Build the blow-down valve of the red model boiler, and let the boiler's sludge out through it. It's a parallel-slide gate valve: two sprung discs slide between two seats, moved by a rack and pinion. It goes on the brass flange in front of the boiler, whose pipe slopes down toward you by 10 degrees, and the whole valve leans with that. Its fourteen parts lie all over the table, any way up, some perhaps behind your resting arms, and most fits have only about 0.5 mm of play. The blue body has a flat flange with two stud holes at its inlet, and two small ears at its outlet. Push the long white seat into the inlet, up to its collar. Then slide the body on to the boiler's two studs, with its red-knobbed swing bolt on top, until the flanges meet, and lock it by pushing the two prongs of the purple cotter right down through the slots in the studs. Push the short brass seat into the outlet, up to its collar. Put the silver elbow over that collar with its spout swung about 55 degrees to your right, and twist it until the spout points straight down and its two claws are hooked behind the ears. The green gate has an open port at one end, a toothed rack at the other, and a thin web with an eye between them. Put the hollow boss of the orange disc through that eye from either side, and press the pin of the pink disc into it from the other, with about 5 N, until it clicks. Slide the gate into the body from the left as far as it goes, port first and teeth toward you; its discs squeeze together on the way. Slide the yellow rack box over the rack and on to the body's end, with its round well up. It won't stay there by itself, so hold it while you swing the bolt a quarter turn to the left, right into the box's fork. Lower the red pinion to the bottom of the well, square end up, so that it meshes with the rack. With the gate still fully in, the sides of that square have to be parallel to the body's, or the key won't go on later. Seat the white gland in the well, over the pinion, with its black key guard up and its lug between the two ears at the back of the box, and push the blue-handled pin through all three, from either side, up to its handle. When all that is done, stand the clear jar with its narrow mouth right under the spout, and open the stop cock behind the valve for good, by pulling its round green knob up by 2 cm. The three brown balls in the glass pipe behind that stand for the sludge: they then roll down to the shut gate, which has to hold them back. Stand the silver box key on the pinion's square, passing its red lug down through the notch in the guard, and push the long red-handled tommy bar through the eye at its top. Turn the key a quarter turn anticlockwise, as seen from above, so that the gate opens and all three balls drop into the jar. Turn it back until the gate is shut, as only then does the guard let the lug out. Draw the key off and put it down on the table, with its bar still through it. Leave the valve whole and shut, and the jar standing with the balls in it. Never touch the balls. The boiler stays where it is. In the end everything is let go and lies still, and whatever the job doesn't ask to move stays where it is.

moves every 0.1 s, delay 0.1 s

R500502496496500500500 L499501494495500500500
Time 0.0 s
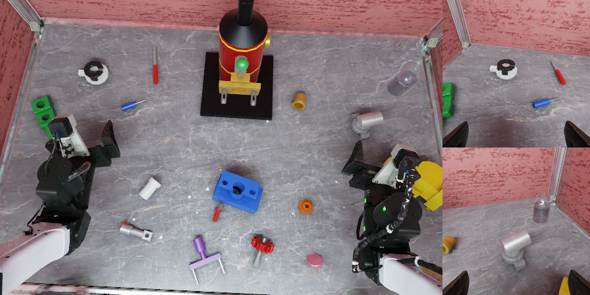C573 R591668302524520595597503475091 L426670316492528596599494510092

R501504492491500501500 L499501488490500501500
R498496491489499501500 L503492486486502501500
R495488492489498502500 L508483487483503501500
R488486499483496503500 L515477490478505500500
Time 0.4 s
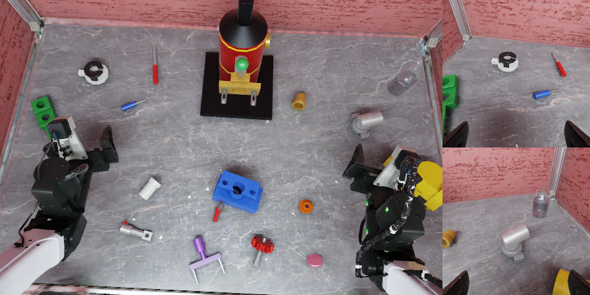C573 R591665299523527594597502475091 L426667312492537593599496510092

R482490505477493504500 L519477488473507500500
R476490502471492505500 L522479474469508500500
R473493493467491505500 L520482460465508501500
R472489477466491506500 L516478440464508502500
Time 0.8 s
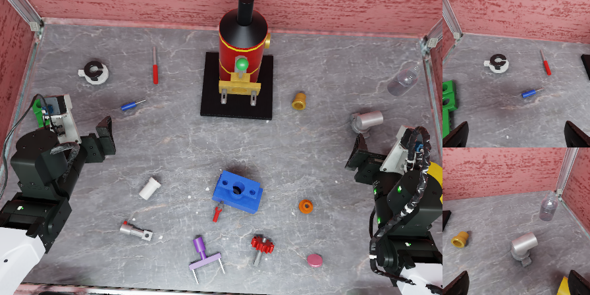C573 R585655303516543589598500482091 L433654311500555584600496503092

R473485464466491506500 L512473428465508502500
R474480447466492506500 L507469419469507502500
R475476435465492505500 L504467416472506501500
R478472427469493504500 L501473423476505501500
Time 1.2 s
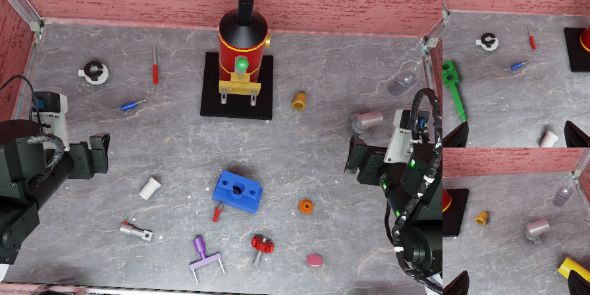C573 R577643295506565576600500492091 L437639293506573568600497495092

R482469425472493504500 L499478432480504501500
R487475430477495503500 L498486448485503501500
R490480438481496503500 L498489462490502501500
R492488452486497502500 L499494475494501500500
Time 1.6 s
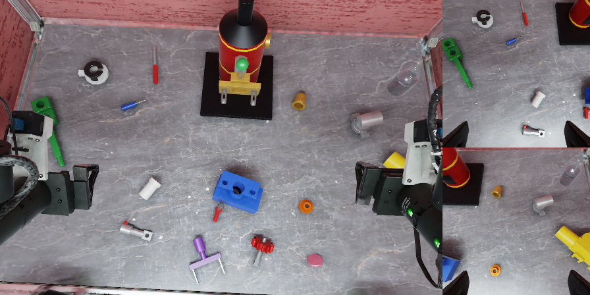C573 R573630278500577563600501498091 L437631279508581558600496492092

R495490465490498502500 L499496484497500500500
R497494478494499502500 L500497490
R498496486496500502500 L500496494
R498498491 L500496495
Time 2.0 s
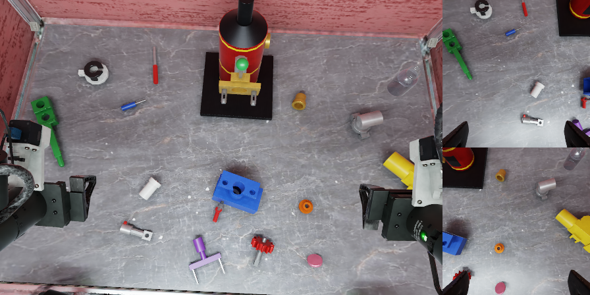C573 R572629271499582558600502500091 L437631276508583556600496492092

R498496494 L500496496
R498495495 L500495497
R498495496 L500495498
R499496497 L499497499
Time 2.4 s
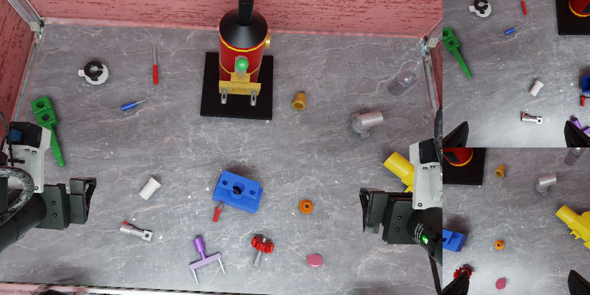C573 R572628270498582557600502499091 L438630275508583556600495492092

R499498498
R500498499
R500499499
hold
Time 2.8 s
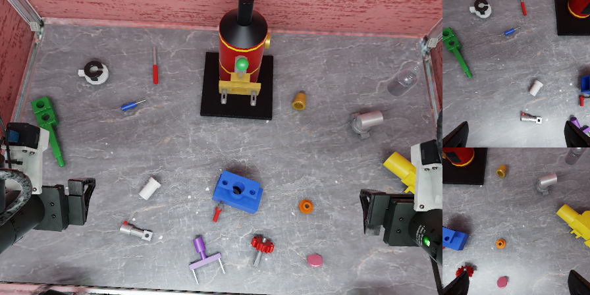C573 R572628269498583556600503499091 L438630275508583556600495492092

hold
hold
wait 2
L511502505497512505500
L522504509494524509500
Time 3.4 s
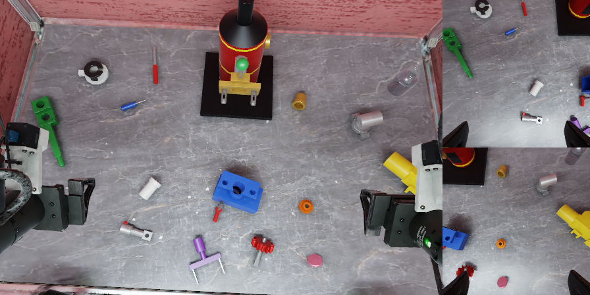C573 R572628269498582557600503499091 L438630275508583556600496491092

L542507517490539513495
L557514523487549515495
L568522521485555515494
L572526517486557514500
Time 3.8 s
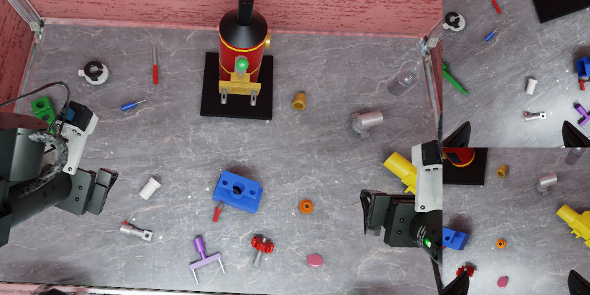C573 R572628269498582557600503499091 L453633284515590540587507452086

L572528507487556511495
L572530502488555509500
L570537494487554508495
L568541489487552507500
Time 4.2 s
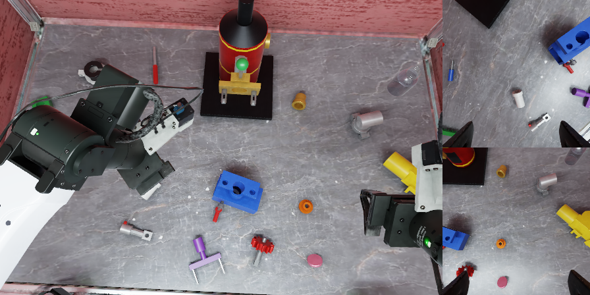C573 R572628269498582557600503499091 L477642290520596519548507413081

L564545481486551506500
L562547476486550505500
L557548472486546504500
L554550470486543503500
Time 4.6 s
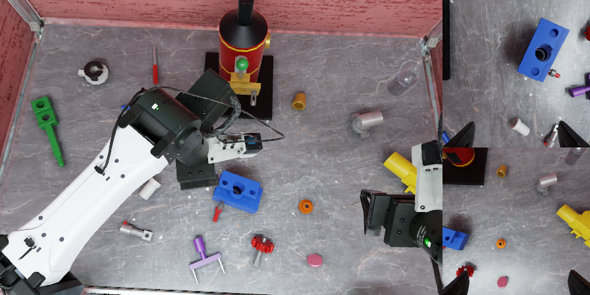C573 R572628269498582557600503499091 L500657288517599499500499400079

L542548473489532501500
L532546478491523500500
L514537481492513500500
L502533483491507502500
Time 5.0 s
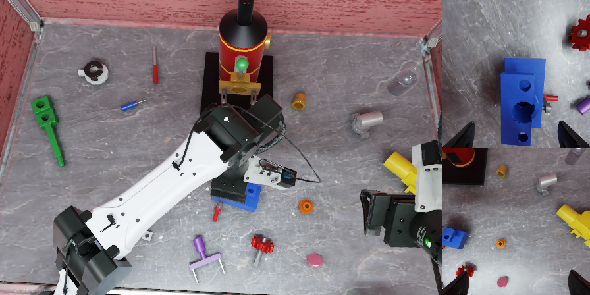C573 R572628269498582557600503499091 L513670283514599490473494404079

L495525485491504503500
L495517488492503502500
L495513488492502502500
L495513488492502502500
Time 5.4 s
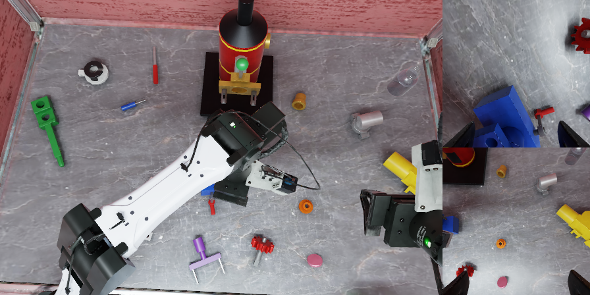C573 R572628269498582557600503499091 L513673283513599489471493405079

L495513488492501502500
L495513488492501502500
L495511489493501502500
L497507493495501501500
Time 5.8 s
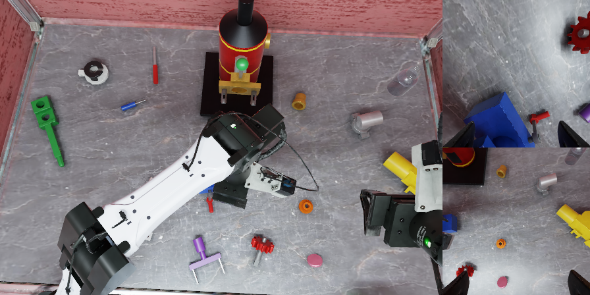C573 R572628269498582557600503499091 L512676281512598485470489405079

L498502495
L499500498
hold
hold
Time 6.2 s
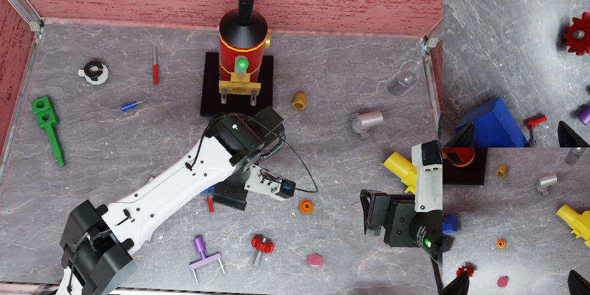C573 R572628269498582557600503499091 L512677280512598482469487406079

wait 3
L507489507501494494500
L515479515503488486500
L513463525505478481500
L507447535507470477500
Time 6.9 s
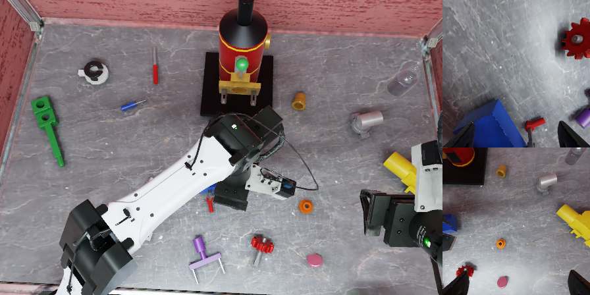C573 R572628269498582557600503499091 L513676280518597482475487404079

L488462534505469488500
L473487528501470499500
L469512518496475508500
L469525511494479512500
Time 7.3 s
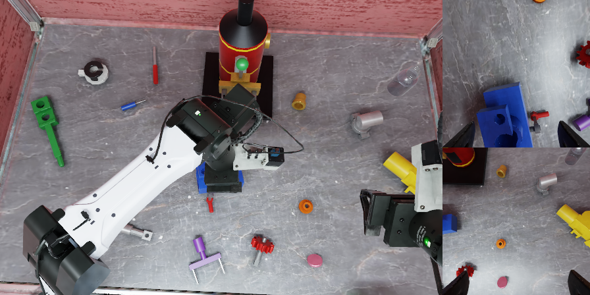C573 R572628269498582557600503499091 L506671287526596489503487401079

L477520510497485510500
L481518508498489509500
L487512508500492506500
L492506508501494504500
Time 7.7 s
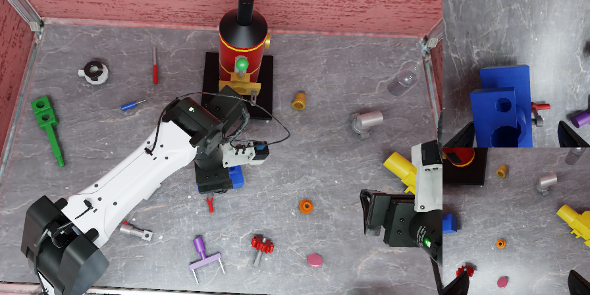C573 R572628269498582557600503499091 L501676288520597486514483403079

L495503508502496503500
L496502508502497502500
L496502508502497502500
L496501508502497502500
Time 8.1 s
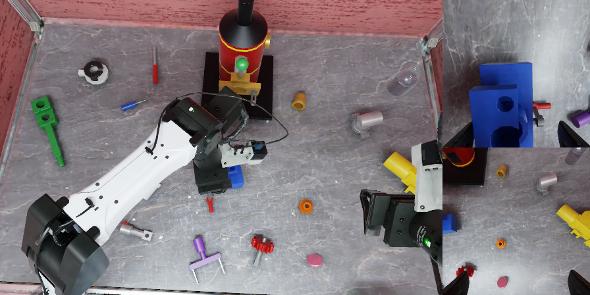C573 R572628269498582557600503499091 L500676288520597486516483403079

L497501507502497502500
L499500506
L501499504
L501498503
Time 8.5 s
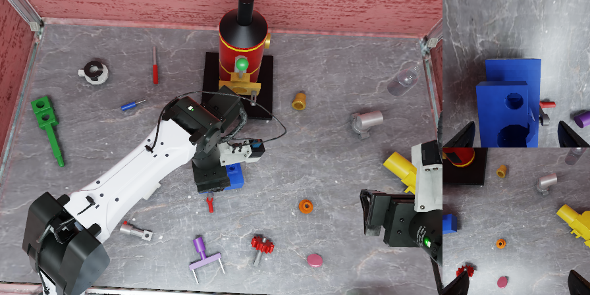C573 R572628269498582557600503499091 L499677289517598487519484403079

L502497503
L502497502
L502497502
L502498501
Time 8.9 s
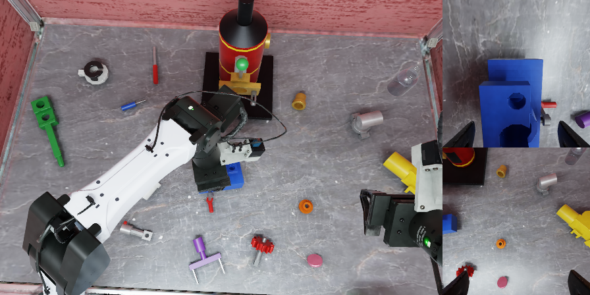C573 R572628269498582557600503499091 L499677289517598488519484403079

L502498501
L501499501
hold
hold
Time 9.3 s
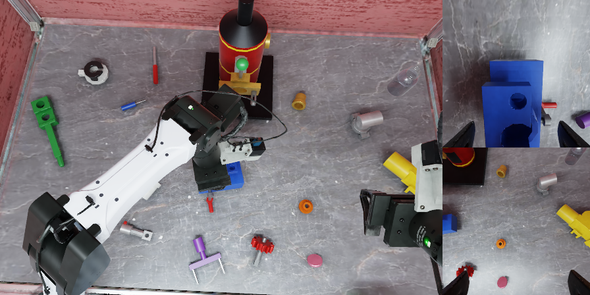C573 R572628269498582557600503499091 L499677290518598489519485403079

hold
L504509499501501499500
L509518500503501499500
L508525496
L506528493500501501500
L505526492
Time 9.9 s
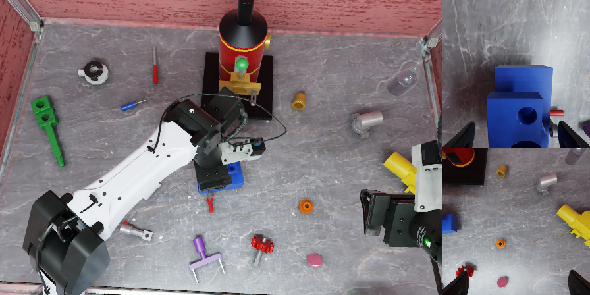C573 R572628269498582557600503499091 L500681291519598491519487403079

L505524492
L503519492
L502514493
L502509494
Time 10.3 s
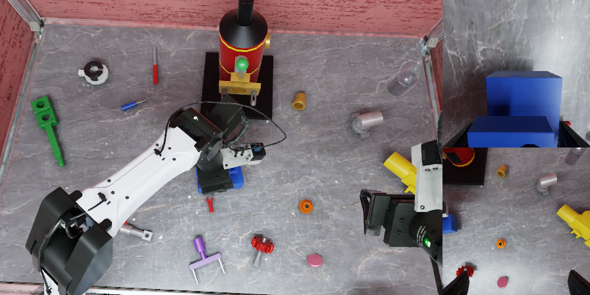C573 R572628269498582557600503499091 L501685290520598491519487403079

L501508493499501502500
L500508492498501503500
L500507493498501503500
L499505495
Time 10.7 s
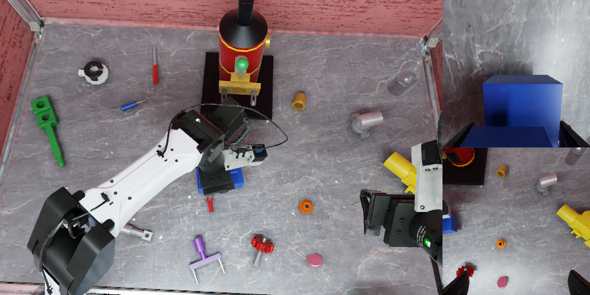C573 R572628269498582557600503499091 L502687289519598491518487403079

L498502498
L497500499
L498500498
L498500499
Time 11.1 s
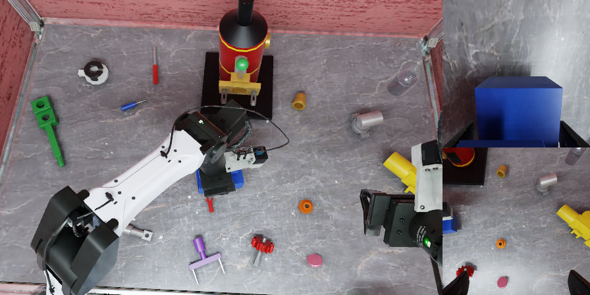C573 R572628269498582557600503499091 L502688289518598490518487403079

hold
hold
hold
hold
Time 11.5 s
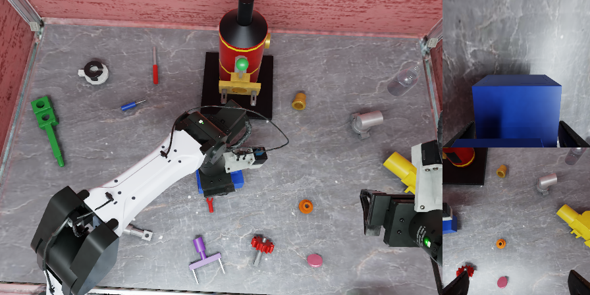C573 R572628269498582557600503499091 L501688288517598489518486403079

hold
L500500500500500499460
L500500500500500499460
L501500500500500499460
L501499500500501499460
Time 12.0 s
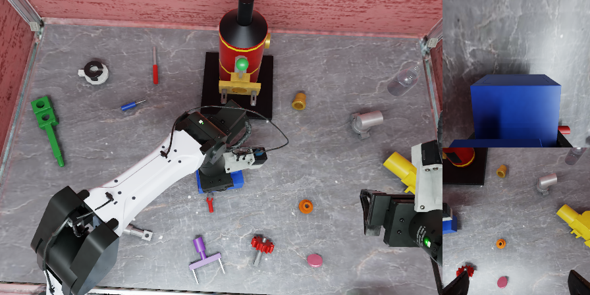C573 R572628269498582557600503499091 L501688288517598489518486403056

L501499500500501499460
L501499500500500499460
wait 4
R485503508502488500500 L499488496498500501490
R471506516504476500500 L496477492496500502490
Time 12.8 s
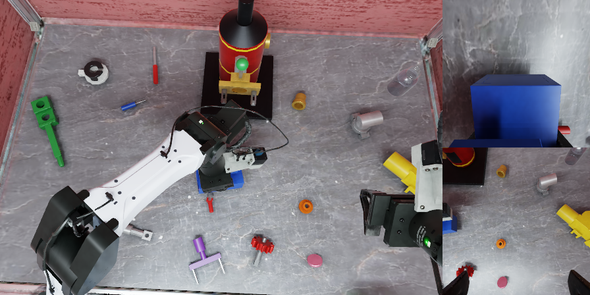C573 R571628269497582557600503501091 L501688288517598489518486403056

R451516521505460500492 L497460492493493496490
R438522524507450501492 L500444495490486490490
R429525522511442499489 L495427498487477482490
R426523521517437498493 L487412502486469477490
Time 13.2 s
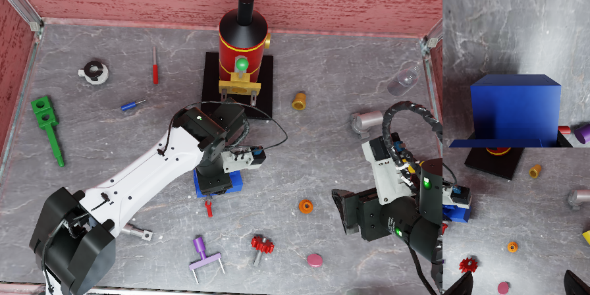C573 R556637275473582551591503542081 L500681286521596481526476407056

R431512523527437494490 L482412502487469476490
R438502527536438492493 L483419498488473478490
R443492528545441490489 L489441493490481483490
R445487527550442490493 L493458491492487487490
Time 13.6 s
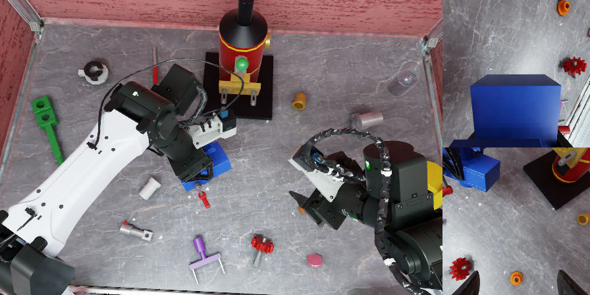C573 R537644281449574545550482585068 L492659288545588483547461420056

R446486521553444489491 L499473492494492491490
R447485518555446489494 L501479494496496493490
R450487512554450490500 L503481496499498494490
R453488507553453491500 L503481497500498494490
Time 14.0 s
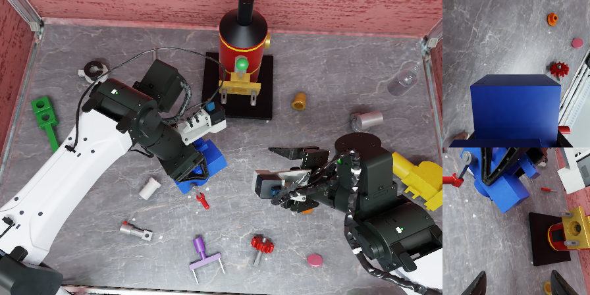C573 R522644286432559544499439579059 L491657287548586482550456425056

R460490502547461493500 L502482498500498494490
R466491499541467494500 L502482498500499494490
R475493497530476497500 L502483498501499495490
R482496497521483498500 L502487499501500497490
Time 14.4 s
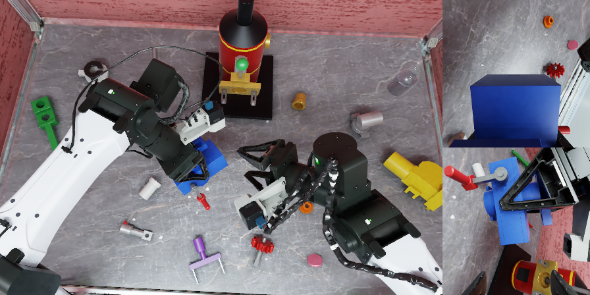C573 R511643287421547539472415545059 L491655286551584482549454426056

R489498497512489499500 L502491500
R493498497507493500500 L502495502
R495498497504496500500 L502497503
R496499497502497501500 L501499502
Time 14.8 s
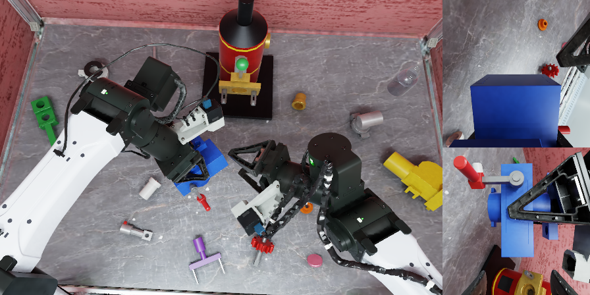C573 R509643287419544538468412534059 L492652286553583482549453426056

R497500497 L501501502
R497500497 L500502501
R498500498 L500502501
R498500498 L500503501
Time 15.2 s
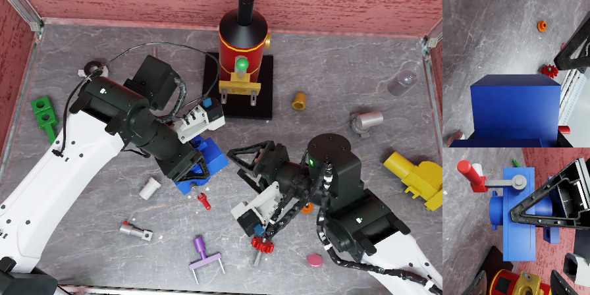C573 R509643286418544537468411533059 L492652286553583482548454426056

L500503501
L500503501
L500503501
L500503501
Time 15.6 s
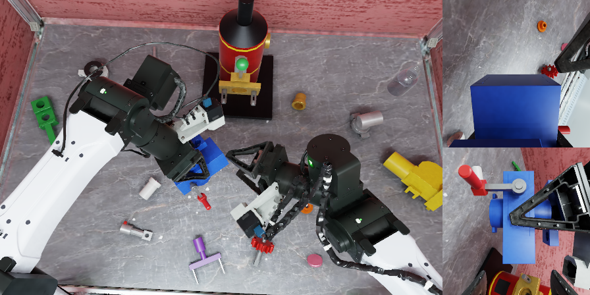C573 R508643286418543537468411533059 L492652286553583482548454426056

L500503501
R492502505 L500502501
R484504510 L500502501
R480507512 L500502501
R480502515 L500502501
R483496515502503502500
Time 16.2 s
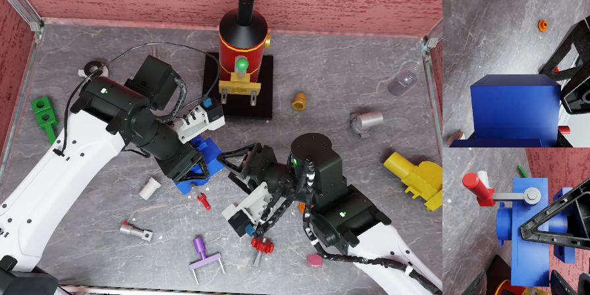C573 R503648286417546532465413534059 L492653286552583482549453426056

R485495515502503502500
R490492514502504502500
R495489512502504502500
R498488510502504502500
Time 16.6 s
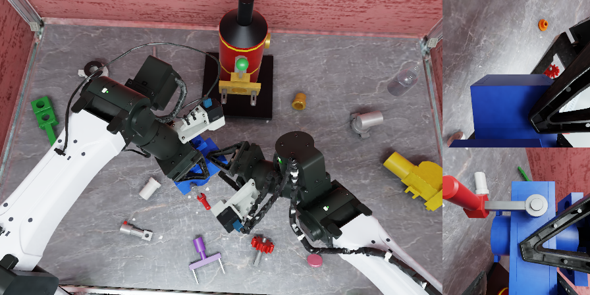C573 R499650287417545532466413534059 L492653286552583482549454426056

R499487510502504501500
R500488509502504501500
R500488509502503501500
R500491506501503501500
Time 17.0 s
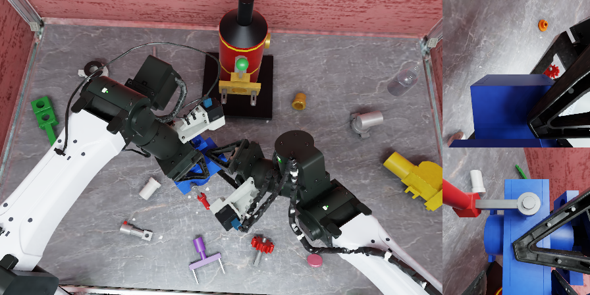C573 R499648289417544534467412534059 L492653286552583482548454426056

R500495504
R501499502
hold
hold
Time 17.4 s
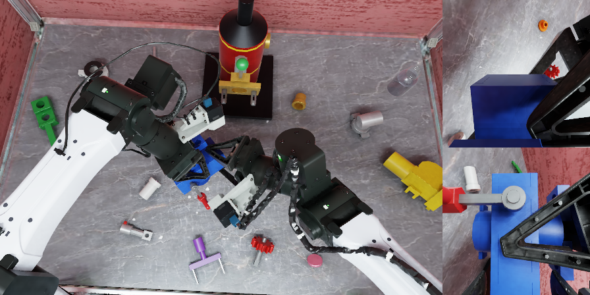C573 R499647290418544536468412534059 L492653286552583482548454426056

hold
R500499500501499500460
R500499500501499500460
R500499500501499500461
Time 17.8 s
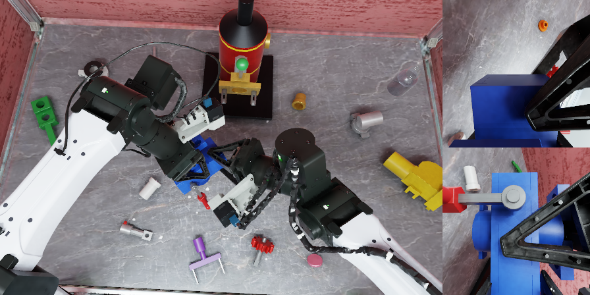C573 R499648290418544536468412535036 L492652286552583482548454426056

R499498500501499501465
R499498500501499500465
R499498500501499500465
R499498500
R499498500
R499498500
R499498500
R499498500
R499498499
R499498499
R499498499
R499498499
hold
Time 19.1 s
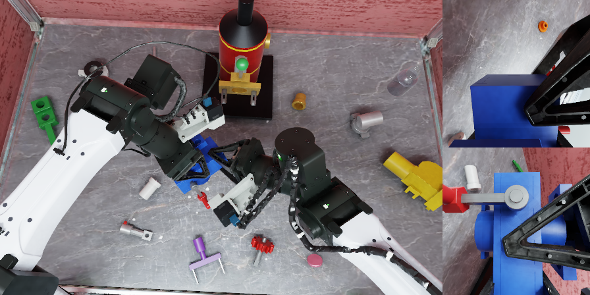C573 R499648290418545536467412535036 L492652287553583482548454426056

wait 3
L500500499500499500514
L500501499500500500512
L500501499500499500510
hold
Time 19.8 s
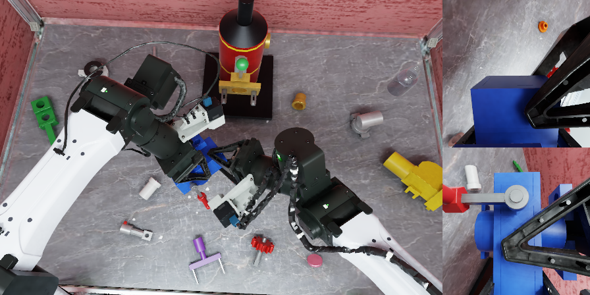C573 R499648290418544536467412533036 L492652287553583483548454426067

hold
L498501498
L498501498
hold
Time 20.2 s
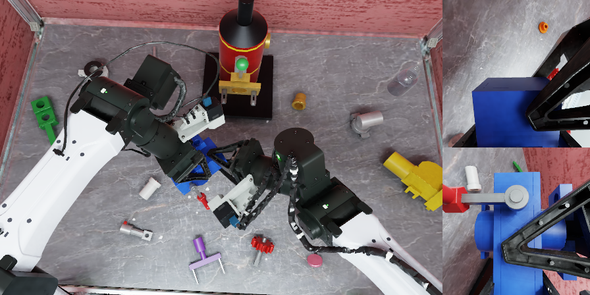C573 R499648290418544535467412533036 L492652287553583483549454426067

hold
hold
hold
hold
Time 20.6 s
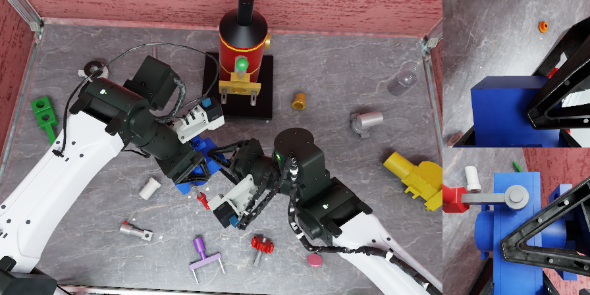C573 R499648290418544535467412534036 L492653286553583483549454426067

hold
L492491499499501501500
L483482497497502502500
L476472505503503503500
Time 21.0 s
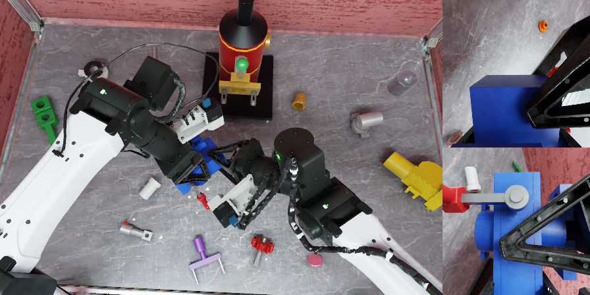C573 R499648290418544535467412534036 L490651286552583482549453427067

L471467514509503504500
L460463521519503508500
L450460524527503512500
L442470526526499516493
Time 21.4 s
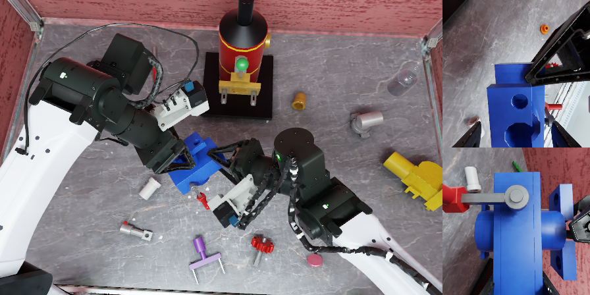C573 R499648290418544535467412534036 L481639292550586494550465420067

L439480528522494518493
L443518526506492520494
L449550525492490522500
L459576517481489523495
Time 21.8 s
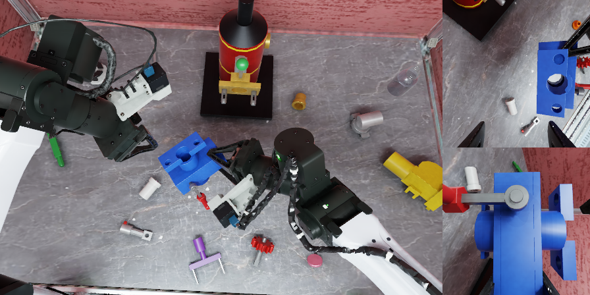C573 R499648290418544535467412534036 L465636298538592510560484421059

L466591510474489523500
L483591496472492523500
L496583488474494522500
L503570482478497520500
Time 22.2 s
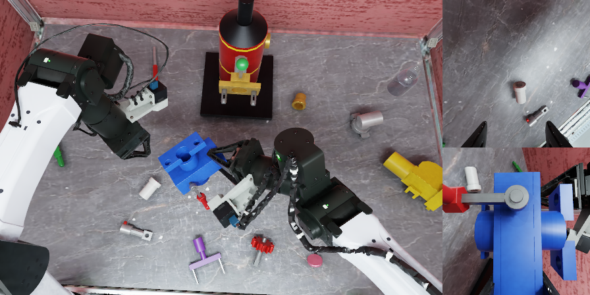C573 R499648290418544535467412534036 L459663298520597485570475433055

L506561478481499518500
L501546480485500516500
L497536484488500513500
L493524491492500510500
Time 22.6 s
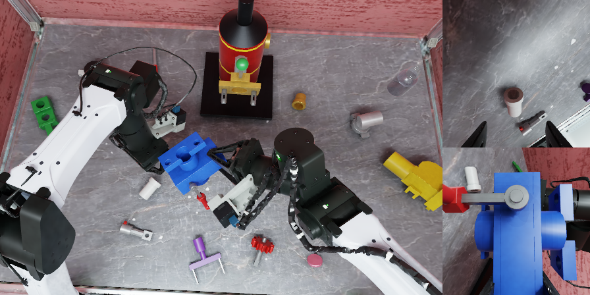C573 R499648290418544535467412534036 L463677292510595470572473437055

L492516493494500508500
L492511495495500507500
L492510495495501507500
L492510494495501507500
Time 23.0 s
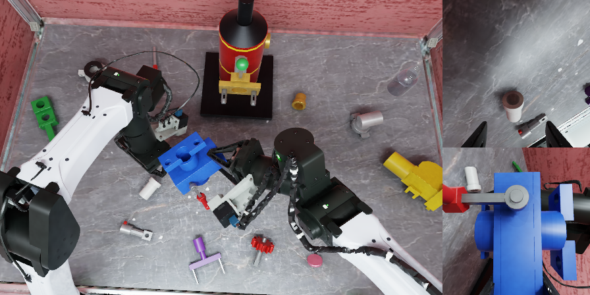C573 R499648290418544535467412534036 L463679292509595469573473438055

L492510494495501507500
L493508494495501506500
L495504495496501504500
L497500496498501502500
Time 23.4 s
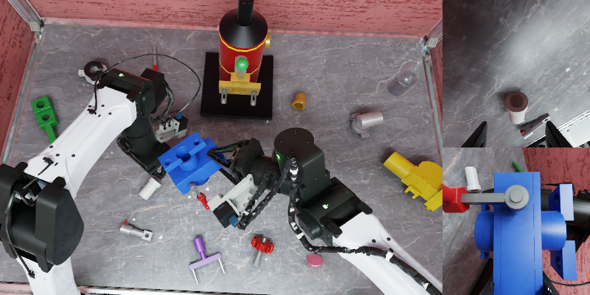C573 R499648290418544535467412534036 L462682291504594465574474438055

L499498498
L500498500
hold
hold
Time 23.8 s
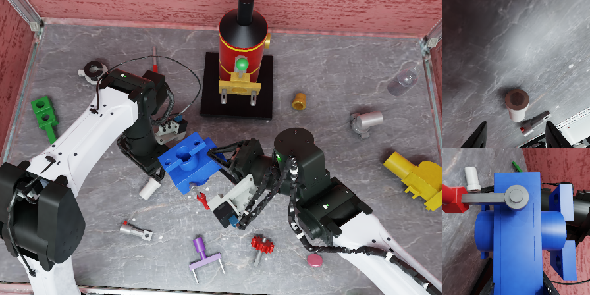C573 R499647290418544535467412534036 L461681290502593464574474438055

hold
L501499501
L501499501
hold
L501499501
hold
L502508500
L503518498502500499500
L503524494
L502525490500500500500
L502520493
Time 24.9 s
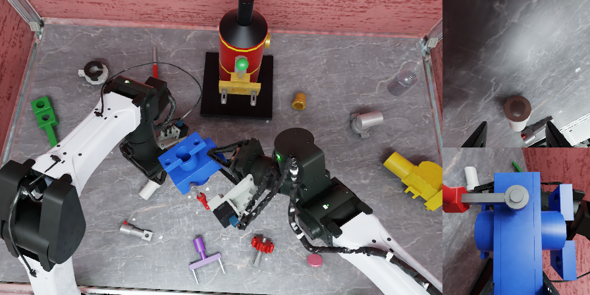C573 R499647290418544535467412534036 L461687287501593463574474438055

L502517495
L501512497
L502505499
L503500501
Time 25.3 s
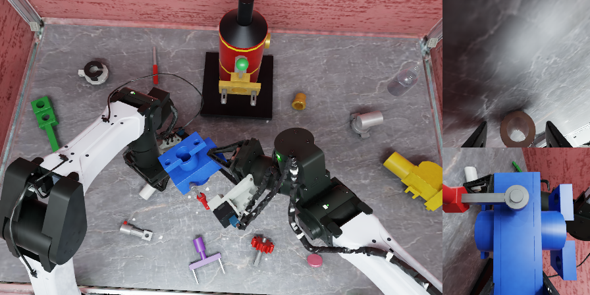C573 R499647290418544535467412534036 L461692286501593463574474438055

L502499500
L501499499
L501498499
L501498499
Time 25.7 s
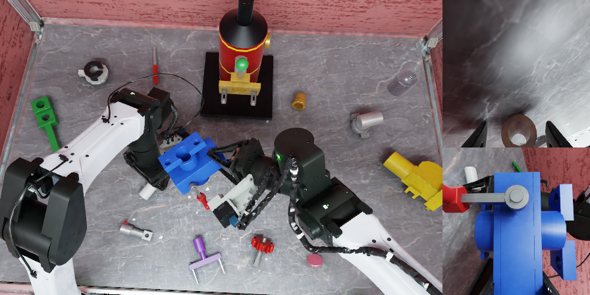C573 R499647290418544535467412534036 L461692286502593464574474438055

L501498499
hold
hold
hold
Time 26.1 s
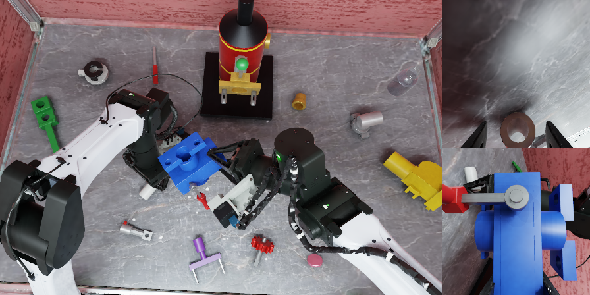C573 R499647290418544535467412534036 L461692286502594465574475438055

hold
L501500500499500500460
L501500500499500500460
L500500500499500500464
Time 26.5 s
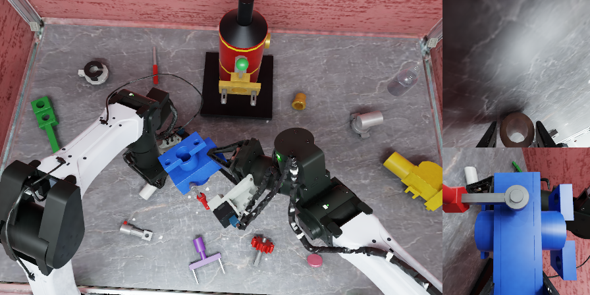C573 R499647290418544535467412534036 L462691286503594465574475438031

L500500500499500500470
L500500500499500500470
L500500500499500500470
hold
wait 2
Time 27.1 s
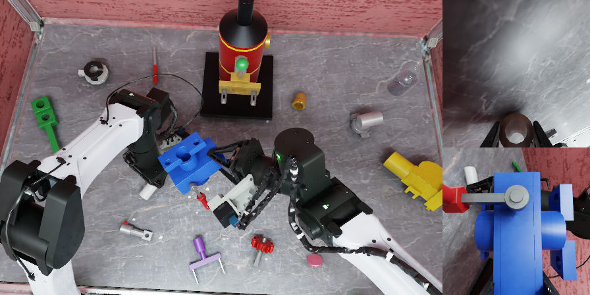C573 R499647290418544535467412534036 L462691286503593464574474438031

hold
L499502500
L499502500
L499502500
L499503500
L500502500
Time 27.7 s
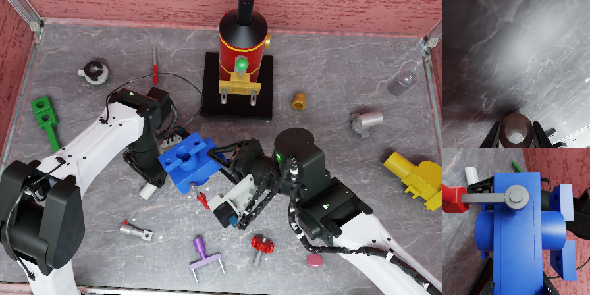C573 R499647290418544535467412534036 L462691286503593464574474438031

hold
hold
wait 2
R509511504491509497490
R518522508481519493490
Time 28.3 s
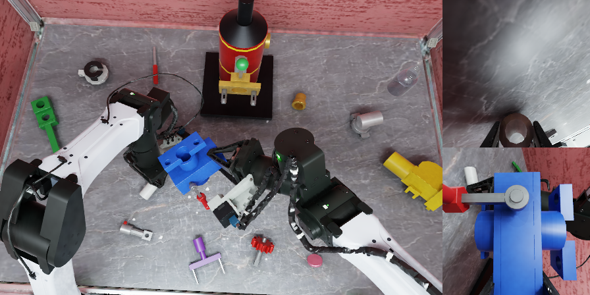C573 R499647290418544536467412534036 L462691286503593464574474438031

R527527512473529490490
R534528515469535488490
R533522516473534489490 L499488497499500501490
R532521513476532489490 L497476494498500502490
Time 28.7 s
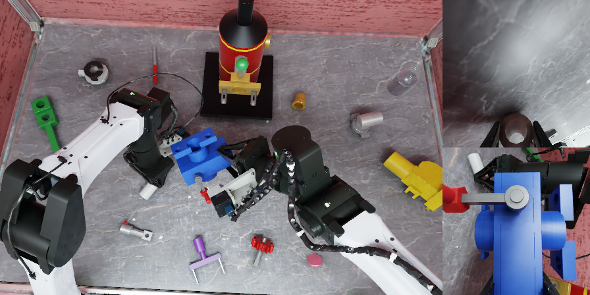C573 R505651293431558544473424559036 L462691286503593464574474438031

R526521509480525491490 L504467512507497498490
R521520507484519492490 L510462530516494493490
R515518505488513493490 L517454549527491488490
R511515504492509495490 L523447561535489484490
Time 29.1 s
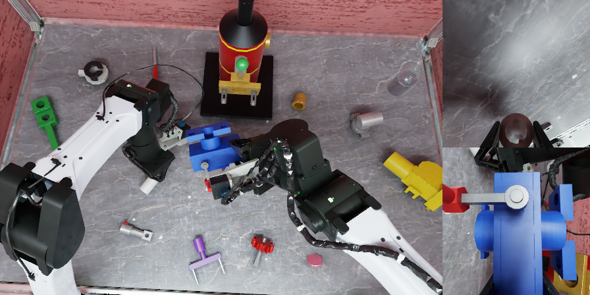C573 R510652295442567547482433572036 L464683292506596472575477438031

R508513503494507496490 L523439567539488481490
R507512503495505496490 L523434569540488480490
R506512503495505496490 L521427567539489480490
R506512503495504496490 L521421565539489479490
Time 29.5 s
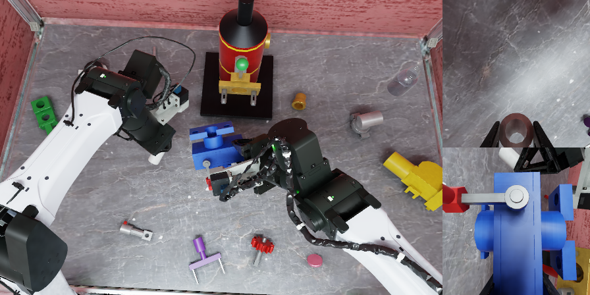C573 R511653295445568547483435574036 L470668308522597505578485439031

R505510503496503497490 L532417551531486472490
R503506502497502498490 L544414539523484464490
R502502501 L558427523510485461490
L567441511500488460490
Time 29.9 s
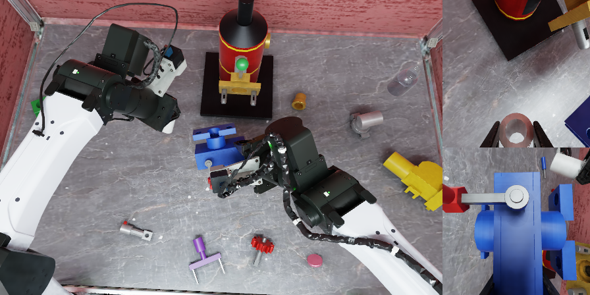C573 R512656296448572546483438577036 L479651319542586528582476448031

L562457504497492466490
L555469501498496473490
L536482499500498482490
L522492497502499488490
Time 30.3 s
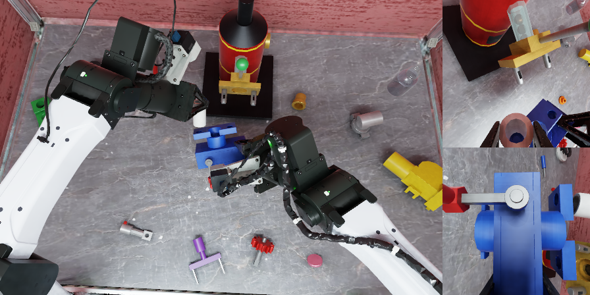C573 R512656296448572546483438577036 L494644317560576525577453457031

L512496499503499492490
L509489502506500494490
R498496502 L508480504508500494490
R498495503 L508478504509501494490
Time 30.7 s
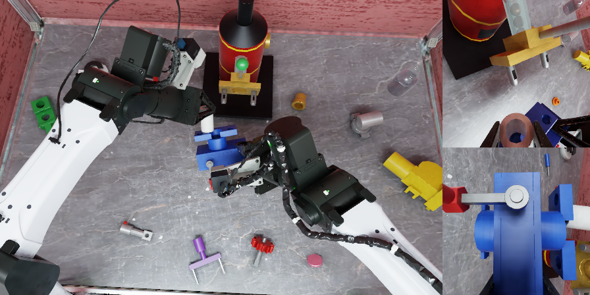C573 R512657295449573545483440578036 L495648316561576523577450460031

R498495503 L508479504509501494490
R498495503 L508479504509501494490
R498496502 L507480503508501494490
R499497501 L506484504507501496490
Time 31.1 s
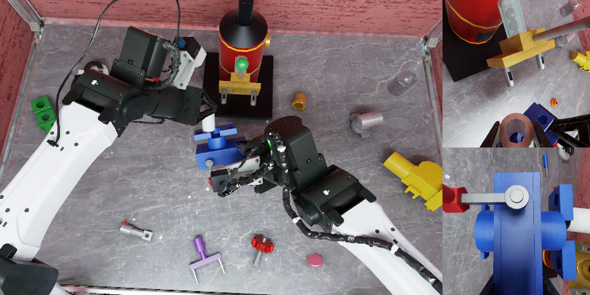C573 R512656296448572546483439577036 L497645315563573525575449458031

L503490505505500497490
L501497505
R500501498 L500500503
R500500498
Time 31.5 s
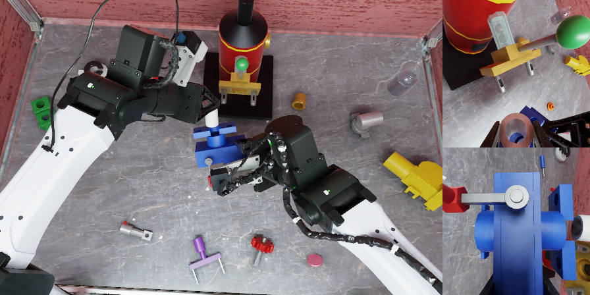C573 R512656296448572547484438577036 L498643317565571528574449455031

R500500498
R500500498
R500500498
R500501498
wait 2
L500503499
L500504497
L500505497
L501502497
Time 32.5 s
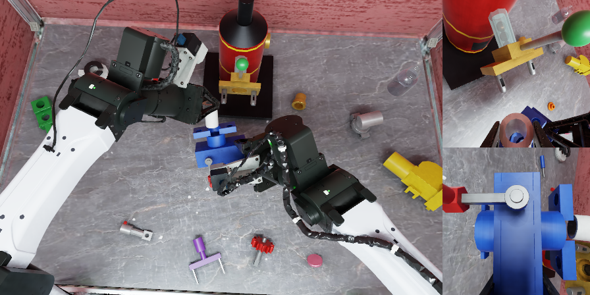C573 R512656296448572547484438577036 L497645316565571527574449456031

L502498498
L503497497
L504497497
L505497497
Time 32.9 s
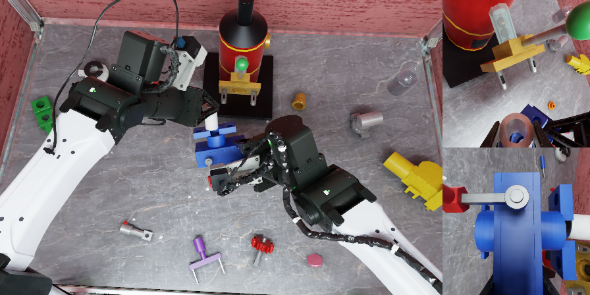C573 R512656296448572546483438577036 L498645315565571527574449456031

L505497497
L504497497
L503499497
L502500496
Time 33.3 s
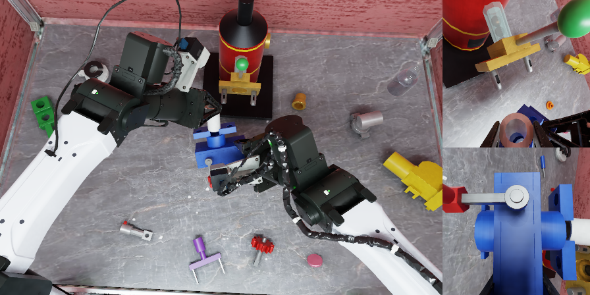C573 R512656296448572546483438577036 L499644314565571527574449456031

L500502497500498500490
L498503499498497498490
L497504500496496496490
L496505500494495495490
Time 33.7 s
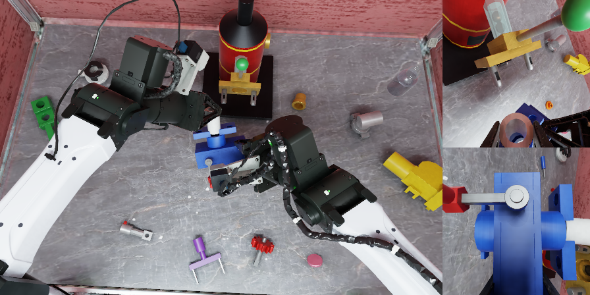C573 R512656296448572546483439577036 L499645313566570527574447458031

L498506497493495495490
L498506497493495495490
L500507493495497496490
L502507492498499497490
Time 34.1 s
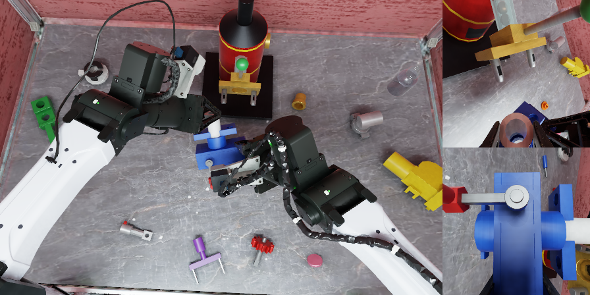C573 R512656296448572546483439577036 L499648311568569526573441465031

L502504494
R500499502 L502503495
L502504496
L502505495
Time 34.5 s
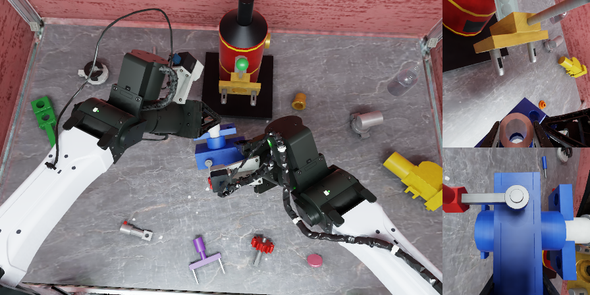C573 R512656296448572546483438577036 L499649310569568526572440466031

L502506494
L502505495
L502505495
L502503498
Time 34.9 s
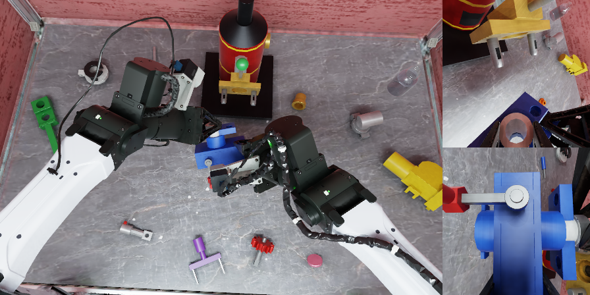C573 R512656296448572546483438577036 L499651307570567525571439466031

L501502499
L501502499
L501502499
L501502499
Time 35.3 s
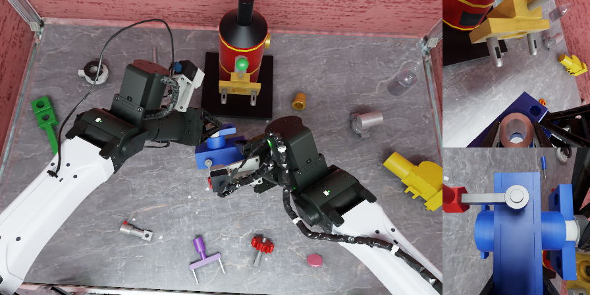C573 R512656296448572546483438577036 L499651307570567526571439465031

L501502499
L501502499
L501502499
hold
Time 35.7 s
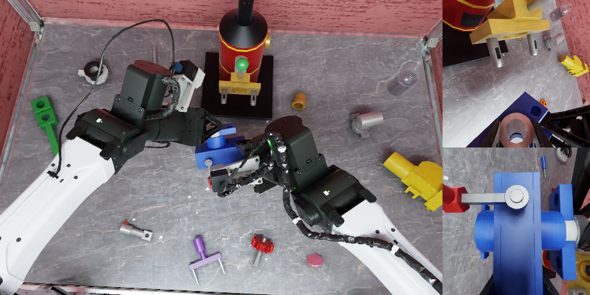C573 R512656296448572546483438577036 L499651308569567527572440465031

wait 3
L499501501
L497500502
L497500502499500501518
L498500502499500501518
L498500502499500501516
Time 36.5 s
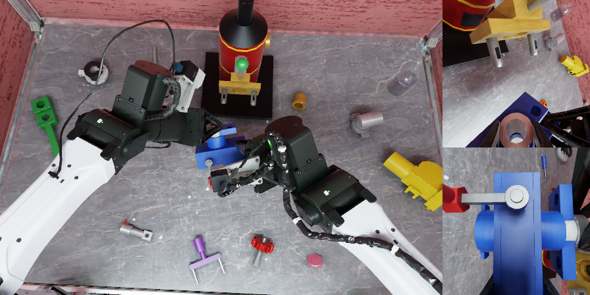C573 R512656296448572546483439577036 L499651307569568527572440466047

L498500503
L498500503
L498500503
L498500502
L498500503
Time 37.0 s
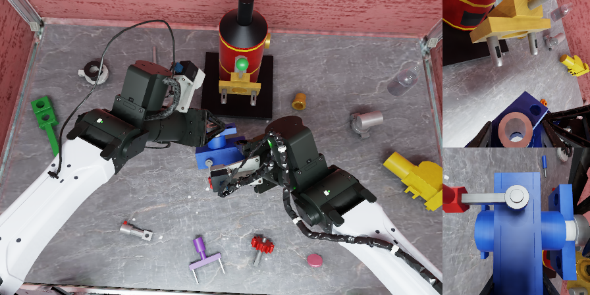C573 R512656296448572546483439577036 L499651307568568526573440466047

L499501503
L500501503
L501502502
L501501502
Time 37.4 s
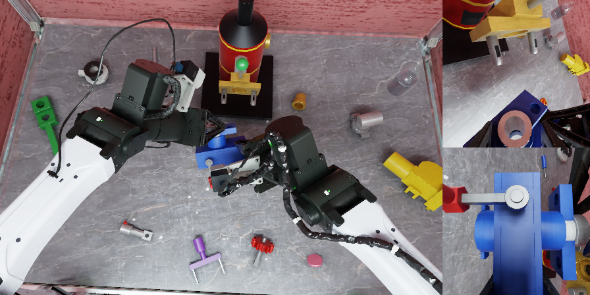C573 R512656296448572546483438577036 L499651307568569526573441466047

hold
hold
hold
hold
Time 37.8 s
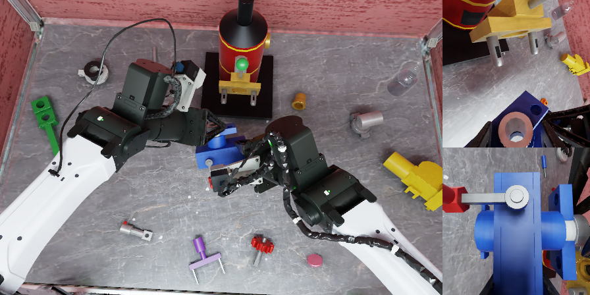C573 R512656296448572546483438577036 L499651307568569526573441466047

L492495495499500500500
L484490490498501500500
L480480492505510500500
L479470493513518499500
R505506495488503500490 L483465513528530497500
R511513489476506500490 L487467530539539496500
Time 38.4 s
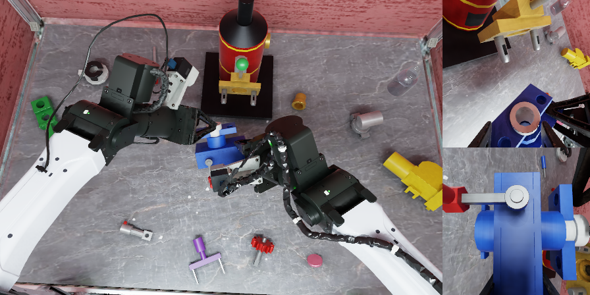C573 R512656296448572546484439577036 L493647309570567523568445452047

R518511494465511501490 L488483548544539496500
R521515498457514502490 L487506556544536497500
R523516502458514502490 L487525541534529497500
R522515500461513503490 L489528529528524497500
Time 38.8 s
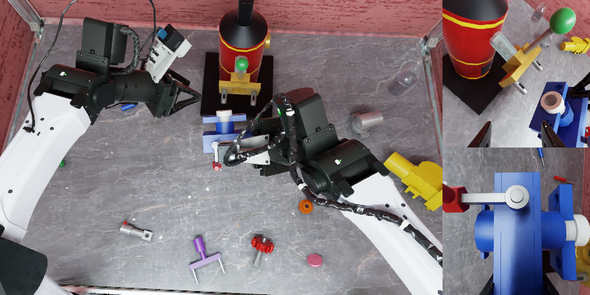C573 R518652304451580535499459591036 L487648328579557523546469417047

R514513497471508502490 L494518515520517496500
R507511498479504502490 L497510509515512496500
R502511497486501501490 L499502503510508496500
R502511498489500500490 L500500500506505497500
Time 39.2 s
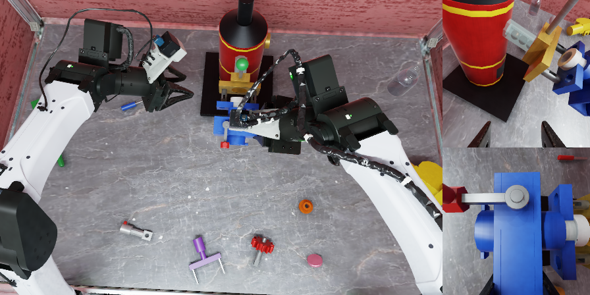C573 R521652307451584524507476597036 L484654333582553521535483408047

R502511497491500500490 L500500498502503497500
R502511497493500499490 L500502497500502498500
R502511497494500499490 L500502496499502498500
R503511497494500499490 L500503496499502498500
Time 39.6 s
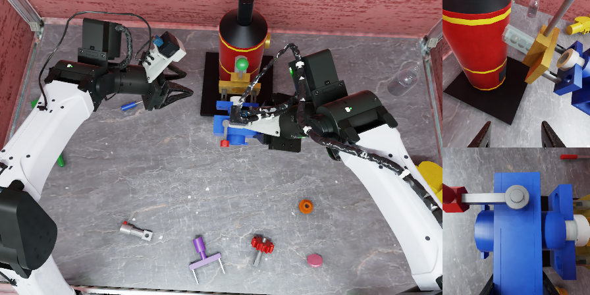C573 R521652307451584523507478597036 L484654333583552521533486407047

R502511497494500499490 L499503497
R503511497494500499490 L499503497
R502511496494500499490 L499503498
R502508496495500500490 L500502499
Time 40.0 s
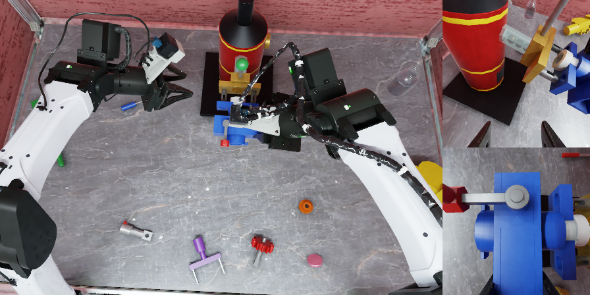C573 R521654307451585521507480598036 L484654332584551520532485406047

R500504495497499500490
R499501495
R498500495
R498500495
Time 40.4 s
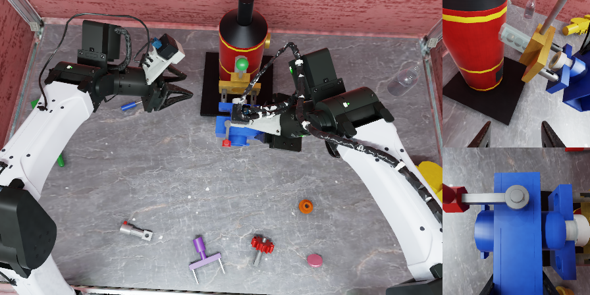C573 R522655307452585519508482598036 L484654332584551520531485406047

R498500496
R498500497
R498500497
R498500498
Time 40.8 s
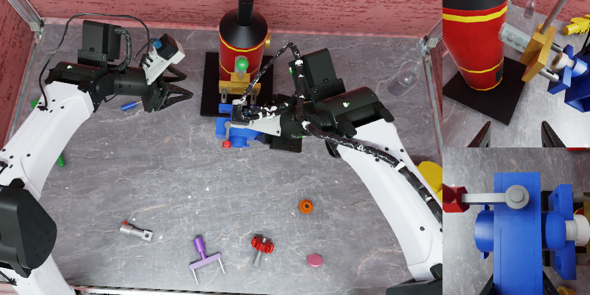C573 R522655307451585518507483598036 L484655332584551520531484406047

R499500498
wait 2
R499500499
R498500500
R499500502
R501500503
R501499504
R501499505
R500499506
R500500506
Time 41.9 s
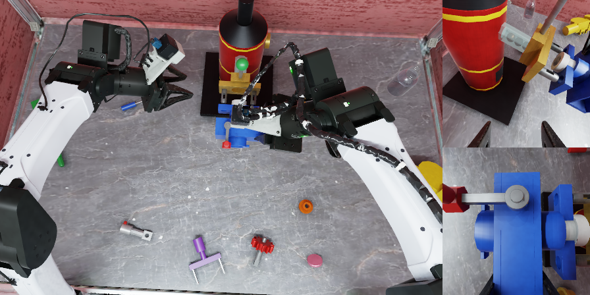C573 R522654307451585518507482598036 L484655332584551520531484406047

R500501507
R501502508
R501501510
R502501511
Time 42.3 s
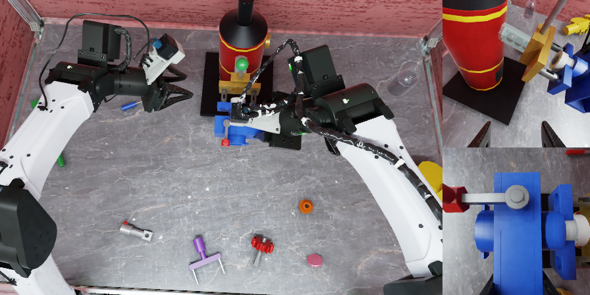C573 R521654308451585518506483598036 L484655332584551520531484406047

R503500513
R504499516
R504498519
R504498522503502500490
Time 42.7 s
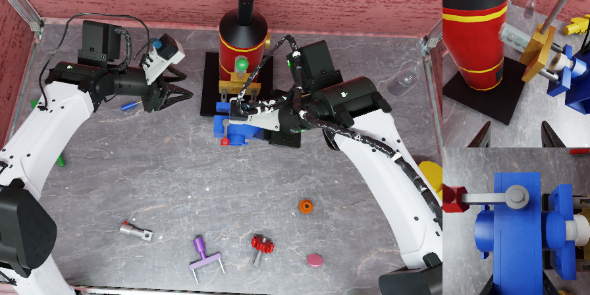C573 R521654308450586514505487599036 L484655332584551520531484406047

R504499522504502500490
R505499525506502500490
R505498528507502500490
R505499528507502499490
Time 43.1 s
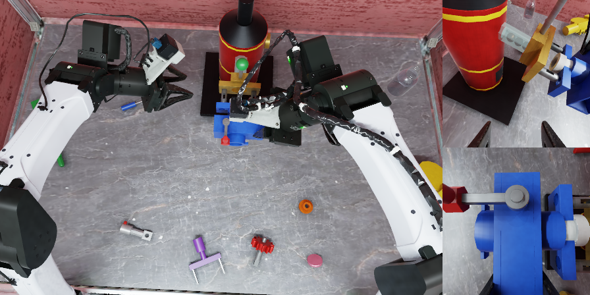C573 R521653308450586511504490599036 L484655332584551520531484406047

R505499530508503499490
R505499533509503499490
R505499533510503500490
R505499533510503500490
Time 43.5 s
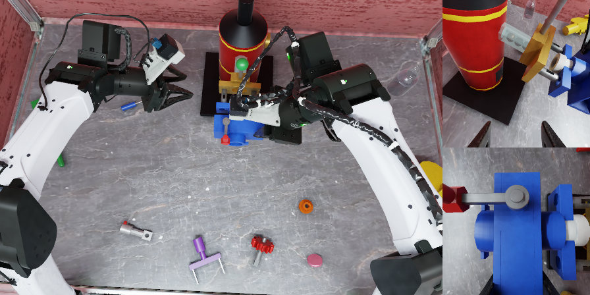C573 R521653308451587508504493600036 L484655332584551520531484406047

R505500533511503500490
R505500533512503500490
R505500533512503500490
R505500533512503500490
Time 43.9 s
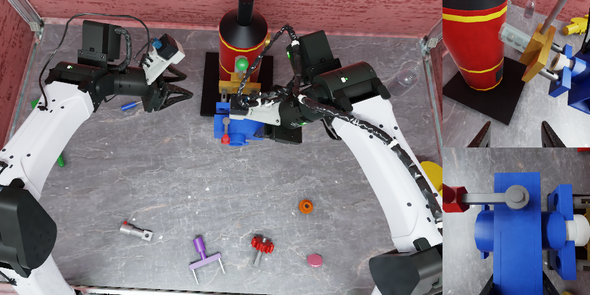C573 R521653308450586507504494600036 L484655332584551520531484406047

R504500532512503499490
R504500532512503499490
R504500532512503499490
R504500533512503499490
R505500533512503499490
R504500532512503499490
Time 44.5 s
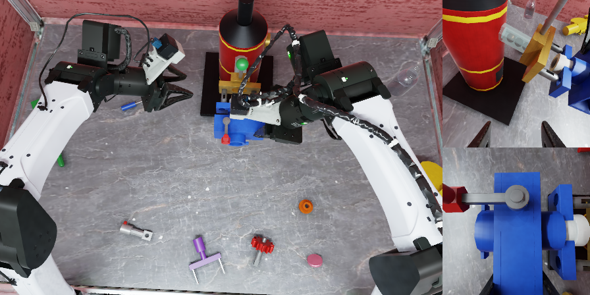C573 R521653308450586507504494600036 L484654332584551520531485406047

R504500532512503499490
R500500500500500500490
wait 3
R500501498
R499501494
R499502494
R499500492
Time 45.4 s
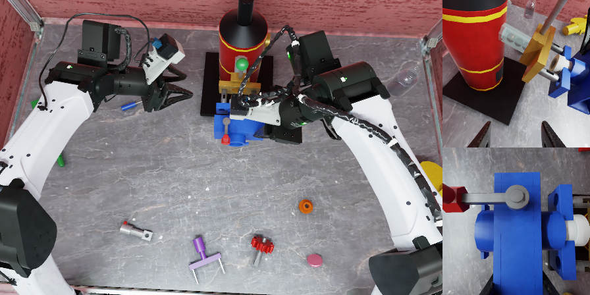C573 R521654308450586507504494600036 L484654332584551520531484406047

R499496488
R499494487
R499492485
R499491485
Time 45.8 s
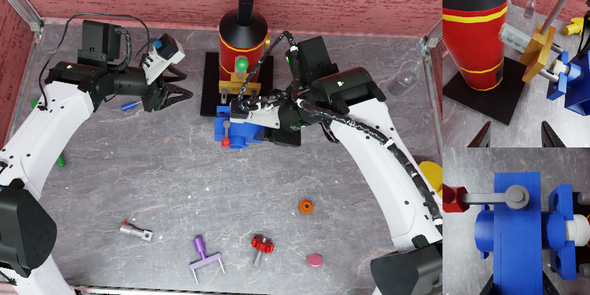C573 R521656307450586507504494600036 L484654332584551520531484406047

R499492485
R499492487
R499493489
R499493490
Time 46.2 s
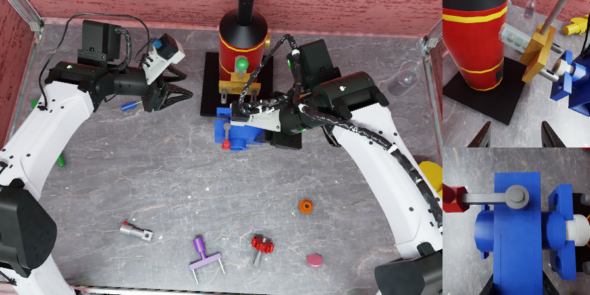C573 R521656306450586508504493600036 L484654332584551520531484406047

R499494489
R500493489
R500494491
R501495494
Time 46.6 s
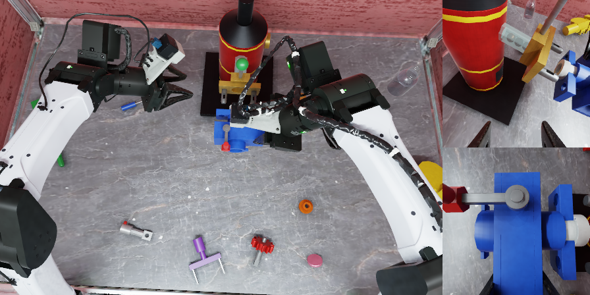C573 R521654305449586509504492600036 L484654332584551520531484406047

R501500496
R502504497
R501505497
R501503498
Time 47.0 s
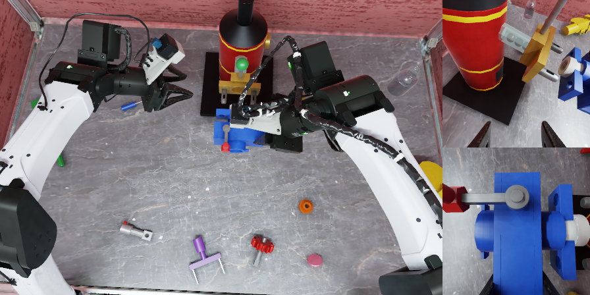C573 R521653304450586508504493600036 L484654332584551520531484406047

R500502499
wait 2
R499502500501500500490
R499502501502500500490
R499502501503500500490
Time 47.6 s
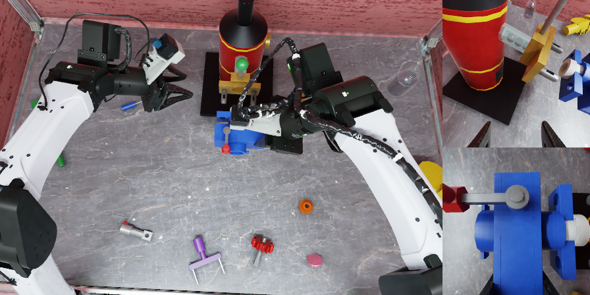C573 R521655303451587507504495600036 L484654332584551520531485406047

R499498503505500501490
R499495504506501501490
R499495504507501501490
R498495505507501501490
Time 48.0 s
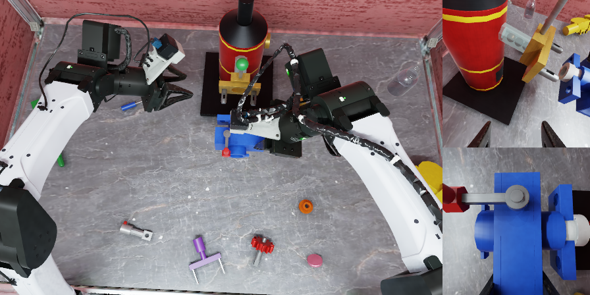C573 R521656302451587509505493600036 L484654332584551520531485406047

R498496505506501501490
R498496506506501501490
R499497506506501501490
R499497505506501501490
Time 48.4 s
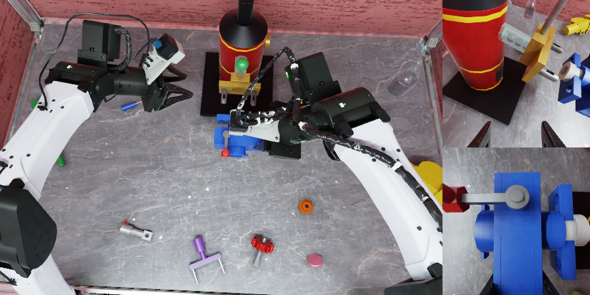C573 R521656302451586512505489599036 L484654332584551520531485406047

R499497505506501501490
R499498504505501501490
R500498506504501500490
R501498509503501500490
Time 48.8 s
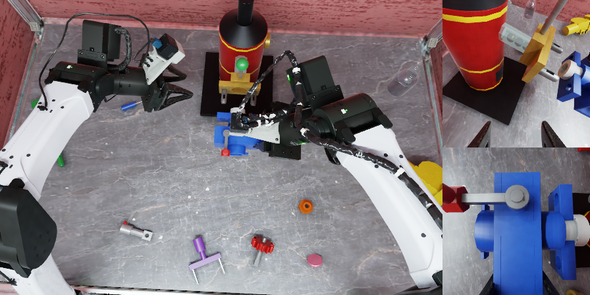C573 R521656303451586516506485599036 L484654332584551520531485406047

R502498510
R502497511
R501497512
R500497512
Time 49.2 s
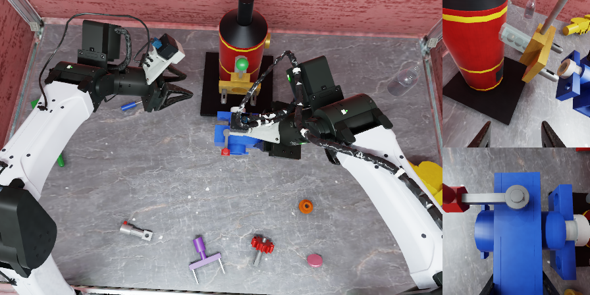C573 R521655304451585517506484599036 L484654332584551520531485406047

R501500510
R502504508
R502506507
R502506507
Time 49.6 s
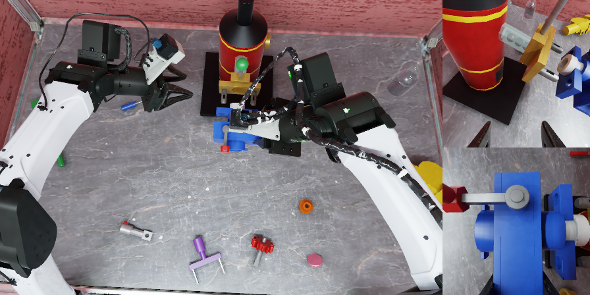C573 R521654304450585518506483598036 L484654332584551520531485406047

R502505507
R502505506
R501504504
R500502501
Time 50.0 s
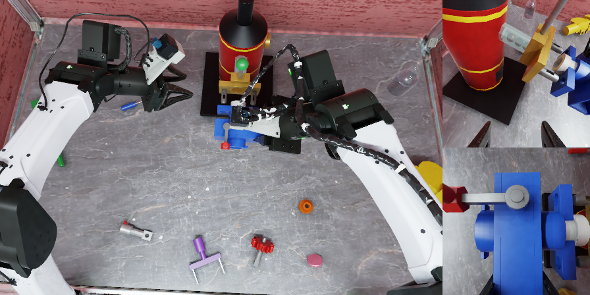C573 R521655306451585518507483598036 L484654332584551520531485406047

hold
hold
hold
R500499501
R500499502
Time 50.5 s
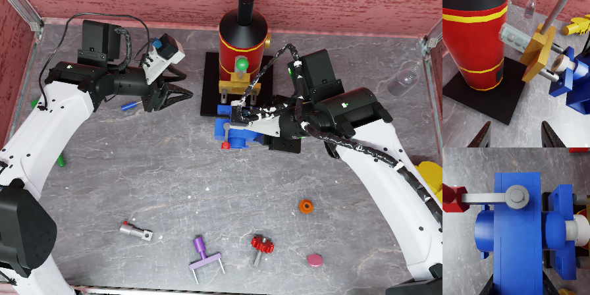C573 R521655306451585518507483598036 L484654332584551520531485406047

R500499503
R501500504
R501501502
R501501501
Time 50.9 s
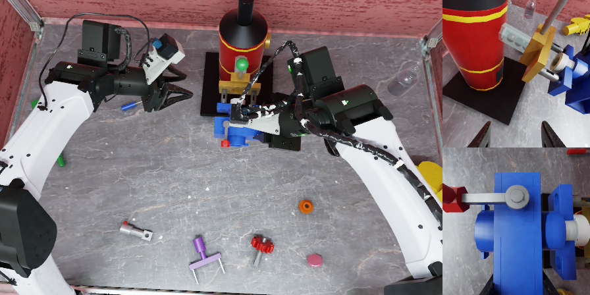C573 R521654308451585518506483598036 L484654332584551520531485406047

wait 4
R500501501
R501501502
R500500503
R500499502
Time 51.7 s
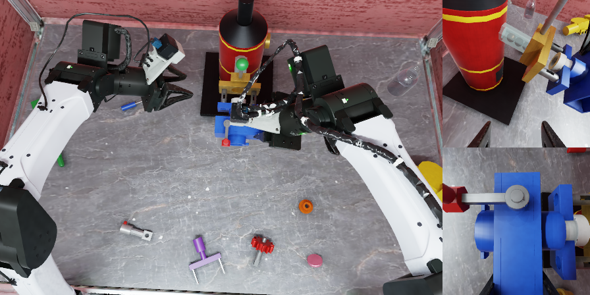C573 R522655308451585518507483598036 L484654332584551520531485406047

R500498501
hold
R501499500
R501500500
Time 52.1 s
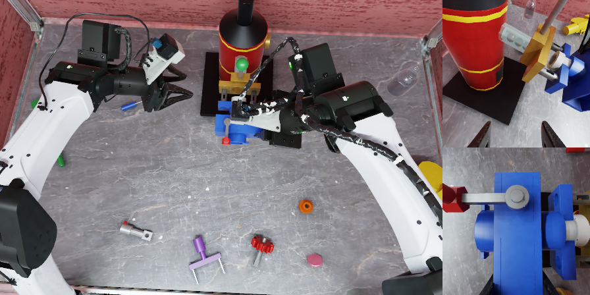C573 R522654308451585518507483598036 L484654332584551520531485406047

R501501501
hold
R498501500
R496500500
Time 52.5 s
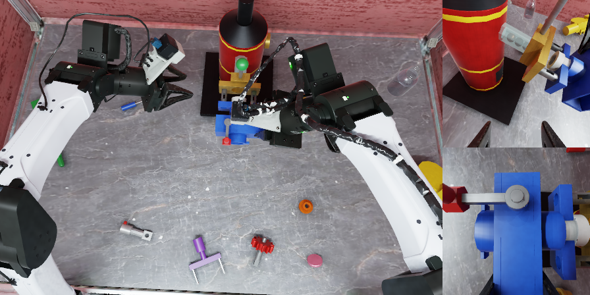C573 R522654309451585518506483598036 L484654332584551520531485406047

R498499501
R499498502
R500498501
R501499500
R501500502
R500500503
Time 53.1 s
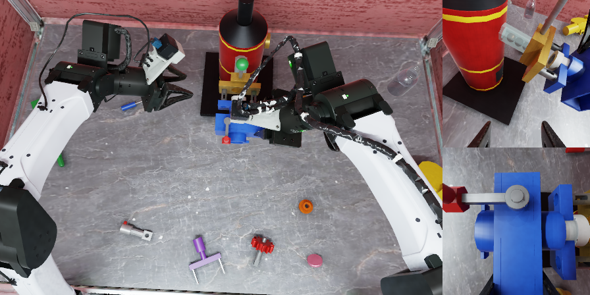C573 R522654309451585518506483598036 L484654332584551520531485406047

R500500503
hold
hold
hold
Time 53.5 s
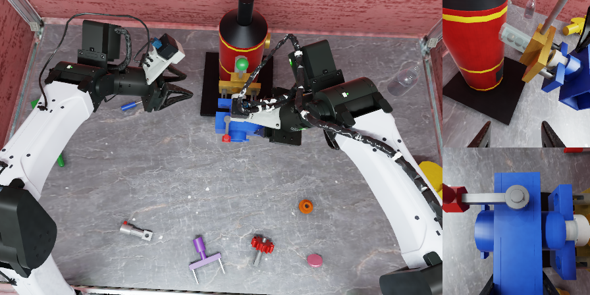C573 R522654310451585518506483598036 L484654332584551520531485406047

R500500502
R500500505
R500499508
R501499509
R501499506
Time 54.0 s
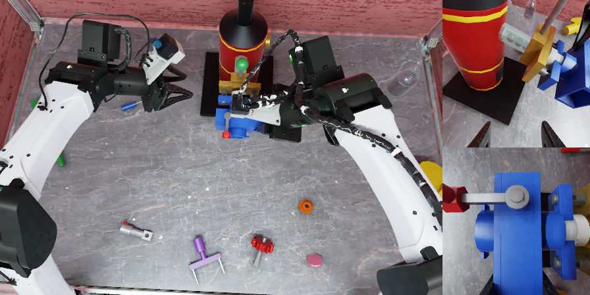C573 R522654313451585519507483598036 L484654332584551520531485406047

R500500504
R500499504
R500500504
R501499505
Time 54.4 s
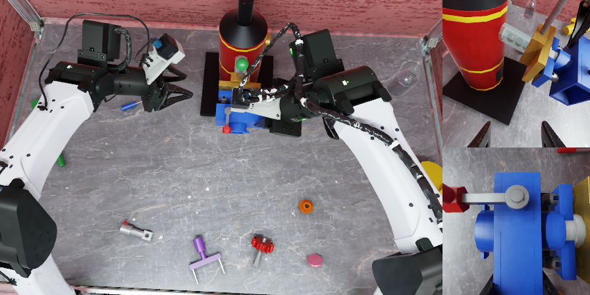C573 R522653315451585519507483598036 L484654332584551520531485406047

R501499505
R500500504
R500500503
R500500503
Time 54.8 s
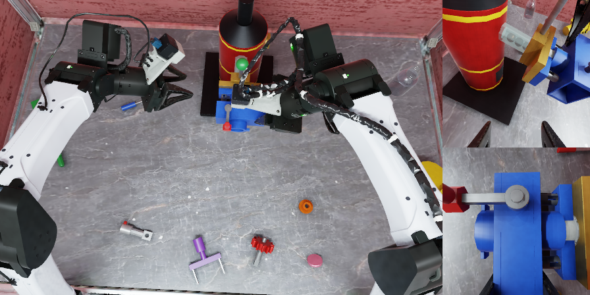C573 R522653315451586517507484599036 L484654332584551520531485406047

R500500503
R500501503
R500501504
R500501503
R500500503
R500500503
R500500503
R500500503
R500500503
R500500503
R500500503
R498501501
R497501498
R497501498501500500518
R497501498501500500518
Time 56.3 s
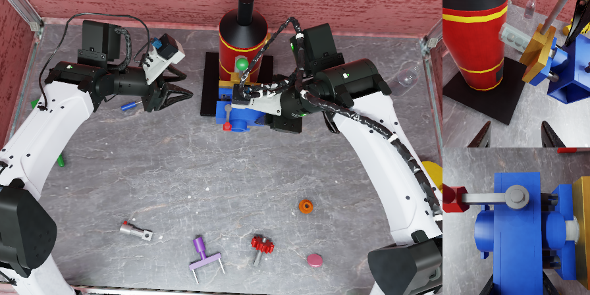C573 R522653315451585517506485599036 L484654332584551520531485406047

R497501498501500500517
R499503493
R499503492
R499503492
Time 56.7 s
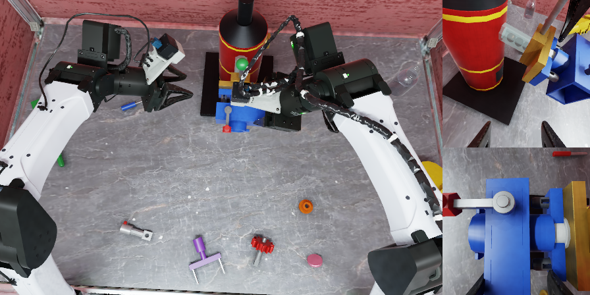C573 R521653317450584519506482598053 L484654332584551520531485406047

R499502492
R500500492
R502499492
R502498493
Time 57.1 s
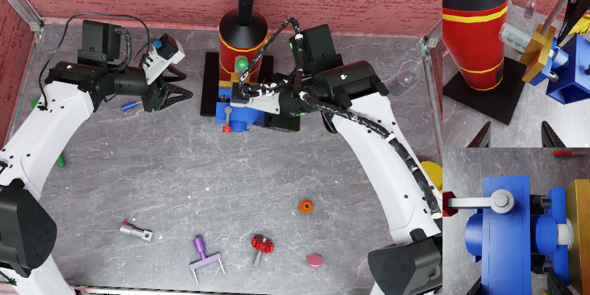C573 R521654317450584519506482598053 L484654332584551520531485406047

R502498493
R501499494
R501500495
R501501496
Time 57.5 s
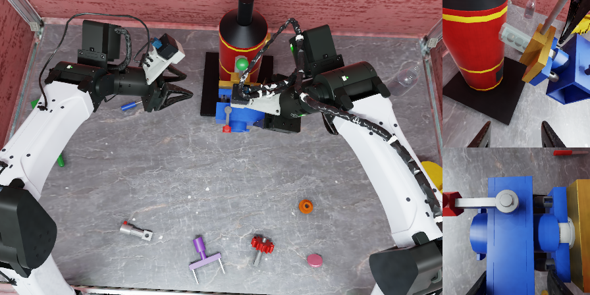C573 R521653316450585519507482598053 L484654332584551520531485406047

R501502498
hold
hold
hold
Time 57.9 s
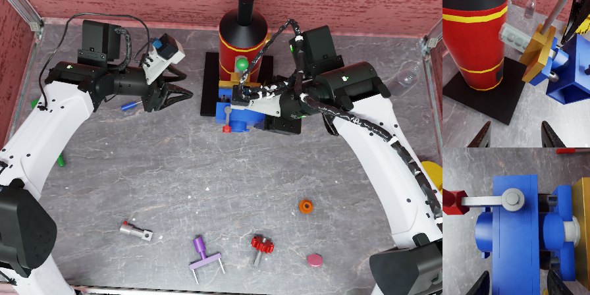C573 R522653315451585518507483598053 L484654332584551520531485406047

hold
R508493496498500499500 L499513494488492505500
R515485490497499499500 L499526489477484510500
R523475494497506500500 L496542478464474517500
R528468501499512502500 L494554466456467522500
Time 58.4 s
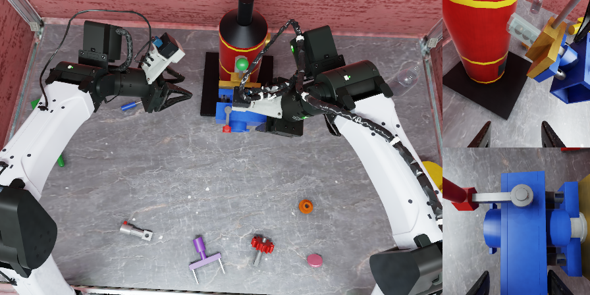C573 R524652313452586515507487599053 L483659331578559521543473414047

R543469504498527504500 L489559453452461526500
R554472505496541506500 L482556447453457529500
R567484496493552508500 L487539434455459527500
R574493493491559510500 L496523424457462524500
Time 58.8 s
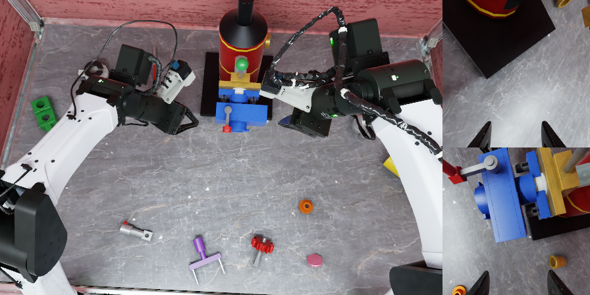C573 R540643312456586527540492591053 L483678316554584509577455454047

R573503487492560511500 L504507414460465521500
R569505487494559512500 L507499410462467520500
R557508486496551511500 L502496407463466522496
R548507488499544510500 L496495406464466525500
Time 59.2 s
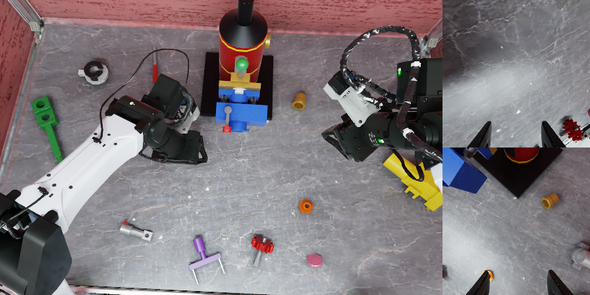C573 R563646302468586539585507553053 L490679291539591489592460494046

R534507493500532507500 L489494407467466528500
R525507495501523505500 L484493408469468531500
R515503503502513503500 L485500424478475526500
R509501507503508501500 L487508439485482521500
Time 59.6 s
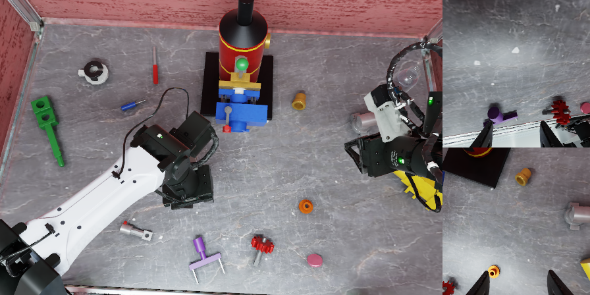C573 R571648296475586544595514527053 L492677265524593471595483527044

R505498510504504500500 L484516458490488516500
R504499510504502500500 L483520471492493512500
R504499509503501500500 L485514484495495508500
R503499508503501500500 L488507489497497506500
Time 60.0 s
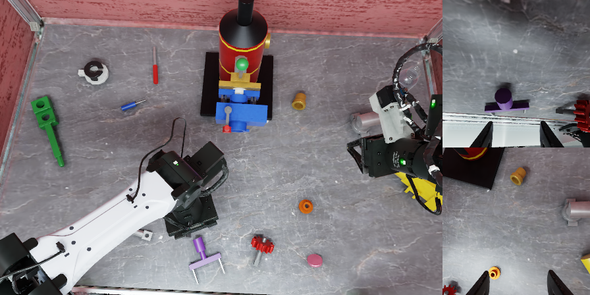C573 R572648297476586545596514525053 L491682255517592465594496535044

R503499507 L490503492498498505500
R502500505 L490502491498499505500
R502501503 L489502491497499505500
R501502502 L488502491497499505500
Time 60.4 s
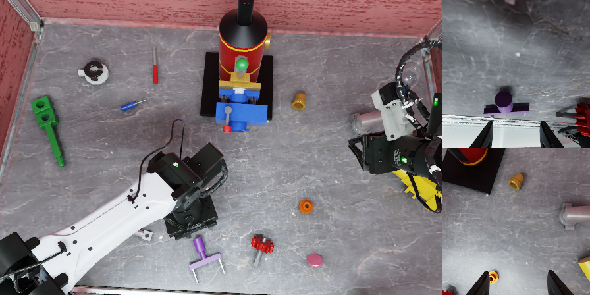C573 R573647299476584548596513524053 L491682256518592466593496536044

R500503501 L489501492497499505500
R500503500 L491500493498500504500
R500503500 L494498496
R500503500 L497498497
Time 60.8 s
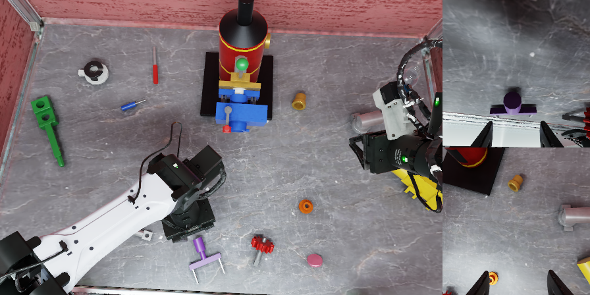C573 R573647299476584548596513524053 L489683254514592464593500537044

R500503500 L498499499
R499501499 L500500499
hold
hold
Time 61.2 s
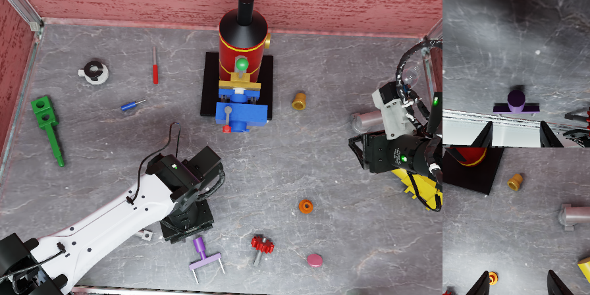C573 R573648299476585548596513524053 L488683254514592464593500537044

hold
L504509498501500499500
L507518496501499498500
L507523494
L509523494501500498500
L509520496
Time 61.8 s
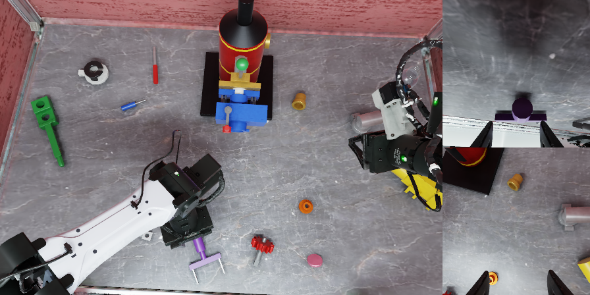C573 R573648299476585548596513524053 L487688250513592463593502537044

L509520496
L508516498
L507511500
L507507502
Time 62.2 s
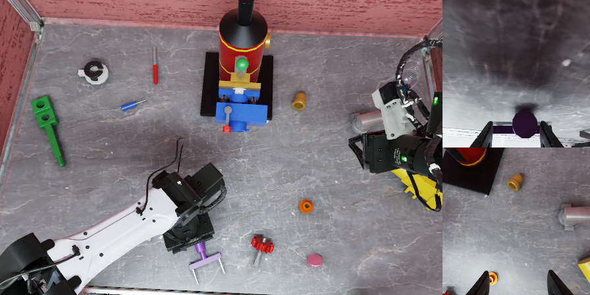C573 R573648299476585548596513524053 L488691249514592464593500536044

L506507502
L505507501
L504506500
L504505500
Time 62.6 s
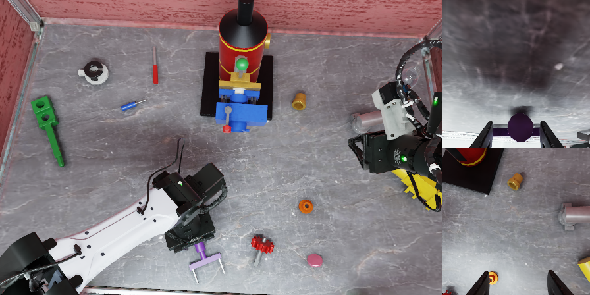C573 R573648299476585548596514524053 L489692250514593465593500537044

L503502500
L503501499
L502500499
hold
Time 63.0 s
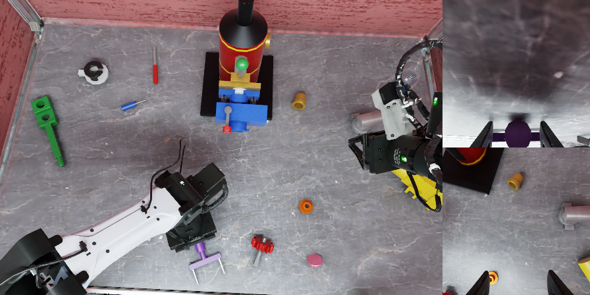C573 R573648299476585547596514524053 L490693250514592464593500537044

hold
hold
hold
L500500500500500501460
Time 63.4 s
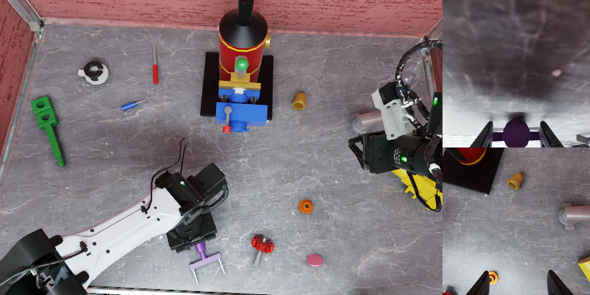C573 R573648299476585547596514524053 L490693249515592464593499537044

L500500500500500501460
L500499501500500501478
L500499501500500501479
L500499501500500501479
L500499501500500500479
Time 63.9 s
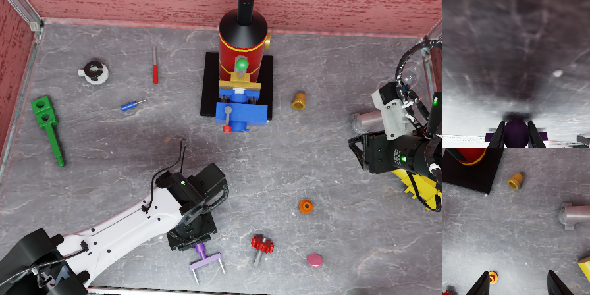C573 R573648299476585547596514524053 L490693249514592464593500537021

hold
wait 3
R484498509503491510500 L497487499500501502490
R467497518506483520500 L493476497499501504490
R455499529508475530500 L501467515510503501490
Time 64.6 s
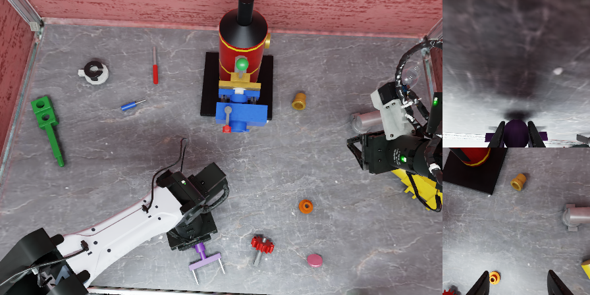C573 R569647299468582547593520529053 L490691249513592463593502537021

R450501538509470537500 L508462532522505498490
R458499538510472537500 L518455550535506494490
R465493534513476534500 L524450561542507491490
R476489525512483526500 L526443564545505490490
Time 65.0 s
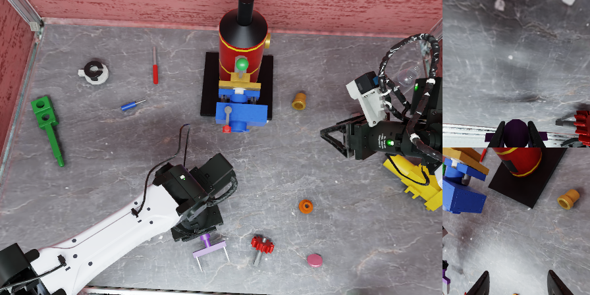C573 R557654308432565535572549549053 L495679260516598485594490532021

R484489520511488520500 L528438567547504490490
R492489515508492513500 L531431567548503489490
R497491511506495508500 L535425567548504487490
R499492509505497504500 L537422566548504487490
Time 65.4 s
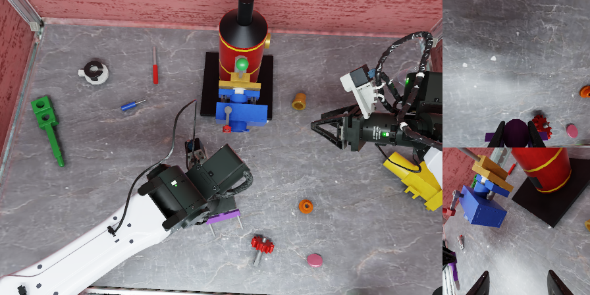C573 R553652311420552532559556558053 L503664276523595522594473520021

R500494508504498503500 L538418565547503487490
R501496507503498502500 L537410563549501488490
R501496507503498502500 L535404563550499489490
R501499506 L526403567554496495490
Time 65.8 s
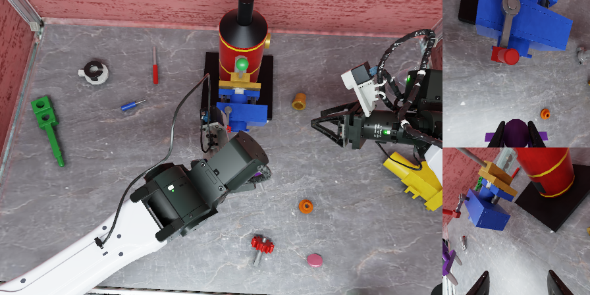C573 R552650313419549532557555560053 L513645292532577555592461502021

R501501502 L517404571557492501490
L502426571553490515490
L491444568548489525490
L484466557537490526490
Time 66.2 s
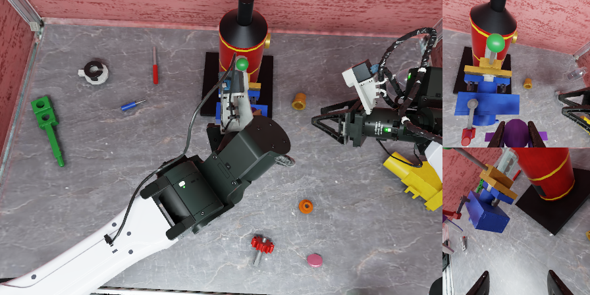C573 R553651313418548531556556561053 L517630310522550584596476488021

L482480548529491523490
L478489541522489515490
L478502533515489509490
L485505518509493505490
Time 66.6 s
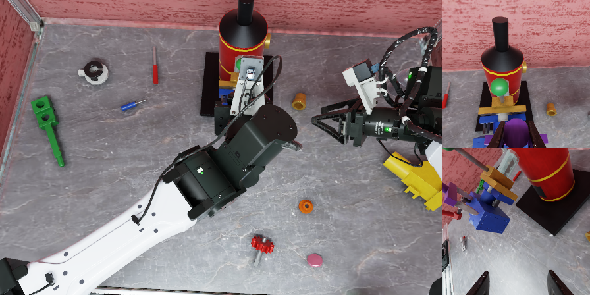C573 R553651313418548532556555561053 L515629320512537592599497488021

L488508514506494503490
L489508512504495502490
L490507510504496502490
L491506509503496502490
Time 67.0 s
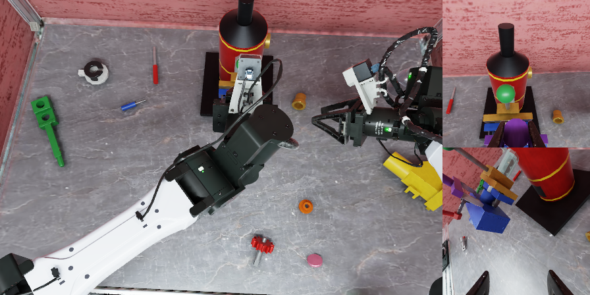C573 R553651313418548531556556561053 L514631321510535593599499490021

L493501507504497501490
L495496505504497500490
L494494505504497500490
L495494505504497500490
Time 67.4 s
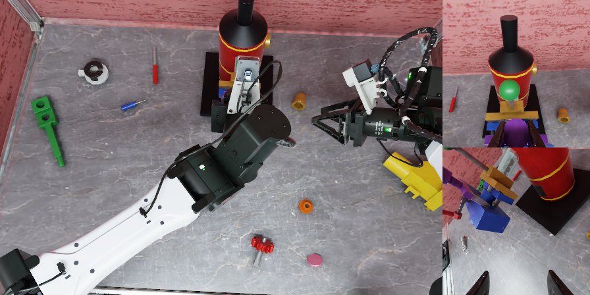C573 R553651313418548531556556561053 L513633322508536593600501491021

L496493504504498499490
L497492504504498498490
L498492503503498497490
L499492502502499497490
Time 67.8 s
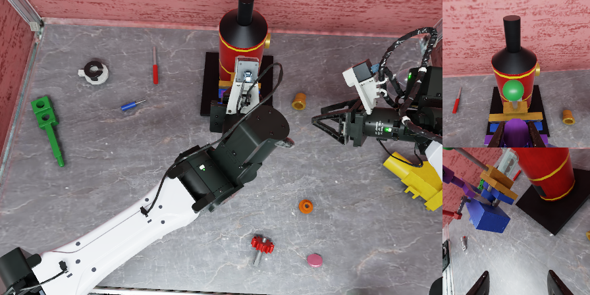C573 R553651313418548531556556561053 L512632323506534594600502493021

L500494501
L500495500
L500496500
L501496500
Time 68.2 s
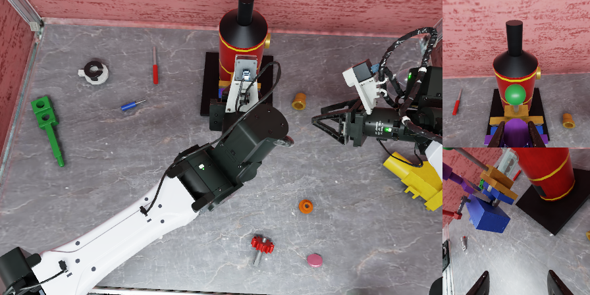C573 R553651313418548531556556561053 L512632323506533594600501493021

L501497500
L501496500
L501496499
L501497500
L501496500
L501497500
L501497500
L500498499
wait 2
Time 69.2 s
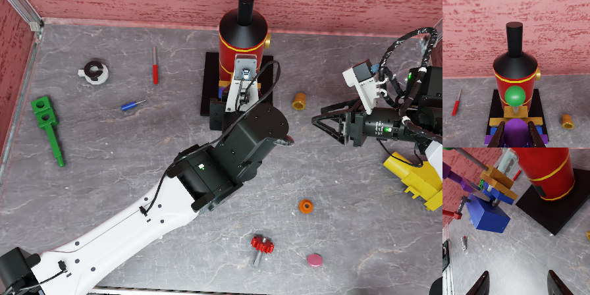C573 R553651313418548531556556561053 L512631323506533594600501493021

hold
L502499498
L503499497501501500490
L503499497
L503500497502501500490
L503499497503501499490
L502500497503501499490
L501502497503501500490
L501503496503501501490
L500501497503500501490
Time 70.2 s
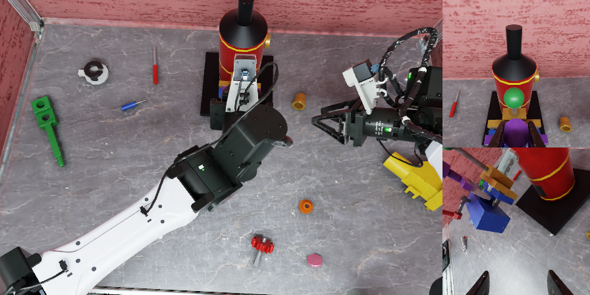C573 R553651313418548531556556561053 L512632323507531595600499493021

L499498498504500500490
L499497499504499500490
L500498499503499500490
L499500501
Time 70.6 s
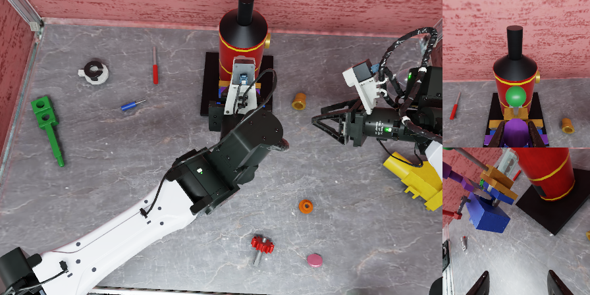C573 R553651313418548531556556561053 L512631323507527596600500493021

L498505502
L497509503
L497510503
L498508502
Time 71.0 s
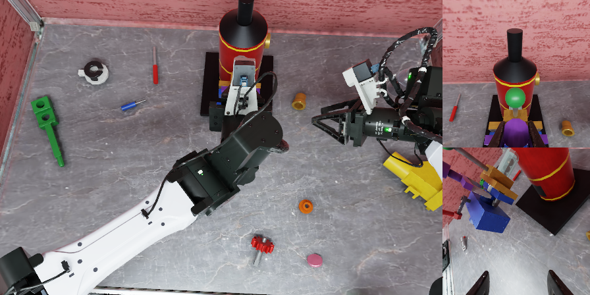C573 R553651313418548531556556561053 L512631323507526596600500493021

L499506502
L499506502
L499506502
L499506501
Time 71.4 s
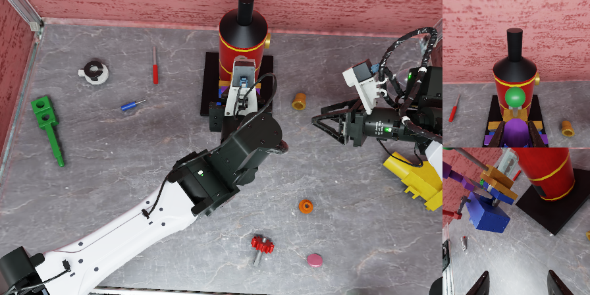C573 R553651313418548531556556561053 L512632323507526596600499493021

L499506501
L500506501
L500505501
L500504501
L500504501
L500503501
L500503501
L500503501
L500503501
L500503501
L500503501
L500503501
L501503500
L501502500
L501502500
L501502500
L501502500
L501502500
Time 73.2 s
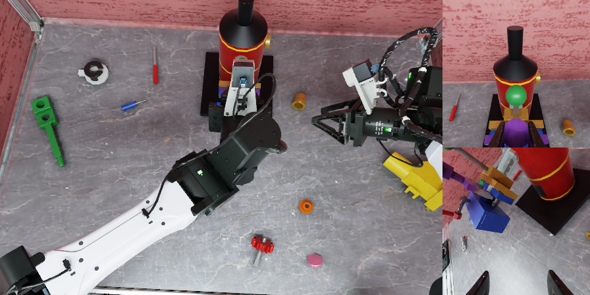C573 R553651313418548531556556561053 L511632323507526596600500493021

L501502500
hold
hold
hold
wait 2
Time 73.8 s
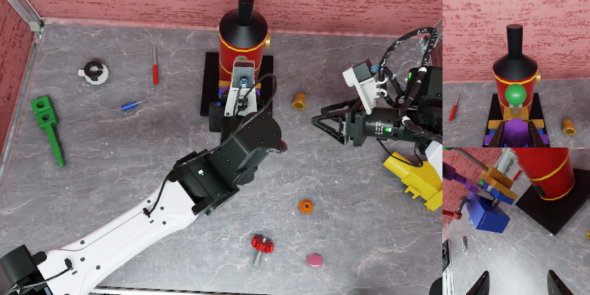C573 R553651313418548531556556561053 L511633323507527596600500493021

hold
L500500500
L500501500
L500503500
L500505500
L500507501
L500508501
L501511502
L500512502
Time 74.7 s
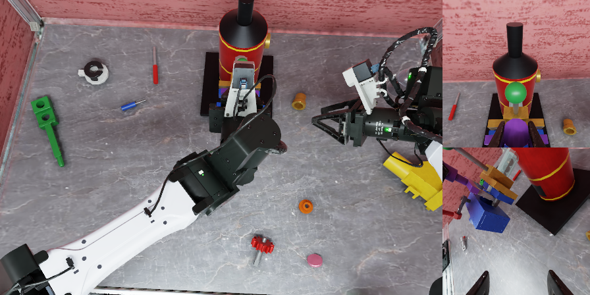C573 R553651313418548531556556561053 L512634324507526596600500493021

L500512502
L500514502
L501516503
L501517503
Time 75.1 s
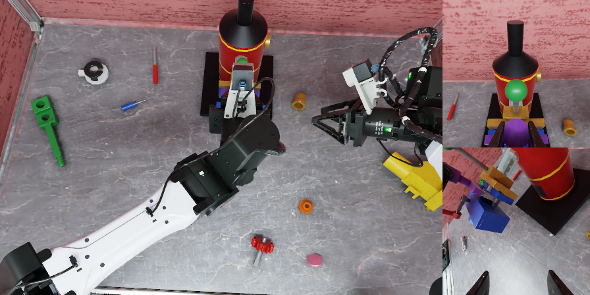C573 R553651313418548531556556561053 L511635324507525596600499493021

L501516503
L501514502
L501511501
L501510501
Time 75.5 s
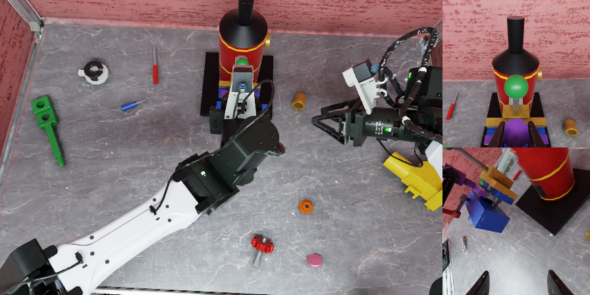C573 R553651313418548531556556561053 L511637324506525597600499494021

L500510501
L500509501
L501509501
L501507501
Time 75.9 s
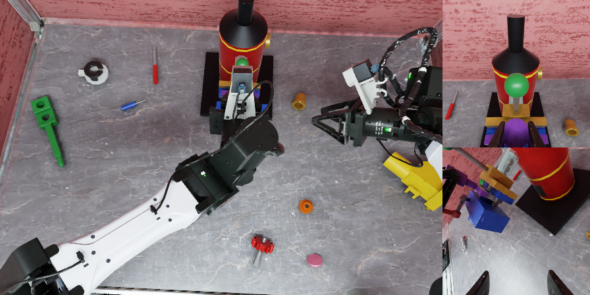C573 R553651313418548531556556561053 L511638324507525597600499494021

L501506501
L500506501
L500506501
L500506501
L500506501
L500506501
L500505500
L500505500
L500506501
L500505500
L500507501
L500508501499499501490
L500508501
L500508501
L500508501
L500508501
L500508501
L500508501
L500508501
L500508501
L500508501
L500508501
L500508501
L500508501
L500508501
L501511500
L503513499499500501490
L504514499
L503513499
L503513499
L503513499
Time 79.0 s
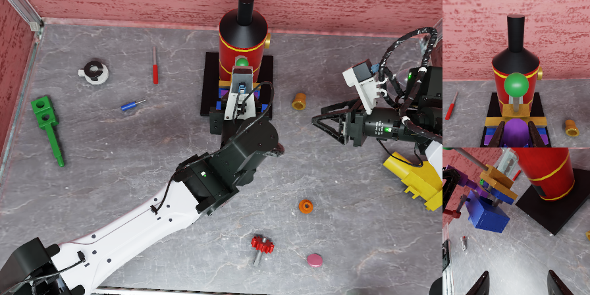C573 R553651313418548531556556561053 L511638324506525597600499494021

L503513499
L503513499
L503513499
L503513499
L503513499
L503513499
L503514499
L503513499
L503513499
L503513499
L502514500
L500514502499499501490
L500514502
L500514501
L502515500
L505515499499500501490
L503515500
L501515502
L500516502
L499516502
L502517501
L504519500
L504519500
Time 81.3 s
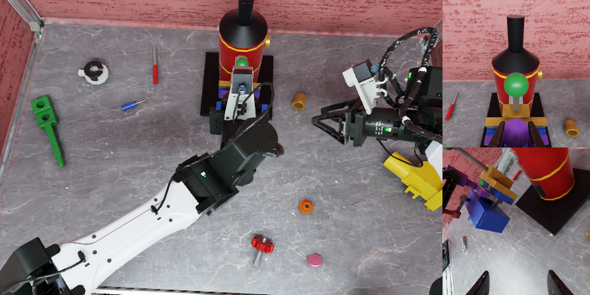C573 R553651313418548531556556561053 L511638324506524597600499493021

L504519500
L504518500
L504519500
L504518500
L504519500
L504519500
L504519500
L504519500
L504519500
L504519500
L504519500
L504519500
L502519501
L500519503499499501490
L500519503
L500519503
L503519501
L505519500499500501490
L503519501
L500519503
L502519501
L504519500
L504519500
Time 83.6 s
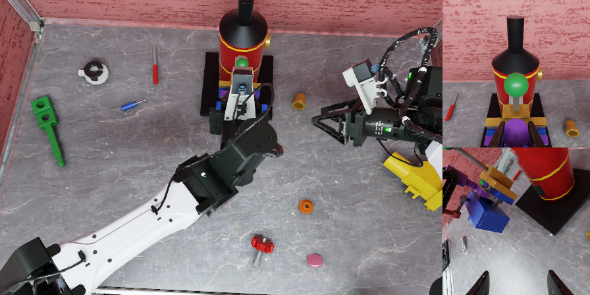C573 R553651313418548531556556561053 L511638324507524597600500493021

L504519500
L504519500
L504519500
L504519500
L504519500
L504519500
L504519500
L504519500
L504519500
L504519500
L504519500
L504519500
L505514498
L506509496
L506504495
L506499495
L506500495499501501518
L505500496499501501518
L505500496499501501515
L502501495
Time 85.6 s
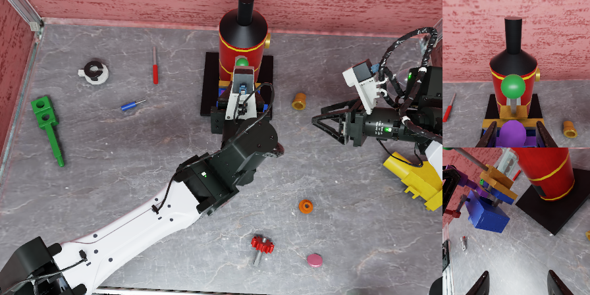C573 R553651313418548531556556561053 L512637325508523597600498492037

L502501494
L502501494
L501501495
L501501496
L501500496
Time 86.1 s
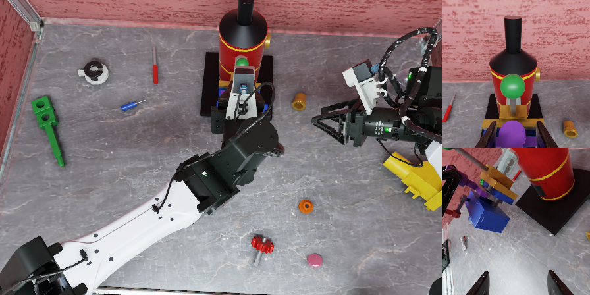C573 R553651313418548531556556561053 L512638325507524597600499492037

L501500496
L501500496
L501500496
L501499496
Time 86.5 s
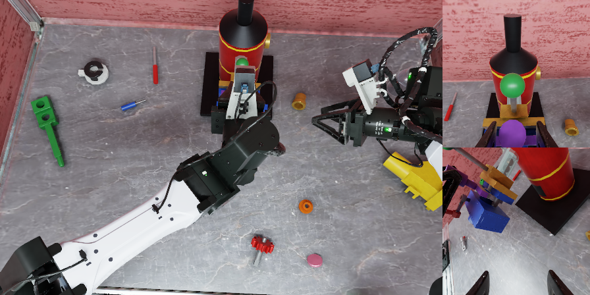C573 R553651313418548531556556561053 L512638325507525597600500493037

L501499497
L501499497
L501500497
L501500497
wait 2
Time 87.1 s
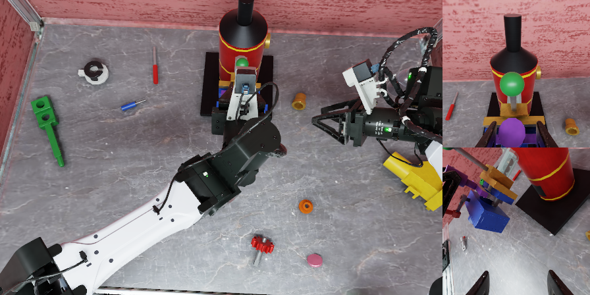C573 R553651313418548531556556561053 L512638324507525597600501493037

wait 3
L498503499496500500500
L496506499492499501500
L495506499489499501500
L495505499488500502500
L495504499488500503500
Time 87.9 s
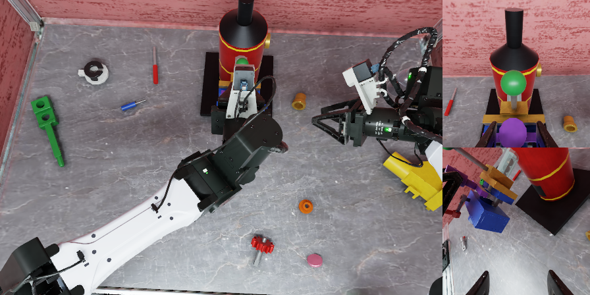C573 R553651313418548531556556561053 L512639324507532595600498494037

L495502498488500504500
L494500498488500504500
L493498498488500503500
L494493499490500502500
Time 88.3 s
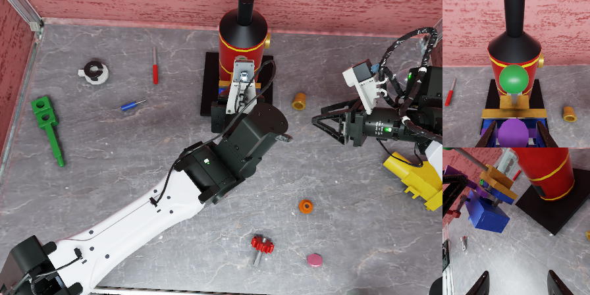C573 R553651313418548531556556561053 L512641323505543590600501494037

L496488504493499499500
L498485510498499497500
L498483513501499495500
L498482513503499495500
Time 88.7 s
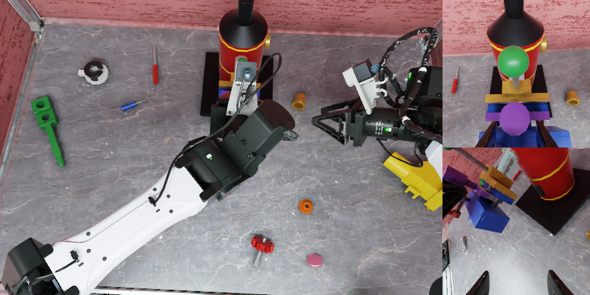C573 R553651313418548531556556561053 L511642321504551586600504493037

L499482514504499494500
L499482514504499494500
L499481515504499494500
L501482512504499494500
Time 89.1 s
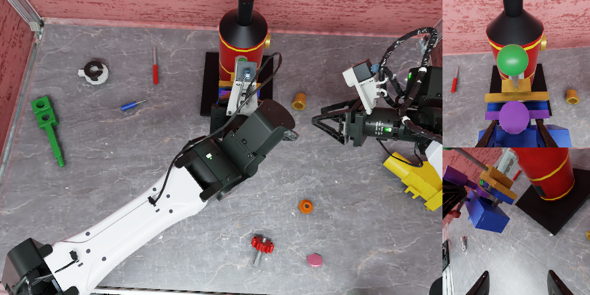C573 R553651313418548531556556561053 L512642321505552585600503492037

L499483512505498495500
L498487509504498497500
L500490506504499497500
L501492504503499498500
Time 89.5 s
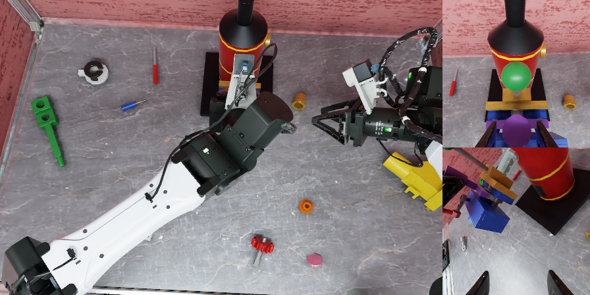C573 R553651313418548531556556561053 L511640323506550586600500493037

L501494502
L499496501
L499498501
hold
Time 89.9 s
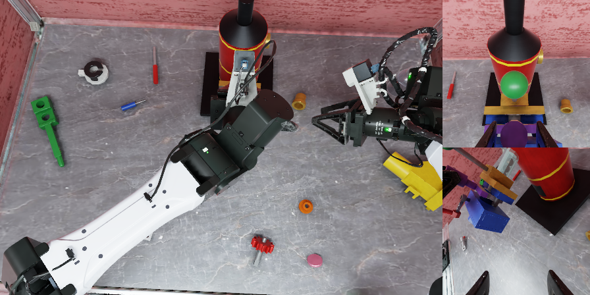C573 R553651313418548531556556561053 L512638324507549587600498493037

hold
hold
hold
hold
hold
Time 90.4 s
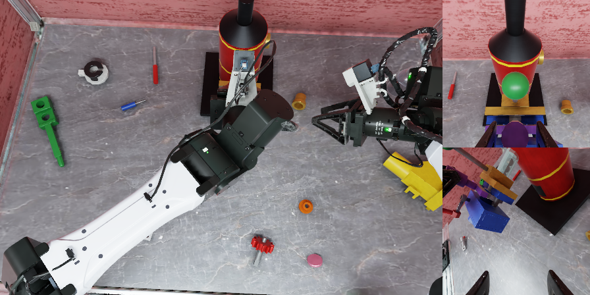C573 R553651313418548531556556561053 L512638324506548587600499494037

hold
hold
L500501499500501500462
L500501499500501500462
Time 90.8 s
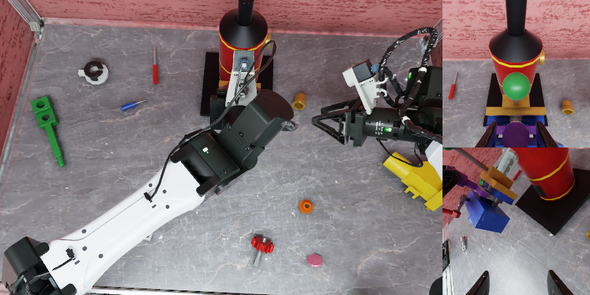C573 R553651313418548531556556561053 L511638324505548588600499494021

L500501499500501500480
L500501499500501500479
L500501499500501500479
hold
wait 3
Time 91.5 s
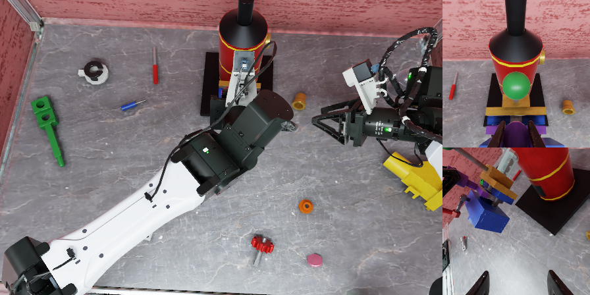C573 R553651313418548531556556561053 L512638324506548588600500494021

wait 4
L500498499
L500498499
L500498499
L500498499
hold
L500501500
L500503500
L500506500
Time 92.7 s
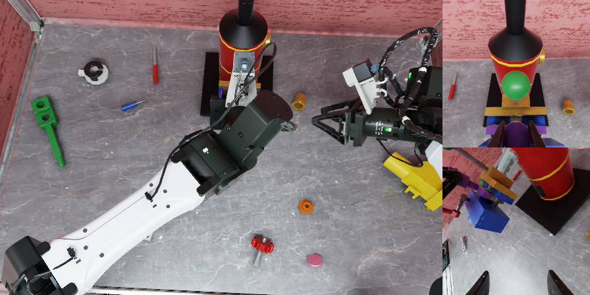C573 R553651313418548531556556561053 L512639324506548588600499494021

L500508501
L500508501
L501508501
L501507501
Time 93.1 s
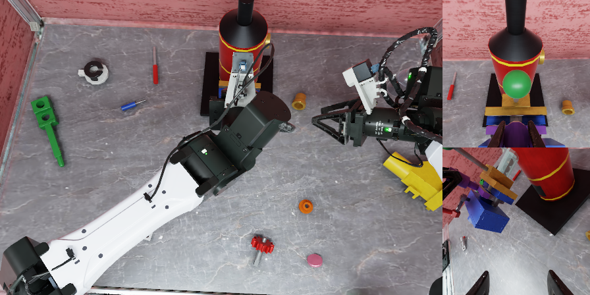C573 R553651313418548531556556561053 L511639324506547588600499493021

L501508501
L501507501
L501507501
L501507501
L501507501
L500507501
L500507501
L501507501
L501507501
L501507501
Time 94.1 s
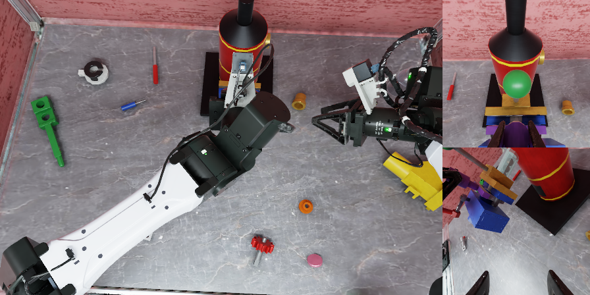C573 R553651313418548531556556561053 L511639324507547588600499493021

L501506501
L501506501
L501506501
L501506501
L501506501
L501506501
L501506501
L502503499
L503499497
L503499497499500501518
L503499497499500501518
L503499497499500501516
L501490496
L500484495
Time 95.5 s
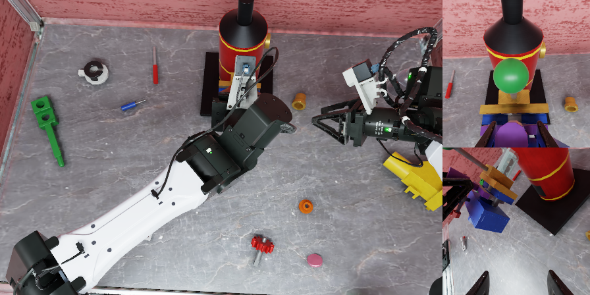C573 R553651313418548531556556561053 L512643324506549587600501493038

L500484496
L499484497
L499486498
L499487499502500498500
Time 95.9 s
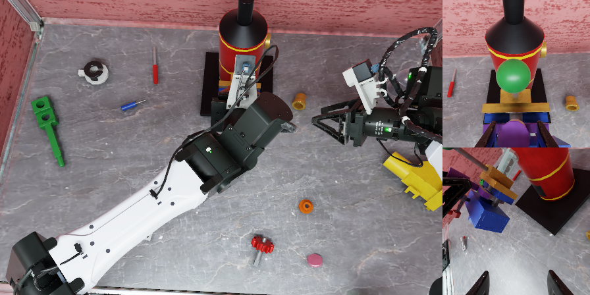C573 R553651313418548531556556561053 L512642324505550586600501493038

L500488499502500498500
L500487499503500497500
L500488499503500498500
L500491500502500498500
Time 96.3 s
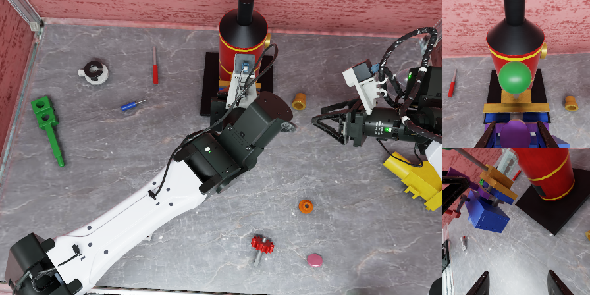C573 R553651313418548531556556561053 L511640324506550587600500493038

L501496501
hold
L501501502
L501501501
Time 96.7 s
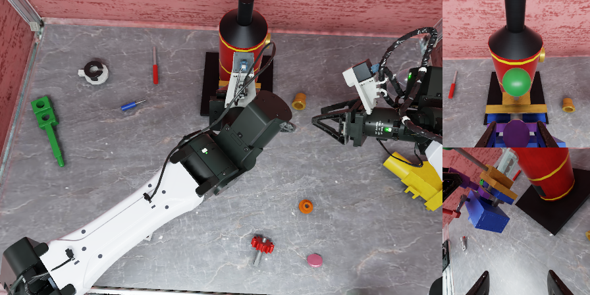C573 R553651313418548531556556561053 L511639324506549587600499493038

L501501501
L501502501
L500502501
L500502501
L500502501
L500502500
L500502501
R502516509497507491500 L497499490499499501500
R504531517493514482500 L494495479499498502500
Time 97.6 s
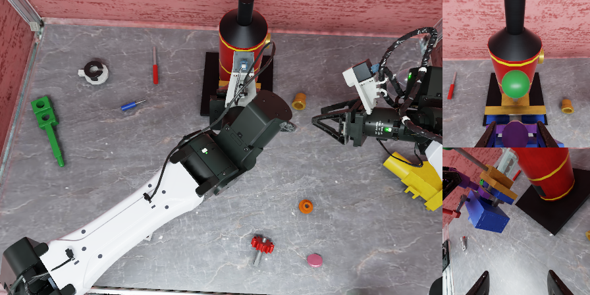C573 R553651314419549532558556560053 L512638324506548587600499493038

R506548525490524472500 L488496470494503504500
R505558530489531466500 L479496464489508506500
R509558533493540465500 L454504467481512508500
R515552536498546464500 L438514470474515510500
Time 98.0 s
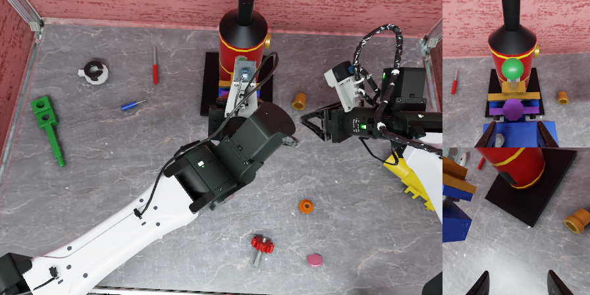C573 R550666319445573540582541540053 L509634315510552585599500488038

R519538535506551468505 L424525468469517510500
R522524535513554470505 L421531461467518509500
R519507529521553476500 L430534448467520505500
R517495525528551479500 L438531440468522501500
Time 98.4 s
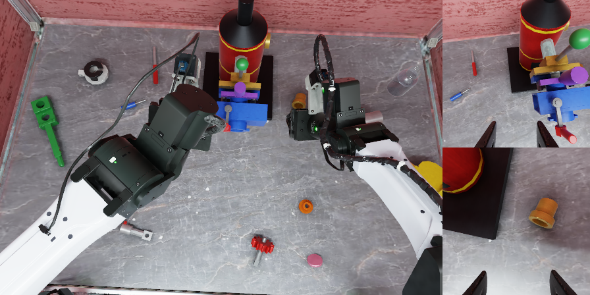C573 R549678325489582556599512502058 L483635308514571569598500479038

R510496519527540486500 L441532447474519498500
R504500516524529490500 L441534456480516496500
R510507515516520494500 L447538464484512496500
R517512514511515495500 L456538469487510496500
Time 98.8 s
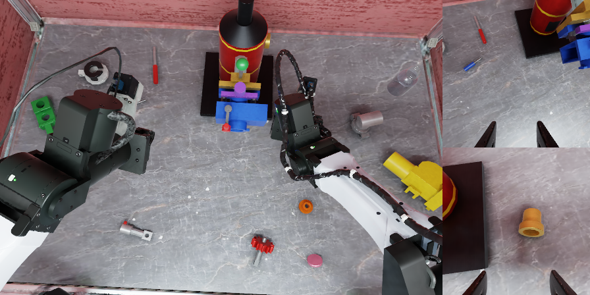C573 R547681327515571569597501477058 L460640297521581555596493473038

R518506511508511497500 L471532474490508496500
R514500508507508497500 L479527478492506496500
R510495506506506498500 L492519483494506497500
R508494506506505498500 L499514487495506497500
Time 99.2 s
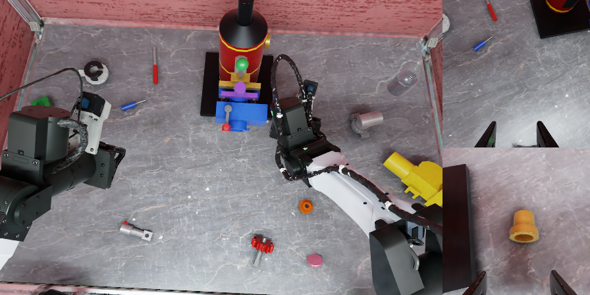C573 R549684329520569570596501472058 L449647292523583550595491472038

R508495505505505498500 L504511490495505497500
R508495505505505498500 L504511490495504497500
R507497503504504498500 L503511491495503498500
R505499502502502499500 L502511491495503498500
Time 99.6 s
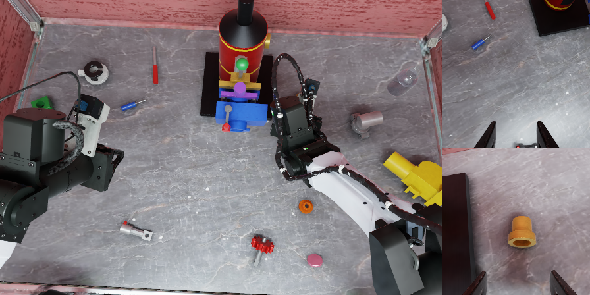C573 R550683330522566572595501469058 L450647292525583549595490469038

R503501501 L502509492496502498500
L501506494497501499500
L501503495
L500501497
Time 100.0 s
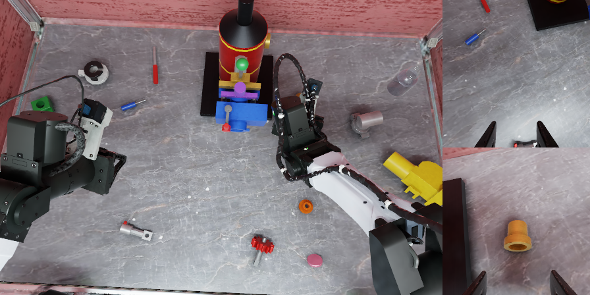C573 R551683330524565572595501468058 L450649290527584546594487468038

L500501498
hold
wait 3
R501505507
R503511514501499500500
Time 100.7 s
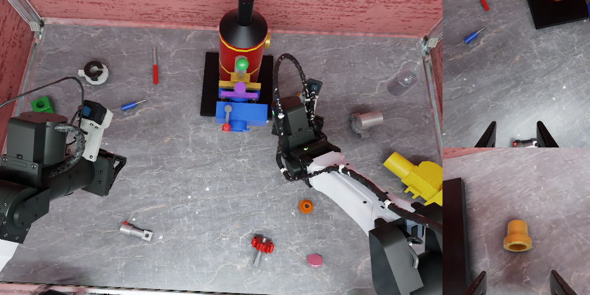C573 R551683330524566572595501468058 L450649290527585546594487468038

R504514519
R503511522502499500500
R500503523503498501500
R499499523503498501500
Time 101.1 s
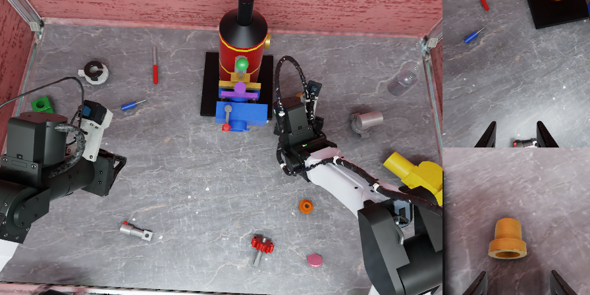C573 R554691333526567569594498466058 L450649290527585546594487468038

R497496518503498502500
R496494513503498502500
R495493508502497501500
R495492507502497501500
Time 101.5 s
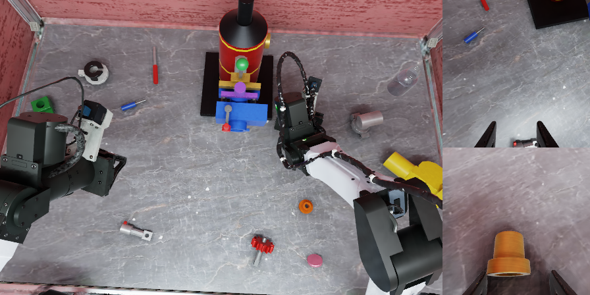C573 R555692336526566570594499466058 L450649290527585546594487468038

R495492507502498501500
R495493507502498501500
R496493507502498501500
R497495504
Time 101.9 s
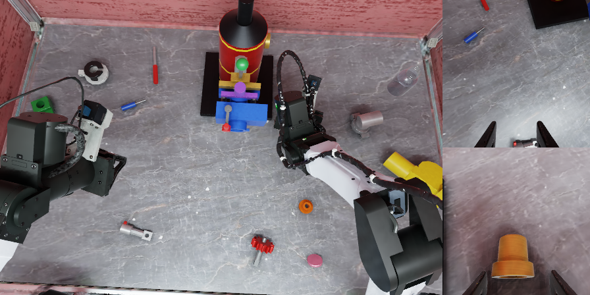C573 R554691337525566571594500467058 L450649290527585546594487468038

R499498502
hold
hold
hold
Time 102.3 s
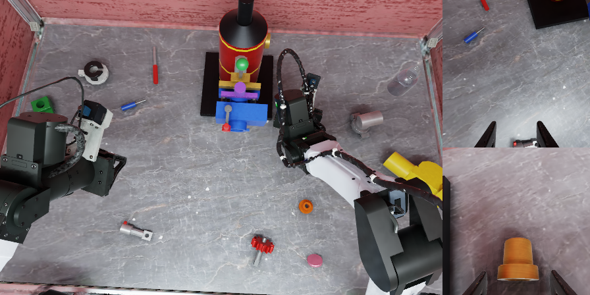C573 R554690338524566572595500468058 L450649290527585546594487468038

R500499500501500500460
R500499500500500500460
R500499500500501500462
R500500499500501500466
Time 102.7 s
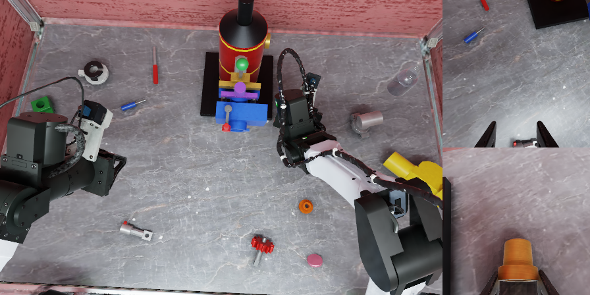C573 R554690338524566572595500468035 L450649290527585546594487468038

R500500500500501500466
R500500499500501500466
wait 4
R501488499 L513496511508515502500
R503477499500502501490 L527492522515530505500
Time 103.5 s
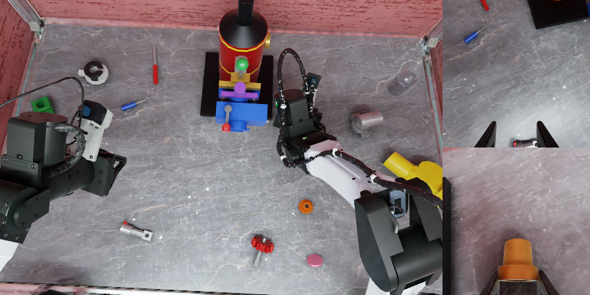C573 R554690338524566571595501468035 L450649290527584546594488467038

R496453501516509511490 L547491535523546509500
R490430503533516522490 L563488542529556510500
R489426486545520533490 L567483541532555508500
R488433470551521541490 L563480538532550505500
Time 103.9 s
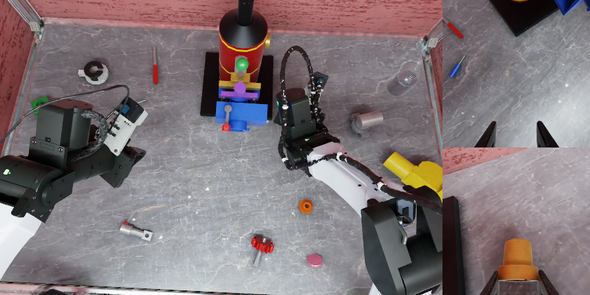C573 R552680336524556579589519459035 L464653299539581543570505428038

R480458451542512540490 L550481528526538503500
R471473443534503537490 L540483521520529501500
R459476441527493532490 L526483514514519499500
R453475442523486530490 L517483510510512497500
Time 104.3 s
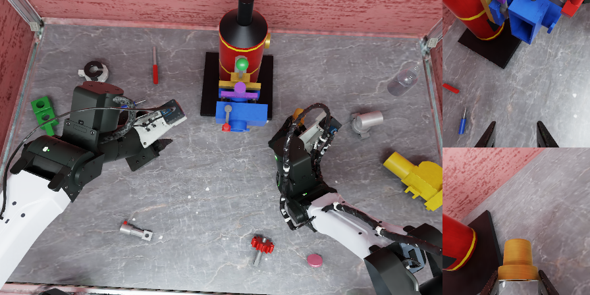C573 R544679315513540591575556465035 L475653305548576543544521413038

R455469443521483528490 L512483508508508497500
R458469441520481527490 L511484507506506497500
R451460459520483523490 L510485506506504496500
R443451479522485520490 L510485506505504496500
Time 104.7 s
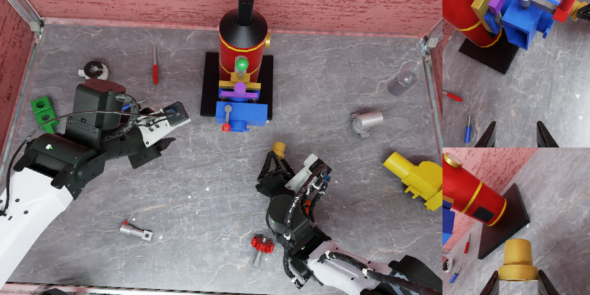C573 R531677295488529595566574486035 L475651306550575543541524412038

R442445497522489519490 L508488504504503497500
R448449504521493516490 L506491503503502498500
R464461509516496511490 L504496502
R478471511512498507490
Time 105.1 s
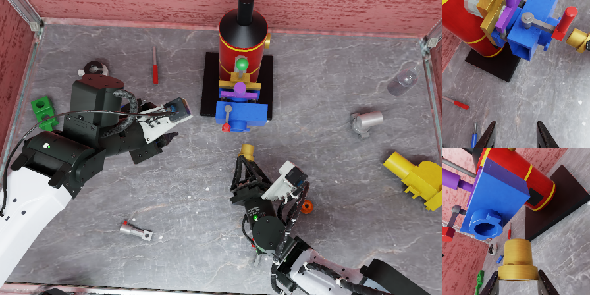C573 R512664295474509596553584506035 L478648308553572545539526412038

R491480510508499504490
R498486509505499502490
R501491505504499501490
R500493503503498500490
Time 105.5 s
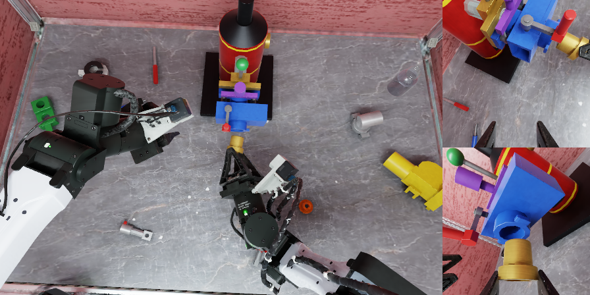C573 R510661298475504597550586509035 L478648308553572545539526412038

R498493500503498500490
R497493500503497500490
R498494500503498500490
R498494500503498500490
R498494500503498500490
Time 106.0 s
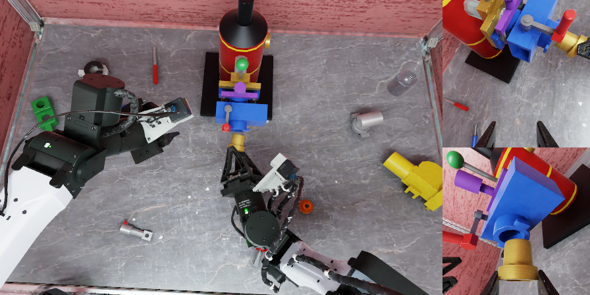C573 R510661298475503597550586510035 L478648308553572545539526412038

R499495500
R499497500
hold
hold
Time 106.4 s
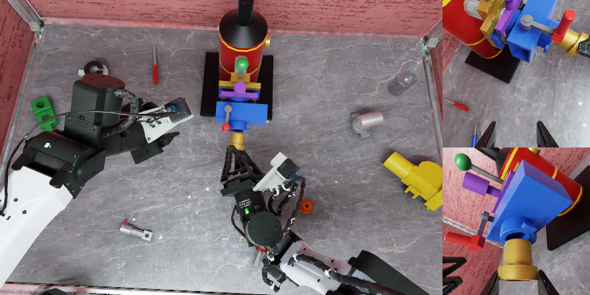C573 R509659299473501596550586513035 L478648308553572545539526412038

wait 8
R501502502
R502502505500499499490
R502501507
R500499507
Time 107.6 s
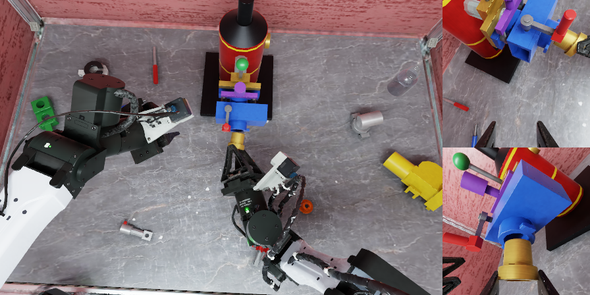C573 R510660300474502596551585512035 L478648308553572545539526412038

R495498504
R491498502
R491498502
R492499502
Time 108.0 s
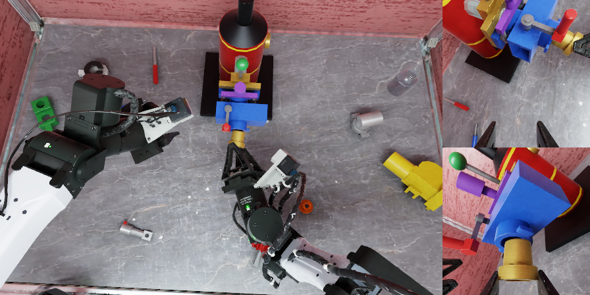C573 R509660300473502596551585513035 L478648308553572545539526412038

R495498505
R497498507
R498497509500499499490
R498497510499498499490
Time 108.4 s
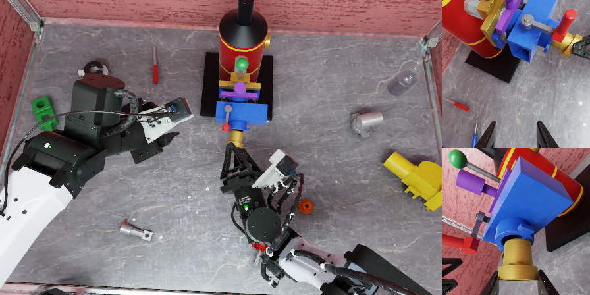C573 R509660300473502596551585513035 L478648308553572545539526412038

R499496511498496499490
R500495511496493499490
R501494512495491498490
R501494513495490499490
R501494515495491500490
R501493518496493501490
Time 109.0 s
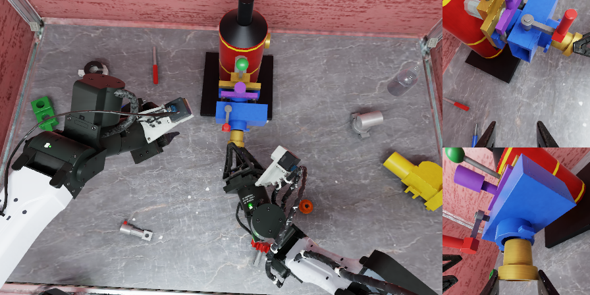C573 R510660300467506594552584513035 L478648308553572545539526412038

R501493520497495501490
R501492523498497501490
R501492526499498502490
R503490524
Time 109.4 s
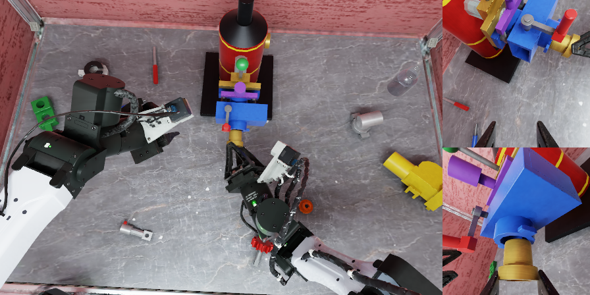C573 R509661300461511591553584513035 L478648308553572545539526412038

R500500500500500500490
R500500500
R504497500
R504496501
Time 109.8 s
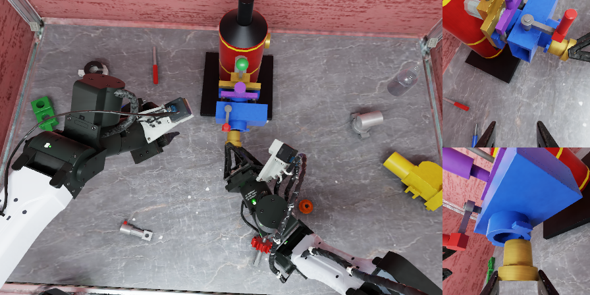C573 R508662301459512590553584513035 L478648308553572545539526412038

R503497496
R502498493
R502499490
R503498491
R501496490
R502495490502502502490
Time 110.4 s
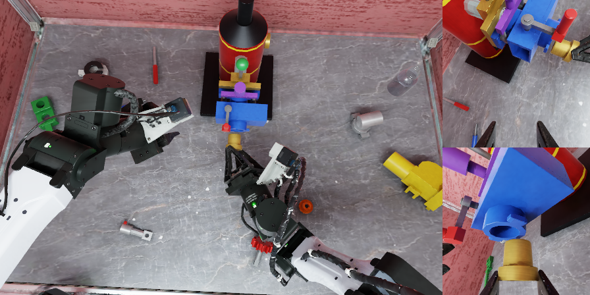C573 R509664299460513591554583512035 L478648308553572545539526412038

R502495489502502502490
R502494491502502502490
R503492494502502502490
R503491496502502502490
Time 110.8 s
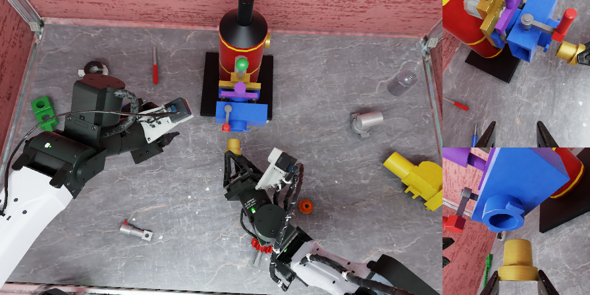C573 R508665297460513591555583512035 L478648308553572545539526412038

R503492497502502502490
R503491497502502502490
R503491497502501503490
R502491497502501502490
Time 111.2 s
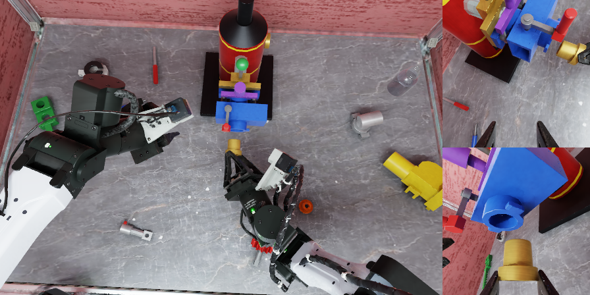C573 R509665296461513591555583512035 L478648308553572545539526412038

R501492498
R500494499
hold
hold
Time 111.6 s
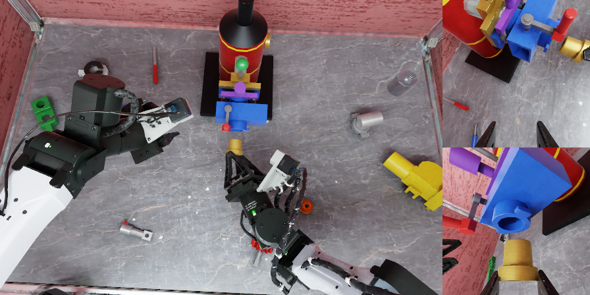C573 R509662296461510592553583513035 L478648308553572545539526412038

R501500500500501501490
R501499500501502501490
R500499500501503502490
R500498500502503502490
R500500500502503502490
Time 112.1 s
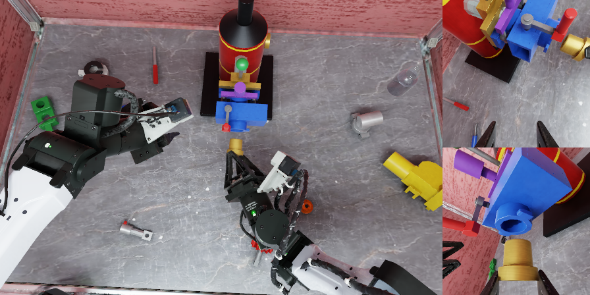C573 R509661296463508593552584514035 L478648308553572545539526412038

R500501501502504502490
R500504500501504501490
R500506501500504500490
R500506502500504500490
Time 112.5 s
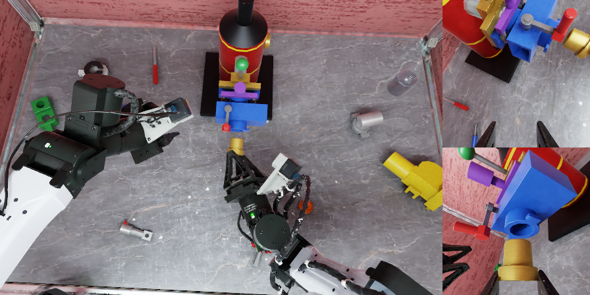C573 R509659295466504594550585515035 L478648308553572545539526412038

R500507502500504500490
R500507505500503500490
R500507508
R500506510
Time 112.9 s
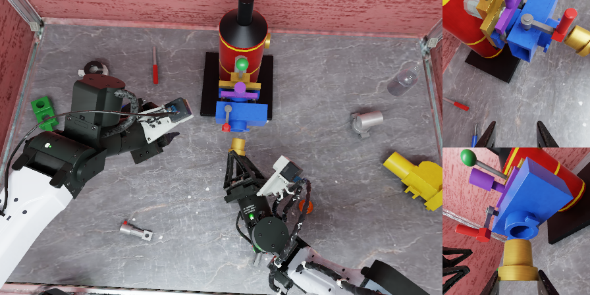C573 R510659295469502595550586514035 L478648308553572545539526412038

R499505511
R499504512
R497505510
R495506507
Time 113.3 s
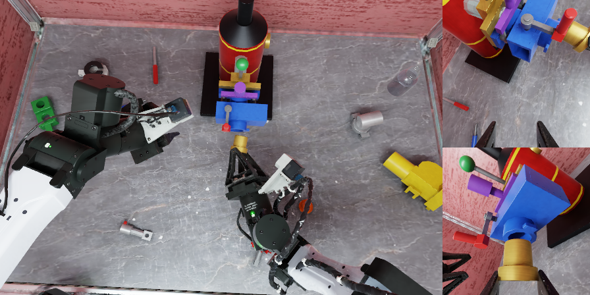C573 R511658297471502596549586514035 L478648308553572545539526412038

R494508506
R494507506
R494507506
R495507505
R496507504
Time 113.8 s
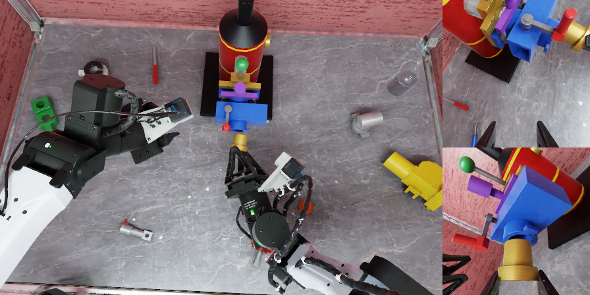C573 R510658298470502595549586514035 L478648308553572545539526412038

R498506502
R499503501
R499502501
R500503501
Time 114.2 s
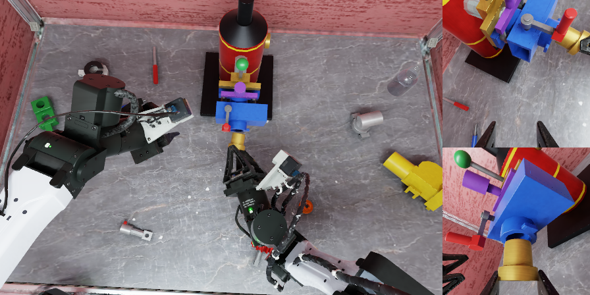C573 R510659298469502595550586514035 L478648308553572545539526412038

R500503500
R501502500
hold
hold
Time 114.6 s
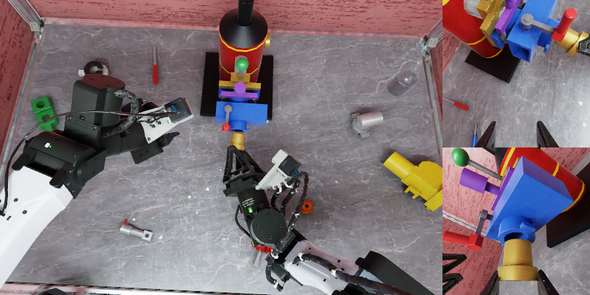C573 R510660299469503595550585513035 L478648308553572545539526412038

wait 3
R500499502
R500498504
R500497506
R500497507
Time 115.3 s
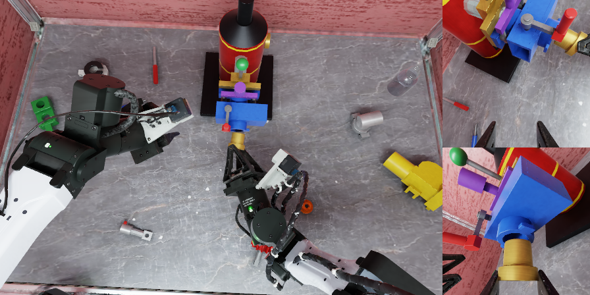C573 R510660300469503595550585513035 L478648308553572545539526412038

R497499505
R494500502
R493501501
R493501501
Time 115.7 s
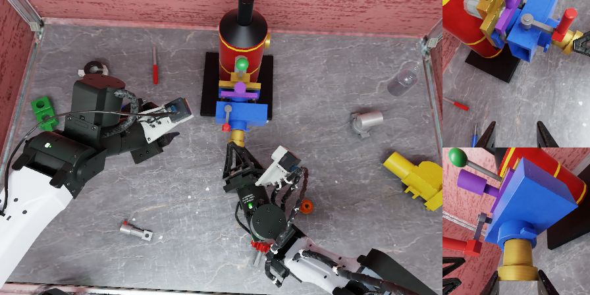C573 R509659301469503595550585513035 L478648308553572545539526412038

R497502503
R500502505
R500501505
R499501506
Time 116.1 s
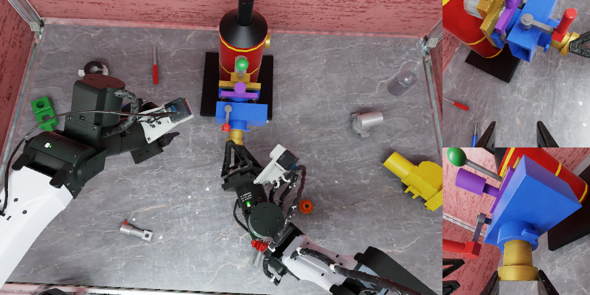C573 R509659302470503595550586513035 L478648308553572545539526412038

R500500505499497499490
R501500504497495498490
R502499505496493498490
R502499505495492498490
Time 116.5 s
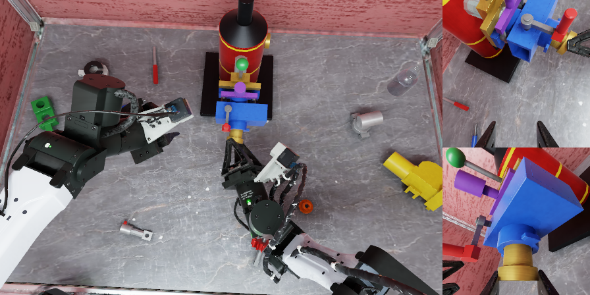C573 R509659302468504595550585513035 L478648308553572545539526412038

R503499505495492498490
R503499505495492499490
R502499503496494499490
R501500501497497499490
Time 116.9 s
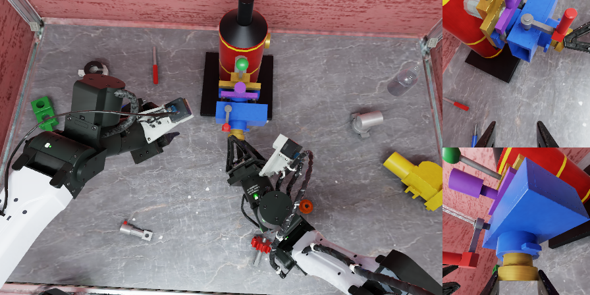C573 R510658304460508591550585514035 L478648308553572545539526412038

hold
hold
hold
R501500502499499500490
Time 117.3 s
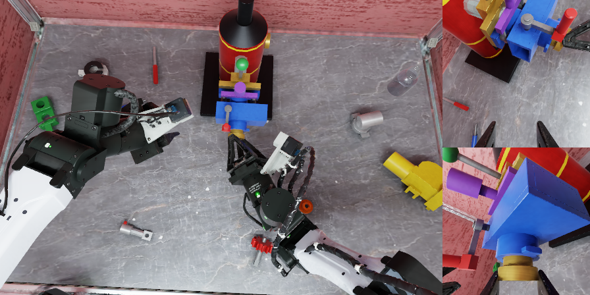C573 R510658304459509591550585514035 L478648308553572545539526412038

R501499504
R501499507
R501499508
R501499508
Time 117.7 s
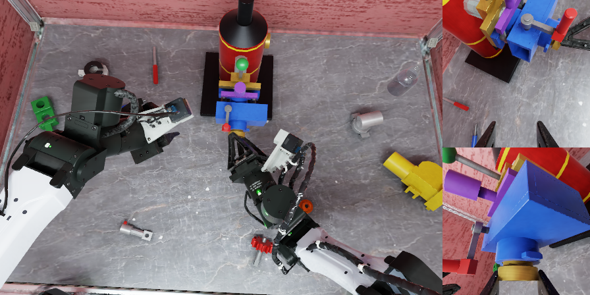C573 R510658305458510590550585514036 L478648308553572545539526412038

R501499506
R501500504
R501499504
R501499504
R501499504
R501499504
R501499504
R501499504
R501499504
R501500504
R501499504
R501499504
R501499504
R500500501
R499500499
R499500499501500500518
R499500499501500500518
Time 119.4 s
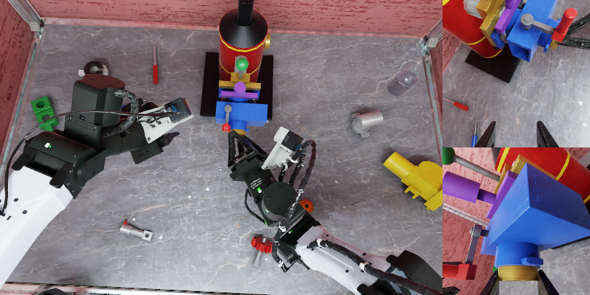C573 R510658306458510590550585514036 L478648308553572545539526412038

R499500499501500500516
hold
R499501498
R499501498
R499501498
hold
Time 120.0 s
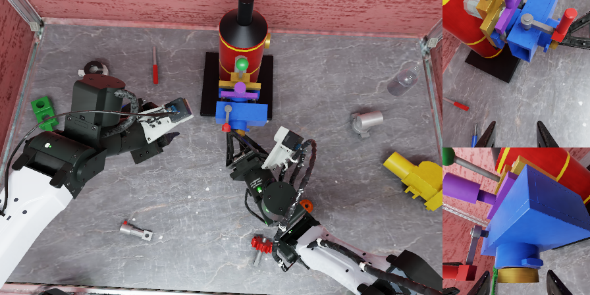C573 R510658306458510590550585514052 L478648308553572545539526412038

hold
hold
R501501499
R501502499
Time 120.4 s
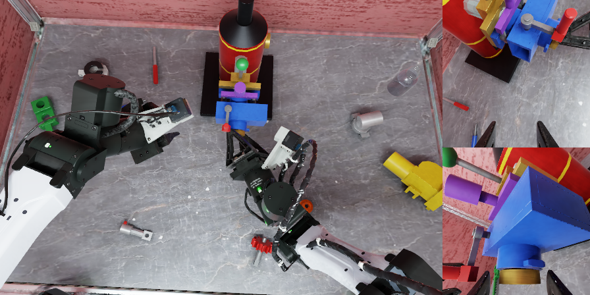C573 R510657306458508590549586515052 L478648308553572545539526412038

R501503499
R501503499
R501503499
R501503499
R500502499
hold
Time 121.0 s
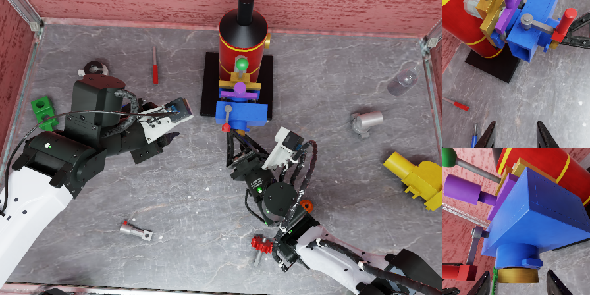C573 R510658306458509591550585515052 L478648308553572545539526412038

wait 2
R505500490
R510499480500501499500
R521506475499502486500
R531510477499502473500
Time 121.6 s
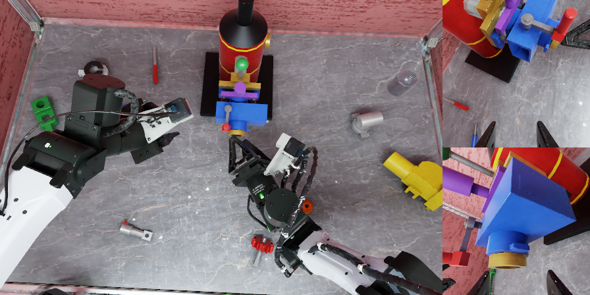C573 R513661301459513590554583513052 L478648308553572545539526412038

R547512493498503456500
R558518506496503443500
R573521510492502435500
R577524505488499431500
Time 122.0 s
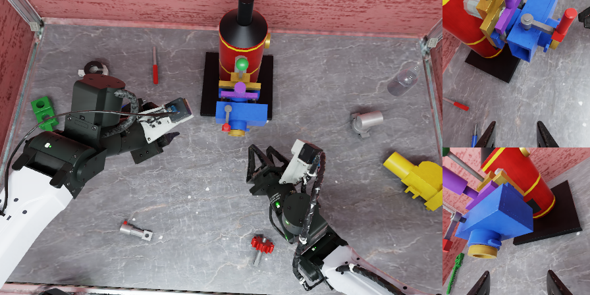C573 R530663301473528592585551510052 L478648308553572545539526412038

R574517502483495431500
R569511501480492432500
R555510510475488434500
R545511517470486435500
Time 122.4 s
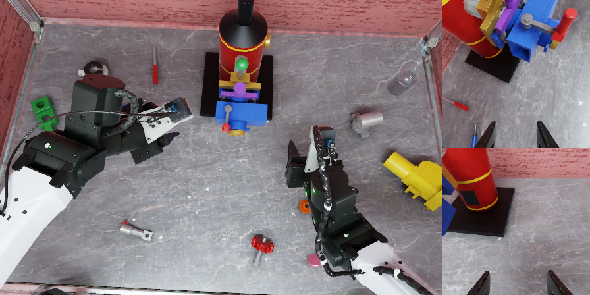C573 R552665305498550587599489509052 L478648308553572545539526412038

R539513520465482437500
R540517517461480439500
R545516509457478442500
R546511505455476445500
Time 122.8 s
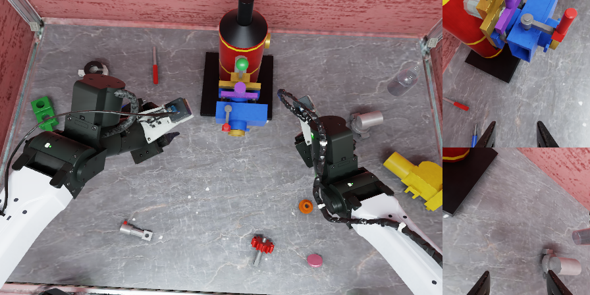C573 R561667317520568571574442535052 L478648308553572545539526412038

R547508500452474448500
R549506495448472451500
R550505488445470455500
R551503483442469458500
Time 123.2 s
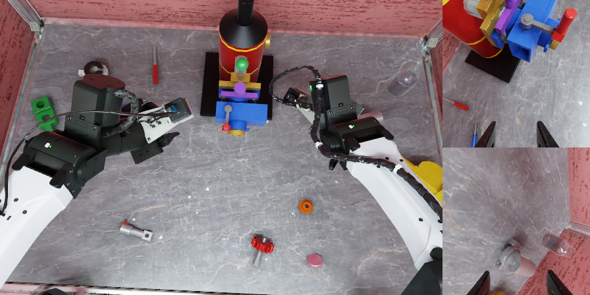C573 R573668325540577549529438573052 L478648308553572545539526412038

R550501479440469463500
R549498478440470467500
R543503484452477475500
R538509489463483482500
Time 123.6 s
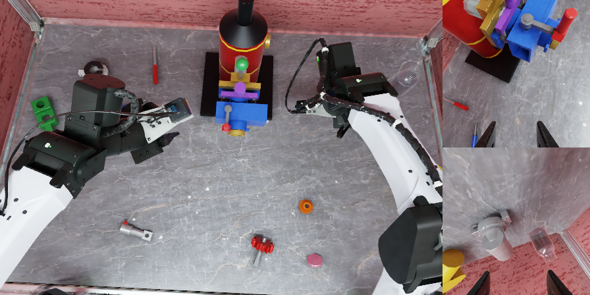C573 R585669328556579527490474596052 L478648308553572545539526412038

R529514484473490488500
R522516481480495492500
R515509479485498495500
R511505480489499496500
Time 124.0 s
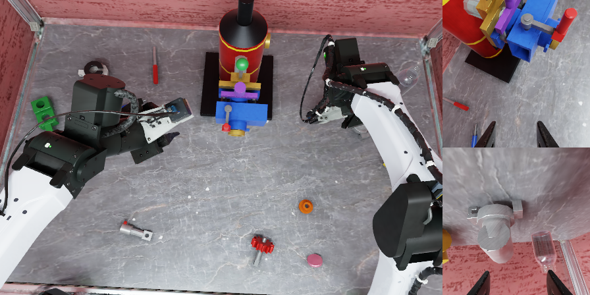C573 R591674328560578520480491598052 L478648308553572545539526412038

R509503483491500497500
R509502483491501497500
R508498485493502497500
R508498485493502497500
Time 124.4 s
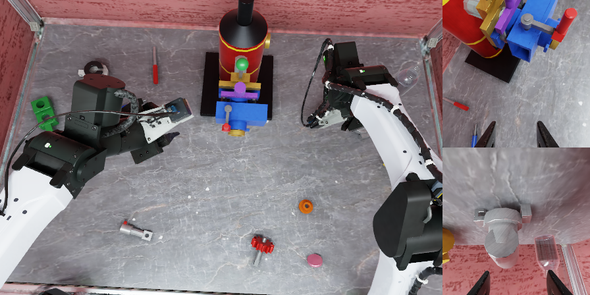C573 R591675327560578519479493597052 L478648308553572545539526412038

R508498486493502497500
R505498488494501498500
R503499491496501499500
R501499496
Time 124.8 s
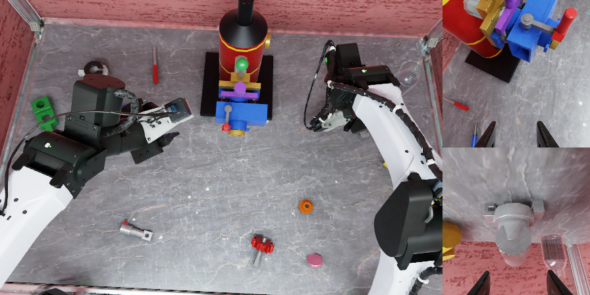C573 R593675324562577514480499598052 L478648308553572545539526412038

R500499498
hold
R500499501
R500499502
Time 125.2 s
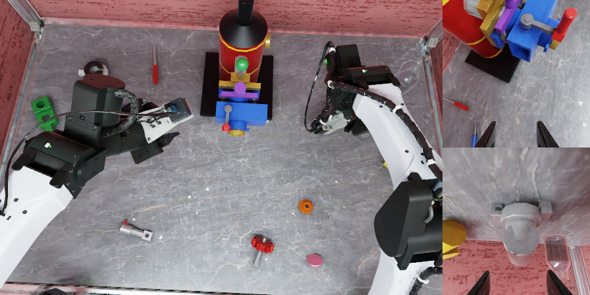C573 R593675324562577513480500598052 L478648308553572545539526412038

R499499502
R500499502
R500499502
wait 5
R505506505501499500500
R511513508502498500500
R515518507
R515524503498499499500
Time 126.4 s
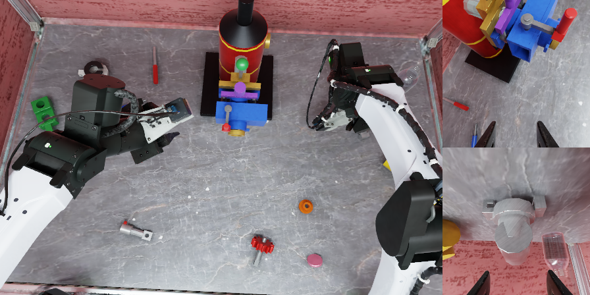C573 R596676326562577515481496598052 L478648308553572545539526412038

R512523501497498499500
R509523501497498500500
R506519499497498500500
R503515498497498500500
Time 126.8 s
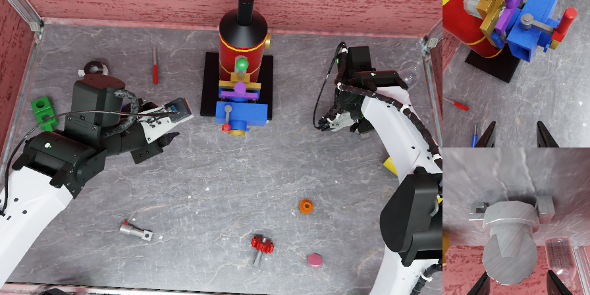C573 R600680326563576515482496598052 L478648308553572545539526412038

R500512497497498500500
R498512497496497500500
R498511496496497500500
R498511496496498500500
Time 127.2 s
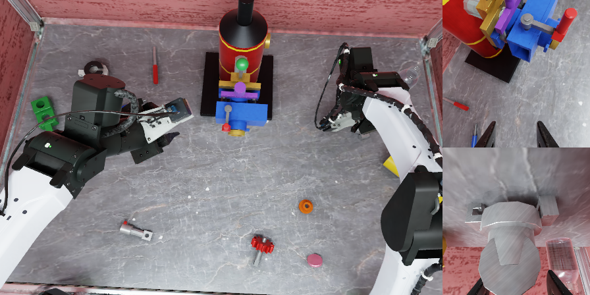C573 R601680327563576515481496598052 L478648308553572545539526412038

R498509496497498500500
R498506498
R498503499
hold
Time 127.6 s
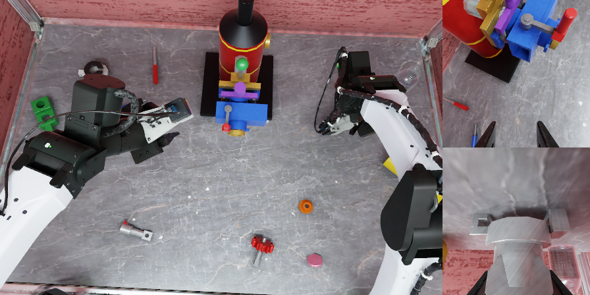C573 R601683326563577514480499598052 L478648308553572545539526412038

hold
hold
hold
R499500500500500500460
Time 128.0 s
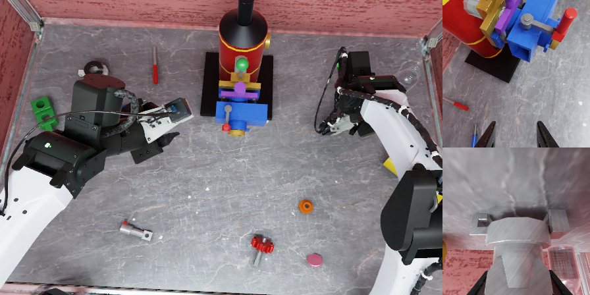C573 R601683326563577514480499598052 L478648308553572545539526412038

R500500500500500500460
R500500500500500500468
R500500500500500500469
R500500500500500500468
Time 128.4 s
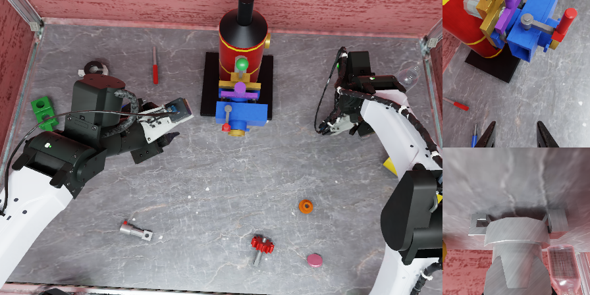C573 R601683326563577514480499598033 L478648308553572545539526412038

R500500500500500500468
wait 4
R501488496499502500490 L499494501491488496500
R503476492499505500490 L497488502483475491500
R491462492513517501490 L499470508480465486500
R479451494529529501490 L502455514480459482500
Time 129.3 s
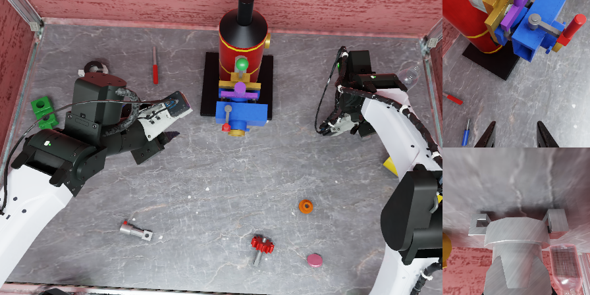C573 R601680325563577511483499599033 L478646308551574545554513417038

R463449487543539502490 L503451514484461482500
R451442482553544502490 L502456512486465483500
R450438476561548504490 L500469507489474487500
R456441470564550506490 L500477506492481491500
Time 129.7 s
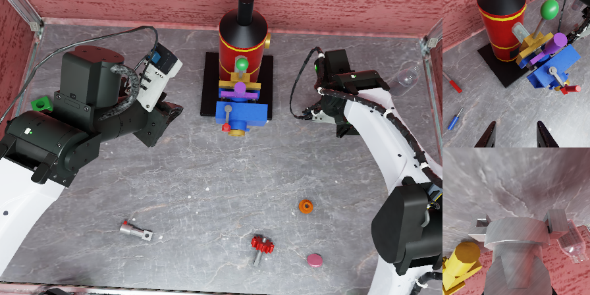C573 R584671320564574519517461591033 L480630312548570553579492439038

R463447466565550509490 L499487504495488495500
R467451464566549510490 L499493503498493498500
R466456458566544511490 L498496502499496499500
R463458453567539511490 L498496503
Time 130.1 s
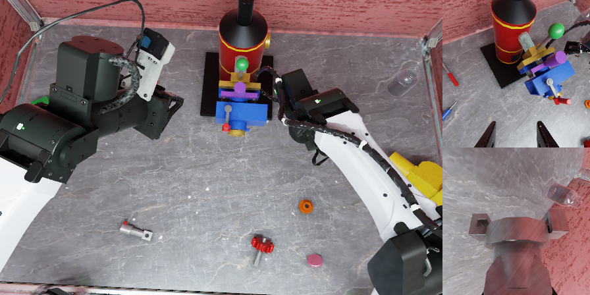C573 R569662309568567530552427544033 L480628312547570553583486446038

R459464447562528509490 L499495503
R460468445558519506490 L499495503
R457488451542502496490 L499495503
R456505460528489485490 L499496503
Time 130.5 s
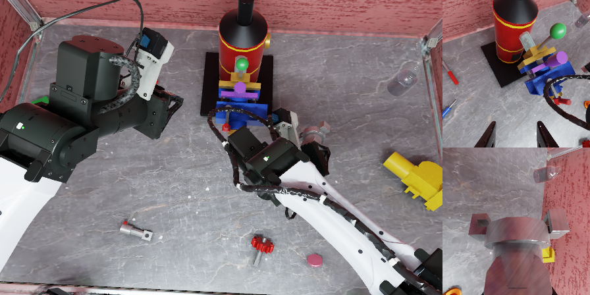C573 R551659290569553549561420501033 L480627312546570554584485447038

R446508484524484487490 L500497502
R435506504523483492490
R434496516525485501490
R433486522526487507490
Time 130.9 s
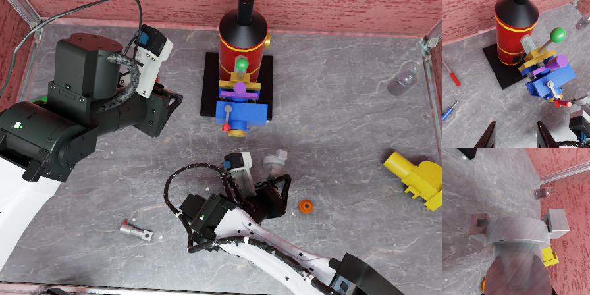C573 R531668284563538568551414501033 L480627313546570555584486448038

R450481523522491508490
R466482523517494506490
R484483520513496503490
R493483518510498501490
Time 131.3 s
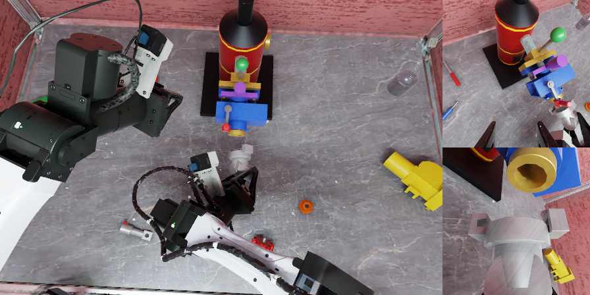C573 R518667288555534577558418495033 L480627313546570555584486448038

R497483515509499500490
R498483512508499500490
R498483510508499500490
R498484508508499500490
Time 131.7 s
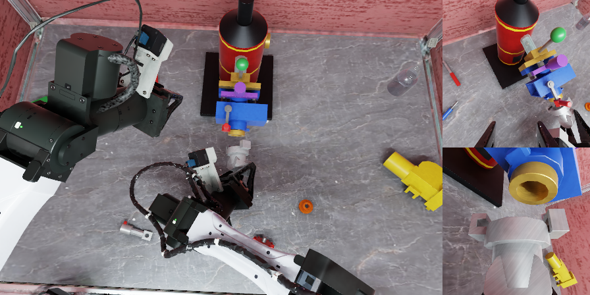C573 R517667290554533577558419495033 L480627313546570555584486448038

R499483508508499500490
R499483507508499499490
R499485506507500500490
R499487505505500500490
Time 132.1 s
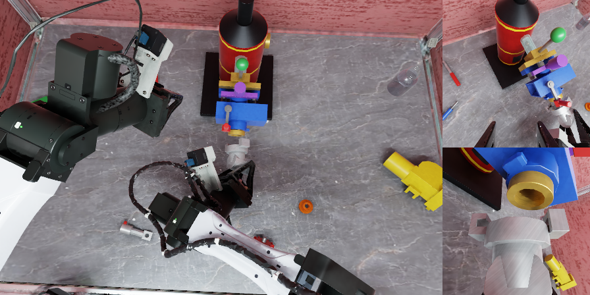C573 R517665292554530579557418492033 L480627313546570555584486448038

R500491503503500501490
R502495500
R502498499
R501498498
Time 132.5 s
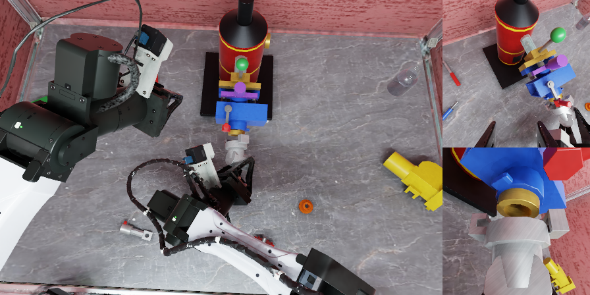C573 R517664293554528580557419490033 L480627313546570555584486448038

R501498498
R501499498
R501499498
R501499499
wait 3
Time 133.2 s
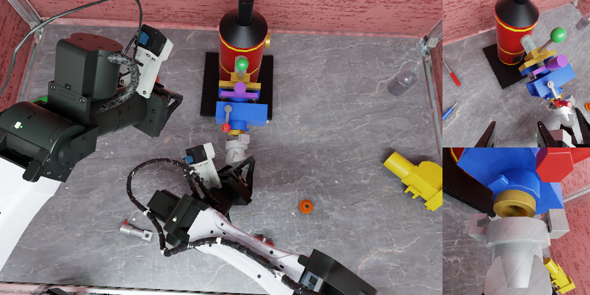C573 R517663293554528580558419489033 L480627313546570555584486448038

R500502499
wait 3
R500501501
R500501503500500499490
R500500506
R500499509
R500498510
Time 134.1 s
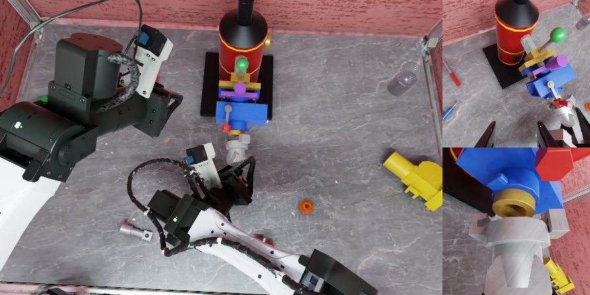C573 R517663293554528579557418490033 L480627313546570555584486448038

R499497511
R498497511
R497497511
R496498509
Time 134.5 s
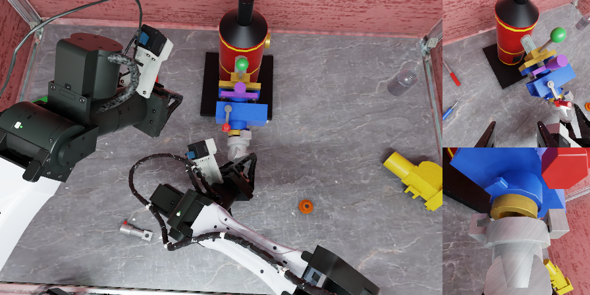C573 R518663295555528579556418491033 L480627313546570555584486448038

R495499507
R495500506
R494501506
R495500508
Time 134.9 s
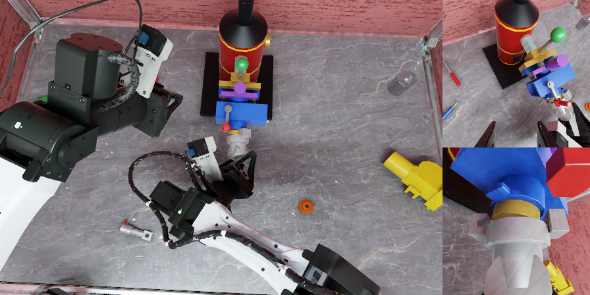C573 R518663296554528579556418491033 L480627313546570555584486448038

R496499510
R496499511504501501490
R496499512505503501490
R496499512507503501490
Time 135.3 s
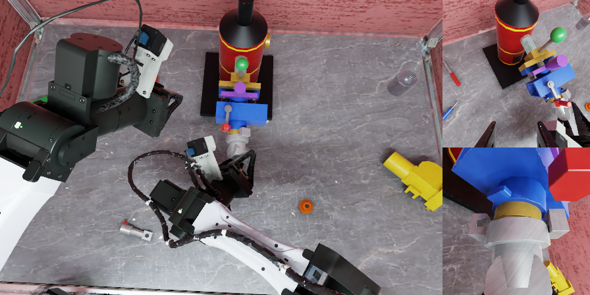C573 R517663296554528579557418490033 L480627313546570555584486448038

R497501512508504500490
R499503512509504499490
R499501513510504499490
R499501512509503499490
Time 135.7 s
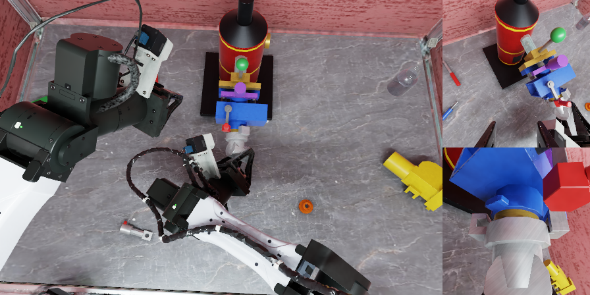C573 R516663298556526578558420485033 L480627313546570555584486448038

R500500510507502499490
R500500507505501498490
R500500506504501497490
R500500506504501497490
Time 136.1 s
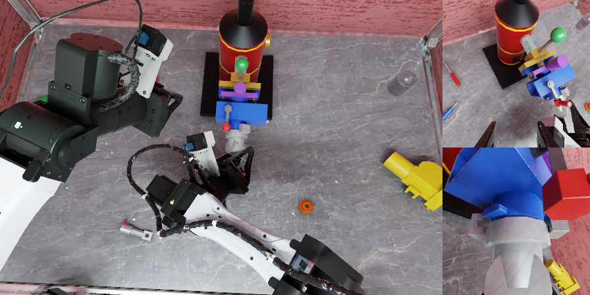C573 R516663299557525578559421482033 L480627313546570555584486448038

R500500506503500497490
R500500504502500498490
R500500503
R500500503
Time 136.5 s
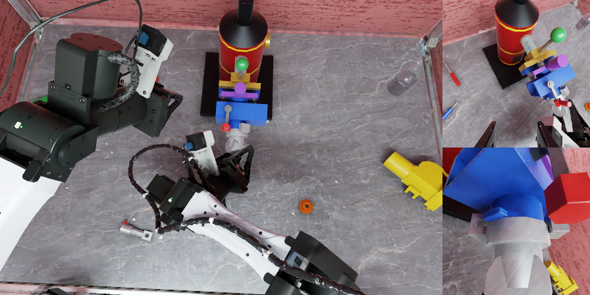C573 R516663299558522578557420480033 L480627313546570555584486448038

R499500503
R499500503
R499500503
R499500503
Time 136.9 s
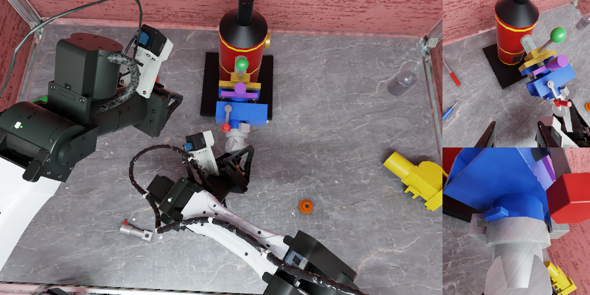C573 R517663299558521578556420480033 L480627313546570555584486448038

R499500503
R499500503
R499500503
R495502503501499505490
R491503504502497510490
R492504504502497513490
R493503505502497518490
R492504505501497521490
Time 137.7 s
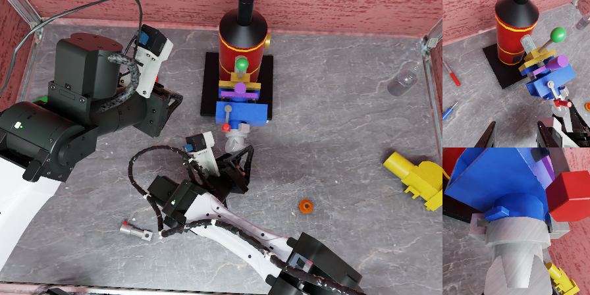C573 R516664299556521580558421480033 L480627313546570555584486448038

R491504505500497525490
R489504505500496528490
R488504506500495529490
R487504506500494531490
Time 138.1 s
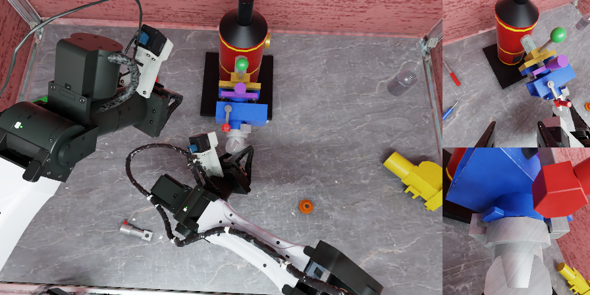C573 R516664300550527582570432480033 L480627313546570555584486448038

R486503506500494533490
R485503506500493534490
R485502506500493535490
R485502506500492535490
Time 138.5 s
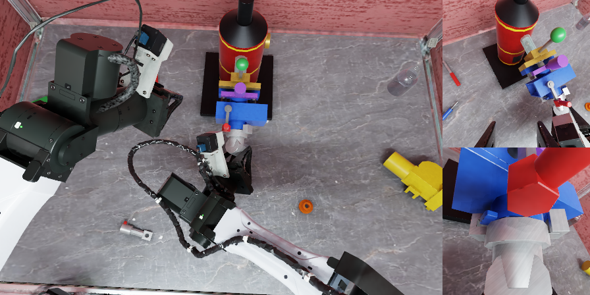C573 R514666300540537584584450482033 L480627313546570555584486448038

R484501505501492535490
R484500505501492536490
R484499505501491536490
R484498505502491537490
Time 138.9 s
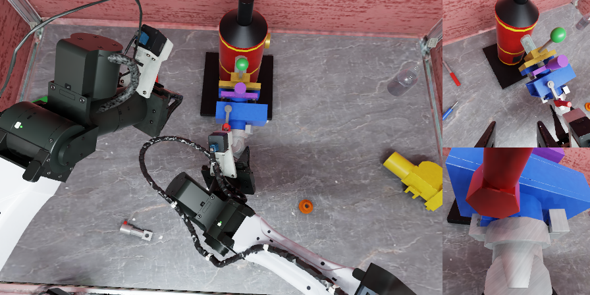C573 R513666300526544586595472486033 L480627313546570555584486448038

R484497505502491536490
R488498504501493531490
R492499502500494526490
R494498502500495520490
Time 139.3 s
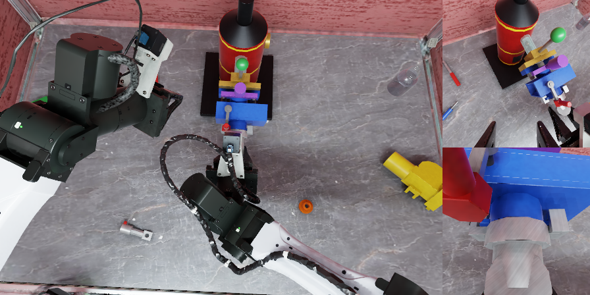C573 R511666300511547588599494490033 L480627313546570555584486448038

R495498502500496515490
R496498502500497512490
R496498502500497510490
R496498502500497510490
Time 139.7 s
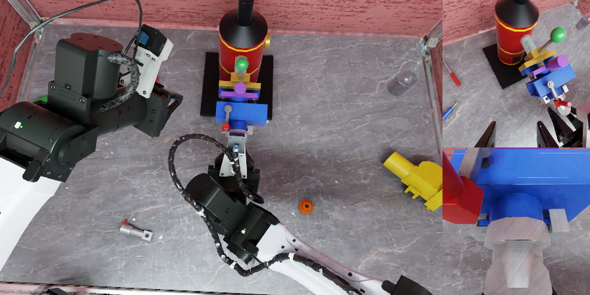C573 R510667300508547588600499491033 L480627313546570555584486448038

R497498502500497510490
R497498502499497508490
R497499502499498506490
R497499502500499505490
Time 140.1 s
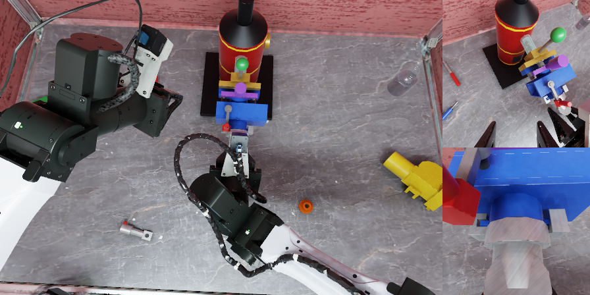C573 R510666300504548588600503493033 L480627313546570555584486448038

R497499502500500505490
R497499502500500505490
R497499502500500505490
R497499502500500505490
R497499502500500505518
R497499502500500505518
R497499502500500505516
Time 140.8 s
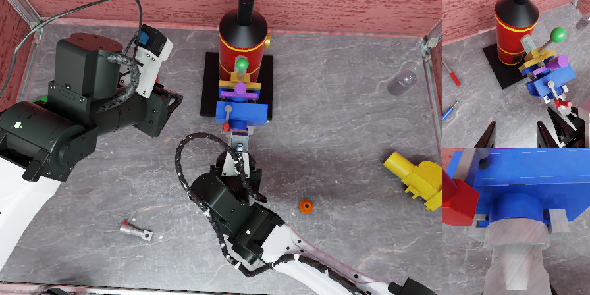C573 R512666303506548588599507490049 L480627313546570555584486448038

R489500494499496501500
R490501492499495498500
R491501493499495497500
R492500494499496497500
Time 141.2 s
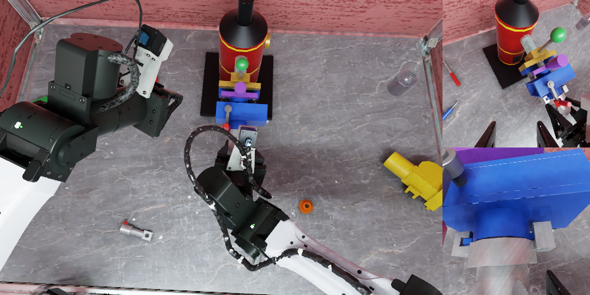C573 R512666303505548588599509490050 L480627313546570555584486448038

R494500495500497498500
R497500497
hold
hold
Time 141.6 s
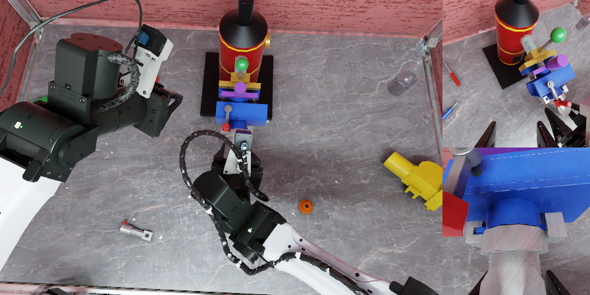C573 R510666301503548588599508492050 L480627313546570555584486448038

hold
hold
hold
hold
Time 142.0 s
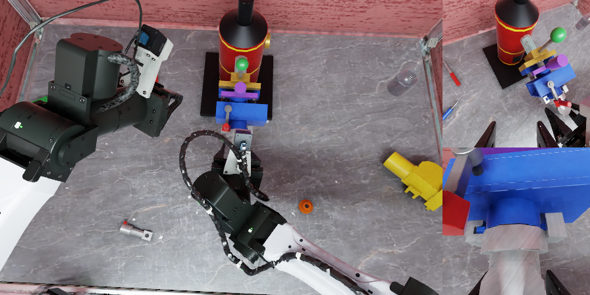C573 R510666301503548588599507493050 L480627313546570555584486448038

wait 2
R501496488499500499500 L497509511502498502500
R502493475497501498500 L495517522504497504500
R503500459487493494500 L492537535504496507500
R506511451478486490500 L490557543503495511500
R523527447464480488500 L483573545501494513500
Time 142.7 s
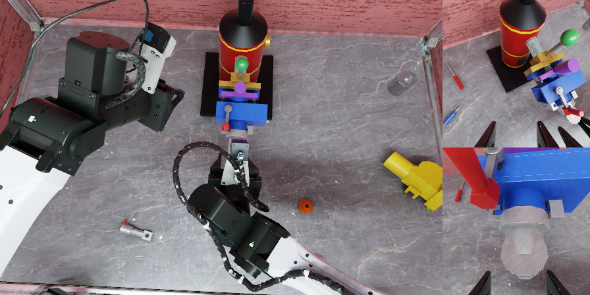C573 R508663292496553585600506500050 L480635320541571557586491450038

R536540443453476487500 L479577544501494514500
R550535445452474490500 L475575539502495514500
R555523447453474493500 L473573536503495514500
R558502468466479498500 L469576528501494514500
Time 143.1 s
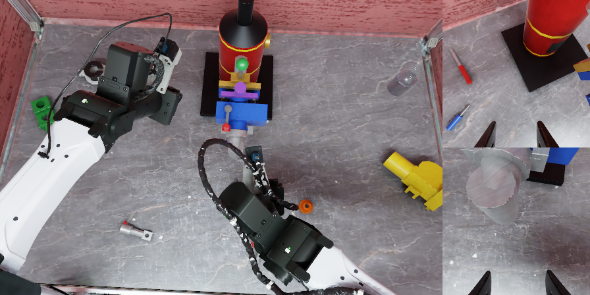C573 R522667280487581557598503519050 L473661330527579555589501455038

R558485489477485502500 L465580520498493514500
R559472503488490504500 L446563511494487511500
R556462509495492506500 L429545505491481507500
R548462505499492506500 L414518502492475503500
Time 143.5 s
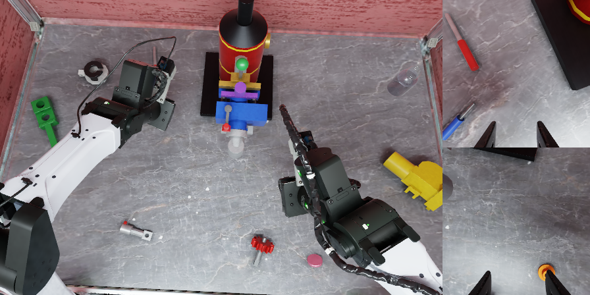C573 R545659283482587545597509521050 L460682334513585550593508464038

R542466502501493505500 L409507498492471501500
R529475498501495504500 L410504485490470500500
R521481497501496503500 L414500476489470498500
R509489496499496502500 L418493468489470497500
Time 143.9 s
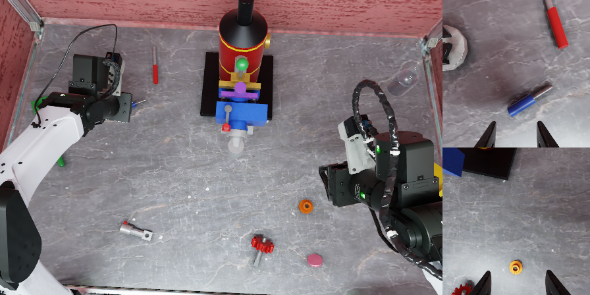C573 R559650285479584550597511521050 L431684335498589546600506493038

R501493497498496502500 L419486463490469496500
R497496498498497502500 L422482458491469495500
R497497499498498502500 L426480455492469495500
R498497499498499502500 L437487463496473496500
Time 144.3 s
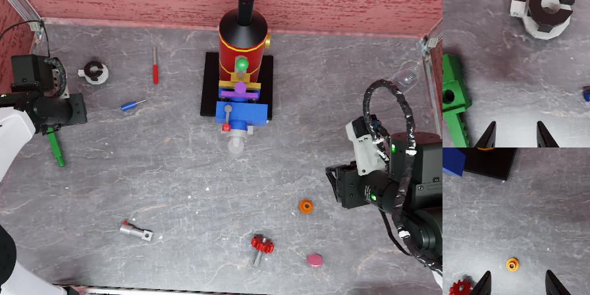C573 R560649285478584549597511523050 L405680325489592538597502525038

R498497499498499502500 L448493472499478497500
R499498500 L471507480498487498500
L488519483496493498500
R499503500 L498518486496497499500
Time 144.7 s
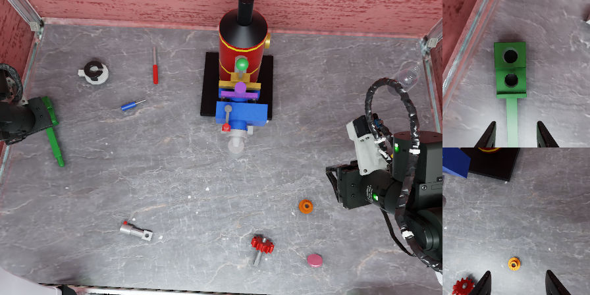C573 R560647285477584549596513524050 L392679320484592535591499542038

R500503500 L500514489496498499500
L500510492497499500500
L500509492497499500500
L499509492497499500500
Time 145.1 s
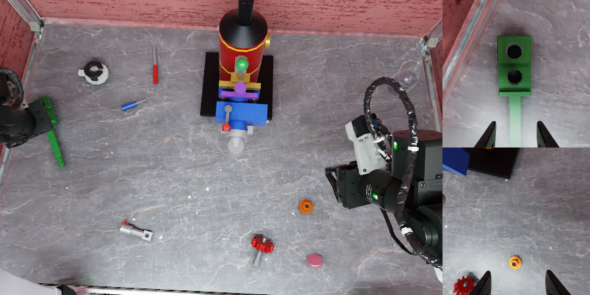C573 R560648284476585547596513524050 L392680319484593534590499543038

L499509491497499500500
L500508492497499500500
L500506494
L499502498
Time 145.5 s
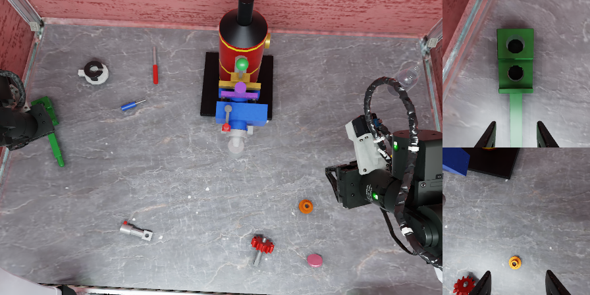C573 R560648284476585548596513524050 L392682317484593532590500543038

L499501498
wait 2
L499509504
L497517510501500500500
L496523511
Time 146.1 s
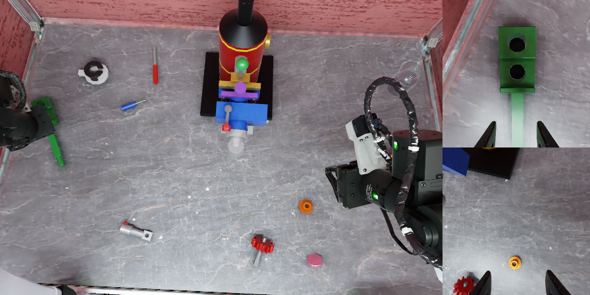C573 R560648284476585548596513524050 L392684318484593532590501543038

L496524510
L497519508501500500500
L496516509
L497510507
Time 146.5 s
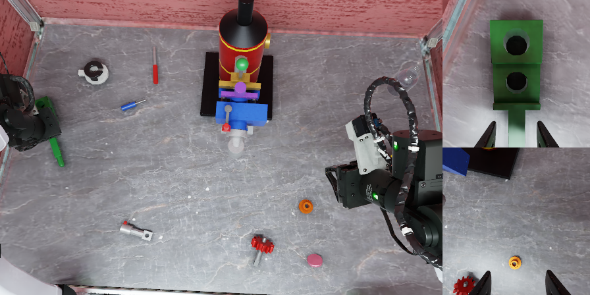C573 R560648284476585548596513524050 L391691320484594531590501543038

L498505505
L498501503
L498500503
L498500502
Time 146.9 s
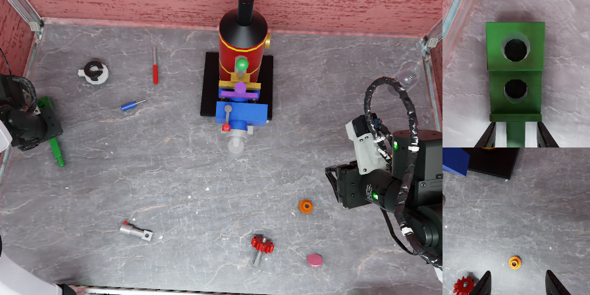C573 R560648284476585548596513524050 L391693320484594532590501543038

L498500502
hold
hold
hold
hold
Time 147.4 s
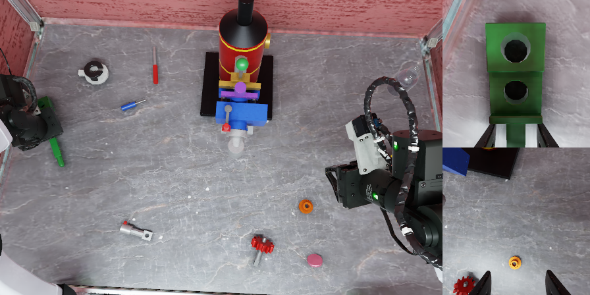C573 R560648284476585548596513524050 L391693320484594531590501544038

L500498501
L500498501
L500498502
L500499501
L500499501500500499461
L500499501500500499461
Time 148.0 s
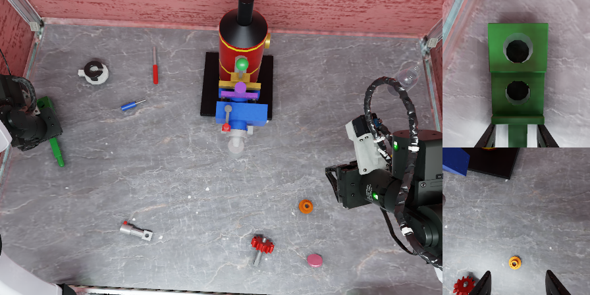C573 R560648284476585548596513524050 L391693320484594532590501544016

L501499501500500499484
L501498501500500500485
L501499501500500500485
L501499501500500500485
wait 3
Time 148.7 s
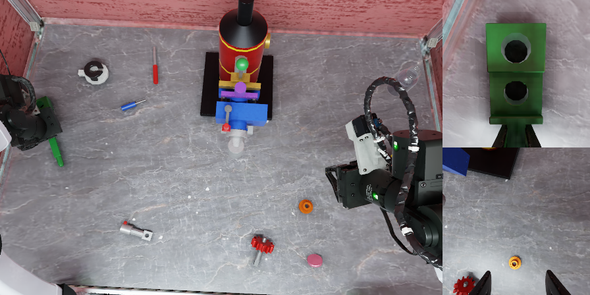C573 R560648284476585548596513524050 L390693321484594531590500544016

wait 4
R506512495494492498500 L502488497499500499490
R511525489488484496500 L502477494497500499490
R523542481479475499500 L512463507502502499490
R529553471472469503500 L522452521508504499490
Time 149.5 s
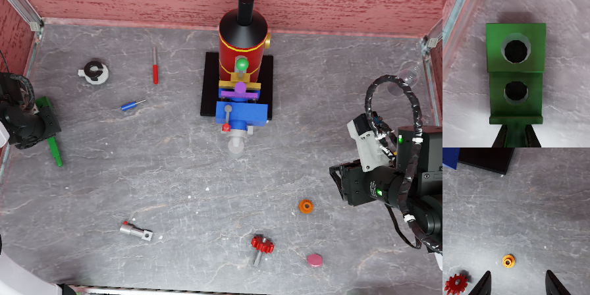C573 R565654285476589539595512530050 L391690321485594529590501544016

R535554463471467516500 L539447534514508498490
R534550456472467527500 L554445542517511497490
R527537456480474534500 L564445542518512495490
R518524460487481538500 L566445540518512494490
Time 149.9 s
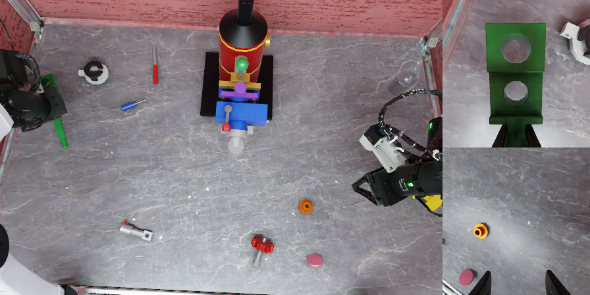C573 R584674279459591505584536542050 L404677333490590542594494534016

R505510467493488533500 L567444535518512494490
R499501475496494528500 L568442532518512493490
R489494480497496520500 L570441527518512492490
R484490484496497515500 L571440523518512491490
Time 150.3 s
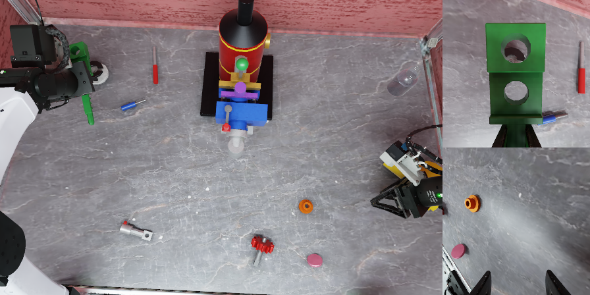C573 R592680274440580499571553546050 L426664345501583556597486519016

R481488486495498512500 L572440518518512491490
R482489486494499511500 L573438514518513490490
R482490486493500511500 L574435510519513489490
R482490486493500511500 L574432507519513488490
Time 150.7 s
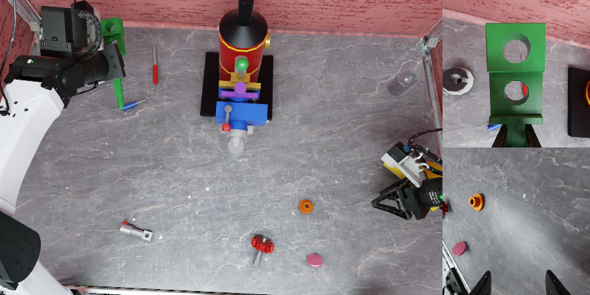C573 R591679274439579499569554548050 L449652349516575564597477503016

R484492486493500509500 L574430502519513487490
R487494487493500507500 L574427498519514487490
R490496489494500505500 L574426493519514486490
R493498491495500504500 L573425488519515485490
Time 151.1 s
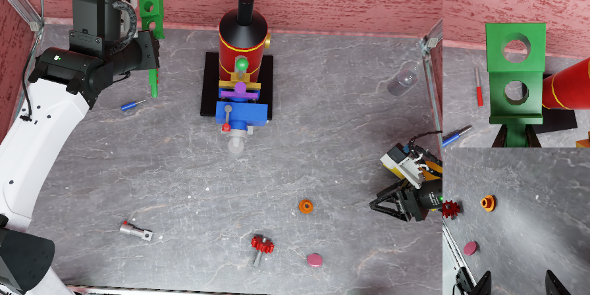C573 R589677272434575497565560546050 L473637349532565569594469486016

R496500494496500502500 L571426482518515485490
R498501496 L570425477517515484490
L568422472517515483490
L567421468517515483490
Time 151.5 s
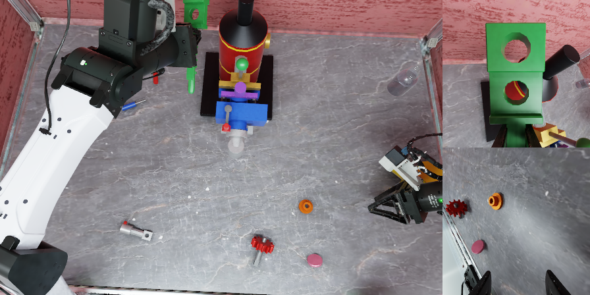C573 R588677270432573494564563544050 L496623342549554568586461468016

L563421463516516482490
L560421459516516482490
L556421455515516481490
L554421450514516481490
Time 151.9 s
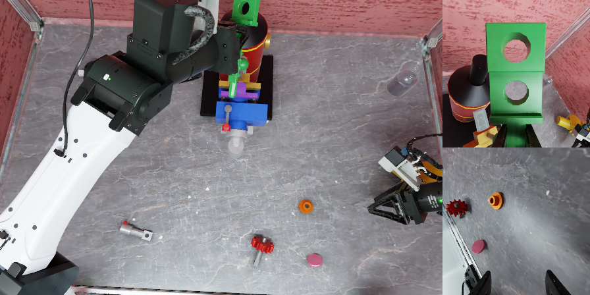C573 R588677270432573494564563544050 L516608331566542563575455452016

L551426445515518484490
L549432442516519487490
L544474454514518499490
L539511467512516509490
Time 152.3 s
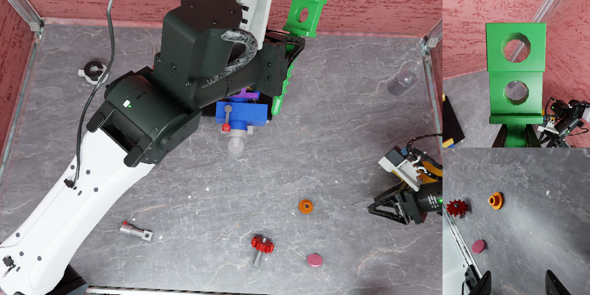C573 R588677270432573494564563544050 L534594314580530553560453435016

L533547479510515519490
L530570485508515525490
L526582483507516528490
L523584478507518528490
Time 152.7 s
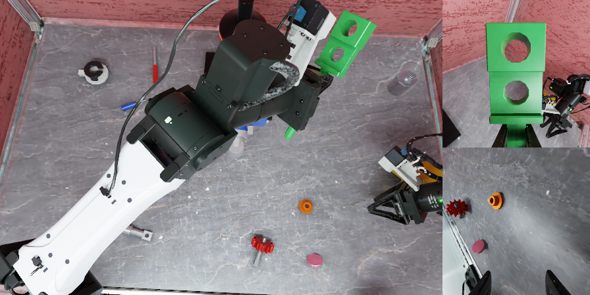C573 R588677270432573494564563544050 L543612308579545542558469425016

L518583473508520528490
L515580471508522527490
L510580469508523527490
L507580467507524527490
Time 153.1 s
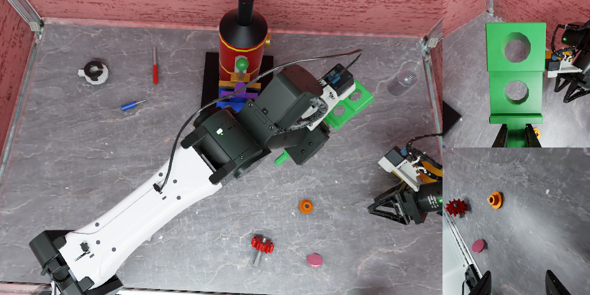C573 R588677270432573494564563544050 L549638298570566527547485413016

L501582463506526527490
L497581460505528527490
L491580457504529527490
L488577456503530526490
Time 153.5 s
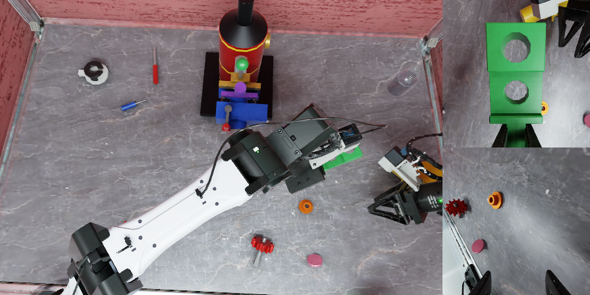C573 R588677270432573494564563544050 L549662286554583512526498403016

L487569460502528523490
L487560464501525519490
L488549475501517514490
L488542484500511510490
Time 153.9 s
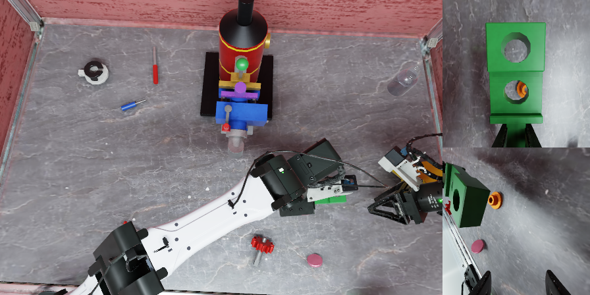C573 R588677270432573494564563544050 L547681275537593500502500400016

L492530492500506506490
L495523497500503503490
L498515499
L499511499
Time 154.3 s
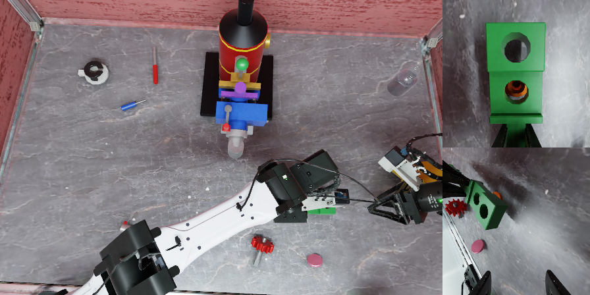C573 R588677270432573494564563544050 L545687273533594498498499400016

L499508499
L498508498
L498508498
L498509498
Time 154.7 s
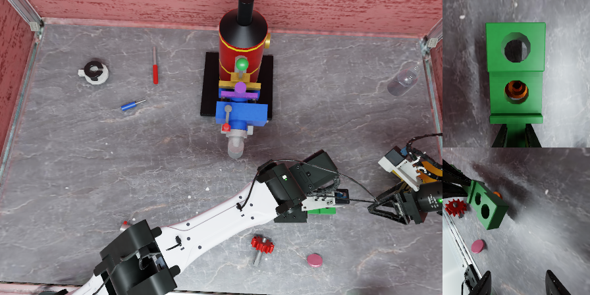C573 R588677270432573494564563544050 L545687273534594499498499400016

L498507498
L499505499
L500503499
hold
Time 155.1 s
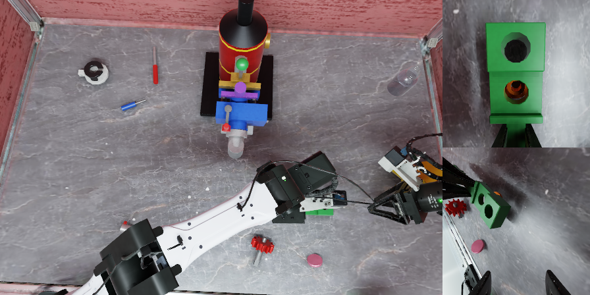C573 R588677270432573494564563544050 L545688273533594499497499400016

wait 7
L499501502
L498502504
L498504504
L499504503
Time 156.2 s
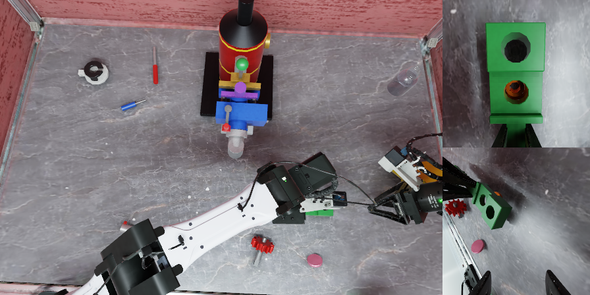C573 R588677270432573494564563544050 L545689273532595498497499400016

L500503502
L500501503
L500500503
L500499503
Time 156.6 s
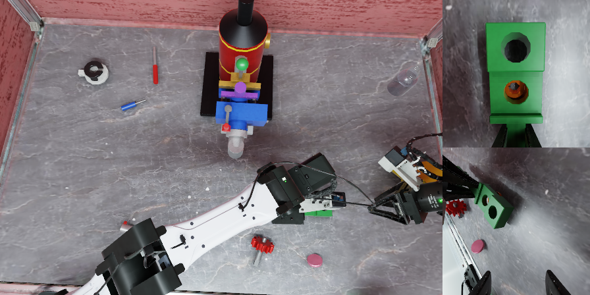C573 R588677270432573494564563544050 L545690273533595498496500400016

L500499503
L500499502
hold
L500500501
hold
L499502501
L499503501
L499505501
L500505501
L500507501
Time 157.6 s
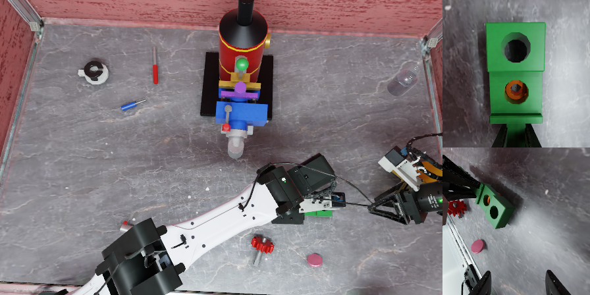C573 R588677270432573494564563544050 L545691273533595498496500400016

L500507501
L500505501
L500503501
hold
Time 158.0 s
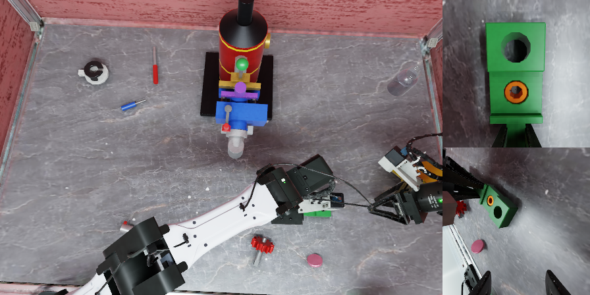C573 R588677270432573494564563544050 L545693273533595498496500400016

hold
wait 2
L499500501
L499500500500500499518
L499500500500500499518
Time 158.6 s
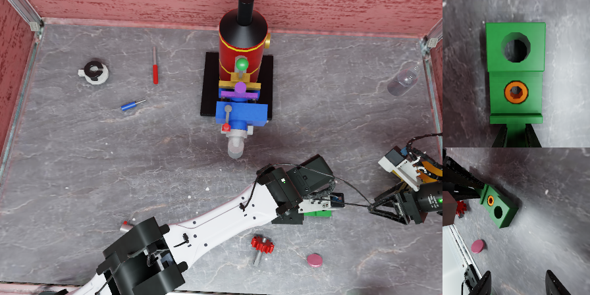C573 R588677270432573494564563544050 L545693273533594498496500400017

L499499500500500500516
L500495501
L501494501
L501494501
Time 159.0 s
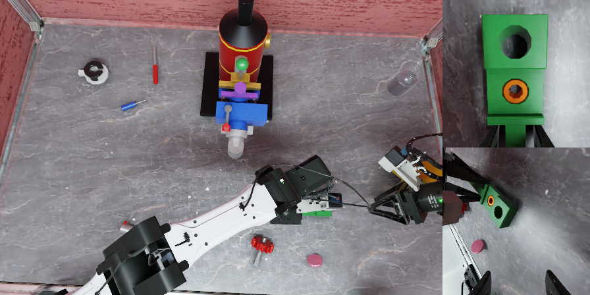C573 R588677270432573494564563544050 L544694273532595498496499400032

L501494500
L501494500
L501494500
L502494500
L502495500
L501496500
L500498500
hold
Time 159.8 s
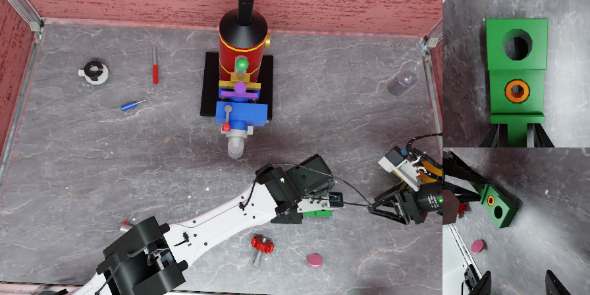C573 R588677270432573494564563544050 L544694273533595498496500400032

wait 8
L494488498499500501500
L487478497
L482467499499499502500
L479461502
R490500495490503494500 L469457508497497502500
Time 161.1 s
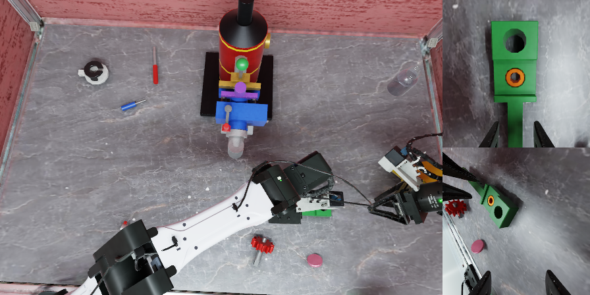C573 R588677270432573494564563544050 L541684273533594499497500400032

R481501490480505487500 L463453513497495503500
R463499479472507475500 L455445516497493502500
R453499471469509466500 L450438516497492501500
R452498462473512458506 L448437516498489498500
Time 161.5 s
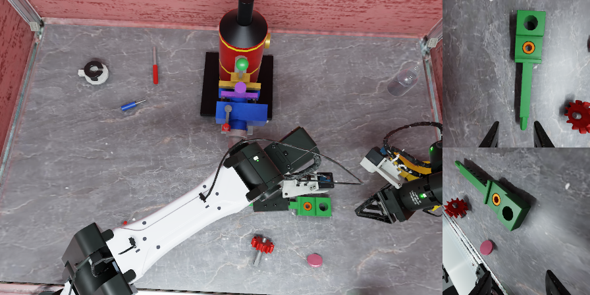C573 R575676265447582477575558533050 L529666279533594501504499400032

R459499461480516453506 L449439517499486496500
R470501461491521453500 L442456522499478495500
R477502464501523454500 L437471528498470495500
R484510473509519465500 L428490528496464495500
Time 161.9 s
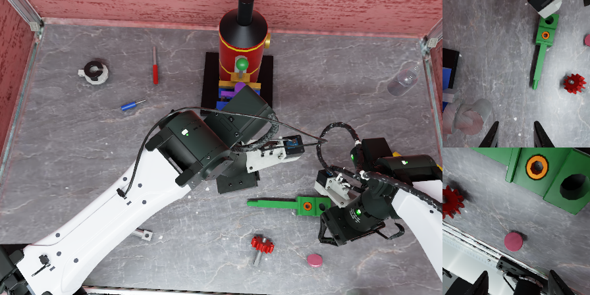C573 R559673250485594468594524525055 L509645287539591511524501403032

R486518483514513476500 L426499529496460494500
R496525492509511485500 L426504524497458492500
R503527498505509490500 L426503522500457490500
R505519506504508494500 L427506515501457490500
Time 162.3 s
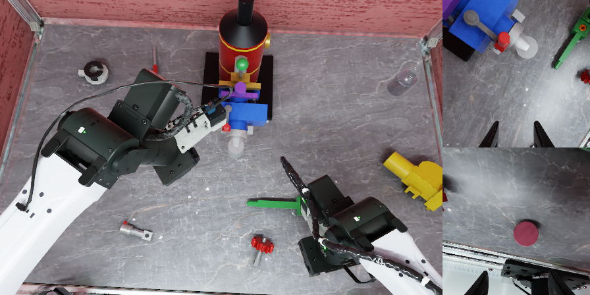C573 R555678241501597475598504520055 L481644292537590524562495422032

R503512508503505496500 L427510511502457490500
R501507510504503498500 L436515506502462491500
R501506509503502498500 L444517503502466493500
R502506508502502498500 L461516503501475495500
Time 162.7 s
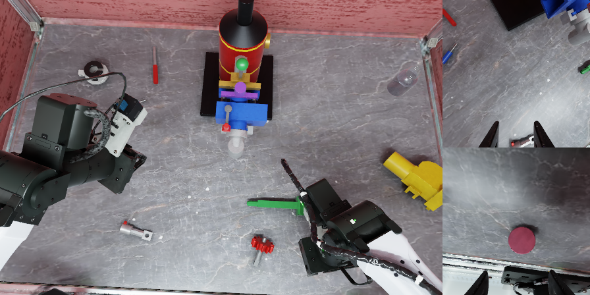C573 R555680241501597477599503517055 L457645289532586540587489453032

R502506507502502498500 L471516503501481497500
R502505505 L485513507500488498500
R501504503 L492511508500493500500
R501502502 L498508510500495500500
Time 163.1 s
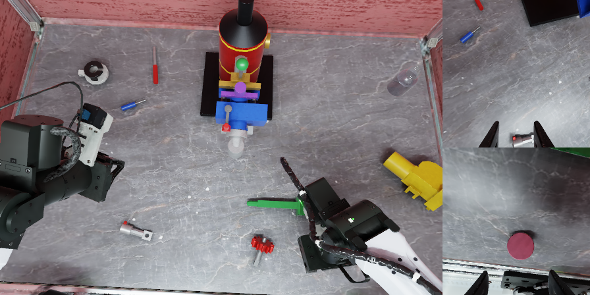C573 R555681242503598478599501516055 L451647287529584545593487465032

L498509509500496501500
L498509508499497501500
L498510508499497501500
L498509507
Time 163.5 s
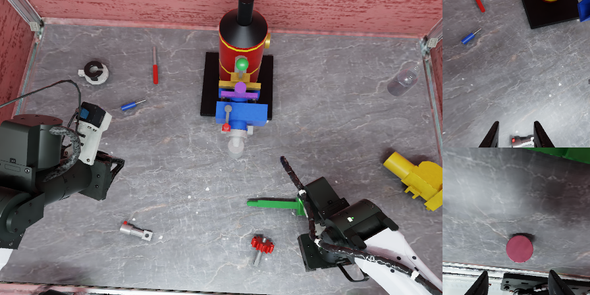C573 R556681243503598479599501516055 L451647288529584546593486466032

L499508505
L499505503
L499501501
L500500500
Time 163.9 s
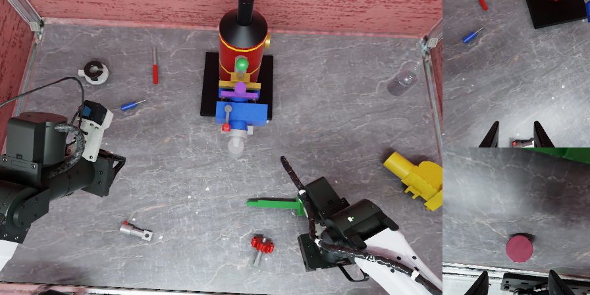C573 R556681243503598479599501515055 L451649290528584546594487468032

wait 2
R500510498
R501520496500498500500
R501524495
R499521498501498500500
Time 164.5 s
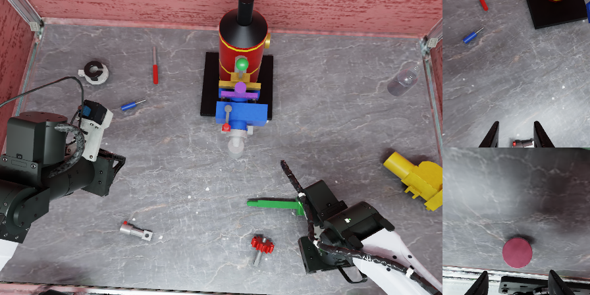C573 R557686240504597476599499515055 L451649290528584546594487468032

R497518502503499501500
R496517503503499501500
R496511503503499501500
R496506505503499501500
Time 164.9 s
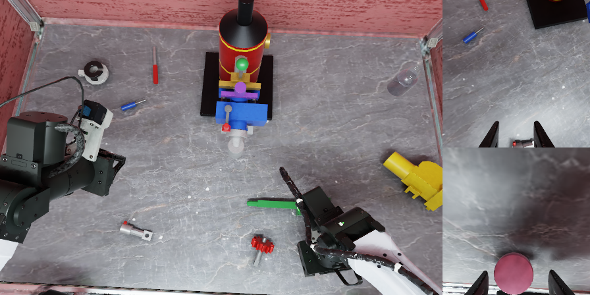C573 R557691239504597476599499516055 L451649290528584546594487468032

R496502505503499501500
R497501504
R498500502
R498500501
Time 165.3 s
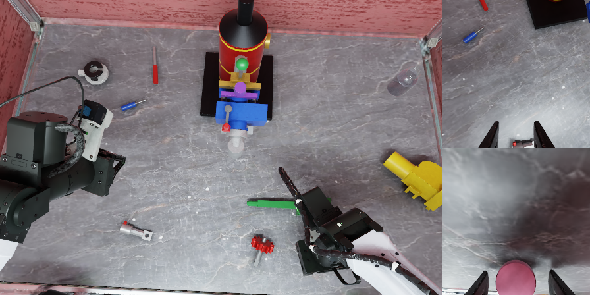C573 R557692240504597478599500516055 L451649290528584546594487468032

R498500501
hold
hold
hold
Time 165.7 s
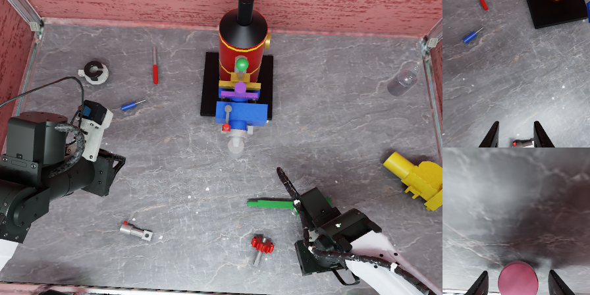C573 R556692240504598478599500516055 L451649289528585545594487468032

hold
R500500500500500501460
R500500500500500501460
R500500500500500501465
R500500500500500501468
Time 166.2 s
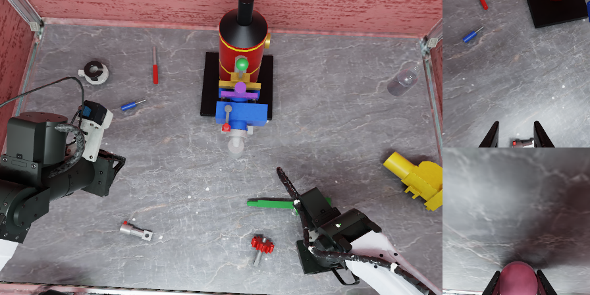C573 R556692240504598478599500516033 L451649289528585545594487468032

R500500500500500500468
R499500500500500500468
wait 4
R502487497498500499490
R505475493497500498490
R500468516506500501490
R493466541517500504490
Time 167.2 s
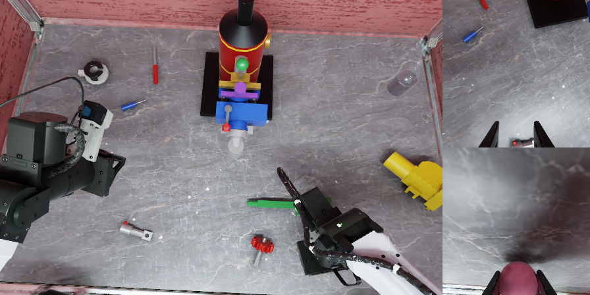C573 R556688241504598479599500516033 L451649289528585545594487468032

R494470563525502505490
R496475575530503504490
R499474589536504504490
R498470600541505504490
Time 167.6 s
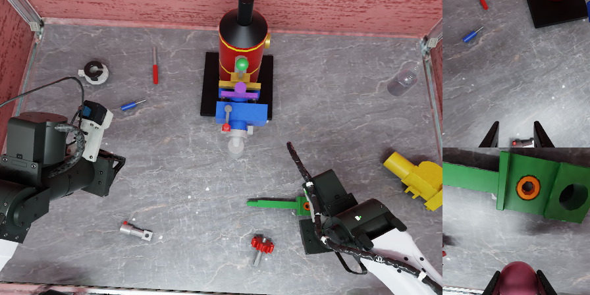C573 R555681259498600503599502512033 L451649289528585545594487468032

R501477606544506503490
R503486610546507503490
R511498601544508501490
R518504592542509500490
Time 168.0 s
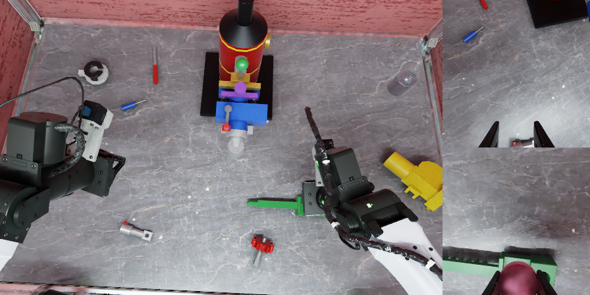C573 R556680285496592538600502505033 L451649289528585545594487468032

R520505573536509499490
R519500563532508499490
R513502544523505499490
R508506529516503499490
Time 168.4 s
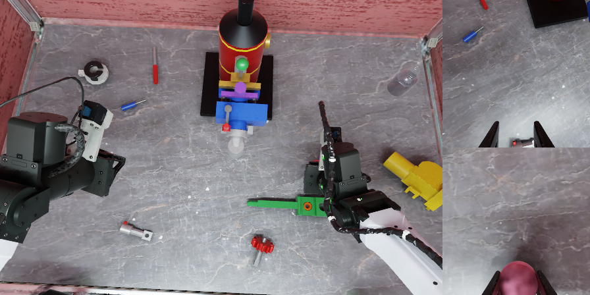C573 R562689298501583556600501497033 L451649289528585545594487468032

R504505520511502499490
R502503518510501499490
R502500515508501499490
R502500510506501499490
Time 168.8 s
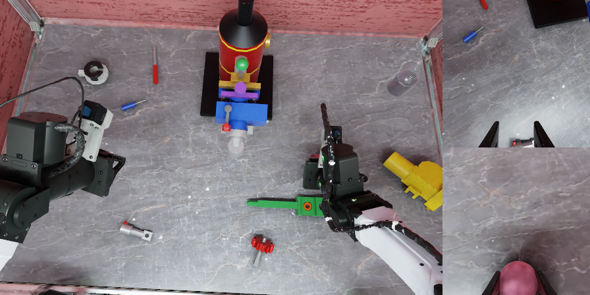C573 R563692301502579562600501496033 L451649289528585545594487468032

R502500506504501499490
R503500505
R503500505
R502500505
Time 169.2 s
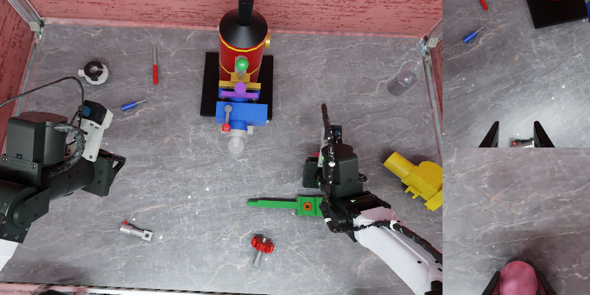C573 R563692302502578563600501496033 L451649289528585545594487468032

R502500504
R502500502
hold
hold
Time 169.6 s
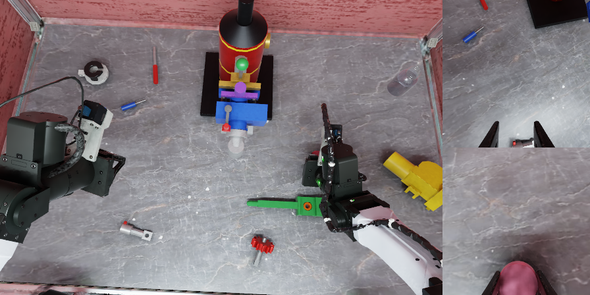C573 R563692303502576565600501495033 L451649289528585545594487468032

R501500500499500499518
R501500500499500500518
R501500500499500500516
R500497502
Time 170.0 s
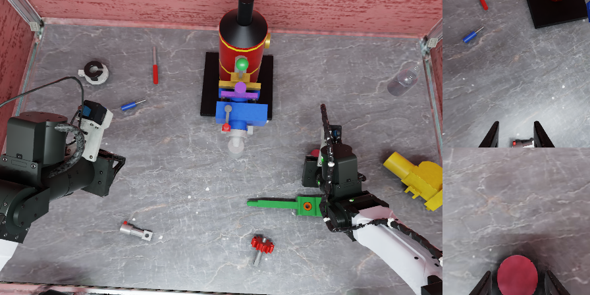C573 R563693302503577563600500495049 L451649289528585545594487468033

R499496503
R499496503
R499496503
R499496503
R499496503
R498496503
R498496503
R498496502
R498496502
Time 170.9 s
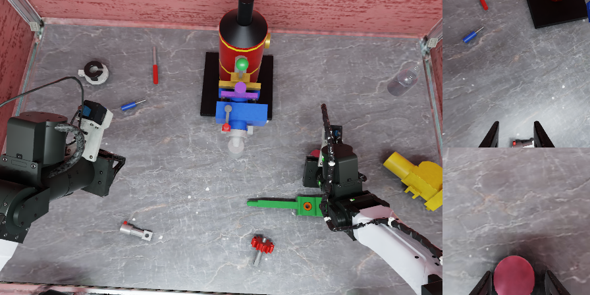C573 R564693302503578563600500495049 L451649289528585545594487468033

R498496502
R498496502
R499497502
R499497501
R499497501
R499498501
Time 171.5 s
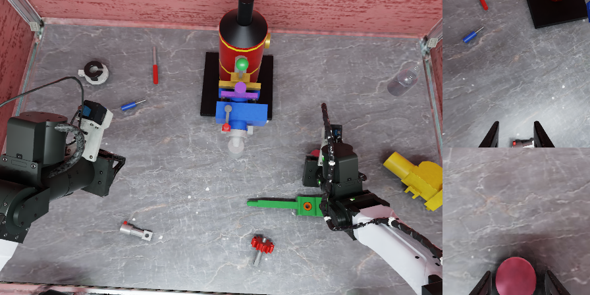C573 R563692303503577563600500495049 L451649289528585545594487468033

hold
hold
hold
R499496490498500499500
R499491479496500499500
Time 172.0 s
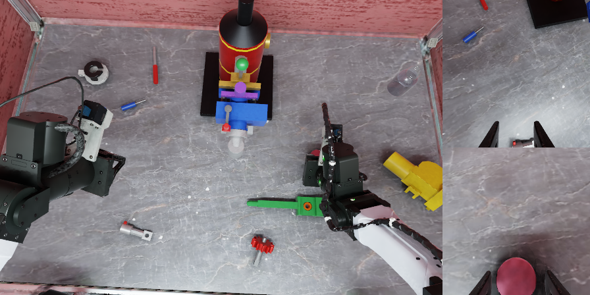C573 R563692303503577563600500495049 L451649289528585545594487468033

R499489470490495496500
R498493463484489493500
R500502468473480490500
R500504476465473488500
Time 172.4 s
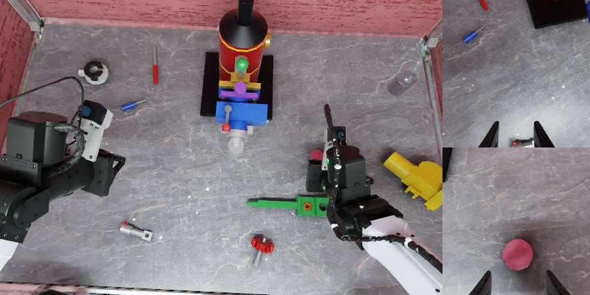C573 R562685297501582558600496503049 L451649289528585545594487468033

R501502489464470491507
R505506491462470493507
R506510486465473496500
R505509484469476499500
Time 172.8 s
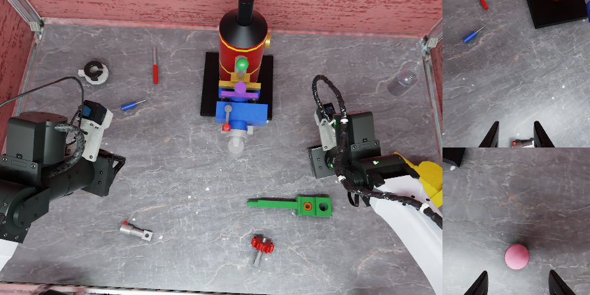C573 R563678304496593536595492530056 L451649289528585545594487468033

R503508483476482500500
R503508486482488501500
R501511484486493501500
R501513484488496501500
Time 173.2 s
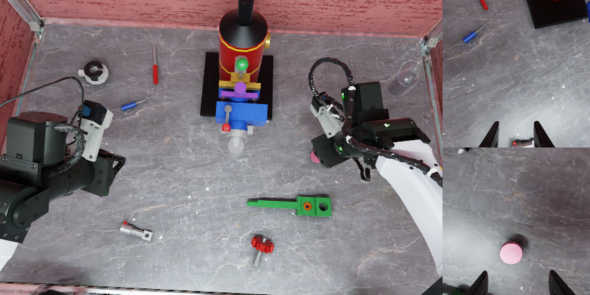C573 R564676305493597524590496544056 L451649289528585545594487468033

R500514485490497501500
R501514487491498501500
R501513488492499500500
R501513489492500500500
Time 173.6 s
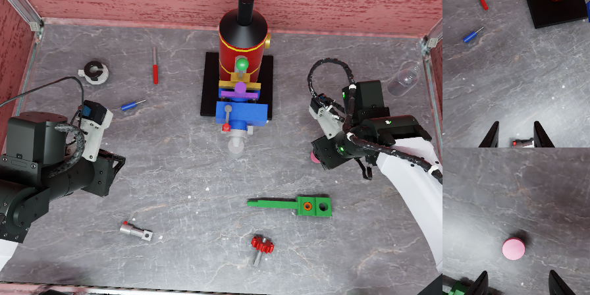C573 R564677303492597521589498546056 L451649290528585545594487468033

R501511491493500500500
R500507494496500500500
R500502497
hold
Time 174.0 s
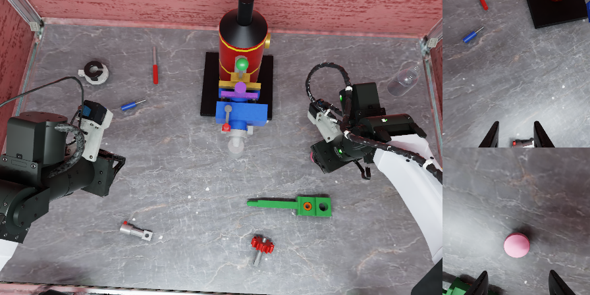C573 R564680301492599515589500546056 L451649290528585545594487468033

hold
R497510502
R495520504501499500500
R495526504
R495530502
R496527503
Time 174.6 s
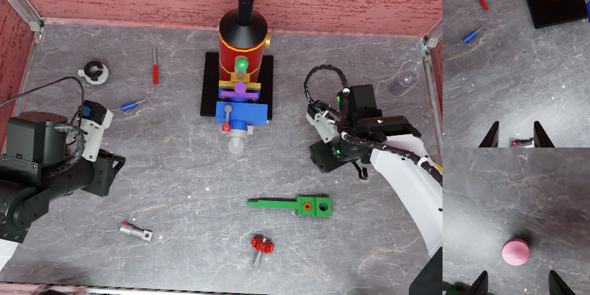C573 R564685302492599514589500546056 L451649290528585545594487468033

R495523505
R495517504
R496512502
R496508500
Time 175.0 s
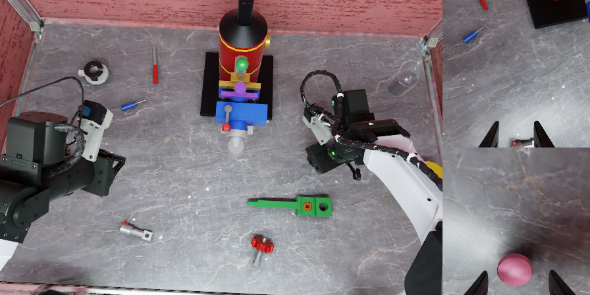C573 R564689303492598515589500546056 L451649290528585545594487468033

R497507499
R497507498
R497507497
R497506498
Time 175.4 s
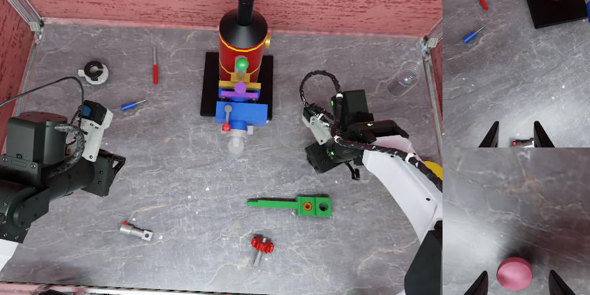C573 R563690303492598516589500546056 L451649290528585545594487468033

R498504499
R500502500
hold
hold
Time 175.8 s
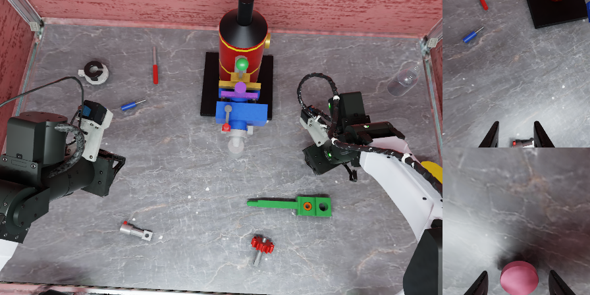C573 R563691303492598516588500547056 L451649290528585545594487468033

hold
R501500499499500500460
R501500499499500500460
R501500499499500500464
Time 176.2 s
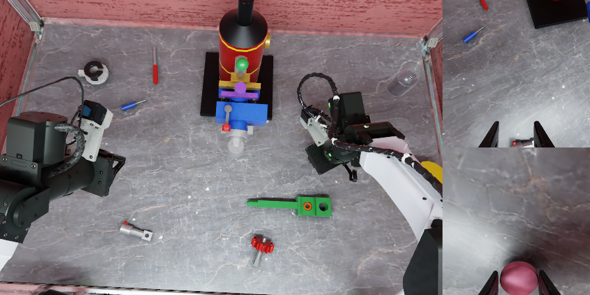C573 R563691303492598516589500546033 L451649290528585545594487468033

R500500499499500500468
R500500499499500500468
R500500499499500500468
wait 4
R501489496498499500490 L516502506501499493500
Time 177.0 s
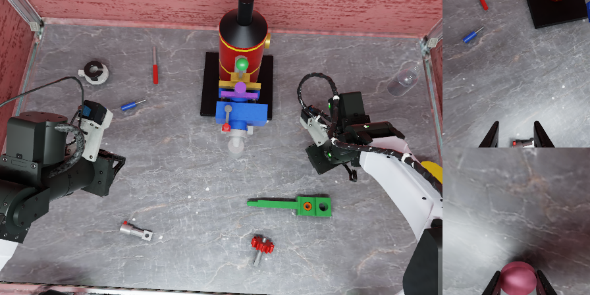C573 R563691303492598516589500546033 L451649290528585545594487468033

R502478491496498500490 L532504512502499487500
R495468485499482499490 L554513513499500480500
R487461482503466500490 L570524509495501474500
R481465464505448501490 L579532498490502472500
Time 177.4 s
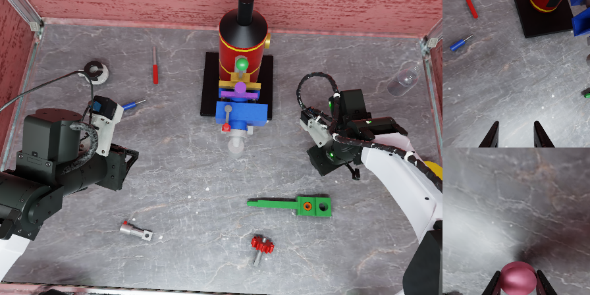C573 R563687299492599509583502555033 L463652293538581545591475468033

R477470450506437502490 L582532491487503471500
R478481438504434502490 L580530481486504472500
R481489435503435502490 L577529474484505473500
R486497449504448502490 L563526469484505478500
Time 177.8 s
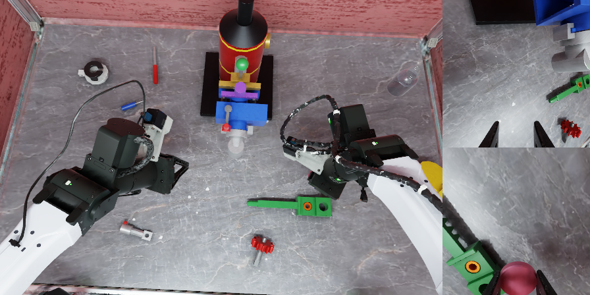C573 R556681283486599505538501592033 L487665287558575531581450470033

R490501461505460503490 L553523468485505481500
R494507477504475503490 L537517473488504486500
R496512487503486502490 L526515476490503490500
R497511496503492502490 L515509484494502494500
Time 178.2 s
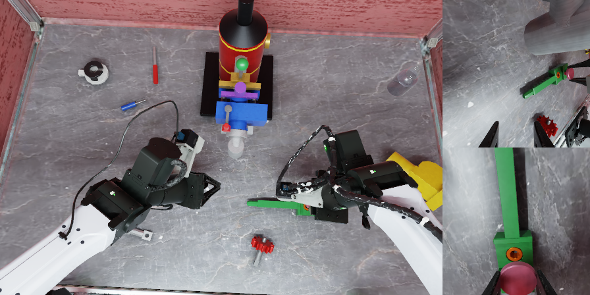C573 R555683272484599500509502600033 L500672279568571519573437474033

R497508500503495502490 L508505489496502496500
R497504502504496502490 L504504493497502497500
R497503501503497502490 L502504493498502498500
R498502499502498502490 L502505493498502498500
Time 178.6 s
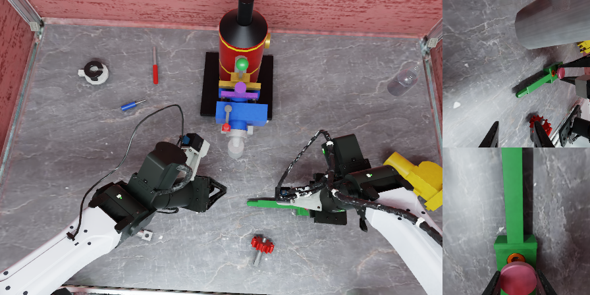C573 R555685272483599501507500600033 L502672278570569518572435476033

R498501499501498502490 L502505493498502498500
R498501498 L501505494498502498500
R498501498 L501504495
R498500498 L501502497
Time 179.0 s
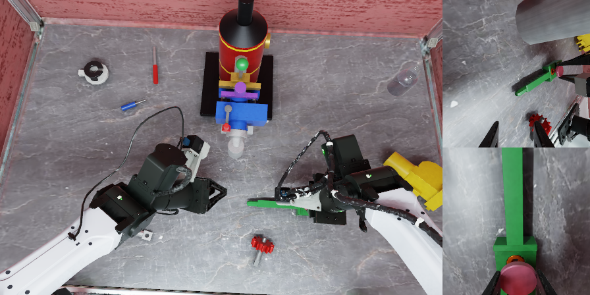C573 R555686272483598501506500600033 L502673277571568516570433476033

hold
hold
hold
hold
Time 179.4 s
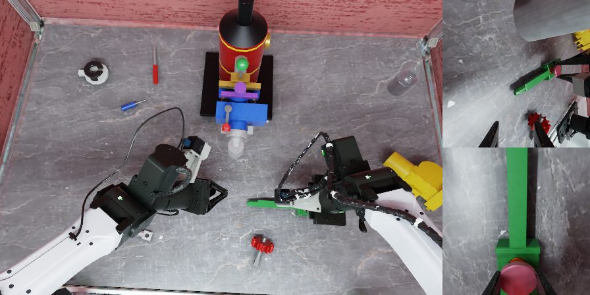C573 R554686272482598501505500600033 L502673277572568516569432475033

R500498500
hold
hold
hold
hold
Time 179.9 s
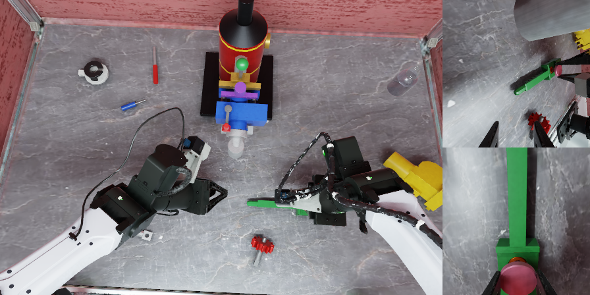C573 R554685272482598502505499600033 L502673277572568516569432475033

hold
R502501500
R503503500
R502504500
R501504501
R501503502
R501502502
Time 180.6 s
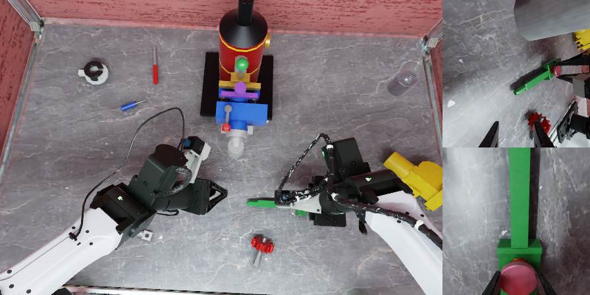C573 R554686271482598502504499600033 L502673277572568516569432475033

R501502501
R502502500
R502502500
R502502500
R501502500
hold
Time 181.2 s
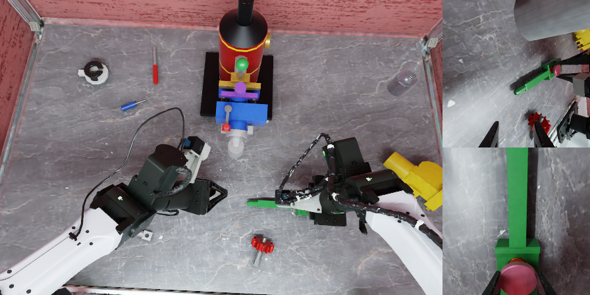C573 R555686272482598502504499600033 L502673277572568516569432475033

hold
hold
hold
hold
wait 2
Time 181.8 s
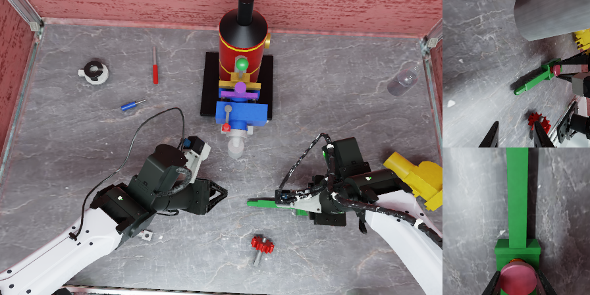C573 R555687272482598502504499600033 L502673277572568516569432475033

hold
R500501500
R501502499
R500504499
R500505500
R499505500
R498506500
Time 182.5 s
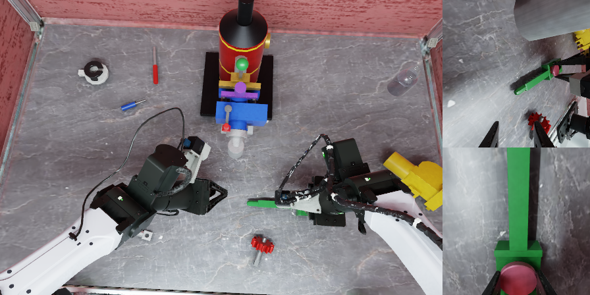C573 R555688271482598501504499600033 L502673277572568516569432475033

R498506500
R498508500
R498506500
R499505499
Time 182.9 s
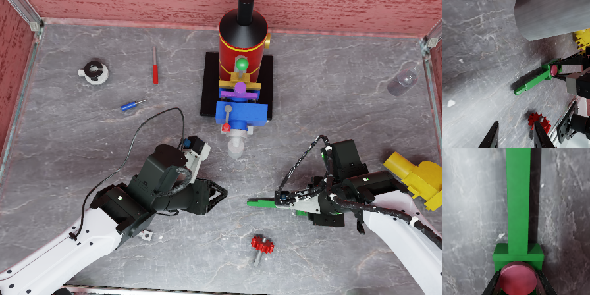C573 R555689272481598502504499600033 L502673277572568516570432475033

R499505499
R499505499
R499505499
R499505499
R500505499
R500504499
R500504499
R500504499
R500504499
R500504499
R500504499
R500503499
R500501499
R500501499500500500518
R500501499500500500518
R500501499499500500516
R500501495
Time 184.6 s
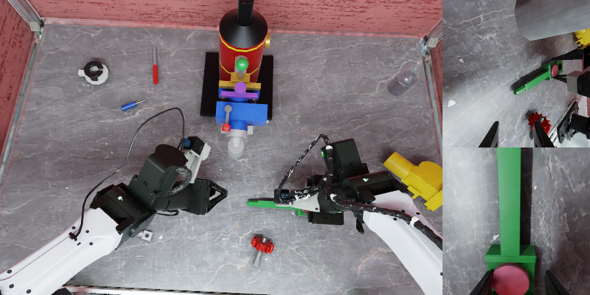C573 R554689273481598504504497600049 L502673277572568516570433475033

R500501494
R500501495
R501501495
R501501495
R501501495
R501501495
R501501496
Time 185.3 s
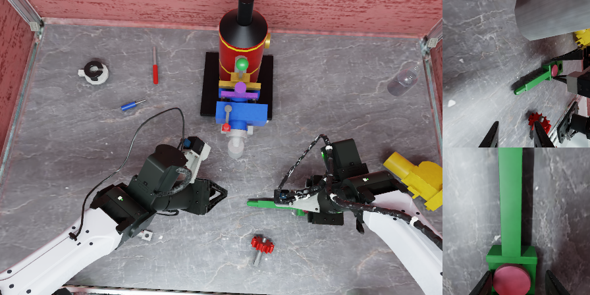C573 R554689272480598503504498600049 L502673277572568516570433475033

R501501498
hold
R501499504
R501496506504500499500
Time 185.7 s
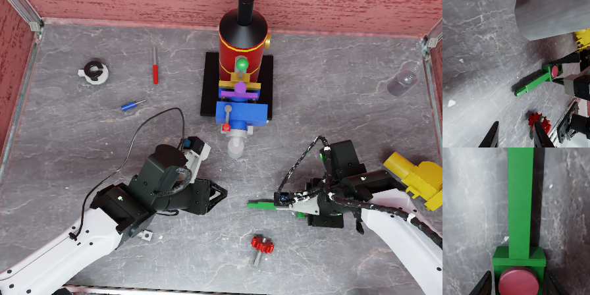C573 R554690270481598498504503600049 L502673277572568516570433475033

R500495506504500499500
R499495506504500500500
R499495506504500500500
R499495506504500501500
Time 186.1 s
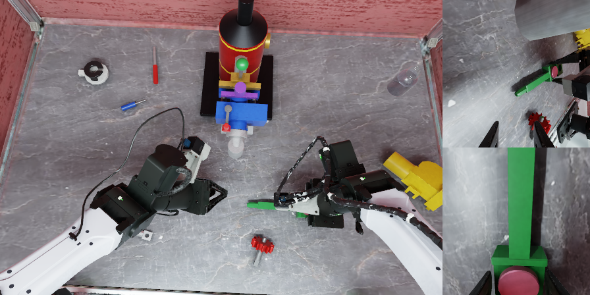C573 R555690270482598499504502600049 L502673277572568516570433475033

R499496505503500501500
R499497503
R499499502
R499499502
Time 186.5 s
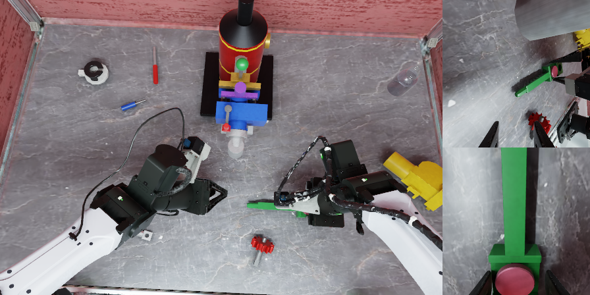C573 R555690271482598501504500600049 L502673277572568516570433475033

R499499502
R503489497499500500500 L486499507503500506500
R506479492496500499500 L472498513507499511500
R506471493497496505500 L453487524512498516500
R506467496498492510500 L441471535517497518500
R517480495498492518513 L432456537521498520500
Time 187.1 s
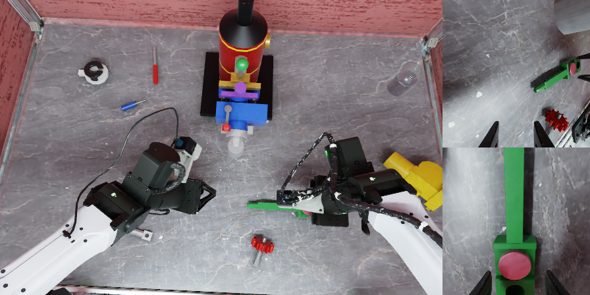C573 R556682272479598502503499600049 L491675281561577520579444474033

R523492493497493523513 L427453531520499522500
R526501491498496524511 L424456518517500524500
R521505489499497523505 L422459510514500525500
R512508486498498519500 L431462502511500522500
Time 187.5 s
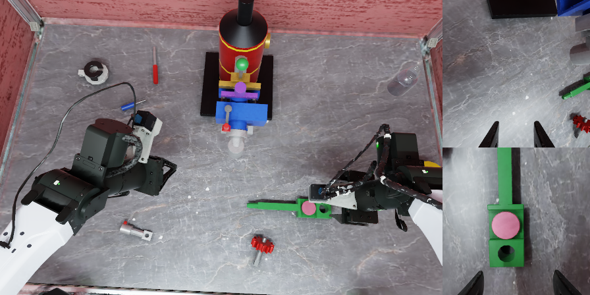C573 R568680273462592505506497600066 L468661290543582538589467469033

R507508485497499516500 L440464498509500519500
R499505488497498511500 L456470496507500514500
R495503489496497509500 L467475497506500510500
R492503490496497507500 L480481498504500506500
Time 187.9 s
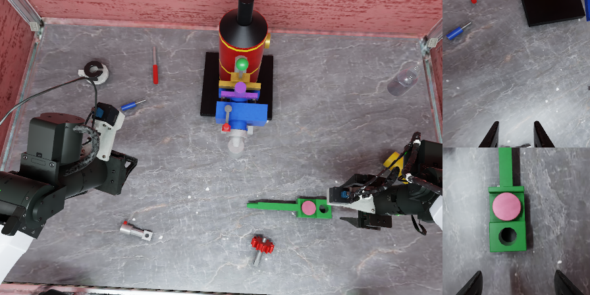C573 R572681272455589507507496600066 L453653290530585543593483468033

R493503489495498506500 L488485500504500504500
R494503490495499505500 L494486501504500502500
R494503489494499505500 L495486503504499501500
R495503491495500504500 L496485503504499500500
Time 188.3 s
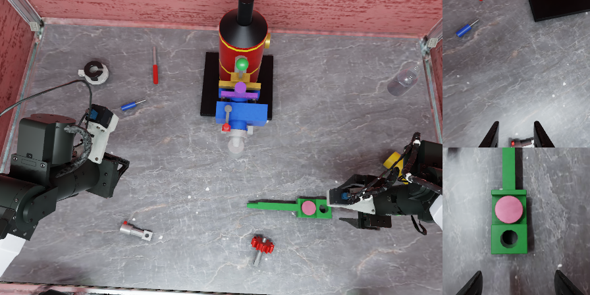C573 R571682271452588505505497600066 L451653289528586542593486467033

R496502493496500503500 L497485504504499499500
R498501496 L497486503504499499500
L498491502
L499497501
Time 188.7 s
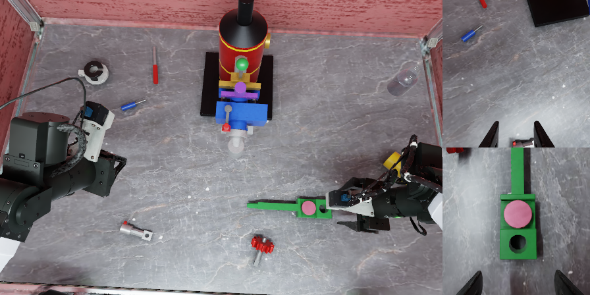C573 R570682270450586502505501600066 L451649289528584546594486468033

hold
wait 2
R495508504502500499500
R490516507503500499500
R487521506
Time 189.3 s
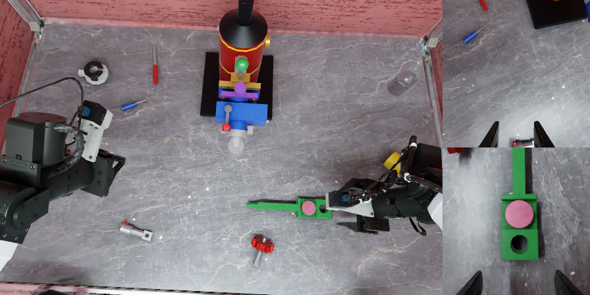C573 R569684269450586501505501600066 L451649289528584546594487468033

R486521507502500499500
R489518508
R490516509503501500500
R494510509503502500500
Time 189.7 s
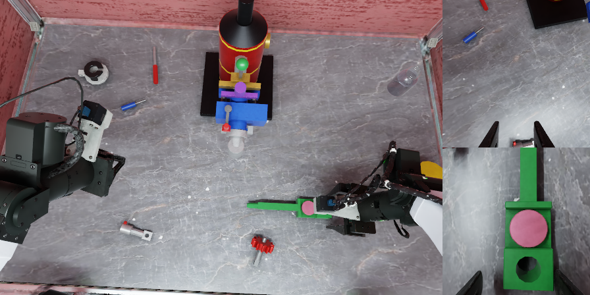C573 R565691268450586499503503600066 L451649289528584546594487468033

R497505510503502500500
R499501510503501499500
R499500508503501499500
R498500507503501499500
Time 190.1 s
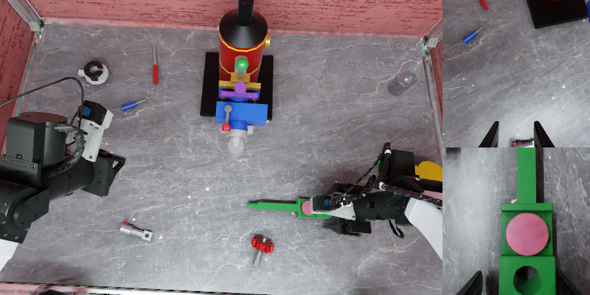C573 R565692268450586500504503600066 L451649290528585546594486468033

R499500507503501499500
R499499506
R500499503
R500499502
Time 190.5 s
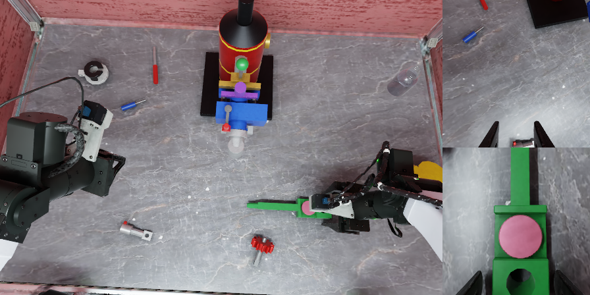C573 R564692270450587502505501600066 L451649290528585546594486468033

hold
hold
hold
hold
R500499500500500500460
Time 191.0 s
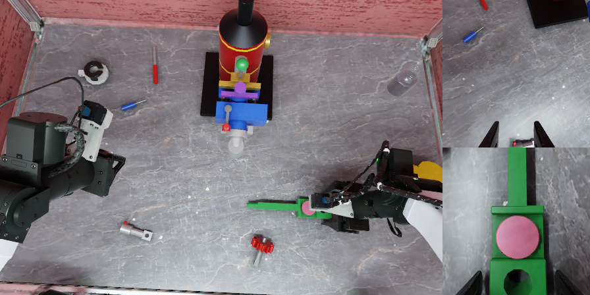C573 R564692270450587502505500600066 L451649290528585546594486468033

R500499500500500500460
R500499499500500500460
R500499499500500500460
R500499499500500500460
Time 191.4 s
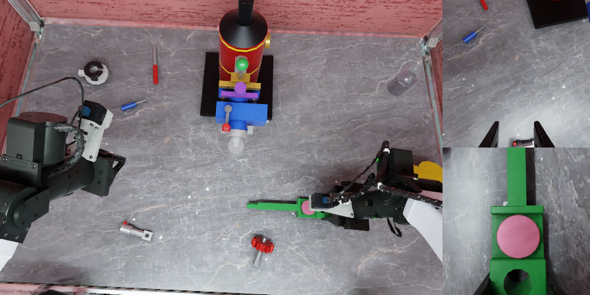C573 R564692270450587502505500600044 L451649290528585546594487468033

R500500500500500500460
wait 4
R499487495497501501490 L514499498504514502500
R498474490493502503490 L527498497509529504500
R482461487486509510490 L546499492514546505500
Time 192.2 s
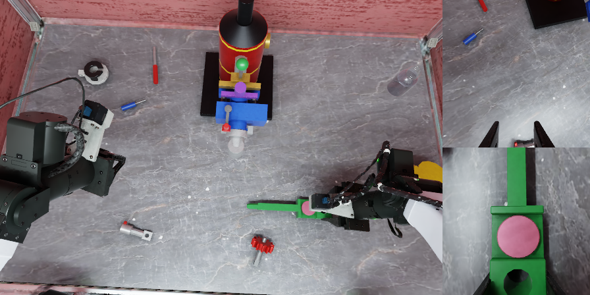C573 R564690268450586501505502600044 L452649290529584546591490461033

R466454489480515518490 L561501487517559505500
R448456481467521525490 L569503478521566504500
R438460473455524530490 L570505472523569503500
R438461471448525529490 L568505468527569503500
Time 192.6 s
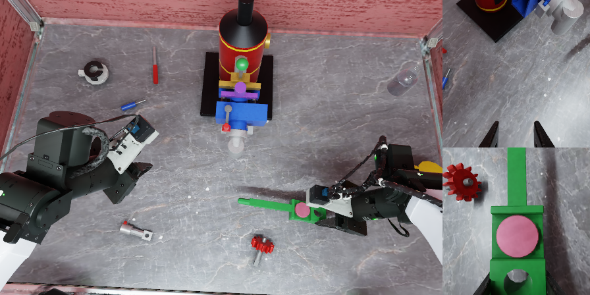C573 R553679264436576490516526595044 L470650287549579537554506416033

R442462474445524526490 L567504468530569502500
R452464481450521521490 L566509467531567501500
R460465488456518517490 L565513468531565501500
R472472494466514512490 L557516468527557500500
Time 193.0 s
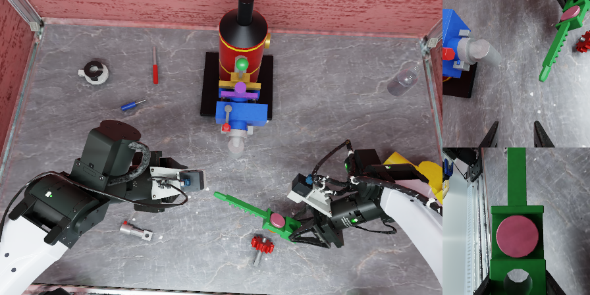C573 R538672255421554471523570567044 L490652280564574520490534406033

R479478497475510509490 L549515470523549499500
R487484501484507507490 L536510474517537497500
R492488503490505506490 L527507477511528497500
R495490504494504505490 L517502483505518497500
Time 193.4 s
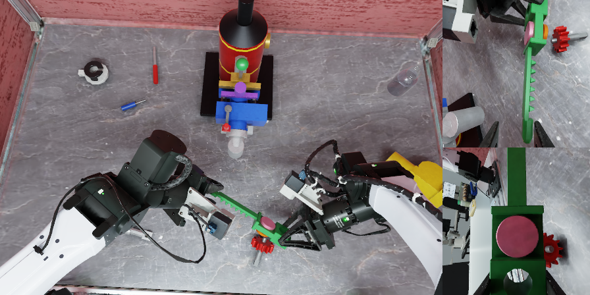C573 R534669253417545467524582552044 L502657274568573507455550426033

R496491505496503504490 L510500486501511497500
R496492505497503504490 L507498489499507497500
R496492505497503504490 L506497489498505497500
R497493504498502504490 L505498489498505497500
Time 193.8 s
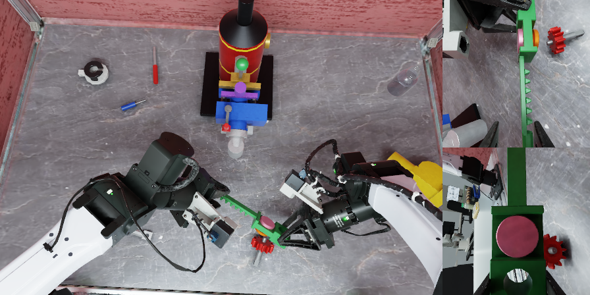C573 R533668254416543468524583550044 L504658273568573506450552431033

R498496503498501503490 L505498489497504497500
R499498501 L504498490497504498500
L502500492498502499500
L500500495
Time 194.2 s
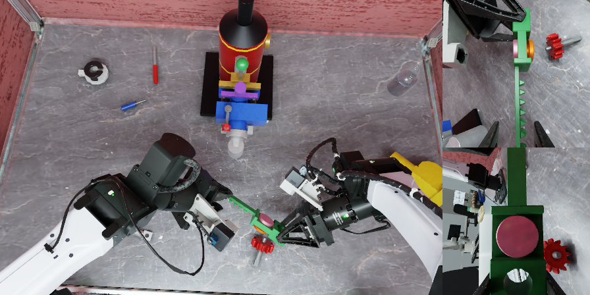C573 R532667254414540468522585547044 L505657271570571502449553432033

L499501497
L498501499
L498502499
L498501499
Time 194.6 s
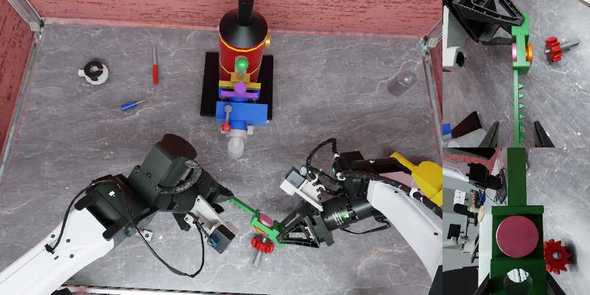C573 R532667254414540468521585548044 L506657271571571502449552432033

hold
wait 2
L506505501500499500500
L514511502501498499500
L518516502
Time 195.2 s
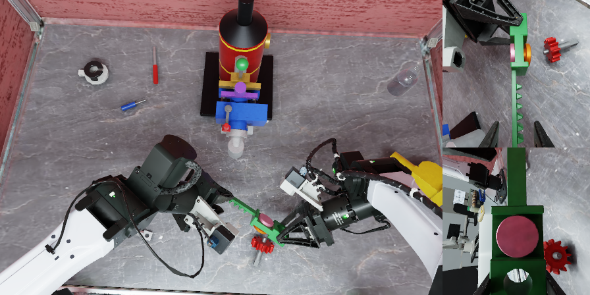C573 R532667254414540468521585548044 L507658270571571501449552432033

L518521504500498501500
L516521508500497502500
L514520509501497502500
L510513508502497501500
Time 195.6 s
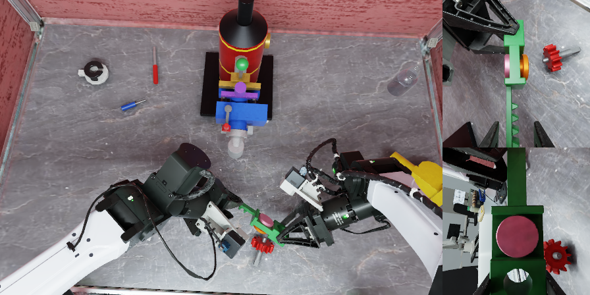C573 R532667254414540468521585548044 L511663268571571499448551432033

L506509508502497501500
L503506509502497501500
L502506509501497501500
L501507508501497501500
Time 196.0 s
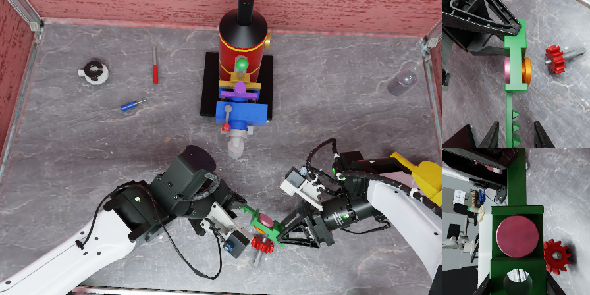C573 R532667254414540468521585548044 L513664269571570500448552432033

L501507507501497502500
L501506506501497502500
L500504505
L501502503
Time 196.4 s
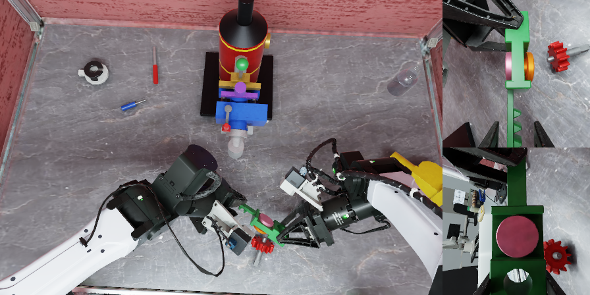C573 R532667254414540468521585548044 L513665270570571502449551431033

hold
hold
hold
hold
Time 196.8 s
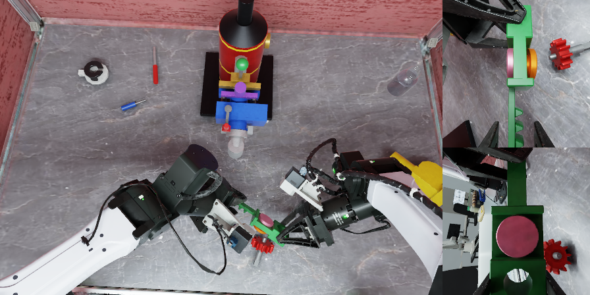C573 R532667254414540468521585548044 L513666271570572503450552431033

L500499499500501499467
L500499499500501499467
L500499499500501500487
L500499499500501500488
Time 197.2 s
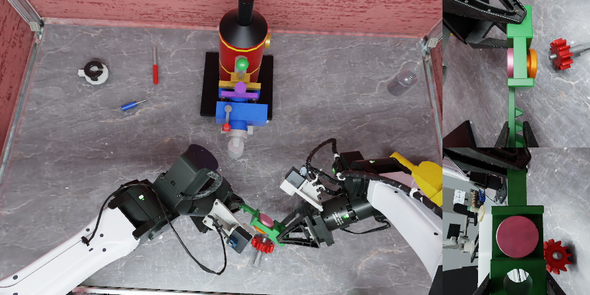C573 R532667254414540468521585548044 L513666271570571503450552431013

L500499499500501500488
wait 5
R500500500500500499514
R500500500500500499512
R500500500500500499511
L501498500
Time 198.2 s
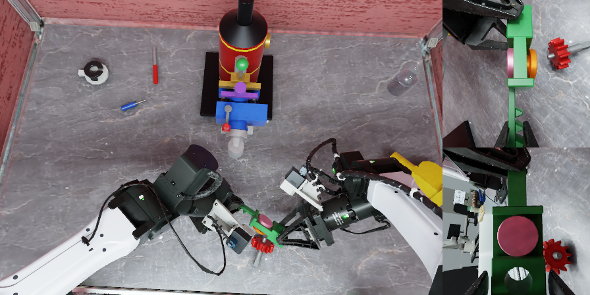C573 R532667254414540468522585548055 L512666270569572502448551431013

L502497501
L502497501
L502497501
L502497501
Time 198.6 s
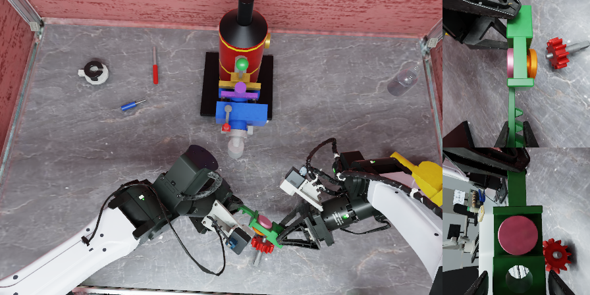C573 R532667254415540468522585548055 L512666270569572502448551431013

L502497501
L502497501
L502497501
L502497501
L502497501
L502497501
L501498501
L501498501
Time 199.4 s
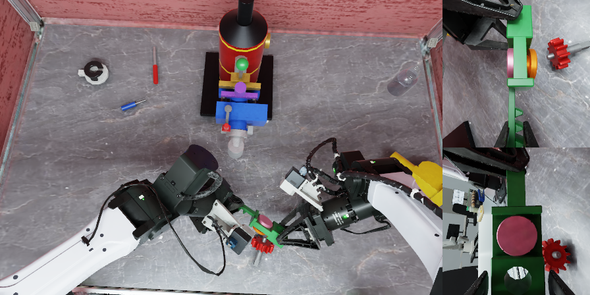C573 R532667254415541468522585548055 L513666270570572502449552431013

hold
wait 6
R511495500
R522490500500498500500
R526493519512499499500
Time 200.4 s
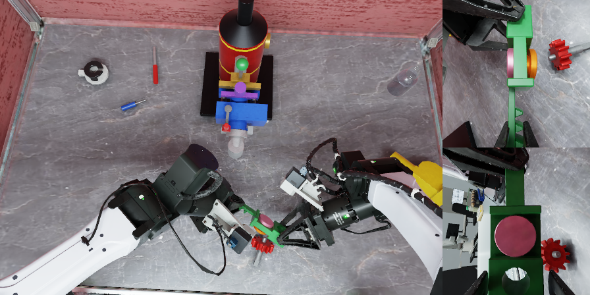C573 R534666255415542469523584550055 L513665270570572502449552431013

R524499534522499498500
R510500546537497497500 L489503505497499502490
R498498554548495496500 L478505511494499505490
R489482562558496496500 L461504523491496507490
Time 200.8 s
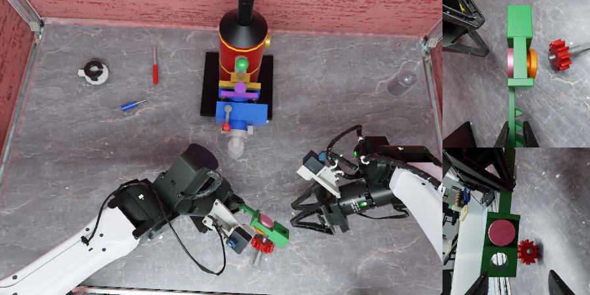C573 R539664267416551482524565572055 L512665272570572501450551430013

R484464569565496497500 L448504532489494508490
R482462568565498492500 L438502532487493508490
R482467565562500487500 L434500528484493507490
R479485547550501484500 L431497520482493504490
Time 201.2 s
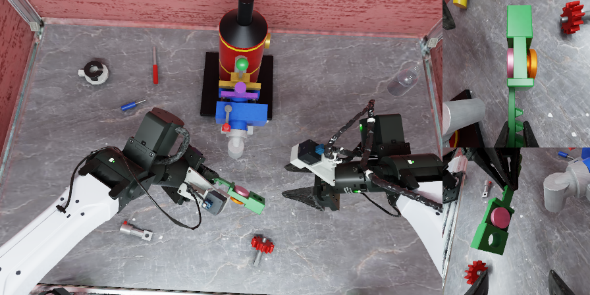C573 R533653283419557512519506598055 L494663288566575505458543420013

R478501532540503484500 L429494514481492502490
R482510518527504488500 L428491505480492499490
R487508512519504492500 L430488500479491496490
R495499514514504497500 L432485506481487492490
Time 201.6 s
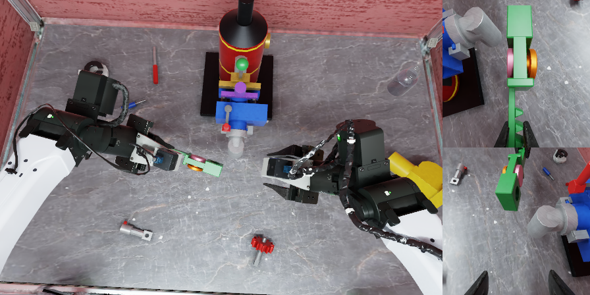C573 R525656285426562527514475596055 L469658300566575508472533410013

R499495514510504499500 L434483514482482490490
R500495512507503500500 L471494527485485491490
R500496510505503501500 L508506536486491492490
R500496509505502501500 L538517533487497493490
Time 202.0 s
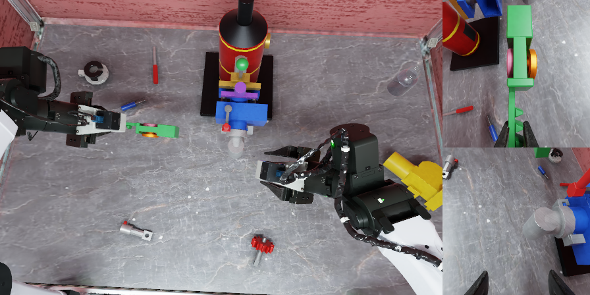C573 R525655287428562531516470594055 L452654313568571516493528404013

R500496508505502502500 L546520529488499494490
R500497506504502501500 L537515515490499495490
R500497504503501501500 L530508506492499496490
R499497503 L520504497493499497490
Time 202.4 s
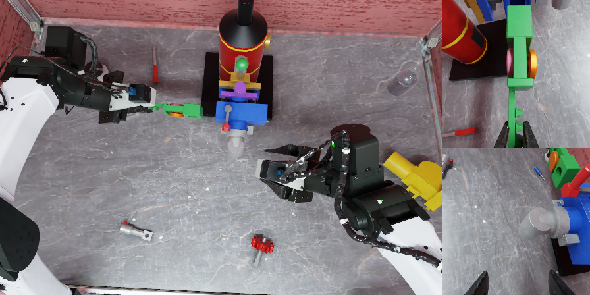C573 R525655288428560534517468593055 L465660323571570512493523403013

R500498502 L515502493494500498490
L509503492494500498490
L505503492495500498490
L503503492495501498490
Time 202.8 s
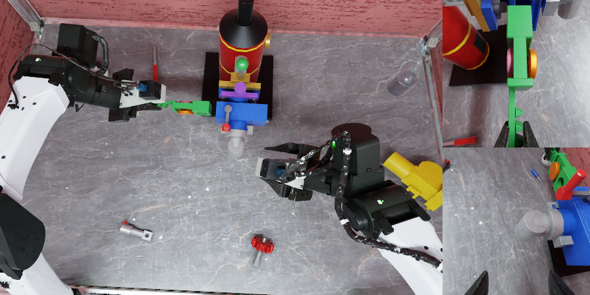C573 R525654289428559535518466592055 L468659324571569512495522403013

L503504491495501499490
L503504490495501499490
L503504490495501499490
L503504490495501499490
L502504491495501499490
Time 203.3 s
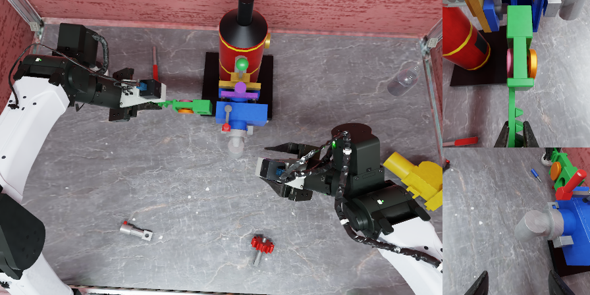C573 R525654289428559535518466592055 L469659324572569511495522403013

L501504492496501500490
L500505494497501500490
L500504497
L500504498
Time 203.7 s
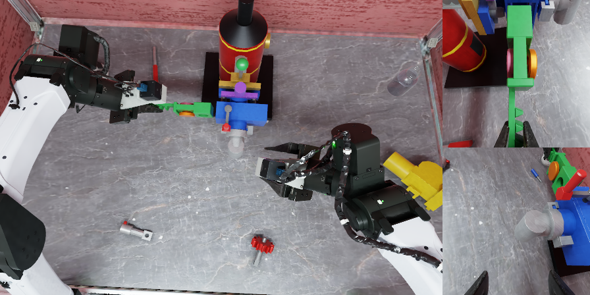C573 R525654289428559535518466592055 L469659322572568509494519402013

L500504499
L499503499
L500501500
hold
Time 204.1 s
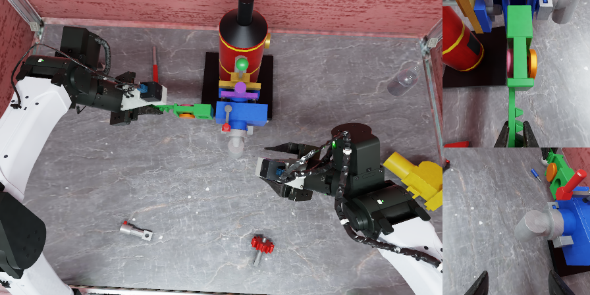C573 R525654289428559535518466592055 L469660321572569508494517402013

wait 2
L502500501
L504500501
L506500501
L507500502500500499490
L506501503
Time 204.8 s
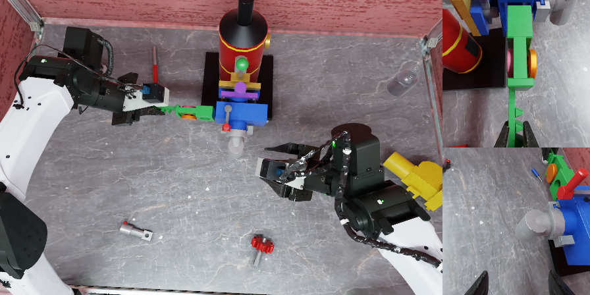C573 R525654289428560535518467593055 L471661321573569507492518402013

L504502503
L503502504
L503503504
L504502503500498500490
L504501503501498502490
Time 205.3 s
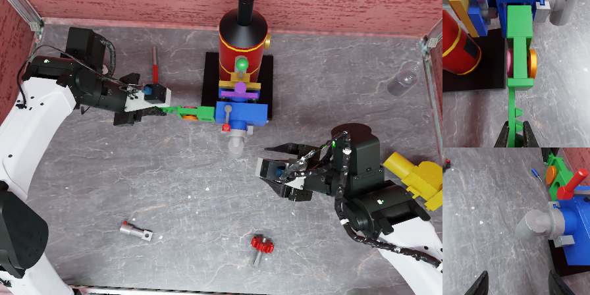C573 R525654289428560535517467593055 L471661321573568507492518402013

L504498503501498503490
L503496501501498505490
L501495500500497507490
L500493500501497508490
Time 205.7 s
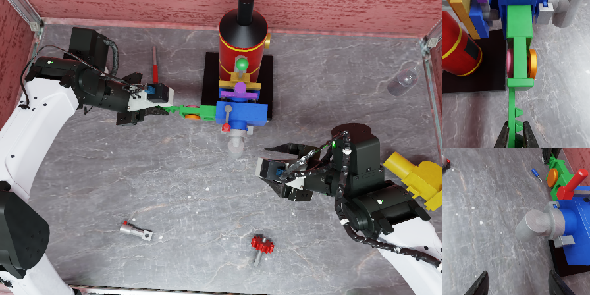C573 R525654289428559535517467593055 L472661321573568507493518402013

L500491500501498509490
L501491499502497510490
L503491499501497509490
L505493499501497507490
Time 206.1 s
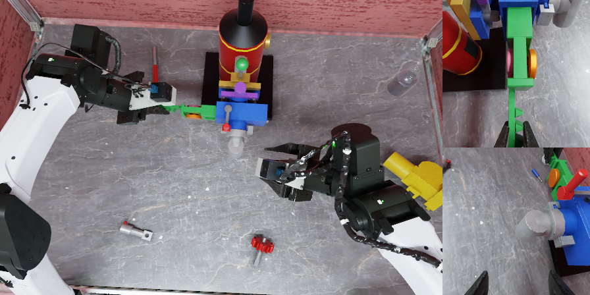C573 R525654289428559535517467593055 L473660321570571508493517402013

L505493499501498506490
L505494499501498506490
L505494499502498505490
L504495499502498505490
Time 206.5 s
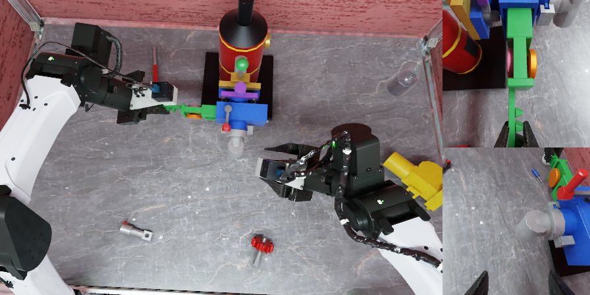C573 R525654289428559535517467593055 L473660321569572508493517402013

L504495499501498505490
L505495499501498505490
L504496500501499504490
L503497500
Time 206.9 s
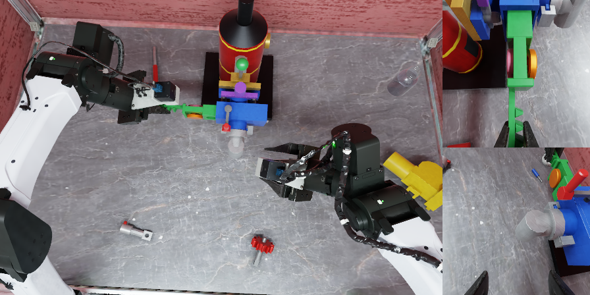C573 R525654289428559535517467593055 L474659321566574509493517402013

L499499500
L495499500
L493499501
L493499500
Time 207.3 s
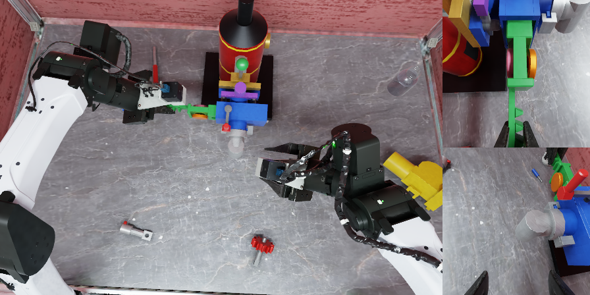C573 R525654289428559535517467593055 L476659321566575509493517402013

L493499501
L494499501
L496499501
L497499501
L497499500
hold
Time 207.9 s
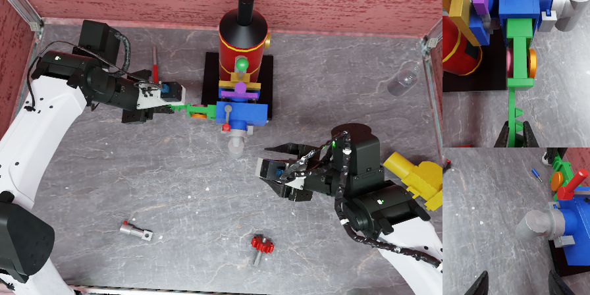C573 R525654289428559535517467593055 L475658321565575509493518402013

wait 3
L506500499
L512500499500500499490
L518499498
L522500498
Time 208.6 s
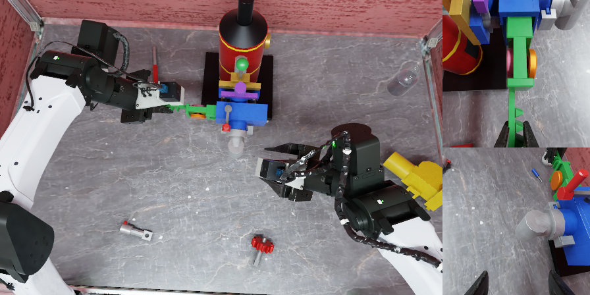C573 R525654289428559535517467593055 L475658321565575509493518402013

L527500497
L530500498
L531500498
L531500498
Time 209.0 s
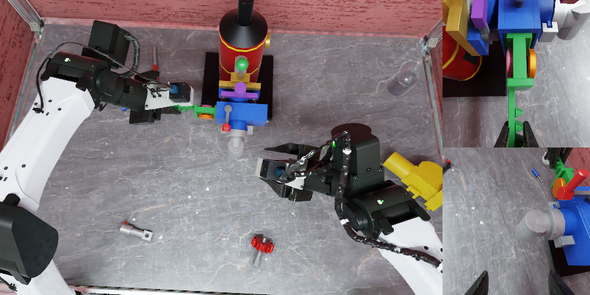C573 R525654289428559535517467593055 L481658321565575509493518402013

L531500498
L532500498
L533500498
L536501498
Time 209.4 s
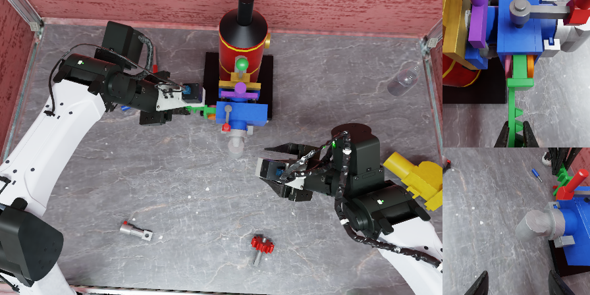C573 R525654289428559535517467593055 L484658320564576510494517402013

L535501499501501497490
L539501498501501496490
L542501498501502495490
L543501499501502495490
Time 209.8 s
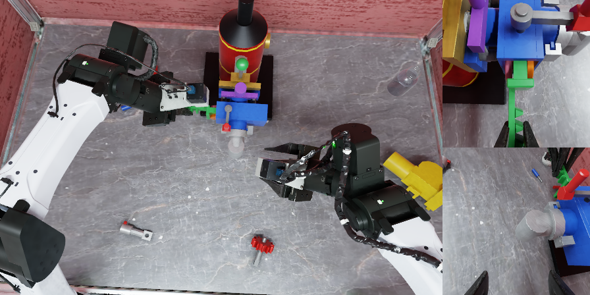C573 R525654289428559535517467593055 L486658320562578510495517402013

L540501499501503495490
L540501499501503495490
L540501499501503494490
L540501499502503494490
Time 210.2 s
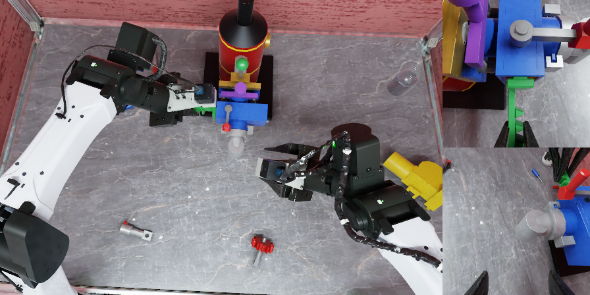C573 R525654289428559535517467593055 L490658319562578510496517401013

L539501499502503494490
L534500499501503494490
L528500499500503494490
L523500500499503495490
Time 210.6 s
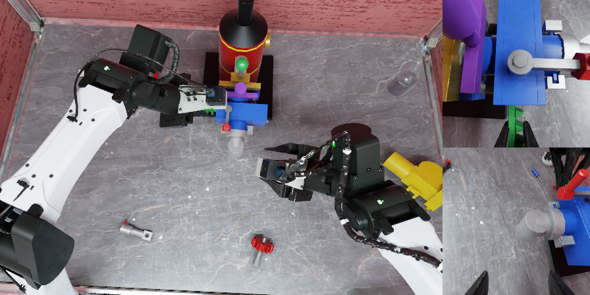C573 R525654289428559535517467593055 L494658319562578511495518402013

L522500500499503495490
L521500500500503495490
L520500500500503494490
L518500500500502495490
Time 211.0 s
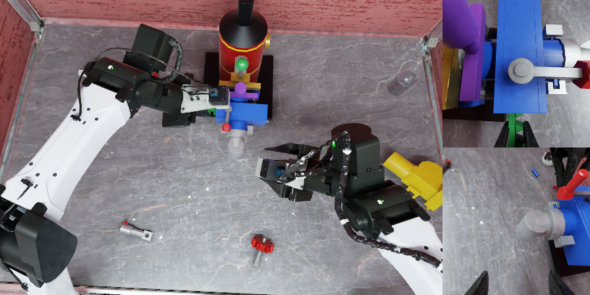C573 R525654289428559535517467593055 L496658319562577511494518402013

L515500500500502495490
L513499500500502496490
L513499500500502496490
L513499500500502496490
L513499500500502495490
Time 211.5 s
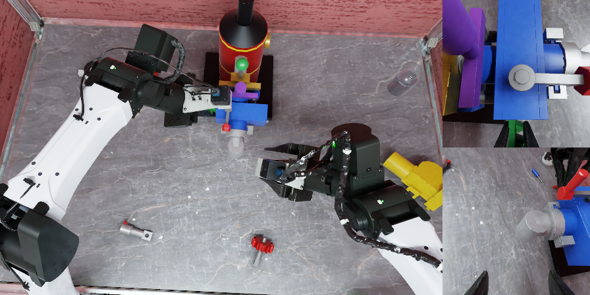C573 R525654289428559535517467593055 L496658319562577510494518402013

L513499500501502495490
L513499500501502495490
L513500500500502495490
L513500500500502495490
L513500500501502495490
L513499500501502495490
L509500501500502495490
L506500501501501495490
L504500502501501495490
L503500502501501495490
L500500502501501496490
L497500502501501496490
L496500502501501496490
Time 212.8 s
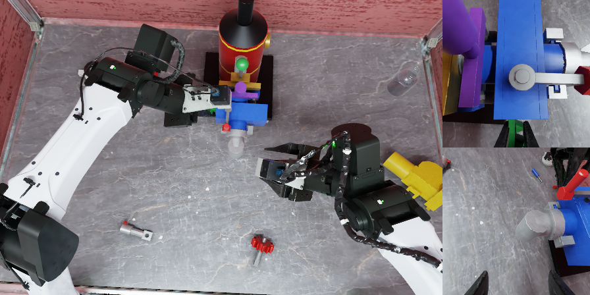C573 R525654289428559535517467593055 L496658319563577510494517402013

L496500502501501496518
L496500502501501496518
L496500502501501497515
L491503503
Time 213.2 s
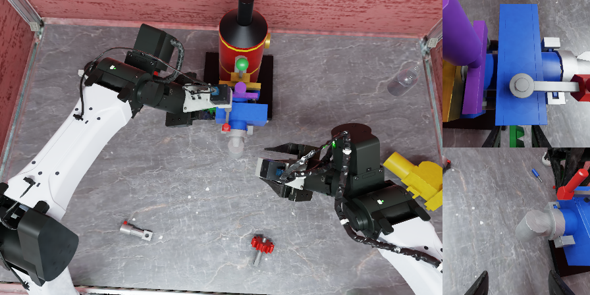C573 R525654289428559535517467593055 L498657319568573508493518402029

L490504502
L490503502501499503500
L491502502500498503500
L492499503501498502500
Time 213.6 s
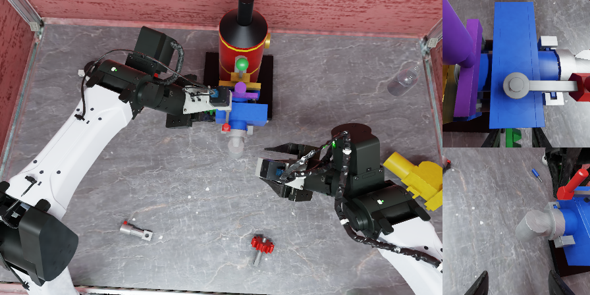C573 R525654289428559535517467593055 L497659319567573508492518402029

L494499502
L496499501
L497498500
L498498500
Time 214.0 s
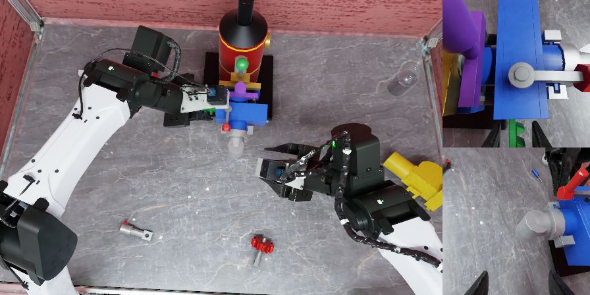C573 R525654289428559535517467593055 L496659320567574509493518402029

L499497499
L499497500
L500498500
hold
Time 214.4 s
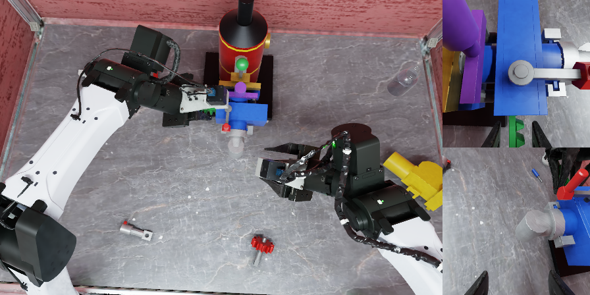C573 R525654289428559535517467593055 L496658319566575509493518402029

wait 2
R514514503494507491500 L492493496499501500500
R528528505489514482500 L484486492497501501500
R547541506484522471500 L473478495496494501500
R563548505481527463500 L468471501496488501500
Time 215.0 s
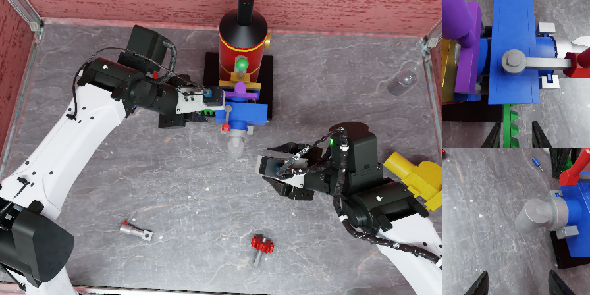C573 R529659290438570536521471593055 L491657318564576508495515401029

R576545500479528456500 L455471504492472501500
R585540495477529453500 L442477505487458502500
R591526499478528451507 L428487498483446502500
R595515503479528451507 L421496494480439501500
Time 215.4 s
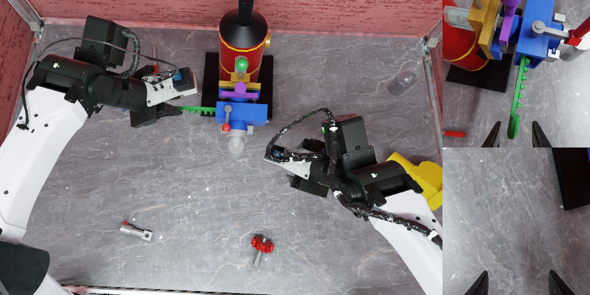C573 R548671293480593531533477591058 L474648317558578522528507404029

R595505507480528455507 L422503489481437498500
R593500506480528459500 L425505488484437497500
R594498495479528465500 L437507486488445496500
R594497485478529470500 L447507488492452496500
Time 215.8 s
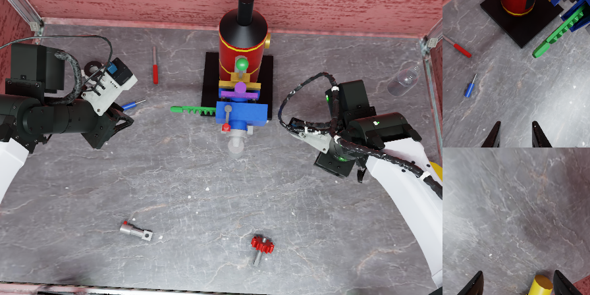C573 R573672303522596516549475584064 L449648309539584538578492438029

R593496476478528474500 L463507492495465496500
R590495472478527477500 L472507496497474497500
R574503476483521482500 L484506502499484498500
R560511481487516486500 L492505506500491499500
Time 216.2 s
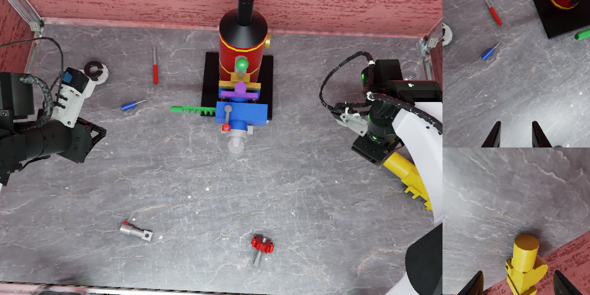C573 R600673302540591493567476570064 L439648303529585544592487464029

R537515480488509490500 L497504508501495500500
R521516479489505493500 L498503508501497500500
R511509482492502494500 L498503507
R508505484493501495500 L499503507
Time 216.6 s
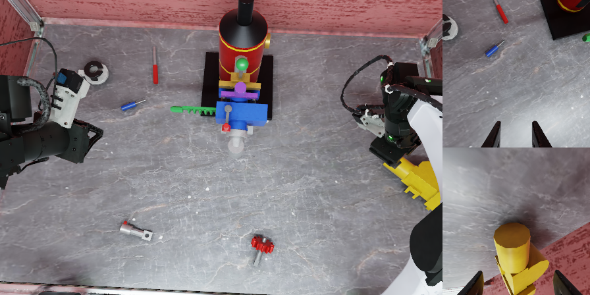C573 R607678300543589484571477567064 L439648304528585545593487466029

R508502486494501495500 L499504506
R508500487494501495500 L499504505
R508500486494501495500 L500505503
R507500486494501495500 L500504502
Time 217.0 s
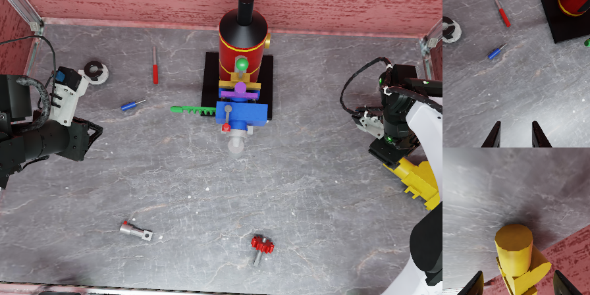C573 R608678300544588484571477567064 L438648305528584547594487468029

R506500486494501496500 L500503501
R504499489495501497500 L500502500
R503499492496500499500
R501500495
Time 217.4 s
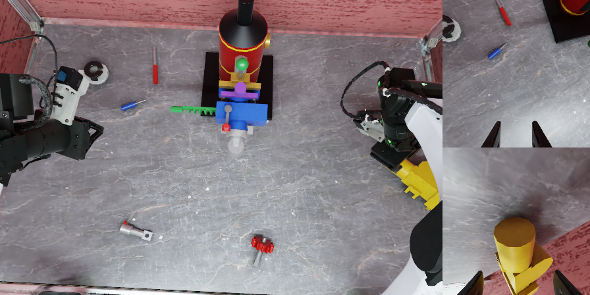C573 R609678297547586481571477567064 L438649305528584546594487468029

R500501497
hold
hold
hold
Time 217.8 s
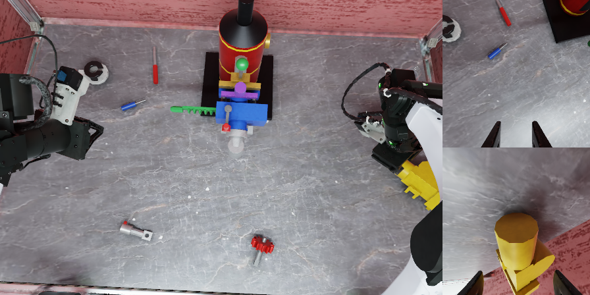C573 R609678296547586479571477567064 L438649305528584546594487468029

hold
R504509501501499500500
R509518501502499500500
R512522500
R513520502503500500500
R511517504504499499500
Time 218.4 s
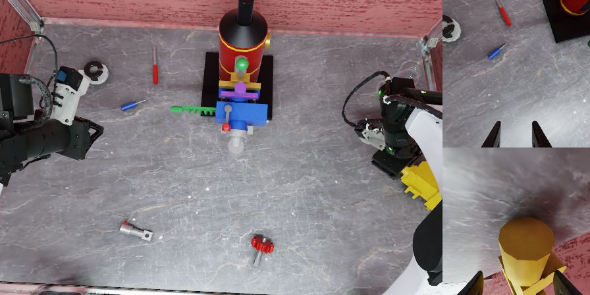C573 R612684293546586476571480567064 L438649305528584546594487468029

R510515505503499499500
R507511506503499499500
R505505508503499499500
R503502508503499499500
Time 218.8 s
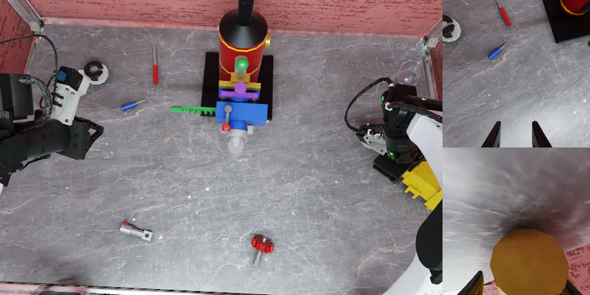C573 R614688292546586477572480567064 L438649305528584546594487468029

R502501507503499499500
R502501506503499499500
R501501506
R501501505
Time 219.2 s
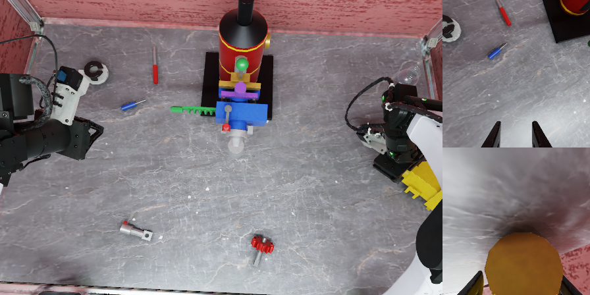C573 R614688293547586478571479567064 L438649305528584546594487468029

R501500504
R500499502
hold
hold
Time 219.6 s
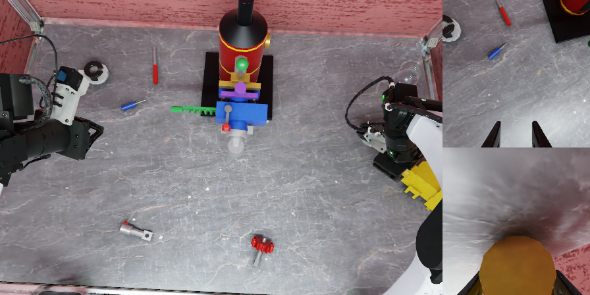C573 R615688294547586479571477567064 L438649305528585546594487468029

hold
R500499500500500500460
R500499500500500500460
R500499500500500500460
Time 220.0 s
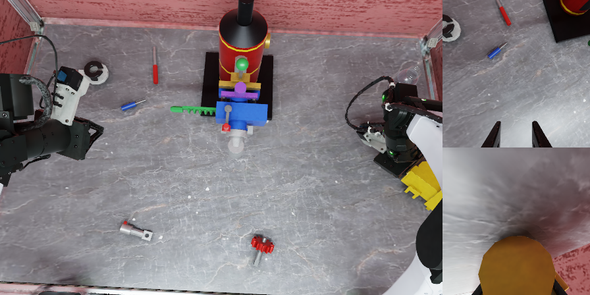C573 R615688294547586479571477567043 L438649305528585546594487468029

R500499500500500500460
R500499500500500500460
R500499500500500500460
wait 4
R497488496499501502490
R495476493497501503490
R480466491506509513490
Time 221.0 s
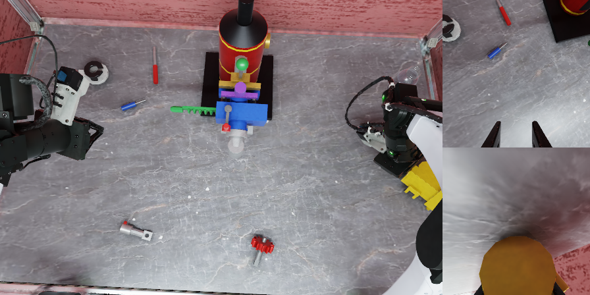C573 R614688293546586478571479567043 L438649305528585546594487468029

R467458491515517522490
R451452482523526532490
R440449473526532538490
R429451465524534544490
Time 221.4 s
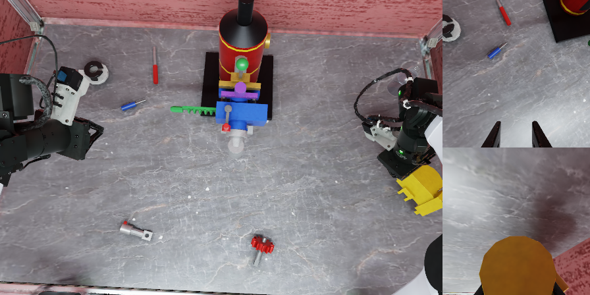C573 R605676289521597489586487550043 L438649305528585546594487468029

R422453464522534549490
R420453477525526551490
R421450488530519552490
R433461511539501547490
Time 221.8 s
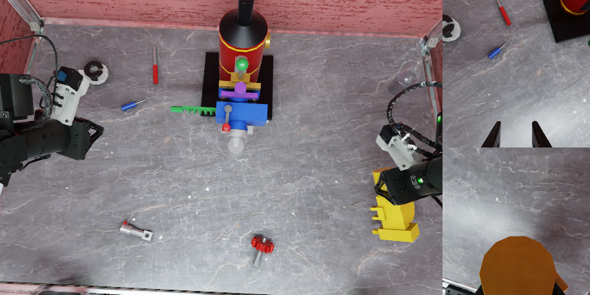C573 R585663276478597510595518525043 L438649305528585546594487468029

R446474531548486541490
R458484541555475533490
R465485543562469526490
R469476533567468521490
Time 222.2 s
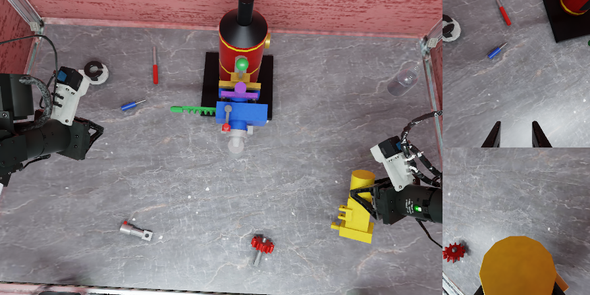C573 R572666278445576535581538545043 L438649305528585546594487468029

R471468524572468517490
R476465513568472513490
R480468504563476509490
R486483499544483507490
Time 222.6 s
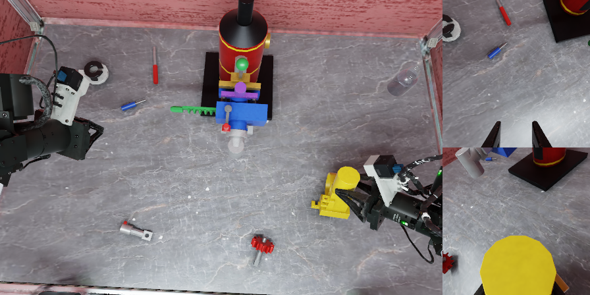C573 R566666280426543551562517576043 L438649305528585546594487468029

R490495497528489506490
R492499500518492505490
R494503501512494504490
R495503501508496503490
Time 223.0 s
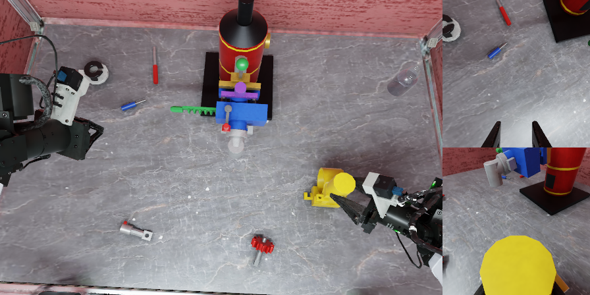C573 R564667280420529552555503583043 L438649305528585546594487468029

R497502500505497502490
R498502499503498501490
R498501499
R498501499
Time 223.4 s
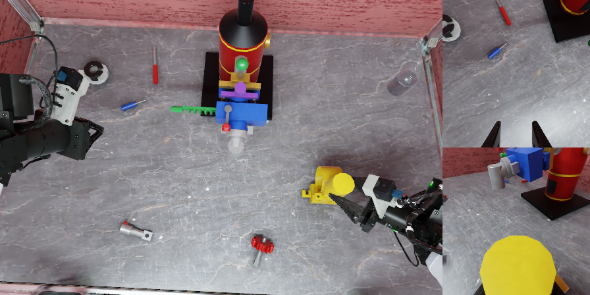C573 R563667280419527552554501584043 L438649305528585546594487468029

R498501499
R499501500
hold
hold
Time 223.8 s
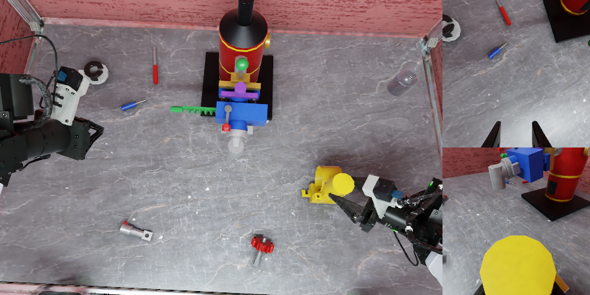C573 R563667280418526552554500584043 L438649305528585546594487468029

hold
R499501499500500500518
R499501499500500500518
R500501499499500500516
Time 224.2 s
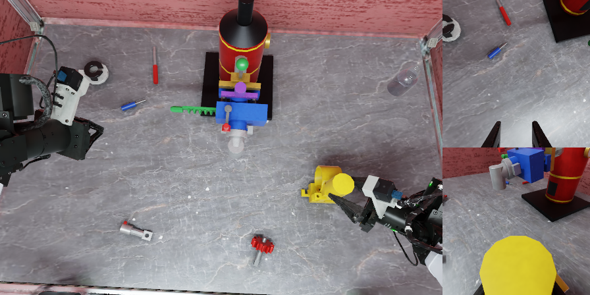C573 R563668279419527552554501584059 L438649305528585546594487468029

R500496501
R500494502
R500494502
R500494502
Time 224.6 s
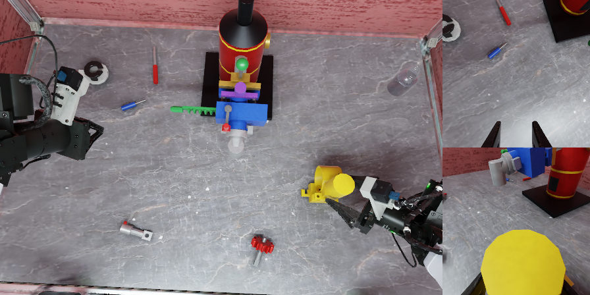C573 R563669279419527552554501584059 L438649305528585546594487468029

R500494502
R500494502
R499496501
R499497500
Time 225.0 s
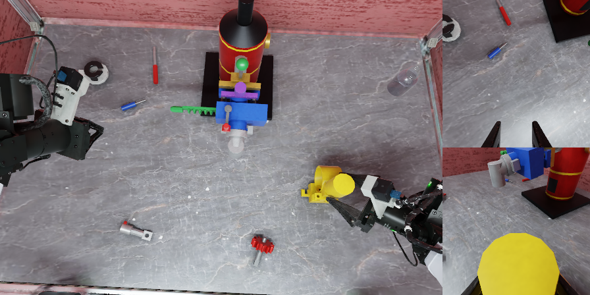C573 R563668280419527552554501584059 L438649305528585546594487468029

R499497499
R500497500
R500497500
R500498500
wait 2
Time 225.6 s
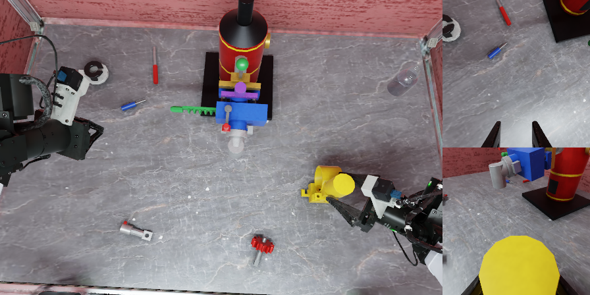C573 R563667280418526551553501585059 L438649305528585546594487468029

hold
R503499494 L513505493497506500500
R505500489499500501500 L525510486493512501500
R508498487 L544516475488521501508
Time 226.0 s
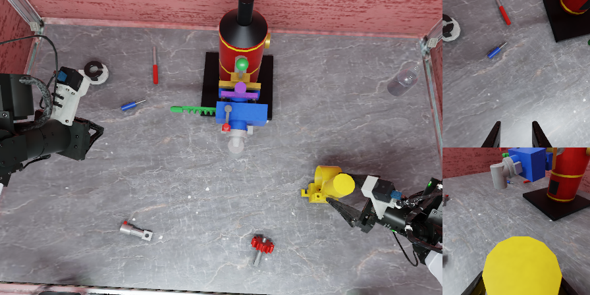C573 R564667279418526551553501585059 L440650304528586543593486466029

R510498487 L559519467485528501508
R509498487 L565519458483532502510
R508501486498499501500 L564519452482533502506
R507503484495499502500 L560518444481534503509
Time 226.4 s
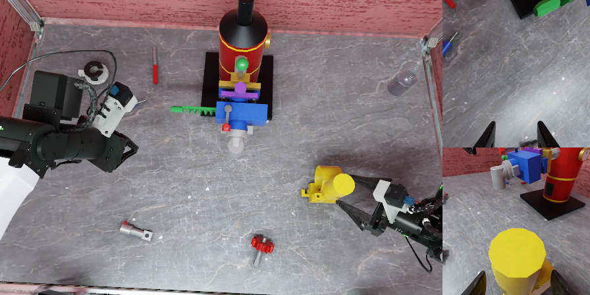C573 R568665277419526553554498584059 L460656295537591519578481441042

R508503484493499502500 L557517439480535504507
R514508484479503498500 L557514439483536503510
R520514483467507494500 L559512442486537501507
R529513481457514486500 L566506458496536495509
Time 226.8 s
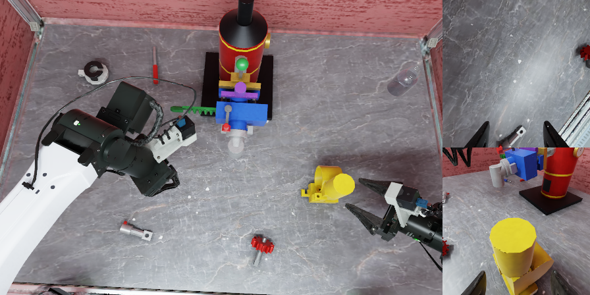C573 R574664275421533552557504582059 L481661279536593491552472420054

R535509480452521481500 L573500475503535489506
R542500477453531478500 L578494485509532484507
R548497474454539478500 L581491491511531481505
R553493470458548480500 L583491495513524480500
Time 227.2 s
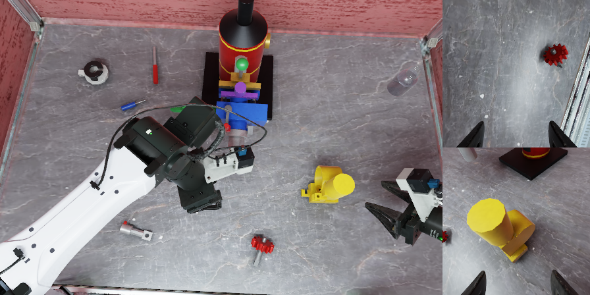C573 R585659273445565552576513563059 L505661274542589483518473405063

R556488468463553481500 L585491501514518480500
R554481465472555482500 L584490508514510480500
R553475464480555482500 L585488515515505480500
R546474466487549484500 L584485515513501479500
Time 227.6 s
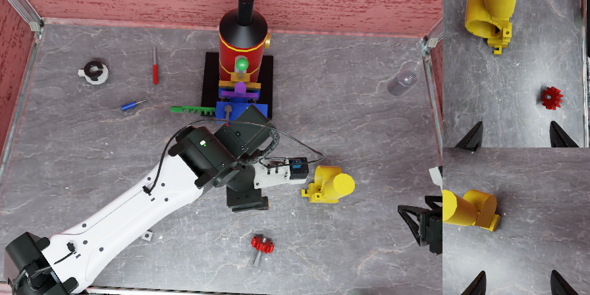C573 R598650266485584552598506518059 L531659277555582488498487401063

R540475469492544486500 L584483513512499479500
R531482476495533490500 L572491508510499482500
R525486482497525492500 L561499504508499485500
R520493488497517494500 L540510501505498492500
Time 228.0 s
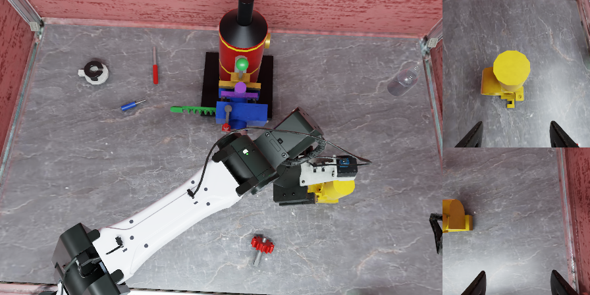C573 R605642259510586550599497486059 L553658279569573494495497400063

R516497493497511495500 L525515501503498496500
R514499495497508496500 L515509502503498497500
R513499497498506496500 L510502502503498497500
R512498498498505496500 L508500501502498498500
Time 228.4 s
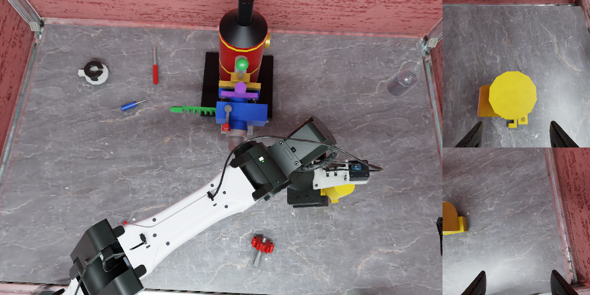C573 R606641258513586548598496480059 L558662280570571495495498400063

R512499498498505495500 L506502500
R510499499499504496500 L505503499
R507500500499503497500 L505503499
R505499502 L504503498
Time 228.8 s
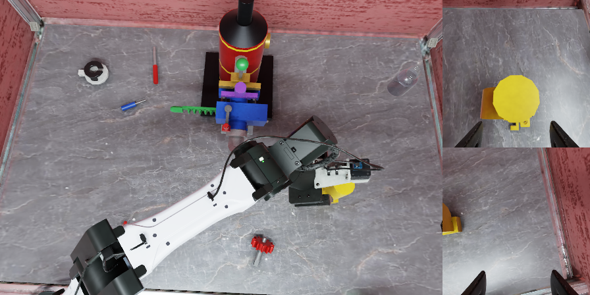C573 R608641257518587546597493477059 L558661280571570497496499400063

R504499503 L503504498
R502498503 L501504499
R500498503 L499505500
R499499502 L498505500
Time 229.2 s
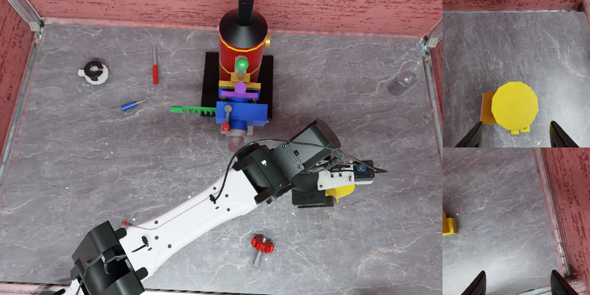C573 R609641257519587545597491475059 L560661280571570498497500400063

L499503500
hold
hold
hold
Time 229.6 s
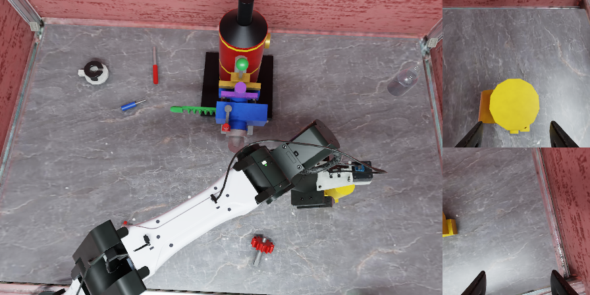C573 R610641257520587546596491475059 L559663279571570497497499400063

L500498500
L500498500
L500498500
hold
L500498500
L500498500
L500498500
L507504500
L514511500
L518515500
L520516498
L519511498
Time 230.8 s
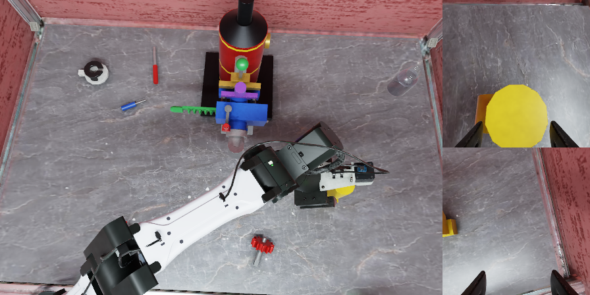C573 R610641257520587546596491475059 L562669279569572496496498400063

L518505500502500497500
L514498501502500497500
L509495502502499497500
L506495502
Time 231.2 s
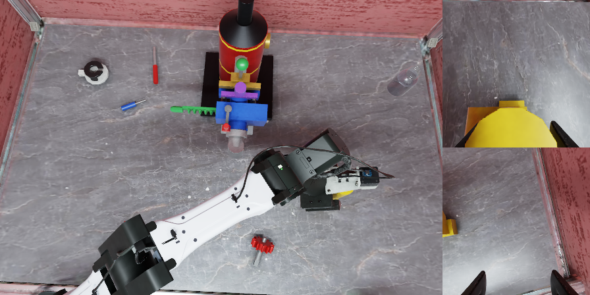C573 R610641257520586546596491475059 L566671279570571496496498400063

L505495501
L504496500
L504496500
L504496500
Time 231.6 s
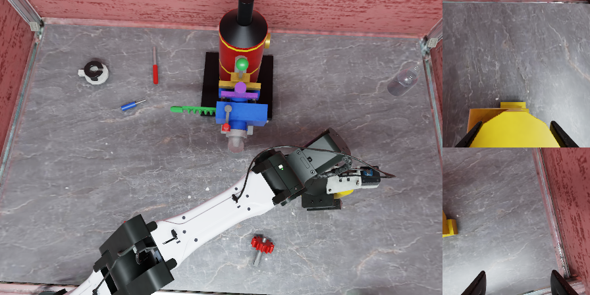C573 R609641257520586546597491475059 L566671279570571497497499400063

L503497500
L502498501
L501498501
L501498501
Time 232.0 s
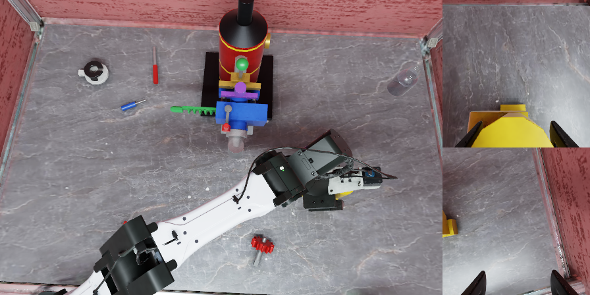C573 R609641257520586546597491475059 L567671279571571497497499400063

hold
hold
hold
hold
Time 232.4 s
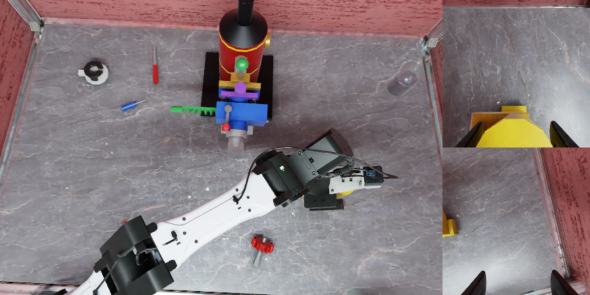C573 R609641257520586546597491475059 L567670279571570498497500400063

hold
L499501500500500500460
L499502500500500500460
L499502500500500500460
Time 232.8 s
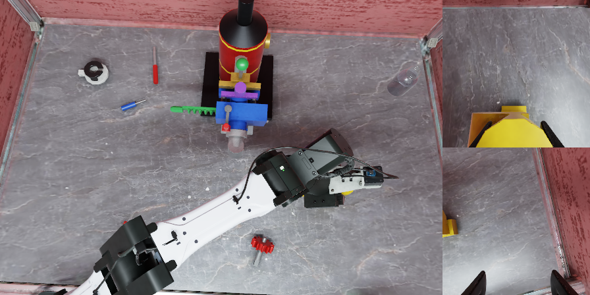C573 R609641257520586546597491475059 L567670279571570498497500400043

L499502499499501501460
L499502499499501501460
L499501499499501500460
hold
L499502499
L499502499
L499501498
L500502498
L500501497
L500501498
L500501498
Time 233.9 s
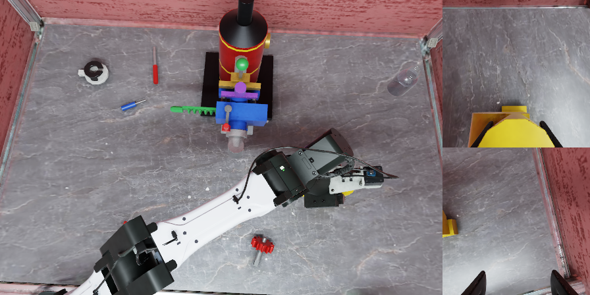C573 R609641257520587546597491475059 L567670279571570497497500400043

L500501499
L499501499
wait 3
L496492496498500502490
R499500501500499500500 L493482494496500504490
L485466497489497502490
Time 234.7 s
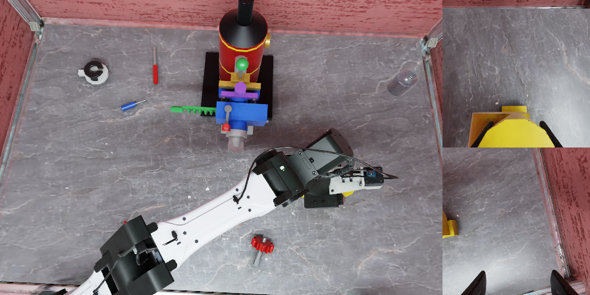C573 R609641257520587546597491475059 L567670278570571495495498400043

L479450503483494498490
L460438512474488495490
L442427522468483494490
L429414522465480492490
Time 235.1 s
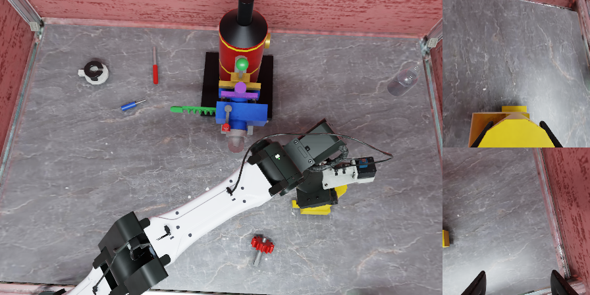C573 R609641257519587546597491476059 L557666279568571483504473404043

L425409514463479490490
L426412500461481489490
L429420489459483489490
L428432486458482492490
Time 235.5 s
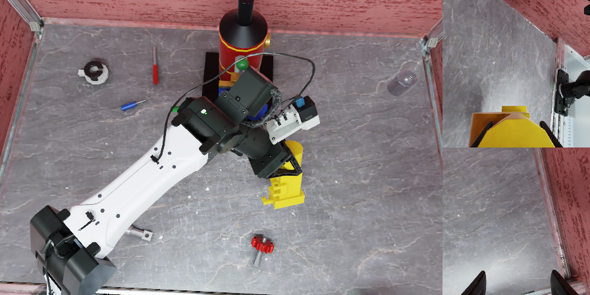C573 R609641258519587546597491476059 L533645287578559478524439424043

L424441488457479495490
L425465504460473502490
L427485518462469508490
L429504526463467513490
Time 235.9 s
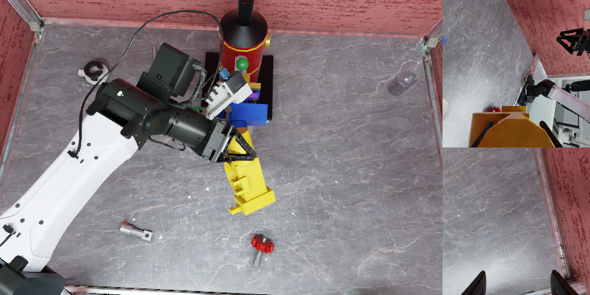C573 R609641258519587546597491476059 L509635291584550481541417461043

L429515526462466516490
L427519520460465517490
L425524517459464519490
L421528510456463519490
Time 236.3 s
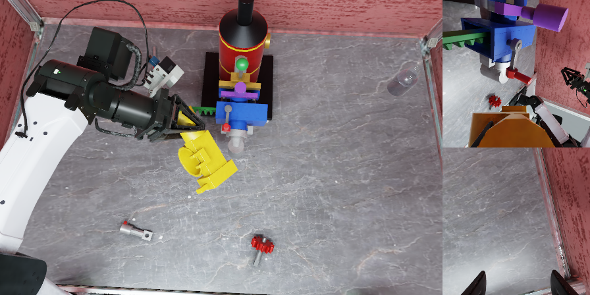C573 R609641258519587546597491476059 L486640302582557493557418509043

L419529505454463518490
L417525496452461516490
L417522488450460515490
L429520505452456510490
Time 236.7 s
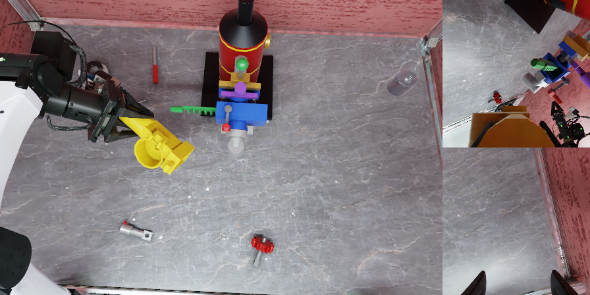C573 R609641258519587546597491476059 L459649307575566500552441562043

L441522522454451506490
L469521538463457503490
L490518545471464501490
L507509531481476500490
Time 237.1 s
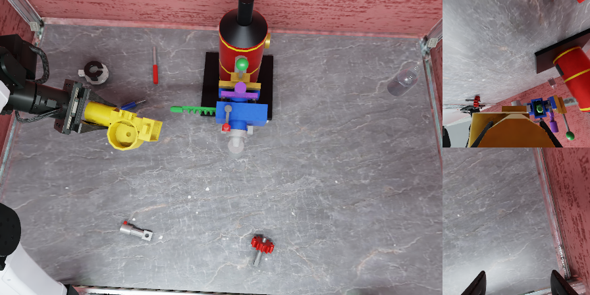C573 R609641258519587546597491476059 L444658319571570507519471594043

L518502515488486500490
L523496499491493500490
L524493494494496500490
L518493491494496500490
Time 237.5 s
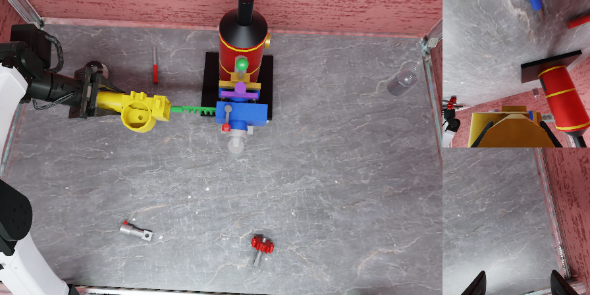C573 R609641258519587546597491476059 L450661325571570509510477597043

L513493490495497500490
L506489491497497501490
L503486491498497501490
L501486491498498501490
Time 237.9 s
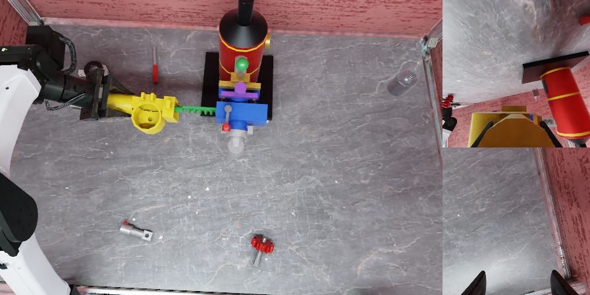C573 R609641258519587546597491476059 L453663324571570508508481598043

L501485490
L501484489
L501484490
L501485491
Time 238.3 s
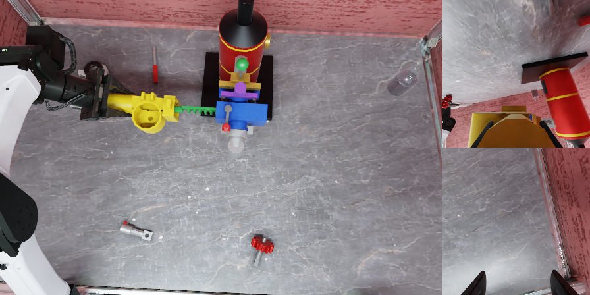C573 R609641258519587546597491476059 L453662324571570508507481598043

L501490492
L500496495
L500502497
L499504499
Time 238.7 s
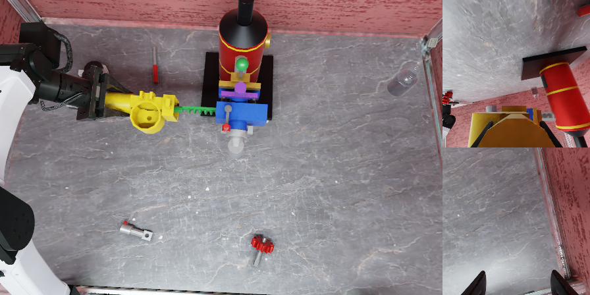C573 R609641258519587546597491476059 L453658322571570508507481598043

L500503500
L500503501
L500503501
L500503501
L500503501
L500503501
L500503501
L500503501
R494496514503492500500 L500503501
R488492527505483500500 L500502501
R475487547508472500493 L500503501
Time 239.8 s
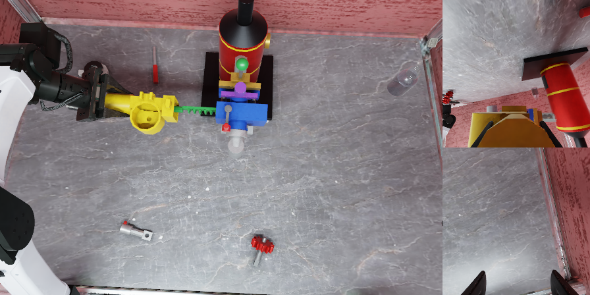C573 R607641260515587547598493482060 L453658322570571508507481598043

R467480561511465499493 L500502501
R456478568513461499491 L500502500
R449476567514460499494
R442478562514460500492
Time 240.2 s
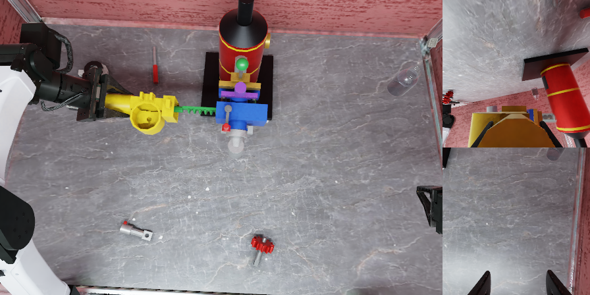C573 R593639279493584554597495522048 L453658322570571508507482598043

R437479558515460501495
R432481551515461502492
R428482545515461503494
R424482538515462504493
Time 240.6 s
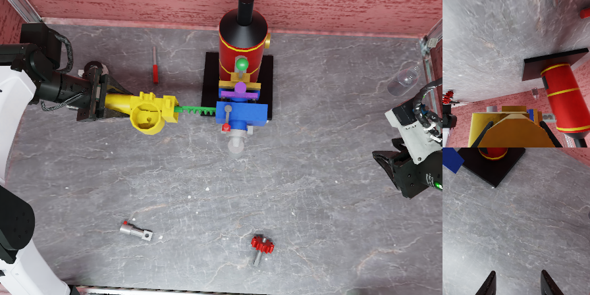C573 R571637294467579552580493560038 L453659322570571508507482598043

R422483533514463504495
R419485525514464505500
R418486520514464506500
R418488512513466507500
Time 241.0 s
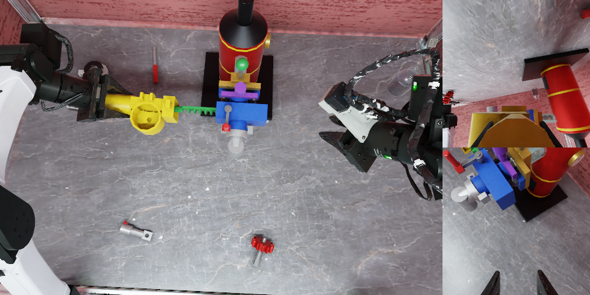C573 R545637302445572542551489586034 L453659322570571508507482598043

R420489507512468507500
R430490501510472507500
R439491498509476507500
R456491498507483506500
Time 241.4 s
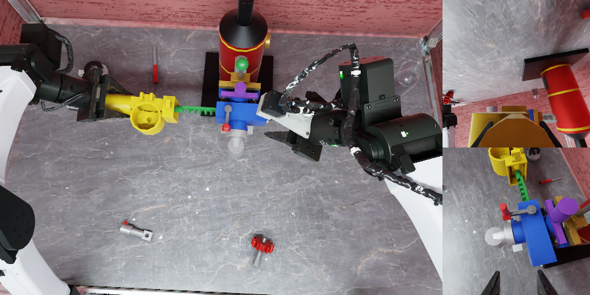C573 R520637302430567526521485596034 L453659322570571508507482598043

R468492499505488505500
R482491501504493504500
R491490503504496503500
R496491503503498503500
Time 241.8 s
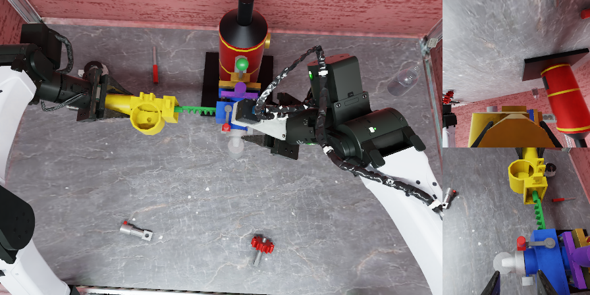C573 R514638301427565521513483598034 L453659322570571508507482598043

R496491503502498503500
R497491502502499503500
R497492502502499503500
R498493502
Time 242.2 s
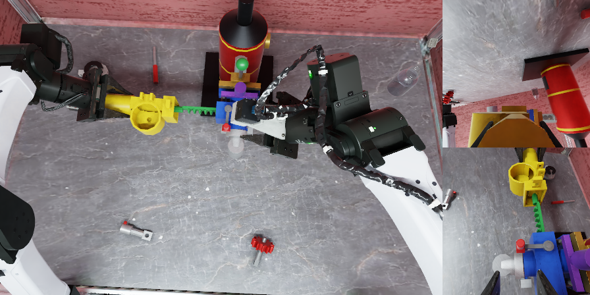C573 R513637301426563521512482598034 L453659322570571508507482598043

R499495501
R499496501
hold
hold
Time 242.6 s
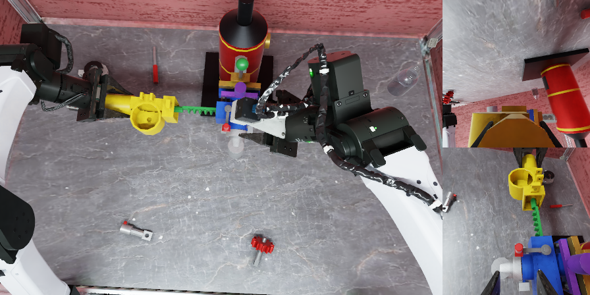C573 R512635301425562521512481597034 L453659322570571508507482598043

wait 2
L502500500
L504500500500500499490
L505500499
L507499499
L509497500
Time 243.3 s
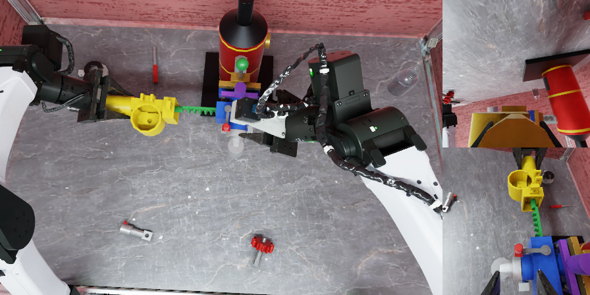C573 R512635301424562521512481597034 L454660322570571507507483598043

L510495500
L512494500
L515494499
L518493499
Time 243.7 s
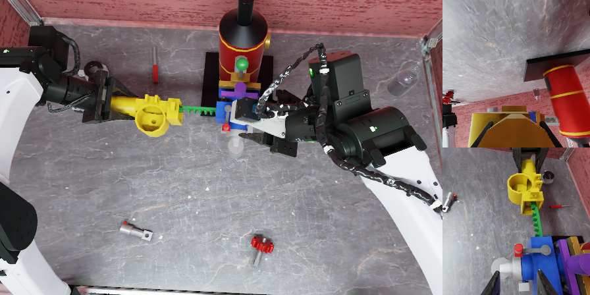C573 R512635301424562521512481597034 L457661321571571506508484598043

L520492499
L520489499503499499490
L520488499504498500490
L520488499504498501490
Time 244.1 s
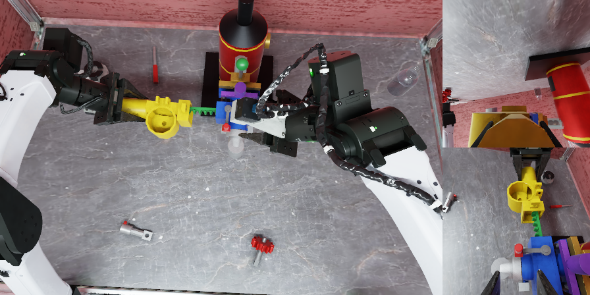C573 R512635301424562521512481597034 L462662321571570506507485599043

L522488499503499501490
L527488498503501500490
L531489496503502500490
L533489496503503499490
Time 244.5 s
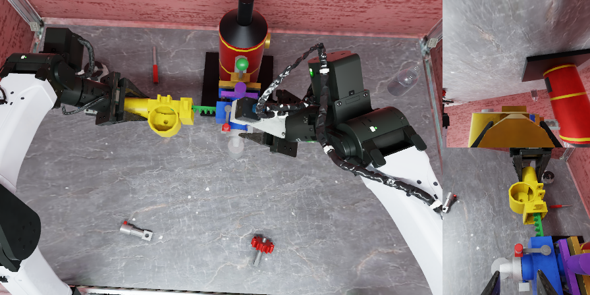C573 R512635301424562521512481597034 L462661321570571508503486599043

L536487494504502500490
L539485491504501501490
L541485491505501500490
L543486491504503499490
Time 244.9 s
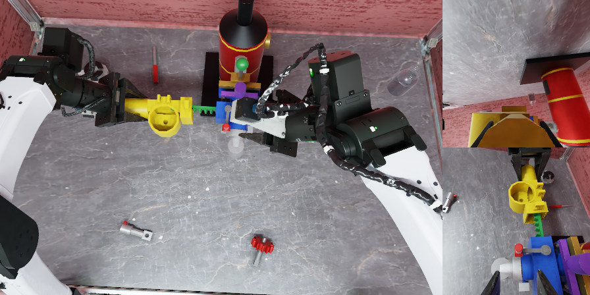C573 R512635301424562521512481597034 L461660321565575512499485599043

L544488493503505496490
L544489493503507494490
L544489494503507493490
L544489494503508493490
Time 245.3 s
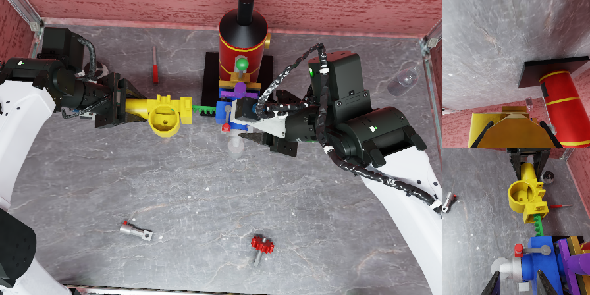C573 R512635301424562521512481597034 L461660320563577513497485599043

L544489494504508493490
L544489494504508493490
L544489494504508493490
L544489494504508493490
L544489494504508493490
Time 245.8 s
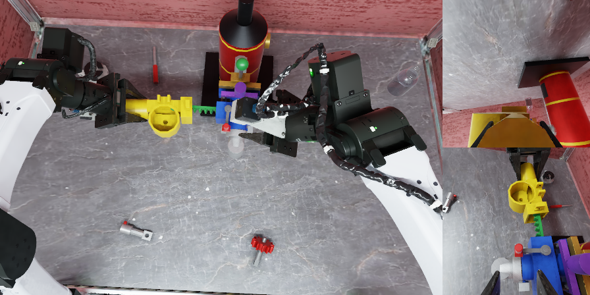C573 R512635301424562521512481597034 L461660320562577513497486599043

L544489494504508493490
L544489494504508493490
L544489494504509493490
L544489495504509493490
L500500500500500500490
hold
L503500499
L503500499
L500500500
L497500500
L498500500
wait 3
L499499501
L498499502501502498490
L498499502501503497490
L499498503502503497490
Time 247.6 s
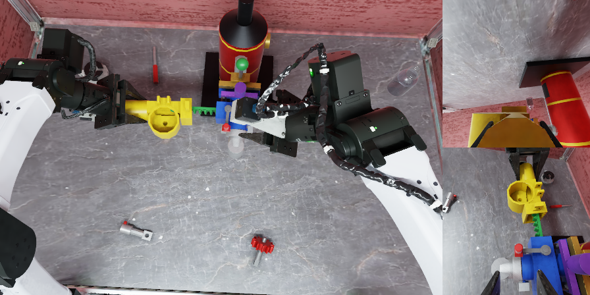C573 R512635301424562521512481597034 L461660319564576512498487599043

L499496504503504498490
L499495505503504498490
L499494505503504498490
L499494505503504497490
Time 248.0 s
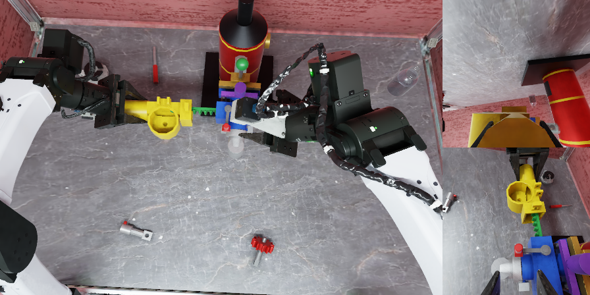C573 R512635302425562522512481597034 L461661320566575510502486599043

L499493504503503497490
L499492504503503497490
L499492505503503497490
L499491505503504496490
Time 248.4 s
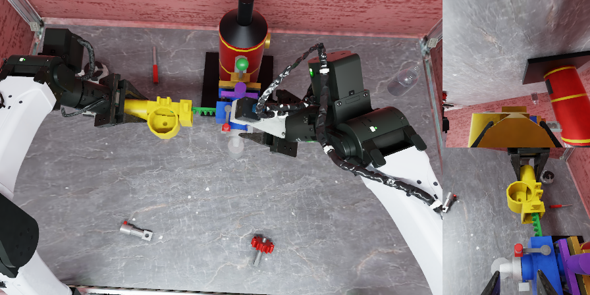C573 R512635302425562522512481597034 L461661320567573509505484599043

L502491504503504496490
L505490503503503496490
L507490502503502497490
L508490501503502497490
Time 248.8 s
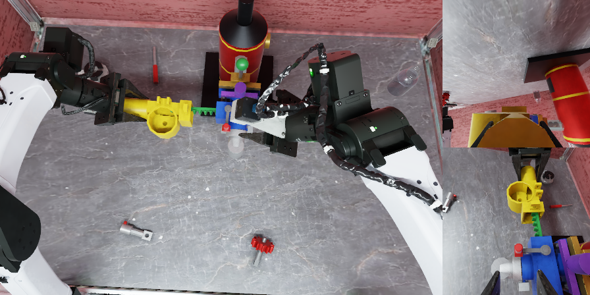C573 R512635302425562522512481597034 L461661321569572507507483598043

L508489502503501497490
L508489502502501497490
L508489501502501497490
L509488500502501497490
L509488500502501497490
L509488500502501497490
L509488499502501497490
L509489499502501497490
L509489499502501497490
L509490500502501497490
L509489500502501497490
L509489500502501497490
L509489500502501497490
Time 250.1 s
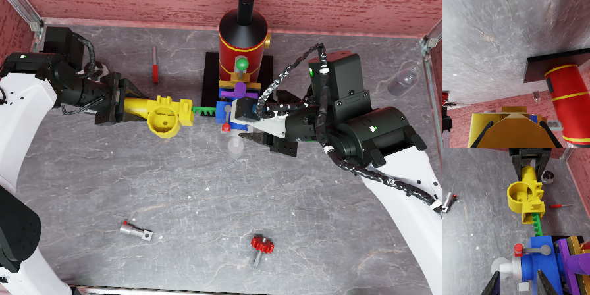C573 R512635302425562522512481597034 L462661321569572508506484598043

L509489500502502497490
L508489499502502498490
L508489498502502498490
L511490497502502498490
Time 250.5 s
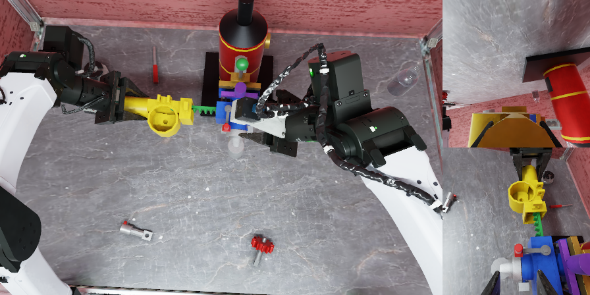C573 R512635302425562522512481597034 L462660322569572508506483598043

L513491496502502498490
L519492496502502498490
L525492496502502498490
L530493496502502497490
L534493495502503496490
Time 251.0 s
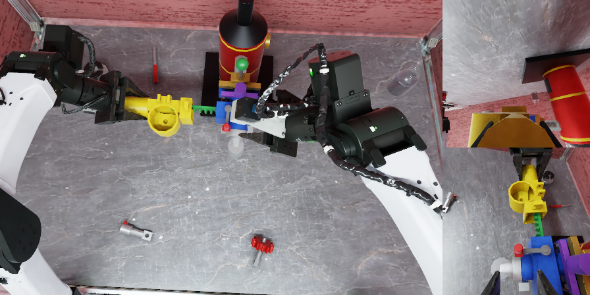C573 R512635302425562522512481597034 L462660321567574509504484599043

L536494495502503495490
L539492493502503496490
L542490491503502496490
L544490491503503496490
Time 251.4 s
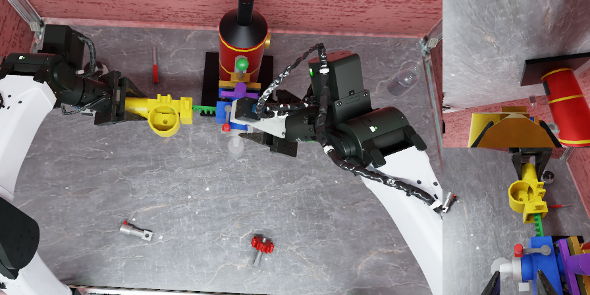C573 R512635302425562522512481597034 L461659321563577512501485599043

L546491491503504494490
L547492492502506492490
L547494493502508490490
L547494494503509490490
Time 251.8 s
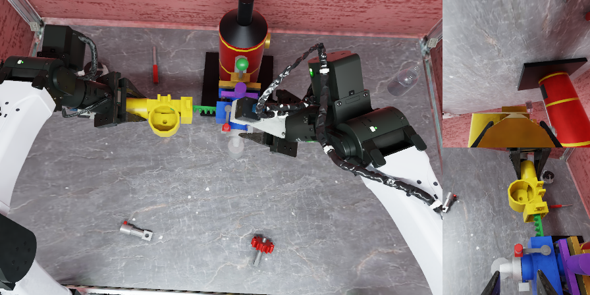C573 R512635302425562522512481597034 L461658320559580514497484599043

L547494494503509489490
L547494494503509489490
L547495494503510489490
L547495494503510489490
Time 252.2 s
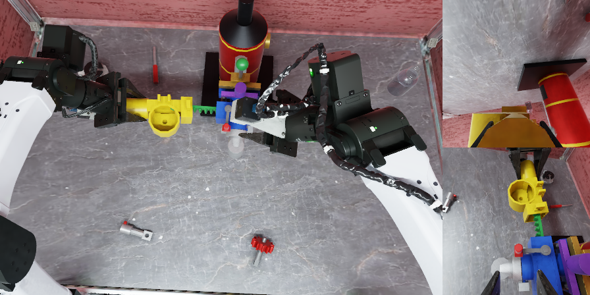C573 R512635302425562522512481597034 L461658320558580515497484599043

L547494495503510489490
L547495495503510489490
L547495494503510489490
L547495495503510489490
L547495495503510489490
L547494495503510489490
L500500500500500500490
hold
L502500500
L503500500
L500500500
L497500501
L497500501
L497500501
L497500502
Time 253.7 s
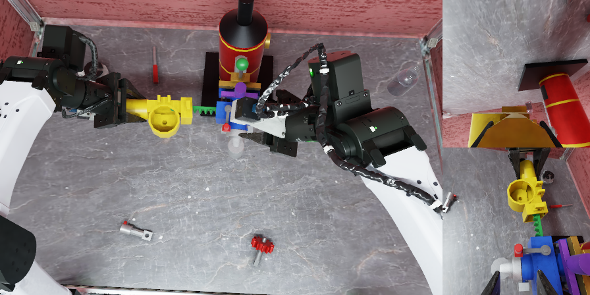C573 R512635302425562522512481597034 L461658320558580514497485599043

L497500502
L497500502
L497500502
L498500502
L498500502
L498500502
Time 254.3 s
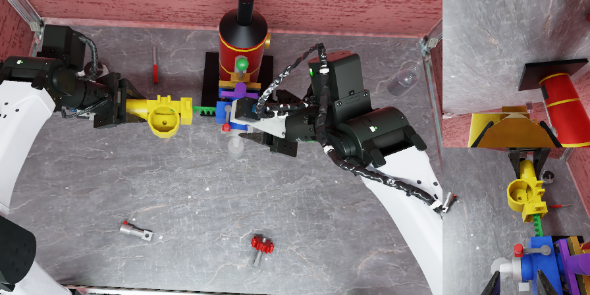C573 R512635302425562522512481597034 L461658319559580514497485599043

L498501502
L498501502
L494504503500498503490
L492506503500498504490
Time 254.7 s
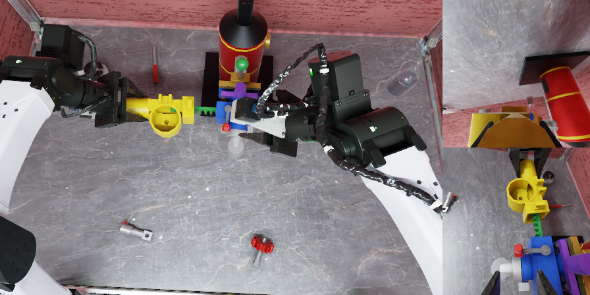C573 R512635302425562522512481597034 L463656319562577513498484599043

L492507503500498504490
L493506502500498504490
L493507503500499503490
L493506503
L495505503500501500490
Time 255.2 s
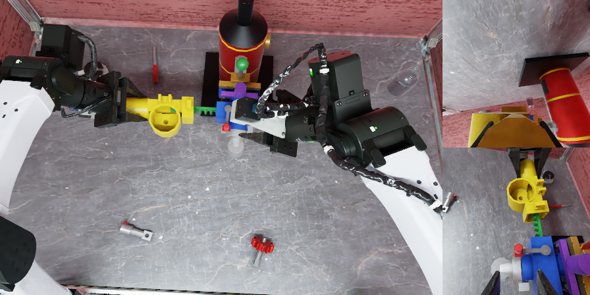C573 R512635302425562522512481597034 L462657319561578514498484599043

L495505503
L496503503500502498490
L496501502500502497490
L498500502500503496490
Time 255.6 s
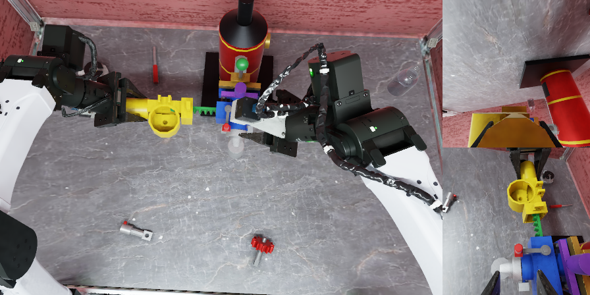C573 R512635302425562522512481597034 L461658320561578513500484599043

L499499501500503495490
L500499500500503494490
L501499500500503494490
L501498500500503494490
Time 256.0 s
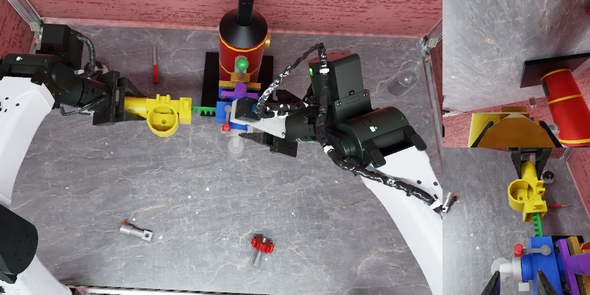C573 R512635302425562522512481597034 L461659321563577512502482598043

L501499500499503494490
L501498500499503493490
L501498500499503493490
L501498499500503493490
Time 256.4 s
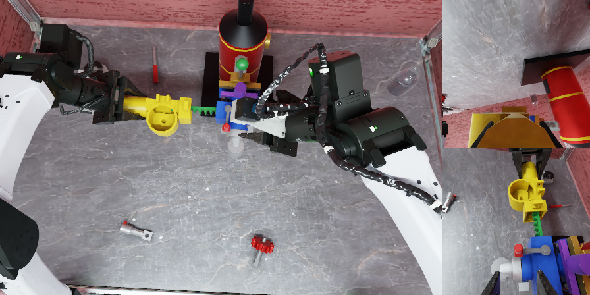C573 R512635302425562522512481597034 L461659321566575511505482598043

L502498499500504493490
L505497498499503494490
L508498497499503495490
L509498497499502496490
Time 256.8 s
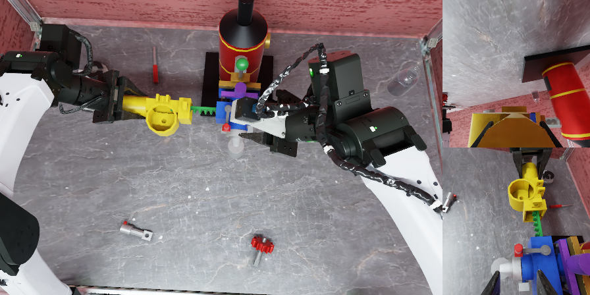C573 R512635302425562522512481597034 L461659322568573510507481598043

L510497496499502496490
L509496497499501496490
L509496497499501496490
L509495497499501496490
L508495497499501496490
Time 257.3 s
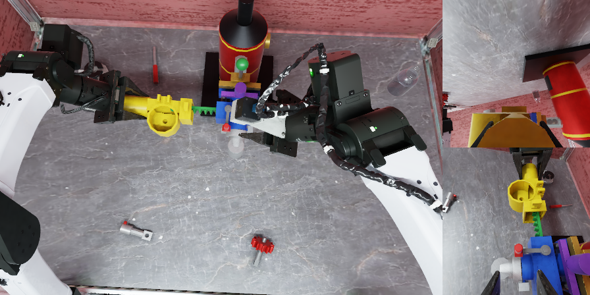C573 R512635302425562522512481597034 L462659321568573509507481598043

L507495497499500496490
L506495496499500496490
L506496496499500496490
L507498496498500496490
L507498497498500496490
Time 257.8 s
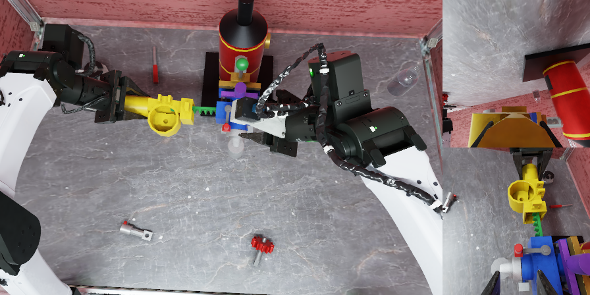C573 R512635302425562522512481597034 L462659322568573509507480598043

L507498497498500496490
L507497498498500496490
L507496498498500496490
L507495497498500496490
L507494497498500496490
L507494496498500496490
L507494495498500496490
L509495495498500496490
L512495495499500496490
L517496495499500496490
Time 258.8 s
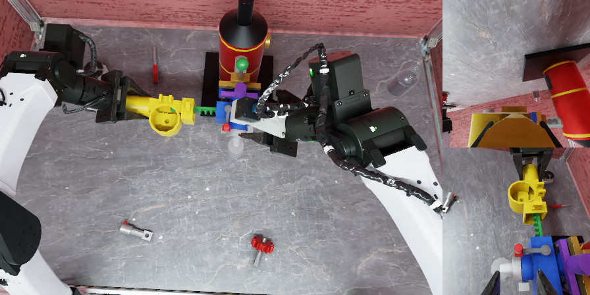C573 R512635302425562522512481597034 L463659321568573509507481598043

L521497495499500496490
L522497494498500497490
L520496494498499497490
L515496495499499498490
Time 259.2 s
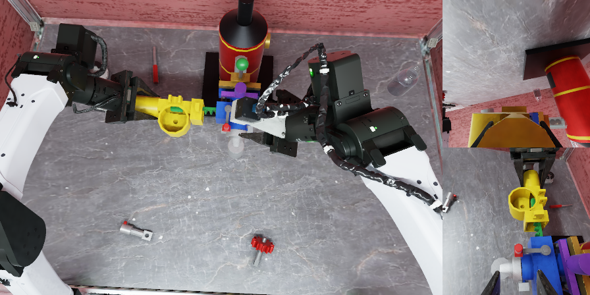C573 R512635302425562522512481597034 L469659321569572508508481598043

L511494493499497499490
L510491490500495501490
L509490490500495501490
L508487492501496501490
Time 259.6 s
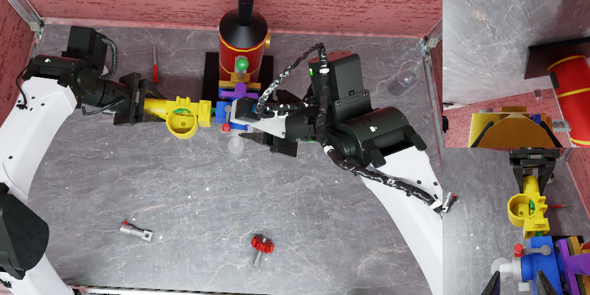C573 R512635302425562522512481597034 L473660320568573509506482598043

L505489494
L502493495
L500495495
L500495495
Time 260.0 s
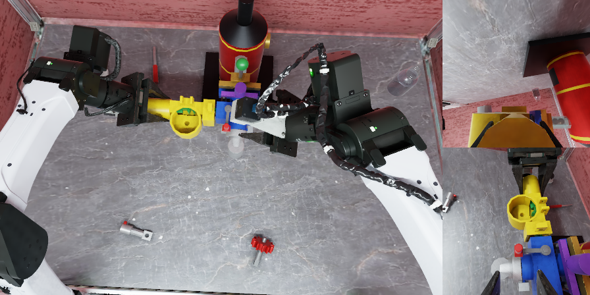C573 R512635302425562522512481597034 L474658320568573510505483598043

L500494495
L500494496
L500494496
L501496497
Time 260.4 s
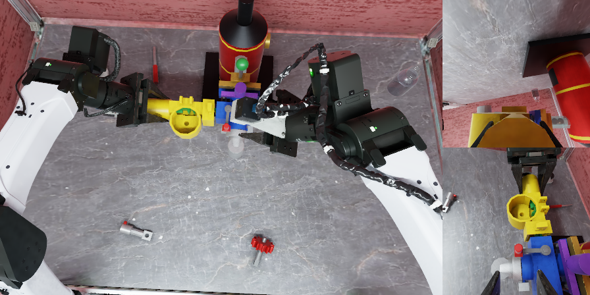C573 R512635302425562522512481597034 L474657319568573511504482598043

L501499497
L501501498
L501501498
L501501498
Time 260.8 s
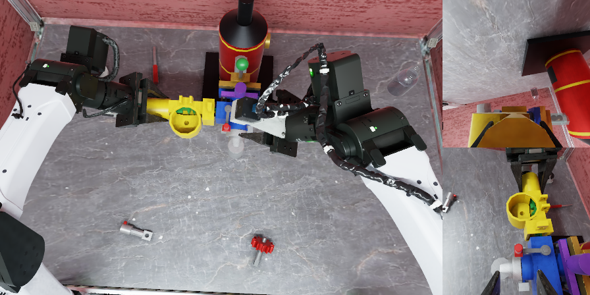C573 R512635302425562522512481597034 L474656319568573512503481598043

L501501498
L501501498
L501501498
L500501498
L500501498
L500501498
L500501498
L503501498
L505501498
L507501498
L508501498
L506503499
L506504500
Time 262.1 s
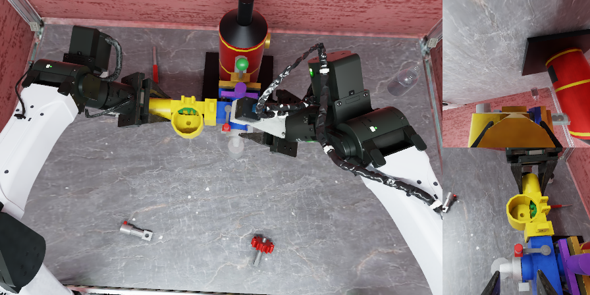C573 R512635302425562522512481597034 L475656319567573512503481598043

L506505501
L506506502
L508506502
L509506503
L509507504500503498490
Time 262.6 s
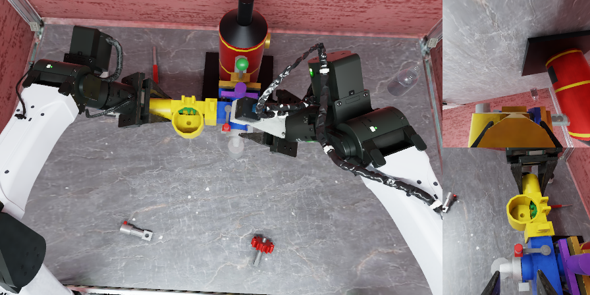C573 R512635302425562522512481597034 L475657319567573512502482598043

L509507506500505496490
L509507506500505496490
L509507506500505496490
L509505505500504496490
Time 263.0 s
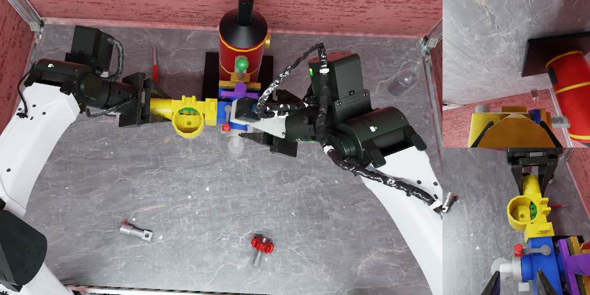C573 R512635302425562522512481597034 L475658319567573511503482598043

L508503504501504496490
L507503504501504496490
L507503504501504496490
L507502503500503497490
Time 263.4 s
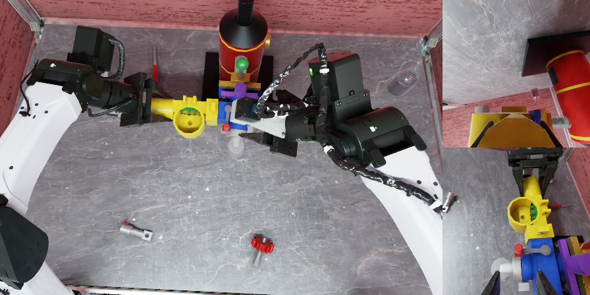C573 R512635302425562522512481597034 L476658320569572510505482598043

L504501502
L504501501
L503501501
L503500501
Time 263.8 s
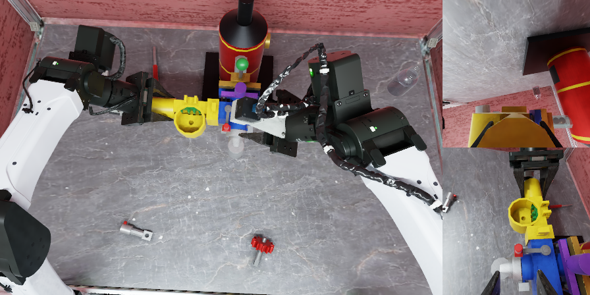C573 R512635302425562522512481597034 L476658320570571509506482598043

L503500501
L503500501
L503500501
L503500501
L503500501
L503500501
L503500501
R492505504 L504499500500500501490
R485510508501501500500 L505498499500500502490
R481515509 L505497499500500504490
R480520509 L505496498501499505490
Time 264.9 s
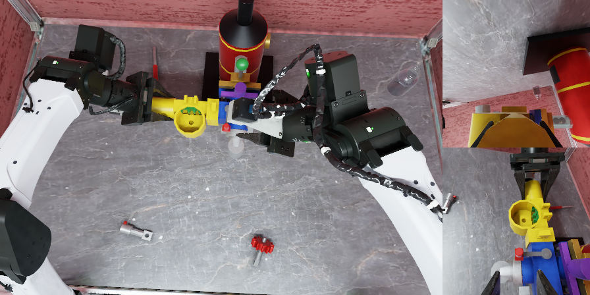C573 R509635302424561522511480597034 L476658320569572509506482598043

R483523509499502499500 L507495498501499505490
R486523509498502499500 L509496498501499505490
R491518508 L509496498501499504490
R496514506 L509497498501499504490
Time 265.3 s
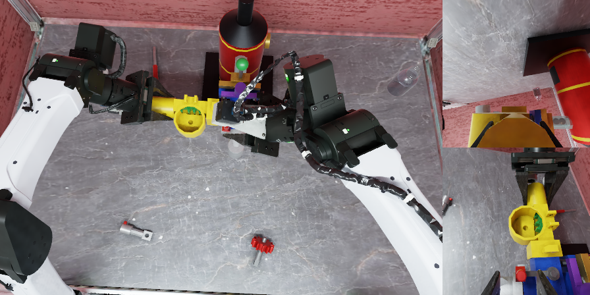C573 R504640303424562521511480597034 L476658320568573509506483598043

R498510504 L510497498501500503490
R499510503 L510497498501500503490
R499510503 L510498498
R499511502 L510498498
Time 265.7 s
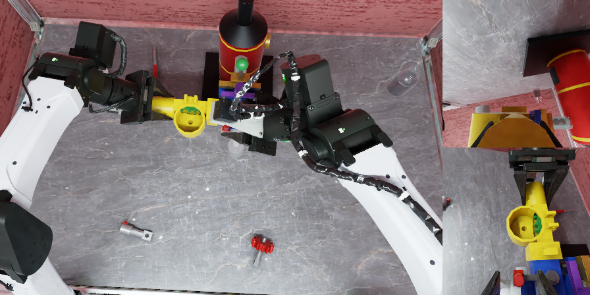C573 R504640303424561522512480597034 L476657320567574509506483598043

R499509502 L510498498
R499507502 L510498498
R499503502 L510498498
R500501501 L510498498
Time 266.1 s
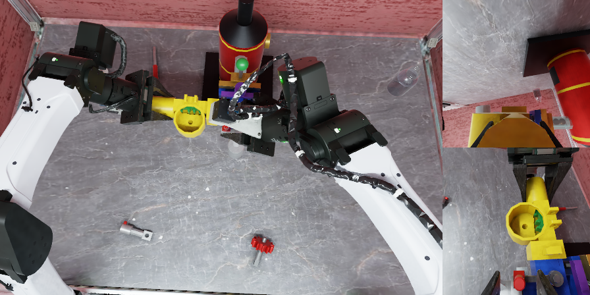C573 R504642304425562522513481597034 L476657320567574509506483598043

L510498498
L510498498
L510498498
R500500499500500500467 L510498498
R500500499500500500467 L510498498
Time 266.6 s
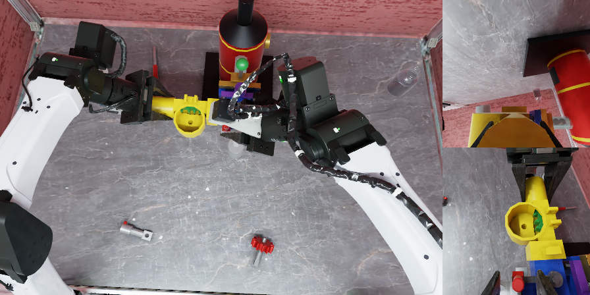C573 R504642304425562522513481597013 L476657320567574509506483598043

R500500499500500500488 L510498498
R500500499500499500492 L510498498
R500500499500499500492 L510498498
R500500499500499500492 L510498498
L510498498
L510498498
L510498498
L510498498
L510498498
L510498498
L510498498
L510498498
L510498498
L510498498
L510498498
L510498498
L510498498
R495499502500505501507 L510498498
R490498505500510502500 L510498498
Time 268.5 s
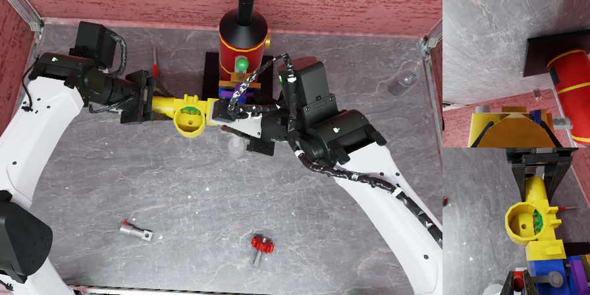C573 R504642304425562522513481597009 L476657320567574509506483598043

R485497508500515503500 L510498498
R481497511501519504500 L510498498
R480496514501520505500 L510498498
R479495517501521506500 L510498498
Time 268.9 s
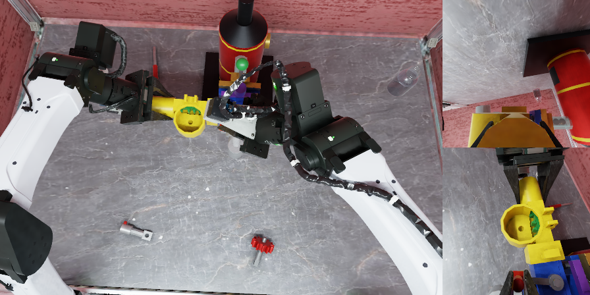C573 R501642305428562531525482595010 L476657320567574509506483598043

R481495520501520506500 L510498498
R483495521502519506500 L510498498
R486494521502517506500 L510498498
R488494522503516507500 L510498498
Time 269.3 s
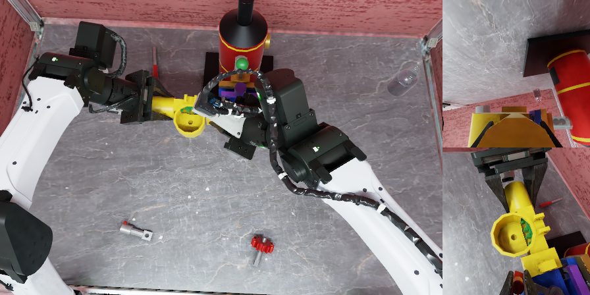C573 R498642307432562540538483591010 L476657320567574509506483598043

R489494523503515507500 L510498498
R491494524504514507500 L510498498
R492493525504514507500 L510498498
R493493526504515507500 L510498498
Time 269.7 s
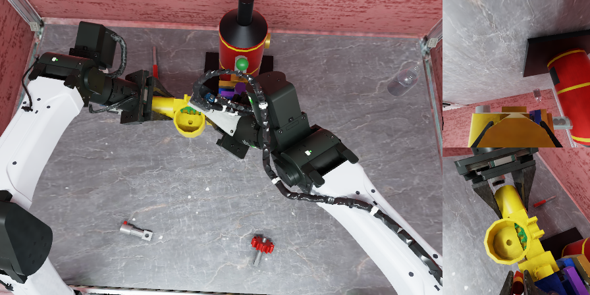C573 R497642309435561545545484588010 L476657320567574509506483598043

R495493527505515507500 L510498498
R497492528505516507500 L510498498
R499492529504516506500 L510498498
R500492529504517506500 L510498498
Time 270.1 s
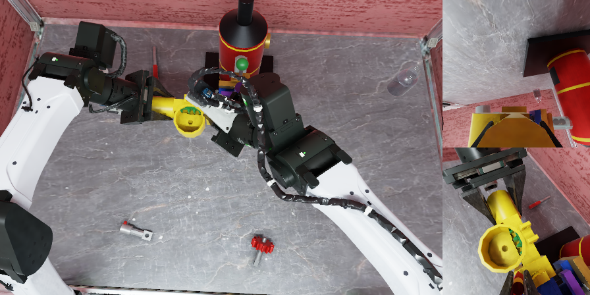C573 R495641311437560550552485584010 L476657320567574509506483598043

R500492527504514506500 L510498498
R500493523504512506500 L510498498
R500493521504510505500 L510498498
R501493520504510505500 L510498498
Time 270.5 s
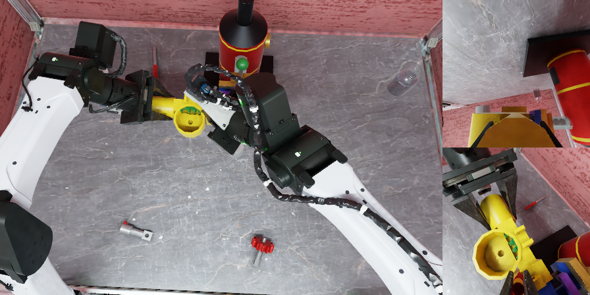C573 R495641312438559552555485582010 L476657320567574509506483598043

R501493519504509504500 L510498498
R501493519504509504500 L510498498
R501493518505508504500 L510498498
R501494517505507504500 L510498498
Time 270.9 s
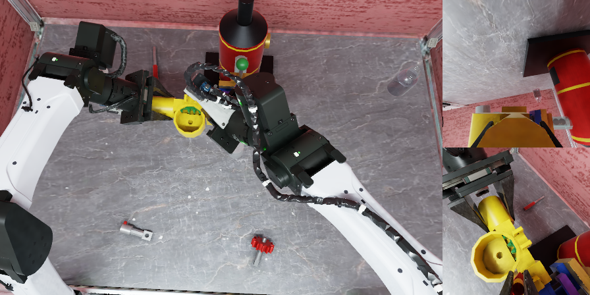C573 R495641313439558553557486581010 L476657320567574509506483598043

R501494517504507503500 L510498498
R501494516504506503500 L510498498
R501494515504506503500 L510498498
R502494513504505503500 L510498498
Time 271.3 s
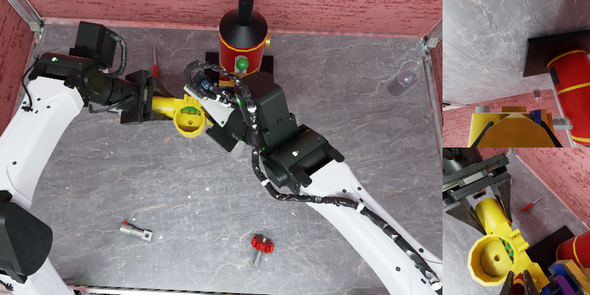C573 R495641314439558555559486580010 L476657320567574509506483598043

R502495512504505502500 L510498498
R502495511503504502500 L510498498
R502495509503504502500 L510498498
R502495507502503501500 L510498498
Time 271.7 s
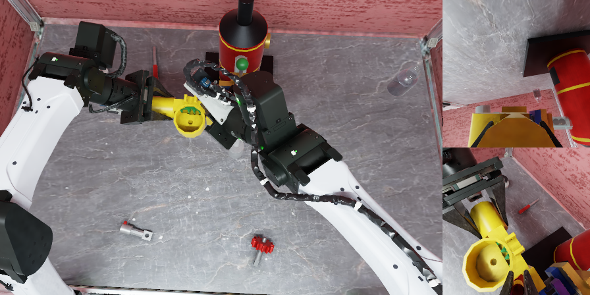C573 R494641316440556557561485578010 L476657320567574509506483598043

R502496505 L510498498
R502496505 L510498498
R502496504 L510498498
R502496504 L510498498
R502496504 L510498498
R502496505 L510498498
R502496505 L510498498
R502496504 L510498498
R502496505 L510498498
R502496505 L510498498
R502496504502500500490 L507498498
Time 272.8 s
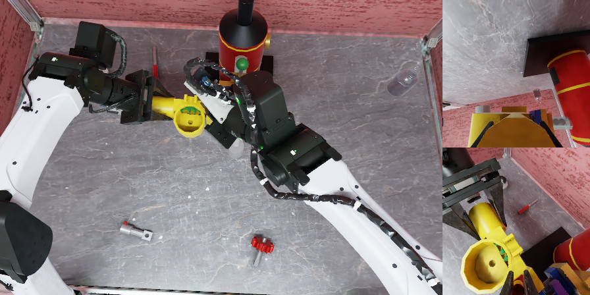C573 R494640316440556557561486578010 L476657320567574509506483598043

R502497503 L504498499
R503497502502498500491 L501498499
R503497501502498500492 L500498499
R503498499502496499492 L501498499501500502518
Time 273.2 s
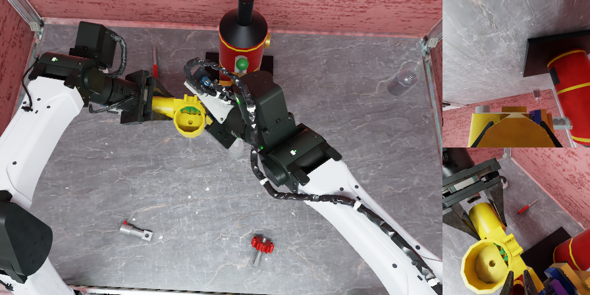C573 R494640316440556557561486578010 L476657320567574509506483598043

R502498497502494499492 L501498499501500502518
R502498497502494499522 L501499499501500502516
R502498497502495499522 L493500503502498503500
R502498497501496499517 L493500503502497503500
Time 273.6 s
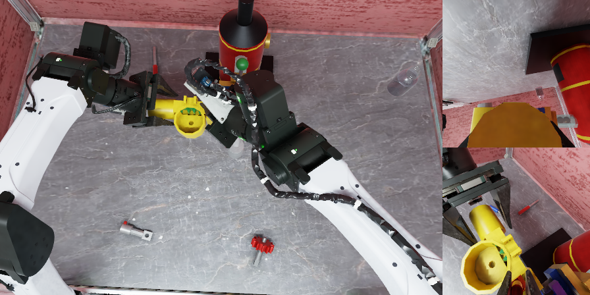C573 R495641318440556558560484578030 L478657319568573507508483598059

R499496492501495499500 L493500503501497503500
R498494489501495500500 L493500503502498503500
R498494489500495500500 L493500503502498503500
R498494489500495500500 L494500503501498503500
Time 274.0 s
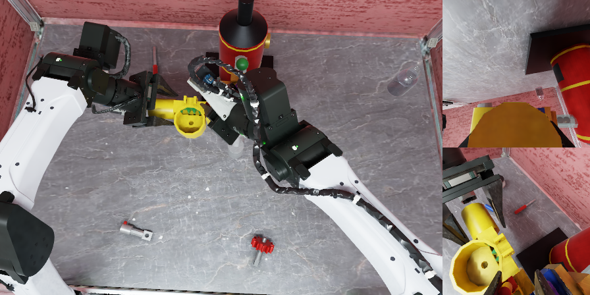C573 R496642318440556557560483579030 L478657319568573507508482598059

R498494490500496500500 L494500502501498502500
R500495491 L495500501
R500495492 L495500501
R501495494 L496500499
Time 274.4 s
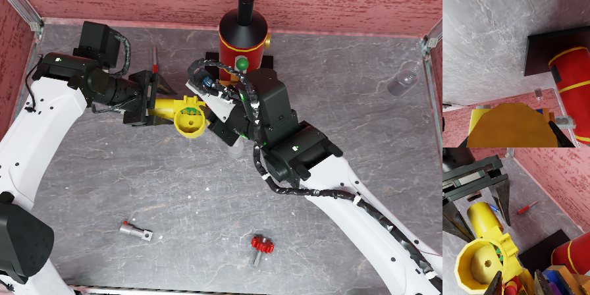C573 R495641317438556556557483580030 L477657320566574509508481598059

R500496496 L498501499
L499501499
hold
hold
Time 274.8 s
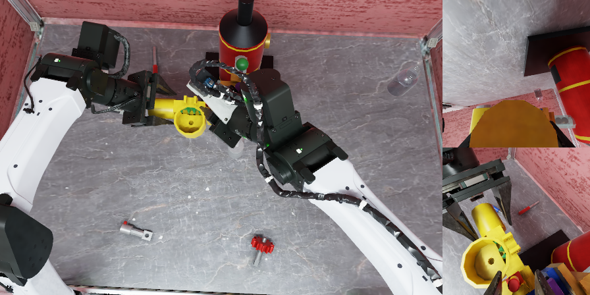C573 R496640316438555555557483581030 L477657320566574509508481598059

hold
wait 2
R509496493499500499500 L493496495498500501500
R517492485498499498500 L487491490496501501500
R520496468500490489505 L481483492497501501500
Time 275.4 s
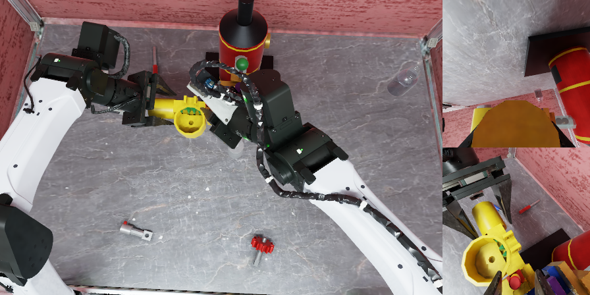C573 R497640314438557554556484581030 L476657318566575507507484598059

R520500456502481480505 L478474498501500500500
R512516446504466470514 L482472502504500499500
R505533438503455463512 L486476502504501499500
R503540433502447461518 L494483500503502499500
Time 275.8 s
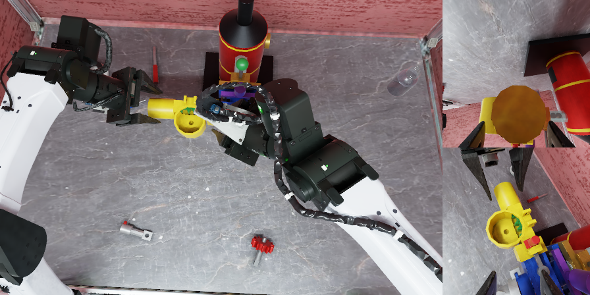C573 R502640300441568543530470590046 L469652319565576509505484599059

R503536429502442461513 L498488500502502499500
R513543432498445461516 L500493499
R522554434494449460510 L501494500
R537563434489452457510 L501493501
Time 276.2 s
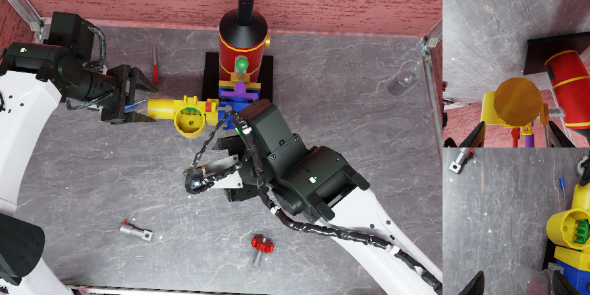C573 R502648280453587517469466589067 L469650318565576509506484598059

R547563434487454454505 L501493501
R556556434485453454500 L501494501
R561550434483453454500 L501497500
R553545448484461463500
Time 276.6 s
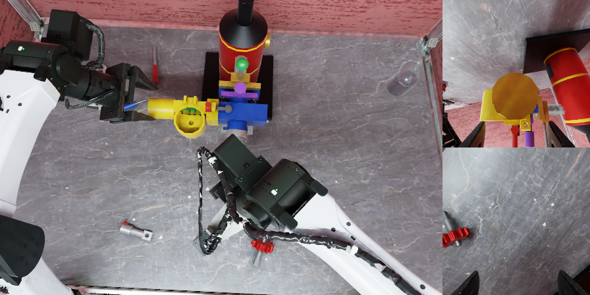C573 R512663263487599496424492565072 L469649319565576509507482598059

R543542460486470470500
R534537472489481478500
R529533479490489483500
R523523485492494487500
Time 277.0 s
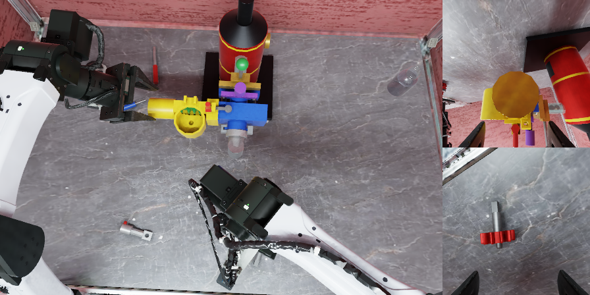C573 R520673253508599487412513545072 L469649319565575509507482598059

R516515491494497490500
R513510493495498491500
R513509493495498491500
R513509492494498491500
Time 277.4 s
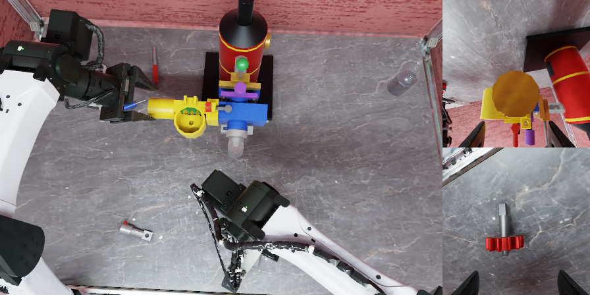C573 R521675253509599487411514544072 L469649319566575509507482598059

R514509492494498491500
R513507492495498492500
R511503492496499494500
R508499494497499496500
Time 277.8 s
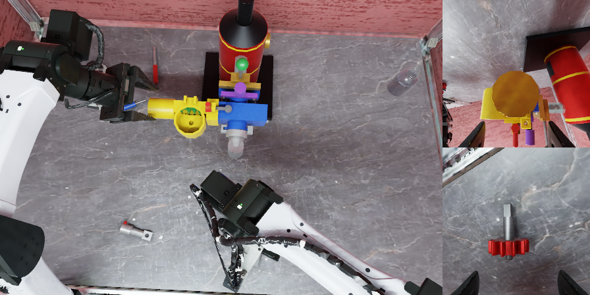C573 R523677252515598485412520542072 L469649319566575509507482598059

R505499496498500498500
R502499498
hold
hold
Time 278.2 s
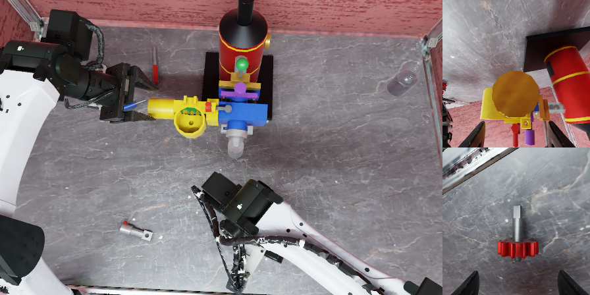C573 R525677251517597483412523541072 L469649319566575509507482598059

hold
hold
R499510501
R500520502502501502500
R501526500501500502500
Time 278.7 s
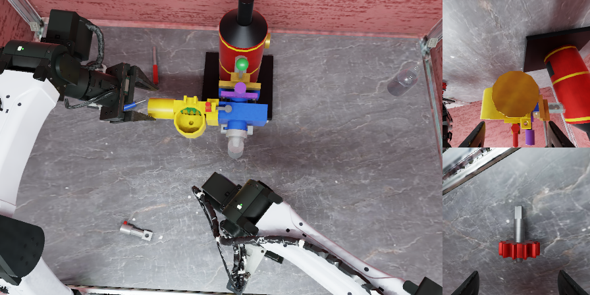C573 R526679250519597482412525541072 L469649319566575509507482598059

R499525499502500502500
R496521501503500503500
R496519502503500503500
R495513503503500503500
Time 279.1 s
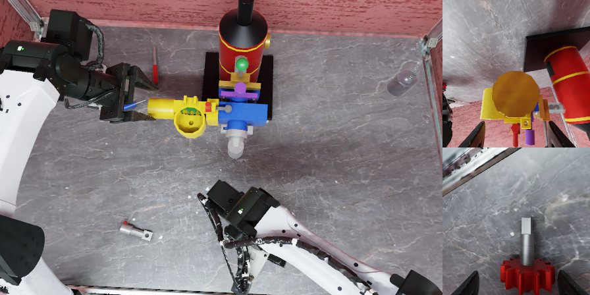C573 R528686248520596481412526540072 L469649319566575509507482598059

R494508505503500503500
R493504505503501503500
R494503504502501502500
R495502504
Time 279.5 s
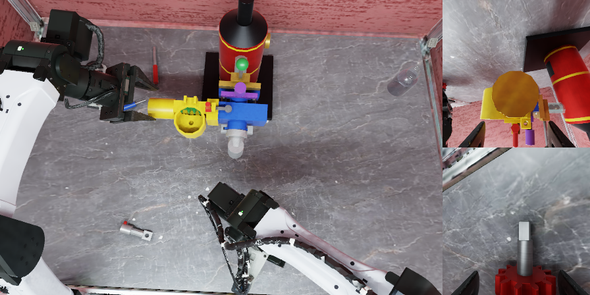C573 R528688248519596482412525541072 L469649319566575509507482598059

R496502503
R496501503
R497500503
R498500502
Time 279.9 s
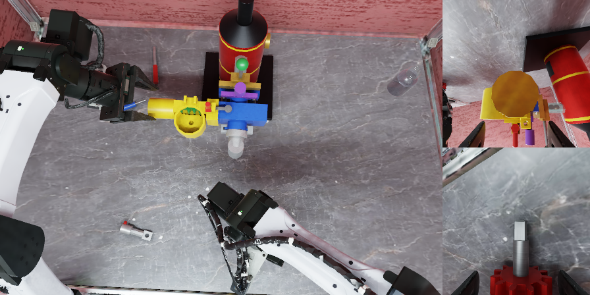C573 R527688249518597482412524541072 L469649319566575509507482598059

hold
hold
hold
hold
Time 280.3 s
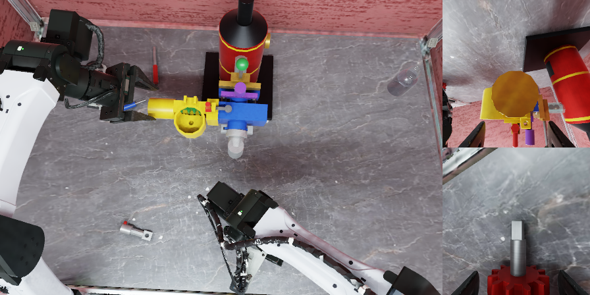C573 R527688249518597483412524541072 L469649319566575509507482598059

R500500500500500500460
R500500500500500501460
R500499500500500501460
R500499500500499500460
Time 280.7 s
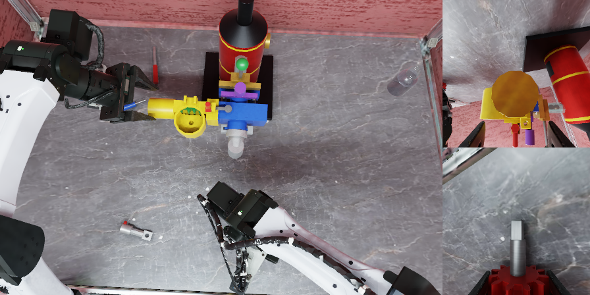C573 R527688249518597483412523542050 L469649319566575509507482598059

R500499500500500500460
R500499500500500500460
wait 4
R503488498499501499490 L507493494505506499496
R506476496498502498490 L514486487510513499500
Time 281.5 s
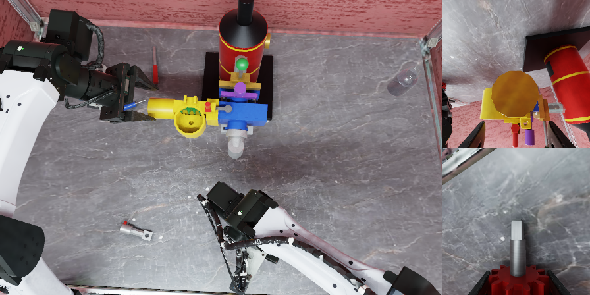C573 R527688249518597483412524542050 L469649319566575509507481598058

R491467510506512506490 L525474474517522498487
R475463524514521514490 L533464462522528497490
R463462538519533523490 L539459451524531496485
R457464548521540529490 L538459448524531496489
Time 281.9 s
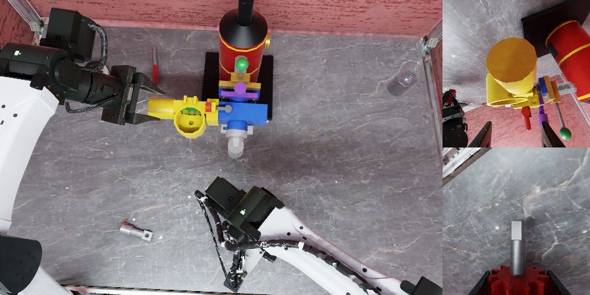C573 R522680254508599490417512555050 L477639311569572510527462588042

R455460554521544534490 L530467453520527496494
R452454558520546538490 L524474459517524497500
R451443561520545544490 L517485468512518498500
R450435564519544548490 L513491475508514498500
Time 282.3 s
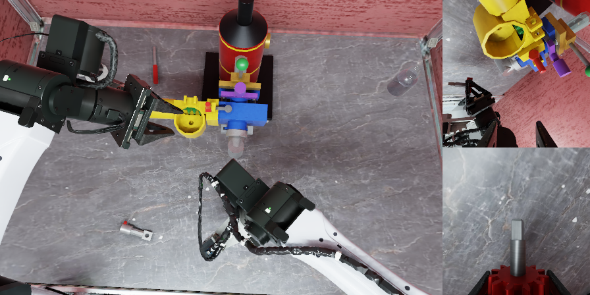C573 R512671268479597511450479584050 L485628299573568507545445570036

R455431563517541552490 L508497483504509499500
R460430560515539554490 L506500490502506499500
R468430553513534554490 L504502493501504500500
R473424548513530554490 L504502493500504500500
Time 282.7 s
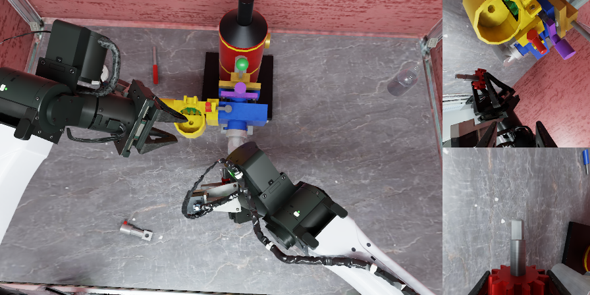C573 R504659282453581536499459591050 L486627296574567506548442566036

R479423540513524550490 L504501494500503500500
R483422534514519545490 L504501494500503499500
R487431526513513537490 L504501495
R490440520513508529490 L503500497
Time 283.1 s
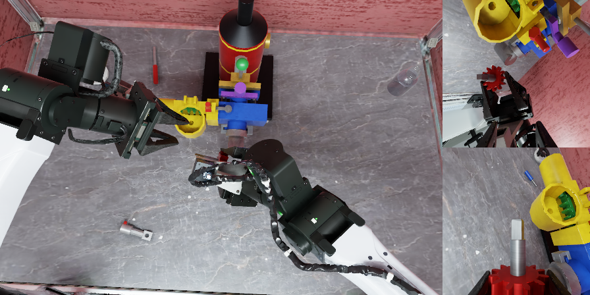C573 R502649289440562551533461586050 L486627295574567504549442565036

R492449515512505522490 L502499499
R493454512512502518490 L501498500
R493457510512501515490
R493458510512501514490
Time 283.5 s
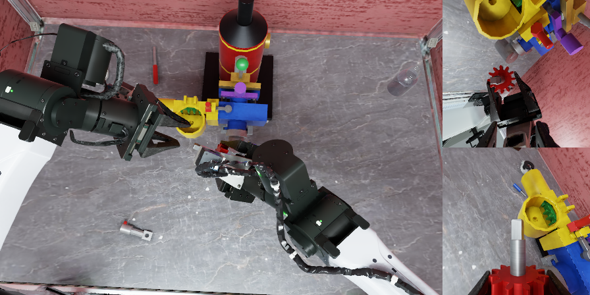C573 R501647291438557553540464585050 L487627294574567504549442565036

R493458509512500513490
R493458509512500512490
R494462509512500511490
R494469508510500509490
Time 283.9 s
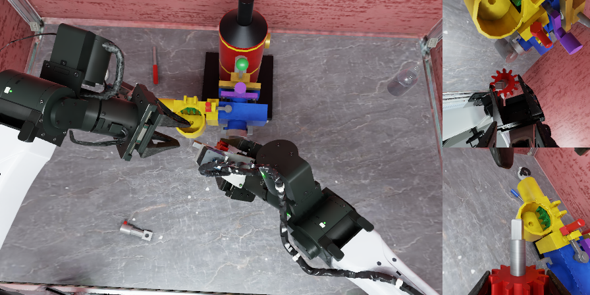C573 R501642291435552556542463583050 L487627294574567504549442565036

R494478508508500507490
R495486506505500505490
R497491505504500503490
R498495503
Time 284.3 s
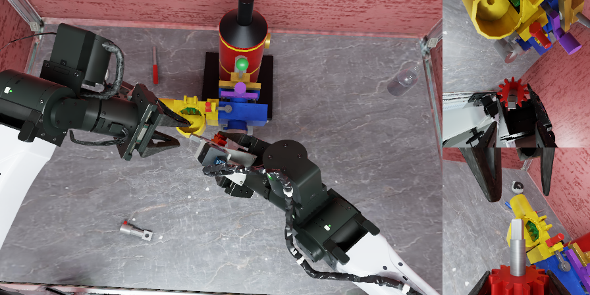C573 R500637293432545558544461581050 L487627294574567504549441564036

R499498502
hold
R500502500
R500502500
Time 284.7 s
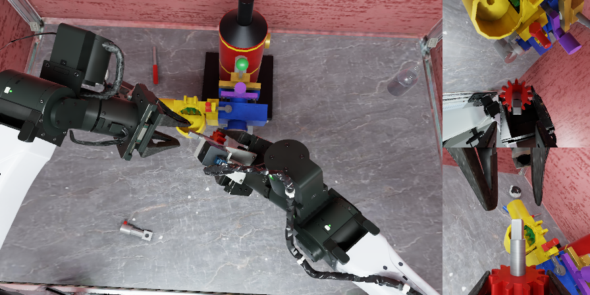C573 R499636293432543559545461580050 L487627294574567504549441564036

R500503500
R500503500
R500503500
R500502500
R500502500
R500503500
R500502500 L507505502501500501500
R500502500 L515510504503499501500
R500503500 L519515503502499501500
R500502500 L518517503501499502500
R500502500 L514515506501498502500
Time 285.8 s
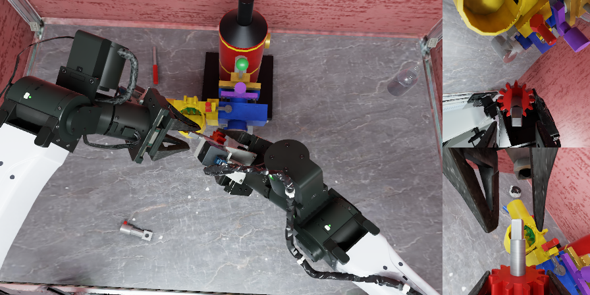C573 R499636293432543559545460580050 L492630293575566502550441563036

R500502500 L511514506501498502500
R500502500 L507513506501497503500
R500502500 L503510506500497503500
R500502500 L500507506501497503500
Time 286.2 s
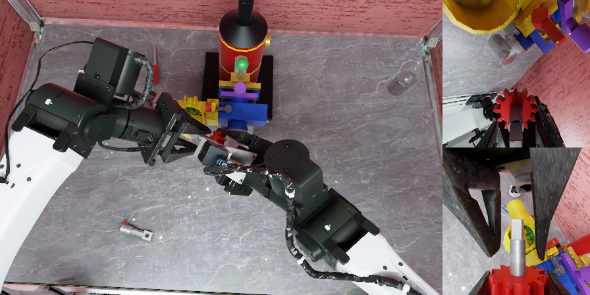C573 R499636293432543559545460580050 L496632293575566503550440563036

L498506506501498503500
L498506505500498503500
L498506505500498503500
L499506504
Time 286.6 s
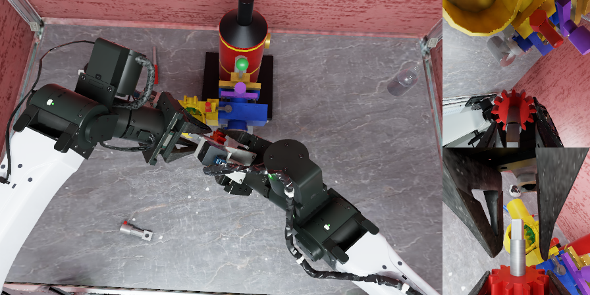C573 R499637294432543559545460580050 L495633294574567504550440563036

L499505503
L500504503
L501503502
L501503501
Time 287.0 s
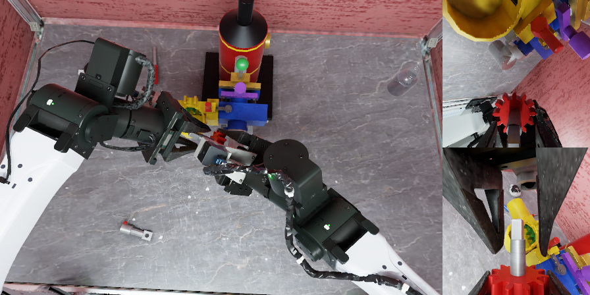C573 R499637293432544559545460580050 L495633294573568505550441563036

L501502501
hold
hold
hold
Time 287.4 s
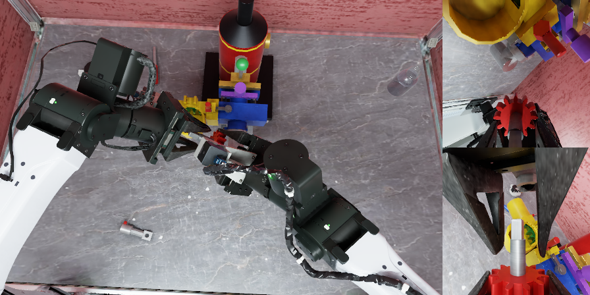C573 R500637293432544559544460580050 L495634295573568504551442564036

L501499500500500499463
L501499500500500499464
L501499500500500499486
L501499500500500499487
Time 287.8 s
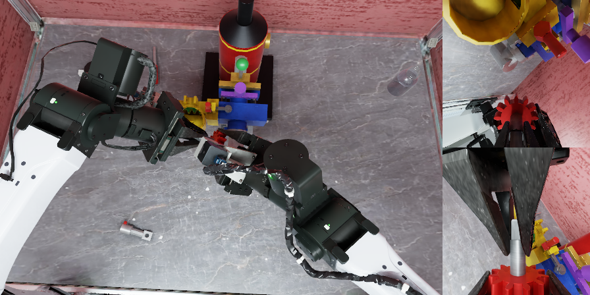C573 R500637294432544559545460580050 L495634295573568504551442564013

L501499500500500499487
L501499500501500499487
hold
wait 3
L500498499
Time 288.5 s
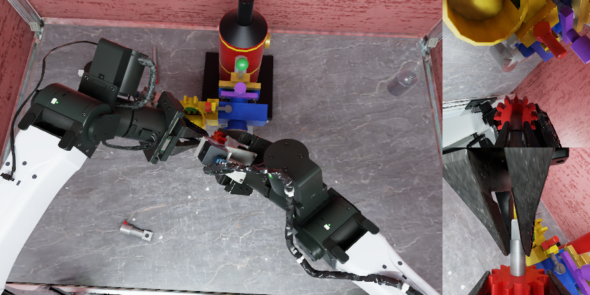C573 R500637294433544559545460580050 L495634295573568504550442564013

L499498499
L499498499
L499497499
L499497499
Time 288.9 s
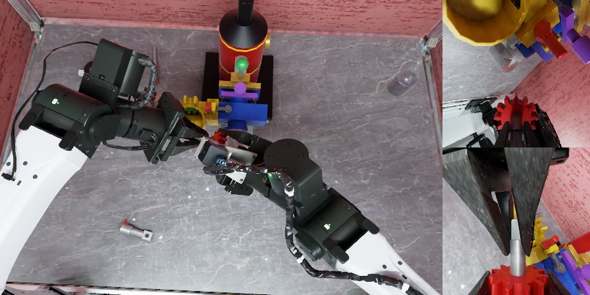C573 R500637294433544559544460580050 L495635295574568504550441564013

L499498499
L499498499
L499498499
L499498499
R500499500500500501514 L500498500
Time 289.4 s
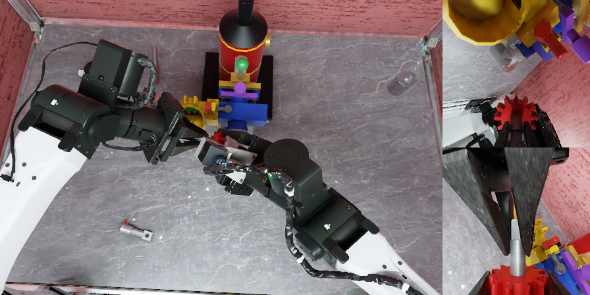C573 R500637294432544559544460580050 L495634295573568505550441564013

R500499500500500501512
R500499500500501500511
hold
R502502500
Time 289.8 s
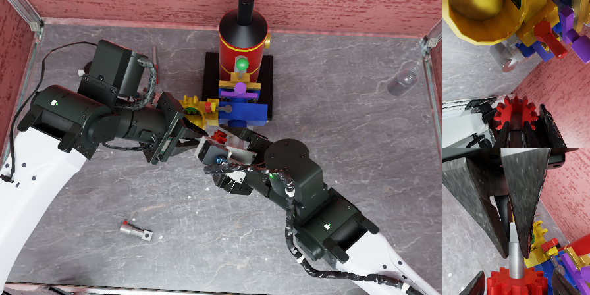C573 R499636294432543559545461580062 L495634295573568505550441564013

R502502500
R502502500
R502502500
R501502499
R501502499
R501502499
hold
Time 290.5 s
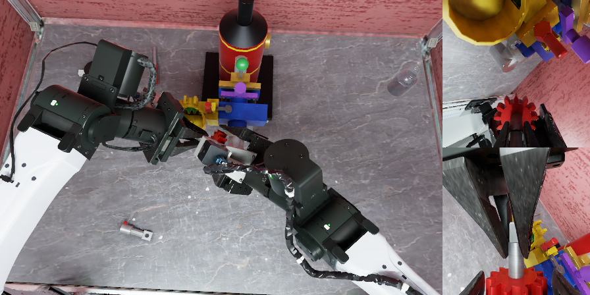C573 R500636294432543560545460580062 L495634295573568505550441564013

hold
hold
hold
hold
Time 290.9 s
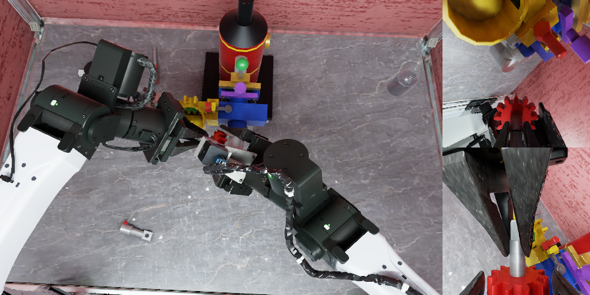C573 R500637294433544559545461580062 L495634295573568505550441563013

hold
hold
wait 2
R508497493499499500500
R515496486498499499500
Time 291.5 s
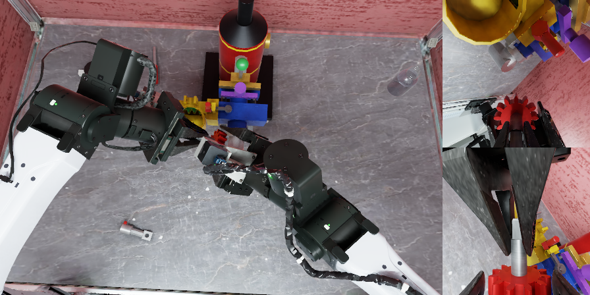C573 R500637293433544559545460580062 L495634295573568505550441563013

R521487483502498499500
R525481484505497499500
R528492485505493496500 L492505501507503510490
R530505484503489493500 L484510502516505519490
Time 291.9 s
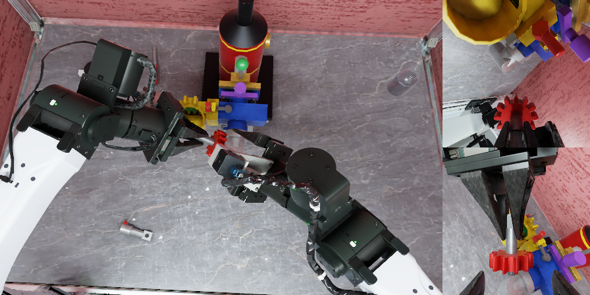C573 R508628289432539562544455578062 L495634295573568505551441562013

R519535480494485490500 L474509503526510531490
R505556476487482489500 L467508501532513539490
R496563475483482490500 L465499508537515544490
R496562476482484491500 L464493517541517546490
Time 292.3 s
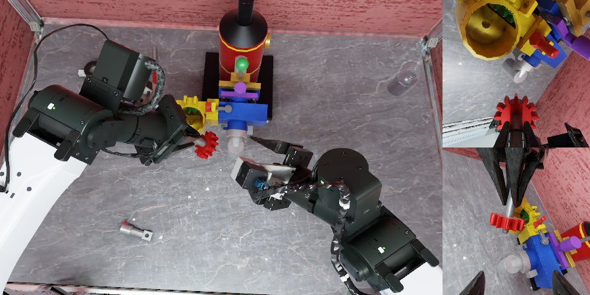C573 R513637285429548551530455584062 L490635294551584518575446539013

R498549481485489493500 L471496530540518548490
R500537485488492496500 L477503540537517549490
R500525490491494498500 L488506543532514545490
R500519493492496499500 L496511544527511541490
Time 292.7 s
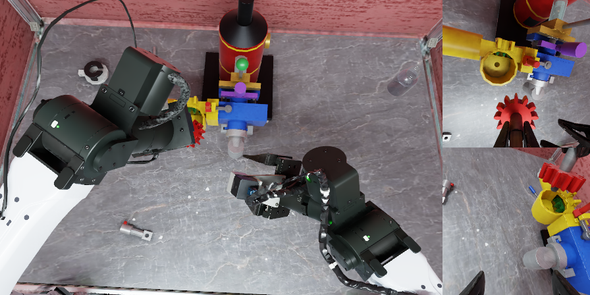C573 R513646281428556541521462590062 L486631301523588542596472504013

R500516494493497499500 L497519534518507530490
R500515494494498499500 L496521525512503520490
R500513495495498499500 L492521520508499512490
R500513496495498499500 L490526518506497509490
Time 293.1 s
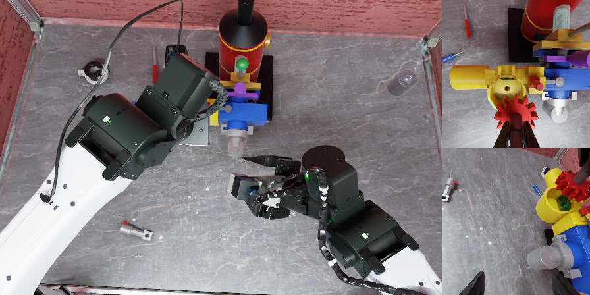C573 R513647281428557539520463591062 L487636306510586550600493493013

R500513496495499499500 L492523516505497507490
R500510497496499499500 L493517515505497506490
R500505497 L495508514506497504490
L494506513506496504490
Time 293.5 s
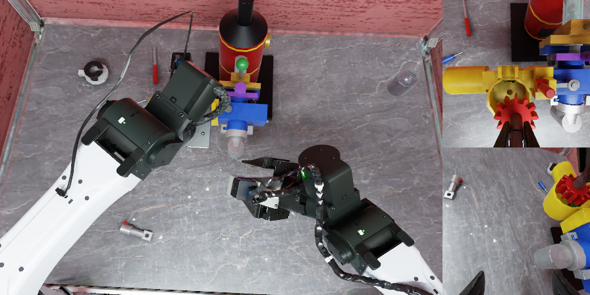C573 R513650280428560535518467593062 L487641307509586550600495492013

L492507511505496505490
L491506510504496505490
L491506509504496505490
L491506509504496505490
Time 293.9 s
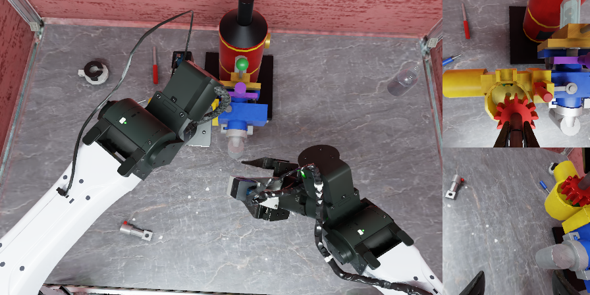C573 R513650280428560535518467593062 L488641308508586551600495492013

L492505508503496505490
L494503506503497504490
L496502505502498502490
L498502503
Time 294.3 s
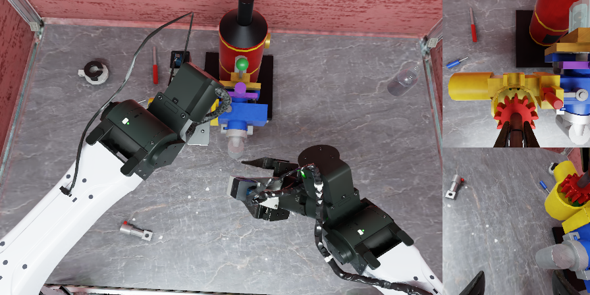C573 R513650280428560535518467593062 L486642310504584554600499495013

L499503501
L500502500
L500502500
L500502500
L500502500
L500502500
L501502499
hold
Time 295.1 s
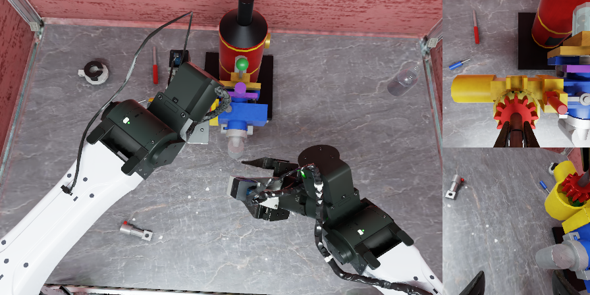C573 R513650280428560535518467593062 L485642310503584554600499495013

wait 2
L501503500
L501506500
L501509501499500500490
L501511502
L502507502
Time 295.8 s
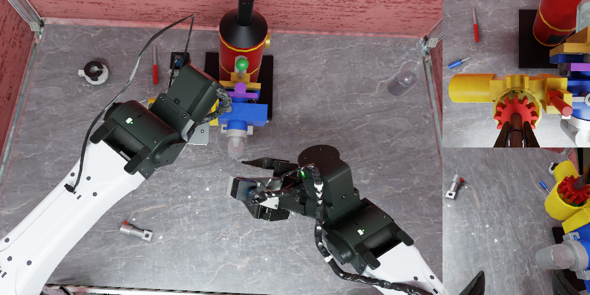C573 R513650280428560535518467593062 L485645310502585553600500495013

L502507503
L501507503
L501507503
L501505502
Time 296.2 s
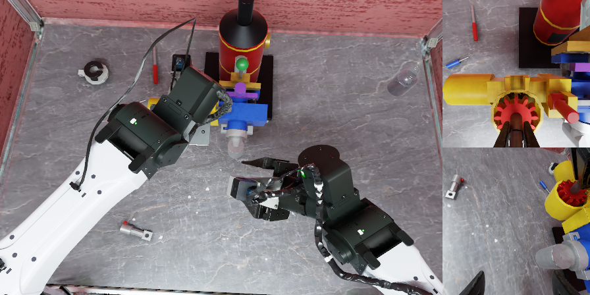C573 R513650280428560535518467593062 L485647311502585553600500496013

L501502501
hold
hold
hold
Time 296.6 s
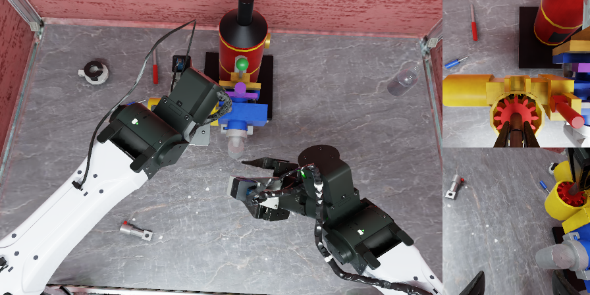C573 R513650280428560535518467593062 L485648311502585553600500496013

hold
hold
hold
hold
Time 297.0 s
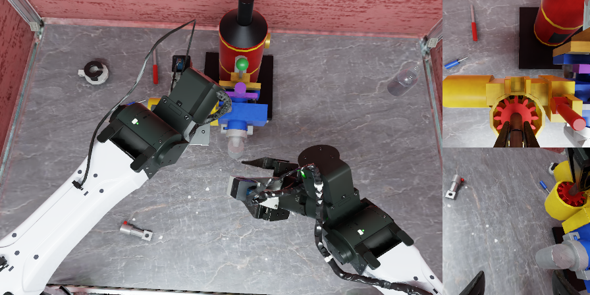C573 R513650280428560535518467593062 L485648311502585553600500496013

L501500500
L501501500
L501503500
L501505501
L501507502
L501507502
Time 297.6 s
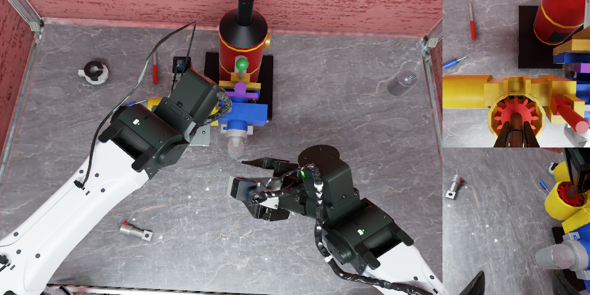C573 R513650280428560535518467593062 L485649311503585553600500496013

L501506502
L501506502
L500507502
L501508503
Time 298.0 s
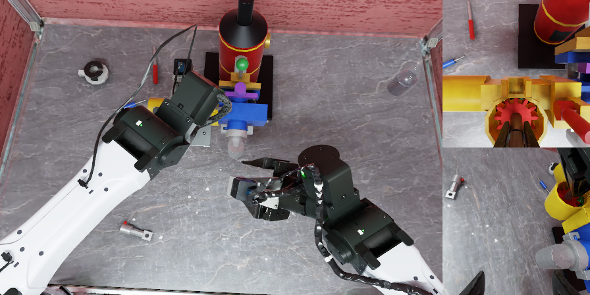C573 R513650280428560535518467593062 L486651311503585553600499496013

L501505502
L500503501
L500503501
L500503501
L500504501
L500503501
L500503501
L500503501
L500503501
L500503501
L500503501
L500503500
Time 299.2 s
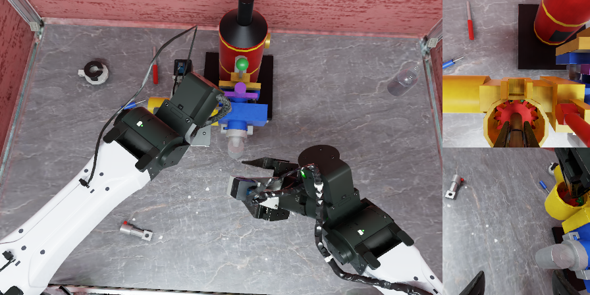C573 R513650280428560535518467593062 L486652312503585553600499496013

L500503500
L501502500
L502500499499501500490
L502500499499501500518
L502500499499501500518
L502500499499501500515
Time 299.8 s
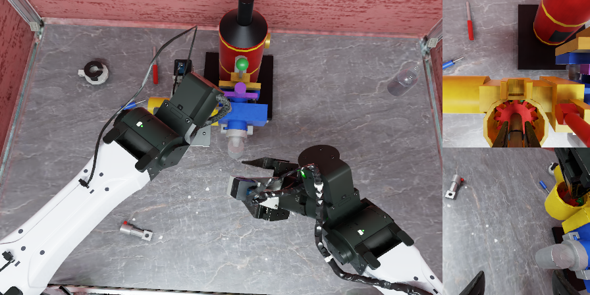C573 R513650280428560535518467593062 L486652312504584554600498495029

L501501497
L500500496
L500500497
L500499497
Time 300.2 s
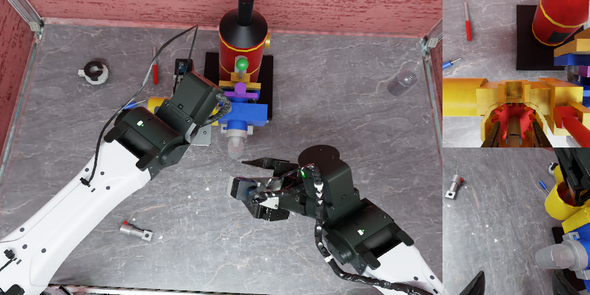C573 R513650280428560535518467593062 L486652312504584553600498495030

L500499497
L500499498
L501498498
L501497500
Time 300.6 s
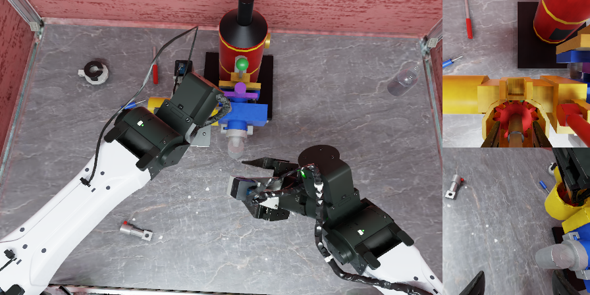C573 R513650280428560535518467593062 L486653312503585552600499495030

L501497500
L501497501
L501497501
L501498501
L501498501
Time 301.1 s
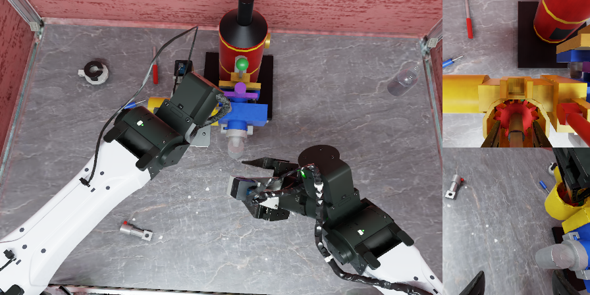C573 R513650280428560535518467593062 L486652312503585552600499495030

hold
hold
hold
hold
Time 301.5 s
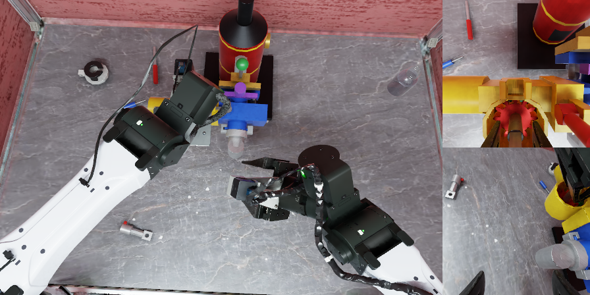C573 R513650280428560535518467593062 L486652312504585553600499495030

R513504503492510499500 L497493491498499502500
R526509506483519499500 L494485482497499503500
R545509510475532499500 L489475482497500503500
R557506513471541499500 L484469483497502503500
R566501511470548500500 L467461496498502502511
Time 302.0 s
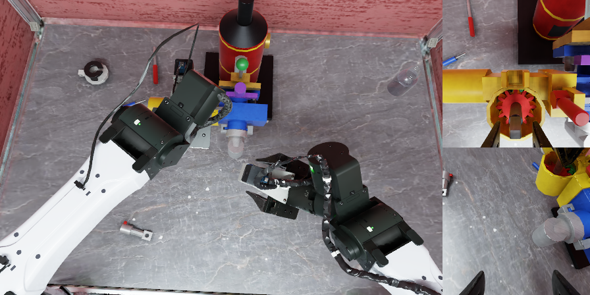C573 R523652283438568540541484590062 L485647309502587550600501494030

R571499507470552501500 L454456507498503500511
R571500500472551502500 L442459528501501498516
R568499495474549502500 L440465542504500497511
R558499492479542502500 L450493548503502498513
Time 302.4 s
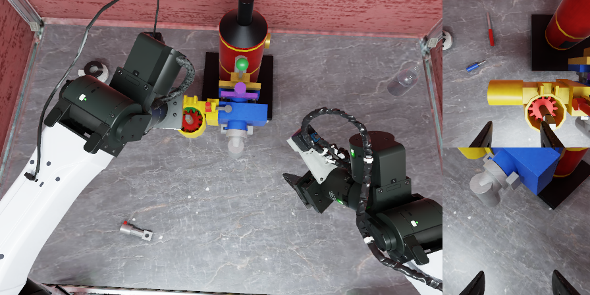C573 R545650286460578549581505559062 L468634318502585552600499497050

R549497491483536502500 L461520552501504500508
R535497491488526502500 L466543554498505501511
R526496493492519501500 L465548556499505500508
R515497496495511501500 L459544554501504499510
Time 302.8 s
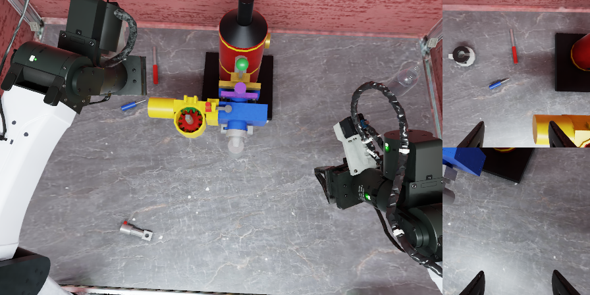C573 R557649285474583549595512530062 L453643333501587550600500498064

R508498498497506500500 L455540551503503499506
R504499499498503500500 L451541547504503499500
R503499499 L450543544504503500500
R502499500 L447543539504503500500
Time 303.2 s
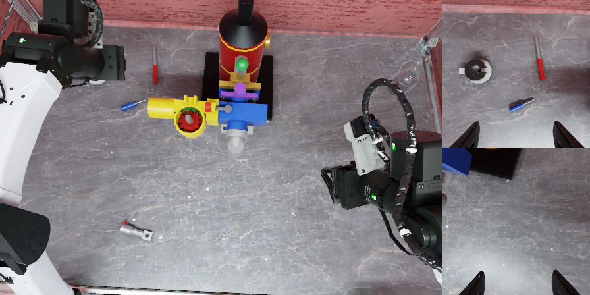C573 R559649284476584548596514525062 L435657347500587550600500499070

R502499501 L446544535504502500500
R502499501 L455542528504502499500
R502499501 L465541522504501499500
L485536514502502499500
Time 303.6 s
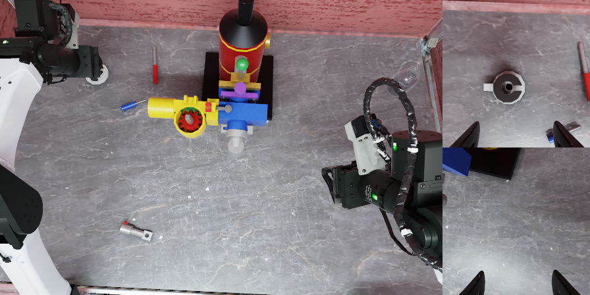C573 R559648284476584548596514524062 L416671355498586550600501502070

L500532509501503499500
L506520506501503499500
L505512504
L504507503
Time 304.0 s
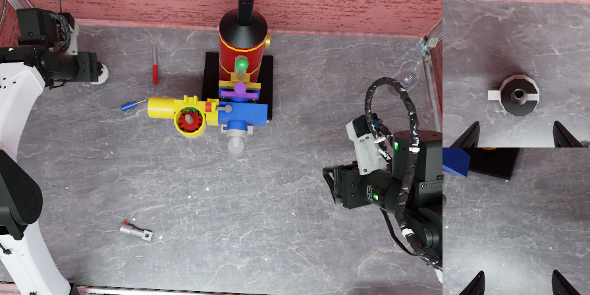C573 R559648284476584548596514524062 L415677357499587550600501501070

L504506502
L504507501
L504507501
L504506500
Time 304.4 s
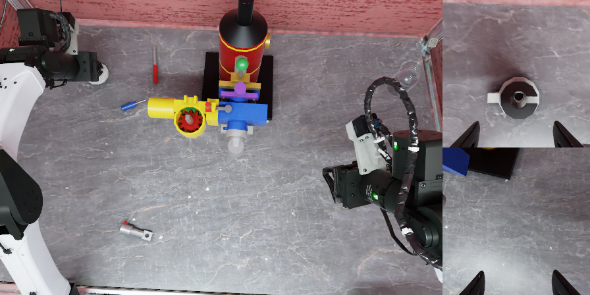C573 R560648284476585548596514524062 L415678357499586551600501500070

L503504500
L502503500
L502501500
hold
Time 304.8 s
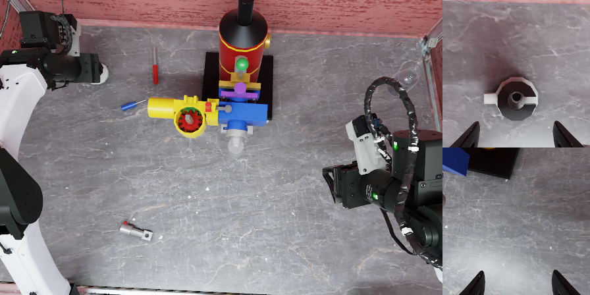C573 R560648284476585548596514524062 L416679357500586551600500500070

hold
hold
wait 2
L499508505
L499516510
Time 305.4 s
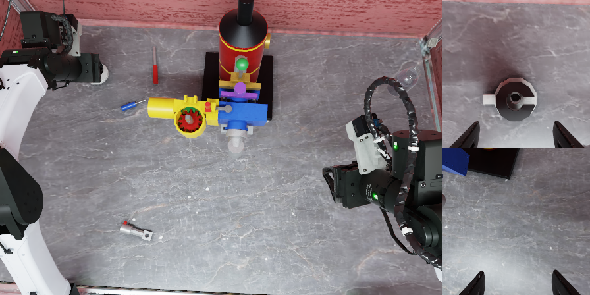C573 R560648284476585548596514524062 L416679357500586551600500499070

L499520513
L499516515
L499506517504500500500
L499498519505499500500
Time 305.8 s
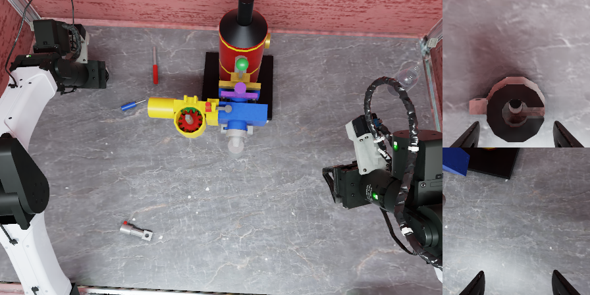C573 R560648284476585548596513524062 L416690358501589546600500499070

L499492517506499500500
L500490513505499500500
L500489509504499500500
L500489508503500500500
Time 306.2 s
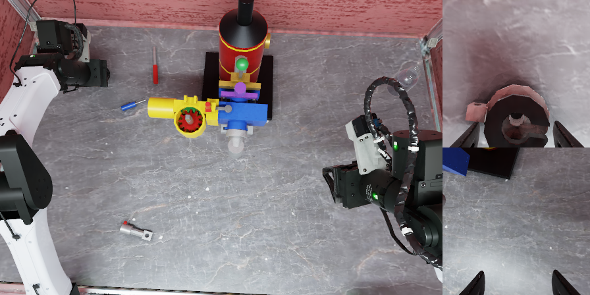C573 R560648284476585548596513524062 L416691361501588548600500499070

L500489508503499500500
L500489508503499500500
L500491505
L500496502
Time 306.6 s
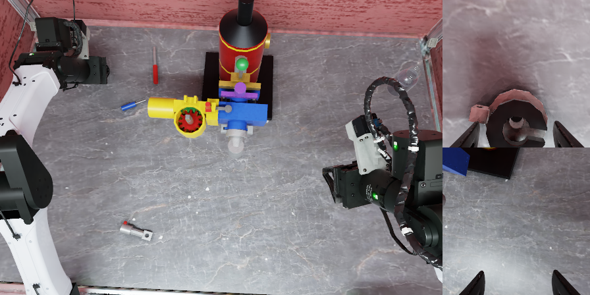C573 R560648284476585548596513524062 L416689363501586551600500499070

hold
hold
hold
L499499499500500500460
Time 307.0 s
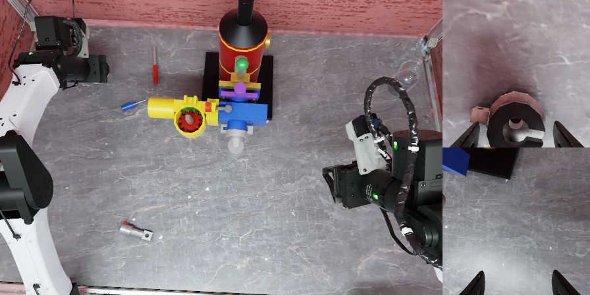C573 R560648284476585548596513524062 L416689363501586551600500500070

L499500499500500500460
L499500499500500500460
L499500499500500500460
L499500499500500500460
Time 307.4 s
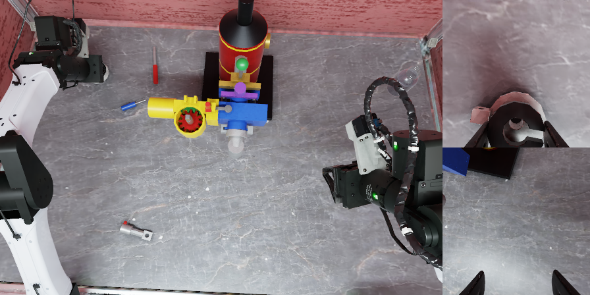C573 R560648284476585548596513524062 L416689363500586551600500500051

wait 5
R485495516506497508500 L500489496498501500490
R471490532512494516500 L501479492496501500490
R452486548518489528500 L514463492498508501490
R438485556522485537500 L526448495502514502490
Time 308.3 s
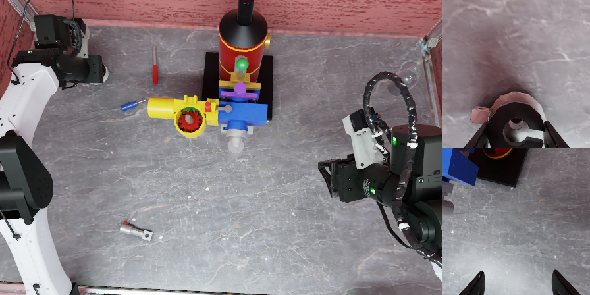C573 R554646291466578553593521529062 L416687361501588547600500499051

R434493548520480541500 L547438491506524503490
R434496538518476542500 L565428486508531503490
R443496522515476536500 L574421480510536502490
R452495510513477531500 L575424474510537502490
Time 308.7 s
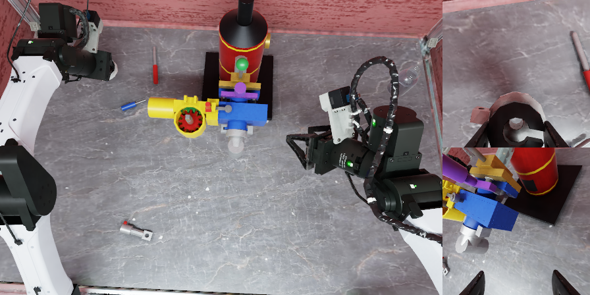C573 R538652305433553552574548547062 L432673358510587549597503475051

R464494499510481523500 L570430468510537502490
R473498494507485517500 L566435463510537502490
R482497492504490511500 L563437457510537502490
R488498493502493507500 L562440452511538502490
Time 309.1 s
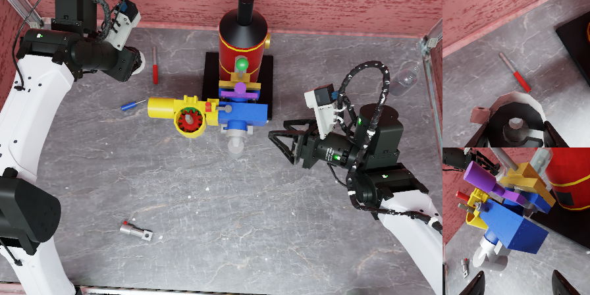C573 R531652306419537545558556559062 L454655350526583550581509443051

R492498493501495504500 L560443446511538502490
R493501493500496503500 L558445441511538502490
R494503493499497502500 L554447437511538501490
R494503494499498502500 L551448434512538501490
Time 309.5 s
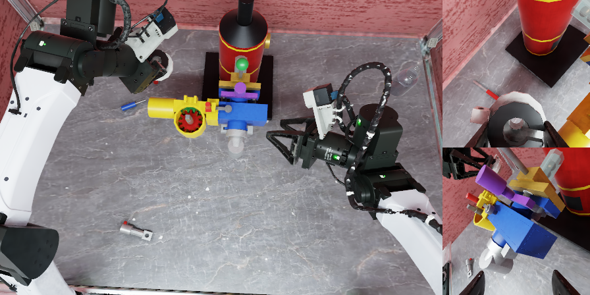C573 R530651306417534544555556561062 L473639335542579546555518419051

R496504494 L545450430513538500490
R497503496 L543451427513538500490
R499501498 L537453423514539499490
L534454420514539498490
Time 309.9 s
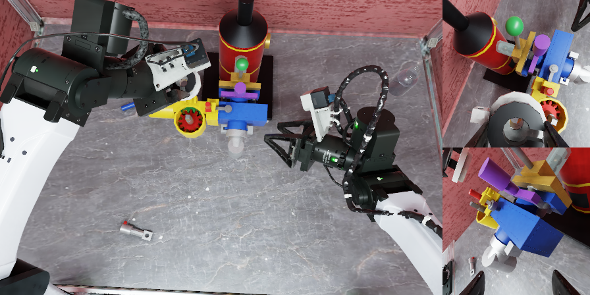C573 R529652305416533542554558562062 L488624315556574538522530407051

L515480444504525501490
L499505470495510505490
L485532500487497508490
L477547519484489510490
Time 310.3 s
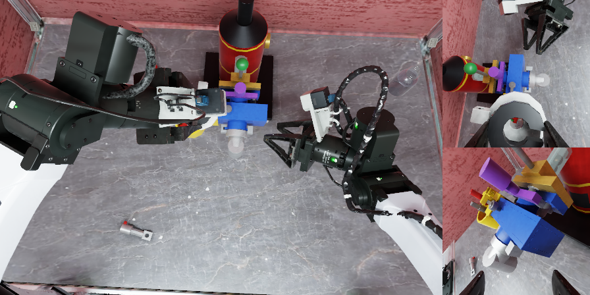C573 R528652304416533542554558562062 L492620302560575528504532405051

L478548524486489509490
L481543521488490508490
L489528510493494504490
L494516505496497502490
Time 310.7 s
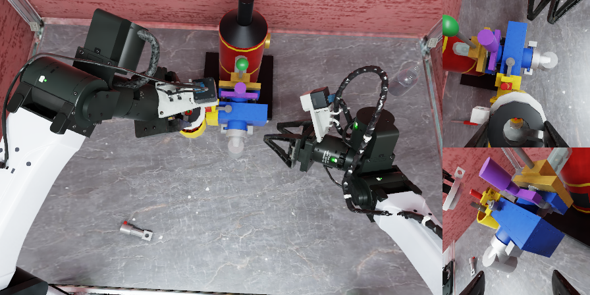C573 R528652304416533542554558562062 L486634309551583523511520403051

L497509503
L498502504
L498502504
L498502504
L498502504
L498502504
L499502503
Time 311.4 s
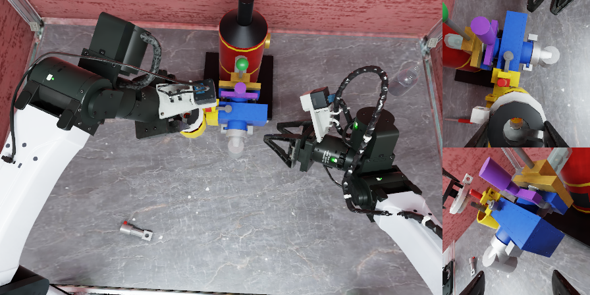C573 R528652304416533542554558562062 L485636309550584523512519403051

L499502502
L500502501
L500502501
hold
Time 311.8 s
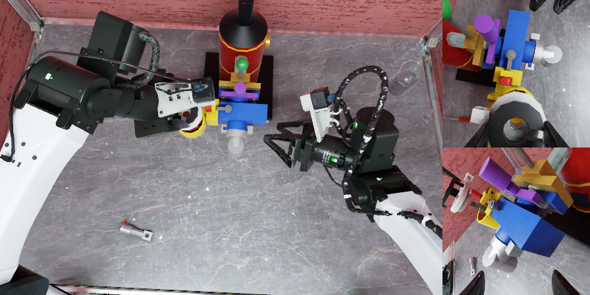C573 R528652304416533542554558562062 L485636309550584523513519403051

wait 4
L500500500
L501502500
L501504500
L501505500
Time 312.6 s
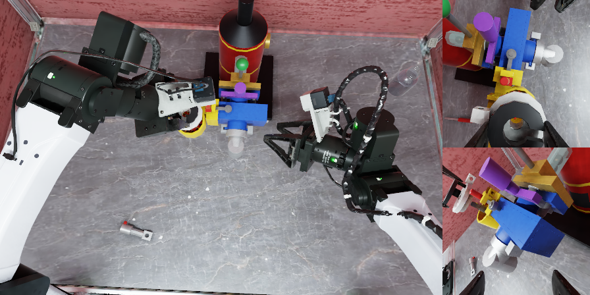C573 R528652304416533542554558562062 L485637310550584522513518403051

L501503500
hold
L501498500
hold
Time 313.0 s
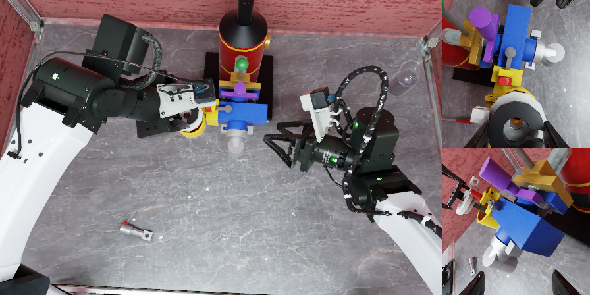C573 R528652304416533542554558562062 L485638310550584522513518403051

hold
L500498499
L500498499
L500498499
L500498499
L500498499
L500497499
L500497499
L500497499
L500498499
L500499499501500499490
L500500499
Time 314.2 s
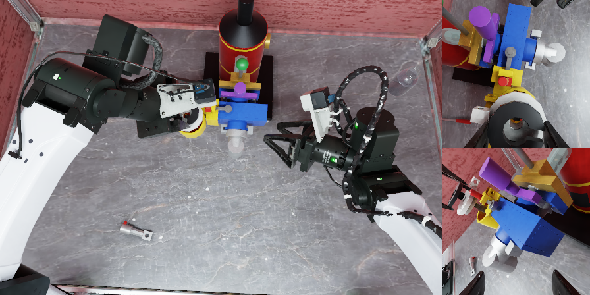C573 R529652304416533542554558561062 L485639310550584522513518402051

L500500500
L500500501
L500502501
L500505502
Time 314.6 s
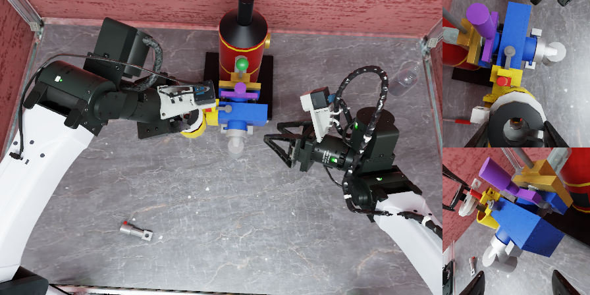C573 R529652304416533542554558561062 L485640310550584522513518403051

L500507503
L500508503
L500509503
L500505502
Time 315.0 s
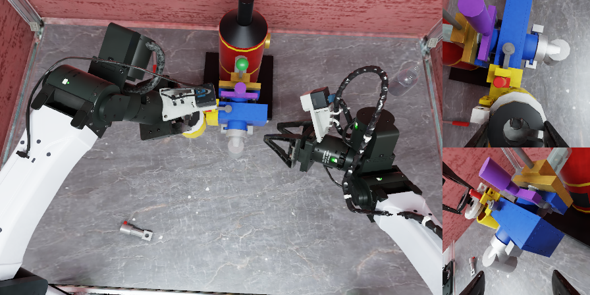C573 R529652304416533542554558561062 L485644310550584522513518403051

L500504502
L499504502
L499505503
L499505503
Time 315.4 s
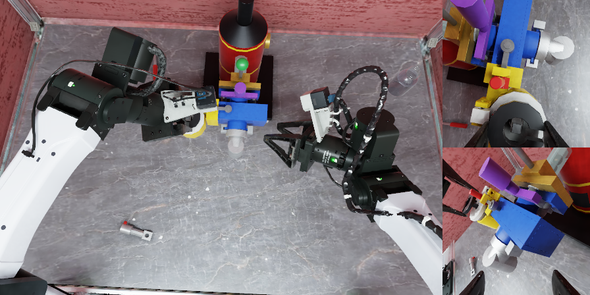C573 R529652304416533542554558561062 L485646311550584522513518403051

L500506502
L500507502
L499504502
L499503502
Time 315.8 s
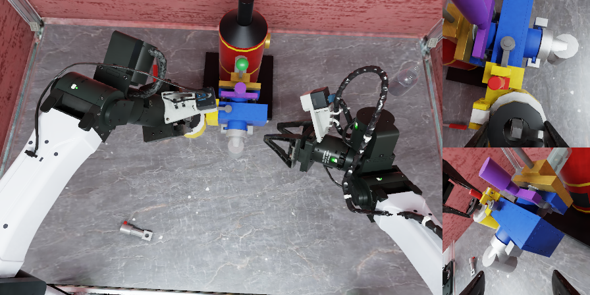C573 R529652304416533542554558561062 L485647311550583523513519403051

L499503501
L499503501
L499503501
L499503501
L499503501
L499503501
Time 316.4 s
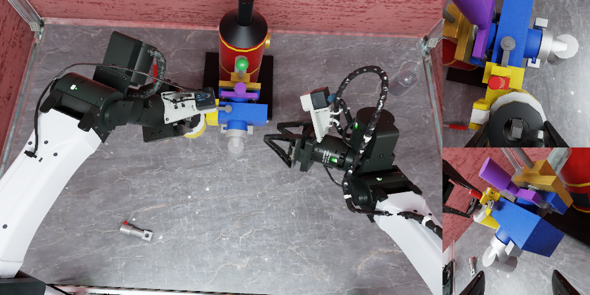C573 R529652304416533542554558561062 L485647311551583523513519403051

L499503501
L499503501
L499503501
L499503501
L499503501
L499501501
L499499500
L499499500500500500518
L499499500500500500518
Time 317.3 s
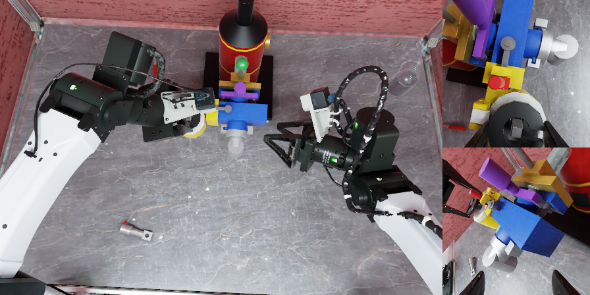C573 R529652304416533542554558561062 L485648311551583523513519403051

L499499500500500501516
hold
hold
L501498499
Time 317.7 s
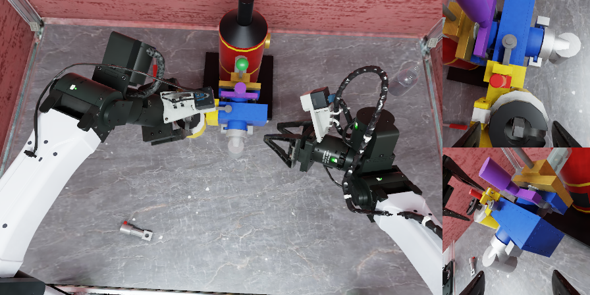C573 R529652304416533542554558561062 L485648312551583523513519403067

L501498499
L501498499
L501498499
L502498500
hold
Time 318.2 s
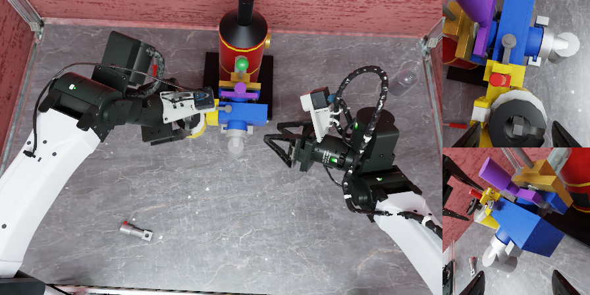C573 R529652304416533542554558561062 L485647311551583523513519403067

hold
hold
L500502500
hold
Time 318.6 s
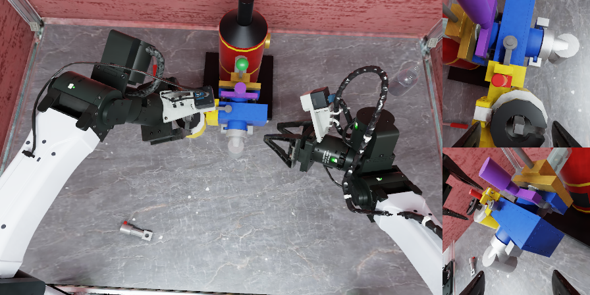C573 R529652304416533542554558561062 L485647312551583523513519403067

hold
hold
L493493494498500500500
L485486488496501501500
L475480486494498503500
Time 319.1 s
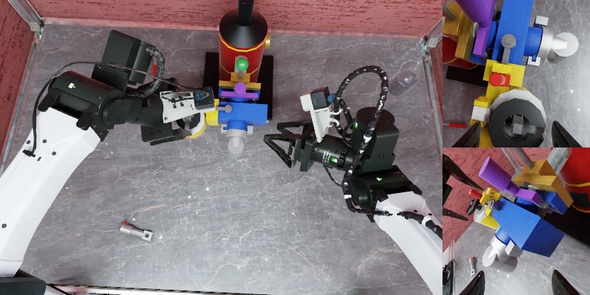C573 R529652304416533542554558561062 L484647310550584522513517402067

L466477488493494504500
L450482493490487507489
L437489497487482510489
L435505516489482509484
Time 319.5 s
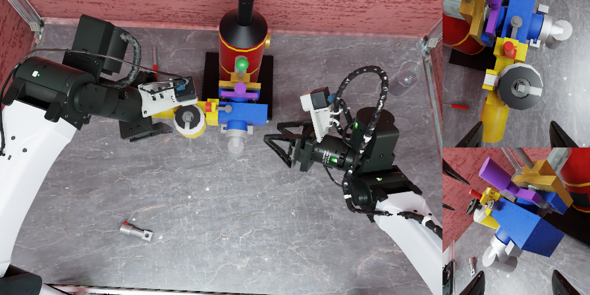C573 R529652304416533542554558561062 L471639311544587522522514403057

L440522532491484507490
L450544538491489506487
L457554540493493504491
L460555538495496503491
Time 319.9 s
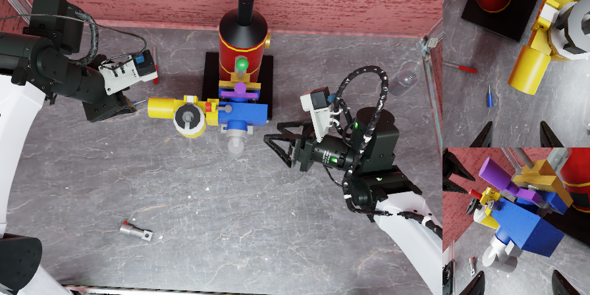C573 R529652304416533542554558561062 L453649322535592519537505407040

L460553539498497502495
L458552537500497501500
L458552534501497501500
L467547527501497501500
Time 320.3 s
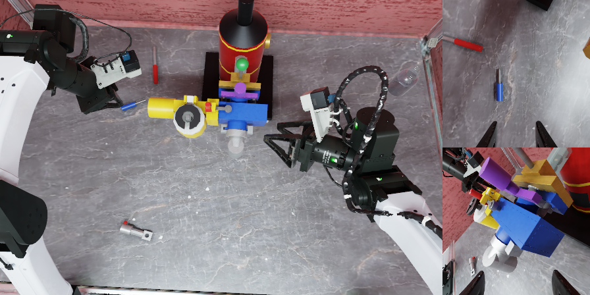C573 R529652304416533542554558561062 L439668332532593516542501409036

L476545520
L492538508500500500500
L502533498498501500500
L504522495497501500500
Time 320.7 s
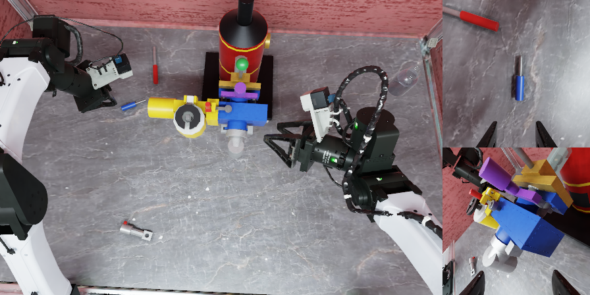C573 R529652304416533542554558561062 L434680337531594516543501410036

L502514497
L501509497
L501507496
L501507495
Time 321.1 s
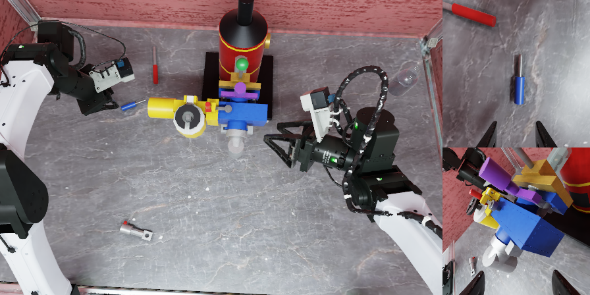C573 R529652304416533542554558561062 L434682337531594516543501410036

L501507495
L501507495
L501506495
L501504497
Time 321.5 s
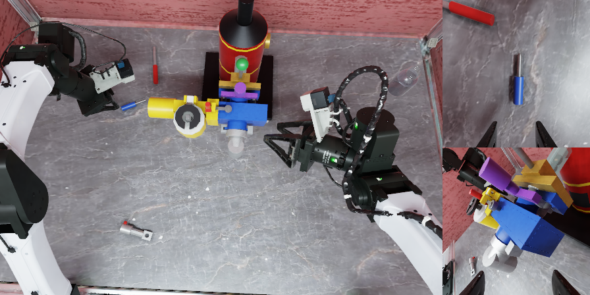C573 R529652304416533542554558561062 L434683336531594515543500410036

L500502498
hold
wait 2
L503509503501501500500
L506517506501502500500
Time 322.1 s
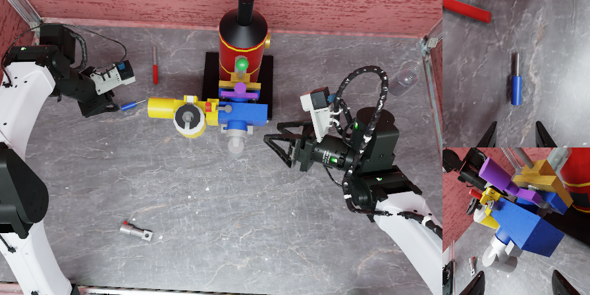C573 R529652304416533542554558561062 L434684336531594515543500410036

L508523506
L509525505
L507520504501501499500
L506515506
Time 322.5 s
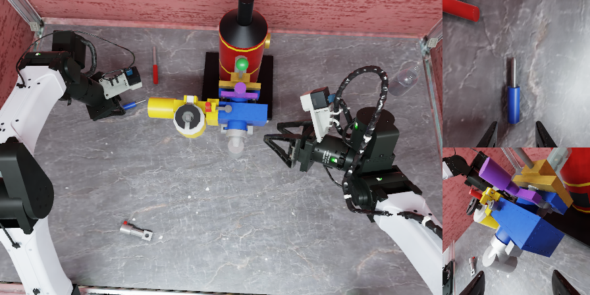C573 R529652304416533542554558561062 L436692336532594513541499409036

L503508506
L502504505
L502500503
L502499503
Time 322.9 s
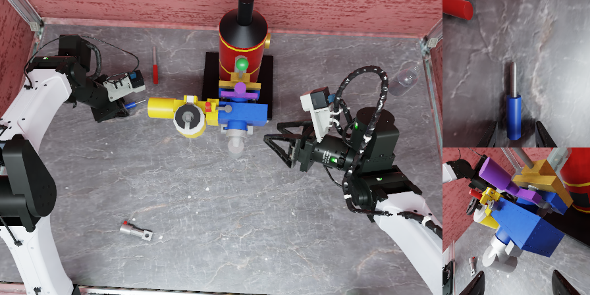C573 R529652304416533542554558561062 L437694337532594514540500409036

L502499502
L502499501
hold
hold
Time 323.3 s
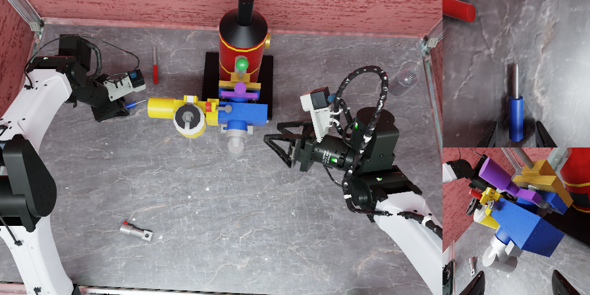C573 R529652304416533542554558561062 L437694337532594514540501408036

hold
hold
L501499500499500500464
L501499500499500500464
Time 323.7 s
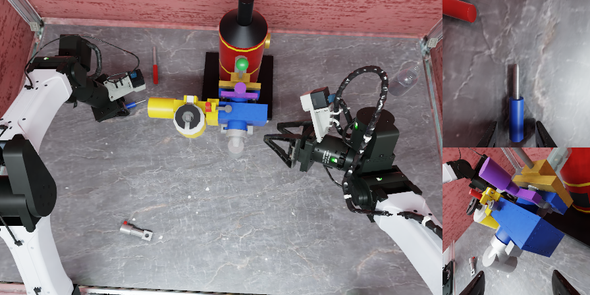C573 R529652304416533542554558561062 L437694337532594515541500409014

L501499500499500500486
L500499500499500500489
L500499500499500500489
L500499500500500500489
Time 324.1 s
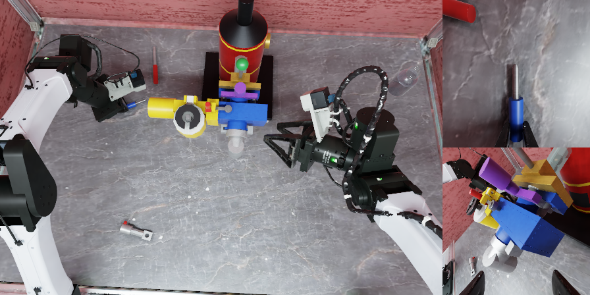C573 R529652304416533542554558561062 L437694337532594514541500409012

hold
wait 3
L500489496498500500490
L500478492496500500490
L506463497501504499490
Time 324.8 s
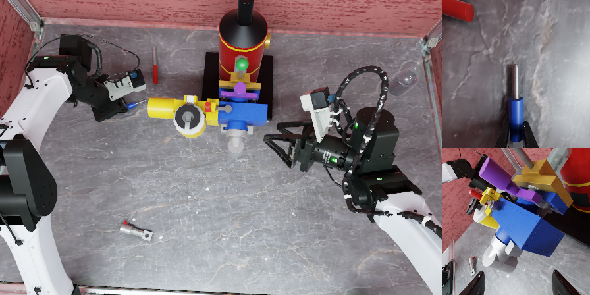C573 R529652304416533542554558561062 L437693336532594512541498409012

L512453503506507499490
L526443504512514498490
L538430504518519497490
L547419501522523495490
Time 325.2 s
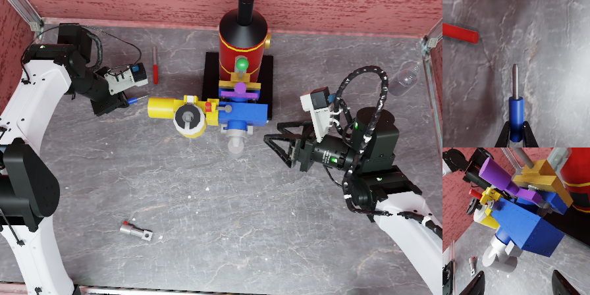C573 R529652304416533542554558561062 L443683337533593513533501405012

L550412499525524495490
L545416487521524496490
L539423474517524499490
L524441462507520503490
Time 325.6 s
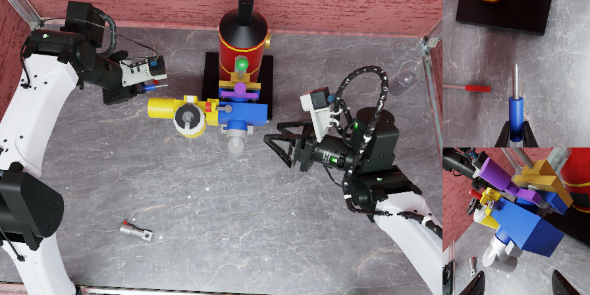C573 R529652304416533542554558561062 L459662335540589521510519402012

L511455454500516506490
L505468463499510505490
L504476474500506505490
L505482483501504503490
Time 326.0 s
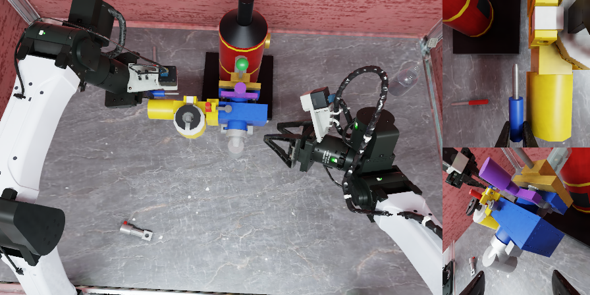C573 R529652304416533542554558561062 L464653327540590517497519402012

L506486485500503503490
L503489487
L499489489
L497490490
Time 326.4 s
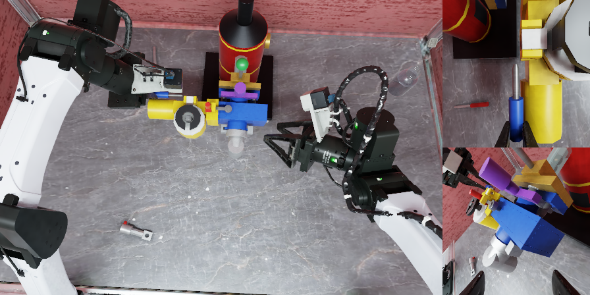C573 R529652304416533542554558561062 L467652326539591516494520402012

L497491490
L497491491
L497492491
L497492491
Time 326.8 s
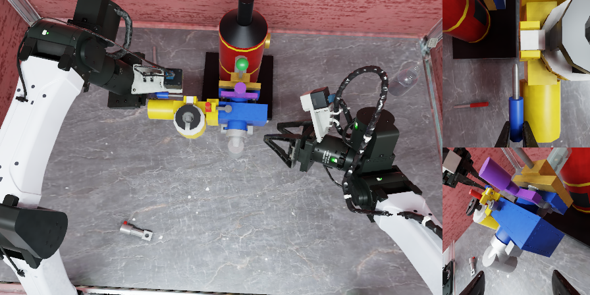C573 R529652304416533542554558561062 L467651326539591516494520402012

L497493492
L498495496
L499498503
L499498508504500499490
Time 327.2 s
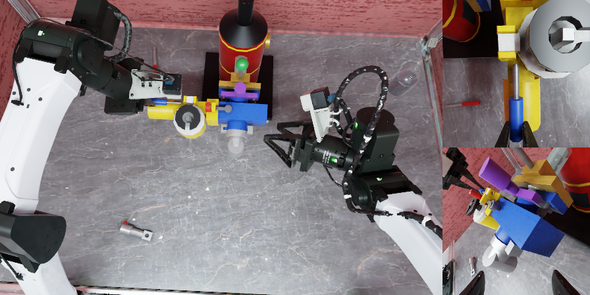C573 R529652304416533542554558561062 L466650321537592512493515401012

L500498508504500499490
L500498508504500499490
L500499506503500499490
L500500504
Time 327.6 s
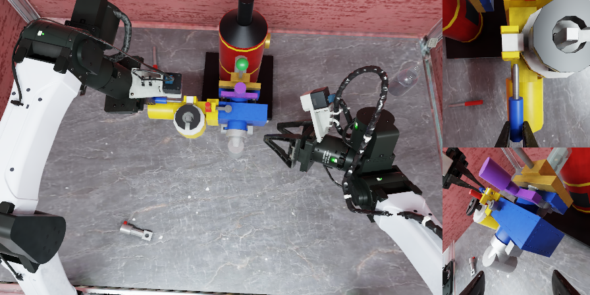C573 R529652304416533542554558561062 L466649322538592514493518402012

L500501502
hold
hold
hold
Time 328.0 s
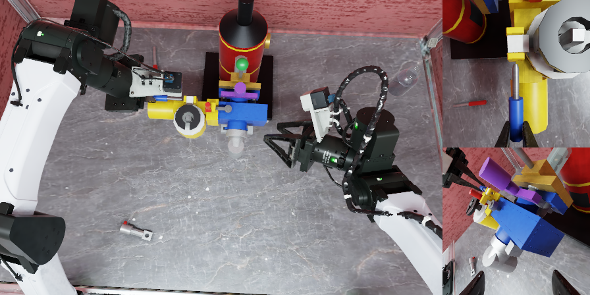C573 R529652304416533542554558561062 L467649323538591515493519402012

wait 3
L501500499
L503500498500499500490
L503500498500498500490
L503500498
L502497500
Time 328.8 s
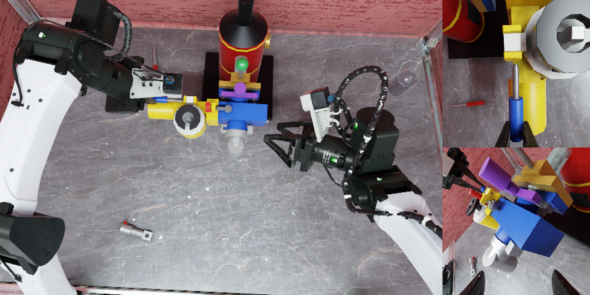C573 R529652304416533542554558561062 L466650322538591515493518402012

L502497500
L502497500
L502498500
L501498500
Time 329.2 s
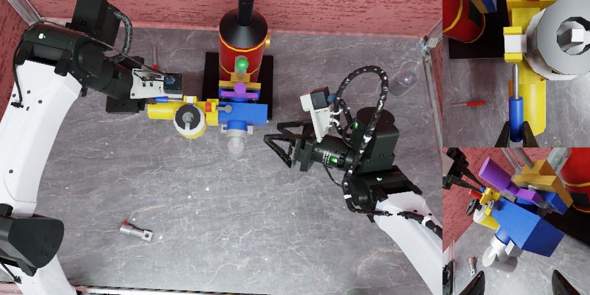C573 R529652304416533542554558561062 L467650322538591515494519402012

hold
hold
hold
hold
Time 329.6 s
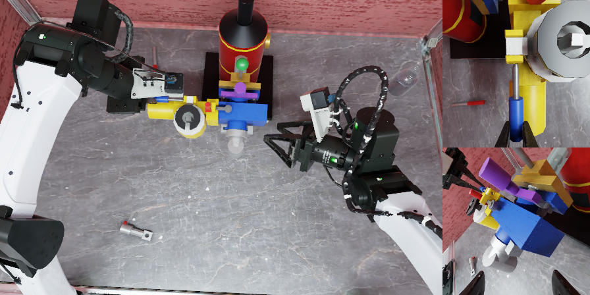C573 R529652304416533542554558561062 L467649322538591516495519402012

L501500500500499501490
L502499500
L504500500
L506499500
L507499500
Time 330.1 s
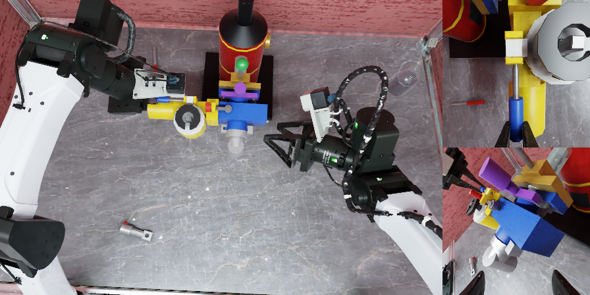C573 R529652304416533542554558561062 L468649322536592516496519402012

L509499500
L512499500
L514499499
L511499500
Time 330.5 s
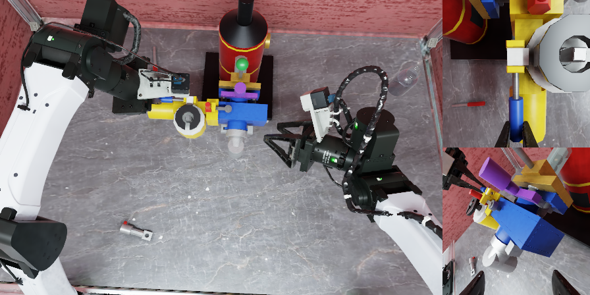C573 R529652304416533542554558561062 L470649322536592517496520402012

L511499500
L512500500
L513500500
L516501500498501498490
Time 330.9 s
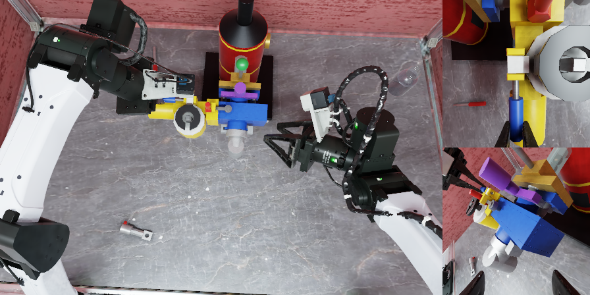C573 R529652304416533542554558561062 L471649322534592518497520402012

L518501500498502497490
L518501500498502497490
L515501500499502496490
L513501500498502496490
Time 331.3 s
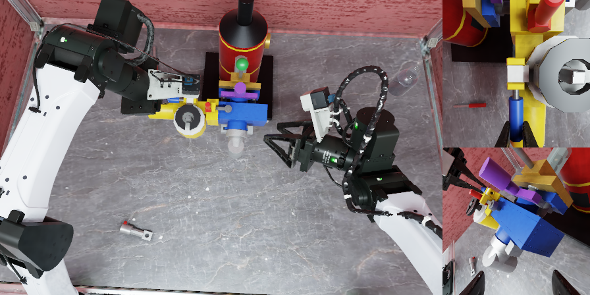C573 R529652304416533542554558561062 L473649322533593518497520402012

L513501500499502496490
L513501500499502496490
L513501500499502496490
L512501500499503496490
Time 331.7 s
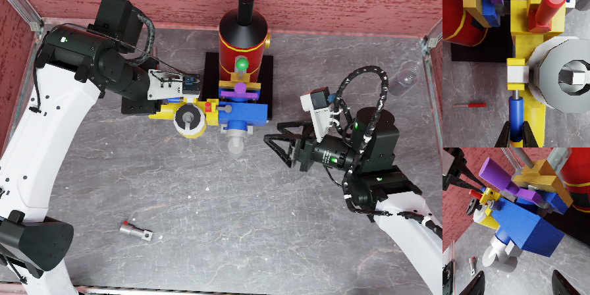C573 R529652304416533542554558561062 L473649322533593518498520402012

L512501500499503496490
L511501500499503496490
L509501500499502497490
L509501500499502497490
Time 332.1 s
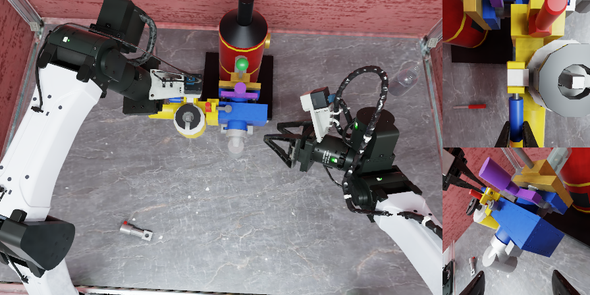C573 R529652304416533542554558561062 L474649322533593518497520402012

L508501500499502497490
L508501500499502497490
L508501499499501497490
L508501499499501497490
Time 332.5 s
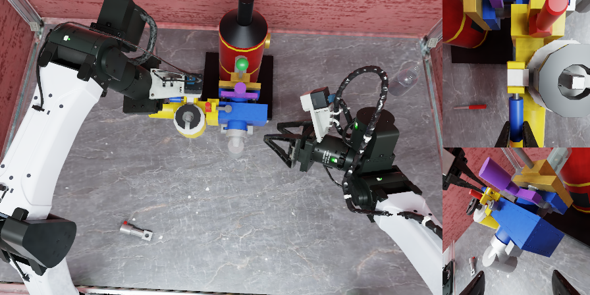C573 R529652304416533542554558561062 L474649322533593517496520402012

L507501499499501497490
L507501499499501496490
L508501499499501497490
L507501499499501497490
L508501499499501496490
L507501499499501497490
L508501499499501497490
L508501500499502497490
L509501500499502497490
L511501500499502497490
L511501500499502497490
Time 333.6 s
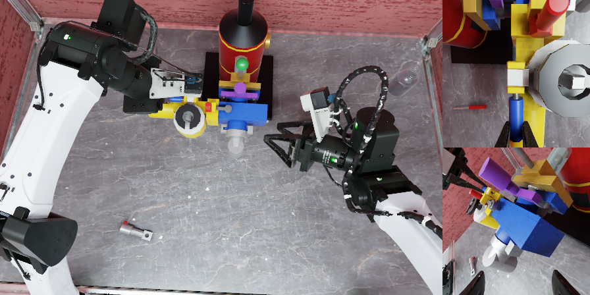C573 R529652304416533542554558561062 L474649322533593517496519402012

L511501500499502497490
L511501500499502496490
L511501500500502496490
L511501500500502496490
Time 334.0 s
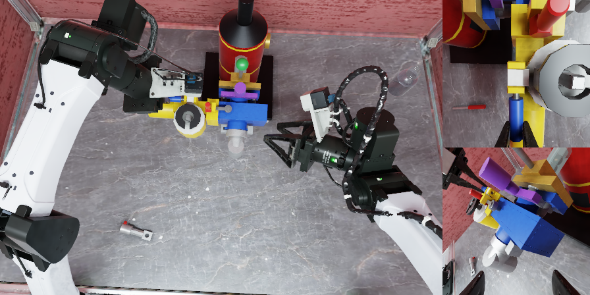C573 R529652304416533542554558561062 L474649322533593516496519402012

L511501500500502496490
L511501500500502496490
L511501500500502496490
L511501500500502496490
L511501500500502496490
L511501500500502496490
L511501500500502496490
L511501500500502496490
L514502500500502497490
L517502500500502497490
L517502500500502497490
L516502500500502497490
L516502500500502497490
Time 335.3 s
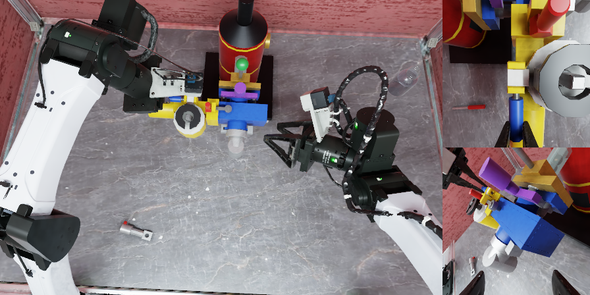C573 R529652304416533542554558561062 L474649322533593516496518402012

L516502500500502497490
L516502500500502497490
L516502500501502497490
L516502500501502496490
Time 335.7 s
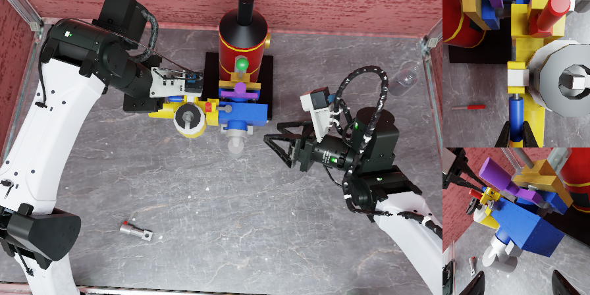C573 R529652304416533542554558561062 L474649322533593516496518402012

L516502500501502497490
L516503500501502497490
L516502500501502497490
L516502500501502496490
L516502500501502497490
L516502500501502497490
L516502500501502496490
L518502500501502496490
L520502500501502496490
L520501500501502496490
L520501500501502496490
L520501500501502496490
L520501499501502496490
L520501499501502496490
L520501499501502496490
L520502499501502496490
L520502499501502496490
L520502499501502496490
L521503499501502496490
L521503499501502496490
L521503500501502496490
L521503500501502496490
L521502500501502496490
L521502500501502496490
L521502501501502496490
L521501500501502496490
L521501500501502496490
L521500500501502496490
L521500499501502496490
L521500499501502496490
L521500499501503496490
L520501500501502496490
L518503502501502496490
L519502502501502496490
L519502502501502496490
L518502502501502496490
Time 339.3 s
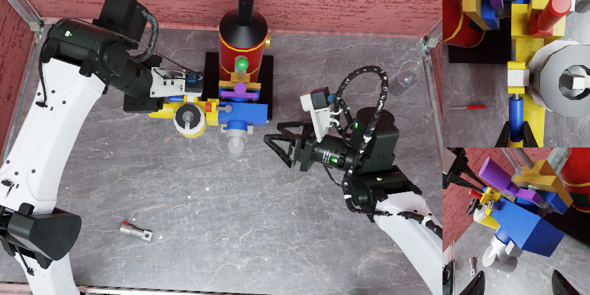C573 R529652304416533542554558561062 L474649322532593515496517402012

L518502502501502496490
L519502502501502496490
L519502502501502496490
L519502502501502496490
L518502502501502496490
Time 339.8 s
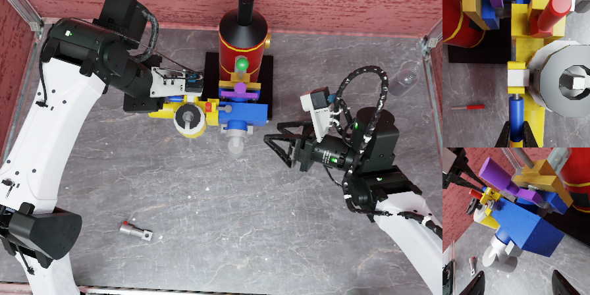C573 R529652304416533542554558561062 L474649322532593515496517402012

L519502502501502496490
L519502502501502496490
L519502502501502496490
L519502502502502496490
L519502502502502496490
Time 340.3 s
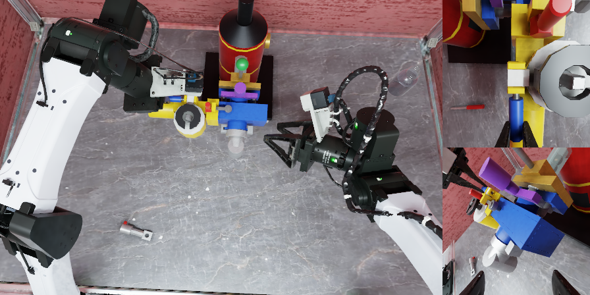C573 R529652304416533542554558561062 L474649322532593515496517402012

L520502501502502496490
L522502500502503496490
L522501501502503496490
L521500501502503496490
L521500500502503496490
L521501500502503496490
L521501499502503496490
L521501499502503496490
L521501499502503496490
L521502498502503496490
L521503499502503496490
L521503499502503496490
L520503501501502496490
L518504502501502496490
L519503502501502496490
L519503503501502496490
L519502503501502496490
L519502503502502496490
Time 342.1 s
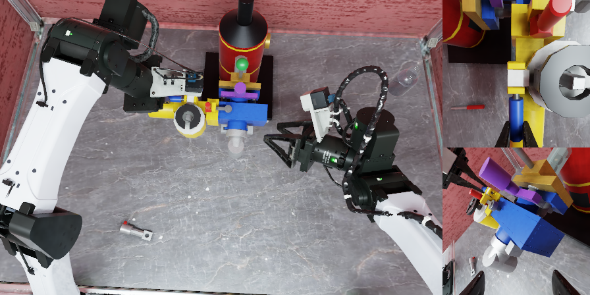C573 R529652304416533542554558561062 L474649322532593515496517402012

L519501503502502496490
L518500502502502496490
L520500501502502496490
L522500500502503496490
L521500499502503496490
L521500499502503496490
L520501501502502496490
L518503502502502496490
L518503502502502496490
L519503502502502496490
L518503502502502496490
L518503502502502496490
L518503502502502496490
L518503502502502496490
L518503502502502496490
L518503502502502496490
L518503502502502496490
L519503502502502496490
L518503502502502496490
L518502502502502496490
L518502502502502496490
L512503503502502496490
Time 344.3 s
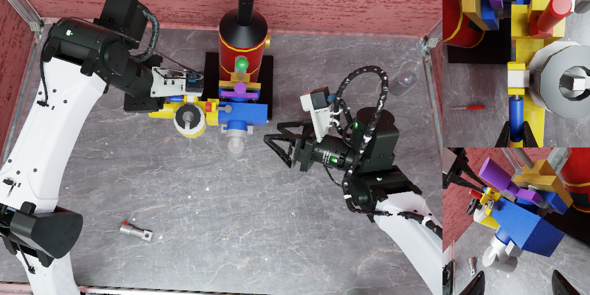C573 R529652304416533542554558561062 L474649322532593515496517402012

L507503503502501496490
L502503503501501497490
L499502503
L496502503
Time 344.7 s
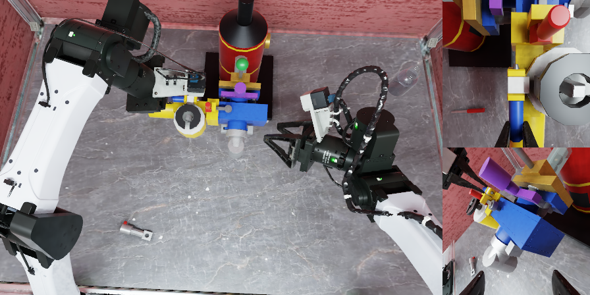C573 R529652304416533542554558561062 L475649323534593515495517402012

L493502503
L492502503
L489501503
L487499503502501500490
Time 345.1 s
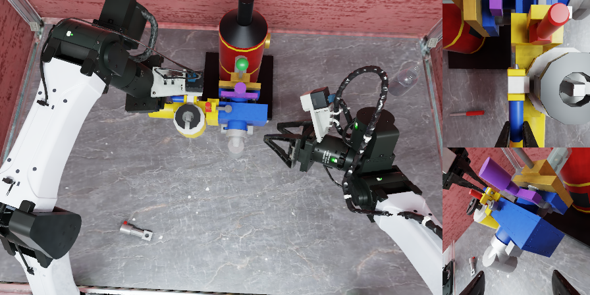C573 R529652304416533542554558561062 L475650323537592514495517402012

L487499503
L487499502
L487499502
L487499502
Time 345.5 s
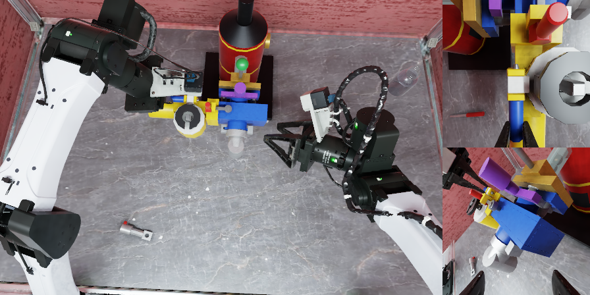C573 R529652304416533542554558561062 L475650323538592513494517402012

L487499502
L487499502
L489499501
L490499501
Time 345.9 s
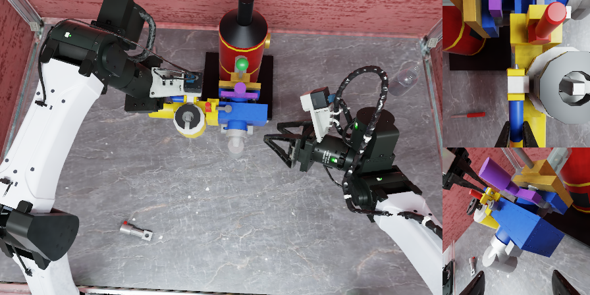C573 R529652304416533542554558561062 L475650323539591514494518402012

L490499501
L490499500
L491499500501499503490
L491499500501499503490
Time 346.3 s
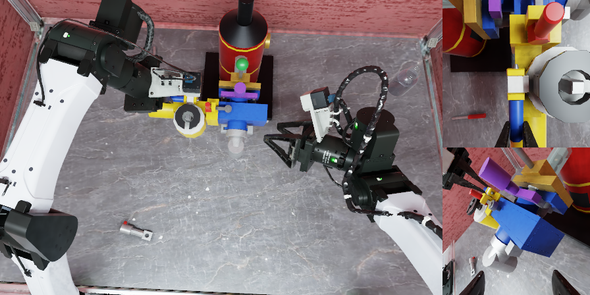C573 R529652304416533542554558561062 L475650323540591514493518402012

L491499500500499503490
L491499500500499503490
L491499500500499503490
L492499500500499503490
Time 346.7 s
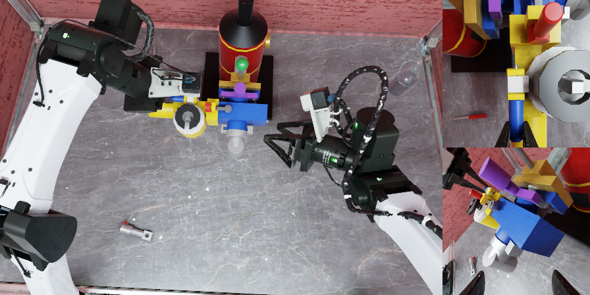C573 R529652304416533542554558561062 L475650323540591514492519402012

L492499500500499503490
L492499500500498503490
L492499500500498503490
L492499500500498503490
L493499501
L494499501
L494498501
L494498501
L494499501
L494499501
L494499501
L494499501
L494499501
L494499501
L498499500
L501499499501498503490
L503499499501498503490
L505499499501498503490
L508499498501498503490
L510499498501498503490
L513499497500498503490
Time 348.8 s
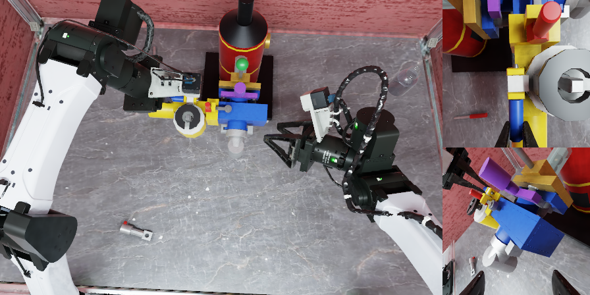C573 R529652304416533542554558561062 L475649323539591515492520402012

L513500497
L513500497
L514502498
L514502498
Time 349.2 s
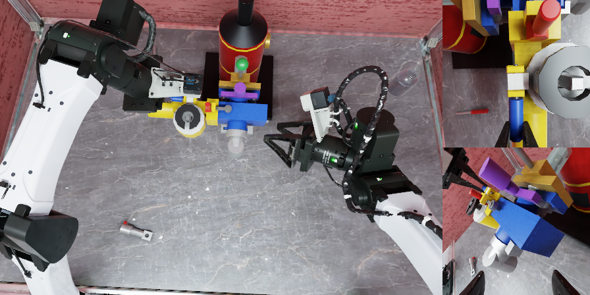C573 R529652304416533542554558561062 L475649323536592516492520402012

L514502498
L514502498
L514503498
L512503500
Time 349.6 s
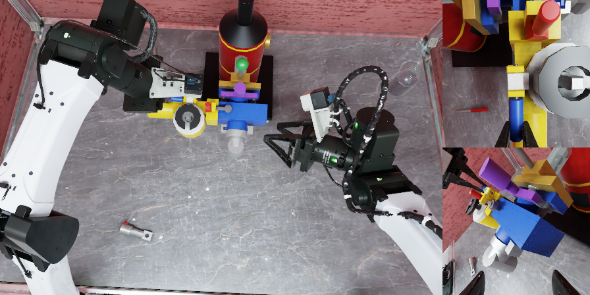C573 R528652304416533542554558561062 L474648322534593516493520402012

L511503501
L511503501500501497490
L510503501500501497490
L510503501500501497490
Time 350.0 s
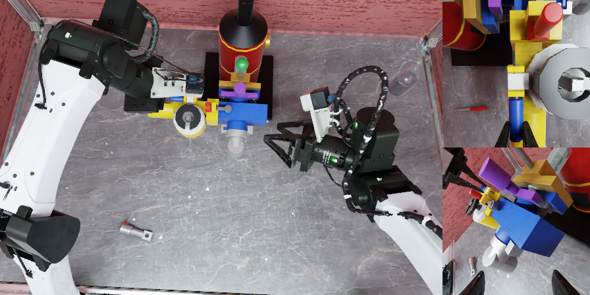C573 R528652304416533542554558561062 L475648322533593517494519402012

L510503501500502497490
L509503501500502497490
L509503501500502497490
L509503501500502497490
L509503501500502497490
L509503501500502497490
L508503501500502498490
L508503501
L508502501500502497490
L508503501500502497490
L508502501500502498490
L508502500
L508502500500502497490
L507502501500502497490
L505503502500502496490
L504502502500502495490
L503502502500502494490
L502500502500502495490
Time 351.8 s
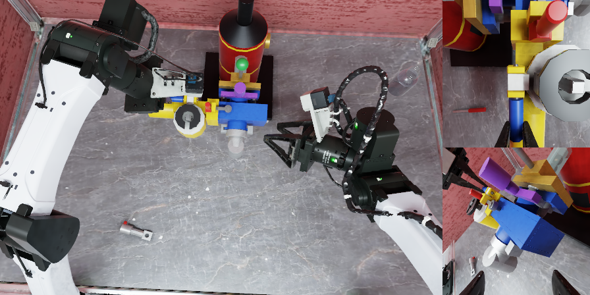C573 R528652304416533542554558561062 L475649323536592516495519402012

L498499502501502497490
L498499502
L498499502
L498499501
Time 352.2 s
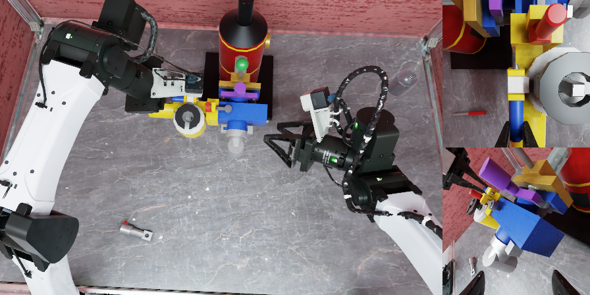C573 R528652304416533542554558561062 L475649323537592515494519402012

L498499501
L498499501
L498499501
L498499501
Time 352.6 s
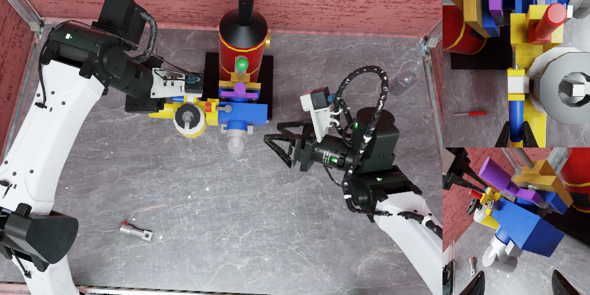C573 R528652304416533542554558561062 L475650323537592516494519402012

L498499501
L498499501
L498499501
L498499501
L498499501
L498499501
L498499501500501498514
L498499501500501498509
L498499501500501498506
L488502499499499503500
L484503499498498505500
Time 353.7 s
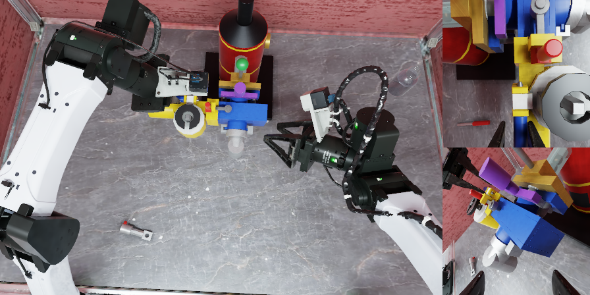C573 R528652304416533542554558561062 L480649323543589516492521403020

L485502499498498505500
L486502499498497505500
L487501500499497504500
L491500501500498503500
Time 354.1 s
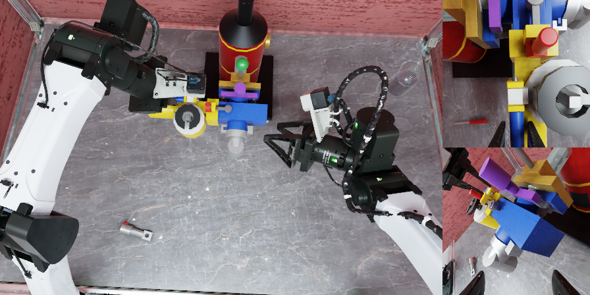C573 R528652304416533542554558561062 L477650323541590514493519402020

L496499501
L498498501
L500497501
hold
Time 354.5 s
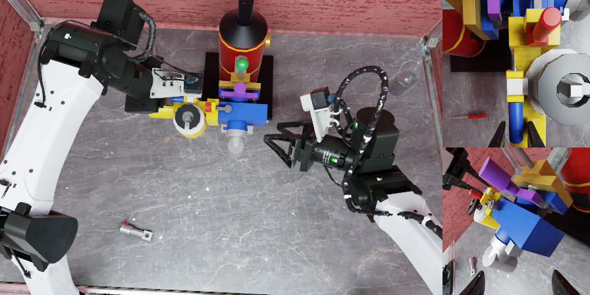C573 R528652304416533542554558561062 L476649323539591515493519402020

hold
hold
R510502514504505497500 L496493494498500501500
R519504527508511495500 L491486488496501501500
R533510543512519491500 L488478489497501501500
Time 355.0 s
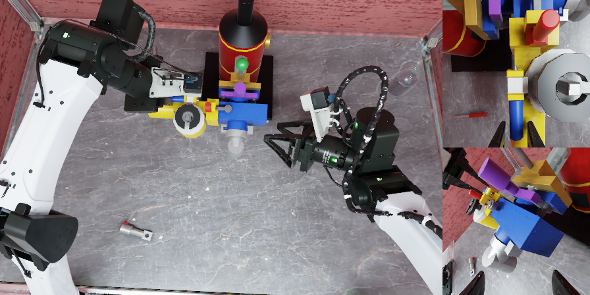C573 R529652306417534545556556561062 L475647322539591515493519402020

R547515556515525488500 L487476491498500501500
R558518561515529487505 L490482494499500500500
R565517561516531486505 L494489496499500500500
R571514558517532485506 L497497496
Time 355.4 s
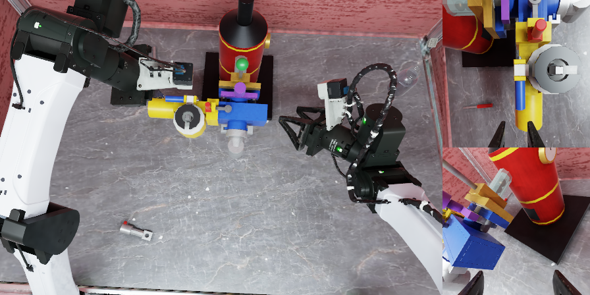C573 R544659321435536567575544549066 L472639322539591517494521402020

R575510554517532484500 L499500498
R579507548517533484500 L499503497
R582504544517534484500 L499502498
R585501537517534484505 L500502499
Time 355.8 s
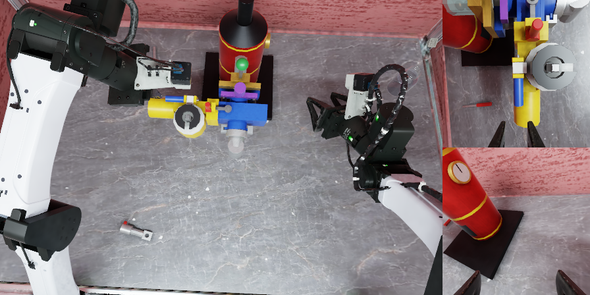C573 R566667334465536586593527526069 L472639321538591516493520402020

R588499531517535484505 L500502499
R591497523516536484500
R592495516516536484500
R590496507514535485500
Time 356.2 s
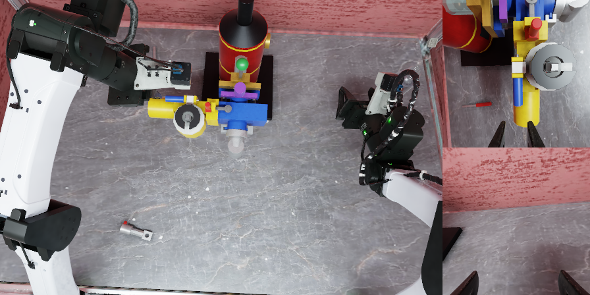C573 R591673341499530595599512497073 L472639321538591516493520402020

R588496501513535486500
R574501499511529488500
R560505500509523491500
R540507505507515494500
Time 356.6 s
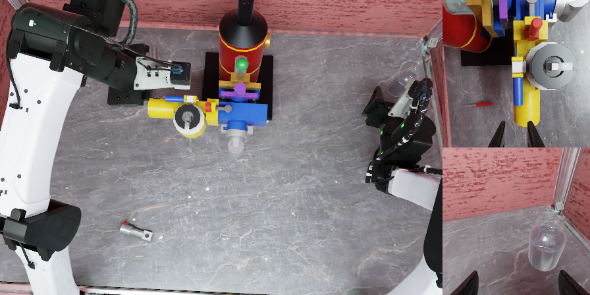C573 R613678341529523593595503469073 L472639321538591516493520402020

R526507510506509496500
R516500510505505496500
R511495506505504497500
R510492502504504497500
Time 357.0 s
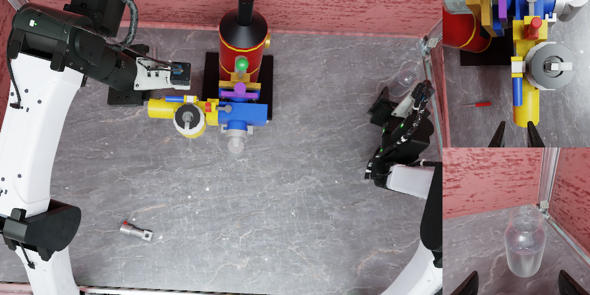C573 R617682343534522591594501465073 L472639321538591516493520402020

R509492501504504498500
R509493501504503498500
R509493502504503498500
R508495501503503498500
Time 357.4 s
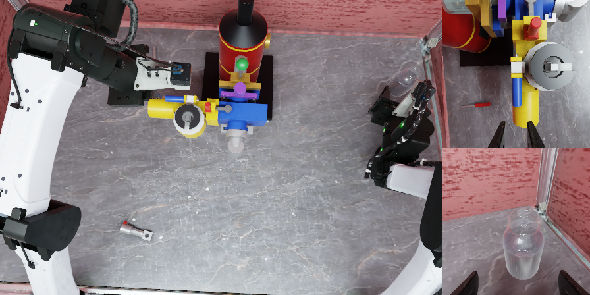C573 R618680343535519591593501464073 L472639321538591516493520402020

R505498500502502499500
R502501500
hold
hold
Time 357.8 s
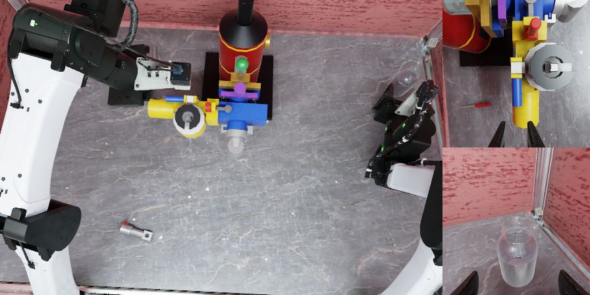C573 R619679344537517591592501462073 L472639321539591515493519402020

hold
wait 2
R503503508
R507506516
R508507520
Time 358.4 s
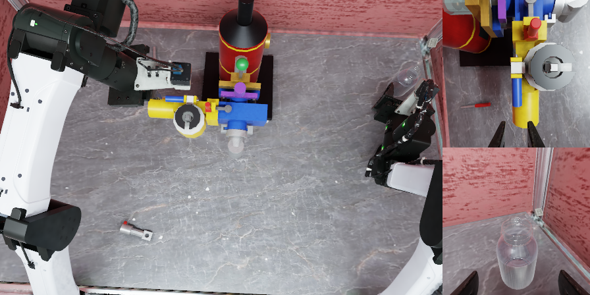C573 R621679346538515591592501462073 L472639321539591515493519402020

R508509519
R506510516496499501500
R505510515496499501500
R501511509495499501500
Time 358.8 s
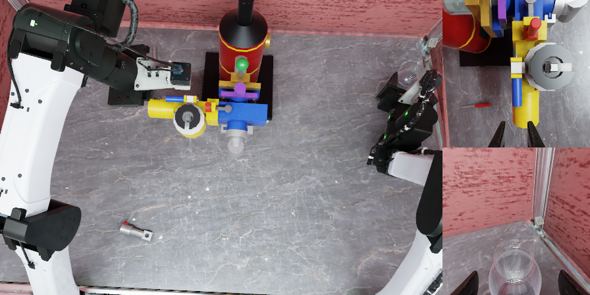C573 R624678353539513591592501461073 L472639321539591515493519402020

R499513504495498501500
R497512500495498502500
R497511500496498502500
R497509500496499501500
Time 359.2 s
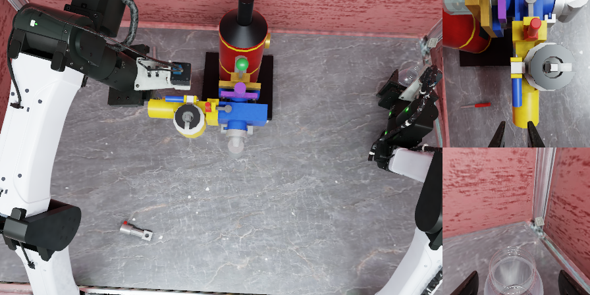C573 R624679354539514591592501461073 L472639321539591515493519402020

R497508500497499501500
R497507500497499501500
R497505500
R497503500
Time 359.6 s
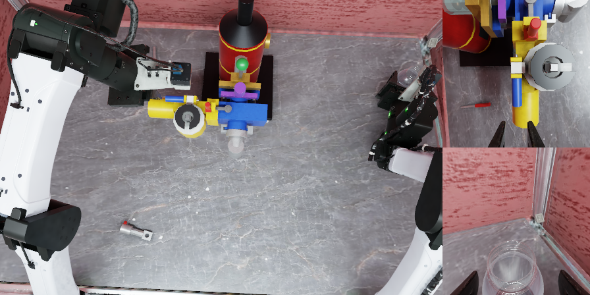C573 R624681353539517591592500461073 L472639321539591515493519402020

R498501500
hold
hold
hold
R499500500500500500460
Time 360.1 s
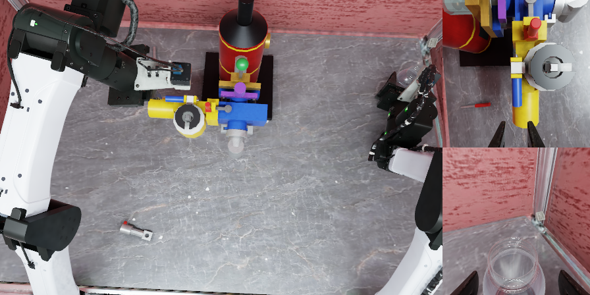C573 R624682353538517591592500461073 L472639321539591515493519402020

R499500500500500500460
R500500500500500500460
R500500500500500500460
R500500500500500500460
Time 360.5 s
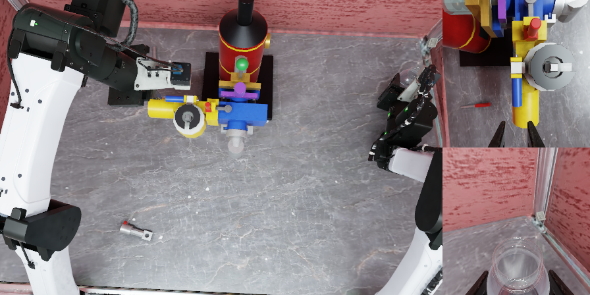C573 R624682353538517591592500461054 L472639321539591515493519402020

R500500500500500500460
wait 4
R500490500 L504496494501501499500
R501480499498499501490 L508493487502503498500
R482462503503491498490 L510488470503505497500
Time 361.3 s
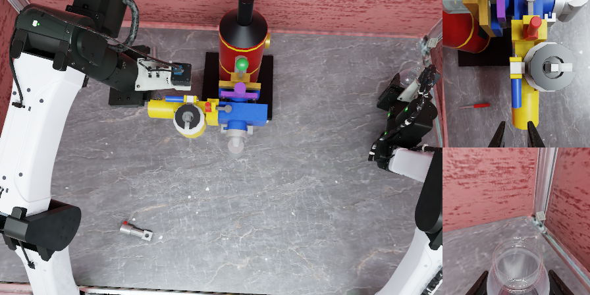C573 R624682353538518591592500461054 L472643320538592512493516401020

R463445507508483496490 L510475455506506495500
R440441505512475493490 L515473447510507493500
R422447501514469491490 L518478449512507492500
R411456494514465490490 L521505457509507493500
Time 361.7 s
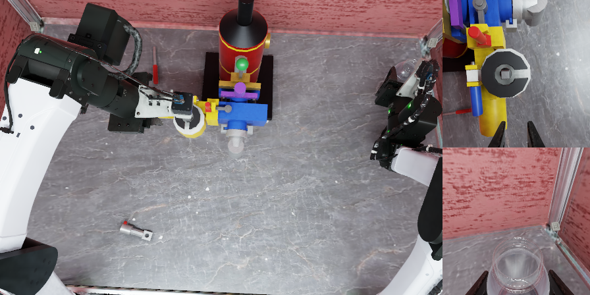C573 R611672355520514597598499480054 L474641303540591510487516402020

R409461488515464490490 L524527465506506494500
R412470478511464491490 L521537471503505496500
R414475472508464492490 L518535475503505496500
R418481464504464494490 L513519482505503496500
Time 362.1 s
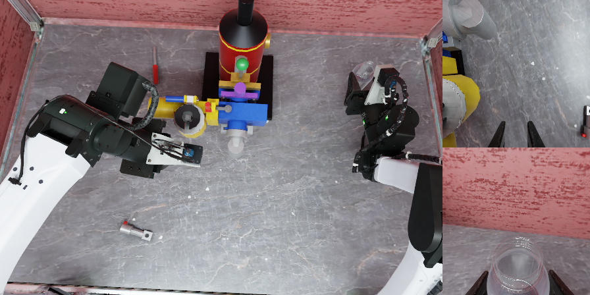C573 R584672349485511598599494516054 L478657289541591503480513403020

R420486460502463495490 L510508485505502496500
R424490453501463496490 L508496493505501496500
R426495447500463497490 L506491497504500496500
R429499440499464498490 L505489500504500496500
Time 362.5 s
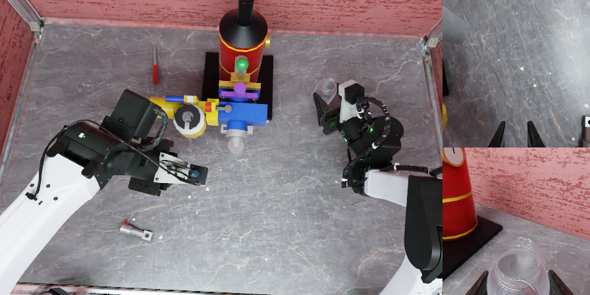C573 R560673337451514586586492550054 L480661286542591504478514403020

R432500435498464498490 L504489498503500497500
R438499430498464500490 L503489497503500498500
R443498427498463501490 L503489497502500498500
R450498425497465502490 L503491497
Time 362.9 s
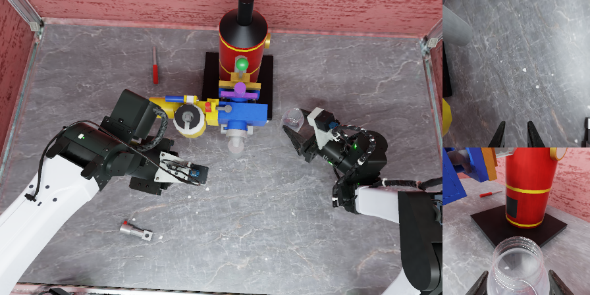C573 R541675317425517563563494577054 L480660286543590506479516404020

R455499423496466503490 L502494498
R462498434497472503490 L501498499
R468498447498477503490
R471503469499486502490
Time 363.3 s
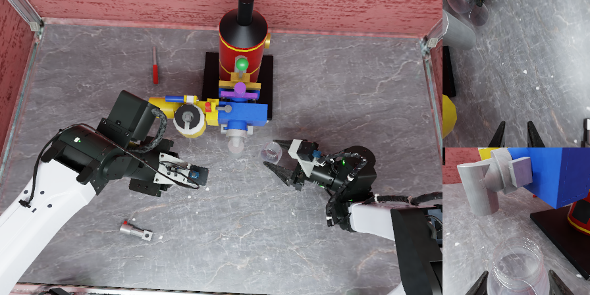C573 R528676298409517538538499592054 L481659286544589506479517404020

R472508486499492501490
R474511496499495501490
R478515503497497501490
R482507509
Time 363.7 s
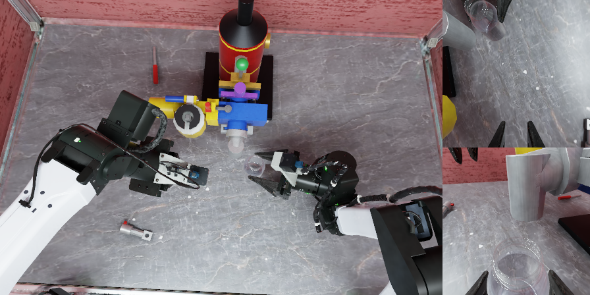C573 R519680294406517529529500596054 L481659285544589506479517404020

R483501511
R483497512
R482499511
R484501511498502500490
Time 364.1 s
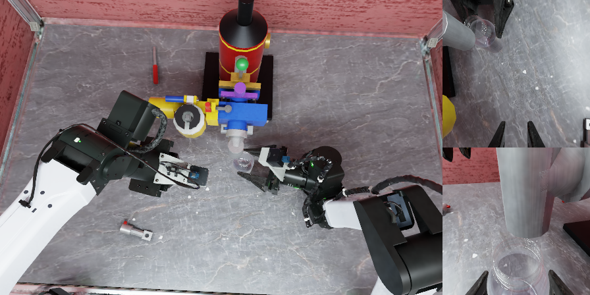C573 R513680297405516528528498596054 L481659285544590506479517404020

R484502510497502500490
R491503507497502500490
R496504504496502500490
R500505501496502499490
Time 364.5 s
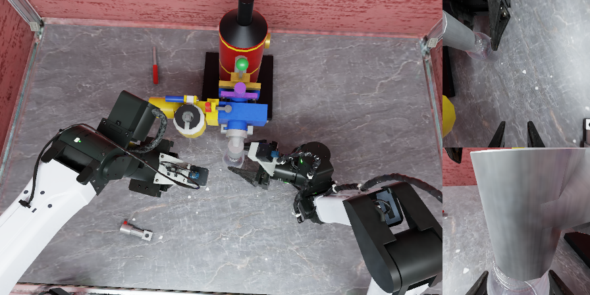C573 R509679299405515528528497596054 L481659285544590506479517404020

R501504501496502499490
R501504501496502499490
R500504500497501500490
R500502500
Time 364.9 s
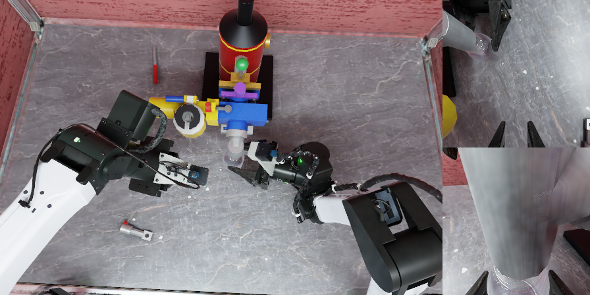C573 R509680300406516529530498596054 L481659285544590506479517404020

hold
hold
hold
hold
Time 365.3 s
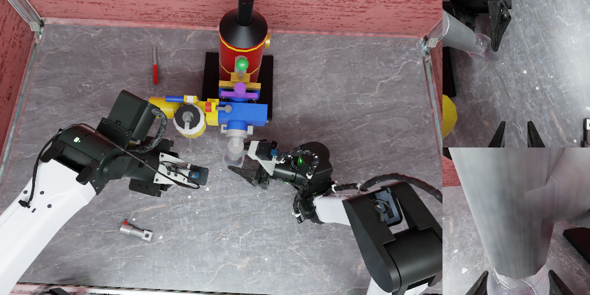C573 R509680300406516530530500595054 L481659285544589506479517404020

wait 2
R501504500
R503506501
R503505502500501500490
R502501502
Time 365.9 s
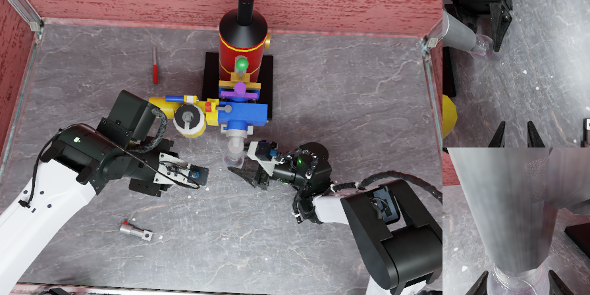C573 R509681300406516529530500595054 L481659285544589506479517404020

hold
R502501501
R502501501
hold
hold
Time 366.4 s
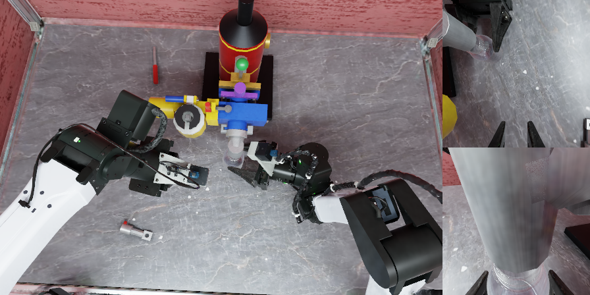C573 R509681300406516529530500595054 L481659285544589506479517404020

R501501500500500500526
R501501500500500499526
R501501500500500499522
hold
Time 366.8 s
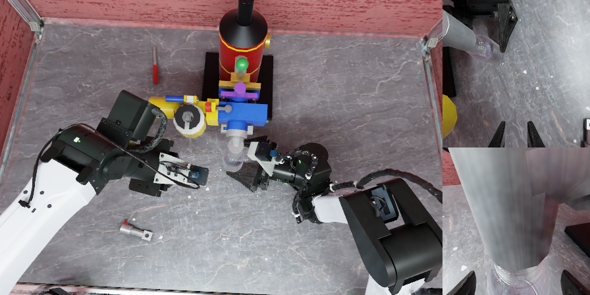C573 R509682300406517529530501595078 L481659285544589506479517404020

hold
R501498500
R501498500
R501497501
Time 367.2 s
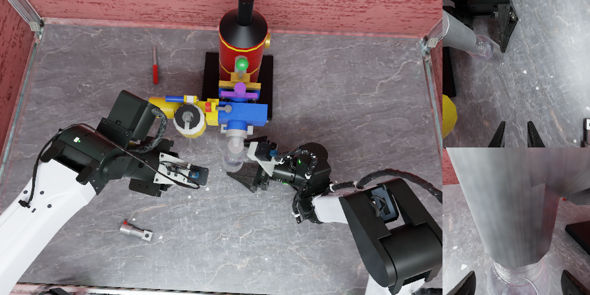C573 R509682299406517529530501595078 L481659285544589506479517404020

R500497500
R500496500
R499496500
R499496500
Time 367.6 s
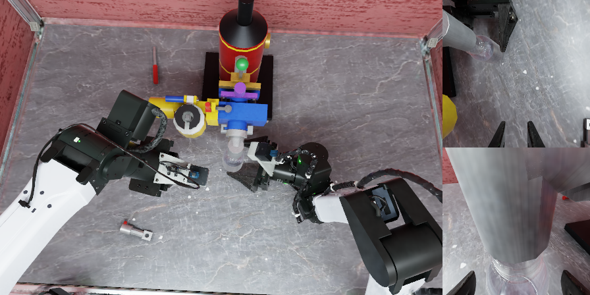C573 R509683300406518529530501595078 L481659285544589506479517404020

R499496500
R499496500
R499496500
R499497500
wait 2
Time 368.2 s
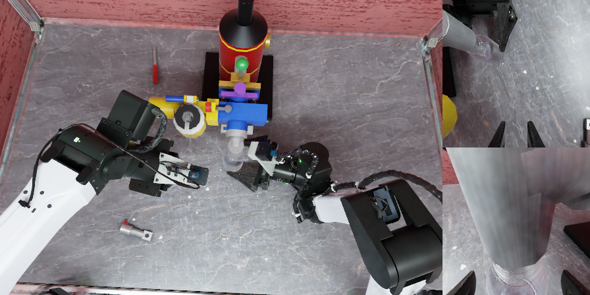C573 R509682300406517530530500595078 L481659285544589506479517404020

hold
R510499494499498500500 L507491511503484500506
R521499488499497500500 L513481522506468500506
R533507487486502498500 L529459528511454493515
R539517489473506497500 L539439532515445486511
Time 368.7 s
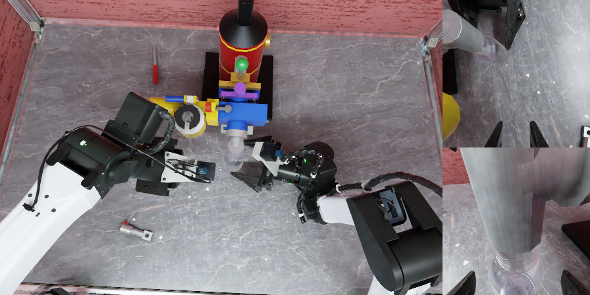C573 R515681299406518530531502595078 L486656287542590515496518402031

R534522493460510494500 L544428542516444476515
R529524495450513493500 L544425554516446468510
R534516504451520489500 L532437573513448465509
R543508514457526484500 L524451587511450464500
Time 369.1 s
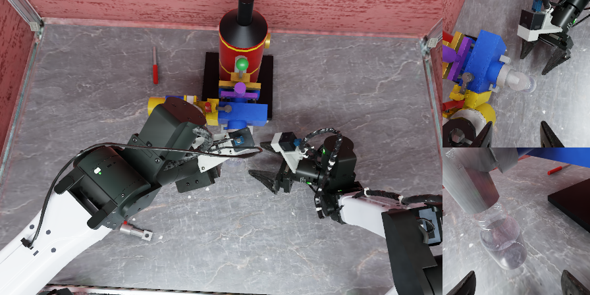C573 R525682300412535533543530585078 L502635296548574547543526414047

R558495517465530479500 L517465584508457468500
R567486516470531476500 L511470577508463470500
R573478502473530474500 L505471559508472476500
R575473490474528473500 L502471547509479481500
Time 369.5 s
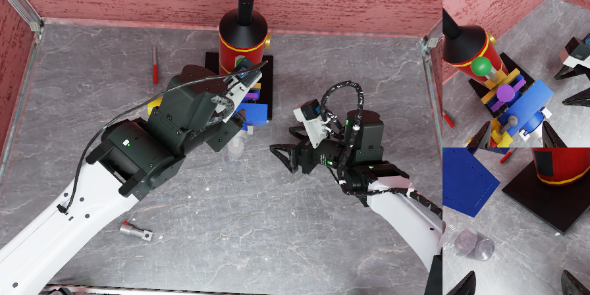C573 R543670311434558547573534559078 L508631316546561564574513434048

R571470474476525474500 L498475533508485487500
R567468465478522476500 L496480524507489491500
R556473460481518480500 L494485519506491494500
R547476460484515483500 L494487517506492496500
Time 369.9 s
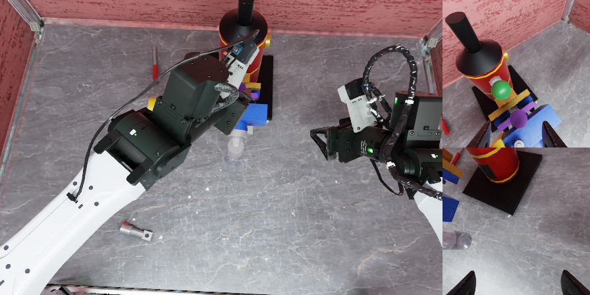C573 R563654307462576552591522535078 L510628320546556568580508440048

R533484468488510488500 L493488517506493497500
R523488477492507491500 L494488517506493497500
R514496486494504494500 L495489514506494497500
R508500492495502496500 L497493510504496498500
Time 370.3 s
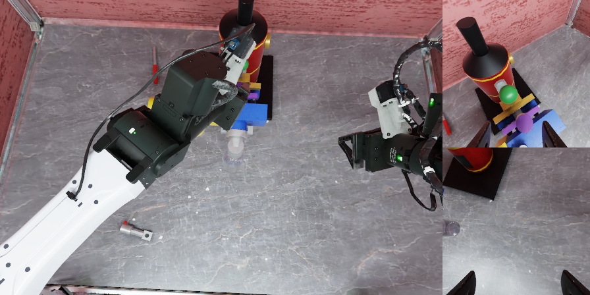C573 R571648300475583550596514525078 L508626323544553572583508444048

R505502497497501498500 L498496505502498499500
R504501499 L499499502
R503500501
R503500501
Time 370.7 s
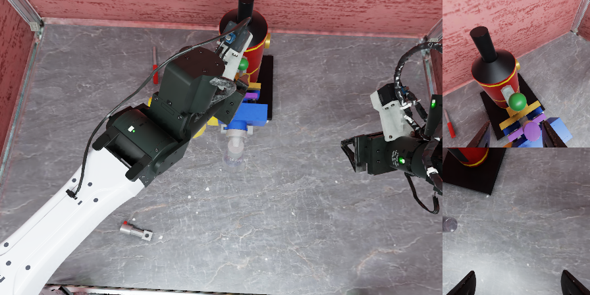C573 R572648299476584548596514524078 L508625324543551575584508446048

R502500501
R502501501
R501502501
R500502501 L500501499
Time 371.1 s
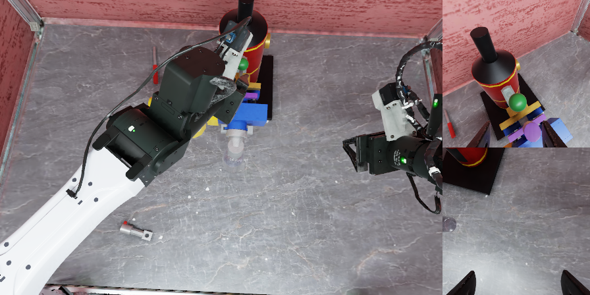C573 R573647299477584548596513524078 L508625325543551575584508446048

R500502501 L500502499
R500503501 L500502499
R500503501 L500502499
L500502498
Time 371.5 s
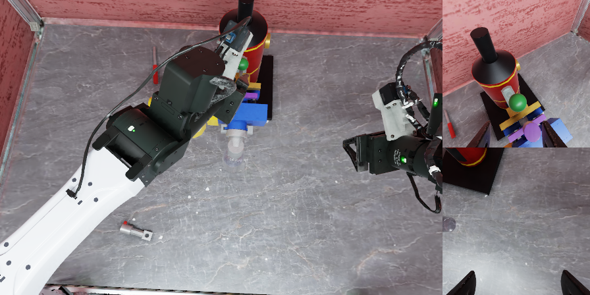C573 R573648299477585548596513524078 L508625325543551575584508446048

L501502498
L500502499
L500502499
L505506505
L509511512
L512514517
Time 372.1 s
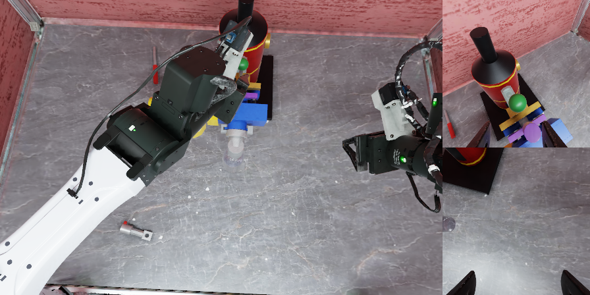C573 R573648299477585548596513524078 L509626326543551574584508446048

L511514518
L510508516
L510501516503501498500
L508494511504501497500
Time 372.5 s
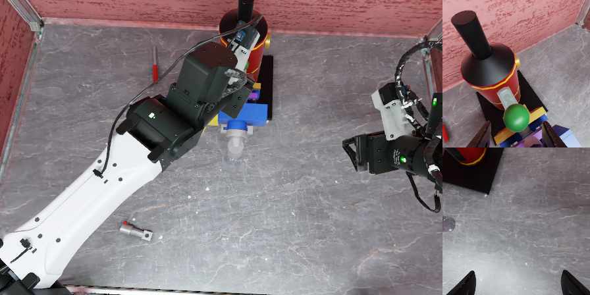C573 R573648299477585548596513524078 L511633330541555573584508446048

L506492507504501498500
L503492504503501498500
L503492503503501498500
L503493503503501498500
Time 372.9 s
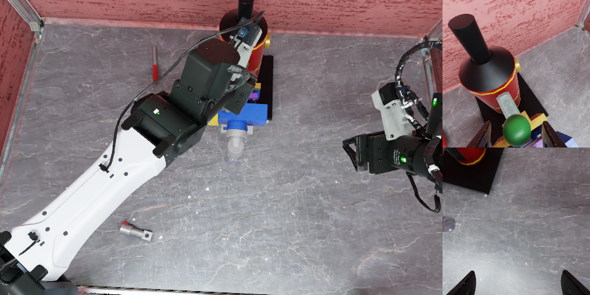C573 R573648299477585548596513524078 L512633332542554573584508446048

L503493503503501499500
L502494502
L502496501
L501498501
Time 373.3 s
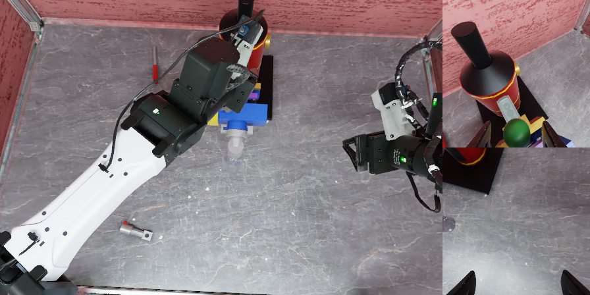C573 R573648299477585548596513524078 L513631332543552574584509446048

hold
L500500500500500500460
L500501500500500500460
L500501500499500500470
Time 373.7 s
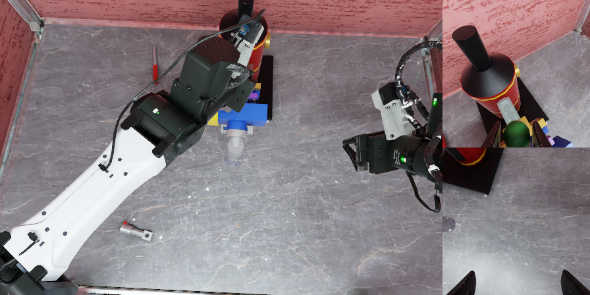C573 R573648299477585548596513524078 L513631332543551574583509445023

L499501500500500500477
L500501500500500500477
L500501500500500500477
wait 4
L501497498
L502492497
L502488496
L502484495
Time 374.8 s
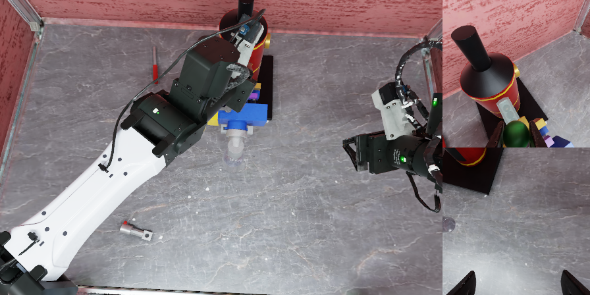C573 R573648299477585548596513524078 L513631332543552574583509445024

L501480494
L501477494
L501480495
L501484495
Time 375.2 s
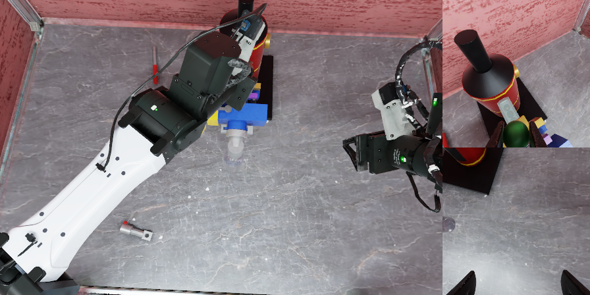C573 R573648299477585548596513524078 L513628332543553574583509445024

L502487496
L502488496
L502488496
L501488496
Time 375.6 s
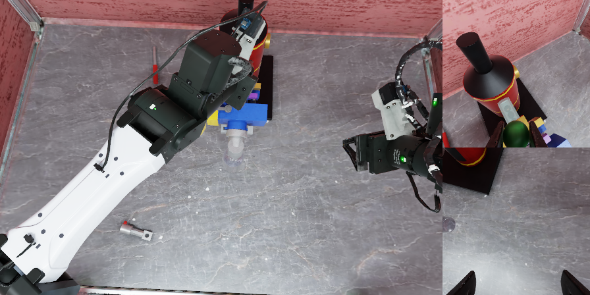C573 R573648299477585548596513524078 L513628332543553573583509445024

L500489497
L499491498
L499492499
L499493499
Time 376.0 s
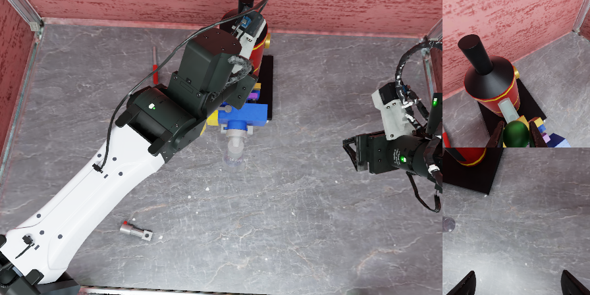C573 R573648299477585548596513524078 L513627332543553573583509445024

L499493499
L499494499
L499494499
L499494499
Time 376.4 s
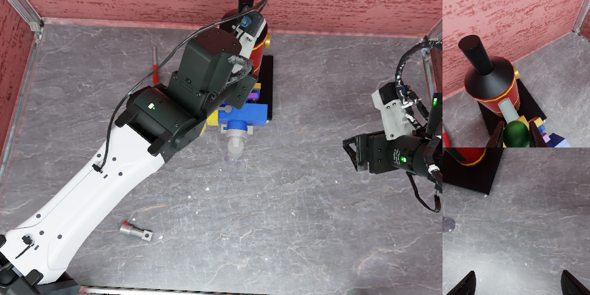C573 R573648299477585548596513524078 L513627332543553574583509445024

L499494499
L499494499
L499494499
L499494499
L499494499
L499495499
L499495499
L499495499
L499495499
L499495500
L499497500
hold
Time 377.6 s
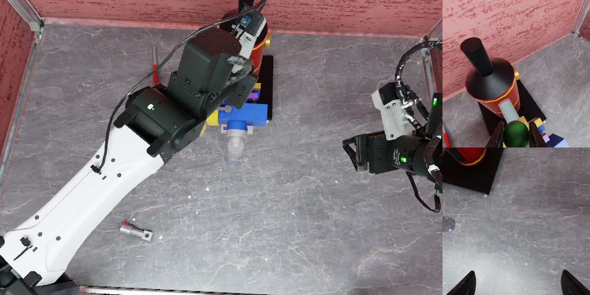C573 R573648299477585548596513524078 L513626331543552574583509446024

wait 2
L500499500500500500527
L500499500500500500527
L500500500500500500523
L503511501497502501500
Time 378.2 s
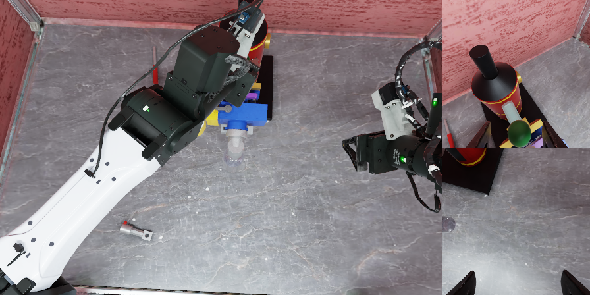C573 R573648299477585548596513524078 L511618331543547577585509448049

L505527503494502503500
L505531503493502504500
L505531502493502504500
L505527502494502503500
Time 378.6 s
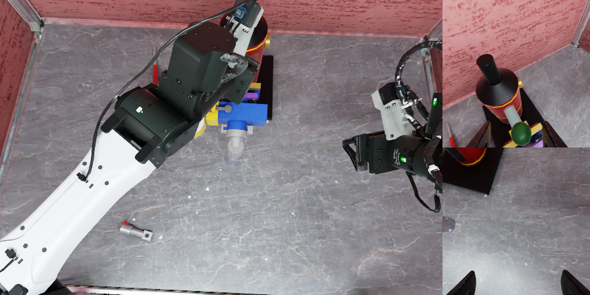C573 R573648299477585548596513524078 L512620331543548577584509447049

L502519500496502502500
L500509498498501501500
L500505498
L499503498
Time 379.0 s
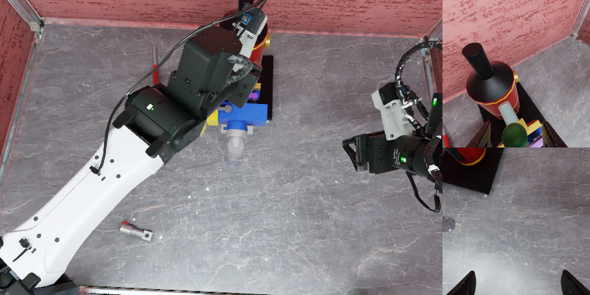C573 R573648299477585548596513524078 L513624331544551574583508445049

L498501499
hold
L499497500
L499495500
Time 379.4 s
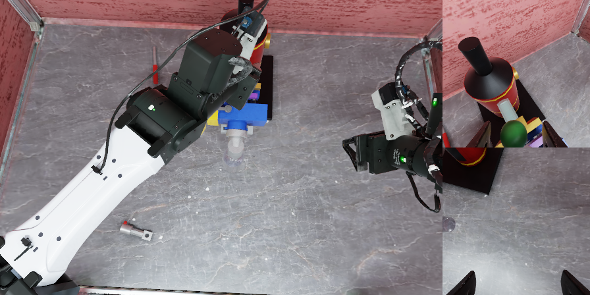C573 R573648299477585548596513524078 L513626331543552574583509445049

L500495500
L500495500
L500496500
L499496500
L499496500
R486502496495496500500 L494491491500500500500
R473504492491493501500 L489487482
R451503489486487501491 L478486477498500502500
R437500487484483500491 L469487477497500502500
R429497482483481499488 L454502486493499504500
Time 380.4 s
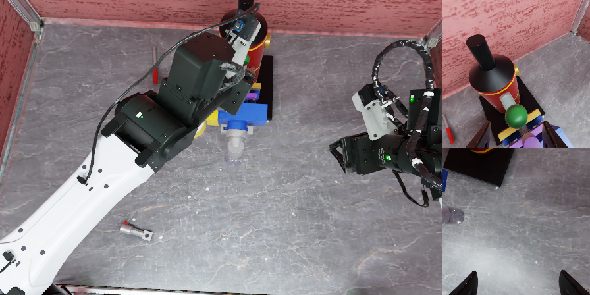C573 R560650298470588536592516535070 L509621326543552574583508445049

R428499476481481497492 L442520494489498507500
R431501468480481495489 L429535501485496509500
R434502462480481493493 L426541499483496509500
R439502454481481491490 L428541490482497507500
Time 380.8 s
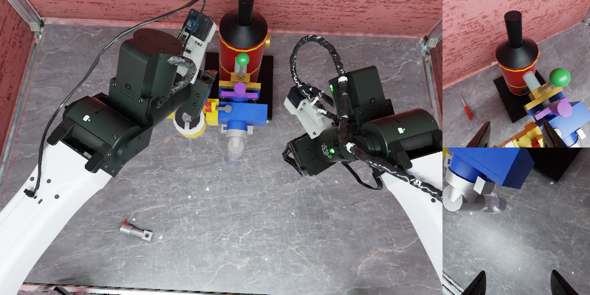C573 R534649292466593514580521556057 L487627326535561571587507451049

R442502450482482490493 L430538483482498505500
R439505459490482490489 L432535475481498502500
R436510470497482491492 L434535471481498501500
R435519480504483492490 L438535465481497499500
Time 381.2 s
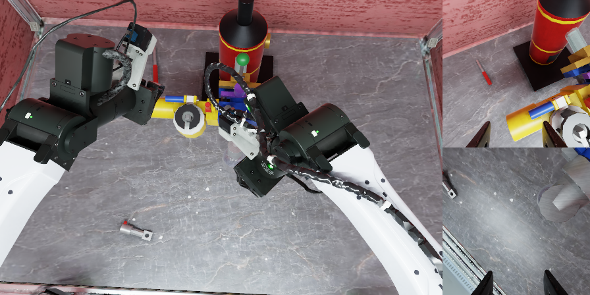C573 R510651279470595496565523572043 L462637321528573562590501457049

R435526487509485494494 L442535462481497498500
R435529488512486496500 L452531462482497497500
R431527490515487499500 L461527464484497496500
R430525486516487501500 L473521470487498496500
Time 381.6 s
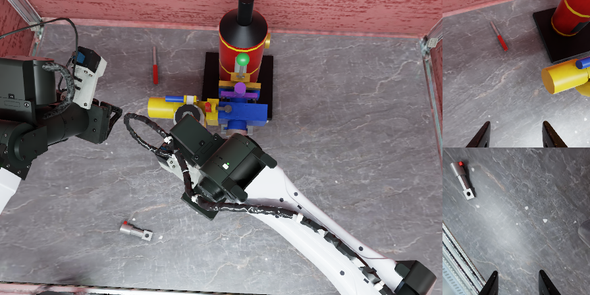C573 R488661271475597497549515586037 L443645312525581553594493466049

R429523483516488503500 L481518475490499496500
R432522477515488504500 L491512483493501497500
R433521474514489505500 L498509487494502498500
R445523477512492505500 L502507491495503499500
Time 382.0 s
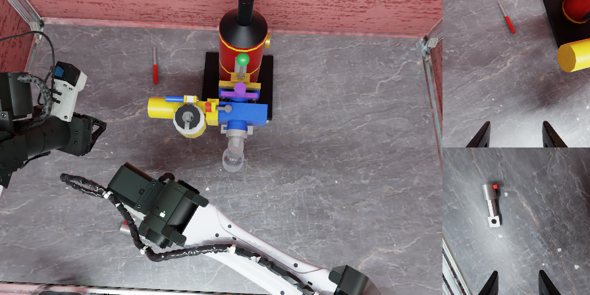C573 R466671260473596504532506594037 L438647307526583550595489469049

R456525483509495505500 L502507491495502499500
R475524494506499502500 L502507492495502499500
R491526502504502499500 L502507492495502499500
R500521505502503497500 L501506493496502499500
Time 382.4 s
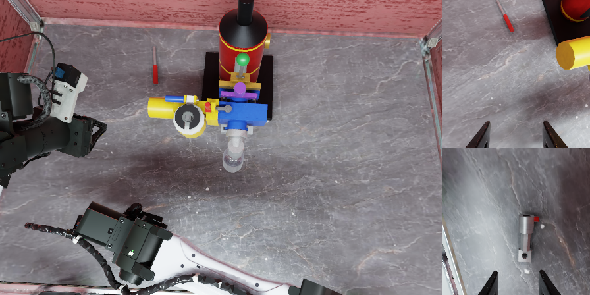C573 R456678253468595506525502597037 L438648306526583548594488468049

R502514504502503497500 L500505495497501499500
R500507504502502498500 L500504498
R501504504502502499500 L499503499
R501505503502502498500 L499502500
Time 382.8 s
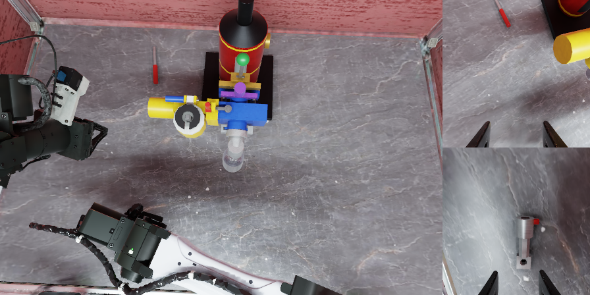C573 R456680253469595507525502597037 L439649305528584546594487468049

R502505503502502498500 L499502501
R502504502501502498500 L500502501
R501504501 L500502501
R501502500 L500502501
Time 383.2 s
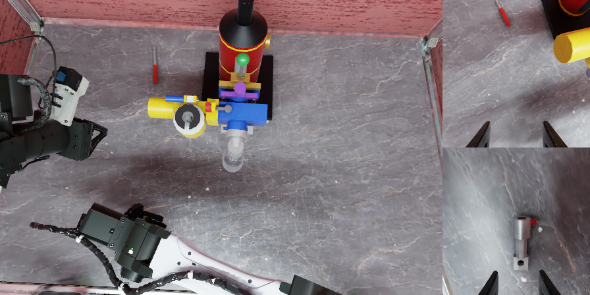C573 R456681254470595508527500596037 L439649305528584546594487468049

hold
hold
hold
hold
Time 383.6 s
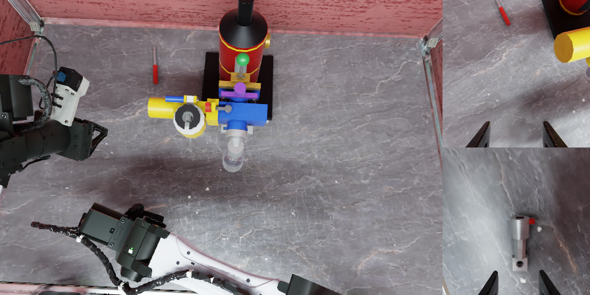C573 R456682254470595509527500596037 L439649305528584546594487468049

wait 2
R497507502
R493516506500501501500
R492522506
R491524506
R491521504501500502500
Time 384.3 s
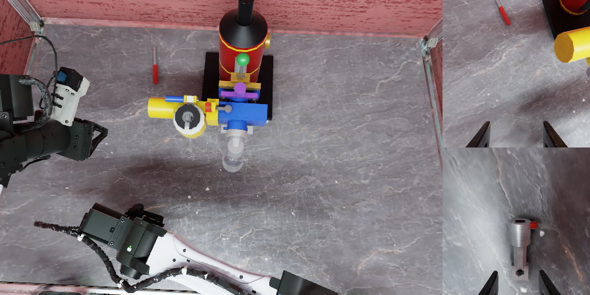C573 R455687255472596508527500596037 L439649305528585546594487468049

R491519501
R493514500
R496510500
R498505501
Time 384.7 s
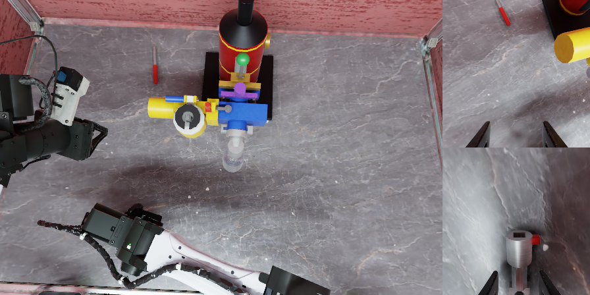C573 R453691256471595509528500596037 L439649305528584546594487468049

R498504500
R499504500
R499504500
R499504500
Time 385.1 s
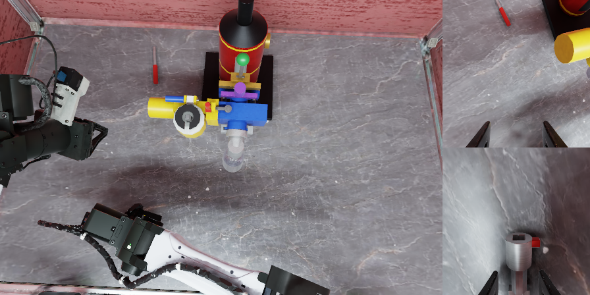C573 R453691256470595509528500596037 L439649305528584546594487468049

R499502500
R500502500
hold
hold
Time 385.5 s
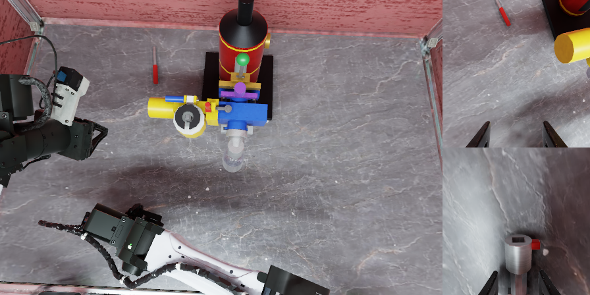C573 R453692256470595509528500596037 L439649305528584546594487468049

hold
hold
R500500500499499499463
R500500499499499499463
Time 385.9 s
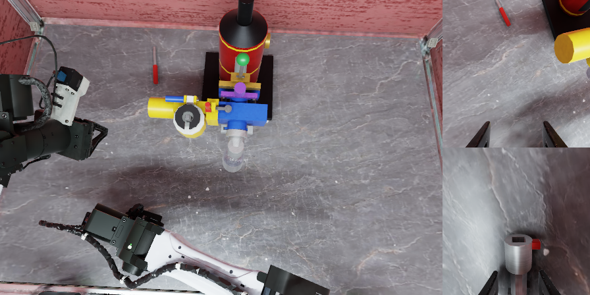C573 R453692256470595509528500596015 L439649305528584546594487468049

R500499500500499499486
R500499500500499499488
R500499500500500499488
R500499499500500500488
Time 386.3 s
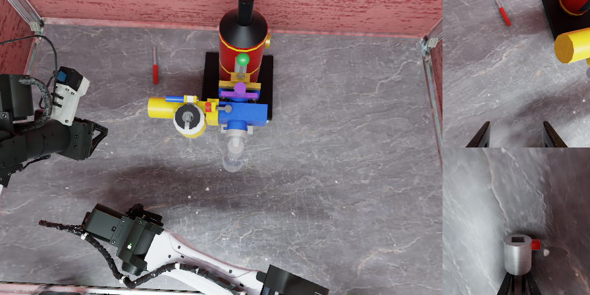C573 R453692256470595509528500596013 L439649305528584546594487468049

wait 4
R503489498499500499490
R506478496498500497490
R506462504496507502490
R503449515496513509490
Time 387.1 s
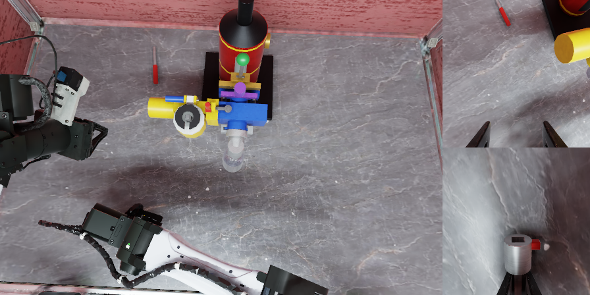C573 R454690255473596508528500596014 L439649305528584546594487468049

R517441527493524515490
R529428539491532521490
R543420544489538525490
R544419544489540528490
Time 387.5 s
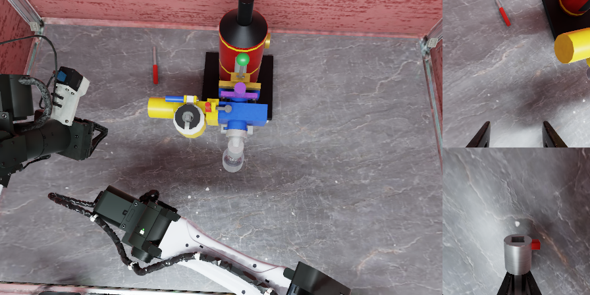C573 R464678264467594508553512584013 L439649305528584546594487468049

R547428534488540529490 L513493510508509500500
R548435527487539529490 L526485519515517500500
R553441520487539530490 L544475528524528500500
R555442518487539532490 L560468532531537500500
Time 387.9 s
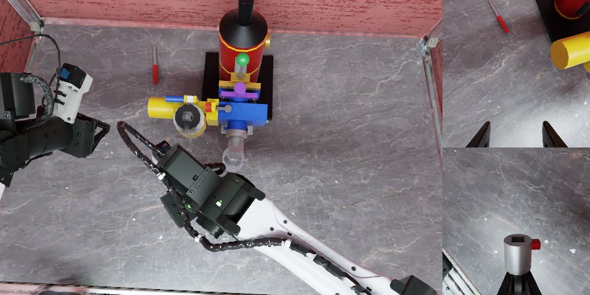C573 R484662274452587514578535552014 L443647309532580550590491457049

R557443514487541536490 L571459531536542500500
R557443512487543540490 L576452528541544499500
R547445527487544544490 L579444521544544498496
R538446544487544547490 L580438516547544498500
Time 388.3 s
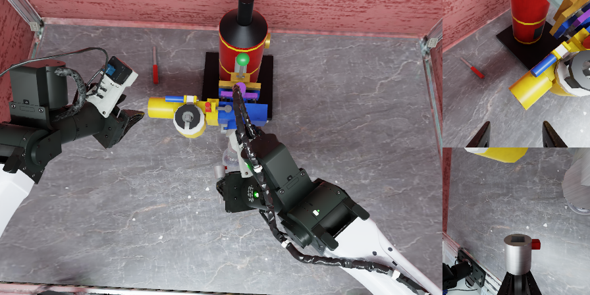C573 R508651278438574528578563506014 L464642317553565554565510425048

R530448561487542548490 L580434507549543497495
R529450566487539548490 L579432500550542496500
R533449562489534547490 L578435490552542496500
R537452558492530545490 L578437483554542496500
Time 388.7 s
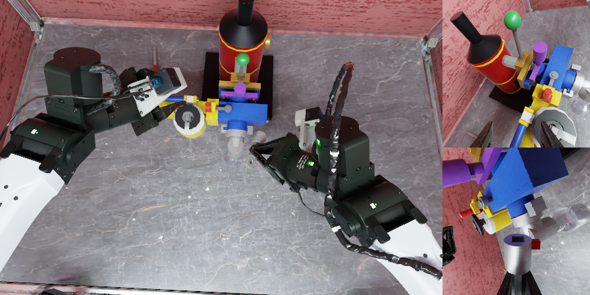C573 R521642298431553549539585463014 L488629318576543549531543415044

R538459547494523538490 L577457479551540497500
R535463537497518533490 L575476478547538497500
R526467525501512524490 L564491479539532498500
R520473517503508518490 L553497481533527497500
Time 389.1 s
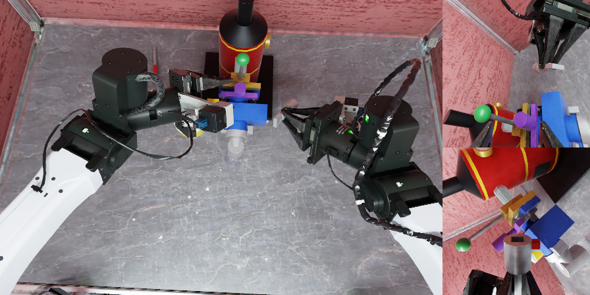C573 R534636311432538563500585447014 L512627313591529530500573432044

R510477510505504511490 L538491484525520496500
R505481506506501507490 L528487487520515495500
R501483503507500504490 L517482491514510495500
R501484502507499503490 L511480495511507496500
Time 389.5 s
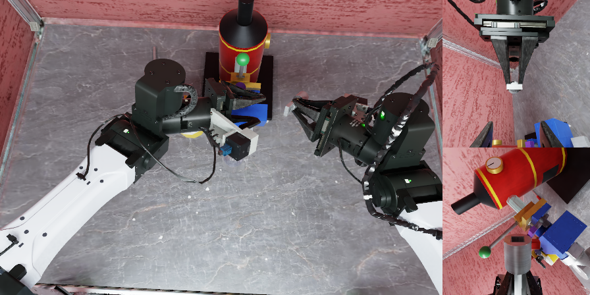C573 R536635313432535565491584446014 L522631309595525520490583445044

R501485503508499502490 L507480496508505496500
R501485503508499502490 L506481497506504496500
R502486502507500502490 L505483497505504496500
R501489501506500501490 L505484497504504497500
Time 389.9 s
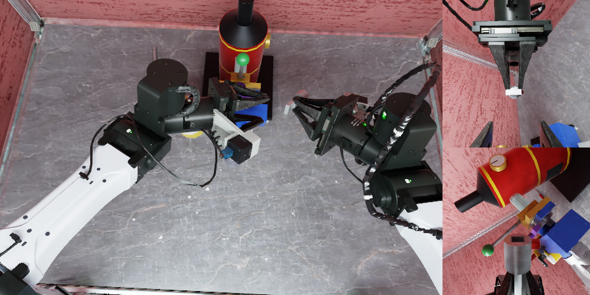C573 R537633313431532565490585448014 L522630309595524519489585448044

R501491500504500501490 L504486497504503497500
R500492500 L503491497502502498500
R500494499 L501498498
R500495499
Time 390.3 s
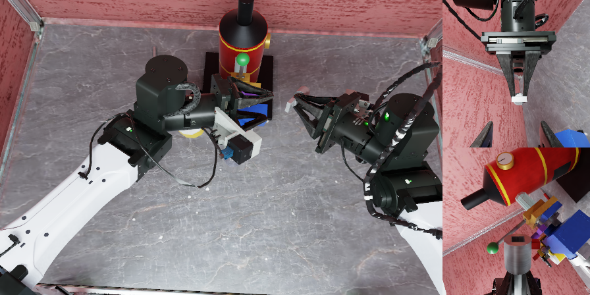C573 R537632314431529566489586451014 L524626308596521517490587451044

R500496499
R500497499
hold
hold
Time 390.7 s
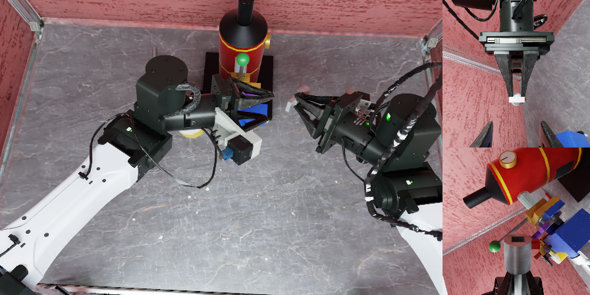C573 R537631314431528566489587451014 L524626308596520517490587451044

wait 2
L508502503
L517504505
L524506506
L525507506
L521505506
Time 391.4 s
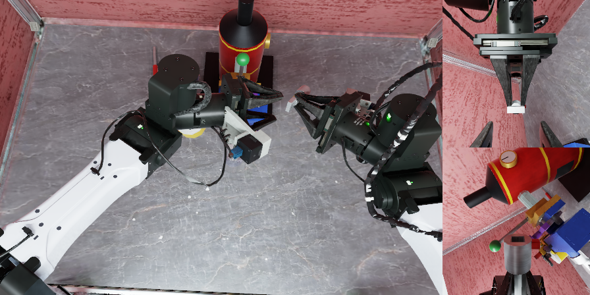C573 R537631314431528566489587451014 L530628309597521515489587451044

L518502507
L511500507501497500500
L506499506
L502500506
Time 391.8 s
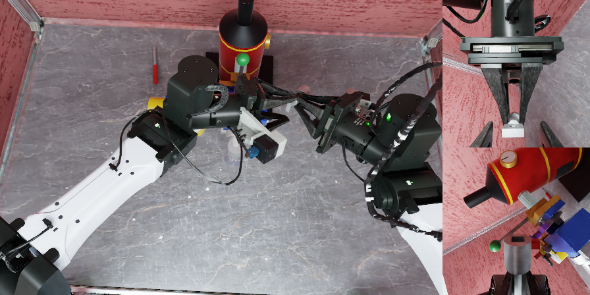C573 R537631314431528566489587451014 L534629309597521515489587451044

L501499505
L501500505
L501500505
L501500504
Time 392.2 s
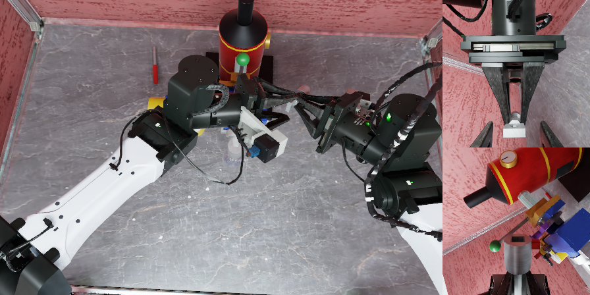C573 R537631314431528566489587451014 L534629310597521516489587452044

L501500503
hold
hold
hold
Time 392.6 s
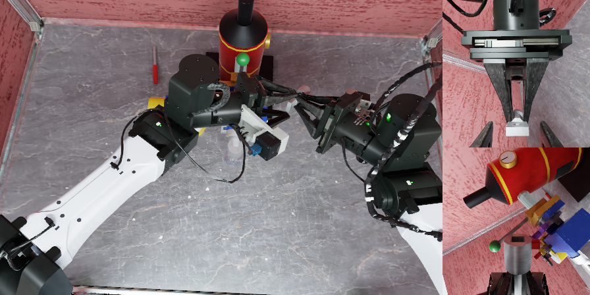C573 R537631314431529566489587451014 L534629311596521517490587452044

hold
L500500499500500500460
L500500499500500500460
L500500499500500500478
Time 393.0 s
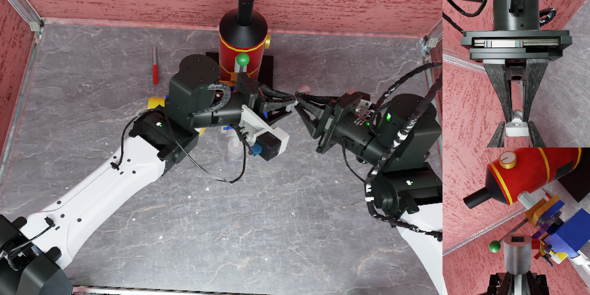C573 R537631314431529567489587451014 L534629311596521517490587451020

L500499500500500500481
L500500500500500500481
L500500500500500500481
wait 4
R500500500500500500514
R500500500500500500512
R500500500500500500510
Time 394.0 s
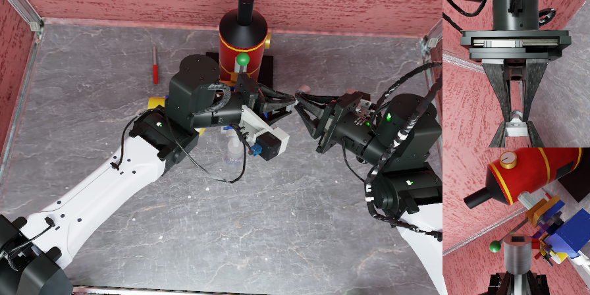C573 R537631314431529567489587451025 L534629311596521517490587451020

hold
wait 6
R507498491500499499500
R514497481500497498500
R523499477512497486500 L489505499497502507490
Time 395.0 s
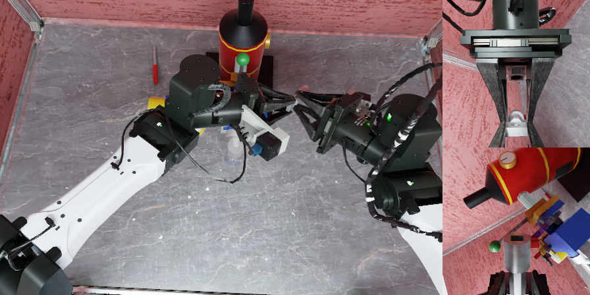C573 R538630312431529567489587451025 L534629311596521517490587451020

R527506475523497474500 L477511499493503514490
R518530477529498459500 L460500495491505518490
R511548481531501449500 L444490491490506521490
R483552483530500450500 L431476479488507520490
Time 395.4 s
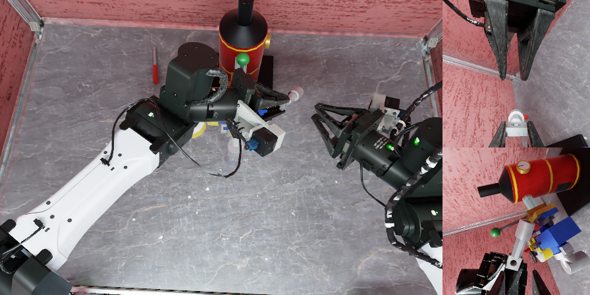C573 R545632304439530573517595475025 L527628313593534515478582447020

R458545483528497455500 L425465464487509518490
R451530483526495463500 L423462451481505516490
R459520484524497470500 L422463445475499515490
R475514487519500479500 L432491462464484517490
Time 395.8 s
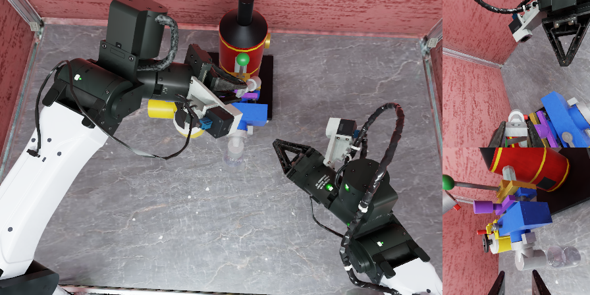C573 R526646293442536573554584501025 L506614309586549512467573440020

R483511489514500486500 L442518480455472519490
R495507496509502492500 L453541494451466520490
R501504500506503495500 L458551503452463520490
R505503503504503497500 L468549505463471516490
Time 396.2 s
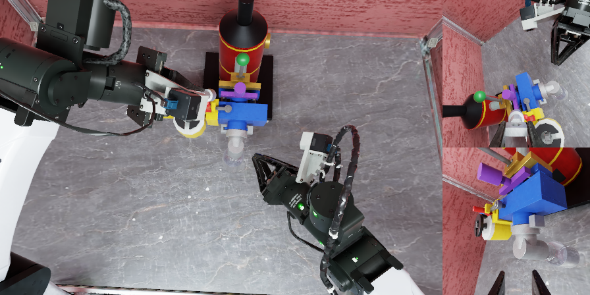C573 R521647290444535575562577510025 L492617307575565514480542411020

R504504502503502498500 L476541503474480512490
R503504501503501499500 L485527498484489507490
R502504500 L489523495488494504490
R502504500 L491519494490497503490
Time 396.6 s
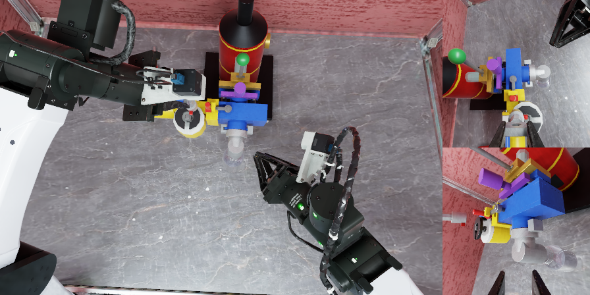C573 R522648291446534577564576510025 L488625309567573513493525403020

R501502500 L492514495493498503490
L493509496495499502490
L493508495495499502490
L494508495495499501490
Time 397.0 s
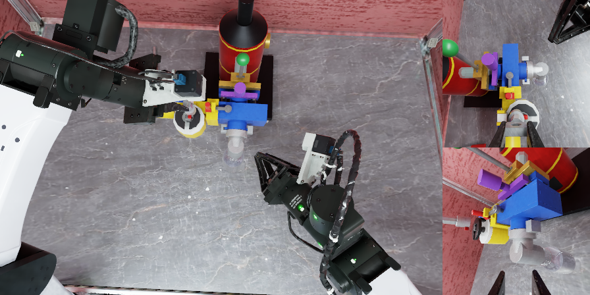C573 R522648291446533578564576511025 L487626309566574513493523403020

L494508495495499501490
L494508495495499501490
L496504495496500501490
L498501495
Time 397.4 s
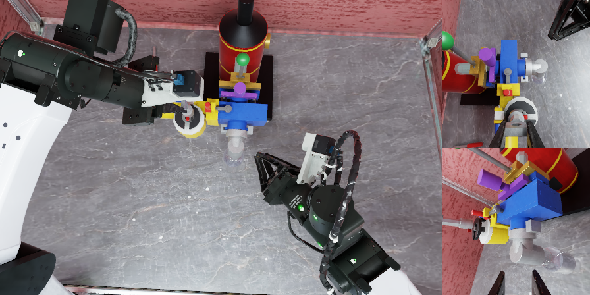C573 R522648291446533578564576511025 L486628309565575511494520402020

L500500496
L500499498
L501498499
L501498500
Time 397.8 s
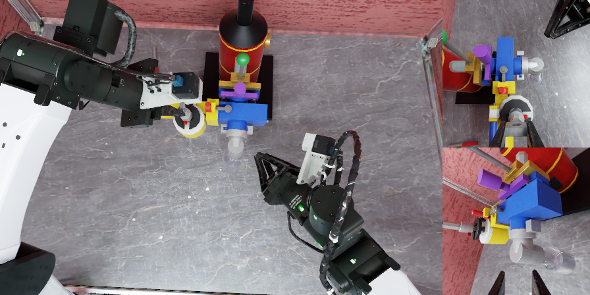C573 R522648291446533577564576511025 L485629308565576510494517402020

L501498500
L501498500
L501498500
L501498500
L501498501
L501498501
L501498500
hold
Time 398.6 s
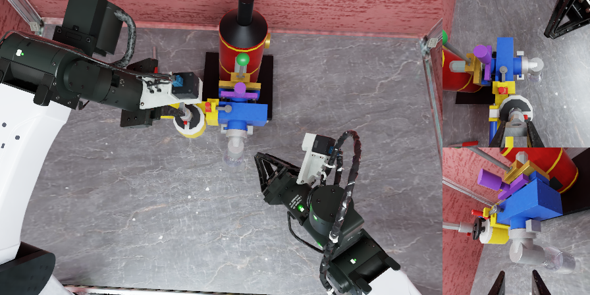C573 R522648291446533577564576511025 L485628308565575510494518402020

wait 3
L501501500
L500502501
L500503501501500499490
L500504501
L499505501
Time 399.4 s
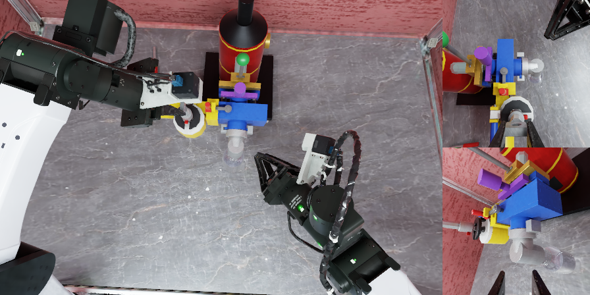C573 R522648291446533577564576511025 L486629308565575509494518402020

hold
L499498500
L499498499
L499498499
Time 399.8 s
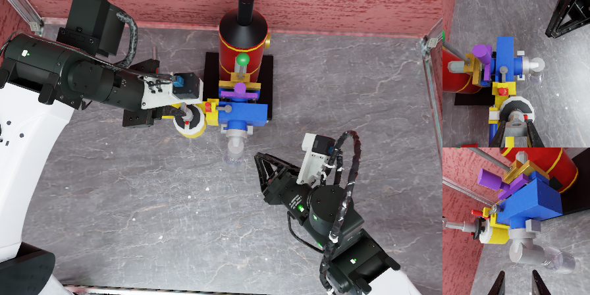C573 R522648291446533577564576511025 L486630308566575509494518402020

L499498499
L499498499
L499498499
L499497499
L499497499
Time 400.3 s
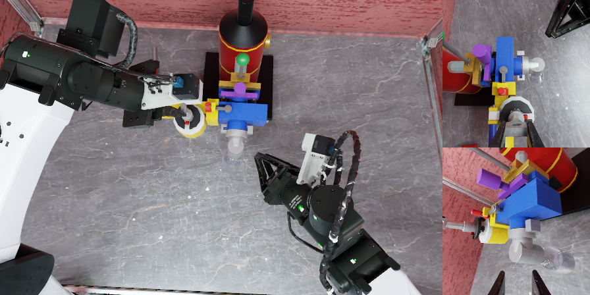C573 R522648291446534577564576511025 L486630308566575510494518402020

L499498499
hold
hold
hold
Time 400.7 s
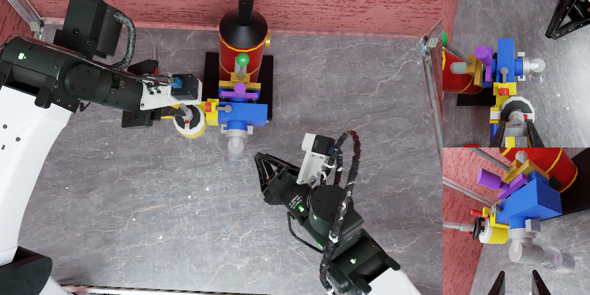C573 R522648291446534577564576511025 L485629308566574511494519402020

hold
L501502499
L502503499
L502504499
L502505500
L503506500
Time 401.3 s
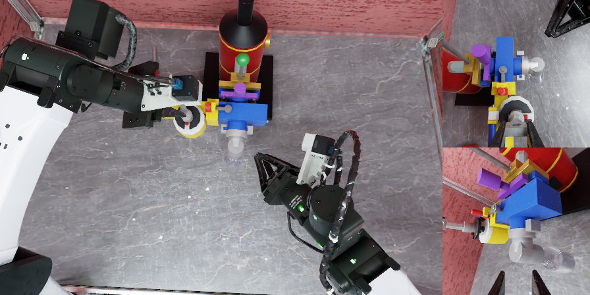C573 R522648291446534577564576511025 L485631308566574510494519402020

L503507501
L503505501
L502505501
L501505502
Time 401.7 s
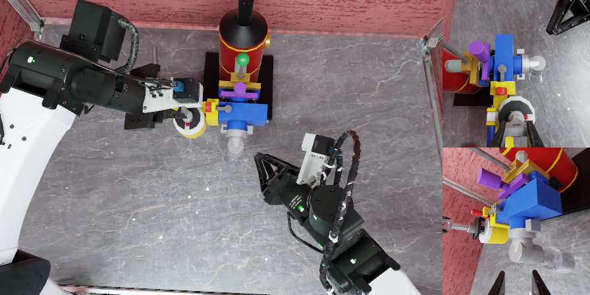C573 R522648291446534577564576511025 L486633308566574510494519402020

L500507502
L500505503
L500503502
L500503502
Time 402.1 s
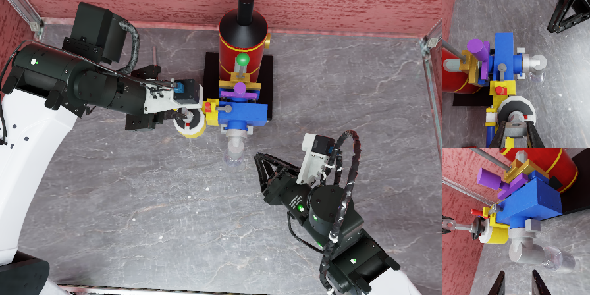C573 R522648291446534577564576511025 L486634309566574510494519402020

L500503501
L500503501
L500503501
L500503501
L500503501
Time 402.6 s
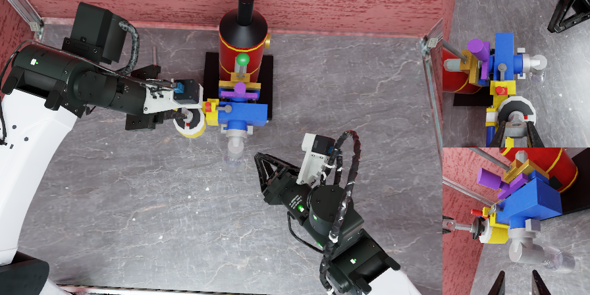C573 R522648291446534577564576511025 L486634309566574510494519402020

L500503501
L500503501
L500503501
L500503501
L500503501
L500503501
L500501501
L500500501
L500500501500499501518
L500500501500499501518
L500500501500499501515
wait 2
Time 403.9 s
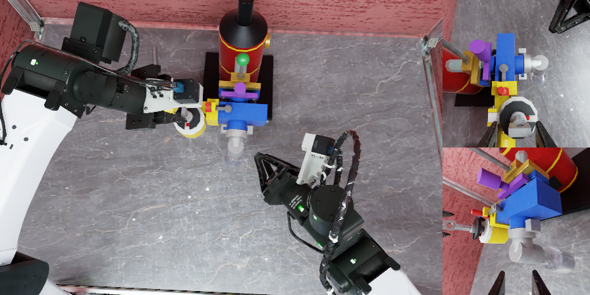C573 R522648291446534577564576511025 L486634309566574511494520402036

hold
hold
hold
hold
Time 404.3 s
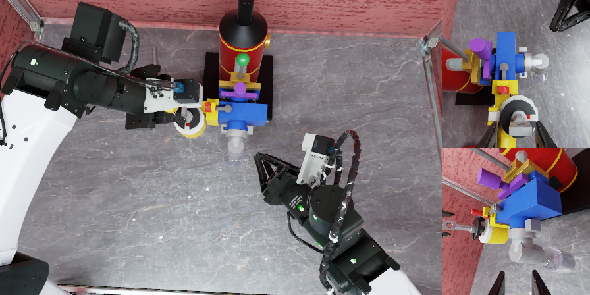C573 R522648291446534577564576511025 L485634309566574512494520402036

hold
L490492493497500501500
L481485489495501502500
L473482508498492503500
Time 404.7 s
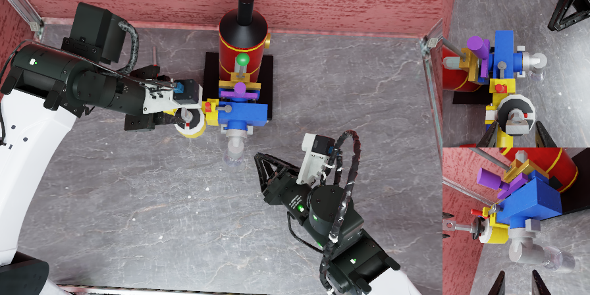C573 R522648291446534577564576511025 L484632308565576510495518402036

L466485530501483505500
L465506551500472508500
L466523565499463510500
L464534573499456509500
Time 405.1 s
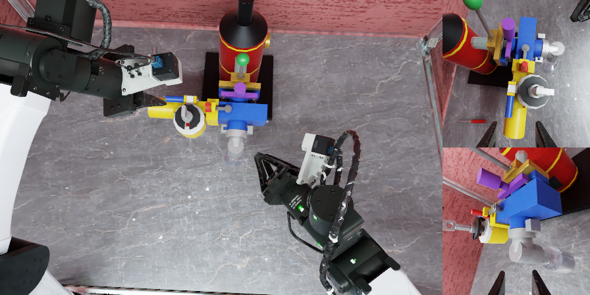C573 R522648291446534577564576511025 L474631319556579523515518403036

L461533581502451508500
L455529584506447505500
L451526586508444503500
L446521584512440499500
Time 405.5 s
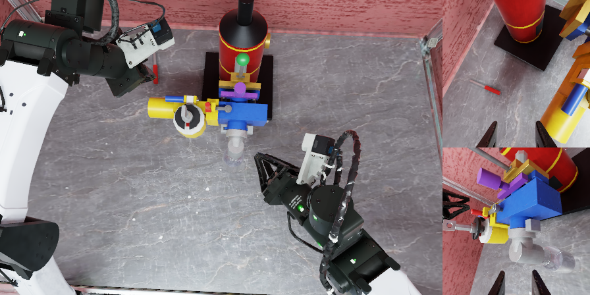C573 R522648291446534577564576511025 L462643340532584543556520420036

L442517582515437496500
L461529560509437490500
L481545537502438483500
L505558511495444480500
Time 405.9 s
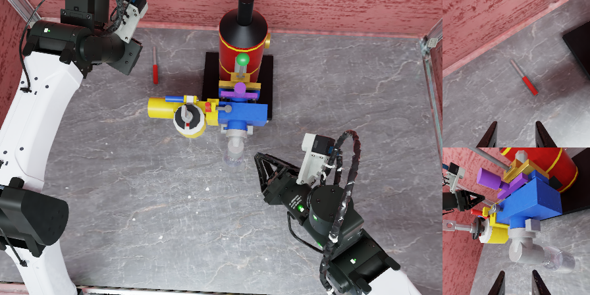C573 R522648291446534577564576511025 L449655356505582557592518466036

L521565494491450480500
L527559491493464485500
L524552495497475490500
L507540503500483496500
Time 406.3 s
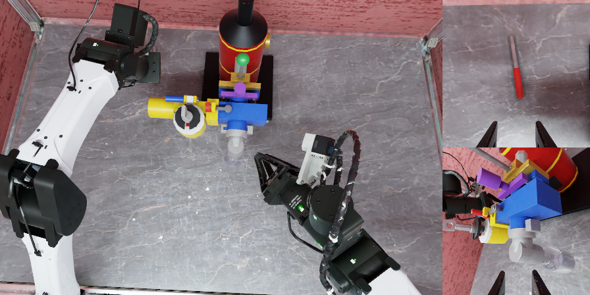C573 R522648291446534577564576511025 L458676351499589546600501502036

L495532508501488499500
L490519510502492501500
L491510508503495501500
L491504507503497502500
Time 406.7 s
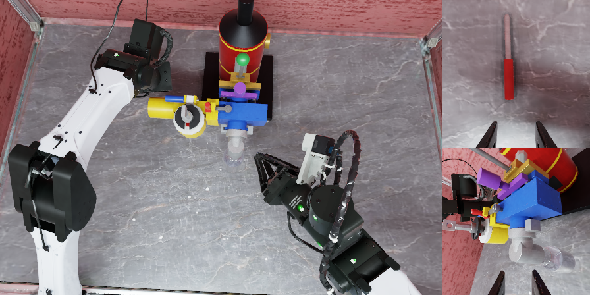C573 R522648291446534577564576511025 L459683352497590545600499509036

L491503506503497502500
L491502506503497502500
L491502505502498502500
L493502504502498502500
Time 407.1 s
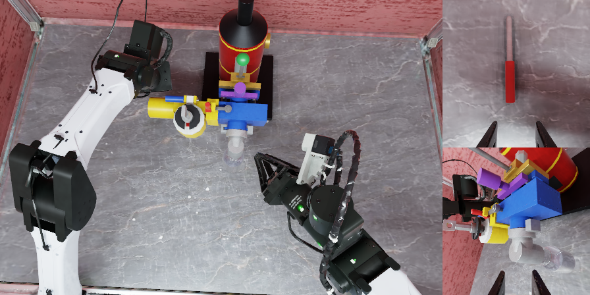C573 R522648291446534577564576511025 L458684352496589546599499511036

L495500503
L498501501
hold
hold
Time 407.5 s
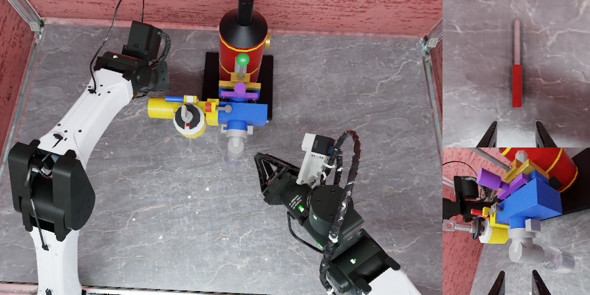C573 R522648291446534577564576511025 L457684353494588547599500512036

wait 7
L501506505
L501514510
L500521513
L500524515
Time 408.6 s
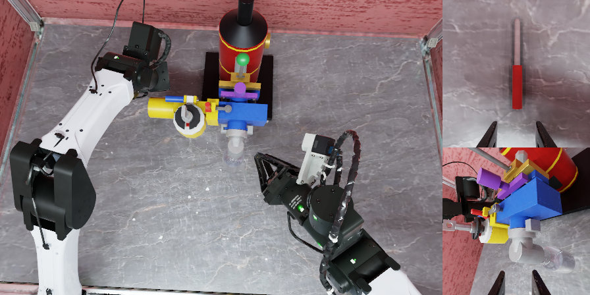C573 R522648291446534577564576511025 L457688354494589546599501512036

L499519515
L499512517
L500503515503501498500
L502499513503502498500
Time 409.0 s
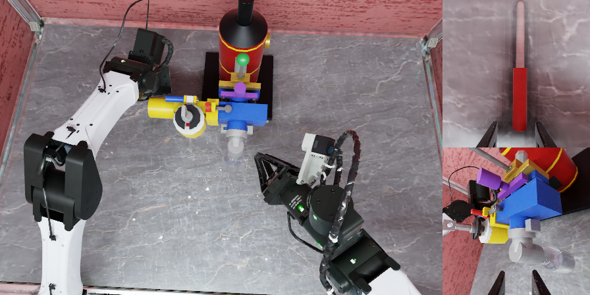C573 R522648291446534577564576511025 L456694356493589545599501513036

L502497509502502499500
L503499507
L503499507
L503499506
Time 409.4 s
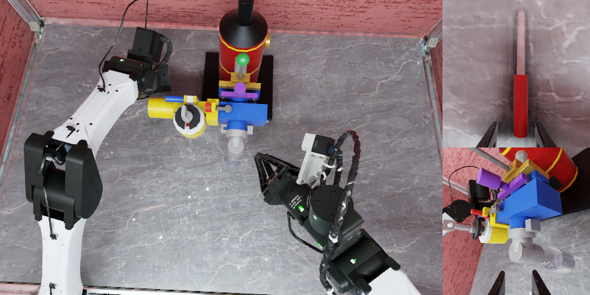C573 R522648291446534577564576511025 L456694357493589546599501513036

L502500505
L501500502
hold
hold
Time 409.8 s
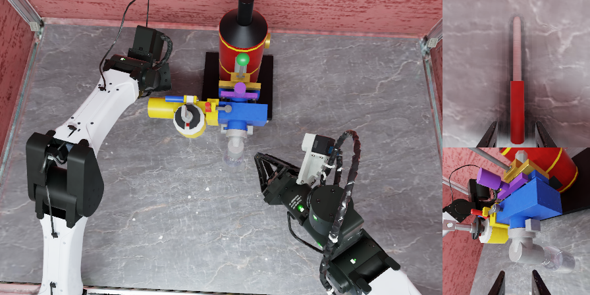C573 R522648291446534577564576511025 L456694358494588546599501511036

hold
hold
hold
hold
L500500500500500500464
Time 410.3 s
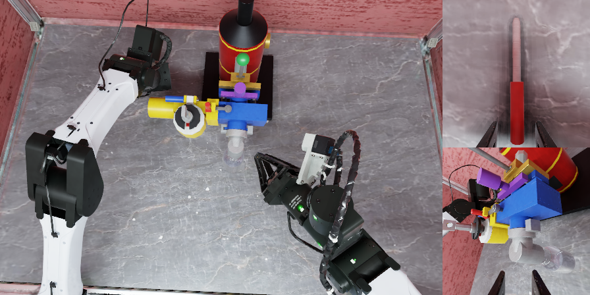C573 R522648291446534577564576511025 L456694358495588547599500511036

L500500499500500500464
L500500500500500500485
L500500500500500500489
L500500500500500500488
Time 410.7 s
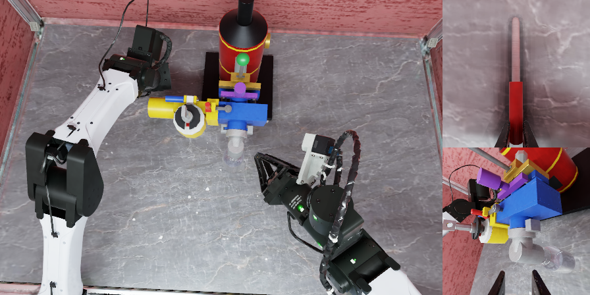C573 R522648291446534577564576511025 L456694358495588547599500511012

L500500500500499500488
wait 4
L500490495498501501490
L500479491496503501490
L494464490496516503490
L489453488497528504490
L471442478498542505490
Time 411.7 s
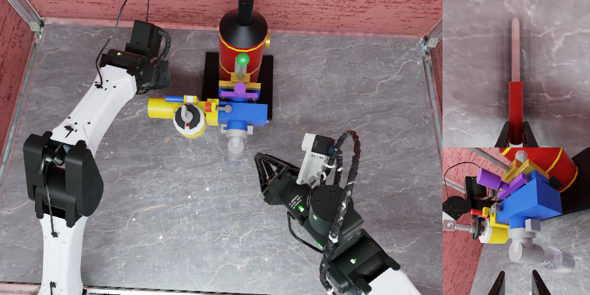C573 R522648291446534577564576511025 L456690357497590543600502501012

L457427471501551505490
L463418457506559505490
L478418447509565506490
L507428435512570506490
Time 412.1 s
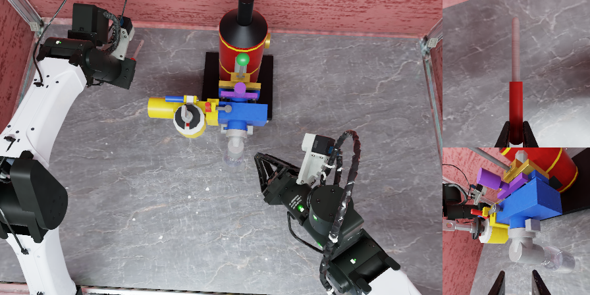C573 R522648291446534577564576511025 L438668348512590543590508458012

L528434430515574506490
L537441424518573505490
L535442423521570504490
L531448426522562503490
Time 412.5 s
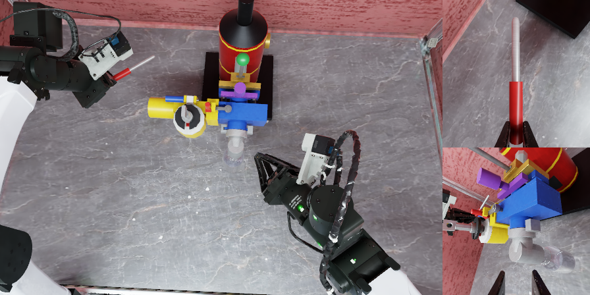C573 R522648291446534577564576511025 L445649330534585540544524413012

L527454431523555502490
L526468445517541500490
L525479457512529499490
L523490472506518498490
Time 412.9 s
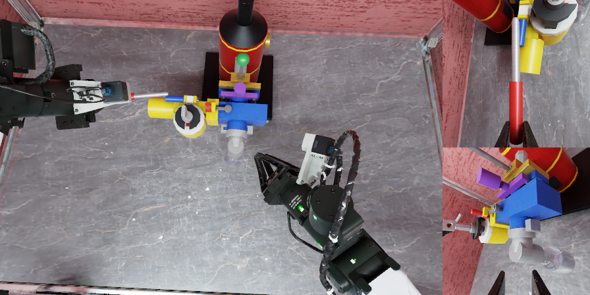C573 R522648291446534577564576511025 L450635315548578540504543410012

L521497480502511497490
L517498485500507497490
L513497487500505496490
L510496488500504496490
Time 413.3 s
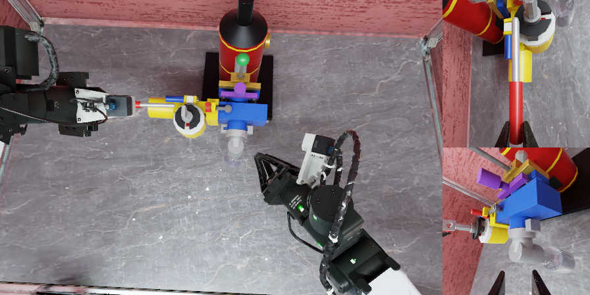C573 R522648291446534577564576511025 L453636313549578538498544410012

L509496488500504496490
L509495488500504496490
L509495488500504496490
L508495490501504497490
L506496493501503498490
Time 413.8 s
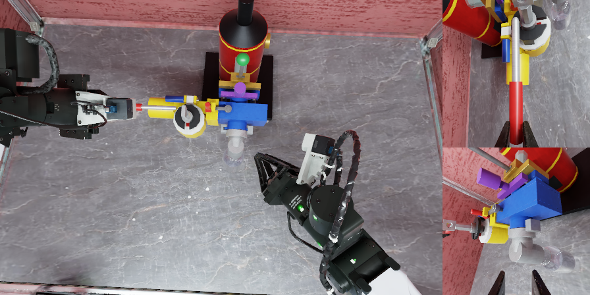C573 R522648291446534577564576511025 L455635311552577537497544410012

L503499497
hold
hold
hold
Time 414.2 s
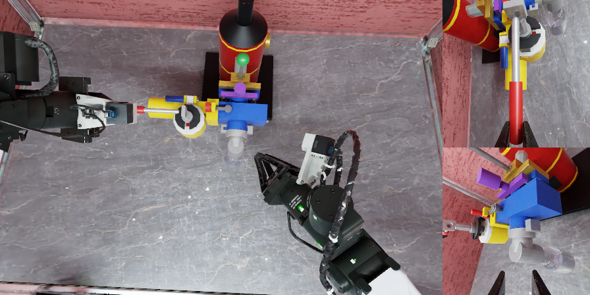C573 R522648291446534577564576511025 L456634310553576536496545411012

hold
L501501501
L502500500
L502500500
L503500500
L502500501
L502500501
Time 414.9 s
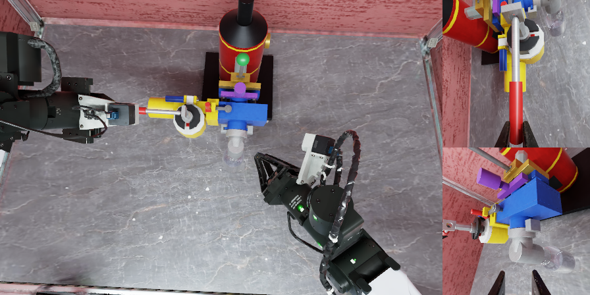C573 R522648291446534577564576511025 L457634310554576535495545411012

L503500502
L503500502
L504500502
L505501502
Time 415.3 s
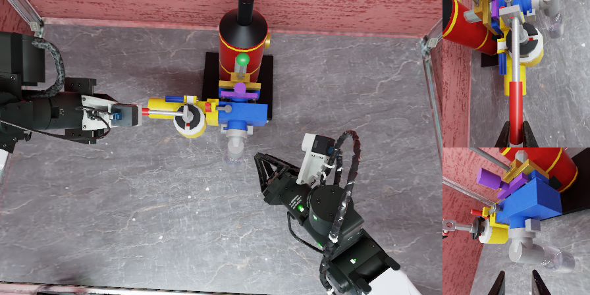C573 R522648291446534577564576511025 L458634309554576535494545411012

L504501503
L503501503
L503500502
L503500502
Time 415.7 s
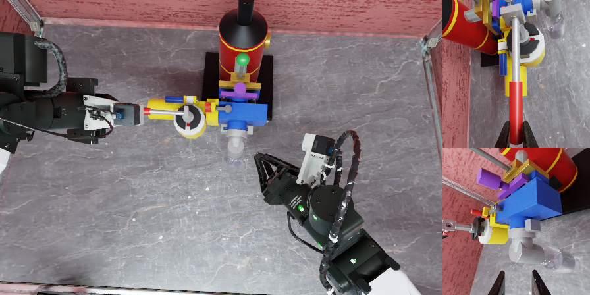C573 R522648291446534577564576511025 L459634310554576535495545411012

hold
hold
hold
L499500502
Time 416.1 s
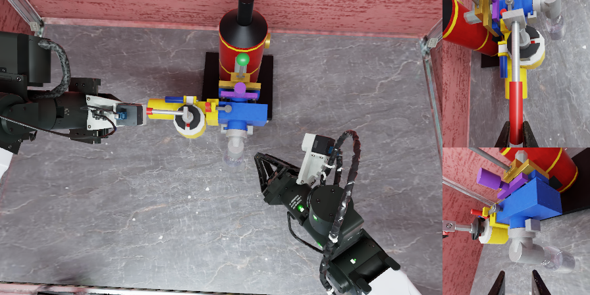C573 R522648291446534577564576511025 L460634310554576535495545411012

L498500501
L498500501
L498500501
hold
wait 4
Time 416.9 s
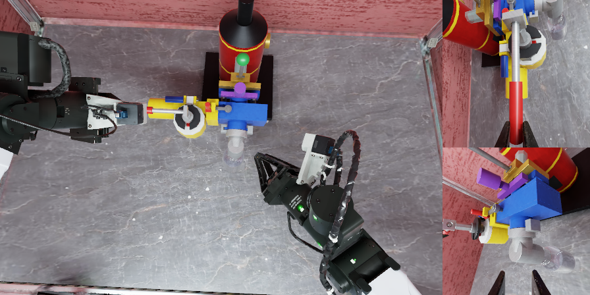C573 R522648291446534577564576511025 L459634310553576536496545411012

L499499499499499502490
L500498498499498503490
L505497498499498503490
L509497498499498503490
L513498498
L515499498
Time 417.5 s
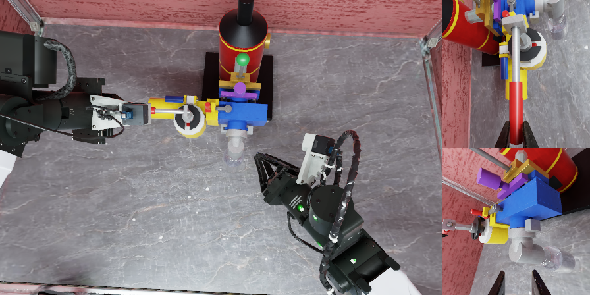C573 R522648291446534577564576511025 L462634309551578537496545411012

L516499500
L517499500
L512499501
L511499501
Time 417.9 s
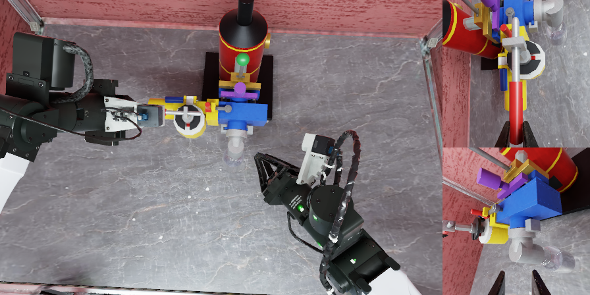C573 R522648291446534577564576511025 L467634309550578537496545411012

L511499502
L512499502
L510500502
L510500503
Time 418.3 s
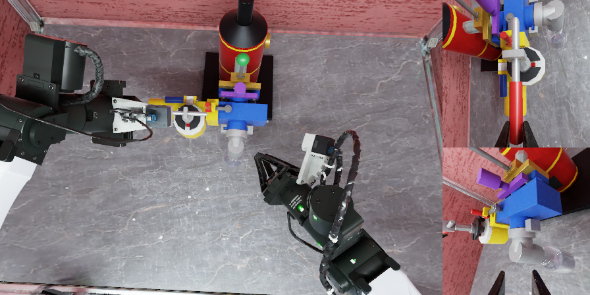C573 R522648291446534577564576511025 L469634308549578538497545411012

L512500502
L514500502
L513500503
L510500503
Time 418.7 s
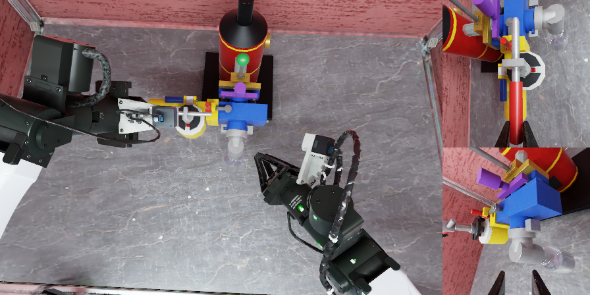C573 R522648291446534577564576511025 L471634308549579538497545411012

L507500503
L506500503
L506500503
L506500503
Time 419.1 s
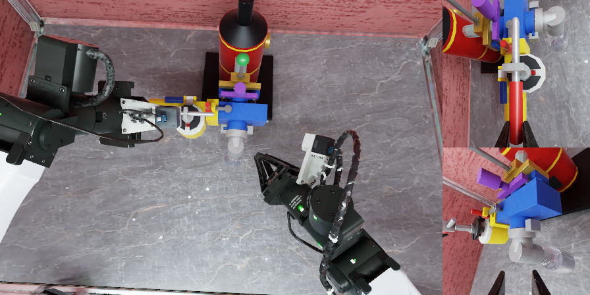C573 R522648291446534577564576511025 L472634308549579538497545411012

L505500502
L503500501
hold
hold
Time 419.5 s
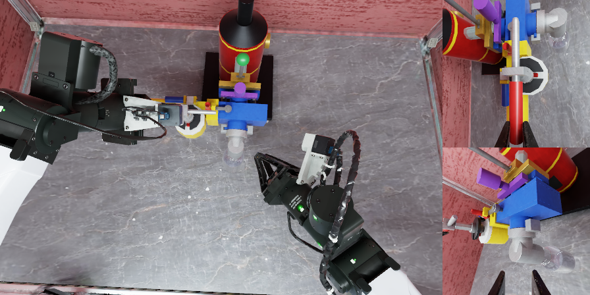C573 R522648291446534577564576511025 L473634309549579537497545411012

hold
hold
hold
hold
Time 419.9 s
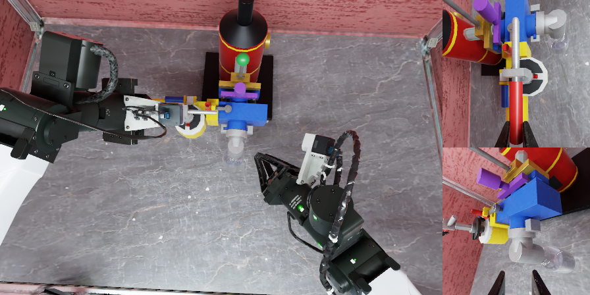C573 R522648291446534577564576511025 L473634309550578537496544410012

hold
L498499502500489496490
L495498504501478493490
L495500499502470493490
L493500495502466494490
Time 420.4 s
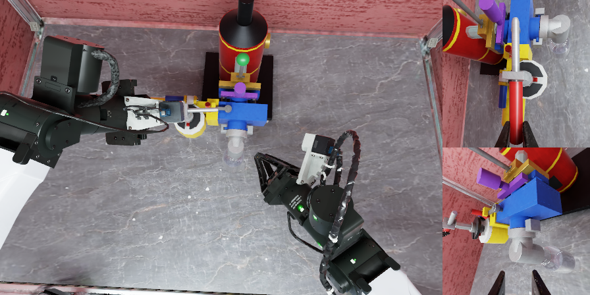C573 R522648291446534577564576511025 L474634308549577541510542410012

L493500495502464495490
L493501496502463494490
L494501496502462494490
L494502495502461494490
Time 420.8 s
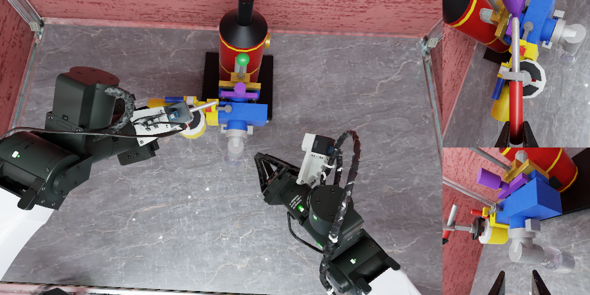C573 R522648291446534577564576511025 L474635303538575555539541417012

L494502495502461494490
L493503494502461494490
L494504494502462494490
L494504493502462494490
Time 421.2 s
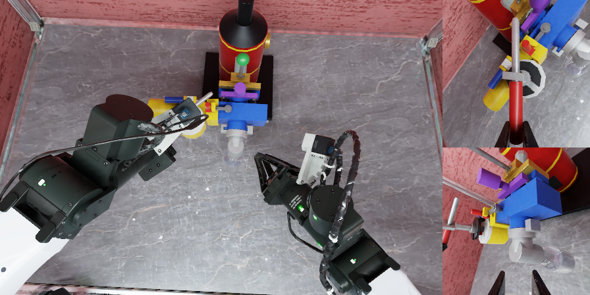C573 R522648291446534577564576511025 L477635300522574564565538435012

L495504493501463494490
L496503493501464495490
L496503493500465496490
L497503492500466497490
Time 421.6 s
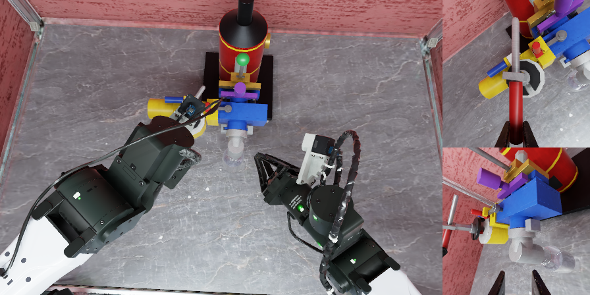C573 R522648291446534577564576511025 L480636297506573569585532459012

L497504493500467497490
L497504492500468498490
L497503493500469498490
L497503493500471499490
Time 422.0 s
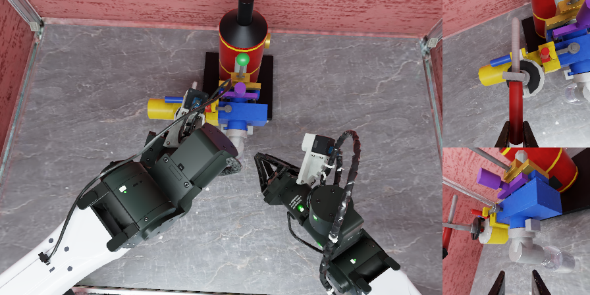C573 R522648291446534577564576511025 L483636296489573567595527486012

L497502493500473500490
L498502493500475501490
L498502494500477501490
L498502495501479501490
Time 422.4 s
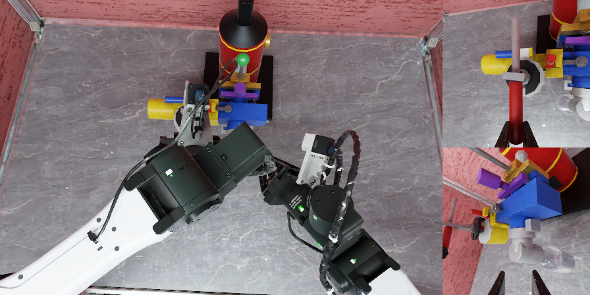C573 R522648291446534577564576511025 L487636296476575562597523510012

L499501497501485501490
L501501499501489502490
L499501499501494503490
L498501499501497504490
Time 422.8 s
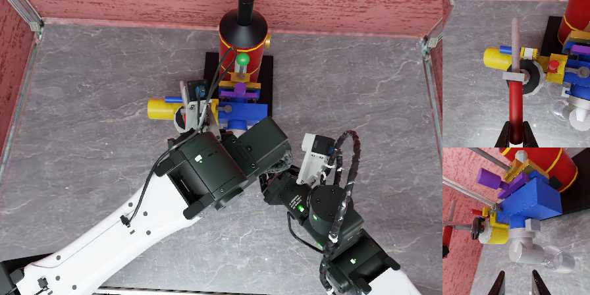C573 R522648291446534577564576511025 L489636296470575558595520523012

L497501499501499504490
L497501499501500505490
L497501499501500505490
L497501499501500505490
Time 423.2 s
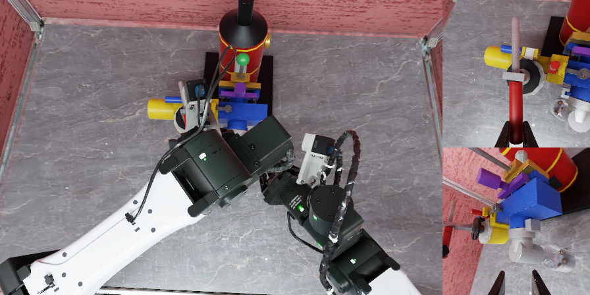C573 R522648291446534577564576511025 L489636296470575558595520524012

L497501500501500505490
L497501500501501504490
L498500500
L498500500
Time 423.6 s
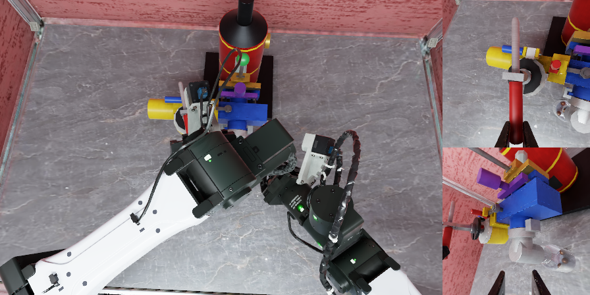C573 R522648291446534577564576511025 L488636296468574559594522524012

L498500500
L498500500
L498500500
L498500500
hold
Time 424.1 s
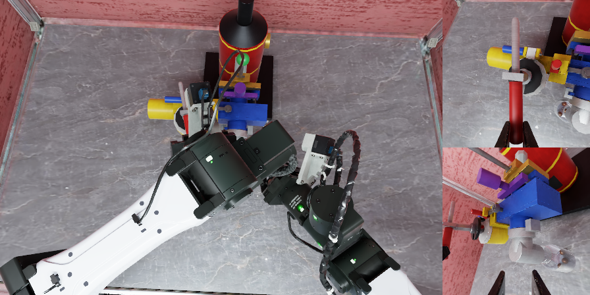C573 R522648291446534577564576511025 L488636295467573559594523524012

hold
hold
hold
L501499504500506499490
L503498507502512499490
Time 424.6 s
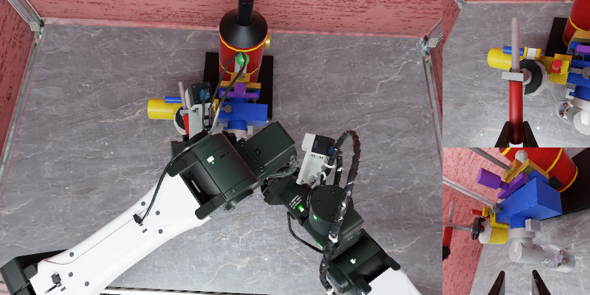C573 R522648291446534577564576511025 L488637296466572560594525523012

L501497506501518500490
L502497506501523500490
L501496506501527501490
L500496506500531502490
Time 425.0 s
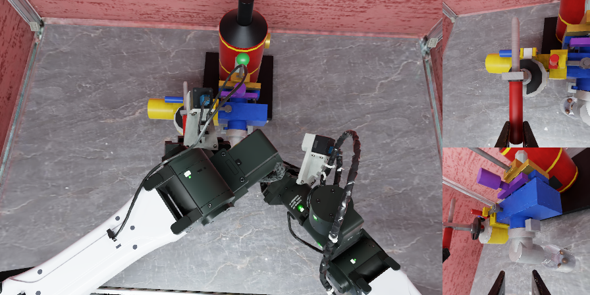C573 R522648291446534577564576511025 L485637295476571566596528504012

L500496507500534503490
L499496507500536504490
L500497507500538505490
L500497506500540506490
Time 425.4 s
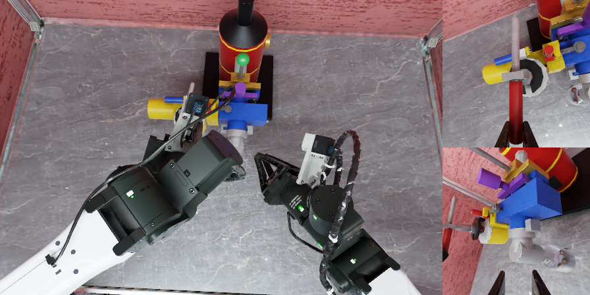C573 R522648291446534577564576511025 L481636296494570571591533475012

L500498506500542507490
L500498506500544508490
L500498506500545508490
L500499505500546508490
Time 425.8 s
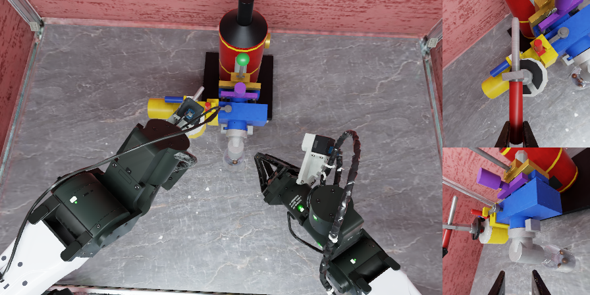C573 R522648291446534577564576511025 L477636299515571568573538444012

L501499505500546508490
L501500504501545508490
L501500504501545508490
L500500504500545509490
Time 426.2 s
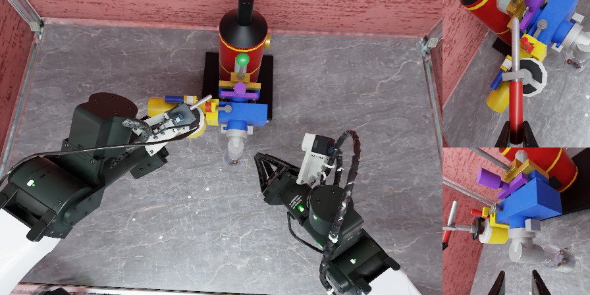C573 R522648291446534577564576511025 L474635303535572560544544421012

L501500504499545509490
L500501502498544508490
L500499507498537506490
L500498511499531505490
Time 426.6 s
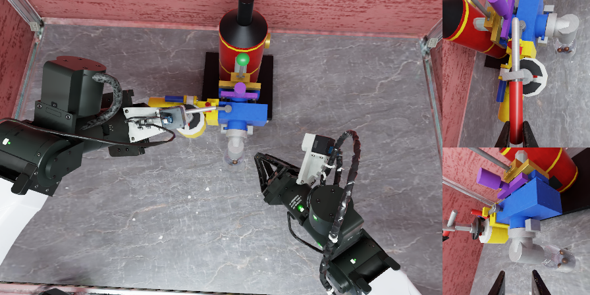C573 R522648291446534577564576511025 L473634308549576543506546411012

L500498509499523503490
L500498506500517502490
L500499504500513502490
L500499504499511501490
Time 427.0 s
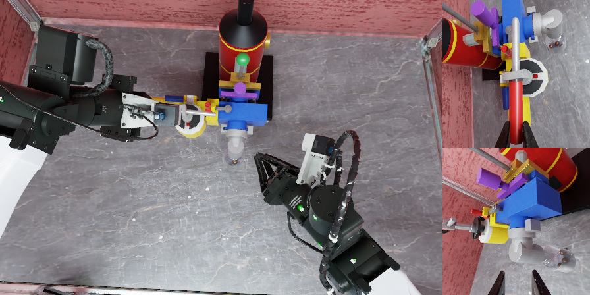C573 R522648291446534577564576511025 L473634310554578533487546412012

L499499504499510501490
L499499504499509501490
L500499504499509501490
L500499504499509500490
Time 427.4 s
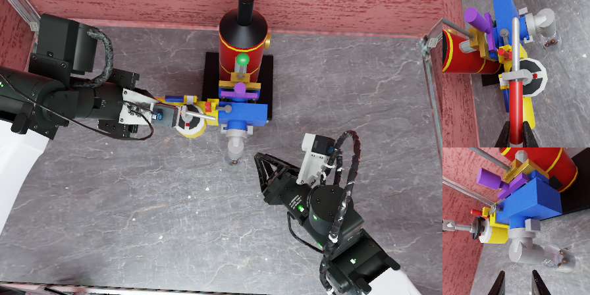C573 R522648291446534577564576511025 L473633312554579528478546414012

L500499504498508500490
L500499504498508500490
L501499502499502499490
L501499501499496497490
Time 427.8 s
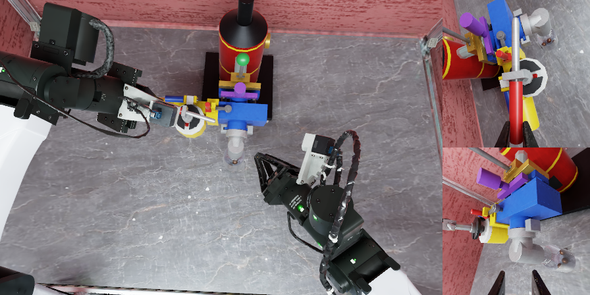C573 R522648291446534577564576511025 L474633313555580524471545416012

L500500499499490496490
L499500498499486495490
L497500498499483495490
L497499498499481496490
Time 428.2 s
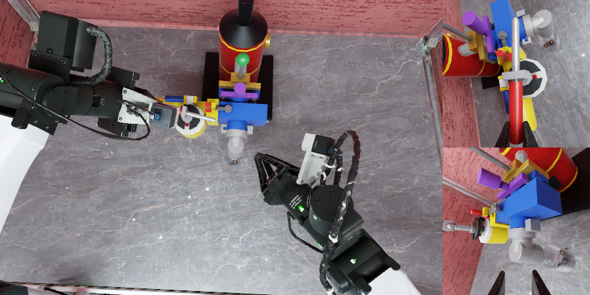C573 R522648291446534577564576511025 L473634311556578529480546414012

L498499497498482497490
L498500496498483497490
L498500498498487497490
L499499499499491498490
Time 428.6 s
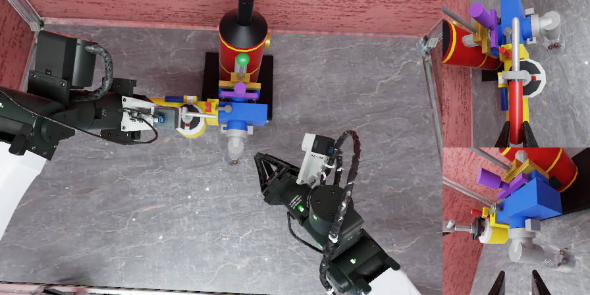C573 R522648291446534577564576511025 L473634309553576536494546412012

L499499501499494499490
L499499501499496499490
L499499502499496500490
L499499502499497500490
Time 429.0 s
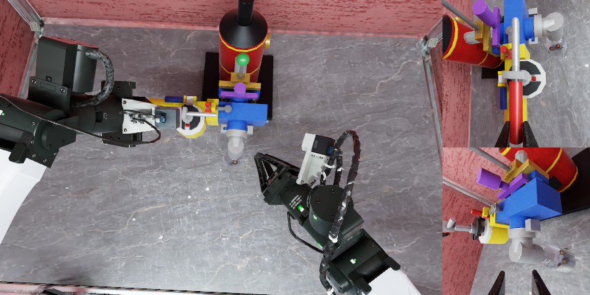C573 R522648291446534577564576511025 L473634309553576537496545411012

L499499502
L498498502
L498499502
L499498501
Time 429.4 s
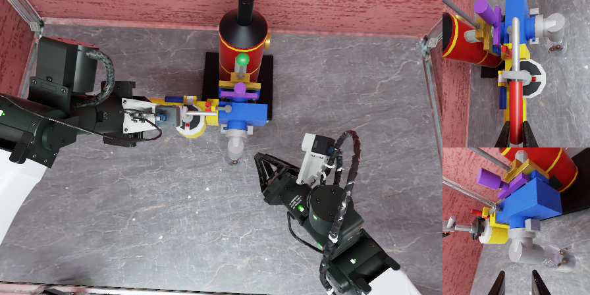C573 R522648291446534577564576511025 L473634309553576537498545411012

L499498501
L499498501
hold
hold
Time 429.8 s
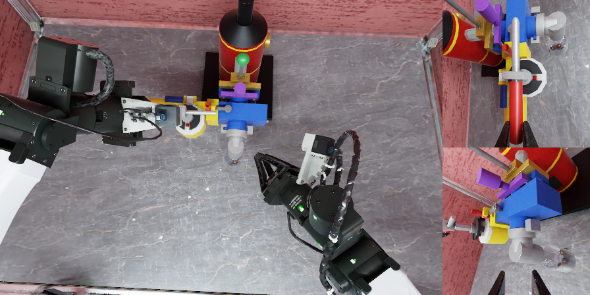C573 R522648291446534577564576511025 L473634309552577538498545411012

hold
hold
hold
L501496500
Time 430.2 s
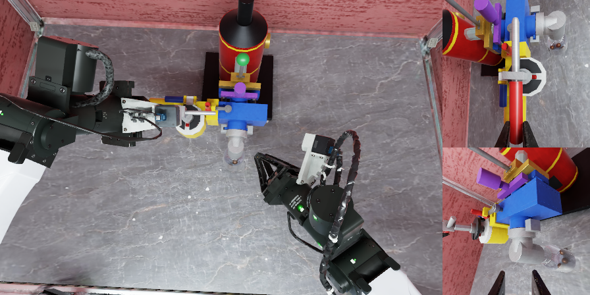C573 R522648291446534577564576511025 L472634309551577537498545410012

L501493500
L502490499
L503487499
L503482499502501498490
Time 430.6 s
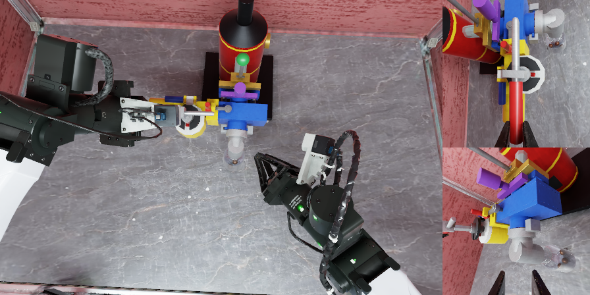C573 R522648291446534577564576511025 L471634308549579537498543410012

L505478498503502497490
L506479498503502496490
L506484498503502496490
L506490498502502496490
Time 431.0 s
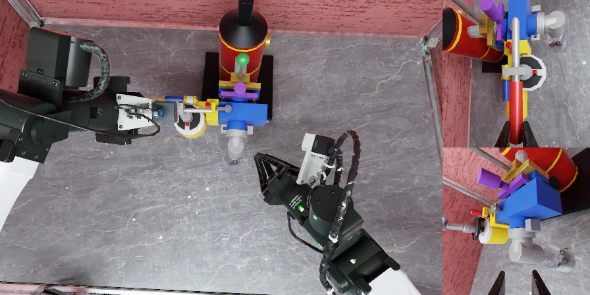C573 R522648291446534577564576511025 L471630308549579537499544410012

L506491499502502496490
L506491499502502496490
L506491499502502496490
L506491500502502496490
L506491500502502496490
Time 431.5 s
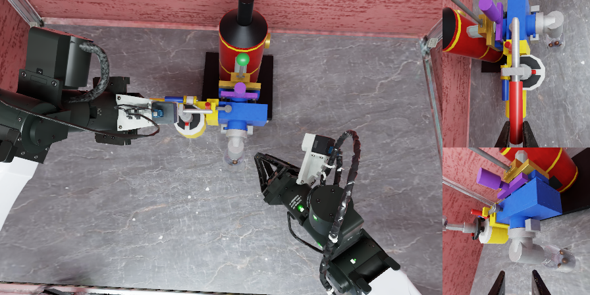C573 R522648291446534577564576511025 L471630308549579537498543410012

L505492500502502497490
L504494500502501497490
L503495501
L501496501
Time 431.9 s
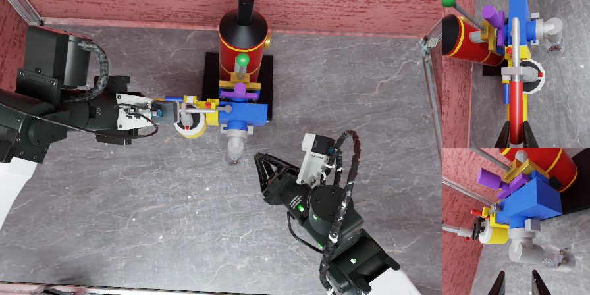C573 R522648291446534577564576511025 L473629308552577537498544410012

L500498500
hold
hold
hold
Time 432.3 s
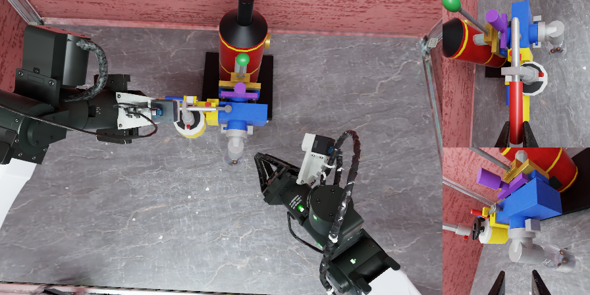C573 R522648291446534577564576511025 L473628308553576538499546411012

L499502499
L499503499
L499503500
L499504500
L499503500
R510511504497498487505 L500490502502500501490
R521522507494495475505 L501477505505499500490
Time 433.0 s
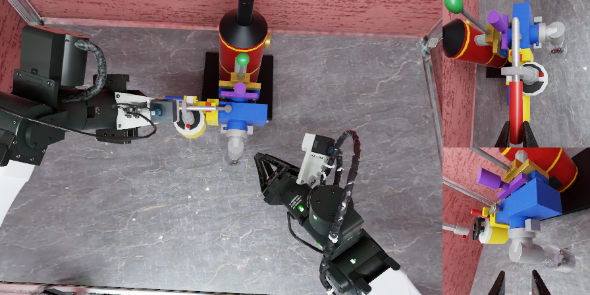C573 R522649291446535577565575511027 L473627308553576538499546411012

R539525514491491463514 L500460525519497497490
R553524517489488457511 L499450544531494495490
R564520511485485456518 L494446553539491494490
R569518501481481458513 L491439555545488493490
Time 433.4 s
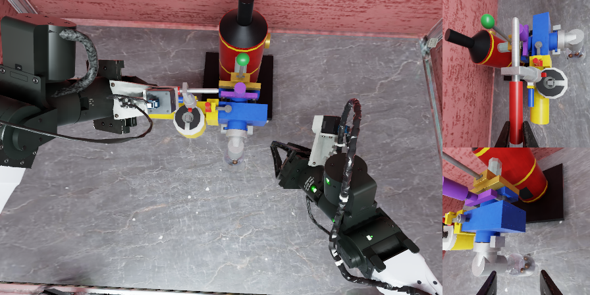C573 R538651300461556573587548509046 L474616315555564554502563423012

R569513490479479464515 L478464547529478491490
R568508482478479470508 L466489540513469488490
R557505476479480478500 L458518532496462486490
R547501474481482485500 L456536526486460485490
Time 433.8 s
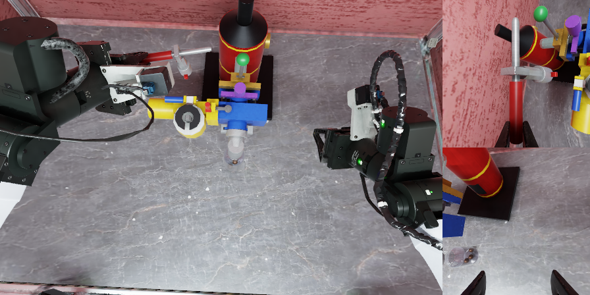C573 R563649304476576561597519515060 L469614324547550573523573436012

R531501477485486491500 L455544519482458485490
R521500481488490495500 L454547514481457485490
R508502484491493499500 L452550508481455486490
R501504487493495501500 L450553504481454488490
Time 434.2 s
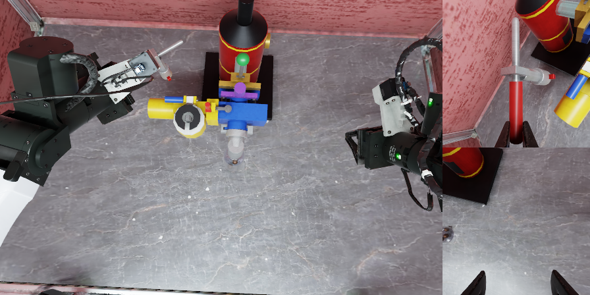C573 R573647302479582553597511522060 L458630325527561574556553436012

R497505489494496502500 L448556498482452489490
R497504491495497502500 L447559494482451491490
R497503492495498502500 L445561488484450493490
R498503493496499502500 L443559484485449495490
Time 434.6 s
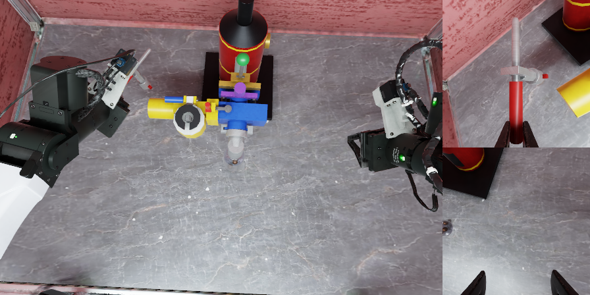C573 R573648300478584550597511524060 L447646321506573568584533457012

R498502494496499502500 L441555478488448497490
R499501496 L440552475490448499490
R499500498 L444548474493452502490
L448545474494457504490
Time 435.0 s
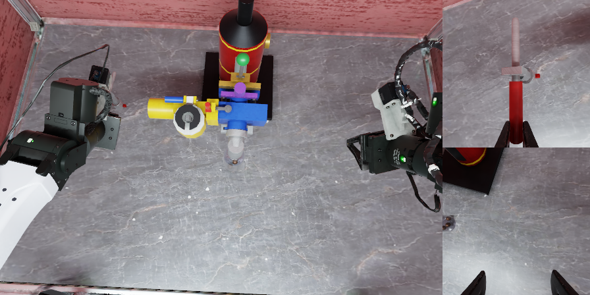C573 R573648299476585547596513524060 L434662313483581556597524495012

L460542481496468506490
L469539487497478506490
L477533492498487507490
L480528496498491507490
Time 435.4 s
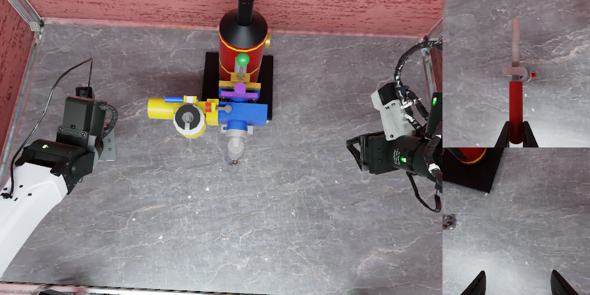C573 R572648299476585547596513524060 L428675307472584546596523516012

L479518499499494508490
L477513500500495508490
L470508499500496508490
L465506497499497508490
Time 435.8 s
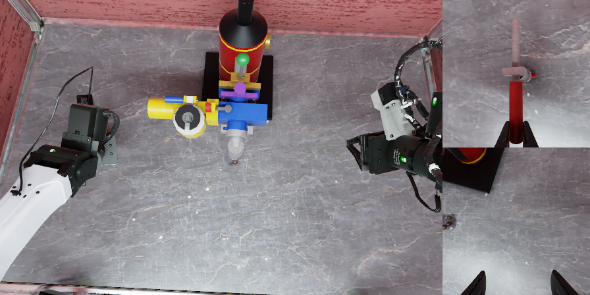C573 R572648299476585547596513524060 L426679306471584545595523519012

L463505496499497508490
L465506494499499507490
L468510493498500506490
L470513493498501506490
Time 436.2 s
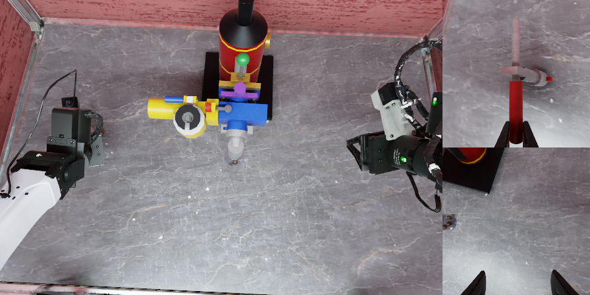C573 R572648299476585547596513524060 L417681305467583545594525522012

L473515495498501505490
L476517495498501505490
L479519497499501504490
L480521498499501505490
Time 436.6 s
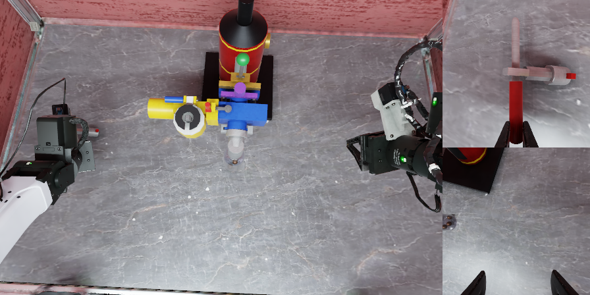C573 R572648299476585547596513524060 L411685303467583545594526522012

L482524498498500505490
L484526497497500505490
L487520498497500504490
L489512498497500504490
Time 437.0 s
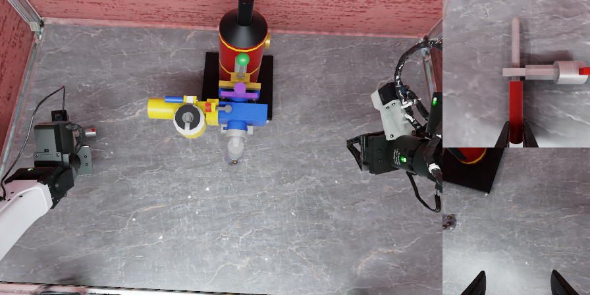C573 R572648299476585547596513524060 L408691303467583545594526521012

L491506499498500504490
L491506498497499504490
L491506497497499504490
L491507496497499504490
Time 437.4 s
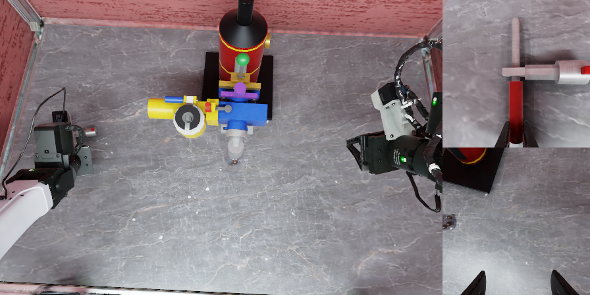C573 R572648299476585547596513524060 L408691303467583546594526521012

L491506496497499504490
L493504497498499504490
L494502497498499503490
L496501497499499503490
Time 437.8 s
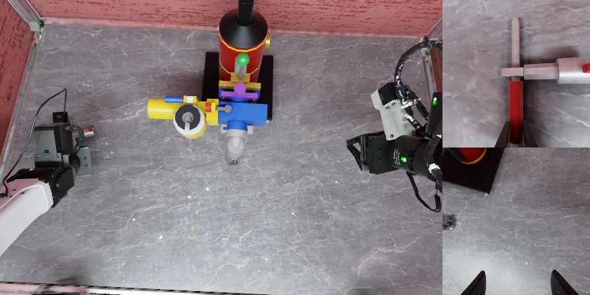C573 R573648299476585547596513524060 L406693303466583544594528520012

L497501498
L498501498
hold
hold
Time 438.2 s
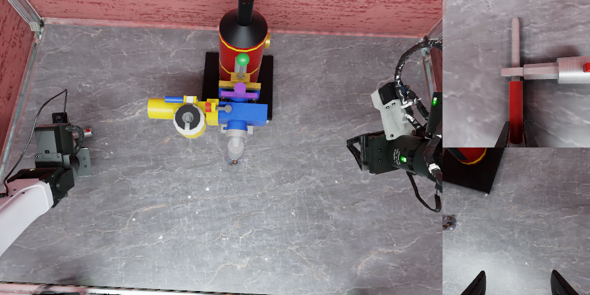C573 R573648299476585547596513524060 L406693303464582544593530521012

L501500499500500499518
L501500499500500499518
L501500499500500499515
hold
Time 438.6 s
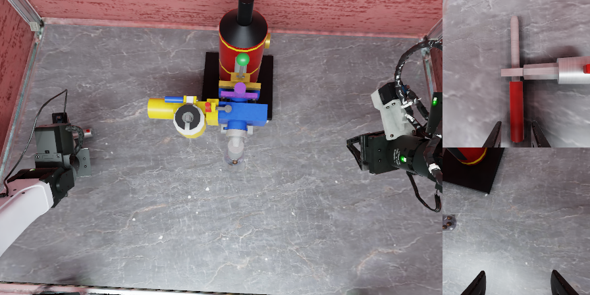C573 R573648299476585547596513524060 L406693302463582544593530521028

hold
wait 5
L505493491497499499500
L510487481495499499500
L513476477495500500505
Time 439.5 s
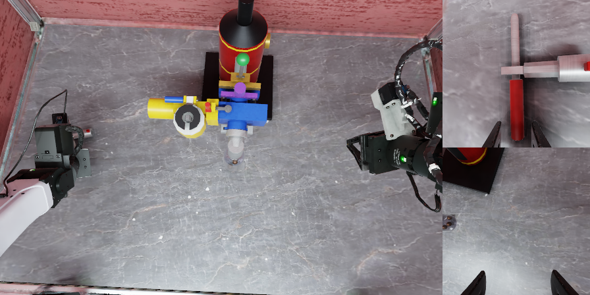C573 R573648299476585547596513524060 L406692300464583541593530521028

L513468478495500500505
L511460486497500501529
L507453494499500501527
L504453503503499501514
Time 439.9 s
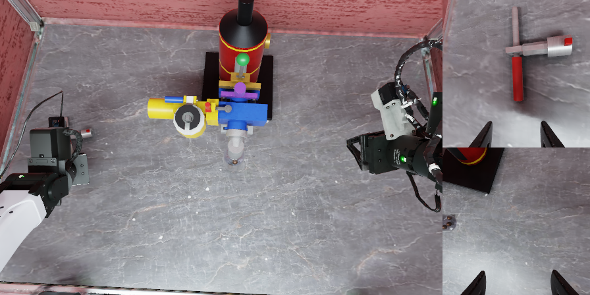C573 R573648299476585547596513524060 L409681296465585540594529519058

L502459507504499501500
L501475504
L501486502
L501491501
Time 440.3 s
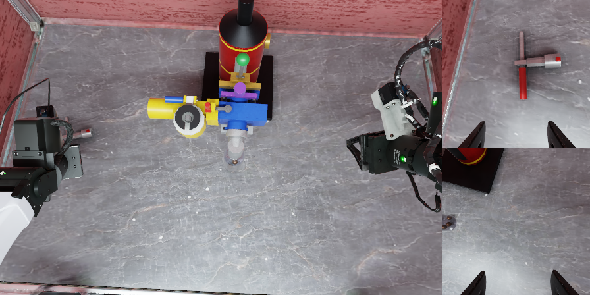C573 R573648299476585547596513524060 L409673297465584542594529520059

L501491503
L501490504
L501490505502500502500
L501493504
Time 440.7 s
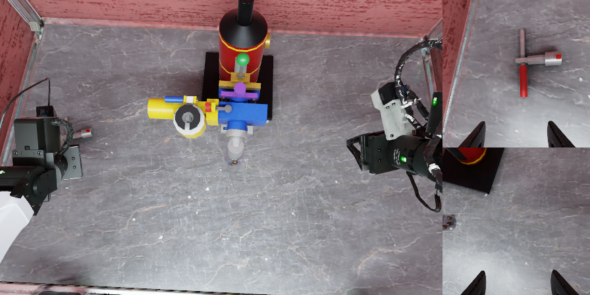C573 R573648299476585547596513524060 L410672297465583542593529520059

L500496502
hold
hold
hold
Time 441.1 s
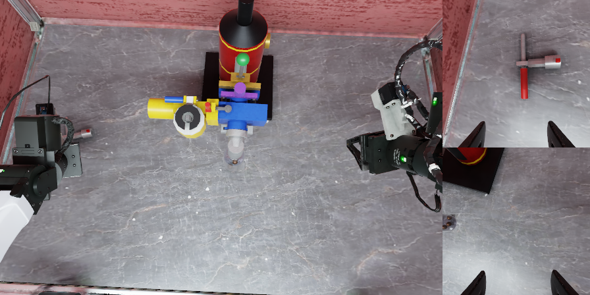C573 R573648299476585547596513524060 L410671297463583543593530521059

hold
hold
hold
hold
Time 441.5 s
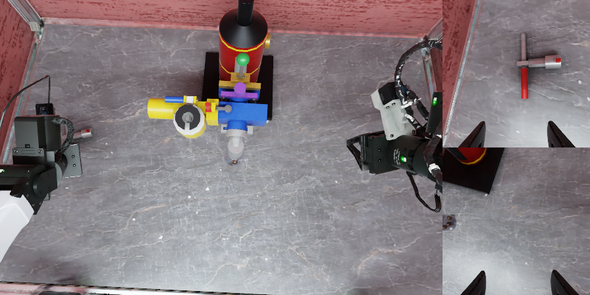C573 R573648299476585547596513524060 L410671297463583543593530521059

hold
hold
hold
hold
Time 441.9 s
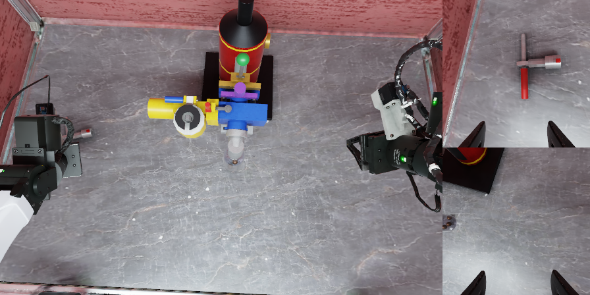C573 R573648299476585547596513524060 L410671298463583543593530521059

hold
hold
hold
hold
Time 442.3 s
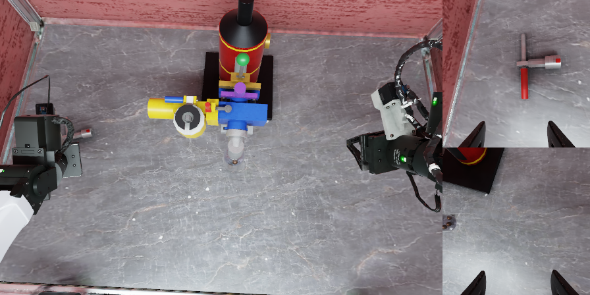C573 R573648299476585547596513524060 L410671298463583543593530521059

done
